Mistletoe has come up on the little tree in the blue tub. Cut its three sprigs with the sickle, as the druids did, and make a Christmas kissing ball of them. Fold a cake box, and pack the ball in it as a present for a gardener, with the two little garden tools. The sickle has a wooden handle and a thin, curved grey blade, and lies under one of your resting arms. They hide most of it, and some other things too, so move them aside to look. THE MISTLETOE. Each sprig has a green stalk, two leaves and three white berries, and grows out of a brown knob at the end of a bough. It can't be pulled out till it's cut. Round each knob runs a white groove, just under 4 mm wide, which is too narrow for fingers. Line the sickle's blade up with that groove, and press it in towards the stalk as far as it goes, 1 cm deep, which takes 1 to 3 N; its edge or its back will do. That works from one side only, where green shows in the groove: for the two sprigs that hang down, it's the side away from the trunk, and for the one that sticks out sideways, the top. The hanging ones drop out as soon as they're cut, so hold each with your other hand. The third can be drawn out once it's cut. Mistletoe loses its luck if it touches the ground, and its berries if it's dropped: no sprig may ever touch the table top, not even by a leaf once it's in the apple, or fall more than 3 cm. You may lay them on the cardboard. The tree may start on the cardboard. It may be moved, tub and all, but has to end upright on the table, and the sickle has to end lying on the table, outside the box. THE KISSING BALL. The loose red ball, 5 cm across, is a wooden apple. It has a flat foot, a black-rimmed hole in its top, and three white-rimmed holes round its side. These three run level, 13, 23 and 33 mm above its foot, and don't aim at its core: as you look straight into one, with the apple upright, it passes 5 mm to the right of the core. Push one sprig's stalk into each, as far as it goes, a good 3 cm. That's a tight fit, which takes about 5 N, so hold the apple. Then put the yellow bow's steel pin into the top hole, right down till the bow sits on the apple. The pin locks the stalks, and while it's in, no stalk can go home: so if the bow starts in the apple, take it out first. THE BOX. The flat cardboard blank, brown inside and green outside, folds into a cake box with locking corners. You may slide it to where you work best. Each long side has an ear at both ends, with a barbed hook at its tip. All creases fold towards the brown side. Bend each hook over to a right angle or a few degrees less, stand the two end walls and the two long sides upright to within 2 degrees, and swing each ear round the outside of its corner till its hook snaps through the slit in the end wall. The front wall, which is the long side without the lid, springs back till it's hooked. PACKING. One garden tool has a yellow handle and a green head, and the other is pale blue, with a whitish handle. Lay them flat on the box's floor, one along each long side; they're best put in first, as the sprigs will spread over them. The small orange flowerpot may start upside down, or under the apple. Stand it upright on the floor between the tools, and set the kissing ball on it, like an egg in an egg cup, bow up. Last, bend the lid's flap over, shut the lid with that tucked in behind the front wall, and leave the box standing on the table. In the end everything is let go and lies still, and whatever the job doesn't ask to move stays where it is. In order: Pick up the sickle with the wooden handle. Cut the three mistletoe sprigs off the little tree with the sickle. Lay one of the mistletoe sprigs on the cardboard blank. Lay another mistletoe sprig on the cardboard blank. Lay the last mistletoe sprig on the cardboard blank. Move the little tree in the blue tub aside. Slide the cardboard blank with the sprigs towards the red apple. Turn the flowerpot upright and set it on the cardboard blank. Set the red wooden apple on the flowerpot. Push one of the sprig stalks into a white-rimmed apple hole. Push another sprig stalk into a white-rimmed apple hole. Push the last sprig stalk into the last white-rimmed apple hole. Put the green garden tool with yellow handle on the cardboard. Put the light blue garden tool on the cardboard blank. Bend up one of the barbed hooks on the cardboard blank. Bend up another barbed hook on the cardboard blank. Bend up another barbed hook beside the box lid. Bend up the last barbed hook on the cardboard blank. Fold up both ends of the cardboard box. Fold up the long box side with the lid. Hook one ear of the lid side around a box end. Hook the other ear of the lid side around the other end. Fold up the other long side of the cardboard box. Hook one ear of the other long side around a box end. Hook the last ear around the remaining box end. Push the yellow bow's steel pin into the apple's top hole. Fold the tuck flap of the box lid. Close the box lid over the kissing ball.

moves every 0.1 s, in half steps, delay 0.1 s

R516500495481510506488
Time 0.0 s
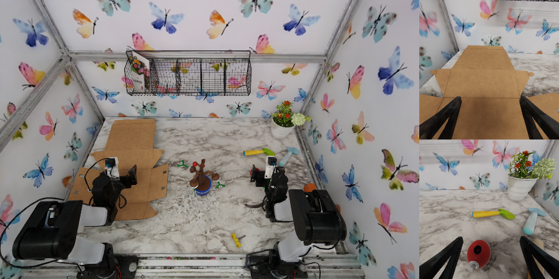C550 R565698379500528596600502500093 L409695376496527596600497505093

R531498491460520513488
R541494485445528517487
R548502479434532521493
R546544461415532523484
R544574444403532523487
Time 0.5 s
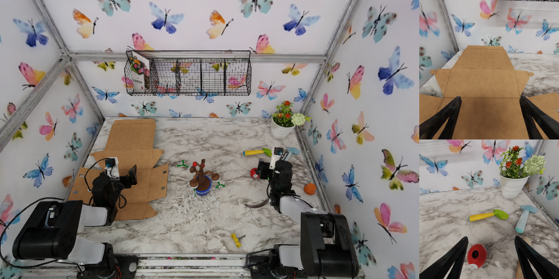C550 R570691381506544589599508489073 L409695376496527596600497505093

R538568436403530525480
R535558435407530525487
R529548432408528528487
R523538431412528530493
R523530431412528530500
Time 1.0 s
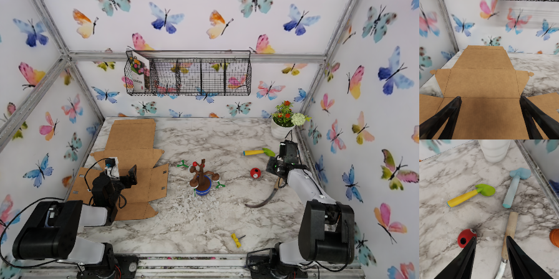C550 R578697377510583555594511466047 L409695376496527596600497505093

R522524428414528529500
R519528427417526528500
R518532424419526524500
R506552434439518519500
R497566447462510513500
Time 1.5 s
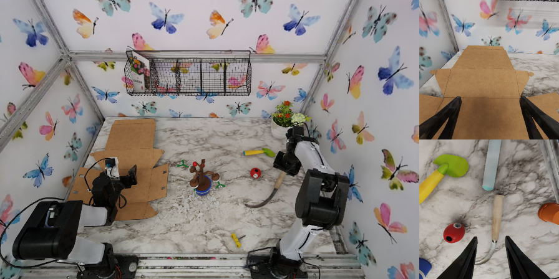C550 R585701372503599513585505448045 L409695376496527596600497505093

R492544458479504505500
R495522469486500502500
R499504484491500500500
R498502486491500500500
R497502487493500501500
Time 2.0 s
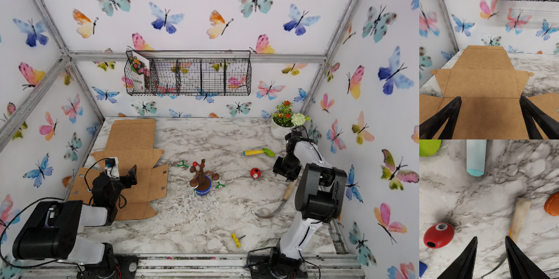C550 R584707368500600503584502446045 L409695376496527596600497505093

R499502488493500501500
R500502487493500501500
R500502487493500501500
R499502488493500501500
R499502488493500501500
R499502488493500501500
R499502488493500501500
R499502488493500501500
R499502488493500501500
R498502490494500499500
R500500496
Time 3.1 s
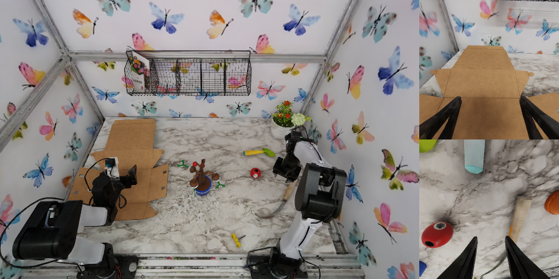C550 R584707367500600501584501446045 L409695376496527596600497505093

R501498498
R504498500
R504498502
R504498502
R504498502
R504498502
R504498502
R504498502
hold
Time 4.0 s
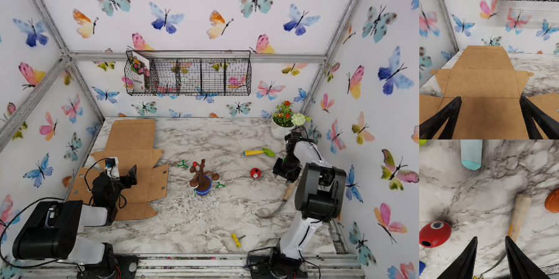C550 R584707366500600500584500446045 L409695376496527596600497505093

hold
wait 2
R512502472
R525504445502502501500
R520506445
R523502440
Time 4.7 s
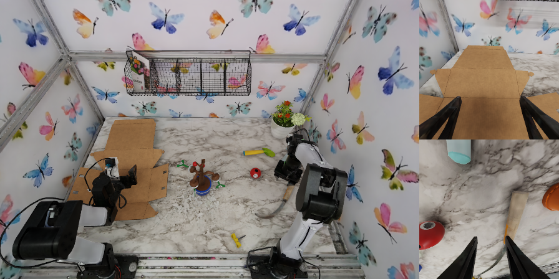C550 R586709361500600498583499444045 L409695376496527596600497505093

R520502450510498498500
R514504453508496497500
R511516470507496499500
R505526489507494499500
R504534493505494498500
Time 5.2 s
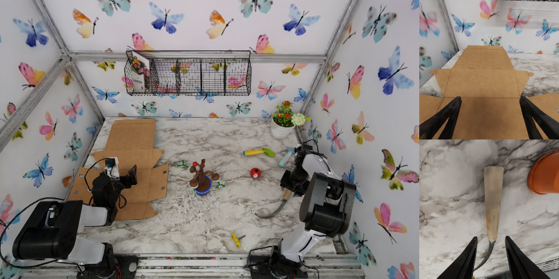C550 R590711352500600498582499442045 L409695376496527596600497505093

R501526494
R501524498
R501524498
R500528496
R499530493
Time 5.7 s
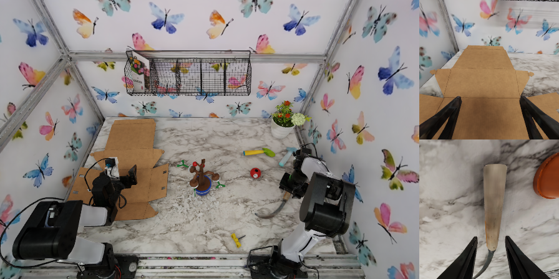C550 R590715352501600500582499443045 L409695376496527596600497505093

R499530493
R500524496
R498514495500500500500
R498506495
R496504494
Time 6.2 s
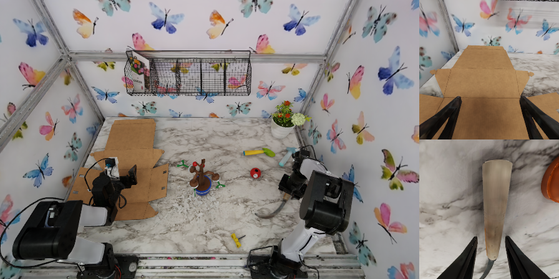C550 R590718352501600500582499443045 L409695376496527596600497505093

R496504494
R496504494
R496504494
R496504494
R497504492
R497504492
R498502495
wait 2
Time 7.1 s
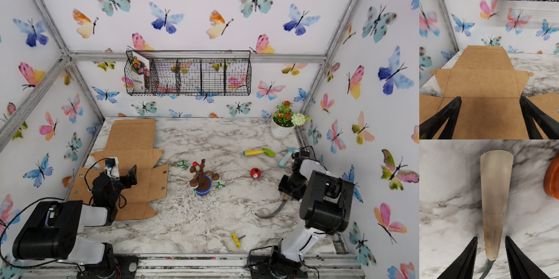C550 R590718351501600499582499443045 L409695376496527596600497505093

R498498499502500501492
R499498502502500501492
R499496502502500501484
R501496503502500501484
R501496503502500501484
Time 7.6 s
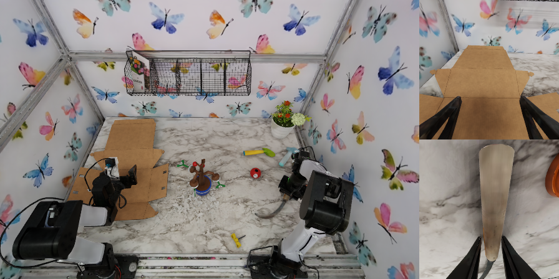C550 R590719351500600499582499443029 L409695376496527596600497505093

R501496503502500501485
R499496502502500501486
R499496502502500501487
R501496503502500501492
R501496503502500501492
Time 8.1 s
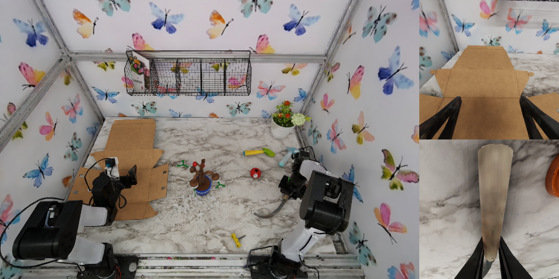C550 R590719351500600499582499443022 L409695376496527596600497505093

R501496503502500501492
R500496504
R498496504
R498496504
R498496504
R499496502
R498496504
R498496504
R500496504
R498496504
R498496504
R499496502
R498496504
R495474502502508501490
R490452502502518501490
R479458494502544501490
R470470492502566501490
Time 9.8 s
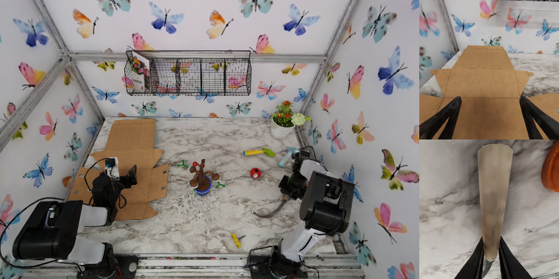C550 R589717350500600498579499439022 L409695376496527596600497505093

R460486491502582501490
R456498489499592502490
R457500488499596502490
R459496493501600503490
R461494494504600502490
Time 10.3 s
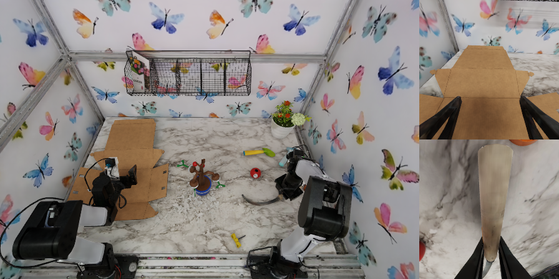C550 R583715349500600498542498409022 L409695376496527596600497505093

R460494496504600502490
R459496493504600502490
R460496496504602502490
R463502497504596502490
R467508499504588500490
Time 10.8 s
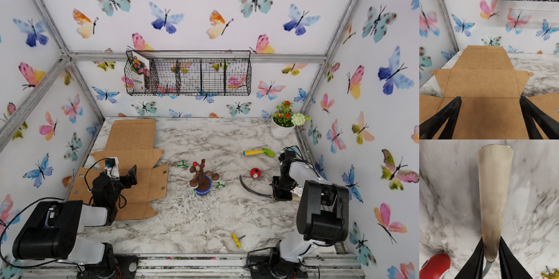C550 R576715347500600499486499401022 L409695376496527596600497505093

R478522500502562501490
R487530500500538500490
R495520502500520500490
R497512501498508499490
R496506498
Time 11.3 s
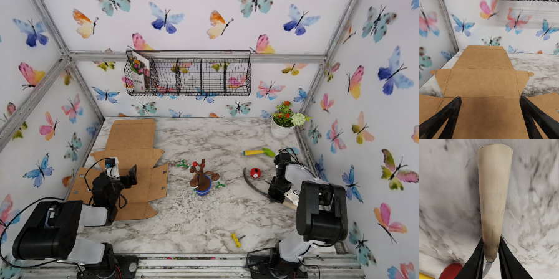C550 R573718348500600501456501410022 L409695376496527596600497505093

R497506496
R496506496
R496506496
R496506496
R496506496
R496506496
R497506496
R500504496
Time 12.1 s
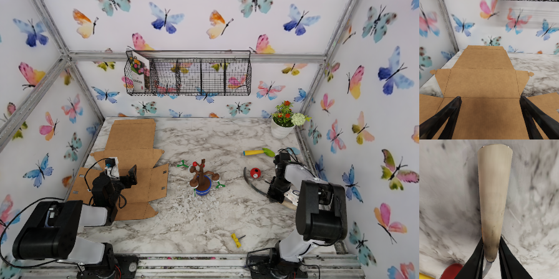C550 R573718348500600501455501411022 L409695376496527596600497505093

hold
hold
hold
R501500498498500499520
R501500498498500499520
R501500498498500499514
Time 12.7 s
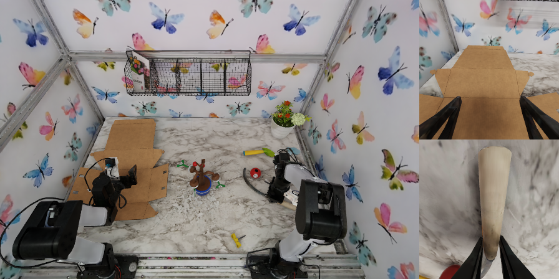C550 R573718348500600500455500411033 L409695376496527596600497505093

hold
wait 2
R499470497
R499440497
R503426495505478494492
R508424488514456489492
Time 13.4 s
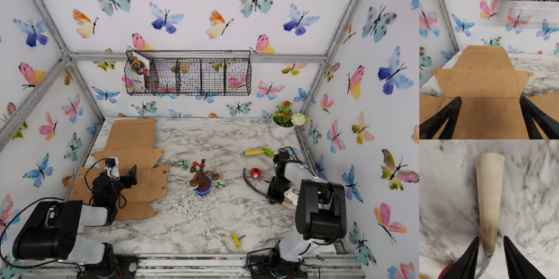C550 R573715347500600498456499410038 L409695376496527596600497505093

R508446493526428484484
R510468503535410479484
R504488506539398479490
R500490518543392481500
R500484527547388481506
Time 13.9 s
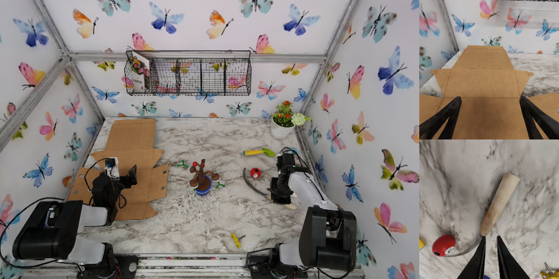C550 R573708344504599515497515401018 L409695376496527596600497505093

R499482533550386480506
R502480532551384478509
R499478533552382477506
R497476532554382478509
R493474532556380477507
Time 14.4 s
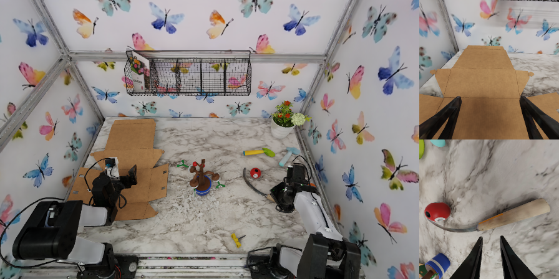C550 R574708344496593537558532425029 L409695376496527596600497505093

R490476529555378478510
R485474526557376479507
R483470525557376479509
R482468522559376480506
R482464522561376481500
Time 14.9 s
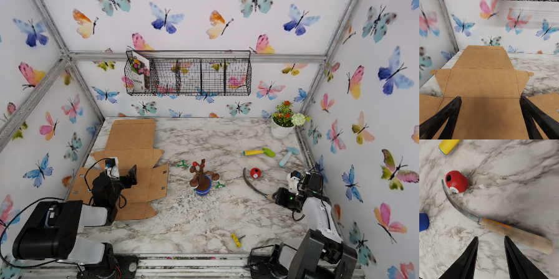C550 R575708344475585547592536484044 L409695376496527596600497505093

R488458525565378481500
R488458521567378482500
R485462513566380484500
R485464508563382485500
R483466503563386486500
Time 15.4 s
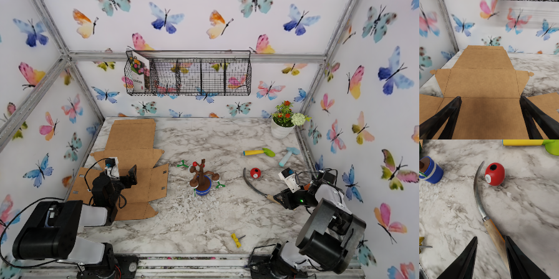C550 R576706347450577540580523555045 L409695376496527596600497505093

R479494501552412490500
R474522498540438495500
R479520496527466500500
R487506498516484504500
R493492505513494504500
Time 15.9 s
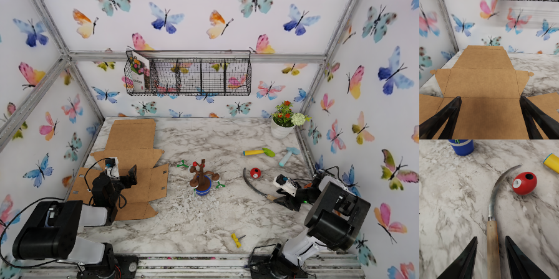C550 R574709346439574529548505587045 L409695376496527596600497505093

R495488506511498505500
R495488506511498505500
R495488506511500505500
R495488506510500507500
R495488506508500506500
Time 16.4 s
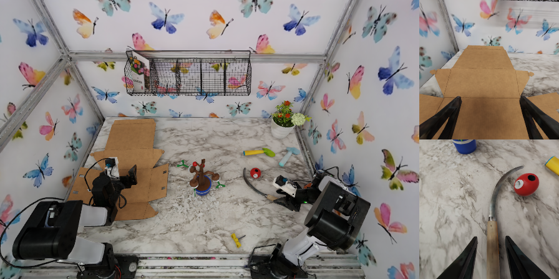C550 R574709346439574529546503589045 L409695376496527596600497505093

R495488506508500506500
R494488508508500506500
R495488506508500506500
R495488506508500506500
R495488506508500506500
R495488506508500506500
R495488506508500506500
R495488506508502506500
R495490506506502505500
R496492504504502504500
R496494503
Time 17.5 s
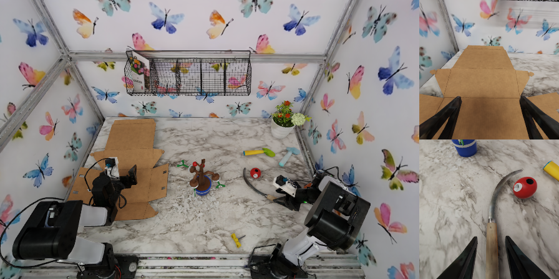C550 R574708347438572530546502589045 L409695376496527596600497505093

R496496503
R497496501
R496514504503504504500
R495530506503506504500
R494534504503506504500
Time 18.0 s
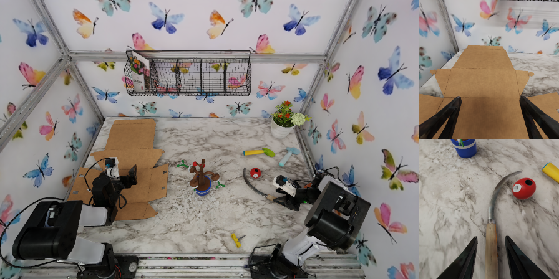C550 R574709347438572531546501589045 L409695376496527596600497505093

R496536504501506503500
R496530507503506504500
R496526509503506504500
R495524506501504503500
R495522506
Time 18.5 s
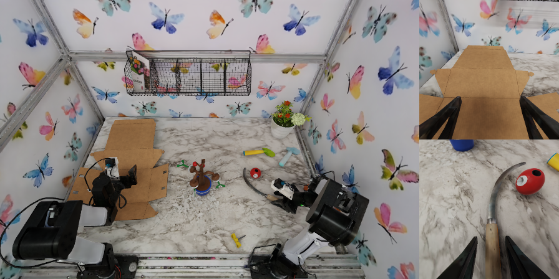C550 R573715347438571533548501588045 L409695376496527596600497505093

R495522506
R492522503
R495514502
R497506501499500502500
hold
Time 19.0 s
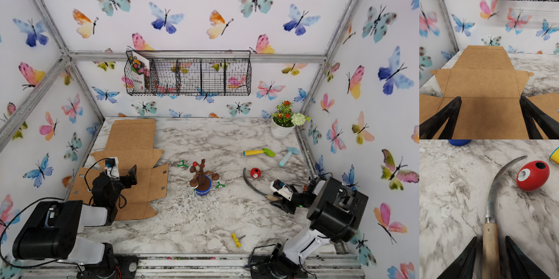C550 R573718348438571534548500588045 L409695376496527596600497505093

hold
hold
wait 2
R497500501500500500460
R497498501502500501460
R497498501502502501475
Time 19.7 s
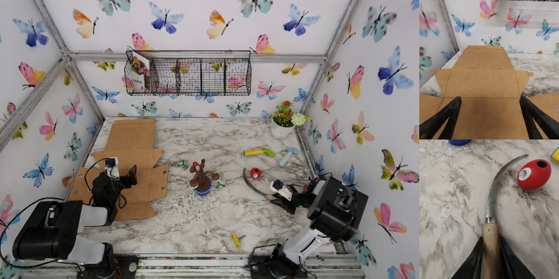C550 R573718348438571533548501588024 L409695376496527596600497505093

R497498501502502501479
R499500502500502500479
R498498499500500500479
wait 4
R497468501 L517496497507518513491
R497440501499502502490 L534490495512534526491
R483404503500506509490 L550484494519548538487
R472380506501512516490 L555476494522556545492
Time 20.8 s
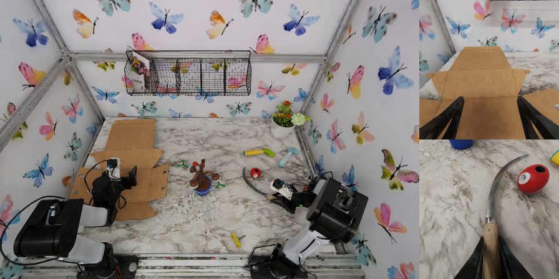C550 R573714348438571533548501588022 L411696376502525597600502497083

R437378496495518533490 L559462503530560548479
R411384485488526550490 L562452506533564550483
R402386489489530557490 L565460503531566549483
R401386497490532560490 L566466502528566547491
R401384502489534562490 L567472495527566549487
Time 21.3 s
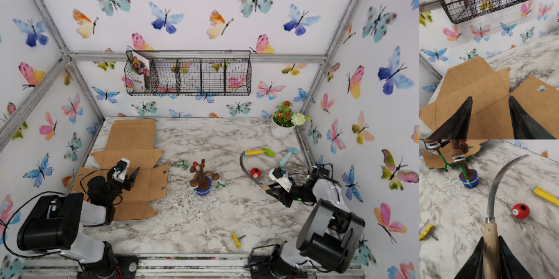C550 R560693347430560540556510582022 L420691376529516594589530467054

R403382507489536562490 L567476491525566548491
R406388514488540561490 L566480488524566550487
R412390523488544561490 L563480486523564547491
R413390535488548565490 L564480483523566547487
R408382541488550570490 L566486479522566546492
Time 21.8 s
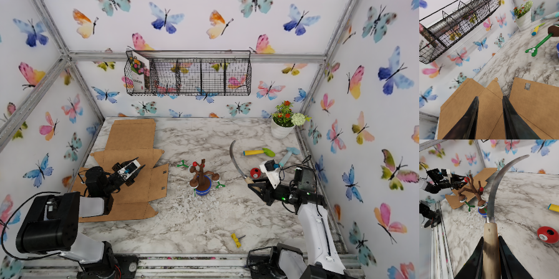C550 R539675345422539549562534571022 L431685377558515580559560446034

R401374547490556573490 L565490477520566546500
R396362551492562579490 L564494474518566545500
R399352559494570584490 L565498472516566544500
R412346570497578588490 L564500469513566545500
R424364576497584588490 L557506466510560538500
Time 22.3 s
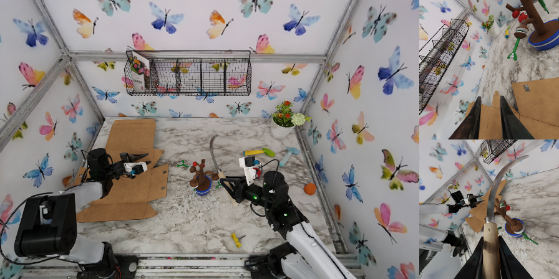C550 R511663343420523555555563554022 L441680378578524558517581444028

R429374576497584588490 L549514464505554534500
R428380569500584589490 L534528463496538521500
R429384563503584593490 L522528464490524511500
R431402553504580591490 L511524470489512504500
R436428544503576589490 L505514480491506500500
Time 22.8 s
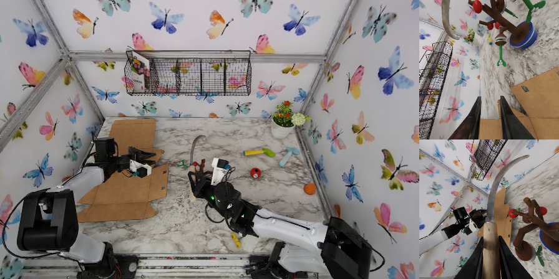C550 R484662348437513577549583526022 L447680376583536542488586450028

R449462530501568579490 L504508487492504498500
R454488520498562571490 L504506487492504498500
R468512506497554559490 L504506487492504498500
R474530498497548550490 L504506488492504498500
R501542494501540538490 L505504489493504496500
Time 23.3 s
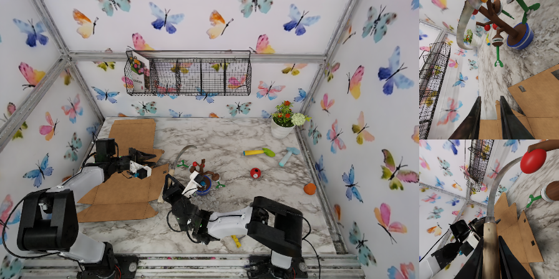C550 R465672349459505591534593510022 L447681375583537541487585449028

R522548495501534530490 L505504489493504496500
R538534501505526527490 L504504491495504497500
R541524503505522527490 L504504491493504496500
R531504504505516522490 L504504491493504496500
R519484507505512518490 L504504491493504496500
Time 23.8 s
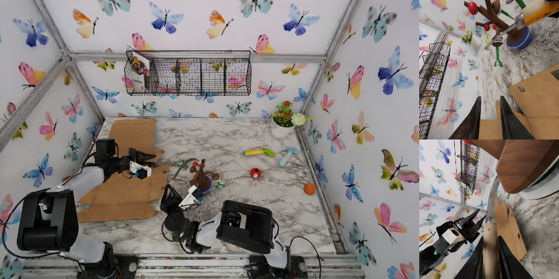C550 R464686347469504595530595506022 L447681375583537541487585449028

R514472507505510518490 L504504491493504496500
R514472507505510516490 L504504491493504496500
R514472507505510516490 L504504491493504496500
R514472507505510516490 L504504491493504496500
R514474507505510516490 L504502491495504497500
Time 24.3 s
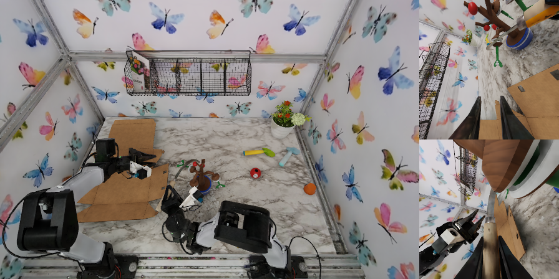C550 R464687347469503595529596506022 L447681375583538541487585449028

R514476507504510513490 L504500493
R514476507504510513490 L504496496
R514478507504510513490 L504496497
R514478507504510513490 L503494499
R514478507504510513490 L503494499
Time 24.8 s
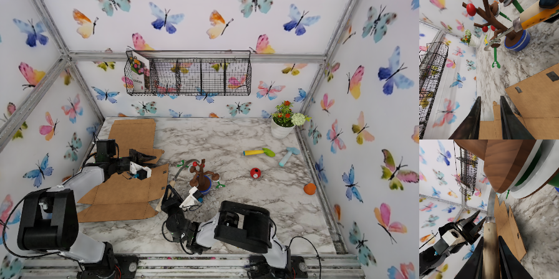C550 R464686347469503595528596506022 L447682374584538539487584447028

R514478507504510513490 L503494499
R514478507504510513490 L503494499
R514480507504510511490 L503494499
R511486505503508508490 L503496499
R507492504503504504490
R504494504
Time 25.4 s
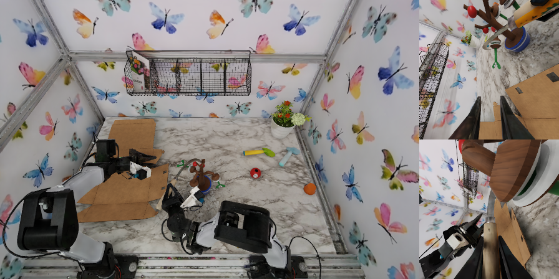C550 R466684347472500596524597507022 L447681374584538539487584447028

R503496504
R503498504
hold
R503500504
R498504499505506503490
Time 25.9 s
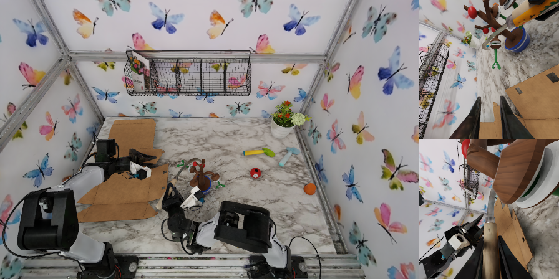C550 R466683347472499596523597507022 L448681373584537538487584447028

R496508494511510505490
R496506496509510504490
R496498494508506506490
R497488492506504510490
R496490494504502509490
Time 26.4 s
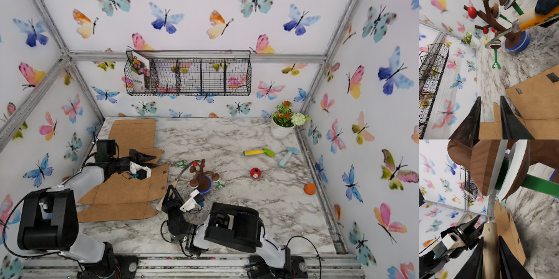C550 R466687347477496597524597510022 L448681373584537538487584447028

R495500493
R494500495501496503490
R493498496
R493498496
R493500496
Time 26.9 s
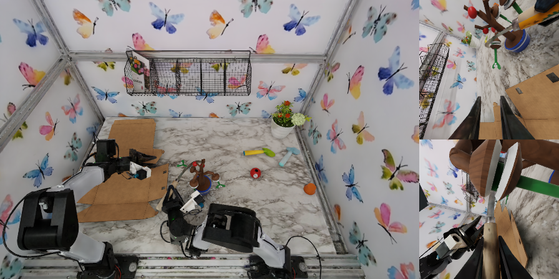C550 R466687347478494597522597511022 L448681373584537538487584447028

R493500496
R495498497
R495500497
R495500497
R493500496
R495500497
R495500497
R493498496
R495500497
R493498496
R495500497
R495500497
R495500497
R493500496
R493498496
R495500497
R495500497
R495500497
R495500497
R495500497
R495500497
R496500498
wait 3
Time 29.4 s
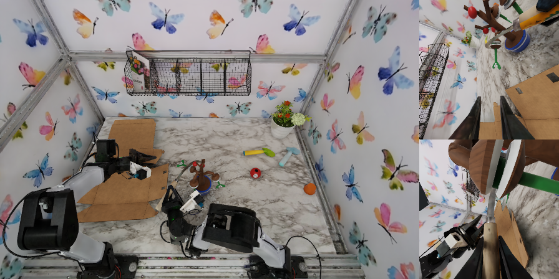C550 R466687347477494597521597511022 L448681374584537539487584447028

hold
R499504497499500497490
R502510496
R502514496498500495490
R504518497498500495490
R505522498497502492490
R505526498497502492490
R507524499497502492490
R505522498497500492490
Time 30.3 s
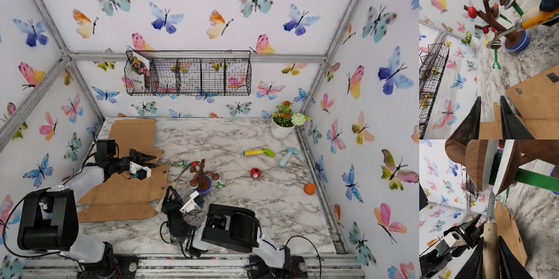C550 R466688346476494597522597511022 L448681374584537539487584447028

R505520498497500492490
R505520498497500492490
R505520498497500492490
R505518498497500492490
R505520498497500492490
R505516498499500493490
R503514499
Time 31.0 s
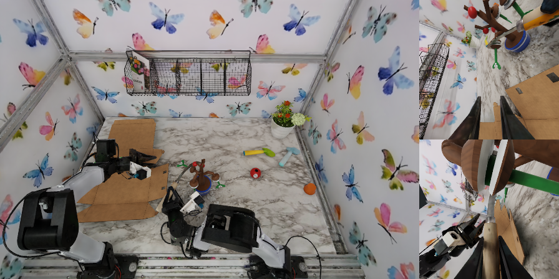C550 R466688346476495597523597511022 L448681374584537539487584447028

R503514499
R503514499
R503514499
R503514499
R503514499
R503514499
R503512499
R503510499
R500506500
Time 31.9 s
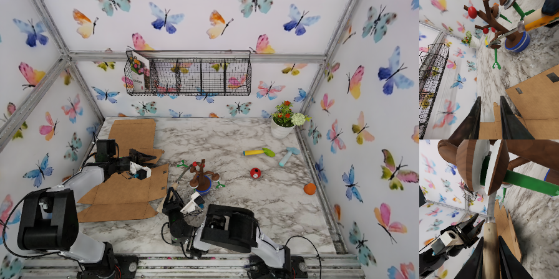C550 R466690346476495597524596511022 L448681374584537539487584447028

R500504500
hold
hold
R500504500
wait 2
R500504500
R500504500
hold
R502508501
R504512500497502496490
R506516501
R508520502497504496490
R508520502497504496490
R508520502
R508518502
R508518502
R506518501
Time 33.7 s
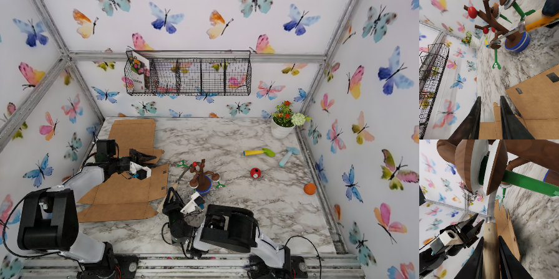C550 R466690346476495597525596511022 L448681374584537539487584447028

R508518502
R506518501
R506518501
R508518502
R506518501
R506518501
R506518501
R506518501
R508518502
R506518501
R506516501
R506516501
R508514502
R506514501
R506514501
R506516501
R506514501
R506514501
R506514501
R506514501
R500500504
R493486505498500499490
R490474506500500500490
R486462506501498503490
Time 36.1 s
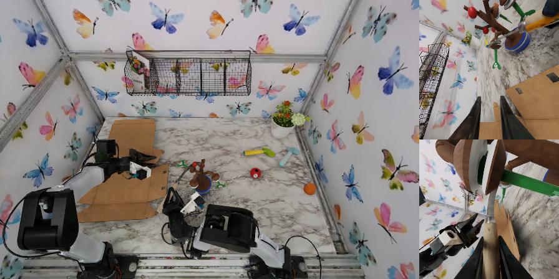C550 R466690346476495597526596511022 L448681374584537539487584447028

R483452507502498505490
R483440507502496510490
R488444505502498514490
R492446503503498517490
R492446503505498518490
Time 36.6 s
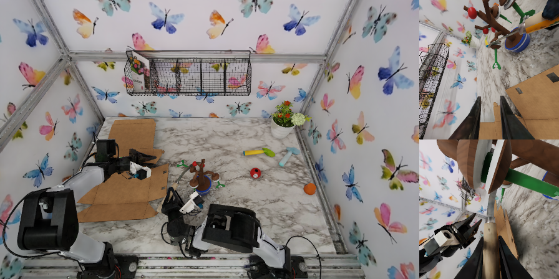C550 R466690347478498597530595509022 L448681374584537539487584447028

R492448503505498518490
R492448503505498518490
R492448503505498518490
R492448503505496518490
R492448503505498518490
R492448503505498516490
R492448503505498518490
R492448503505496518490
R492446503505496518490
R492448503505498516490
R492448503505498516490
R492448503505498516490
R500500500500500500490
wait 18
R500490500500500504490
R500482500503498508490
R497474501504498511490
R497468501504498513490
R497468501504498513490
R497468501504498513490
R495458502504498513490
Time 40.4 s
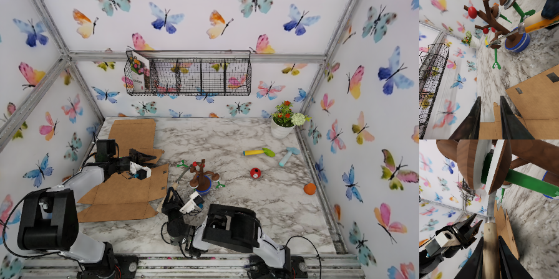C550 R466690347478498597528596509022 L448681374584537538487584447028

R492448503506498514490
R492448503504498513490
R492450503504498513490
R492450503504498513490
R492450503506498514490
R492450503507498513490
R492450503506498514490
R492450503506498514490
R492450503506498514490
R492450503506498514490
R492450503506498514490
R492450503506498514490
R492450503507498513490
R492450503507498513490
R492452503504498513490
R492452503504498513490
R500500500500500500490
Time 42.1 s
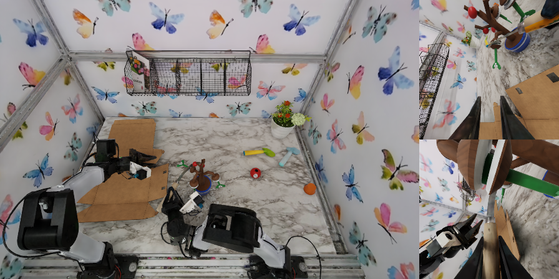C550 R466690347478498597527596508022 L448681374584537538487584447028

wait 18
R499484502502500505490
R499472502504498511490
R499472502504498511490
R499474502504498511490
R499476502504498509490
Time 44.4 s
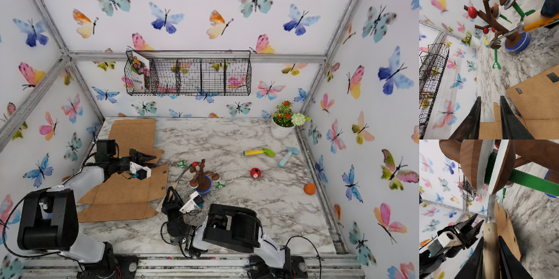C550 R466689347477497597527596509022 L448681374584537538487584447028

R499478502503500508490
R497470501502500510490
R495460502504500511490
R496460504504500511490
R496462504504500511490
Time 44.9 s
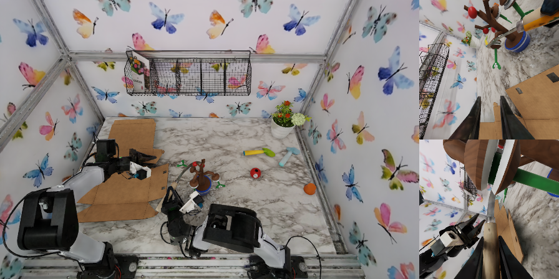C550 R466689347477496597526596510022 L448681374584537538487584447028

R496462503504500511490
R496462503503500513490
R496462503503500513490
R496462503503500513490
R496462503503500513490
R496462503503500513490
R498462504503500513490
R496464503501500512490
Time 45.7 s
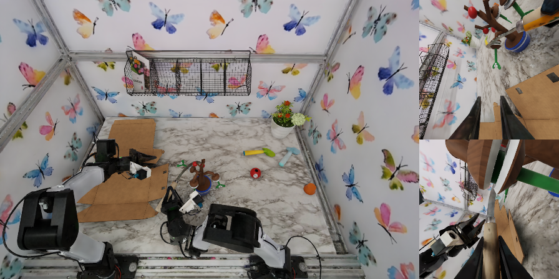C550 R465688347477496597526596510022 L448681374584537538487584447028

R499472502502500510490
R497482501501500507490
R499488502
R499488502
R499488502
R500488500
R500488500
R500490500
R499488502
R500488500
R500488500
R500490500
R500490500
R500490500
R500492500
R500492500
R500492500
R500492500
R500492500
R500492500
R500492500
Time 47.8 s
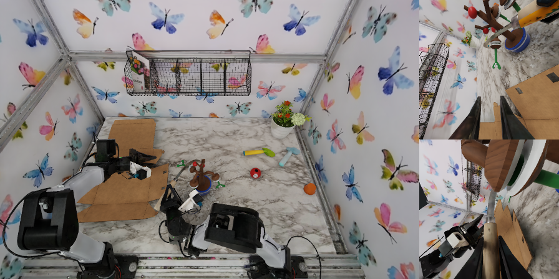C550 R465685347477495597523597511022 L448681374584537538487584447028

R500494500
hold
hold
hold
R493476505498498499490
R487450509498494499490
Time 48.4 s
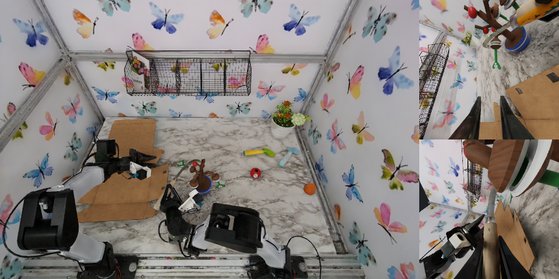C550 R465684347477494597521597511022 L448681374584537538487584447028

R497432505499484484490
R514430503503476468490
R536448495505464449490 L528514489501498498500
R545472487510454436490 L555528480502496496500
R544496479512446428490 L584544475502494496500
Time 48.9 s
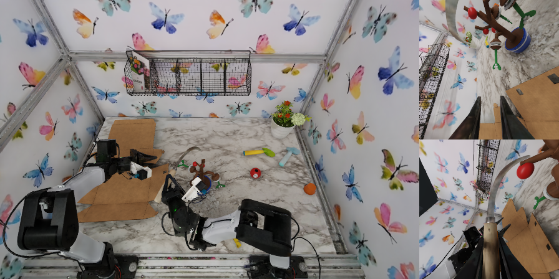C550 R469664347465492593523596517022 L450683372585537538487584447028

R537506476512440426490 L592538486504492496500
R532520471512438426490 L576508522513488496500
R529530468512436426490 L560492550516486495500
R529542463511434425490 L530490551513484496500
R529548461511434425490 L511484541513486497500
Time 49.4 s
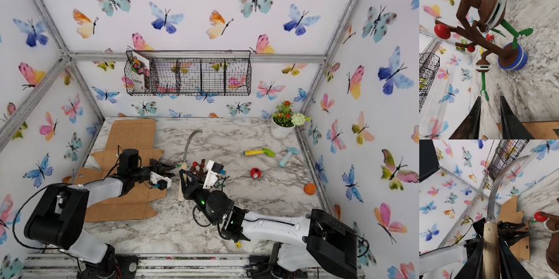C550 R481653345437498578543582537022 L467691368586536535487583446028

R529556459511432425490 L499482524510492498500
R529560456510432427490 L496488512507496499500
R531560455511430429490 L496492507
R533550452511430434490 L496492507
R538548450509428437490 L496492507
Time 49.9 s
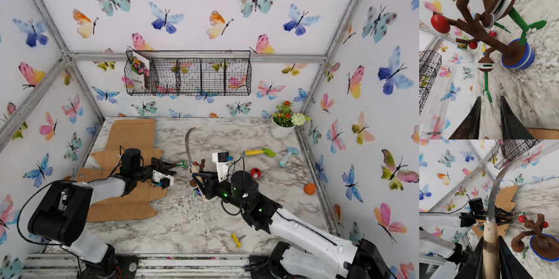C550 R492654342418520554554559560022 L468691370586535538489584447028

R542552447507428436490 L496492507
R545550446506428438490 L496492507
R547552445505428440490 L498492508
R552550445504428442490 L499494506
R557546444503428444490 L498496504
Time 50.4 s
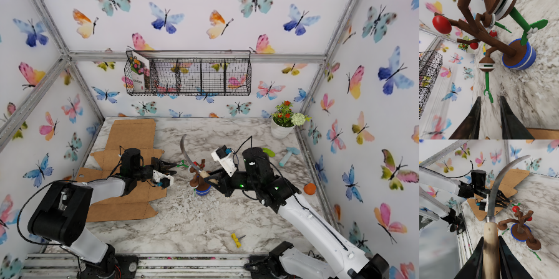C550 R501656339416546527545534582022 L468690370586534538490585448028

R561542445502436443490 L498496504
R562540448501442445490 L498496504
R542540452496458462490 L498498504
R527538460491472478490 L498498504
R515536470488484487490 L498498504
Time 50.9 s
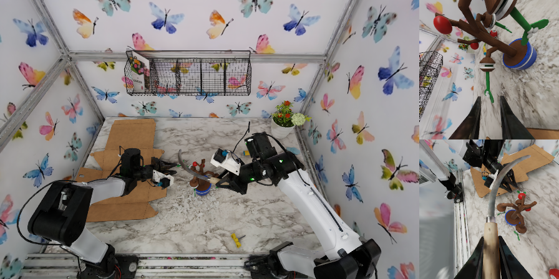C550 R510657335426567507525517595022 L468690371586534538490585448028

R509528482488490492490 L499498502
R505524489487494494490
R504522491487496494490
R504520493488498496490
R503518495488498496490
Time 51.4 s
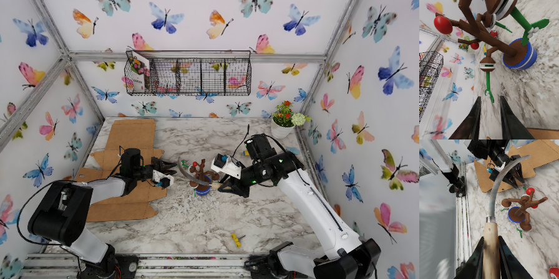C550 R511658332428570503521517596022 L468690371586534539490585448028

R503518495488498496490
R503518495488498496490
R503518495488498496490
R502518496488500496490
R502518496488500496490
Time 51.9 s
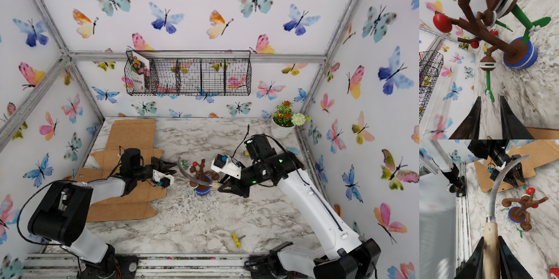C550 R511659332428570503521517596022 L468690371585534539490585449028

R502516496490500497490
R502514496490500497490
R503514495490500497490
R503514495492500498490
R502512496492500498490
R500512496492498498490
R500512496492498498490
R500512496492500498490
R500512496492500498490
R500512496492500498490
R500512496492500498490
R500512496492500498490 L518502513500498500500
R500512496492500498490 L530502526503496499500
R502512496492498498490 L530502529503494499500
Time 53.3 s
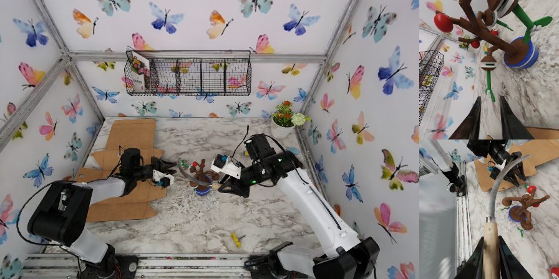C550 R511659332429570502521518596022 L469690371585534540490585449028

R500508496494498499490 L533508532
R502506496 L530508530
L526508529
L525506526
L522506524
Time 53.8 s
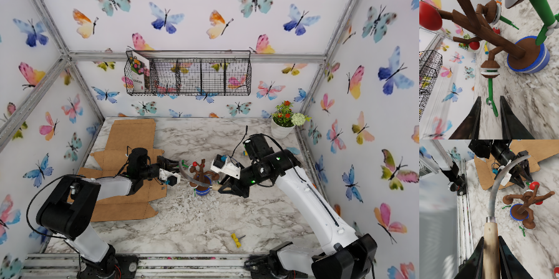C550 R512661332430571500521521595022 L474691374585533542491586449028

R499500497 L524506523
R499500497 L522508520
L516510512500502500500
L509512504
L507510504499502502500
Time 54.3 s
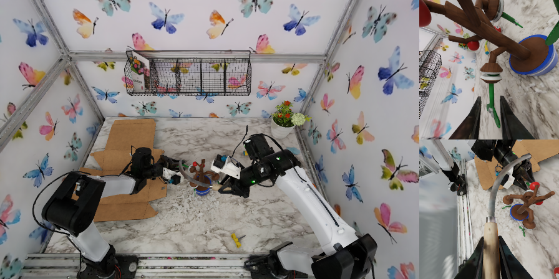C550 R512661332430571500521521596022 L476692376584533542491586449028

L505510503
L505512503
L505512503
L505512503
L505512503
L505512503
L505510503
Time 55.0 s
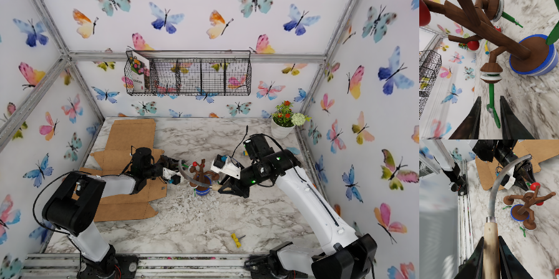C550 R511661332429571499520521596022 L477693376584533542491586449028

L505506503
L504500504
L503498504
hold
hold
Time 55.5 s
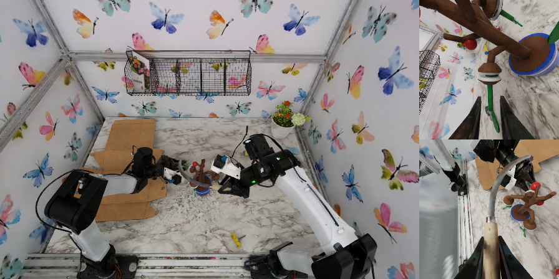C550 R511661332429571499520521596022 L477693376585534541491586449028

hold
L500502500498502499491
L500500500498502499491
L499500497498500499484
L499500497498500499486
L499500497498500499489
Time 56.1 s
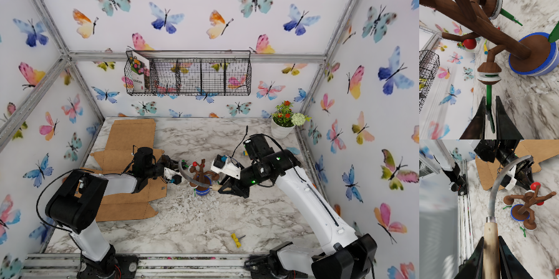C550 R511661332429571499520521596022 L477694376585534541490586449010

L499500497498500499492
L499500497500500500493
L499500497498500499495
hold
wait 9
L496500498503500504493
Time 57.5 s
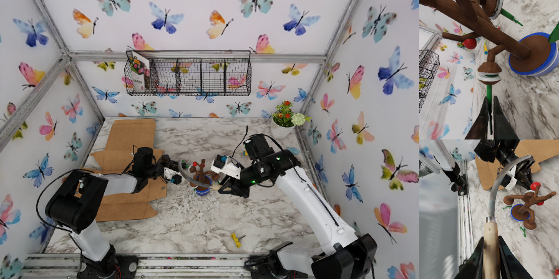C550 R511661332429571499520521596022 L477694376585534541491585449007

L495502502505500507493
L492502503499498502493
L489502504494494495493
L488502505497502496493
L489504504502512496493
L487504507507506504493
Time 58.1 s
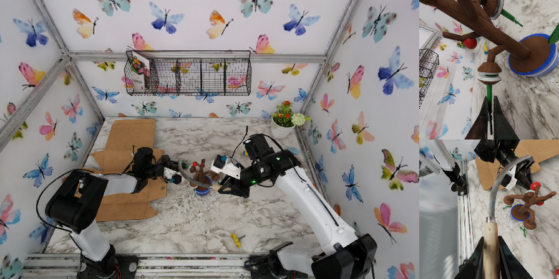C550 R511661332429571499520521596022 L477694376585534541491585448007

L488504510508498511493
L488504510501494503493
L486504511496494496493
L483506512498496499493
L481506515504498502493
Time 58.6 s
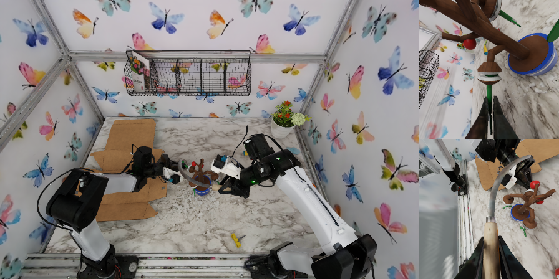C550 R511661332429571499520521596022 L477694376586533539491585448007

L478508518
L474508521
L472508524
L471510528504498504493
L473508527504496504493
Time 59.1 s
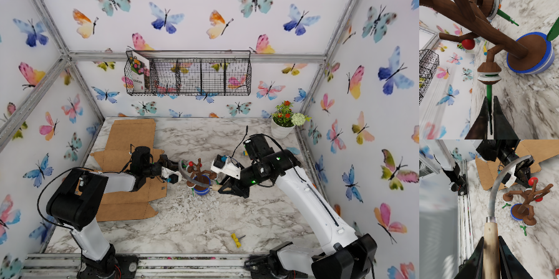C550 R512661332429571499520521596022 L475695377587533538491585447007

L478506522504496504493
L482506518504494504493
L488504514504496504493
L491504513
L491504513
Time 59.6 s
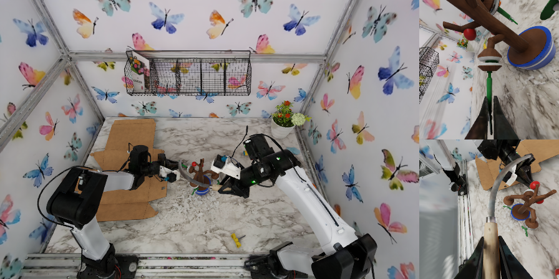C550 R512661332429571499520521596022 L473695378586533538491585447007

L493502514505496503493
L493502514505496503493
L493502514505496503493
L493502514505496503493
L493502514505496503493
L493502514505496503493
L494500513
L494500513
L496498509
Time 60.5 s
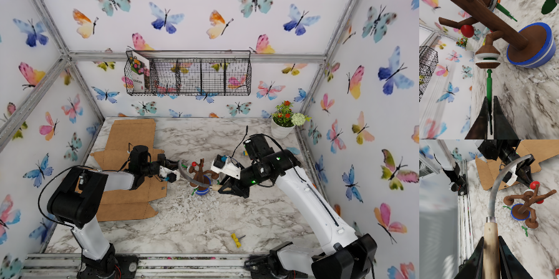C550 R512661332429571499520521596022 L472696379585534539490585448007

L498494508
L498492508
L499492506
L499494506
L499494506
L499494506
L499494506
L499494506
L499494506
L498494504
L498496504
hold
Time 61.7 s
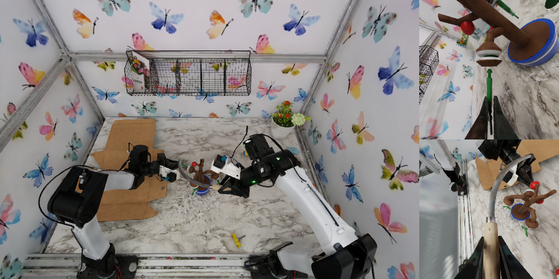C550 R512661332429571499520521596022 L472696380585534540490585449007

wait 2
L491472504
L482448509
L447454503492476498493
L419466491484452496493
L403492474474436494493
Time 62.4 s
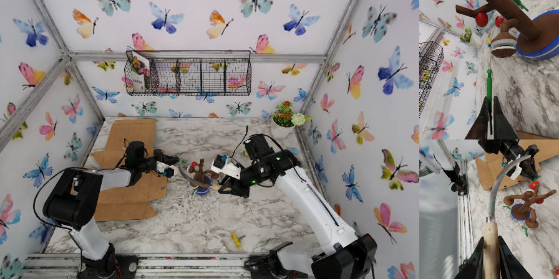C550 R512661332429571499520521596022 L467691383582534546493586449007

L395514472468426493493
L393528473463422493493
L391532472461420494493
L387532471461418494493
L385532470463418493493
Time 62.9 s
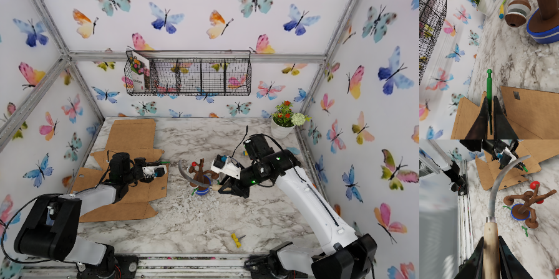C550 R512661332429571499520521596022 L448691378557542571520577439007

L382534468463416493493
L381538465463416493493
L383530466466416492493
L384522469470416494493
L384524464470416494493
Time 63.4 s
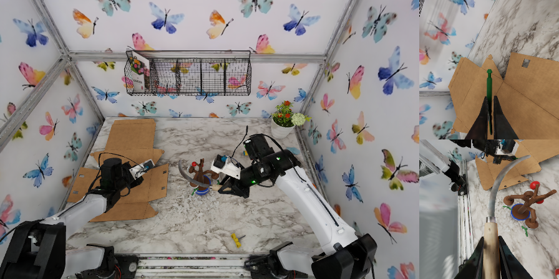C550 R512661332429571499520521596022 L428693375520554582551566445007

L382522464470416494493
L380520463471414495493
L382518459471416495493
L385520456470416496493
L387524453470416496493
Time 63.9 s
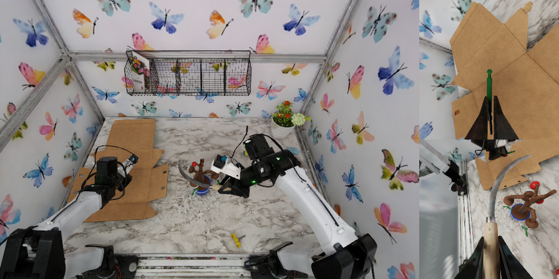C550 R512661332429571499520521596022 L407696370483567572575556466007

L389526449470416496493
L389524445470416496493
L402536449474426498493
L415550451476434499493
L449570459484456501493
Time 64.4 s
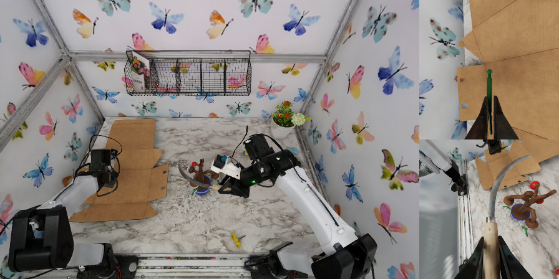C550 R512661332429571499520521596022 L386701366456578544586551496007

L473574469493472501493
L493546483499488502493
L501520489502496501493
hold
L500498496
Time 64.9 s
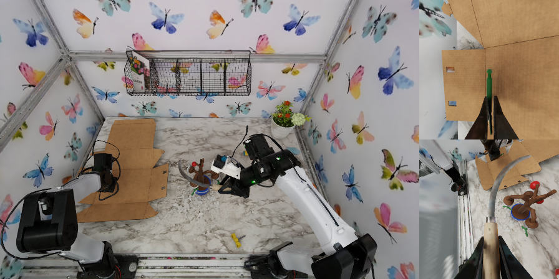C550 R512661332429571499520521596022 L382712362452581534586550504007

L502500492
L501502489
L501502489
L501502489
L502502487
L502502487
L502502487
L502502487
L502502487
L501502489
L498500490
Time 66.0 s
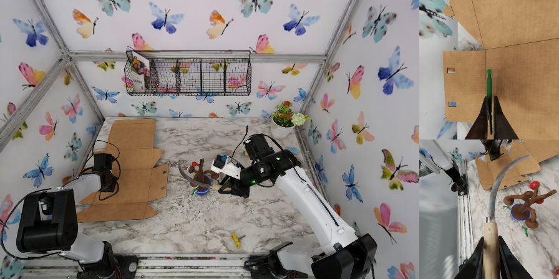C550 R512661332429571499520521596022 L382712362452581534586550505007

L498496495
L498496495
L500496496
L500496496
L500496496
L497496496
L498496495
L499494497
L499494497
L499494497
L499494497
L499494497
L499494497
L499496497
L499498497
L500498496
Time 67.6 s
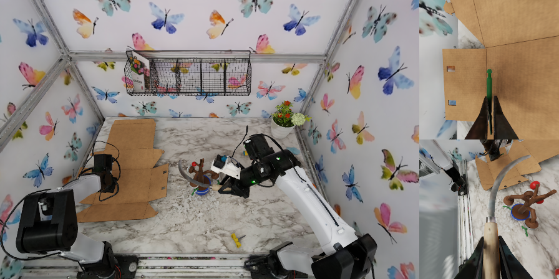C550 R512661332429571499520521596022 L382712362451580534586550506007

L502508496
L502516496
L504522497
L502518501
L504520502
L504522502
L502526501500498500493
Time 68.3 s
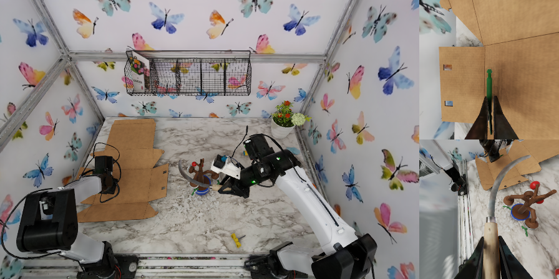C550 R512661332429571499520521596022 L382714361451580534586550506007

L502524501
L502514501
L503512499496502500493
L505512498
L505512498
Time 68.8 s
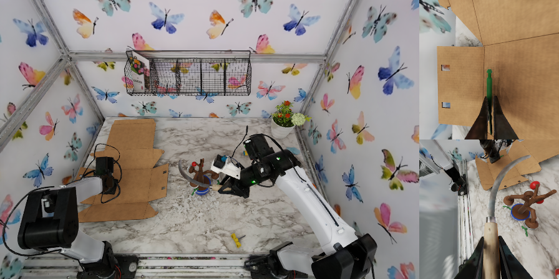C550 R512661332429571499520521596022 L382715362450579535586551508007

L505512498
L504512497
L505512498
L504512497
L505512498
L505512498
L505512498
L504512497
L504510497
L504510497
L504510497
R491524500 L504510497495502497514
R482548500503498499490 L505510498495502497513
R470584501504496497490 L503484499496502496513
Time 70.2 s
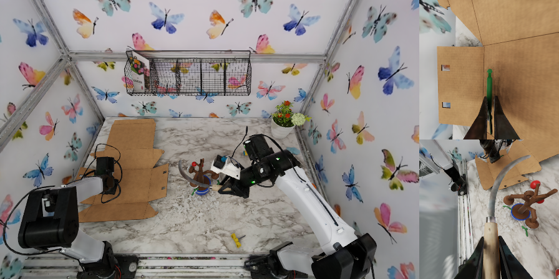C550 R511663332430571499521522595022 L382716361449579534585552507013

R460598505507492499490 L502448501
R456594512513492502490 L504424502
R456586521515492505490 L503406504
R470542534514492507490 L539424484510506494491
R485502544513492511490 L574448463513510487491
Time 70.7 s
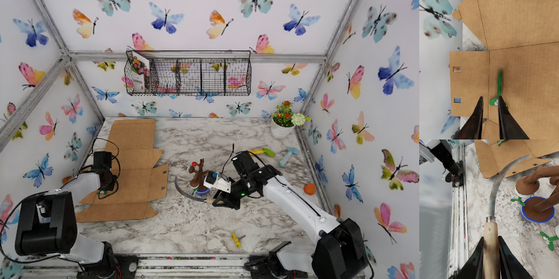C550 R507683329432573493516525596022 L382707362451580535586550507019

R489480539513494511490 L611464452529512483491
R491472527513494511490 L623472454543510481495
R489478513512496508490 L631480456549510478504
R490484511510498507490 L631478460553506475506
R490484511508498506490 L631474467556504472507
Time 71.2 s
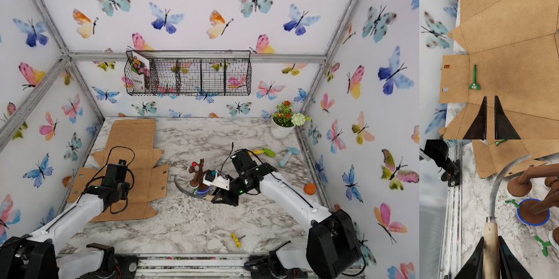C550 R506685334431572494515522596022 L407701354465575556591541502011

R492486507508498506490 L628472468557500470500
R493486505506498505490 L622472467557496470507
R493486505506498505490 L617472467555494469505
R493488505504498504490 L620462470560492465509
R494488504504498504490 L625454473562492461507
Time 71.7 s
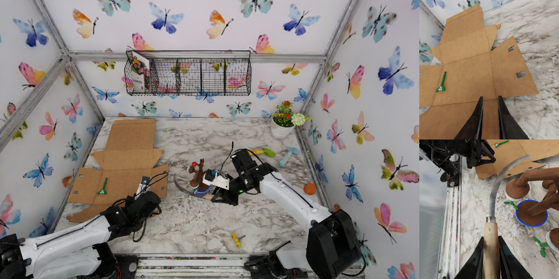C550 R506685334431572495515521597022 L439699344487559580596527495022

R494488504504498504490 L625450473563492458500
R493486505504498504490 L627444474563494455500
R494488504504498504490 L634440473563498453500
R494488504504498504490 L636440469563502458500
R493488505504498504490 L626448476560502461500
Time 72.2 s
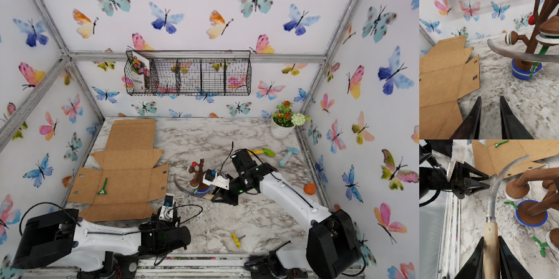C550 R506685334431572495515521597022 L467698335503533594598515492027

R494488504504498504490 L616452482554502462500
R494486504504498504490 L587450519539500466500
R493486505504498504490 L562448546526500470500
R494488504504498504490 L532454543516498477500
R493488505504498504490 L509460531510496485500
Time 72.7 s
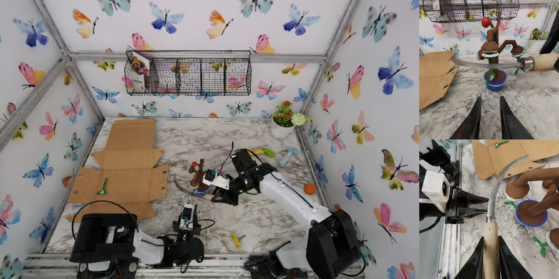C550 R506685334431572495515521597022 L486697335511510599599504489027

R494488504504498504490 L504464509508500488500
R494486504504498504490 L503478504505500494500
R493488505504498504490 L501486503
R494488504504498504490 L497494501
R494488504504498504490
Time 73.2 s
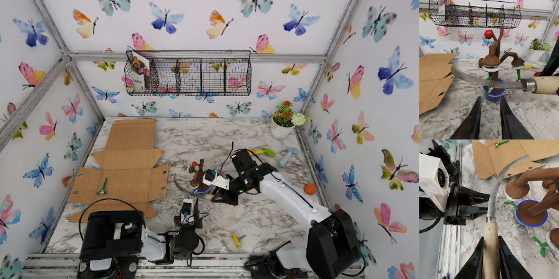C550 R506685334431572495515521597022 L487692338510505599599498490027

R493486505504498504490
R494488504504498504490 L496500503
R494488504504498504490 L496500503
R493488505504498504490
R494488504504498504490
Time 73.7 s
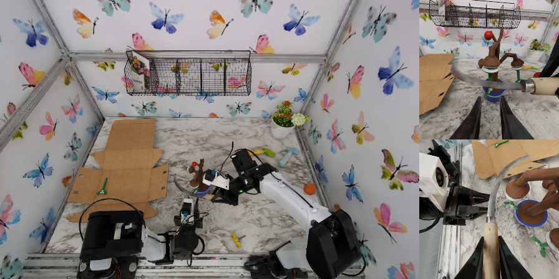C550 R506685334431572495515521597022 L487692338510505599599498490027

R493486505504498504490
R494488504504498504490
R494486504504498504490
R494488504504498504490
R493488505504498504490
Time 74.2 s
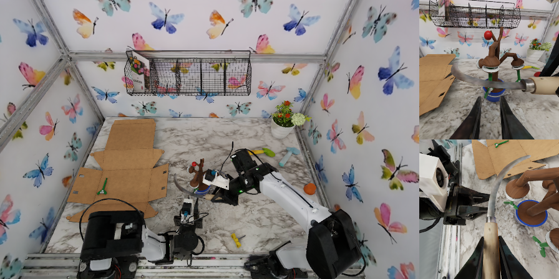C550 R506685334431572495515521597022 L487692338510505599599499490027

R493488505504498504490 L508500520500502500500
R493488505504498504490 L517498538
R494488504504498504490 L519496538
R493486505504498504490 L523492538
R494488504504498504490 L523490534500506496500
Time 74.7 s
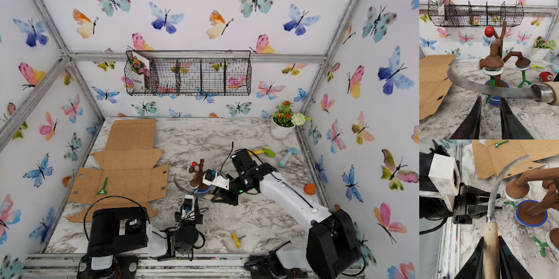C550 R506685334431572495515521597022 L487693342508505600600501492027

R494488504504498504490 L520492532499506497500
R494488504504498504490 L519492529
R494488504504498504490 L519492525500506496500
R494488504504498504490 L518494522500504496500
R494488504504498504490 L515494523
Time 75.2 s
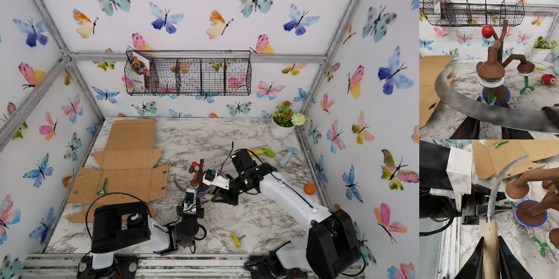C550 R506685334431572495515521597022 L488693347509506599600501491027

R494488504504498504490 L515492519
R495490502 L510494512502502496500
R496490503 L504498504501500498500
R497490501 L504498502
R497492501 L504494502
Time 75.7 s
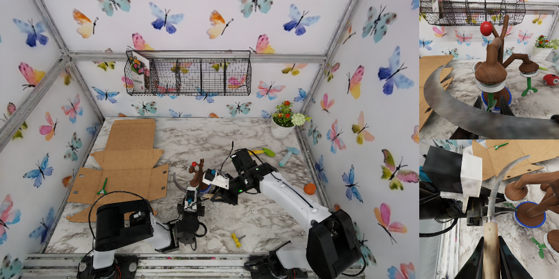C550 R505684335430571495514520597022 L488694349509506599600501491027

R497492501 L505494503
R497492501 L505494503
R497492501 L505494503
R497492501 L505494503
R497492501 L505494503
R497492501 L505494503
R499492502 L505494503
R499494502 L505494503
R500496500 L504496502
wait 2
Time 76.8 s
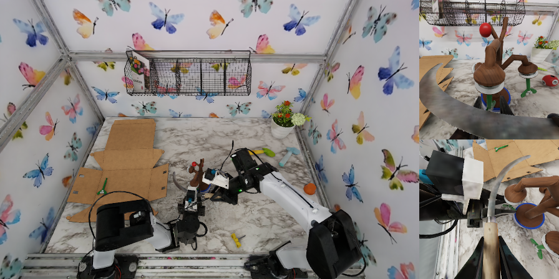C550 R505684335429571496514520597022 L488693350509506599600501491027

hold
L500498500498500499491
L500498500498502499491
L500498500500502500484
L500496500501500498486
L497496501501500498489
L498496499501500498493
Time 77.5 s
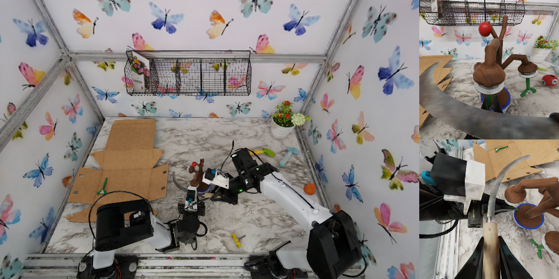C550 R505683335429570496514519597022 L489693350509506599600501491007

L498496499501500498495
L498496499501500498495
hold
hold
hold
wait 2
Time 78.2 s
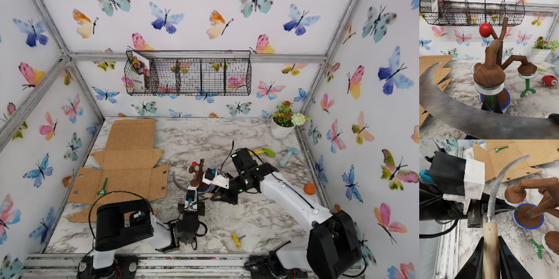C550 R505683335429570496514519597022 L489693350509506599600500491007

hold
R504502502
R506504505498498504490
R507500508
R508498511
R504504509498500499490
R504508506
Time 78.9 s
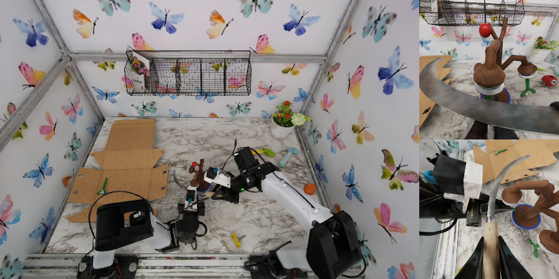C550 R506682336428569497512518598022 L489693350510506599600500490007

R503512504
R503512504496502496490
R504512502496502496490
R504512502496502496490
R504512502496502496490
R504512502496502496490
R504512502496502496490
R504512502496502496490
R504510502
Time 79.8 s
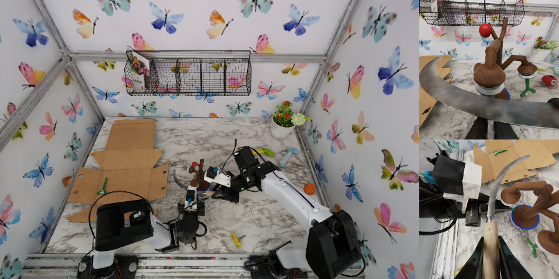C550 R506683336428569496512518598022 L489693350510506599600500490007

R504506502
R504502502
hold
hold
R504500506500504500490
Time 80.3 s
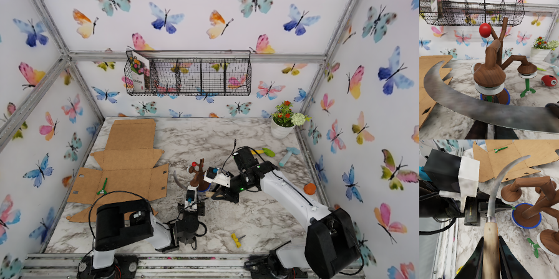C550 R506684336429570496513519597022 L489693350510506599600500490007

R505500512500506500490
R505498516500508500490
R506498519500510500490
R504498515500508500490
R504498515500508500490
R501500512
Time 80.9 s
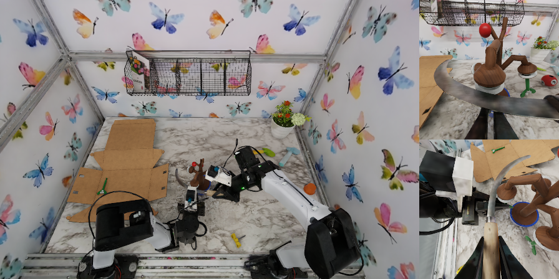C550 R507683337428570497515520597022 L489693350510506599600500490007

R501500512
R501500512
R501500512
R501500512
R501500512
R501500512
R502500510
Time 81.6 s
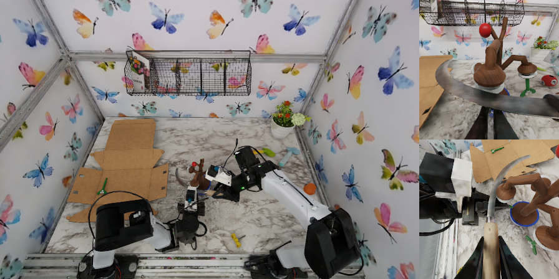C550 R507683338428569497516521596022 L489693350510506599600500490007

R503500508
R502500505
R503500504
R503500504
R503500504
R503500504
R503500504
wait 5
R503500508
R503500513503502499490
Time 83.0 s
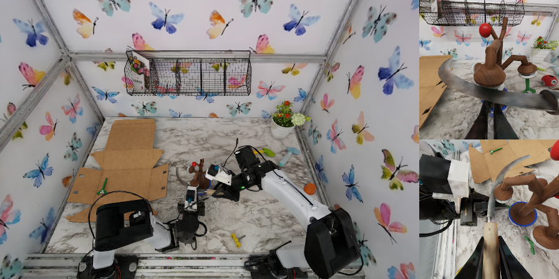C550 R507683338428569498517520596022 L489693350510506599600500490007

R504500515505506498490
R505500521505508498490
R505500521505508498490
R506500519505508498490
R506500519505508498490
R505500518505508498490
R505500518505508498490
R506500519505508498490
R506500519505508498490
R505500518505508498490
R505500518505508498490
R506500519505508498490
R506500519505508498490
R505500518505508498490
R505500518505508498490
R505500518505508498490
R505500518505508498490
R506500519505508498490
R505500518505506498490
R501500507505502498490
R496500494504498497490
R493500483503494499490
R490500475503492499490
R489500472503490499490
R489502472500490500490 L502502501496500504494
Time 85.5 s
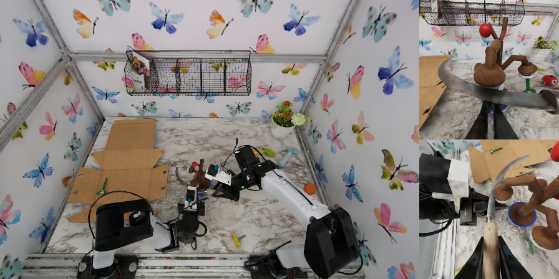C550 R507683339429570499516519597022 L489693350510506599600500490007

R491502473497492501490 L502506501494500508494
R491502473497492501490 L502508501494500499494
R491502473496492503490 L504510502497502487493
R492502471496492503490 L504512502505502494493
R492502471495492502490 L504514502513502502494
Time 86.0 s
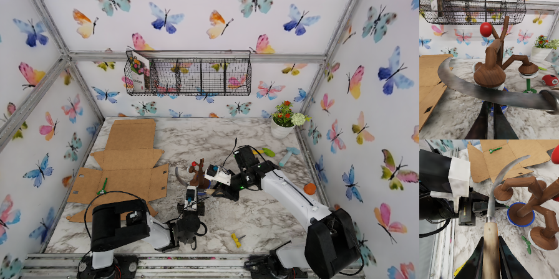C550 R507683339429571500516517597022 L488693350509507599600500491007

R492502471495492502490 L502516501504500506494
R492502471495492502490 L501518498490502511494
R492502471495492502490 L501522498489502504494
R492502471495492502490 L501524498496504496493
R495502473495492502490 L502526501504502500494
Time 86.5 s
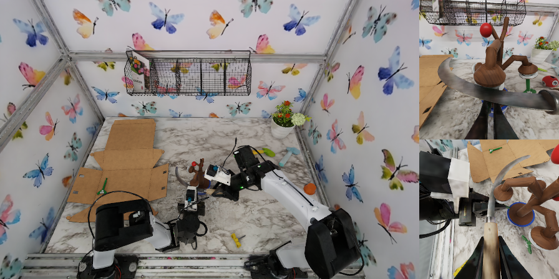C550 R507683339429571500517516597022 L488693350509506599600499491007

R495504473495492502490 L500528500509502509493
R496504476494492504490 L500530500502502510494
R495502478494492504490 L500532500494502508494
R495502478494494504490 L500532500491504509494
R495502478494494504490 L500532500491504509494
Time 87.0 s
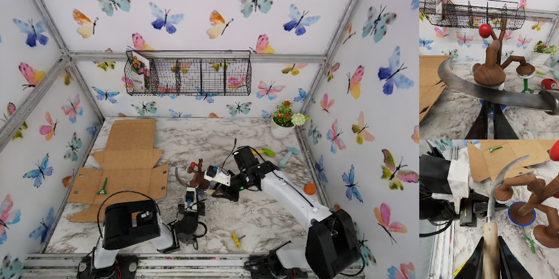C550 R506683339430571500517516597022 L489693350508502600600497492007

R495502478494494504490 L500532500493504510494
R495502478494492504490 L500532500493504510494
R495502478494492504490 L500532500494504508494
R497502479494492504490 L500532500493504510494
R497502479494494504490 L500532500493504510494
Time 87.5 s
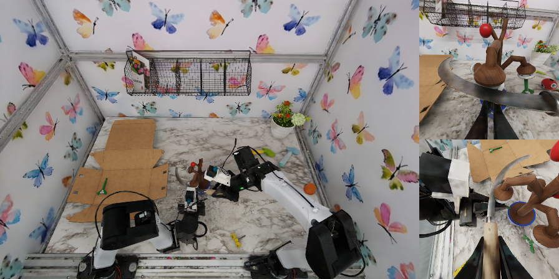C550 R507683339430571500517516597022 L489693350508503600600496492007

R495502478494494504490 L500532500493504510494
R495502478494494504490 L500532500495504511494
R496500480494492504490 L500532500495504511494
R495500482492492503490 L500532500495504511494
R494500481492492503490 L500532500495504511494
R494500481492494503490 L500532500495504511494
R495500482492494503490 L500532500495504511494
R495500482492492503490 L500532500495504511494
R495500479492492503490 L500524500492502516494
R495500479492492503490 L502514501487502522494
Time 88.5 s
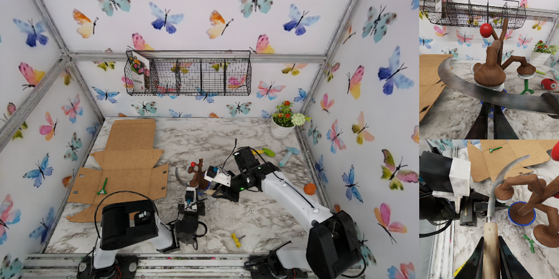C550 R507683338430571501517516597022 L489693350508503600600496492007

R495500482492494503490 L499506502489502508494
R495500482492494503490 L496500500491504491494
R495502482492494503490 L501488498508502493494
R495502482492492503490 L502482496521502504494
R495502482493492501490 L500482500508500511494
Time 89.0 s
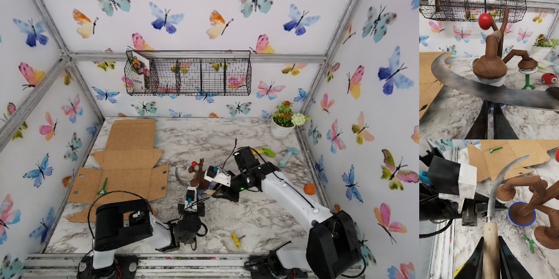C550 R507683338429571501517516597022 L489695350510507599600499490007

R495502482493494501490 L499484502489500513494
R495502482493494501490 L500480500490500493494
R495502482493494501490 L500484500499500475494
R495502482495494502490 L503502499512500490494
R495502482495494502490 L503506499521500508494
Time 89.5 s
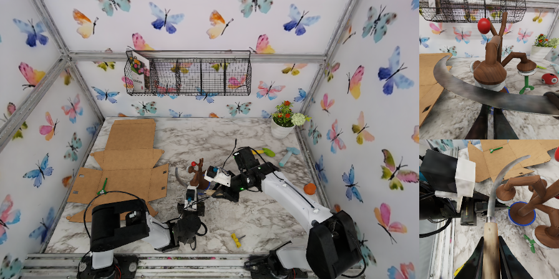C550 R507683338429571500516516597022 L489695350510508599599499490007

R495502482495494502490 L500500500504500511494
R495502482495494502490 L501484503486500502494
R495502482495494502490 L499476502495498484494
R497502483495494502490 L500484500507500472494
R498500486495496502490 L502508501508500488494
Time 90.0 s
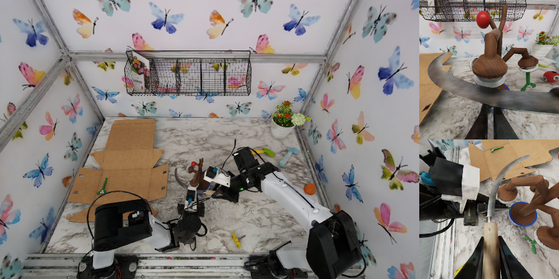C550 R506684337429571500516516597022 L488696350510509599600500490007

R499500488495496502490 L502506501506500501494
R498500490495496502490 L502482501
R497500492496496503490 L504478502
R496498494 L504480502
R496498494 L504482502
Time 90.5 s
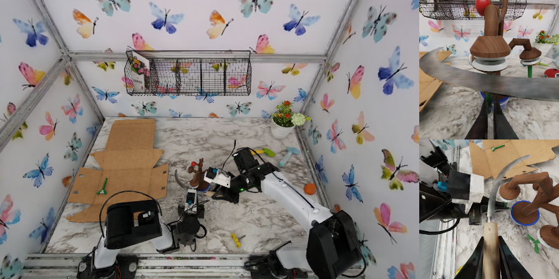C550 R506684337430571498516518597022 L488700350510508599599501490007

R496498494 L504482502
R496498494 L504482502
R496498494 L504482502
R496498494 L504482502
R498498495 L502484501
R497498496 L502486501
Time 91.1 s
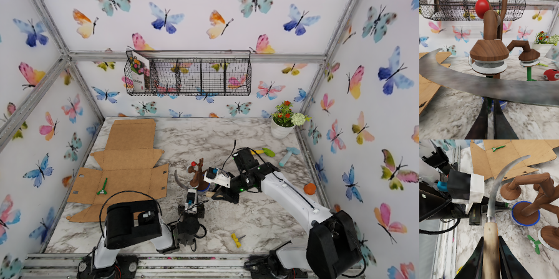C550 R506684336429571498515518597022 L488699350510507599599501490007

L502490501
L502492501
L502492501
L502492501
L502492501
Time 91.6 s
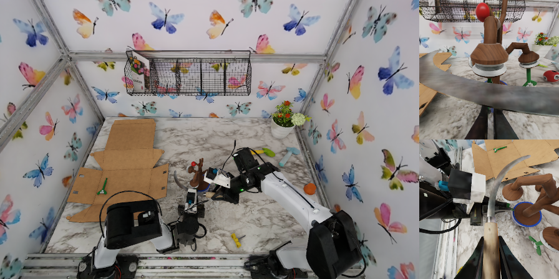C550 R506684336429570497514519597022 L488698350510506599599501490007

L502492501
L502494501
L502494501
L502494501
L502494501
L502494501
L502494501
L500494500
L500496500
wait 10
L494508490499498497494
L489518481
L487518460500496500494
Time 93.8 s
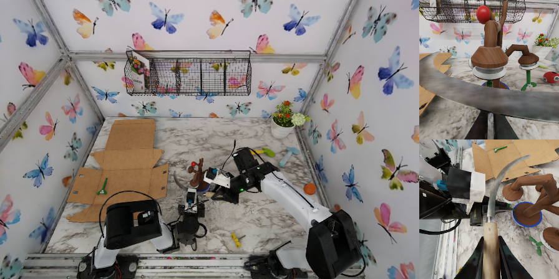C550 R506684336429570496514519597022 L488698350510506599600500490007

L482516442498496504494
L484504429
L480490428
R502500510 L469452440497492496494
R504504513505504498490 L460420451495490493494
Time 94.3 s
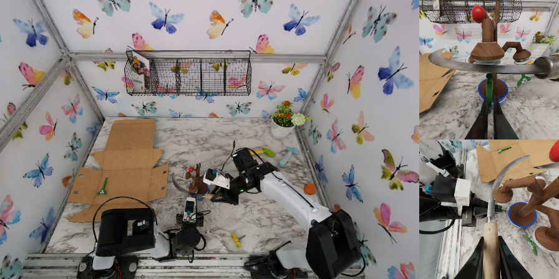C550 R505683334428569493511521597022 L488697340510507599599502490007

R504504513504504496490 L424412487480484495494
R513516511503506490490 L401408506470480492494
R523534507500510482490 L377416532462474492494
R521534502497508483490 L348454549448476510494
R510524480498508490490 L331504566429482530494
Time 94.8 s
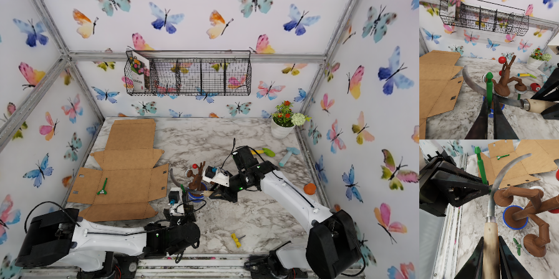C550 R504680336426567496510517598022 L478675339506517598599487496007

R504522455496508489490 L335514572420486530494
R518484442502510492490 L368546564412496530494
R530438444511514496490 L396582556403506532494
R540398451518516504490 L419602547398512530494
R538374445521512512490 L433602540400514522494
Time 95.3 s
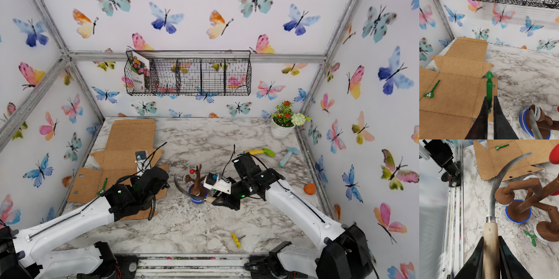C550 R508680329431572501517515597022 L445671359485554583598497519007

R540364451520512514490 L445598531401514515494
R553386453511518505490 L450594524405512511494
R578426465498530490490 L454592515405510511494
R599448480492540480490 L453592505405506511494
R613500502483548467490 L454590493405504511494
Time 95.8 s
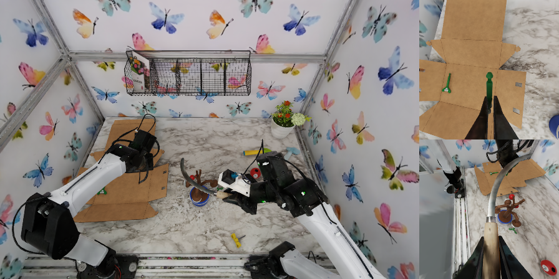C550 R516652322426564520526500597022 L431685373478587544597516518007

R615548512477550457490 L453588481406500514494
R606600517470550454490 L460594469413500513494
R596624523468548453490 L465602458422500513494
R580636524469542455490 L477604453442500509494
R567636522472538457490 L487600458462500505494
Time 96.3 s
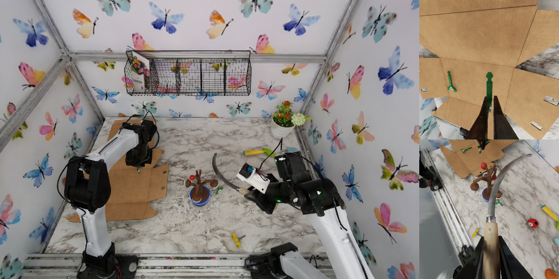C550 R534659326450581531554502584022 L423702377471596503595528509007

R528602521484528470490 L495568466477500502494
R494568521495520479490 L496546471484498501494
R483530516503512490490 L495528478486498502494
R493512510504510497490 L494518477487496504494
R506508505503510499490 L494518472484496505494
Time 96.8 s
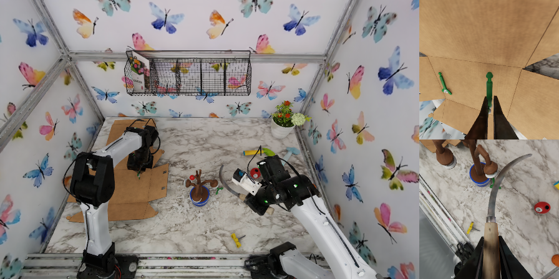C550 R536675328465590526563502578022 L422709376471596498595530507007

R508510502501506498490 L494518472484498505494
R509510500 L494518472484498505494
R507510499 L494518472484498505494
R508512497 L494518472484498505494
R508510497 L494518472484498505494
R508510497 L493518474484498505494
R508512497 L495516479487498504494
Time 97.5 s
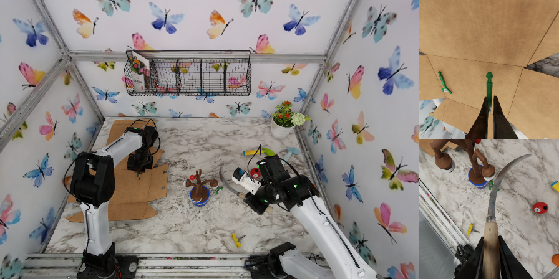C550 R536674329465590527564502577022 L422709375470595495595530506007

R508510497 L496510487492498503494
R508512497 L497504492
R508512497 L499502493
R508512497 L499502493
R508512497 L499502493
R508512497 L497502492
R507510499 L497502492
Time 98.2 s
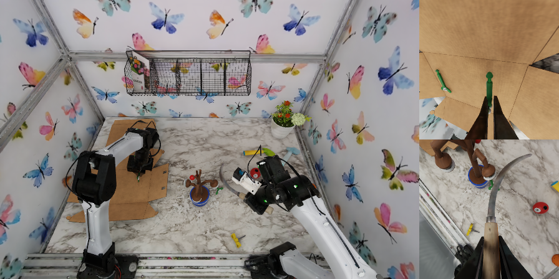C550 R536675329465590527564501577022 L422711373469595492595531505007

R506506501 L499502493
R504504502 L498502495
R504502502 L498502495
R502502501 L498502495
R503502499 L498502495
R503504499 L498502495
R502504501 L498502495
R502502501 L498502495
L498502495
L500502496
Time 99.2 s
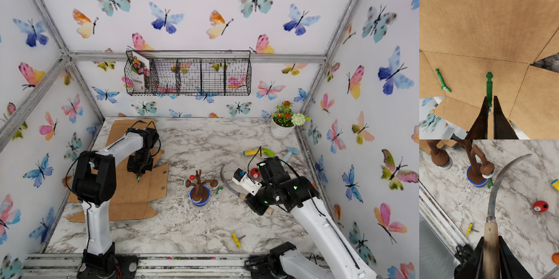C550 R536675329466590528565501576022 L422711373469595491595532506007

L499502497
hold
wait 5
L498516499
L496526498
L497530501
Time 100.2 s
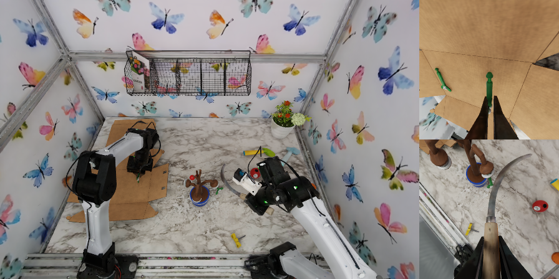C550 R537675329467590528565501576022 L421711372468594490594532505007

L500522509
L500518513507498499494
L499516515507498499494
L498518513507498499494
L498524513507500499494
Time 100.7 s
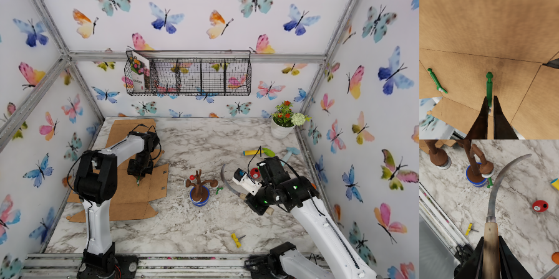C550 R537675329467590528565501576022 L421715371468594488594533505007

L501520512507500499494
L501514512507500499494
L501514512505500498494
L501514512505498498494
L501516512505498498494
L501516512505500498494
L501516512
L501514512505500498494
L501514512505500498494
L501514512505498498494
L501514512505500498494
L501516512505500498494
L501516512
L501514512505500498494
L501514512505498498494
R529492496496476498490 L501506512505500498514
R558484495494452499490 L501496512505500498513
R539488488496444500490 L501496512505500498511
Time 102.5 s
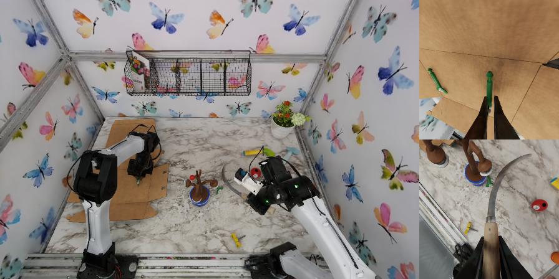C550 R540676330467591526564501576022 L421715371468594489594533505013

R495492479498440504490 L502496510
R468496471499448506490 L502472510
R474490476501468507490 L500448509
R485490486500482504490 L506422505508500497500
R491490491501492503490 L513402502511500496500
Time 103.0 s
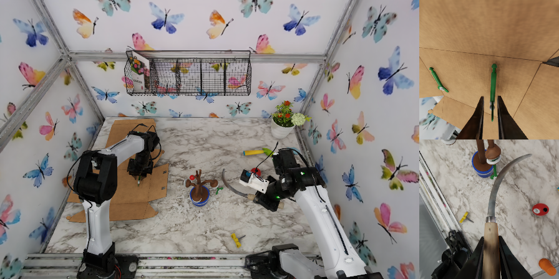C550 R544676330464592517547502588022 L421713371467594488594533505019

R491490491501494503490 L543404477530506488505
R491490491501494503490 L571410455549512482505
R491490491501494503490 L598424433566520479500
R491490491501494503490 L614434441579522477500
R491490491501494503490 L619448454584520470500
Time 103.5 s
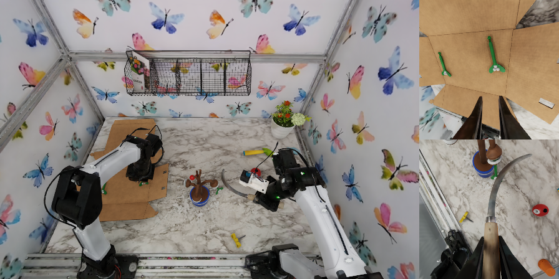C550 R544676330464592517546502589022 L430700358471596507596529502023

R491490491501494503490 L622452460586518467500
R493490492501494503490 L624456461587516465500
R494490495 L625454460586514462500
R495492497 L622458458583512459500
R496492500 L620458457582508456500
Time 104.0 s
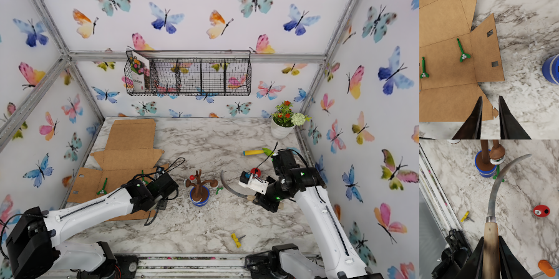C550 R544676329464592516545502589022 L452697340490585551598518489023

R496492500 L618462456580508455500
R496492500 L617464453579508454500
R496492500 L616466460576502451500
R496492500 L619466463573498447500
R496492500 L627456483564488438500
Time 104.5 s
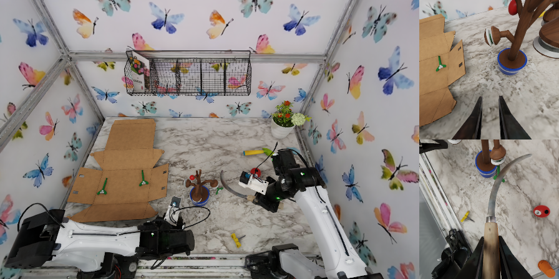C550 R543676329463592516544502590022 L473698325512556582597512477023

R498494499 L632448499557480430500
L632442523548470426500
L626440538540464424500
L607450549532462431500
L593460555528462440500
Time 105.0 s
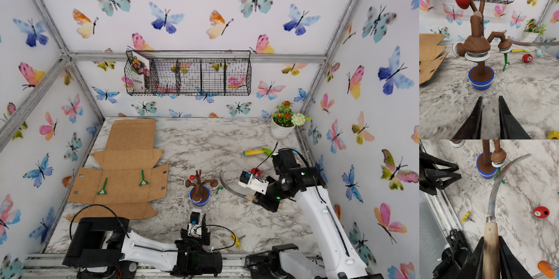C550 R543675328462591516544502590022 L497698325514525596599491488023

L578468563523464445500
L571474564520470447500
L541490565512482466500
L520504563504494482500
L511492541504498488500
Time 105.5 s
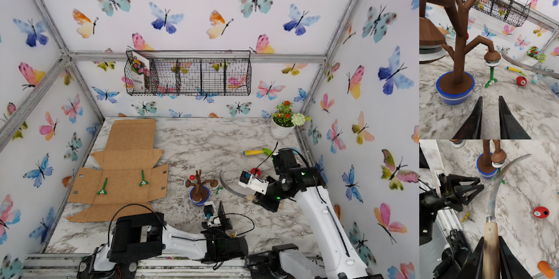C550 R543675328462591516544502590022 L510698337501513599594467504023

L514482521503500490500
L521478506503502490500
L517482502502502492500
L517484502502502492500
L515486501502502492500
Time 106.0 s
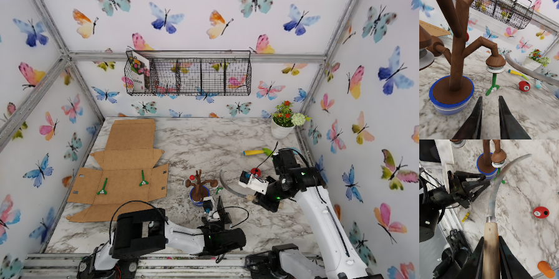C550 R543675328462591516544502590022 L510698341499512599594466505023

L514486503501502494500
L513488502501502494500
L511488501501502494500
L511488501501502494500
L511490501501502494500
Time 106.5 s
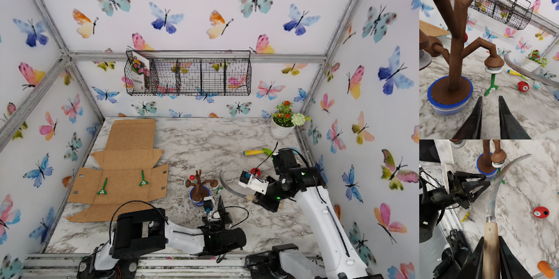C550 R543675328462591516544502590022 L510697341499512599594465505023

L511490501
L511490501
L509492500
L509492500
L509492500
L508490502
L508492502
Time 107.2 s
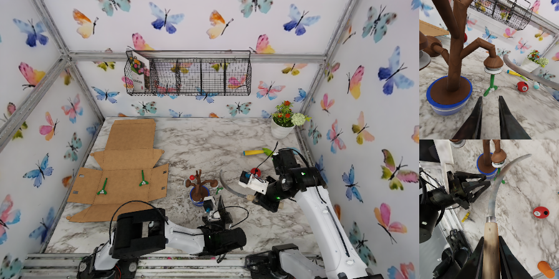C550 R543675328462591516544502590022 L510697341499511599593464505023

L508492502
L506492501
L507494499
L507494499
L506494501
L506494501
L506494501
L506494501
L506494501
L506494501
L506494501
L506494501
L507494499
L507494499
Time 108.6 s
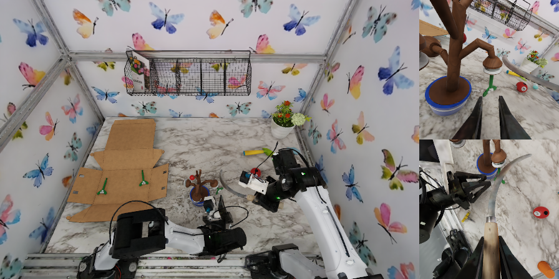C550 R543675328462591516544502590022 L511697341500511599593464504023

L504494500
L504496500
L504494500
L504496500
L504496500
L504496500
L504496500
L506500519500502500500
L508506533501504503500
L508508533
L508506538
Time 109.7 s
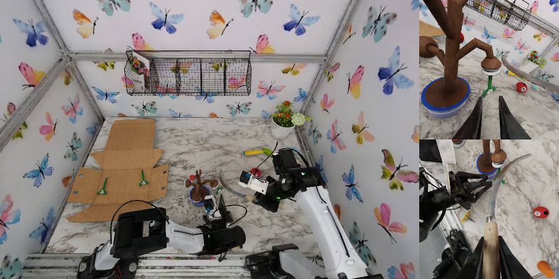C550 R543675328462591516544502590022 L511697343500511599594465504023

L513498533500504500500
L513494529
L512494526
L513494524
L513494524500504496500
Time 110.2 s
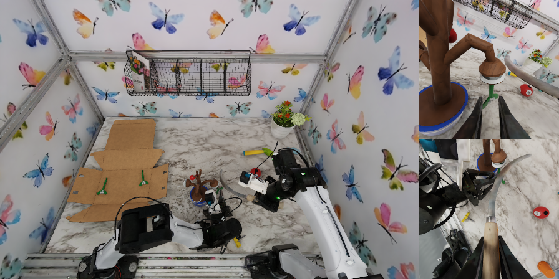C550 R543675328462591516544502590022 L511698349500511599594467504023

L513494524501504494500
L513492520501504494500
L510488512501502494500
L509486504501500494500
L507488504501500494500
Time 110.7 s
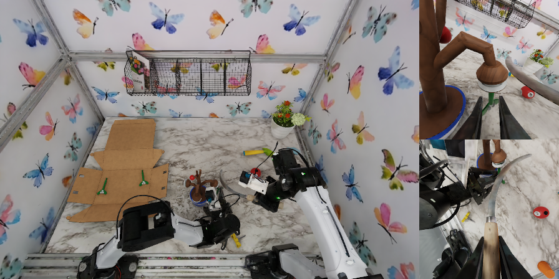C550 R543675328462591516544502590022 L511698351500510599594467504023

L507488504501500494500
L509488504501500494500
L509488504501500494500
L509488504501500494500
L509488504501500494500
L509488504501500494500
L507490504501500494500
L503494504
L501496503
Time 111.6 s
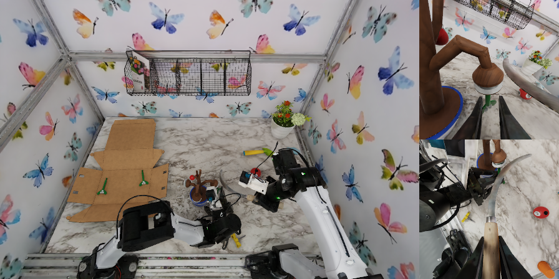C550 R543675328462591516544502590022 L512697351500510599594466503023

hold
hold
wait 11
L499498502
L498496504502500496500
L498498504
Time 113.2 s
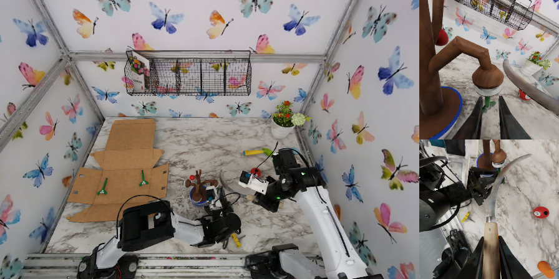C550 R543675328462591516544502590022 L512697352500510600593465504024

hold
L497504501
L496506498499500506500
L496508498499500506500
L496508498498500508500
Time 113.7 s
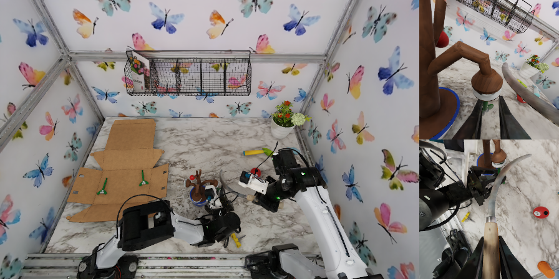C550 R543675328462591516544502590022 L513696352500509600592461503024

L496508498498500508500
L496508498498500508500
L496506498499500506500
L496506498
L496506498
L496506498
L496506498
L496504498
L496506498
L496504498
L498504499
L498504499
L498504499500500504491
L498504499500500504491
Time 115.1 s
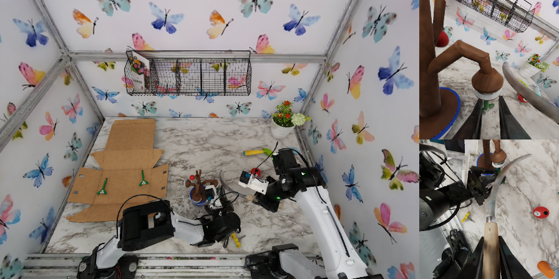C550 R543675328462591516544502590022 L512696352500509600592462504022

L498504499500500504486
L498504499500500504488
L498504499500500504491
L498504499501500503493
L498504499499500502495
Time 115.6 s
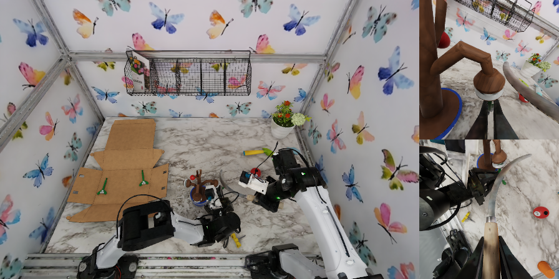C550 R543675328462591516544502590022 L512696352500509600593463504007

L498504499500500500495
hold
hold
hold
hold
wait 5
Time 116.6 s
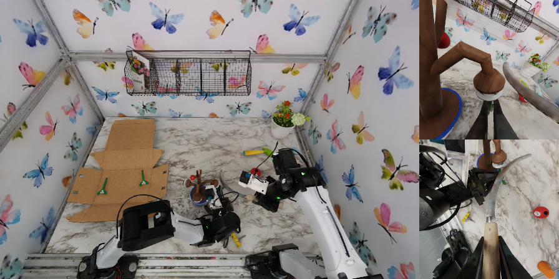C550 R543675328462591516544502590022 L512696352500509600593463504007

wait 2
R495502502
R492504503497498501490
R488506505497496501490
R487508507497494501490
R485506508499494502490
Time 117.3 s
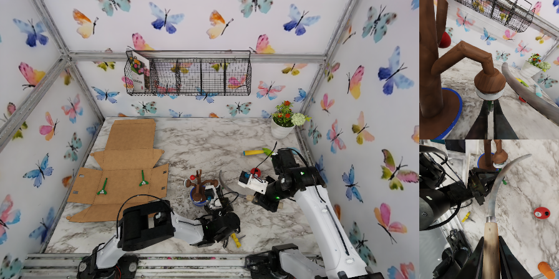C550 R542675329462591515543503590022 L512696352500509600593463504007

R484506510499494502490
R486504506499494502490
R488504505
R493504501
R496502500
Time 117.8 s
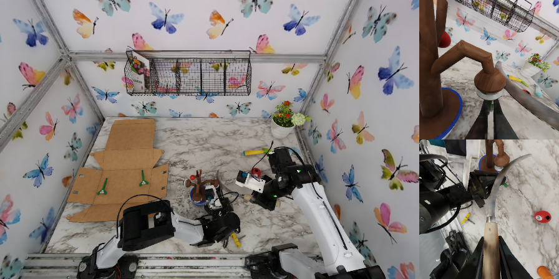C550 R541676330461591514540503591022 L512696352500509600593463504007

R496502500
R496502500
R496502500
R496502500
R496502500
R496502500
R496502500
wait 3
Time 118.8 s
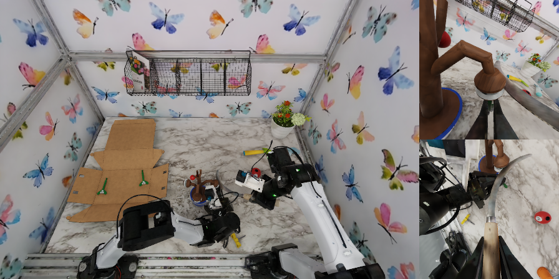C550 R540676330461591514540504591022 L512696352500509600593463504007

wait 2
R495500493498498504490
R488500492497494505490
R485498490498492508490
R479498488496490512490
R481498488497492510490
R485498490497492510490
R485498490497492510490
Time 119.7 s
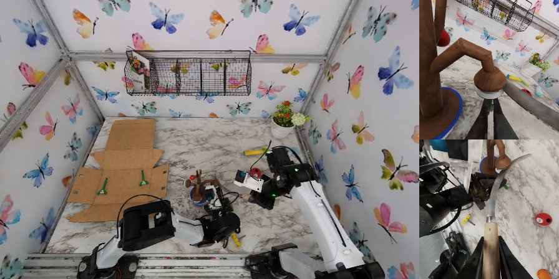C550 R540676330461591513539504592022 L512697352500509600593463504007

R485498490497494510490
R487498491497494510490
R487498491497494510490 L500496500
R487498491497494510490 L500496500
R487498491498494508490
R487498491498494508490 L500496500
R488498492498494508490 L502496501
R488498492498494508490 L502496501
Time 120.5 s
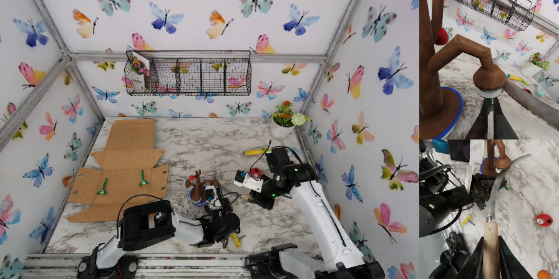C550 R539676330460591513539504592022 L512697352500509600593464504007

R488498492498494508490 L502496501
R488498492498494508490 L502496501
R488498492498494508490 L502496501
R489498490498494508490 L503496499
R489500490497494505490 L503496499
R491500491497496505490 L504496500
R491500491497496505490 L504496500
R491500491497496505490 L504496500
R491500491497496505490 L504496500
R491500491497496505490 L504496500
R491500491497496505490 L504496500
R493500492497496505490 L506496501
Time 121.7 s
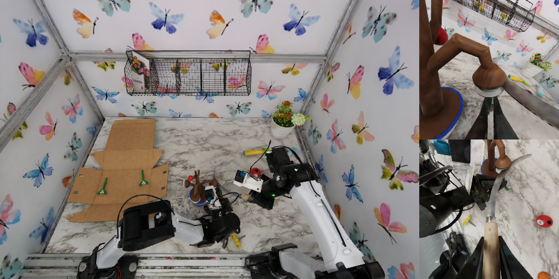C550 R539676330459590512538505592022 L511697352498509600593464505007

R493500492497496505490 L506498501
R495500493 L506498501
R496500491 L507498499
R496500491 L507498499
R496500491 L506498501
R496500491 L507498499
R496500491 L507498499
R495500493 L507498499
R496500491 L507498499
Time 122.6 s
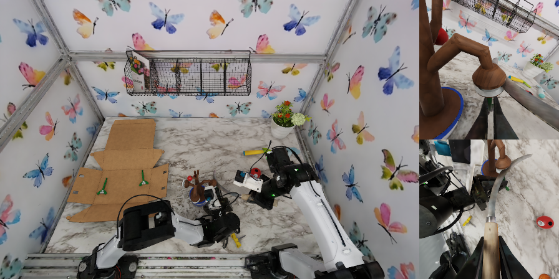C550 R538676330458590512537505593022 L511697352497508600593464506007

R496498491 L509498500
R497500492 L509498500
R506496492498500499490 L509498500
R515494492499504497490 L509498500
R524492492502508496490 L509498500
R530490493504510493490 L507498499
R537488498507512490490 L506496501
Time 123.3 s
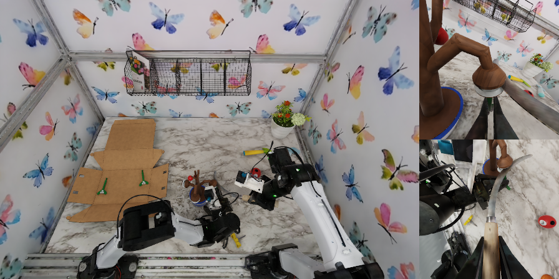C550 R539676329457590511538507592022 L511697352498509600593464505007

R542486505511516487490 L502496501
R538488514511514487490 L502496501496500507494
R531490522513514487490 L501496503492500512494
R527492527513514487490 L499496502496500496494
R528492529513514487490 L499492502501498476494
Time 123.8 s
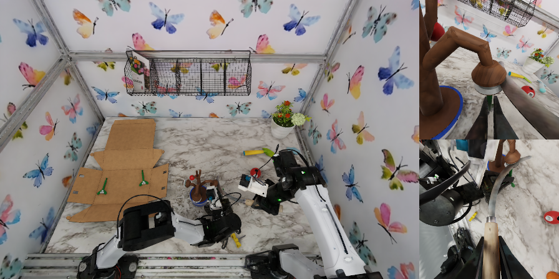C550 R541675325456590508538510592022 L512699352500512599595468503007

R528492529513514487490 L499484502512494484494
R528492529513514487490 L497484501523490498494
R527492531513514487490 L498488504508494506494
R527492531513514487490 L496490503490500506494
R527492531513516487490 L492484503492498489494
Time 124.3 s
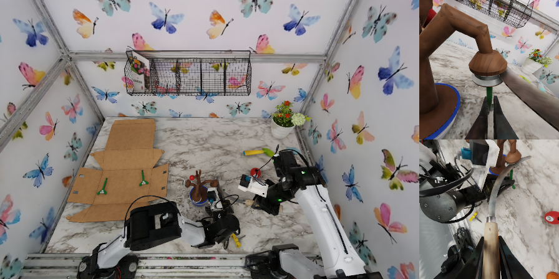C550 R541675324456590508537510592022 L513702352501509600595468502007

R529494532514516485490 L493476501504494470494
R529494532514516485490 L493478501514488485494
R529494532514516485490 L493484501520486505494
R530494533514516485490 L490494502504490509494
R530494533514516485490 L487496504487496504494
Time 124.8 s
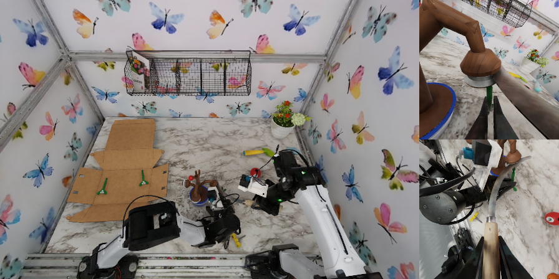C550 R541675324455589508537511592022 L515701352503509600594466500007

R530494533514516485490 L487488503495494488494
R530494533514516485490 L489478499509490473494
R530494533514516485490 L490480502512488481494
R529494532514516485490 L488488501509490496494
R529494532514516485490 L483496503504490504494
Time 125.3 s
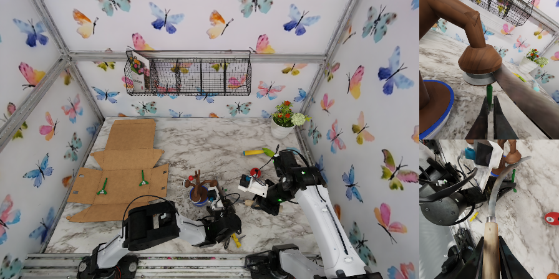C550 R541675324455589508537511592022 L515701352504511599592461500007

R529494532514516485490 L483498503504490504494
R529496532514516485490 L484498501504490504494
R529496532512516484490 L484498501504490504494
R529496532512514484490 L484498501504490502494
R527496531512514486490 L484498501504490502494
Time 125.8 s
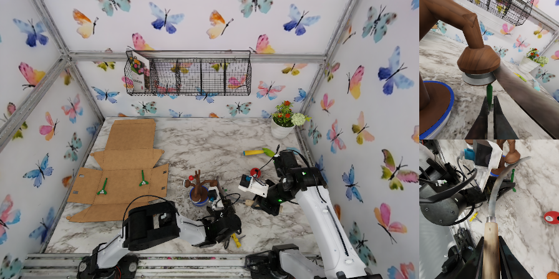C550 R541675324456589508538510592022 L515701352504511599593463500007

R526496533512512486490 L484498501504490502494
R526496533513512487490 L484496501504490502494
R526496533513512487490 L484496501504490500494
R527496531512512486490 L484496501504490500494
R525496530512512486490 L484496501504490500494
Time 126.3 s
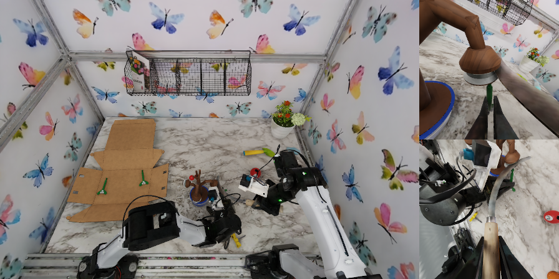C550 R541675324456589509538510592022 L515701352504511599593464500007

R525496530512512486490 L484496501504490500494
R524496532513512487490 L484496501504490500494
R525496530513512487490 L484496501504490500494
R525496530513512487490 L487496500504490500494
R525496530512512486490 L489498499503492499494
R525496530512512486490 L493500501
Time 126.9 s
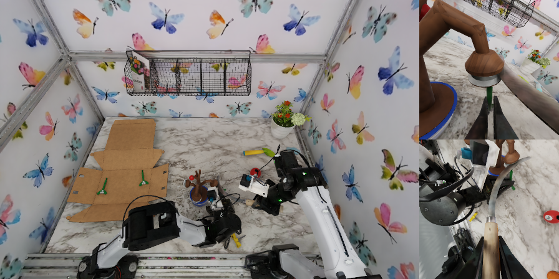C550 R541675324456589509539510592022 L514700352501510600593463502007

R525498530512510486490 L495500502
R525498530512510486490 L496500500
R525498530512512486490 L496500500
R525498530512512486490 L496500500
R525498530512512486490 L496500500
R525498530512510486490 L496500500
R525498530512510486490 L496500500
R524498528512510486490 L496500500
R524498528510510485490
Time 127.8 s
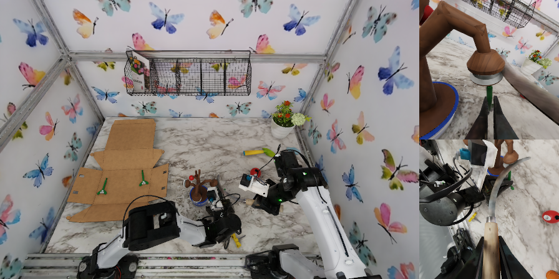C550 R542675325456589510539509592022 L514700352501510600593464503007

R523498525510510485490
R523498525510510485490
R523498525510510485490
R524498523509510487490
R524498523509510487490
R522498522509510487490
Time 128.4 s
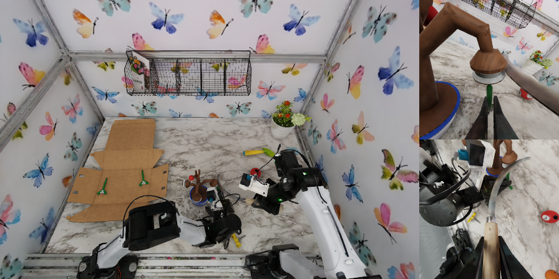C550 R542675325456589511539508592022 L513701352500509600593464504007

R522498522509510487490
R522498522509510487490
R522498522509510487490
R522498522507508486490
R522500518507508486490
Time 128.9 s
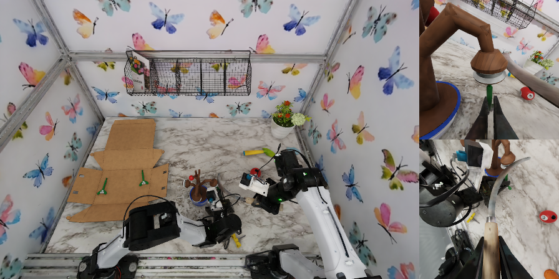C550 R542674326456589513540506591022 L513701353499509600593464504007

R520504510502506487490
R521512502497506487490
R521514497496506487490
R521514497496506487490
R520514496494506486490
R520514496494506486490
R530500495493504487490 L508506502
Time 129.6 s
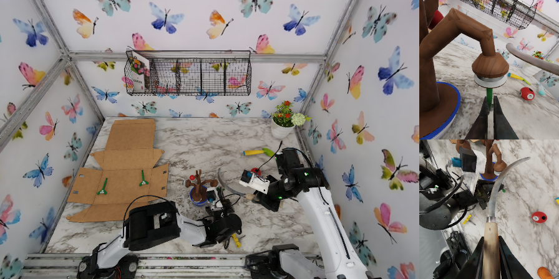C550 R542673329457588517541502591022 L513700353499509600593463505007

R539488493494502490490 L514512503500502496494
R563502500499514493490 L513512502
R577528503502524496490 L509510500
R592562499505540503490 L502508501500502500494
R597586497508550506490 L498508499499502502494
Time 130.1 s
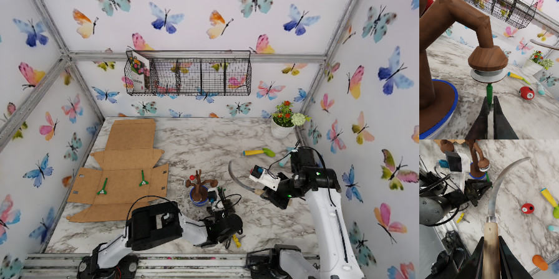C550 R552671332459587527553498585022 L514702353499509600593463504007

R599592503512554508490 L498508499
R599590511516554508490 L498508499
R598588518516558512490 L498508499
R600588519517560515490 L498510499
R600586519517562515490 L498510499
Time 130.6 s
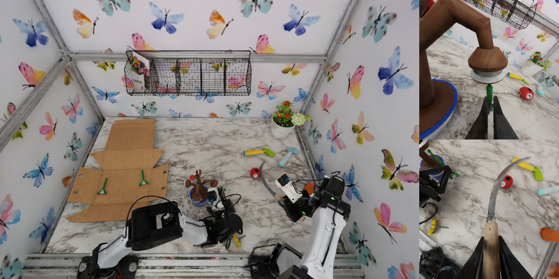C550 R572688332469580552584498554022 L514701353499509600592462504007

R602584519520562514490 L498508499
R585586518516552512490 L498508499
R571590515513542511490 L498508499
R544584511509526504490 L498508499
R524578505504514500490 L498508499
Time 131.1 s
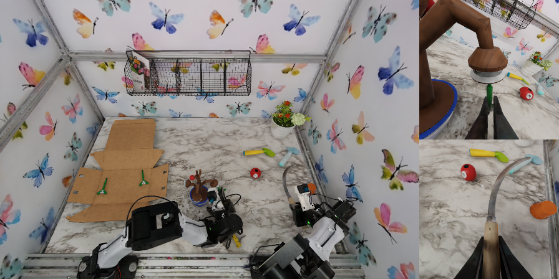C550 R588704335483571568598503521022 L514701353499509600592462504007

R514562503502508496490 L498510499
R509554500 L498508499
R504552496 L498508499
R500552491 L501506498
R496542489495504502490 L501506498
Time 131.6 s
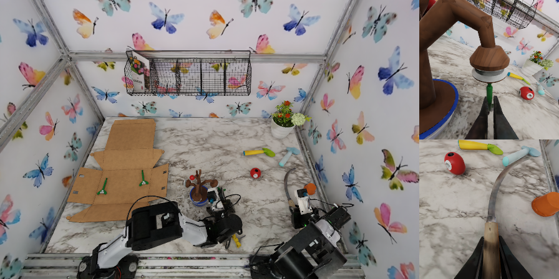C550 R591713336486568572598500518022 L514702353499509600592462504007

R496532489495504502490 L501506498
R497522487493502501490 L500506500
R496522485487504503490 L500506500
R493526483487504504490 L500504500
R491526482487504504490 L500504500
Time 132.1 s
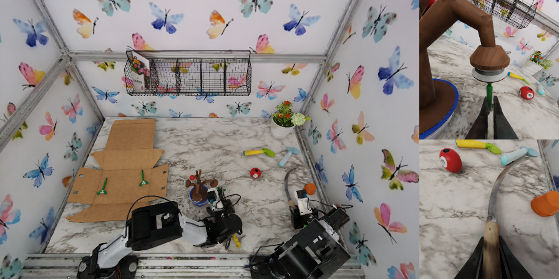C550 R592715337488567573598498518022 L514702353499509600593462504007

R493526483487504504490 L500504500
R493526483487504504490 L500504500
R493526483487504504490 L500504500
R493526483487504504490 L500504500
R493526483487504504490 L500504500
R493524483487504504490
R492520485489502504490
R493514487493502505490
R492512489494502504490
R491510491496500504490
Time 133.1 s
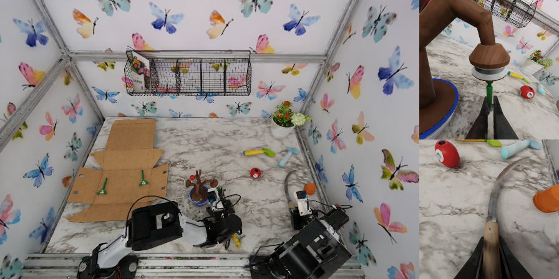C550 R592717336488570571599499517022 L514702353500509600593463504007

R493510492
R493510492
R492508494
R492506494
R494506495
R494506495
R494506495
R494506495
R494506495
R494506495
R494506495
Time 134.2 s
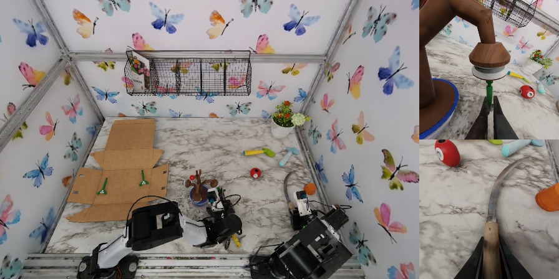C550 R592717336488570570599501517022 L514702353500509600593463504007

R496504496
R497502496
hold
hold
R501502498498500499517 L496500487501498503494
R501502498498500499517 L491502473
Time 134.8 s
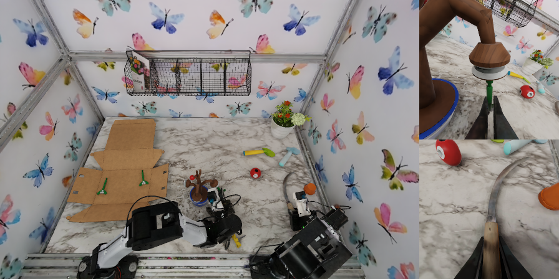C550 R591718335487571569599502517022 L514702353500509600593463504007

R501474498498500499515 L489500463
R500446500 L493494456
R500420504496502498500 L499470453502494496494
R499408506496502500500 L500448451504494493494
R449434522481500515470 L500424446504494488494
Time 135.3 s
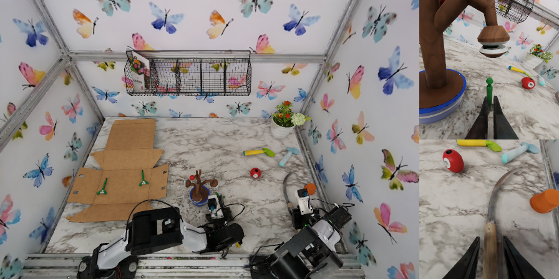C550 R591710335489571570599499517037 L514706346501511599595468503007

R404464535471498528470 L500406442504494487494
R375486549462498537487 L492404436500498491494
R383492556458506535505 L478412433494502499494
R394488565459512533507 L438440436491512518494
R398482574464514531500 L407462440488520532494
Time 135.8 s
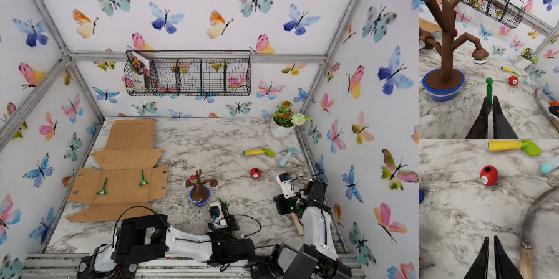C550 R569704343468579552594519529010 L516695333504513599593463501007

R389476574465512534509 L385478447487528540494
R378470578468510538507 L391482450486532542494
R375472576466506537507 L397482451487536545494
R371474570463506538500 L402484451486536547494
R367474570463502538506 L399492483471526539494
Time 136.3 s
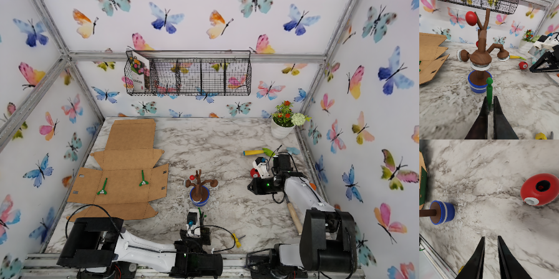C550 R544703356451582529587544522021 L493693323517525595598489485007

R363472568463500538500 L394500519459514533494
R361470567463498539500 L397502545445502526494
R361472563463498539500 L402502554435496519494
R366472558463496539500 L405506547428496518494
R369472553462494537500 L407510539425496516494
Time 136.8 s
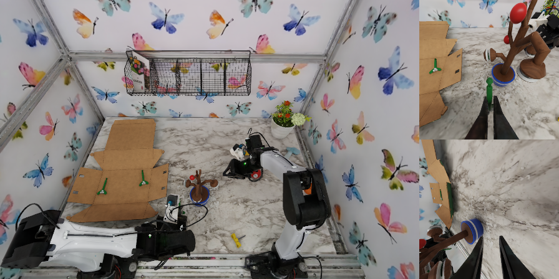C550 R519702370434575509575565511026 L473691329515553583599496485007

R390474541469496531500 L410510533421498514494
R412474530473496527500 L410512529420500514494
R445480511479498519500 L411514525419502511494
R468482506487498512500 L416514521418502508494
R486490502496500507500 L420520518419504506494
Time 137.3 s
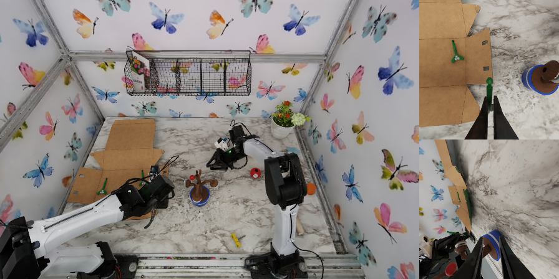C550 R503700378424564496564576501026 L452693343500586551600499501007

R491494504503498504500 L420520518420502505494
R490496506 L418524517420502503494
R490496506 L417526519421500501494
R490496506 L432544515437500500494
R490496506 L450556511452502498494
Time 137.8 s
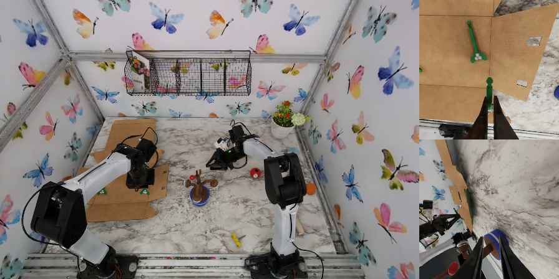C550 R502699377423564495564577500026 L434702355494600504599506509007

R490496506 L476560490470504498494
R490496506 L491556482481504497494
R491496504 L498524486494502499494
R494496504 L496502491
R494496504 L496490498
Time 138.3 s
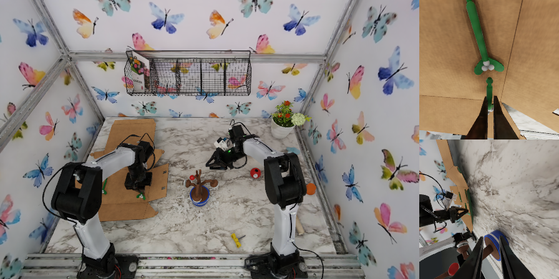C550 R502699378423564496564577501026 L429714354493599487600508506007

R494498504 L497488496
R494498504 L496488496
R494498504 L496488496
R494498504 L496488496
R494498504 L496488496
R496496503 L496488494
R496496503 L496488494
R499496502 L496488496
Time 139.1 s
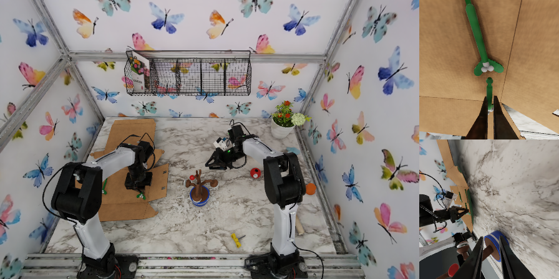C550 R501699378423563495563577501026 L429714354493599487600508506007

L496488494
L496488494
L498488495
L498488495
L498488495
L496488494
L496488494
L497488496
L499488497
L498490499
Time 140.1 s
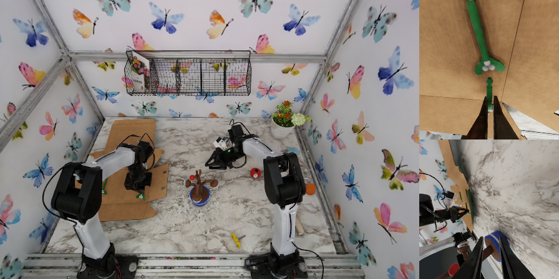C550 R501699378422563495563578502026 L429714354493599486600508506007

L498490499
L498488499
L498490499
L498490499
L498490499
L498490499
L502500496
L504510497
L504518496502498501494
L504518496
L505520494
L506522496
L506524496
L506524496
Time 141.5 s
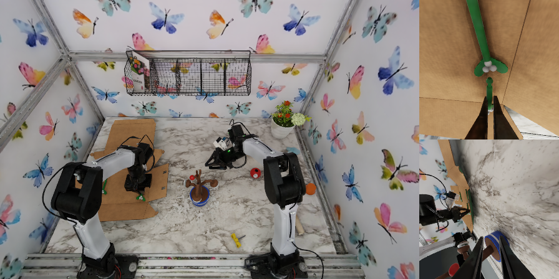C550 R501699378422563495563578502026 L428716353493599486599508507007

L504516497
L504510497
L504510497
L504510497
L504510497
L504510497
L504510497
L504510497
L504510497
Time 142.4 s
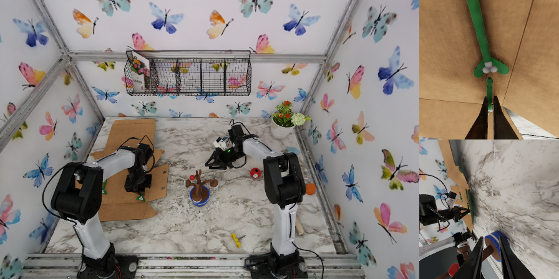C550 R501699378422563495563578502026 L428717353493599487599508507007

L504510497
L504510497
L504510497
L504510497
L504510497
L504510497
L504502497500502500514
L504496497500502500514
L503494499497502501511
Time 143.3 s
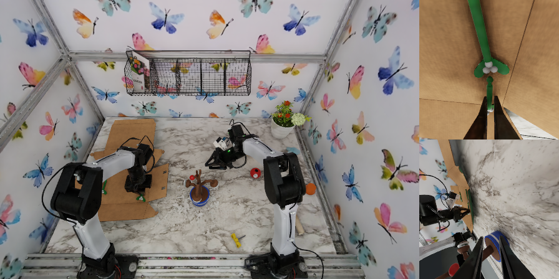C550 R501699378422563495563578502026 L428717353493599487599508508014

L502490501
L501466503
L499442502
L502420501
L499404497500502500500
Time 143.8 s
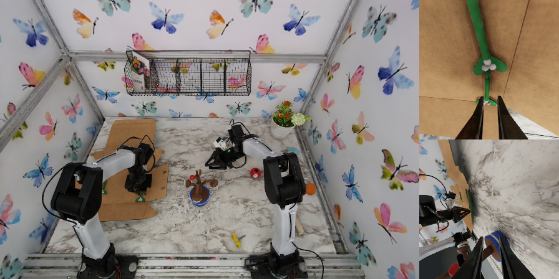C550 R501699378422563495563578502026 L429715353493599487599508507019

L510386498507506495500
L520374501512508490500
L532360512522514487491
L542354519531518482491
L545348518538524481493
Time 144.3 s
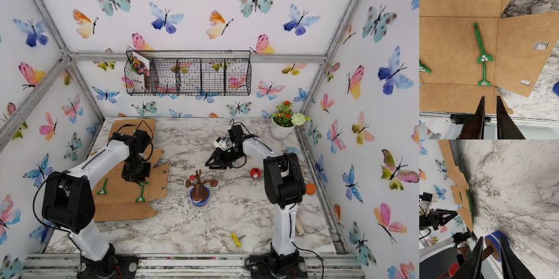C550 R501699378422563495563578502026 L433695358497600498600503506013

L543346512542528483500
L539344506545534487500
L538344501547538490500
L534344495549542495512
L529344490553546502512
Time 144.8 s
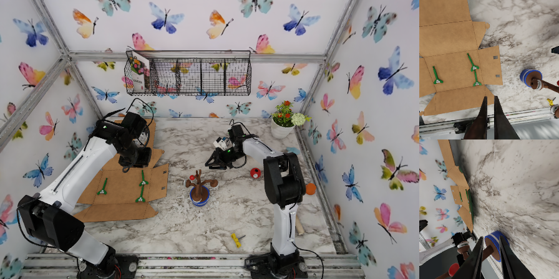C550 R501699378422563495563578502026 L442667361509596526599494488011

L538354483554552504516
L546362480554556509510
L578394483548560511509
L605418492544560511505
L621470491528550507500
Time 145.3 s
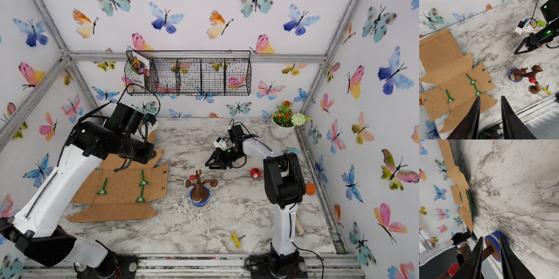C550 R501699378422563495563578502026 L454644357522585547589502454032

L628502494514538503500
L627536487500528500500
L626554480493522496500
L616562477490516493500
L612564477487512489500
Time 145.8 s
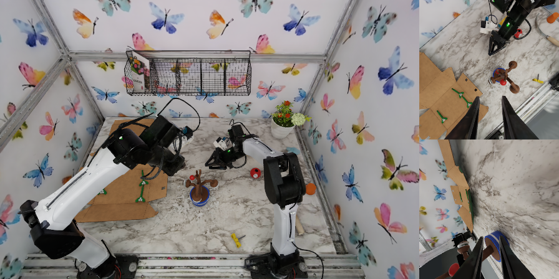C550 R501699378422563495563578502026 L479651350531586540573505432033

L584554502492504489500
L562544520499500488500
L532516525504498491500
L516492521508500493500
L511478519509500491500
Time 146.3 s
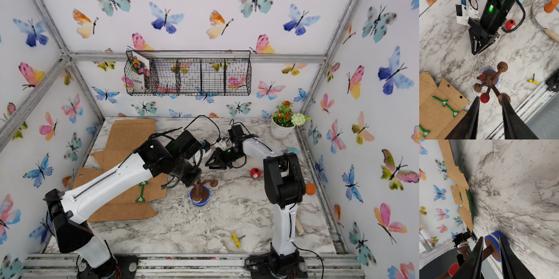C550 R501699378422563495563578502026 L490664348532589533571500430033

L510480516508500493500
L509480513508500493500
L507480513507500495500
L507482513507502495500
L507482513507502495500
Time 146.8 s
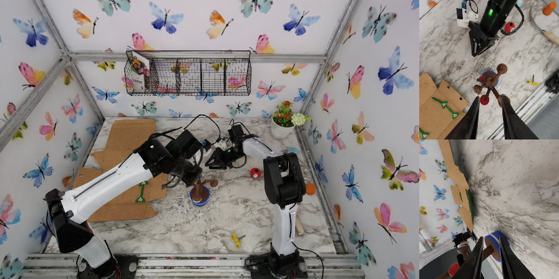C550 R501699378422563495563578502026 L491663348533588533571500430033

L507482513507502495500
L508482511505500494500
L508482511505500494500
L508482511507502495500
L505482512507502495500
L507482513507502495500
L505482512505500494500
L506482510505500494500
L506482510506502496500
L506482510506502496500
L505482512507502495500
L505482512505500494500
L505482512504500496500
L506482510506502496500
L506482510506502496500
L506482510506502496500
L505482512504500496500
L505482512505500494500
L515496519507502495500
L522508524509504496500
L522512527509504496500
L519522525505504498500
L517522524505502498500
L513516522505502498500
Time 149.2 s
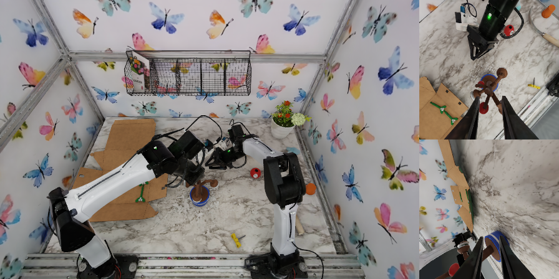C550 R501699378422563495563578502026 L494665350534587535570500429033

L512514521505502498500
L512512521
L510514521
L508512520
L506504514
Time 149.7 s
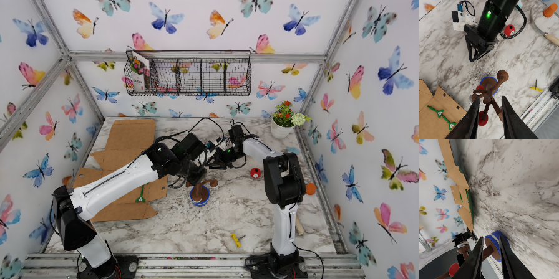C550 R501699378422563495563578502026 L495669351535587535570501429033

L504496511504498497500
L502494510
L502494510
L502494510
L502494510
L502494510
L502494510
L500496509
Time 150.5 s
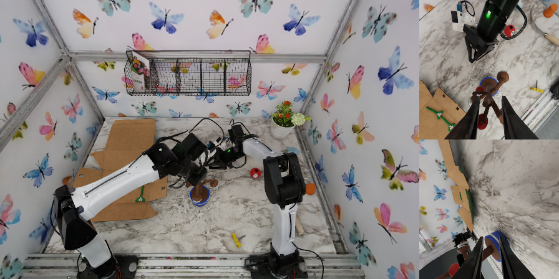C550 R501699378422563495563578502026 L496669352535587535570501429033

L499496506
L499496506
L499498506
L499498506
L497498505
L497498505
L497498505
L498498504
L498498504
L498498504
L498498504
L498498504
L498498504
L498498504500500500466
L499498502500500500466
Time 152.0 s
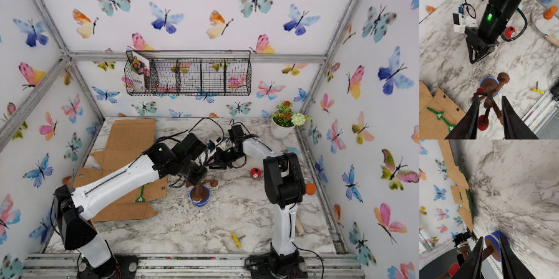C550 R501699378422563495563578502026 L496669353535586536570501429023

L502498501500502500486
L499498502502502501492
L499498502502502501492
L499498502502502501492
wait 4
L498490499501502503492
L496484498
L496474500
L496466500
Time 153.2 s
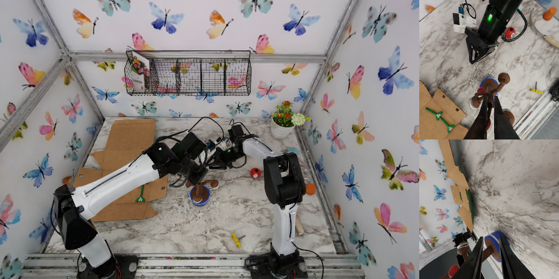C550 R501699378422563495563578502026 L496669353536586535571500429008

L491454500
L489442499502502501492
L491430500
L495418502504502491492
L501406507509502487492
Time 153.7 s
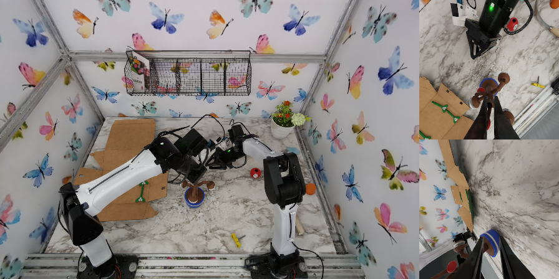C550 R501699378422563495563578502026 L493668352529591531570502428008

L504398509512502481492
L509396509512502481492
L508400506510500480492
L506406505509500482492
L501410503508500484492
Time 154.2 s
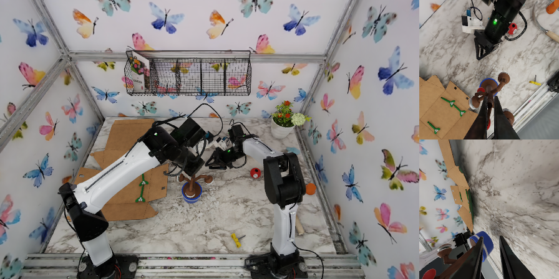C550 R501699378422563495563578502026 L492658354529590532570503428008

L504424502510500485492
L505436503510498485492
L508446502511498483492
L513448502511498483492
L513446504512498481492
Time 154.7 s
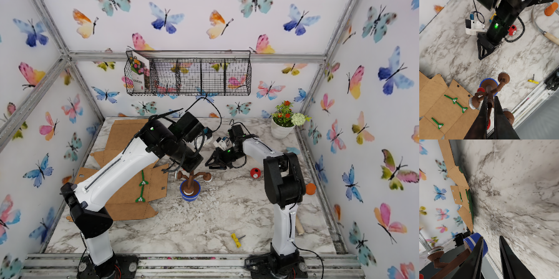C550 R501699378422563495563578502026 L490654354528591531570503428008

L515446505512498481492
L515446505512498481492
L515446505512498481492
L515446505512498479492
L515444505512498479492
L515446505512498481492
L515448505512498481492
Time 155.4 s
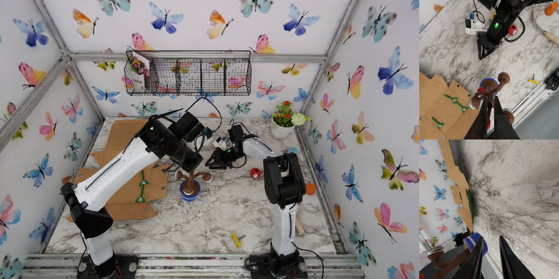C550 R501699378422563495563578502026 L490654354528591531570503428008

L513448504512498481492
L513454504511498483492
L513456504511498483492
L513456504511498483492
L513456504511498483492
L513456504511498483492
L513456504511498483492
L512456504510500485492
L512458504510500485492
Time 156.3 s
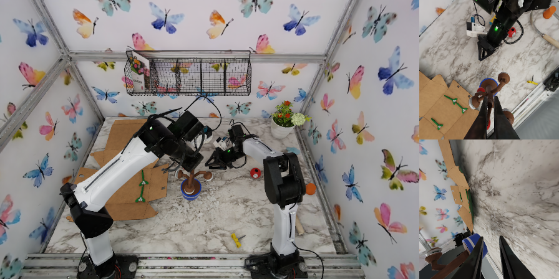C550 R501699378422563495563578502026 L491653354530590532570502429008

L509464500509500487492
L505474498507500490492
L502476496504500493492
L500478496504500493492
L501478494504502493492
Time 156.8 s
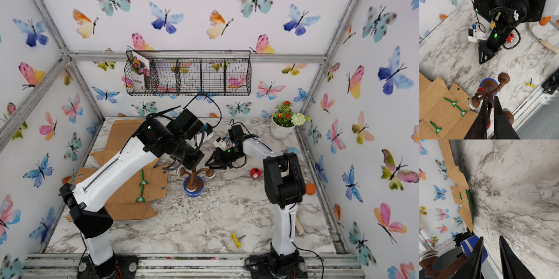C550 R501699378422563495563578502026 L492651355532588534571502429008

L501478494504502493492
L500478496505502494492
L500478496505502494492
L500478496505502494492
L500478496505502494492
L500478496505502494492
L501478494504502493492
L477478506505494494492
L454478520506486492492
L431478526506480492492
L418480531507478495492
L418482531506480496492
L425486530506482496492
L430490528506484496492
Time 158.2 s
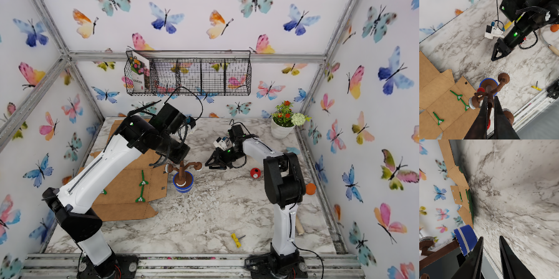C550 R501699378422563495563578502026 L478649361529588539580501439008

L432492524506484496492
L430490523506484496492
L430488523506484496492
L428488522507484495492
L428490520506484496492
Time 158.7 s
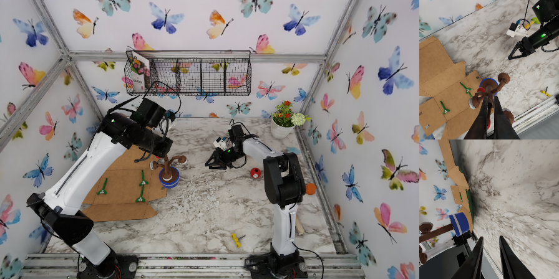C550 R501699378422563495563578502026 L463649366522588543588501452008

L427492517506484496492
L427492517504482496492
L424492514504482497492
L424492514505482498492
R474502489501502498500 L421494510505482498492
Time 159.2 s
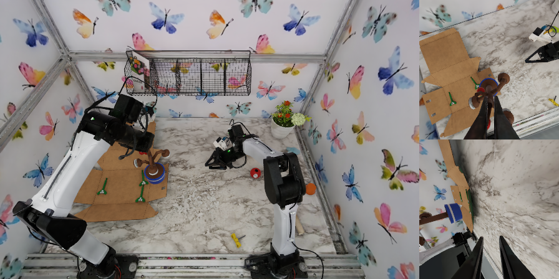C550 R501699378422563495563578502026 L446648371516587547595501468008

R447506480 L421496506504480497492
R424508469 L423496506504480497492
R414504466 L428496506505482498492
R439496483505506498500 L452498503503490499492
R444492492509510500500 L453498504503490499492
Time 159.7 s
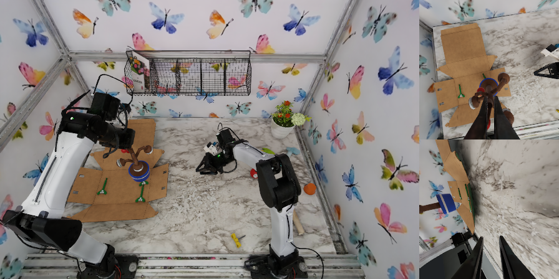C550 R489701372423563491563577501026 L429648372507587549599501485008

R440494490509510500500 L448496505505488498492
R451496491507508499500 L455496505505490498492
R438498485506506501500 L448496505504488500492
R436504486504508500500 L443496507504488500492
R447506489504508500500 L454496506504490500492
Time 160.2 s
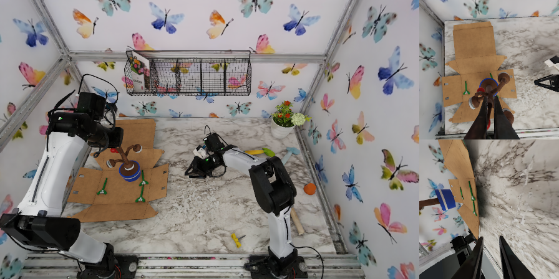C550 R478701368423563493563577502026 L418648373502587549600500495008

R437504491506508501500 L448492510506490501492
R431504495508508502500 L446488514506490501492
R443506503506508501500 L455488513507492499492
R447520507506508501500 L446486514506490501492
R454536517504508500500 L441488515506488501492
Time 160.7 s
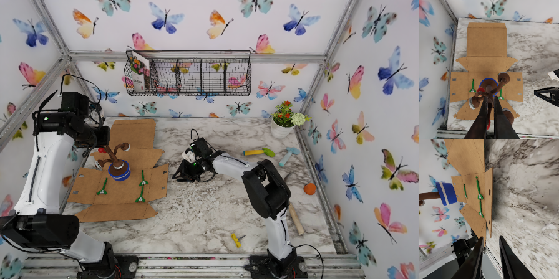C550 R466700363422562494562578503026 L407648373497587549600500506008

R466534523505508498500 L429490516506484501492
R477524520505506498500 L424496518504484502492
R486510520506506501500 L448500519504490502492
R492504516506504501500 L454500520502492501492
R495506511 L460500518503494499492
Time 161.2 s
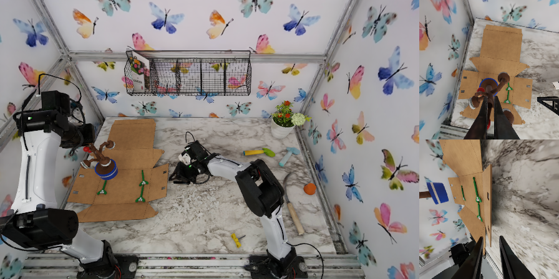C550 R462704363422563495563578502026 L393647373489586549598501519008

R498508508503502499500 L458498517504494500492
R499508506 L466498514
R496508507 L472498515504498502492
R499508506 L475498519504498500492
R499508506 L475496519504498500492
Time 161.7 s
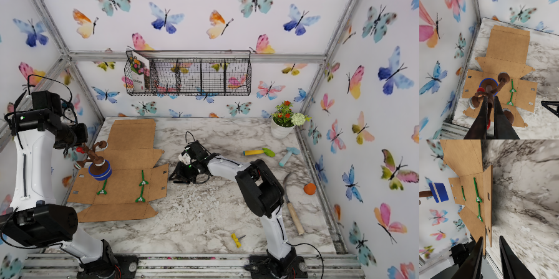C550 R462704363422563495563578502026 L386647373487587548597501525008

R498508508 L476498517504498500492
R497508505 L479496516504498500492
R499508506 L482496518
R499508506 L487500513502500501492
R498508508 L491504509499498502492
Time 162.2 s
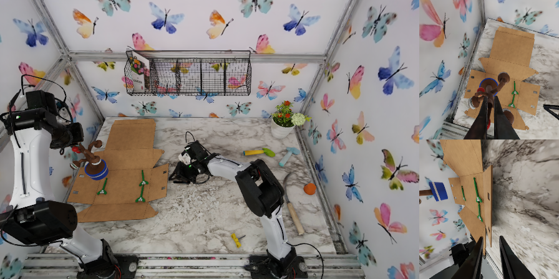C550 R462704363422563495563578502026 L382647374485586548596501529008

R499508506 L496504507
R499508506 L496504507
R498508508 L498504508
R498508508 L497504510
R499508506 L499504511
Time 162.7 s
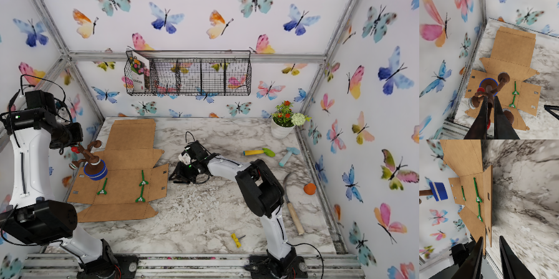C550 R462704363422563495563578502026 L382647373484587548596501529008

R499508506 L499504511
R499508506 L499504511
R499508506 L499504511
R498508508 L499504511
R498508508 L497504510
R497508505 L498502508
R499508506 L498502508
R499508506 L498502508
R480518513504502500500 L498502508
R465526516506504501500 L498502508
R464526518506504501500 L500502509
R462526513 L498500508
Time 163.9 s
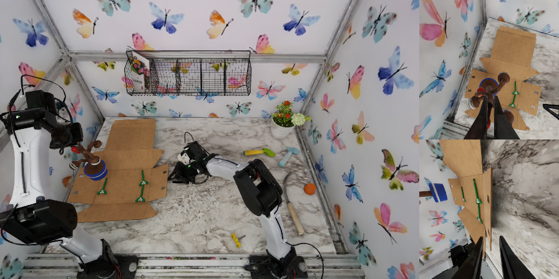C550 R460706364422563496563578502026 L382647374484587547596501529008

R465520512 L498502508
R469514513 L498500508
R471514510 L498500508
R475516510 L498500508
R475516510 L498500508
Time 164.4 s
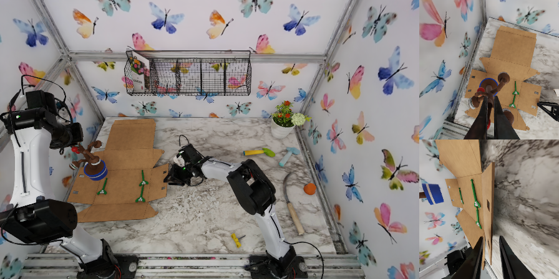C550 R455709364422563496563578503026 L382648374485587547596501529008

R475516510 L498498508
R480512508 L498498508
R485508508 L499498506
R494508504502500501491 L499496506
R497508501500500500491 L497496505
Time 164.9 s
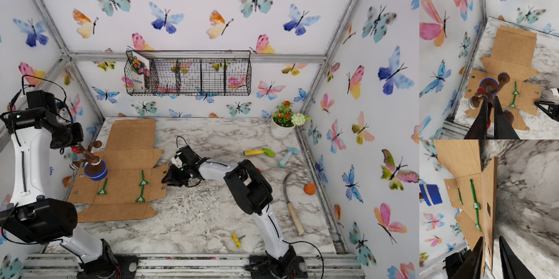C550 R453711364422563497563578502024 L382648374485587547596501529008

R498510499500498500485 L497496505
R498510499500498500487 L499496506
R498510499500498500490 L499496506
R500510500498500499495 L499496506
R500512500499500497495 L497496505
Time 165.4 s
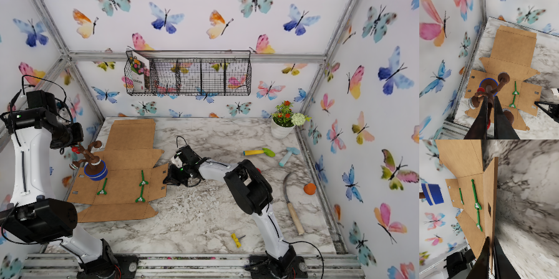C550 R452709364421561496561579503005 L382648374485587547596501529008

R507522499499500493500 L499496506
R510528498498502490500 L499496506
R510528498498502490500 L499496506
R510528498498502490498 L499496506
R510528498498502490498 L500496504
R510528498498502490498 L497496505
R510528498498502490498 L497496505
R510528498498502490498 L497496505
R510528498498502490498 L500496504
R513516493496504489498 L499496506
R515506487496506487498 L500496504
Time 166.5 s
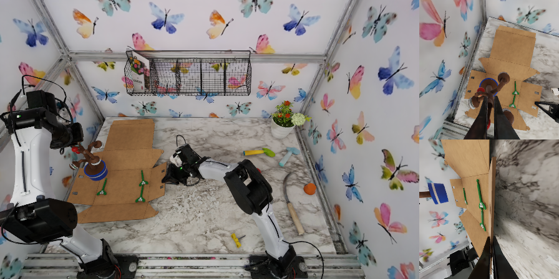C550 R451708364420560496559580503003 L382648374485587547596501529008

R535496488498508490498 L500496504
R556488490501510494498 L500496504
R580490482502508496498 L497496505
R591490478501506498498 L497496505
R597490484502506501498 L497496505
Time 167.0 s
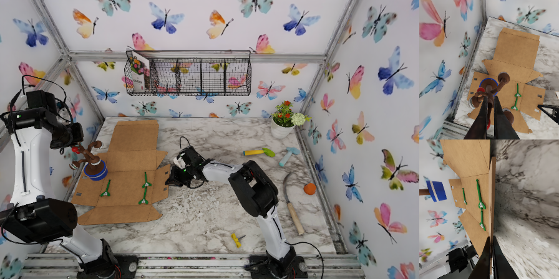C550 R457708361421561497561579502003 L382648374485587547596501529008

R598490486502508501498 L500498504
R598490486502508501498 L500498504
R597492486502510501498 L500498504
R597492486500510500498 L498498504
R597492484500510500498 L498498504
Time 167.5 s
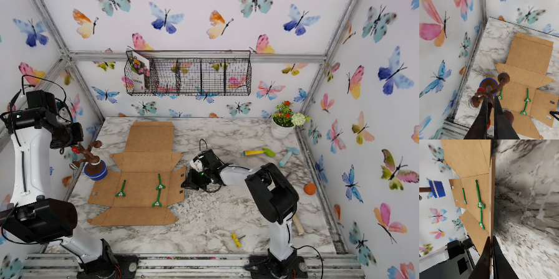C550 R475707358421561500561579500003 L382648374485587547596501529008

R597496481499510497498 L498498504
R597500475496510496498 L500498504
R573500478495508497498 L500498504
R573500478495508497498 L500498504
R579500477495508497498 L498498504
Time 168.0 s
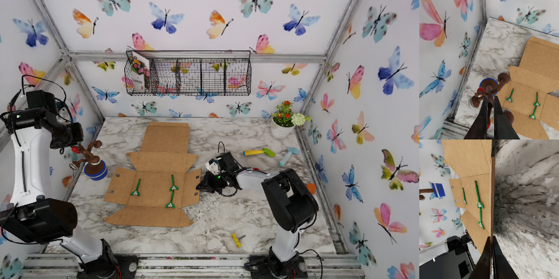C550 R491707355421561504561579497003 L381648374485587547596501529008

R594500473495510497498 L498498504
R601500472495510497498 L498498504
R572500478495508497498 L498498504
R563500478496508500499
R556500477496506500499
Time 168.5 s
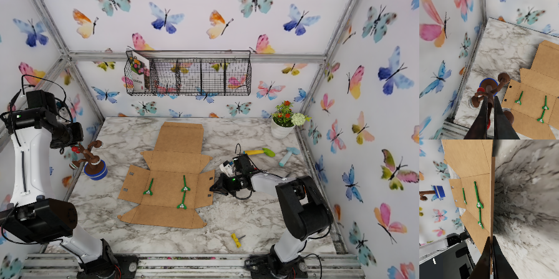C550 R505707354421561508561579494003 L381648374484587547596501529008

R562500475496508500499
R546500478496506498498
R539500479496506500499
R534500481496506500498
R537498480496506500499
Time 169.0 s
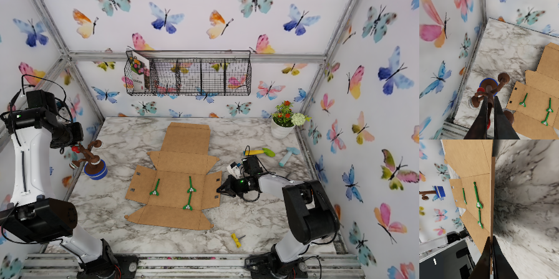C550 R513707352421561509561579493003 L381648374484587547596501529008

R534498481495506497499
R533498483495506497499
R528498485496508500499
R521498493496508498499
R516498499499510497499
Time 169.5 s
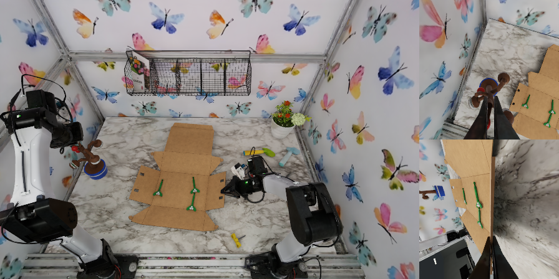C550 R517707351421561509561579493003 L381648375484587548596501529008

R513498502499510497499
R513498502499510497499
R513498500499508497499
R513498500499510497499
R513498500499510497499
R513498500499510497499
R513498500499508497499
R513498500499508497499
R511498501499508497499
R511498501499508497499
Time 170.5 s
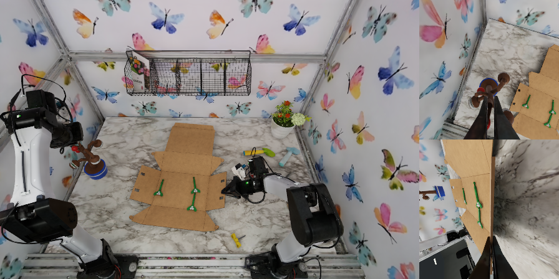C550 R517707351421561510561579492003 L381648375484587548596501529008

R511498501499508497499
R510498503499508497499
R510498503499508497499
R510498503499508497499
R510498503499508497499
R510498503499508497499
R510498503499506497499
R507498504
R505500503
R503498504
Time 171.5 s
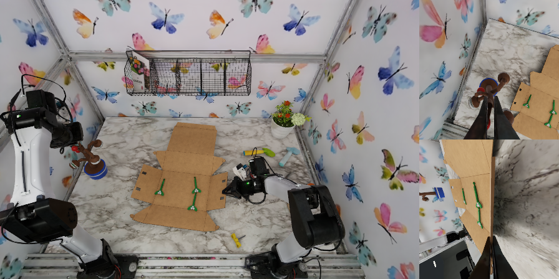C550 R518707351422562511561578491003 L381648375484587548596501529008

R503498504
R503498504
R503498504
R503498504
R503498504
R503498504
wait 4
R499500502500502500523 L494506521504500497492
R499500502500502500523 L485510544506500496492
R514478498502498505516 L480518559506500496492
R519448494507490513500 L478522567506500496492
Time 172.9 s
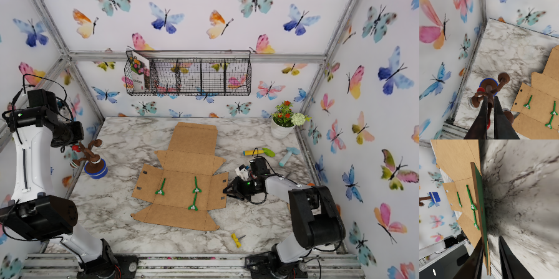C550 R521709351426567513565575484024 L380649377485587547596501529008

R533432492510490512500 L477520564507500495492
R532420494514488512500 L478518558507498495492
R548440493509504496491 L478516554507498495492
R567466491502522479491 L480516550506498496492
R578480496501536467500 L480516550505498494492
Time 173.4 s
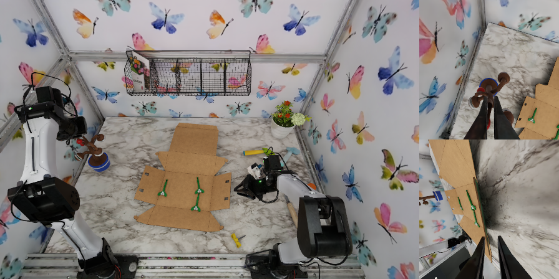C550 R534703350432571517567570476018 L376656390486587548596500529008

R583486503501544462500 L480518550505496494492
R584488511502548461518 L480518550505496494492
R588488517502550461518 L480518548505498494492
R589486524503552459518 L484516541504498493492
R590480529505552458509 L484514537504498493492
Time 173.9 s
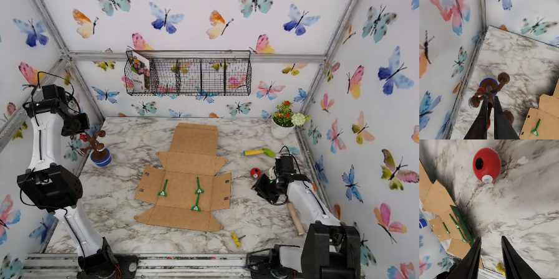C550 R553702350466588533573547450035 L372662400486587548595498530008

R590478534506552456513 L490506520503498495492
R591474537509552455509 L497500505503498495492
R593470542510552453513 L502496492500500496492
R595472543510552453509 L503496486496500498492
R598474545510554453513 L504496487
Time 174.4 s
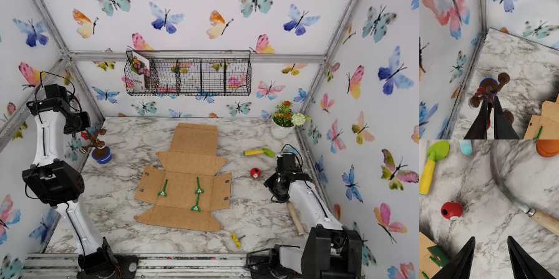C550 R573702351510594533561521423055 L370664404487587548595498530008

R601474544511556452509 L504496487
R601474544513556451505 L502496487
R603472545513556451500 L502496487
R601474539512556450500 L504496488
R598474536507554450500 L504498488
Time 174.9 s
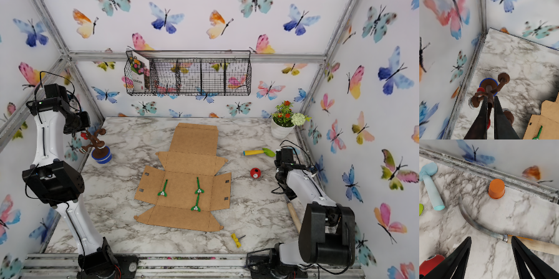C550 R594701353551584519531502405065 L370664404486587548595498530008

R598482536507552450500 L504500488
R598492533509550451500 L502500487
R575520524508532466500 L502500487
R550542520507514481500 L504500488
R519530525510500494500 L504500488
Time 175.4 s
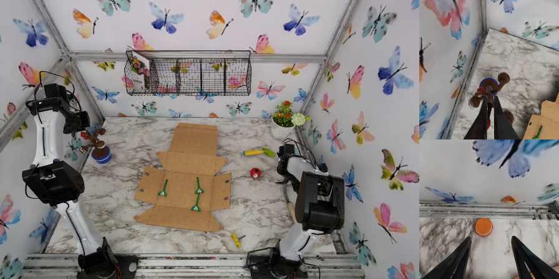C550 R613702355576565496499495400065 L370664404486587548595498530008

R499518529511494501500 L502500487
R489508530509492504500 L502500487
R488508528506492505500 L504500488
R488508523504492506500 L504500488
R488508523504492506500 L504500488
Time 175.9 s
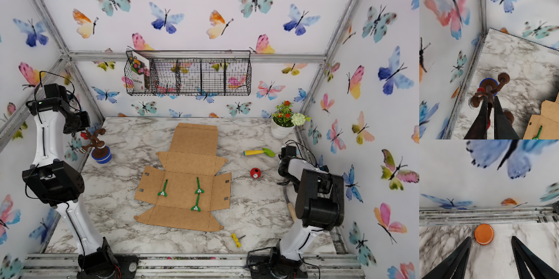C550 R615704355578562496496498400065 L370664404486587548595498531008

R488508523504492506500 L502500487
R488508523504490506500 L504500488
R488508525504490506500 L503500490
R488508525504490506500 L503500490
R487508522502492505500 L503498490
R487508522502492505500 L502498492
R487508522502492505500 L502498492
R488508523504492506500 L502498492
R488508523504492506500 L502500492
R488508523504492506500 L502500492
R488508523504492506500 L502500492
R488508523504492506500 L502500492
R488508523504492506500 L502500492
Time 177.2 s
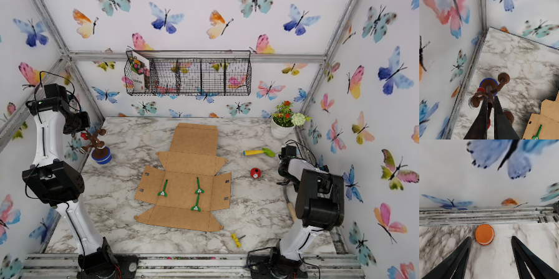C550 R615704356578562496496499400065 L370664404487587547595498531008

R488508523502490505500 L501500494
R488508523502490505500 L502500492
R489510521502492505500 L502500492
R488510519502492505500 L501500494
R488510519502492505500 L502500492
R488510519501492507500 L502500492
R489510517501492507500 L502500492
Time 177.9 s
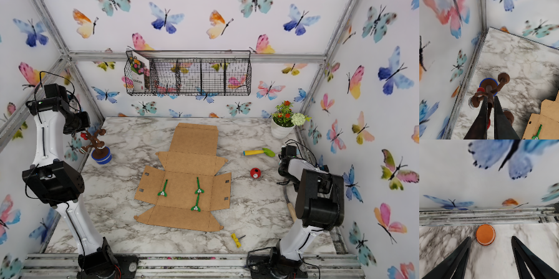C550 R615704356578562497496500400065 L370664404487587547595498531008

R489510517501492507500 L501500494
R489510517501492507500 L501500494
R489510517501492507500 L501500494
R489510517501492507500 L501500494
R488510516501494507500 L501500494
R489508513502494505500 L501498494
R491506509 L501498494
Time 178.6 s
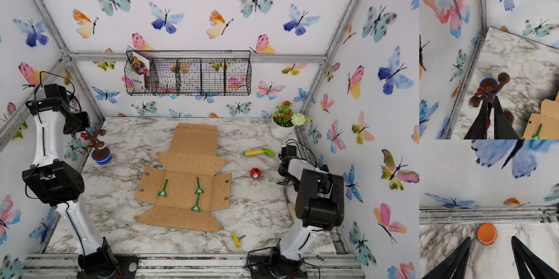C550 R615704357577563498498500400065 L370664404487587547595498531008

R493504510 L501498494
R492504507 L500498496
R493504505 L500498496
R493504505 L500498496
R493504505 L500498496
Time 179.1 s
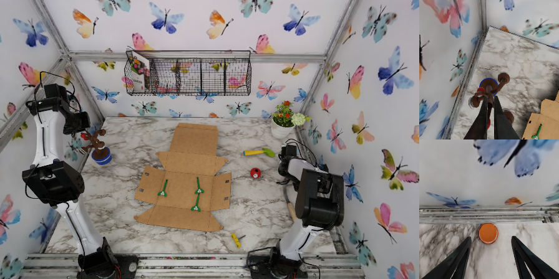C550 R615704358577563499498500400065 L370664403487587547595498531008

R491504504 L500498496
R492504503 L500498496
R492504503 L500498496
R492504503 L502498496
R492504503 L502498496
R497530505 L503512499503500499492
R502548505498498504500 L504522500
R503554504 L504524500
R508552502 L503508495506500501492
R512540504501498503500 L499504493506500501492
R514536503 L498510495506500501492
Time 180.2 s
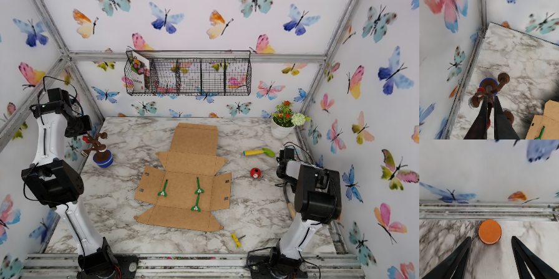C550 R615712359576564499500499400065 L370669403487588546595498531008

R516532499 L497508496
R513528500 L496508498
R513524500 L497508501
R512524499 L497508501
R511522496 L498508499
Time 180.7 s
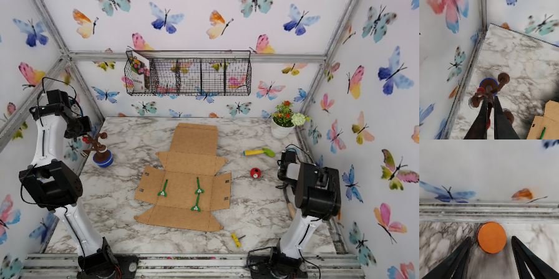C550 R617716359576565500501499400065 L370669403487587548595497531008

R508512497 L501508498
R506502496501502498500 L504510496498500499492
R506498496 L504508496
R504500496 L504510496
R504500496 L504508496
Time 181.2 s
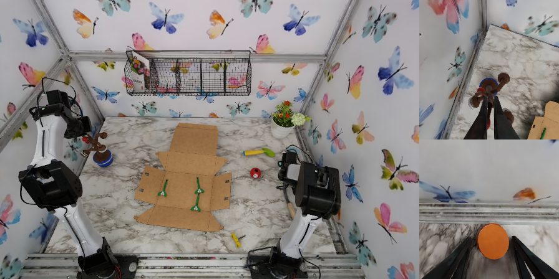C550 R618717360576565500501500400065 L370669403487587548595497531008

R504500496 L504508497
R504500496 L504510497
R504500496 L504510497
R504500496 L504508497
R504500496 L504508496
R503500495 L504510496
R502500496 L504508497
L504508496
L504508497
L504510496
R501500498500502500494 L502508496496500498526
R501500498500502500494 L499510497496500498526
R501500498500502500488 L500510496495500497520
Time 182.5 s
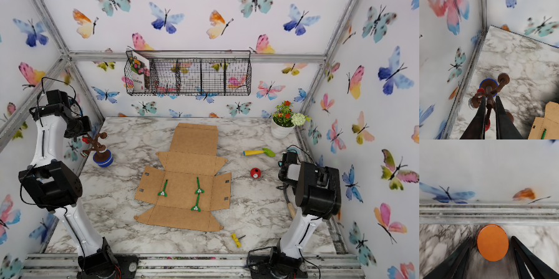C550 R618718359576564500500500400062 L369667404486585551595497531023

R501500498498502499488 L504528482487500496500
R501500498498500499488 L511524465481500493500
R501500498498500499488 L515514456479502492500
R501498498498500499488 L515512452478502491500
R501498498500500500494 L518510446476502490500
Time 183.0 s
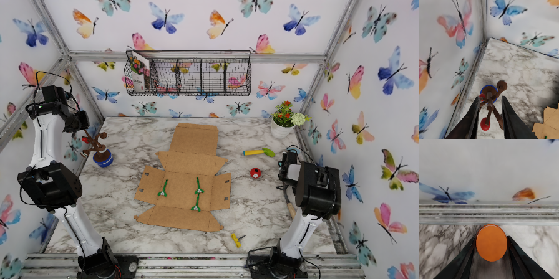C550 R618718359576564500500500400049 L368661406484581557595498531033

R501498498500500500494 L520522445473502491500
R501500498498500499494 L520532445470502489500
R501500498498500499504 L521540448470502489500
L520542452470502489500
L520548452468502488500
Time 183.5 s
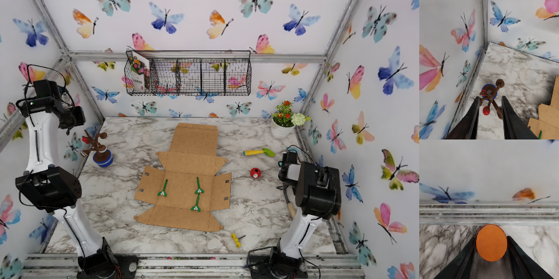C550 R618718359576564500500500400049 L369653404483579558595498531033

L519546453470502489500
L518548455470502489500
L515558461470502489500
L514560467470500489500
L513562469472500488500
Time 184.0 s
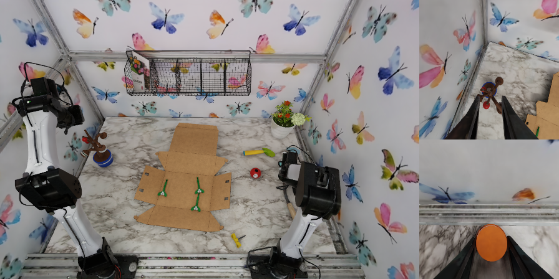C550 R619718359577564500500500400049 L370650402483580558595498530033

L513564469471500490500
L513568469470500489500
L512570470470500489500
L513570469470500489500
L513568469470500489500
L513568469470500489500
L512570470470500489500
L512568470470500489500
L512568470470500489500
L512570470470500489500
L512570470470500489500
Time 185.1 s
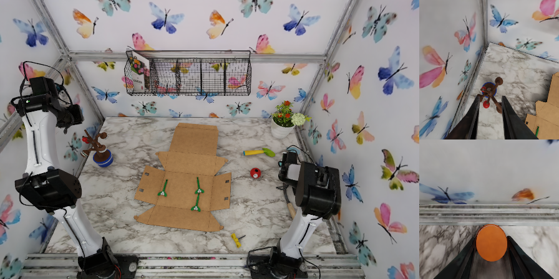C550 R619718359577564500500500400049 L370649402483579559595498530033

L512570470470500489500
L500500500500500500500
hold
L501504498
L504524488488500496500
L506544483483500494500
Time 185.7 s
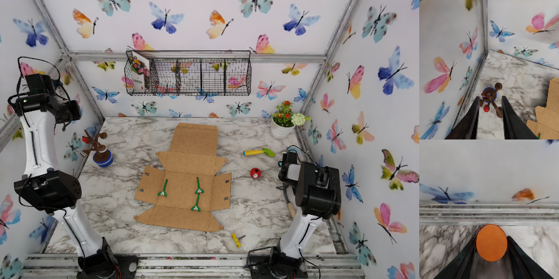C550 R619718359577564500500500400049 L369643404481574565595499530033

L506554483479500492500
L507560481478500491500
L507562481476500490500
L508562479476500490500
L508562479476500490500
L508564479476500490500
L508564479476500490500
L508564479476500490500
L508564479476500490500
L508564479476500490500
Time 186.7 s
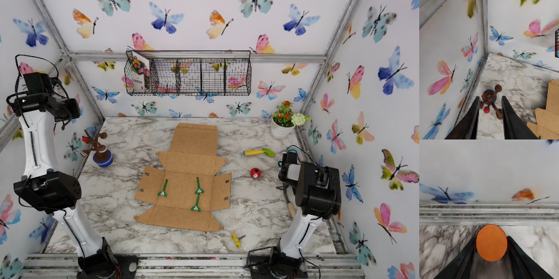C550 R619718359577564500500500400049 L369642405480572567595499530033

L508558479478500491500
L506546483481500493500
L504532487485500495500
L504526491488500496500
L504522493491500496500
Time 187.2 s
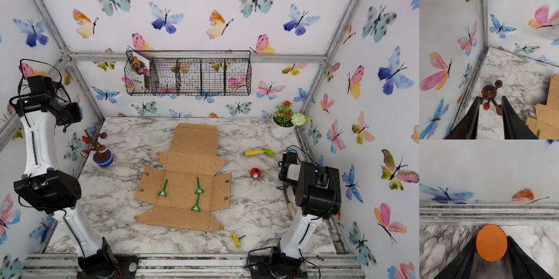C550 R619718359577564500500500400049 L369646403482576562595498530033

L503520495491500496500
L502520496490500497500
L502520496492500498500
L501520498493500496500
L501522498493500496500
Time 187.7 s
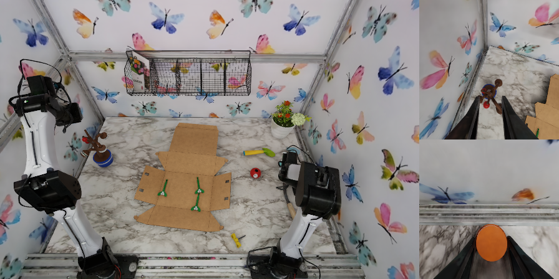C550 R619718359577564500500500400049 L370646402482577561595498530033

L501522498493500496500
L501522498492500498500
L501522498492500498500
L501522498493500496500
L499512502496500498500
L495490511505500503500
L495478515509500504500
L496480513509500504500
L496486509505500503500
L497496505
L498498504
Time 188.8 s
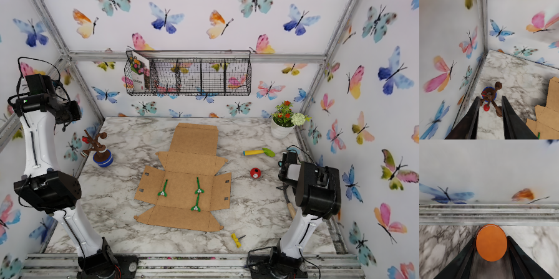C550 R619718359577564500500500400049 L369644404481574564595498530033

L498498504
L498498504
L498502504
L498504504
L499508502
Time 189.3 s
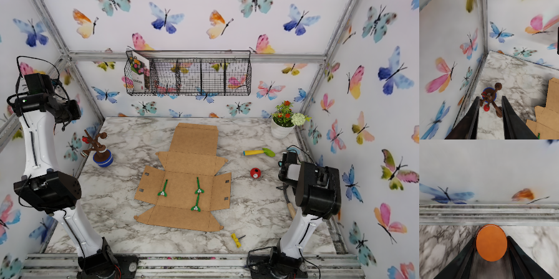C550 R619718359577564500500500400049 L369643404481573565595499530033

L499510502
L499510502
L499512502
L499512502
L499510502
R493470501501502498500 L535516497498508490505
R486442502 L572520494499514484505
R475418505504502500500 L617526480496522476507
R465400507508500502500 L650518476499528470500
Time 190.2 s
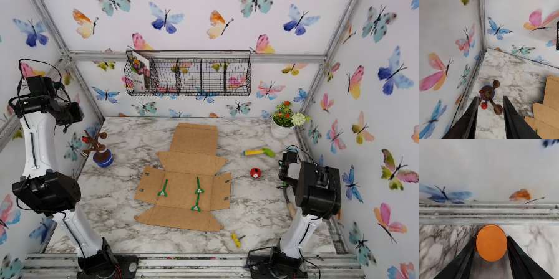C550 R618716358576565497499496400049 L373646402485575564596495528038

R424402514513494527500 L667514474500532469507
R389418516514488554500 L665518473499532466505
R355438517514484580500 L662524471495532464507
R335452514511480595500 L660528470494532463500
R322460507509478603500 L661530468494532463507
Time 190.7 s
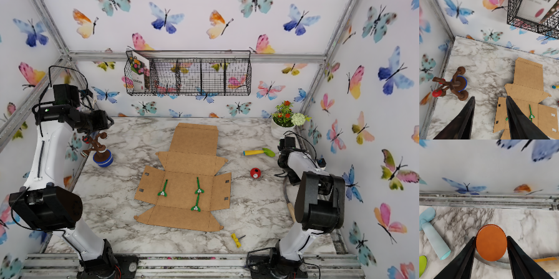C550 R604700364560580508505506400049 L404649395512577563597478508049

R314462506509476607500 L662528467494532463500
R310458508510476610500 L662524467494530463510
R308452514511474613500 L662520467494530463508
R304442521514474612500 L662520467493530465509
R302434524515476613500 L661520464491530464506
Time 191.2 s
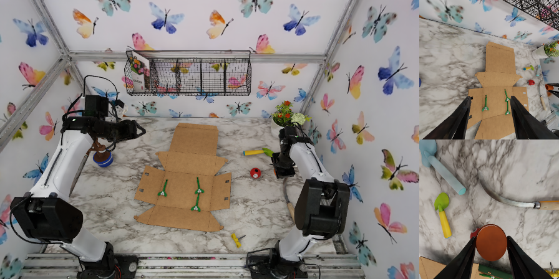C550 R575694368502599516511516402049 L435655388541574554590458489063

R301436526518474612500 L660522466491530464500
R304440525517474614500 L661524464491530464500
R308438527517474614500 L658524465491530464500
R310434526516474615500 L660522466491530464500
R317428523515472613500 L660520466491530464500
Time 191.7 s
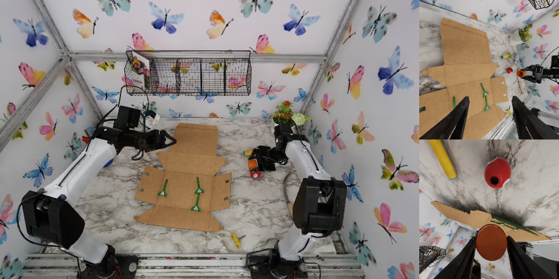C550 R544687372443580520509530405049 L466660380564565540576441474067

R324420522517472614500 L661524468491530464500
R352420518516476597500 L655540476488528470500
R382424513517478582500 L647546484488524474500
R426430510516484557500 L617540507495512482500
R457440505514486538500 L590532525501502489500
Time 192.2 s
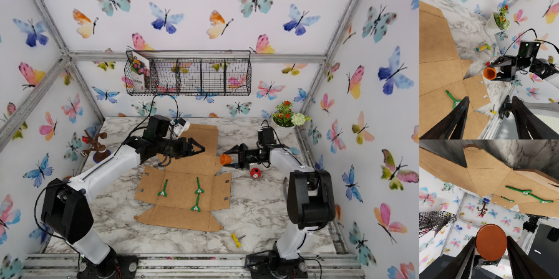C550 R518681376409539516499536407049 L495664373581553524558427463067

R479450503513490524500 L552526521500498496500
R487462498513492515500 L525522512498498499500
R487470494510492512500 L514514507
R488472492508490511500 L511512505
R489474490508490511500 L512516504
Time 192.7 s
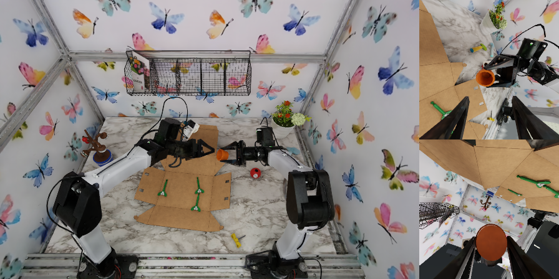C550 R515678379407531517496539408049 L502666375584549524555425463067

R489474490508490511500 L510516503
R489474490508490511500 L510516503
R489474490508490511500 L510516503
R489474490508490511500 L510516503
R491476491509492509500 L510516503
R492480494508494506500 L510516503
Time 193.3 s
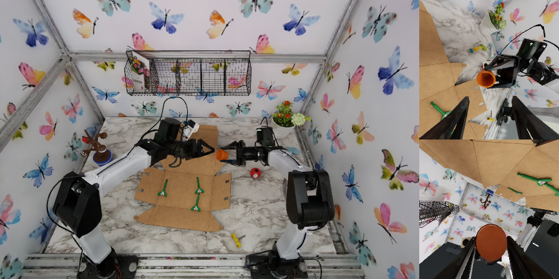C550 R515676378406529516497540408049 L502666375584549524555425463067

R494486495504496504500 L510516503
R494488495 L510516503
R496490496 L510514503
R496492496 L506506501
R496492496 L504498502
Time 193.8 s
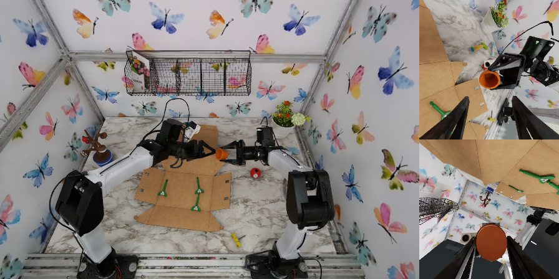C550 R515675378405527515497541409049 L503668375583550523555425464067

R496492496 L501494503
R496492496 L501494503
R496492496 L502494501
R496492496 L501496503
R496494496 L502496501
R497494496 L502496501
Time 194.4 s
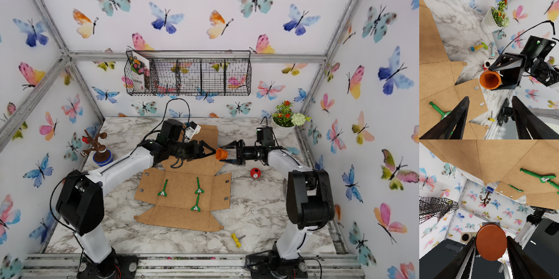C550 R514675378405526515498541409049 L503669375583551523556425464067

R499494497 L502496501
R499496497 L502496501
R499496497 L502496501
R499496497 L502496501
R499496497 L502496501
R499496497
R499496497
R499496497
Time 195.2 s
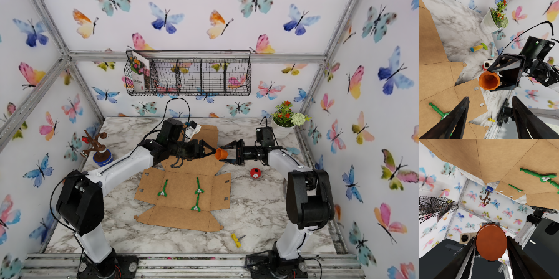C550 R514675378405526514498541409049 L503668375583550523555425464067

R499496497
R499496497
R499496497 L514504507500498500500
L529506514503496499500
L538512517
L538520514
L534520512
L530518512
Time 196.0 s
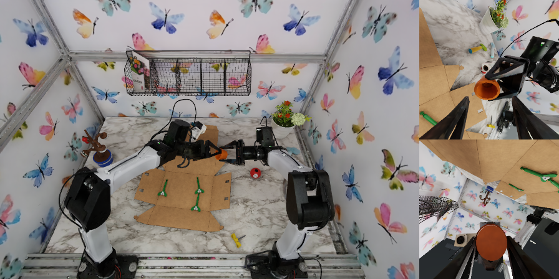C550 R514674378405526514498542409049 L510670377583550524556425463067

L523510512
L520508510
L515506510
L516508508
L516510508
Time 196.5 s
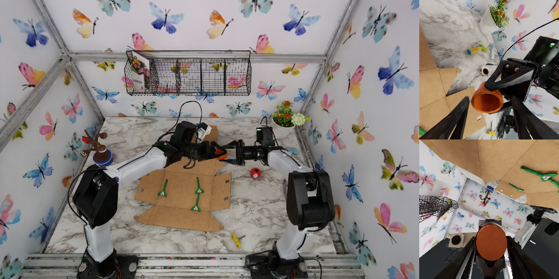C550 R514674377405526514498542409049 L514673378583550525556425463067

L511508505
L504506504
hold
L496504498498502499494
L494510495497504501494
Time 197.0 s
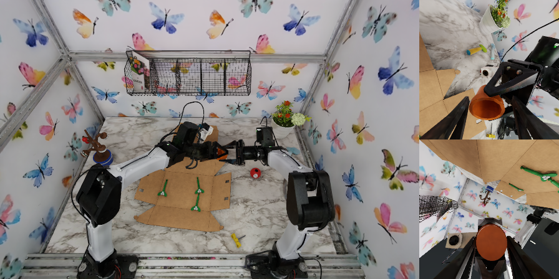C550 R514674377405526514498542409049 L516674378583550525556425464066

L495510493497504501488
L495510493497504501488
L494510495497502501488
L496508494497504501488
R501504503 L497508492497504501488
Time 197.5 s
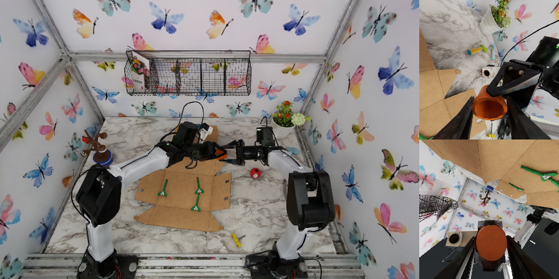C550 R514674377404526514498542409049 L516674379583550525556426464050

L497508492497504501494
L497508492497504501494
L497506492497504501494
L497506492497504501504
L497506492
L497508492
L497508492
L497508492
L497508492
R502502501500500500518 L497508492
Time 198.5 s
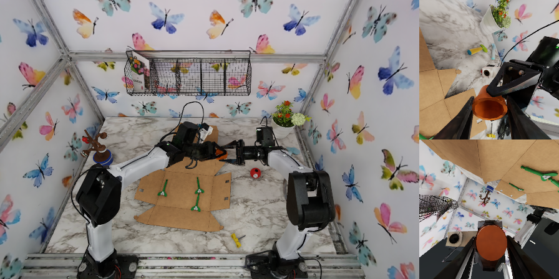C550 R514674377404526514498542409049 L516674379583550525556426464050

R502504501500500500518 L497506492
R502502501500500500512 L496508494
L496508498
L496508500
L495508502
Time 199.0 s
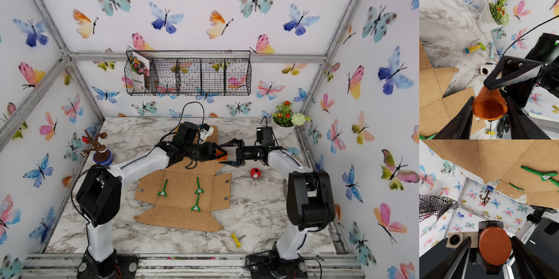C550 R514674377404526514498542409066 L516674377584550522555425463050

R524492496 L495508502
R546480492504498502500 L495508502
R567478491506494496500 L495508502
R580478493511490492500 L495508502
R569504487519476476494 L474502494498500504500
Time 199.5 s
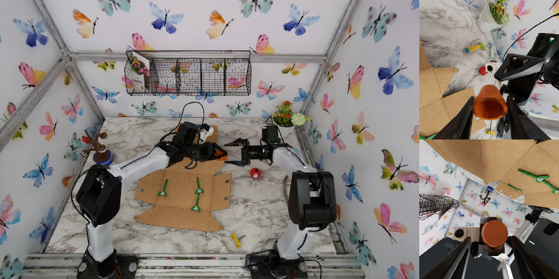C550 R521672378405527515499545411066 L516674377584550522555425463050

R555536476521464462494 L456494485
R546550465524454452488 L437490482498496517500
R546550458526450448488 L425474489502490528500
R548544457529448447488 L423488484498490544500
R551542461530448448488 L423516475493490559500
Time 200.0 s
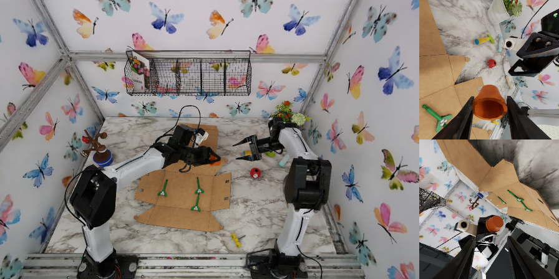C550 R530675380411546504528559424050 L508679374578560520563429467050

R553542466530448448500 L418540468488488570500
R553542470531448446504 L410558462482488576500
R555540480534450445516 L407568458480486580500
R558536491539452444514 L405576457477484582500
R556540490537450444515 L401582457476482584500
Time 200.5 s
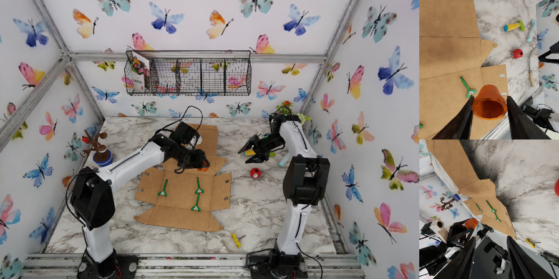C550 R539681378430571496564561453053 L495685369548586518587456476050

R555544489537450444510 L398576458476482584500
R555536492538450445515 L403574461480482577500
R557530493541450444511 L409572463482484572500
R558520495544450444506 L434572476490486551500
R558514500546450444500 L456570489497490532500
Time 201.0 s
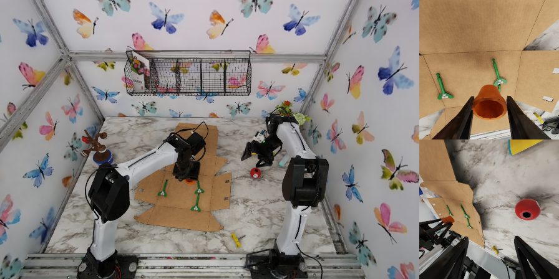C550 R547690377456590496589544488074 L482701362507600507599494485050

R558514504546452444500 L472548497502492519500
R561516508546452444500 L481526502503494513500
R559526512543454445500 L491506504504494506500
R555532516544456448500 L491496500500496504500
R540542522532470462500 L490496497499496506500
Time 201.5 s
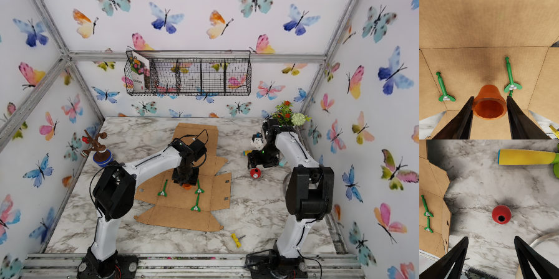C550 R556696374483598509596515523075 L479708361500600506599501486050

R527548527521482475500 L488496496499496506500
R515522528515494487500 L488496496499496506500
R507506517510500494500 L488496496499496506500
R505500507 L488496496499496506500
R504502500 L488496496499496506500
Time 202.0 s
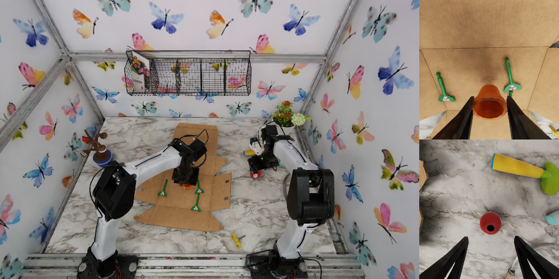C550 R559702377491598519594502533075 L479708361500600506599501486050

R506504496 L488496496499496506500
R504504496 L489496499499496506500
R504504496 L493496501
R505504494 L496496503
R505504494
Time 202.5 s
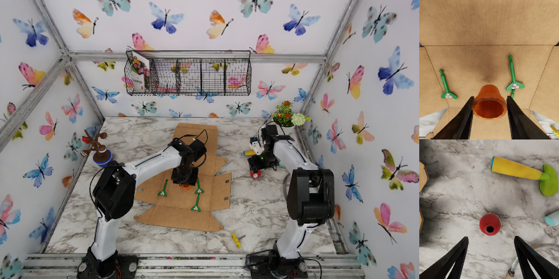C550 R559702378491598520594501533075 L478707361498600505599503488050

R505504494
R505504494
R505504494
R504504496
R502502496
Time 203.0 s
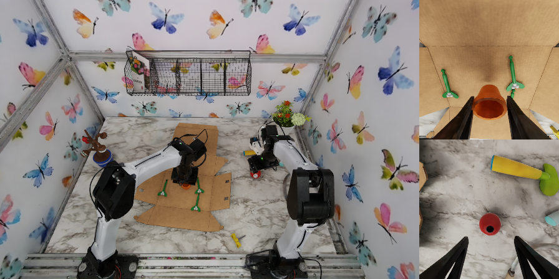C550 R559702377492598520594501533075 L478707361497600505599503488050

hold
hold
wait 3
R500526500 L497514501501500498500
R496546503 L497524501
R497548505 L496528500
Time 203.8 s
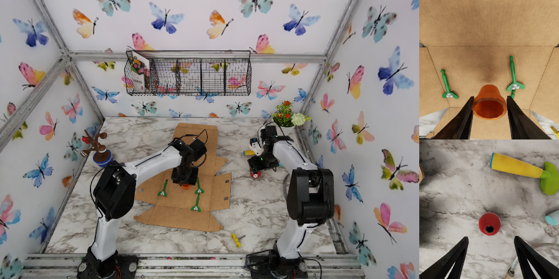C550 R559703377493598519594500533075 L478708361497600505599503488050

R496548512 L496532498
R496542516 L496532498
R497538514 L496532498
R498534513 L496528498
R499530511 L497524501
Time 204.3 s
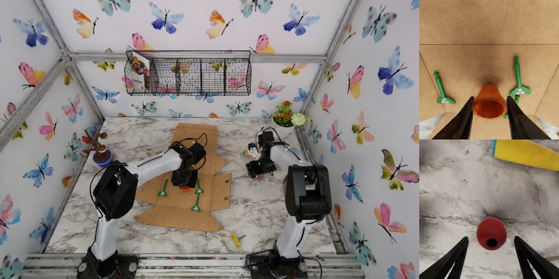C550 R558712377493598518594500533075 L477712360497600505599504488050

R499526511 L499522502
R499526511 L498522499
R500524509 L496522498
R501516507 L496514496
R502506505 L498506495
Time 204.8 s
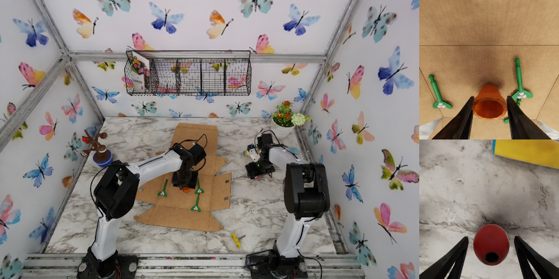C550 R558715378493598519594500533075 L477714361498600506599503488050

R503502504 L498504495
R503502504 L497504496
R503502504 L497504496
R503502504 L497504496
R503502504 L498504495
R503502504 L497504496
R503502504 L497504496
R503502504 L497504496
R503502504 L498504495
R503500504 L497504496
R502498505 L497504496
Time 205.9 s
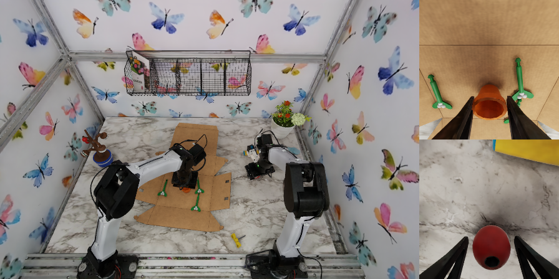C550 R558716378493598519594500533075 L477714360498600506599503488050

R502496505 L497504496
R500496504 L499504497
R500496504502500501492 L500502500500502500516
R500496504500500500492 L501502503500502500516
R500468504500500500484 L501502503500502500511
R498438504500500500484
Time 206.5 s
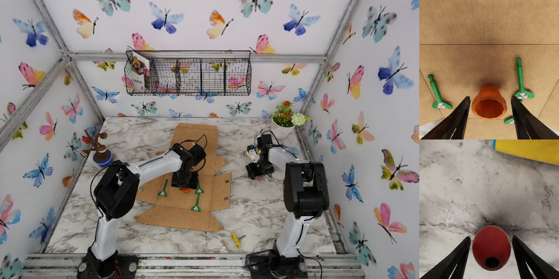C550 R558716378493598518594500533065 L477714360497600505599503488064

R486416497501500498484 L500476500
R473402487501500498484 L496450498
R446410473501496498484 L496436498
R426420470503494499484 L495432497
R418434468503494499492 L492432494
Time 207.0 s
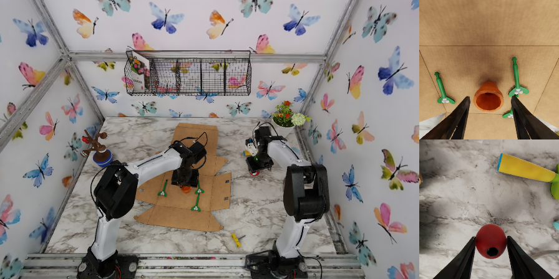C550 R554705378494598518594499535050 L478710361497600505599503488065

R442452473502498501492 L490444493
R445454480502500501492 L469448491506510496492
R440450481504500500490 L449452490513516496492
R423444480506498501490 L431452490519522494484
R436450481507498504490 L448460501519518494484
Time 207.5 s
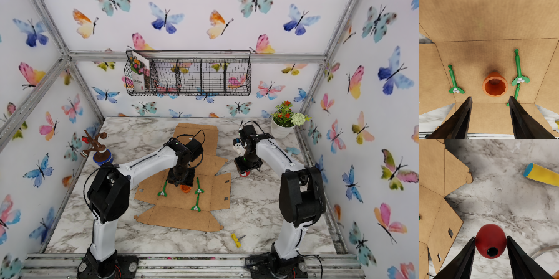C550 R540699374494599516592499539050 L473704358496600505599504484055

R438456480505498503490 L451464500521522488494
R436458480504500502490 L446468496521528486500
R422456481505498503490 L430466483521532484500
R435466483 L453460495520526483500
R438478480502498501490 L459460497521530484529
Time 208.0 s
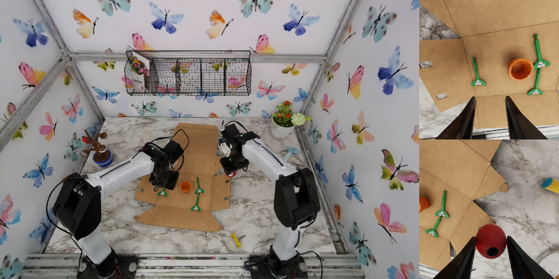C550 R524694370492598518590500544050 L458700355501599513596503474045

R436484480500498500490 L453466495521532486529
R423482480 L436470486521534486515
R435486483500498500490 L452470489518528487500
R437490482500498500490 L457468492521532486500
R437492482501498498490 L457470492522534487500
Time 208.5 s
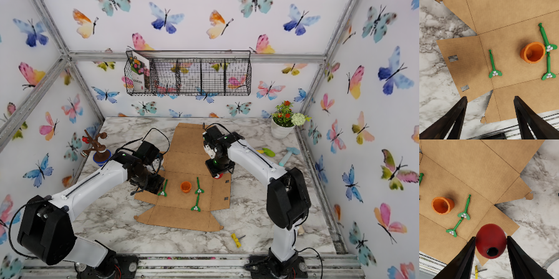C550 R510691367490598517588500548050 L445694352508597522592501461074

R423492480501496498490 L442472487522534487500
R436492481 L460470491520530487500
R436494481502498501490 L475474492516530490500
R438498480500500500490 L484484488512528490500
R424498482503498499490 L477490479509524491500
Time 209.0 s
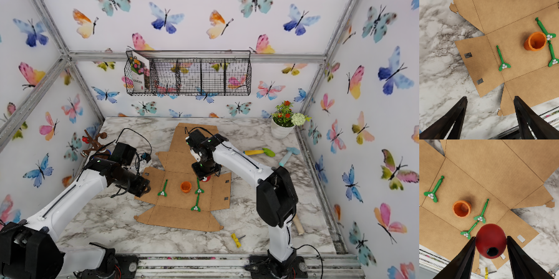C550 R497692363489598517586500551050 L434691350515595528587501450074

R436500481 L483488480506520492500
R436506484502498501490 L498488486506516492500
R442510491504498502490 L511492492504514493500
R436512497505498503490 L512492495504510493500
R438512494507498504490 L511492496505508494500
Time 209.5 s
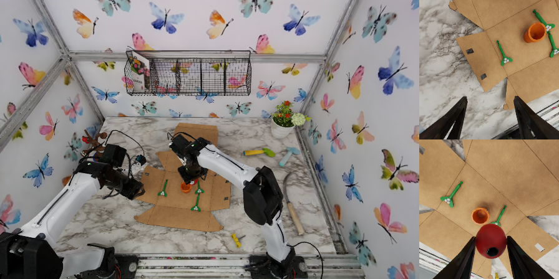C550 R483694360489598517584501555050 L430690348518594528583500444074

R459516497505500503490 L509492500505506494500
R479518503505502503490 L508490502507504495500
R492518507 L509490504507502495500
R496522504 L509488504507502495500
R500526500 L508488506507502495500
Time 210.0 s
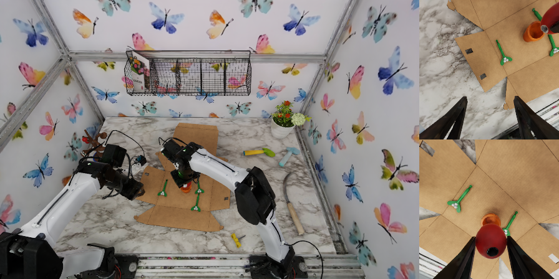C550 R477698359487598517583501556050 L430690348518594527582501443074

R500522500 L508488506507502495500
R500520500 L507488508509502496500
R501510498500498500490 L507488508509502496500
R499500497 L507488508509502496500
R499494497 L507488508509502496500
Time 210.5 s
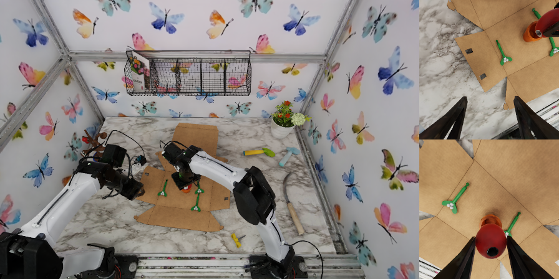C550 R478702359488598517583501555050 L430690348518594527582501443074

R499496497 L507488508509502496500
R499496497 L508488506507502495500
R499494497 L506490505507502495500
R499496497 L506496501
R499496497 L506498501
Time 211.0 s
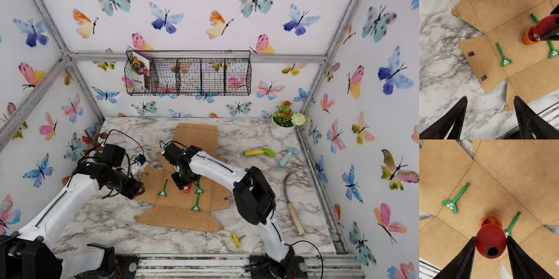C550 R478702359488598517583501555050 L430689349519593531582502443074

R499494497 L505500498
R499496497 L505502498
R499494497 L504502497
R499496497 L505502498
R499496497 L504502497
R499496497 L504502497
R499496497 L504502497
R499494497 L504502497
R499496497 L504502497
R499496497 L504502497
R498494499
R498496499
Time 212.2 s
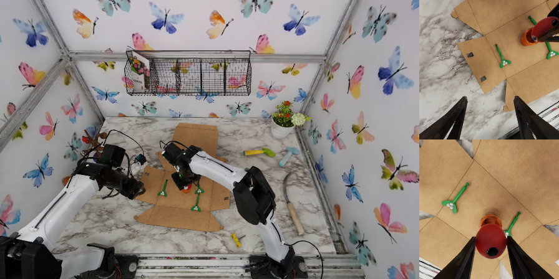C550 R478702359488598517583501555050 L431689349521593531582501443074

R498496499
R498494499
R498494499
R498494499
R498494499
R498494499
R498494499
R498494499
R498496499
R497494501
R497494501
R497494501
R494502508501498503490
R489508513502498505490
R489510513
R492518512
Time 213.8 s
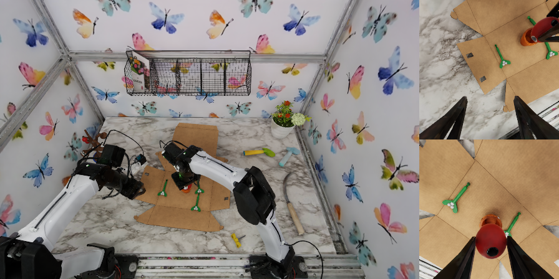C550 R477701359487598517582501557050 L431689349521593531582501443074

R496526507500500500490
R500532504
R504538502
R505540503
R505532498
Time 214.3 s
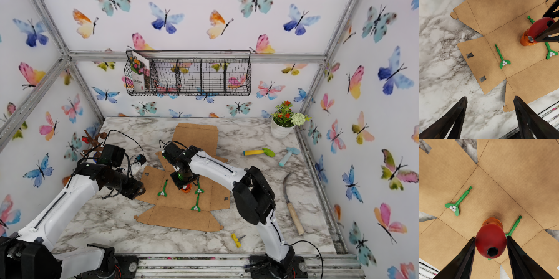C550 R476702360485597518582502557050 L431689349521593531582501443074

R504524497
R506520496
R507520499
R507520499
R507520499
R507520499
R507520499
R507520499
R504516500
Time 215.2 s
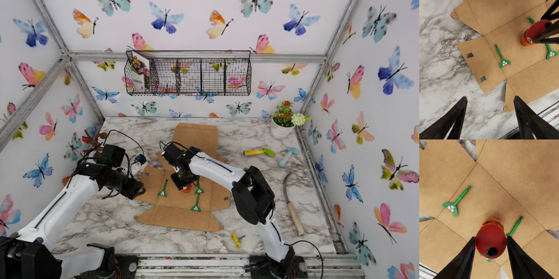C550 R476703360486597518582502557050 L431689349521593531582501443074

R502510501
R500506500
R500506500
R502506501
R502506501
R502506501
R503506499
R503506499
R503506499
R503506499
R503506499
R500504500498502499517
R498506499498502499517
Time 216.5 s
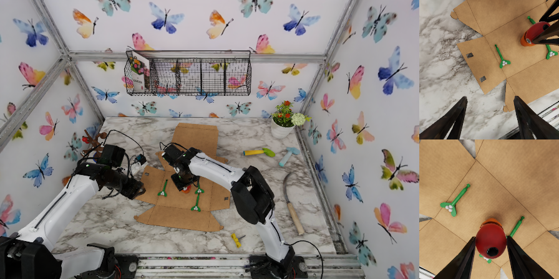C550 R476705360486597517582501557051 L431689349521593531582501443074

R498506499498502499513
hold
R501500503
R502500501
R503470499
R502442496
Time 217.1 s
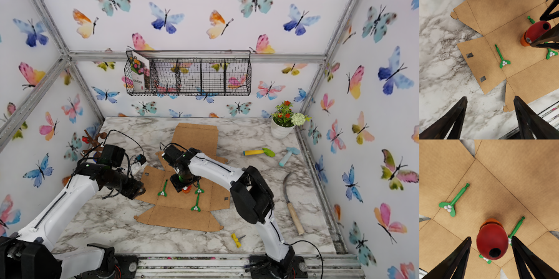C550 R476705360487598517582501557065 L431689349521593531582501443074

R522430495499506497492
R541428494499512497492
R589448488499522497484 L523502507492498507500
R625450491506530501484 L547502512485496513500
R655452490508536502484 L584504524479496519500
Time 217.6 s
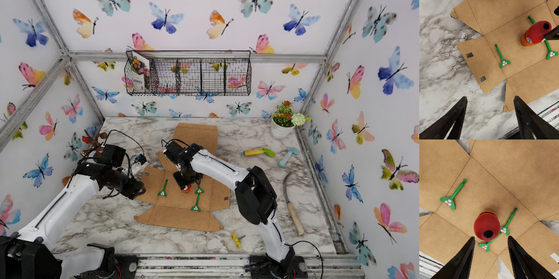C550 R483700358490598515585501553050 L433689349520593530582501442074

R653452493512538504484 L602506533476494522500
R643458495513536504484 L608508534474490525500
R641468490510536503490 L606510533472486529500
R619472490509528500500 L605510528471486530500
R596476492507520499500 L603512522471486532500
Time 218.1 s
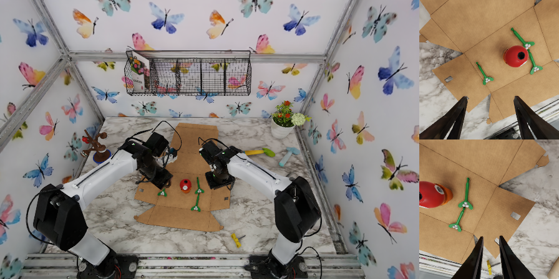C550 R514695354495598517595499531025 L458690357511598515579501439074

R554480495507510499500 L596514514469488531500
R529486496504504500500 L589516506468490533500
R508486497 L555532494473492527500
R502484496501498503500 L523548485480492522500
R502484496 L487540471483494521500
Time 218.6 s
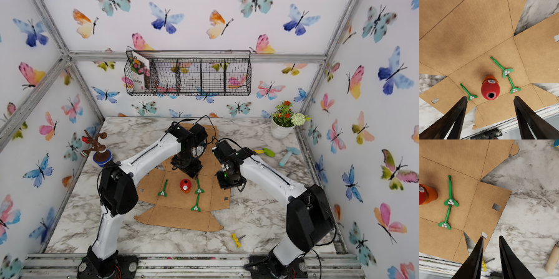C550 R523694353496598519597499525025 L481693365501600503580501440074

R502484496 L483520476486496515500
R502484496 L483516480489498513500
R502484496 L486516484490498511500
R501484498 L489516486492500512500
R502484501 L491516487492500512500
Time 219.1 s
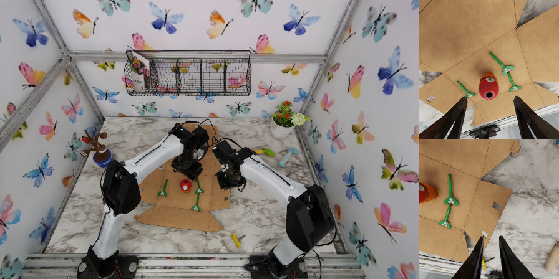C550 R523694352496598518597499525025 L481695363498600500581501441074

R501488503 L491516487492500512500
R501490503 L490516488493498510500
R498490504 L492516489493498510500
R498490504 L492516489493498510500
R498490504 L493516487493500510500
R498490504 L493516487493500510500
R498490504 L493516487493500510500
R498490504 L492516489493498510500
R498492504 L492516489493498510500
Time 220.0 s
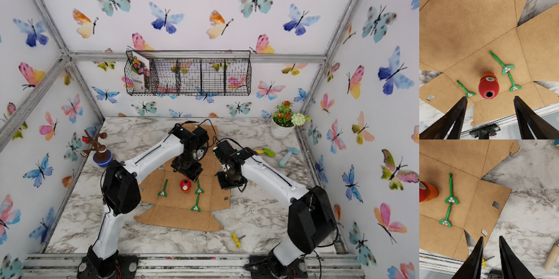C550 R523693352495598518597500525025 L480695363498600499581501441074

R498496504 L491514491496498509500
L493510492496498509500
L493508492496498507500
L492508494496498507500
L494510495496498507500
L494508495496498507500
L494510495496498507500
L492508494496498507500
L494508495496498507500
L495508493496498507500
L495508493496500507500
L494508495496498507500
L492508494496498507500
L492508494496498507500
L494510495496500507500
L494510495496500507500
L494508495496500507500
L494510495496500507500
L494508495496500507500
L494510495496500507500
L495508493496500507500
L492528489496506513500
L488542487494512517500
L487552487495516520500
L489554486496514516500
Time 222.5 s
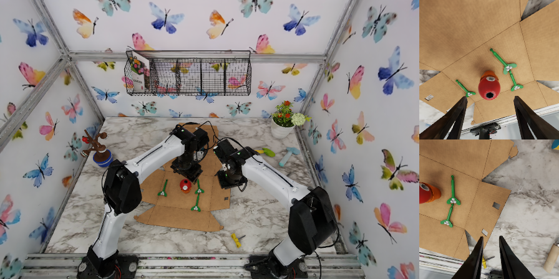C550 R523692352495598519597500525025 L479698362495600497580502440074

L492548489498512513500
L496536496500510509500
L497526501502506505500
L497526501502506505500
L495528497502504505500
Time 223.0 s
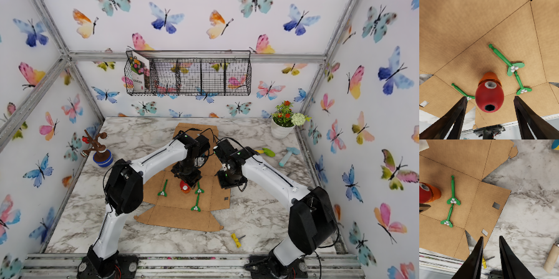C550 R523692353495598519597500525025 L478704360491599495577504436074

L494526499502504505500
L496518500502504505500
L498508499501502503500
L498504495498500504500
L496504494
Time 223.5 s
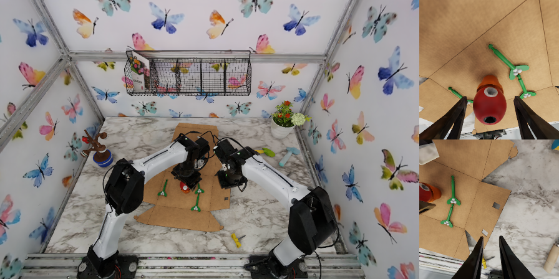C550 R523692353495598519597500525025 L478707360490599495577504436074

L496504494
L496504494
L496504494
L496504494
L496504494
L496504494
L496504494
L498504495
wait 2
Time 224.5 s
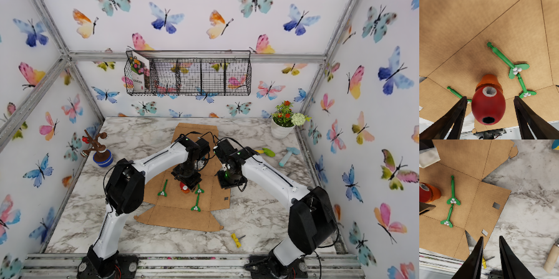C550 R523692353495598519597500525025 L478708359489599494576504436074

hold
hold
L499500502500498500460
L499500502500498500460
L499498502500500500460
L499498502500500500460
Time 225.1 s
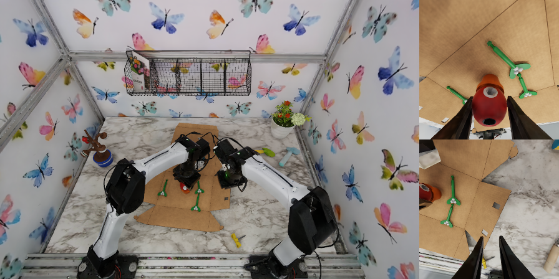C550 R523692353495598519597500525025 L477708359489599494576505436051

L499498502500500500460
L499498502500500500460
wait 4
L500472500
L498446499
L498426495499500493490
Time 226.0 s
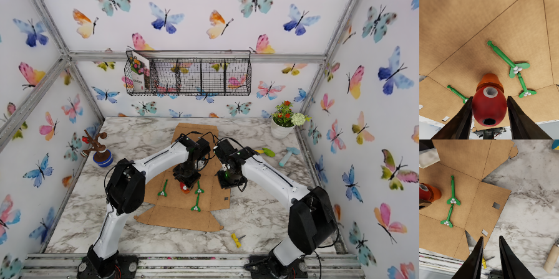C550 R523692353495598519597500525025 L478706359489599494576505436051

L494422486496500487490
L487436473491498464490
L487436467492498440490
L486428466494494421490
L499422475500494411490
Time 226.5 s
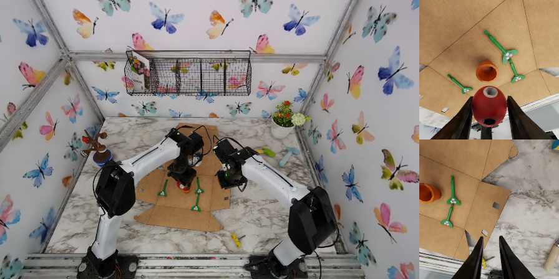C550 R523692353495598519597500525025 L474698355501599488578492438051

R476506504496504500500 L516426477503498405490
R451510509489506499500 L521430475502500403490
R419520520481510497500 L521430472502500403490
R394528519477512497500 L518422473503500401490
R385532516473514496500 L519416471505502400490
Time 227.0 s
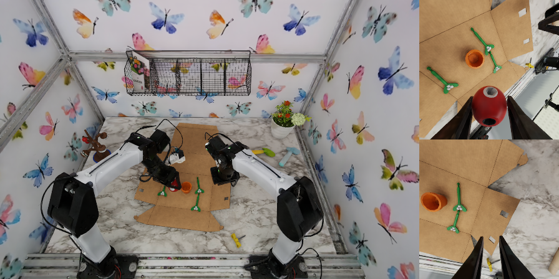C550 R514694358496599515597501523025 L469688348548586485571452448051

R386534513470516494500 L515410470506502398490
R408538506472516493500 L514412471507502405490
R431546495475514492500 L512414472509502411490
R470558480479510492500 L515428483512504432490
R489566477485508495500 L515440492515506452490
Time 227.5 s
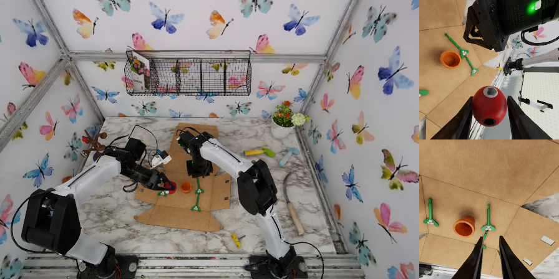C550 R492702366496600504599503516025 L467680342583555486544422456051

R504544479492504494500 L514452498513506469490
R509524487496500494500 L508464497510504480490
R505512489 L505470498510504485490
R506510487498498495500 L505472498510502485490
R508510488496500494500 L505472498512502486490
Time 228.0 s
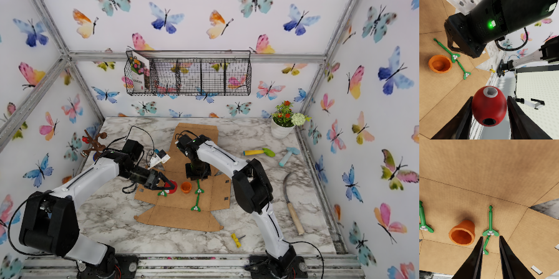C550 R491707365497600501599502514025 L469677342587547486537418455051

R509510487496500494500 L504472500512502486490
R509510487496500494500 L505472498510502485490
R509510487496498494500 L505472498510502485490
R509510487496498494500 L505472498510502485490
R509510487496500494500 L505472498510502485490
R509510487496500494500 L505472498510502485490
R509510487496500494500 L505472498510502485490
R509510487496498494500 L505472498510502485490
R509510487496498494500 L505472498510502485490
R509510487496500494500 L504476497509502487490
R509510487496500494500 L502484496504502491490
R509510487496500494500 L501492498
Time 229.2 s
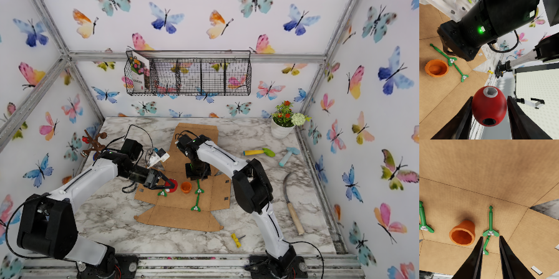C550 R491707365497600502599503514025 L469674341589543487532418452051

R509510487496498494500
R509510487496498494500
R509510487496500494500
R509510487496500494500
R509510487496500494500
R509510487496498494500
R509510487496498494500
R509510487496500494500
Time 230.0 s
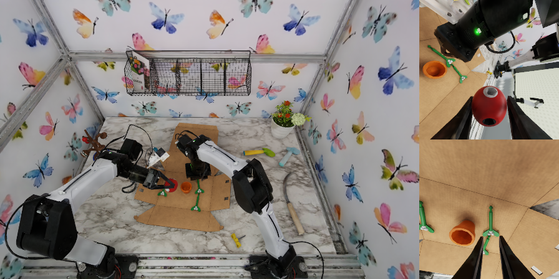C550 R491707365497600502599503514025 L469673341590542487531418452051

R509510487496500494500
R509510487496500494500
R509510487496498494500
R505528480498500495500
R504544475
R504542473
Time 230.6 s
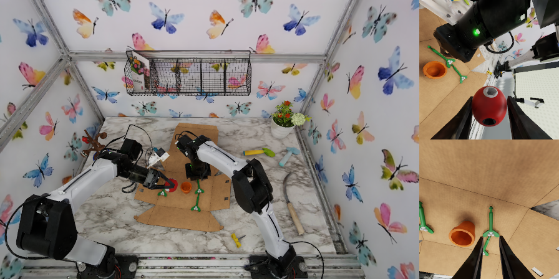C550 R491708365497600501599502514025 L469673341590542487531418451051

R502536479
R498530486
R501532485
R503526486
R502522487
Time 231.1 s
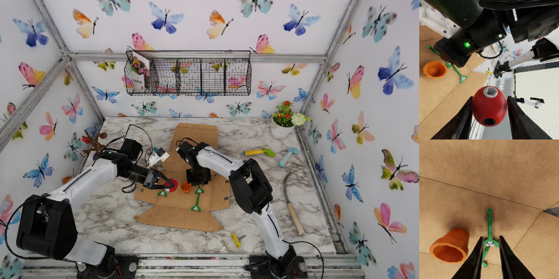C550 R492715363498600501599502514025 L469673341590542487531418451051

R502522487
R504524484
R504528482496500494500
R506518483496498494500
R509512482495498493500
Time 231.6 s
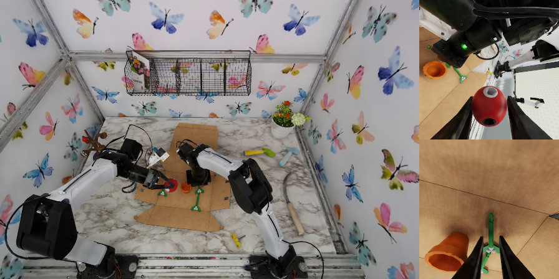C550 R491717364497600502599503514025 L469673341590542487531418451051

R509512482495498493500
R509512482495498493500
R509512482495498493500
R509512482495498493500
R509512482495498493500
R509512482495498493500
R508510484496498494500
R508508488496498494500
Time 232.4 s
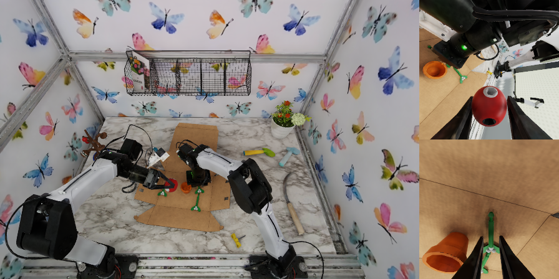C550 R491718363498600501599502514025 L469673341590542487531418451051

R508506493
R507506495
R504504496
R504504496
R504504496
R504504496
R504504496
R504504496
R504504496
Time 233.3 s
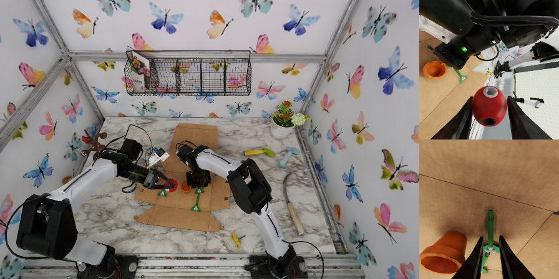C550 R492718362499600500599501515025 L469673341590542487531418451051

R504504497
R504502497
R504502497
R504502497
R504502497500500500491
R504502497500500500491
R501502498500500500486
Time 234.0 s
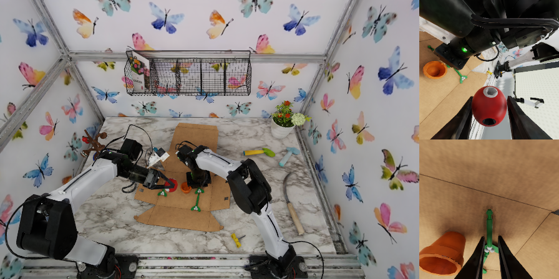C550 R492718362500600501599499515019 L469673341590542487531418451051

R499502497499500502488
R496502498498500504490
R496502498498500504493
R495502497498500504495
R495502497498500504495
R495502497
R495504497
R495504497
R495502497
R495502497
R495502497
R495502497
R495502497
R496502498
R496502498
R496502498
R496502498
R496502498
R497476496
R497450496
R492422498500506509494
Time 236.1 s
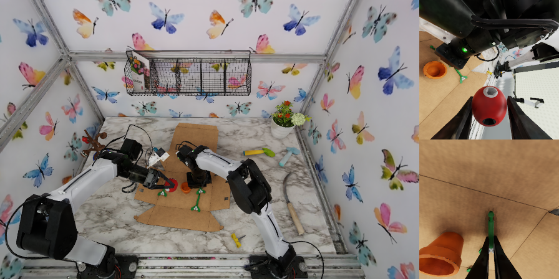C550 R493718362502600500599498515007 L469673341590542487531418451051

R487398503501510516494
R465398521513524540494
R450400533525536562494
R442400540531544578494
R437398551532548588494
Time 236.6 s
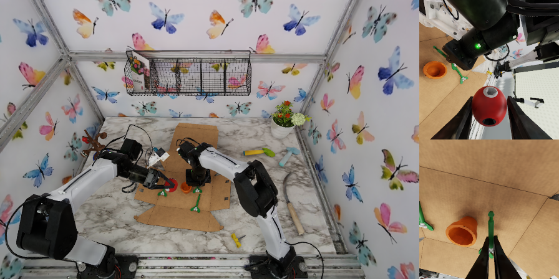C550 R489710359487599500599513506007 L469673341590542487531418451051

R435386555533546595494
R434372552534544602494
R442350540532536605494
R448330532532532610494
R464312513532522614494
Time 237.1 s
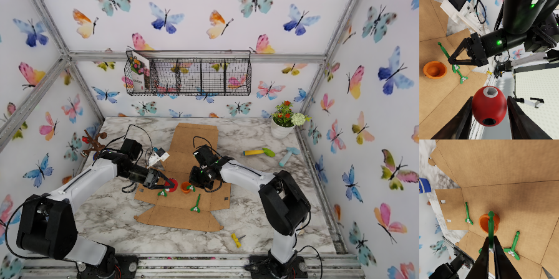C550 R484701359446582519581557485007 L469673341590542487531418451051

R478302496534516615494
R499298470532506614494
R512294450536498612494
R528304429536490603494 L526490511502498501490
R538312414537484597494 L549480522504498502490
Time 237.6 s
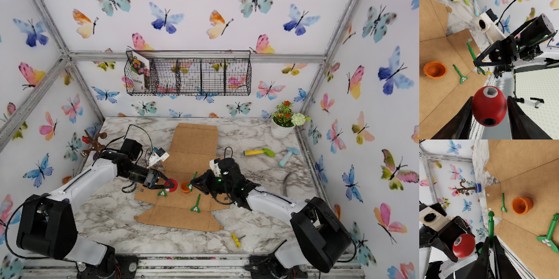C550 R486682349413539531535592484007 L470673342590542487531418452051

R546330407539480584494 L585464531506498501490
R551348402539478575494 L607456537506498501490
R547368414537480561494 L617454543504494500490
R542384425534482553494 L619454548504490502490
R529402454530490539494 L615454551504490502490
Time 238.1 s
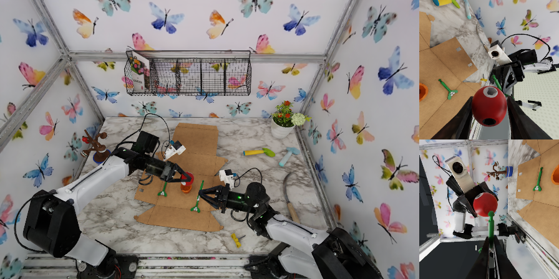C550 R495667331403499523497600494007 L487666345590541484529418451051

R519420476526496529494 L612452549504488500490
R512432495522502520494 L590462543504488500490
R509442504520506514494 L571472533504490502490
R508448506518506513494 L538488521504492502490
R508448506518506513494 L517498511504494502490
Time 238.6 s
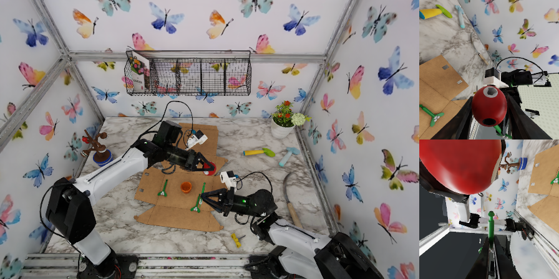C550 R496662327402489518489599498007 L505658351590541485529417452051

R508450506518506513494 L507504504
R508450506516506512494 L505504503
R508450506516506512494 L505504503
R508452506516506512494 L505504503506498501490
R508452506516506512494 L505504503506498501490
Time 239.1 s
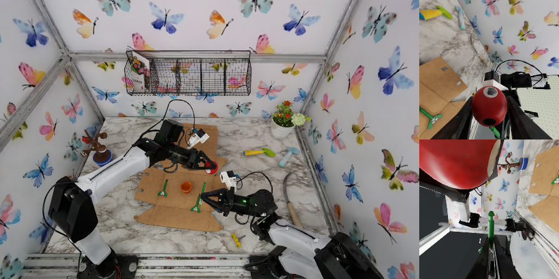C550 R496662326402489518489599499007 L506658351590541485530417453051

R508452506516506512494 L505504503506498501490
R508452506516506512494 L505504503506498501490
R508452506516506512494 L505504503506498501490
R508454506515506510494 L505504503506498501490
R505462507512504508494 L505504503
R504470506508504506494 L504504502
R501482507504502504494
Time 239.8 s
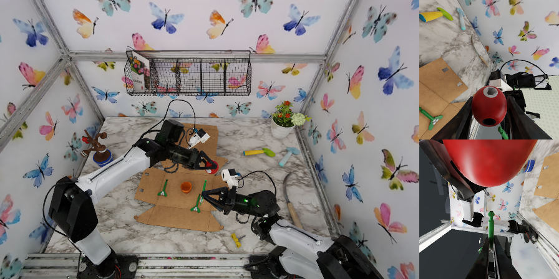C550 R497658326403484518485599504007 L507658352590541487531418452051

R501486507
R501488507
R499490506
R499490506
R500492504
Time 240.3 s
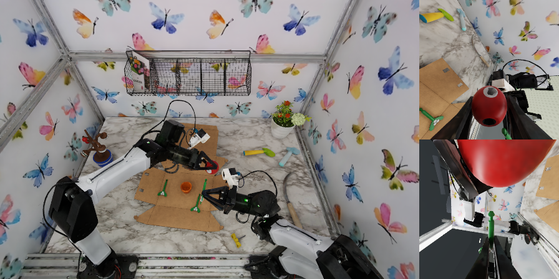C550 R497657327403483519484599505007 L507659352590542487531418452051

R499492506
R499492506
R499492506
R499492506
R500492504
R500492504
R498494504
R499496502
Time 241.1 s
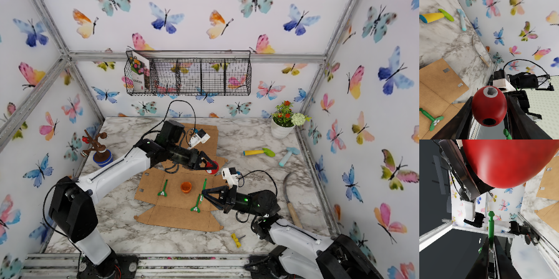C550 R497657327403483519483598505007 L507659352590542487531418451051

R499494502
R499494502
R501494503
R501496503
R499496502
R499496502
R499496502
R499496502
R499496502
R501490507
R504486513504498502494
R506490519
R505500516
R503502504500494500494
R504498502502492501494
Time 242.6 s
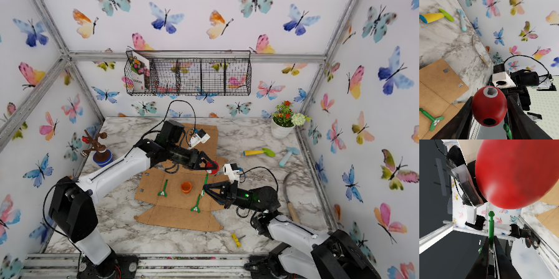C550 R498656331404482521483598506007 L507659352590542487531418451051

R504496504502494501494
R503498504503494499494
R501504498
R500508496501498498494
R499510497
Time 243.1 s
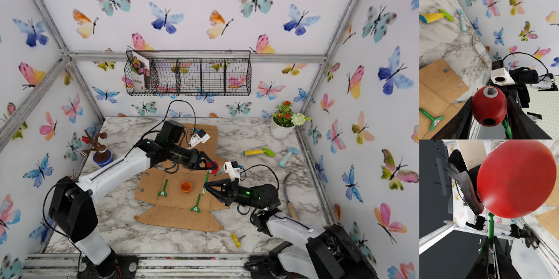C550 R499656333404482520482598506007 L507659352590542487531418451051

R500508496
R500508496
R500508496
R500508496
R500508496
R500508496
R500508496
R500508496
R500508496
R502508496
R501508498
R501506498
R499504497
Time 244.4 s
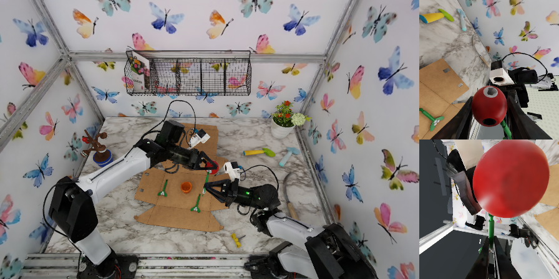C550 R499656333404482520483598506007 L507659352590542487531418451051

R499504497
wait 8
R501506498
R500510496498498499494
R499506497
R499500502
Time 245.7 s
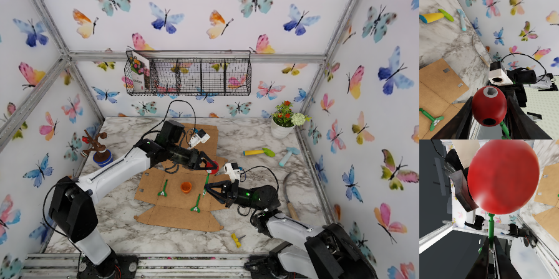C550 R499657332404483520483598506007 L507659352590542487531418451051

hold
hold
hold
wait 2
R497496501
R497494501
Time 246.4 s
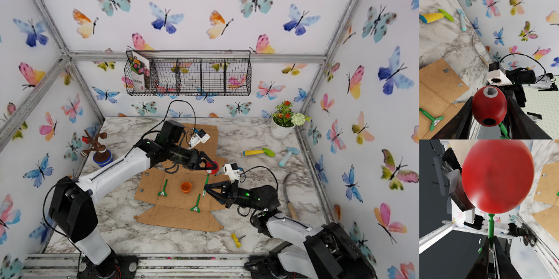C550 R499658332403483519484599505007 L507659352590542487531418451051

R499494502
R499492502
R499492502
R499492502
R499492502
R499492502
R498486504
R499478506
R500482504
R499488502
R500494500
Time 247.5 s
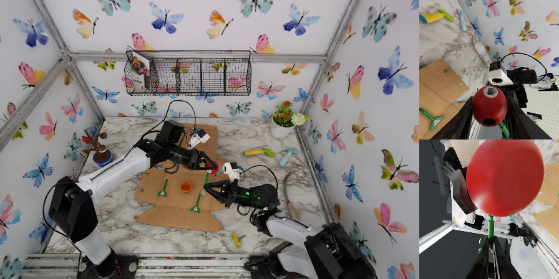C550 R499657333403483518484599505007 L507659352590542487531418451051

R500496500
R502496501
R500494500
R500494500
R500494500
R502494501
R502496501
R500494500
R500494500
R500494500
R502494501
R502494501
R502490505502500501494
R503484508501498503494
R503484513
R505486518
R504488520
R505488521
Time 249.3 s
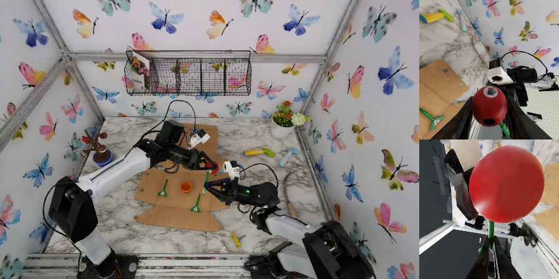C550 R499657334403483518484599505007 L507659352590542487531418451051

R504486515
R504486515
R504488520
R505486522
R505490522502506501494
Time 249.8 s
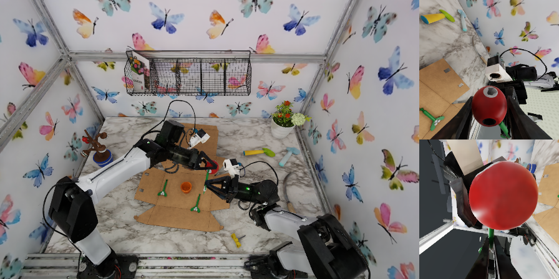C550 R500657336403483515484599505007 L507659352590542488532419451051

R505494521499508502494 L500498496
R504494520499510502494 L500498496
R504494520499508502494 L500498496
R502494519499508502494 L502498496
R502494519499508502494 L502498496
R503494517499508502494 L502498496
R503494517499508502494 L502498496
R502494519499508502494 L502498496
R502494519499508502494 L502498496
R502494519499508502494 L502498496
R503494517499508502494
R503494517499508502494
R503494517499508502494 L502498496
R503494517499508502494
R505494522499512502494 L500498491496502500490
R506494528497516501494 L501498485494504499490
R506494528497516501494 L502498483494506499490
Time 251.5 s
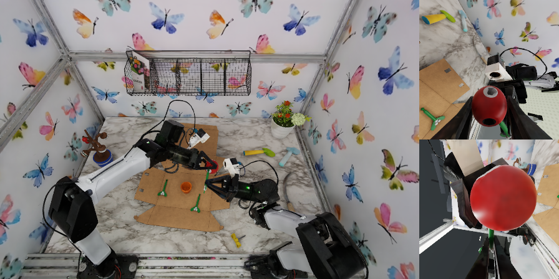C550 R500657336403483515484599505007 L507659352590542488532419451051

R508496533495520502494 L503498477492508498490
R509496536494524504494 L501498471489508499490
R509496536494524504494 L502498470489510499490
R507498526495518502494 L501500476491506500490
R505500516497510501494 L499500484494504499490
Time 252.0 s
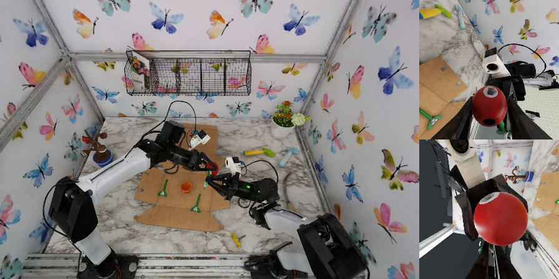C550 R500657339404483522483598505007 L507659350590541485530417452051

R504500513497510501494 L498500486496504500490
R503500513497508501494 L498500486496504500490
R504500511497508501494 L499500488
R504500511497508501494 L499500488
R504500511497508501494 L499500488
R504500511497508501494 L499500488
R504500511497508501494 L499500488
R504500511497508501494 L499500488
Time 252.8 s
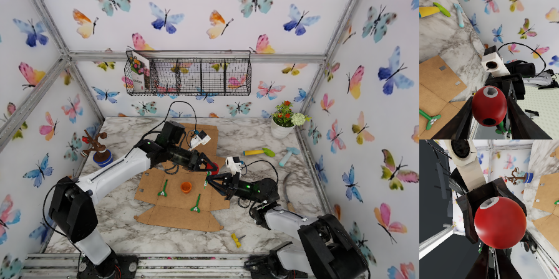C550 R501656340404483523483598505007 L507659350590541484530417453051

R504500511497506501494 L498500490
R504500511498506499494 L498500490
R504500511498506499494 L498500490
R504500511497506501494 L499498493
R504500511499506502494 L499498493
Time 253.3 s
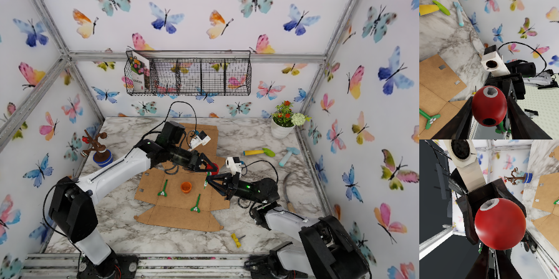C550 R501657340404483524484599505007 L507659349590541484530417453051

R504500511499506502494 L498498495
R504500511499506502494 L498498495
R504500511499506502494 L498498495
R504500511499506502494 L498498495
R504500511499506502494 L498498495
R504500511 L498498495
R504500511 L498498495
R504500511 L498500495
R503500508 L500500496
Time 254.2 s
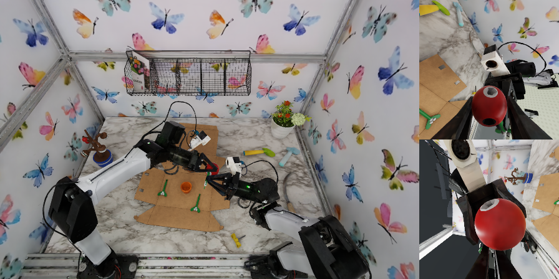C550 R501656340404483524484599505007 L507659349590541484529417453051

R503500508 L500500496
R500504496498500499494 L500500504499500502490
R496508480499496497494 L501500516502498501490
R496508480 L501500516
R498508481 L502500514
R499506488501498498520 L503502513
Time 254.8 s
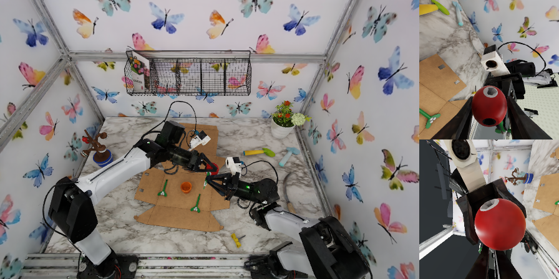C550 R500656339405483524483598505007 L507658349590541483529417453051

R501504494500500500520 L504502511500498500490
R517508484500496500516 L504502511
R530518475497494496500 L504500511
R540520469497492496500 L504502511
R530516466499490497500 L504502511
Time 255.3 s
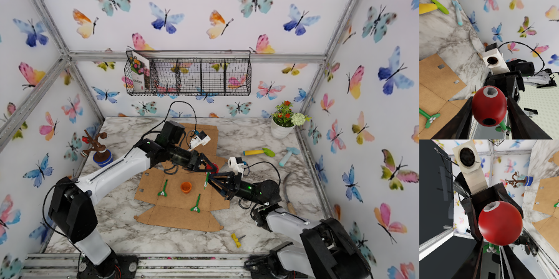C550 R503656340406482528483598506026 L507658349590541482529417453051

R522512464501484498500 L504504513
R518510460502482496500 L504506515
R517508457504482496500 L503506517503494504490
R511506452504478496500 L504506520504494502490
R507506445506476496500 L503506526505492503490
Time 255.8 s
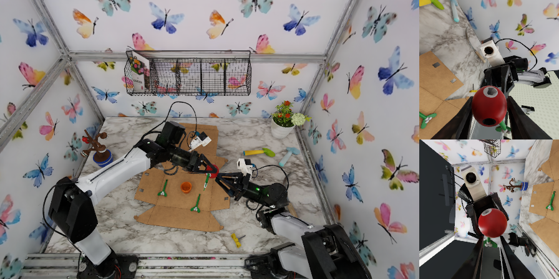C550 R510658342408482534482598504026 L507658346589539479526415454051

R503510441505472494500 L501506534508490502490
R495512444504472493500 L500506540510488503490
R487512449504474491500 L501506543512486504490
R483510449504474491500 L501508543512486504490
R485512450504474491500 L503506544513486502490
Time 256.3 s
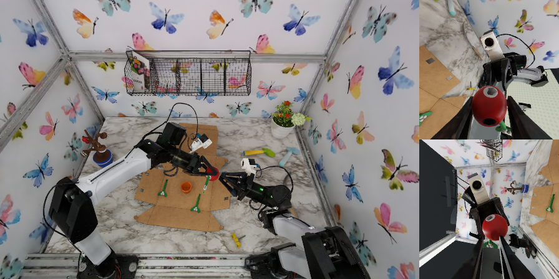C550 R513657342409480536481598505026 L507658345589539476526414456051

R484514452504474491500 L502506546513486502490
R484514452504474493500 L502506546514486503490
R484514452504474493500 L502506546514486503490
R484516452504474493500 L502506546514486503490
R484516452502474492500 L502506546514486503490
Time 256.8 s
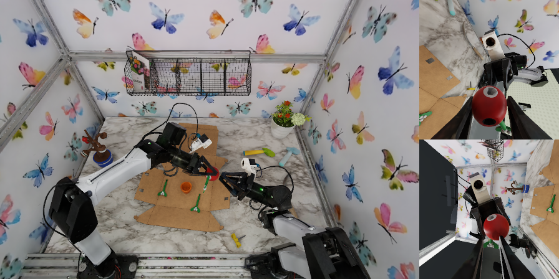C550 R513656342409480535481598506026 L507658344589539476526414456051

R484516452502474492500 L502506546514486503490
R484516452502474492500 L503506544513486502490
R484516452502474492500 L504504538513488502490
R484516452502474492500 L502506532508490502490
R484516452502474492500 L502508528505492503490
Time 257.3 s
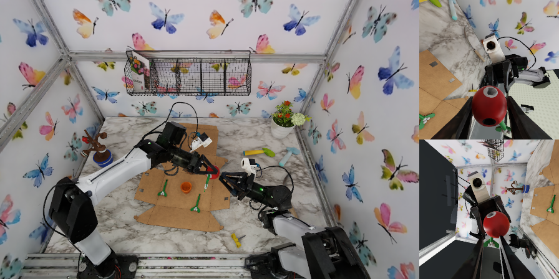C550 R513656342409480535480598506026 L507658346589539478526415454051

R484516452502474492500 L501506525505492503490
R485516454502474492500 L501508525505492503490
R487512458502476492500 L501510525505492503490
R488506465504480493500 L501508525504492502490
R490504471503482495500 L499510524503492504490
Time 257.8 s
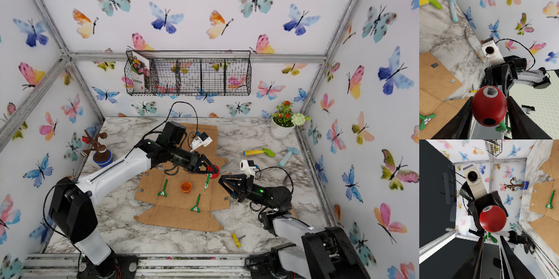C550 R512658340407481532482598505026 L508657347590539479526416453051

R491506473503484495500 L500510522503492504490
R492508476501486494500 L500510522503492504490
R492508476501486494500 L500510522503492504490
R491508478501486494500 L500510522503492504490
R491510478500486496500 L500510522503492504490
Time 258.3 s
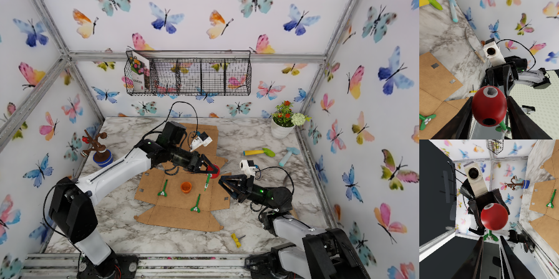C550 R512657339407481531482598506026 L508657347590540480526416453051

R491510478500486496500 L499508520501494503490
R491510478500486496500 L499508520
R491510478501486494500 L500508518
R490510479501486494500 L500508518
R490510479501486494500 L500510518
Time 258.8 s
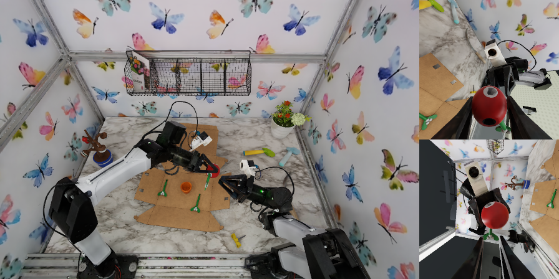C550 R512657339407480531481598506026 L508657347590540481527416452051

R490510479501486494500 L500510518
R490510479501486494500 L500510518
R490510479501486494500 L500510518
R491510482500488496500 L499510515
R494508486500490496500 L500510513
R496506491499494497500 L500508513
R496506494 L500508513
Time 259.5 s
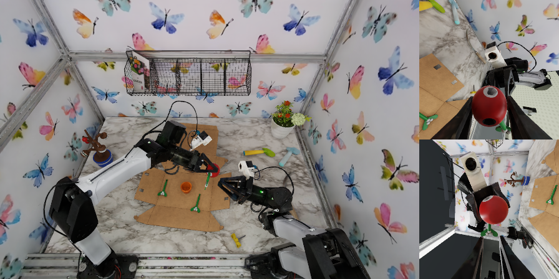C550 R511658337405482526483598506026 L508657348590540481527416452051

R497504496 L500510513
R497504496 L500510513
R497504496 L500510513
R497504496 L500510513
R497504496 L500510513
R497504496 L500510513
R497504496 L499508511
R497504496 L501504507
R499502497
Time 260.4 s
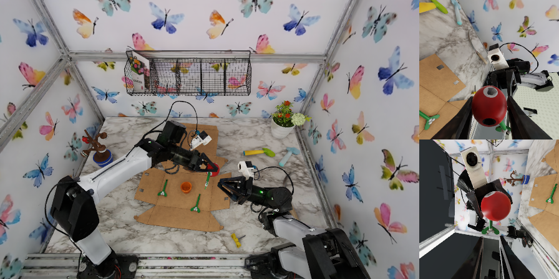C550 R511658337405482525483598505026 L507659349589541482529417453051

hold
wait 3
R489516504497500479500 L470510492483492503490
R479532505494498459500 L444518483466484505490
R471544510490498439500 L411528476448476510490
R469568518483502427500 L397522464440472508490
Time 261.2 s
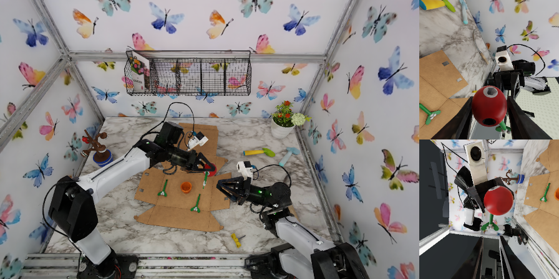C550 R509658336403491524492599507026 L503662351589542485534414462051

R467606522470504416500 L393512458437472506490
R471624517468506408500 L394514452432472506490
R477622511469504404500 L397520451429472507490
R486616506474504404500 L398526449428472506490
R494608504478504409500 L398528445428474506490
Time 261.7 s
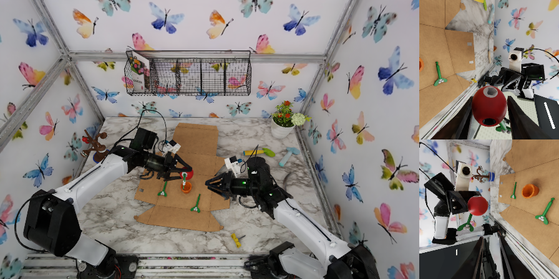C550 R500669339409536520536593496026 L482666350590543492544410503051

R497596505482504411500 L399526443430476505490
R500584509485506414500 L400528441428476505490
R501576512486506415500 L402532438427476504490
R503570513486508417500 L418530437433480505490
R503568513486510417500 L435530437440484504490
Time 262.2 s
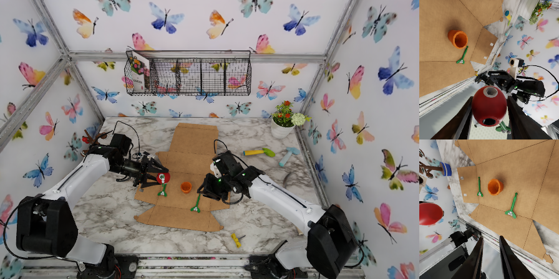C550 R494685340439579511578562489026 L460672348588547497543421543051

R505566512486508417500 L466520443454494502490
R508564511486508415500 L486514448469500500490
R512568508487508418500 L500504460479502498490
R515570505487508422500 L506496470484502496490
R526576502493510443500 L505496471487502496490
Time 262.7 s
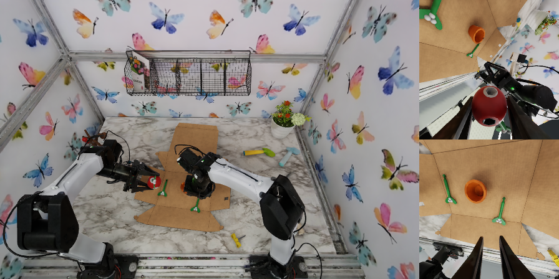C550 R487698342481598503597519488026 L453674345588548495542429557051

R531578500498510463500 L505498471487502496490
R533546496499508479500 L505498471487502496490
R523520498499506488500 L505498471487502496490
R512506504499504493500 L505498471487502496490
R512506504499504493500 L505498471487502496490
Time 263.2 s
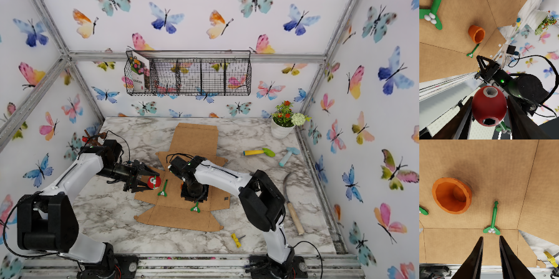C550 R489707342497600500599503486026 L453674345588548495542429557051

R512506504499504493500 L504498473487502496490
R512506504499506493500 L504496478488500496490
R512506504499506493500 L503494486493500496490
R512506504499506493500 L503494490
R512506504499504493500 L504494493
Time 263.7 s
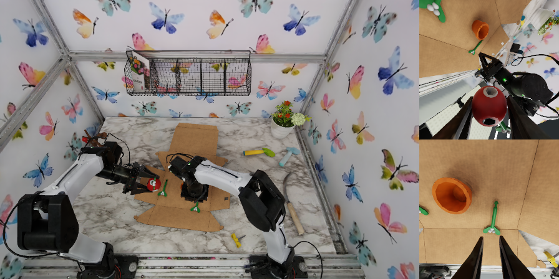C550 R489707342497600500599503486026 L453675343588547493542432560051

R512506504499504493500 L504494493
R512506504499504493500 L504494493
R512506504499504493500 L504494493
R512506504499504493500 L504494493
R508504502498504495500 L504494493
R506500501 L504494493
R501496503 L504494493
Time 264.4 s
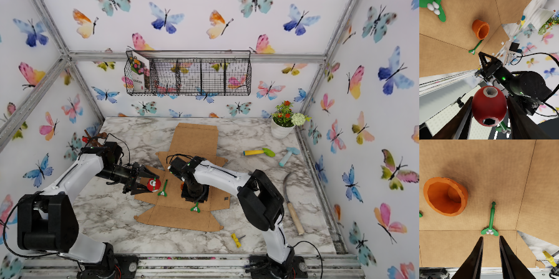C550 R490708342500600500599500486026 L453675343588547493542432560051

R501496503 L504494493
R501496503 L504494493
R501496503 L504494493
R501496503 L503494495
R501496503 L502494496
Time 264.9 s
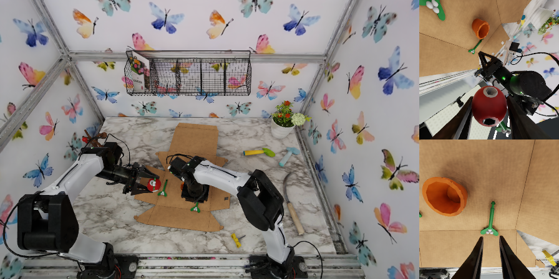C550 R490708341500600499599500485026 L453675342588547492541432561051

R501496503 L502494496
R501496503 L501496498
R501496503 L501496498
R500496504 L501496498
R500498504 L499496497
L501496498
hold
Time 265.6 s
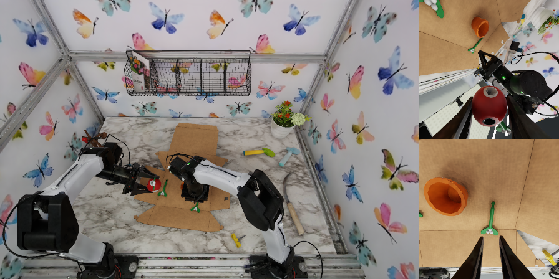C550 R490708342500600500599500485026 L454674342589546492541432561051

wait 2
R499520497500508500500
R498536495500514500500
R497548492499518502500
R499550488497516501500
R497546492497510501500
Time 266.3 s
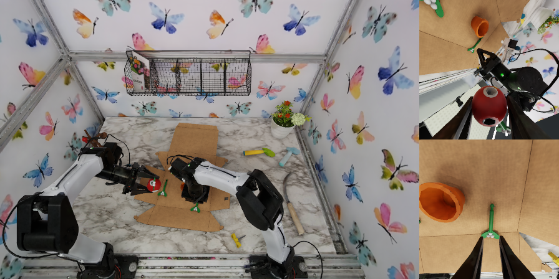C550 R490711342500600500598500479026 L454674342589546492540432561051

R494538495499506502500
R495534493
R498534490
R500532491
R500526491
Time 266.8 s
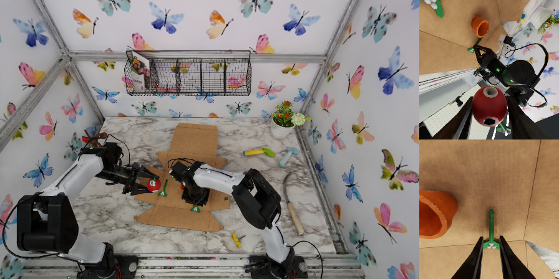C550 R490716342499600500597501475026 L454674342589546492540432561051

R501516494
R503508495498496499500
R504508493
R504508493
R504508493
R504508493
R504508493
R504508493
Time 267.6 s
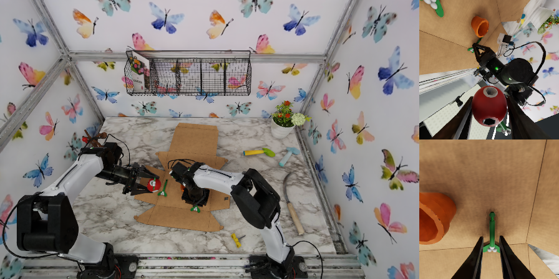C550 R490717342499600500597501475026 L454674342589546492540432561051

R504506493
R503506495
R499502497
hold
hold
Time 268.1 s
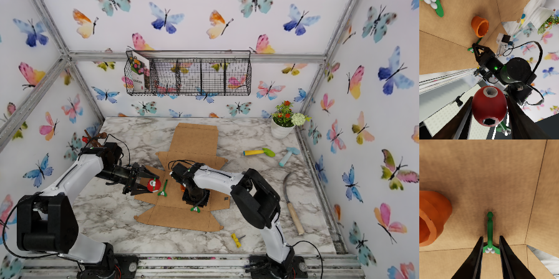C550 R490718342500600500597500476026 L454674342589546492540432561051

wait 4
R499502497500500500491
R499502497500500500491
R501502498500502500485
R500500500500502500487
R500500500500502500490
R500500500500502500494
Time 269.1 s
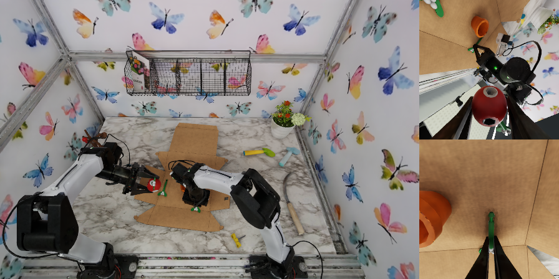C550 R490718341500600500597500476007 L454674342589546492540432561051

R500498500500502500495
R500498500500502500495
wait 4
R500474500
R501450498
R501430498
R497414501
R491404496503502526494
R486398488503502548494
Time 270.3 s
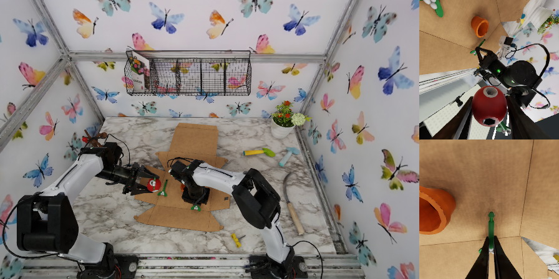C550 R490713341501600498597498476007 L454674342589546492540432561051

R484392479503504571494
R477396479505508585494
R466402483506508592494
R454402484506506597494
R448394488506504599494 L527504518484500510490
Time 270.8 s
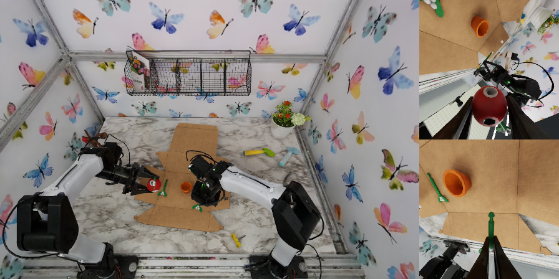C550 R493699335464593499589534470007 L454674342589546492540432561051

R447388489507504602494 L554506536468498520490
R450380488511504604494 L589514551451494531490
R451374487512502606494 L605530559438484539490
R453366488514502606494 L612540553436476544490
R456358489516502606494 L612540549440470544490
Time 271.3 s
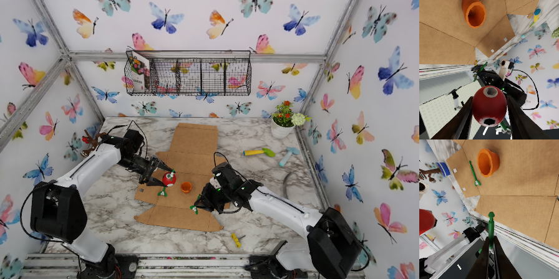C550 R490688330422563504557573462007 L470672347583552479549451572051

R461360489516500597494 L589538542452470539490
R465362489517498591494 L569536537463470533490
R472378502520498568494 L532534525474476525490
R480394508523500547494 L507530517482484518490
R487414509522500531494 L495528515489488513490
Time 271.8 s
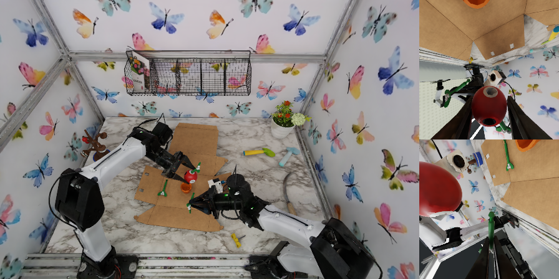C550 R485677328404525509520590460007 L486674349576559473547479586051

R491438504518498522494 L495526515496492509490
R495450502514498516494 L495526515497494510490
R496456500515498514494 L495528515498496508490
R496460500513498513494 L495528515498496508490
R496458500513498513494 L495526515500496509490
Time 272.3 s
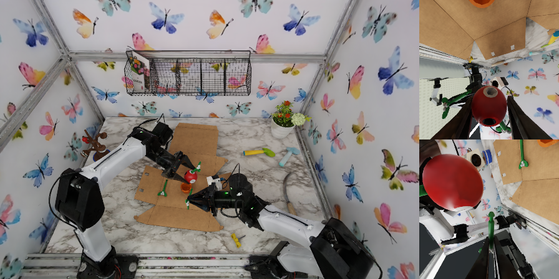C550 R484673329402519510514592463007 L487674349576559473545482587051

R496460500514498512494 L496528513500496509490
R496462498514498512494 L495528515498496508490
R496462498514498512494 L495526515498496508490
R496462498514498512494 L495526515500496509490
R496462498514498512494 L495526515500496509490
R496462498514498512494 L495528515500496509490
R496464498513498511494 L495526515501496507490
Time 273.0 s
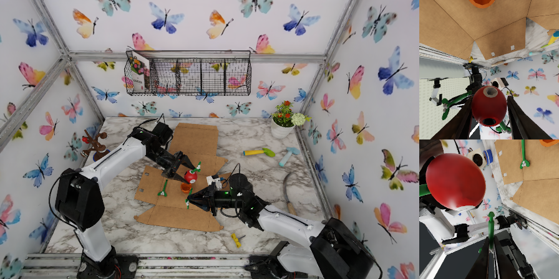C550 R484672329402518510513592463007 L486674349576559473545482588051

R496470498511498510494 L495526515501496507490
R496478498508498506494 L495526515499496506490
R497484496504498504494 L495526515499496506490
R499488497 L496526513501496507490
R499488497 L496526513501496507490
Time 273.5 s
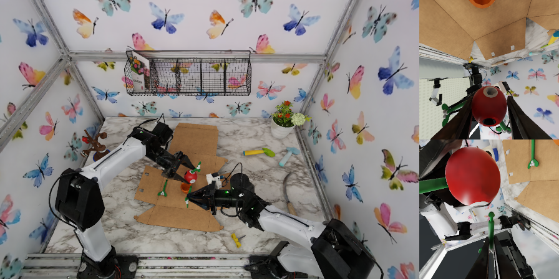C550 R484670329402515511510594467007 L486674349576559473545483588051

R499488497 L496526513501496507490
R499488497 L495526515501496507490
R499488497 L495526515501496507490
R499488497 L495526515501496507490
R497490496 L495526515501496507490
R499492497 L495526515501496507490
R498494499 L496526512499498506490
R498494499 L498522508
R498496499 L497516505
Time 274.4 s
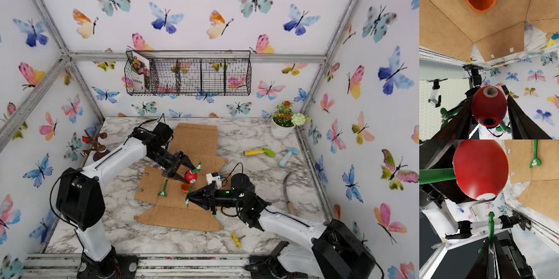C550 R484669329402514511509594468007 L486675350575560473545483588051

R498496499 L498510504
R498496499 L499506502
R498496499 L499506502
R498496499 L498506504
R498496499 L499506502
R498496499 L499506502
R498496499 L499506502
R500496500 L499506502
R499496502 L499506502
L499506502
L499506502
L497504501
hold
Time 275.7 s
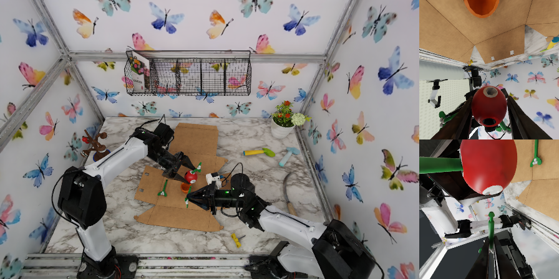C550 R484669329401513510509594468007 L486677351575561473545484588051

hold
hold
hold
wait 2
R503502504502498501494
R504500506
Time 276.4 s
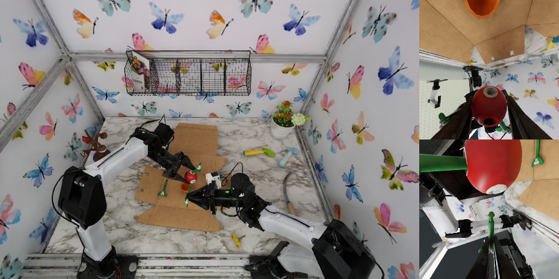C550 R484668329401513510509594468007 L486677351575561473545484588051

R505502512504498502494
R505508516
R505510521503502499494
R506510519
R505510516501504498494
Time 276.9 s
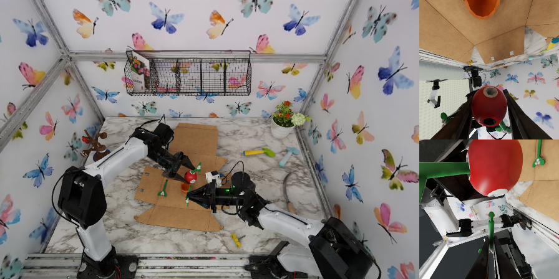C550 R484668330401512509508595469007 L486677351575561473545484588051

R505512512499504497494
R503512508
R503512508
R503512508
R503512508
R503512508
R503512508
R504508506
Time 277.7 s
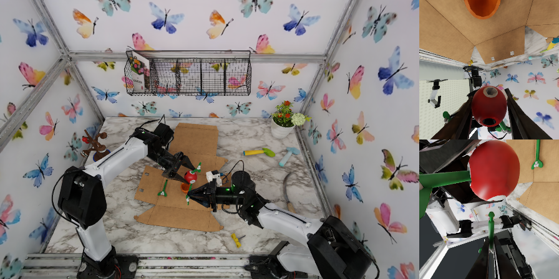C550 R485669331401512510509594468007 L486677351574561473545484588051

R503506504
R502504501
R502504501
R502504501
R502504501
R502504501
R502504501
R502504501
R502504501
R500504500
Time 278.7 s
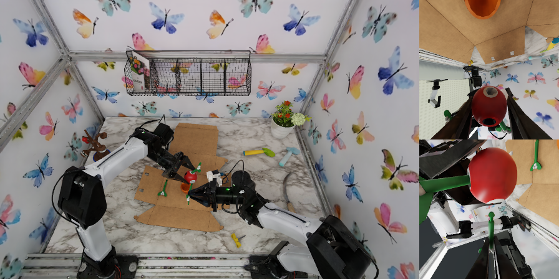C550 R485669332401513510509595469007 L486677351574561473545484588051

hold
R501504498
R503508504499504497494
R505512507501506498494
R506516510501508498494
R507516508500506500494
R504512502
R500508496498498499494
R499504493
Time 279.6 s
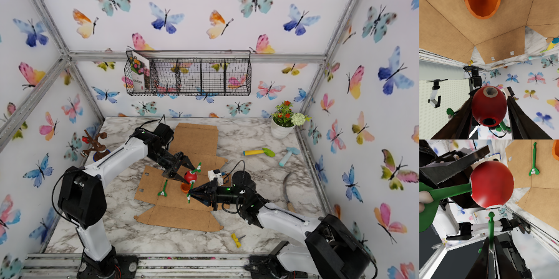C550 R485670333402513513508595469007 L486677351574561473545484588051

R499504493
R500504496
R498504495
R498504495
R500504496
R498504495
R500504496
R500504496
R498504495
R498504495
R500504496
R500504496
R498502499499498502494
R498500504501496503494
R498500508
R499496511503496504494
R498492513504496504494
R498492517507498504494
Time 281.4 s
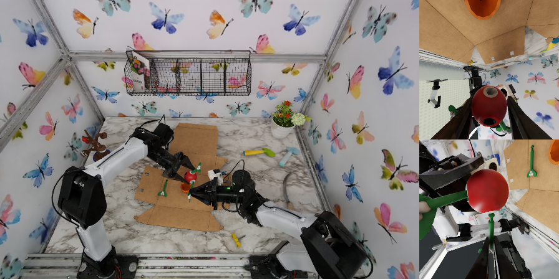C550 R486671335402513512508595469007 L486677351574561473545484588051

R497492514505498503494
R499492515
R502492519
R502494519
R502498514500504500494
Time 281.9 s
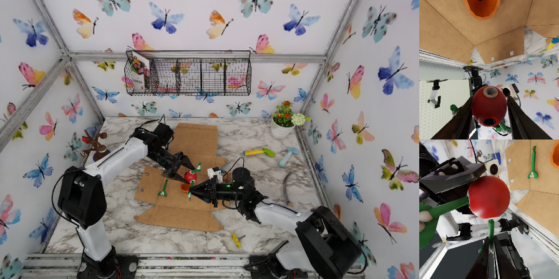C550 R486672336401512510508595470007 L486677351574561473545484588051

R504504511498506499494
R502502510498506499494
R502502510498506499494
R502502510498506499494
R502502510498506499494
R502502510498506499494
R502502510498506499494
R502502510
R503502508
R503502508
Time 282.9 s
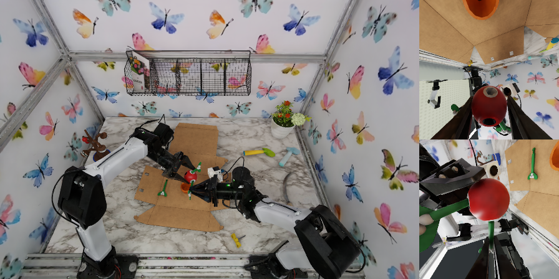C550 R486672337401512510508595470007 L486677351575561474545484588051

R503502508
R503502508
R501502507
R501502507
R503502508
R501502507
R501502507
R502502505
R504504513496506498494 L502498492
R505506518496510498494 L502498487496502500490
R505508521496510498494 L501496485494502499490
R506508528495514497494 L499494484491502500490
R508510533495516497494 L499494479489502499490
R509512536493518496494 L501492476489502499490
R511510532495516497494 L501492480491502500490
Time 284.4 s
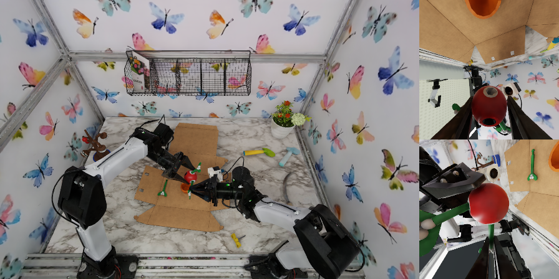C550 R486672338402512512508595469007 L486677350575561472545485588051

R508508524495512497494 L500494487
R509508522495512497494 L500494487
R509508522496512498494 L500494487
R509508522496512498494 L500494487
R509508522497512496494 L500494487
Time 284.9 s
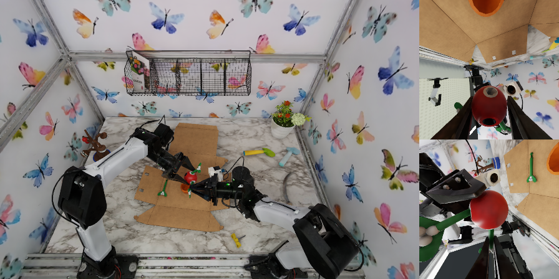C550 R486672339402512513507594468007 L486677350575560472545486588051

R509508522497512496494 L499494488
R509508522497512496494 L501494489
R509508522497512496494 L500494491
R509508522497512496494 L500494491
R509508522497512496494 L500494491
R509508522497510496494 L500494491
R509508522497510496494 L500494491
R508508520497510496494 L500494491
R508508520499510497494 L500494491
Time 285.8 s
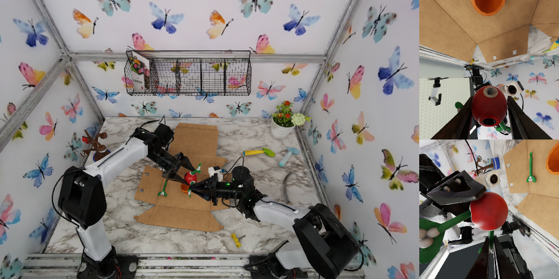C550 R486672339402513513508594467007 L486677350574560471545487588051

R508508520499510497494 L500494491
R508508520499510497494 L500494491
R508508520499510497494 L500494491
R508508520499510497494 L500496491
R508508520499510497494 L500496491
R508508520499510497494 L500496491
R509510527499510497494 L500494491
R509510531499512497494 L501494489
R509512536499512497494 L501494489
R510512534499512497494 L500494491
R511510532499512497494 L501494489
R509508531499514497494 L503492490
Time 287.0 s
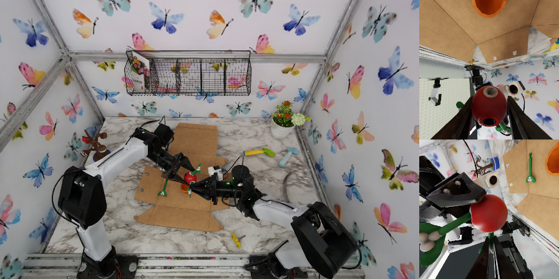C550 R486673340402513512508594466007 L486677350574561471545487588051

R510508529499514497494 L503492490
R510508529499514497494 L503492490
R510508529499514497494 L503492490
R510508529499514497494 L503492490
R510508529499514497494 L503492490
R510508529499514497494 L503492490
R510508529499514497494 L503492490
R510508529499514497494 L503492490
R510508529499514497494 L503492490
R510508529499514497494 L503492490
R510508529499514497494 L503492490
R510508529499514497494 L503492490
R510508529499514497494 L503492490
R510508529499514497494 L503492490
R507510513497508496494 L500498504501500498490
R504512496495502497494 L499506520506500501490
R502510487495498497494 L499506520506500501490
R499508479494496499494 L500504518
R501510480492496498494 L500506513502500501490
R501512480493496496494 L502508510500500500490
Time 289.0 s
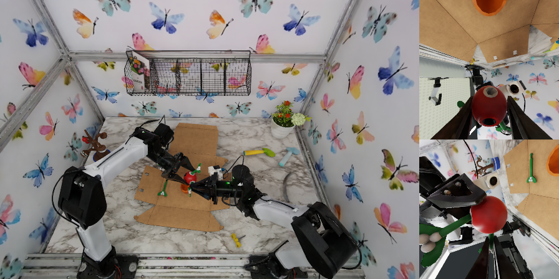C550 R486672340402512512508594467007 L486676349574561471545488588051

R501508489496500498520 L504508511
R502504496501502498520 L503510513
R521506490499500497516 L504510515
R532504471498490499500 L509508527511500496490
R542506465499488497500 L510508529512500495490
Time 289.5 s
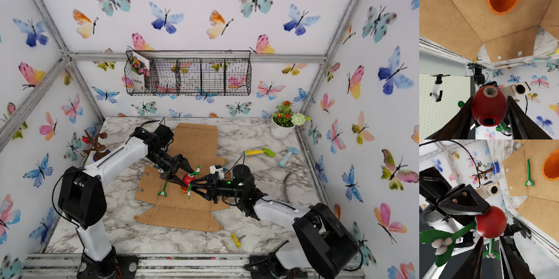C550 R488673342403514518507593465025 L485676346572561467546494589051

R523504453502482501500 L512510535514500494490
R512502441502474501500 L512510544520498492490
R509502437501472503500 L513510546522498491490
R511498438501472503500 L514512549524498492490
R507496436500470504500 L514512549523498494490
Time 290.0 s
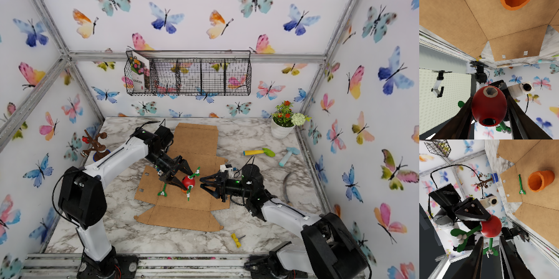C550 R496673345405516525506593464026 L484676344572560464546498589051

R503496435500470504500 L514514549523498494490
R500500437500470504500 L514512549523498494490
R494496441502470505500 L514512549523498494490
R486490448504472506500 L514512549524498492490
R483488449504472506500 L514512549524498492490
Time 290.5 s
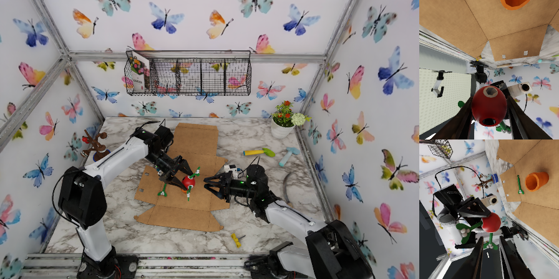C550 R499673344405516525506593464026 L484676344572560464546498589051

R483488449504472506500 L514512549524498492490
R483488449504472506500 L514514549523498494490
R483490449504472506500 L514514549523498494490
R483488449504472506500 L512512548523498494490
R483488449504472506500 L512512548523498494490
R483488449504472506500 L512512548523498494490
R483490449504472506500 L512512548523498494490
R483488449504472506500 L512512548523498494490
R486490453504474504500 L513512545523500494490
R487490455504476504500 L512512539521500495490
R487490455503476504500 L510512534517500497490
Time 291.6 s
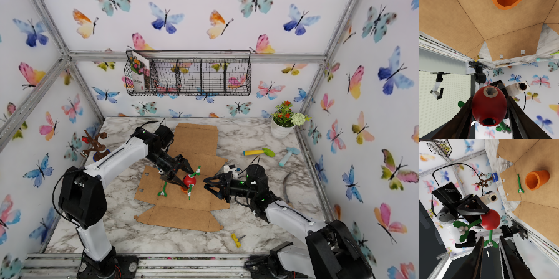C550 R499673344404515524506593464026 L485676346573560466546494589051

R487490455503476504500 L507508530515500496490
R487490455502476505500 L506508528514500498490
R486490457504476506500 L506508528514500498490
R486490457504476506500 L506506528515500496490
R486490457504476506500 L506506528513500496490
R486490457502478505500 L507506526513500496490
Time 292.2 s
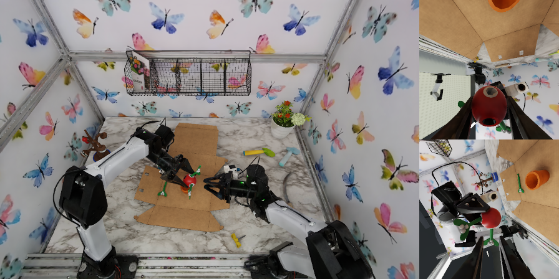C550 R499673343404515524506593464026 L485676346573560466546494589051

R486490457502478505500 L507506526513500497490
R488492461503478504500 L507506526513498497490
R490492462503480504500 L507506526513498497490
R489492463503480504500 L507506526513498497490
R491494464503482504500 L507506526513500497490
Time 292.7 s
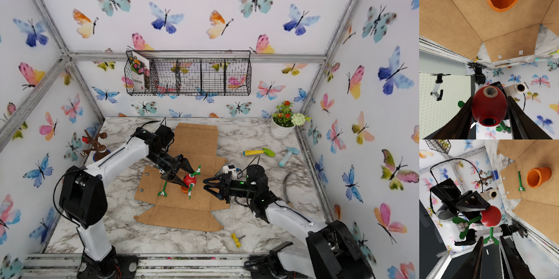C550 R498672342404515522506593465026 L486676347573560467546493588051

R490494466503482504500 L505506525513500497490
R490494466503482504500 L506506523511500496490
R490494466503482504500 L505504522511498496490
R490494466503482504500 L505504521510500498490
R490494466503482504500 L504504520510500498490
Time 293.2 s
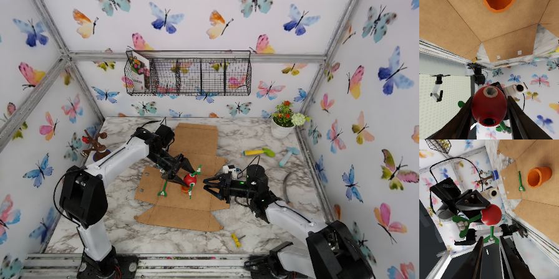C550 R498672342404515522506593465026 L486677347573560468546492588051

R491494469503484504500 L504504520510500498490
R495496475501488503500 L505504518510498498490
R496498485501492503500 L505502518510498498490
R498500490 L505504518508500497490
R499500493 L503502517508500497490
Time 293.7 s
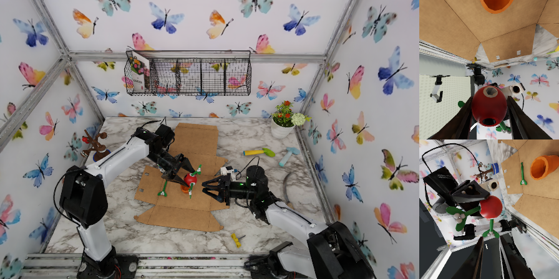C550 R497671339402513516507594466026 L486677348573560468546491588051

R498502495 L503502517507500499490
R498502495 L503502517507498499490
R500502496 L504502515507498499490
R500504496 L504504515507500499490
R500504496 L504504515507500499490
R499504497 L504502515507500499490
R499504497 L504502515507498499490
R499504497 L504502515507498499490
R499504497 L484502519529508505490
R499504497 L465498521553518511490
R499504497 L452496525575528515490
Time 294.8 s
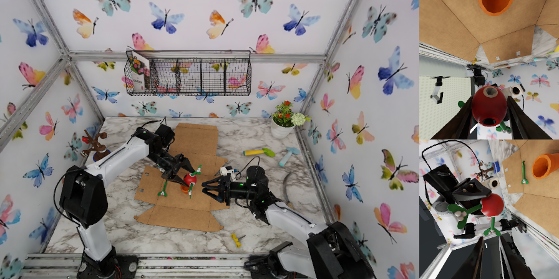C550 R497671338402512515507594467026 L485678348572563469548489587051

R499504497 L443486530591534514490
R499504497 L438480530598538515490
L436486531598538518490
L437490536599538520490
L439490541601538521490
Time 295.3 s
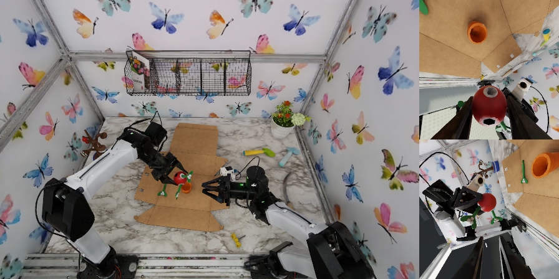C550 R497671338402512515507594467026 L475676349561579488566459562051

L440484544603540522490
L441478551604540520490
L443476552606540519490
L444472555606538519490
R479502530496504489500 L447468556608538520490
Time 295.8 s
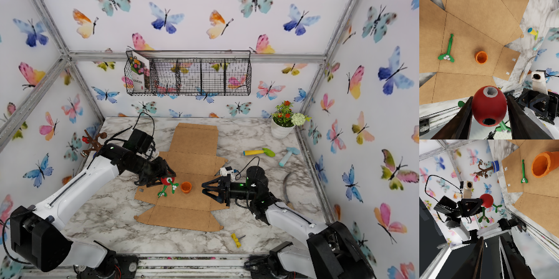C550 R497671338402512514507594467026 L463675349551584516582446519051

R457504559495506479500 L450460560609540519490
R428508591494510468500 L455454558610542517490
R415510612496512458500 L462448555611544515490
R409536607495512446500 L463444553613544516490
R409558598495510437500 L463440553615544517490
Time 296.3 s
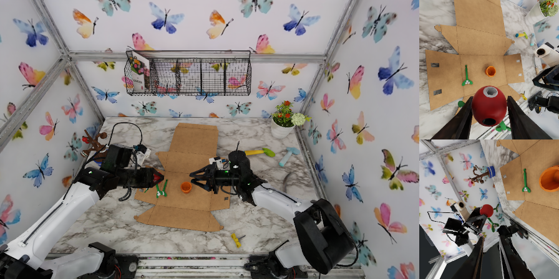C550 R484671351404525514519591464026 L452675351551574544586457473051

R412586577496506427500 L462434550615546517490
R416604561496502418500 L463428547616548518490
R428620538501494409500 L466424541620548519490
R439632519503488401500 L469424536622550520490
R466638492506480398500 L470424530621552522490
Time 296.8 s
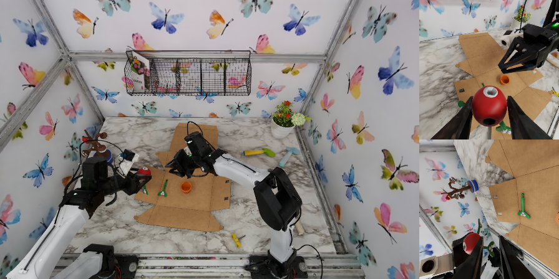C550 R459683365421560512554577466026 L441674355558551564579487439051

R489640472508474394500 L469422527622552525490
R518626460506472402500 L475422519614548523490
R536606460506472411500 L483428512605546523490
R552570472502484438500 L496430504581534520490
R554538486500494460500 L504434502561522517490
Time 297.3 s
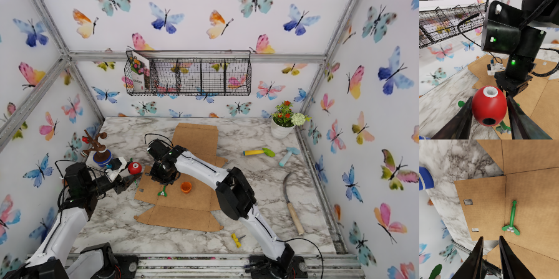C550 R447704360457590506588543482026 L433670359570523568563525427051

R548518497499500475500 L507444499545512513490
R536508504499500484500 L504456502533506510490
R530506506500500487500 L501462503528504507490
R526504506501500489500 L499464502526502506490
R525504508501502489500 L499466502525502508490
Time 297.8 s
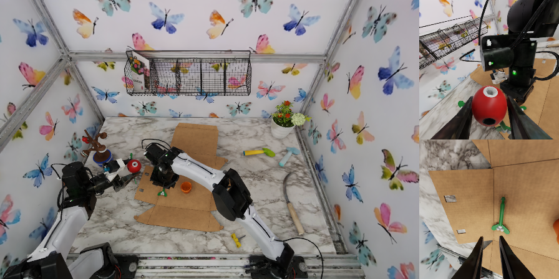C550 R450707358465594504593535485026 L434667359574516565557535426051

R525504508501502489500 L498468504523502507490
R525504508501502489500 L498470504523500507490
R523504507501502489500 L498470504523500507490
R523502507501502489500 L498470504523500507490
R523504507501502489500 L498470504523500507490
R523504507501502489500 L498470504521500506490
R523502507500502491500 L498470504523500507490
R523502507500502491500 L498474504521500506490
R523502507500502491500 L498476504520500505490
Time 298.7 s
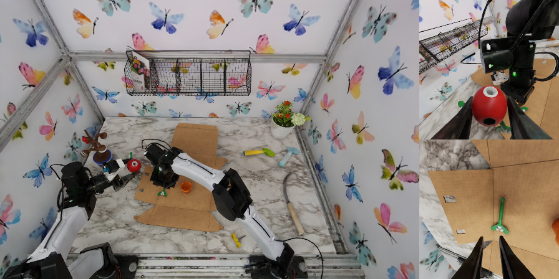C550 R450707358466594504593534485026 L434665359574515565557538427051

R523502507500502491500 L498478504518500504490
R523502507500502491500 L498480504515500505490
R521502508500502491500 L499482502515500505490
R516500508501502494500 L499482502515500505490
R508498506 L499482502513500504490
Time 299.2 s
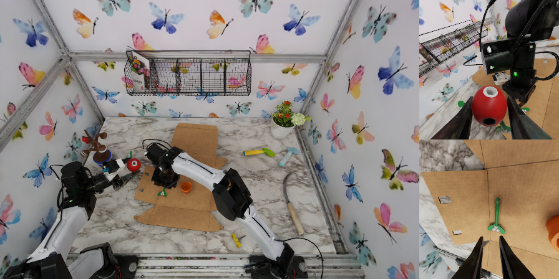C550 R452707358469595504594532484026 L434665359574514566557539427051

R504500504 L497482501513500504490
R503500504 L499482502513500504490
L499482502513500504490
L499482502513500504490
L498482504513500504490
L499482502513500504490
L499482502513500504490
R497520501 L498482504513500504490
R493536501500498500500 L498484504513500504490
R489548499 L498484504512500504490
R490552497497498501500 L498484504512500504490
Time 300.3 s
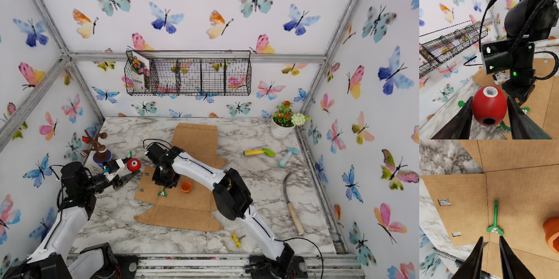C550 R452708359469595505594531484026 L434665359574514566556540428051

R493556496 L498484504512500504490
R493552496 L498484504512500504490
R491544496 L498484504512500504490
R491540496 L498484504512500504490
R492540494 L499486502510500503490
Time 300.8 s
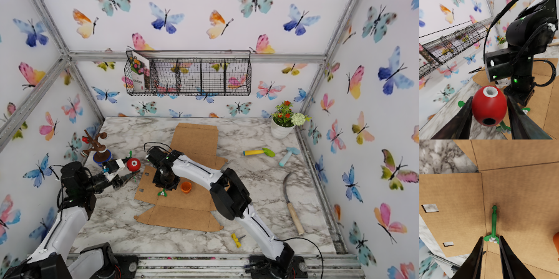C550 R452714359469595505594531485026 L434664359574514566556541428051

R495536493 L497488501508500502490
R498528495 L497492501
R502518496497500496500 L498494499
R503516495
R503516495
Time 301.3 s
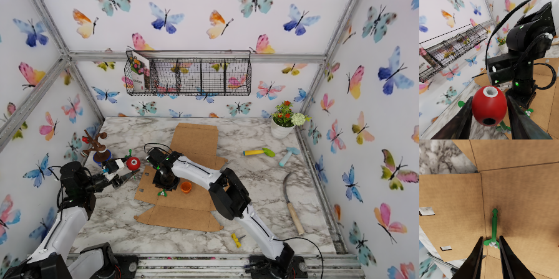C550 R451715360469595505594532485026 L434663359574512566555544429051

R502516496
R500516496
R500516496
R500516496
R500514496
R500514496
R500514496
R500514496
R500514496
R500514496
R500514496
R503514495496500485495
R507514495495502473495
R507516495495502473495
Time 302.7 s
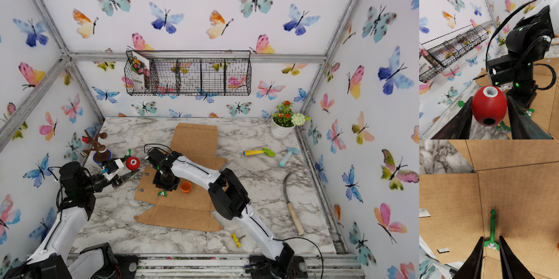C550 R451716361471596505594529484023 L433662359574512566556545430051

R516518486495502475500
R519516476494500481500
R511510479494498490500
R504508482496498496500
R502506483496500496500
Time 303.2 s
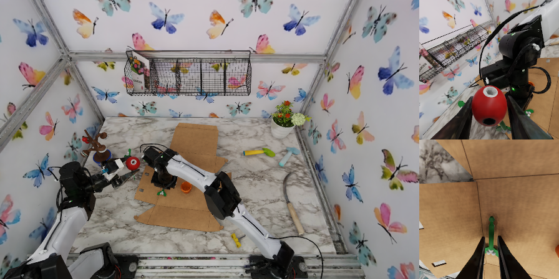C550 R452718362479598505596521484020 L433662359574512566556545430051

R504508484496500496500
R504506484496500496500
R501506485
R501506485
R501506485
R500506487
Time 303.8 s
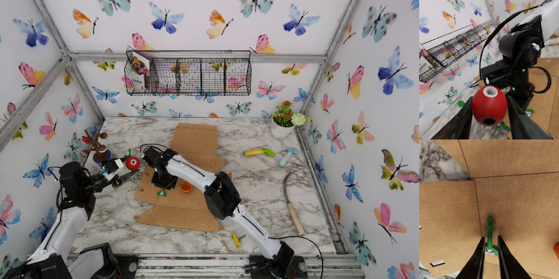C550 R452718362480598505597520484020 L433662359574512566556545430051

R498506486
R498506486
R498506486
R499506488
R498506486
R499506488
R499506488
R499506488
R499506488
R498500481
R495492475496502496500
R495492475496502496500
R495494478
R497506487
R500514496
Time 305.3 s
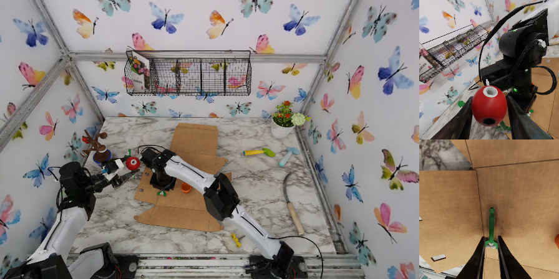C550 R451717359481598504597519484020 L433662359574512566556545430051

R500518500
R499520502500502500500
R499518502
R499510502500500500500
R500506500
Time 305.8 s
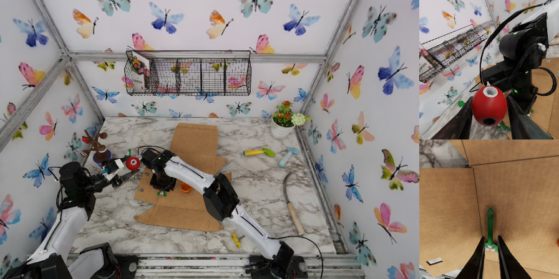C550 R451718359482598503597518484020 L433662359574512566556545430051

R500506500
R500506500
R500506500
R502506501
R500506500
R500506500
R500506500
R502506501
R500506500
R502506501
R500506500
R502506501
R500506500
R499510502499500502494
R496514503501500503493
R497512501499500502487
R497510501499500502489
R498510499499500502493
R501510498498500499494
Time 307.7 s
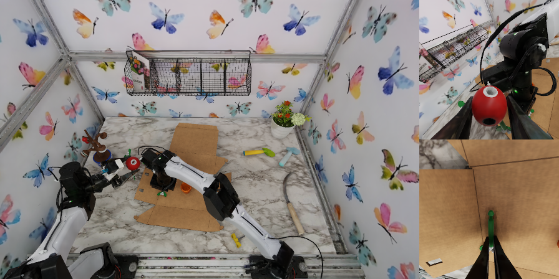C550 R451718359482598504597519484007 L433662359574512566556545430051

R501510498498500499495
R501510498498500499495
R501510498
R501510498
R501510498
R501510498
R501510498
R501510498
R501510498
R501510498
R501510498
R514492494496498498494
R529476487496498496494
R536458482496498496494
R538440477495496497494
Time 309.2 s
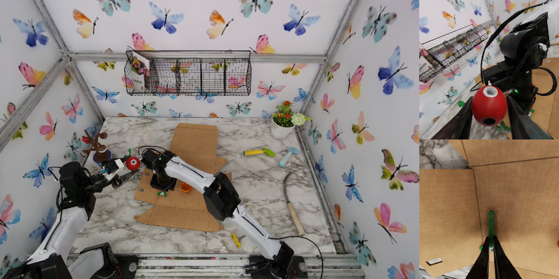C550 R452718359481598504597519484007 L433662359574512566556545430051

R538404470496488518494
R530370466498482539494
R528332458501474565494 L523500498519506507490
R508304462506468586494 L547498495537512516490
R502300456507462597494 L574490490554520522490
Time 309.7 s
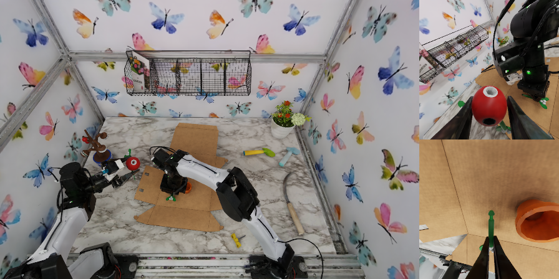C550 R464708349474596494596525489007 L435663359575511565554547430051

R499308448506458599494 L586476489565524526490
R503318439505454598494 L587468492574524526490
R509320433506452597494 L584468493576522527490
R513320428506452597494 L586460494581520527490
R517316426506452597494 L587452496584520524490
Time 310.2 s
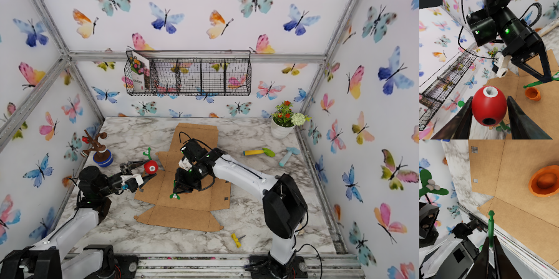C550 R471681339432572484572569503007 L453662354587501550531577444051

R515336434505458585494 L574454499574516521490
R513356442506462572494 L561456503567512518490
R505396458506474550494 L536468504544506511490
R503426472505484531494 L518486504524502505490
R501442480505490521494 L505492507510500503490
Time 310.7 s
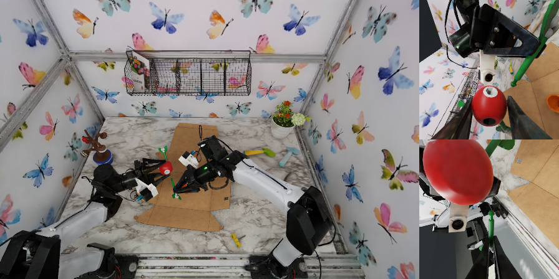C550 R473663331415543470541590511007 L466658351593496536515595472051

R503450486507492517494 L504492509
R504452487507494517494 L504492509
R504452488508494515494 L504492509
R504452488508494515494 L504492509
R504454488508494515494 L504492509
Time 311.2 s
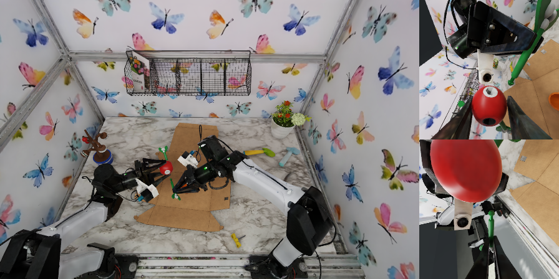C550 R473662331414541468540591511007 L466658351593496536514596475051

R504452488508494515494 L504492509
R504452488508494515494 L504492509
R504452488508494515494 L504492509
R504452488508494515494 L503492508
R504452488508494515494 L502492505
R503456490506494514494 L504494502
R501466494505496512494 L502496501
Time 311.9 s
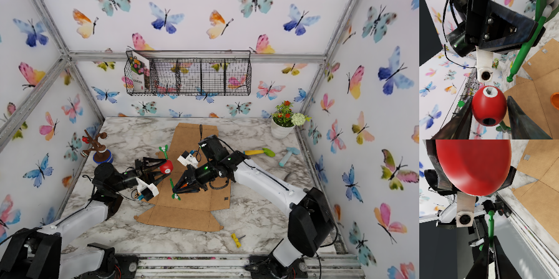C550 R473660330414539467537592512007 L466658352593496536514596475051

R500480500505498507494 L502496501
R498490504 L502496501
R500490504 L501496503
R500490504 L502496501
R500492504 L502496501
R500492504
R500492504
R500492504
R500492504
R498492504
R499492502
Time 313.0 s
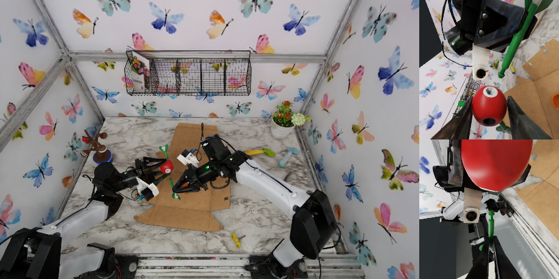C550 R474657329413537467534593514007 L467657352593496536514596475051

R499492502
R499492502
R499492502
R499492502
R499492502
R500494500
R500494500
R500496500
hold
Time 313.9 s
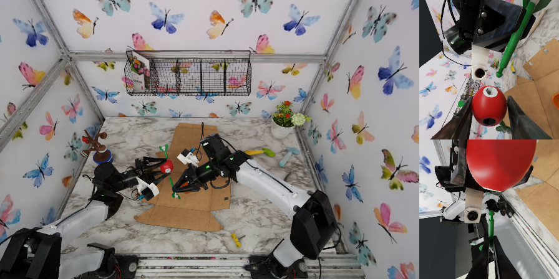C550 R474657329413536467533593515007 L466657352593496536514596475051

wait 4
R499496506499498502494
R499494511497496501494
R499496515497494501494
R497510514493494496494
R497528514490494493494
R498536513487494489494
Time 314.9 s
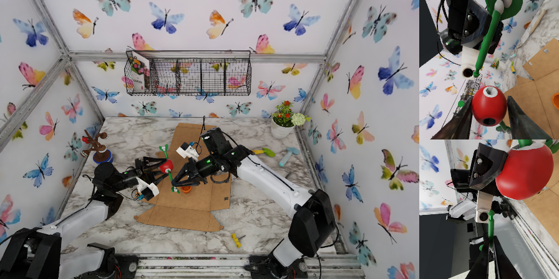C550 R473651332412534467529594519007 L466657352593496536514596475051

R498536508489496490494
R498534504491500491494
R498532499491500491494
R498530499491500491494
R498530499491500491494
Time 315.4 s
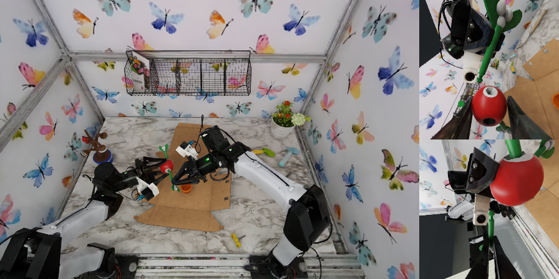C550 R473653333413534466530594519007 L466657352593496536514596475051

R498530499491500491494
R498532499491500491494
R498530499491500491494
R498528499491500491494
R498528499493500492494
R498526499493500492494
R498526499495500493494
R498524499495500493494
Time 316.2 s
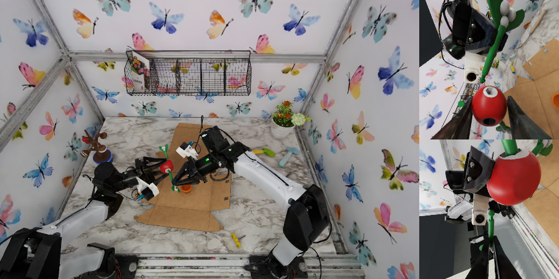C550 R473653333413535465530594518007 L466657352593496536514596475051

R497524501495500493494
R497524501495500493494
R497524501495500493494
R497524501494500495494
R497524501494500495494
R497524501494500495494
R497524501494500495494
R497524501494500495494
R497522501494500495494
R498516499496500496494
R501510498
R502508496
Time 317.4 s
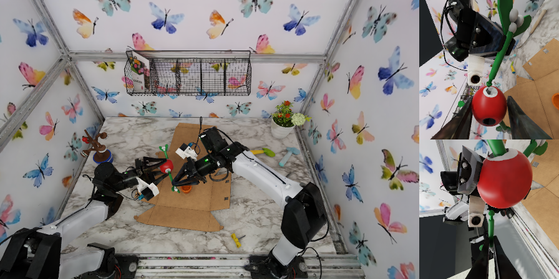C550 R473655334414536464532593516007 L466657352593496536514596475051

R502508496
R502508496
R502508496
R502508496
R501508498
R503508499
R503508499
R502508496
R502508496
R502510496
R502514496
R500514496
R501510498
R500506500
R500504500
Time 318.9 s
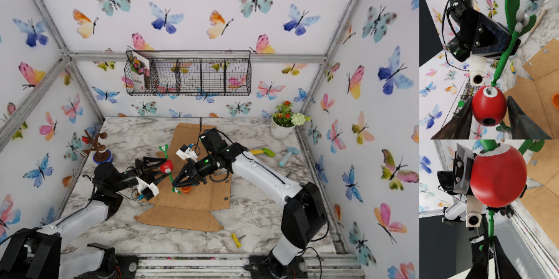C550 R473657333414536464533593515007 L466657352593496536514596475051

R500504500
R500504500
R500504500
R500504500
R500504500
R500504500
R500504500
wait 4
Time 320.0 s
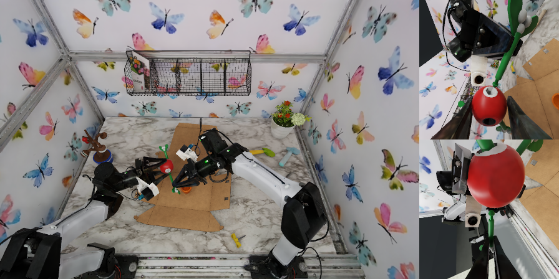C550 R473657333414536464533593515007 L466657352593496536514596475051

R498498504
R496494507497498501494
R494494513
R492494516
R490490520
R491484518498496504494
R494484517500496504494
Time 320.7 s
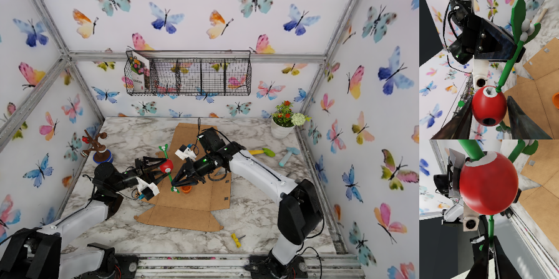C550 R472658335415537463534593513007 L466657353593496538514596475051

R494484521502496505494
R492484525505498507494 L502500496
R492484530506498505494 L502500496
R493488528509502504494 L503500495
R493492528512504504494 L504502493
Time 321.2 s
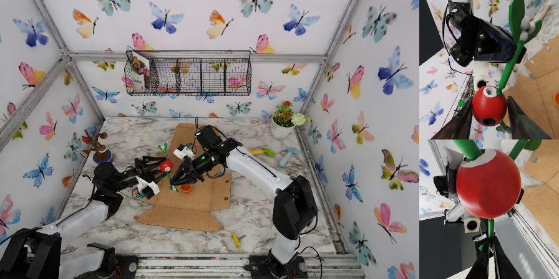C550 R471658336416536460535593510007 L466657354592496539515596476051

R495492524511504505494 L504504491
R495492524511504505494 L504504491
R495492524511504505494 L504504491
R495492524511504505494 L504504491
R494492526513504506494 L504502491
R495492524512504504494 L504504491
R495492524512504504494 L504504491
R495494524512504504494 L504504491
R495494524512504504494 L504504491
R495494524512504504494 L504504491
R495494524512504504494 L504504491
R495494524512504504494 L504504491
R496492522511504505494 L504504491
R496492521511502505494 L505504489
R497492519511502505494 L507504490
R497492519511502505494 L507504490
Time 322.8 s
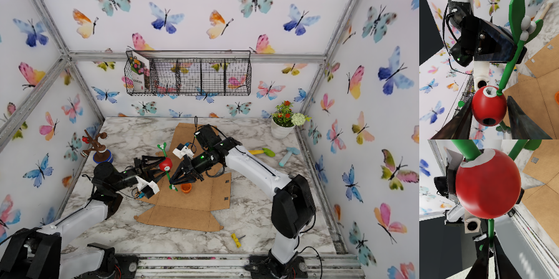C550 R470658336416535460534593510007 L465657354591495540515596476051

R497492519509504504494 L508504488
R497492519509504504494 L508504488
R497492519509504504494 L508504488
R497492519509504504494 L508504488
R497492519509504504494 L508504488
R497492519509504504494 L508504488
R497492519509504504494 L508504488
R497492519509504504494 L508504488
R502492510509504504494 L508504488
R506492501509504504494 L508504488
R510492494509504504494 L508504488
R513492488510504503494 L508504488
R514490485508504502494 L508504488497506501490
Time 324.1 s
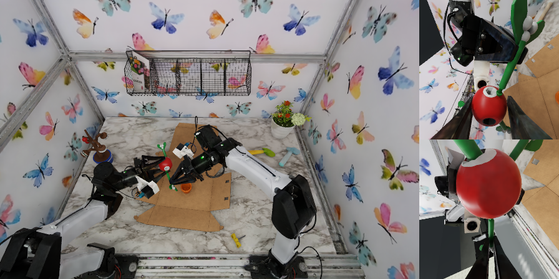C550 R470658336415535460533594512007 L465657354592495540515596476051

R514490480504504500494 L507504490
R515488479 L504504493
R516488477 L500504496
R515488479
R513488482 L497504501
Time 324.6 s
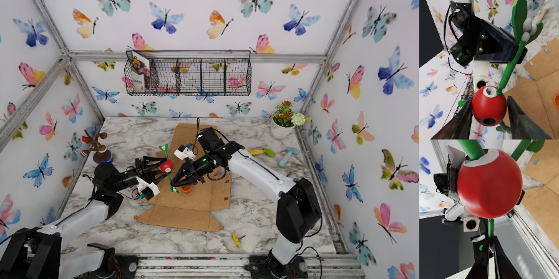C550 R471658335415535462533594513007 L467657352593495537514596476051

R511488483 L496504504
R511488483 L496504504
R511488483 L496504504
R511488483 L496504504
R511488483 L496504504
R511488483 L496504504
R509488482 L496502504
R511490483 L496504504
R508490484 L497502505
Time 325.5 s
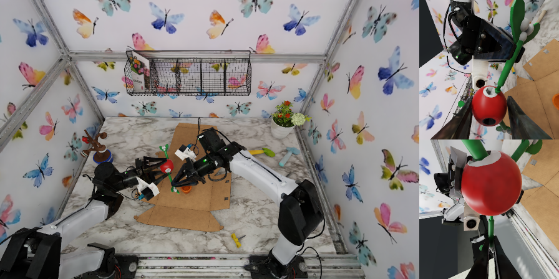C550 R472657334414536464533593514007 L467657352593496536514596475051

R508496484 L496502507
R509500478492496498494 L492500516501488498490
R509500473490494497494 L489500521501486498490
R509500473490494497494 L489500521501486498490
R511500474490496497494 L489500521501486498490
R511500474490496497494 L489500521501486498490
R509500473490494497494 L489500521501486498490
R509500473488494496494 L490502520500486500490
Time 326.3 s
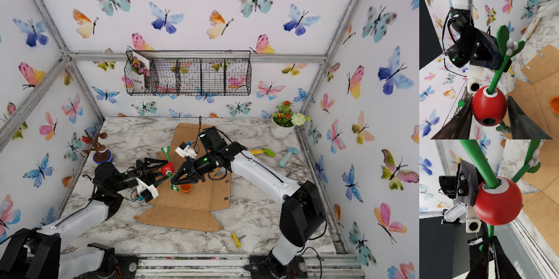C550 R472657336413536467532593518007 L468657350595496532513596475051

R510500471488494496494 L490502520498486499490
R510500471488494496494 L491502518498488499490
R510500471488494496494 L492502516498488499490
R511500470488494496494 L492502516498490499490
R511500470487494496494 L492504516498490499490
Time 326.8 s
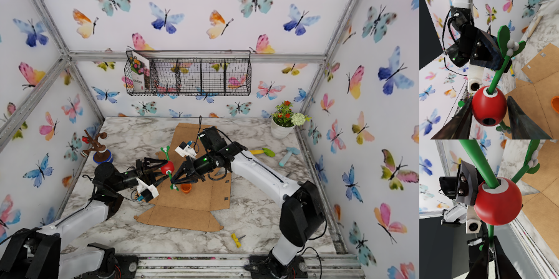C550 R471657336413537467532593518007 L468657350594496533513596475051

R511500470486494497494 L493502514498490499490
R511500470486494497494 L493502514498490499490
R511500470486494497494 L493504514498490499490
R509500478487494496494 L496504509500494500490
R507500486487496496494 L499504502500498500490
R504500496488496496494 L503504495499502502490
R501500503489498495494 L504502491500504500490
R499500511491498496494 L502502492
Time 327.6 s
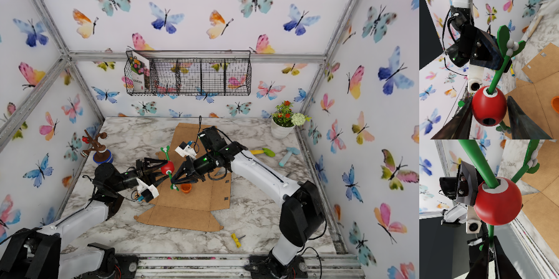C550 R472656336413537467533593518007 L468657350594495533513596475051

R497500514493500496494 L502504492
R496502516 L504504493
R496502521 L504504491
R495502524498502499494 L503502490499506502490
R498502521 L502504492
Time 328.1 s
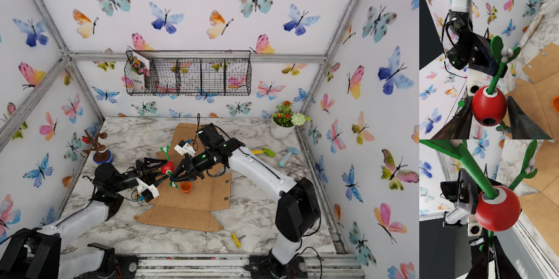C550 R471656338414537466534593515007 L468657350594495534514596476051

R498502517 L503504490499506502490
R499502515 L504504488499506502490
R500502513 L505504489499508502490
R500502513 L505504489499508502490
R500502513 L505504489499508502490
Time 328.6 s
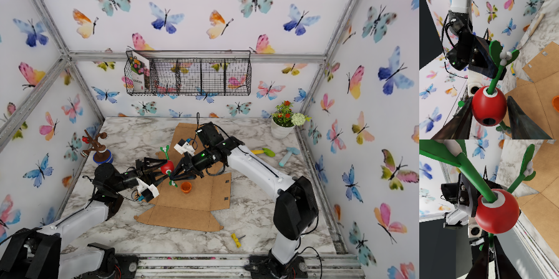C550 R470656339414537466534593515007 L467657351594495534514596476051

R501502512 L504504488499508502490
R501502512 L505504489499508502490
R501502512 L505504489499506502490
R501502512 L505504489499506502490
R501502512 L504504488499506502490
R501502512 L504504488499508502490
R501502512 L504504488499508502490
R502502510 L504502487499508502490
R502502510 L506502487499508502490
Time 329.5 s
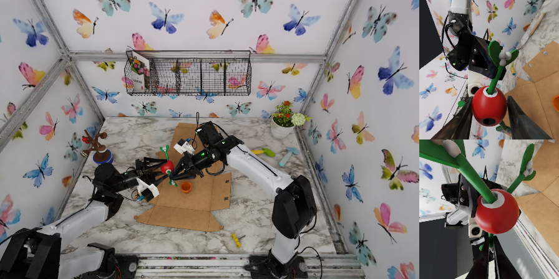C550 R470656340414537465534593514007 L467657351594495535514596476051

R503502508 L507502486499508502490
R503502508 L507502486501508503490
R503502508 L507502486501508503490
R503502508 L507502486501508503490
R503502508 L507502486502508501490
R501502507 L507502486502508501490
R501500507 L507502486502508501490
R502500505 L507502486502508501490
R501500507 L507502486502508501490
R502500505 L506502487502508501490
R501500507 L504502487502508501490
R501500507 L504502487502508501490
R500500513 L505502485502508501490
R497500519 L505502485501510503490
R496500522504502500494 L505502485501510503490
R494500526504504500494 L506502483501510503490
R492500530507504499494 L506500483502510501490
R490498533509504500494 L507500481502512501490
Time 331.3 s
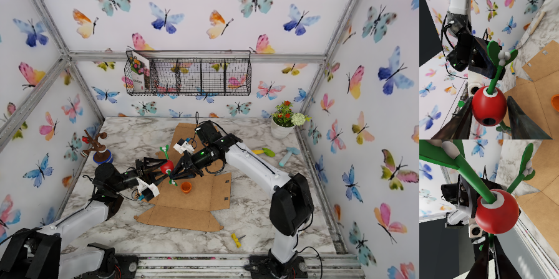C550 R470656340415537463535593512007 L467657352593496536514596475051

R491500531510504503494 L507498481502512501490
R494500526512504504494 L508500479502512501490
R496500522512504504494 L509500478502514501490
R496500522512504504494 L509498478502514501490
R496500522510504503494 L509500478502514501490
R496500522510504503494 L509500478502514501490
R496500522510504503494 L509500478502514501490
R496500522510504503494 L509500478502514501490
R496500522510504503494 L509500478502514501490
R496500522510504503494 L509500478502514501490
R496500522510504503494 L509500478502514501490
R496500522510504503494 L509500478502514501490
R496500522510504503494 L509500478502514501490
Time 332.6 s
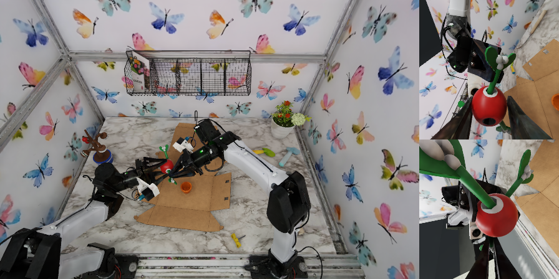C550 R469656342415537463535593512007 L467657352593496537514596475051

R496500522510504503494 L509500478502514501490
R496500522510504503494 L509498478502514501490
R496500522510504503494 L509500478502514501490
R496500522510504503494 L509500478502514501490
R495500529510506503494 L509500478502514501490
R493500532510506503494 L509500478502514501490
R492500534510504503494 L509500478502514501490
R492500534510506503494 L509500478502514501490
R495500529510504503494 L510500476502514501490
R496500527511506501494 L510500476502516501490
R496500527511506501494 L510500476502516501490
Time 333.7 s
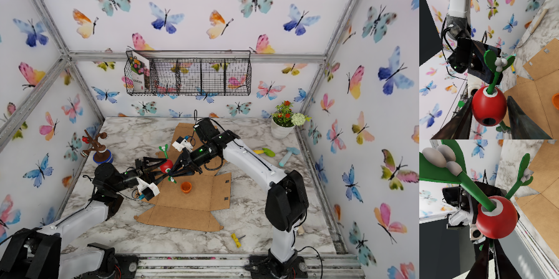C550 R469656343415536462535593512007 L467657352593496537515596475051

R496500527511506501494 L512500475502516501490
R496500527511506501494 L512500475504516502490
R496500527511506501494 L512500475504516502490
R496500527511506501494 L511500474504516502490
R496500527511506501494 L511500474504516502490
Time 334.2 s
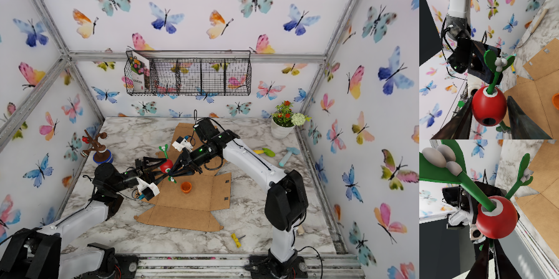C550 R469656343415537462535593512007 L467657352593496538515596475051

R496500527510506503494 L512500475504516502490
R496500527510506503494 L512500475504516502490
R496500527510506503494 L511500474504516502490
R496502527510506503494 L511500474502516501490
R496500527510506503494 L511500474504516502490
R496500527511506501494 L512500475504516502490
R496502527511506501494 L512500475504516502490
R496502527510506503494 L511500474502516501490
R501500503504502502494 L502494496503506499490
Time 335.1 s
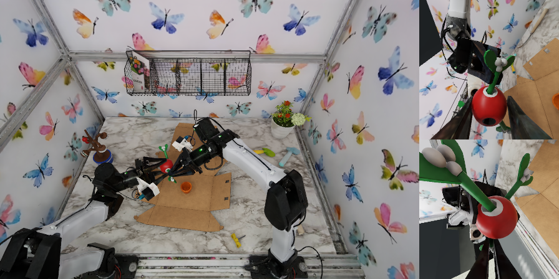C550 R469656343415537462535593512007 L467657352593496538515596475051

R506500479497496501494 L492488521502496496490
R506500479 L493488519
R506502479 L494488517
R504500484498498499520 L494492508500498500490
R503498490500500500520 L496498504499500502490
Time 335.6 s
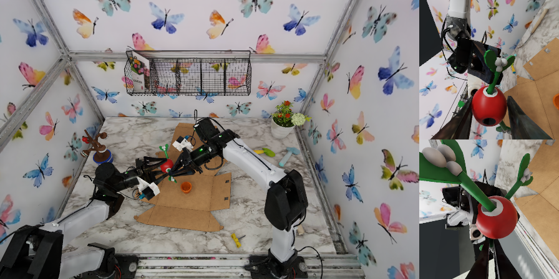C550 R469656343415537463535593512008 L467657353593495537515596475051

R518490495499498502516 L496496504
R528482489495496502500 L492492512502494501490
R533476487495494502500 L491492513503494499490
R524478474493490501500 L491490518503490499490
R517486457485486499500 L488488525504484497490
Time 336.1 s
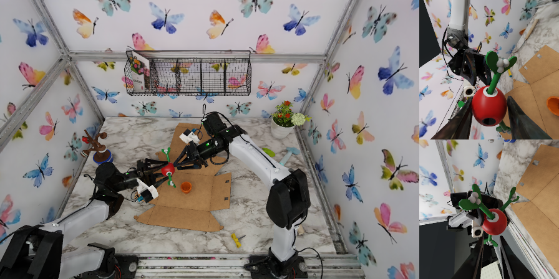C550 R474654351412538470534593516026 L468659350595497530512596473051

R513496451481486497500 L487488531504482497490
R513500451478486496500 L486488533504482497490
R513500455477488497500 L486488533504480497490
R511498456477488497500 L486488533504480497490
R510498453476488499500 L485488535504480497490
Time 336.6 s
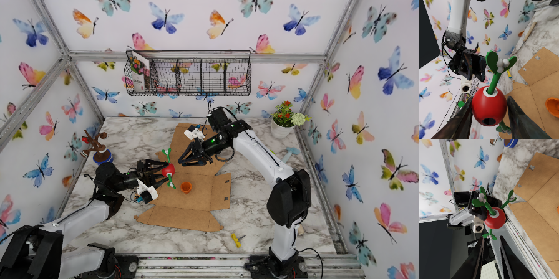C550 R478652352413539471535592519026 L468659349596497528511596473051

R502502452477488497500 L485488535504480497490
R495506451477488497500 L485488535504480497490
R492506449477488497500 L485488535504480497490
R491504451479488498500 L485488535504480497490
R491502451479488498500 L486488533504480497490
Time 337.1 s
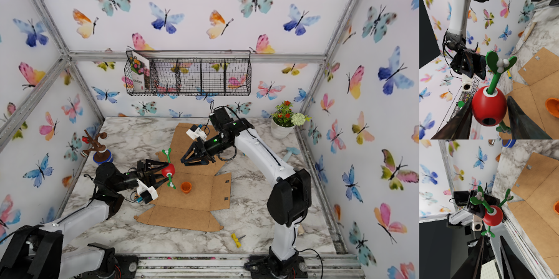C550 R480652352413540470535592519026 L468659349596497528511596473051

R490502453479488498500 L488488530502482496490
R490502453479490498500 L490490524501486498490
R490504453477490497500 L492492521501488498490
R491504451477490497500 L491492518501490498490
R491504451477490497500 L491492518501490498490
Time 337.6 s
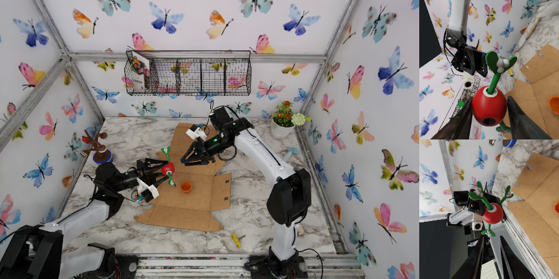C550 R480651352413540470535592520026 L468658350595496532513596474051

R491504451477490497500 L491492518501490498490
R491504451477490497500 L491492518501490498490
R491504451479490498500 L491492518501490498490
R493504456479490498500 L491492518501490498490
R495504462480492499500 L491492518501490498490
R495504469483494498500 L492492516501492498490
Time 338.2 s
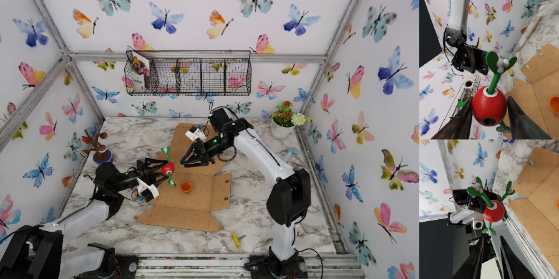C550 R480652351414539468536592517026 L468658351594496533513596474051

R495504470485494499500 L495492511
R495504470485494499500 L498492508
R495504470487494500500 L500494504
R495504470487494500500 L500494504
R495504470487494500500 L500494504
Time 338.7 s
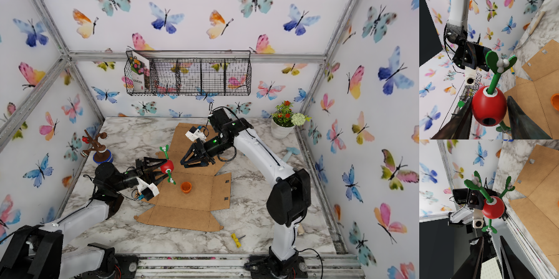C550 R480652350414539468536592517026 L467658352593496535514596475051

R494504472487494500500 L501494503
R494502472487494500500 L501494503
R496502476489494499500 L501494503
R499500479489496499500 L501496503
R498502481491496500500 L501494503
R497500483491496500500 L501496503
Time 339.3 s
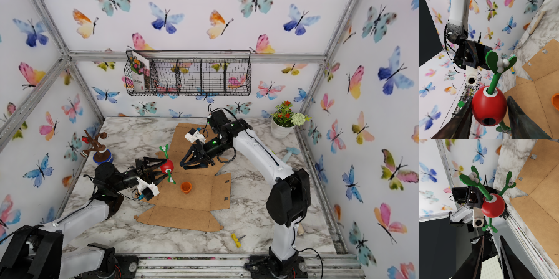C550 R480652349414539466536592515026 L467658352593496536514596475051

R497500483491496500500 L501496503
R497502483491496500500
R497502483491496500500
R497502483491496500500
R497502483491496500500
R497502483491496500500
R498502486494498499500
R498504490
R500502496
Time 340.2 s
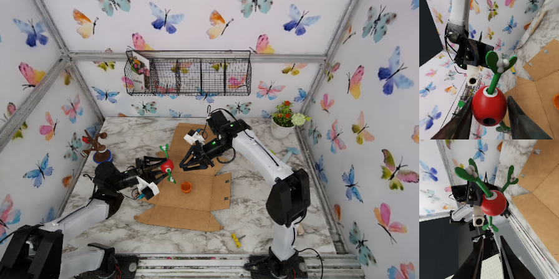C550 R479652347415537464535593513026 L467657353593495536514596475051

hold
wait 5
R522514520498516490500 L483518503478486500490
R545530540495530482500 L468538506455470500490
R571542564492548471508 L454548506437460500490
R587542586495560464508 L448564505428456500490
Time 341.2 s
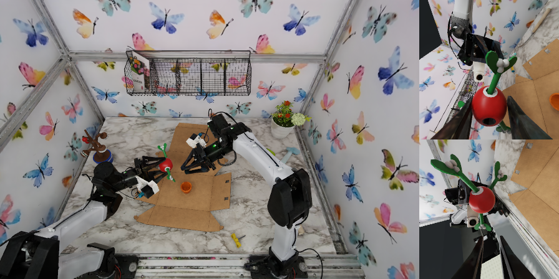C550 R482657348415540466541591504027 L465657353591497542517593469051

R594542594497566461508 L448576510420454500490
R594546594496568458500 L447582512415452500490
R594550594495568457506 L446582509415452500490
R598554596493570456500 L445572506418452499490
R601556597491570455506 L445572502420454500490
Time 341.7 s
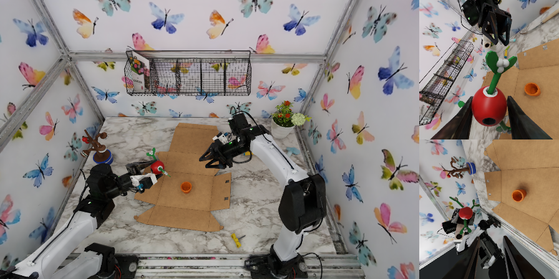C550 R497665361417556491556580481038 L457663355577516562529577443051

R604560596492570454500 L445576499417454501490
R607552600494572454507 L445576495420454500490
R609548604494572454505 L444574492420452500490
R612554603492574454509 L444574488420452500490
R615558602488574452507 L445572486422452499490
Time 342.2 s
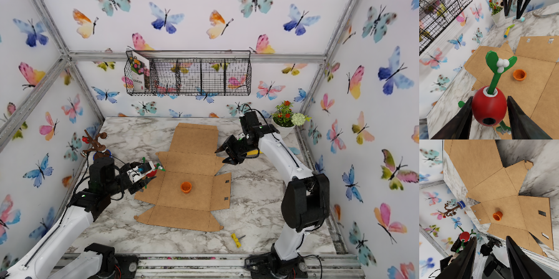C550 R515675376438576517560561448049 L447674357556549567551543425051

R618560595486574451500 L446568482422454499490
R622560587485574450500 L447564480425454498490
R625558585485574450500 L453558479429458498490
R629558582485574450500 L459550475436462497490
R629556582486574448500 L473536473456476498490
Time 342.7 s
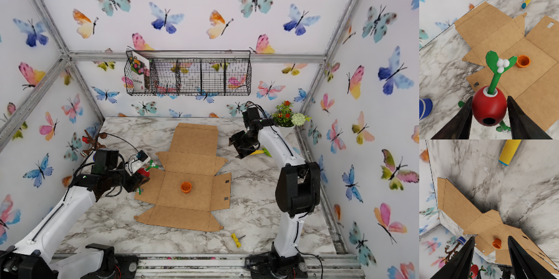C550 R532687392468591526546539421054 L437683359538576553573511432051

R631554578486574448500 L487524473471488499490
R626560570485570450500 L499512475486498497490
R624566561486566453500 L507506481493504496490
R598574540490548462500 L507504486497506496490
R575576524495532470500 L506504487497506496490
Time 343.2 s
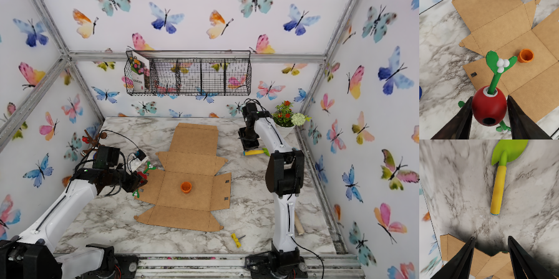C550 R548699407499597524520524405054 L434687357534582546578503437051

R549546509499516479500 L506504487497506496490
R532520507500508487500 L507504486497506496490
R528508507502506487500 L506504487497504496490
R528506507502506487500 L506504487497504496490
R529506505500506487500 L506504487497506496490
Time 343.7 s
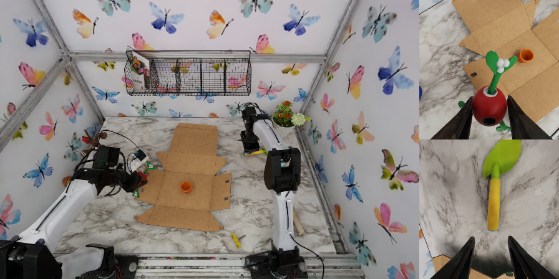C550 R551705408505597522515521403054 L434687357534582546578503437051

R531506504499506488500 L506504487497506496490
R531506504499506488500 L506504487497506496490
R531506504499506488500 L506504487497504496490
R529506505499506488500 L506504487497504496490
R529506505499506488500 L506504487497504496490
R527506504499506488500 L506504487497504496490
R524504505501506489500 L506504487497504496490
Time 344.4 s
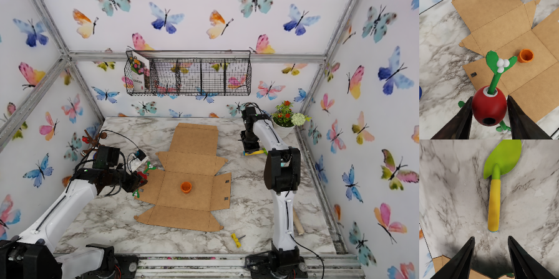C550 R552705408506597522515521403054 L435687357534582546578502437051

R524504505501506489500 L506504487496504498490
R524504505500504491500 L504504487
R522504504500504491500 L504504488
R522504504500504491500 L504504488
R522504504500504491500 L504504488
R522504504500504491500 L505504489
R522504504500504491500 L504504488
R521504504500504491500 L504504488
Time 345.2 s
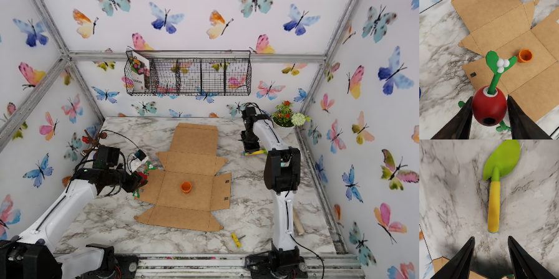C550 R553705408508597522515521403054 L435687357535582546578502437051

R516502504499502493500 L504504488
R508500502 L505504489
R504496502 L504504488
L504504488
L504504491
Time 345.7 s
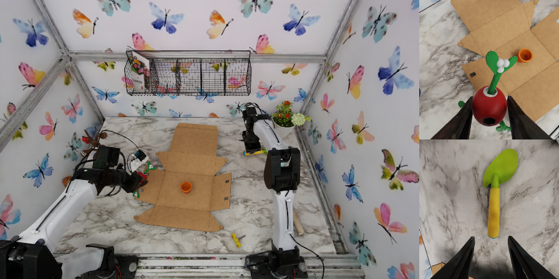C550 R555706409511597522514521403054 L435687356535582545578502437051

L504504491
L504502491
L504502491
L504502491
L504502491
L504502491
L504502493
L503502495
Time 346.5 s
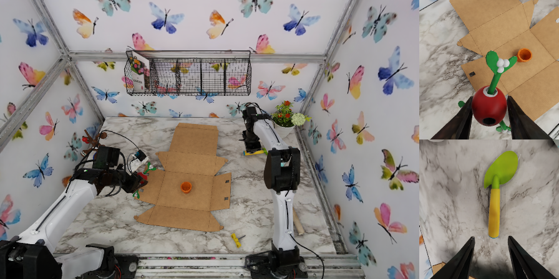C550 R555705409511597522514521403054 L435687356535582545578501437051

L500504496
L502504496
L502504496
L502504496
L499504497
L499504497
L499504497
L502504496
L502504496
L501504498
hold
R497524501500504504500
R496544500501504507500
R495550497498504508500
R496556496498504508500
R496546503500504509500
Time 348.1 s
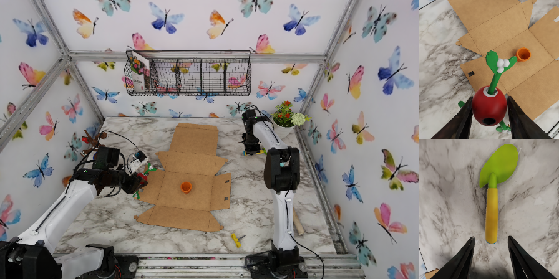C550 R555710409511597521513520403054 L435687355536582544577501436051

R496540503501502507500
R496538503501502507500
R496536500
R494536499
R494534499
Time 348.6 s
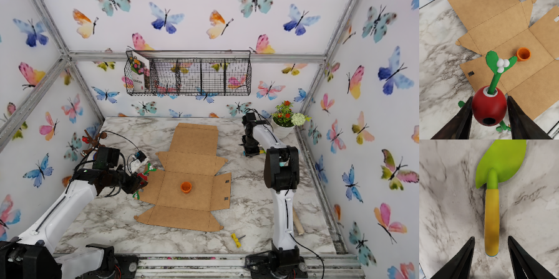C550 R555715410510597522512521403054 L435687355536582544577501436051

R496530496
R496520494496498503500
R499508493
R499506493
R499506493
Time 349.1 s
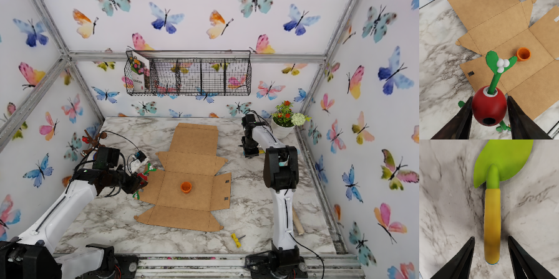C550 R555717410510597523512521403054 L435687355536582544577501436051

R498506495
R498506495
R498506495
R498506495
R498506495
R498506495
R498506495
R498506495
R498506495
R498506495
R498506495
R498506495
R498504495
R498504495
R498504495
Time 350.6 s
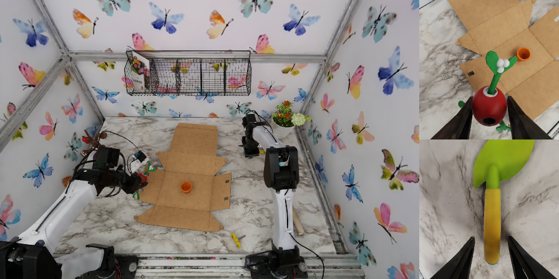C550 R555717410509597522512521403054 L435687355536582544577501436051

R498504495498500499492
R498504495498500499492
R497504496499500497484
R499502497499500497484
R499502497501500498484
R502502496499500497484
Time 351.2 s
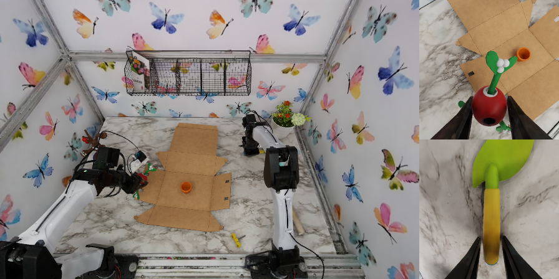C550 R555718410509597522512521403032 L435687355536582544577501436051

R499502497499500497484
R500498500501500498485
R500498500501500498492
R500498500501500498492
R500498500501500498492
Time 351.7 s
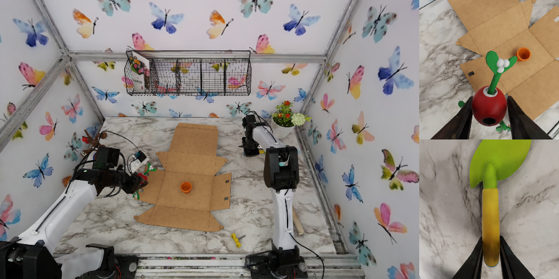C550 R555718409509597521512520403025 L435687355536582544577501436051

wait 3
R498470499
R499442497
R486420488500486500490
R473402482502474501490
R454410471505452503490
R436412466512436504490
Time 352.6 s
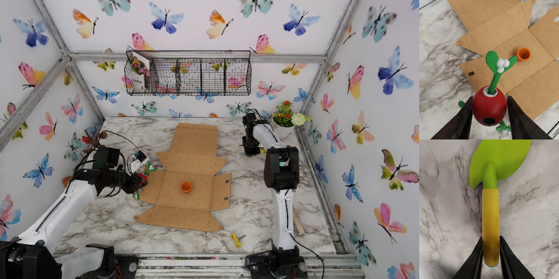C550 R555714407508598518518516403025 L435687355536582544577501436051

R427420459515424505490
R423430457515420505490
R426440461515418505490
R425442463516418504490
R426444461516418504490
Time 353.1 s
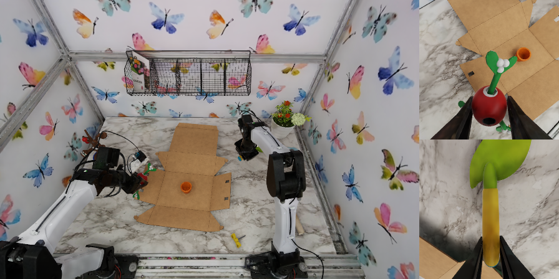C550 R543707395498598518558516420025 L435687355536582544577501436051

R424444460515416505490
R427448453513416506490
R428452446511416505490
R429456440508416506490
R429458436506416505490
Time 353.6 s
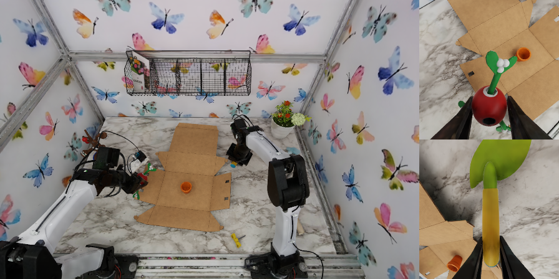C550 R532703385488598514589517457025 L435687355536582544577501436051

R430460438508418506490
R432462439507418508490
R432462439507418508490
R432464439509418509490
R431468437506416510490
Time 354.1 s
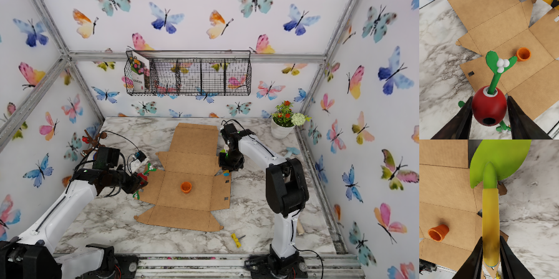C550 R520702373481598505598518504025 L435687355536582544577501436051

R431472437506416510490
R428470442508418511490
R426468447510418512490
R427470446507418513490
R427474444505418512490
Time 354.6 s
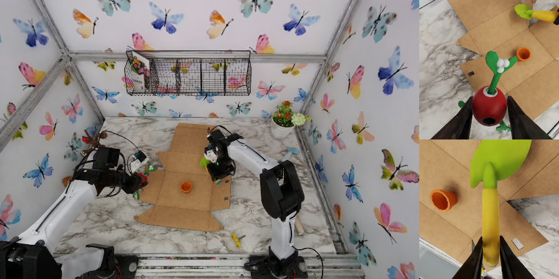C550 R509702362479598496583520552025 L435687355536582544577501436051

R427480446505418512490
R426490443504418511490
R427498439500418509490
R430500438500420509490
R430508443502422510490
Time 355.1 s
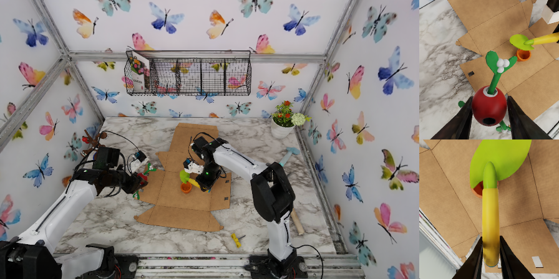C550 R497702351482597487547520586025 L435687355536582544577501436051

R430516447501424512490
R447536463501446512490
R466550479499468511490
R483532494501486507490
R490512502502496505490
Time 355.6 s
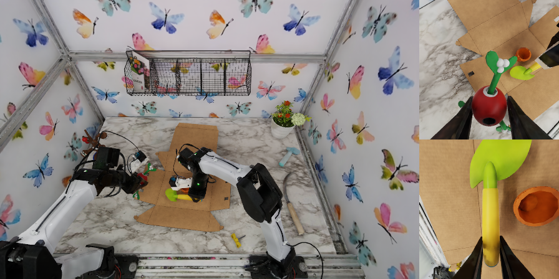C550 R489710344487597481514521597025 L435687355536582544577501436051

R488494505502500505490
R489490504
R491490500
R491490500
R491490500
R491490500
R491490500
R491490500
R492490503
R493490501
R493490501
R493490501
R493490501
R493490501
R493490501
R493490501
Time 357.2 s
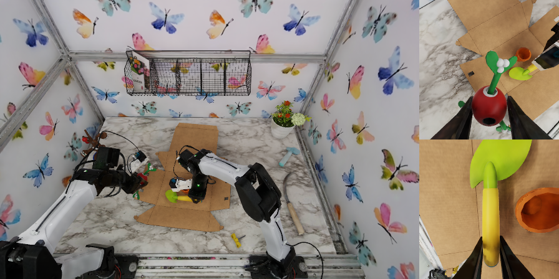C550 R489711344487597481513521597024 L435687355536582544577501436051

R493492501
R496494500
R497496501
R498496499
R498496499
R499510502
R498522504501500503490
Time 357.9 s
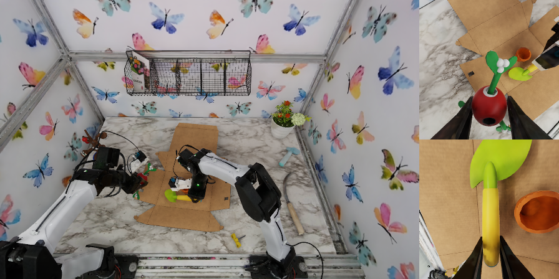C550 R488711344485597481513521597024 L435687355536582544577501436051

R499528502
R504536497497500501490
R508540493
R508540493
R509540491
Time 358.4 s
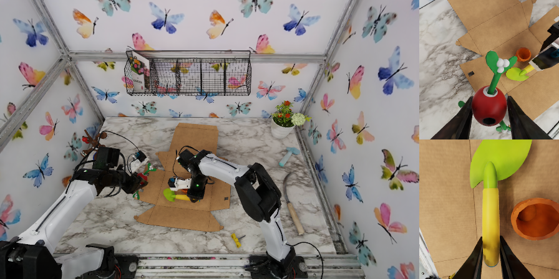C550 R486713345482597483512519597024 L435687355536582544577501436051

R511544492495498497490
R513544488494498495490
R513536488495498493490
R514528489495500493490
R516526490495500493490
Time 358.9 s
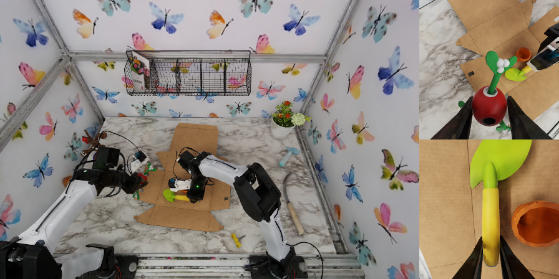C550 R486714345481597484512519598024 L435687355536582544577501436051

R516526490495500493490
R514526489495500493490
R514526489495500493490
R516526490495500493490
R516526490495500493490
R516526490495500493490
R514526489495500493490
R514526489495500493490
R513522491495500493490
R513522493496500494490
R513522493496500494490
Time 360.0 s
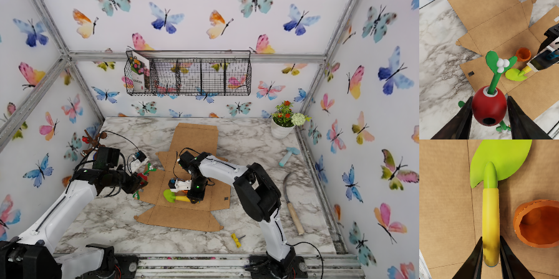C550 R486715345481597483512519597024 L435687355536582544577501436051

R513522493496500494490
R510520494496500494490
R510520494496500494490
R510518494496500494490
R509516496496500494490
R509514496496500494490
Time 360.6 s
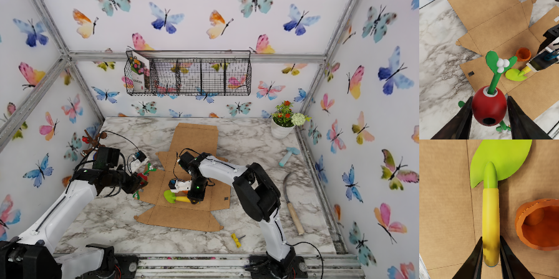C550 R486716345482597483512520597024 L435687355536582544577501436051

R509514496
R509512496
R509510496
R509510496
R509510496
R508510497
R509510496
R508510497
R508508497
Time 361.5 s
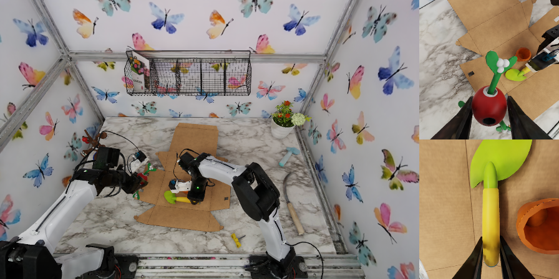C550 R487717344482597482512520597024 L435687355536582544577501436051

R508508497
R508508497
R508508497
R508508497
R506506496
R505504498
R504502500
hold
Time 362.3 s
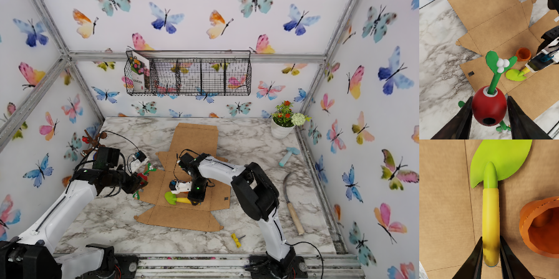C550 R487717344484597481512521597024 L435687355536582544577501436051

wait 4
R503500499501500498514
R503500499501500498512
R503500499501500498508
R503504508
R503502508
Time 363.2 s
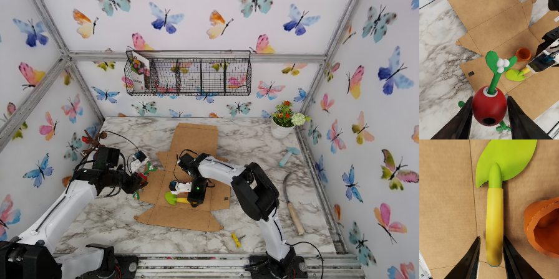C550 R487717343483596479512523597035 L435687355536582544577501436051

R503504508
R507476513504498500500
R512450517
R514422516
R508398515
R539398520505520498492
R575404524505540494492
R607420546509562496484
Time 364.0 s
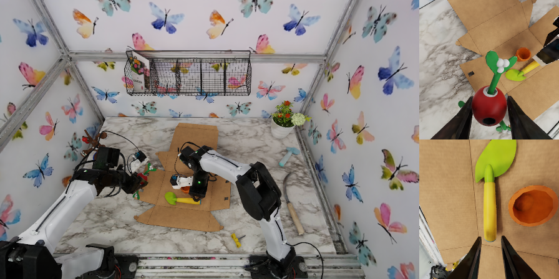C550 R491708346486597481516521596030 L435687355536582544577501436051

R617438561513572497485
R621456562513576497500
R615466562513576497504
R612470562514576498512
R613472565514578498510
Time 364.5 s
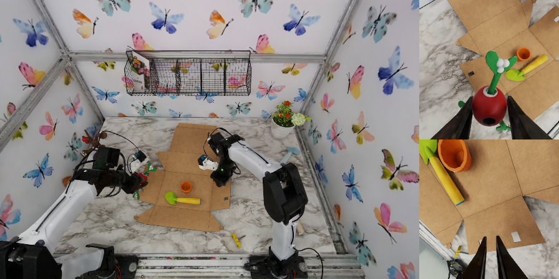C550 R516700357486599492558515580018 L435687355536582544577501436051

R615474566517578497510
R616476567517578497507
R616476571519576498517
R615474579521576497513
R617476579521576495513
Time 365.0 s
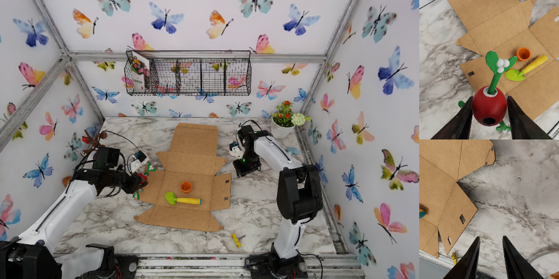C550 R541700369490599502590508543040 L435687355536582544577501436051

R616478580521578495507
R617480583521578495500
R622490583519578494500
R624494579517578493500
R624492579517578493500
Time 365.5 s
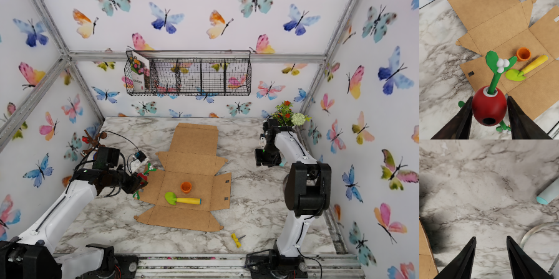C550 R566699380498599511600502495049 L435687355536582544577501436051

R624488570515580492500
R625488562511580492500
R621494558511576492500
R615504555509574491500
R577528543510552494500
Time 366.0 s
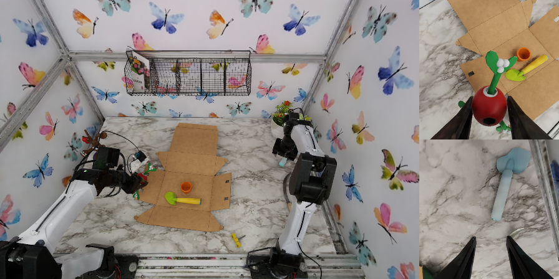C550 R590701392509599513586499449049 L435687355536582544577501436051

R544548533510532494500
R514530521508514497500
R498510521510504498500
R498494521510502498500
R499490520510500498500
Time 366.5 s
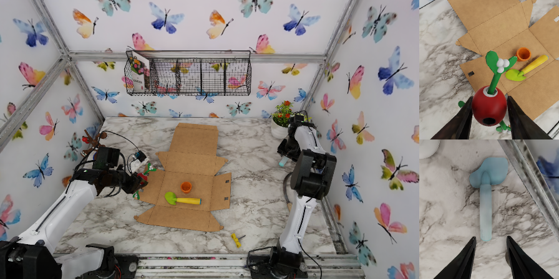C550 R598707394513598512577498436049 L435687355536582544577501436051

R498490517509500500500
R496490516509500500500
R496490516509500500500
R496490516507500499500
R496492516507500499500
R496490516507500499500
R496490516507500499500
R496492516507500499500
R496490516507500499500
R496492516507500499500
R496490516507500499500
R496492516507500499500
R496492516507500499500
R496490516507500499500
R496490516507500499500
R496490516507500499500
R496490516507500499500
R496492516507500499500
R497492514507500499500
R497492514507500499500
R498492513507500499500
R496492512
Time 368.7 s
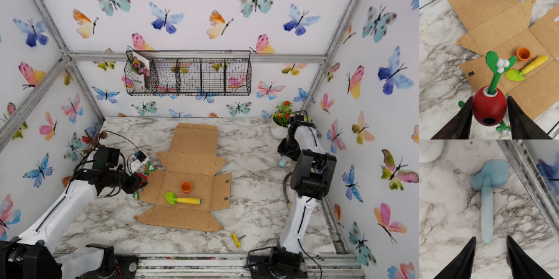C550 R598707395513598513577498436049 L435687355536582544577501436051

R497492510
R496492507
R496492507
R496494507
R493516510504504500500
R490534511504506500500
R488540510502506501500
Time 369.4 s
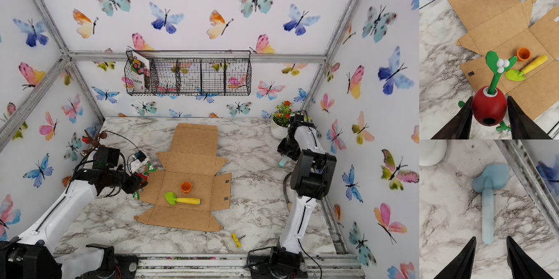C550 R598708396514598514576499435049 L435687355536582544577501436051

R492544507
R497542510
R501538507
R503534508
R503528508
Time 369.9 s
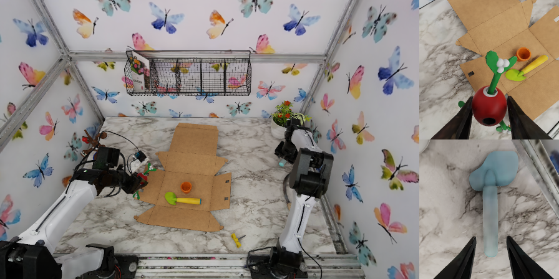C550 R597715397513598514575499434049 L435687355536582544577501436051

R504526506
R504526504
R505524503
R504514502
R502504501502498501500
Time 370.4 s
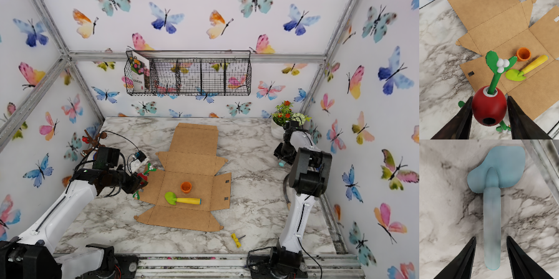C550 R597718398513598514575499434049 L435687355536582544577501436051

hold
hold
hold
hold
hold
hold
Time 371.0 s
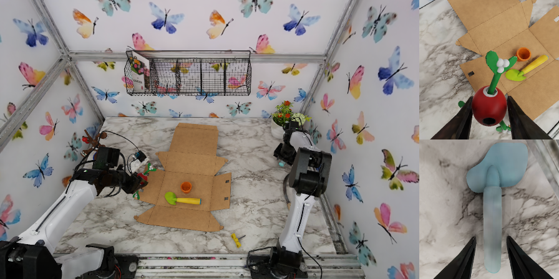C550 R597719398513598514575499434049 L435687355536582544577501436051

hold
R499498502502500501492
R497498501502500501492
R500498500501502498484
R501498498500502500484
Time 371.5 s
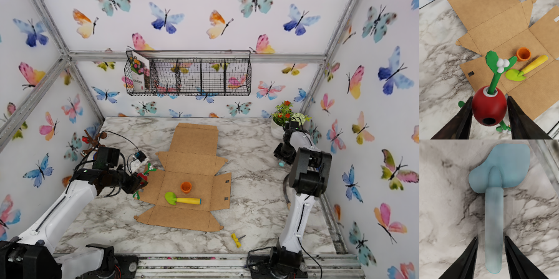C550 R597719398513598515576500435040 L435687355536582544577501436051

R501498498500502500484
R502498496500502500484
R499498497500502500485
R499498497500502500492
R499498497498502499492
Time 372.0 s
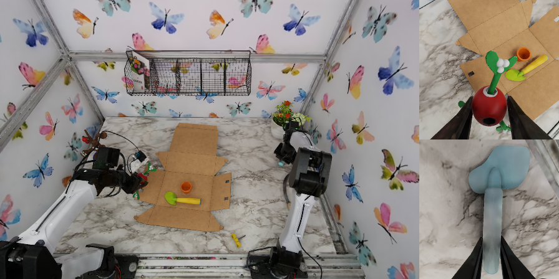C550 R597719398513598516576500435025 L435687355536582544577501436051

R499498497498502499492
hold
R502498496
R502498496
R502498496
R502498496
R502498496
R502498496
R502498496
R502498496
R502498496
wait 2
R496470494
R490442493
R469418491500490500490
R446396491504476502490
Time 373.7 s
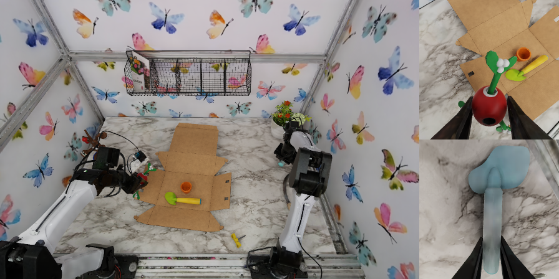C550 R597718396513598512575499434025 L435687355536582544577501436051

R414400493511454501490
R391414495513436500490
R376438485511424501490
R373456481508418502490
R376464481506416501490
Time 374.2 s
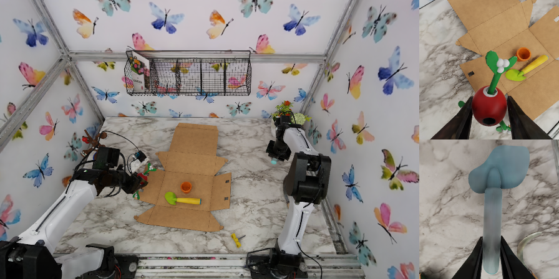C550 R580705392508598516591499459025 L435687355536582544577501436051

R378462480508416502490
R377460477508416502490
R376462472507416504490
R376466467504416504490
R377472464502416505490
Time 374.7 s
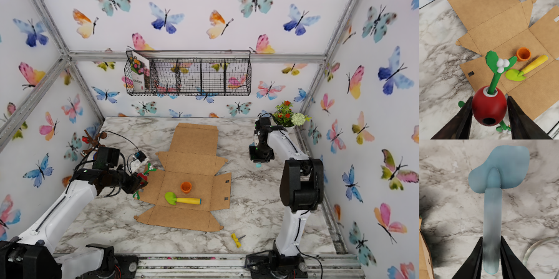C550 R557701386499599517600500508025 L435687355536582544577501436051

R376472467503416504490
R375472473506416505490
R372474474506416505490
R373474477507416508490
R372476479507416508490
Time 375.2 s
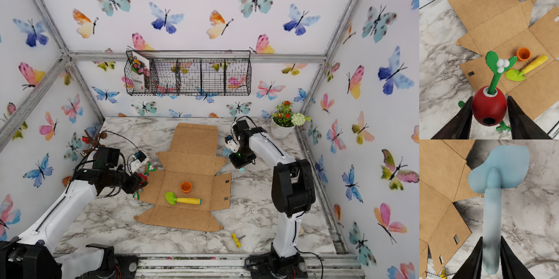C550 R534700379491599512583501556025 L435687355536582544577501436051

R370486478504416509490
R370500473501416507490
R372510470499416506490
R372512465499416506490
R372512465499416506490
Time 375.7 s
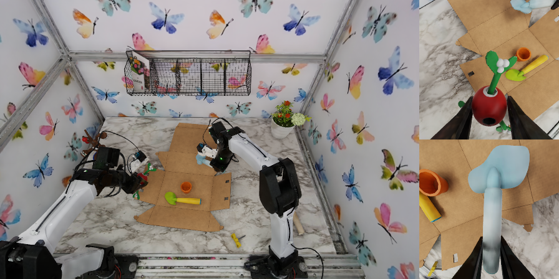C550 R510699374484598508546501589025 L435687355536582544577501436051

R374516466499418506490
R377522465499418506490
R411544473499440506490
R445562481498460508490
R479544494499482506490
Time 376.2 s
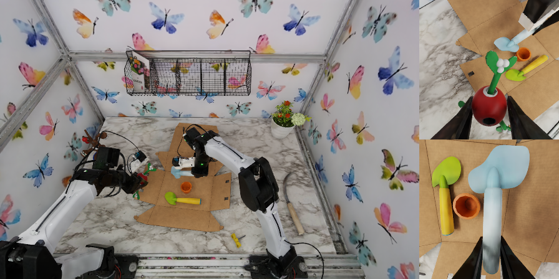C550 R489704369482598500503500600025 L435687355536582544577501436051

R491524504500492504490
R489508508502496505490
R490504506500496504490
R491504504
R492504503
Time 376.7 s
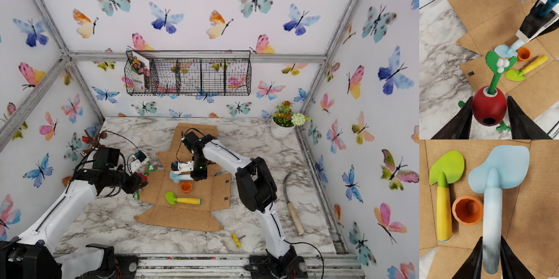C550 R488708368482598500498500600025 L435687355536582544577501436051

R492504503
R492504503
R492504503
R492504503
R493502505
R493498505
R494494504
R495494502
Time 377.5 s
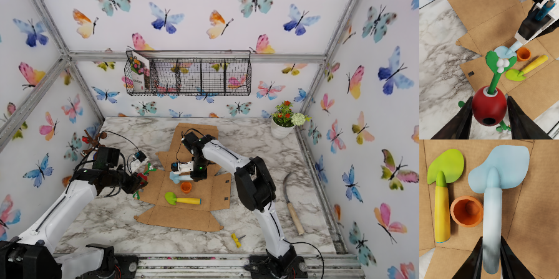C550 R488709368481598499497501600025 L435687355536582544577501436051

R495494502
R495496502
R495496502
R496496503
R496496500
R497496501
R497496501
R497496501
R497496501
R491502513503500504490
R488508525505498507490
R491524522503498504490
R496532512
R499530502
R498526499
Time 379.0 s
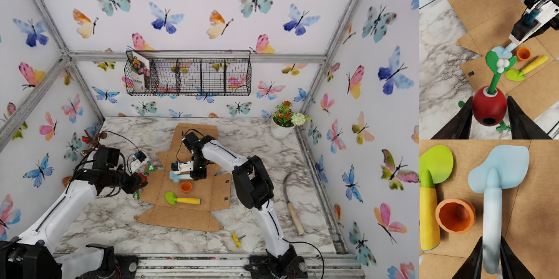C550 R487713371480598500496499600025 L435687355536582544577501436051

R500528496
R501528494497500501490
R503530495
R504530493
R504526493
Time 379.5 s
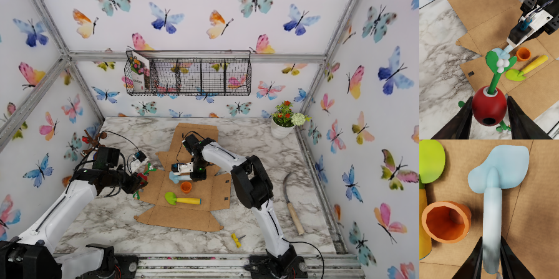C550 R486716372479598501496498600025 L435687355536582544577501436051

R503516490496502498490
R501506489
R504504488
R504504488
R504504488
R504504488
R504504488
R504504488
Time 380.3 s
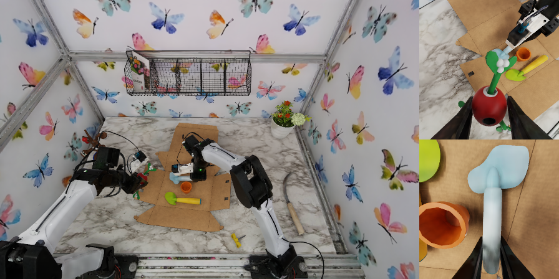C550 R486717372479598501496498600025 L435687355536582544577501436051

R502502492
R500498496
hold
hold
hold
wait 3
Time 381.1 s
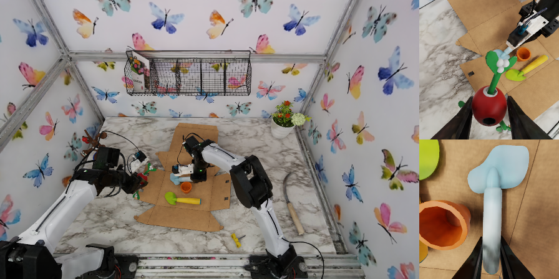C550 R487718371480598500497500600025 L435687355536582544577501436051

hold
R500498500499500502514
R500498500500500500511
R500498500500500500508
hold
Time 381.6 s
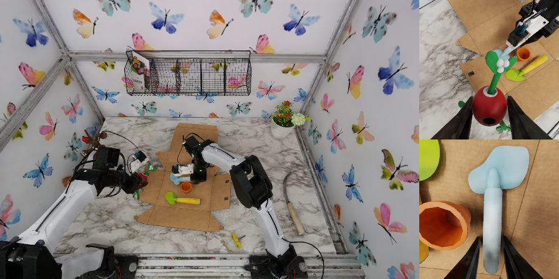C550 R487718371480598500497500600036 L435687355536582544577501436051

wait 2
R506472501
R513444502
R511416501
R504390504
R517374502499518511500
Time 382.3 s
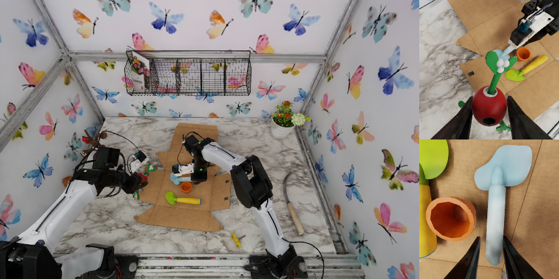C550 R488714370481598497497502600036 L435687355536582544577501436051

R534372495491536513500
R559396485479554514500
R568416480475564514500
R564434474472570515500
R560444465470572516500
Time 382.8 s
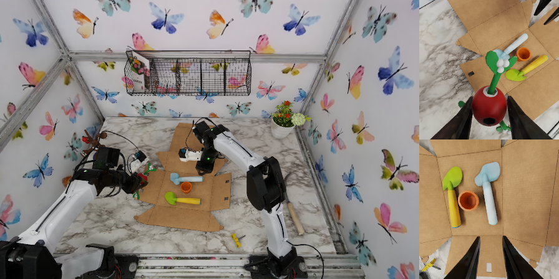C550 R496696370473596497522509597036 L435687355536582544577501436051

R546446467473572518500 L524502501495516511490
R540444469477572520500 L549506504490532524490
R532446467477572520500 L577506507486546533490
R527450464476572522500 L585504509486552538490
R521458457474572521494 L582508505484552541490
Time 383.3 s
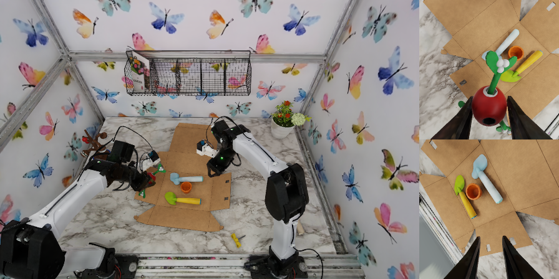C550 R507688362464593495560528575036 L445688357535588533565503424051

R520466452471572519494 L577510503483552543490
R513474442470572516495 L574514499482554545490
R508478435469570513500 L570514495481554547490
R504490424467570513500 L569514492480556548490
R503496419466572510500 L566514488478556549490
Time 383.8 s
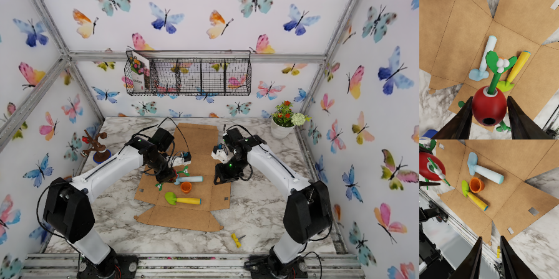C550 R512684349455589494583544535029 L467689361523596515531507405051

R503514408469572505500 L548530484480550544490
R507526401471574499500 L529544481480542539490
R515540398479570496495 L498562477484526532490
R522546402487568494495 L486570484489514521490
R534548427508560493500 L479550488495506515490
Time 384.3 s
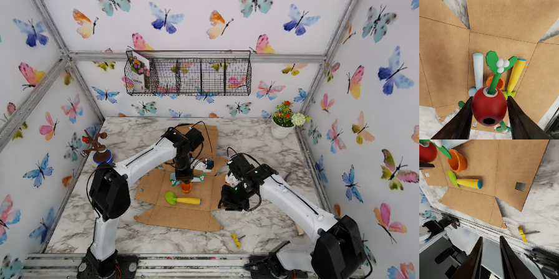C550 R515690324454588494588545489026 L480696362507600504504504400051

R542546452524552492500 L483532489497504510490
R521546493526540493500 L490508493497502505490
R497550523519528494500 L491500491496500504490
R484530537513518497500 L488500487493500505490
R486512533511510501500 L488500487493500505490
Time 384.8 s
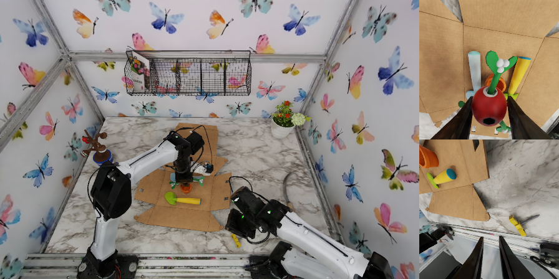C550 R521701311458591507586542472025 L480700362506600503503503400051

R488492528512504504500 L488500487493500505490
R491488522513502504500 L489500486493500505490
R495490520513502502500 L489500486493500505490
R495490520511502501500 L490500488496500504490
R496492518511502501500 L494500490
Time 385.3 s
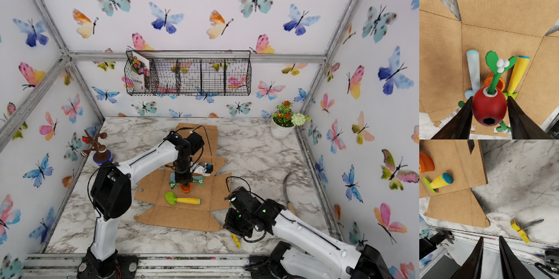C550 R520702313459591508586542470025 L479700361505600503503502400051

R496492518511502501500 L493500492
R496492518511502501500 L493500492
R496492518511500501500 L493500492
R496492518511500501500 L493500492
R496492516511500501500 L493500492
R497494514509500500500 L493500492
R497494514509500500500 L493500492
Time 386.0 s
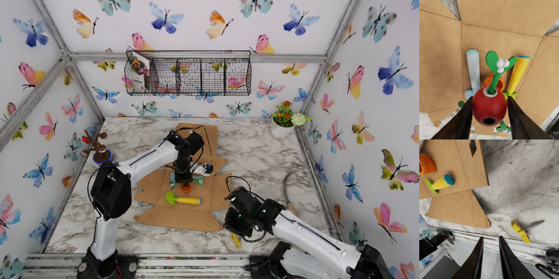C550 R519702313458590509585542470025 L479700361505600502503502400051

R497494514509500500500 L495500493
R496494513509500500500 L496500496
R496494512506500501500
R496494512506500501500
R496494512506500501500
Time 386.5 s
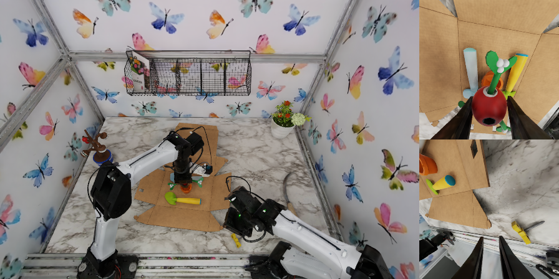C550 R519702314458590510585543470025 L478700360503600501503501400051

R496494512506500501500
R496494512506500501500
R496494512506500501500
R497494510506500501500
R498496508
R499496506
R499496506
R500496504
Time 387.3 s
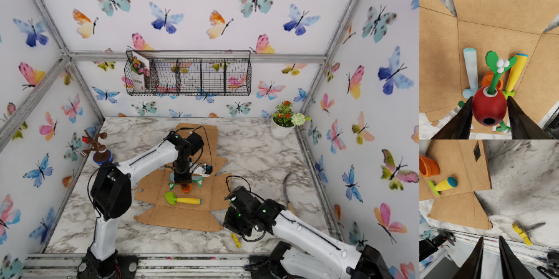C550 R519702314458590511585543470025 L478700360503600501503501400051

R500496504
R500496504
R500496504
R498496504
R498496504
R500496504
R500496504
R500496504
R498496504 L498512499502498501490
R498496504 L497526496504498504490
R498496504 L496534496504498504490
R498496504 L501530498506498501490
R498496504 L506514505508498497490
R498496504 L507510508506498496490
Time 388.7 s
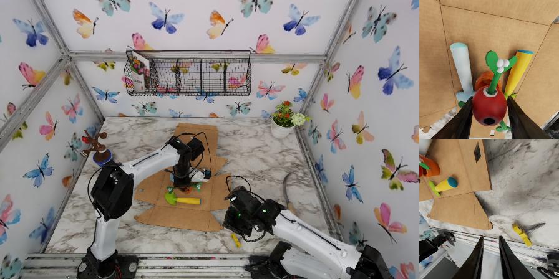C550 R519702315458590512585543470025 L476706358499600500503500400051

R499496502 L509506509506498496490
R499496502 L506506505
R499496502 L504510504
L504514502
R499496502 L504514502
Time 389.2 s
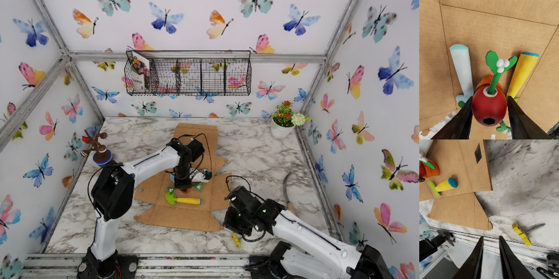C550 R519702315458590512585543471025 L477708359500600502503502400051

L502510501499498497490
L503504499
L503504499
L503504499
L502504501
L502504501
L502504501
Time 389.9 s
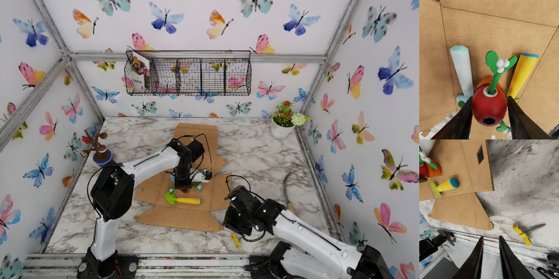C550 R519701315458590512585544471025 L477708359501600502503502400051

L503504499
L503504499
L503504499
L502504501
L502504501
L503504499
L503504499
L503504499
R493518501504502500500 L500502500498500499515
R484536501507504499500 L500500500498500499515
R480548504507506499500 L500500500498502499514
R483558503505506498500
R487552509503508499500
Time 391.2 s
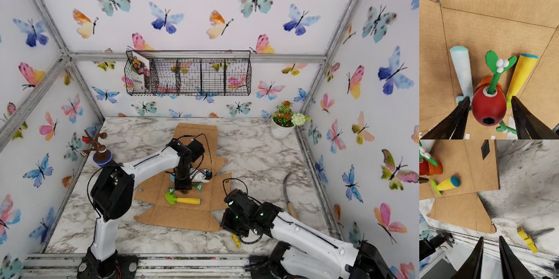C550 R517704315458589515585545474025 L477708359501600502503502400065

R484546510503506499500 L503502499
R489534508 L501478498
R495524502 L499454497
R502514496500502500500 L499436497
R504512493497500501500 L497430496
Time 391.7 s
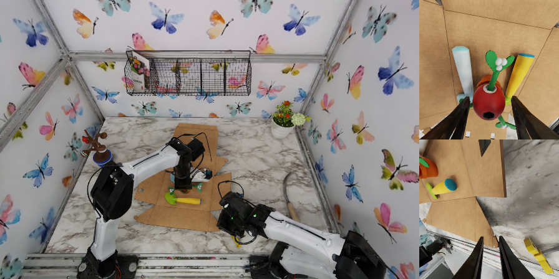C550 R514709317458589517585545473025 L478705359501600502503502400065

R504512491 L488430487495492497500
R504512491 L479428479492484494500
R504514491 L454448466487464489490
R504514491 L436466459488446483490
R504514491 L419482451485432481488
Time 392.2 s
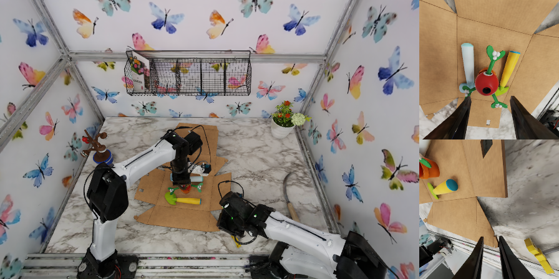C550 R514709317457589518585546473025 L475696356504600498512498401059

R504516491 L421490452485426481494
R504514491 L433490460487424478486
R504514491 L436490459488424479489
R504514491 L436490459487424478489
R504516491 L436490459487424478494
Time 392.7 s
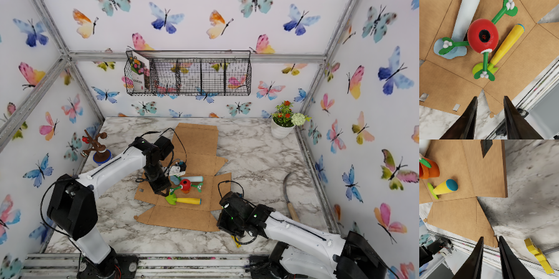C550 R514709317457589518585546473025 L456695345515598491554484417039

R504514491 L435492461487424478486
R504514491 L434494458487426478489
R504512493 L433494451483426480494
R504512493 L430494443478426480500
R504512491 L433494442478428480500
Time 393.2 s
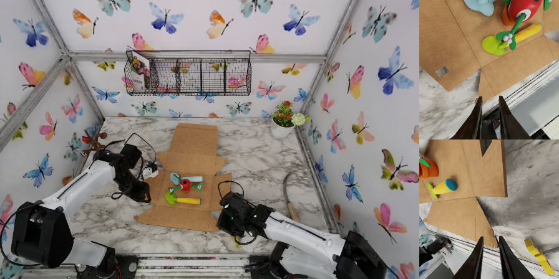C550 R514709317457589518585546473025 L440695336530595493584470455024

R504512491 L432496439478428480500
R504512491 L439504443478432480500
R504512491 L447510445480434481500
R504512491 L480528468489460486500
R504510493 L512542490498482490500
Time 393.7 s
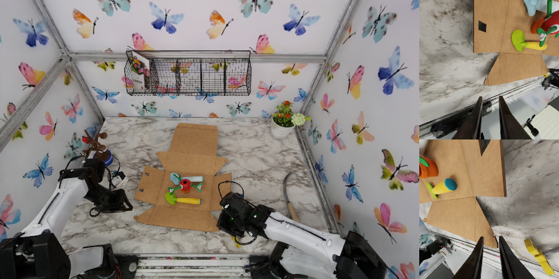C550 R514709316457589517585546473025 L425696327541591501591459503024

R502506496 L519532503502498496500
L510516512
L500502513
L501502507
hold
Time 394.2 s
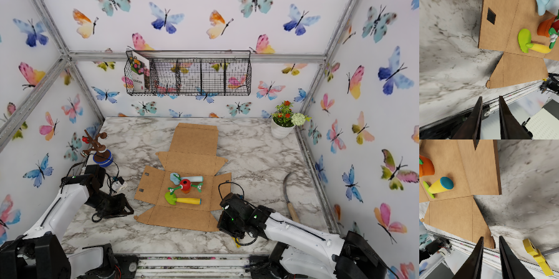C550 R514710316457589516585545473025 L426700325543590501590457507024

hold
hold
hold
hold
hold
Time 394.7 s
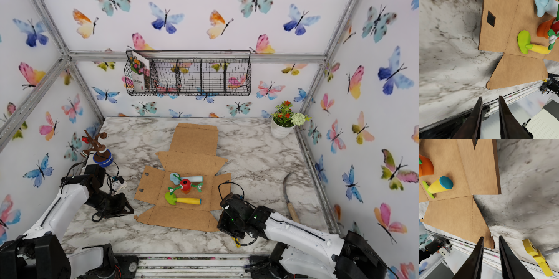C550 R514710316457589516585546473025 L426701326543590502590457507024

hold
hold
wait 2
R500500500501500498491
R500500500500500500491
R500500500500500500486
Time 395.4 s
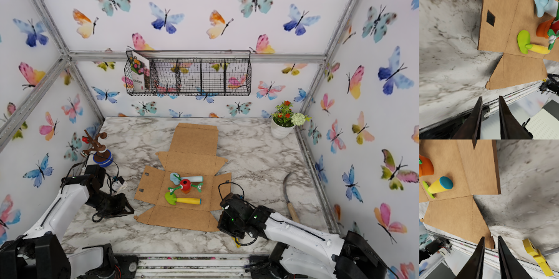C550 R514710316457589516585546472019 L426701326543590502590457507024

R500500500501500498488
R500500500501500498491
hold
hold
hold
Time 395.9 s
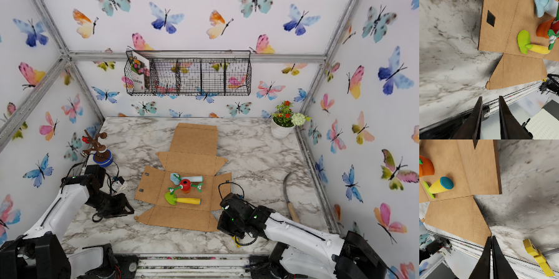C550 R514710316457589516585546472003 L426701326543590502590457507024

R502498501497492479499
R503496504492484458499
R502490505488478443499
R504488506487474440499
R513490502488472438499
R519492498486470437499
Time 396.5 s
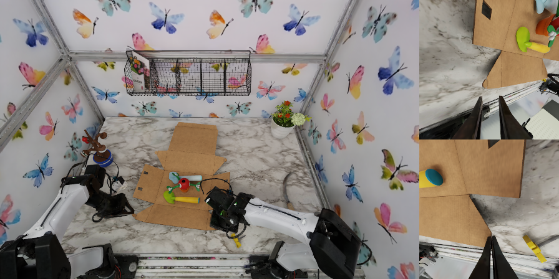C550 R512709317480598507595521479003 L426701326543590502590457507024

R522496495484470438499
R523498494483470440499
R525502490487478455499
R526506488490484471499
R524510487492492485517
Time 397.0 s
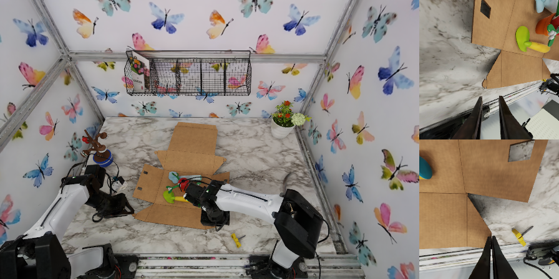C550 R510707319509600501599491491003 L426701326543590502590457507024

R520512487491496491517
R516488486491498491514
R513462487491498491500
R508446488493500492500
R504436491494500495500
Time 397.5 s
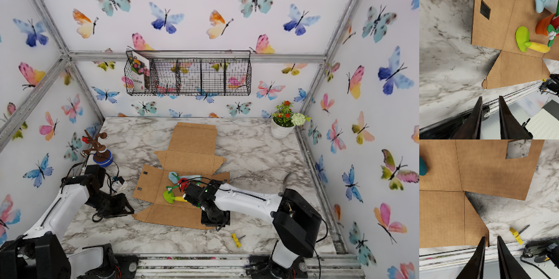C550 R511705318511599500599489493019 L426701326543590502590457507024

R510458489495498493500
R515480487493498492500
R517490488493498492500
R513492491494498495500
R511492492496498496500
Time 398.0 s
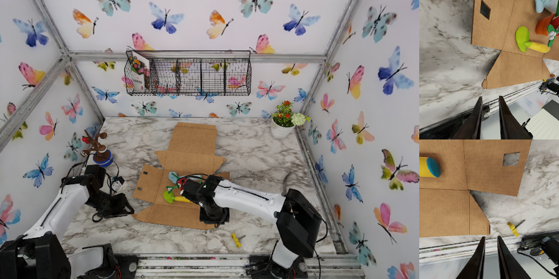C550 R510701318512599499599488493019 L426701326543590502590457507024

R511492492496498496500
R511492492496498496500
R511492492496498496500
R511492492496498496500
R511492492496498496500
R508492493
R504492496
R501494498
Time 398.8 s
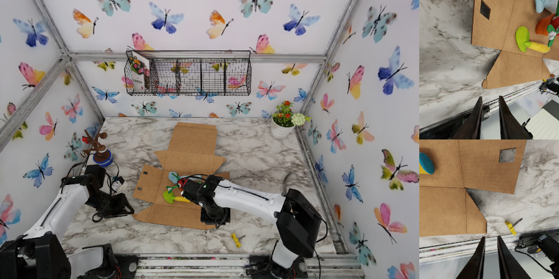C550 R512700317514599498599486494019 L426701326543590502590457507024

R498494499
R497494501
R497494501
R497494501
R497496501
R497496501
R497496501
R497496501
R497496501
R492508507508504506505
R487520512516506508505
R487520512516506508500
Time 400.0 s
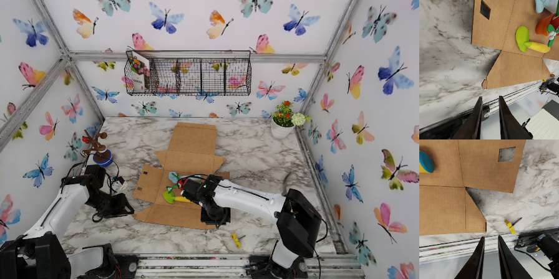C550 R511700317513599498599486494022 L426701326543590502590457507024

R496530509512506504500
R501532512508506502500
R504534511507506499500
R506532510505504498500
R507530513505504498500
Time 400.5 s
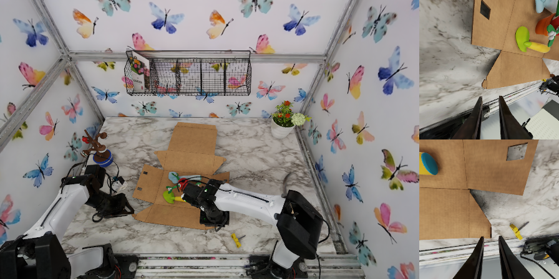C550 R510704318510599501599490493024 L426701326543590502590457507024

R510532512504504496500
R511532510504504496500
R508524506502502496500
R506518501
R506514501
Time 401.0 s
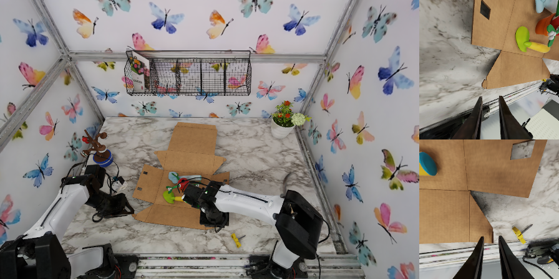C550 R510706318509600502599491493024 L426701326543590502590457507024

R508514502
R508514502
R507514504
R510514503
R510514503
R507514504
R507514504
R509514504
R510514503
R507514504
R508514502
R508514502
R509518504
R512520504
R512520504
R512520504
R512518504
R512518504
R509514504
R506512505
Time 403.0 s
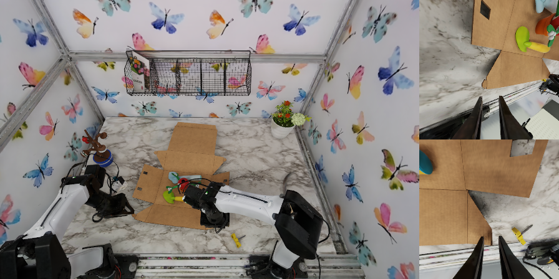C550 R510707317509600502599491493024 L426701326543590502590457507024

R506512505
R506512505
R507512504
R507512504
R507508504
R504506504
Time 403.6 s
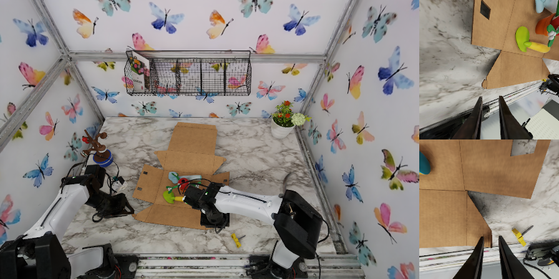C550 R510707318510599502599490493024 L426701326543590502590457507024

R504506504
R505506503
R505506503
R505504503
R505504503
R505504503
R505504503
R505504503
R505504503
R504504502
R502502501
hold
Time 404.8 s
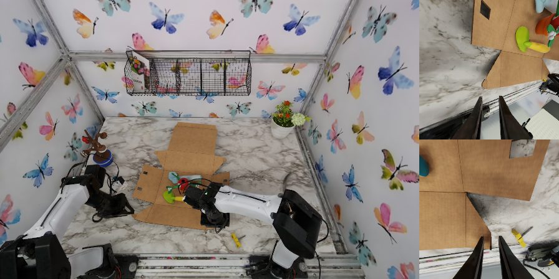C550 R511708318511599502599490492024 L426701326543590502590457507024

R503502499498500499491
R502502501498500499491
R503502499500500500486
R501500498500500500488
R501500498500500500491
hold
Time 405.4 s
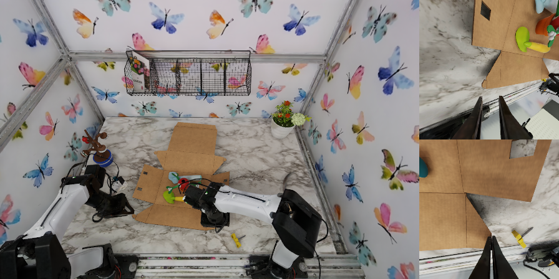C550 R511708318511599502599490492003 L426701326543590502590457507024

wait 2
R501496498497492483499
R500492500496484467499
R499490502497480456499
R499490502498478454499
R502490501499484470499
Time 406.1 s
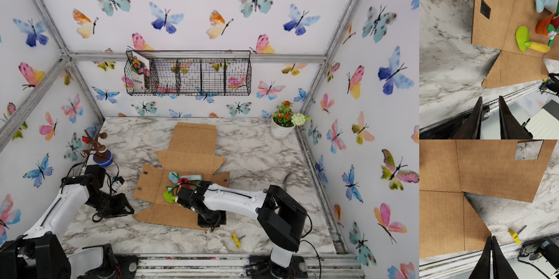C550 R511708318526597501597474498003 L426701326543590502590457507024

R502492501499490484499
R501498498500496496517
R500500496499498497517
R494480495499500497515
R487458491
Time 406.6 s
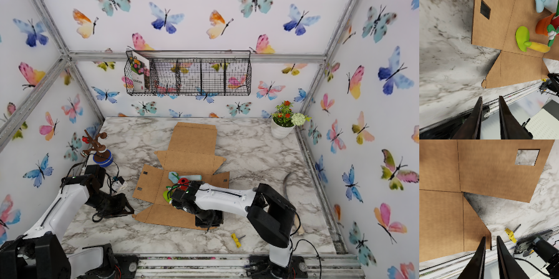C550 R510708319533594502594467501018 L426701326543590502590457507024

R481444488496500498500
R479440488
R493460487496498496500
R504480488496498494500
R508492488495498493500
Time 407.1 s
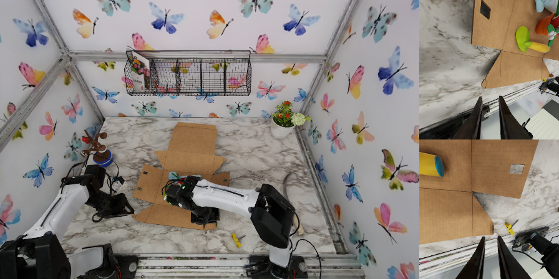C550 R507700319531595503595469500020 L426701326543590502590457507024

R503494490496498496500
R503496490
R500494491
R500494491
R500494491
R500494491
R500494491
R499494493
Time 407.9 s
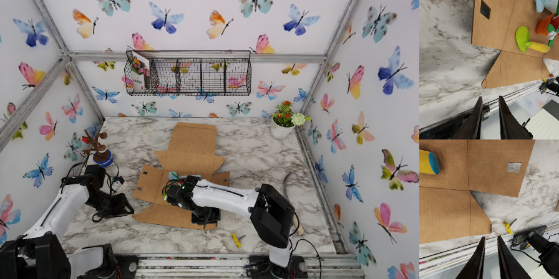C550 R508700319533594502594467501020 L426701326543590502590457507024

R498496495
R497496496
R497498496
R497498496
R496498498
R496498498
R496498498
R496498498
R496498498
R496498498
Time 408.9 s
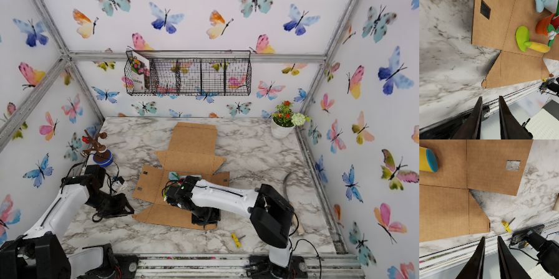C550 R508699318534594502594466501020 L426701326543590502590457507024

R497500496
hold
hold
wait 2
R510500534508498511500 L503514504505500498500
R521498571516496521500 L504528509513502497500
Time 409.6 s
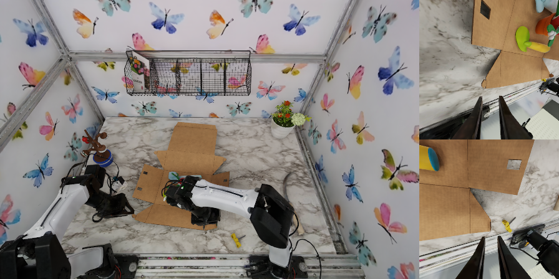C550 R507699318533594501594467502020 L426701326543590502590457507024

R537492614527494536500 L511540510511500496500
R547482648537494547500 L514538516511498496500
R538476662541492556500 L518534522511498496500
R525478665543488562500 L518530522510498498500
R519480668545484563500 L514520521508498497500
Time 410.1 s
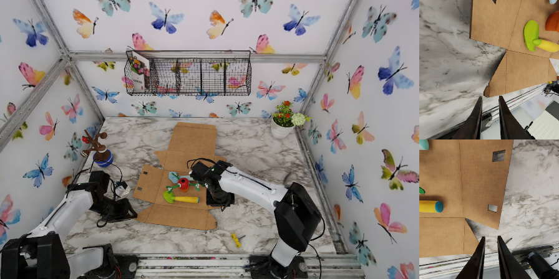C550 R518698338512599511599488496020 L428708325544590504589456506024

R516478669545482563500 L509510518505498498500
R515472673548482562500 L501502516504500500500
R514468674551480563500 L498498513
R507464675553480560500 L497498510
R502464675554480558500 L499498511
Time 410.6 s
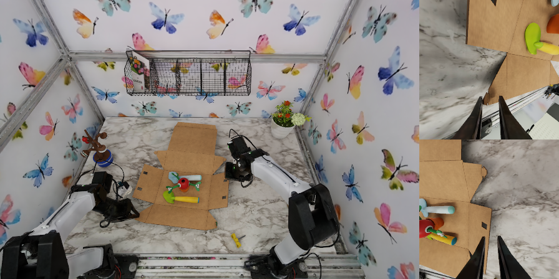C550 R528697367479593530597523497020 L429710326544590505589456507024

R478490639542484541500 L500498509
R457496608535490529500 L500498509
R459488569530492517500 L500498509
R472480542523494512500 L500498509
R486470533521496508500 L500498509
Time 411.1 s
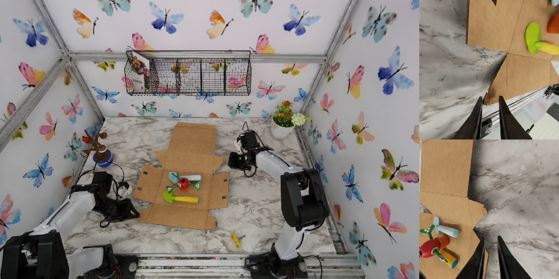C550 R528703384463585538592539504020 L429710326544590505589456507024

R491472527519498507500 L500498509
R492474525517498506500 L500498509
R492474525517498506500 L500498509
R492474525517498506500 L500496509
R492474525517498506500 L500496509
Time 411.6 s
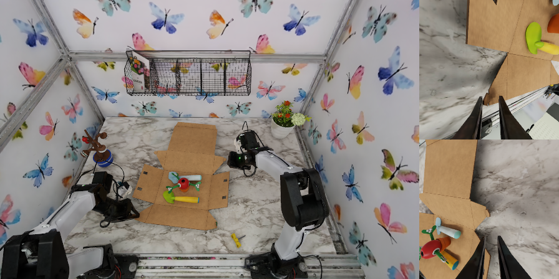C550 R527703384462584539592539505020 L429710326544590505589456506024

R492474525517498506500 L500496509
R493474523516498508500 L498496508
R493474523516498508500 L499496506
R494478521515498505500 L501496507
R496480518513498504500 L501496507
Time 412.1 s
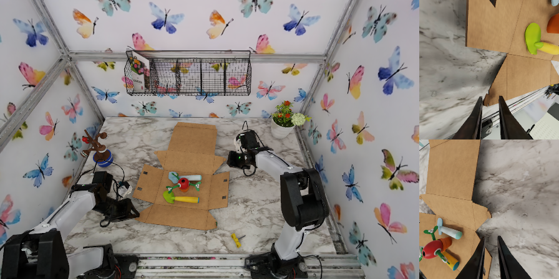C550 R527702385461583540591540506020 L429710326544590505590456506024

R498480517512500504500 L499496506
R496482516512500504500 L499496506
R496482516512500504500 L499496506
R496480516512500504500 L500496504
R496482516512500504500 L500496504
R496480516512500504500 L500496504
R496482516512500504500 L500496504
R496482516512500504500 L500496504
R496482516512500504500 L500496504
R498482517512500504500 L500496504
R496482516512500504500
R497484514510500503500
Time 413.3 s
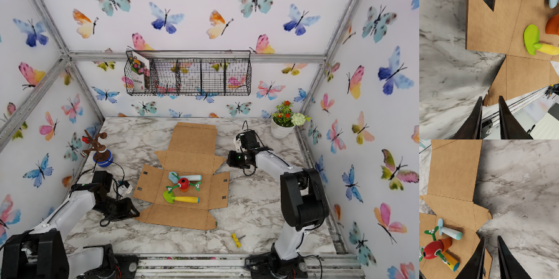C550 R526701386461582541591540506020 L429710327544590506590456505024

R498484513509500504500
R499486511507500504500
R499486511507500504500
R499486511507500504500
R499486511507500504500
R499486511507500504500
R499486511507500504500
R499486511507500504500
R500486509508500502500
R501488507506500501500
R500490504
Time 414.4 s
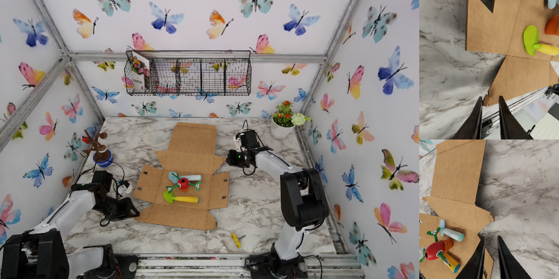C550 R526701387460581543591541508020 L429710327544590506590456505024

R502492501
R502494501
R504492502
R504494502
R502494501
R502494501
R502494501 L500500500502500501491
R502494501 L500500500502500501491
R502494501 L500500500502500501486
R504494500 L500502500501500503488
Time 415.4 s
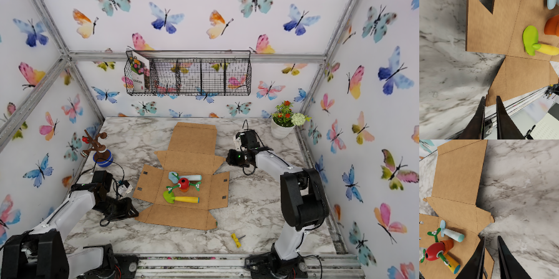C550 R526700387459580544591541508020 L429710327544590506590456505012

R503494499 L500502500499500502491
R503494499
R503494499
R503494499
R501494498 L499500506505506521498
R501494498 L499498511511510541498
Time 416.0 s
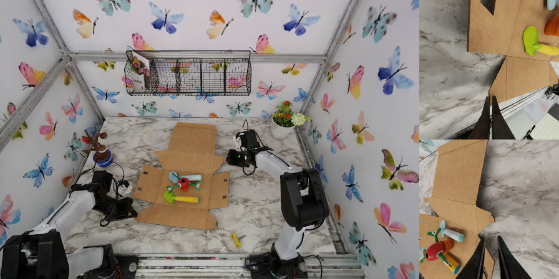C550 R526700388459580544591541508020 L429710327543590506590456505002

R501496498 L497500505509516558498
L491502500506514563498
L485506499505510567498
L479508496505508570498
L479508498506508568498
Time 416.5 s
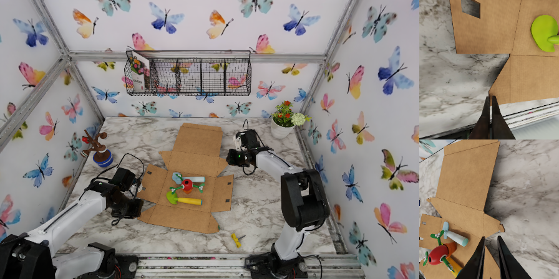C550 R526700388459580544591541509020 L432709327513599508598488488002

L477508497508508564498
L476504499505502547498
L475502501505496530498
L478502500502494514516
L480504499502494510516
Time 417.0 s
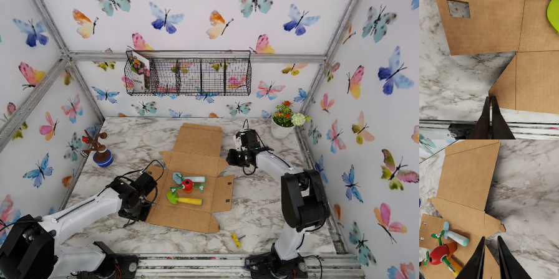C550 R526699387459580545591541509020 L432710327488599511597514479004

L485482495502494510514
L490458493500494509500
L491444491501494507500
L492440489503494508500
L485468486499496511500
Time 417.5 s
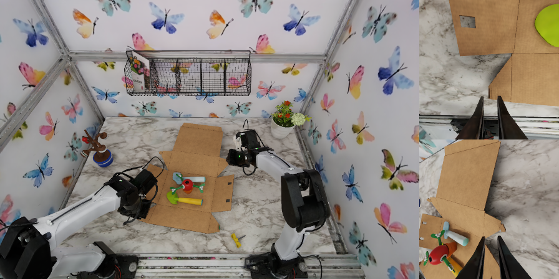C550 R526699387459580545591541509020 L434704328489599512597514481019

L480492486496498512500
L477504488496496512500
L479504492499496511500
L481504493499496511500
L480504495499496511500
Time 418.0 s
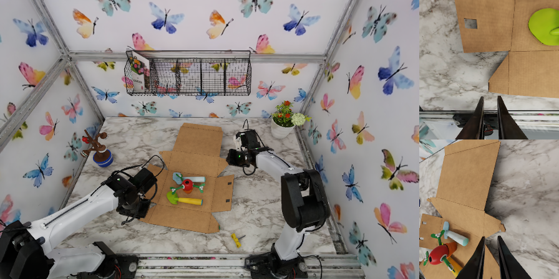C550 R526699387459580545591541509020 L434701327488599512597514481019

L480504495499496511500
L480504495499498511500
L482504496499498511500
L482504496500498509500
L482504496499498511500
L482504496499498511500
L482504496499496511500
L482504496500496509500
L482504496499498511500
L492484498479498510500
L504462500461500512500
L506470501455500509500
L498492490458500508500
L480528472469500509500
L477548471480502508500
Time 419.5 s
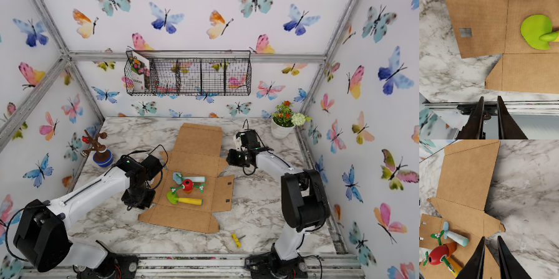C550 R526699387460580545591541509020 L437698330487599495597512479019

L478536480489500508500
L478522487496498509500
L484508496498498508500
L485506495498498508500
L486506493496498507500
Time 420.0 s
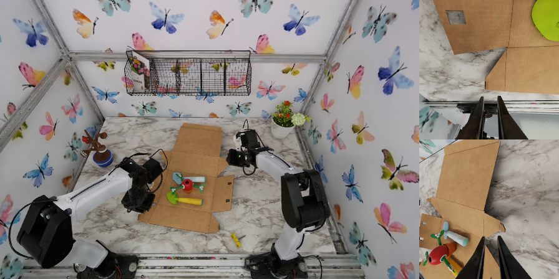C550 R526699387460580545591541509020 L436701328485598491597512477019

L485506495496498507500
L485506495496498507500
L485506495496498507500
L485506495496498507500
L485506495496498507500
L486506493496498507500
L487506494496498507500
L488504492497500505500
L488504492497500505500
L488504492
L490504493
L490504493
L490504493
L490504493
L490504493
L492502494
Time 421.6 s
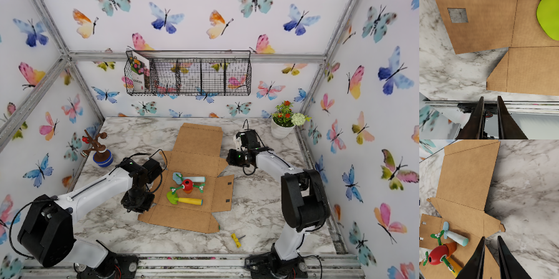C550 R526699387460580545591541509020 L435702328484598490597513478019

L496500496
L497500496
L497500496
L497500496
L497500496
L497500496
L497500496
L497500496
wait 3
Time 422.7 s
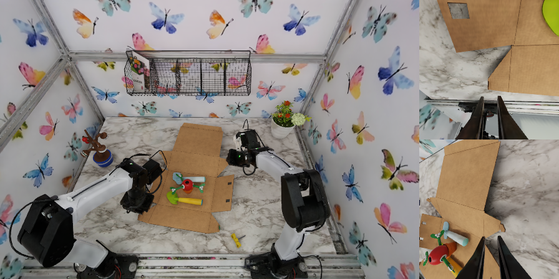C550 R526699387460580545591541509020 L434702327483598489596515478019

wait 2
L496516500502500505500
L492530498504500509500
L493538501505500512500
L500532509509500509500
L505526516510502503500
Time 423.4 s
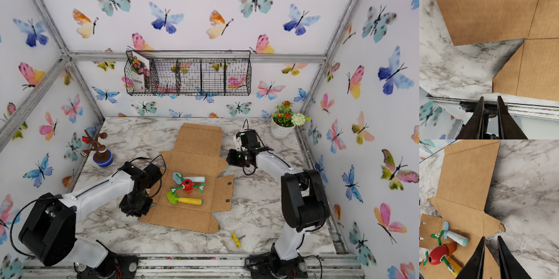C550 R526699387460580545591541509020 L431706325477596487595520478019

L505522516510502498500
L506520514508502497500
L505520512506502496500
L507518513506504496500
L511510510504504496500
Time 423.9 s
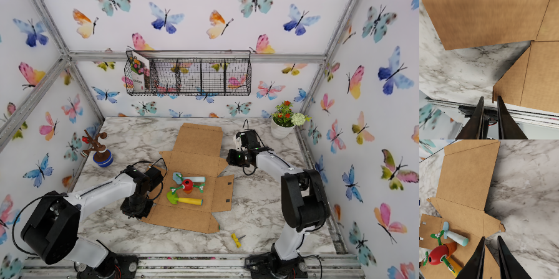C550 R526699387460580545591541509020 L430710325475596489595522478019

L513502509503502495500
L513500509503502495500
L513500509503502495500
L513500509503502495500
L513500509503502495500
L513500509503502495500
L512500508
L512498508
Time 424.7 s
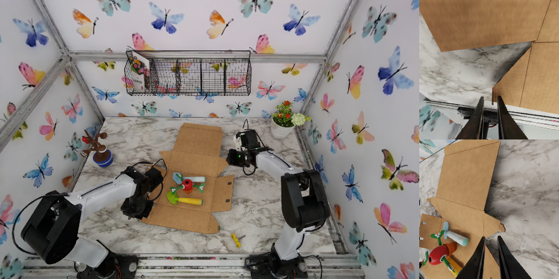C550 R526699387460580545591541509020 L431711325476597489595521478019

L508498506
L508498506
L506498505
L506498505
L506498505
L506496505
L506496505
L504496504
L504498504
L504498504
L504498504
L504498504
L504498504
L503498504
L503498504
hold
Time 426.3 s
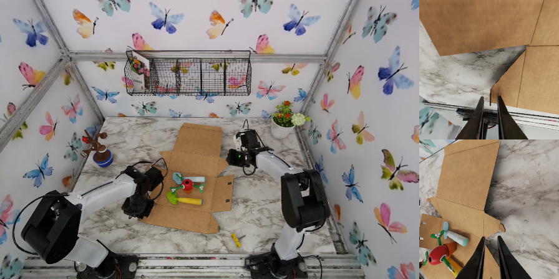C550 R526699387460580545591541509020 L432711326478597490595520478019

hold
L500500500500500500491
L500500500500500500491
L500500500500500500488
L500500500500500500490
L500500500500500500495
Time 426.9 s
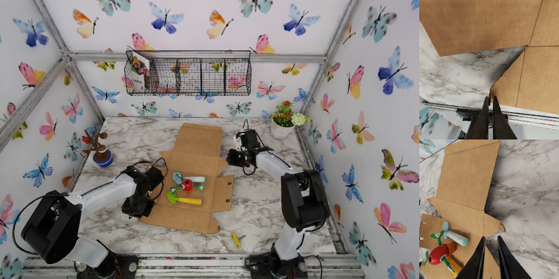C550 R526699387460580545591541509020 L432711326478597490595520478004

hold
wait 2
L502500501498496486498
L503502499495492469498
L503502499495490462498
L504502500497492461498
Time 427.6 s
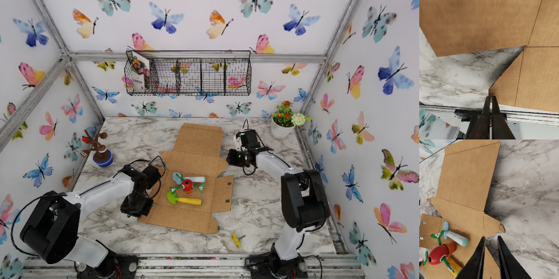C550 R526699387460580545591541509020 L432711326485598487597512480002

L507502499500496473498
L507502499502498483498
L504500497504498493516
L501498498504498497516
L500476500503500499514
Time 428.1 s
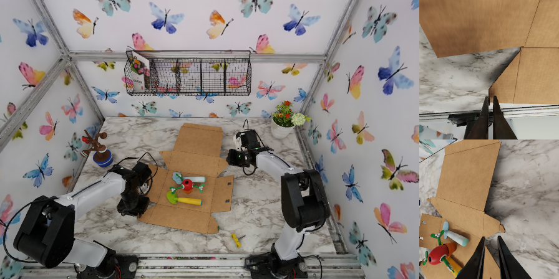C550 R526699387460580545591541509020 L432711327497599486599501483011

L497454501
L496438503
L496434500
L494460490
L492484485
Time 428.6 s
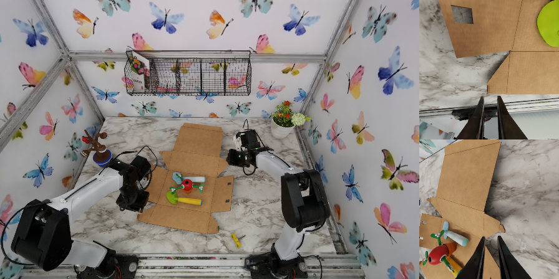C550 R526699387460580545591541509020 L433703329498599489598500483019

L492498485495498502500
L493498487
L494498490
L494498490
L494498490
L494498490
L494498490
L496498491
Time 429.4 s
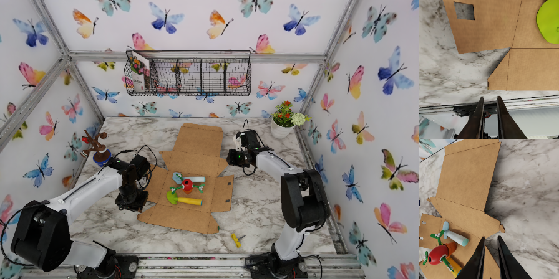C550 R526699387460580545591541509020 L432702329497599487598501483019

L496498494
L498500495
L497500496
L497500496
L497500496
L499500497
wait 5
R511516501495504502500 L505498527506500492500
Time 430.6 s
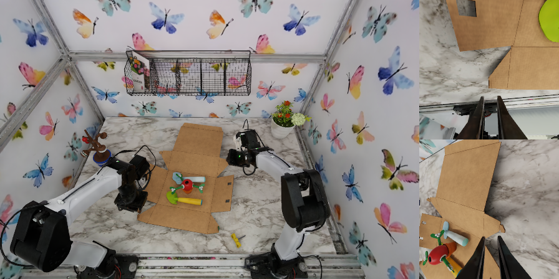C550 R526699387460580545591541509020 L432701328497599487599501483019

R521532499490510502500 L510496556512502484500
R519536498490510502500 L511494563513504482500
R515542501490508502500 L518492585519506480500
R506544505491508500500 L519494597521508477500
R504544511493506501500 L517494609523508476500
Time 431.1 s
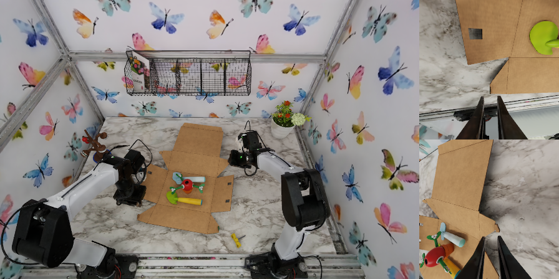C550 R528702387461581544591542505020 L432700335504600491599494484019

R500538513496506500500 L516492615524508474500
R494534517 L520490617526510475500
R490530520 L520490617527510473500
R492522516 L521492589521510479500
R495514515 L518492589521508479500
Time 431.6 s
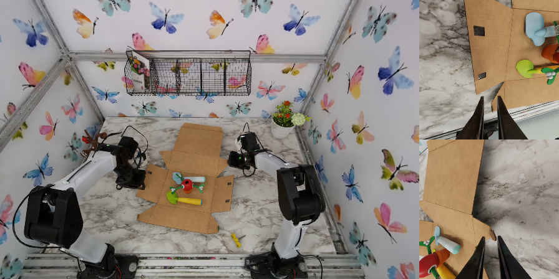C550 R528708389462582543591542502020 L432699353517599502597483482019

R494504513 L520490595522508478500
R494502513 L518490612524508474500
R494502513 L515492590521508479500
R494502508 L517492591521508479505
R493502505500498500500 L520488595522508478505
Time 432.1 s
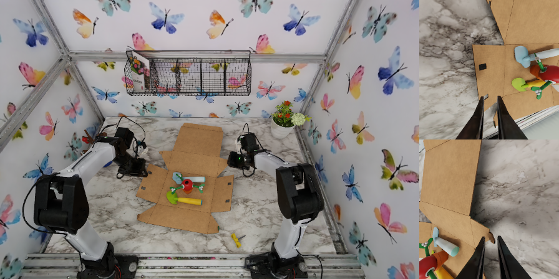C550 R528708389462582543591542501020 L433698367528596510594475478020

R494502504 L518488612524508474500
R494502504 L515492590521506479500
R494502504 L516490589521508479500
R494502504 L518488594523508476500
R494502504 L518486612527508473500
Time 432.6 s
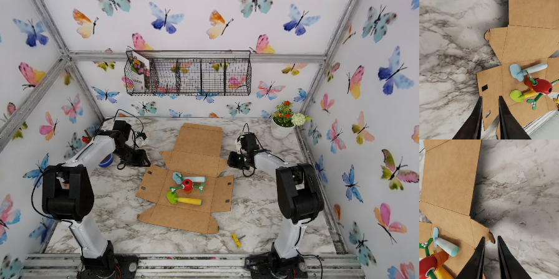C550 R528708389462582543591542501020 L433697380538591517591467474023

R494502504 L514492588521506479500
R494502504 L521496584521506479500
R495502502 L526498582521506481500
R496500503 L525500589521506479500
L521502575520506483500
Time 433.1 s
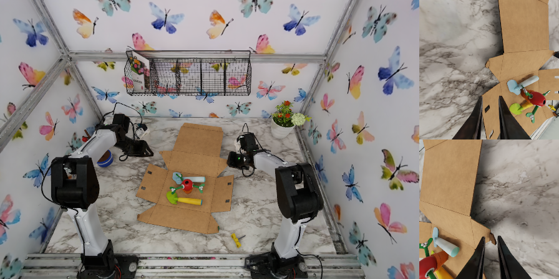C550 R527709389462582543591542502020 L435697394547585524587460470023

L521510553513504487500
L522516538509502491500
L524520532508502493500
L524522528507500495500
L523524525504500496500
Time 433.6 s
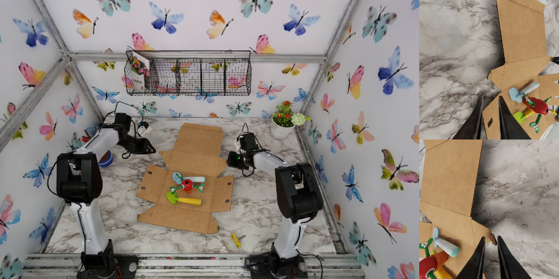C550 R527708390462582543591542502020 L436699399550582526585458469023

L526528520
L525530517
L521524515
L514514516
L513512515
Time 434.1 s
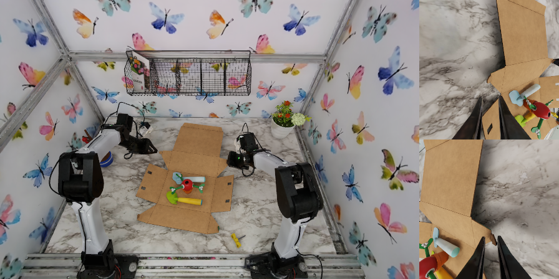C550 R527708390462582543591542502020 L437701400551582527585457469023

L513512515
L513512515
L513512515
L513512515
L513510513
L512504513
L509496509
L507494508
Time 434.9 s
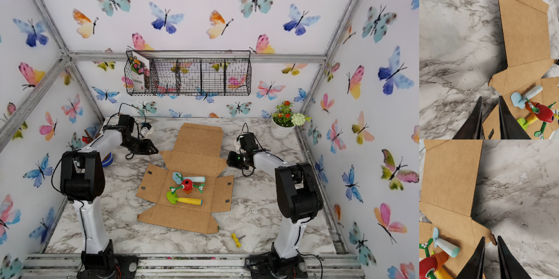C550 R527708390462582543591542502020 L438703401551582526585457469023

L506494505
L506494505
L506494505
L506494505
L506494505
L506494505
L506494505
L504494504
L504496504
L503496504
L503496504
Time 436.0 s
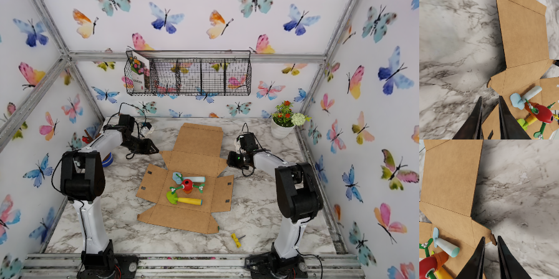C550 R527708390462582543591542502020 L439702402552581527584457468023

L501498503
L501498503
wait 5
R500502500500500500491
R500502500500500500491
R500500500500500500488
R500500500500500500490
R500500500500500500494
hold
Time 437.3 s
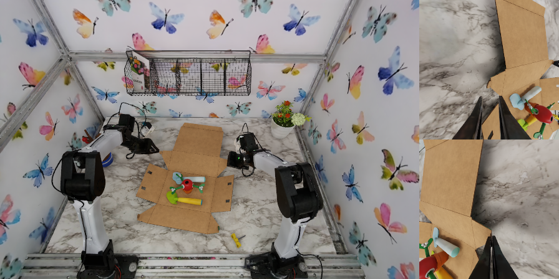C550 R527709390462582543591542502002 L439702402552581527584457468023

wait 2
R500500500495508482499
R502500501491518464499
R501500498489526450499
R507502495490530444499
R518506491489534441499
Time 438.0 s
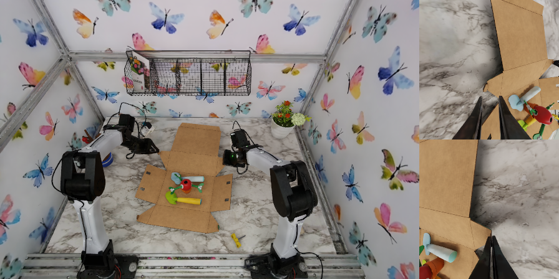C550 R524708391476588542596527498002 L439702402552581527584457468023

R528508489488536438499
R532508489490536439499
R533506487491536442499
R534504486494528459499
R537504485495522473499
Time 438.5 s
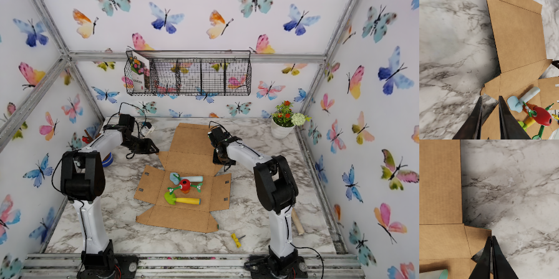C550 R522708392512591539599494484003 L439702402552581527584457468023

R534504486496516485517
R528504489498510490517
R520482483499508493515
R513458478499508493500
R511444474500508491500
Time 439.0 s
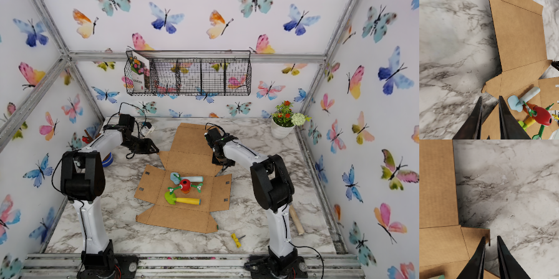C550 R524708390519591536597488479019 L439702402552581527584457468023

R506430474504508493500
R508444479504506496500
R514462485504504497500
R518472491504504497500
R517476493504504496500
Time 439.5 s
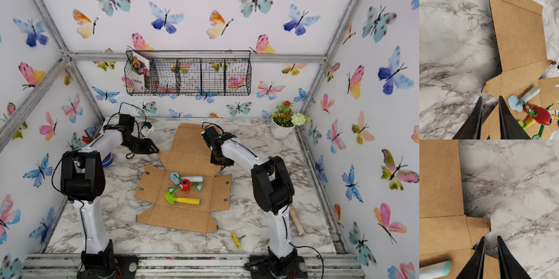C550 R522703387520592535597487479020 L439702402552581527584457468023

R517476493504504496500
R519478494504504496500
R519476494504504496500
R517478493504504497500
R517476493504504497500
R517476493504504496500
R517478493504504496500
R517478493504504497500
R519476494504504496500
R519476494504504496500
R517478493504504497500
R523476462505502516506 L501518503500498504500
R529474434507498535506 L503538504498494508500
R535468399510496556507 L508548506498494508500
R528458398518494572500 L511556505496494507500
R520458401521494580506 L505544503496496507500
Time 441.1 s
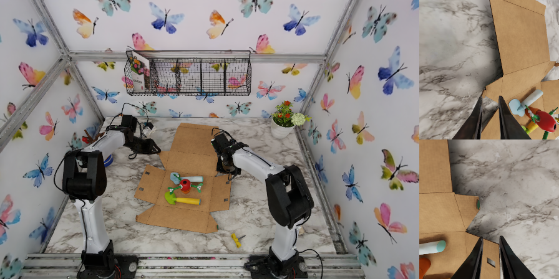C550 R527703374505594535598502480027 L441705403551581528585458468023

R510464400521490584500 L497530501499496506500
R503468399519488583500 L493512496500498504500
R503470394519486583500 L492504494
R497474398518486580500 L493504492
R490480403517484578500 L493504492
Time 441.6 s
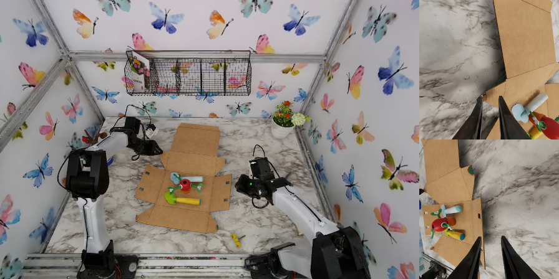C550 R534699353465584543587545482032 L442708404551581529585458469023

R470504447511486555500 L493504492
R455524487505492531500 L493504492
R457512510503492517500 L493504492
R473502509504496511500 L493504492
R490488506507500508500 L494502495
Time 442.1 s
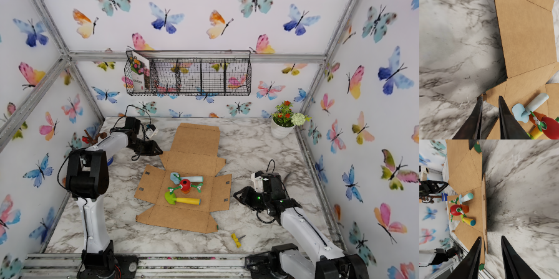C550 R531701343441568543570570486032 L442709404550582528585458469023

R495486502508500506500 L496496498
R496492498506500505500 L498492499
R495492497504500504500 L498492499
R495494497504500504500 L498492499
R496496496504500504500 L498492499
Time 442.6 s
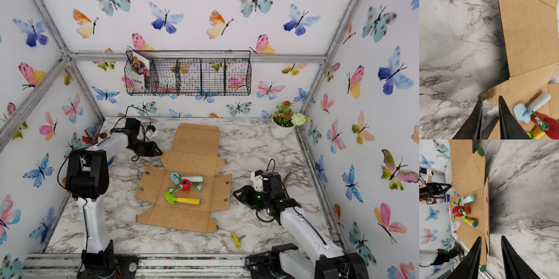C550 R531700344440567544569571487032 L441709403549582528586459470023

R497496496504500504500 L498492499
R497496496 L498492499
R498498495 L498492499
R498498495 L500492500
R498498495 L500490500
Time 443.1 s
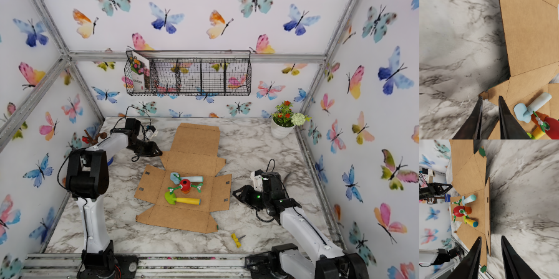C550 R531700344440566545569571488032 L441710403549583527586459470023

R498498495 L499490502
R498498495 L500492500
R498500495 L500494500
R500504496 L500494500
L499494502
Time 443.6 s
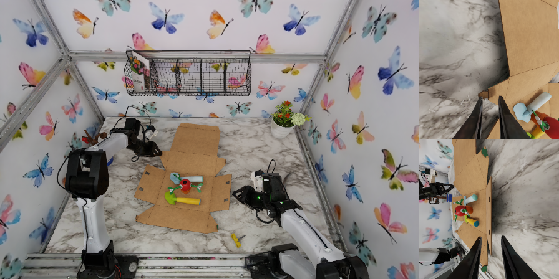C550 R530699344439565545568572489032 L441709403549583528586459470023

L501494503
L501494503
L501494503501502498491
L499494502501502498491
L499494502501500498486
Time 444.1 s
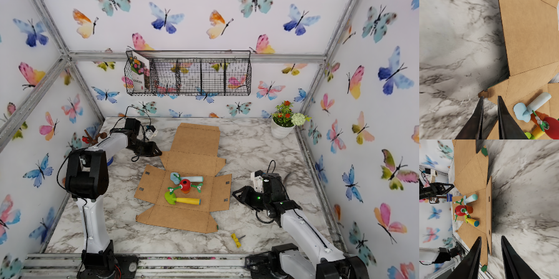C550 R530700344438565545568573489032 L441709403549583528586459470017

L501494503501500498488
L502494501501502498491
L502494501
L501494503
L501494503
L501494503505492516500
L502496505508482533500
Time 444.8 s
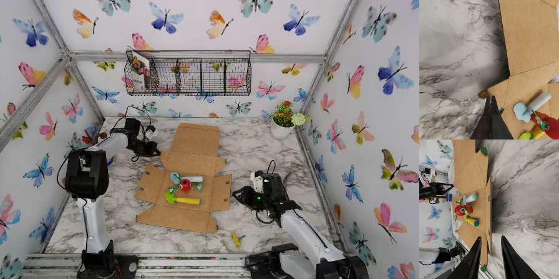C550 R530700344438565545568573489032 L441709403548583528587460470000

L503494504510476547500
L503492508513472555500
L490494511511470559500
L479500510510466561500
L473502509508466560500
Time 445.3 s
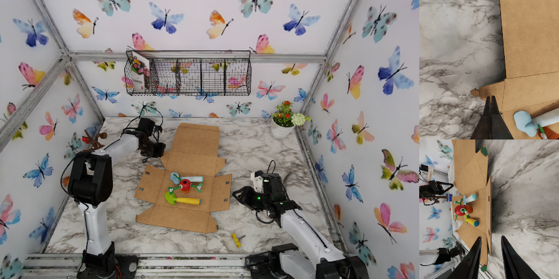C550 R530700344438565545568573489032 L445709402520591536597488477000

L475496510510466556500
L476496513509474540500
L475506510503482526500
L476516508499488515518
L482518509498494508518
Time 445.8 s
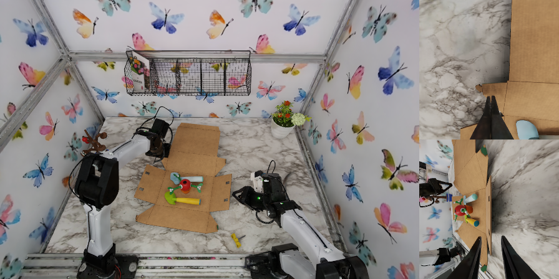C550 R530700344438565545568573489032 L444706402494590542599512489002

L490496502497496505516
L496474491498494504500
L494460486498494504500
L495446484500494504500
L496456494503498504500
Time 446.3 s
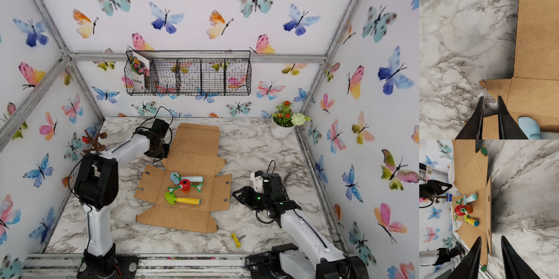C550 R530700344438565545568573489032 L443705400491591540599514491019

L500472500
L499490502
L498498504
L498498504
L498498504
L498498504
L498498504
L498498504
L499498502
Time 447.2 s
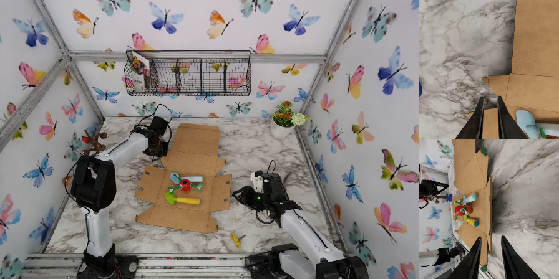C550 R530700344438565545568573489032 L443701399490591541599514491020

L501496503
L500498504
L500498504
L500498504
L500500504
L496500509499510479508
L492504512495520460508
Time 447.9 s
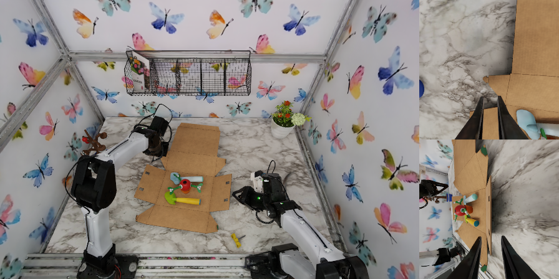C550 R530700344438565545568573489032 L443700399490591541598515491021

L487510513492530440512
L479512512490534430508
L492504507491540424507
L508500502491544420500
L518510500490546417500
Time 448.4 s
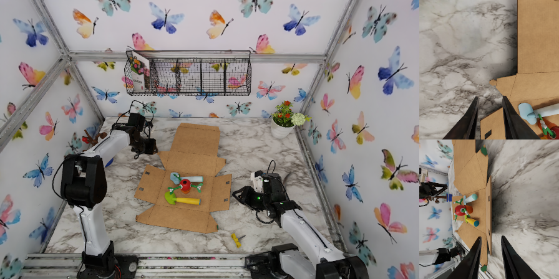C550 R530700344438565545568573489032 L435701402524591535597482481036

L519524503488546416500
L518530495489542423506
L519524489490538430506
L523512485495528451500
L524500487498518468500
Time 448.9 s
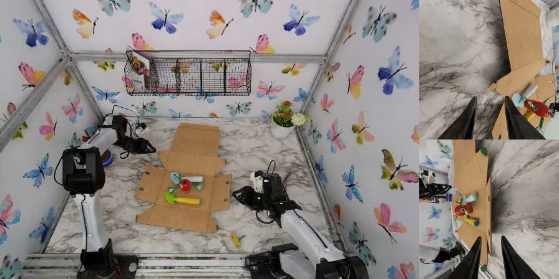C550 R530700344438565545568573489032 L433706404563575521576445467043

L520498487499510479500
L515500492499508484500
L512502495500506487500
L510502494499506488500
L509504496499504488500
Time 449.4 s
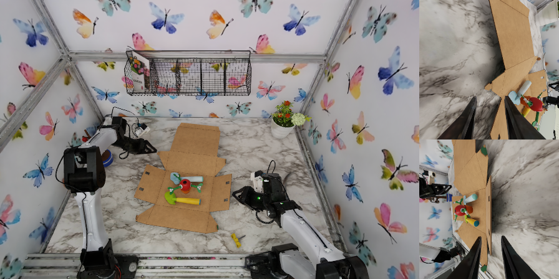C550 R530700344438565545568573489032 L435705403569570519571440463043

L509504496499504488500
L509504496499504488500
L509504496497504487500
L509504496497504487500
L509504496499504488500
L509504496499504488500
L507504495499504488500
L507504495499504488500
L509504496499504488500
L509504496499504488500
L509504496499504488500
L507504495499504488500
L509504496497504487500
L507506495498504490500
L506508496497502492500
L504508496497502492500
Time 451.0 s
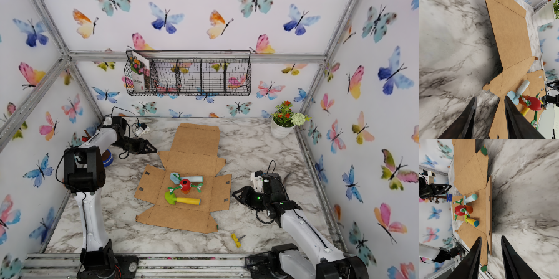C550 R530700344438565545568573489032 L436705403570569519570439462043

L504508496497502492500
L504508496497502492500
L504508496497502492500
L513520497496500494500
L519532498
L522542500496498498500
L522544500
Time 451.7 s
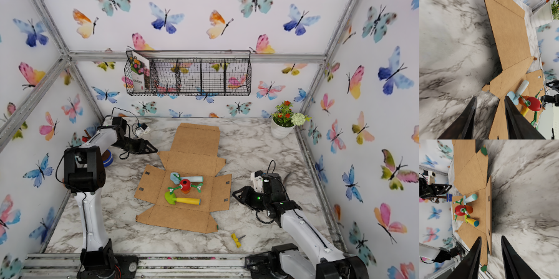C550 R530700344438565545568573489032 L436706403571568519569438462043

L521536502
L519530503
L516528504
L515530501497498501500
L514528498
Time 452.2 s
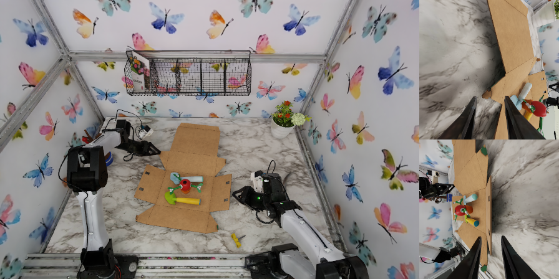C550 R530700344438565545568573489032 L439709404572567519569438462043

L510518498
L505508498498500499500
L504508497
L504508497
L504508497
L504508497
L504508497
L504508497
L504508497
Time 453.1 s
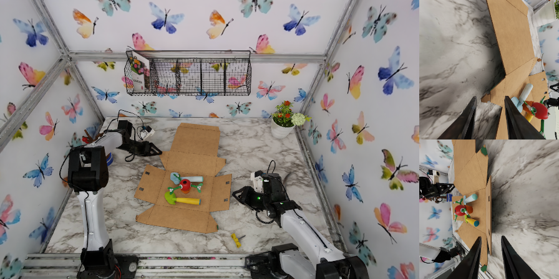C550 R530700344438565545568573489032 L441710404572567519568438462043

L504508497
L504506497
L501506498
L501506498
L501504498
L501504498
L501504498
L501504498
L501504498
L501504498
L501504498
L501504498
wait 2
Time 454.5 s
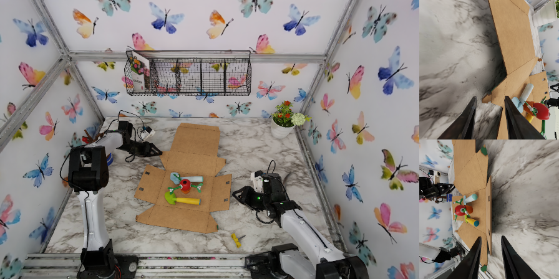C550 R530700344438565545568573489032 L441711404572567519568438462043

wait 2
L510500498
L516500499500498500500
L517498497
L512488499
L502478501503498504500
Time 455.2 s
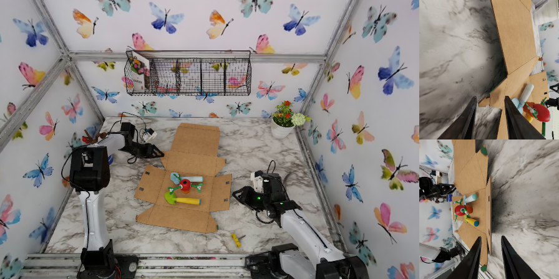C550 R530700344438565545568573489032 L443713402572567517568436464043

L495472497503498504500
L496470496501498503500
L496466491
L498462490
L500458491
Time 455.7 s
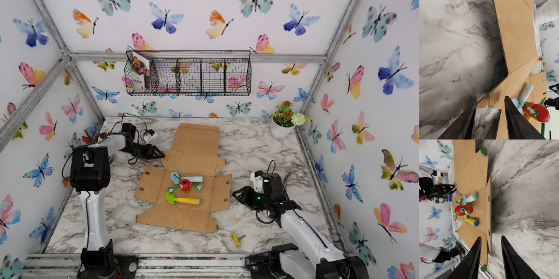C550 R530700344438565545568573489032 L444714401572567516568435466043

L499452502510500503500
L498450513514502503500
L497454514513502502500
L496456513513502502500
L496456513513502502500
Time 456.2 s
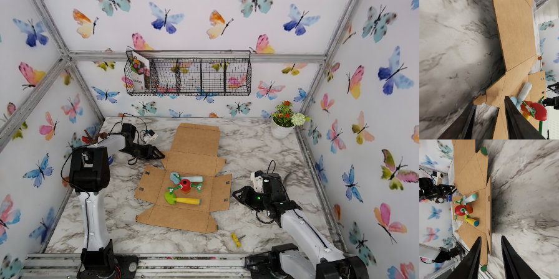C550 R530700344438565545568573489032 L444713400572567515568435466043

L496458513513502502500
L496458513513502502500
L496458513514502503500
L496458513514502503500
L496458513513502502500
L496458513513502502500
L496458513514502503500
L496458513514500503500
L496458513514500503500
L496460512513502502500
L496460512513502502500
L500500500500500500500
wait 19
L500500500
hold
hold
hold
hold
hold
hold
L500500500500500500513
L500500500500500500513
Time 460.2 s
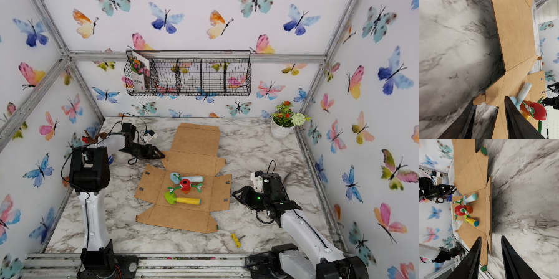C550 R530700344438565545568573489032 L444713400572567515568435467046

L500500500500500500507
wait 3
L497496510506500501500
L494492517511502501500
L494490521513502502500
L491490522513502502500
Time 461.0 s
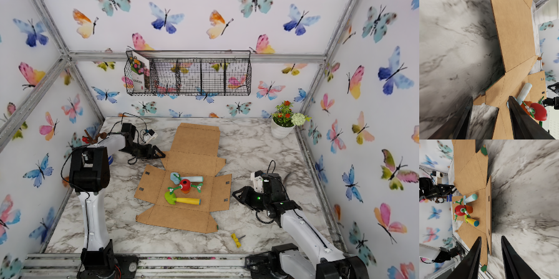C550 R530700344438565545568573489032 L444713401572567516568435466055

L492488525514502503500
L491488527516502504500
L490488529516502504500
L492490521510500503500
L496492512504500502500
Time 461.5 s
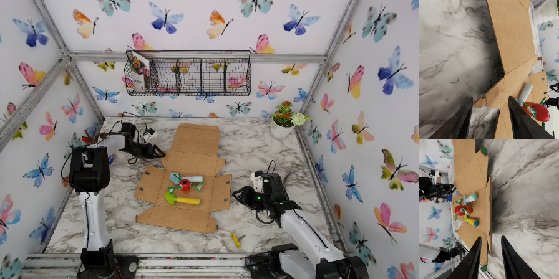C550 R530700344438565545568573489032 L444712402572567518568437463055

L498494508
L496494507
L496494509
L494494508
L494494508
L494494508
L494494508
L494494508
L494494508
L494494508
L496494507
L496496507
L498498504
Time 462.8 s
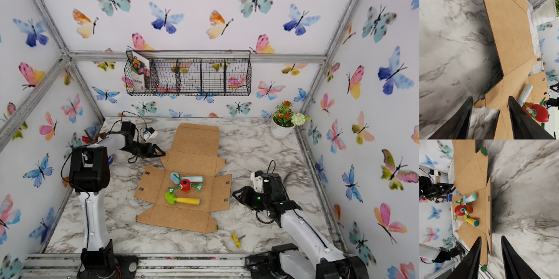C550 R530700344438565545568573489032 L444711403572567518568437462055

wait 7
L497504501
hold
L495502502
L490502502
L490504502500498500494
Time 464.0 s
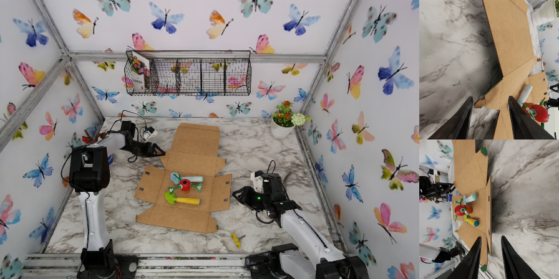C550 R530700344438565545568573489032 L444711403572567519568437462055

L487506503500498500494
L486506502500496500491
L484508501500496500495
L484508501500496500491
L484508501500496500493
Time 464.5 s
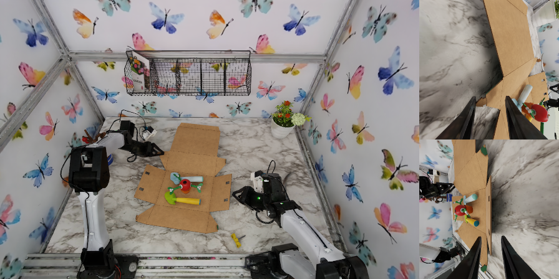C550 R530700344438565545568573489032 L443710404572567519568438462044

L486508502500496500490
L486506502500496500494
L487508500500496500491
L487508500500496500493
L491506500498498499490
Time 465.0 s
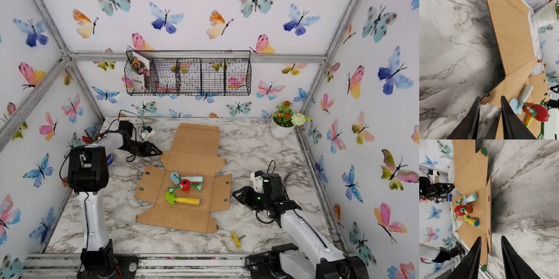C550 R530700344438565545568573489032 L441710404571567520569438463029

L496506498498500499493
L499506497
L499506497
L501506498
L499506497
L501504498
L501506498
L499504497
L499504497
L501506498
L501506498
L501506498
L499506497
L499506497
L501502494496500494500
L500498491496500491500
L501496489494500490495
L499496488495500488495
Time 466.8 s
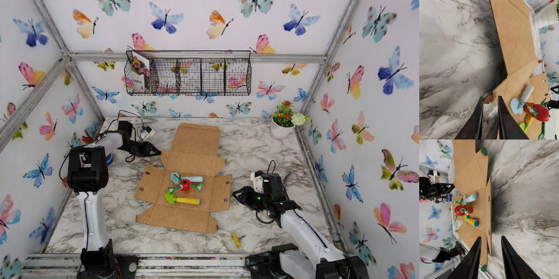C550 R530700344438565545568573489032 L440711404571567521569438464020

L501494489495500488493
L504492488495500488495
L506492487494502486494
L507492486494502486500
L506492487496502487500
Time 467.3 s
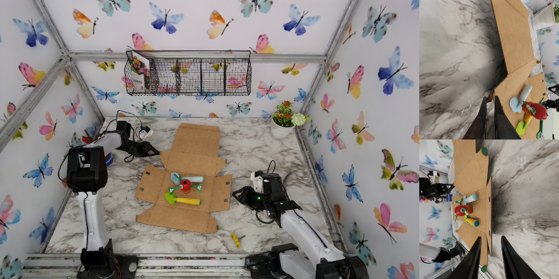C550 R530700344438565545568573489032 L440710404572566520568436465009

L508494488496502489500
L507496490496502491500
L504496491496502491500
L504498491497502492500
L504498497500500496495
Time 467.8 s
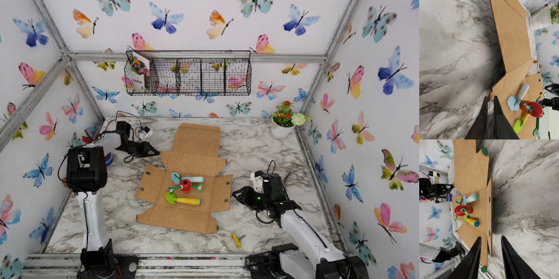C550 R530700344438565545568573489032 L440710403574565519567434466007

L504500502502500496495
L504500502502500496495
L503500499501500498495
L503502499501500498495
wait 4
L503502499501500498514
L503500499499500497510
L503500499499500497508
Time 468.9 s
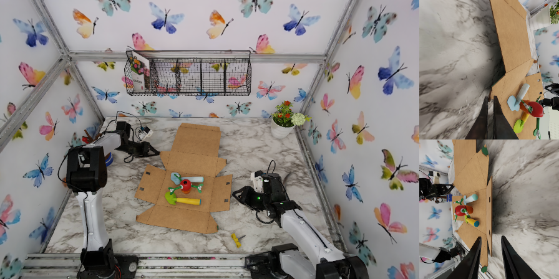C550 R530700344438565545568573489032 L440710403574564520567434465011

hold
L502500496
L502500496
L507502499500502500500
L510504503503502504500
L509506504
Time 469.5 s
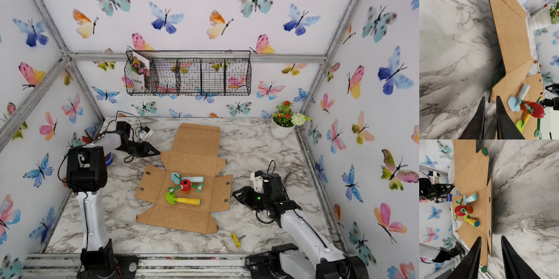C550 R530700344438565545568573489032 L440710404574564520567434464015

L505506503
L504506500
L503506495497500501493
L502504492496500500493
L503504490496500500490
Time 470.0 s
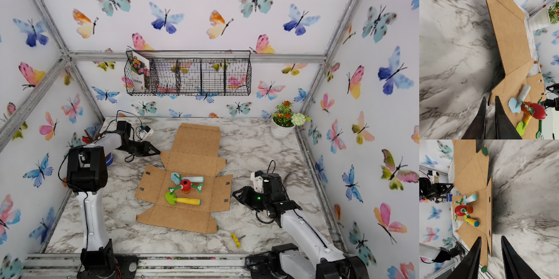C550 R530700344438565545568573489032 L440709404574564521566435463009

L504504493496500500492
L502504492
L502504492
L502504492
L502504492
L502504492
L502504492
L502504492
L502504492
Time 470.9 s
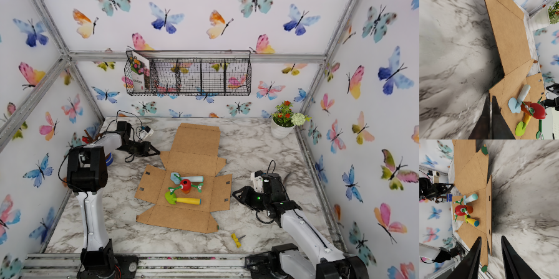C550 R530700344438565545568573489032 L441710404574564521566435463002

L501502494
L501502494
L503500495
L503500495
L500500496
L501500494
L502500496
L502500496
L500500496
L503500495
L502502496500494513498
L500502500503488526498
L500498500505484536498
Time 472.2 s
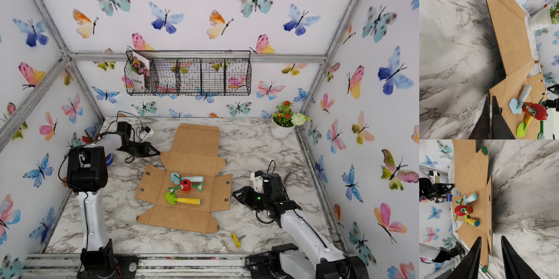C550 R530700344438565545568573489032 L441711404573565522568436464002

L497486505511482541498
L495480511513480542498
L491480513514480543498
L490480515513480542498
L488480514513478542498
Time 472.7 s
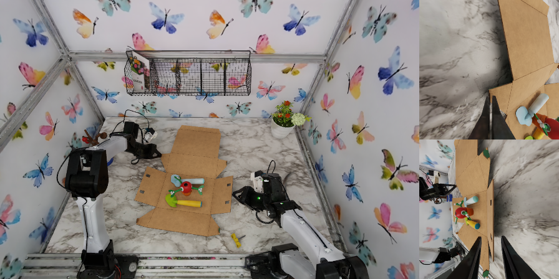C550 R530700344438565545568573489032 L442712402554579528584454470002

L488480514514478543498
L487478513514478543498
L485478513513478545498
L486476511513478545498
L484474510513478545498
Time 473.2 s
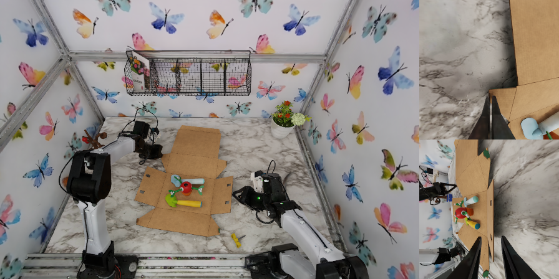C550 R530700344438565545568573489032 L443713402530589535595477478002

L481470511512478544498
L481470511512480544498
L481470511512480544498
L482472513512486530498
L484474514511492519498
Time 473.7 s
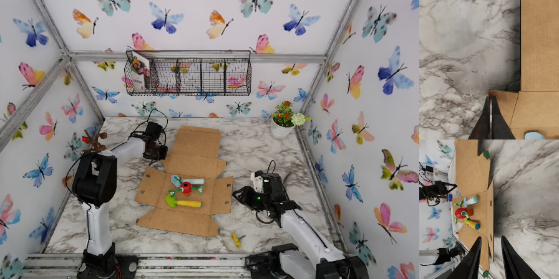C550 R530700344438565545568573489032 L443712402505592540599501487002

L486476515508496511498
L485476517509498509498
L485476517509498509498
L485476517509498509498
L485476517509498509498
L485476517509498509498
L488476516508498506498
L490478515508498506498
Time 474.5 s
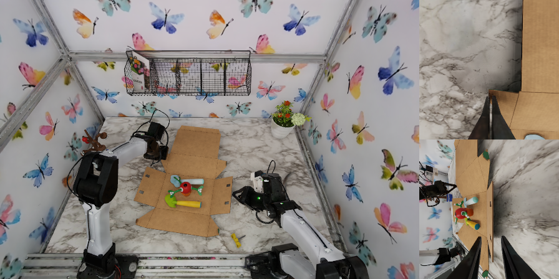C550 R530700344438565545568573489032 L442712402500591540599505488002

L496480513508500502498
L498482513506500501498
L500482513507500499498
L500482513507500499498
L501482512507500499498
L501482512507500499498
L503482513507500499498
L500482513507500499498
L500482513507500499498
L500482513507500499498
L501482512507500499498
L503482513505506489498
L503482513504510479498
L505482512503510481498
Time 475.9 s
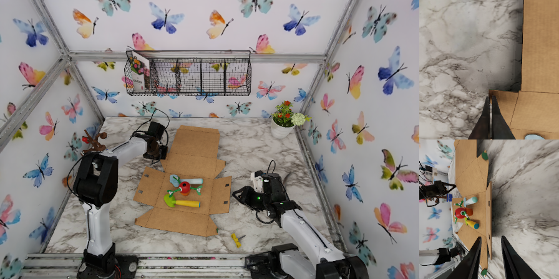C550 R530700344438565545568573489032 L442712402499591541599507488002

L506482510504510484498
L507482508504504491498
L504482509505502494498
L505482507505502494498
L505482507505502494498
L505482507505502494498
L505482507505502494498
L505482507505502494498
L505482507505502494498
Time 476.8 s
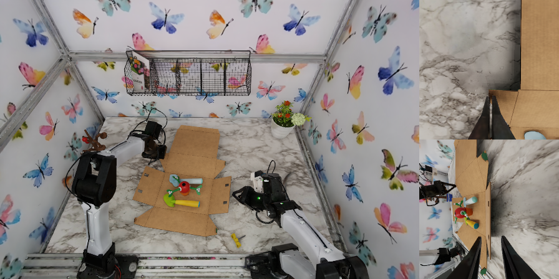C550 R530700344438565545568573489032 L441711402503592540599503486002

L504484509504500496498
L503488508
L501494507
L501494507
L501494507
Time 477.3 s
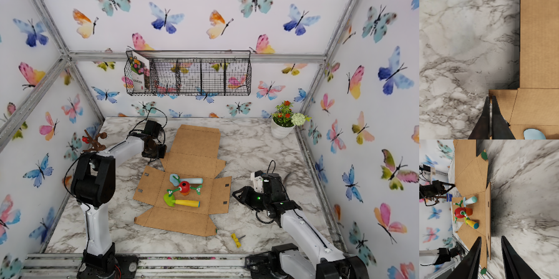C550 R530700344438565545568573489032 L442710403504591541599502485002

L501494507
L501494507
L501494507
L501494507
L501494507
L501496507
L500498504
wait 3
L501500503501504489498
L503498504502508483498
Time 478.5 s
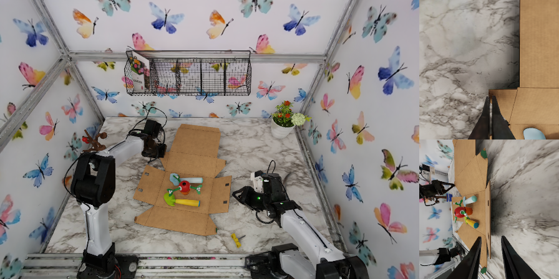C550 R530700344438565545568573489032 L442710403505591541599501485002

L503498504500510478498
L506500501500512478498
L511504496499510484498
L512508495497508492498
L513508493499506497498
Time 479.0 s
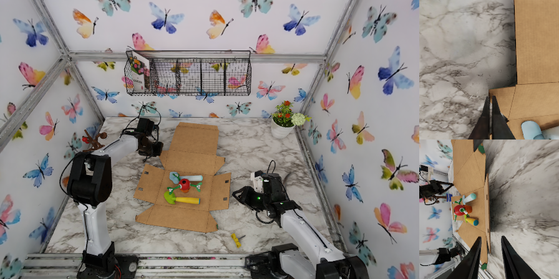C550 R530700344438565545568573489032 L440708404515590541598491483002

L513508493
L511508492
L511510492
L511510492
L511510492
L511510492
L511510492
L511510492
L510508494
L505508494
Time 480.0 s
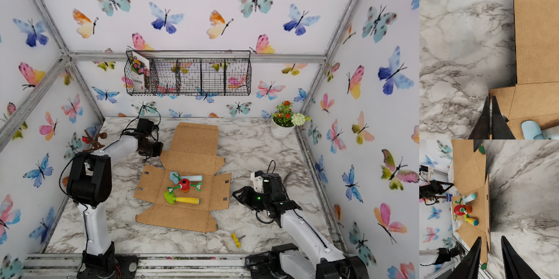C550 R530700344438565545568573489032 L440709404516590541598490483002

L505506494
L504506493
L504506493
L504506493
L504506493
L504506493
L503506495
L503506495
L503504495
L501506494
R497498514492490503500 L501506494496500500518
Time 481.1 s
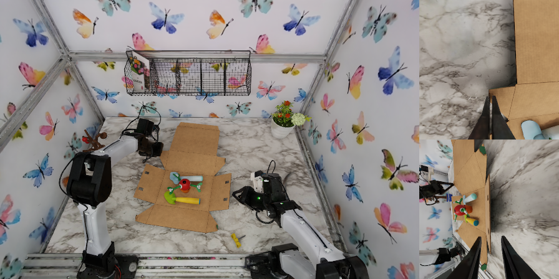C550 R530700344438565545568573489032 L441709405517589542598490482002

R496498527484480505500 L501504494496500500518
R496496540479474507500 L495490482495500502518
R493496541479470510500 L487476469492500503505
R492494516487476507500 L484462461492502503506
R489492499495482506500 L482456455490502502500
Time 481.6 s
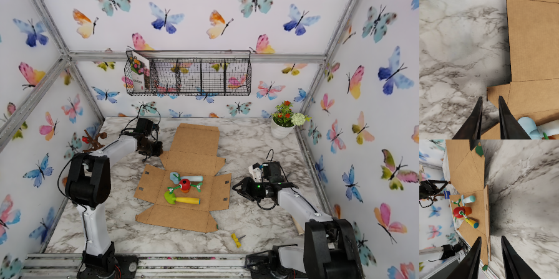C550 R531701352434568532568572486032 L441705404519588543598488481024

R492498485496490504500 L472472439492498485484
R496502489496496503500 L461490422494492468482
R496500494 L442502402493486452504
R498500495 L439494403499484439512
R498500495 L446484406503486432515
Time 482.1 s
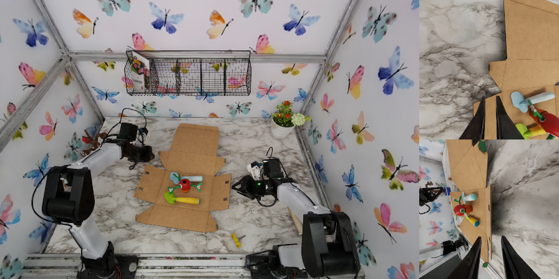C550 R530700351432568529567573488032 L434699390531585543595473485018

R496500494 L455480406505490427508
R498500495 L460488406508494426509
R498500495 L461498403510498427505
R496500494 L470520407509500428500
R496500494 L478534413510502431500
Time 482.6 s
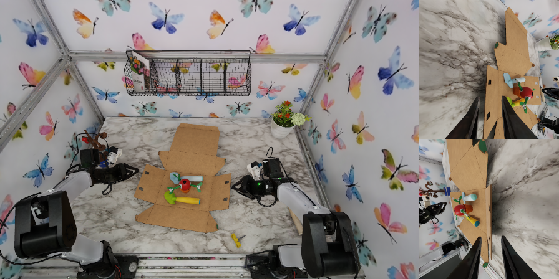C550 R530700351432568529567573488032 L420699369557563552576436494033

R498500495 L509536455504502451500
R498500495 L532536494499504470500
R498500495 L535514515501506485500
R498500495 L520500514501504489500
R498500495 L506502505496500489500
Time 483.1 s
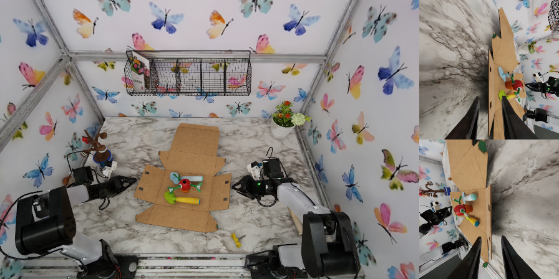C550 R530700351432568529567573488032 L421704363569547555561421491033

R498500495 L504508497491500491500
R498500495 L504512496490500493500
R498500495 L504514493488500492500
R497500496 L504514493488500492500
L504514493488500492500
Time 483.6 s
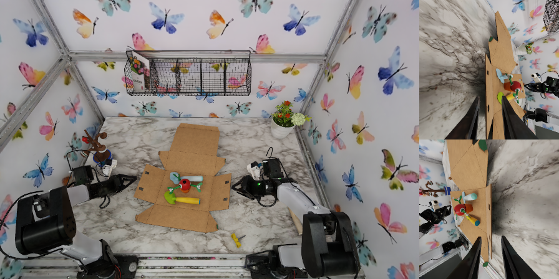C550 R530700351432567528567573488032 L421703364570545556560421489033

L504514493488500492500
L504514493488500492500
L504514493488500492500
L504516493488500492500
L504516493488500492500
L503514495489500495500
L503512495491500496500
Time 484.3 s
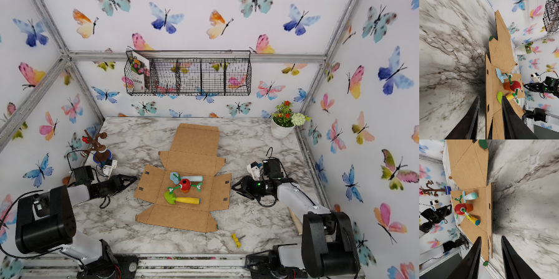C550 R530700351431567528567573488032 L422703364570545555559420489033

L501512494491500496500
L501512494491500496500
L503512495491500496500
L501512494491500496500
L501512494491500496500
L503512495491500496500
L503512495491500496500
L501512494491500496500
L501512494491498496500
L503512495491500496500
L501512494491500496500
L501512494491500496500
L503512495491500496500
L501512494491500496500
L501512494491500496500
L503512495491500496500
L501512494491500496500
L501512494491500496500
L501512494491500496500
R490514515502500496500 L512526504491498496500
R482526527 L521540511490496497500
R483526530503502495500 L519540512492496498500
R483526525505504494500 L519532516493496501500
R484520523507504495500 L510522521496494503500
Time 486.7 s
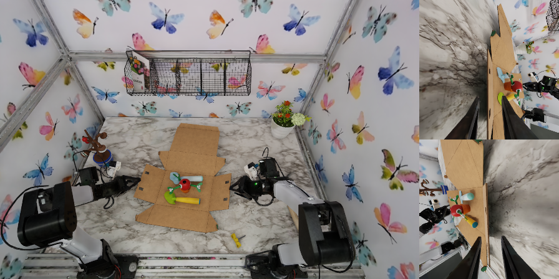C550 R528705352431568525567573487032 L425707364572544554557418491033

R484524519504504496500 L512522521498494504500
R490522511502504496500 L506520514496494503500
R492520507502504496500 L505522512496494503500
R490520506502504496500 L504520511496494503500
R487524503 L508522511495494502500
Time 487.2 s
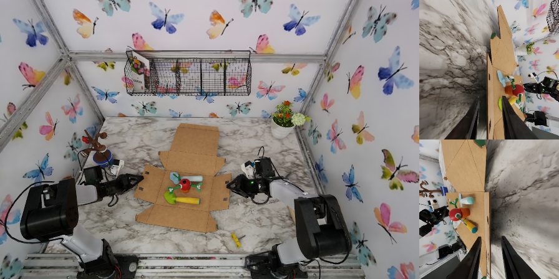C550 R525706356432568527568573489032 L427708368571544555557418491033

R488528501 L508522511494494504500
R494524499499504497500 L504520509494496504500
R496516498 L501514507496496503500
R498508495499502497500 L497508505497498501500
R499508493 L497508505
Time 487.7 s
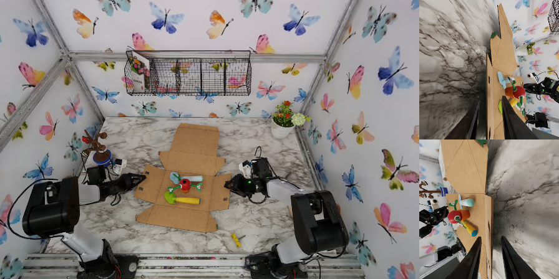C550 R523708357431567527568573489032 L429709369571544555557418491033

R499508493 L497508505
R499508493 L497508505
R499508493 L497508505
R499508493 L497508505
R499508493 L497508505
R499508493 L497506505
R503506495 L497504505
R502504496 L498502504
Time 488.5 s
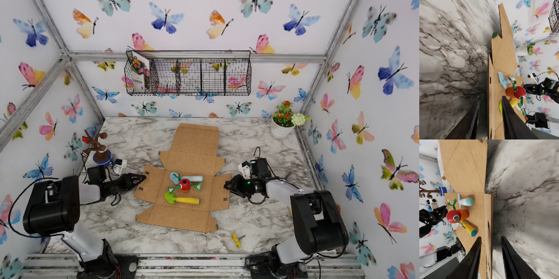C550 R523709356432568527568572489032 L429710369571544554557418492033

hold
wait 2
R500500500502500501491 L499502502499500502491
R500498500502500501491 L500502500499500502491
R500496500502500501482 L500502500499500502482
R502496501502500501484 L501504498497500501483
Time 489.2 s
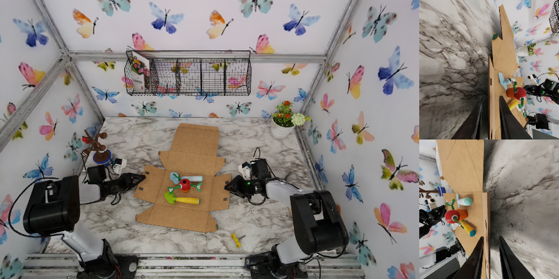C550 R523709356432569527568572488021 L428710370571544555558419492022

R502498501502500501487 L501502498498500499486
R502498501500500500491 L501502498498500499491
R503500499500500500494 L501502498500500500495
R505506498 L499502497499500502495
R513514497500502491500 L498504499
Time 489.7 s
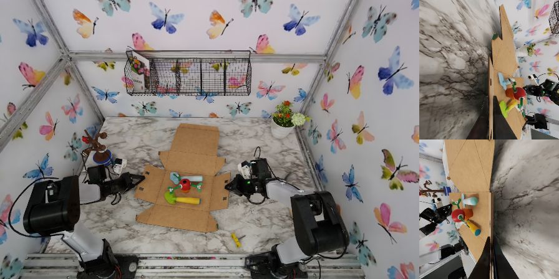C550 R521707356429565527565575490003 L429709370571544555557418493005

R513514497500502491500 L498504499
R513514497498502490500 L498504499
R513514497498502490498 L498504499
R513514497500502491498 L498504499
R513514497500502491498 L499504497
R513514497498502490498 L498504499
R513514497498502490498 L498504499
R513514497500502491498 L499504497
R513514497500502491498 L498504499
R513514497498502490498 L498504499
R513514497498502490498 L498504499
R513514497500502491498 L498504499
R513514497500502491498 L499504497
R513514497498502490498 L499504497
R513514497498502490498 L499504497
R502500501499502488498 L508490497499498506496
R492486503496504487498 L516476495497498510496
R487480503495504475498 L522468495502498523496
R487478504495504466498 L521468497505500534496
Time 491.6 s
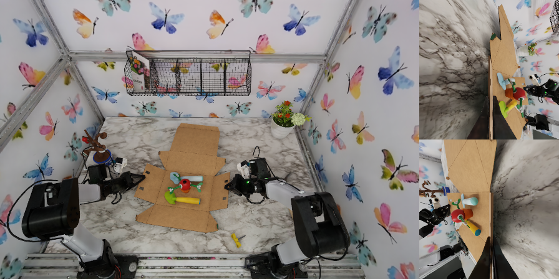C550 R520706356431568527568573489003 L430707370569546555560420492004

R484482505493506456499 L520474496506498541500
R482484505491506451499 L521476495508500546500
R479482505489504445499 L525476495508498551500
R477484506488504443499 L526478493508498555498
R474486507489504441499 L529480492507498557498
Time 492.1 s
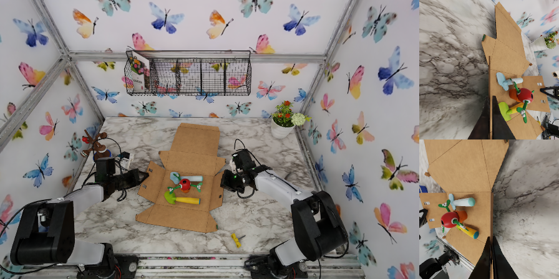C550 R516702357454586524586550487003 L435701369554562558580441489003

R473486505492504440499 L529480492509498558498
R473488505492504440499 L529484492508498555498
R472490506492504440499 L529488492509498554498
R472492506493504443499 L524494492505498547498
R475494505495504444499 L521498493505498545498
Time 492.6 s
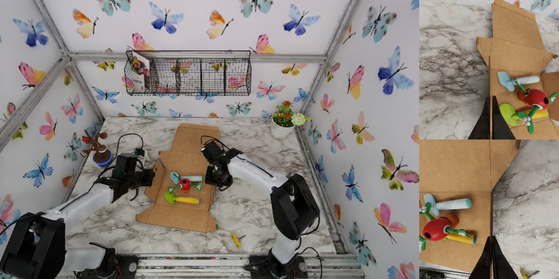C550 R508700358490598519598513485003 L442698368527574561596475487003

R479496505494504450499 L516500495503498535498
R485496504495504453499 L515502496503498526498
R490498502495504460499 L509502496501498516498
R496498500498504463499 L506504496500500509498
R504496500499504475499 L505504498
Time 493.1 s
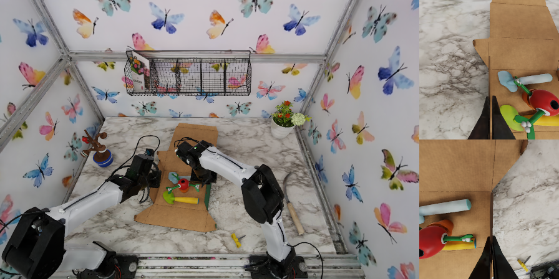C550 R501700359518597515598485486003 L445697367511576564599497487003

R511496501500504482499 L507504499
R511498501501502489499 L508504497499500502498
R508500502499500493499 L508504497498500504498
R513500502500500504499 L515504496501498512498
R517500502501498516499 L520504496502498519498
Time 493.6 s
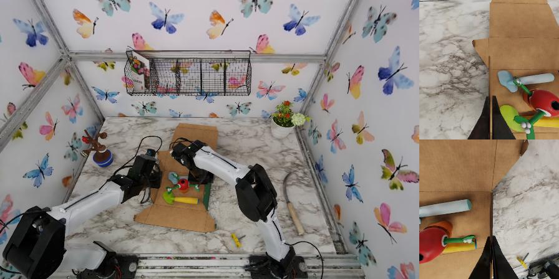C550 R500700359522597514597480486003 L446697367509576564599500487003

R522500500503498526499 L525504495503498526498
R523500498503498530499 L525504495503496530498
R514500503504496524499 L522506495504496529498
R508500506502494519499 L516506495505494527498
R502500505501494512499 L506504496503494517498
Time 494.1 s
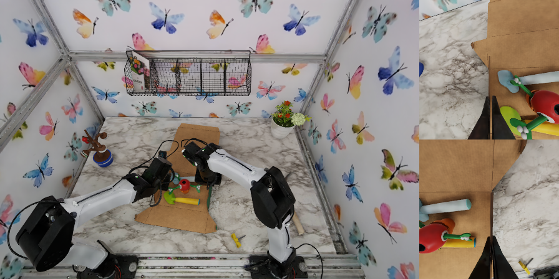C550 R505700358508598516599495484003 L451698366495575566597519485003

R500500504499494506499 L499504497502494510498
R502500505499496502499 L498504499501496503498
R504498504500498500499 L498504499500500500498
R504498504 L493504501499502488498
R504498504 L487504503497504479498
R504498504499498497514 L484502501495504469514
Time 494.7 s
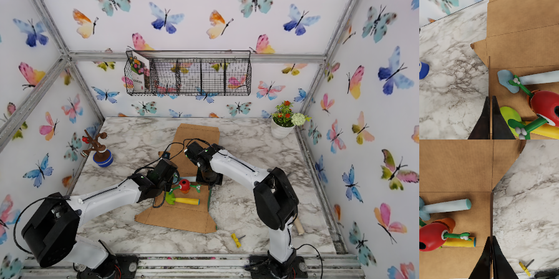C550 R505700358506598517599497484003 L452698366492574567596523486003

R504496504499498493512 L481502502495504464512
R503498504500498496524 L488504501495502473523
R504498506499500497514 L502498501499500479513
R506502505499500497508 L512494504501500485508
R507502504 L509492504502498487500
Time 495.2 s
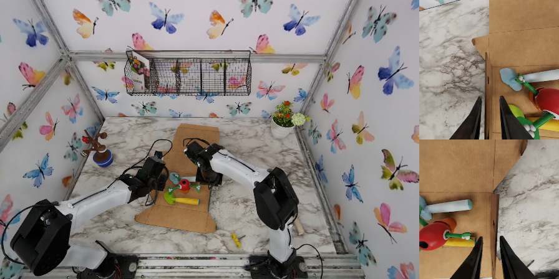C550 R505699358505598517599497485027 L448699366501577564598512484027

R505502503 L507492504504498488500
R506502501 L504492504504498488500
R508502502 L504492504504498488500
R508502502 L504492504504498488500
R508502502 L504492504504496488500
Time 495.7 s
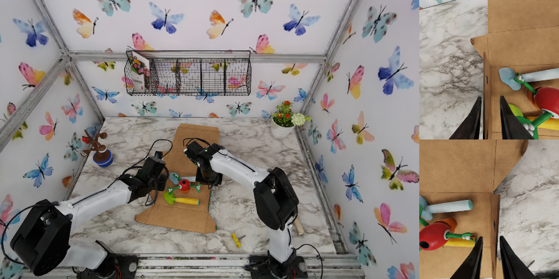C550 R504699358505598518599498485027 L448699366502577563598511484027

R506502501 L504492504504496488500
R506502501 L503492504503496490500
R506502501 L501494503503496490500
R505502503 L501494503503496490500
R505502503 L500494504503496490500
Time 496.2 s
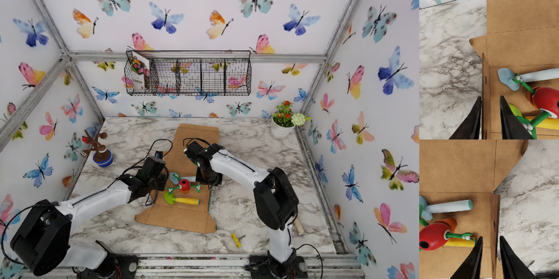C550 R504699358505598518599498485027 L449699366503577563598510483027

R505502503 L500494504504496491500
R505502503 L500494504504496493500
R505502503 L499494502504496493500
R504500502 L499494502502494492500
R504502502 L499494502502494492500
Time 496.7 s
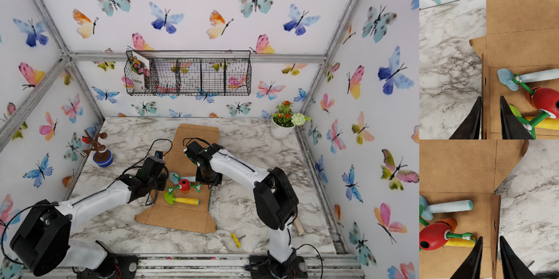C550 R504699358505598518599498486027 L449699366503577564598510483027

R506502501 L499496502502496492500
R507502499 L499496502502496492500
R507502499 L499496502502496492500
R507502499 L499496502502494492500
R507502499 L499496502502494492500
R506502501 L499496502504496493500
R504502500 L499496502503496495500
R504502500 L499496502503496495500
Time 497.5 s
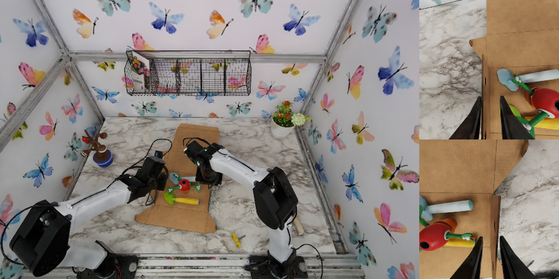C550 R504699359505598517599497485027 L449698366504577564598509483027

L499496502501496494500
L499496502501496494500
L499496502501496494500
R500474496 L495496502500498487500
R499448488 L488498501499500479500
R502430496499500506500 L491498500498500481491
R508426502497498514500 L500500500499502488491
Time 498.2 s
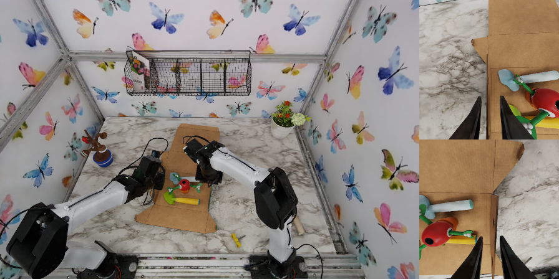C550 R504696359505598517599497485027 L447698366507577564599504485026

R522448533498494539500 L509498500499502493484
R532464565501492561500 L504500500499498497486
R536478589504492578506 L504500502501498498489
R523490598506486586506 L502498501501498498495
R503500597509480589506
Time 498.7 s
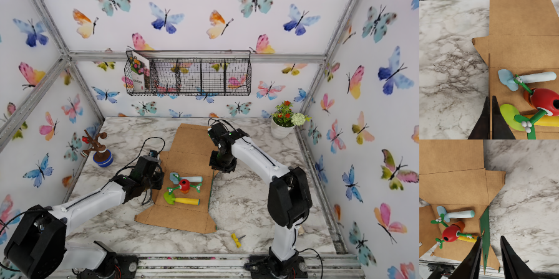C550 R515690370482597515596520480031 L447698366509577563599500485003

R495502596512478593500
R492510601514476594500
R495514605515476595500
R497520604517476596500
R500514607521478597500
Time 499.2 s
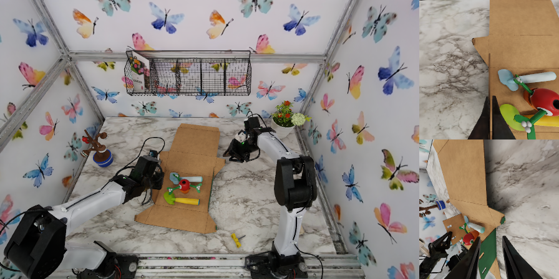C550 R524698391437576515574564481035 L447698366509577563599500485003

R496512603522482596500
R491516594519484592500
R458512557514486565500
R429506525511488541500
R433474505510488525500
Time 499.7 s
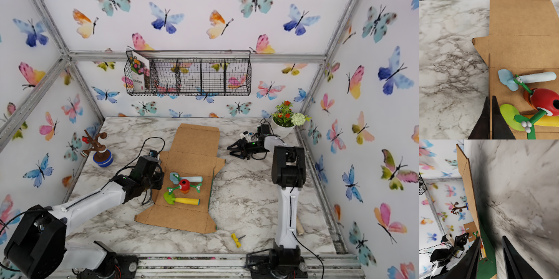C550 R527712409411542516539590484035 L447698366509577563599500485003

R447458498512488521500
R471464495507492517500
R486470497506494514500
R489474495505494512500
R489474495505494512500
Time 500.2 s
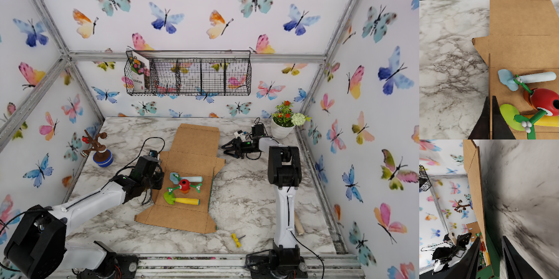C550 R521711410408537515535593488035 L447698366509577563599500485003

R489476495505494512500
R489476495505494512500
R489476495505494512500
R489476495505494512500
R489476495505494512500
R491480496504496509500
R494484495504498506500
R496490496
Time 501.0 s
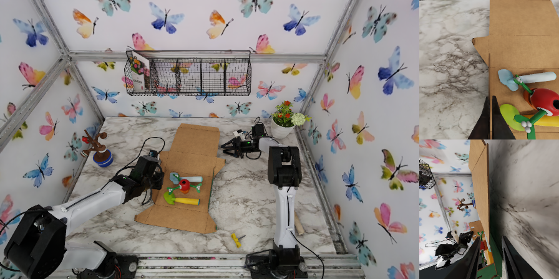C550 R520709410407533514532594490035 L447698366509577563599500485003

R498492495
R497488496
R497488496
R497490496
R497490496
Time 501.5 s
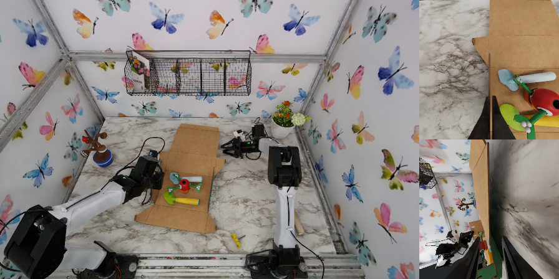C550 R520709410406532514531595490035 L447698366509577563599500485003

R497490496
R497490496
R497490496
R497490496
R497490496
R499488497
R498488499
R498488499
R498486499
R498488499
R498488499
R498486499
R498488499
R498488499
R480492499
R463496502501502498500
R462494501
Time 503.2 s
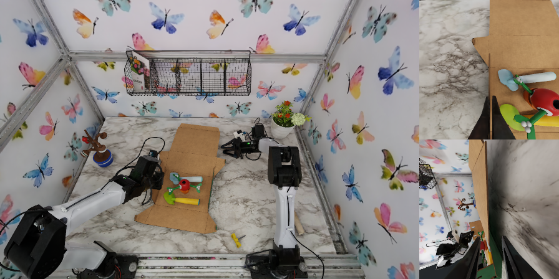C550 R520710410406532514530595489035 L447698366509577563599500485003

R458496504
R466496510504502496500
R476500513504504496500
R478502513504504496500
R479506512503504495500
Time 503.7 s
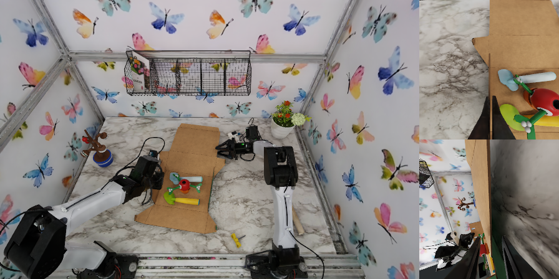C550 R513710409406531513529595488035 L447698366509577563599500485003

R478510509503504495500
R479512507503502495500
R486508506
R493500505504500497500
R496502507
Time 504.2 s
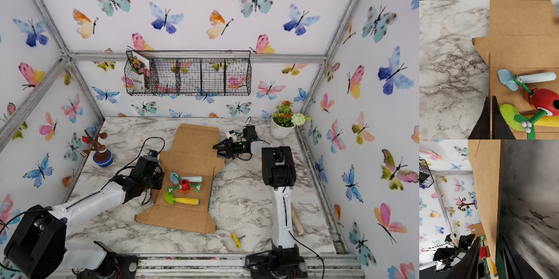C550 R510710410406530513529595490035 L447698366509577563599500485003

R497502505
R496502507
R496502507
R496502507
R496502507
R496502507
R496502507
R497502505
R497502505
R498504504
R499504502
R499506502
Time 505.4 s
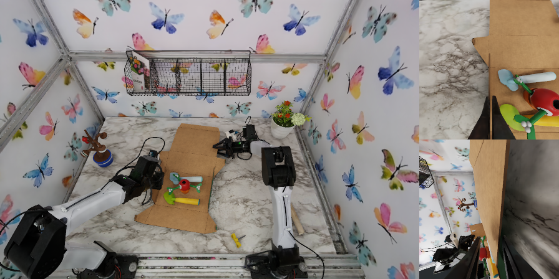C550 R510709410406530513529595491035 L447698366509577563599500485003

R499506502501502498491
R499506502501502498491
R498506499501500498482
R498506499499500497483
R499506497498500499486
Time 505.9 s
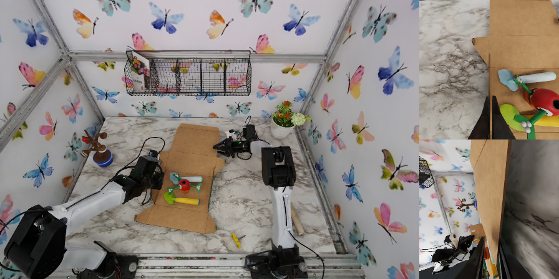C550 R510709411406531514530595491017 L447698366509577564599500486003

R497504496498500499490 L501504498
R496502494497498501492 L502504496
R496502494496498500495 L502504496
R496502494496498500495 L502504496
R497504492 L500504496
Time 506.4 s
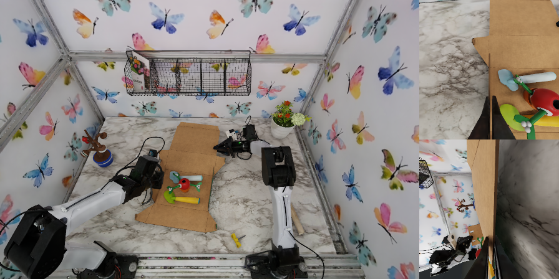C550 R510709411406532515531595493008 L447697367509576564599500486003

R497504492 L500504496
R497504492 L500504496
R497504492 L500504496
R497504492 L500504496
R497504492 L500504496
R497504492 L500504496
R497504492 L499504497
R496504494 L499504497
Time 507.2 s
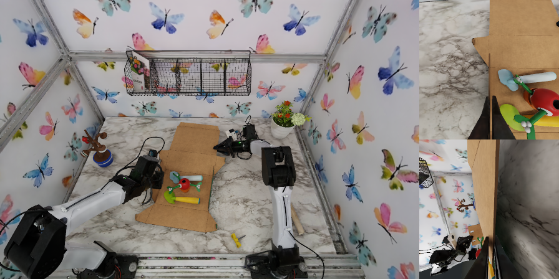C550 R510709411406532515531595492008 L447698366509576564599500486003

R496504494
R498504495
R497504496
R497504496
R497504496
R497504496
R497504496
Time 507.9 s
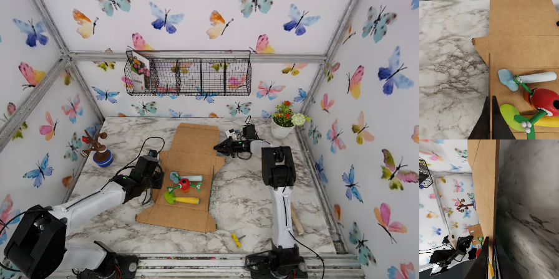C550 R510709411406532515531595492008 L447698366509577564599500486003

R497504496
R497504496
R497504496
R497484487513498511493
R499464479529498519493
R498448472542496523493
R495424470559492525493
R489414468567486527494
R487412462572484527494 L504500502500496496498
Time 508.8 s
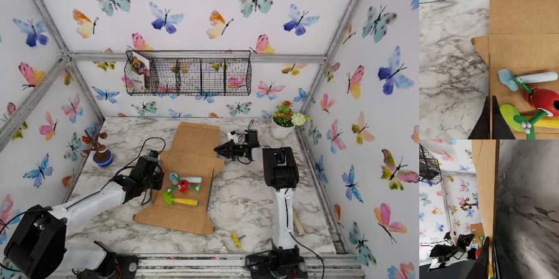C550 R510708408405522520523597502007 L447698366509577563599503483003

R483412454573482523495 L504500502500496496498
R480412445577480520496 L502500501500496496498
R480412437583480512496 L501500503500494496498
R479412429587482505497 L501500503500494496498
R478418427586486498497 L501500503500494496498
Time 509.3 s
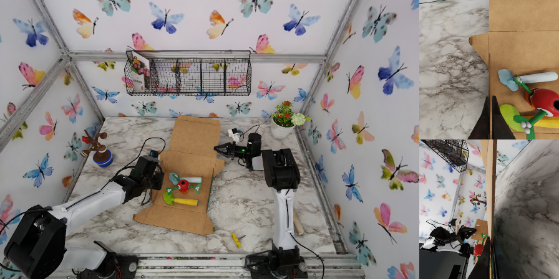C550 R509698403402505521513593534004 L447698366509577563599503483003

R478424427586490494498 L501500503500494496498
R478434424582492492498 L501500503500494496498
R478442422580494491498 L501500503500496496498
R480452419579494490498 L501500503500496496498
R478458418577494489498 L501500503500496496498
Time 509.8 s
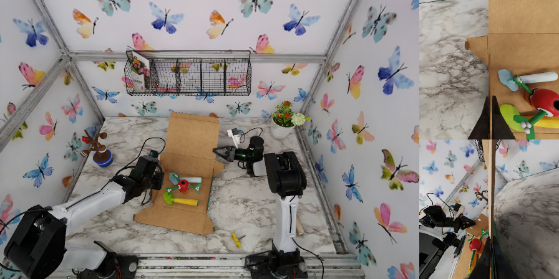C550 R507688393402502521516571569003 L447698366509577563599503483003

R480466419574494490498
R482474420570494490498
R486482439550494494498
R488488461533494496498
R492494476519494498498
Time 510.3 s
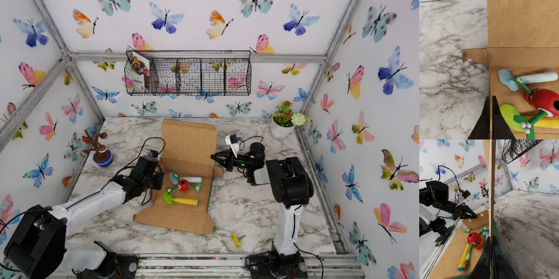C550 R505684381402501519518542589003 L447698366508577563599502484003

R496496480509494500498 L504498502
R496496480507494499498 L504498502
R496496480507494499498 L504500500
R498496481507494499498 L504498500
R497496483507496499498 L504500500
R498498490497494501528
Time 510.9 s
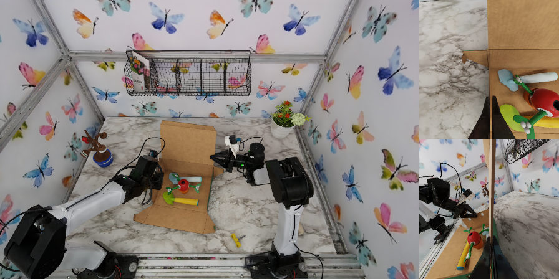C550 R505684381402501518517540590003 L447698366508577563599502485003

R501500498490494502528 L504500502
R500496500492496503520 L504500502
R504492506501502503500 L504498500
R505494507504504502500 L504500500499506502498
R505496507505504503500 L507500499499508502498
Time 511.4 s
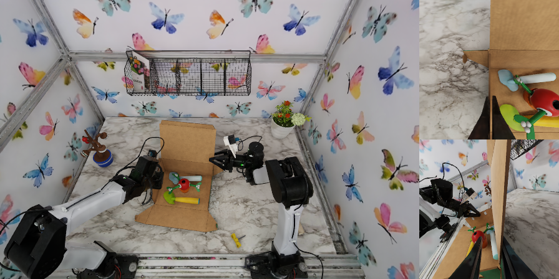C550 R504684380401501514513544589029 L446698366508577564599500488003

R505496507505504503500 L507498499499508502498
R505496507506504501500 L507500499499508502498
R505492507506506501500 L505500498499508502498
R505492507506506501500 L505498498501508503498
R505490507508506502500 L507498499501508503498
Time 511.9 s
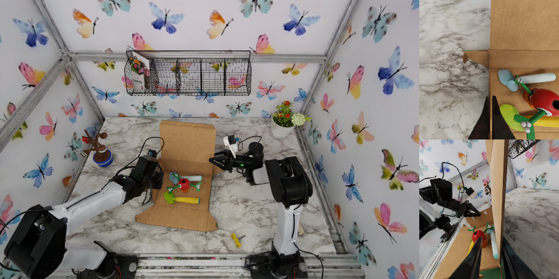C550 R504685380401501514513545588029 L446698366508577564599500489003

R505490507508506502500 L507500499501508503498
R505490507508506502500 L504498500501508503498
R505490507508506502500 L504500500501508503498
R505490507508506502500 L504498500501508503498
R506490505506504501500 L504500500501508503498
R504492504506504501500 L504500500500508504498
R505494503 L504500497498508504498
R505494503 L504500497498508504498
R506494501 L504500497500508504498
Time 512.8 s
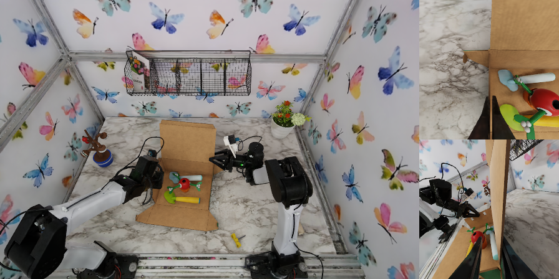C550 R504684380401501515514543589029 L447698366508577564599499489003

R506494501 L504500497500508504498
R504494500 L504500497500508504498
R504496500 L504500497498508504498
R504494500 L504500497500508504498
R504496500 L504500497500508504498
R504496500 L501500498500508504498
R504496500 L502500496500508504498
R501494498511498501491 L504500497500508504498
R497492496518494500491 L504500497500508504498
R494492495522490500484 L502500496499508506498
R490492493522488500488 L499500497499508506498
R488492492522486500488 L499500497499508506498
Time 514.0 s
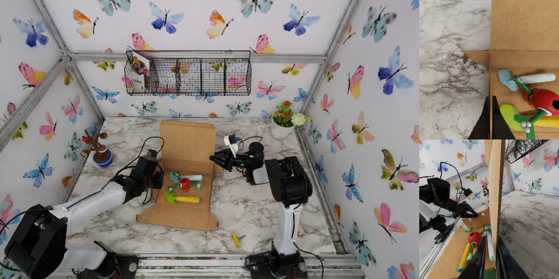C550 R504684382401501517516539591014 L447698367508576564599498489003

R487492487523486498491 L501500498499508506498
R487492485521486499494 L502500496499508506498
R487492485518488500500 L502500496499508506498
R492496489512492499500 L501500498499508506498
R495498493507494499500 L501500498499508506498
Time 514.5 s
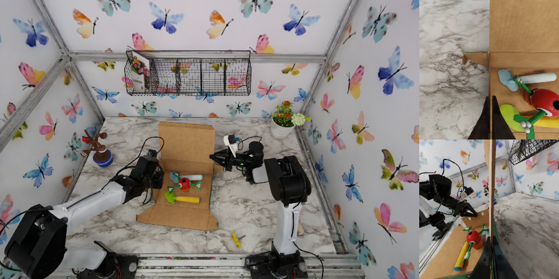C550 R504684382401500515514534593003 L447698367508576564599498489003

R495498493507496499498 L499500497499508506498
R493498492507494499498 L501500498499508506498
R493498492507494499498 L501500498499508506498
R493498492507496499498 L501500498499508506498
R493498492507494499498 L501500498499508506498
R495498493507494499498 L501500498499508506498
R493498492507496499498 L501500498499508506498
R493498492507496499498 L501500498499508506498
R493498492507496499498 L502500496500508504498
R495498493507496499498 L502500496500508504498
R495498493507496499498 L501500498500506504498
R495498493507496499498 L501500498498506504498
R495498493507496499498 L501500498498506504498
R495498493507496499498 L502500496498506504498
R494498495504496500498 L504500497498508504498
R494498495 L502500496498506504498
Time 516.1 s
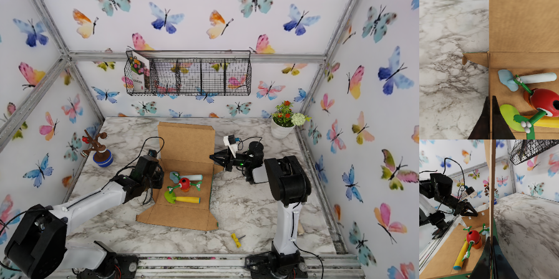C550 R504684381401500514513532594003 L447698367508576564599499489003

R496498496 L502500496498506504498
R496498496 L504500497498508504498
R496498496 L502500496498506504498
R496498496 L502500496498506504498
R496498496 L504500497498508504498
R496498496 L502500496498506504498
R496498496 L504500497498506504498
R495498497 L504500497498506504498
R495498497 L502500496498506504498
R495498497 L502500496498506504498
R496494507494500499518 L502500496498506504498
R496488518486502497518 L502500496498506504498
R519496507486500497523 L502500496498506504498
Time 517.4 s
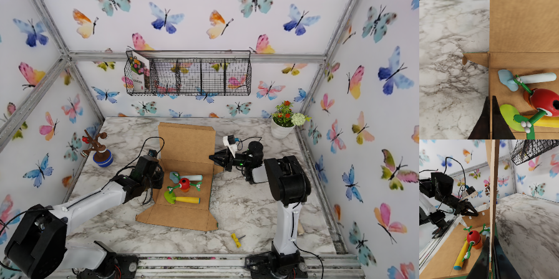C550 R502683381401500512511531594012 L447698367508576564599499488003

R555504501486504497510 L502500496499506502498
R580506497487506498513 L502502496
R592502499487510498508 L502502496
R581498511476528486514 L503502495
R566498520462544472510 L503502495
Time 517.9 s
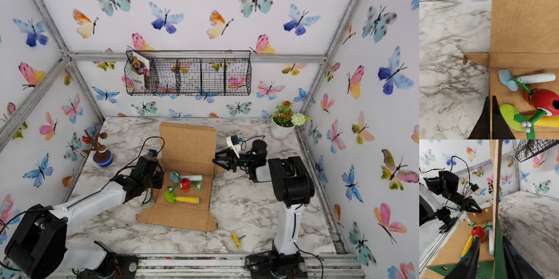C550 R509684379400502509509533594038 L447698367509576564599500487003

R552496521454556462510 L503502495
R546508525446562455505 L501502494
R547532523433566451512 L500502496
R547542521426568452510 L500502496
R553542515427570450514 L501502494
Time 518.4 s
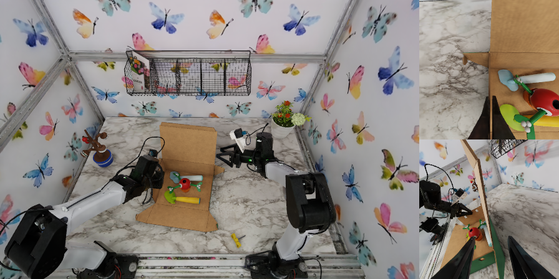C550 R513677381408524531539543581056 L447698367509576564599500487003

R560538514429572449510 L500502496
R564536512429574449510 L500502496
R570536508432574448505 L500502496
R572534503432576448500 L500502496
R577532498435576447500 L500502496
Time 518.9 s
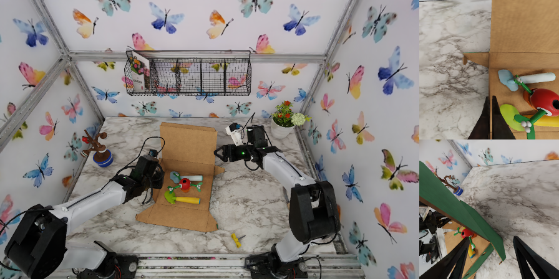C550 R515678384432559543573549548071 L447698367509576564599500486003

R578542496436574448500 L500502496
R580560491435574447500 L500502496
R578590487449560459500 L498502495
R572606486464546469500 L498502495
R565584486477532479500 L497502496
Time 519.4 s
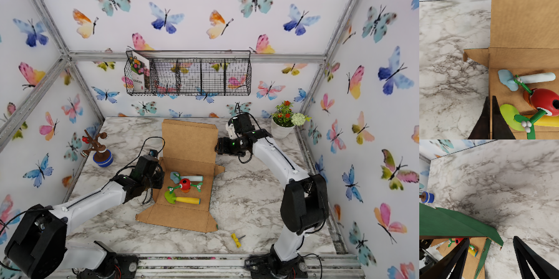C550 R518681385461583540592537513071 L448698367509576564599500486003

R552554490484522488500 L497502496
R542526501490518493500 L497502496
R539518502492518494500 L497502496
R539518502492518494500 L497502496
R541518503492518494500 L497502496
R539518502492518494500 L497502496
R541518503492518494500 L497502496
R541518503492518494500 L497502496
R541516503492518494500 L497502496
R541518503492518494500 L497502496
R541518503493518492500 L497502496
R541518503493518492500 L496502498
R541518503492518494500 L495502497
R539518502492518494500 L495502497
R539518502492518494500 L497502496
R500500500500500500500 L497502496
L497502496
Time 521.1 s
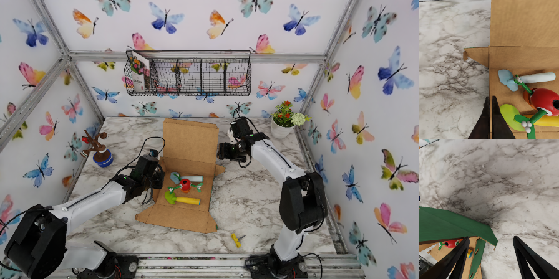C550 R521687383466587537594533508071 L448698367510576564599500485003

R504500502 L497502496
R512502504
R513502504498506499500
R513502504498508499500
R513502504497508501500
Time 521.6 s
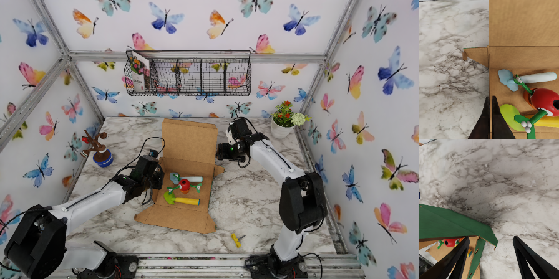C550 R519687383465586536594533511071 L447698366509577563599501485003

R514502503497508501500
R516502504497508501500
R516502504497508501500
R516502504497508501500
R516502504497508501500
R516502504497508501500
R514502503497508501500
R514502503497508501500
R510502503498508499500
R510502503498506499500
R513502502498506499500
R514502503498508499500
R522498504496512498500
R531494504495516497500
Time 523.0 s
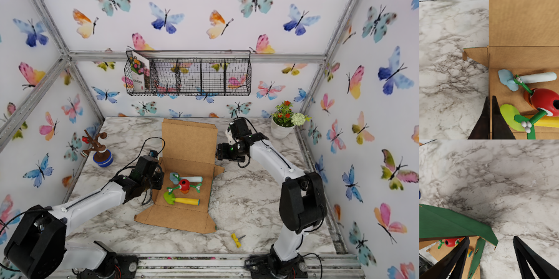C550 R519687383465586536594533511071 L447698366509577563599501485003

R538490504493518496500
R545486504492522494500
R549484504493522492500
R551486501491524491500
R546494498491520491500
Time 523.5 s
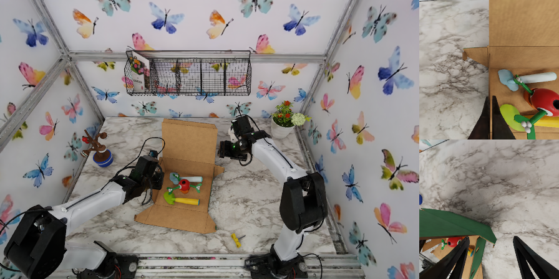C550 R521684384466587537594534505071 L447698366509577563599501485003

R539498497493516492500
R530508497496514491500
R528516498497512492500
R527522500497512492500
R527526500497510492500
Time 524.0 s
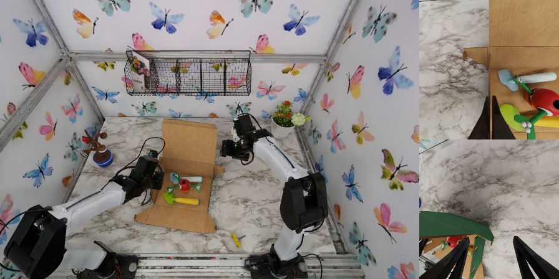C550 R523684384468588536594534501071 L447698366509577563599501485003

R526530497497510492500
R527530500497510492500
R527530500497510492500
R526522502499510493500
R526518502499510493500
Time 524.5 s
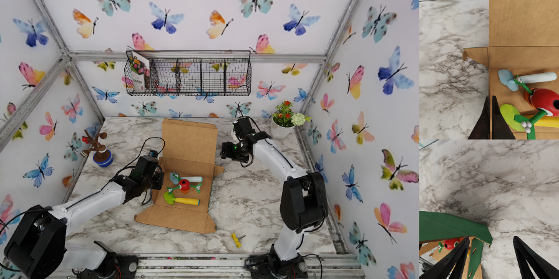C550 R524687383468588536594534501071 L447698366509577563599501485003

R527516500497510492500
R527512500497510492500
R527512500497510492500
R527512500497510492500
R527512500497510492500
R527512500497510492500
R525512499497510492500
R523512498496508494500
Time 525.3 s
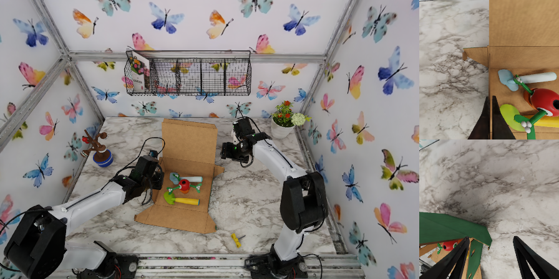C550 R524688384469588537594533500071 L447698366509577563599501485003

R517510497496506496500
R513508497497504496500
R511508496
R511508496
R509508496
R509508496
R509506496
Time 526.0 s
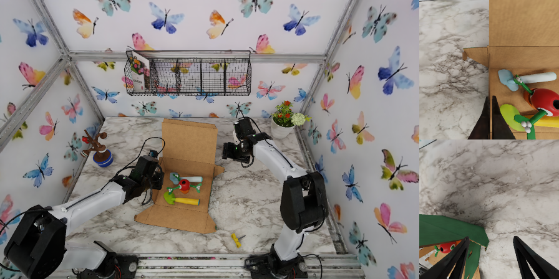C550 R526689384471588537595531498071 L447698366509577563599501485003

R508504497
R508504497
R506504496
R506504496
R506504496
R506504496
R506504496
R506504496
R504502497
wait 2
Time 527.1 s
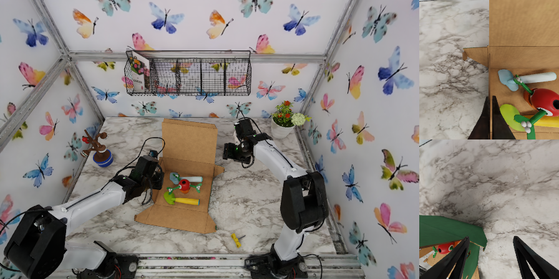C550 R527689384473589537595531497071 L447698366509577563599501485003

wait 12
R497498501
R491496500502496501500
R489496499502494501500
R491496500502494501500
R491496500
R491496500
R491496500
R491496500
R493496501
R493496501
R493496501
R495496502
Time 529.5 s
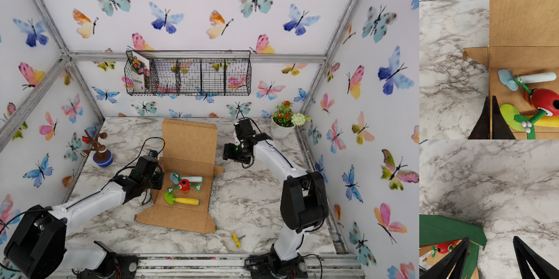C550 R527689383473589536595530498071 L447698366509577563599501485003

R495496502
R495496502
R495496502
R495496502
R495496502
R496496503
R496496503
R496496503
R496496503
R496514503501502503500
R497534505501504503500
R497548505499506502500
R499558502496506503500
R498560504496506503500
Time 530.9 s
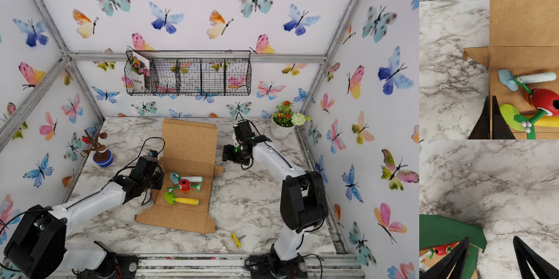C550 R526692383472589537595530499071 L447698366509577563599500485003

R498562504496508503500
R499556497499508502500
R497546492502508501500
R495532479503506499500
R494516472504506500500
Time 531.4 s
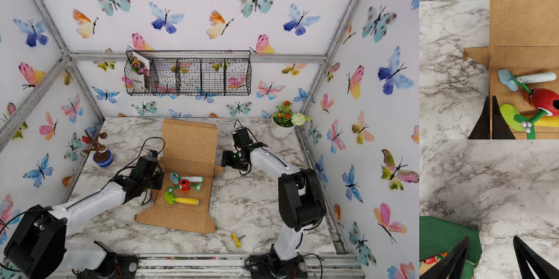C550 R525701382472589536595531496071 L447698366509577563599500485003

R495502466506506501500
R495504453
R495508448501504498500
R495512444501502498500
R492514445502502496500
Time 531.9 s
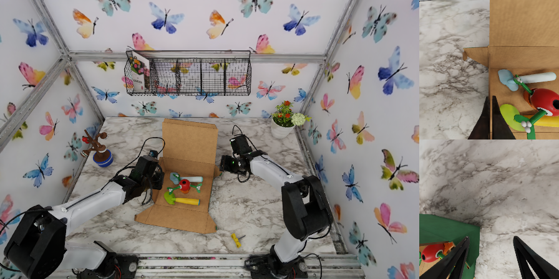C550 R524700377473587542595532496071 L447698366509577563599500485003

R488516447504502497500
R491514464
R497510483
R502480501518508495500
R504458506535510488500
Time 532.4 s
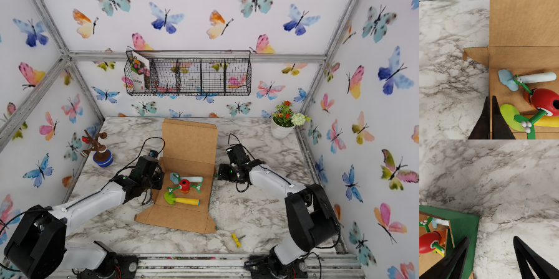C550 R522702369475587542596529498071 L447698366509577563599500485003

R503438508549514482500
R505426518557516479500
R488440525549522478500
R470454530538526477500
R461470530528532476500
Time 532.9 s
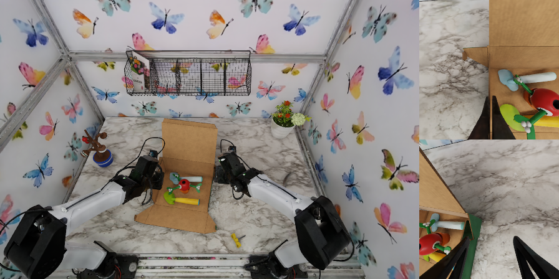C550 R519694368487577562599516501071 L447698366509577564599501485003

R465476534523536476500
R478484527520538474505
R484490519517538475505
R502496514512530481500
R515500510508522488500
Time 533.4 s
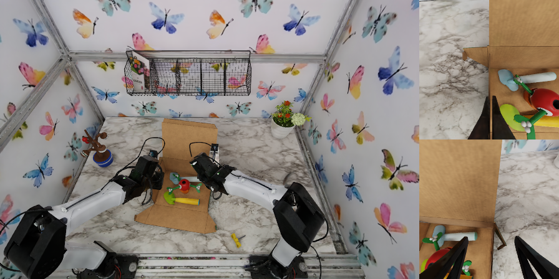C550 R506690371504570571600503492075 L447698366509577563599501485003

R528502507506516492500
R525500508505514494500
R521500508504512496500
R521502508504510496500
R518500509504510496500
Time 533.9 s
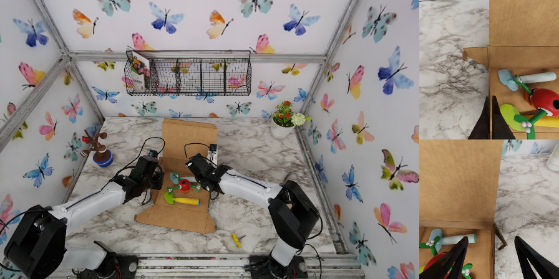C550 R507690371508569571599501488075 L447698366509577563599501485003

R518500509504510496500
R518500509504510496500
R518500509504510496500
R518500509504510496500
R514502507504508497500
R509502504504506497500
R505502503
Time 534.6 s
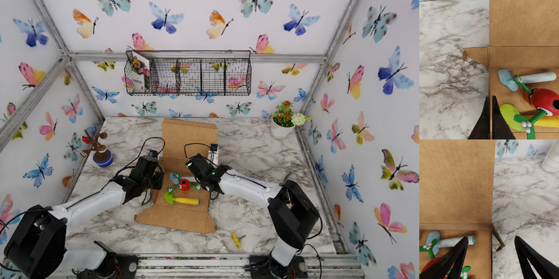C550 R508690372511568572599500485075 L447698366509577563599501485003

R504502502
R504504502
R504504502
R502504501
R502504501
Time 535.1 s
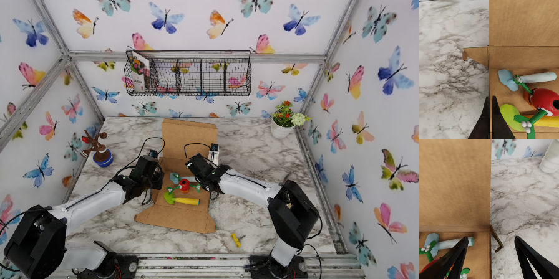C550 R508690372512567573599499484076 L447698366509577563599501485003

R502504501
R502504501
R500504500
R500504500
R500504500
R502504501 L500500500499500502524
R502504501 L500502500499500502524
L498502499499500502517
hold
L492482485499496502500
L490464471
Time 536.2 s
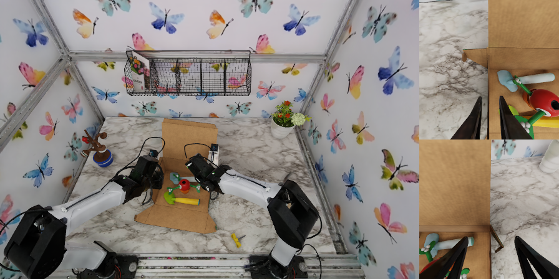C550 R508690372512567573599499484076 L447698366510576564599500485025

L485448459
L482438455
L476454495487502500500
L471478530472510497500
R503504499 L473496545469514496500
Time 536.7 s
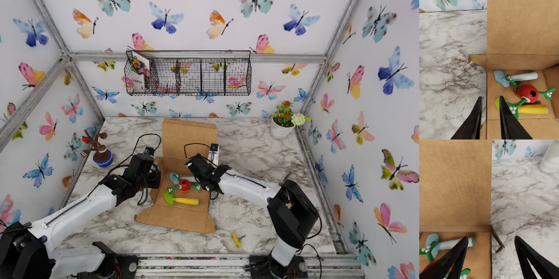C550 R508690372512567573599500484076 L447686364513575565599496485025

R503504499 L477506547467518495528
L487502540466524492528
L488490550466524488515
L492494534473520491500
L492502530471520490518
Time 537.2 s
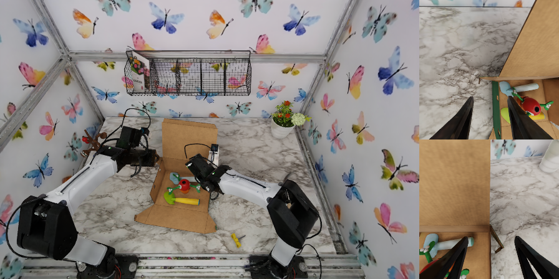C550 R508690372512567573599499484076 L441682381521582554598488482053

L490508529468520488518
L482506549464520487510
L483510530470516489500
L488524519468518488500
L493532510468518488500
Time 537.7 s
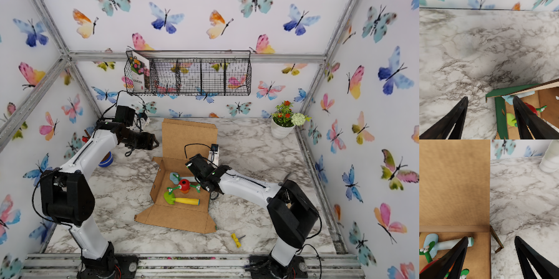C550 R509690372512567573599499484076 L438680395530585543595478476071

L491532522470516488500
L488536516470514489500
L495528493475510492500
L501530480480508495500
L503532472484506496500
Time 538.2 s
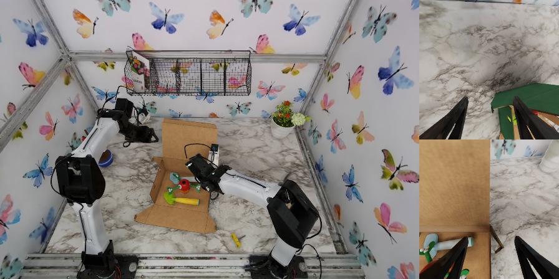C550 R509690372513567573599499484076 L436684404537587532592471473071

L502536479487506496500
L501542480488504496500
L500544482488504496500
L498542486490504497500
L498532490492504498500
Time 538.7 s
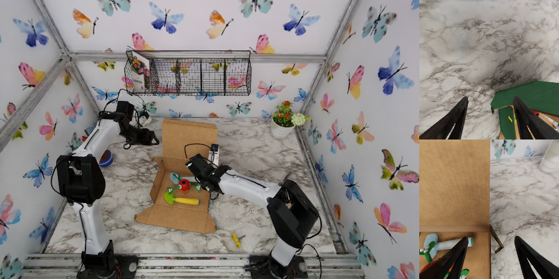C550 R509690372513567573599499484076 L436688403538587530591469473071

L497526487489502499500
L495522482488500501500
L495522482487500500500
L495520482487500500500
L495520482488500501500
L495520482488500501500
L495520482488500501500
L495520482488500501500
L495520482488500501500
L495520482488500501500
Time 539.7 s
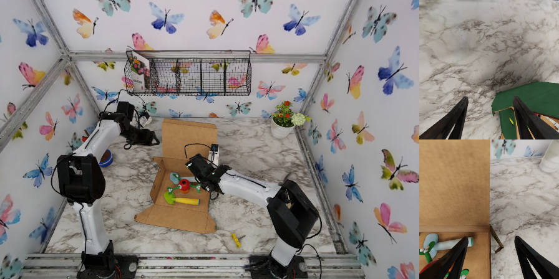C550 R509690372513567573599499484076 L436688403539587531591469472071

L496520485488500501500
L497516487491500500500
L497510492
L497502496
L496500498
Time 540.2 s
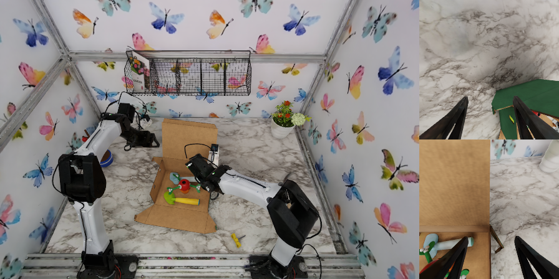C550 R509690372513567573599499484076 L436691401538589526591468474071

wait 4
L503516499
L506532496503502499500
L507548495
L510546498506500501500
L510526503511500501500
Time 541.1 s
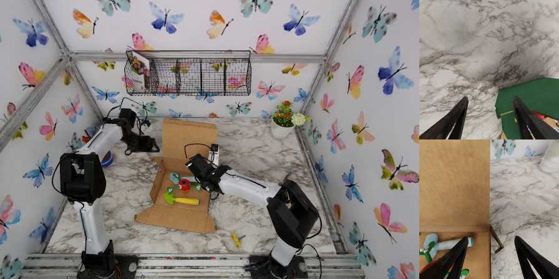C550 R509690372513567573599499484076 L436698398538590522591467476071

L510514503513500500500
L505496498513500500500
L506482492513500500500
L505472485513500502500
L504472482511500501500
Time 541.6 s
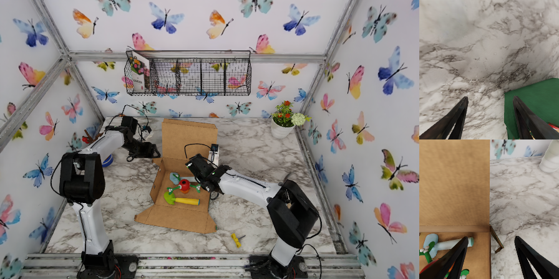C550 R509690372513567573599499484076 L435705396538589524591468475071

L504474484508500502500
L505476485506500501500
L504478482
L506478479
L504480482
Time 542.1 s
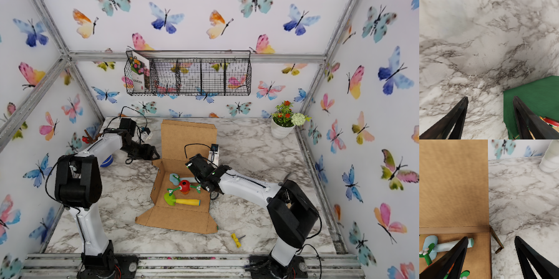C550 R509690372513567573599499484076 L435704393538589525591468475071

L504480487502502501500
L504480491
L504480491
L505480494
L505480494
L505480494
L507480495
L507480495
L505480494
L505480494
L505480494
L504480496
L504480496
L504482497
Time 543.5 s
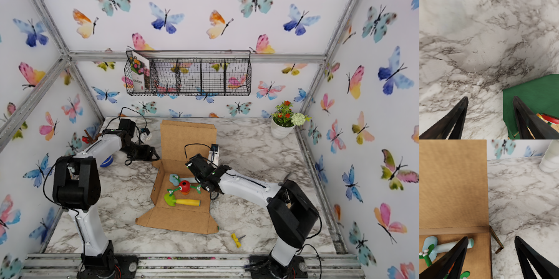C550 R509690372513567573599499484076 L435703392538589525591468475071

L504484500
L504486500
L504488500
L505490503
L505490503
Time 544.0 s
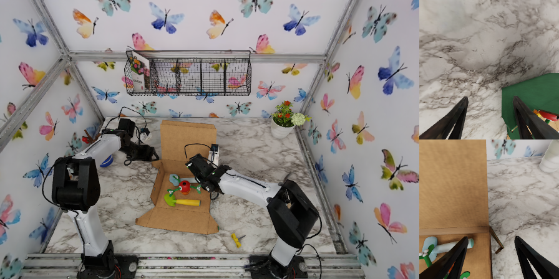C550 R509690372513567573599499484076 L435703391538589525591468475071

L505490503
L505490503
L505490503
L505490503
L505492503
L501494503
L498498504
L498500504
L498500504
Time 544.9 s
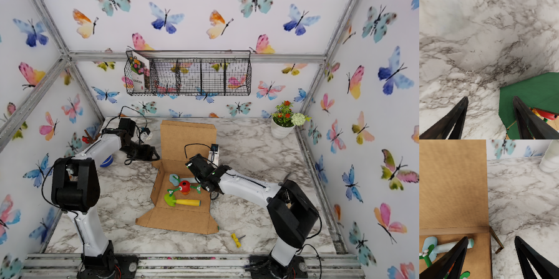C550 R509690372513567573599499484076 L436701391538589525591468474071

L498500504
L498500504
L498500504
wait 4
L494480513500500500495
L490460520500502500495
L485438521496494498486
L480434513490486497489
L483470489470462496489
L488500474456440494495
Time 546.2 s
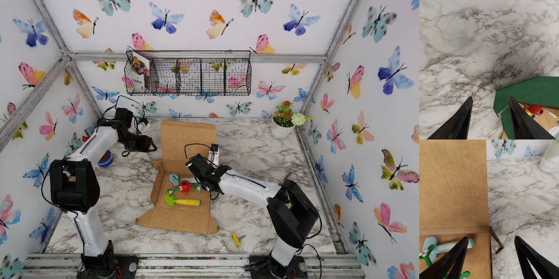C550 R509690372513567573599499484076 L435689396538587530592469474055

L495520469446424491491
L499522470445414490494
L505516476445410488491
L507520477445408488493
L504524475443406489493
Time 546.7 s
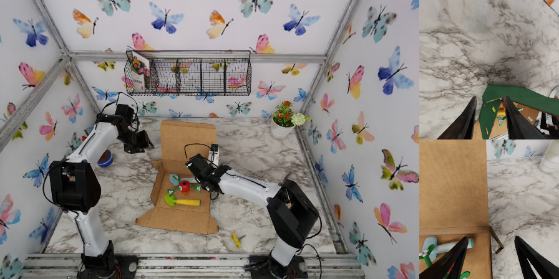C550 R509690372513567573599499484076 L435686392532592524590463522041

L504526475443406489500
L506524474443406489500
L507522472443406489500
L513520469440406486495
L517520466439408483495
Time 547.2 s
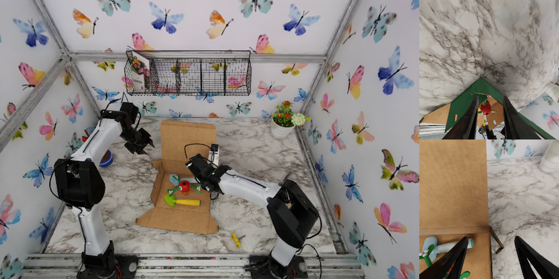C550 R509690372513567573599499484076 L437685390529594516561469573035

L518520464436408484491
L520520465436408484494
L519518467438408485491
L516518463437408487494
L519530471448428488500
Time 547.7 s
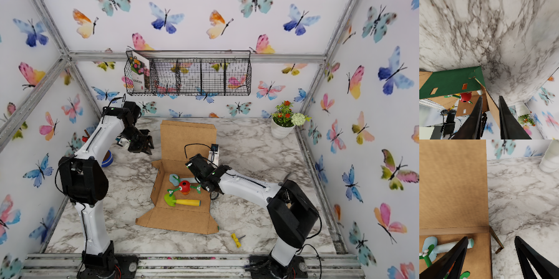C550 R509690372513567573599499484076 L439685387532594506512489599022

L521542479460446491500
L513544482470468496500
L504542482476480499500
L500532487482488500500
L499528488484492501500
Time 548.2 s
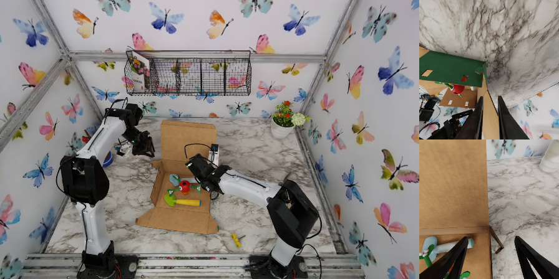C550 R509690372513567573599499484076 L441687385535594503486502599021

L499526488484494501500
L499526488484496501500
L499526488484496501500
L499526488484496501500
L499526488484496501500
L499526488484496501500
L499526488484496501500
L499522488487496500500
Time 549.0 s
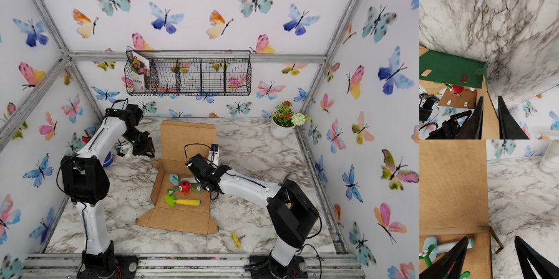C550 R509690372513567573599499484076 L441688385535594501485504599021

L500510491491498500500
L501500494
L500498496
L500498496
hold
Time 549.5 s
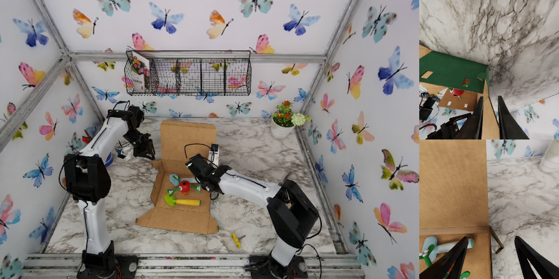C550 R509690372513567573599499484076 L441690384534594498484508598021

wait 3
L507510499499498497500
L513522500
L518534500497498496500
L521536499
L519526503
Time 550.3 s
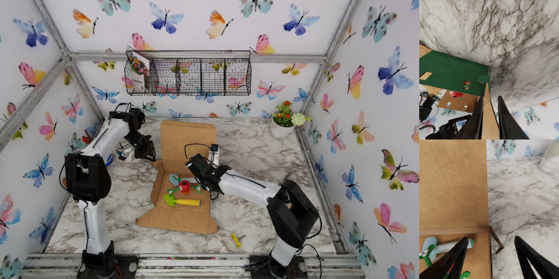C550 R509690372513567573599499484076 L442693383535594496483510598021

L516526504
L513524504
L513526504500500496500
L514526503
L507518504501500498500
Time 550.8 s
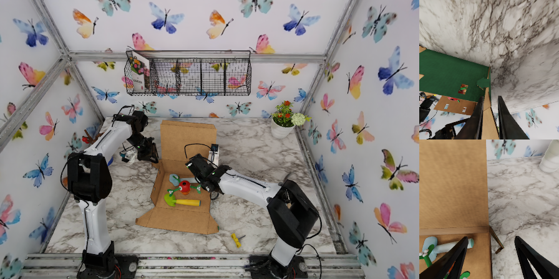C550 R509690372513567573599499484076 L444696383536593496483511598021

L500512500502502501500
L500506500
L500506500
L500506500
L500508500
L500506500
L500506500
L500506500
L500506500
L500506500
L500506500
L500504500
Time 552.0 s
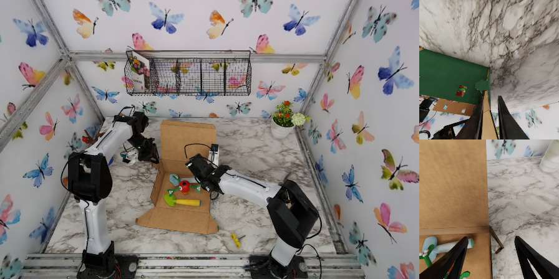C550 R509690372513567573599499484076 L444697383536593496483511598021

hold
hold
hold
hold
hold
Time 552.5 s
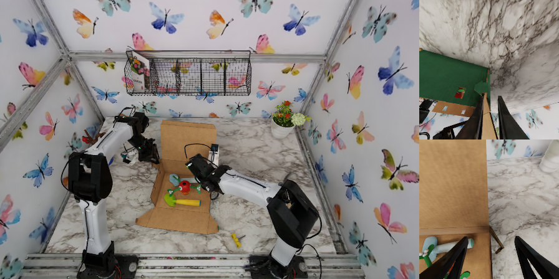C550 R509690372513567573599499484076 L444698383536593497483510598021

L502504501
L504510500
L504510500500500500479
L504506502500498500479
L501500503500498500494
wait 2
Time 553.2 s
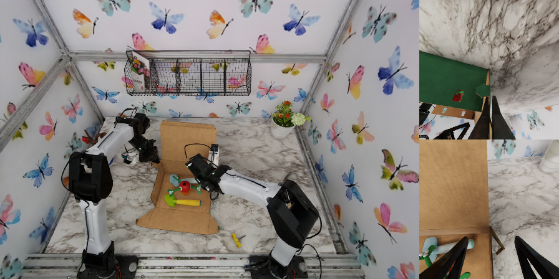C550 R509690372513567573599499484076 L445699383535593496484510598003

hold
L500498500507498499498
L498496495513498500498
L497498492519498498498
L497498492519498498498
L496498494519498498498
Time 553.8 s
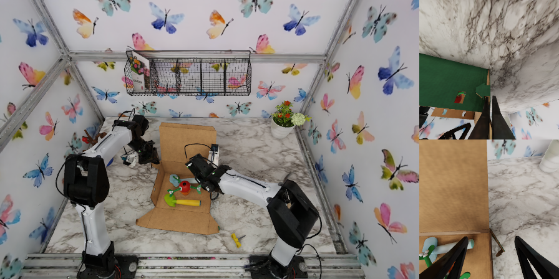C550 R509690372513567573599499484076 L444699381536593502483504599003

L496498494520498501498
L497498496515498501498
L499498502511500501498
L501500503504504500498
hold
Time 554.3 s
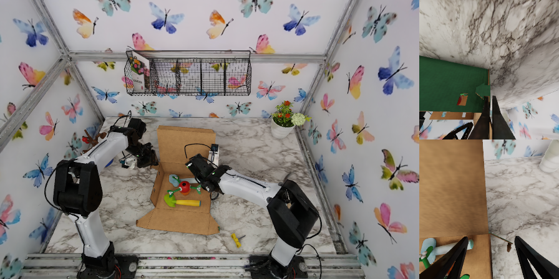C550 R509690372513567573599499484076 L444698380537593509481498598003

hold
hold
L501502503
L501502503503504499498
hold
hold
L500502504
L500502504
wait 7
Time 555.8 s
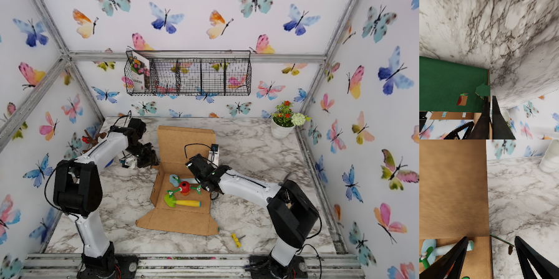C550 R509690372513567573599499484076 L444698379537592509483497598003

hold
hold
R502494483501488503500
R504490466503478504500
R530490470497472514500
R546478487496470527500
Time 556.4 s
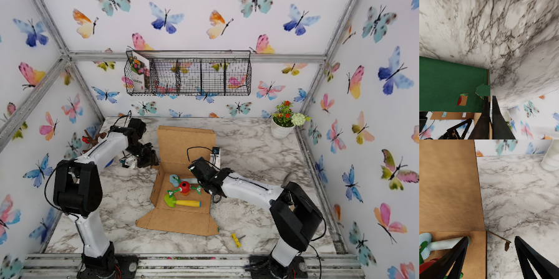C550 R511693368510569572599498489076 L444698379538592509483497599003

R556476508491468536500
R552482512486464538500
R527490527468462538500
R507498539450464538500
R487510540448468532500
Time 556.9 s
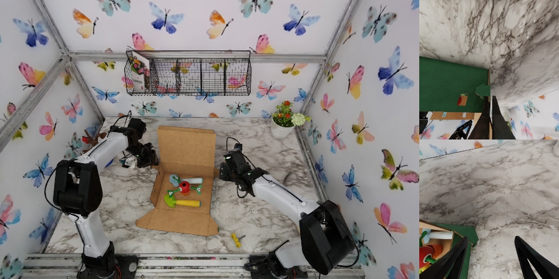C550 R528691371489578562599516497076 L444698379538592509483497599003

R477524529453470528500
R474548498465476521500
R475558488478482513500
R474540480490488511500
R478524478496494509500
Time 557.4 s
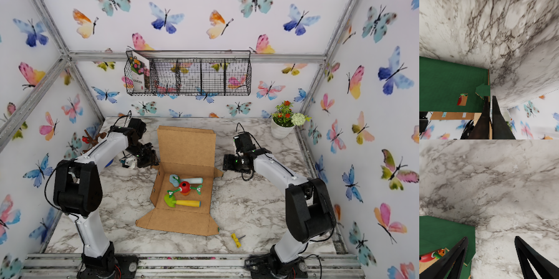C550 R527698377474588540596528500076 L444698379538592509483497599003

R482510473502498505500
R487496473505502503500
R480492463506500501500
R473494455506498501500
R467496454506496501500
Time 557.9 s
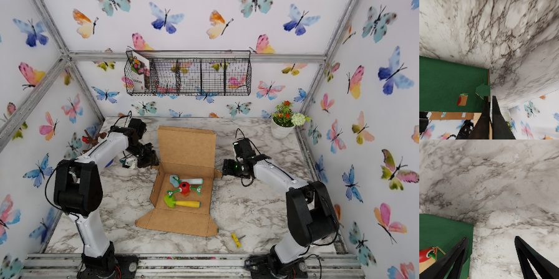C550 R527701373475587542596528499076 L445698379538592509483498599003

R466500456508496502500
R473498469505498503500
R482496482 L499496502
R489470499521502497500 L500496500
R493446505538506492500 L500496500
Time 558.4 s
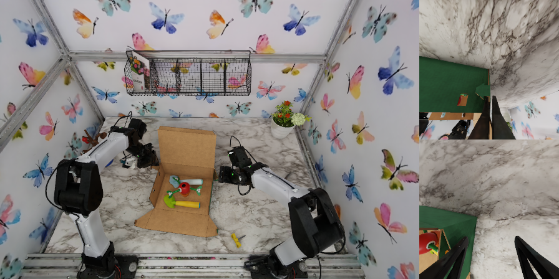C550 R523702366475587543596527501076 L445699379538592508484498599003

R494426508552508486500 L499496502
R495412515560512483500 L499496502
R479426523552516481500 L499496502
R463444524540522478500 L500494500
R454462524529528477500 L499496502
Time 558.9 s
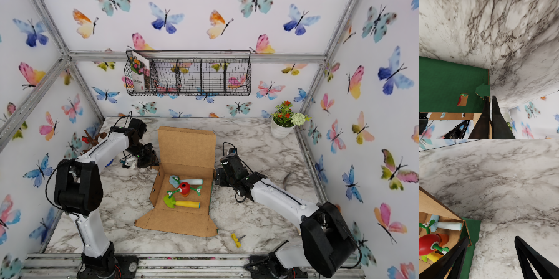C550 R521693365486576563599515505076 L444699379538592508484498599003

R450466529525532477500 L500496500
R458468526524534478500 L500496500
R465472521521532479500 L500494500
R485478513515524487500 L500496500
R498482508512516495500 L500496500
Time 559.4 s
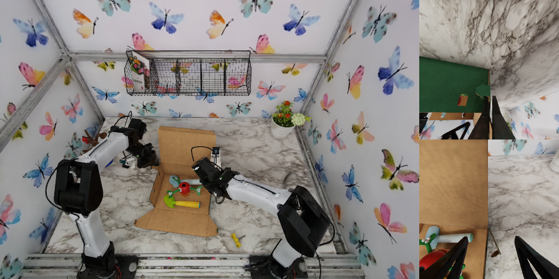C550 R509691368505569572600500494076 L444699379537592508483498599003

R509484504508510497500 L500496500
R504484504507506499500 L500494500
R500486504506504501500 L500496500
R500486504506504501500 L500496500
R500486504506504501500 L500496500
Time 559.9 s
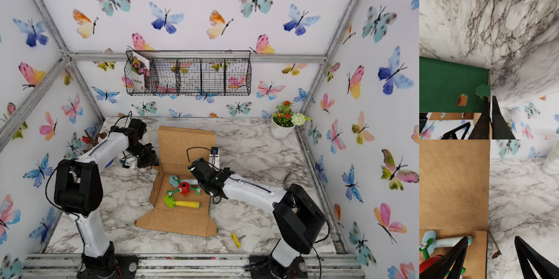C550 R509691369509567573599498490076 L444699379537592508483498599003

R500486504506504501500 L502494501
R498486504506504501500 L502496501
R498486504506504501500 L502496501
R498488504 L500494500
R496488503 L500494500
R496488503 L500496500
R495488502 L502494501
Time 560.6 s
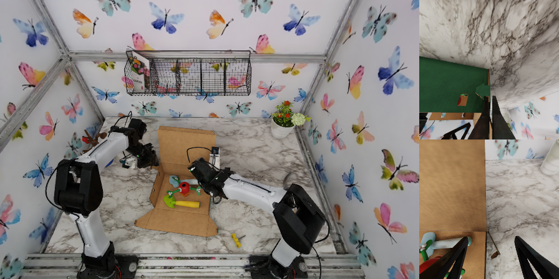C550 R510690369510567574599498489076 L444699379537592508483498599003

R495488502 L502494501
R495488502 L500494500
R495490502 L500494500
R495488502 L500494500
R495490502 L502496501
R495490502 L502494501
R492504503503500504500 L502496501
R492518503502502505500 L500494500
R490520502 L500496500
R491532500498502504500 L502496501
R494536499 L502494501
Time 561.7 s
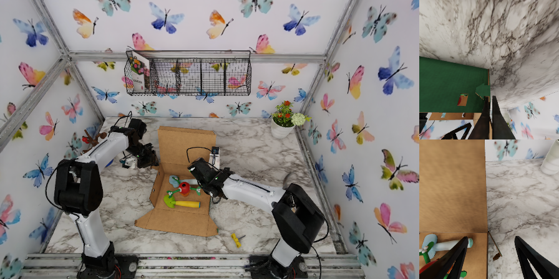C550 R509691370510566575599500487076 L444699379537592508483498599003

R494534499496500503500 L502496501
R495532497 L502496501
R494530499 L502496501
R492532498 L500494500
R494530499496500504500 L500494500
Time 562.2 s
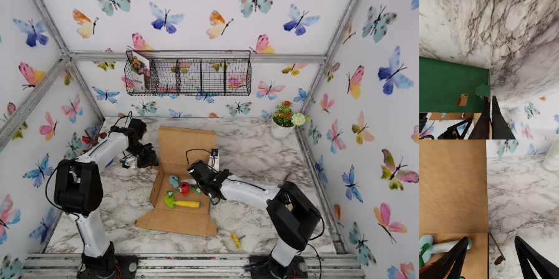C550 R509694370510566574599500487076 L444699379537592508483498599003

R495520497497498501500 L502496501
R496508498498498499500 L502496501
R497506496 L502496501
R497506496 L502494501
R497506496 L500496500
R497506496 L502496501
R497506496 L502496501
R497506496 L502496501
R497506496 L500494500
R497506496 L500496500
R499506497 L502494501
R498506499 L502496501
R498506499 L502494501
R500506500 L502494501
R500504500 L502496501
R498504499 L502494501
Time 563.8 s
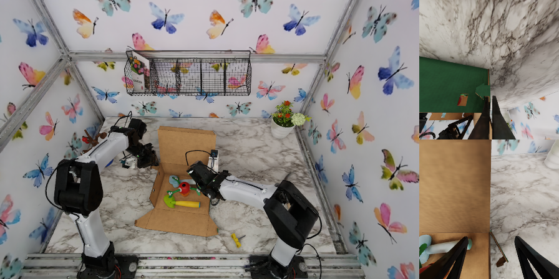C550 R508696370510567574599499487076 L444699379537593508483498599003

R498504499 L500496500
L500496500
L500494500
R498504499 L502494501
L502494501
L502494501
L502494501
L502494501
R500500500500500500460 L502496501
R500500500500500500460 L502496501
R500500500500500500460 L502496501
R498500499499500502463 L502496501
R498502499499498502472 L502494501
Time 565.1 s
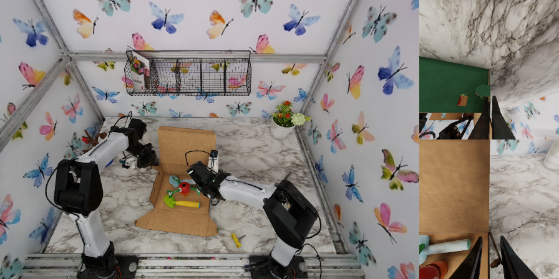C550 R508697370511567574599499487018 L444699379537593508483498599003

R498502499499500502494 L500496500
L500496500
L500496500
L502496501
L502496501
L502496501
L500496500
L500496500
L500496500
L500496500
L500496500
L500496500
L502496501
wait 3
L500496500
R503500499500500500514
R501500498500500500506
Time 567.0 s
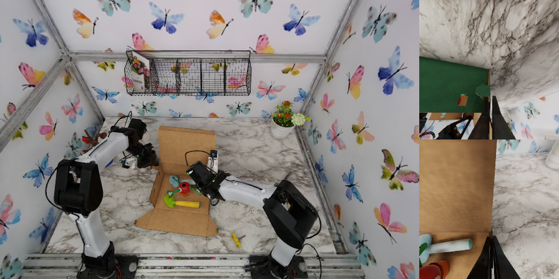C550 R508697370510567574599499487006 L444699379537592509483498599003

R501500498
R502498501
R504498502
R504496502
R504496502
R503496504
R504496502
R502496501 L499496502497500501498
R501496503 L500496504493500501498
R503496504 L499496506490502502498
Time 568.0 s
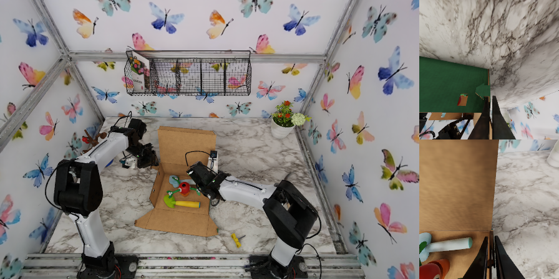C550 R508697369509568573599500488011 L444699379537592509483497599003

R503494504 L501498507487500500498
R504494502 L502508501485500499498
R504496500 L502512492485498499498
R504496500 L501512489487498500498
R504496500 L503512490487498498498
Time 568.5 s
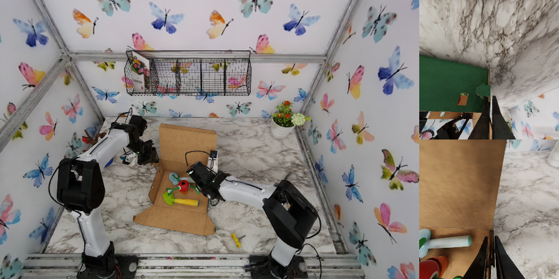C550 R507697369509567573599500488011 L444697382536593509485496599003

R504496502 L503512490487498498498
R504496502 L503512490487498498498
R504496502 L503512490487498498498
R504496502 L503512490487498498498
R505496503 L503510490489498499498
R504496502 L501510489489498499498
R504494502 L501506489492498498498
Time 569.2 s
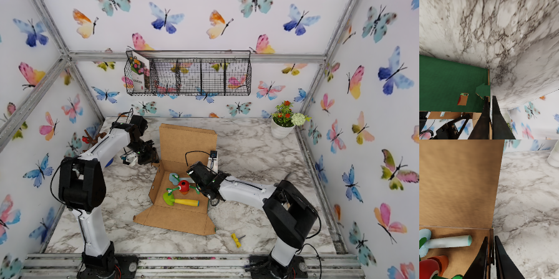C550 R508697369509568573599500488011 L445698382536593507485498599003

R502494501 L502504492494498499498
R503494504 L502502492494498499498
R503494504 L502502492494498499498
R503494504 L502502492494498499498
R501494503 L502502492494498499498
R501494503 L502502492494498499498
R501494503 L502502492
R503494504 L500502491
R501494503 L500502491
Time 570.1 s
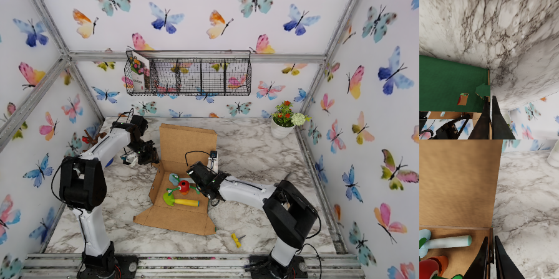C550 R508697369510568573599499488011 L445698382536593506485499599003

R501494503 L502502492
R501496503 L501502494
R501496503 L501502494
R501496503 L501502494
R501496503 L501502494
R501496503 L501502494
R501496503 L501502494
R501496503 L501502494
R501496503 L501502494
R499496502 L503502495
L502502496
L502502496
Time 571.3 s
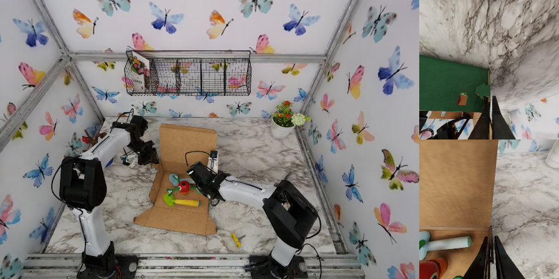C550 R508697369510567574599499487011 L444698381536593505484501599003

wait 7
L501500498496500500498
L501500498491500500498
L501500503494500499498
L499498506
L500498504
L498498504
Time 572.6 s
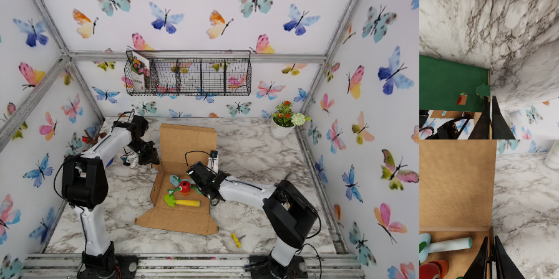C550 R508697370511567574599499487011 L445699381536593502484504599003

L498496504
L500496504
L500496504
L500496504
L499496506
L499496506
L500496504
L500496504
L499496506
L499496506
L499496506
L500496504504500500498
L498496504506500501498
L498496504506500501498
L498498504506500501498
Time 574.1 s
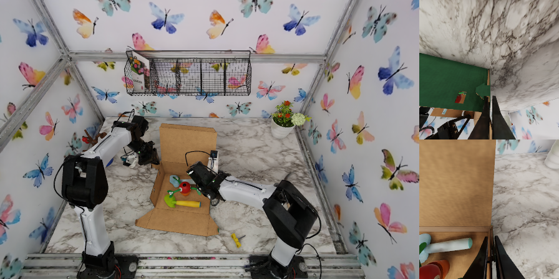C550 R508697370511567574599499487011 L445699381537593502484505599003

L498496504506500501498
L498496504506500501498
L498496504506500501498
L498496504506500501498
L498496504506500501498
L498496504506502501498
L498496504505502503498
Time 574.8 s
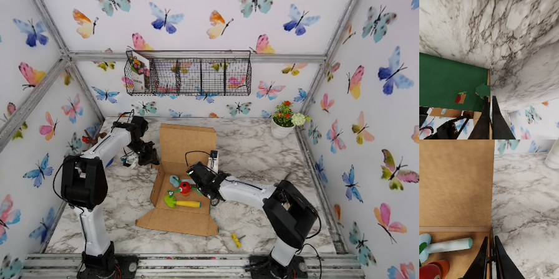C550 R508697370511567574599499487011 L445699381537593502482505598003

L497496505
L497496505
L497496505
L497496505
L497496505
L497496505
L497496505
L497496505
L496496503508502502498
L496496500511502501498
L497496501509502500498
L497496505508502502498
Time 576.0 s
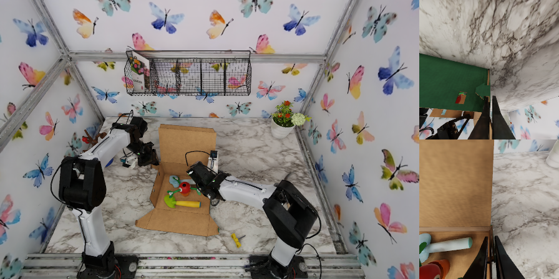C550 R508697369510567573599499487011 L444699380537593504482503598003

R502498501 L500498509506502501498
L500498509506502501498
L500498509506502501498
R504496502 L500498509506502501498
R504498502 L500498509506502501498
L500498509
L499498506
L499498506
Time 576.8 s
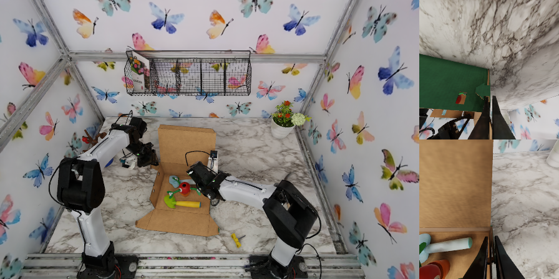C550 R508697369510567573599499487011 L444699380537593505482502598003

L499498506
L499498506
L499498506
L499498506
L499498506
L499498506
L501498507
L502498505
L500498504
L501498503507502499498
L501498503507502499498
L500500504
L502502505
L502504505
R501502498498500499490 L502504505
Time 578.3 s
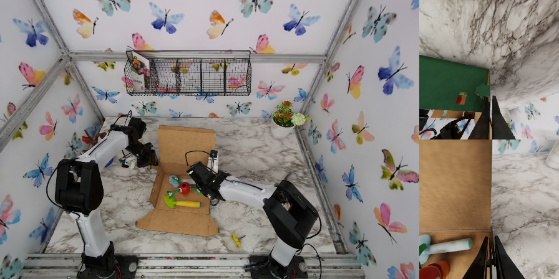C550 R508697370510567574599500487011 L444698379537593507483500599003

R501502498498500499490 L502502505
L502502505
L502502505
L502502505
L502502505
L502502505
L502502505
L502502505
L502502505
L502502505
L500502504
L500502504
L500502504
L500502504
L500502504
L500502504
L500502504
L500502504
L500502504
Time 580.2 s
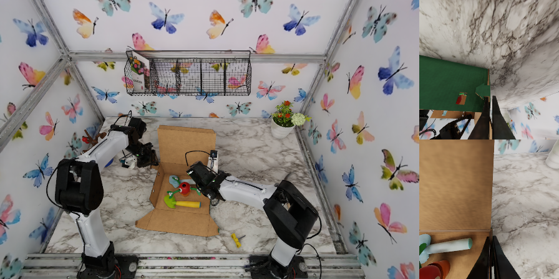C550 R508697370510567574599499487005 L444698379537593507483500599003

L500502504
L500502504
L500502500500500500515
L499502497500500500515
L498502490496498500511
L495504475486496502500
R496498503 L487480471486496502500
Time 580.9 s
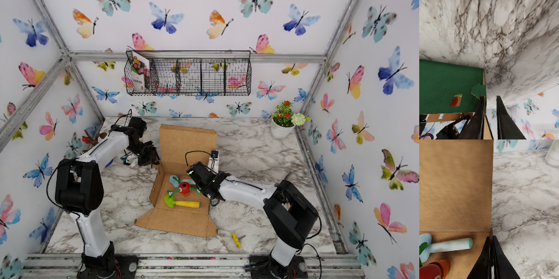C550 R508697369510568573599500485005 L445698383538592512486493599016

R496498503 L480456472487496500500
R496498503 L477438471487496500505
R498498504 L473424469487496500505
R498498504 L464440473500516509508
L459458475512538517505
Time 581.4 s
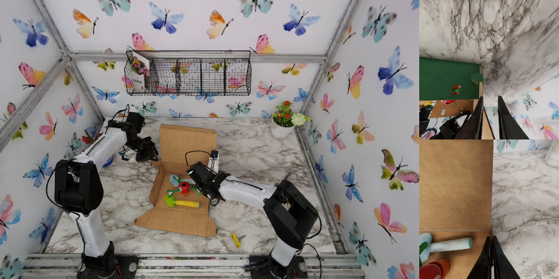C550 R508697369510567573599500485005 L444692385537591515489488599022

L461484467517560524510
L463494466522574527507
L465496467526580529511
L466496470529584528507
L468492475530586529500
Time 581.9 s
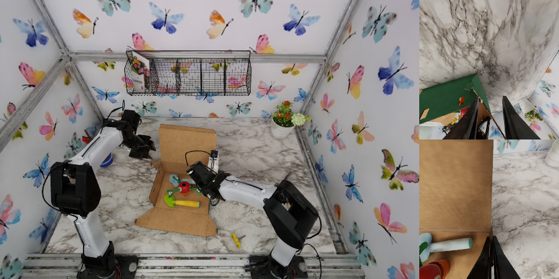C550 R508697370510567574599500486005 L439690387532592521532469589037

L468490479533588528500
L474492480534588526506
L481494479533588523506
R501504498 L485496481537590521516
R501504498 L489496481538592519513
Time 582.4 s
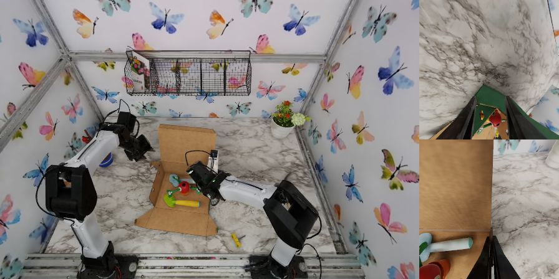C550 R508696370510567574599500487005 L435691389530591529578459547047

L490494484538592519520
L491492487539592520513
R501504498 L496508487530578515508
L498524486520564510500
L505536485506540505500
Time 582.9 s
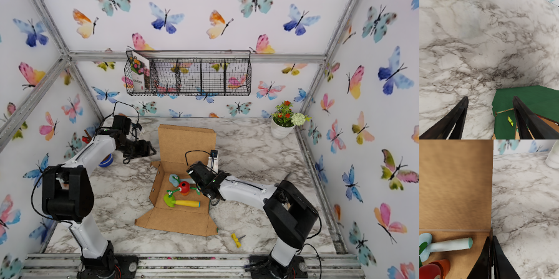C550 R508696370510567574599500487005 L433693391535587535594468488070

L510546485496522500500
L508556475484510496500
L508558466479502494500
L503536453481500493500
L500516442484498492500
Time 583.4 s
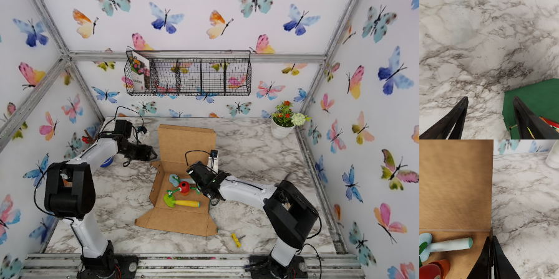C550 R508696370510567574599500487005 L433700392536586536592473473071

L502502434486496493500
L507492428486496493500
L511492425486494493500
L512498426486492493500
L514502427486490493500
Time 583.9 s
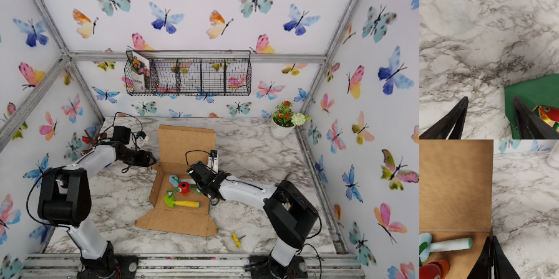C550 R508697370509567573599500488005 L433701386536585538592473472071

L516506428487492496500
L512506439485492495500
L509508451482494496500
L503488463497490496500
L499468466515488501500
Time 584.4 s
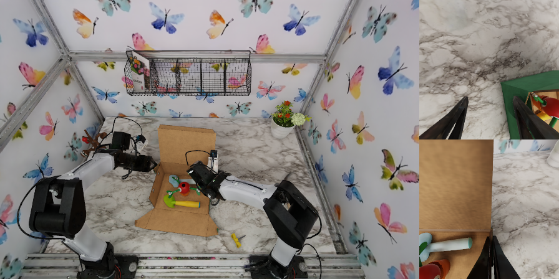C550 R508697370509567573599500488005 L434700381535584542593475472071

L500448469530484502500
L503432481541482503500
L520446492535478506500
L534464495527472509500
L544486493515468510500
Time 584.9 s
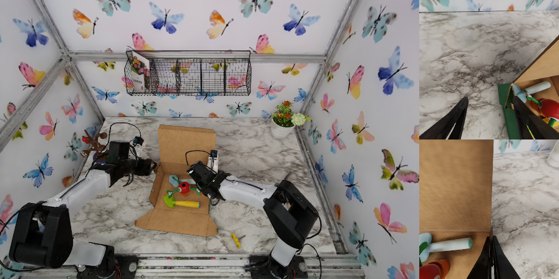C550 R508697370509567573599500487005 L437691378529572563595488471071

L538500490510464512500
L530492495510460512505
L525484499511460510505
L504496496503468508500
L486508493496476504500
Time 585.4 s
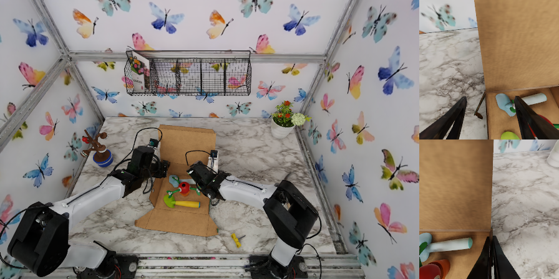C550 R508697370509567573599500487005 L451688377516565575598500480075

L477508493493482501500
L479508492491486500500
L484508492490488497500
L487508491490490497500
L487508491490490497500
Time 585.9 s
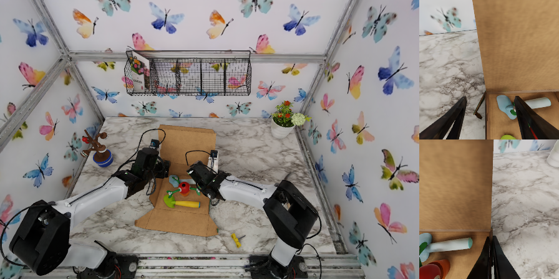C550 R508697370509567573599500487005 L450688378511564576599502484075

L488508492490490497500
L489508490490492497500
L489508490490492497500
L489510490490492497500
L489508490490492497500
L489508490490492497500
L489510490490492497500
L489508490490492497500
L488522492490492497500
L488534492490494497500
L488536492488494496500
L488546487487496498500
L490544488488496496500
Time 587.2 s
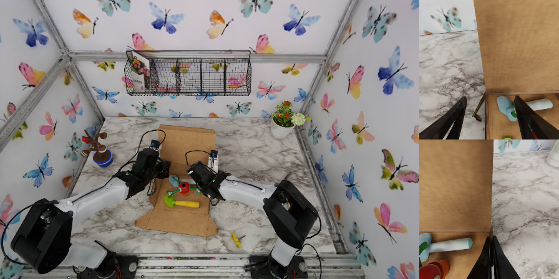C550 R508697370509567573599500487005 L450690378511563577599502485075

L490540488488496496500
L492538489488496496500
L491536491488496496500
L490540488487496498500
L488538487487496498500
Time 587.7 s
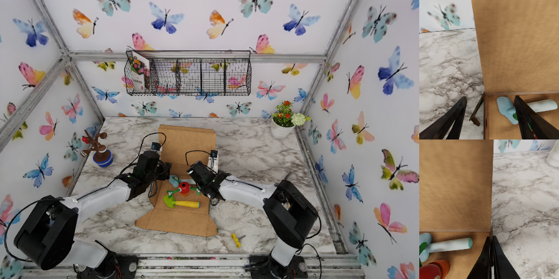C550 R508697370509567573599500487005 L450693378511562577599501485075

L487528487487494498500
L486518488487492498500
L486516488487492498500
L486516488487492498500
L486516488487492498500
L486516488487494498500
L486516488487494498500
L486516488487494498500
L486516488487492498500
L487516489487492498500
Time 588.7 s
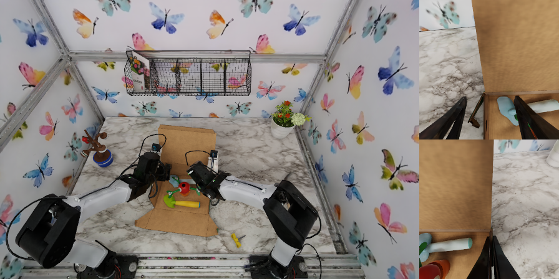C550 R508697370510567573599500487005 L450695378511563577599501485075

L488516487487494498500
L490516488489494499500
L490516488489494499500
L490516488489496499500
L490516488489496499500
L490516488489496499500
L487518487489496499500
L484520483490496497500
L486520484489496499500
L491518482489496499500
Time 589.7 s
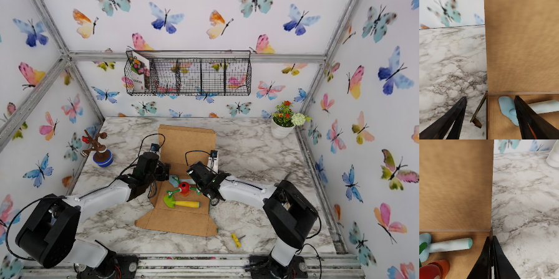C550 R508697370510567573599500487005 L449696378510563577599501486075

L496510487492498498500
L496510487492498498500
L496510487491498500500
L495510488493498501500
L495508488494498499500
L496508489494498499500
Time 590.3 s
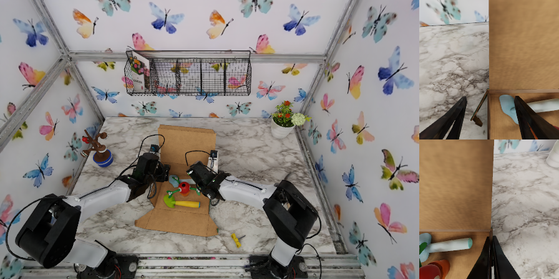C550 R508697370510567573599500487005 L449696378510564576599500487075

L496508489494498499500
L496508489494498499500
L496508489494498499500
L496508489494498499500
L496508489494498499500
L497506492
L499502493
L500500496
hold
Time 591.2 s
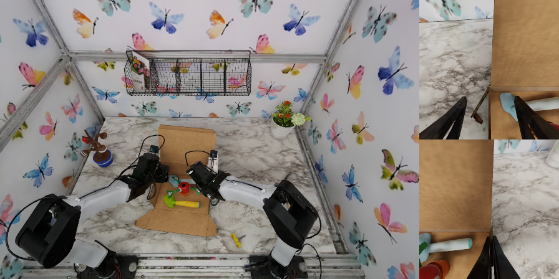C550 R508697370510567574599500487005 L448698377509566574599500488075

hold
hold
hold
hold
hold
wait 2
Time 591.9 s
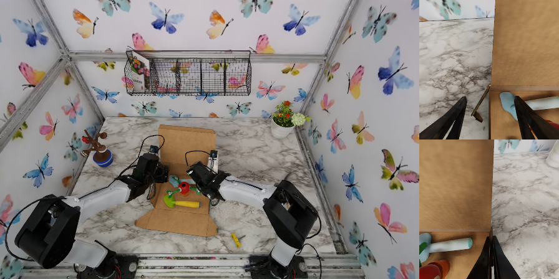C550 R508697370510567574599500487005 L448698376509566574599500488075

L500500500500500500460
L500500500500500500460
L500500500500500500460
L504498502501502498463
L505498503501502498472
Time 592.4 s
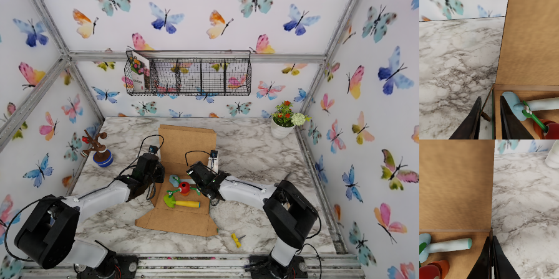C550 R508697370510567574599499487005 L447698376508567574599500489020

L501498503502500501488
L501498503502500501488
L501498503502500501488
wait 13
R498500499500498500514
R498500499500498500507
R498500499499498502505
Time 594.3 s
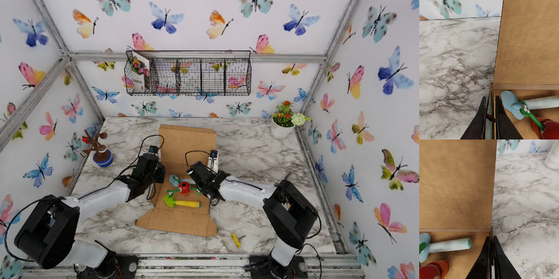C550 R508697370511567574599498487010 L448698376509567574599500488012

hold
R496500500
R494500499501500507500
R494500499501502507500
R494498499501502507500
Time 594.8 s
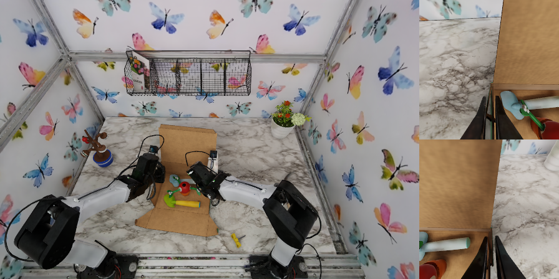C550 R509697369511567574599496488012 L448697376509567574599500488012

R493498501501502507500
R493496501501502507500
R493496501501502507500
R495496502501502507500
R495498502501502507500
R495498502501502507500
R493496501501502507500
R495498502501502507500
R495496502501502507500
R495498502501502507500
R493498501501502507500
R493498501501502507500
R495498502501502507500
R495498502501502507500
R495498502501502507500
R493498501501502507500
R493498501501502507488
R495498502501502507488
R496498500
R496498500
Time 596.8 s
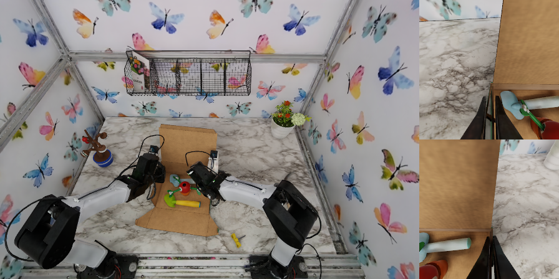C550 R509697370511566574599498487005 L448697376509566574599499488012

R496498500
R496498500
R496498500
R496498500 L498500499500500500514
R496498500 L498500499500500500512
R496498500 L498500499500500500510
R496498500 L502504496
R496498500 L503504495
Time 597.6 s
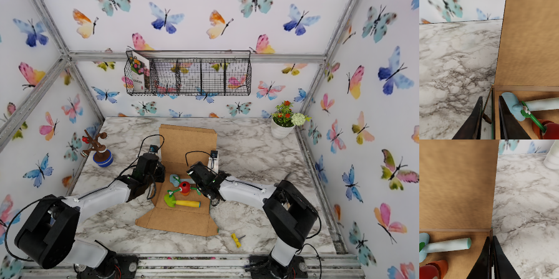C550 R509697370511566574599498487005 L448697377508565575599501489023

R496498500 L503504495
L504502497494502499500
L504498502494502499500
R497498501 L504498500
L505498498497502496500
R497498501 L506500496
R497498501 L506500496
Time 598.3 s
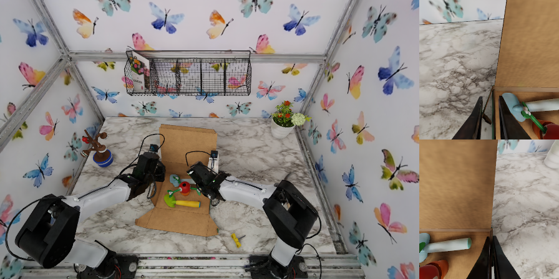C550 R509697370511567574599499486005 L447696377507566575599502489023

R497498501 L506500496
R497498501 L506500496
R497498501 L506500496
R497498501 L506500496
R497498501 L506500496
R497498501 L505500498
R497498501 L504500497
L505500498
L505500498
L504500497
L505500498
L505482489
L504464482498504499500
L496470458498502499500
L491482442497498501500
L489504445495498502500
L485530441488496505500
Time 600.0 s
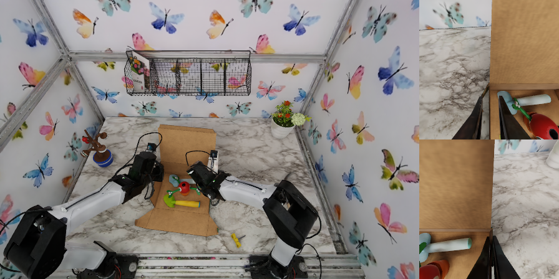C550 R508697370510567574599500487005 L448689373511563577599499487023

L481538444487494507500
L485532445490494506500
L488532461496494503500
L489536477499494502500
L489536486501494503500
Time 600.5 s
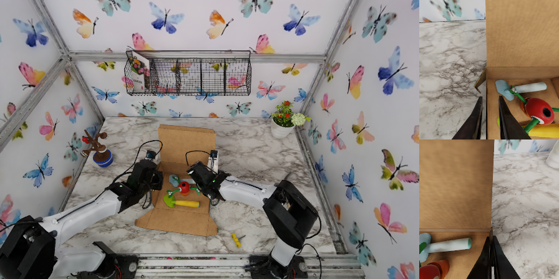C550 R508697370510567574599500487005 L448693366511566574599499487023

L494528495
L495524497
L495530497
L492534494498496504500
L495526493
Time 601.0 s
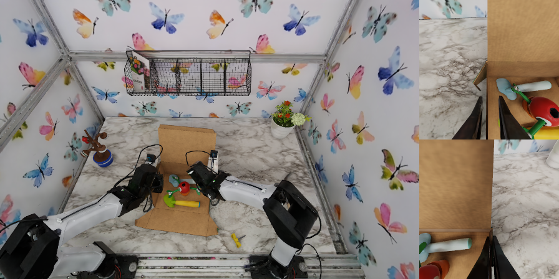C550 R508697370510567574599500487005 L448696365511565575599498487023

L496518494496500504500
L496514494
L495514493
L495514493
L495514493
L495514493
L495514493
L495514493
L495514493
L496512494
L496510494
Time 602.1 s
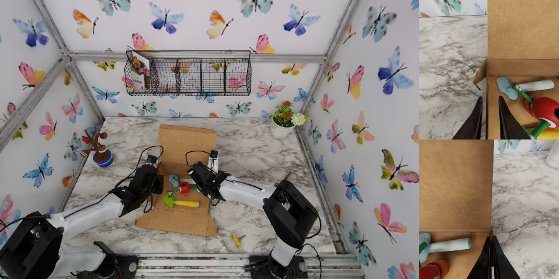C550 R508697370510567574599500487005 L448698365510566575599499487023

L496508496
L496506496
L496508496
L497506496
L497506496
L496506496
L496506496
L497506496
L497506496
L497506496
L497506496
L497506501
L497506505
L498504508
L498498513
L501494516
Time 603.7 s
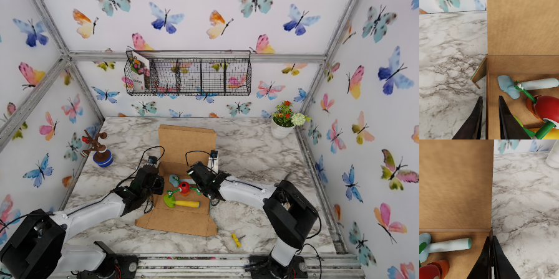C550 R508697370510567574599500487005 L448700365509568573599500487023

L503490521
L503486521506500496500
L504484520506500496500
L504484515506500496500
L503486513506500496500
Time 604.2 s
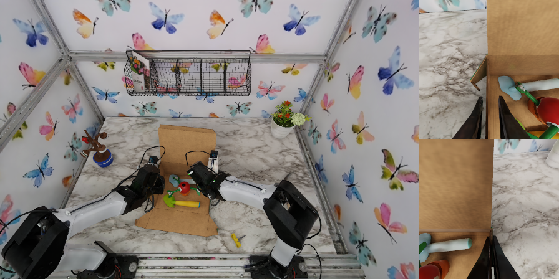C550 R508697370510567574599500487005 L448701366509568573599501487023

L503486513
L503486513
L503486513
L503486513
L501488512
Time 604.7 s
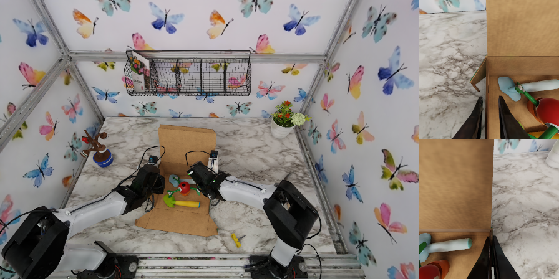C550 R508697370510567574599500487005 L448700366509567573599501487023

L502490510
L502490510
L500490509
L500490509
L500490509
L500490509
L500490509
L500490509
L503490508
L504492506
L504492504
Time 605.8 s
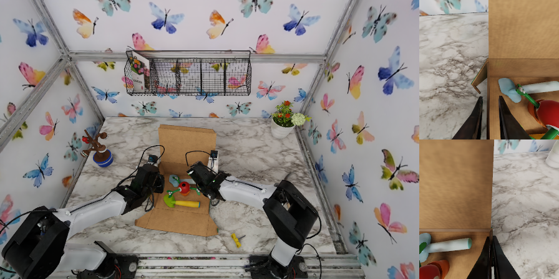C550 R508697370510567574599500487005 L448700367509566574599500488023

L504494504
L503494504
L503494504
L503494504
L503494504
L503494504
L503494504
L503496504
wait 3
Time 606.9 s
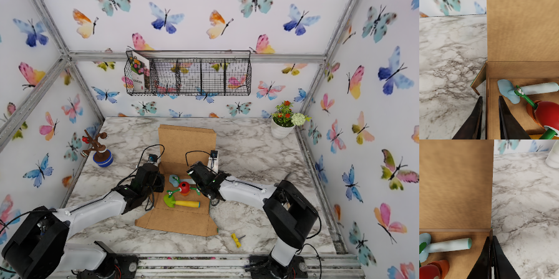C550 R508697370510567574599500487005 L448699367510566575599500487023

hold
L497498501
L496498500
L496498503
L498498504
L502498505
L501498507
L502500505
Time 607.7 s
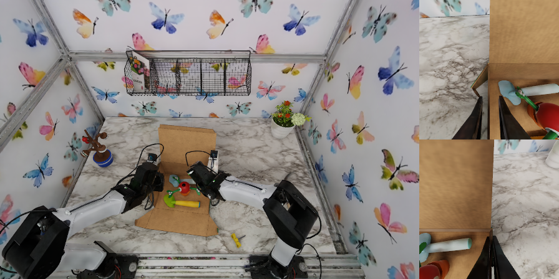C550 R508697370510567574599500487005 L448699368510566575599500488023

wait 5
L500500496
L500500491
L498500486
L498500481
L497500483499500502516
L495504484497500501516
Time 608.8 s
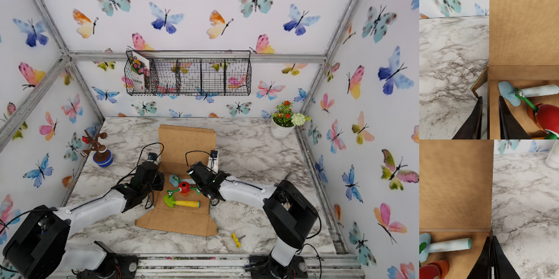C550 R508697370510567574599500487005 L448698369510565575599499487027

L495508484496500503508
L495510484
L495510484
L495510484
L495510484
L495510484
L496510487
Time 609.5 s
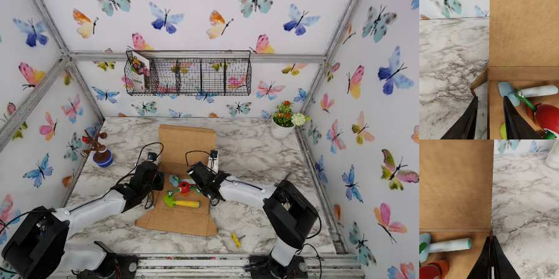C550 R508697370510567574599500487005 L448698369510565575599499487039

L496508494
L499506502
L499504506
L501502512
L502502514
L503502513
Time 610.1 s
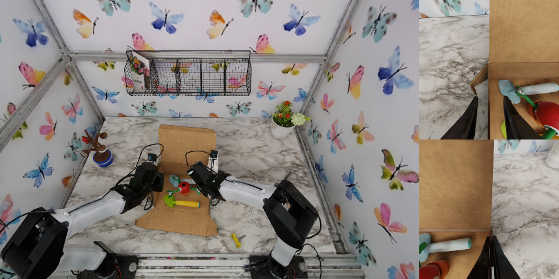C550 R508697370510567574599500487005 L448699367510566574599500487039

L504498513
L504494513
L504494513
L503494513
L504494511
L504494511
L504494511
L504494511
L504494511
L504494511
L501496507
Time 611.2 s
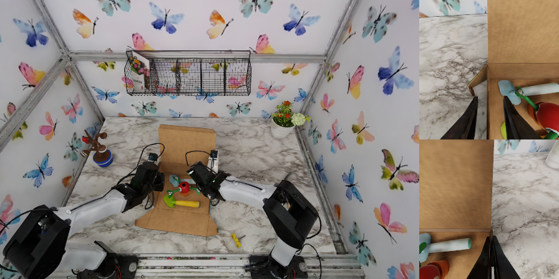C550 R508697370510567574599500487005 L448699368510566574599500487039

L500500504
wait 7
L501496503
hold
L495500484500498500500
L489502468497496501500
L492472471500496500491
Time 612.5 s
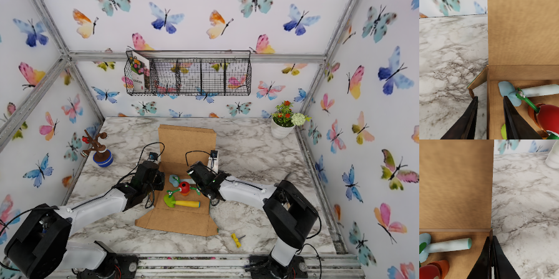C550 R508697370510567574599500487005 L448699369510566574599500487039

L491444478500496500491
L491450487483490498493
L492460494463486497500
L482492491441478497494
L469528482422472499495
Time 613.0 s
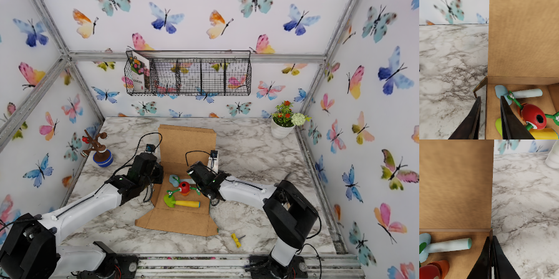C550 R508697370510567574599500487005 L449686371510568573599496490027

L459552471410468502492
L460554460407466503494
L465544454412468501493
L468536448420470500500
L472528444441480502500
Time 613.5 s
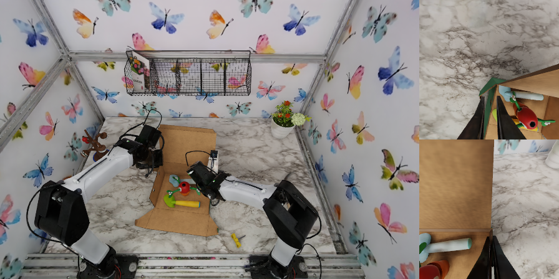C550 R508697370510567574599500487005 L445688377501592539599495511016

L478524445462490505500
L486518446475496505500
L491512460482496505500
L492510467487496504500
L495508470488496505500
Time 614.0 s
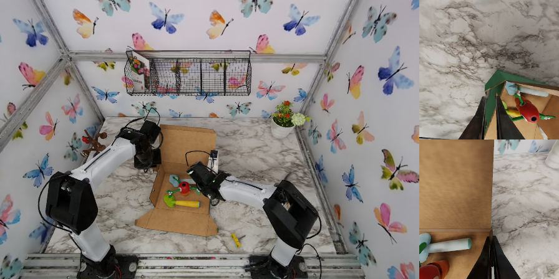C550 R508697370510567574599500487005 L442691374499597525599497517015

L494508472489498504500
L494508472489498504500
L494508472489498504500
L495508473489498504500
L494508472489498504500
L495508473489498504500
L494508472489498504500
L495508473489498504500
L495508473489498504500
L495508473489498504500
L495512469487492503500
L496518467485484504500
L495518469487486503500
L495522470486482502500
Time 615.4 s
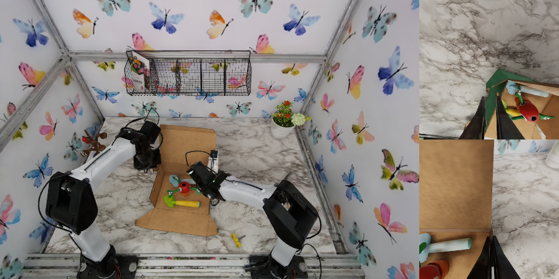C550 R508697370510567574599500487005 L442691373498597523598497521015

L497526470486480502500
L497524470485484504500
L496524471487490504500
L496520471487494504500
L497518474489496504500
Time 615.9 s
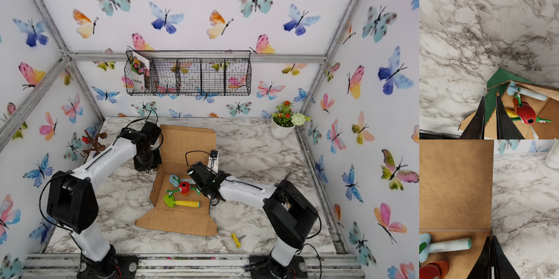C550 R508697370510567574599500487005 L442692372497598521596496529015

L497518474489498504500
L497518474489498504500
L497518474489500504500
L497516474489500504500
L497516474489500504500
L496516476489500504500
L496516476489500504500
L496516476489500504500
L496516476489500504500
L496516476488500505500
L497514479491500504500
L499510484494500504500
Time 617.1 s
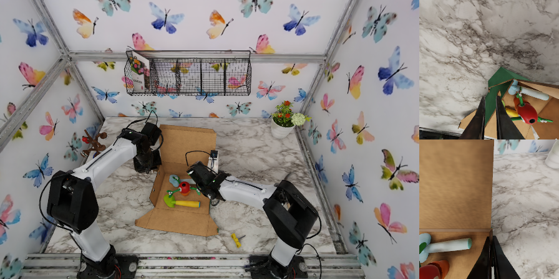C550 R508697370510567574599500487005 L441693370497598519595497530015

L499508488495498502500
L499506488
L498506490
L498506490
L498506490
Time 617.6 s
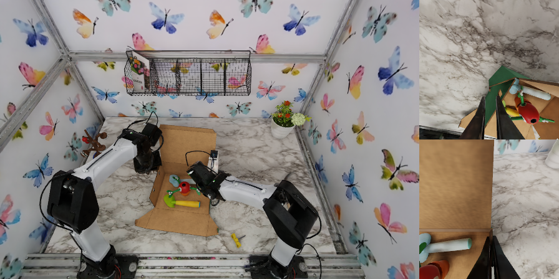C550 R508697370510567574599500487005 L441693370497598518595498530015

L500506491
L498506490
L498506490
L498506490
L498506490
L498506490
L500506491
L501504494
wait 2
L502500501
L503500504
L502500505
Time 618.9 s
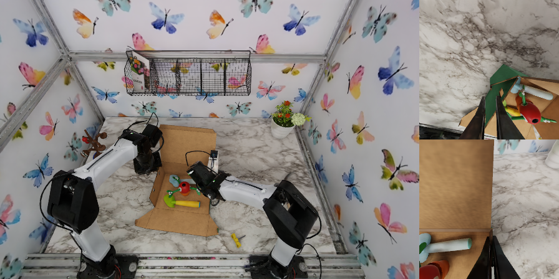C550 R508697370510567574599500487005 L441694369496599516595499531015

L502498505
L502496505
L501494507
L501494507
L502494505
L502494505
L502494505
L501494507
L501494507
L502494505
L501494507
L502494505
L504494511
L504494513
L504494513
L503490513
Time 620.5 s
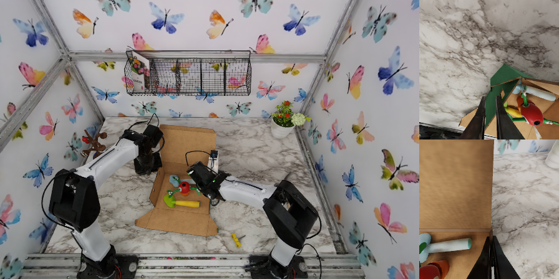C550 R508697370510567574599500487005 L441695369495599514595500531015

L504488511
L504488511
L504488511
L502490510
L502490510
L502490510
L502490510
L504490511
L502490510
L501494507
L500496504
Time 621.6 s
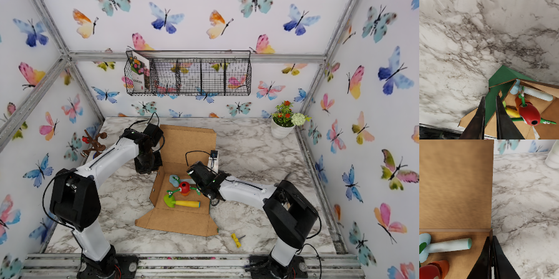C550 R508697370510567574599500487005 L442694370496599515595499530015

L500498504
L500498504
L500498504
L500498504
L500498504
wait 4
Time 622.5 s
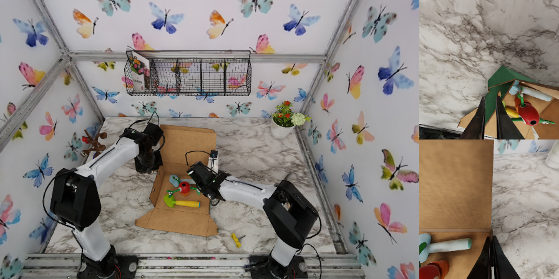C550 R508697370510567574599500487005 L442694370496599516595499530015

L498508499
L499514497
L499514497
L497520496
L497524496
L497526496
L497526496
L497528496
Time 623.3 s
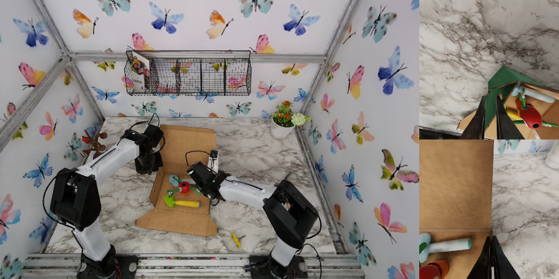C550 R508697370510567574599500487005 L442696370496599516595499530015

L499526497
L499518497
L500514500
L499512497
L497512496
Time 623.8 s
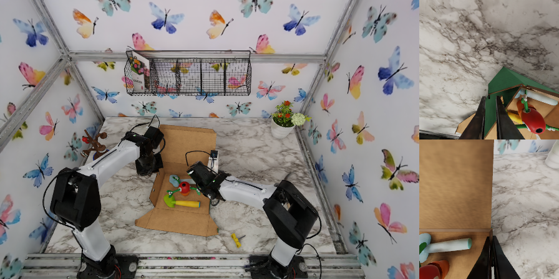C550 R508697370510567574599500487005 L442698370496599516595499530015

L498512495
L498512495
L498512495
L498512495
L498512495
L497510496
L497508496
L497508496
L500508496
L500508496
L500508496
L497508496
L497508496
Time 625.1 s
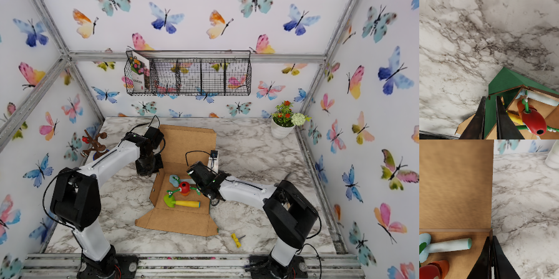C550 R508697370510567574599500487005 L442699370496599516595499530015

L499506497
L502506496
L502506496
L502504496
L500504496
L500504496
L502504496
L502504496
L502504496
L499504497
L499504497
L501504498500500500493
L502504496500502500493
L501502498500500500490
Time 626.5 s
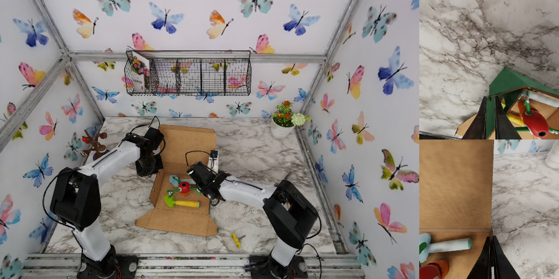C550 R508697370510567574599499487005 L442700370495599516595500531009

L500500500500500500493
L500500500
hold
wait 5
L500498500499486502497
L497498501498472504497
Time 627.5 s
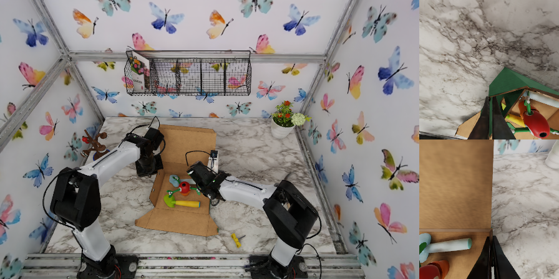C550 R508697370510567574599499487005 L441700370495599516595500531003

L499498502498460504497
L499498502498456504497
L499498502498454504498
L499498502498452504498
L499498502498452504498
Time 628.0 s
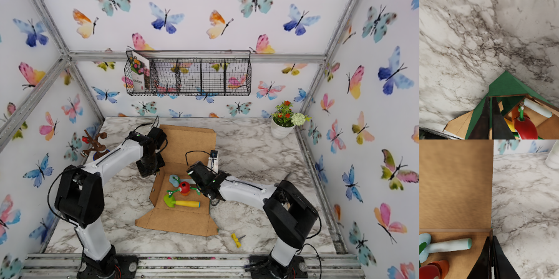C550 R508697370510567574599499487005 L442700371491599514587500550003

L500498500499452502498
L499498497499464502498
L499498497499476502498
L499500497499486502498
L501500498498492499498
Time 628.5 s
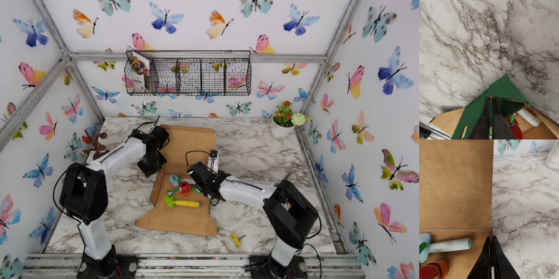C550 R508697370510566574599499487005 L442700371489599512576500565003

L501500498498494499498
L501500498498494499498
L502500496498494499498
L501500498498494499498
R501500498500500500514
R501500498500500500506
hold
R496498503
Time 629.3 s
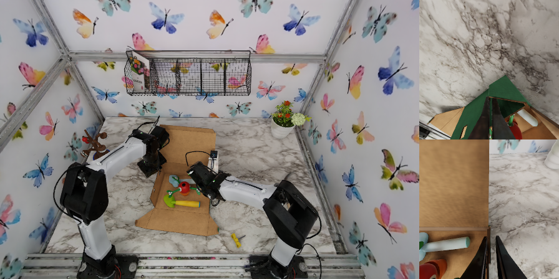C550 R509697369511567573599498488013 L442700371488599512575501567003

R496496503
R496496503
R496498503
R496496503
R496498503
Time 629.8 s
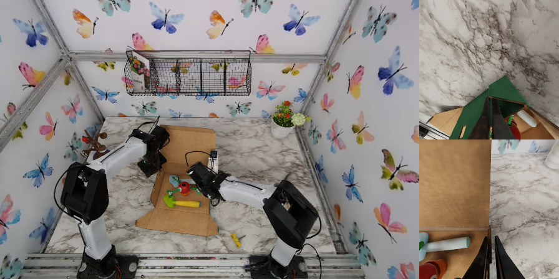C550 R508697369511567573599498488011 L442700371488599512573501568002

R496496503
R496496503
R496496503
R496496503
R496496503
R496496503
R496498503
R498498504
R498498504
R496496503
R496496503
R498496504 L501500498504500500498
R498496504 L502502496507500499498
R496496503 L501504494512500499498
R496496503 L500506491514500498498
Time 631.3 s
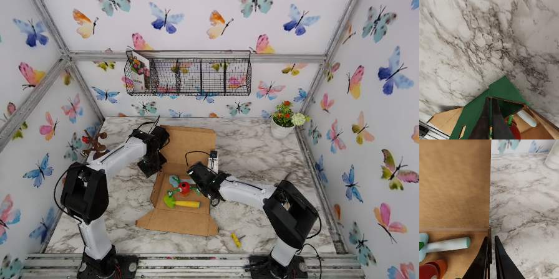C550 R508697369511567574599498488011 L442700371488599512573501568002

R498496504 L501504494512500499498
R498496504 L502502496510500498498
R498498504 L503504499507500499498
R499498502 L501504498
L501506498
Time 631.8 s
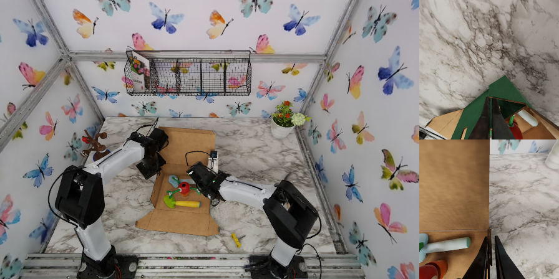C550 R508697369510567574599498488011 L442700370489598515574498568002

L501506498
L501506498
L501506498
L501506498
L501506498
L501506498
L503506499
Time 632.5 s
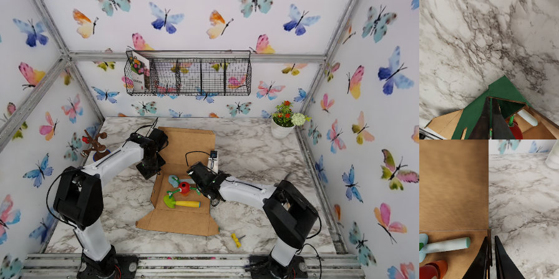C550 R508697370510567574599499488011 L442700370489598517574496567002

L503508499
L503508499
L503508499
R499498502499500502490 L503508499
R497498501499500502490 L503508499
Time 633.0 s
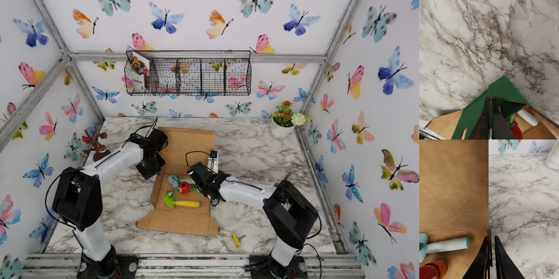C550 R508697370510567574599499488008 L442700370489598518574496567002

L503508499
L503508499
L501506498
L501506498
L501508498
L501506498
L501508498
L501506498
L501506498
L501506498
L501506498
L501506498
L501506498
L501506498
L501506498
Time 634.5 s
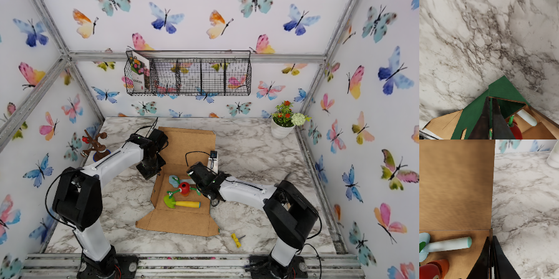C550 R508697369509567574599499488005 L442700370490598518574495567003

L501506498
L501506498
L499506497
L498502499497498501514
L498496499497498501508
R498498504 L498496499497498501505
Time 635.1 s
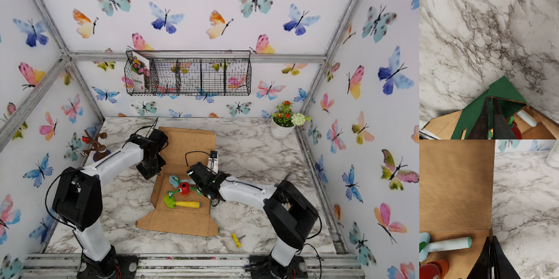C550 R508697369510568573599499488005 L442700370489598518573496568008

R497496505 L501494503
R497496505 L500474500
R497496505 L502454496
R497496505 L501438494
R497496505 L499426493
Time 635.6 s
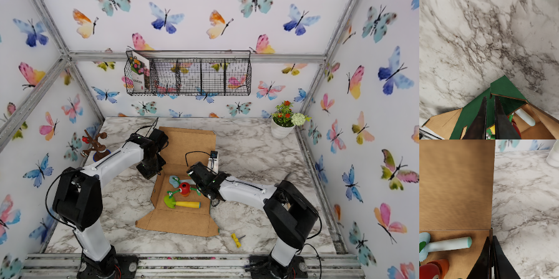C550 R508697369510568573599499488005 L443698369490598518572495569010

R498496504 L492446494
L489464495
L487476494
L490476497
L490474497
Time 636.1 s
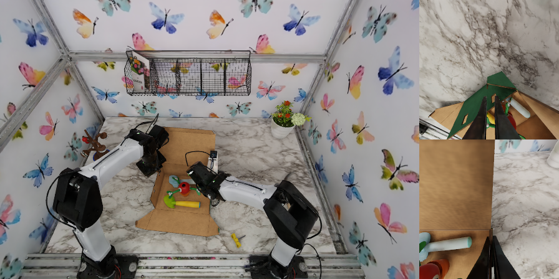C550 R508697369509567573599499488005 L443694369490598517573496569010

L489474499
L489474499
L491474500
L491474500
L491474500
L491474500
L491474500
L491476500
L493482501
L493486501
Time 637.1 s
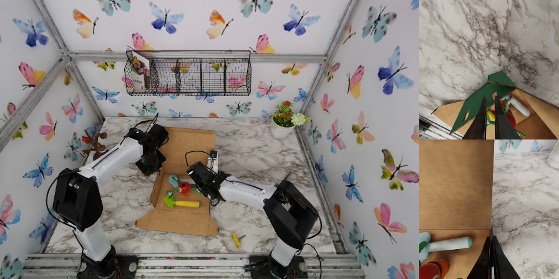C550 R508697369509567574599499488005 L443693369490598516573496569010

L495490502
L496488503
L496488503
L496488503
L496490504
L496488504
L496488504
L496488504
L498490504
L496490504
L496466503504508497519
L496442503504514496519
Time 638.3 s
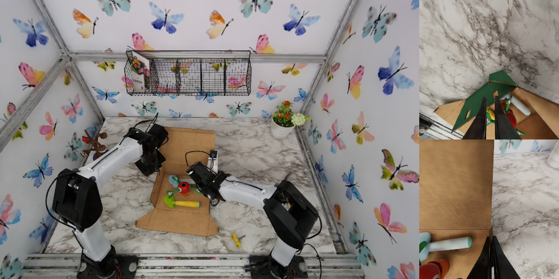C550 R508697369509567574599499488005 L443692368490598516573497568014

L489452517512532490514
L482476527518548487505
L476502530518560487507
L479514537520570487505
L489514544523576485506
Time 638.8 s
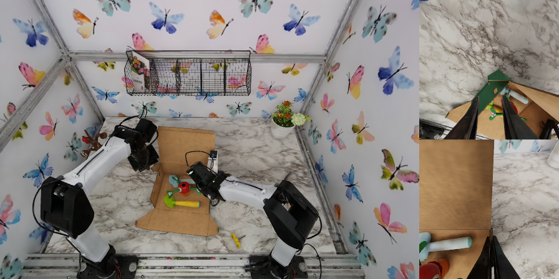C550 R508697369509567574599499488005 L439686371500597523585488552036

L494508548527578482500
L494504548527578482507
L497506547528580480505
L497500550531582482507
L497498550531582482505
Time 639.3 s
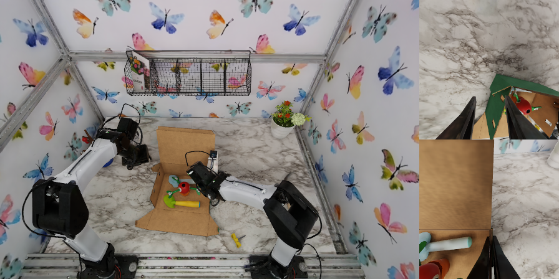C550 R508697369509567574599500488005 L434687377520593529596476512046

L501512552526568484518
L504522555521552488515
L509538549513534491515
L509550540508522493508
L512556530507512495500
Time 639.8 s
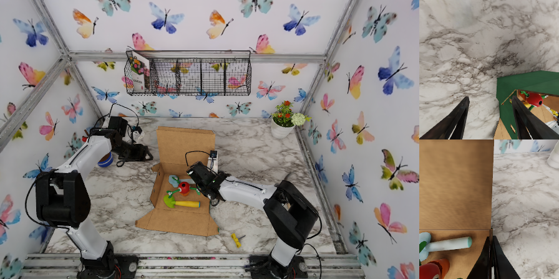C550 R508697369509567574599500488005 L432691383535589528593470480069

L513560524507508495500
L511552505507504495500
L513544493505502494500
L514530480507500495500
L517510475513500496500
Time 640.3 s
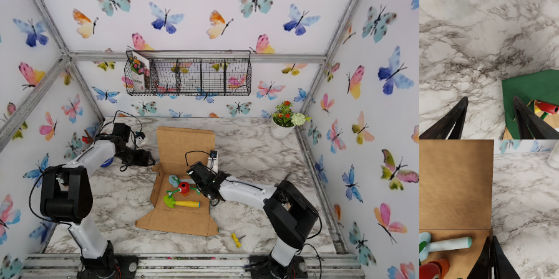C550 R508697369509567574599500488005 L433701382536590526593469478071

L521492477520500496500
L523490476519500498500
L517498488514500498500
L512502499508500497500
L505484507522496500500
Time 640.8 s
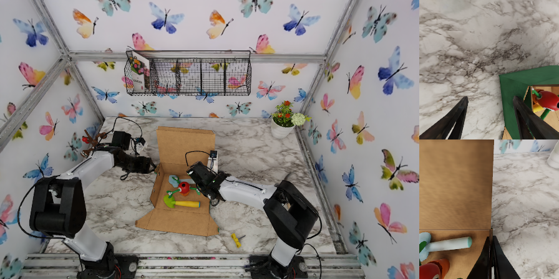C550 R508697369509567574599500488005 L434701377536587533593471477071

L504464511539494502500
L504444515555492505500
L505426527564490505500
L524438532558484509500
L539454529549480513500
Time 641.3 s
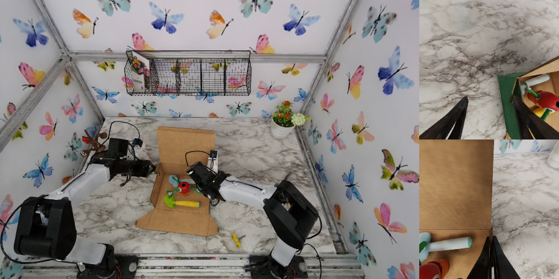C550 R508697369509567574599500488005 L435694375531580552595480474071

L552474526538476517500
L547486523531470518500
L539476529530466515500
L534468530531464513500
L514480525522472509500
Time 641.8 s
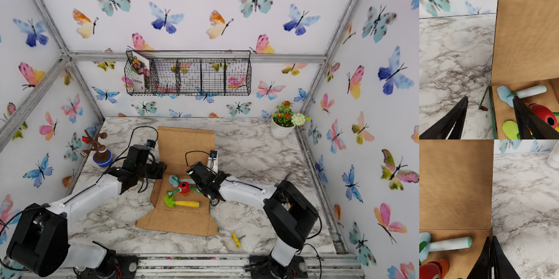C550 R508697369509567574599500488005 L448690375518572567598496479071

L498492521513482504500
L489492521511486501500
L492492521510490498500
L496492521508492497500
L499492520508494497500
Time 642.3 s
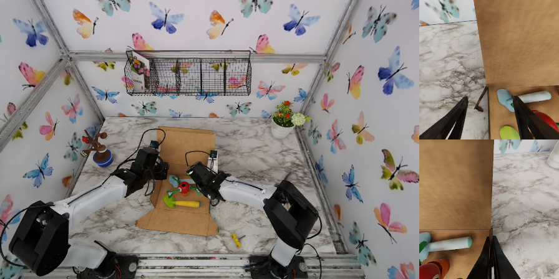C550 R508697369509567574599499488005 L449690375510570571599502485071

L499492520508496497500
L500494518508496497500
L502494519506496496500
L502494519506496496500
L500494518506496496500
L500494518506496496500
L502494519508496497500
L502494519508496497500
L500494518506496496500
L501506521506496496500
L500518522507496495500
L500518522509496496500
L498524521506496496500
L497524519506496496500
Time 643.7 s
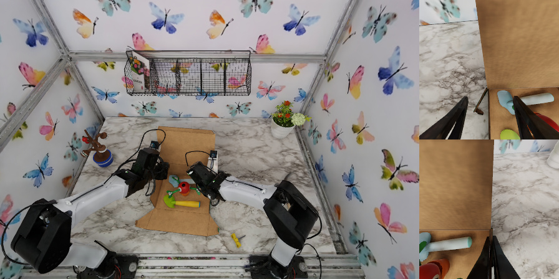C550 R508697369509567574599499488005 L449692376509569572599502486071

L497522519506496496500
L496524516506496496500
L496522516506496496500
L496524516506496496500
L496520516506496496500
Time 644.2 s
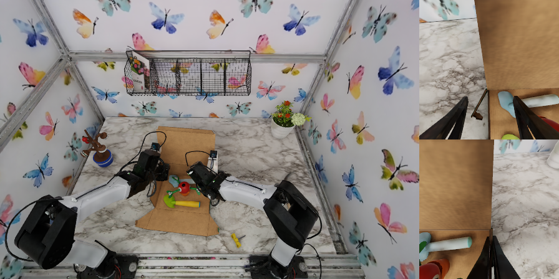C550 R508697369509567574599499488005 L449695376509569572599501486071

L499510515506496496500
L500502513506496496500
L500500513506496496500
L500500513506496496500
L500500513506498496500
L500500513506498496500
L500500513506498496500
L500500513506498496500
L500500513506498496500
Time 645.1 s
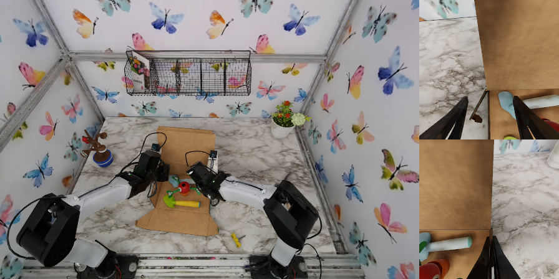C550 R508697369509567574599499488005 L449696377509569572599501486071

L499502511
L496504507
L498506504
L499504502
L498506499
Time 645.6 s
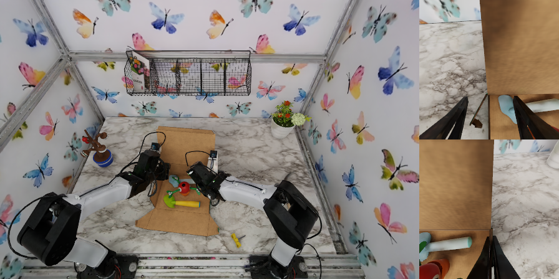C550 R508697369509567574599499488005 L449696378509567574599500487071

L498506499
L498506499
L498504499
L498506499
L498504499
L498506499
L498506499
L498504499499498502460
L498506499499498502460
L498506499499498502460
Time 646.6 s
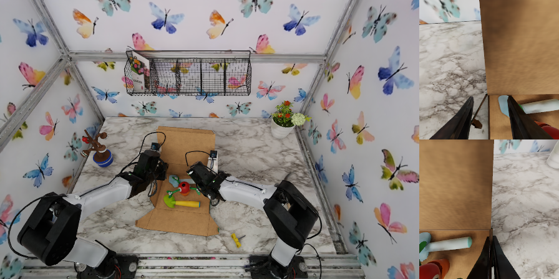C550 R508697369509567574599499488005 L449696379509566574599501488043

L504506497498500499467
L506506496496502498476
L500508496497500501495
L500508496497502501495
L500508496497502501495
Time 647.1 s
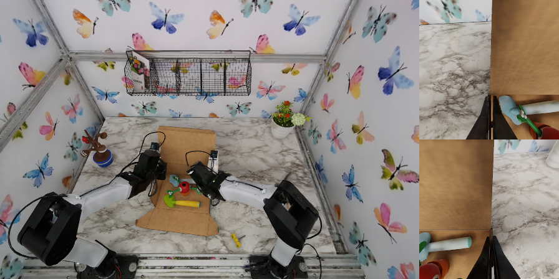C550 R508697369510567574599499487005 L449695379509566575599500489005

L500508496
L500508496
L500508496
L500508496
L500508496
L499508497
L499508497
L499506497
L499506497
L499506497
L499508497
L499506497
L499506497
R500500500500500500520 L499506497
R503500499500500500520 L499506497
R503500499500500500515 L499506497
R500504496 L499504497
R498488477 L499504497
R497472461497502501500 L499504497
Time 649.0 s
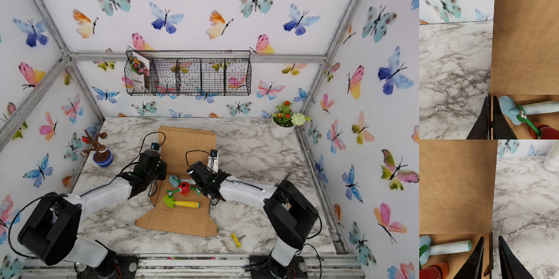C550 R508696371511565575599499487023 L449696379509566575599500488005

R496458445 L499504497
R491456433496500500500 L499504497
R486466406493490483500 L499504497
R485478383492482467500 L499504497
R482498366492472449505 L499504497
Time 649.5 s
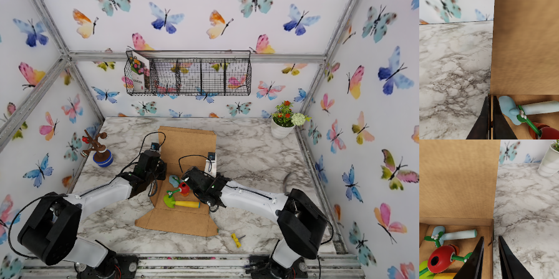C550 R505687360509562578600497491023 L449696379509566575599500488005

R487510364494470437505 L499504497
R495518375495468430500 L499504497
R499526386496468427500 L499504497
R503540396498468423500 L499504497
R504544402499468421500 L499504497
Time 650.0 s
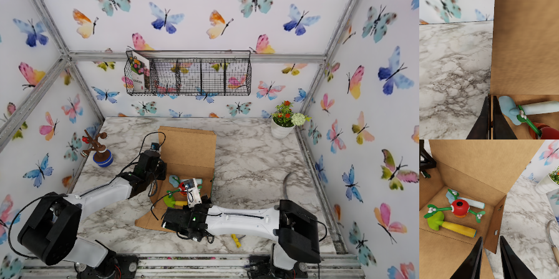C550 R496687335508559581592465517028 L449696379509566575599500488005

R503544410500466420505 L499504497
R503542414501464418505 L499504497
R503542417503464419505
R504544419503464419500 L499504497
R505546418501464418500
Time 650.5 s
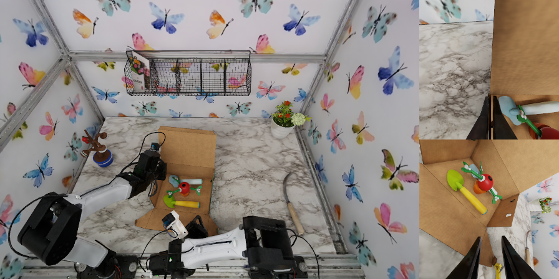C550 R489695316509553585562431537033 L449696379509566575599500488005

R508546417499466417500
R511544420499466417500
R514546427500468415500
R525542477501480436500
R532538525504490455500
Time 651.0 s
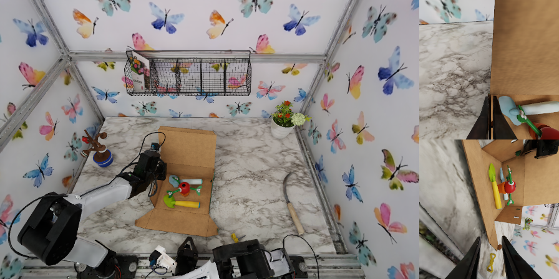C550 R484704300504547588521414546034 L449696379509566575599500488005

R538524537502500470500
R534516526500506478500
R523504507499504484500
R524502501499504484500
R524502501499504484500
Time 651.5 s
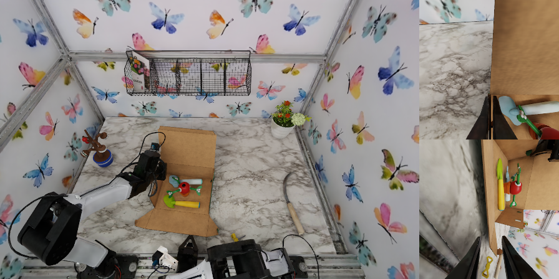C550 R485708303507546588511412545034 L449696379509566575599500488005

R525502499499504484500
R525502499499504484500
R525502499499504484500
R525500499499504484500
R525502499499504484500
R524500501499504484500
R524500501499504484500
R524500501499504484500
R525500499499504484500
R525502499499504484500
R522502500500504487500
R521502499499504488500
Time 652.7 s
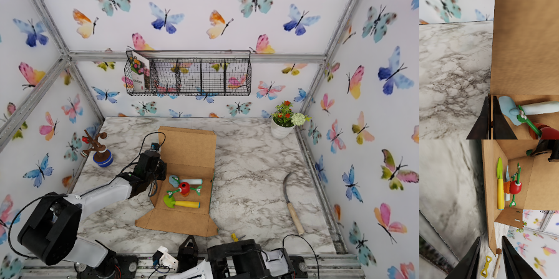C550 R486708304507546588510411545034 L449696379509566575599500488005

R521504499499504488500
R521504499499504488500
R521504499499504488500
R521504499499504488500
R521504499499504488500
R518504500498504490500
R513506500499502493500
R509506500
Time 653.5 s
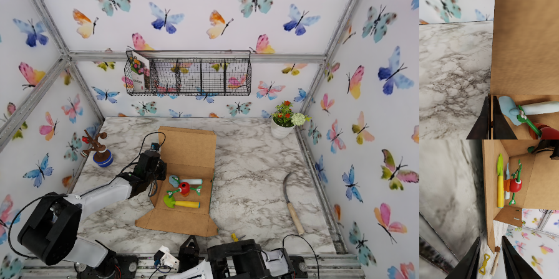C550 R487707304509546588508411545034 L449696379509566575599500488005

R507506499
R507506499
R507506499
R507506499
R507506499
R507506499
R504506500
R504504500
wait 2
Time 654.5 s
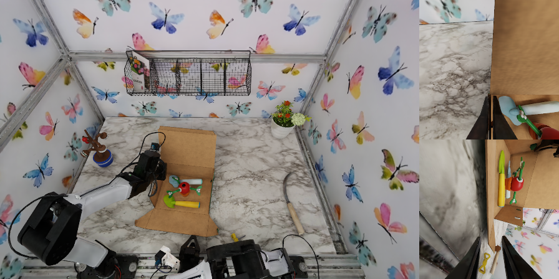C550 R488708304511546588507411545034 L449696379509566575599500488005

hold
R505512516
R508522529504498497500
R505522531
R494516535
R488512534504498506500
R486508533504496506500
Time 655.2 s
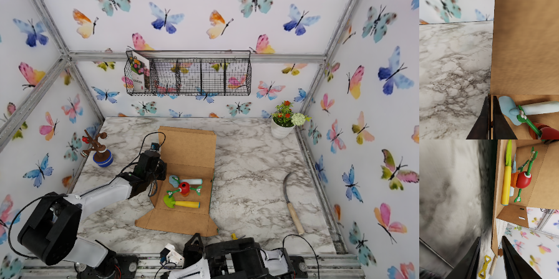C550 R492712307513546588503411546034 L449696379509566575599500488005

R483502525505496507500
R484500523505496507500
R482498522504496509500
R488498525505496507500
R488498528505498507500
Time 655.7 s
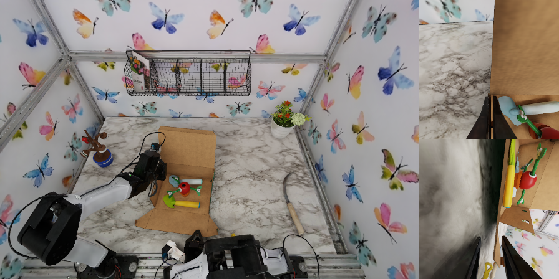C550 R492715310513545588503411545034 L449696379509566575599500488005

R485496521503498508500
R485496513500500509500
R486498506498502508500
R487498504497502510500
R487498504497502510500
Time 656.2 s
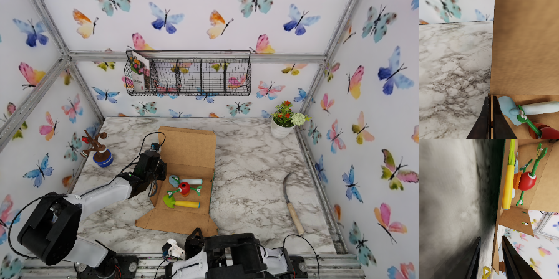C550 R492715312512544589502410544034 L449696379509566575599500488005

R487498504497502510500
R487498504497502510500
R487498504497502510500
R487498504497502510500
R487498503498502508500
R488498501496500507500
R492498498497500505500
R492498498
R495498497
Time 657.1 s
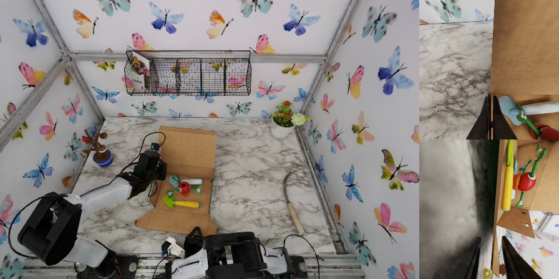C550 R491715313512544589504410544034 L449696379509566575599500488005

R495498497
R495498497
R495498497
R495498497
R495498497
R495498497
R496498498
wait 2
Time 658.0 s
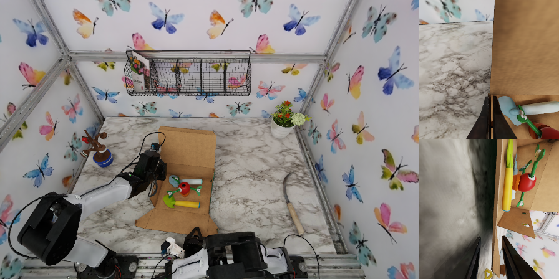C550 R491715313512545588505411545034 L449696379509566575599500488005

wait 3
R498498499500500500491
R498498499500500500491
R500496500501500498482
R504494502504498497483
R504494502504498497486
R504494502504498497491
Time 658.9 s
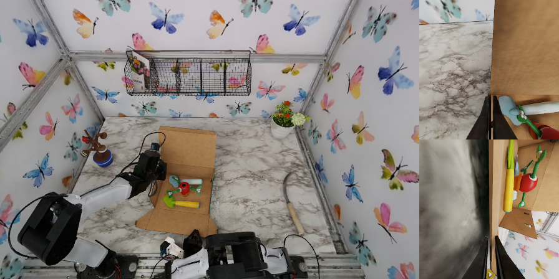C550 R490715312511547588507412546010 L449696379509566575599500488005

R505494503504498497493
R504500500501500498494
R504512496
R503520495
R503520495
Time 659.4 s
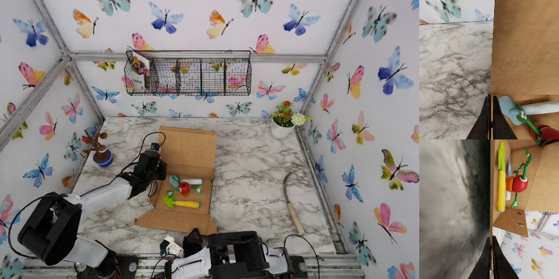C550 R490712314510543590506410542003 L449696379509566575599500488005

R504520493495502497500
R504520493495502497498
R504520493495502497498
R504520493495502497498
R504520493495502497498
R504520496495502497498
R504520496495502497498
R504520496495502497498
R504520496495502497498
R504520497495502497498
R504518497
R504518496
R504518496
R504518496
R504518496
R507504504476502499498
R508490511456502503498
R508474520440500504498
R509466527430500505498
R505464531431498508498
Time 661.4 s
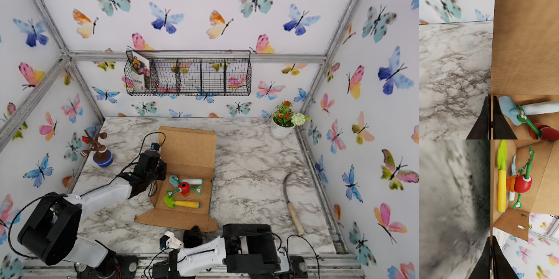C550 R490708316510558581508419558003 L449696379509566575599500488005

R501464534434496507498
R507470535435496505499
R513472533436496504499
R514480534437494505499
R513486536437494505498
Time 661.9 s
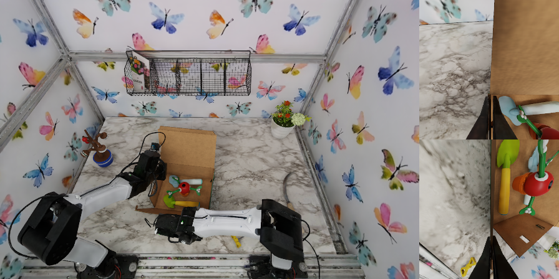C550 R491702322507589546512454588003 L449696379509566575599500488005

R513490536437494505498
R513492536437494505499
R513494531445496504499
R513496529451496505499
R510500516470496501499
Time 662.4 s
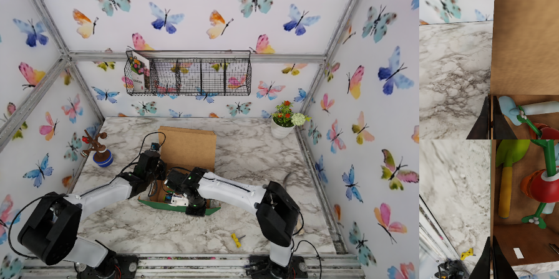C550 R492699330501600505514495599003 L449696379509566575599500488005

R509502509489498499499
R509502504
R507502504
R507502504
R508502502
R508502502
R507502504
R507502504
R507502504
R508502502
R508502502
R507502504
R507502504
R507502504
R508502502 L499496502499500502519
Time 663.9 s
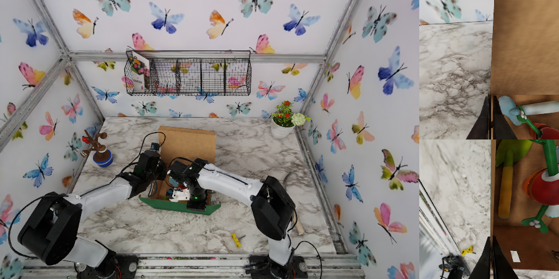C550 R492699332500600497513503599003 L449696379509566575599500488005

R508502502 L498492504497500501519
R508502502 L499490506499500502515
R508502502 L505472518508500497500
R508502502 L499462497508498497500
R508502502 L494454477508496497500
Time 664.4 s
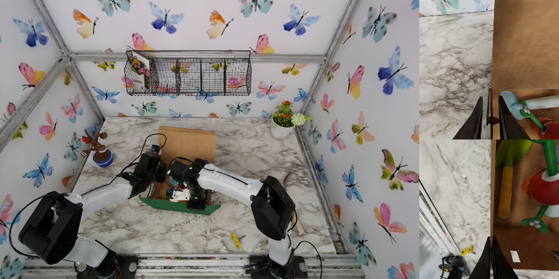C550 R492699332500600497513503599003 L448699376508570571599502488023

R508502502 L492438462508496497500
R508502502 L490428457510494498500
R508502502 L500418455498486486515
R506502501 L508410453484478474515
R506502501 L512408448471468463529
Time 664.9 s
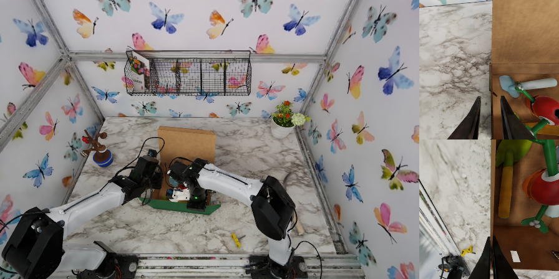C550 R492699332500600497513503599003 L446696365506577564599501489033

R506502501 L515406443465460458521
R506502501 L510424431458456459525
R506502501 L504438424451454460515
R506502501 L506440420449454459515
R506502501 L508440421449454459508
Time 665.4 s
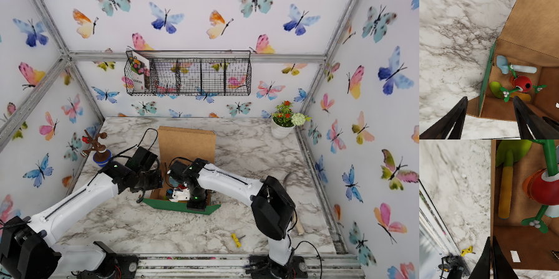C550 R492699332500600497513503599003 L447687350509592538598485515073

R506502501 L507450428451456460500
R506502501 L510458431453458463500
R506502501 L514490462475470470500
R506502501 L521516495494482477500
R506502501 L516514517510492485500
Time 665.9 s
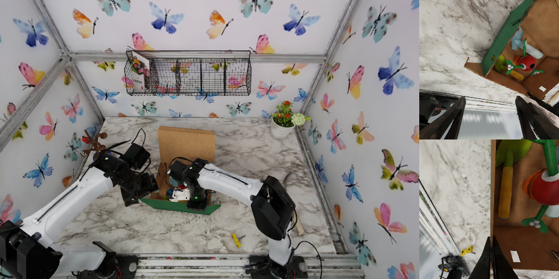C550 R492699332500600497513503599003 L445685334518598507588481544079

R506502501 L513492531519496489500
R506502501 L517470546526498488500
R506502501 L517466546526498488500
R506502501 L516466544525498490500
R506502501 L516466544525498490500
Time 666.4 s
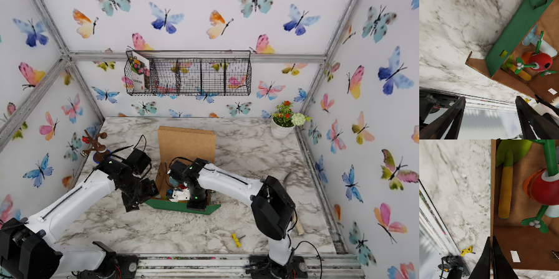C550 R492699332500600497513503599003 L445690332518598502587483546079

R506502501 L516466544525498490500
R506502501 L516466544525498490500
R506502501 L516466544525498490500
R506502501 L516466544525498490500
R506502501 L513468540523498489500
R506502501 L511472532520498492500
R506502501 L505484521512498495500
R506502501 L503492513507498499500
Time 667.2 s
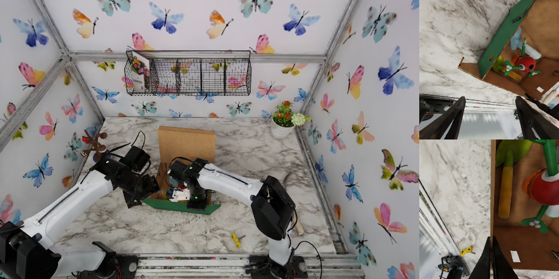C550 R492699332500600497513503599003 L447686336522597510586476545079

R506502501 L502494510
R506502501 L500494509
R506502501 L500494509
R506502501 L500494509
R506502501 L500494509
R506502501 L500494509
R506502501 L500494509
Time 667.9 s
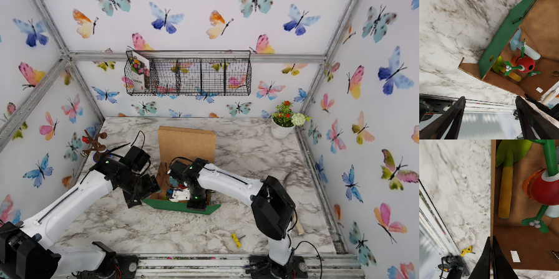C550 R492699332500600497513503599003 L447686336522597511586476545079

R506502501 L501494507
R506502501 L502494505
R506502501 L501496503
R506502501
R506502501
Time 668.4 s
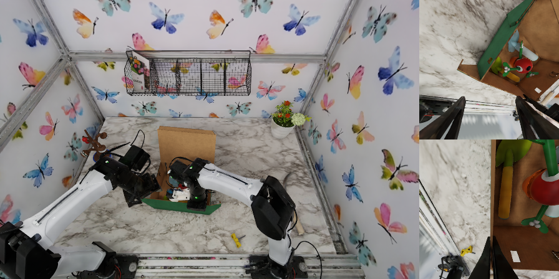C550 R492699332500600497513503599003 L447686337522597512586475545079

R506502501
R504502500 L498518504503500499500
R504502500 L497536505
R506502501 L496556504
R506502501 L492570503
R506502501 L494556513498516508500
R506502501 L496542521496530516500
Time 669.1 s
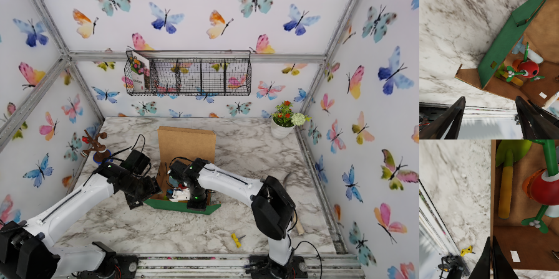C550 R492699332500600497513503599003 L447692337522597513585474545079

R504502500 L498530526493550523493
R506502501 L500522527493562528493
R506502501 L495516520494570530492
R505502498 L488516514496576531500
R505502494 L480514513497572532490
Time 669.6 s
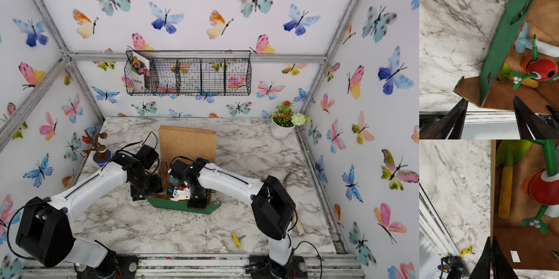C550 R492699333499600498514502599003 L447697342512599504597487521070

R505502494 L478514513498568530492
R505502494 L485514508499548520500
R505502494 L494514504499530511500
R505502494 L498512499497516505500
R505502494 L502512496496510503500
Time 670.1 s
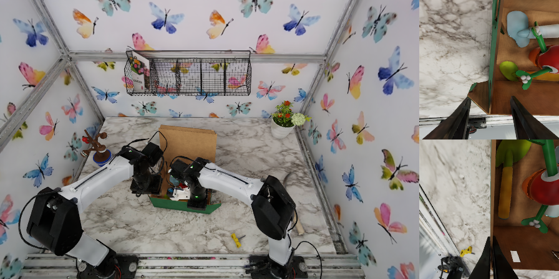C550 R492699333499600498514502599003 L445697345502600503600499492062

R505502494 L502512496496508503500
R505502494 L502512496496508503500
R503502495 L502512496496506503500
R503502495 L502512496496506503500
R503502495 L502512496496506503500
R503502495 L502512496496506503500
R503502495 L502512496496506503500
R503502495 L502512496496506503500
R503502495 L502512496496506503500
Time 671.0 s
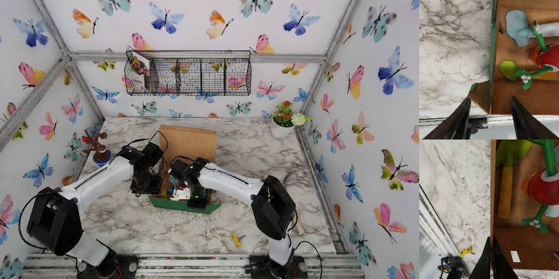C550 R492699333499600498514502599003 L445698345501600503600499491062

R503502495 L502510496
R503502495 L502506496
R503502495 L502504496
R503502495 L502504496
R503502495 L500504496
R503502495 L502504496
R503502495 L502504496
R503502495 L500504496
R503502495 L502504496
R503502495 L502504496
R503502495 L502504496
R503502495 L500504496498500499460
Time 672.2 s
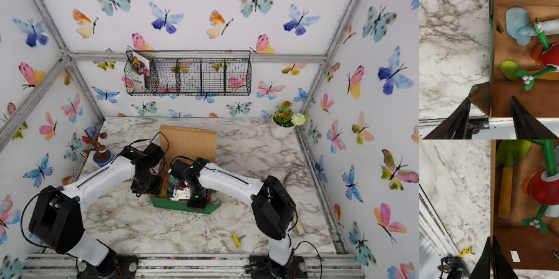C550 R492699333499600498514502599003 L445698345500600503599500488062

R503502495 L502504496498500499460
R503502495 L503504495496500498460
R503502495 L504502493496500498477
R502502496 L504504491495500497489
R502502496 L497502492496498500495
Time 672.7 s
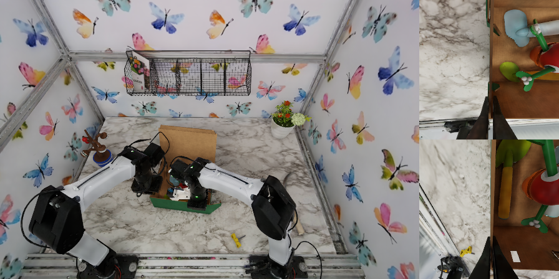C550 R493699333499600498514502599003 L445698346500600504599500487005

R502502496 L499502493496498500495
R502502496 L497502492496498500495
R502502496 L497502492
R502502496 L497502492
R502502496 L497502492
R502502496 L497502492
R502502496 L497502492
R502502496 L497502492
R502502496 L497502492
R502502496 L497502492
R502502496 L496502494
R502502496 L496502494
R502502496 L499502493
R502502496 L499502493
R502502496 L499502493
R498500495499500497525 L496502494
R496498491499502497525 L499502493
R495496493499502497517 L498502495
R495492497 L498502495
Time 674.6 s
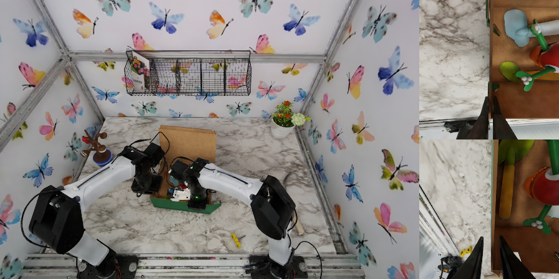C550 R493700333500600497514503599026 L445698346500600504599500487005

R496466498 L496502494
R499438497 L498502495
R496416498501510503500 L498502495
R496402498500518504500 L499502493
R502426496498542508509 L499502493
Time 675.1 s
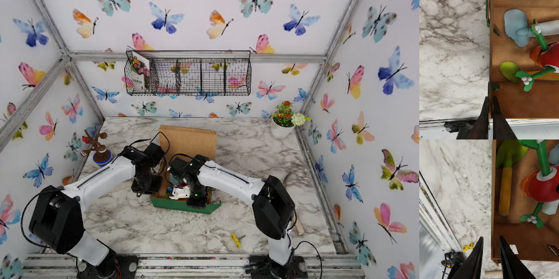C550 R492695333500600496515504599026 L445698346500600504599500487005

R507448495497562510509 L498502495
R510458494496576512517 L496502494
R511456496498584513512 L496502494
R506452501502588514514 L499502493
R504452502503590517508 L499502493
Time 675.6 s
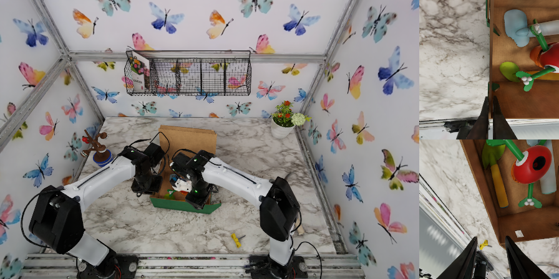C550 R494690332496600493548508588047 L445698346500600504599500487005

R504454502503592517511 L498502495
R503454504503592517507 L496502494
R503454508504592515511 L498502495
R504456509504592515508 L499502493
R507456513506594514511 L499502493
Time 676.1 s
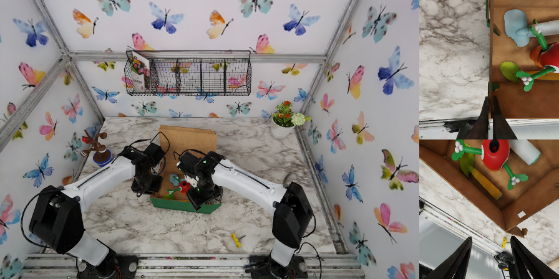C550 R496687330488599496584512553064 L445698346500600504599500487005

R511456514509594513507 L496502494
R508456515509594513511 L496502494
R508456515509592513508 L498502495
R508456515508592515500 L499502493
R509456513508594515500 L498502495
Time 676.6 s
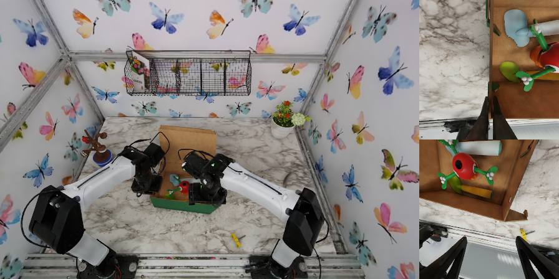C550 R498684330484599502599516503079 L445699346500600504599500487005

R509456513510594516500 L498502495
R509454513510594516500 L498502495
R508464511509592513500 L498502495
R510472512509592513500 L498502495
R508498511510568512500 L498502495
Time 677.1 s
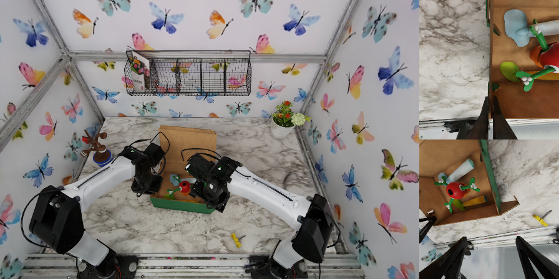C550 R500681330482598511586521453080 L445699346500600504599500487005

R504518513512546508500 L498502495
R500508513512524508500 L498502495
R493488514512512508500 L498502495
R489470517513508509500 L499502493
R491468513513506506500 L499502493
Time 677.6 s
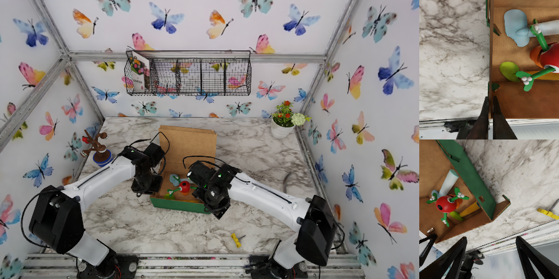C550 R502687329484598513574520436080 L445699346500600504599500487005

R494468513511506505500 L498502495
R494468513511506505500 L498502495
R495468511511506505500 L498502495
R495468511511504505500 L498502495
R495468511511504505500 L498502495
R494468513512504504500 L498502495
R495470511512504504500 L498502495
R494468513511504505500 L498502495
R494468513511504505500 L498502495
R495468511512504504500 L498502495
R495468511512504504500 L498502495
R494468513511504505500 L500502496
R495470511512504504500 L500502496
R495468511512504504500 L498502495
R495470511512504504500 L498502495
R494468513511504505500 L498502495
R494468513511504505500 L498502495
R494468513512504504500 L498502495
R495468511512504504500 L498502495
R494468513512504504500 L500502496
R494468513512504504500 L498502495
R492490512511506505500 L498502495
R489510513510506507500 L498502495
R489526513508508506500 L498502495
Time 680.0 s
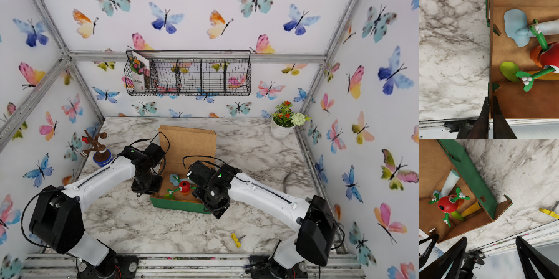C550 R501688329483598513573521435080 L445699346500600503599500487005

R487528512507508508500 L498502495
R483524516509506509500 L498502495
R483528516507502508500 L498502495
R485514526503484499500 L500502496
R488502534497464492500 L500502496
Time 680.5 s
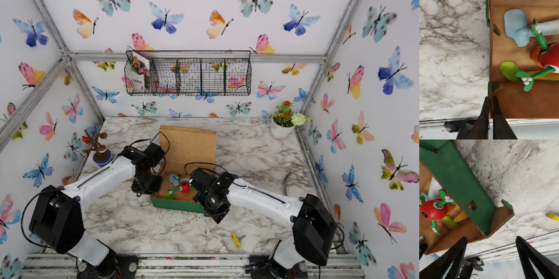C550 R501697329482598512573521435080 L445699346500600503599500487005

R494496535495448484493 L497502496
R497484532495438484493 L497502496
R506478528498434481491 L497502496
R516480526501432476495 L500502496
R524484523502436474491 L500502496
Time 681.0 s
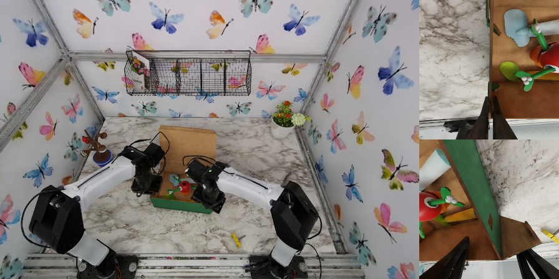C550 R500701334489599501590510458071 L445699346500600503599500488005

R529486523504440473493 L497502496
R523486516506458479500 L497502496
R516486508505474485500 L497502496
R512486504504486491500 L499502497
R510486503504492491500
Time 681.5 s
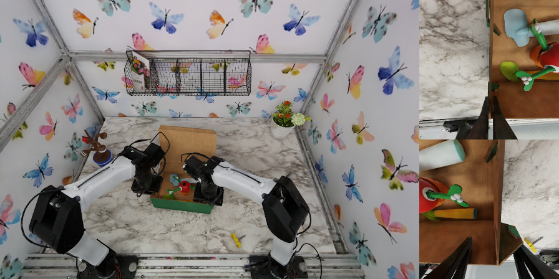C550 R502701337496600499599503483064 L445699345500600503599500488005

R510486503502496492500 L497502496
R510486503502496492500 L497502496
R510486503502496492500 L497502496
R509486500502496492500
R509486500502496492500
R510486503502496492500
R510486503502496492500
R509486500502496492500
R509486500502498492500
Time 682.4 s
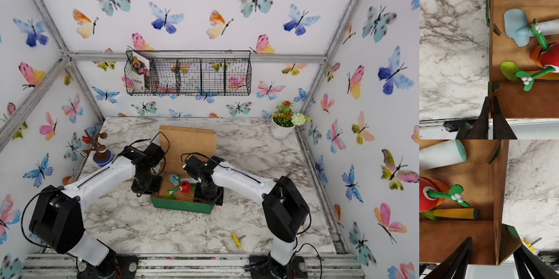C550 R502701337496600499599503485064 L445699345500600503599500488005

R509486500502498492500
R510486503502498492500
R514480503502498492500
R520474501502496492500
R515476501502496492500
R510480503504498493500
R505480503505500494500
R505480503504500496500
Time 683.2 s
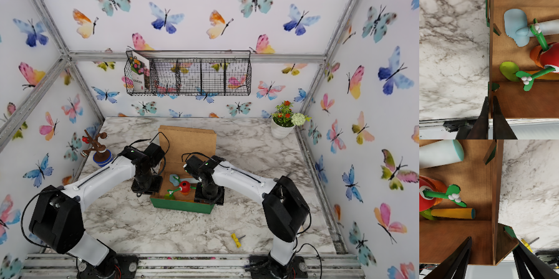C550 R503701337497600498599502486063 L445699345500600503599500488005

R507480504504500496500
R507480504503500495500
R507480504504500496500
R507480504504500496500
R505480503504500496500
R505480503503500495500
R505480503504500496500
R507480504504500496500
R505480503503500495500
R505480503504500496500
R505480503504500496500
R505480503504500496460
R507480504504500496460
R504480504504500496460
R498480508505500498476
R494480508506500501487
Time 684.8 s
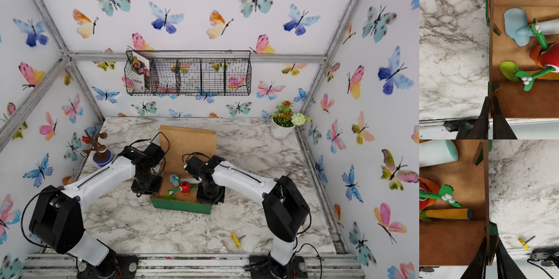C550 R504701336500600498599500486009 L445699345500600503599500488005

R498482508
R498482508
R498482508
R498482508
R498480508
R498482508
R496482507
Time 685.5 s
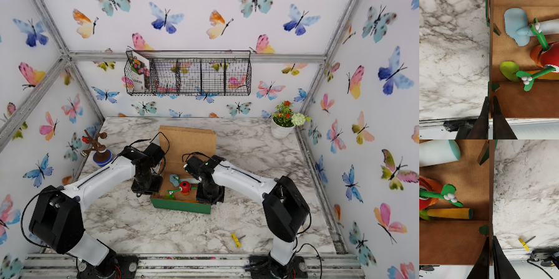C550 R504700336500600498599500487005 L445699345501600502599500488005

R496484509
R496484509
R496484509
R496486509
R496486509
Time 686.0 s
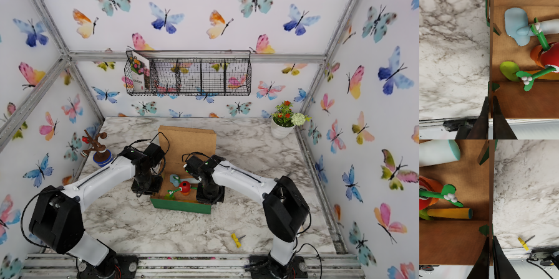C550 R504700336500600498599499487005 L445699345501600502599499488005

R496486509506502501496
R496488509506502501496 L496502503
R496488509506502501496 L496500503
R496488509505502503496 L496500503
R496488509505502503496 L496502503
R496488509505502503496 L496502503
R496488509505502503496 L496500503
R495488511505502503496 L496502503
R496488509505502503496 L496502503
R494490508505502503496 L494502504
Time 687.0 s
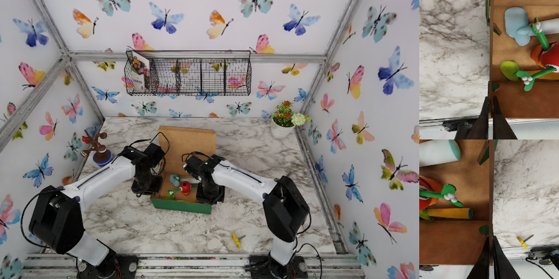C550 R505700336501600498599499487005 L446699345502600502599499488005

R493492510505502503496 L494502504
R493492510505502503496 L494500504
R494494508507502504514 L494502504
R493498505507502504508 L494502504
R493500505506502505517 L494502504
R493500501506502505510 L494500504
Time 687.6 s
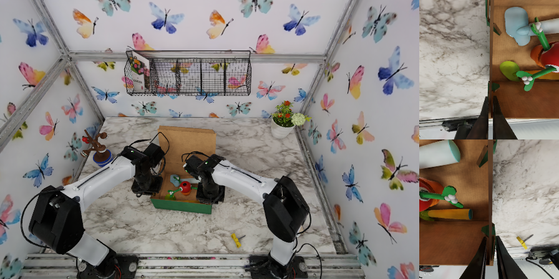C550 R505699336501600498599498486016 L446699345502600502599498488005

R496500500504500504507 L494500504
R497502496 L494502504
R501478494 L494502504
R504452493500500500500 L494502504
R509430496 L494502504
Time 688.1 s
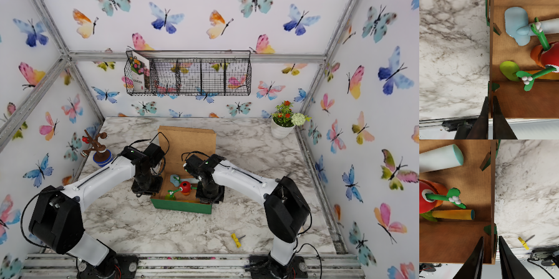C550 R504698337500600500599500485024 L446699345502600502599498488005

R512418499503498499500 L494500504
R545442504504498496500 L494502504
R576464513505498489500 L494502504
R595480520507496486500 L494502504
R598486533513496488500 L494500504
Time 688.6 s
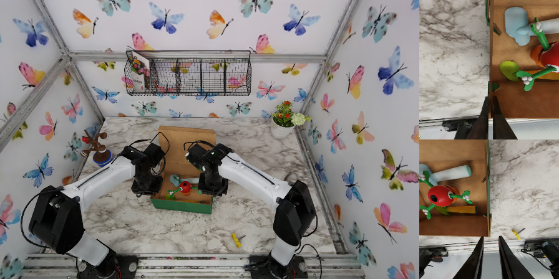C550 R508685340499600504599502485024 L446699345502600502599498488005

R590490538515494492500 L494502504
R583488544518492495500 L494502504
R557492537515492496500 L494500504
R557492537515492496500 L494502504
R562494537513492496500 L494502504
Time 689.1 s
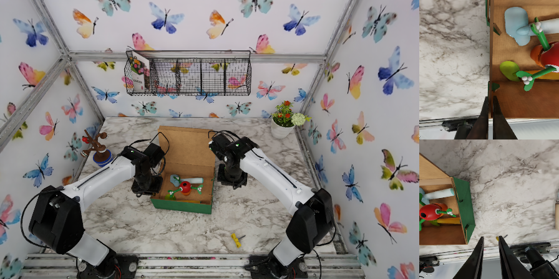C550 R524680347503599513599500483024 L446699345502600502599498488005

R575490542516492495500 L494502504
R564492534513494496500 L494500504
R559490534515492496500 L493502505
R562492537513492496500 L493502505
R573490543516492495500 L494502504
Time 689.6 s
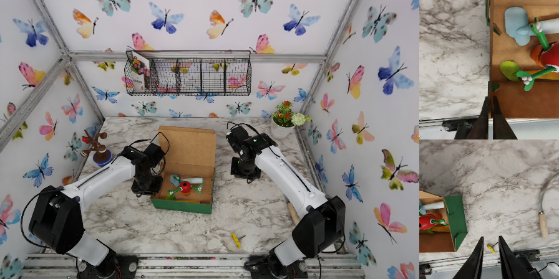C550 R537676354504598521599500483024 L446699345502600502599498488005

R560492537513492496500 L494500504
R555486538517490497500 L494502504
R555480543518490500500 L494502504
R563472554521490502500 L494502504
R547476546519490503500 L494502504
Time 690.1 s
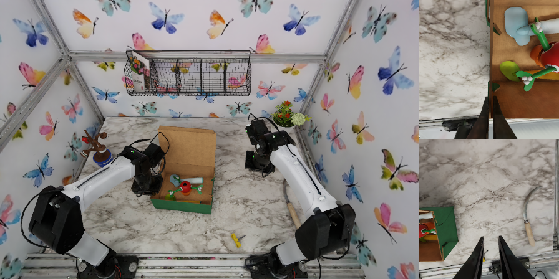C550 R550672360506596528598499482024 L446699345502600502599498488005

R540474549521488504500 L494502504
R540476549521488504500 L494502504
R544476551521490504500 L493502505
R543476548521492504500 L493500505
R519482538517490502500 L493500505
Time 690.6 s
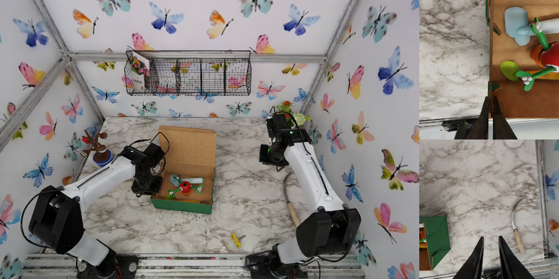C550 R563669366507594534598499482024 L446699345502600502599498488005

R513486536514490503500 L494500504
R512488535514490503500 L494502504
R516488535514492503500 L494502504
R514490534513494502500 L494502504
R511492532512494504500 L494502504
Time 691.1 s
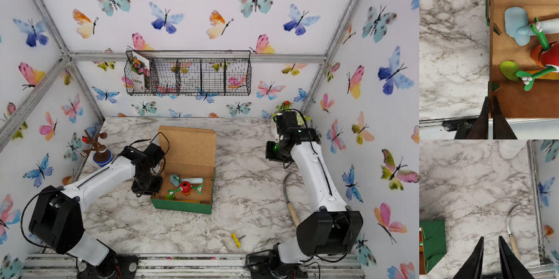C550 R567667369507592539599499484024 L446699345502600502599498488005

R506494532512494504500 L494502504
R505502522508496502500 L494502504
R501508516504496502500 L494500504
R498510513 L494502504
R498510513 L494502504
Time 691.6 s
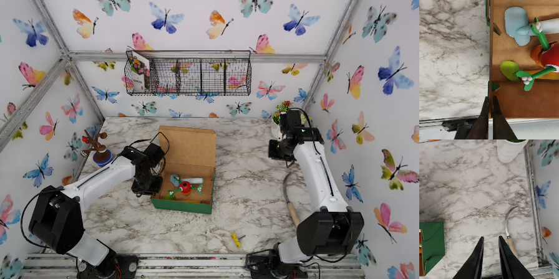C550 R569666370507591540599499484024 L446699345502600502599498488005

R498510513 L494502504
R498510513 L493500505
R498510513 L493502505
R498510513 L494502504
R497510510 L494500504
R497508505 L494502504
R498508504 L494500504
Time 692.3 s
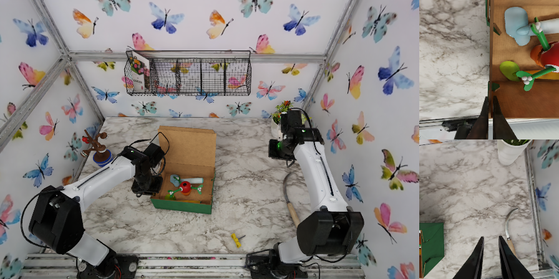C550 R569666371506591542599500485024 L446699345502600502599498488005

R499508502 L494502504
R499508502 L493500505
R499508502 L493500505
R499510502 L494502504
R499508502 L494502504
R499508502 L494500504
R499508502 L494500504
R499506502 L494500504
R499508502 L493502505
R499508502 L494498508503500504519
R499508502 L495496511502500505519
R497508501 L497496514504500504515
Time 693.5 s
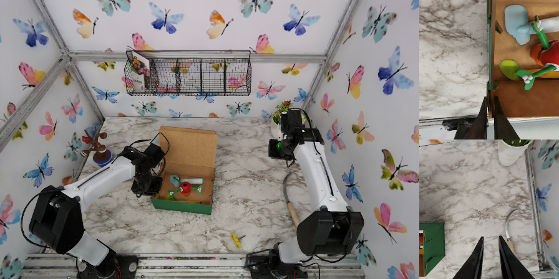C550 R569666372506590542599500486024 L445700342500600498599500488015

R497508501 L512484539517500497500
R499508502 L514454547523500494500
R499508502 L513430546526500493500
R497508501 L520410546527502491500
R497508501 L526398546531504491500
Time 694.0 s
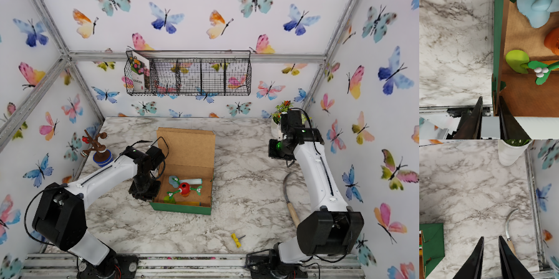C550 R569666372506590542599500486024 L443698338496599489599503488023

R497508501 L564422532543514481512
R497506501 L601448517556524472512
R499506502 L633466502564532465513
R499506502 L651472506570534459507
R499506502 L666468516573532452516
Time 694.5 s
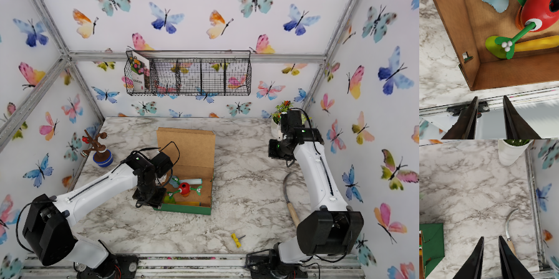C550 R569666372506590542599500486024 L453693329499600497596500471039

R498504499 L677462521574530445512
R498504499 L687456519572530440512
R498504499 L695450517571528437507
R498504499 L700446510569532434516
L705442506567534433513
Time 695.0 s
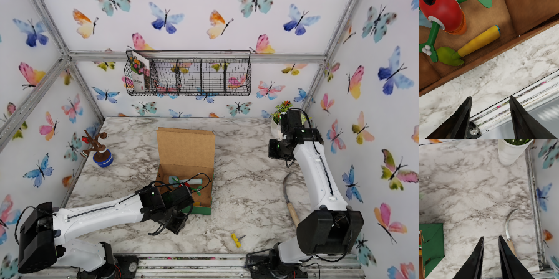C550 R569666372506591542599500486024 L475699316515597517582497443061

L709444501563534431507
L711446493562534430500
L712446487559536427500
L714442484556536423500
L707446487552532423500
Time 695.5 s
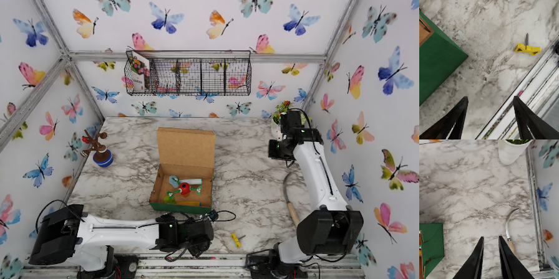C550 R569667372506591542599500486024 L499707306537588530560502420071

L703450487546528425500
L669450506535516430500
L640446520526506435500
L613420525517500439500
L590418516512498450500
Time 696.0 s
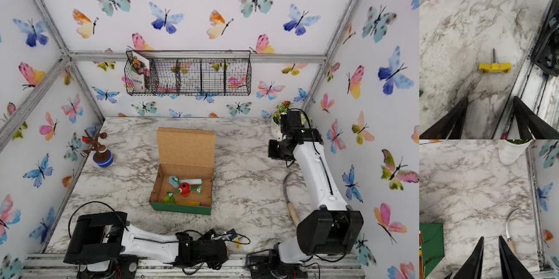C550 R569667372506591542599500486024 L518717302556576533545506411071

L576416513508496457500
L572416513507496459500
L572416513507496459500
L572416513509496460500
L572416513507496459500
L572416513507496459500
L572416513507496459500
L572416513507496459500
L572416513509496460500
L570418512509496460500
L564424512508498462500
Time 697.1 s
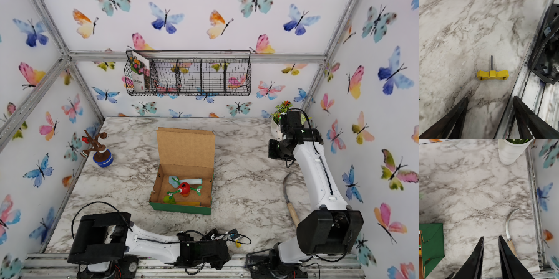C550 R569667372506591542599500486024 L521716302559573534545505411071

L555434512508498466500
L553436511507498468500
L549438509506498470500
L548440511506496470500
L548440511506496470500
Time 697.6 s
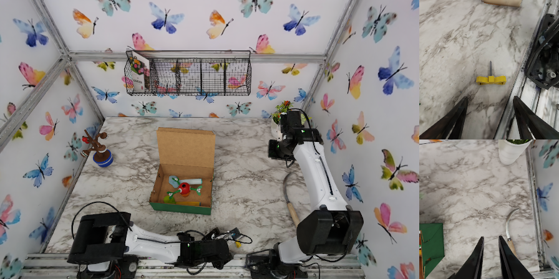C550 R569667372506591542599500486024 L522715302561571534545504411071

L548440511506496470500
L548440511505498471500
L548440511505498471500
L546442507505498471500
L543446508504498473500
L541448507504498473500
L541448507504498475500
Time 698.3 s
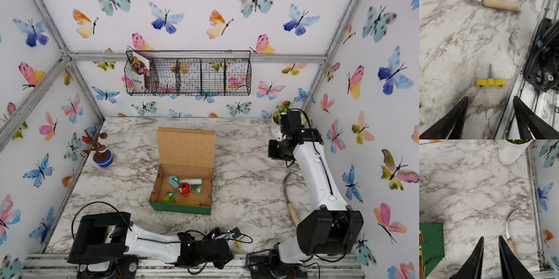C550 R569667372506591542599500486024 L523713303562570535546504411071

L539448506504498475500
L538450508504498475500
L538450508504498475500
L539450506504498475500
L539450506504498475500
L538450508504498475500
L538450508504498475500
L539450506504498475500
L539450506504498475500
L500500500500500500500
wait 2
L513488500500500491500
L520482501502500487500
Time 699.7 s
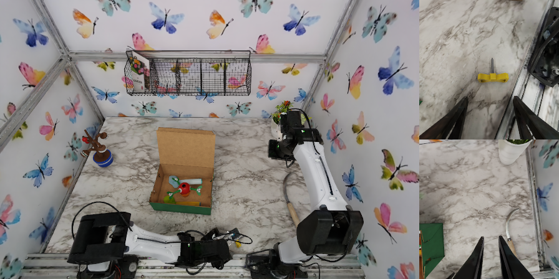C550 R569667372506591542599500486024 L521716302559573535546506411071

L520480501500500487500
L520480501500500487500
L520480501500500487500
L520482501500500487500
L520480501500500487500
L520482501501500489500
L518484500501500489500
L517484502501500489500
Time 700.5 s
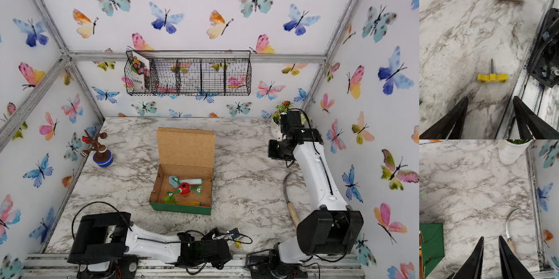C550 R569667372506591542599500486024 L521715302559573535546506411071

L517484502501500489500
L517484502501500489500
L518484500501500489500
L517484502501500489500
L515486501500500491500
L513488500500500491500
L511488501500500491500
L511488501500500491500
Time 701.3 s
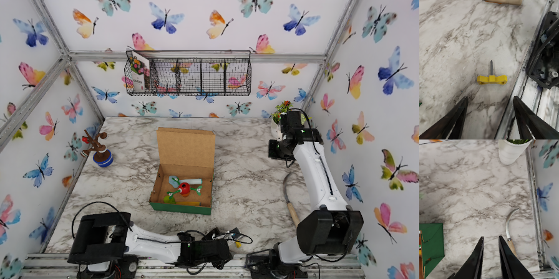C550 R569667372506591542599500486024 L522715303560572535546505411071

L517482502501500489500
L521474502503500486500
L528466503502500483500
L531460504504498479500
L533456505503498477500
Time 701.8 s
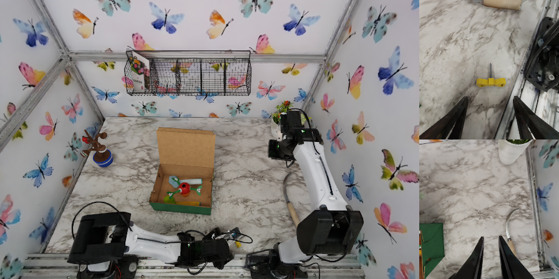C550 R569667372506591542599500486024 L523714303562570535546504411071

L538450505504498475500
L538448508504498475500
L538446508504498475500
L532450507504498478500
L528456507504498482500
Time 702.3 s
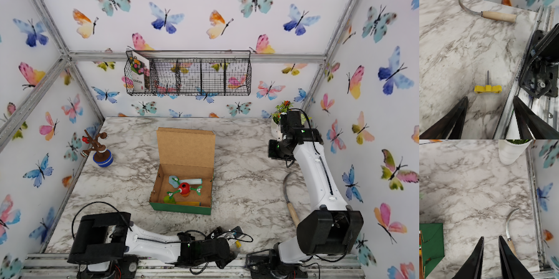C550 R569667372506591542599500486024 L526711303567566535546501411071

L525460508504498484500
L521462506504498487500
L521462506504498487500
L521464506504498487500
L521464506503498486500
L521464506503498486500
L522464504503498486500
L521464506503498486500
L521464506504498487500
L521464506504498487500
L521464506504498487500
L520464505503498486500
L521464504503498486500
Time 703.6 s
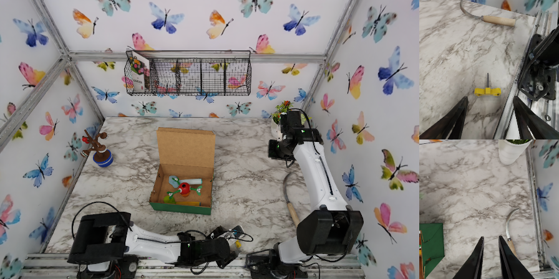C550 R569667372506591542599500486024 L527710303568564536546500411071

L519468503504498488500
L516470504503498490500
L516472504503498490500
L513474504502500492500
L514474503502500492500
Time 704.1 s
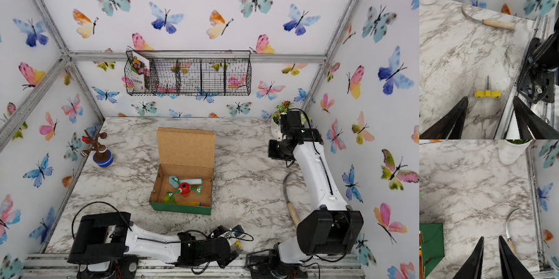C550 R569667372506591542599500486024 L528708303569562537547500412071

L514476503502500492500
L513476500500500491500
L513476502502500492500
L513476502502500492500
L513476502502500492500
L513476502502500492500
L513476502502500492500
L513478502502500492500
L511480501501500494500
L506486501
L502490501
L502490501
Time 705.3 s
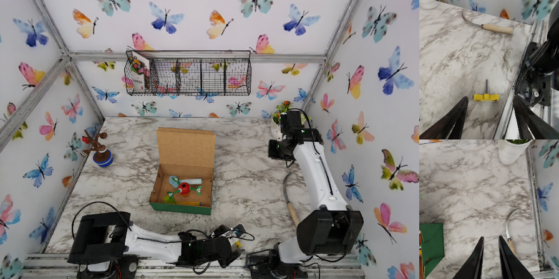C550 R569667372506591542599500486024 L530707303570561537547500412071

L502492501
L502492501
L502492501
L502492501
L502492501
L502492501
L502492501
L502492501
L500492500
L500494500
L500496500
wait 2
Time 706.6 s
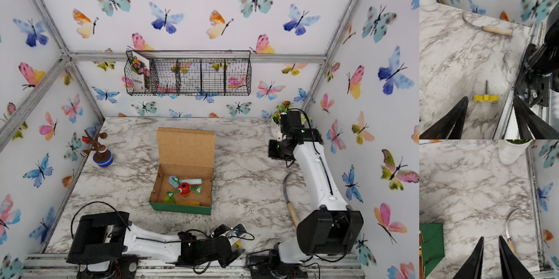C550 R569667372506591542599500486024 L530706304571560537547499412071

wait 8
L497504501
L493510501500500504500
L489514499499500506500
L489514499499500506500
L489514499499500506500
L489514499499500506500
L489514499499500506500
L489514499499500506500
L491512500
L494510499
L494508499
L496506500
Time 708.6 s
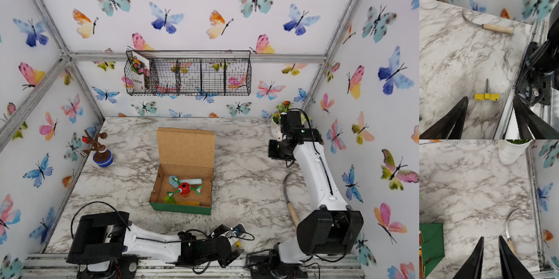C550 R569667372506591542599500486024 L529706304570561537547500412071

L496506500
L496506500
L496506500
L496506500
L496506500
L496506500
L496506500
L496506500
L496506498
L498504499
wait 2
L498520504
L495534506
L496540509
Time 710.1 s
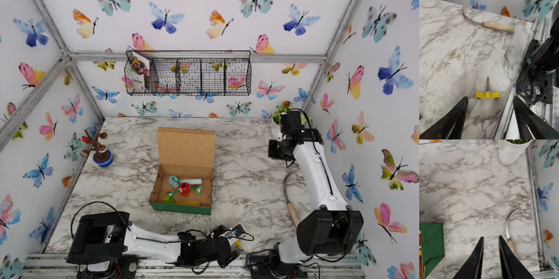C550 R569667372506591542599500486024 L528708304569562537547501412071

L503542508
L510542507
L509542504503502499500
L510532503
L510530503
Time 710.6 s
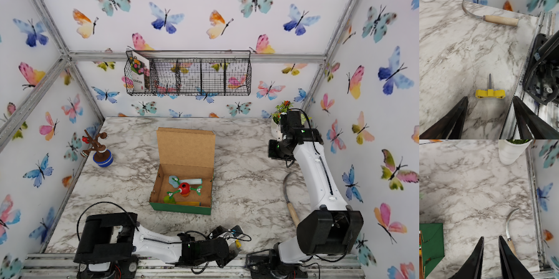C550 R569667372506591542599500486024 L527713304569562538547501412071

L512526504
L512530504500502500500
L512530504
L509522504
L509514504498500499500
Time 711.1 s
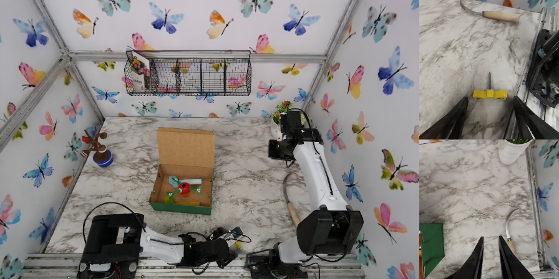C550 R569667372506591542599500486024 L528716305569562538547501412071

L510510503
L510510503
L510510503
L510510503
L510510503
L510510503
L508508502
L509504500
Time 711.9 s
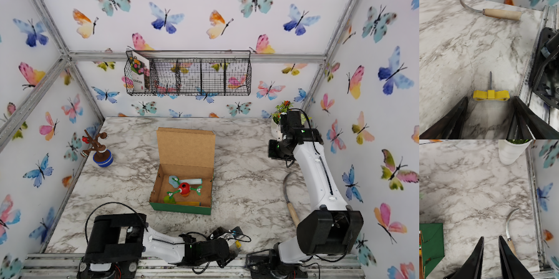C550 R569667372506591542599500486024 L528718305569562537547501412071

L507500499
L507500499
L504498500
L504498500
L504498500
L504500500
L504500500
L504498500
L504498500
L504500500
L504500500
L504500500501500498492
L504498500501500498492
L504498500500500500484
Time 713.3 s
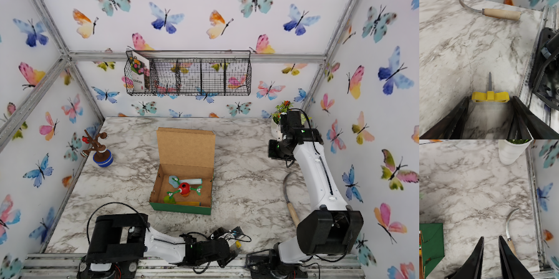C550 R569667372506591542599500486024 L529718305569562537547500412066

L503500499500500500484
L503500499500500500484
L503500499500500500484
L503500499500500500492
L502500501500500500492
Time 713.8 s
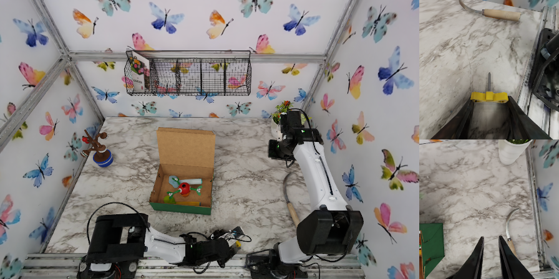C550 R569667372506591542599500486024 L529718305569562537547500412051

L503500499500500500492
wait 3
L502472501
L503444499
L496416504502506505490
L489392508504512506490
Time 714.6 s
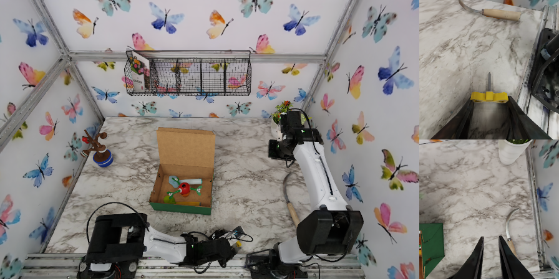C550 R569667372506591542599500486024 L529716305569563537547501412051

L467392526512528521490
L444412541517542538490
L422436548523554552490
L413452544525562562490
L411460536524568563490
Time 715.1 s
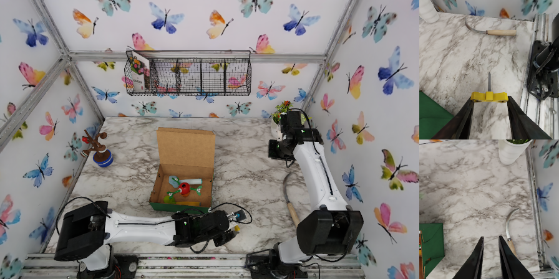C550 R569667372506591542599500486024 L525695315566568533532513406051

L410460529524572563490
L405466529522572564490
L403470528521572566490
L402472531521572566490
L400480535522570569490
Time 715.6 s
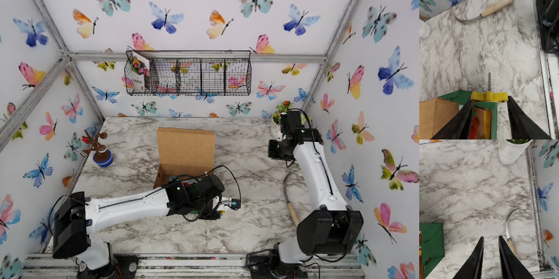C550 R569667372506591542599500486024 L513684328550583525491534406051

L395496535522568573490
L394500534521568575490
L393496536520568572490
L395492540519568570490
L395492540519566570490
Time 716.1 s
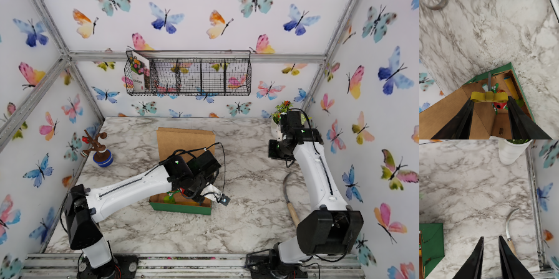C550 R569667372506591542599500486024 L499679340527593525446537424051

L399494541518566572490
L401496542518566572490
L402498545516566571490
L409512544517562564490
L418526544517558560490
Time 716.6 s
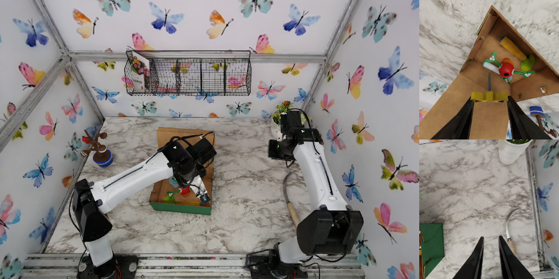C550 R569667372506591542599500486024 L486676352505594534413521455051

L441548524512542544490
L462560510506526528490
L481536497503514513490
L491510491500508504490
L494490490
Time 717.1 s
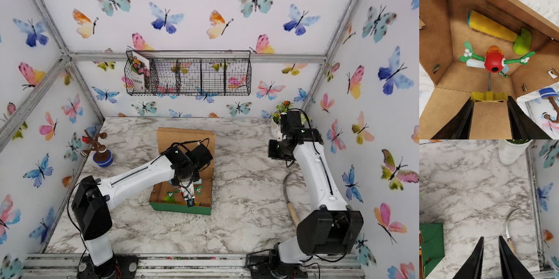C550 R569667372506591542599500486024 L478686357493592539403503474051

L488492487
L485492486
L486492484
L486492484
L486492484
L486492484
L486492484
L485492486
L485492486
L485494486
L487496487
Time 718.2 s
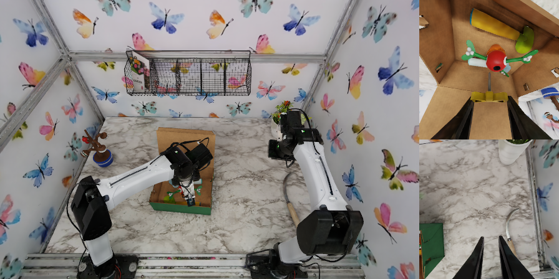C550 R569667372506591542599500486024 L479686357494592540403504475051

L486496488
L486496488
L486496488
L488496487
L487496489
L487496489
L487496489
L488496487
L487496489
L489498490
L488500492
L491500491
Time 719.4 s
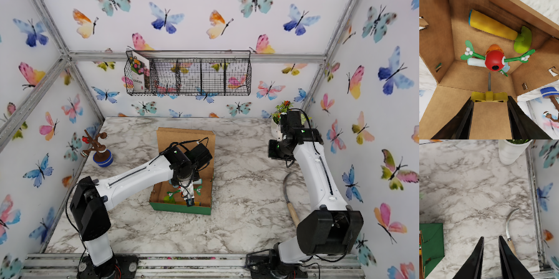C550 R569667372506591542599500486024 L478685357493592539403503475051

L490500493
L491500491
L490500493
L490500493
L490500493
L491500491
L491500491
L492500494
L493500496
L496502498
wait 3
L494502499504496500490
L487506498510492498490
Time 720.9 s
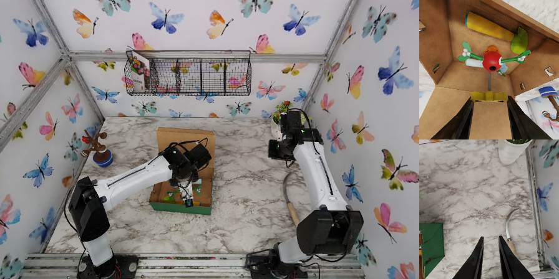C550 R569667372506591542599500486024 L477685356492592539403502475051

L485506499515490496490
L496500504516490495490
L507494508511494492490
L513494509505498494490
L513498506
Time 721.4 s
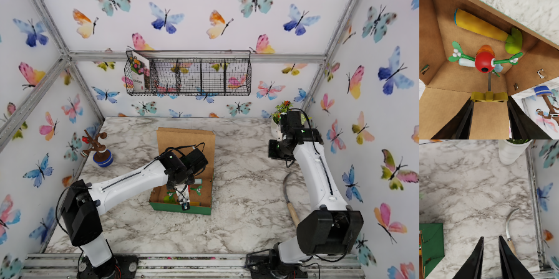C550 R569667372506591542599500486024 L473686354490590542404502473051

L511498505
L511498505
L511498505
L511498505
L511498505
L509498504
L507500504
L506500501
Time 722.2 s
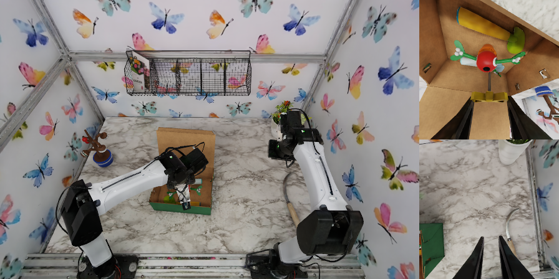C550 R569667372506591542599500486024 L474686355491590543404503473051

L506500501
L504500500
L504500500
hold
hold
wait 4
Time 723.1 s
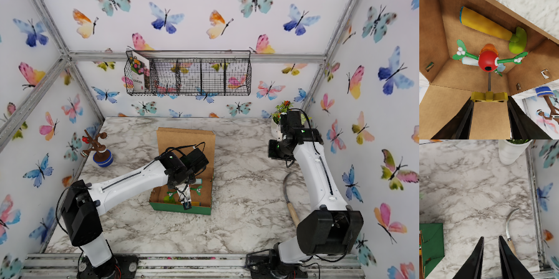C550 R569667372506591542599500486024 L475686355492590543404504473051

hold
L505502503500498500490
L511500505503498499490
L515500505504498497490
L509502504
L502506501501500503490
L494508499498500504490
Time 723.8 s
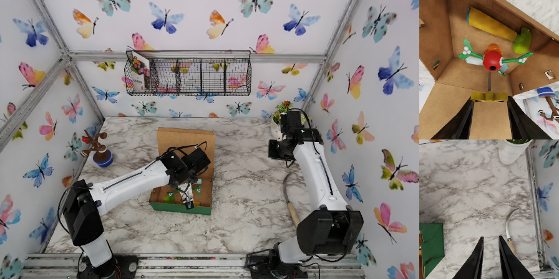C550 R569667372506591542599500486024 L477685355493589544404507472051

L494508499
L494508499
L494508499
L494508499
L494508499
L494508499
L494508499
L494506499
L494506499
L494504499
L495504497
L495504497
L495504497
L494504499
L494504499
L495504497
L496504498
L496504498
L490506497
L486506497
L487504496
L493498496
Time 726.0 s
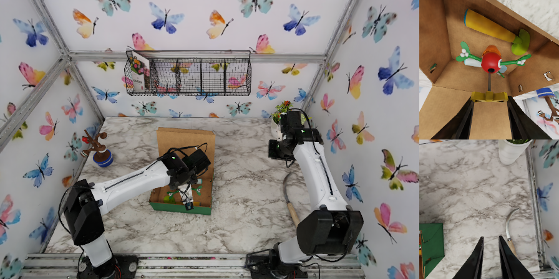C550 R569667372506591542599500486024 L476687355492590543404505472051

L497492501
L497492501
L497490501
L497490501
L497490501
L497490501
L497492501
L497490501
L497492501
L497492501
L497492501
L497492501
L497492501
L500502500
L502512501
L504518502
L507520504
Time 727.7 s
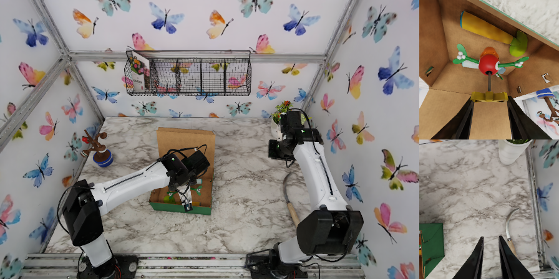C550 R569667372506591542599500486024 L475688354491590543404504472051

L507522504
L508530502
L508540502
L509550500
L507560499
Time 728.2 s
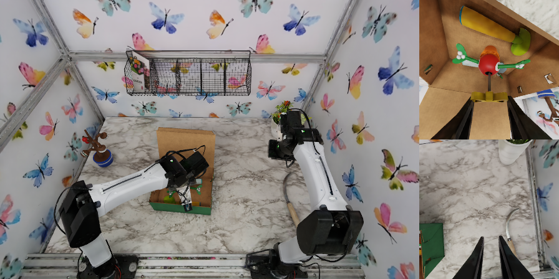C550 R569667372506591542599500486024 L475688355493588547404507472051

L508570493492500503490
L503572486486500506490
L497580474480502508490
L489584468476502513490
L496554480486500506490
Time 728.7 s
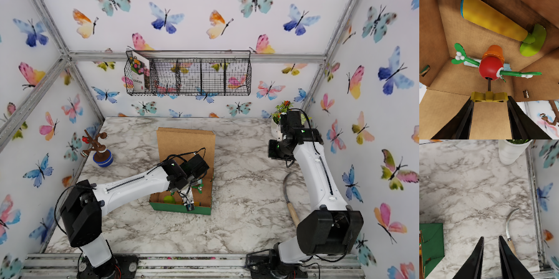C550 R569667372506591542599500486024 L476692357494586550404510472051

L499562479484500505490
L499566479484500505490
L499568479483500507490
L499568479483500507490
L499568479483500507490
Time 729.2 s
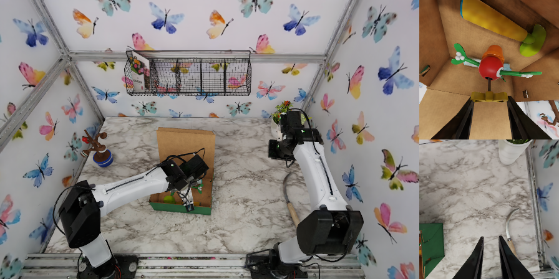C550 R569667372506591542599500486024 L476692357495586551404510472051

L497564479482502509490
L496560480482502509490
L496560480482502509490
L496560480482502509490
L498560481482502509490
L498560481482502509490
L498560481482502509490
L498558481482502509490
L498558481482502509490
L498560481482502509490
L498560481482502509490
L498560481482502509490
L498560481482502509490
L498558481482502509490
L498560481482502509490
L500500500500500500490
hold
hold
L503504499
L503504499
L503502499
L500500500
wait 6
L502498496496500503490
L502496492492500507490
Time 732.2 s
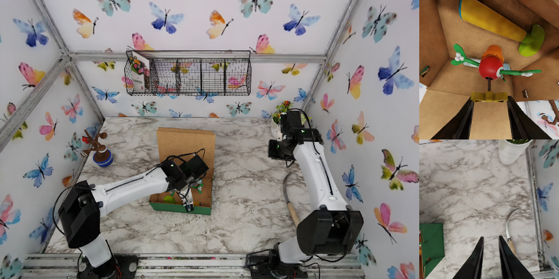C550 R569667372506591542599500486024 L476692357494586551404510473051

L502494487490500511490
L506494487487500512490
L505502489490500511490
L503508490491498509490
L502510492495498506490
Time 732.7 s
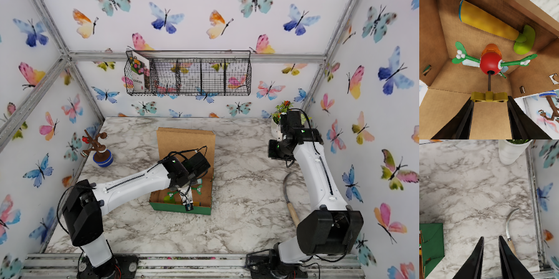C550 R569667372506591542599500486024 L476689356491588547404505473051

L504510496496498504490
L506510496
L508508497
L510508498
L510508498
L510508498
L510508498
L510508498
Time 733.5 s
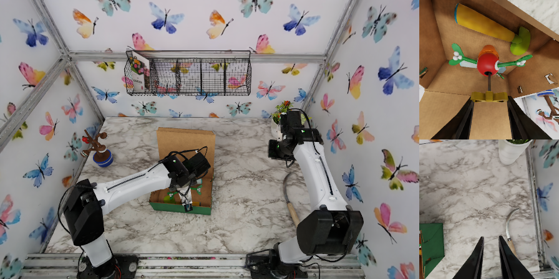C550 R569667372506591542599500486024 L475690355489588546404503472051

L508508497
L504504496
L504500497
hold
hold
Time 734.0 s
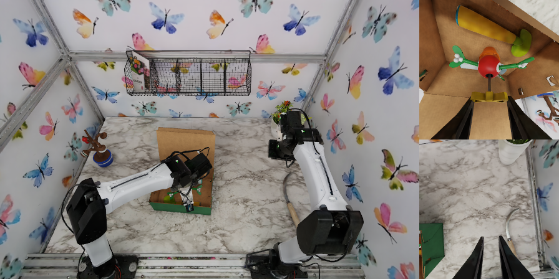C550 R569667372506591542599500486024 L476691355488589545404502472051

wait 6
L499504497
L499506497
L497510496498500499490
L496514494
L496516494
L495518493496500500490
L495518493
L496518491
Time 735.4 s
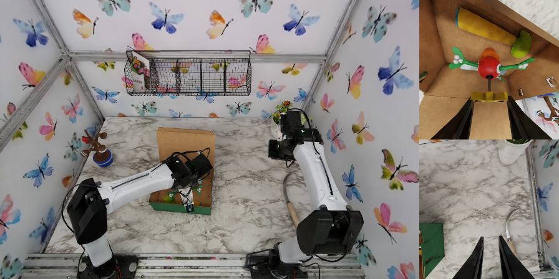C550 R569667372506591542599500486024 L476691355488589544404502472051

L494522490495500502490
L494520490495500502490
L496520491495500502490
L494524490492500503490
L494522490494500504490
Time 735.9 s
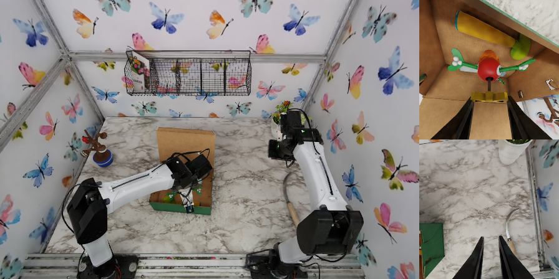C550 R569667372506591542599500486024 L476692354488589543404501472051

L494520490494500504490
L493516492
L493514492
L493514492
L493514492
L492512494
L492512494
L492512494
L492512494
L492512494
L492512494
L492512494
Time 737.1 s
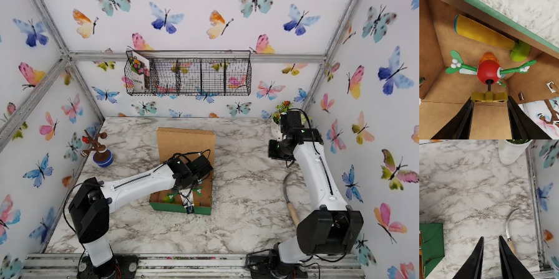C550 R569667372506591542599500486024 L476694354488590542404500471051

L493510492
L493508492
L493506492
L493504492
L493504492
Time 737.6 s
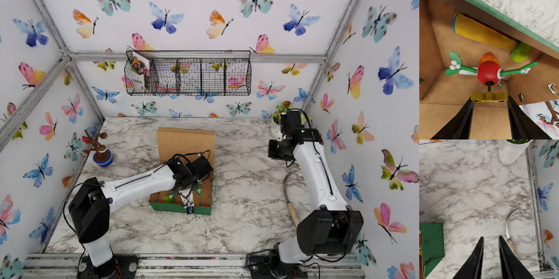C550 R569667372506591542599500486024 L476694354488590543404501471051

L493504492
L493504492
L493504492
L493504492
L493504492
L495504493
L495504493
L495502493
hold
L506494505
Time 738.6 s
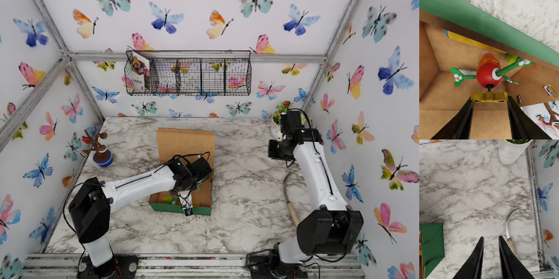C550 R569667372506591542599500486024 L474696352486591540404497472051

L507492508
L507492508
L508494511506500496490
L511496514509500496490
L513496518512500495490
L515494523514500494490
L517490524515500492490
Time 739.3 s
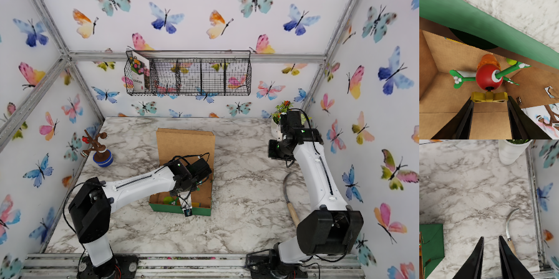C550 R569667372506591542599500486024 L474697352485591540404497472051

L518486522514500494490
L518482522514500494490
L518480522514500494490
L517480524514500494490
L520480523514500494490
L520480523514500494490
L520480523514500494490
L518480522514500494490
L520480523514500494490
L518480522513500493490
L518480522513500493490
L518480522513500493490
L518480522513500493490
L518480522513500493490
L519480521513500493490
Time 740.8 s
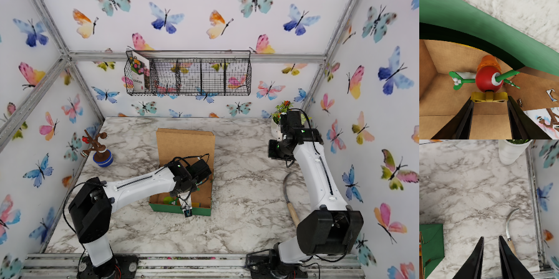C550 R569667372506591542599500486024 L474698352486590540404497472051

L517482520513500493490
L514484516510500494490
L513486515509500496490
L511486514507500495490
L511486514507500495490
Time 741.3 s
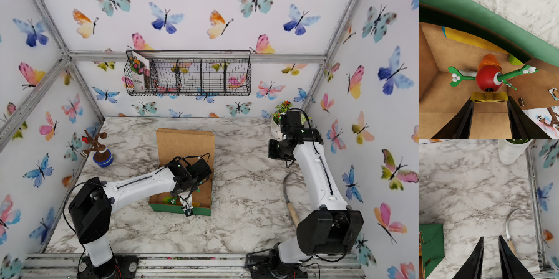C550 R569667372506591542599500486024 L474698353486590542404498472051

L511486514507500495490
L511486514507500495490
L511486514507500495490
L510488512506500496490
L506490510505500498490
L502494505
hold
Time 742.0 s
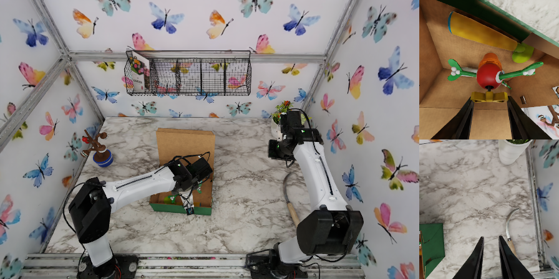C550 R569667372506591542599500486024 L476696354488589544404501472051

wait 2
L499502502
L500506500
L498508499
L498512499
L497516496
L496520496
L495524493496500503490
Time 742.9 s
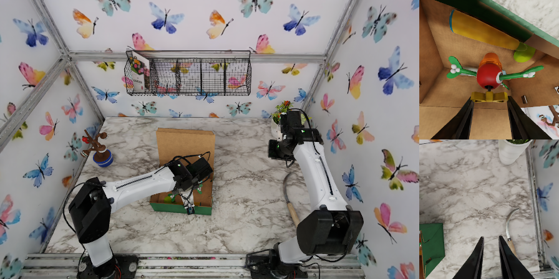C550 R569667372506591542599500486024 L476696355488589545404502472051

L495524493
L495522493
L495522493
L495522493
L494522495
L494520495
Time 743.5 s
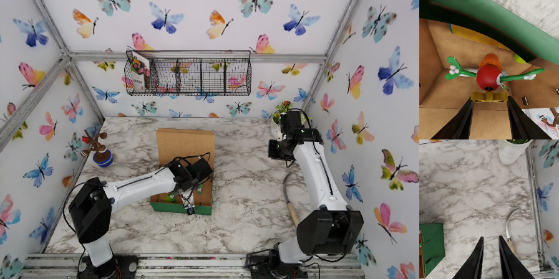C550 R569667372506591542599500486024 L476697355489589545404502472051

L494514495
L494514495
L496514496
L496512496
L494512495
L496512496
L494512495
L494512495
L496512496
L496512496
L496512496
L496512496
L496510496
L496506498499500502490
L498502499500500500514
L500500500500500500511
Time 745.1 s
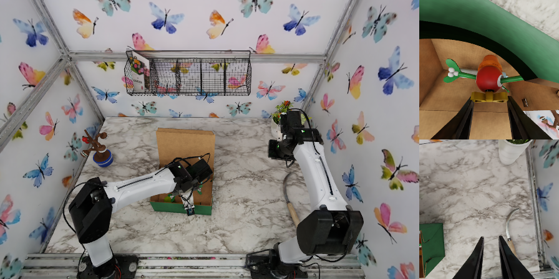C550 R569667372506591542599500486024 L476698355489589545404502472052

L500500500500500500508
hold
L500500500487500496500
L500500500472500493500
L503498499462502488500
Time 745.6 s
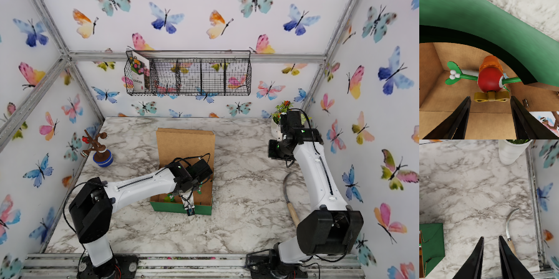C550 R569667372506591542599500486024 L477699354490590543404502472062

L499494497455502487500
L498494490454504488500
L498496481453506488500
L499498475462508492500
L495498473473506496500
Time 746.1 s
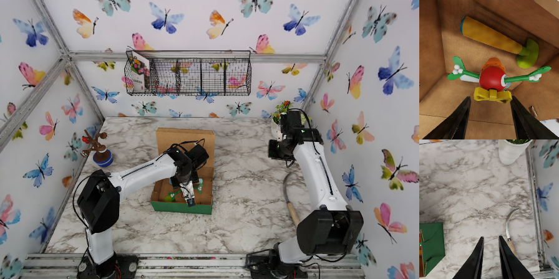C550 R569667372506591542599500486024 L477699358496597524405504470062

L497496474481506497500
L499492479487504498500
L499492484489504499500
L497492487492502498500
L497492487492502498500
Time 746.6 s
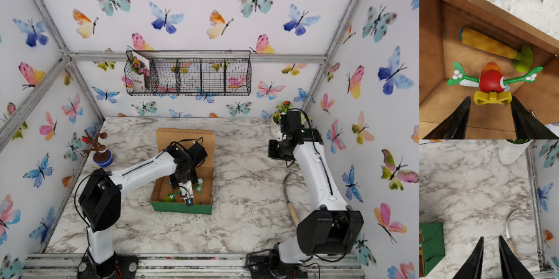C550 R569667372506591542599500486024 L477699356497598517404503471062

L499492488492502498500
L499492488492502498500
L499492488492502498500
L499492488492502498500
L499492488492502498500
L498492490492502498500
L496494494
L497496496
L496498498
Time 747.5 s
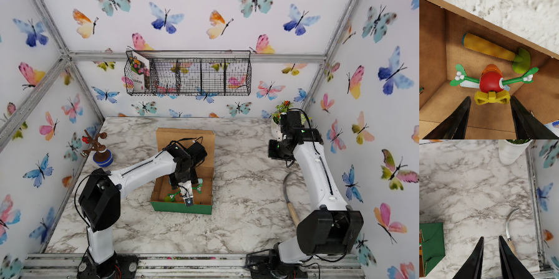C550 R569667372506591542599500486024 L477699355499599514404503472062

hold
hold
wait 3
L497500501500500500492
L498500499500500500492
L498500499500500500484
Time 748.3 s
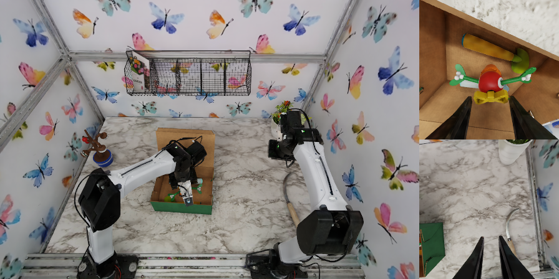C550 R569667372506591542599500486024 L477698355499599513404502472057

L501500498502500501484
L502500501502500501484
L502500501502500501492
L502500501502500501492
L502500501502500501492
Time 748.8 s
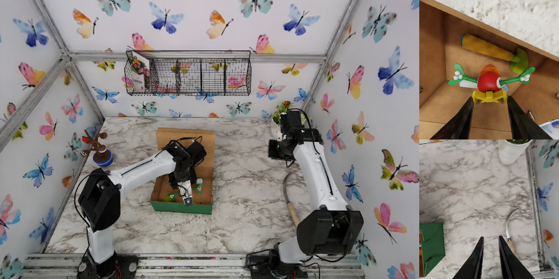C550 R569667372506591542599500486024 L477698354498599513404502472052

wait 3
L500502500
L500506500
L498508499500500500490
L498510499
L496512498497500501490
L497514496
L496516494
L497518492496500503490
L496522491495500502490
L496524491494500504490
L496524491494500504490
L496524491494500504490
L496524491494500504490
L496524491494500504490
L496522491494500504490
L496522491494500504490
L496522491494500504490
L496522491494500504490
L496522491494500504490
L496522491494500504490
L496522491494500504490
L496522491494500504490
L496522491494500504490
L496522491494500504490
L496522491494500504490
L496522491494500504490
L495522493494500504490
L494524490494500504490
L493528487493500505490
L491530487490500506490
L489534486489500508490
L488536483489500508490
L489540481487500509490
L487542480487500509490
L486544479486500511490
L486544479486500511490
L486544479486500511490
L486544479486500511490
L486544479486500511490
L486544479486500511490
L485544481486500511490
L486544479486500511490
L486544479486500511490
L486544479486500511490
L485544481486500511490
L486544479486500511490
L486544479486500511490
L486544479486500511490
L486544479486500511490
L485544481486500511490
L486544479486500511490
L486544479486500511490
L486544479486500511490
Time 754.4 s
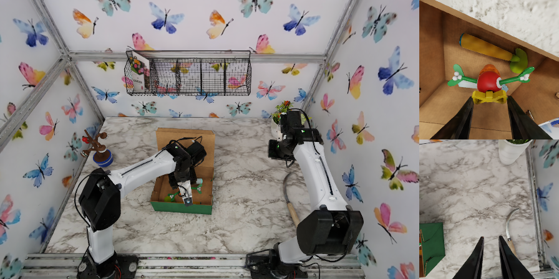C550 R569667372506591542599500486024 L476698354497599513404501472052

L485544481486500511490
L500500500500500500490
hold
hold
hold
hold
L500500500
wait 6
L500500500500500500516
L500500500500500500516
L500498500500500500512
L500488500
L502480501504500496500
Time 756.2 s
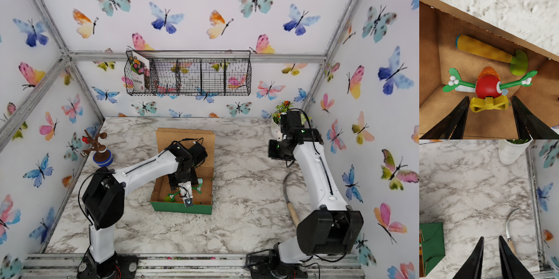C550 R569667372506591542599500486024 L476701354495599511404499472067

L502480501504500496500
L501460498504498496500
L499440493504496496500
L499424493505494494500
L501416494505494494500
L498412490505494494500
L497412487505494494500
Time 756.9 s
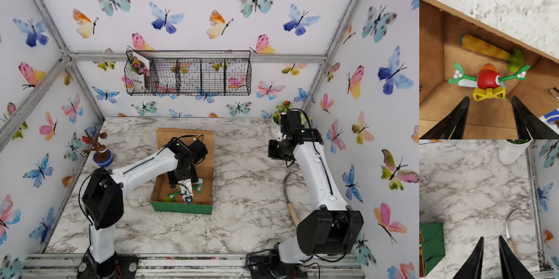C550 R569667372506591542599500486024 L476696354495599511404498470067

L494418486504494496500
L495422484504494497500
L495438488504496496500
L496454491504500496500
L495468493504500496500
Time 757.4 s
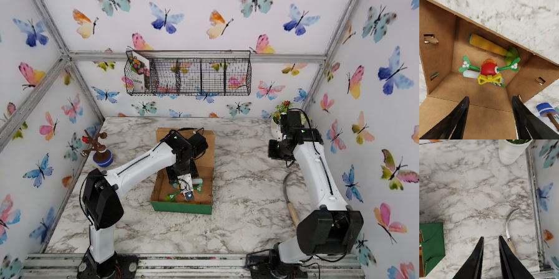C550 R569667372506591542599500486024 L476687354495599511405499468067

L496470494504500496500
L498470495505500494500
L498470495505500494500
L498470495505500494500
L498470495505500494500
L498470495505500494500
L498470495505500494500
L498472495504500496500
L499482497
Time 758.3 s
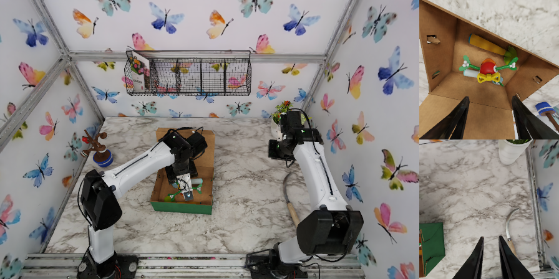C550 R569667372506591542599500486024 L476685353496599512405500468067

L501494498
hold
L504498502
L504498502
L504498502
L504498502
L504498502
L505498503
L504498502
L504498502
L489498499500478491492
L475496496499454484492
L458494495498434481487
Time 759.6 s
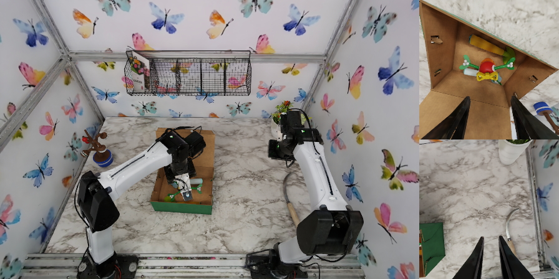C550 R569667372506591542599500486024 L475684352497599512406501465062

L451490500502424479491
L451490505502418479486
L452494503499418479491
L453494504499418479487
L453496504499416479491
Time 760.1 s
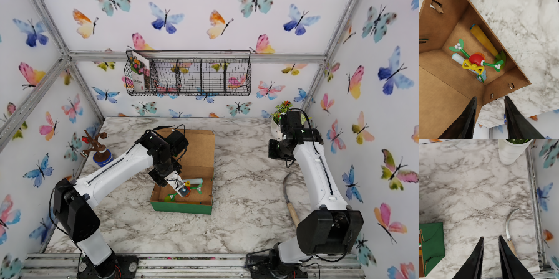C550 R569667372506591542599500486024 L464681349502599511432509428041

L453496501499416479486
L453496504500416478491
L453496504502416479487
L453496505502418479491
L454494506502418479487
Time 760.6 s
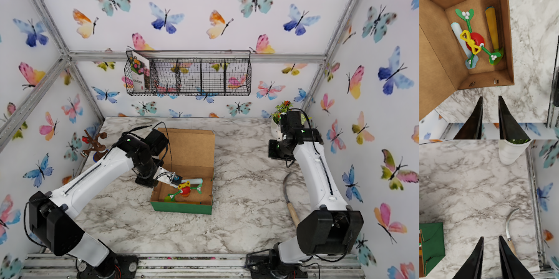C550 R569667372506591542599500486024 L452679347507599512476513404020

L454494506500418478491
L452496507499418479490
L453496505499418479493
L452496507501418480500
L451496505501418480500
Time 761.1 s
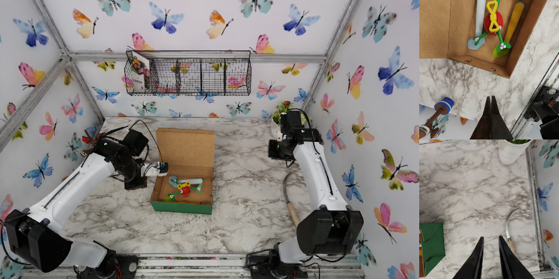C550 R569667372506591542599500486024 L441677345510598515527512404000

L448496505501418480500
L447496503499418479500
L448498501498418481500
L447498498496420480500
L452500498495426482500
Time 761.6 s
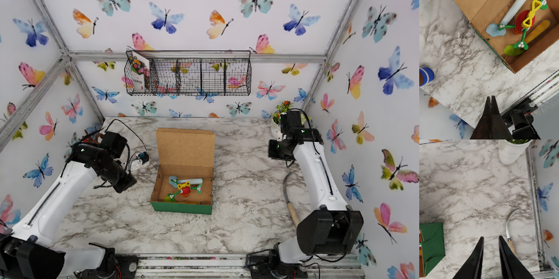C550 R569667372506591542599500486024 L429675344512597520571506430000

L454500497495432484500
L471500504497456492500
L483500512501476498500
L493502514504488500500
L494502517504494502500
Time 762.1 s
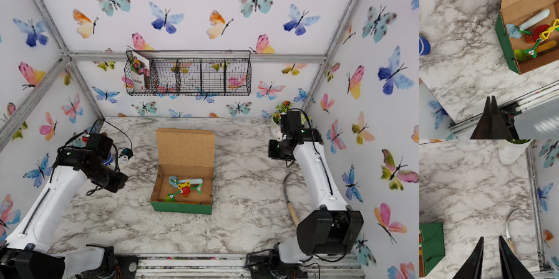C550 R569667372506591542599500486024 L423674342511597521589499455000

L494502517504494502500
L494502517505496503500
L494502517505496503500
L494502517505496503500
L494502517505496503500
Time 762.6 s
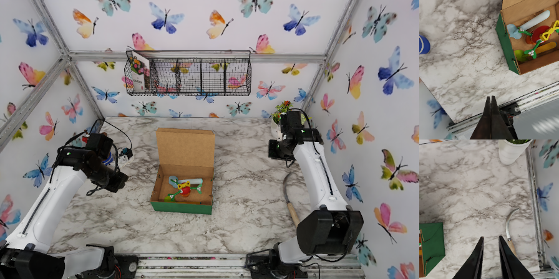C550 R569667372506591542599500486024 L423674342511597521590499457000

L494502517
L494502517
L494502517
L495502515
L494502513
L496502507
L496504504
L496504504
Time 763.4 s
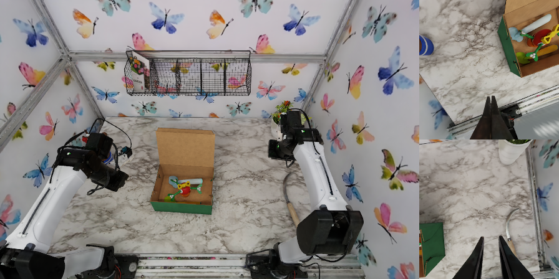C550 R569667372506591542599500486024 L423674343510597524591501457000

L496504504
L496504503
L496502503
L496504503
L496502503
L496502503
L496502503
L496502503
R471486508508480502500 L496502503
R441474515515456505500 L496502503
R420454523524438505500 L498502504
R407438525532428507500 L498502504
R403434525534424508500
R402434527534422508500
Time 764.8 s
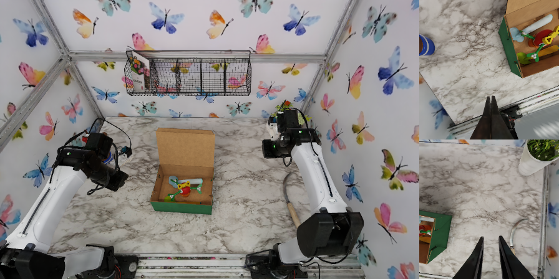C550 R560664374491588547599504512024 L422674344510597524591501458000

R400434526534420508500
R397436523534420508500
R397446518530420508500
R398456512525418508500
R397460509524418510500
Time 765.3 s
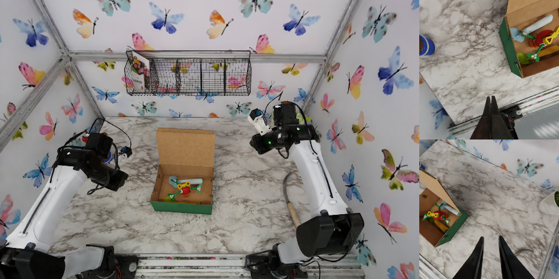C550 R543653377464578551583502555024 L422674344510597524591501458000

R397460505522418509500
R397458500524418510500
R398456498524418510500
R399458497523418512500
R400458495523418512500
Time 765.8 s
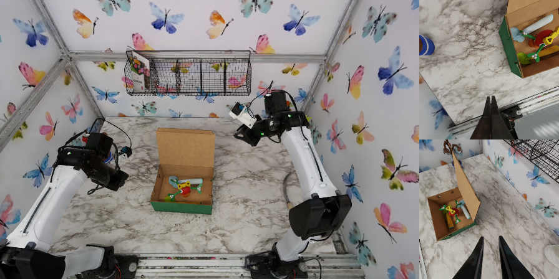C550 R526645382439569540550494587024 L422675344510597524591501458000

R397470491519422512500
R397480487517424511500
R411508489508450506500
R431532495502474501500
R459532488496488500500
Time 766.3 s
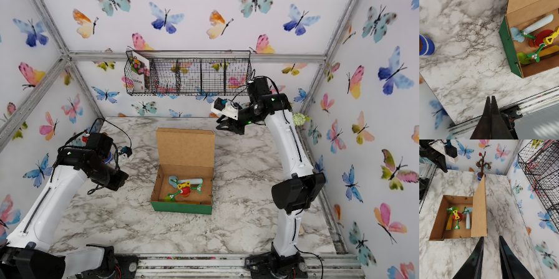C550 R509641385424562522513481597024 L422675344510597524591501458000

R477516493498492504500
R490502497500494504500
R493502496500496504500
R494502495
R494502495
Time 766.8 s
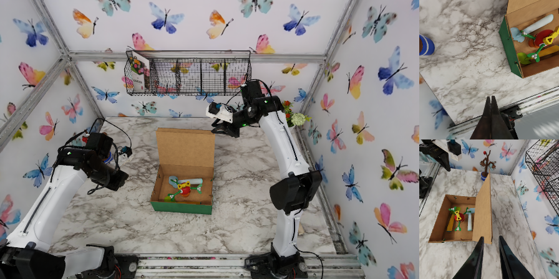C550 R506644385424562519509482598024 L422675344510597524591501458000

R495496493
R495494493
R495494493
R495494493
R495494493
R495494493
R493494492
R495494493
R496496494
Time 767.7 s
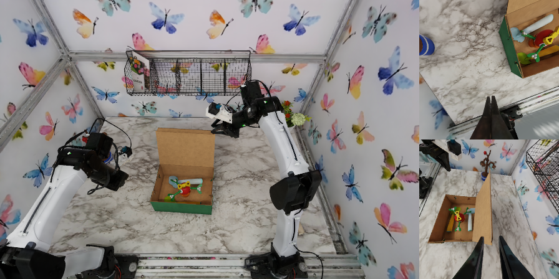C550 R505644385424562518509483598024 L422675344510597524591501458000

R496496494
R496496494
R484508505504498502500
R472516515511498501500
R471516513511498501500
R468514511509498500500
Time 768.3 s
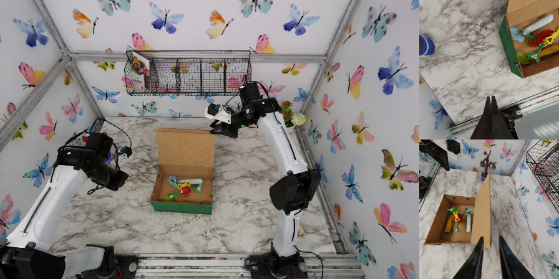C550 R504647386423561518508482598024 L422675344510597524591501458000

R471506513509500500500
R479504512509502500500
R479514510
R483518507501504498500
R483512507
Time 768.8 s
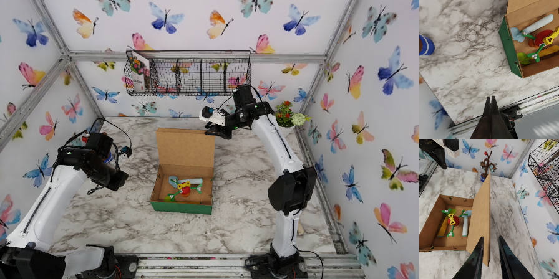C550 R499649387422560519506478597024 L422675344510597524591501458000

R484508505
R487510504
R493504501498502499500
R496496496500500500500
R498494495
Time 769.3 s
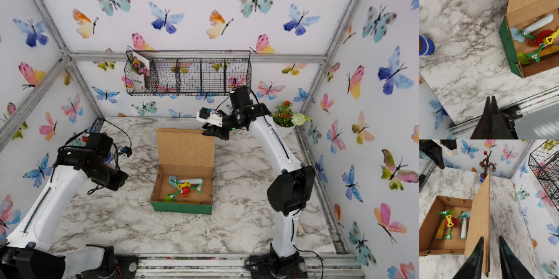C550 R497650388422559519507477597024 L422675344510597524591501458000

R497494496
R497496496
R497494496
R497494496
R497496496
R497494496
R497494496
R497494496
R498494495
R497494496
R497496496
R497494496
R497496496500500500491
R497494496500500500491
R497494496500500500486
R497496496500500500488
R497494496500500500491
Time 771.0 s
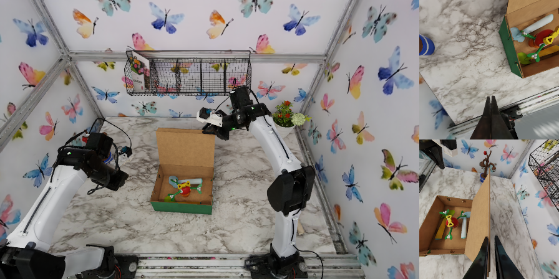C550 R497650388422559519507477597007 L422675344510597524591501458000

R499494497
R499494497
R499494497
R497494496
R499494497
R499494497
R499494497
R499494497
R499494497
R499494497
R499494497
R498494499
R498494499
R498494499
R498494499
R498494499
R499496497523500498499
R497498496545500495499
R497500496565502495499
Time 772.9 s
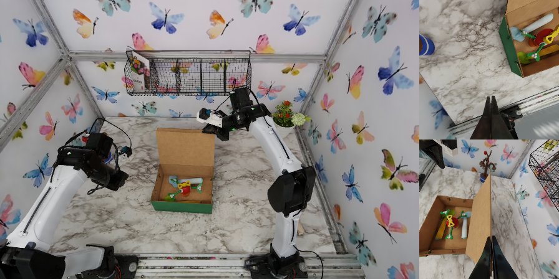C550 R497651387422559521507474596003 L422675344510597524591501458000

R495500502574500495499
R495502511580500493499
R495504520583500494499
R496502521584502493499
R496504521584502493499
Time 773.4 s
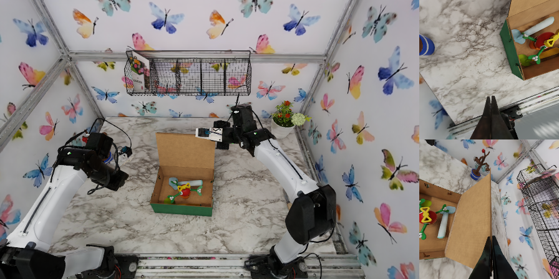C550 R497651383424548544506438578003 L422675344510597524591501458000

R496504521583502494499
R496504521583504494499
R497506519583504494499
R498510517581504494499
R499512515580504495499
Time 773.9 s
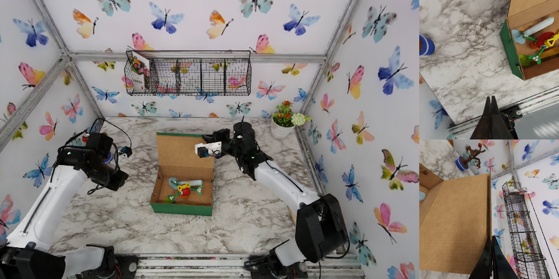C550 R497652383425524561503409540003 L422675344510597524591501458000

R498514513579506494499
R498512513573506496499
R500512513566506497499
R502510510546504498499
R502508505528504498499
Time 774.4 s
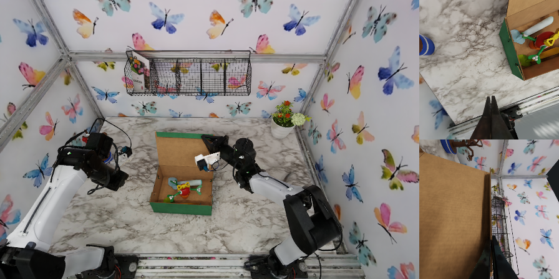C550 R496654384425499566500400499003 L422675344510597524591501458000

R503504504513502500499
R504502504508502502499
R505504507506504501519
R505504507506504501519
R505504507506504501514
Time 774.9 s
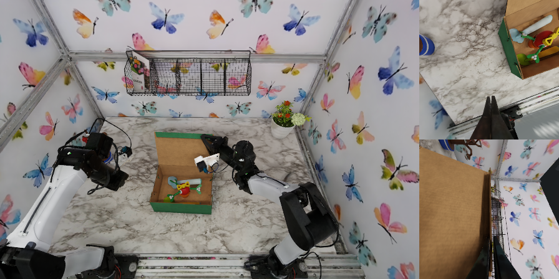C550 R496653384424495565500400492013 L422675344510597524591501458000

R505510507
R505512507
R505514507
R523514489
R540516473503500499500
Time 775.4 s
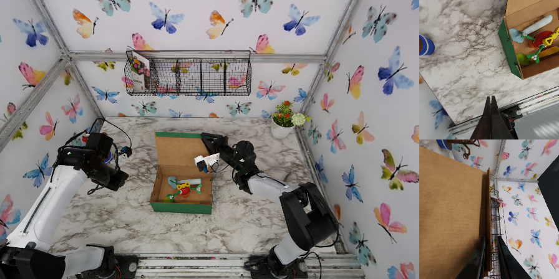C550 R496652383424493565501400491020 L422675344510597524591501458000

R553518461
R556502459
R540500478504504502500
R521502493
R512506504
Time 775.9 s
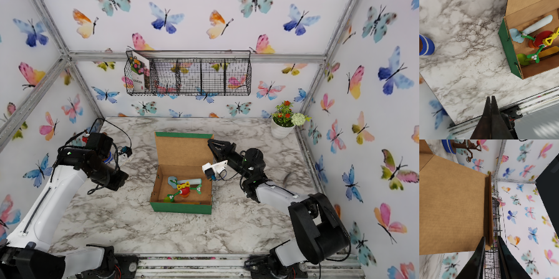C550 R502654377424493564501400490020 L422675344510597524591501458000

R511510505
R511512505
R511512505
R511512505
R511512505
R511512505
R509512504
R509512504
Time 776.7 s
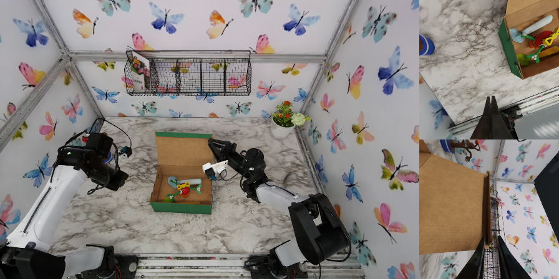C550 R503653377424492564501401489020 L422675344510597524591501458000

R509512504
R509514504
R509514504
R507512504
R532526485479498503505
R557540466459494506505
R580544452438490512500
R578538447428486518500
R562536457420480521500
R546542467415476523500
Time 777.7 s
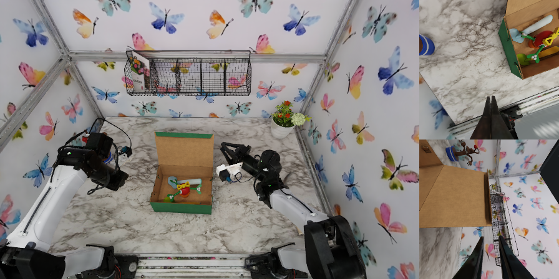C550 R516654371423500564509401511024 L422675344510597524591501458000

R528550480409476522500
R517540488411476523500
R506536496411476523500
R504544502408478523500
R496542507407478525500
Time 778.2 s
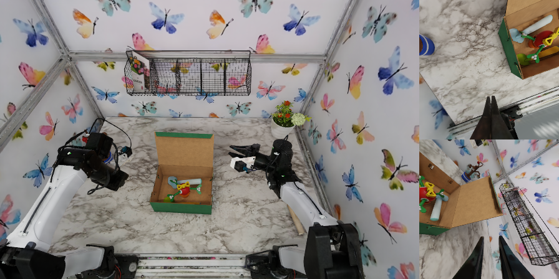C550 R522658371415517551517419556024 L422675344510597524591501458000

R493536510407478525500
R488530514410480524500
R488526514411480525500
R487526512411480525500
R489524513409482526500
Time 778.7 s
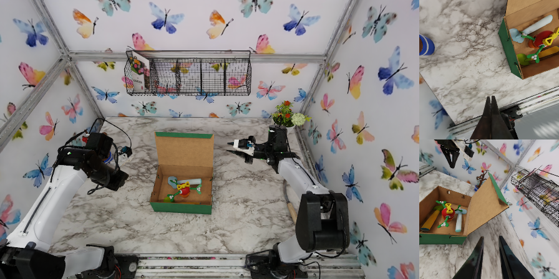C550 R521662377408525530518458589024 L422675344510597524591501458000

R493522510411480525500
R496520507413480526500
R492520498415480527500
R487520489412480528500
R467524481432486520500
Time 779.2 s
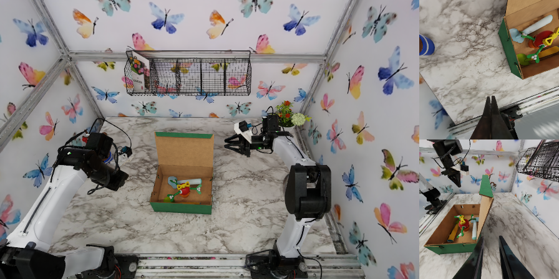C550 R519666384403522509511505599024 L422675344510597524591501458000

R453524479454492511500
R460514478471496508500
R474498485486496506500
R494480495496498507500
R501478494499498506500
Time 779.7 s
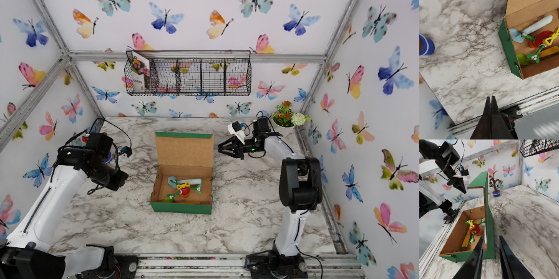C550 R513672383402519501507529595024 L422675344510597524591501458000

R502478492
R502480492
R503480490
R503480490
R503480490
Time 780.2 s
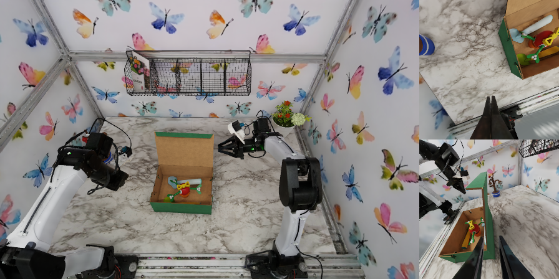C550 R513671383402519501507529595024 L422675344510597524591501458000

R503480490
R503480490
R502482492
R501486494
R500494496
hold
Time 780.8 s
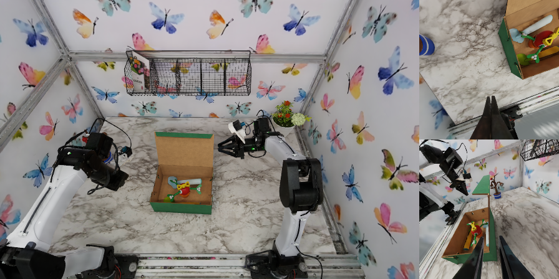C550 R512669382401517500505529595024 L422675344510597524591501458000

hold
hold
R480502499501500498500
R465504498
R464508500
R460514500
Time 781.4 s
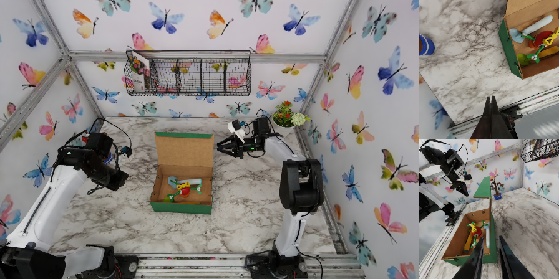C550 R511668382401516500505529596024 L422675344510597524591501458000

R465516507498504495500
R469518509498504495500
R478514509501506494500
R480514508501506494500
R481518506501506494500
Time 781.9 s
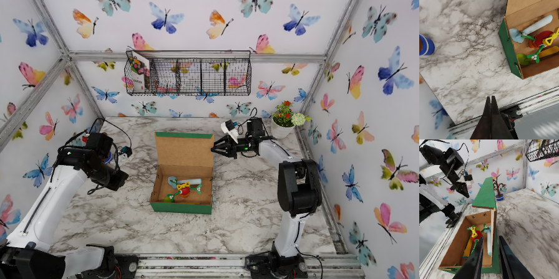C550 R505668381401515499503529596024 L422675344510597524591501458000

R479518507500504496500
R475518505500504496500
R481518506500504496500
R488518505500504496500
R495514506
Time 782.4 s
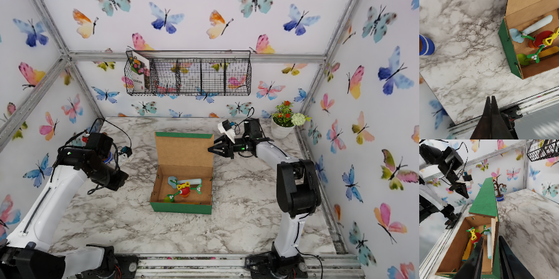C550 R502668381401515498503529596024 L422675344510597524591501458000

R497516505
R497516505
R496516504
R496516504
R497516505
R497516505
R496516504
R497516505
R496516504
R496516504
R497516505
R497516505
R496516504
R495522506
R494528508
R493530510
R494528508
R495526506
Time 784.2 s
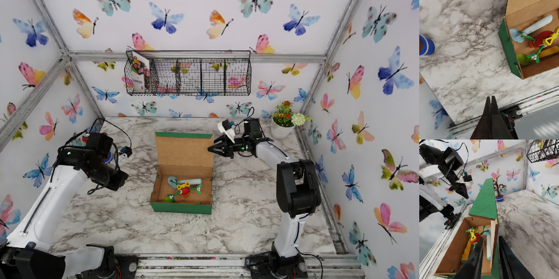C550 R502668382401515499503528596024 L422675344510597524591501458000

R495526506497504496500
R495526506497504496500
R495526506497504496500
R496526504497504496500
R496526504498502495500
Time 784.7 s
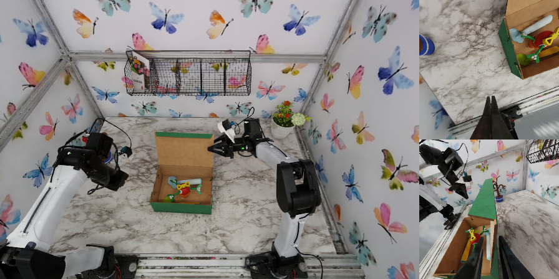C550 R502668382401515499503528596024 L422675344510597524591501458000

R496526504498502495500
R496524504498502495500
R495522506
R495522506
R494522508
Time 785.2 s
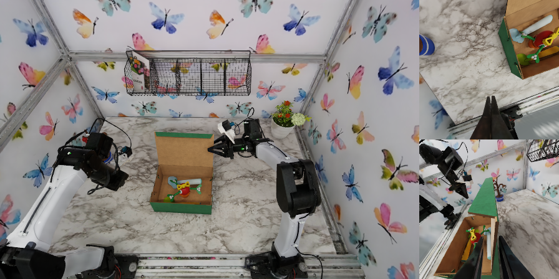C550 R502669381401515499503529596024 L422675344510597524591501458000

R494522508
R494522508
R494522508
R496522509
R496520509
R496520507
R495518506
R496518507
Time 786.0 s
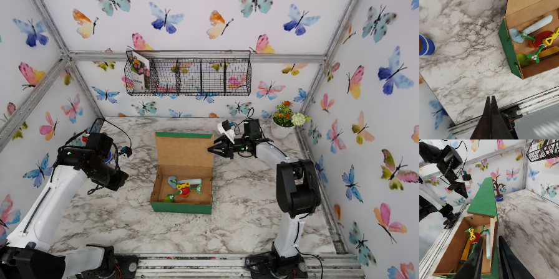C550 R502669382401516499504528596024 L422675344510597524591501458000

R495518506
R497518505
R497518505
R497518505
R497518505
R497518505
R496518504
R496514504
R496508503
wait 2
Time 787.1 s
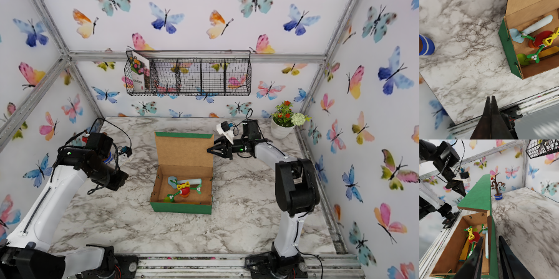C550 R501671382401517500504529596024 L422675344510597524591501458000

hold
R499502502500502500491
R501502503499502502491
R500502500499500502486
R501504498497500501488
R502506496496500500491
R501506498
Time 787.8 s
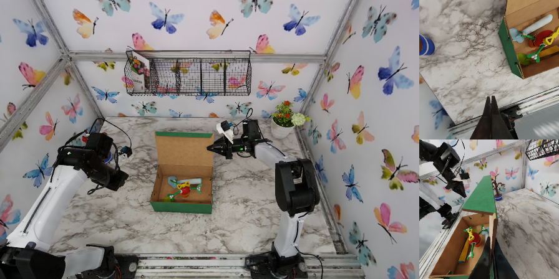C550 R501670382401516500504528596003 L422675344510597524591501458000

R503506499
R503506499
R503506499
R503506499
R503506499
R503506499
R503506499
R503506499
R503506499
R503506499
R503506499
R503506499
R503506499
R501506498
R501506498
R500502478524502496498
R500498460549502495498
R498500441570504495498
R494502437580502493498
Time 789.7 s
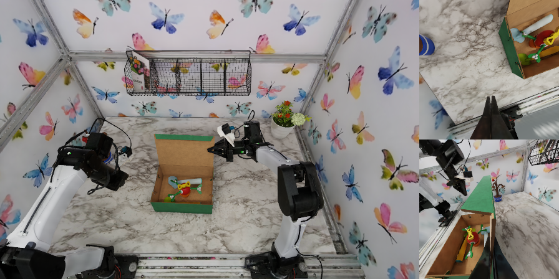C550 R502669378401516502505516599003 L422675344510597524591501458000

R490510439582502492499
R490514444581502494498
R492522445583502494498
R492528445583502494499
R492536449581502494499
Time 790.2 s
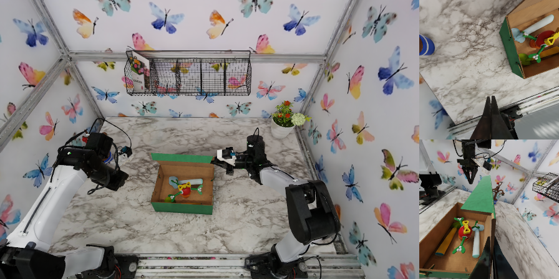C550 R501671365402515512506464593003 L422675344510597524591501458000

R490540453581502494498
R492548458580502493498
R492556462580502493498
R494560468579502494498
R494562472579502494498
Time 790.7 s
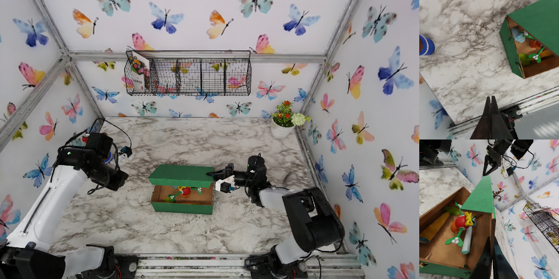C550 R501679354402510519504421561003 L422675344510597524591501458000

R495558479572502495498
R495554484565504495498
R496536494542504496499
R496518498521504497498
R496506503504502500517
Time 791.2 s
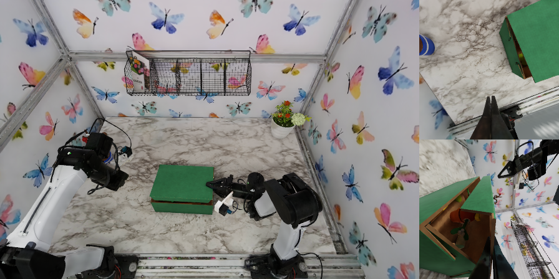C550 R500689350402504522501402522003 L422675344510597524591501458000

R496504503496500500517
R513504496494496499514
R531502487494494499500
R545502482492494498500
R550500480493494501500
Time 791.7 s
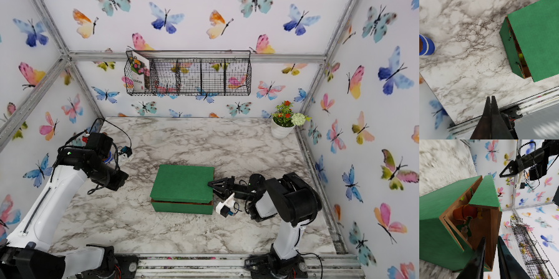C550 R503690349403505523500402521019 L422675344510597524591501458000

R544494479495492502500
R541490480499492502500
R523480489503492504500
R509472500507494504500
R499474502507494504500
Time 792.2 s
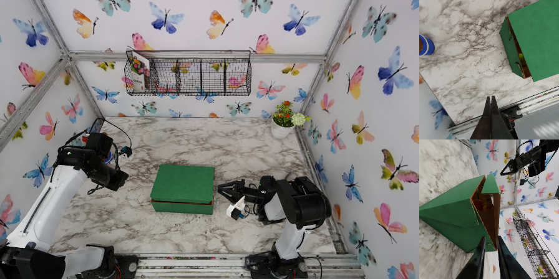C550 R512692347403506523500403526020 L422675344510597524591501458000

R496476503507496504500
R498474504507496504500
R497474505507496504500
R497474505507496504500
R497474505507496504500
R497474505507496504500
R497474505507496504500
R497478505507496504500
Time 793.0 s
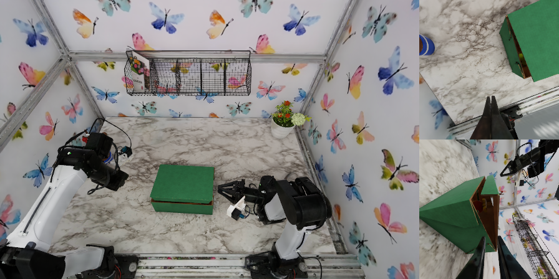C550 R512691347403506523500403525020 L422675344510597524591501458000

R498484504
R499492502
R500494500
R499494502
R499494502
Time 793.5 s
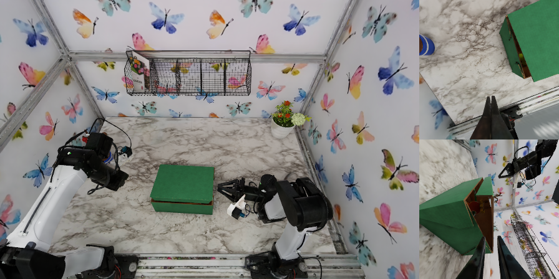C550 R512690347402505521501403524020 L422675344510597524591501458000

R499494502
R501494503
R501494503
R501494503
R501494503
R501494503
R513490509483518503500 L529496505502506501500
R527488513464536505500 L556492512504510502500
R538484517448550505500 L598488513504516500500
R543494517436558508500 L623488514504518500500
R543498526431560508500 L635488511505518498500
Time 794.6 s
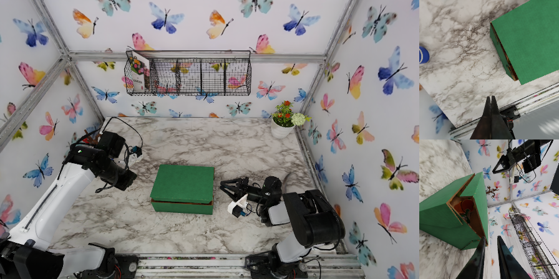C550 R515683348406504533507405532020 L433674344512597523586502449000

R545506531426562510500 L637490512505518498500
R547512532421564510500 L635490511505516498500
R548520529418564508500 L637490512505516498500
R547522528418562508500 L624500511504514497500
R550524525418564508500 L609512510504512497500
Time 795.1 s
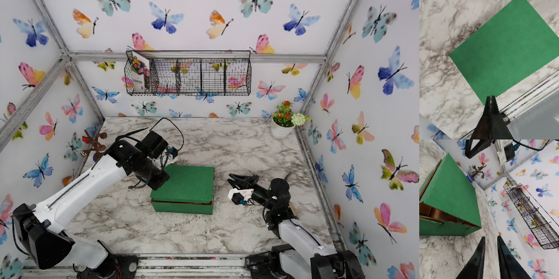C550 R522674351422511561530420552020 L462672345517596520575501434000

R552530521416564507500 L560536505502506501500
R555532516417564506500 L526552502
R555530514420564505500 L505540503
R557528511421566506500 L500526500
R556524508424566505500 L504502504504498497500
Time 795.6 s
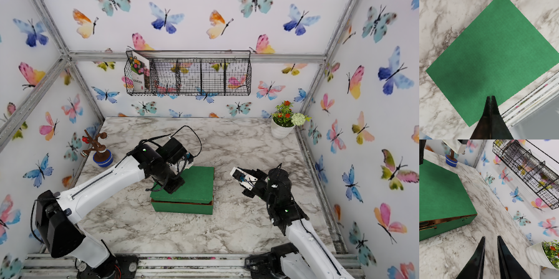C550 R530670356445535576556448565020 L471680344517597518571501430000

R557518506428564505500 L504498500501500498500
R558516504431564504500
R558514500431564504500 L502498496
R558510495431564504500
R557500493436562504500
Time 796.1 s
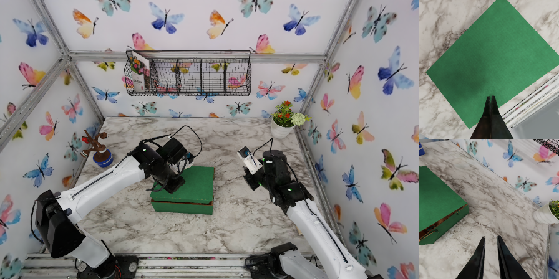C550 R539668359470563571581477554020 L472680345517597519572501430000

R556502490436562504500
R556504486436562504500
R555508483438558503500
R552506481442552500500
R533512478458534499500
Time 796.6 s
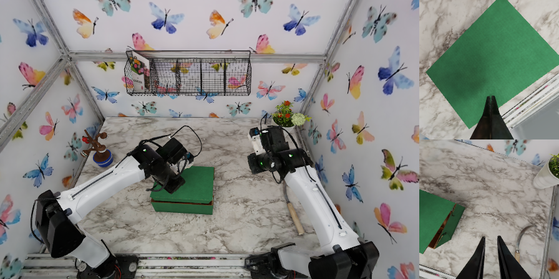C550 R546663362488584553596497527020 L472680345517597519572501430000

R516518477474516498500
R508520475484506496500
R506514483490502497500
R505512489493500496500
R504510491495500497500
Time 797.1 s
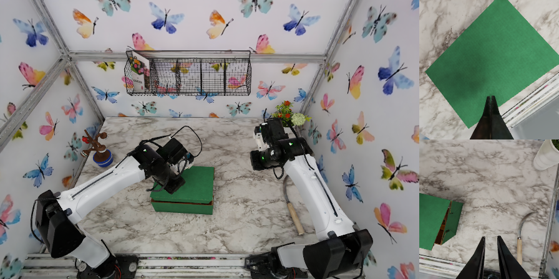C550 R548663360491590543599501517020 L472680344517597518572501430000

R505510494496500496500
R505510494496500496500
R505508494496500496500
R504510493496500496500
R504510493496498496500
R504508493
R505508494496498496500
R504508493496498496500
R503508495
R503508495
R504508496
R504508496 L501518503
R503508495 L502534505503500499500
R503508495 L501552507
R503508495 L501564507
R504508496 L502560510
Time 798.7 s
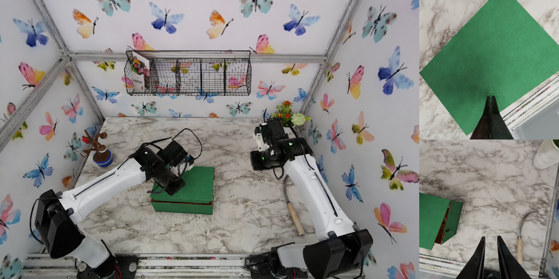C550 R548663360492590543599501516020 L472684344517597518572501430000

R504508496 L505554512
R504508496 L504550511
R504508497 L501550507
R504508497 L498550504
R504508497 L496550503
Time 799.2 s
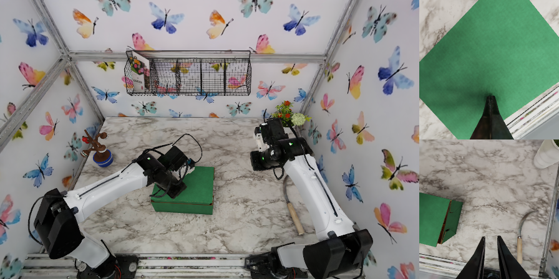C550 R548663360492590542599501516020 L473690345519596520572501430000

R504508497 L495544502
R504508497 L495538502
R504508497 L494530499496498504500
R504506497 L493524496496500504500
R503506499 L492502494495500506500
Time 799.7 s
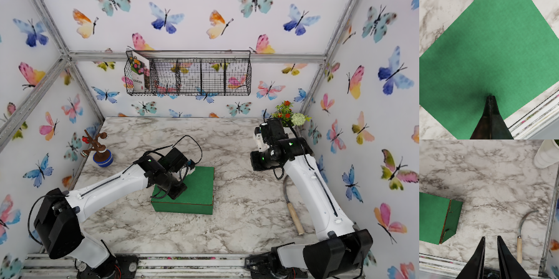C550 R549663359492590542599501517020 L473692346520596521572501430000

R503506499 L492480494495500506500
R500506500 L492462494496500504500
R500506500 L493452496
R500506500 L490462493495500506500
R502506501 L487466491492500507500
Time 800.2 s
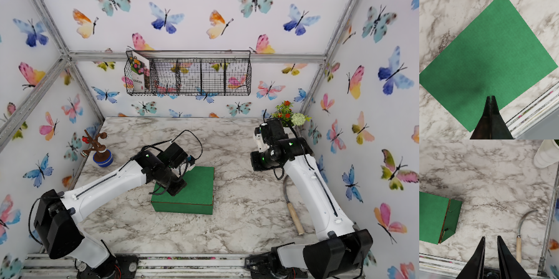C550 R549664359492591542599501517020 L473684346520596521572501430000

R502506501 L488486492495500506500
R502506501 L492506494495500506500
R500506500 L492518494495500506500
R500506500 L493518496496500504500
R500504500 L495518497496500504500
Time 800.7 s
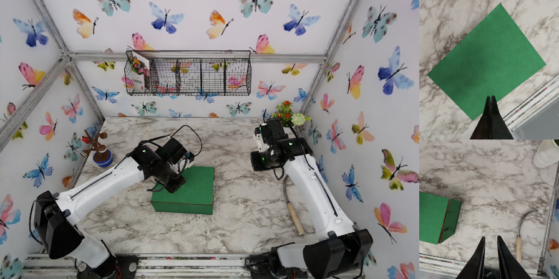C550 R549664359493591542599500517020 L473680346520596521572501430000

R500504500 L495518497496500504500
L495518497496500504500
L495518497496500504500
L495518497496500504500
L495518497496500504500
L495518497496500504500
L496514498
L498510499
L498504499
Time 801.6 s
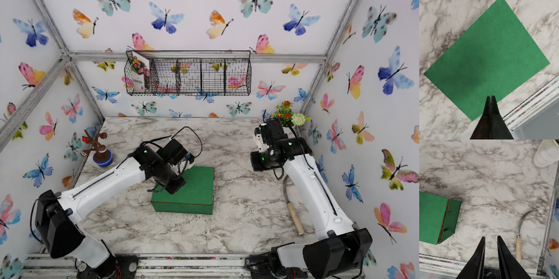C550 R549664359493591541599500517020 L472681345518596519572501430000

hold
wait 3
L504514491501504498500
L510530480501508498500
L513538473504510497500
L521528475507512495500
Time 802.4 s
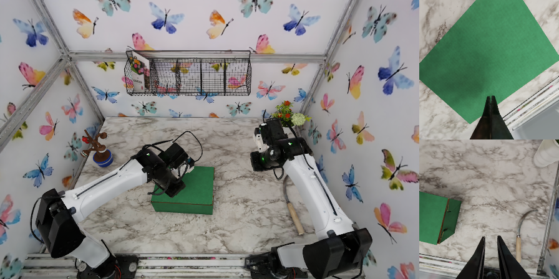C550 R549664359493591541599500517020 L471687342515598516571501429000

L522514487510510489500
L522508495511506487500
L519506503510504489500
L518514504508502493500
L516520504503502495500
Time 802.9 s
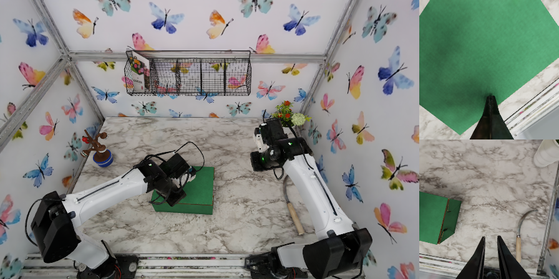C550 R549664359493591541599500517020 L472692339516597517567501426000

L513522502502502496500
L508522497498502499500
L504528493496502503500
L504528493
L498532490494502504500
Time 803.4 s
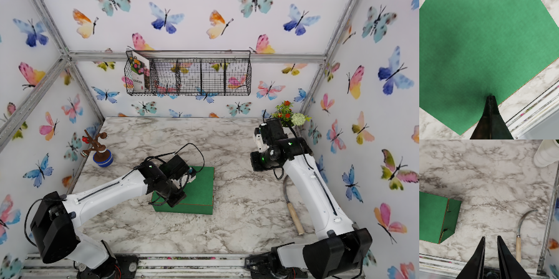C550 R549664359493591541599500517020 L472693339517597518567502426000

L496536487492502507500
L492538485491502509500
L492538485489502508500
L492538485489502508500
L496532489492502507500
L499528493494500504500
L499528493494500504500
L499528493493502505500
L497528492493502505500
L497528492493502505500
L499528493493500505500
L499528493493500505500
L499528493493502505500
L499528493493502505500
L497528492493502505500
L499528493493500505500
L499528493494500504500
L499528493493502505500
L497528492493502505500
L499516493494502504500
L501506494495502502500
L504498496497502501500
L505490498
L510480503499502497500
L512472504502502496500
L512452504503502495500
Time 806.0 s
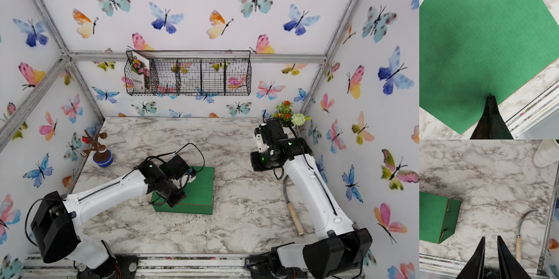C550 R549664359493591541599500517020 L472693338516597517567502426000

L512436504503502495500
L510430503
L507434499
L503458495
L503478495
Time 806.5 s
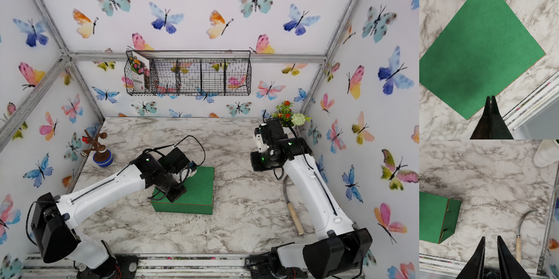C550 R549664359493591541599500517020 L473684340518597519567502426000

L504490496
L507490499
L509490500
L509490500
L511488501
L511488501
L511490501
L511488501
L510488503
L510488503
L511488501
L511488501
L510488503
L481486506502494496508
L452482512504486497508
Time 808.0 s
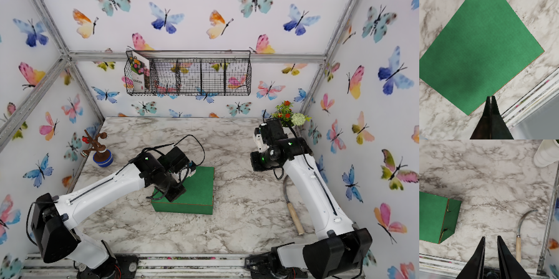C550 R549664359493591541599500517020 L472683339516597517567502426000

L450482511504486497507
L435472514506482496510
L431468517509482496509
L418468522509478496505
L413466522509478496511
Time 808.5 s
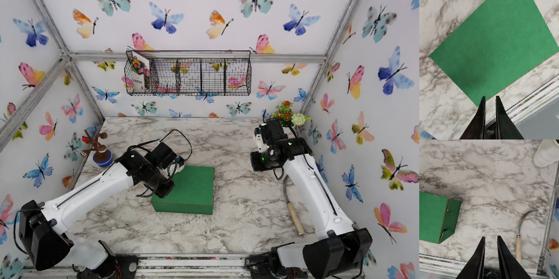C550 R549664359493591541599500517020 L462681342515597521576502435014

L414466520507478495511
L422468517507480495506
L422468517508480493510
L426466519509480491510
L426462519509480491506
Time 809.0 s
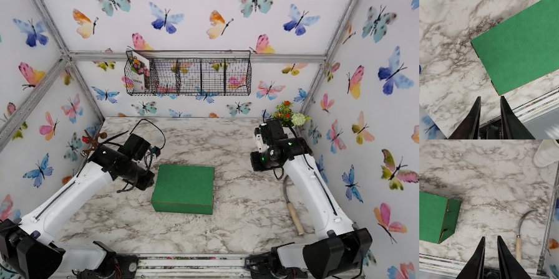C550 R549664359493591541599500517020 L444675347513595528587503451031

L428460520509480491506
L428458522512482490505
L428450527515482492500
L456452521515490492500
L461456521514492494500
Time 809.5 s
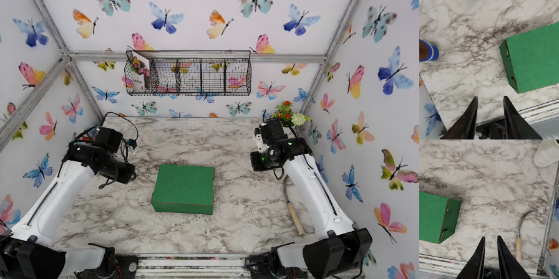C550 R549664359493591541599500517020 L427672352509594532595502468039

L463462520513492493500
L456464521512488495500
L463466520512490495500
L476470517509494496500
L480474517509496496500
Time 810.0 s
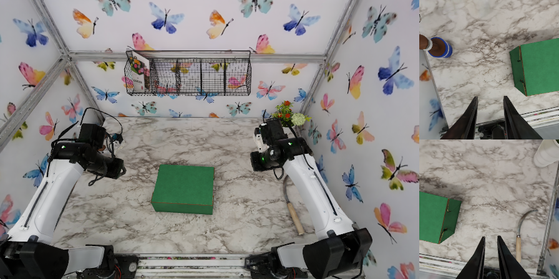C550 R549664359493591541599500517020 L418668355507593536597501477039

L483476516509498496500
L486476515509498496500
L486476515509498496500
L488474516509498496500
L488476514508498497500
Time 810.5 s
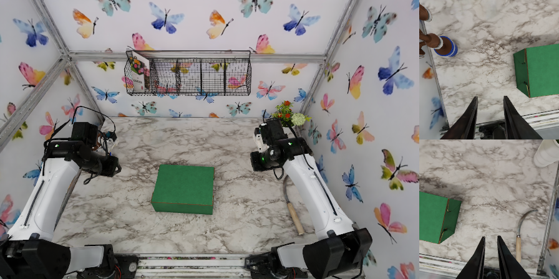C550 R549664359493591541599500517020 L413667356507592537598500481039

L493478514510500498500
L497482514509500500500
L497482514509500500500
L498482513509500500500
L498482513509500500500
L498482513509500500500
L498482513509500500500
L498482513509500500500
L498482513509500500500
L498484513509500500500
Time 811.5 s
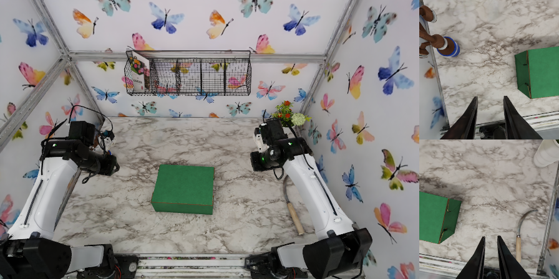C550 R549664359493591541599500517020 L412666357506592539598500483039

L498488508507500499500
L500494504
L502496501
L502496501
L503496499
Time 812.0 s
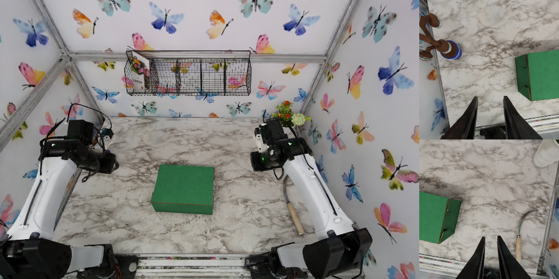C550 R549664359493591541599500517020 L412665358506591541599501483039

L503496499
L501496498
L501496498
L503496499
L503496499
L503496499
L503496499
L503496499
L503496499
L503496499
L503496499
L503496499
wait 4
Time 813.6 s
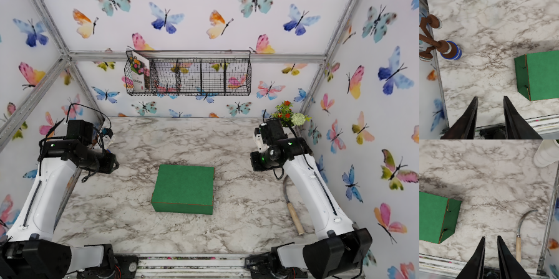C550 R549664359493591541599500517020 L412665358507591542599501483039

hold
hold
hold
hold
hold
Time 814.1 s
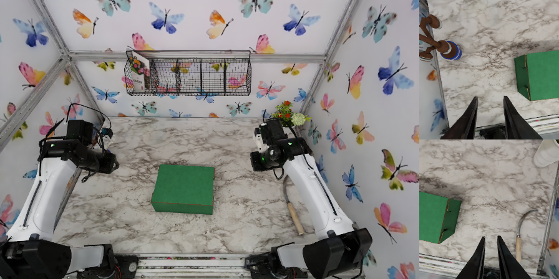C550 R549664359493591541599500517020 L412665358507591542599501483039

done
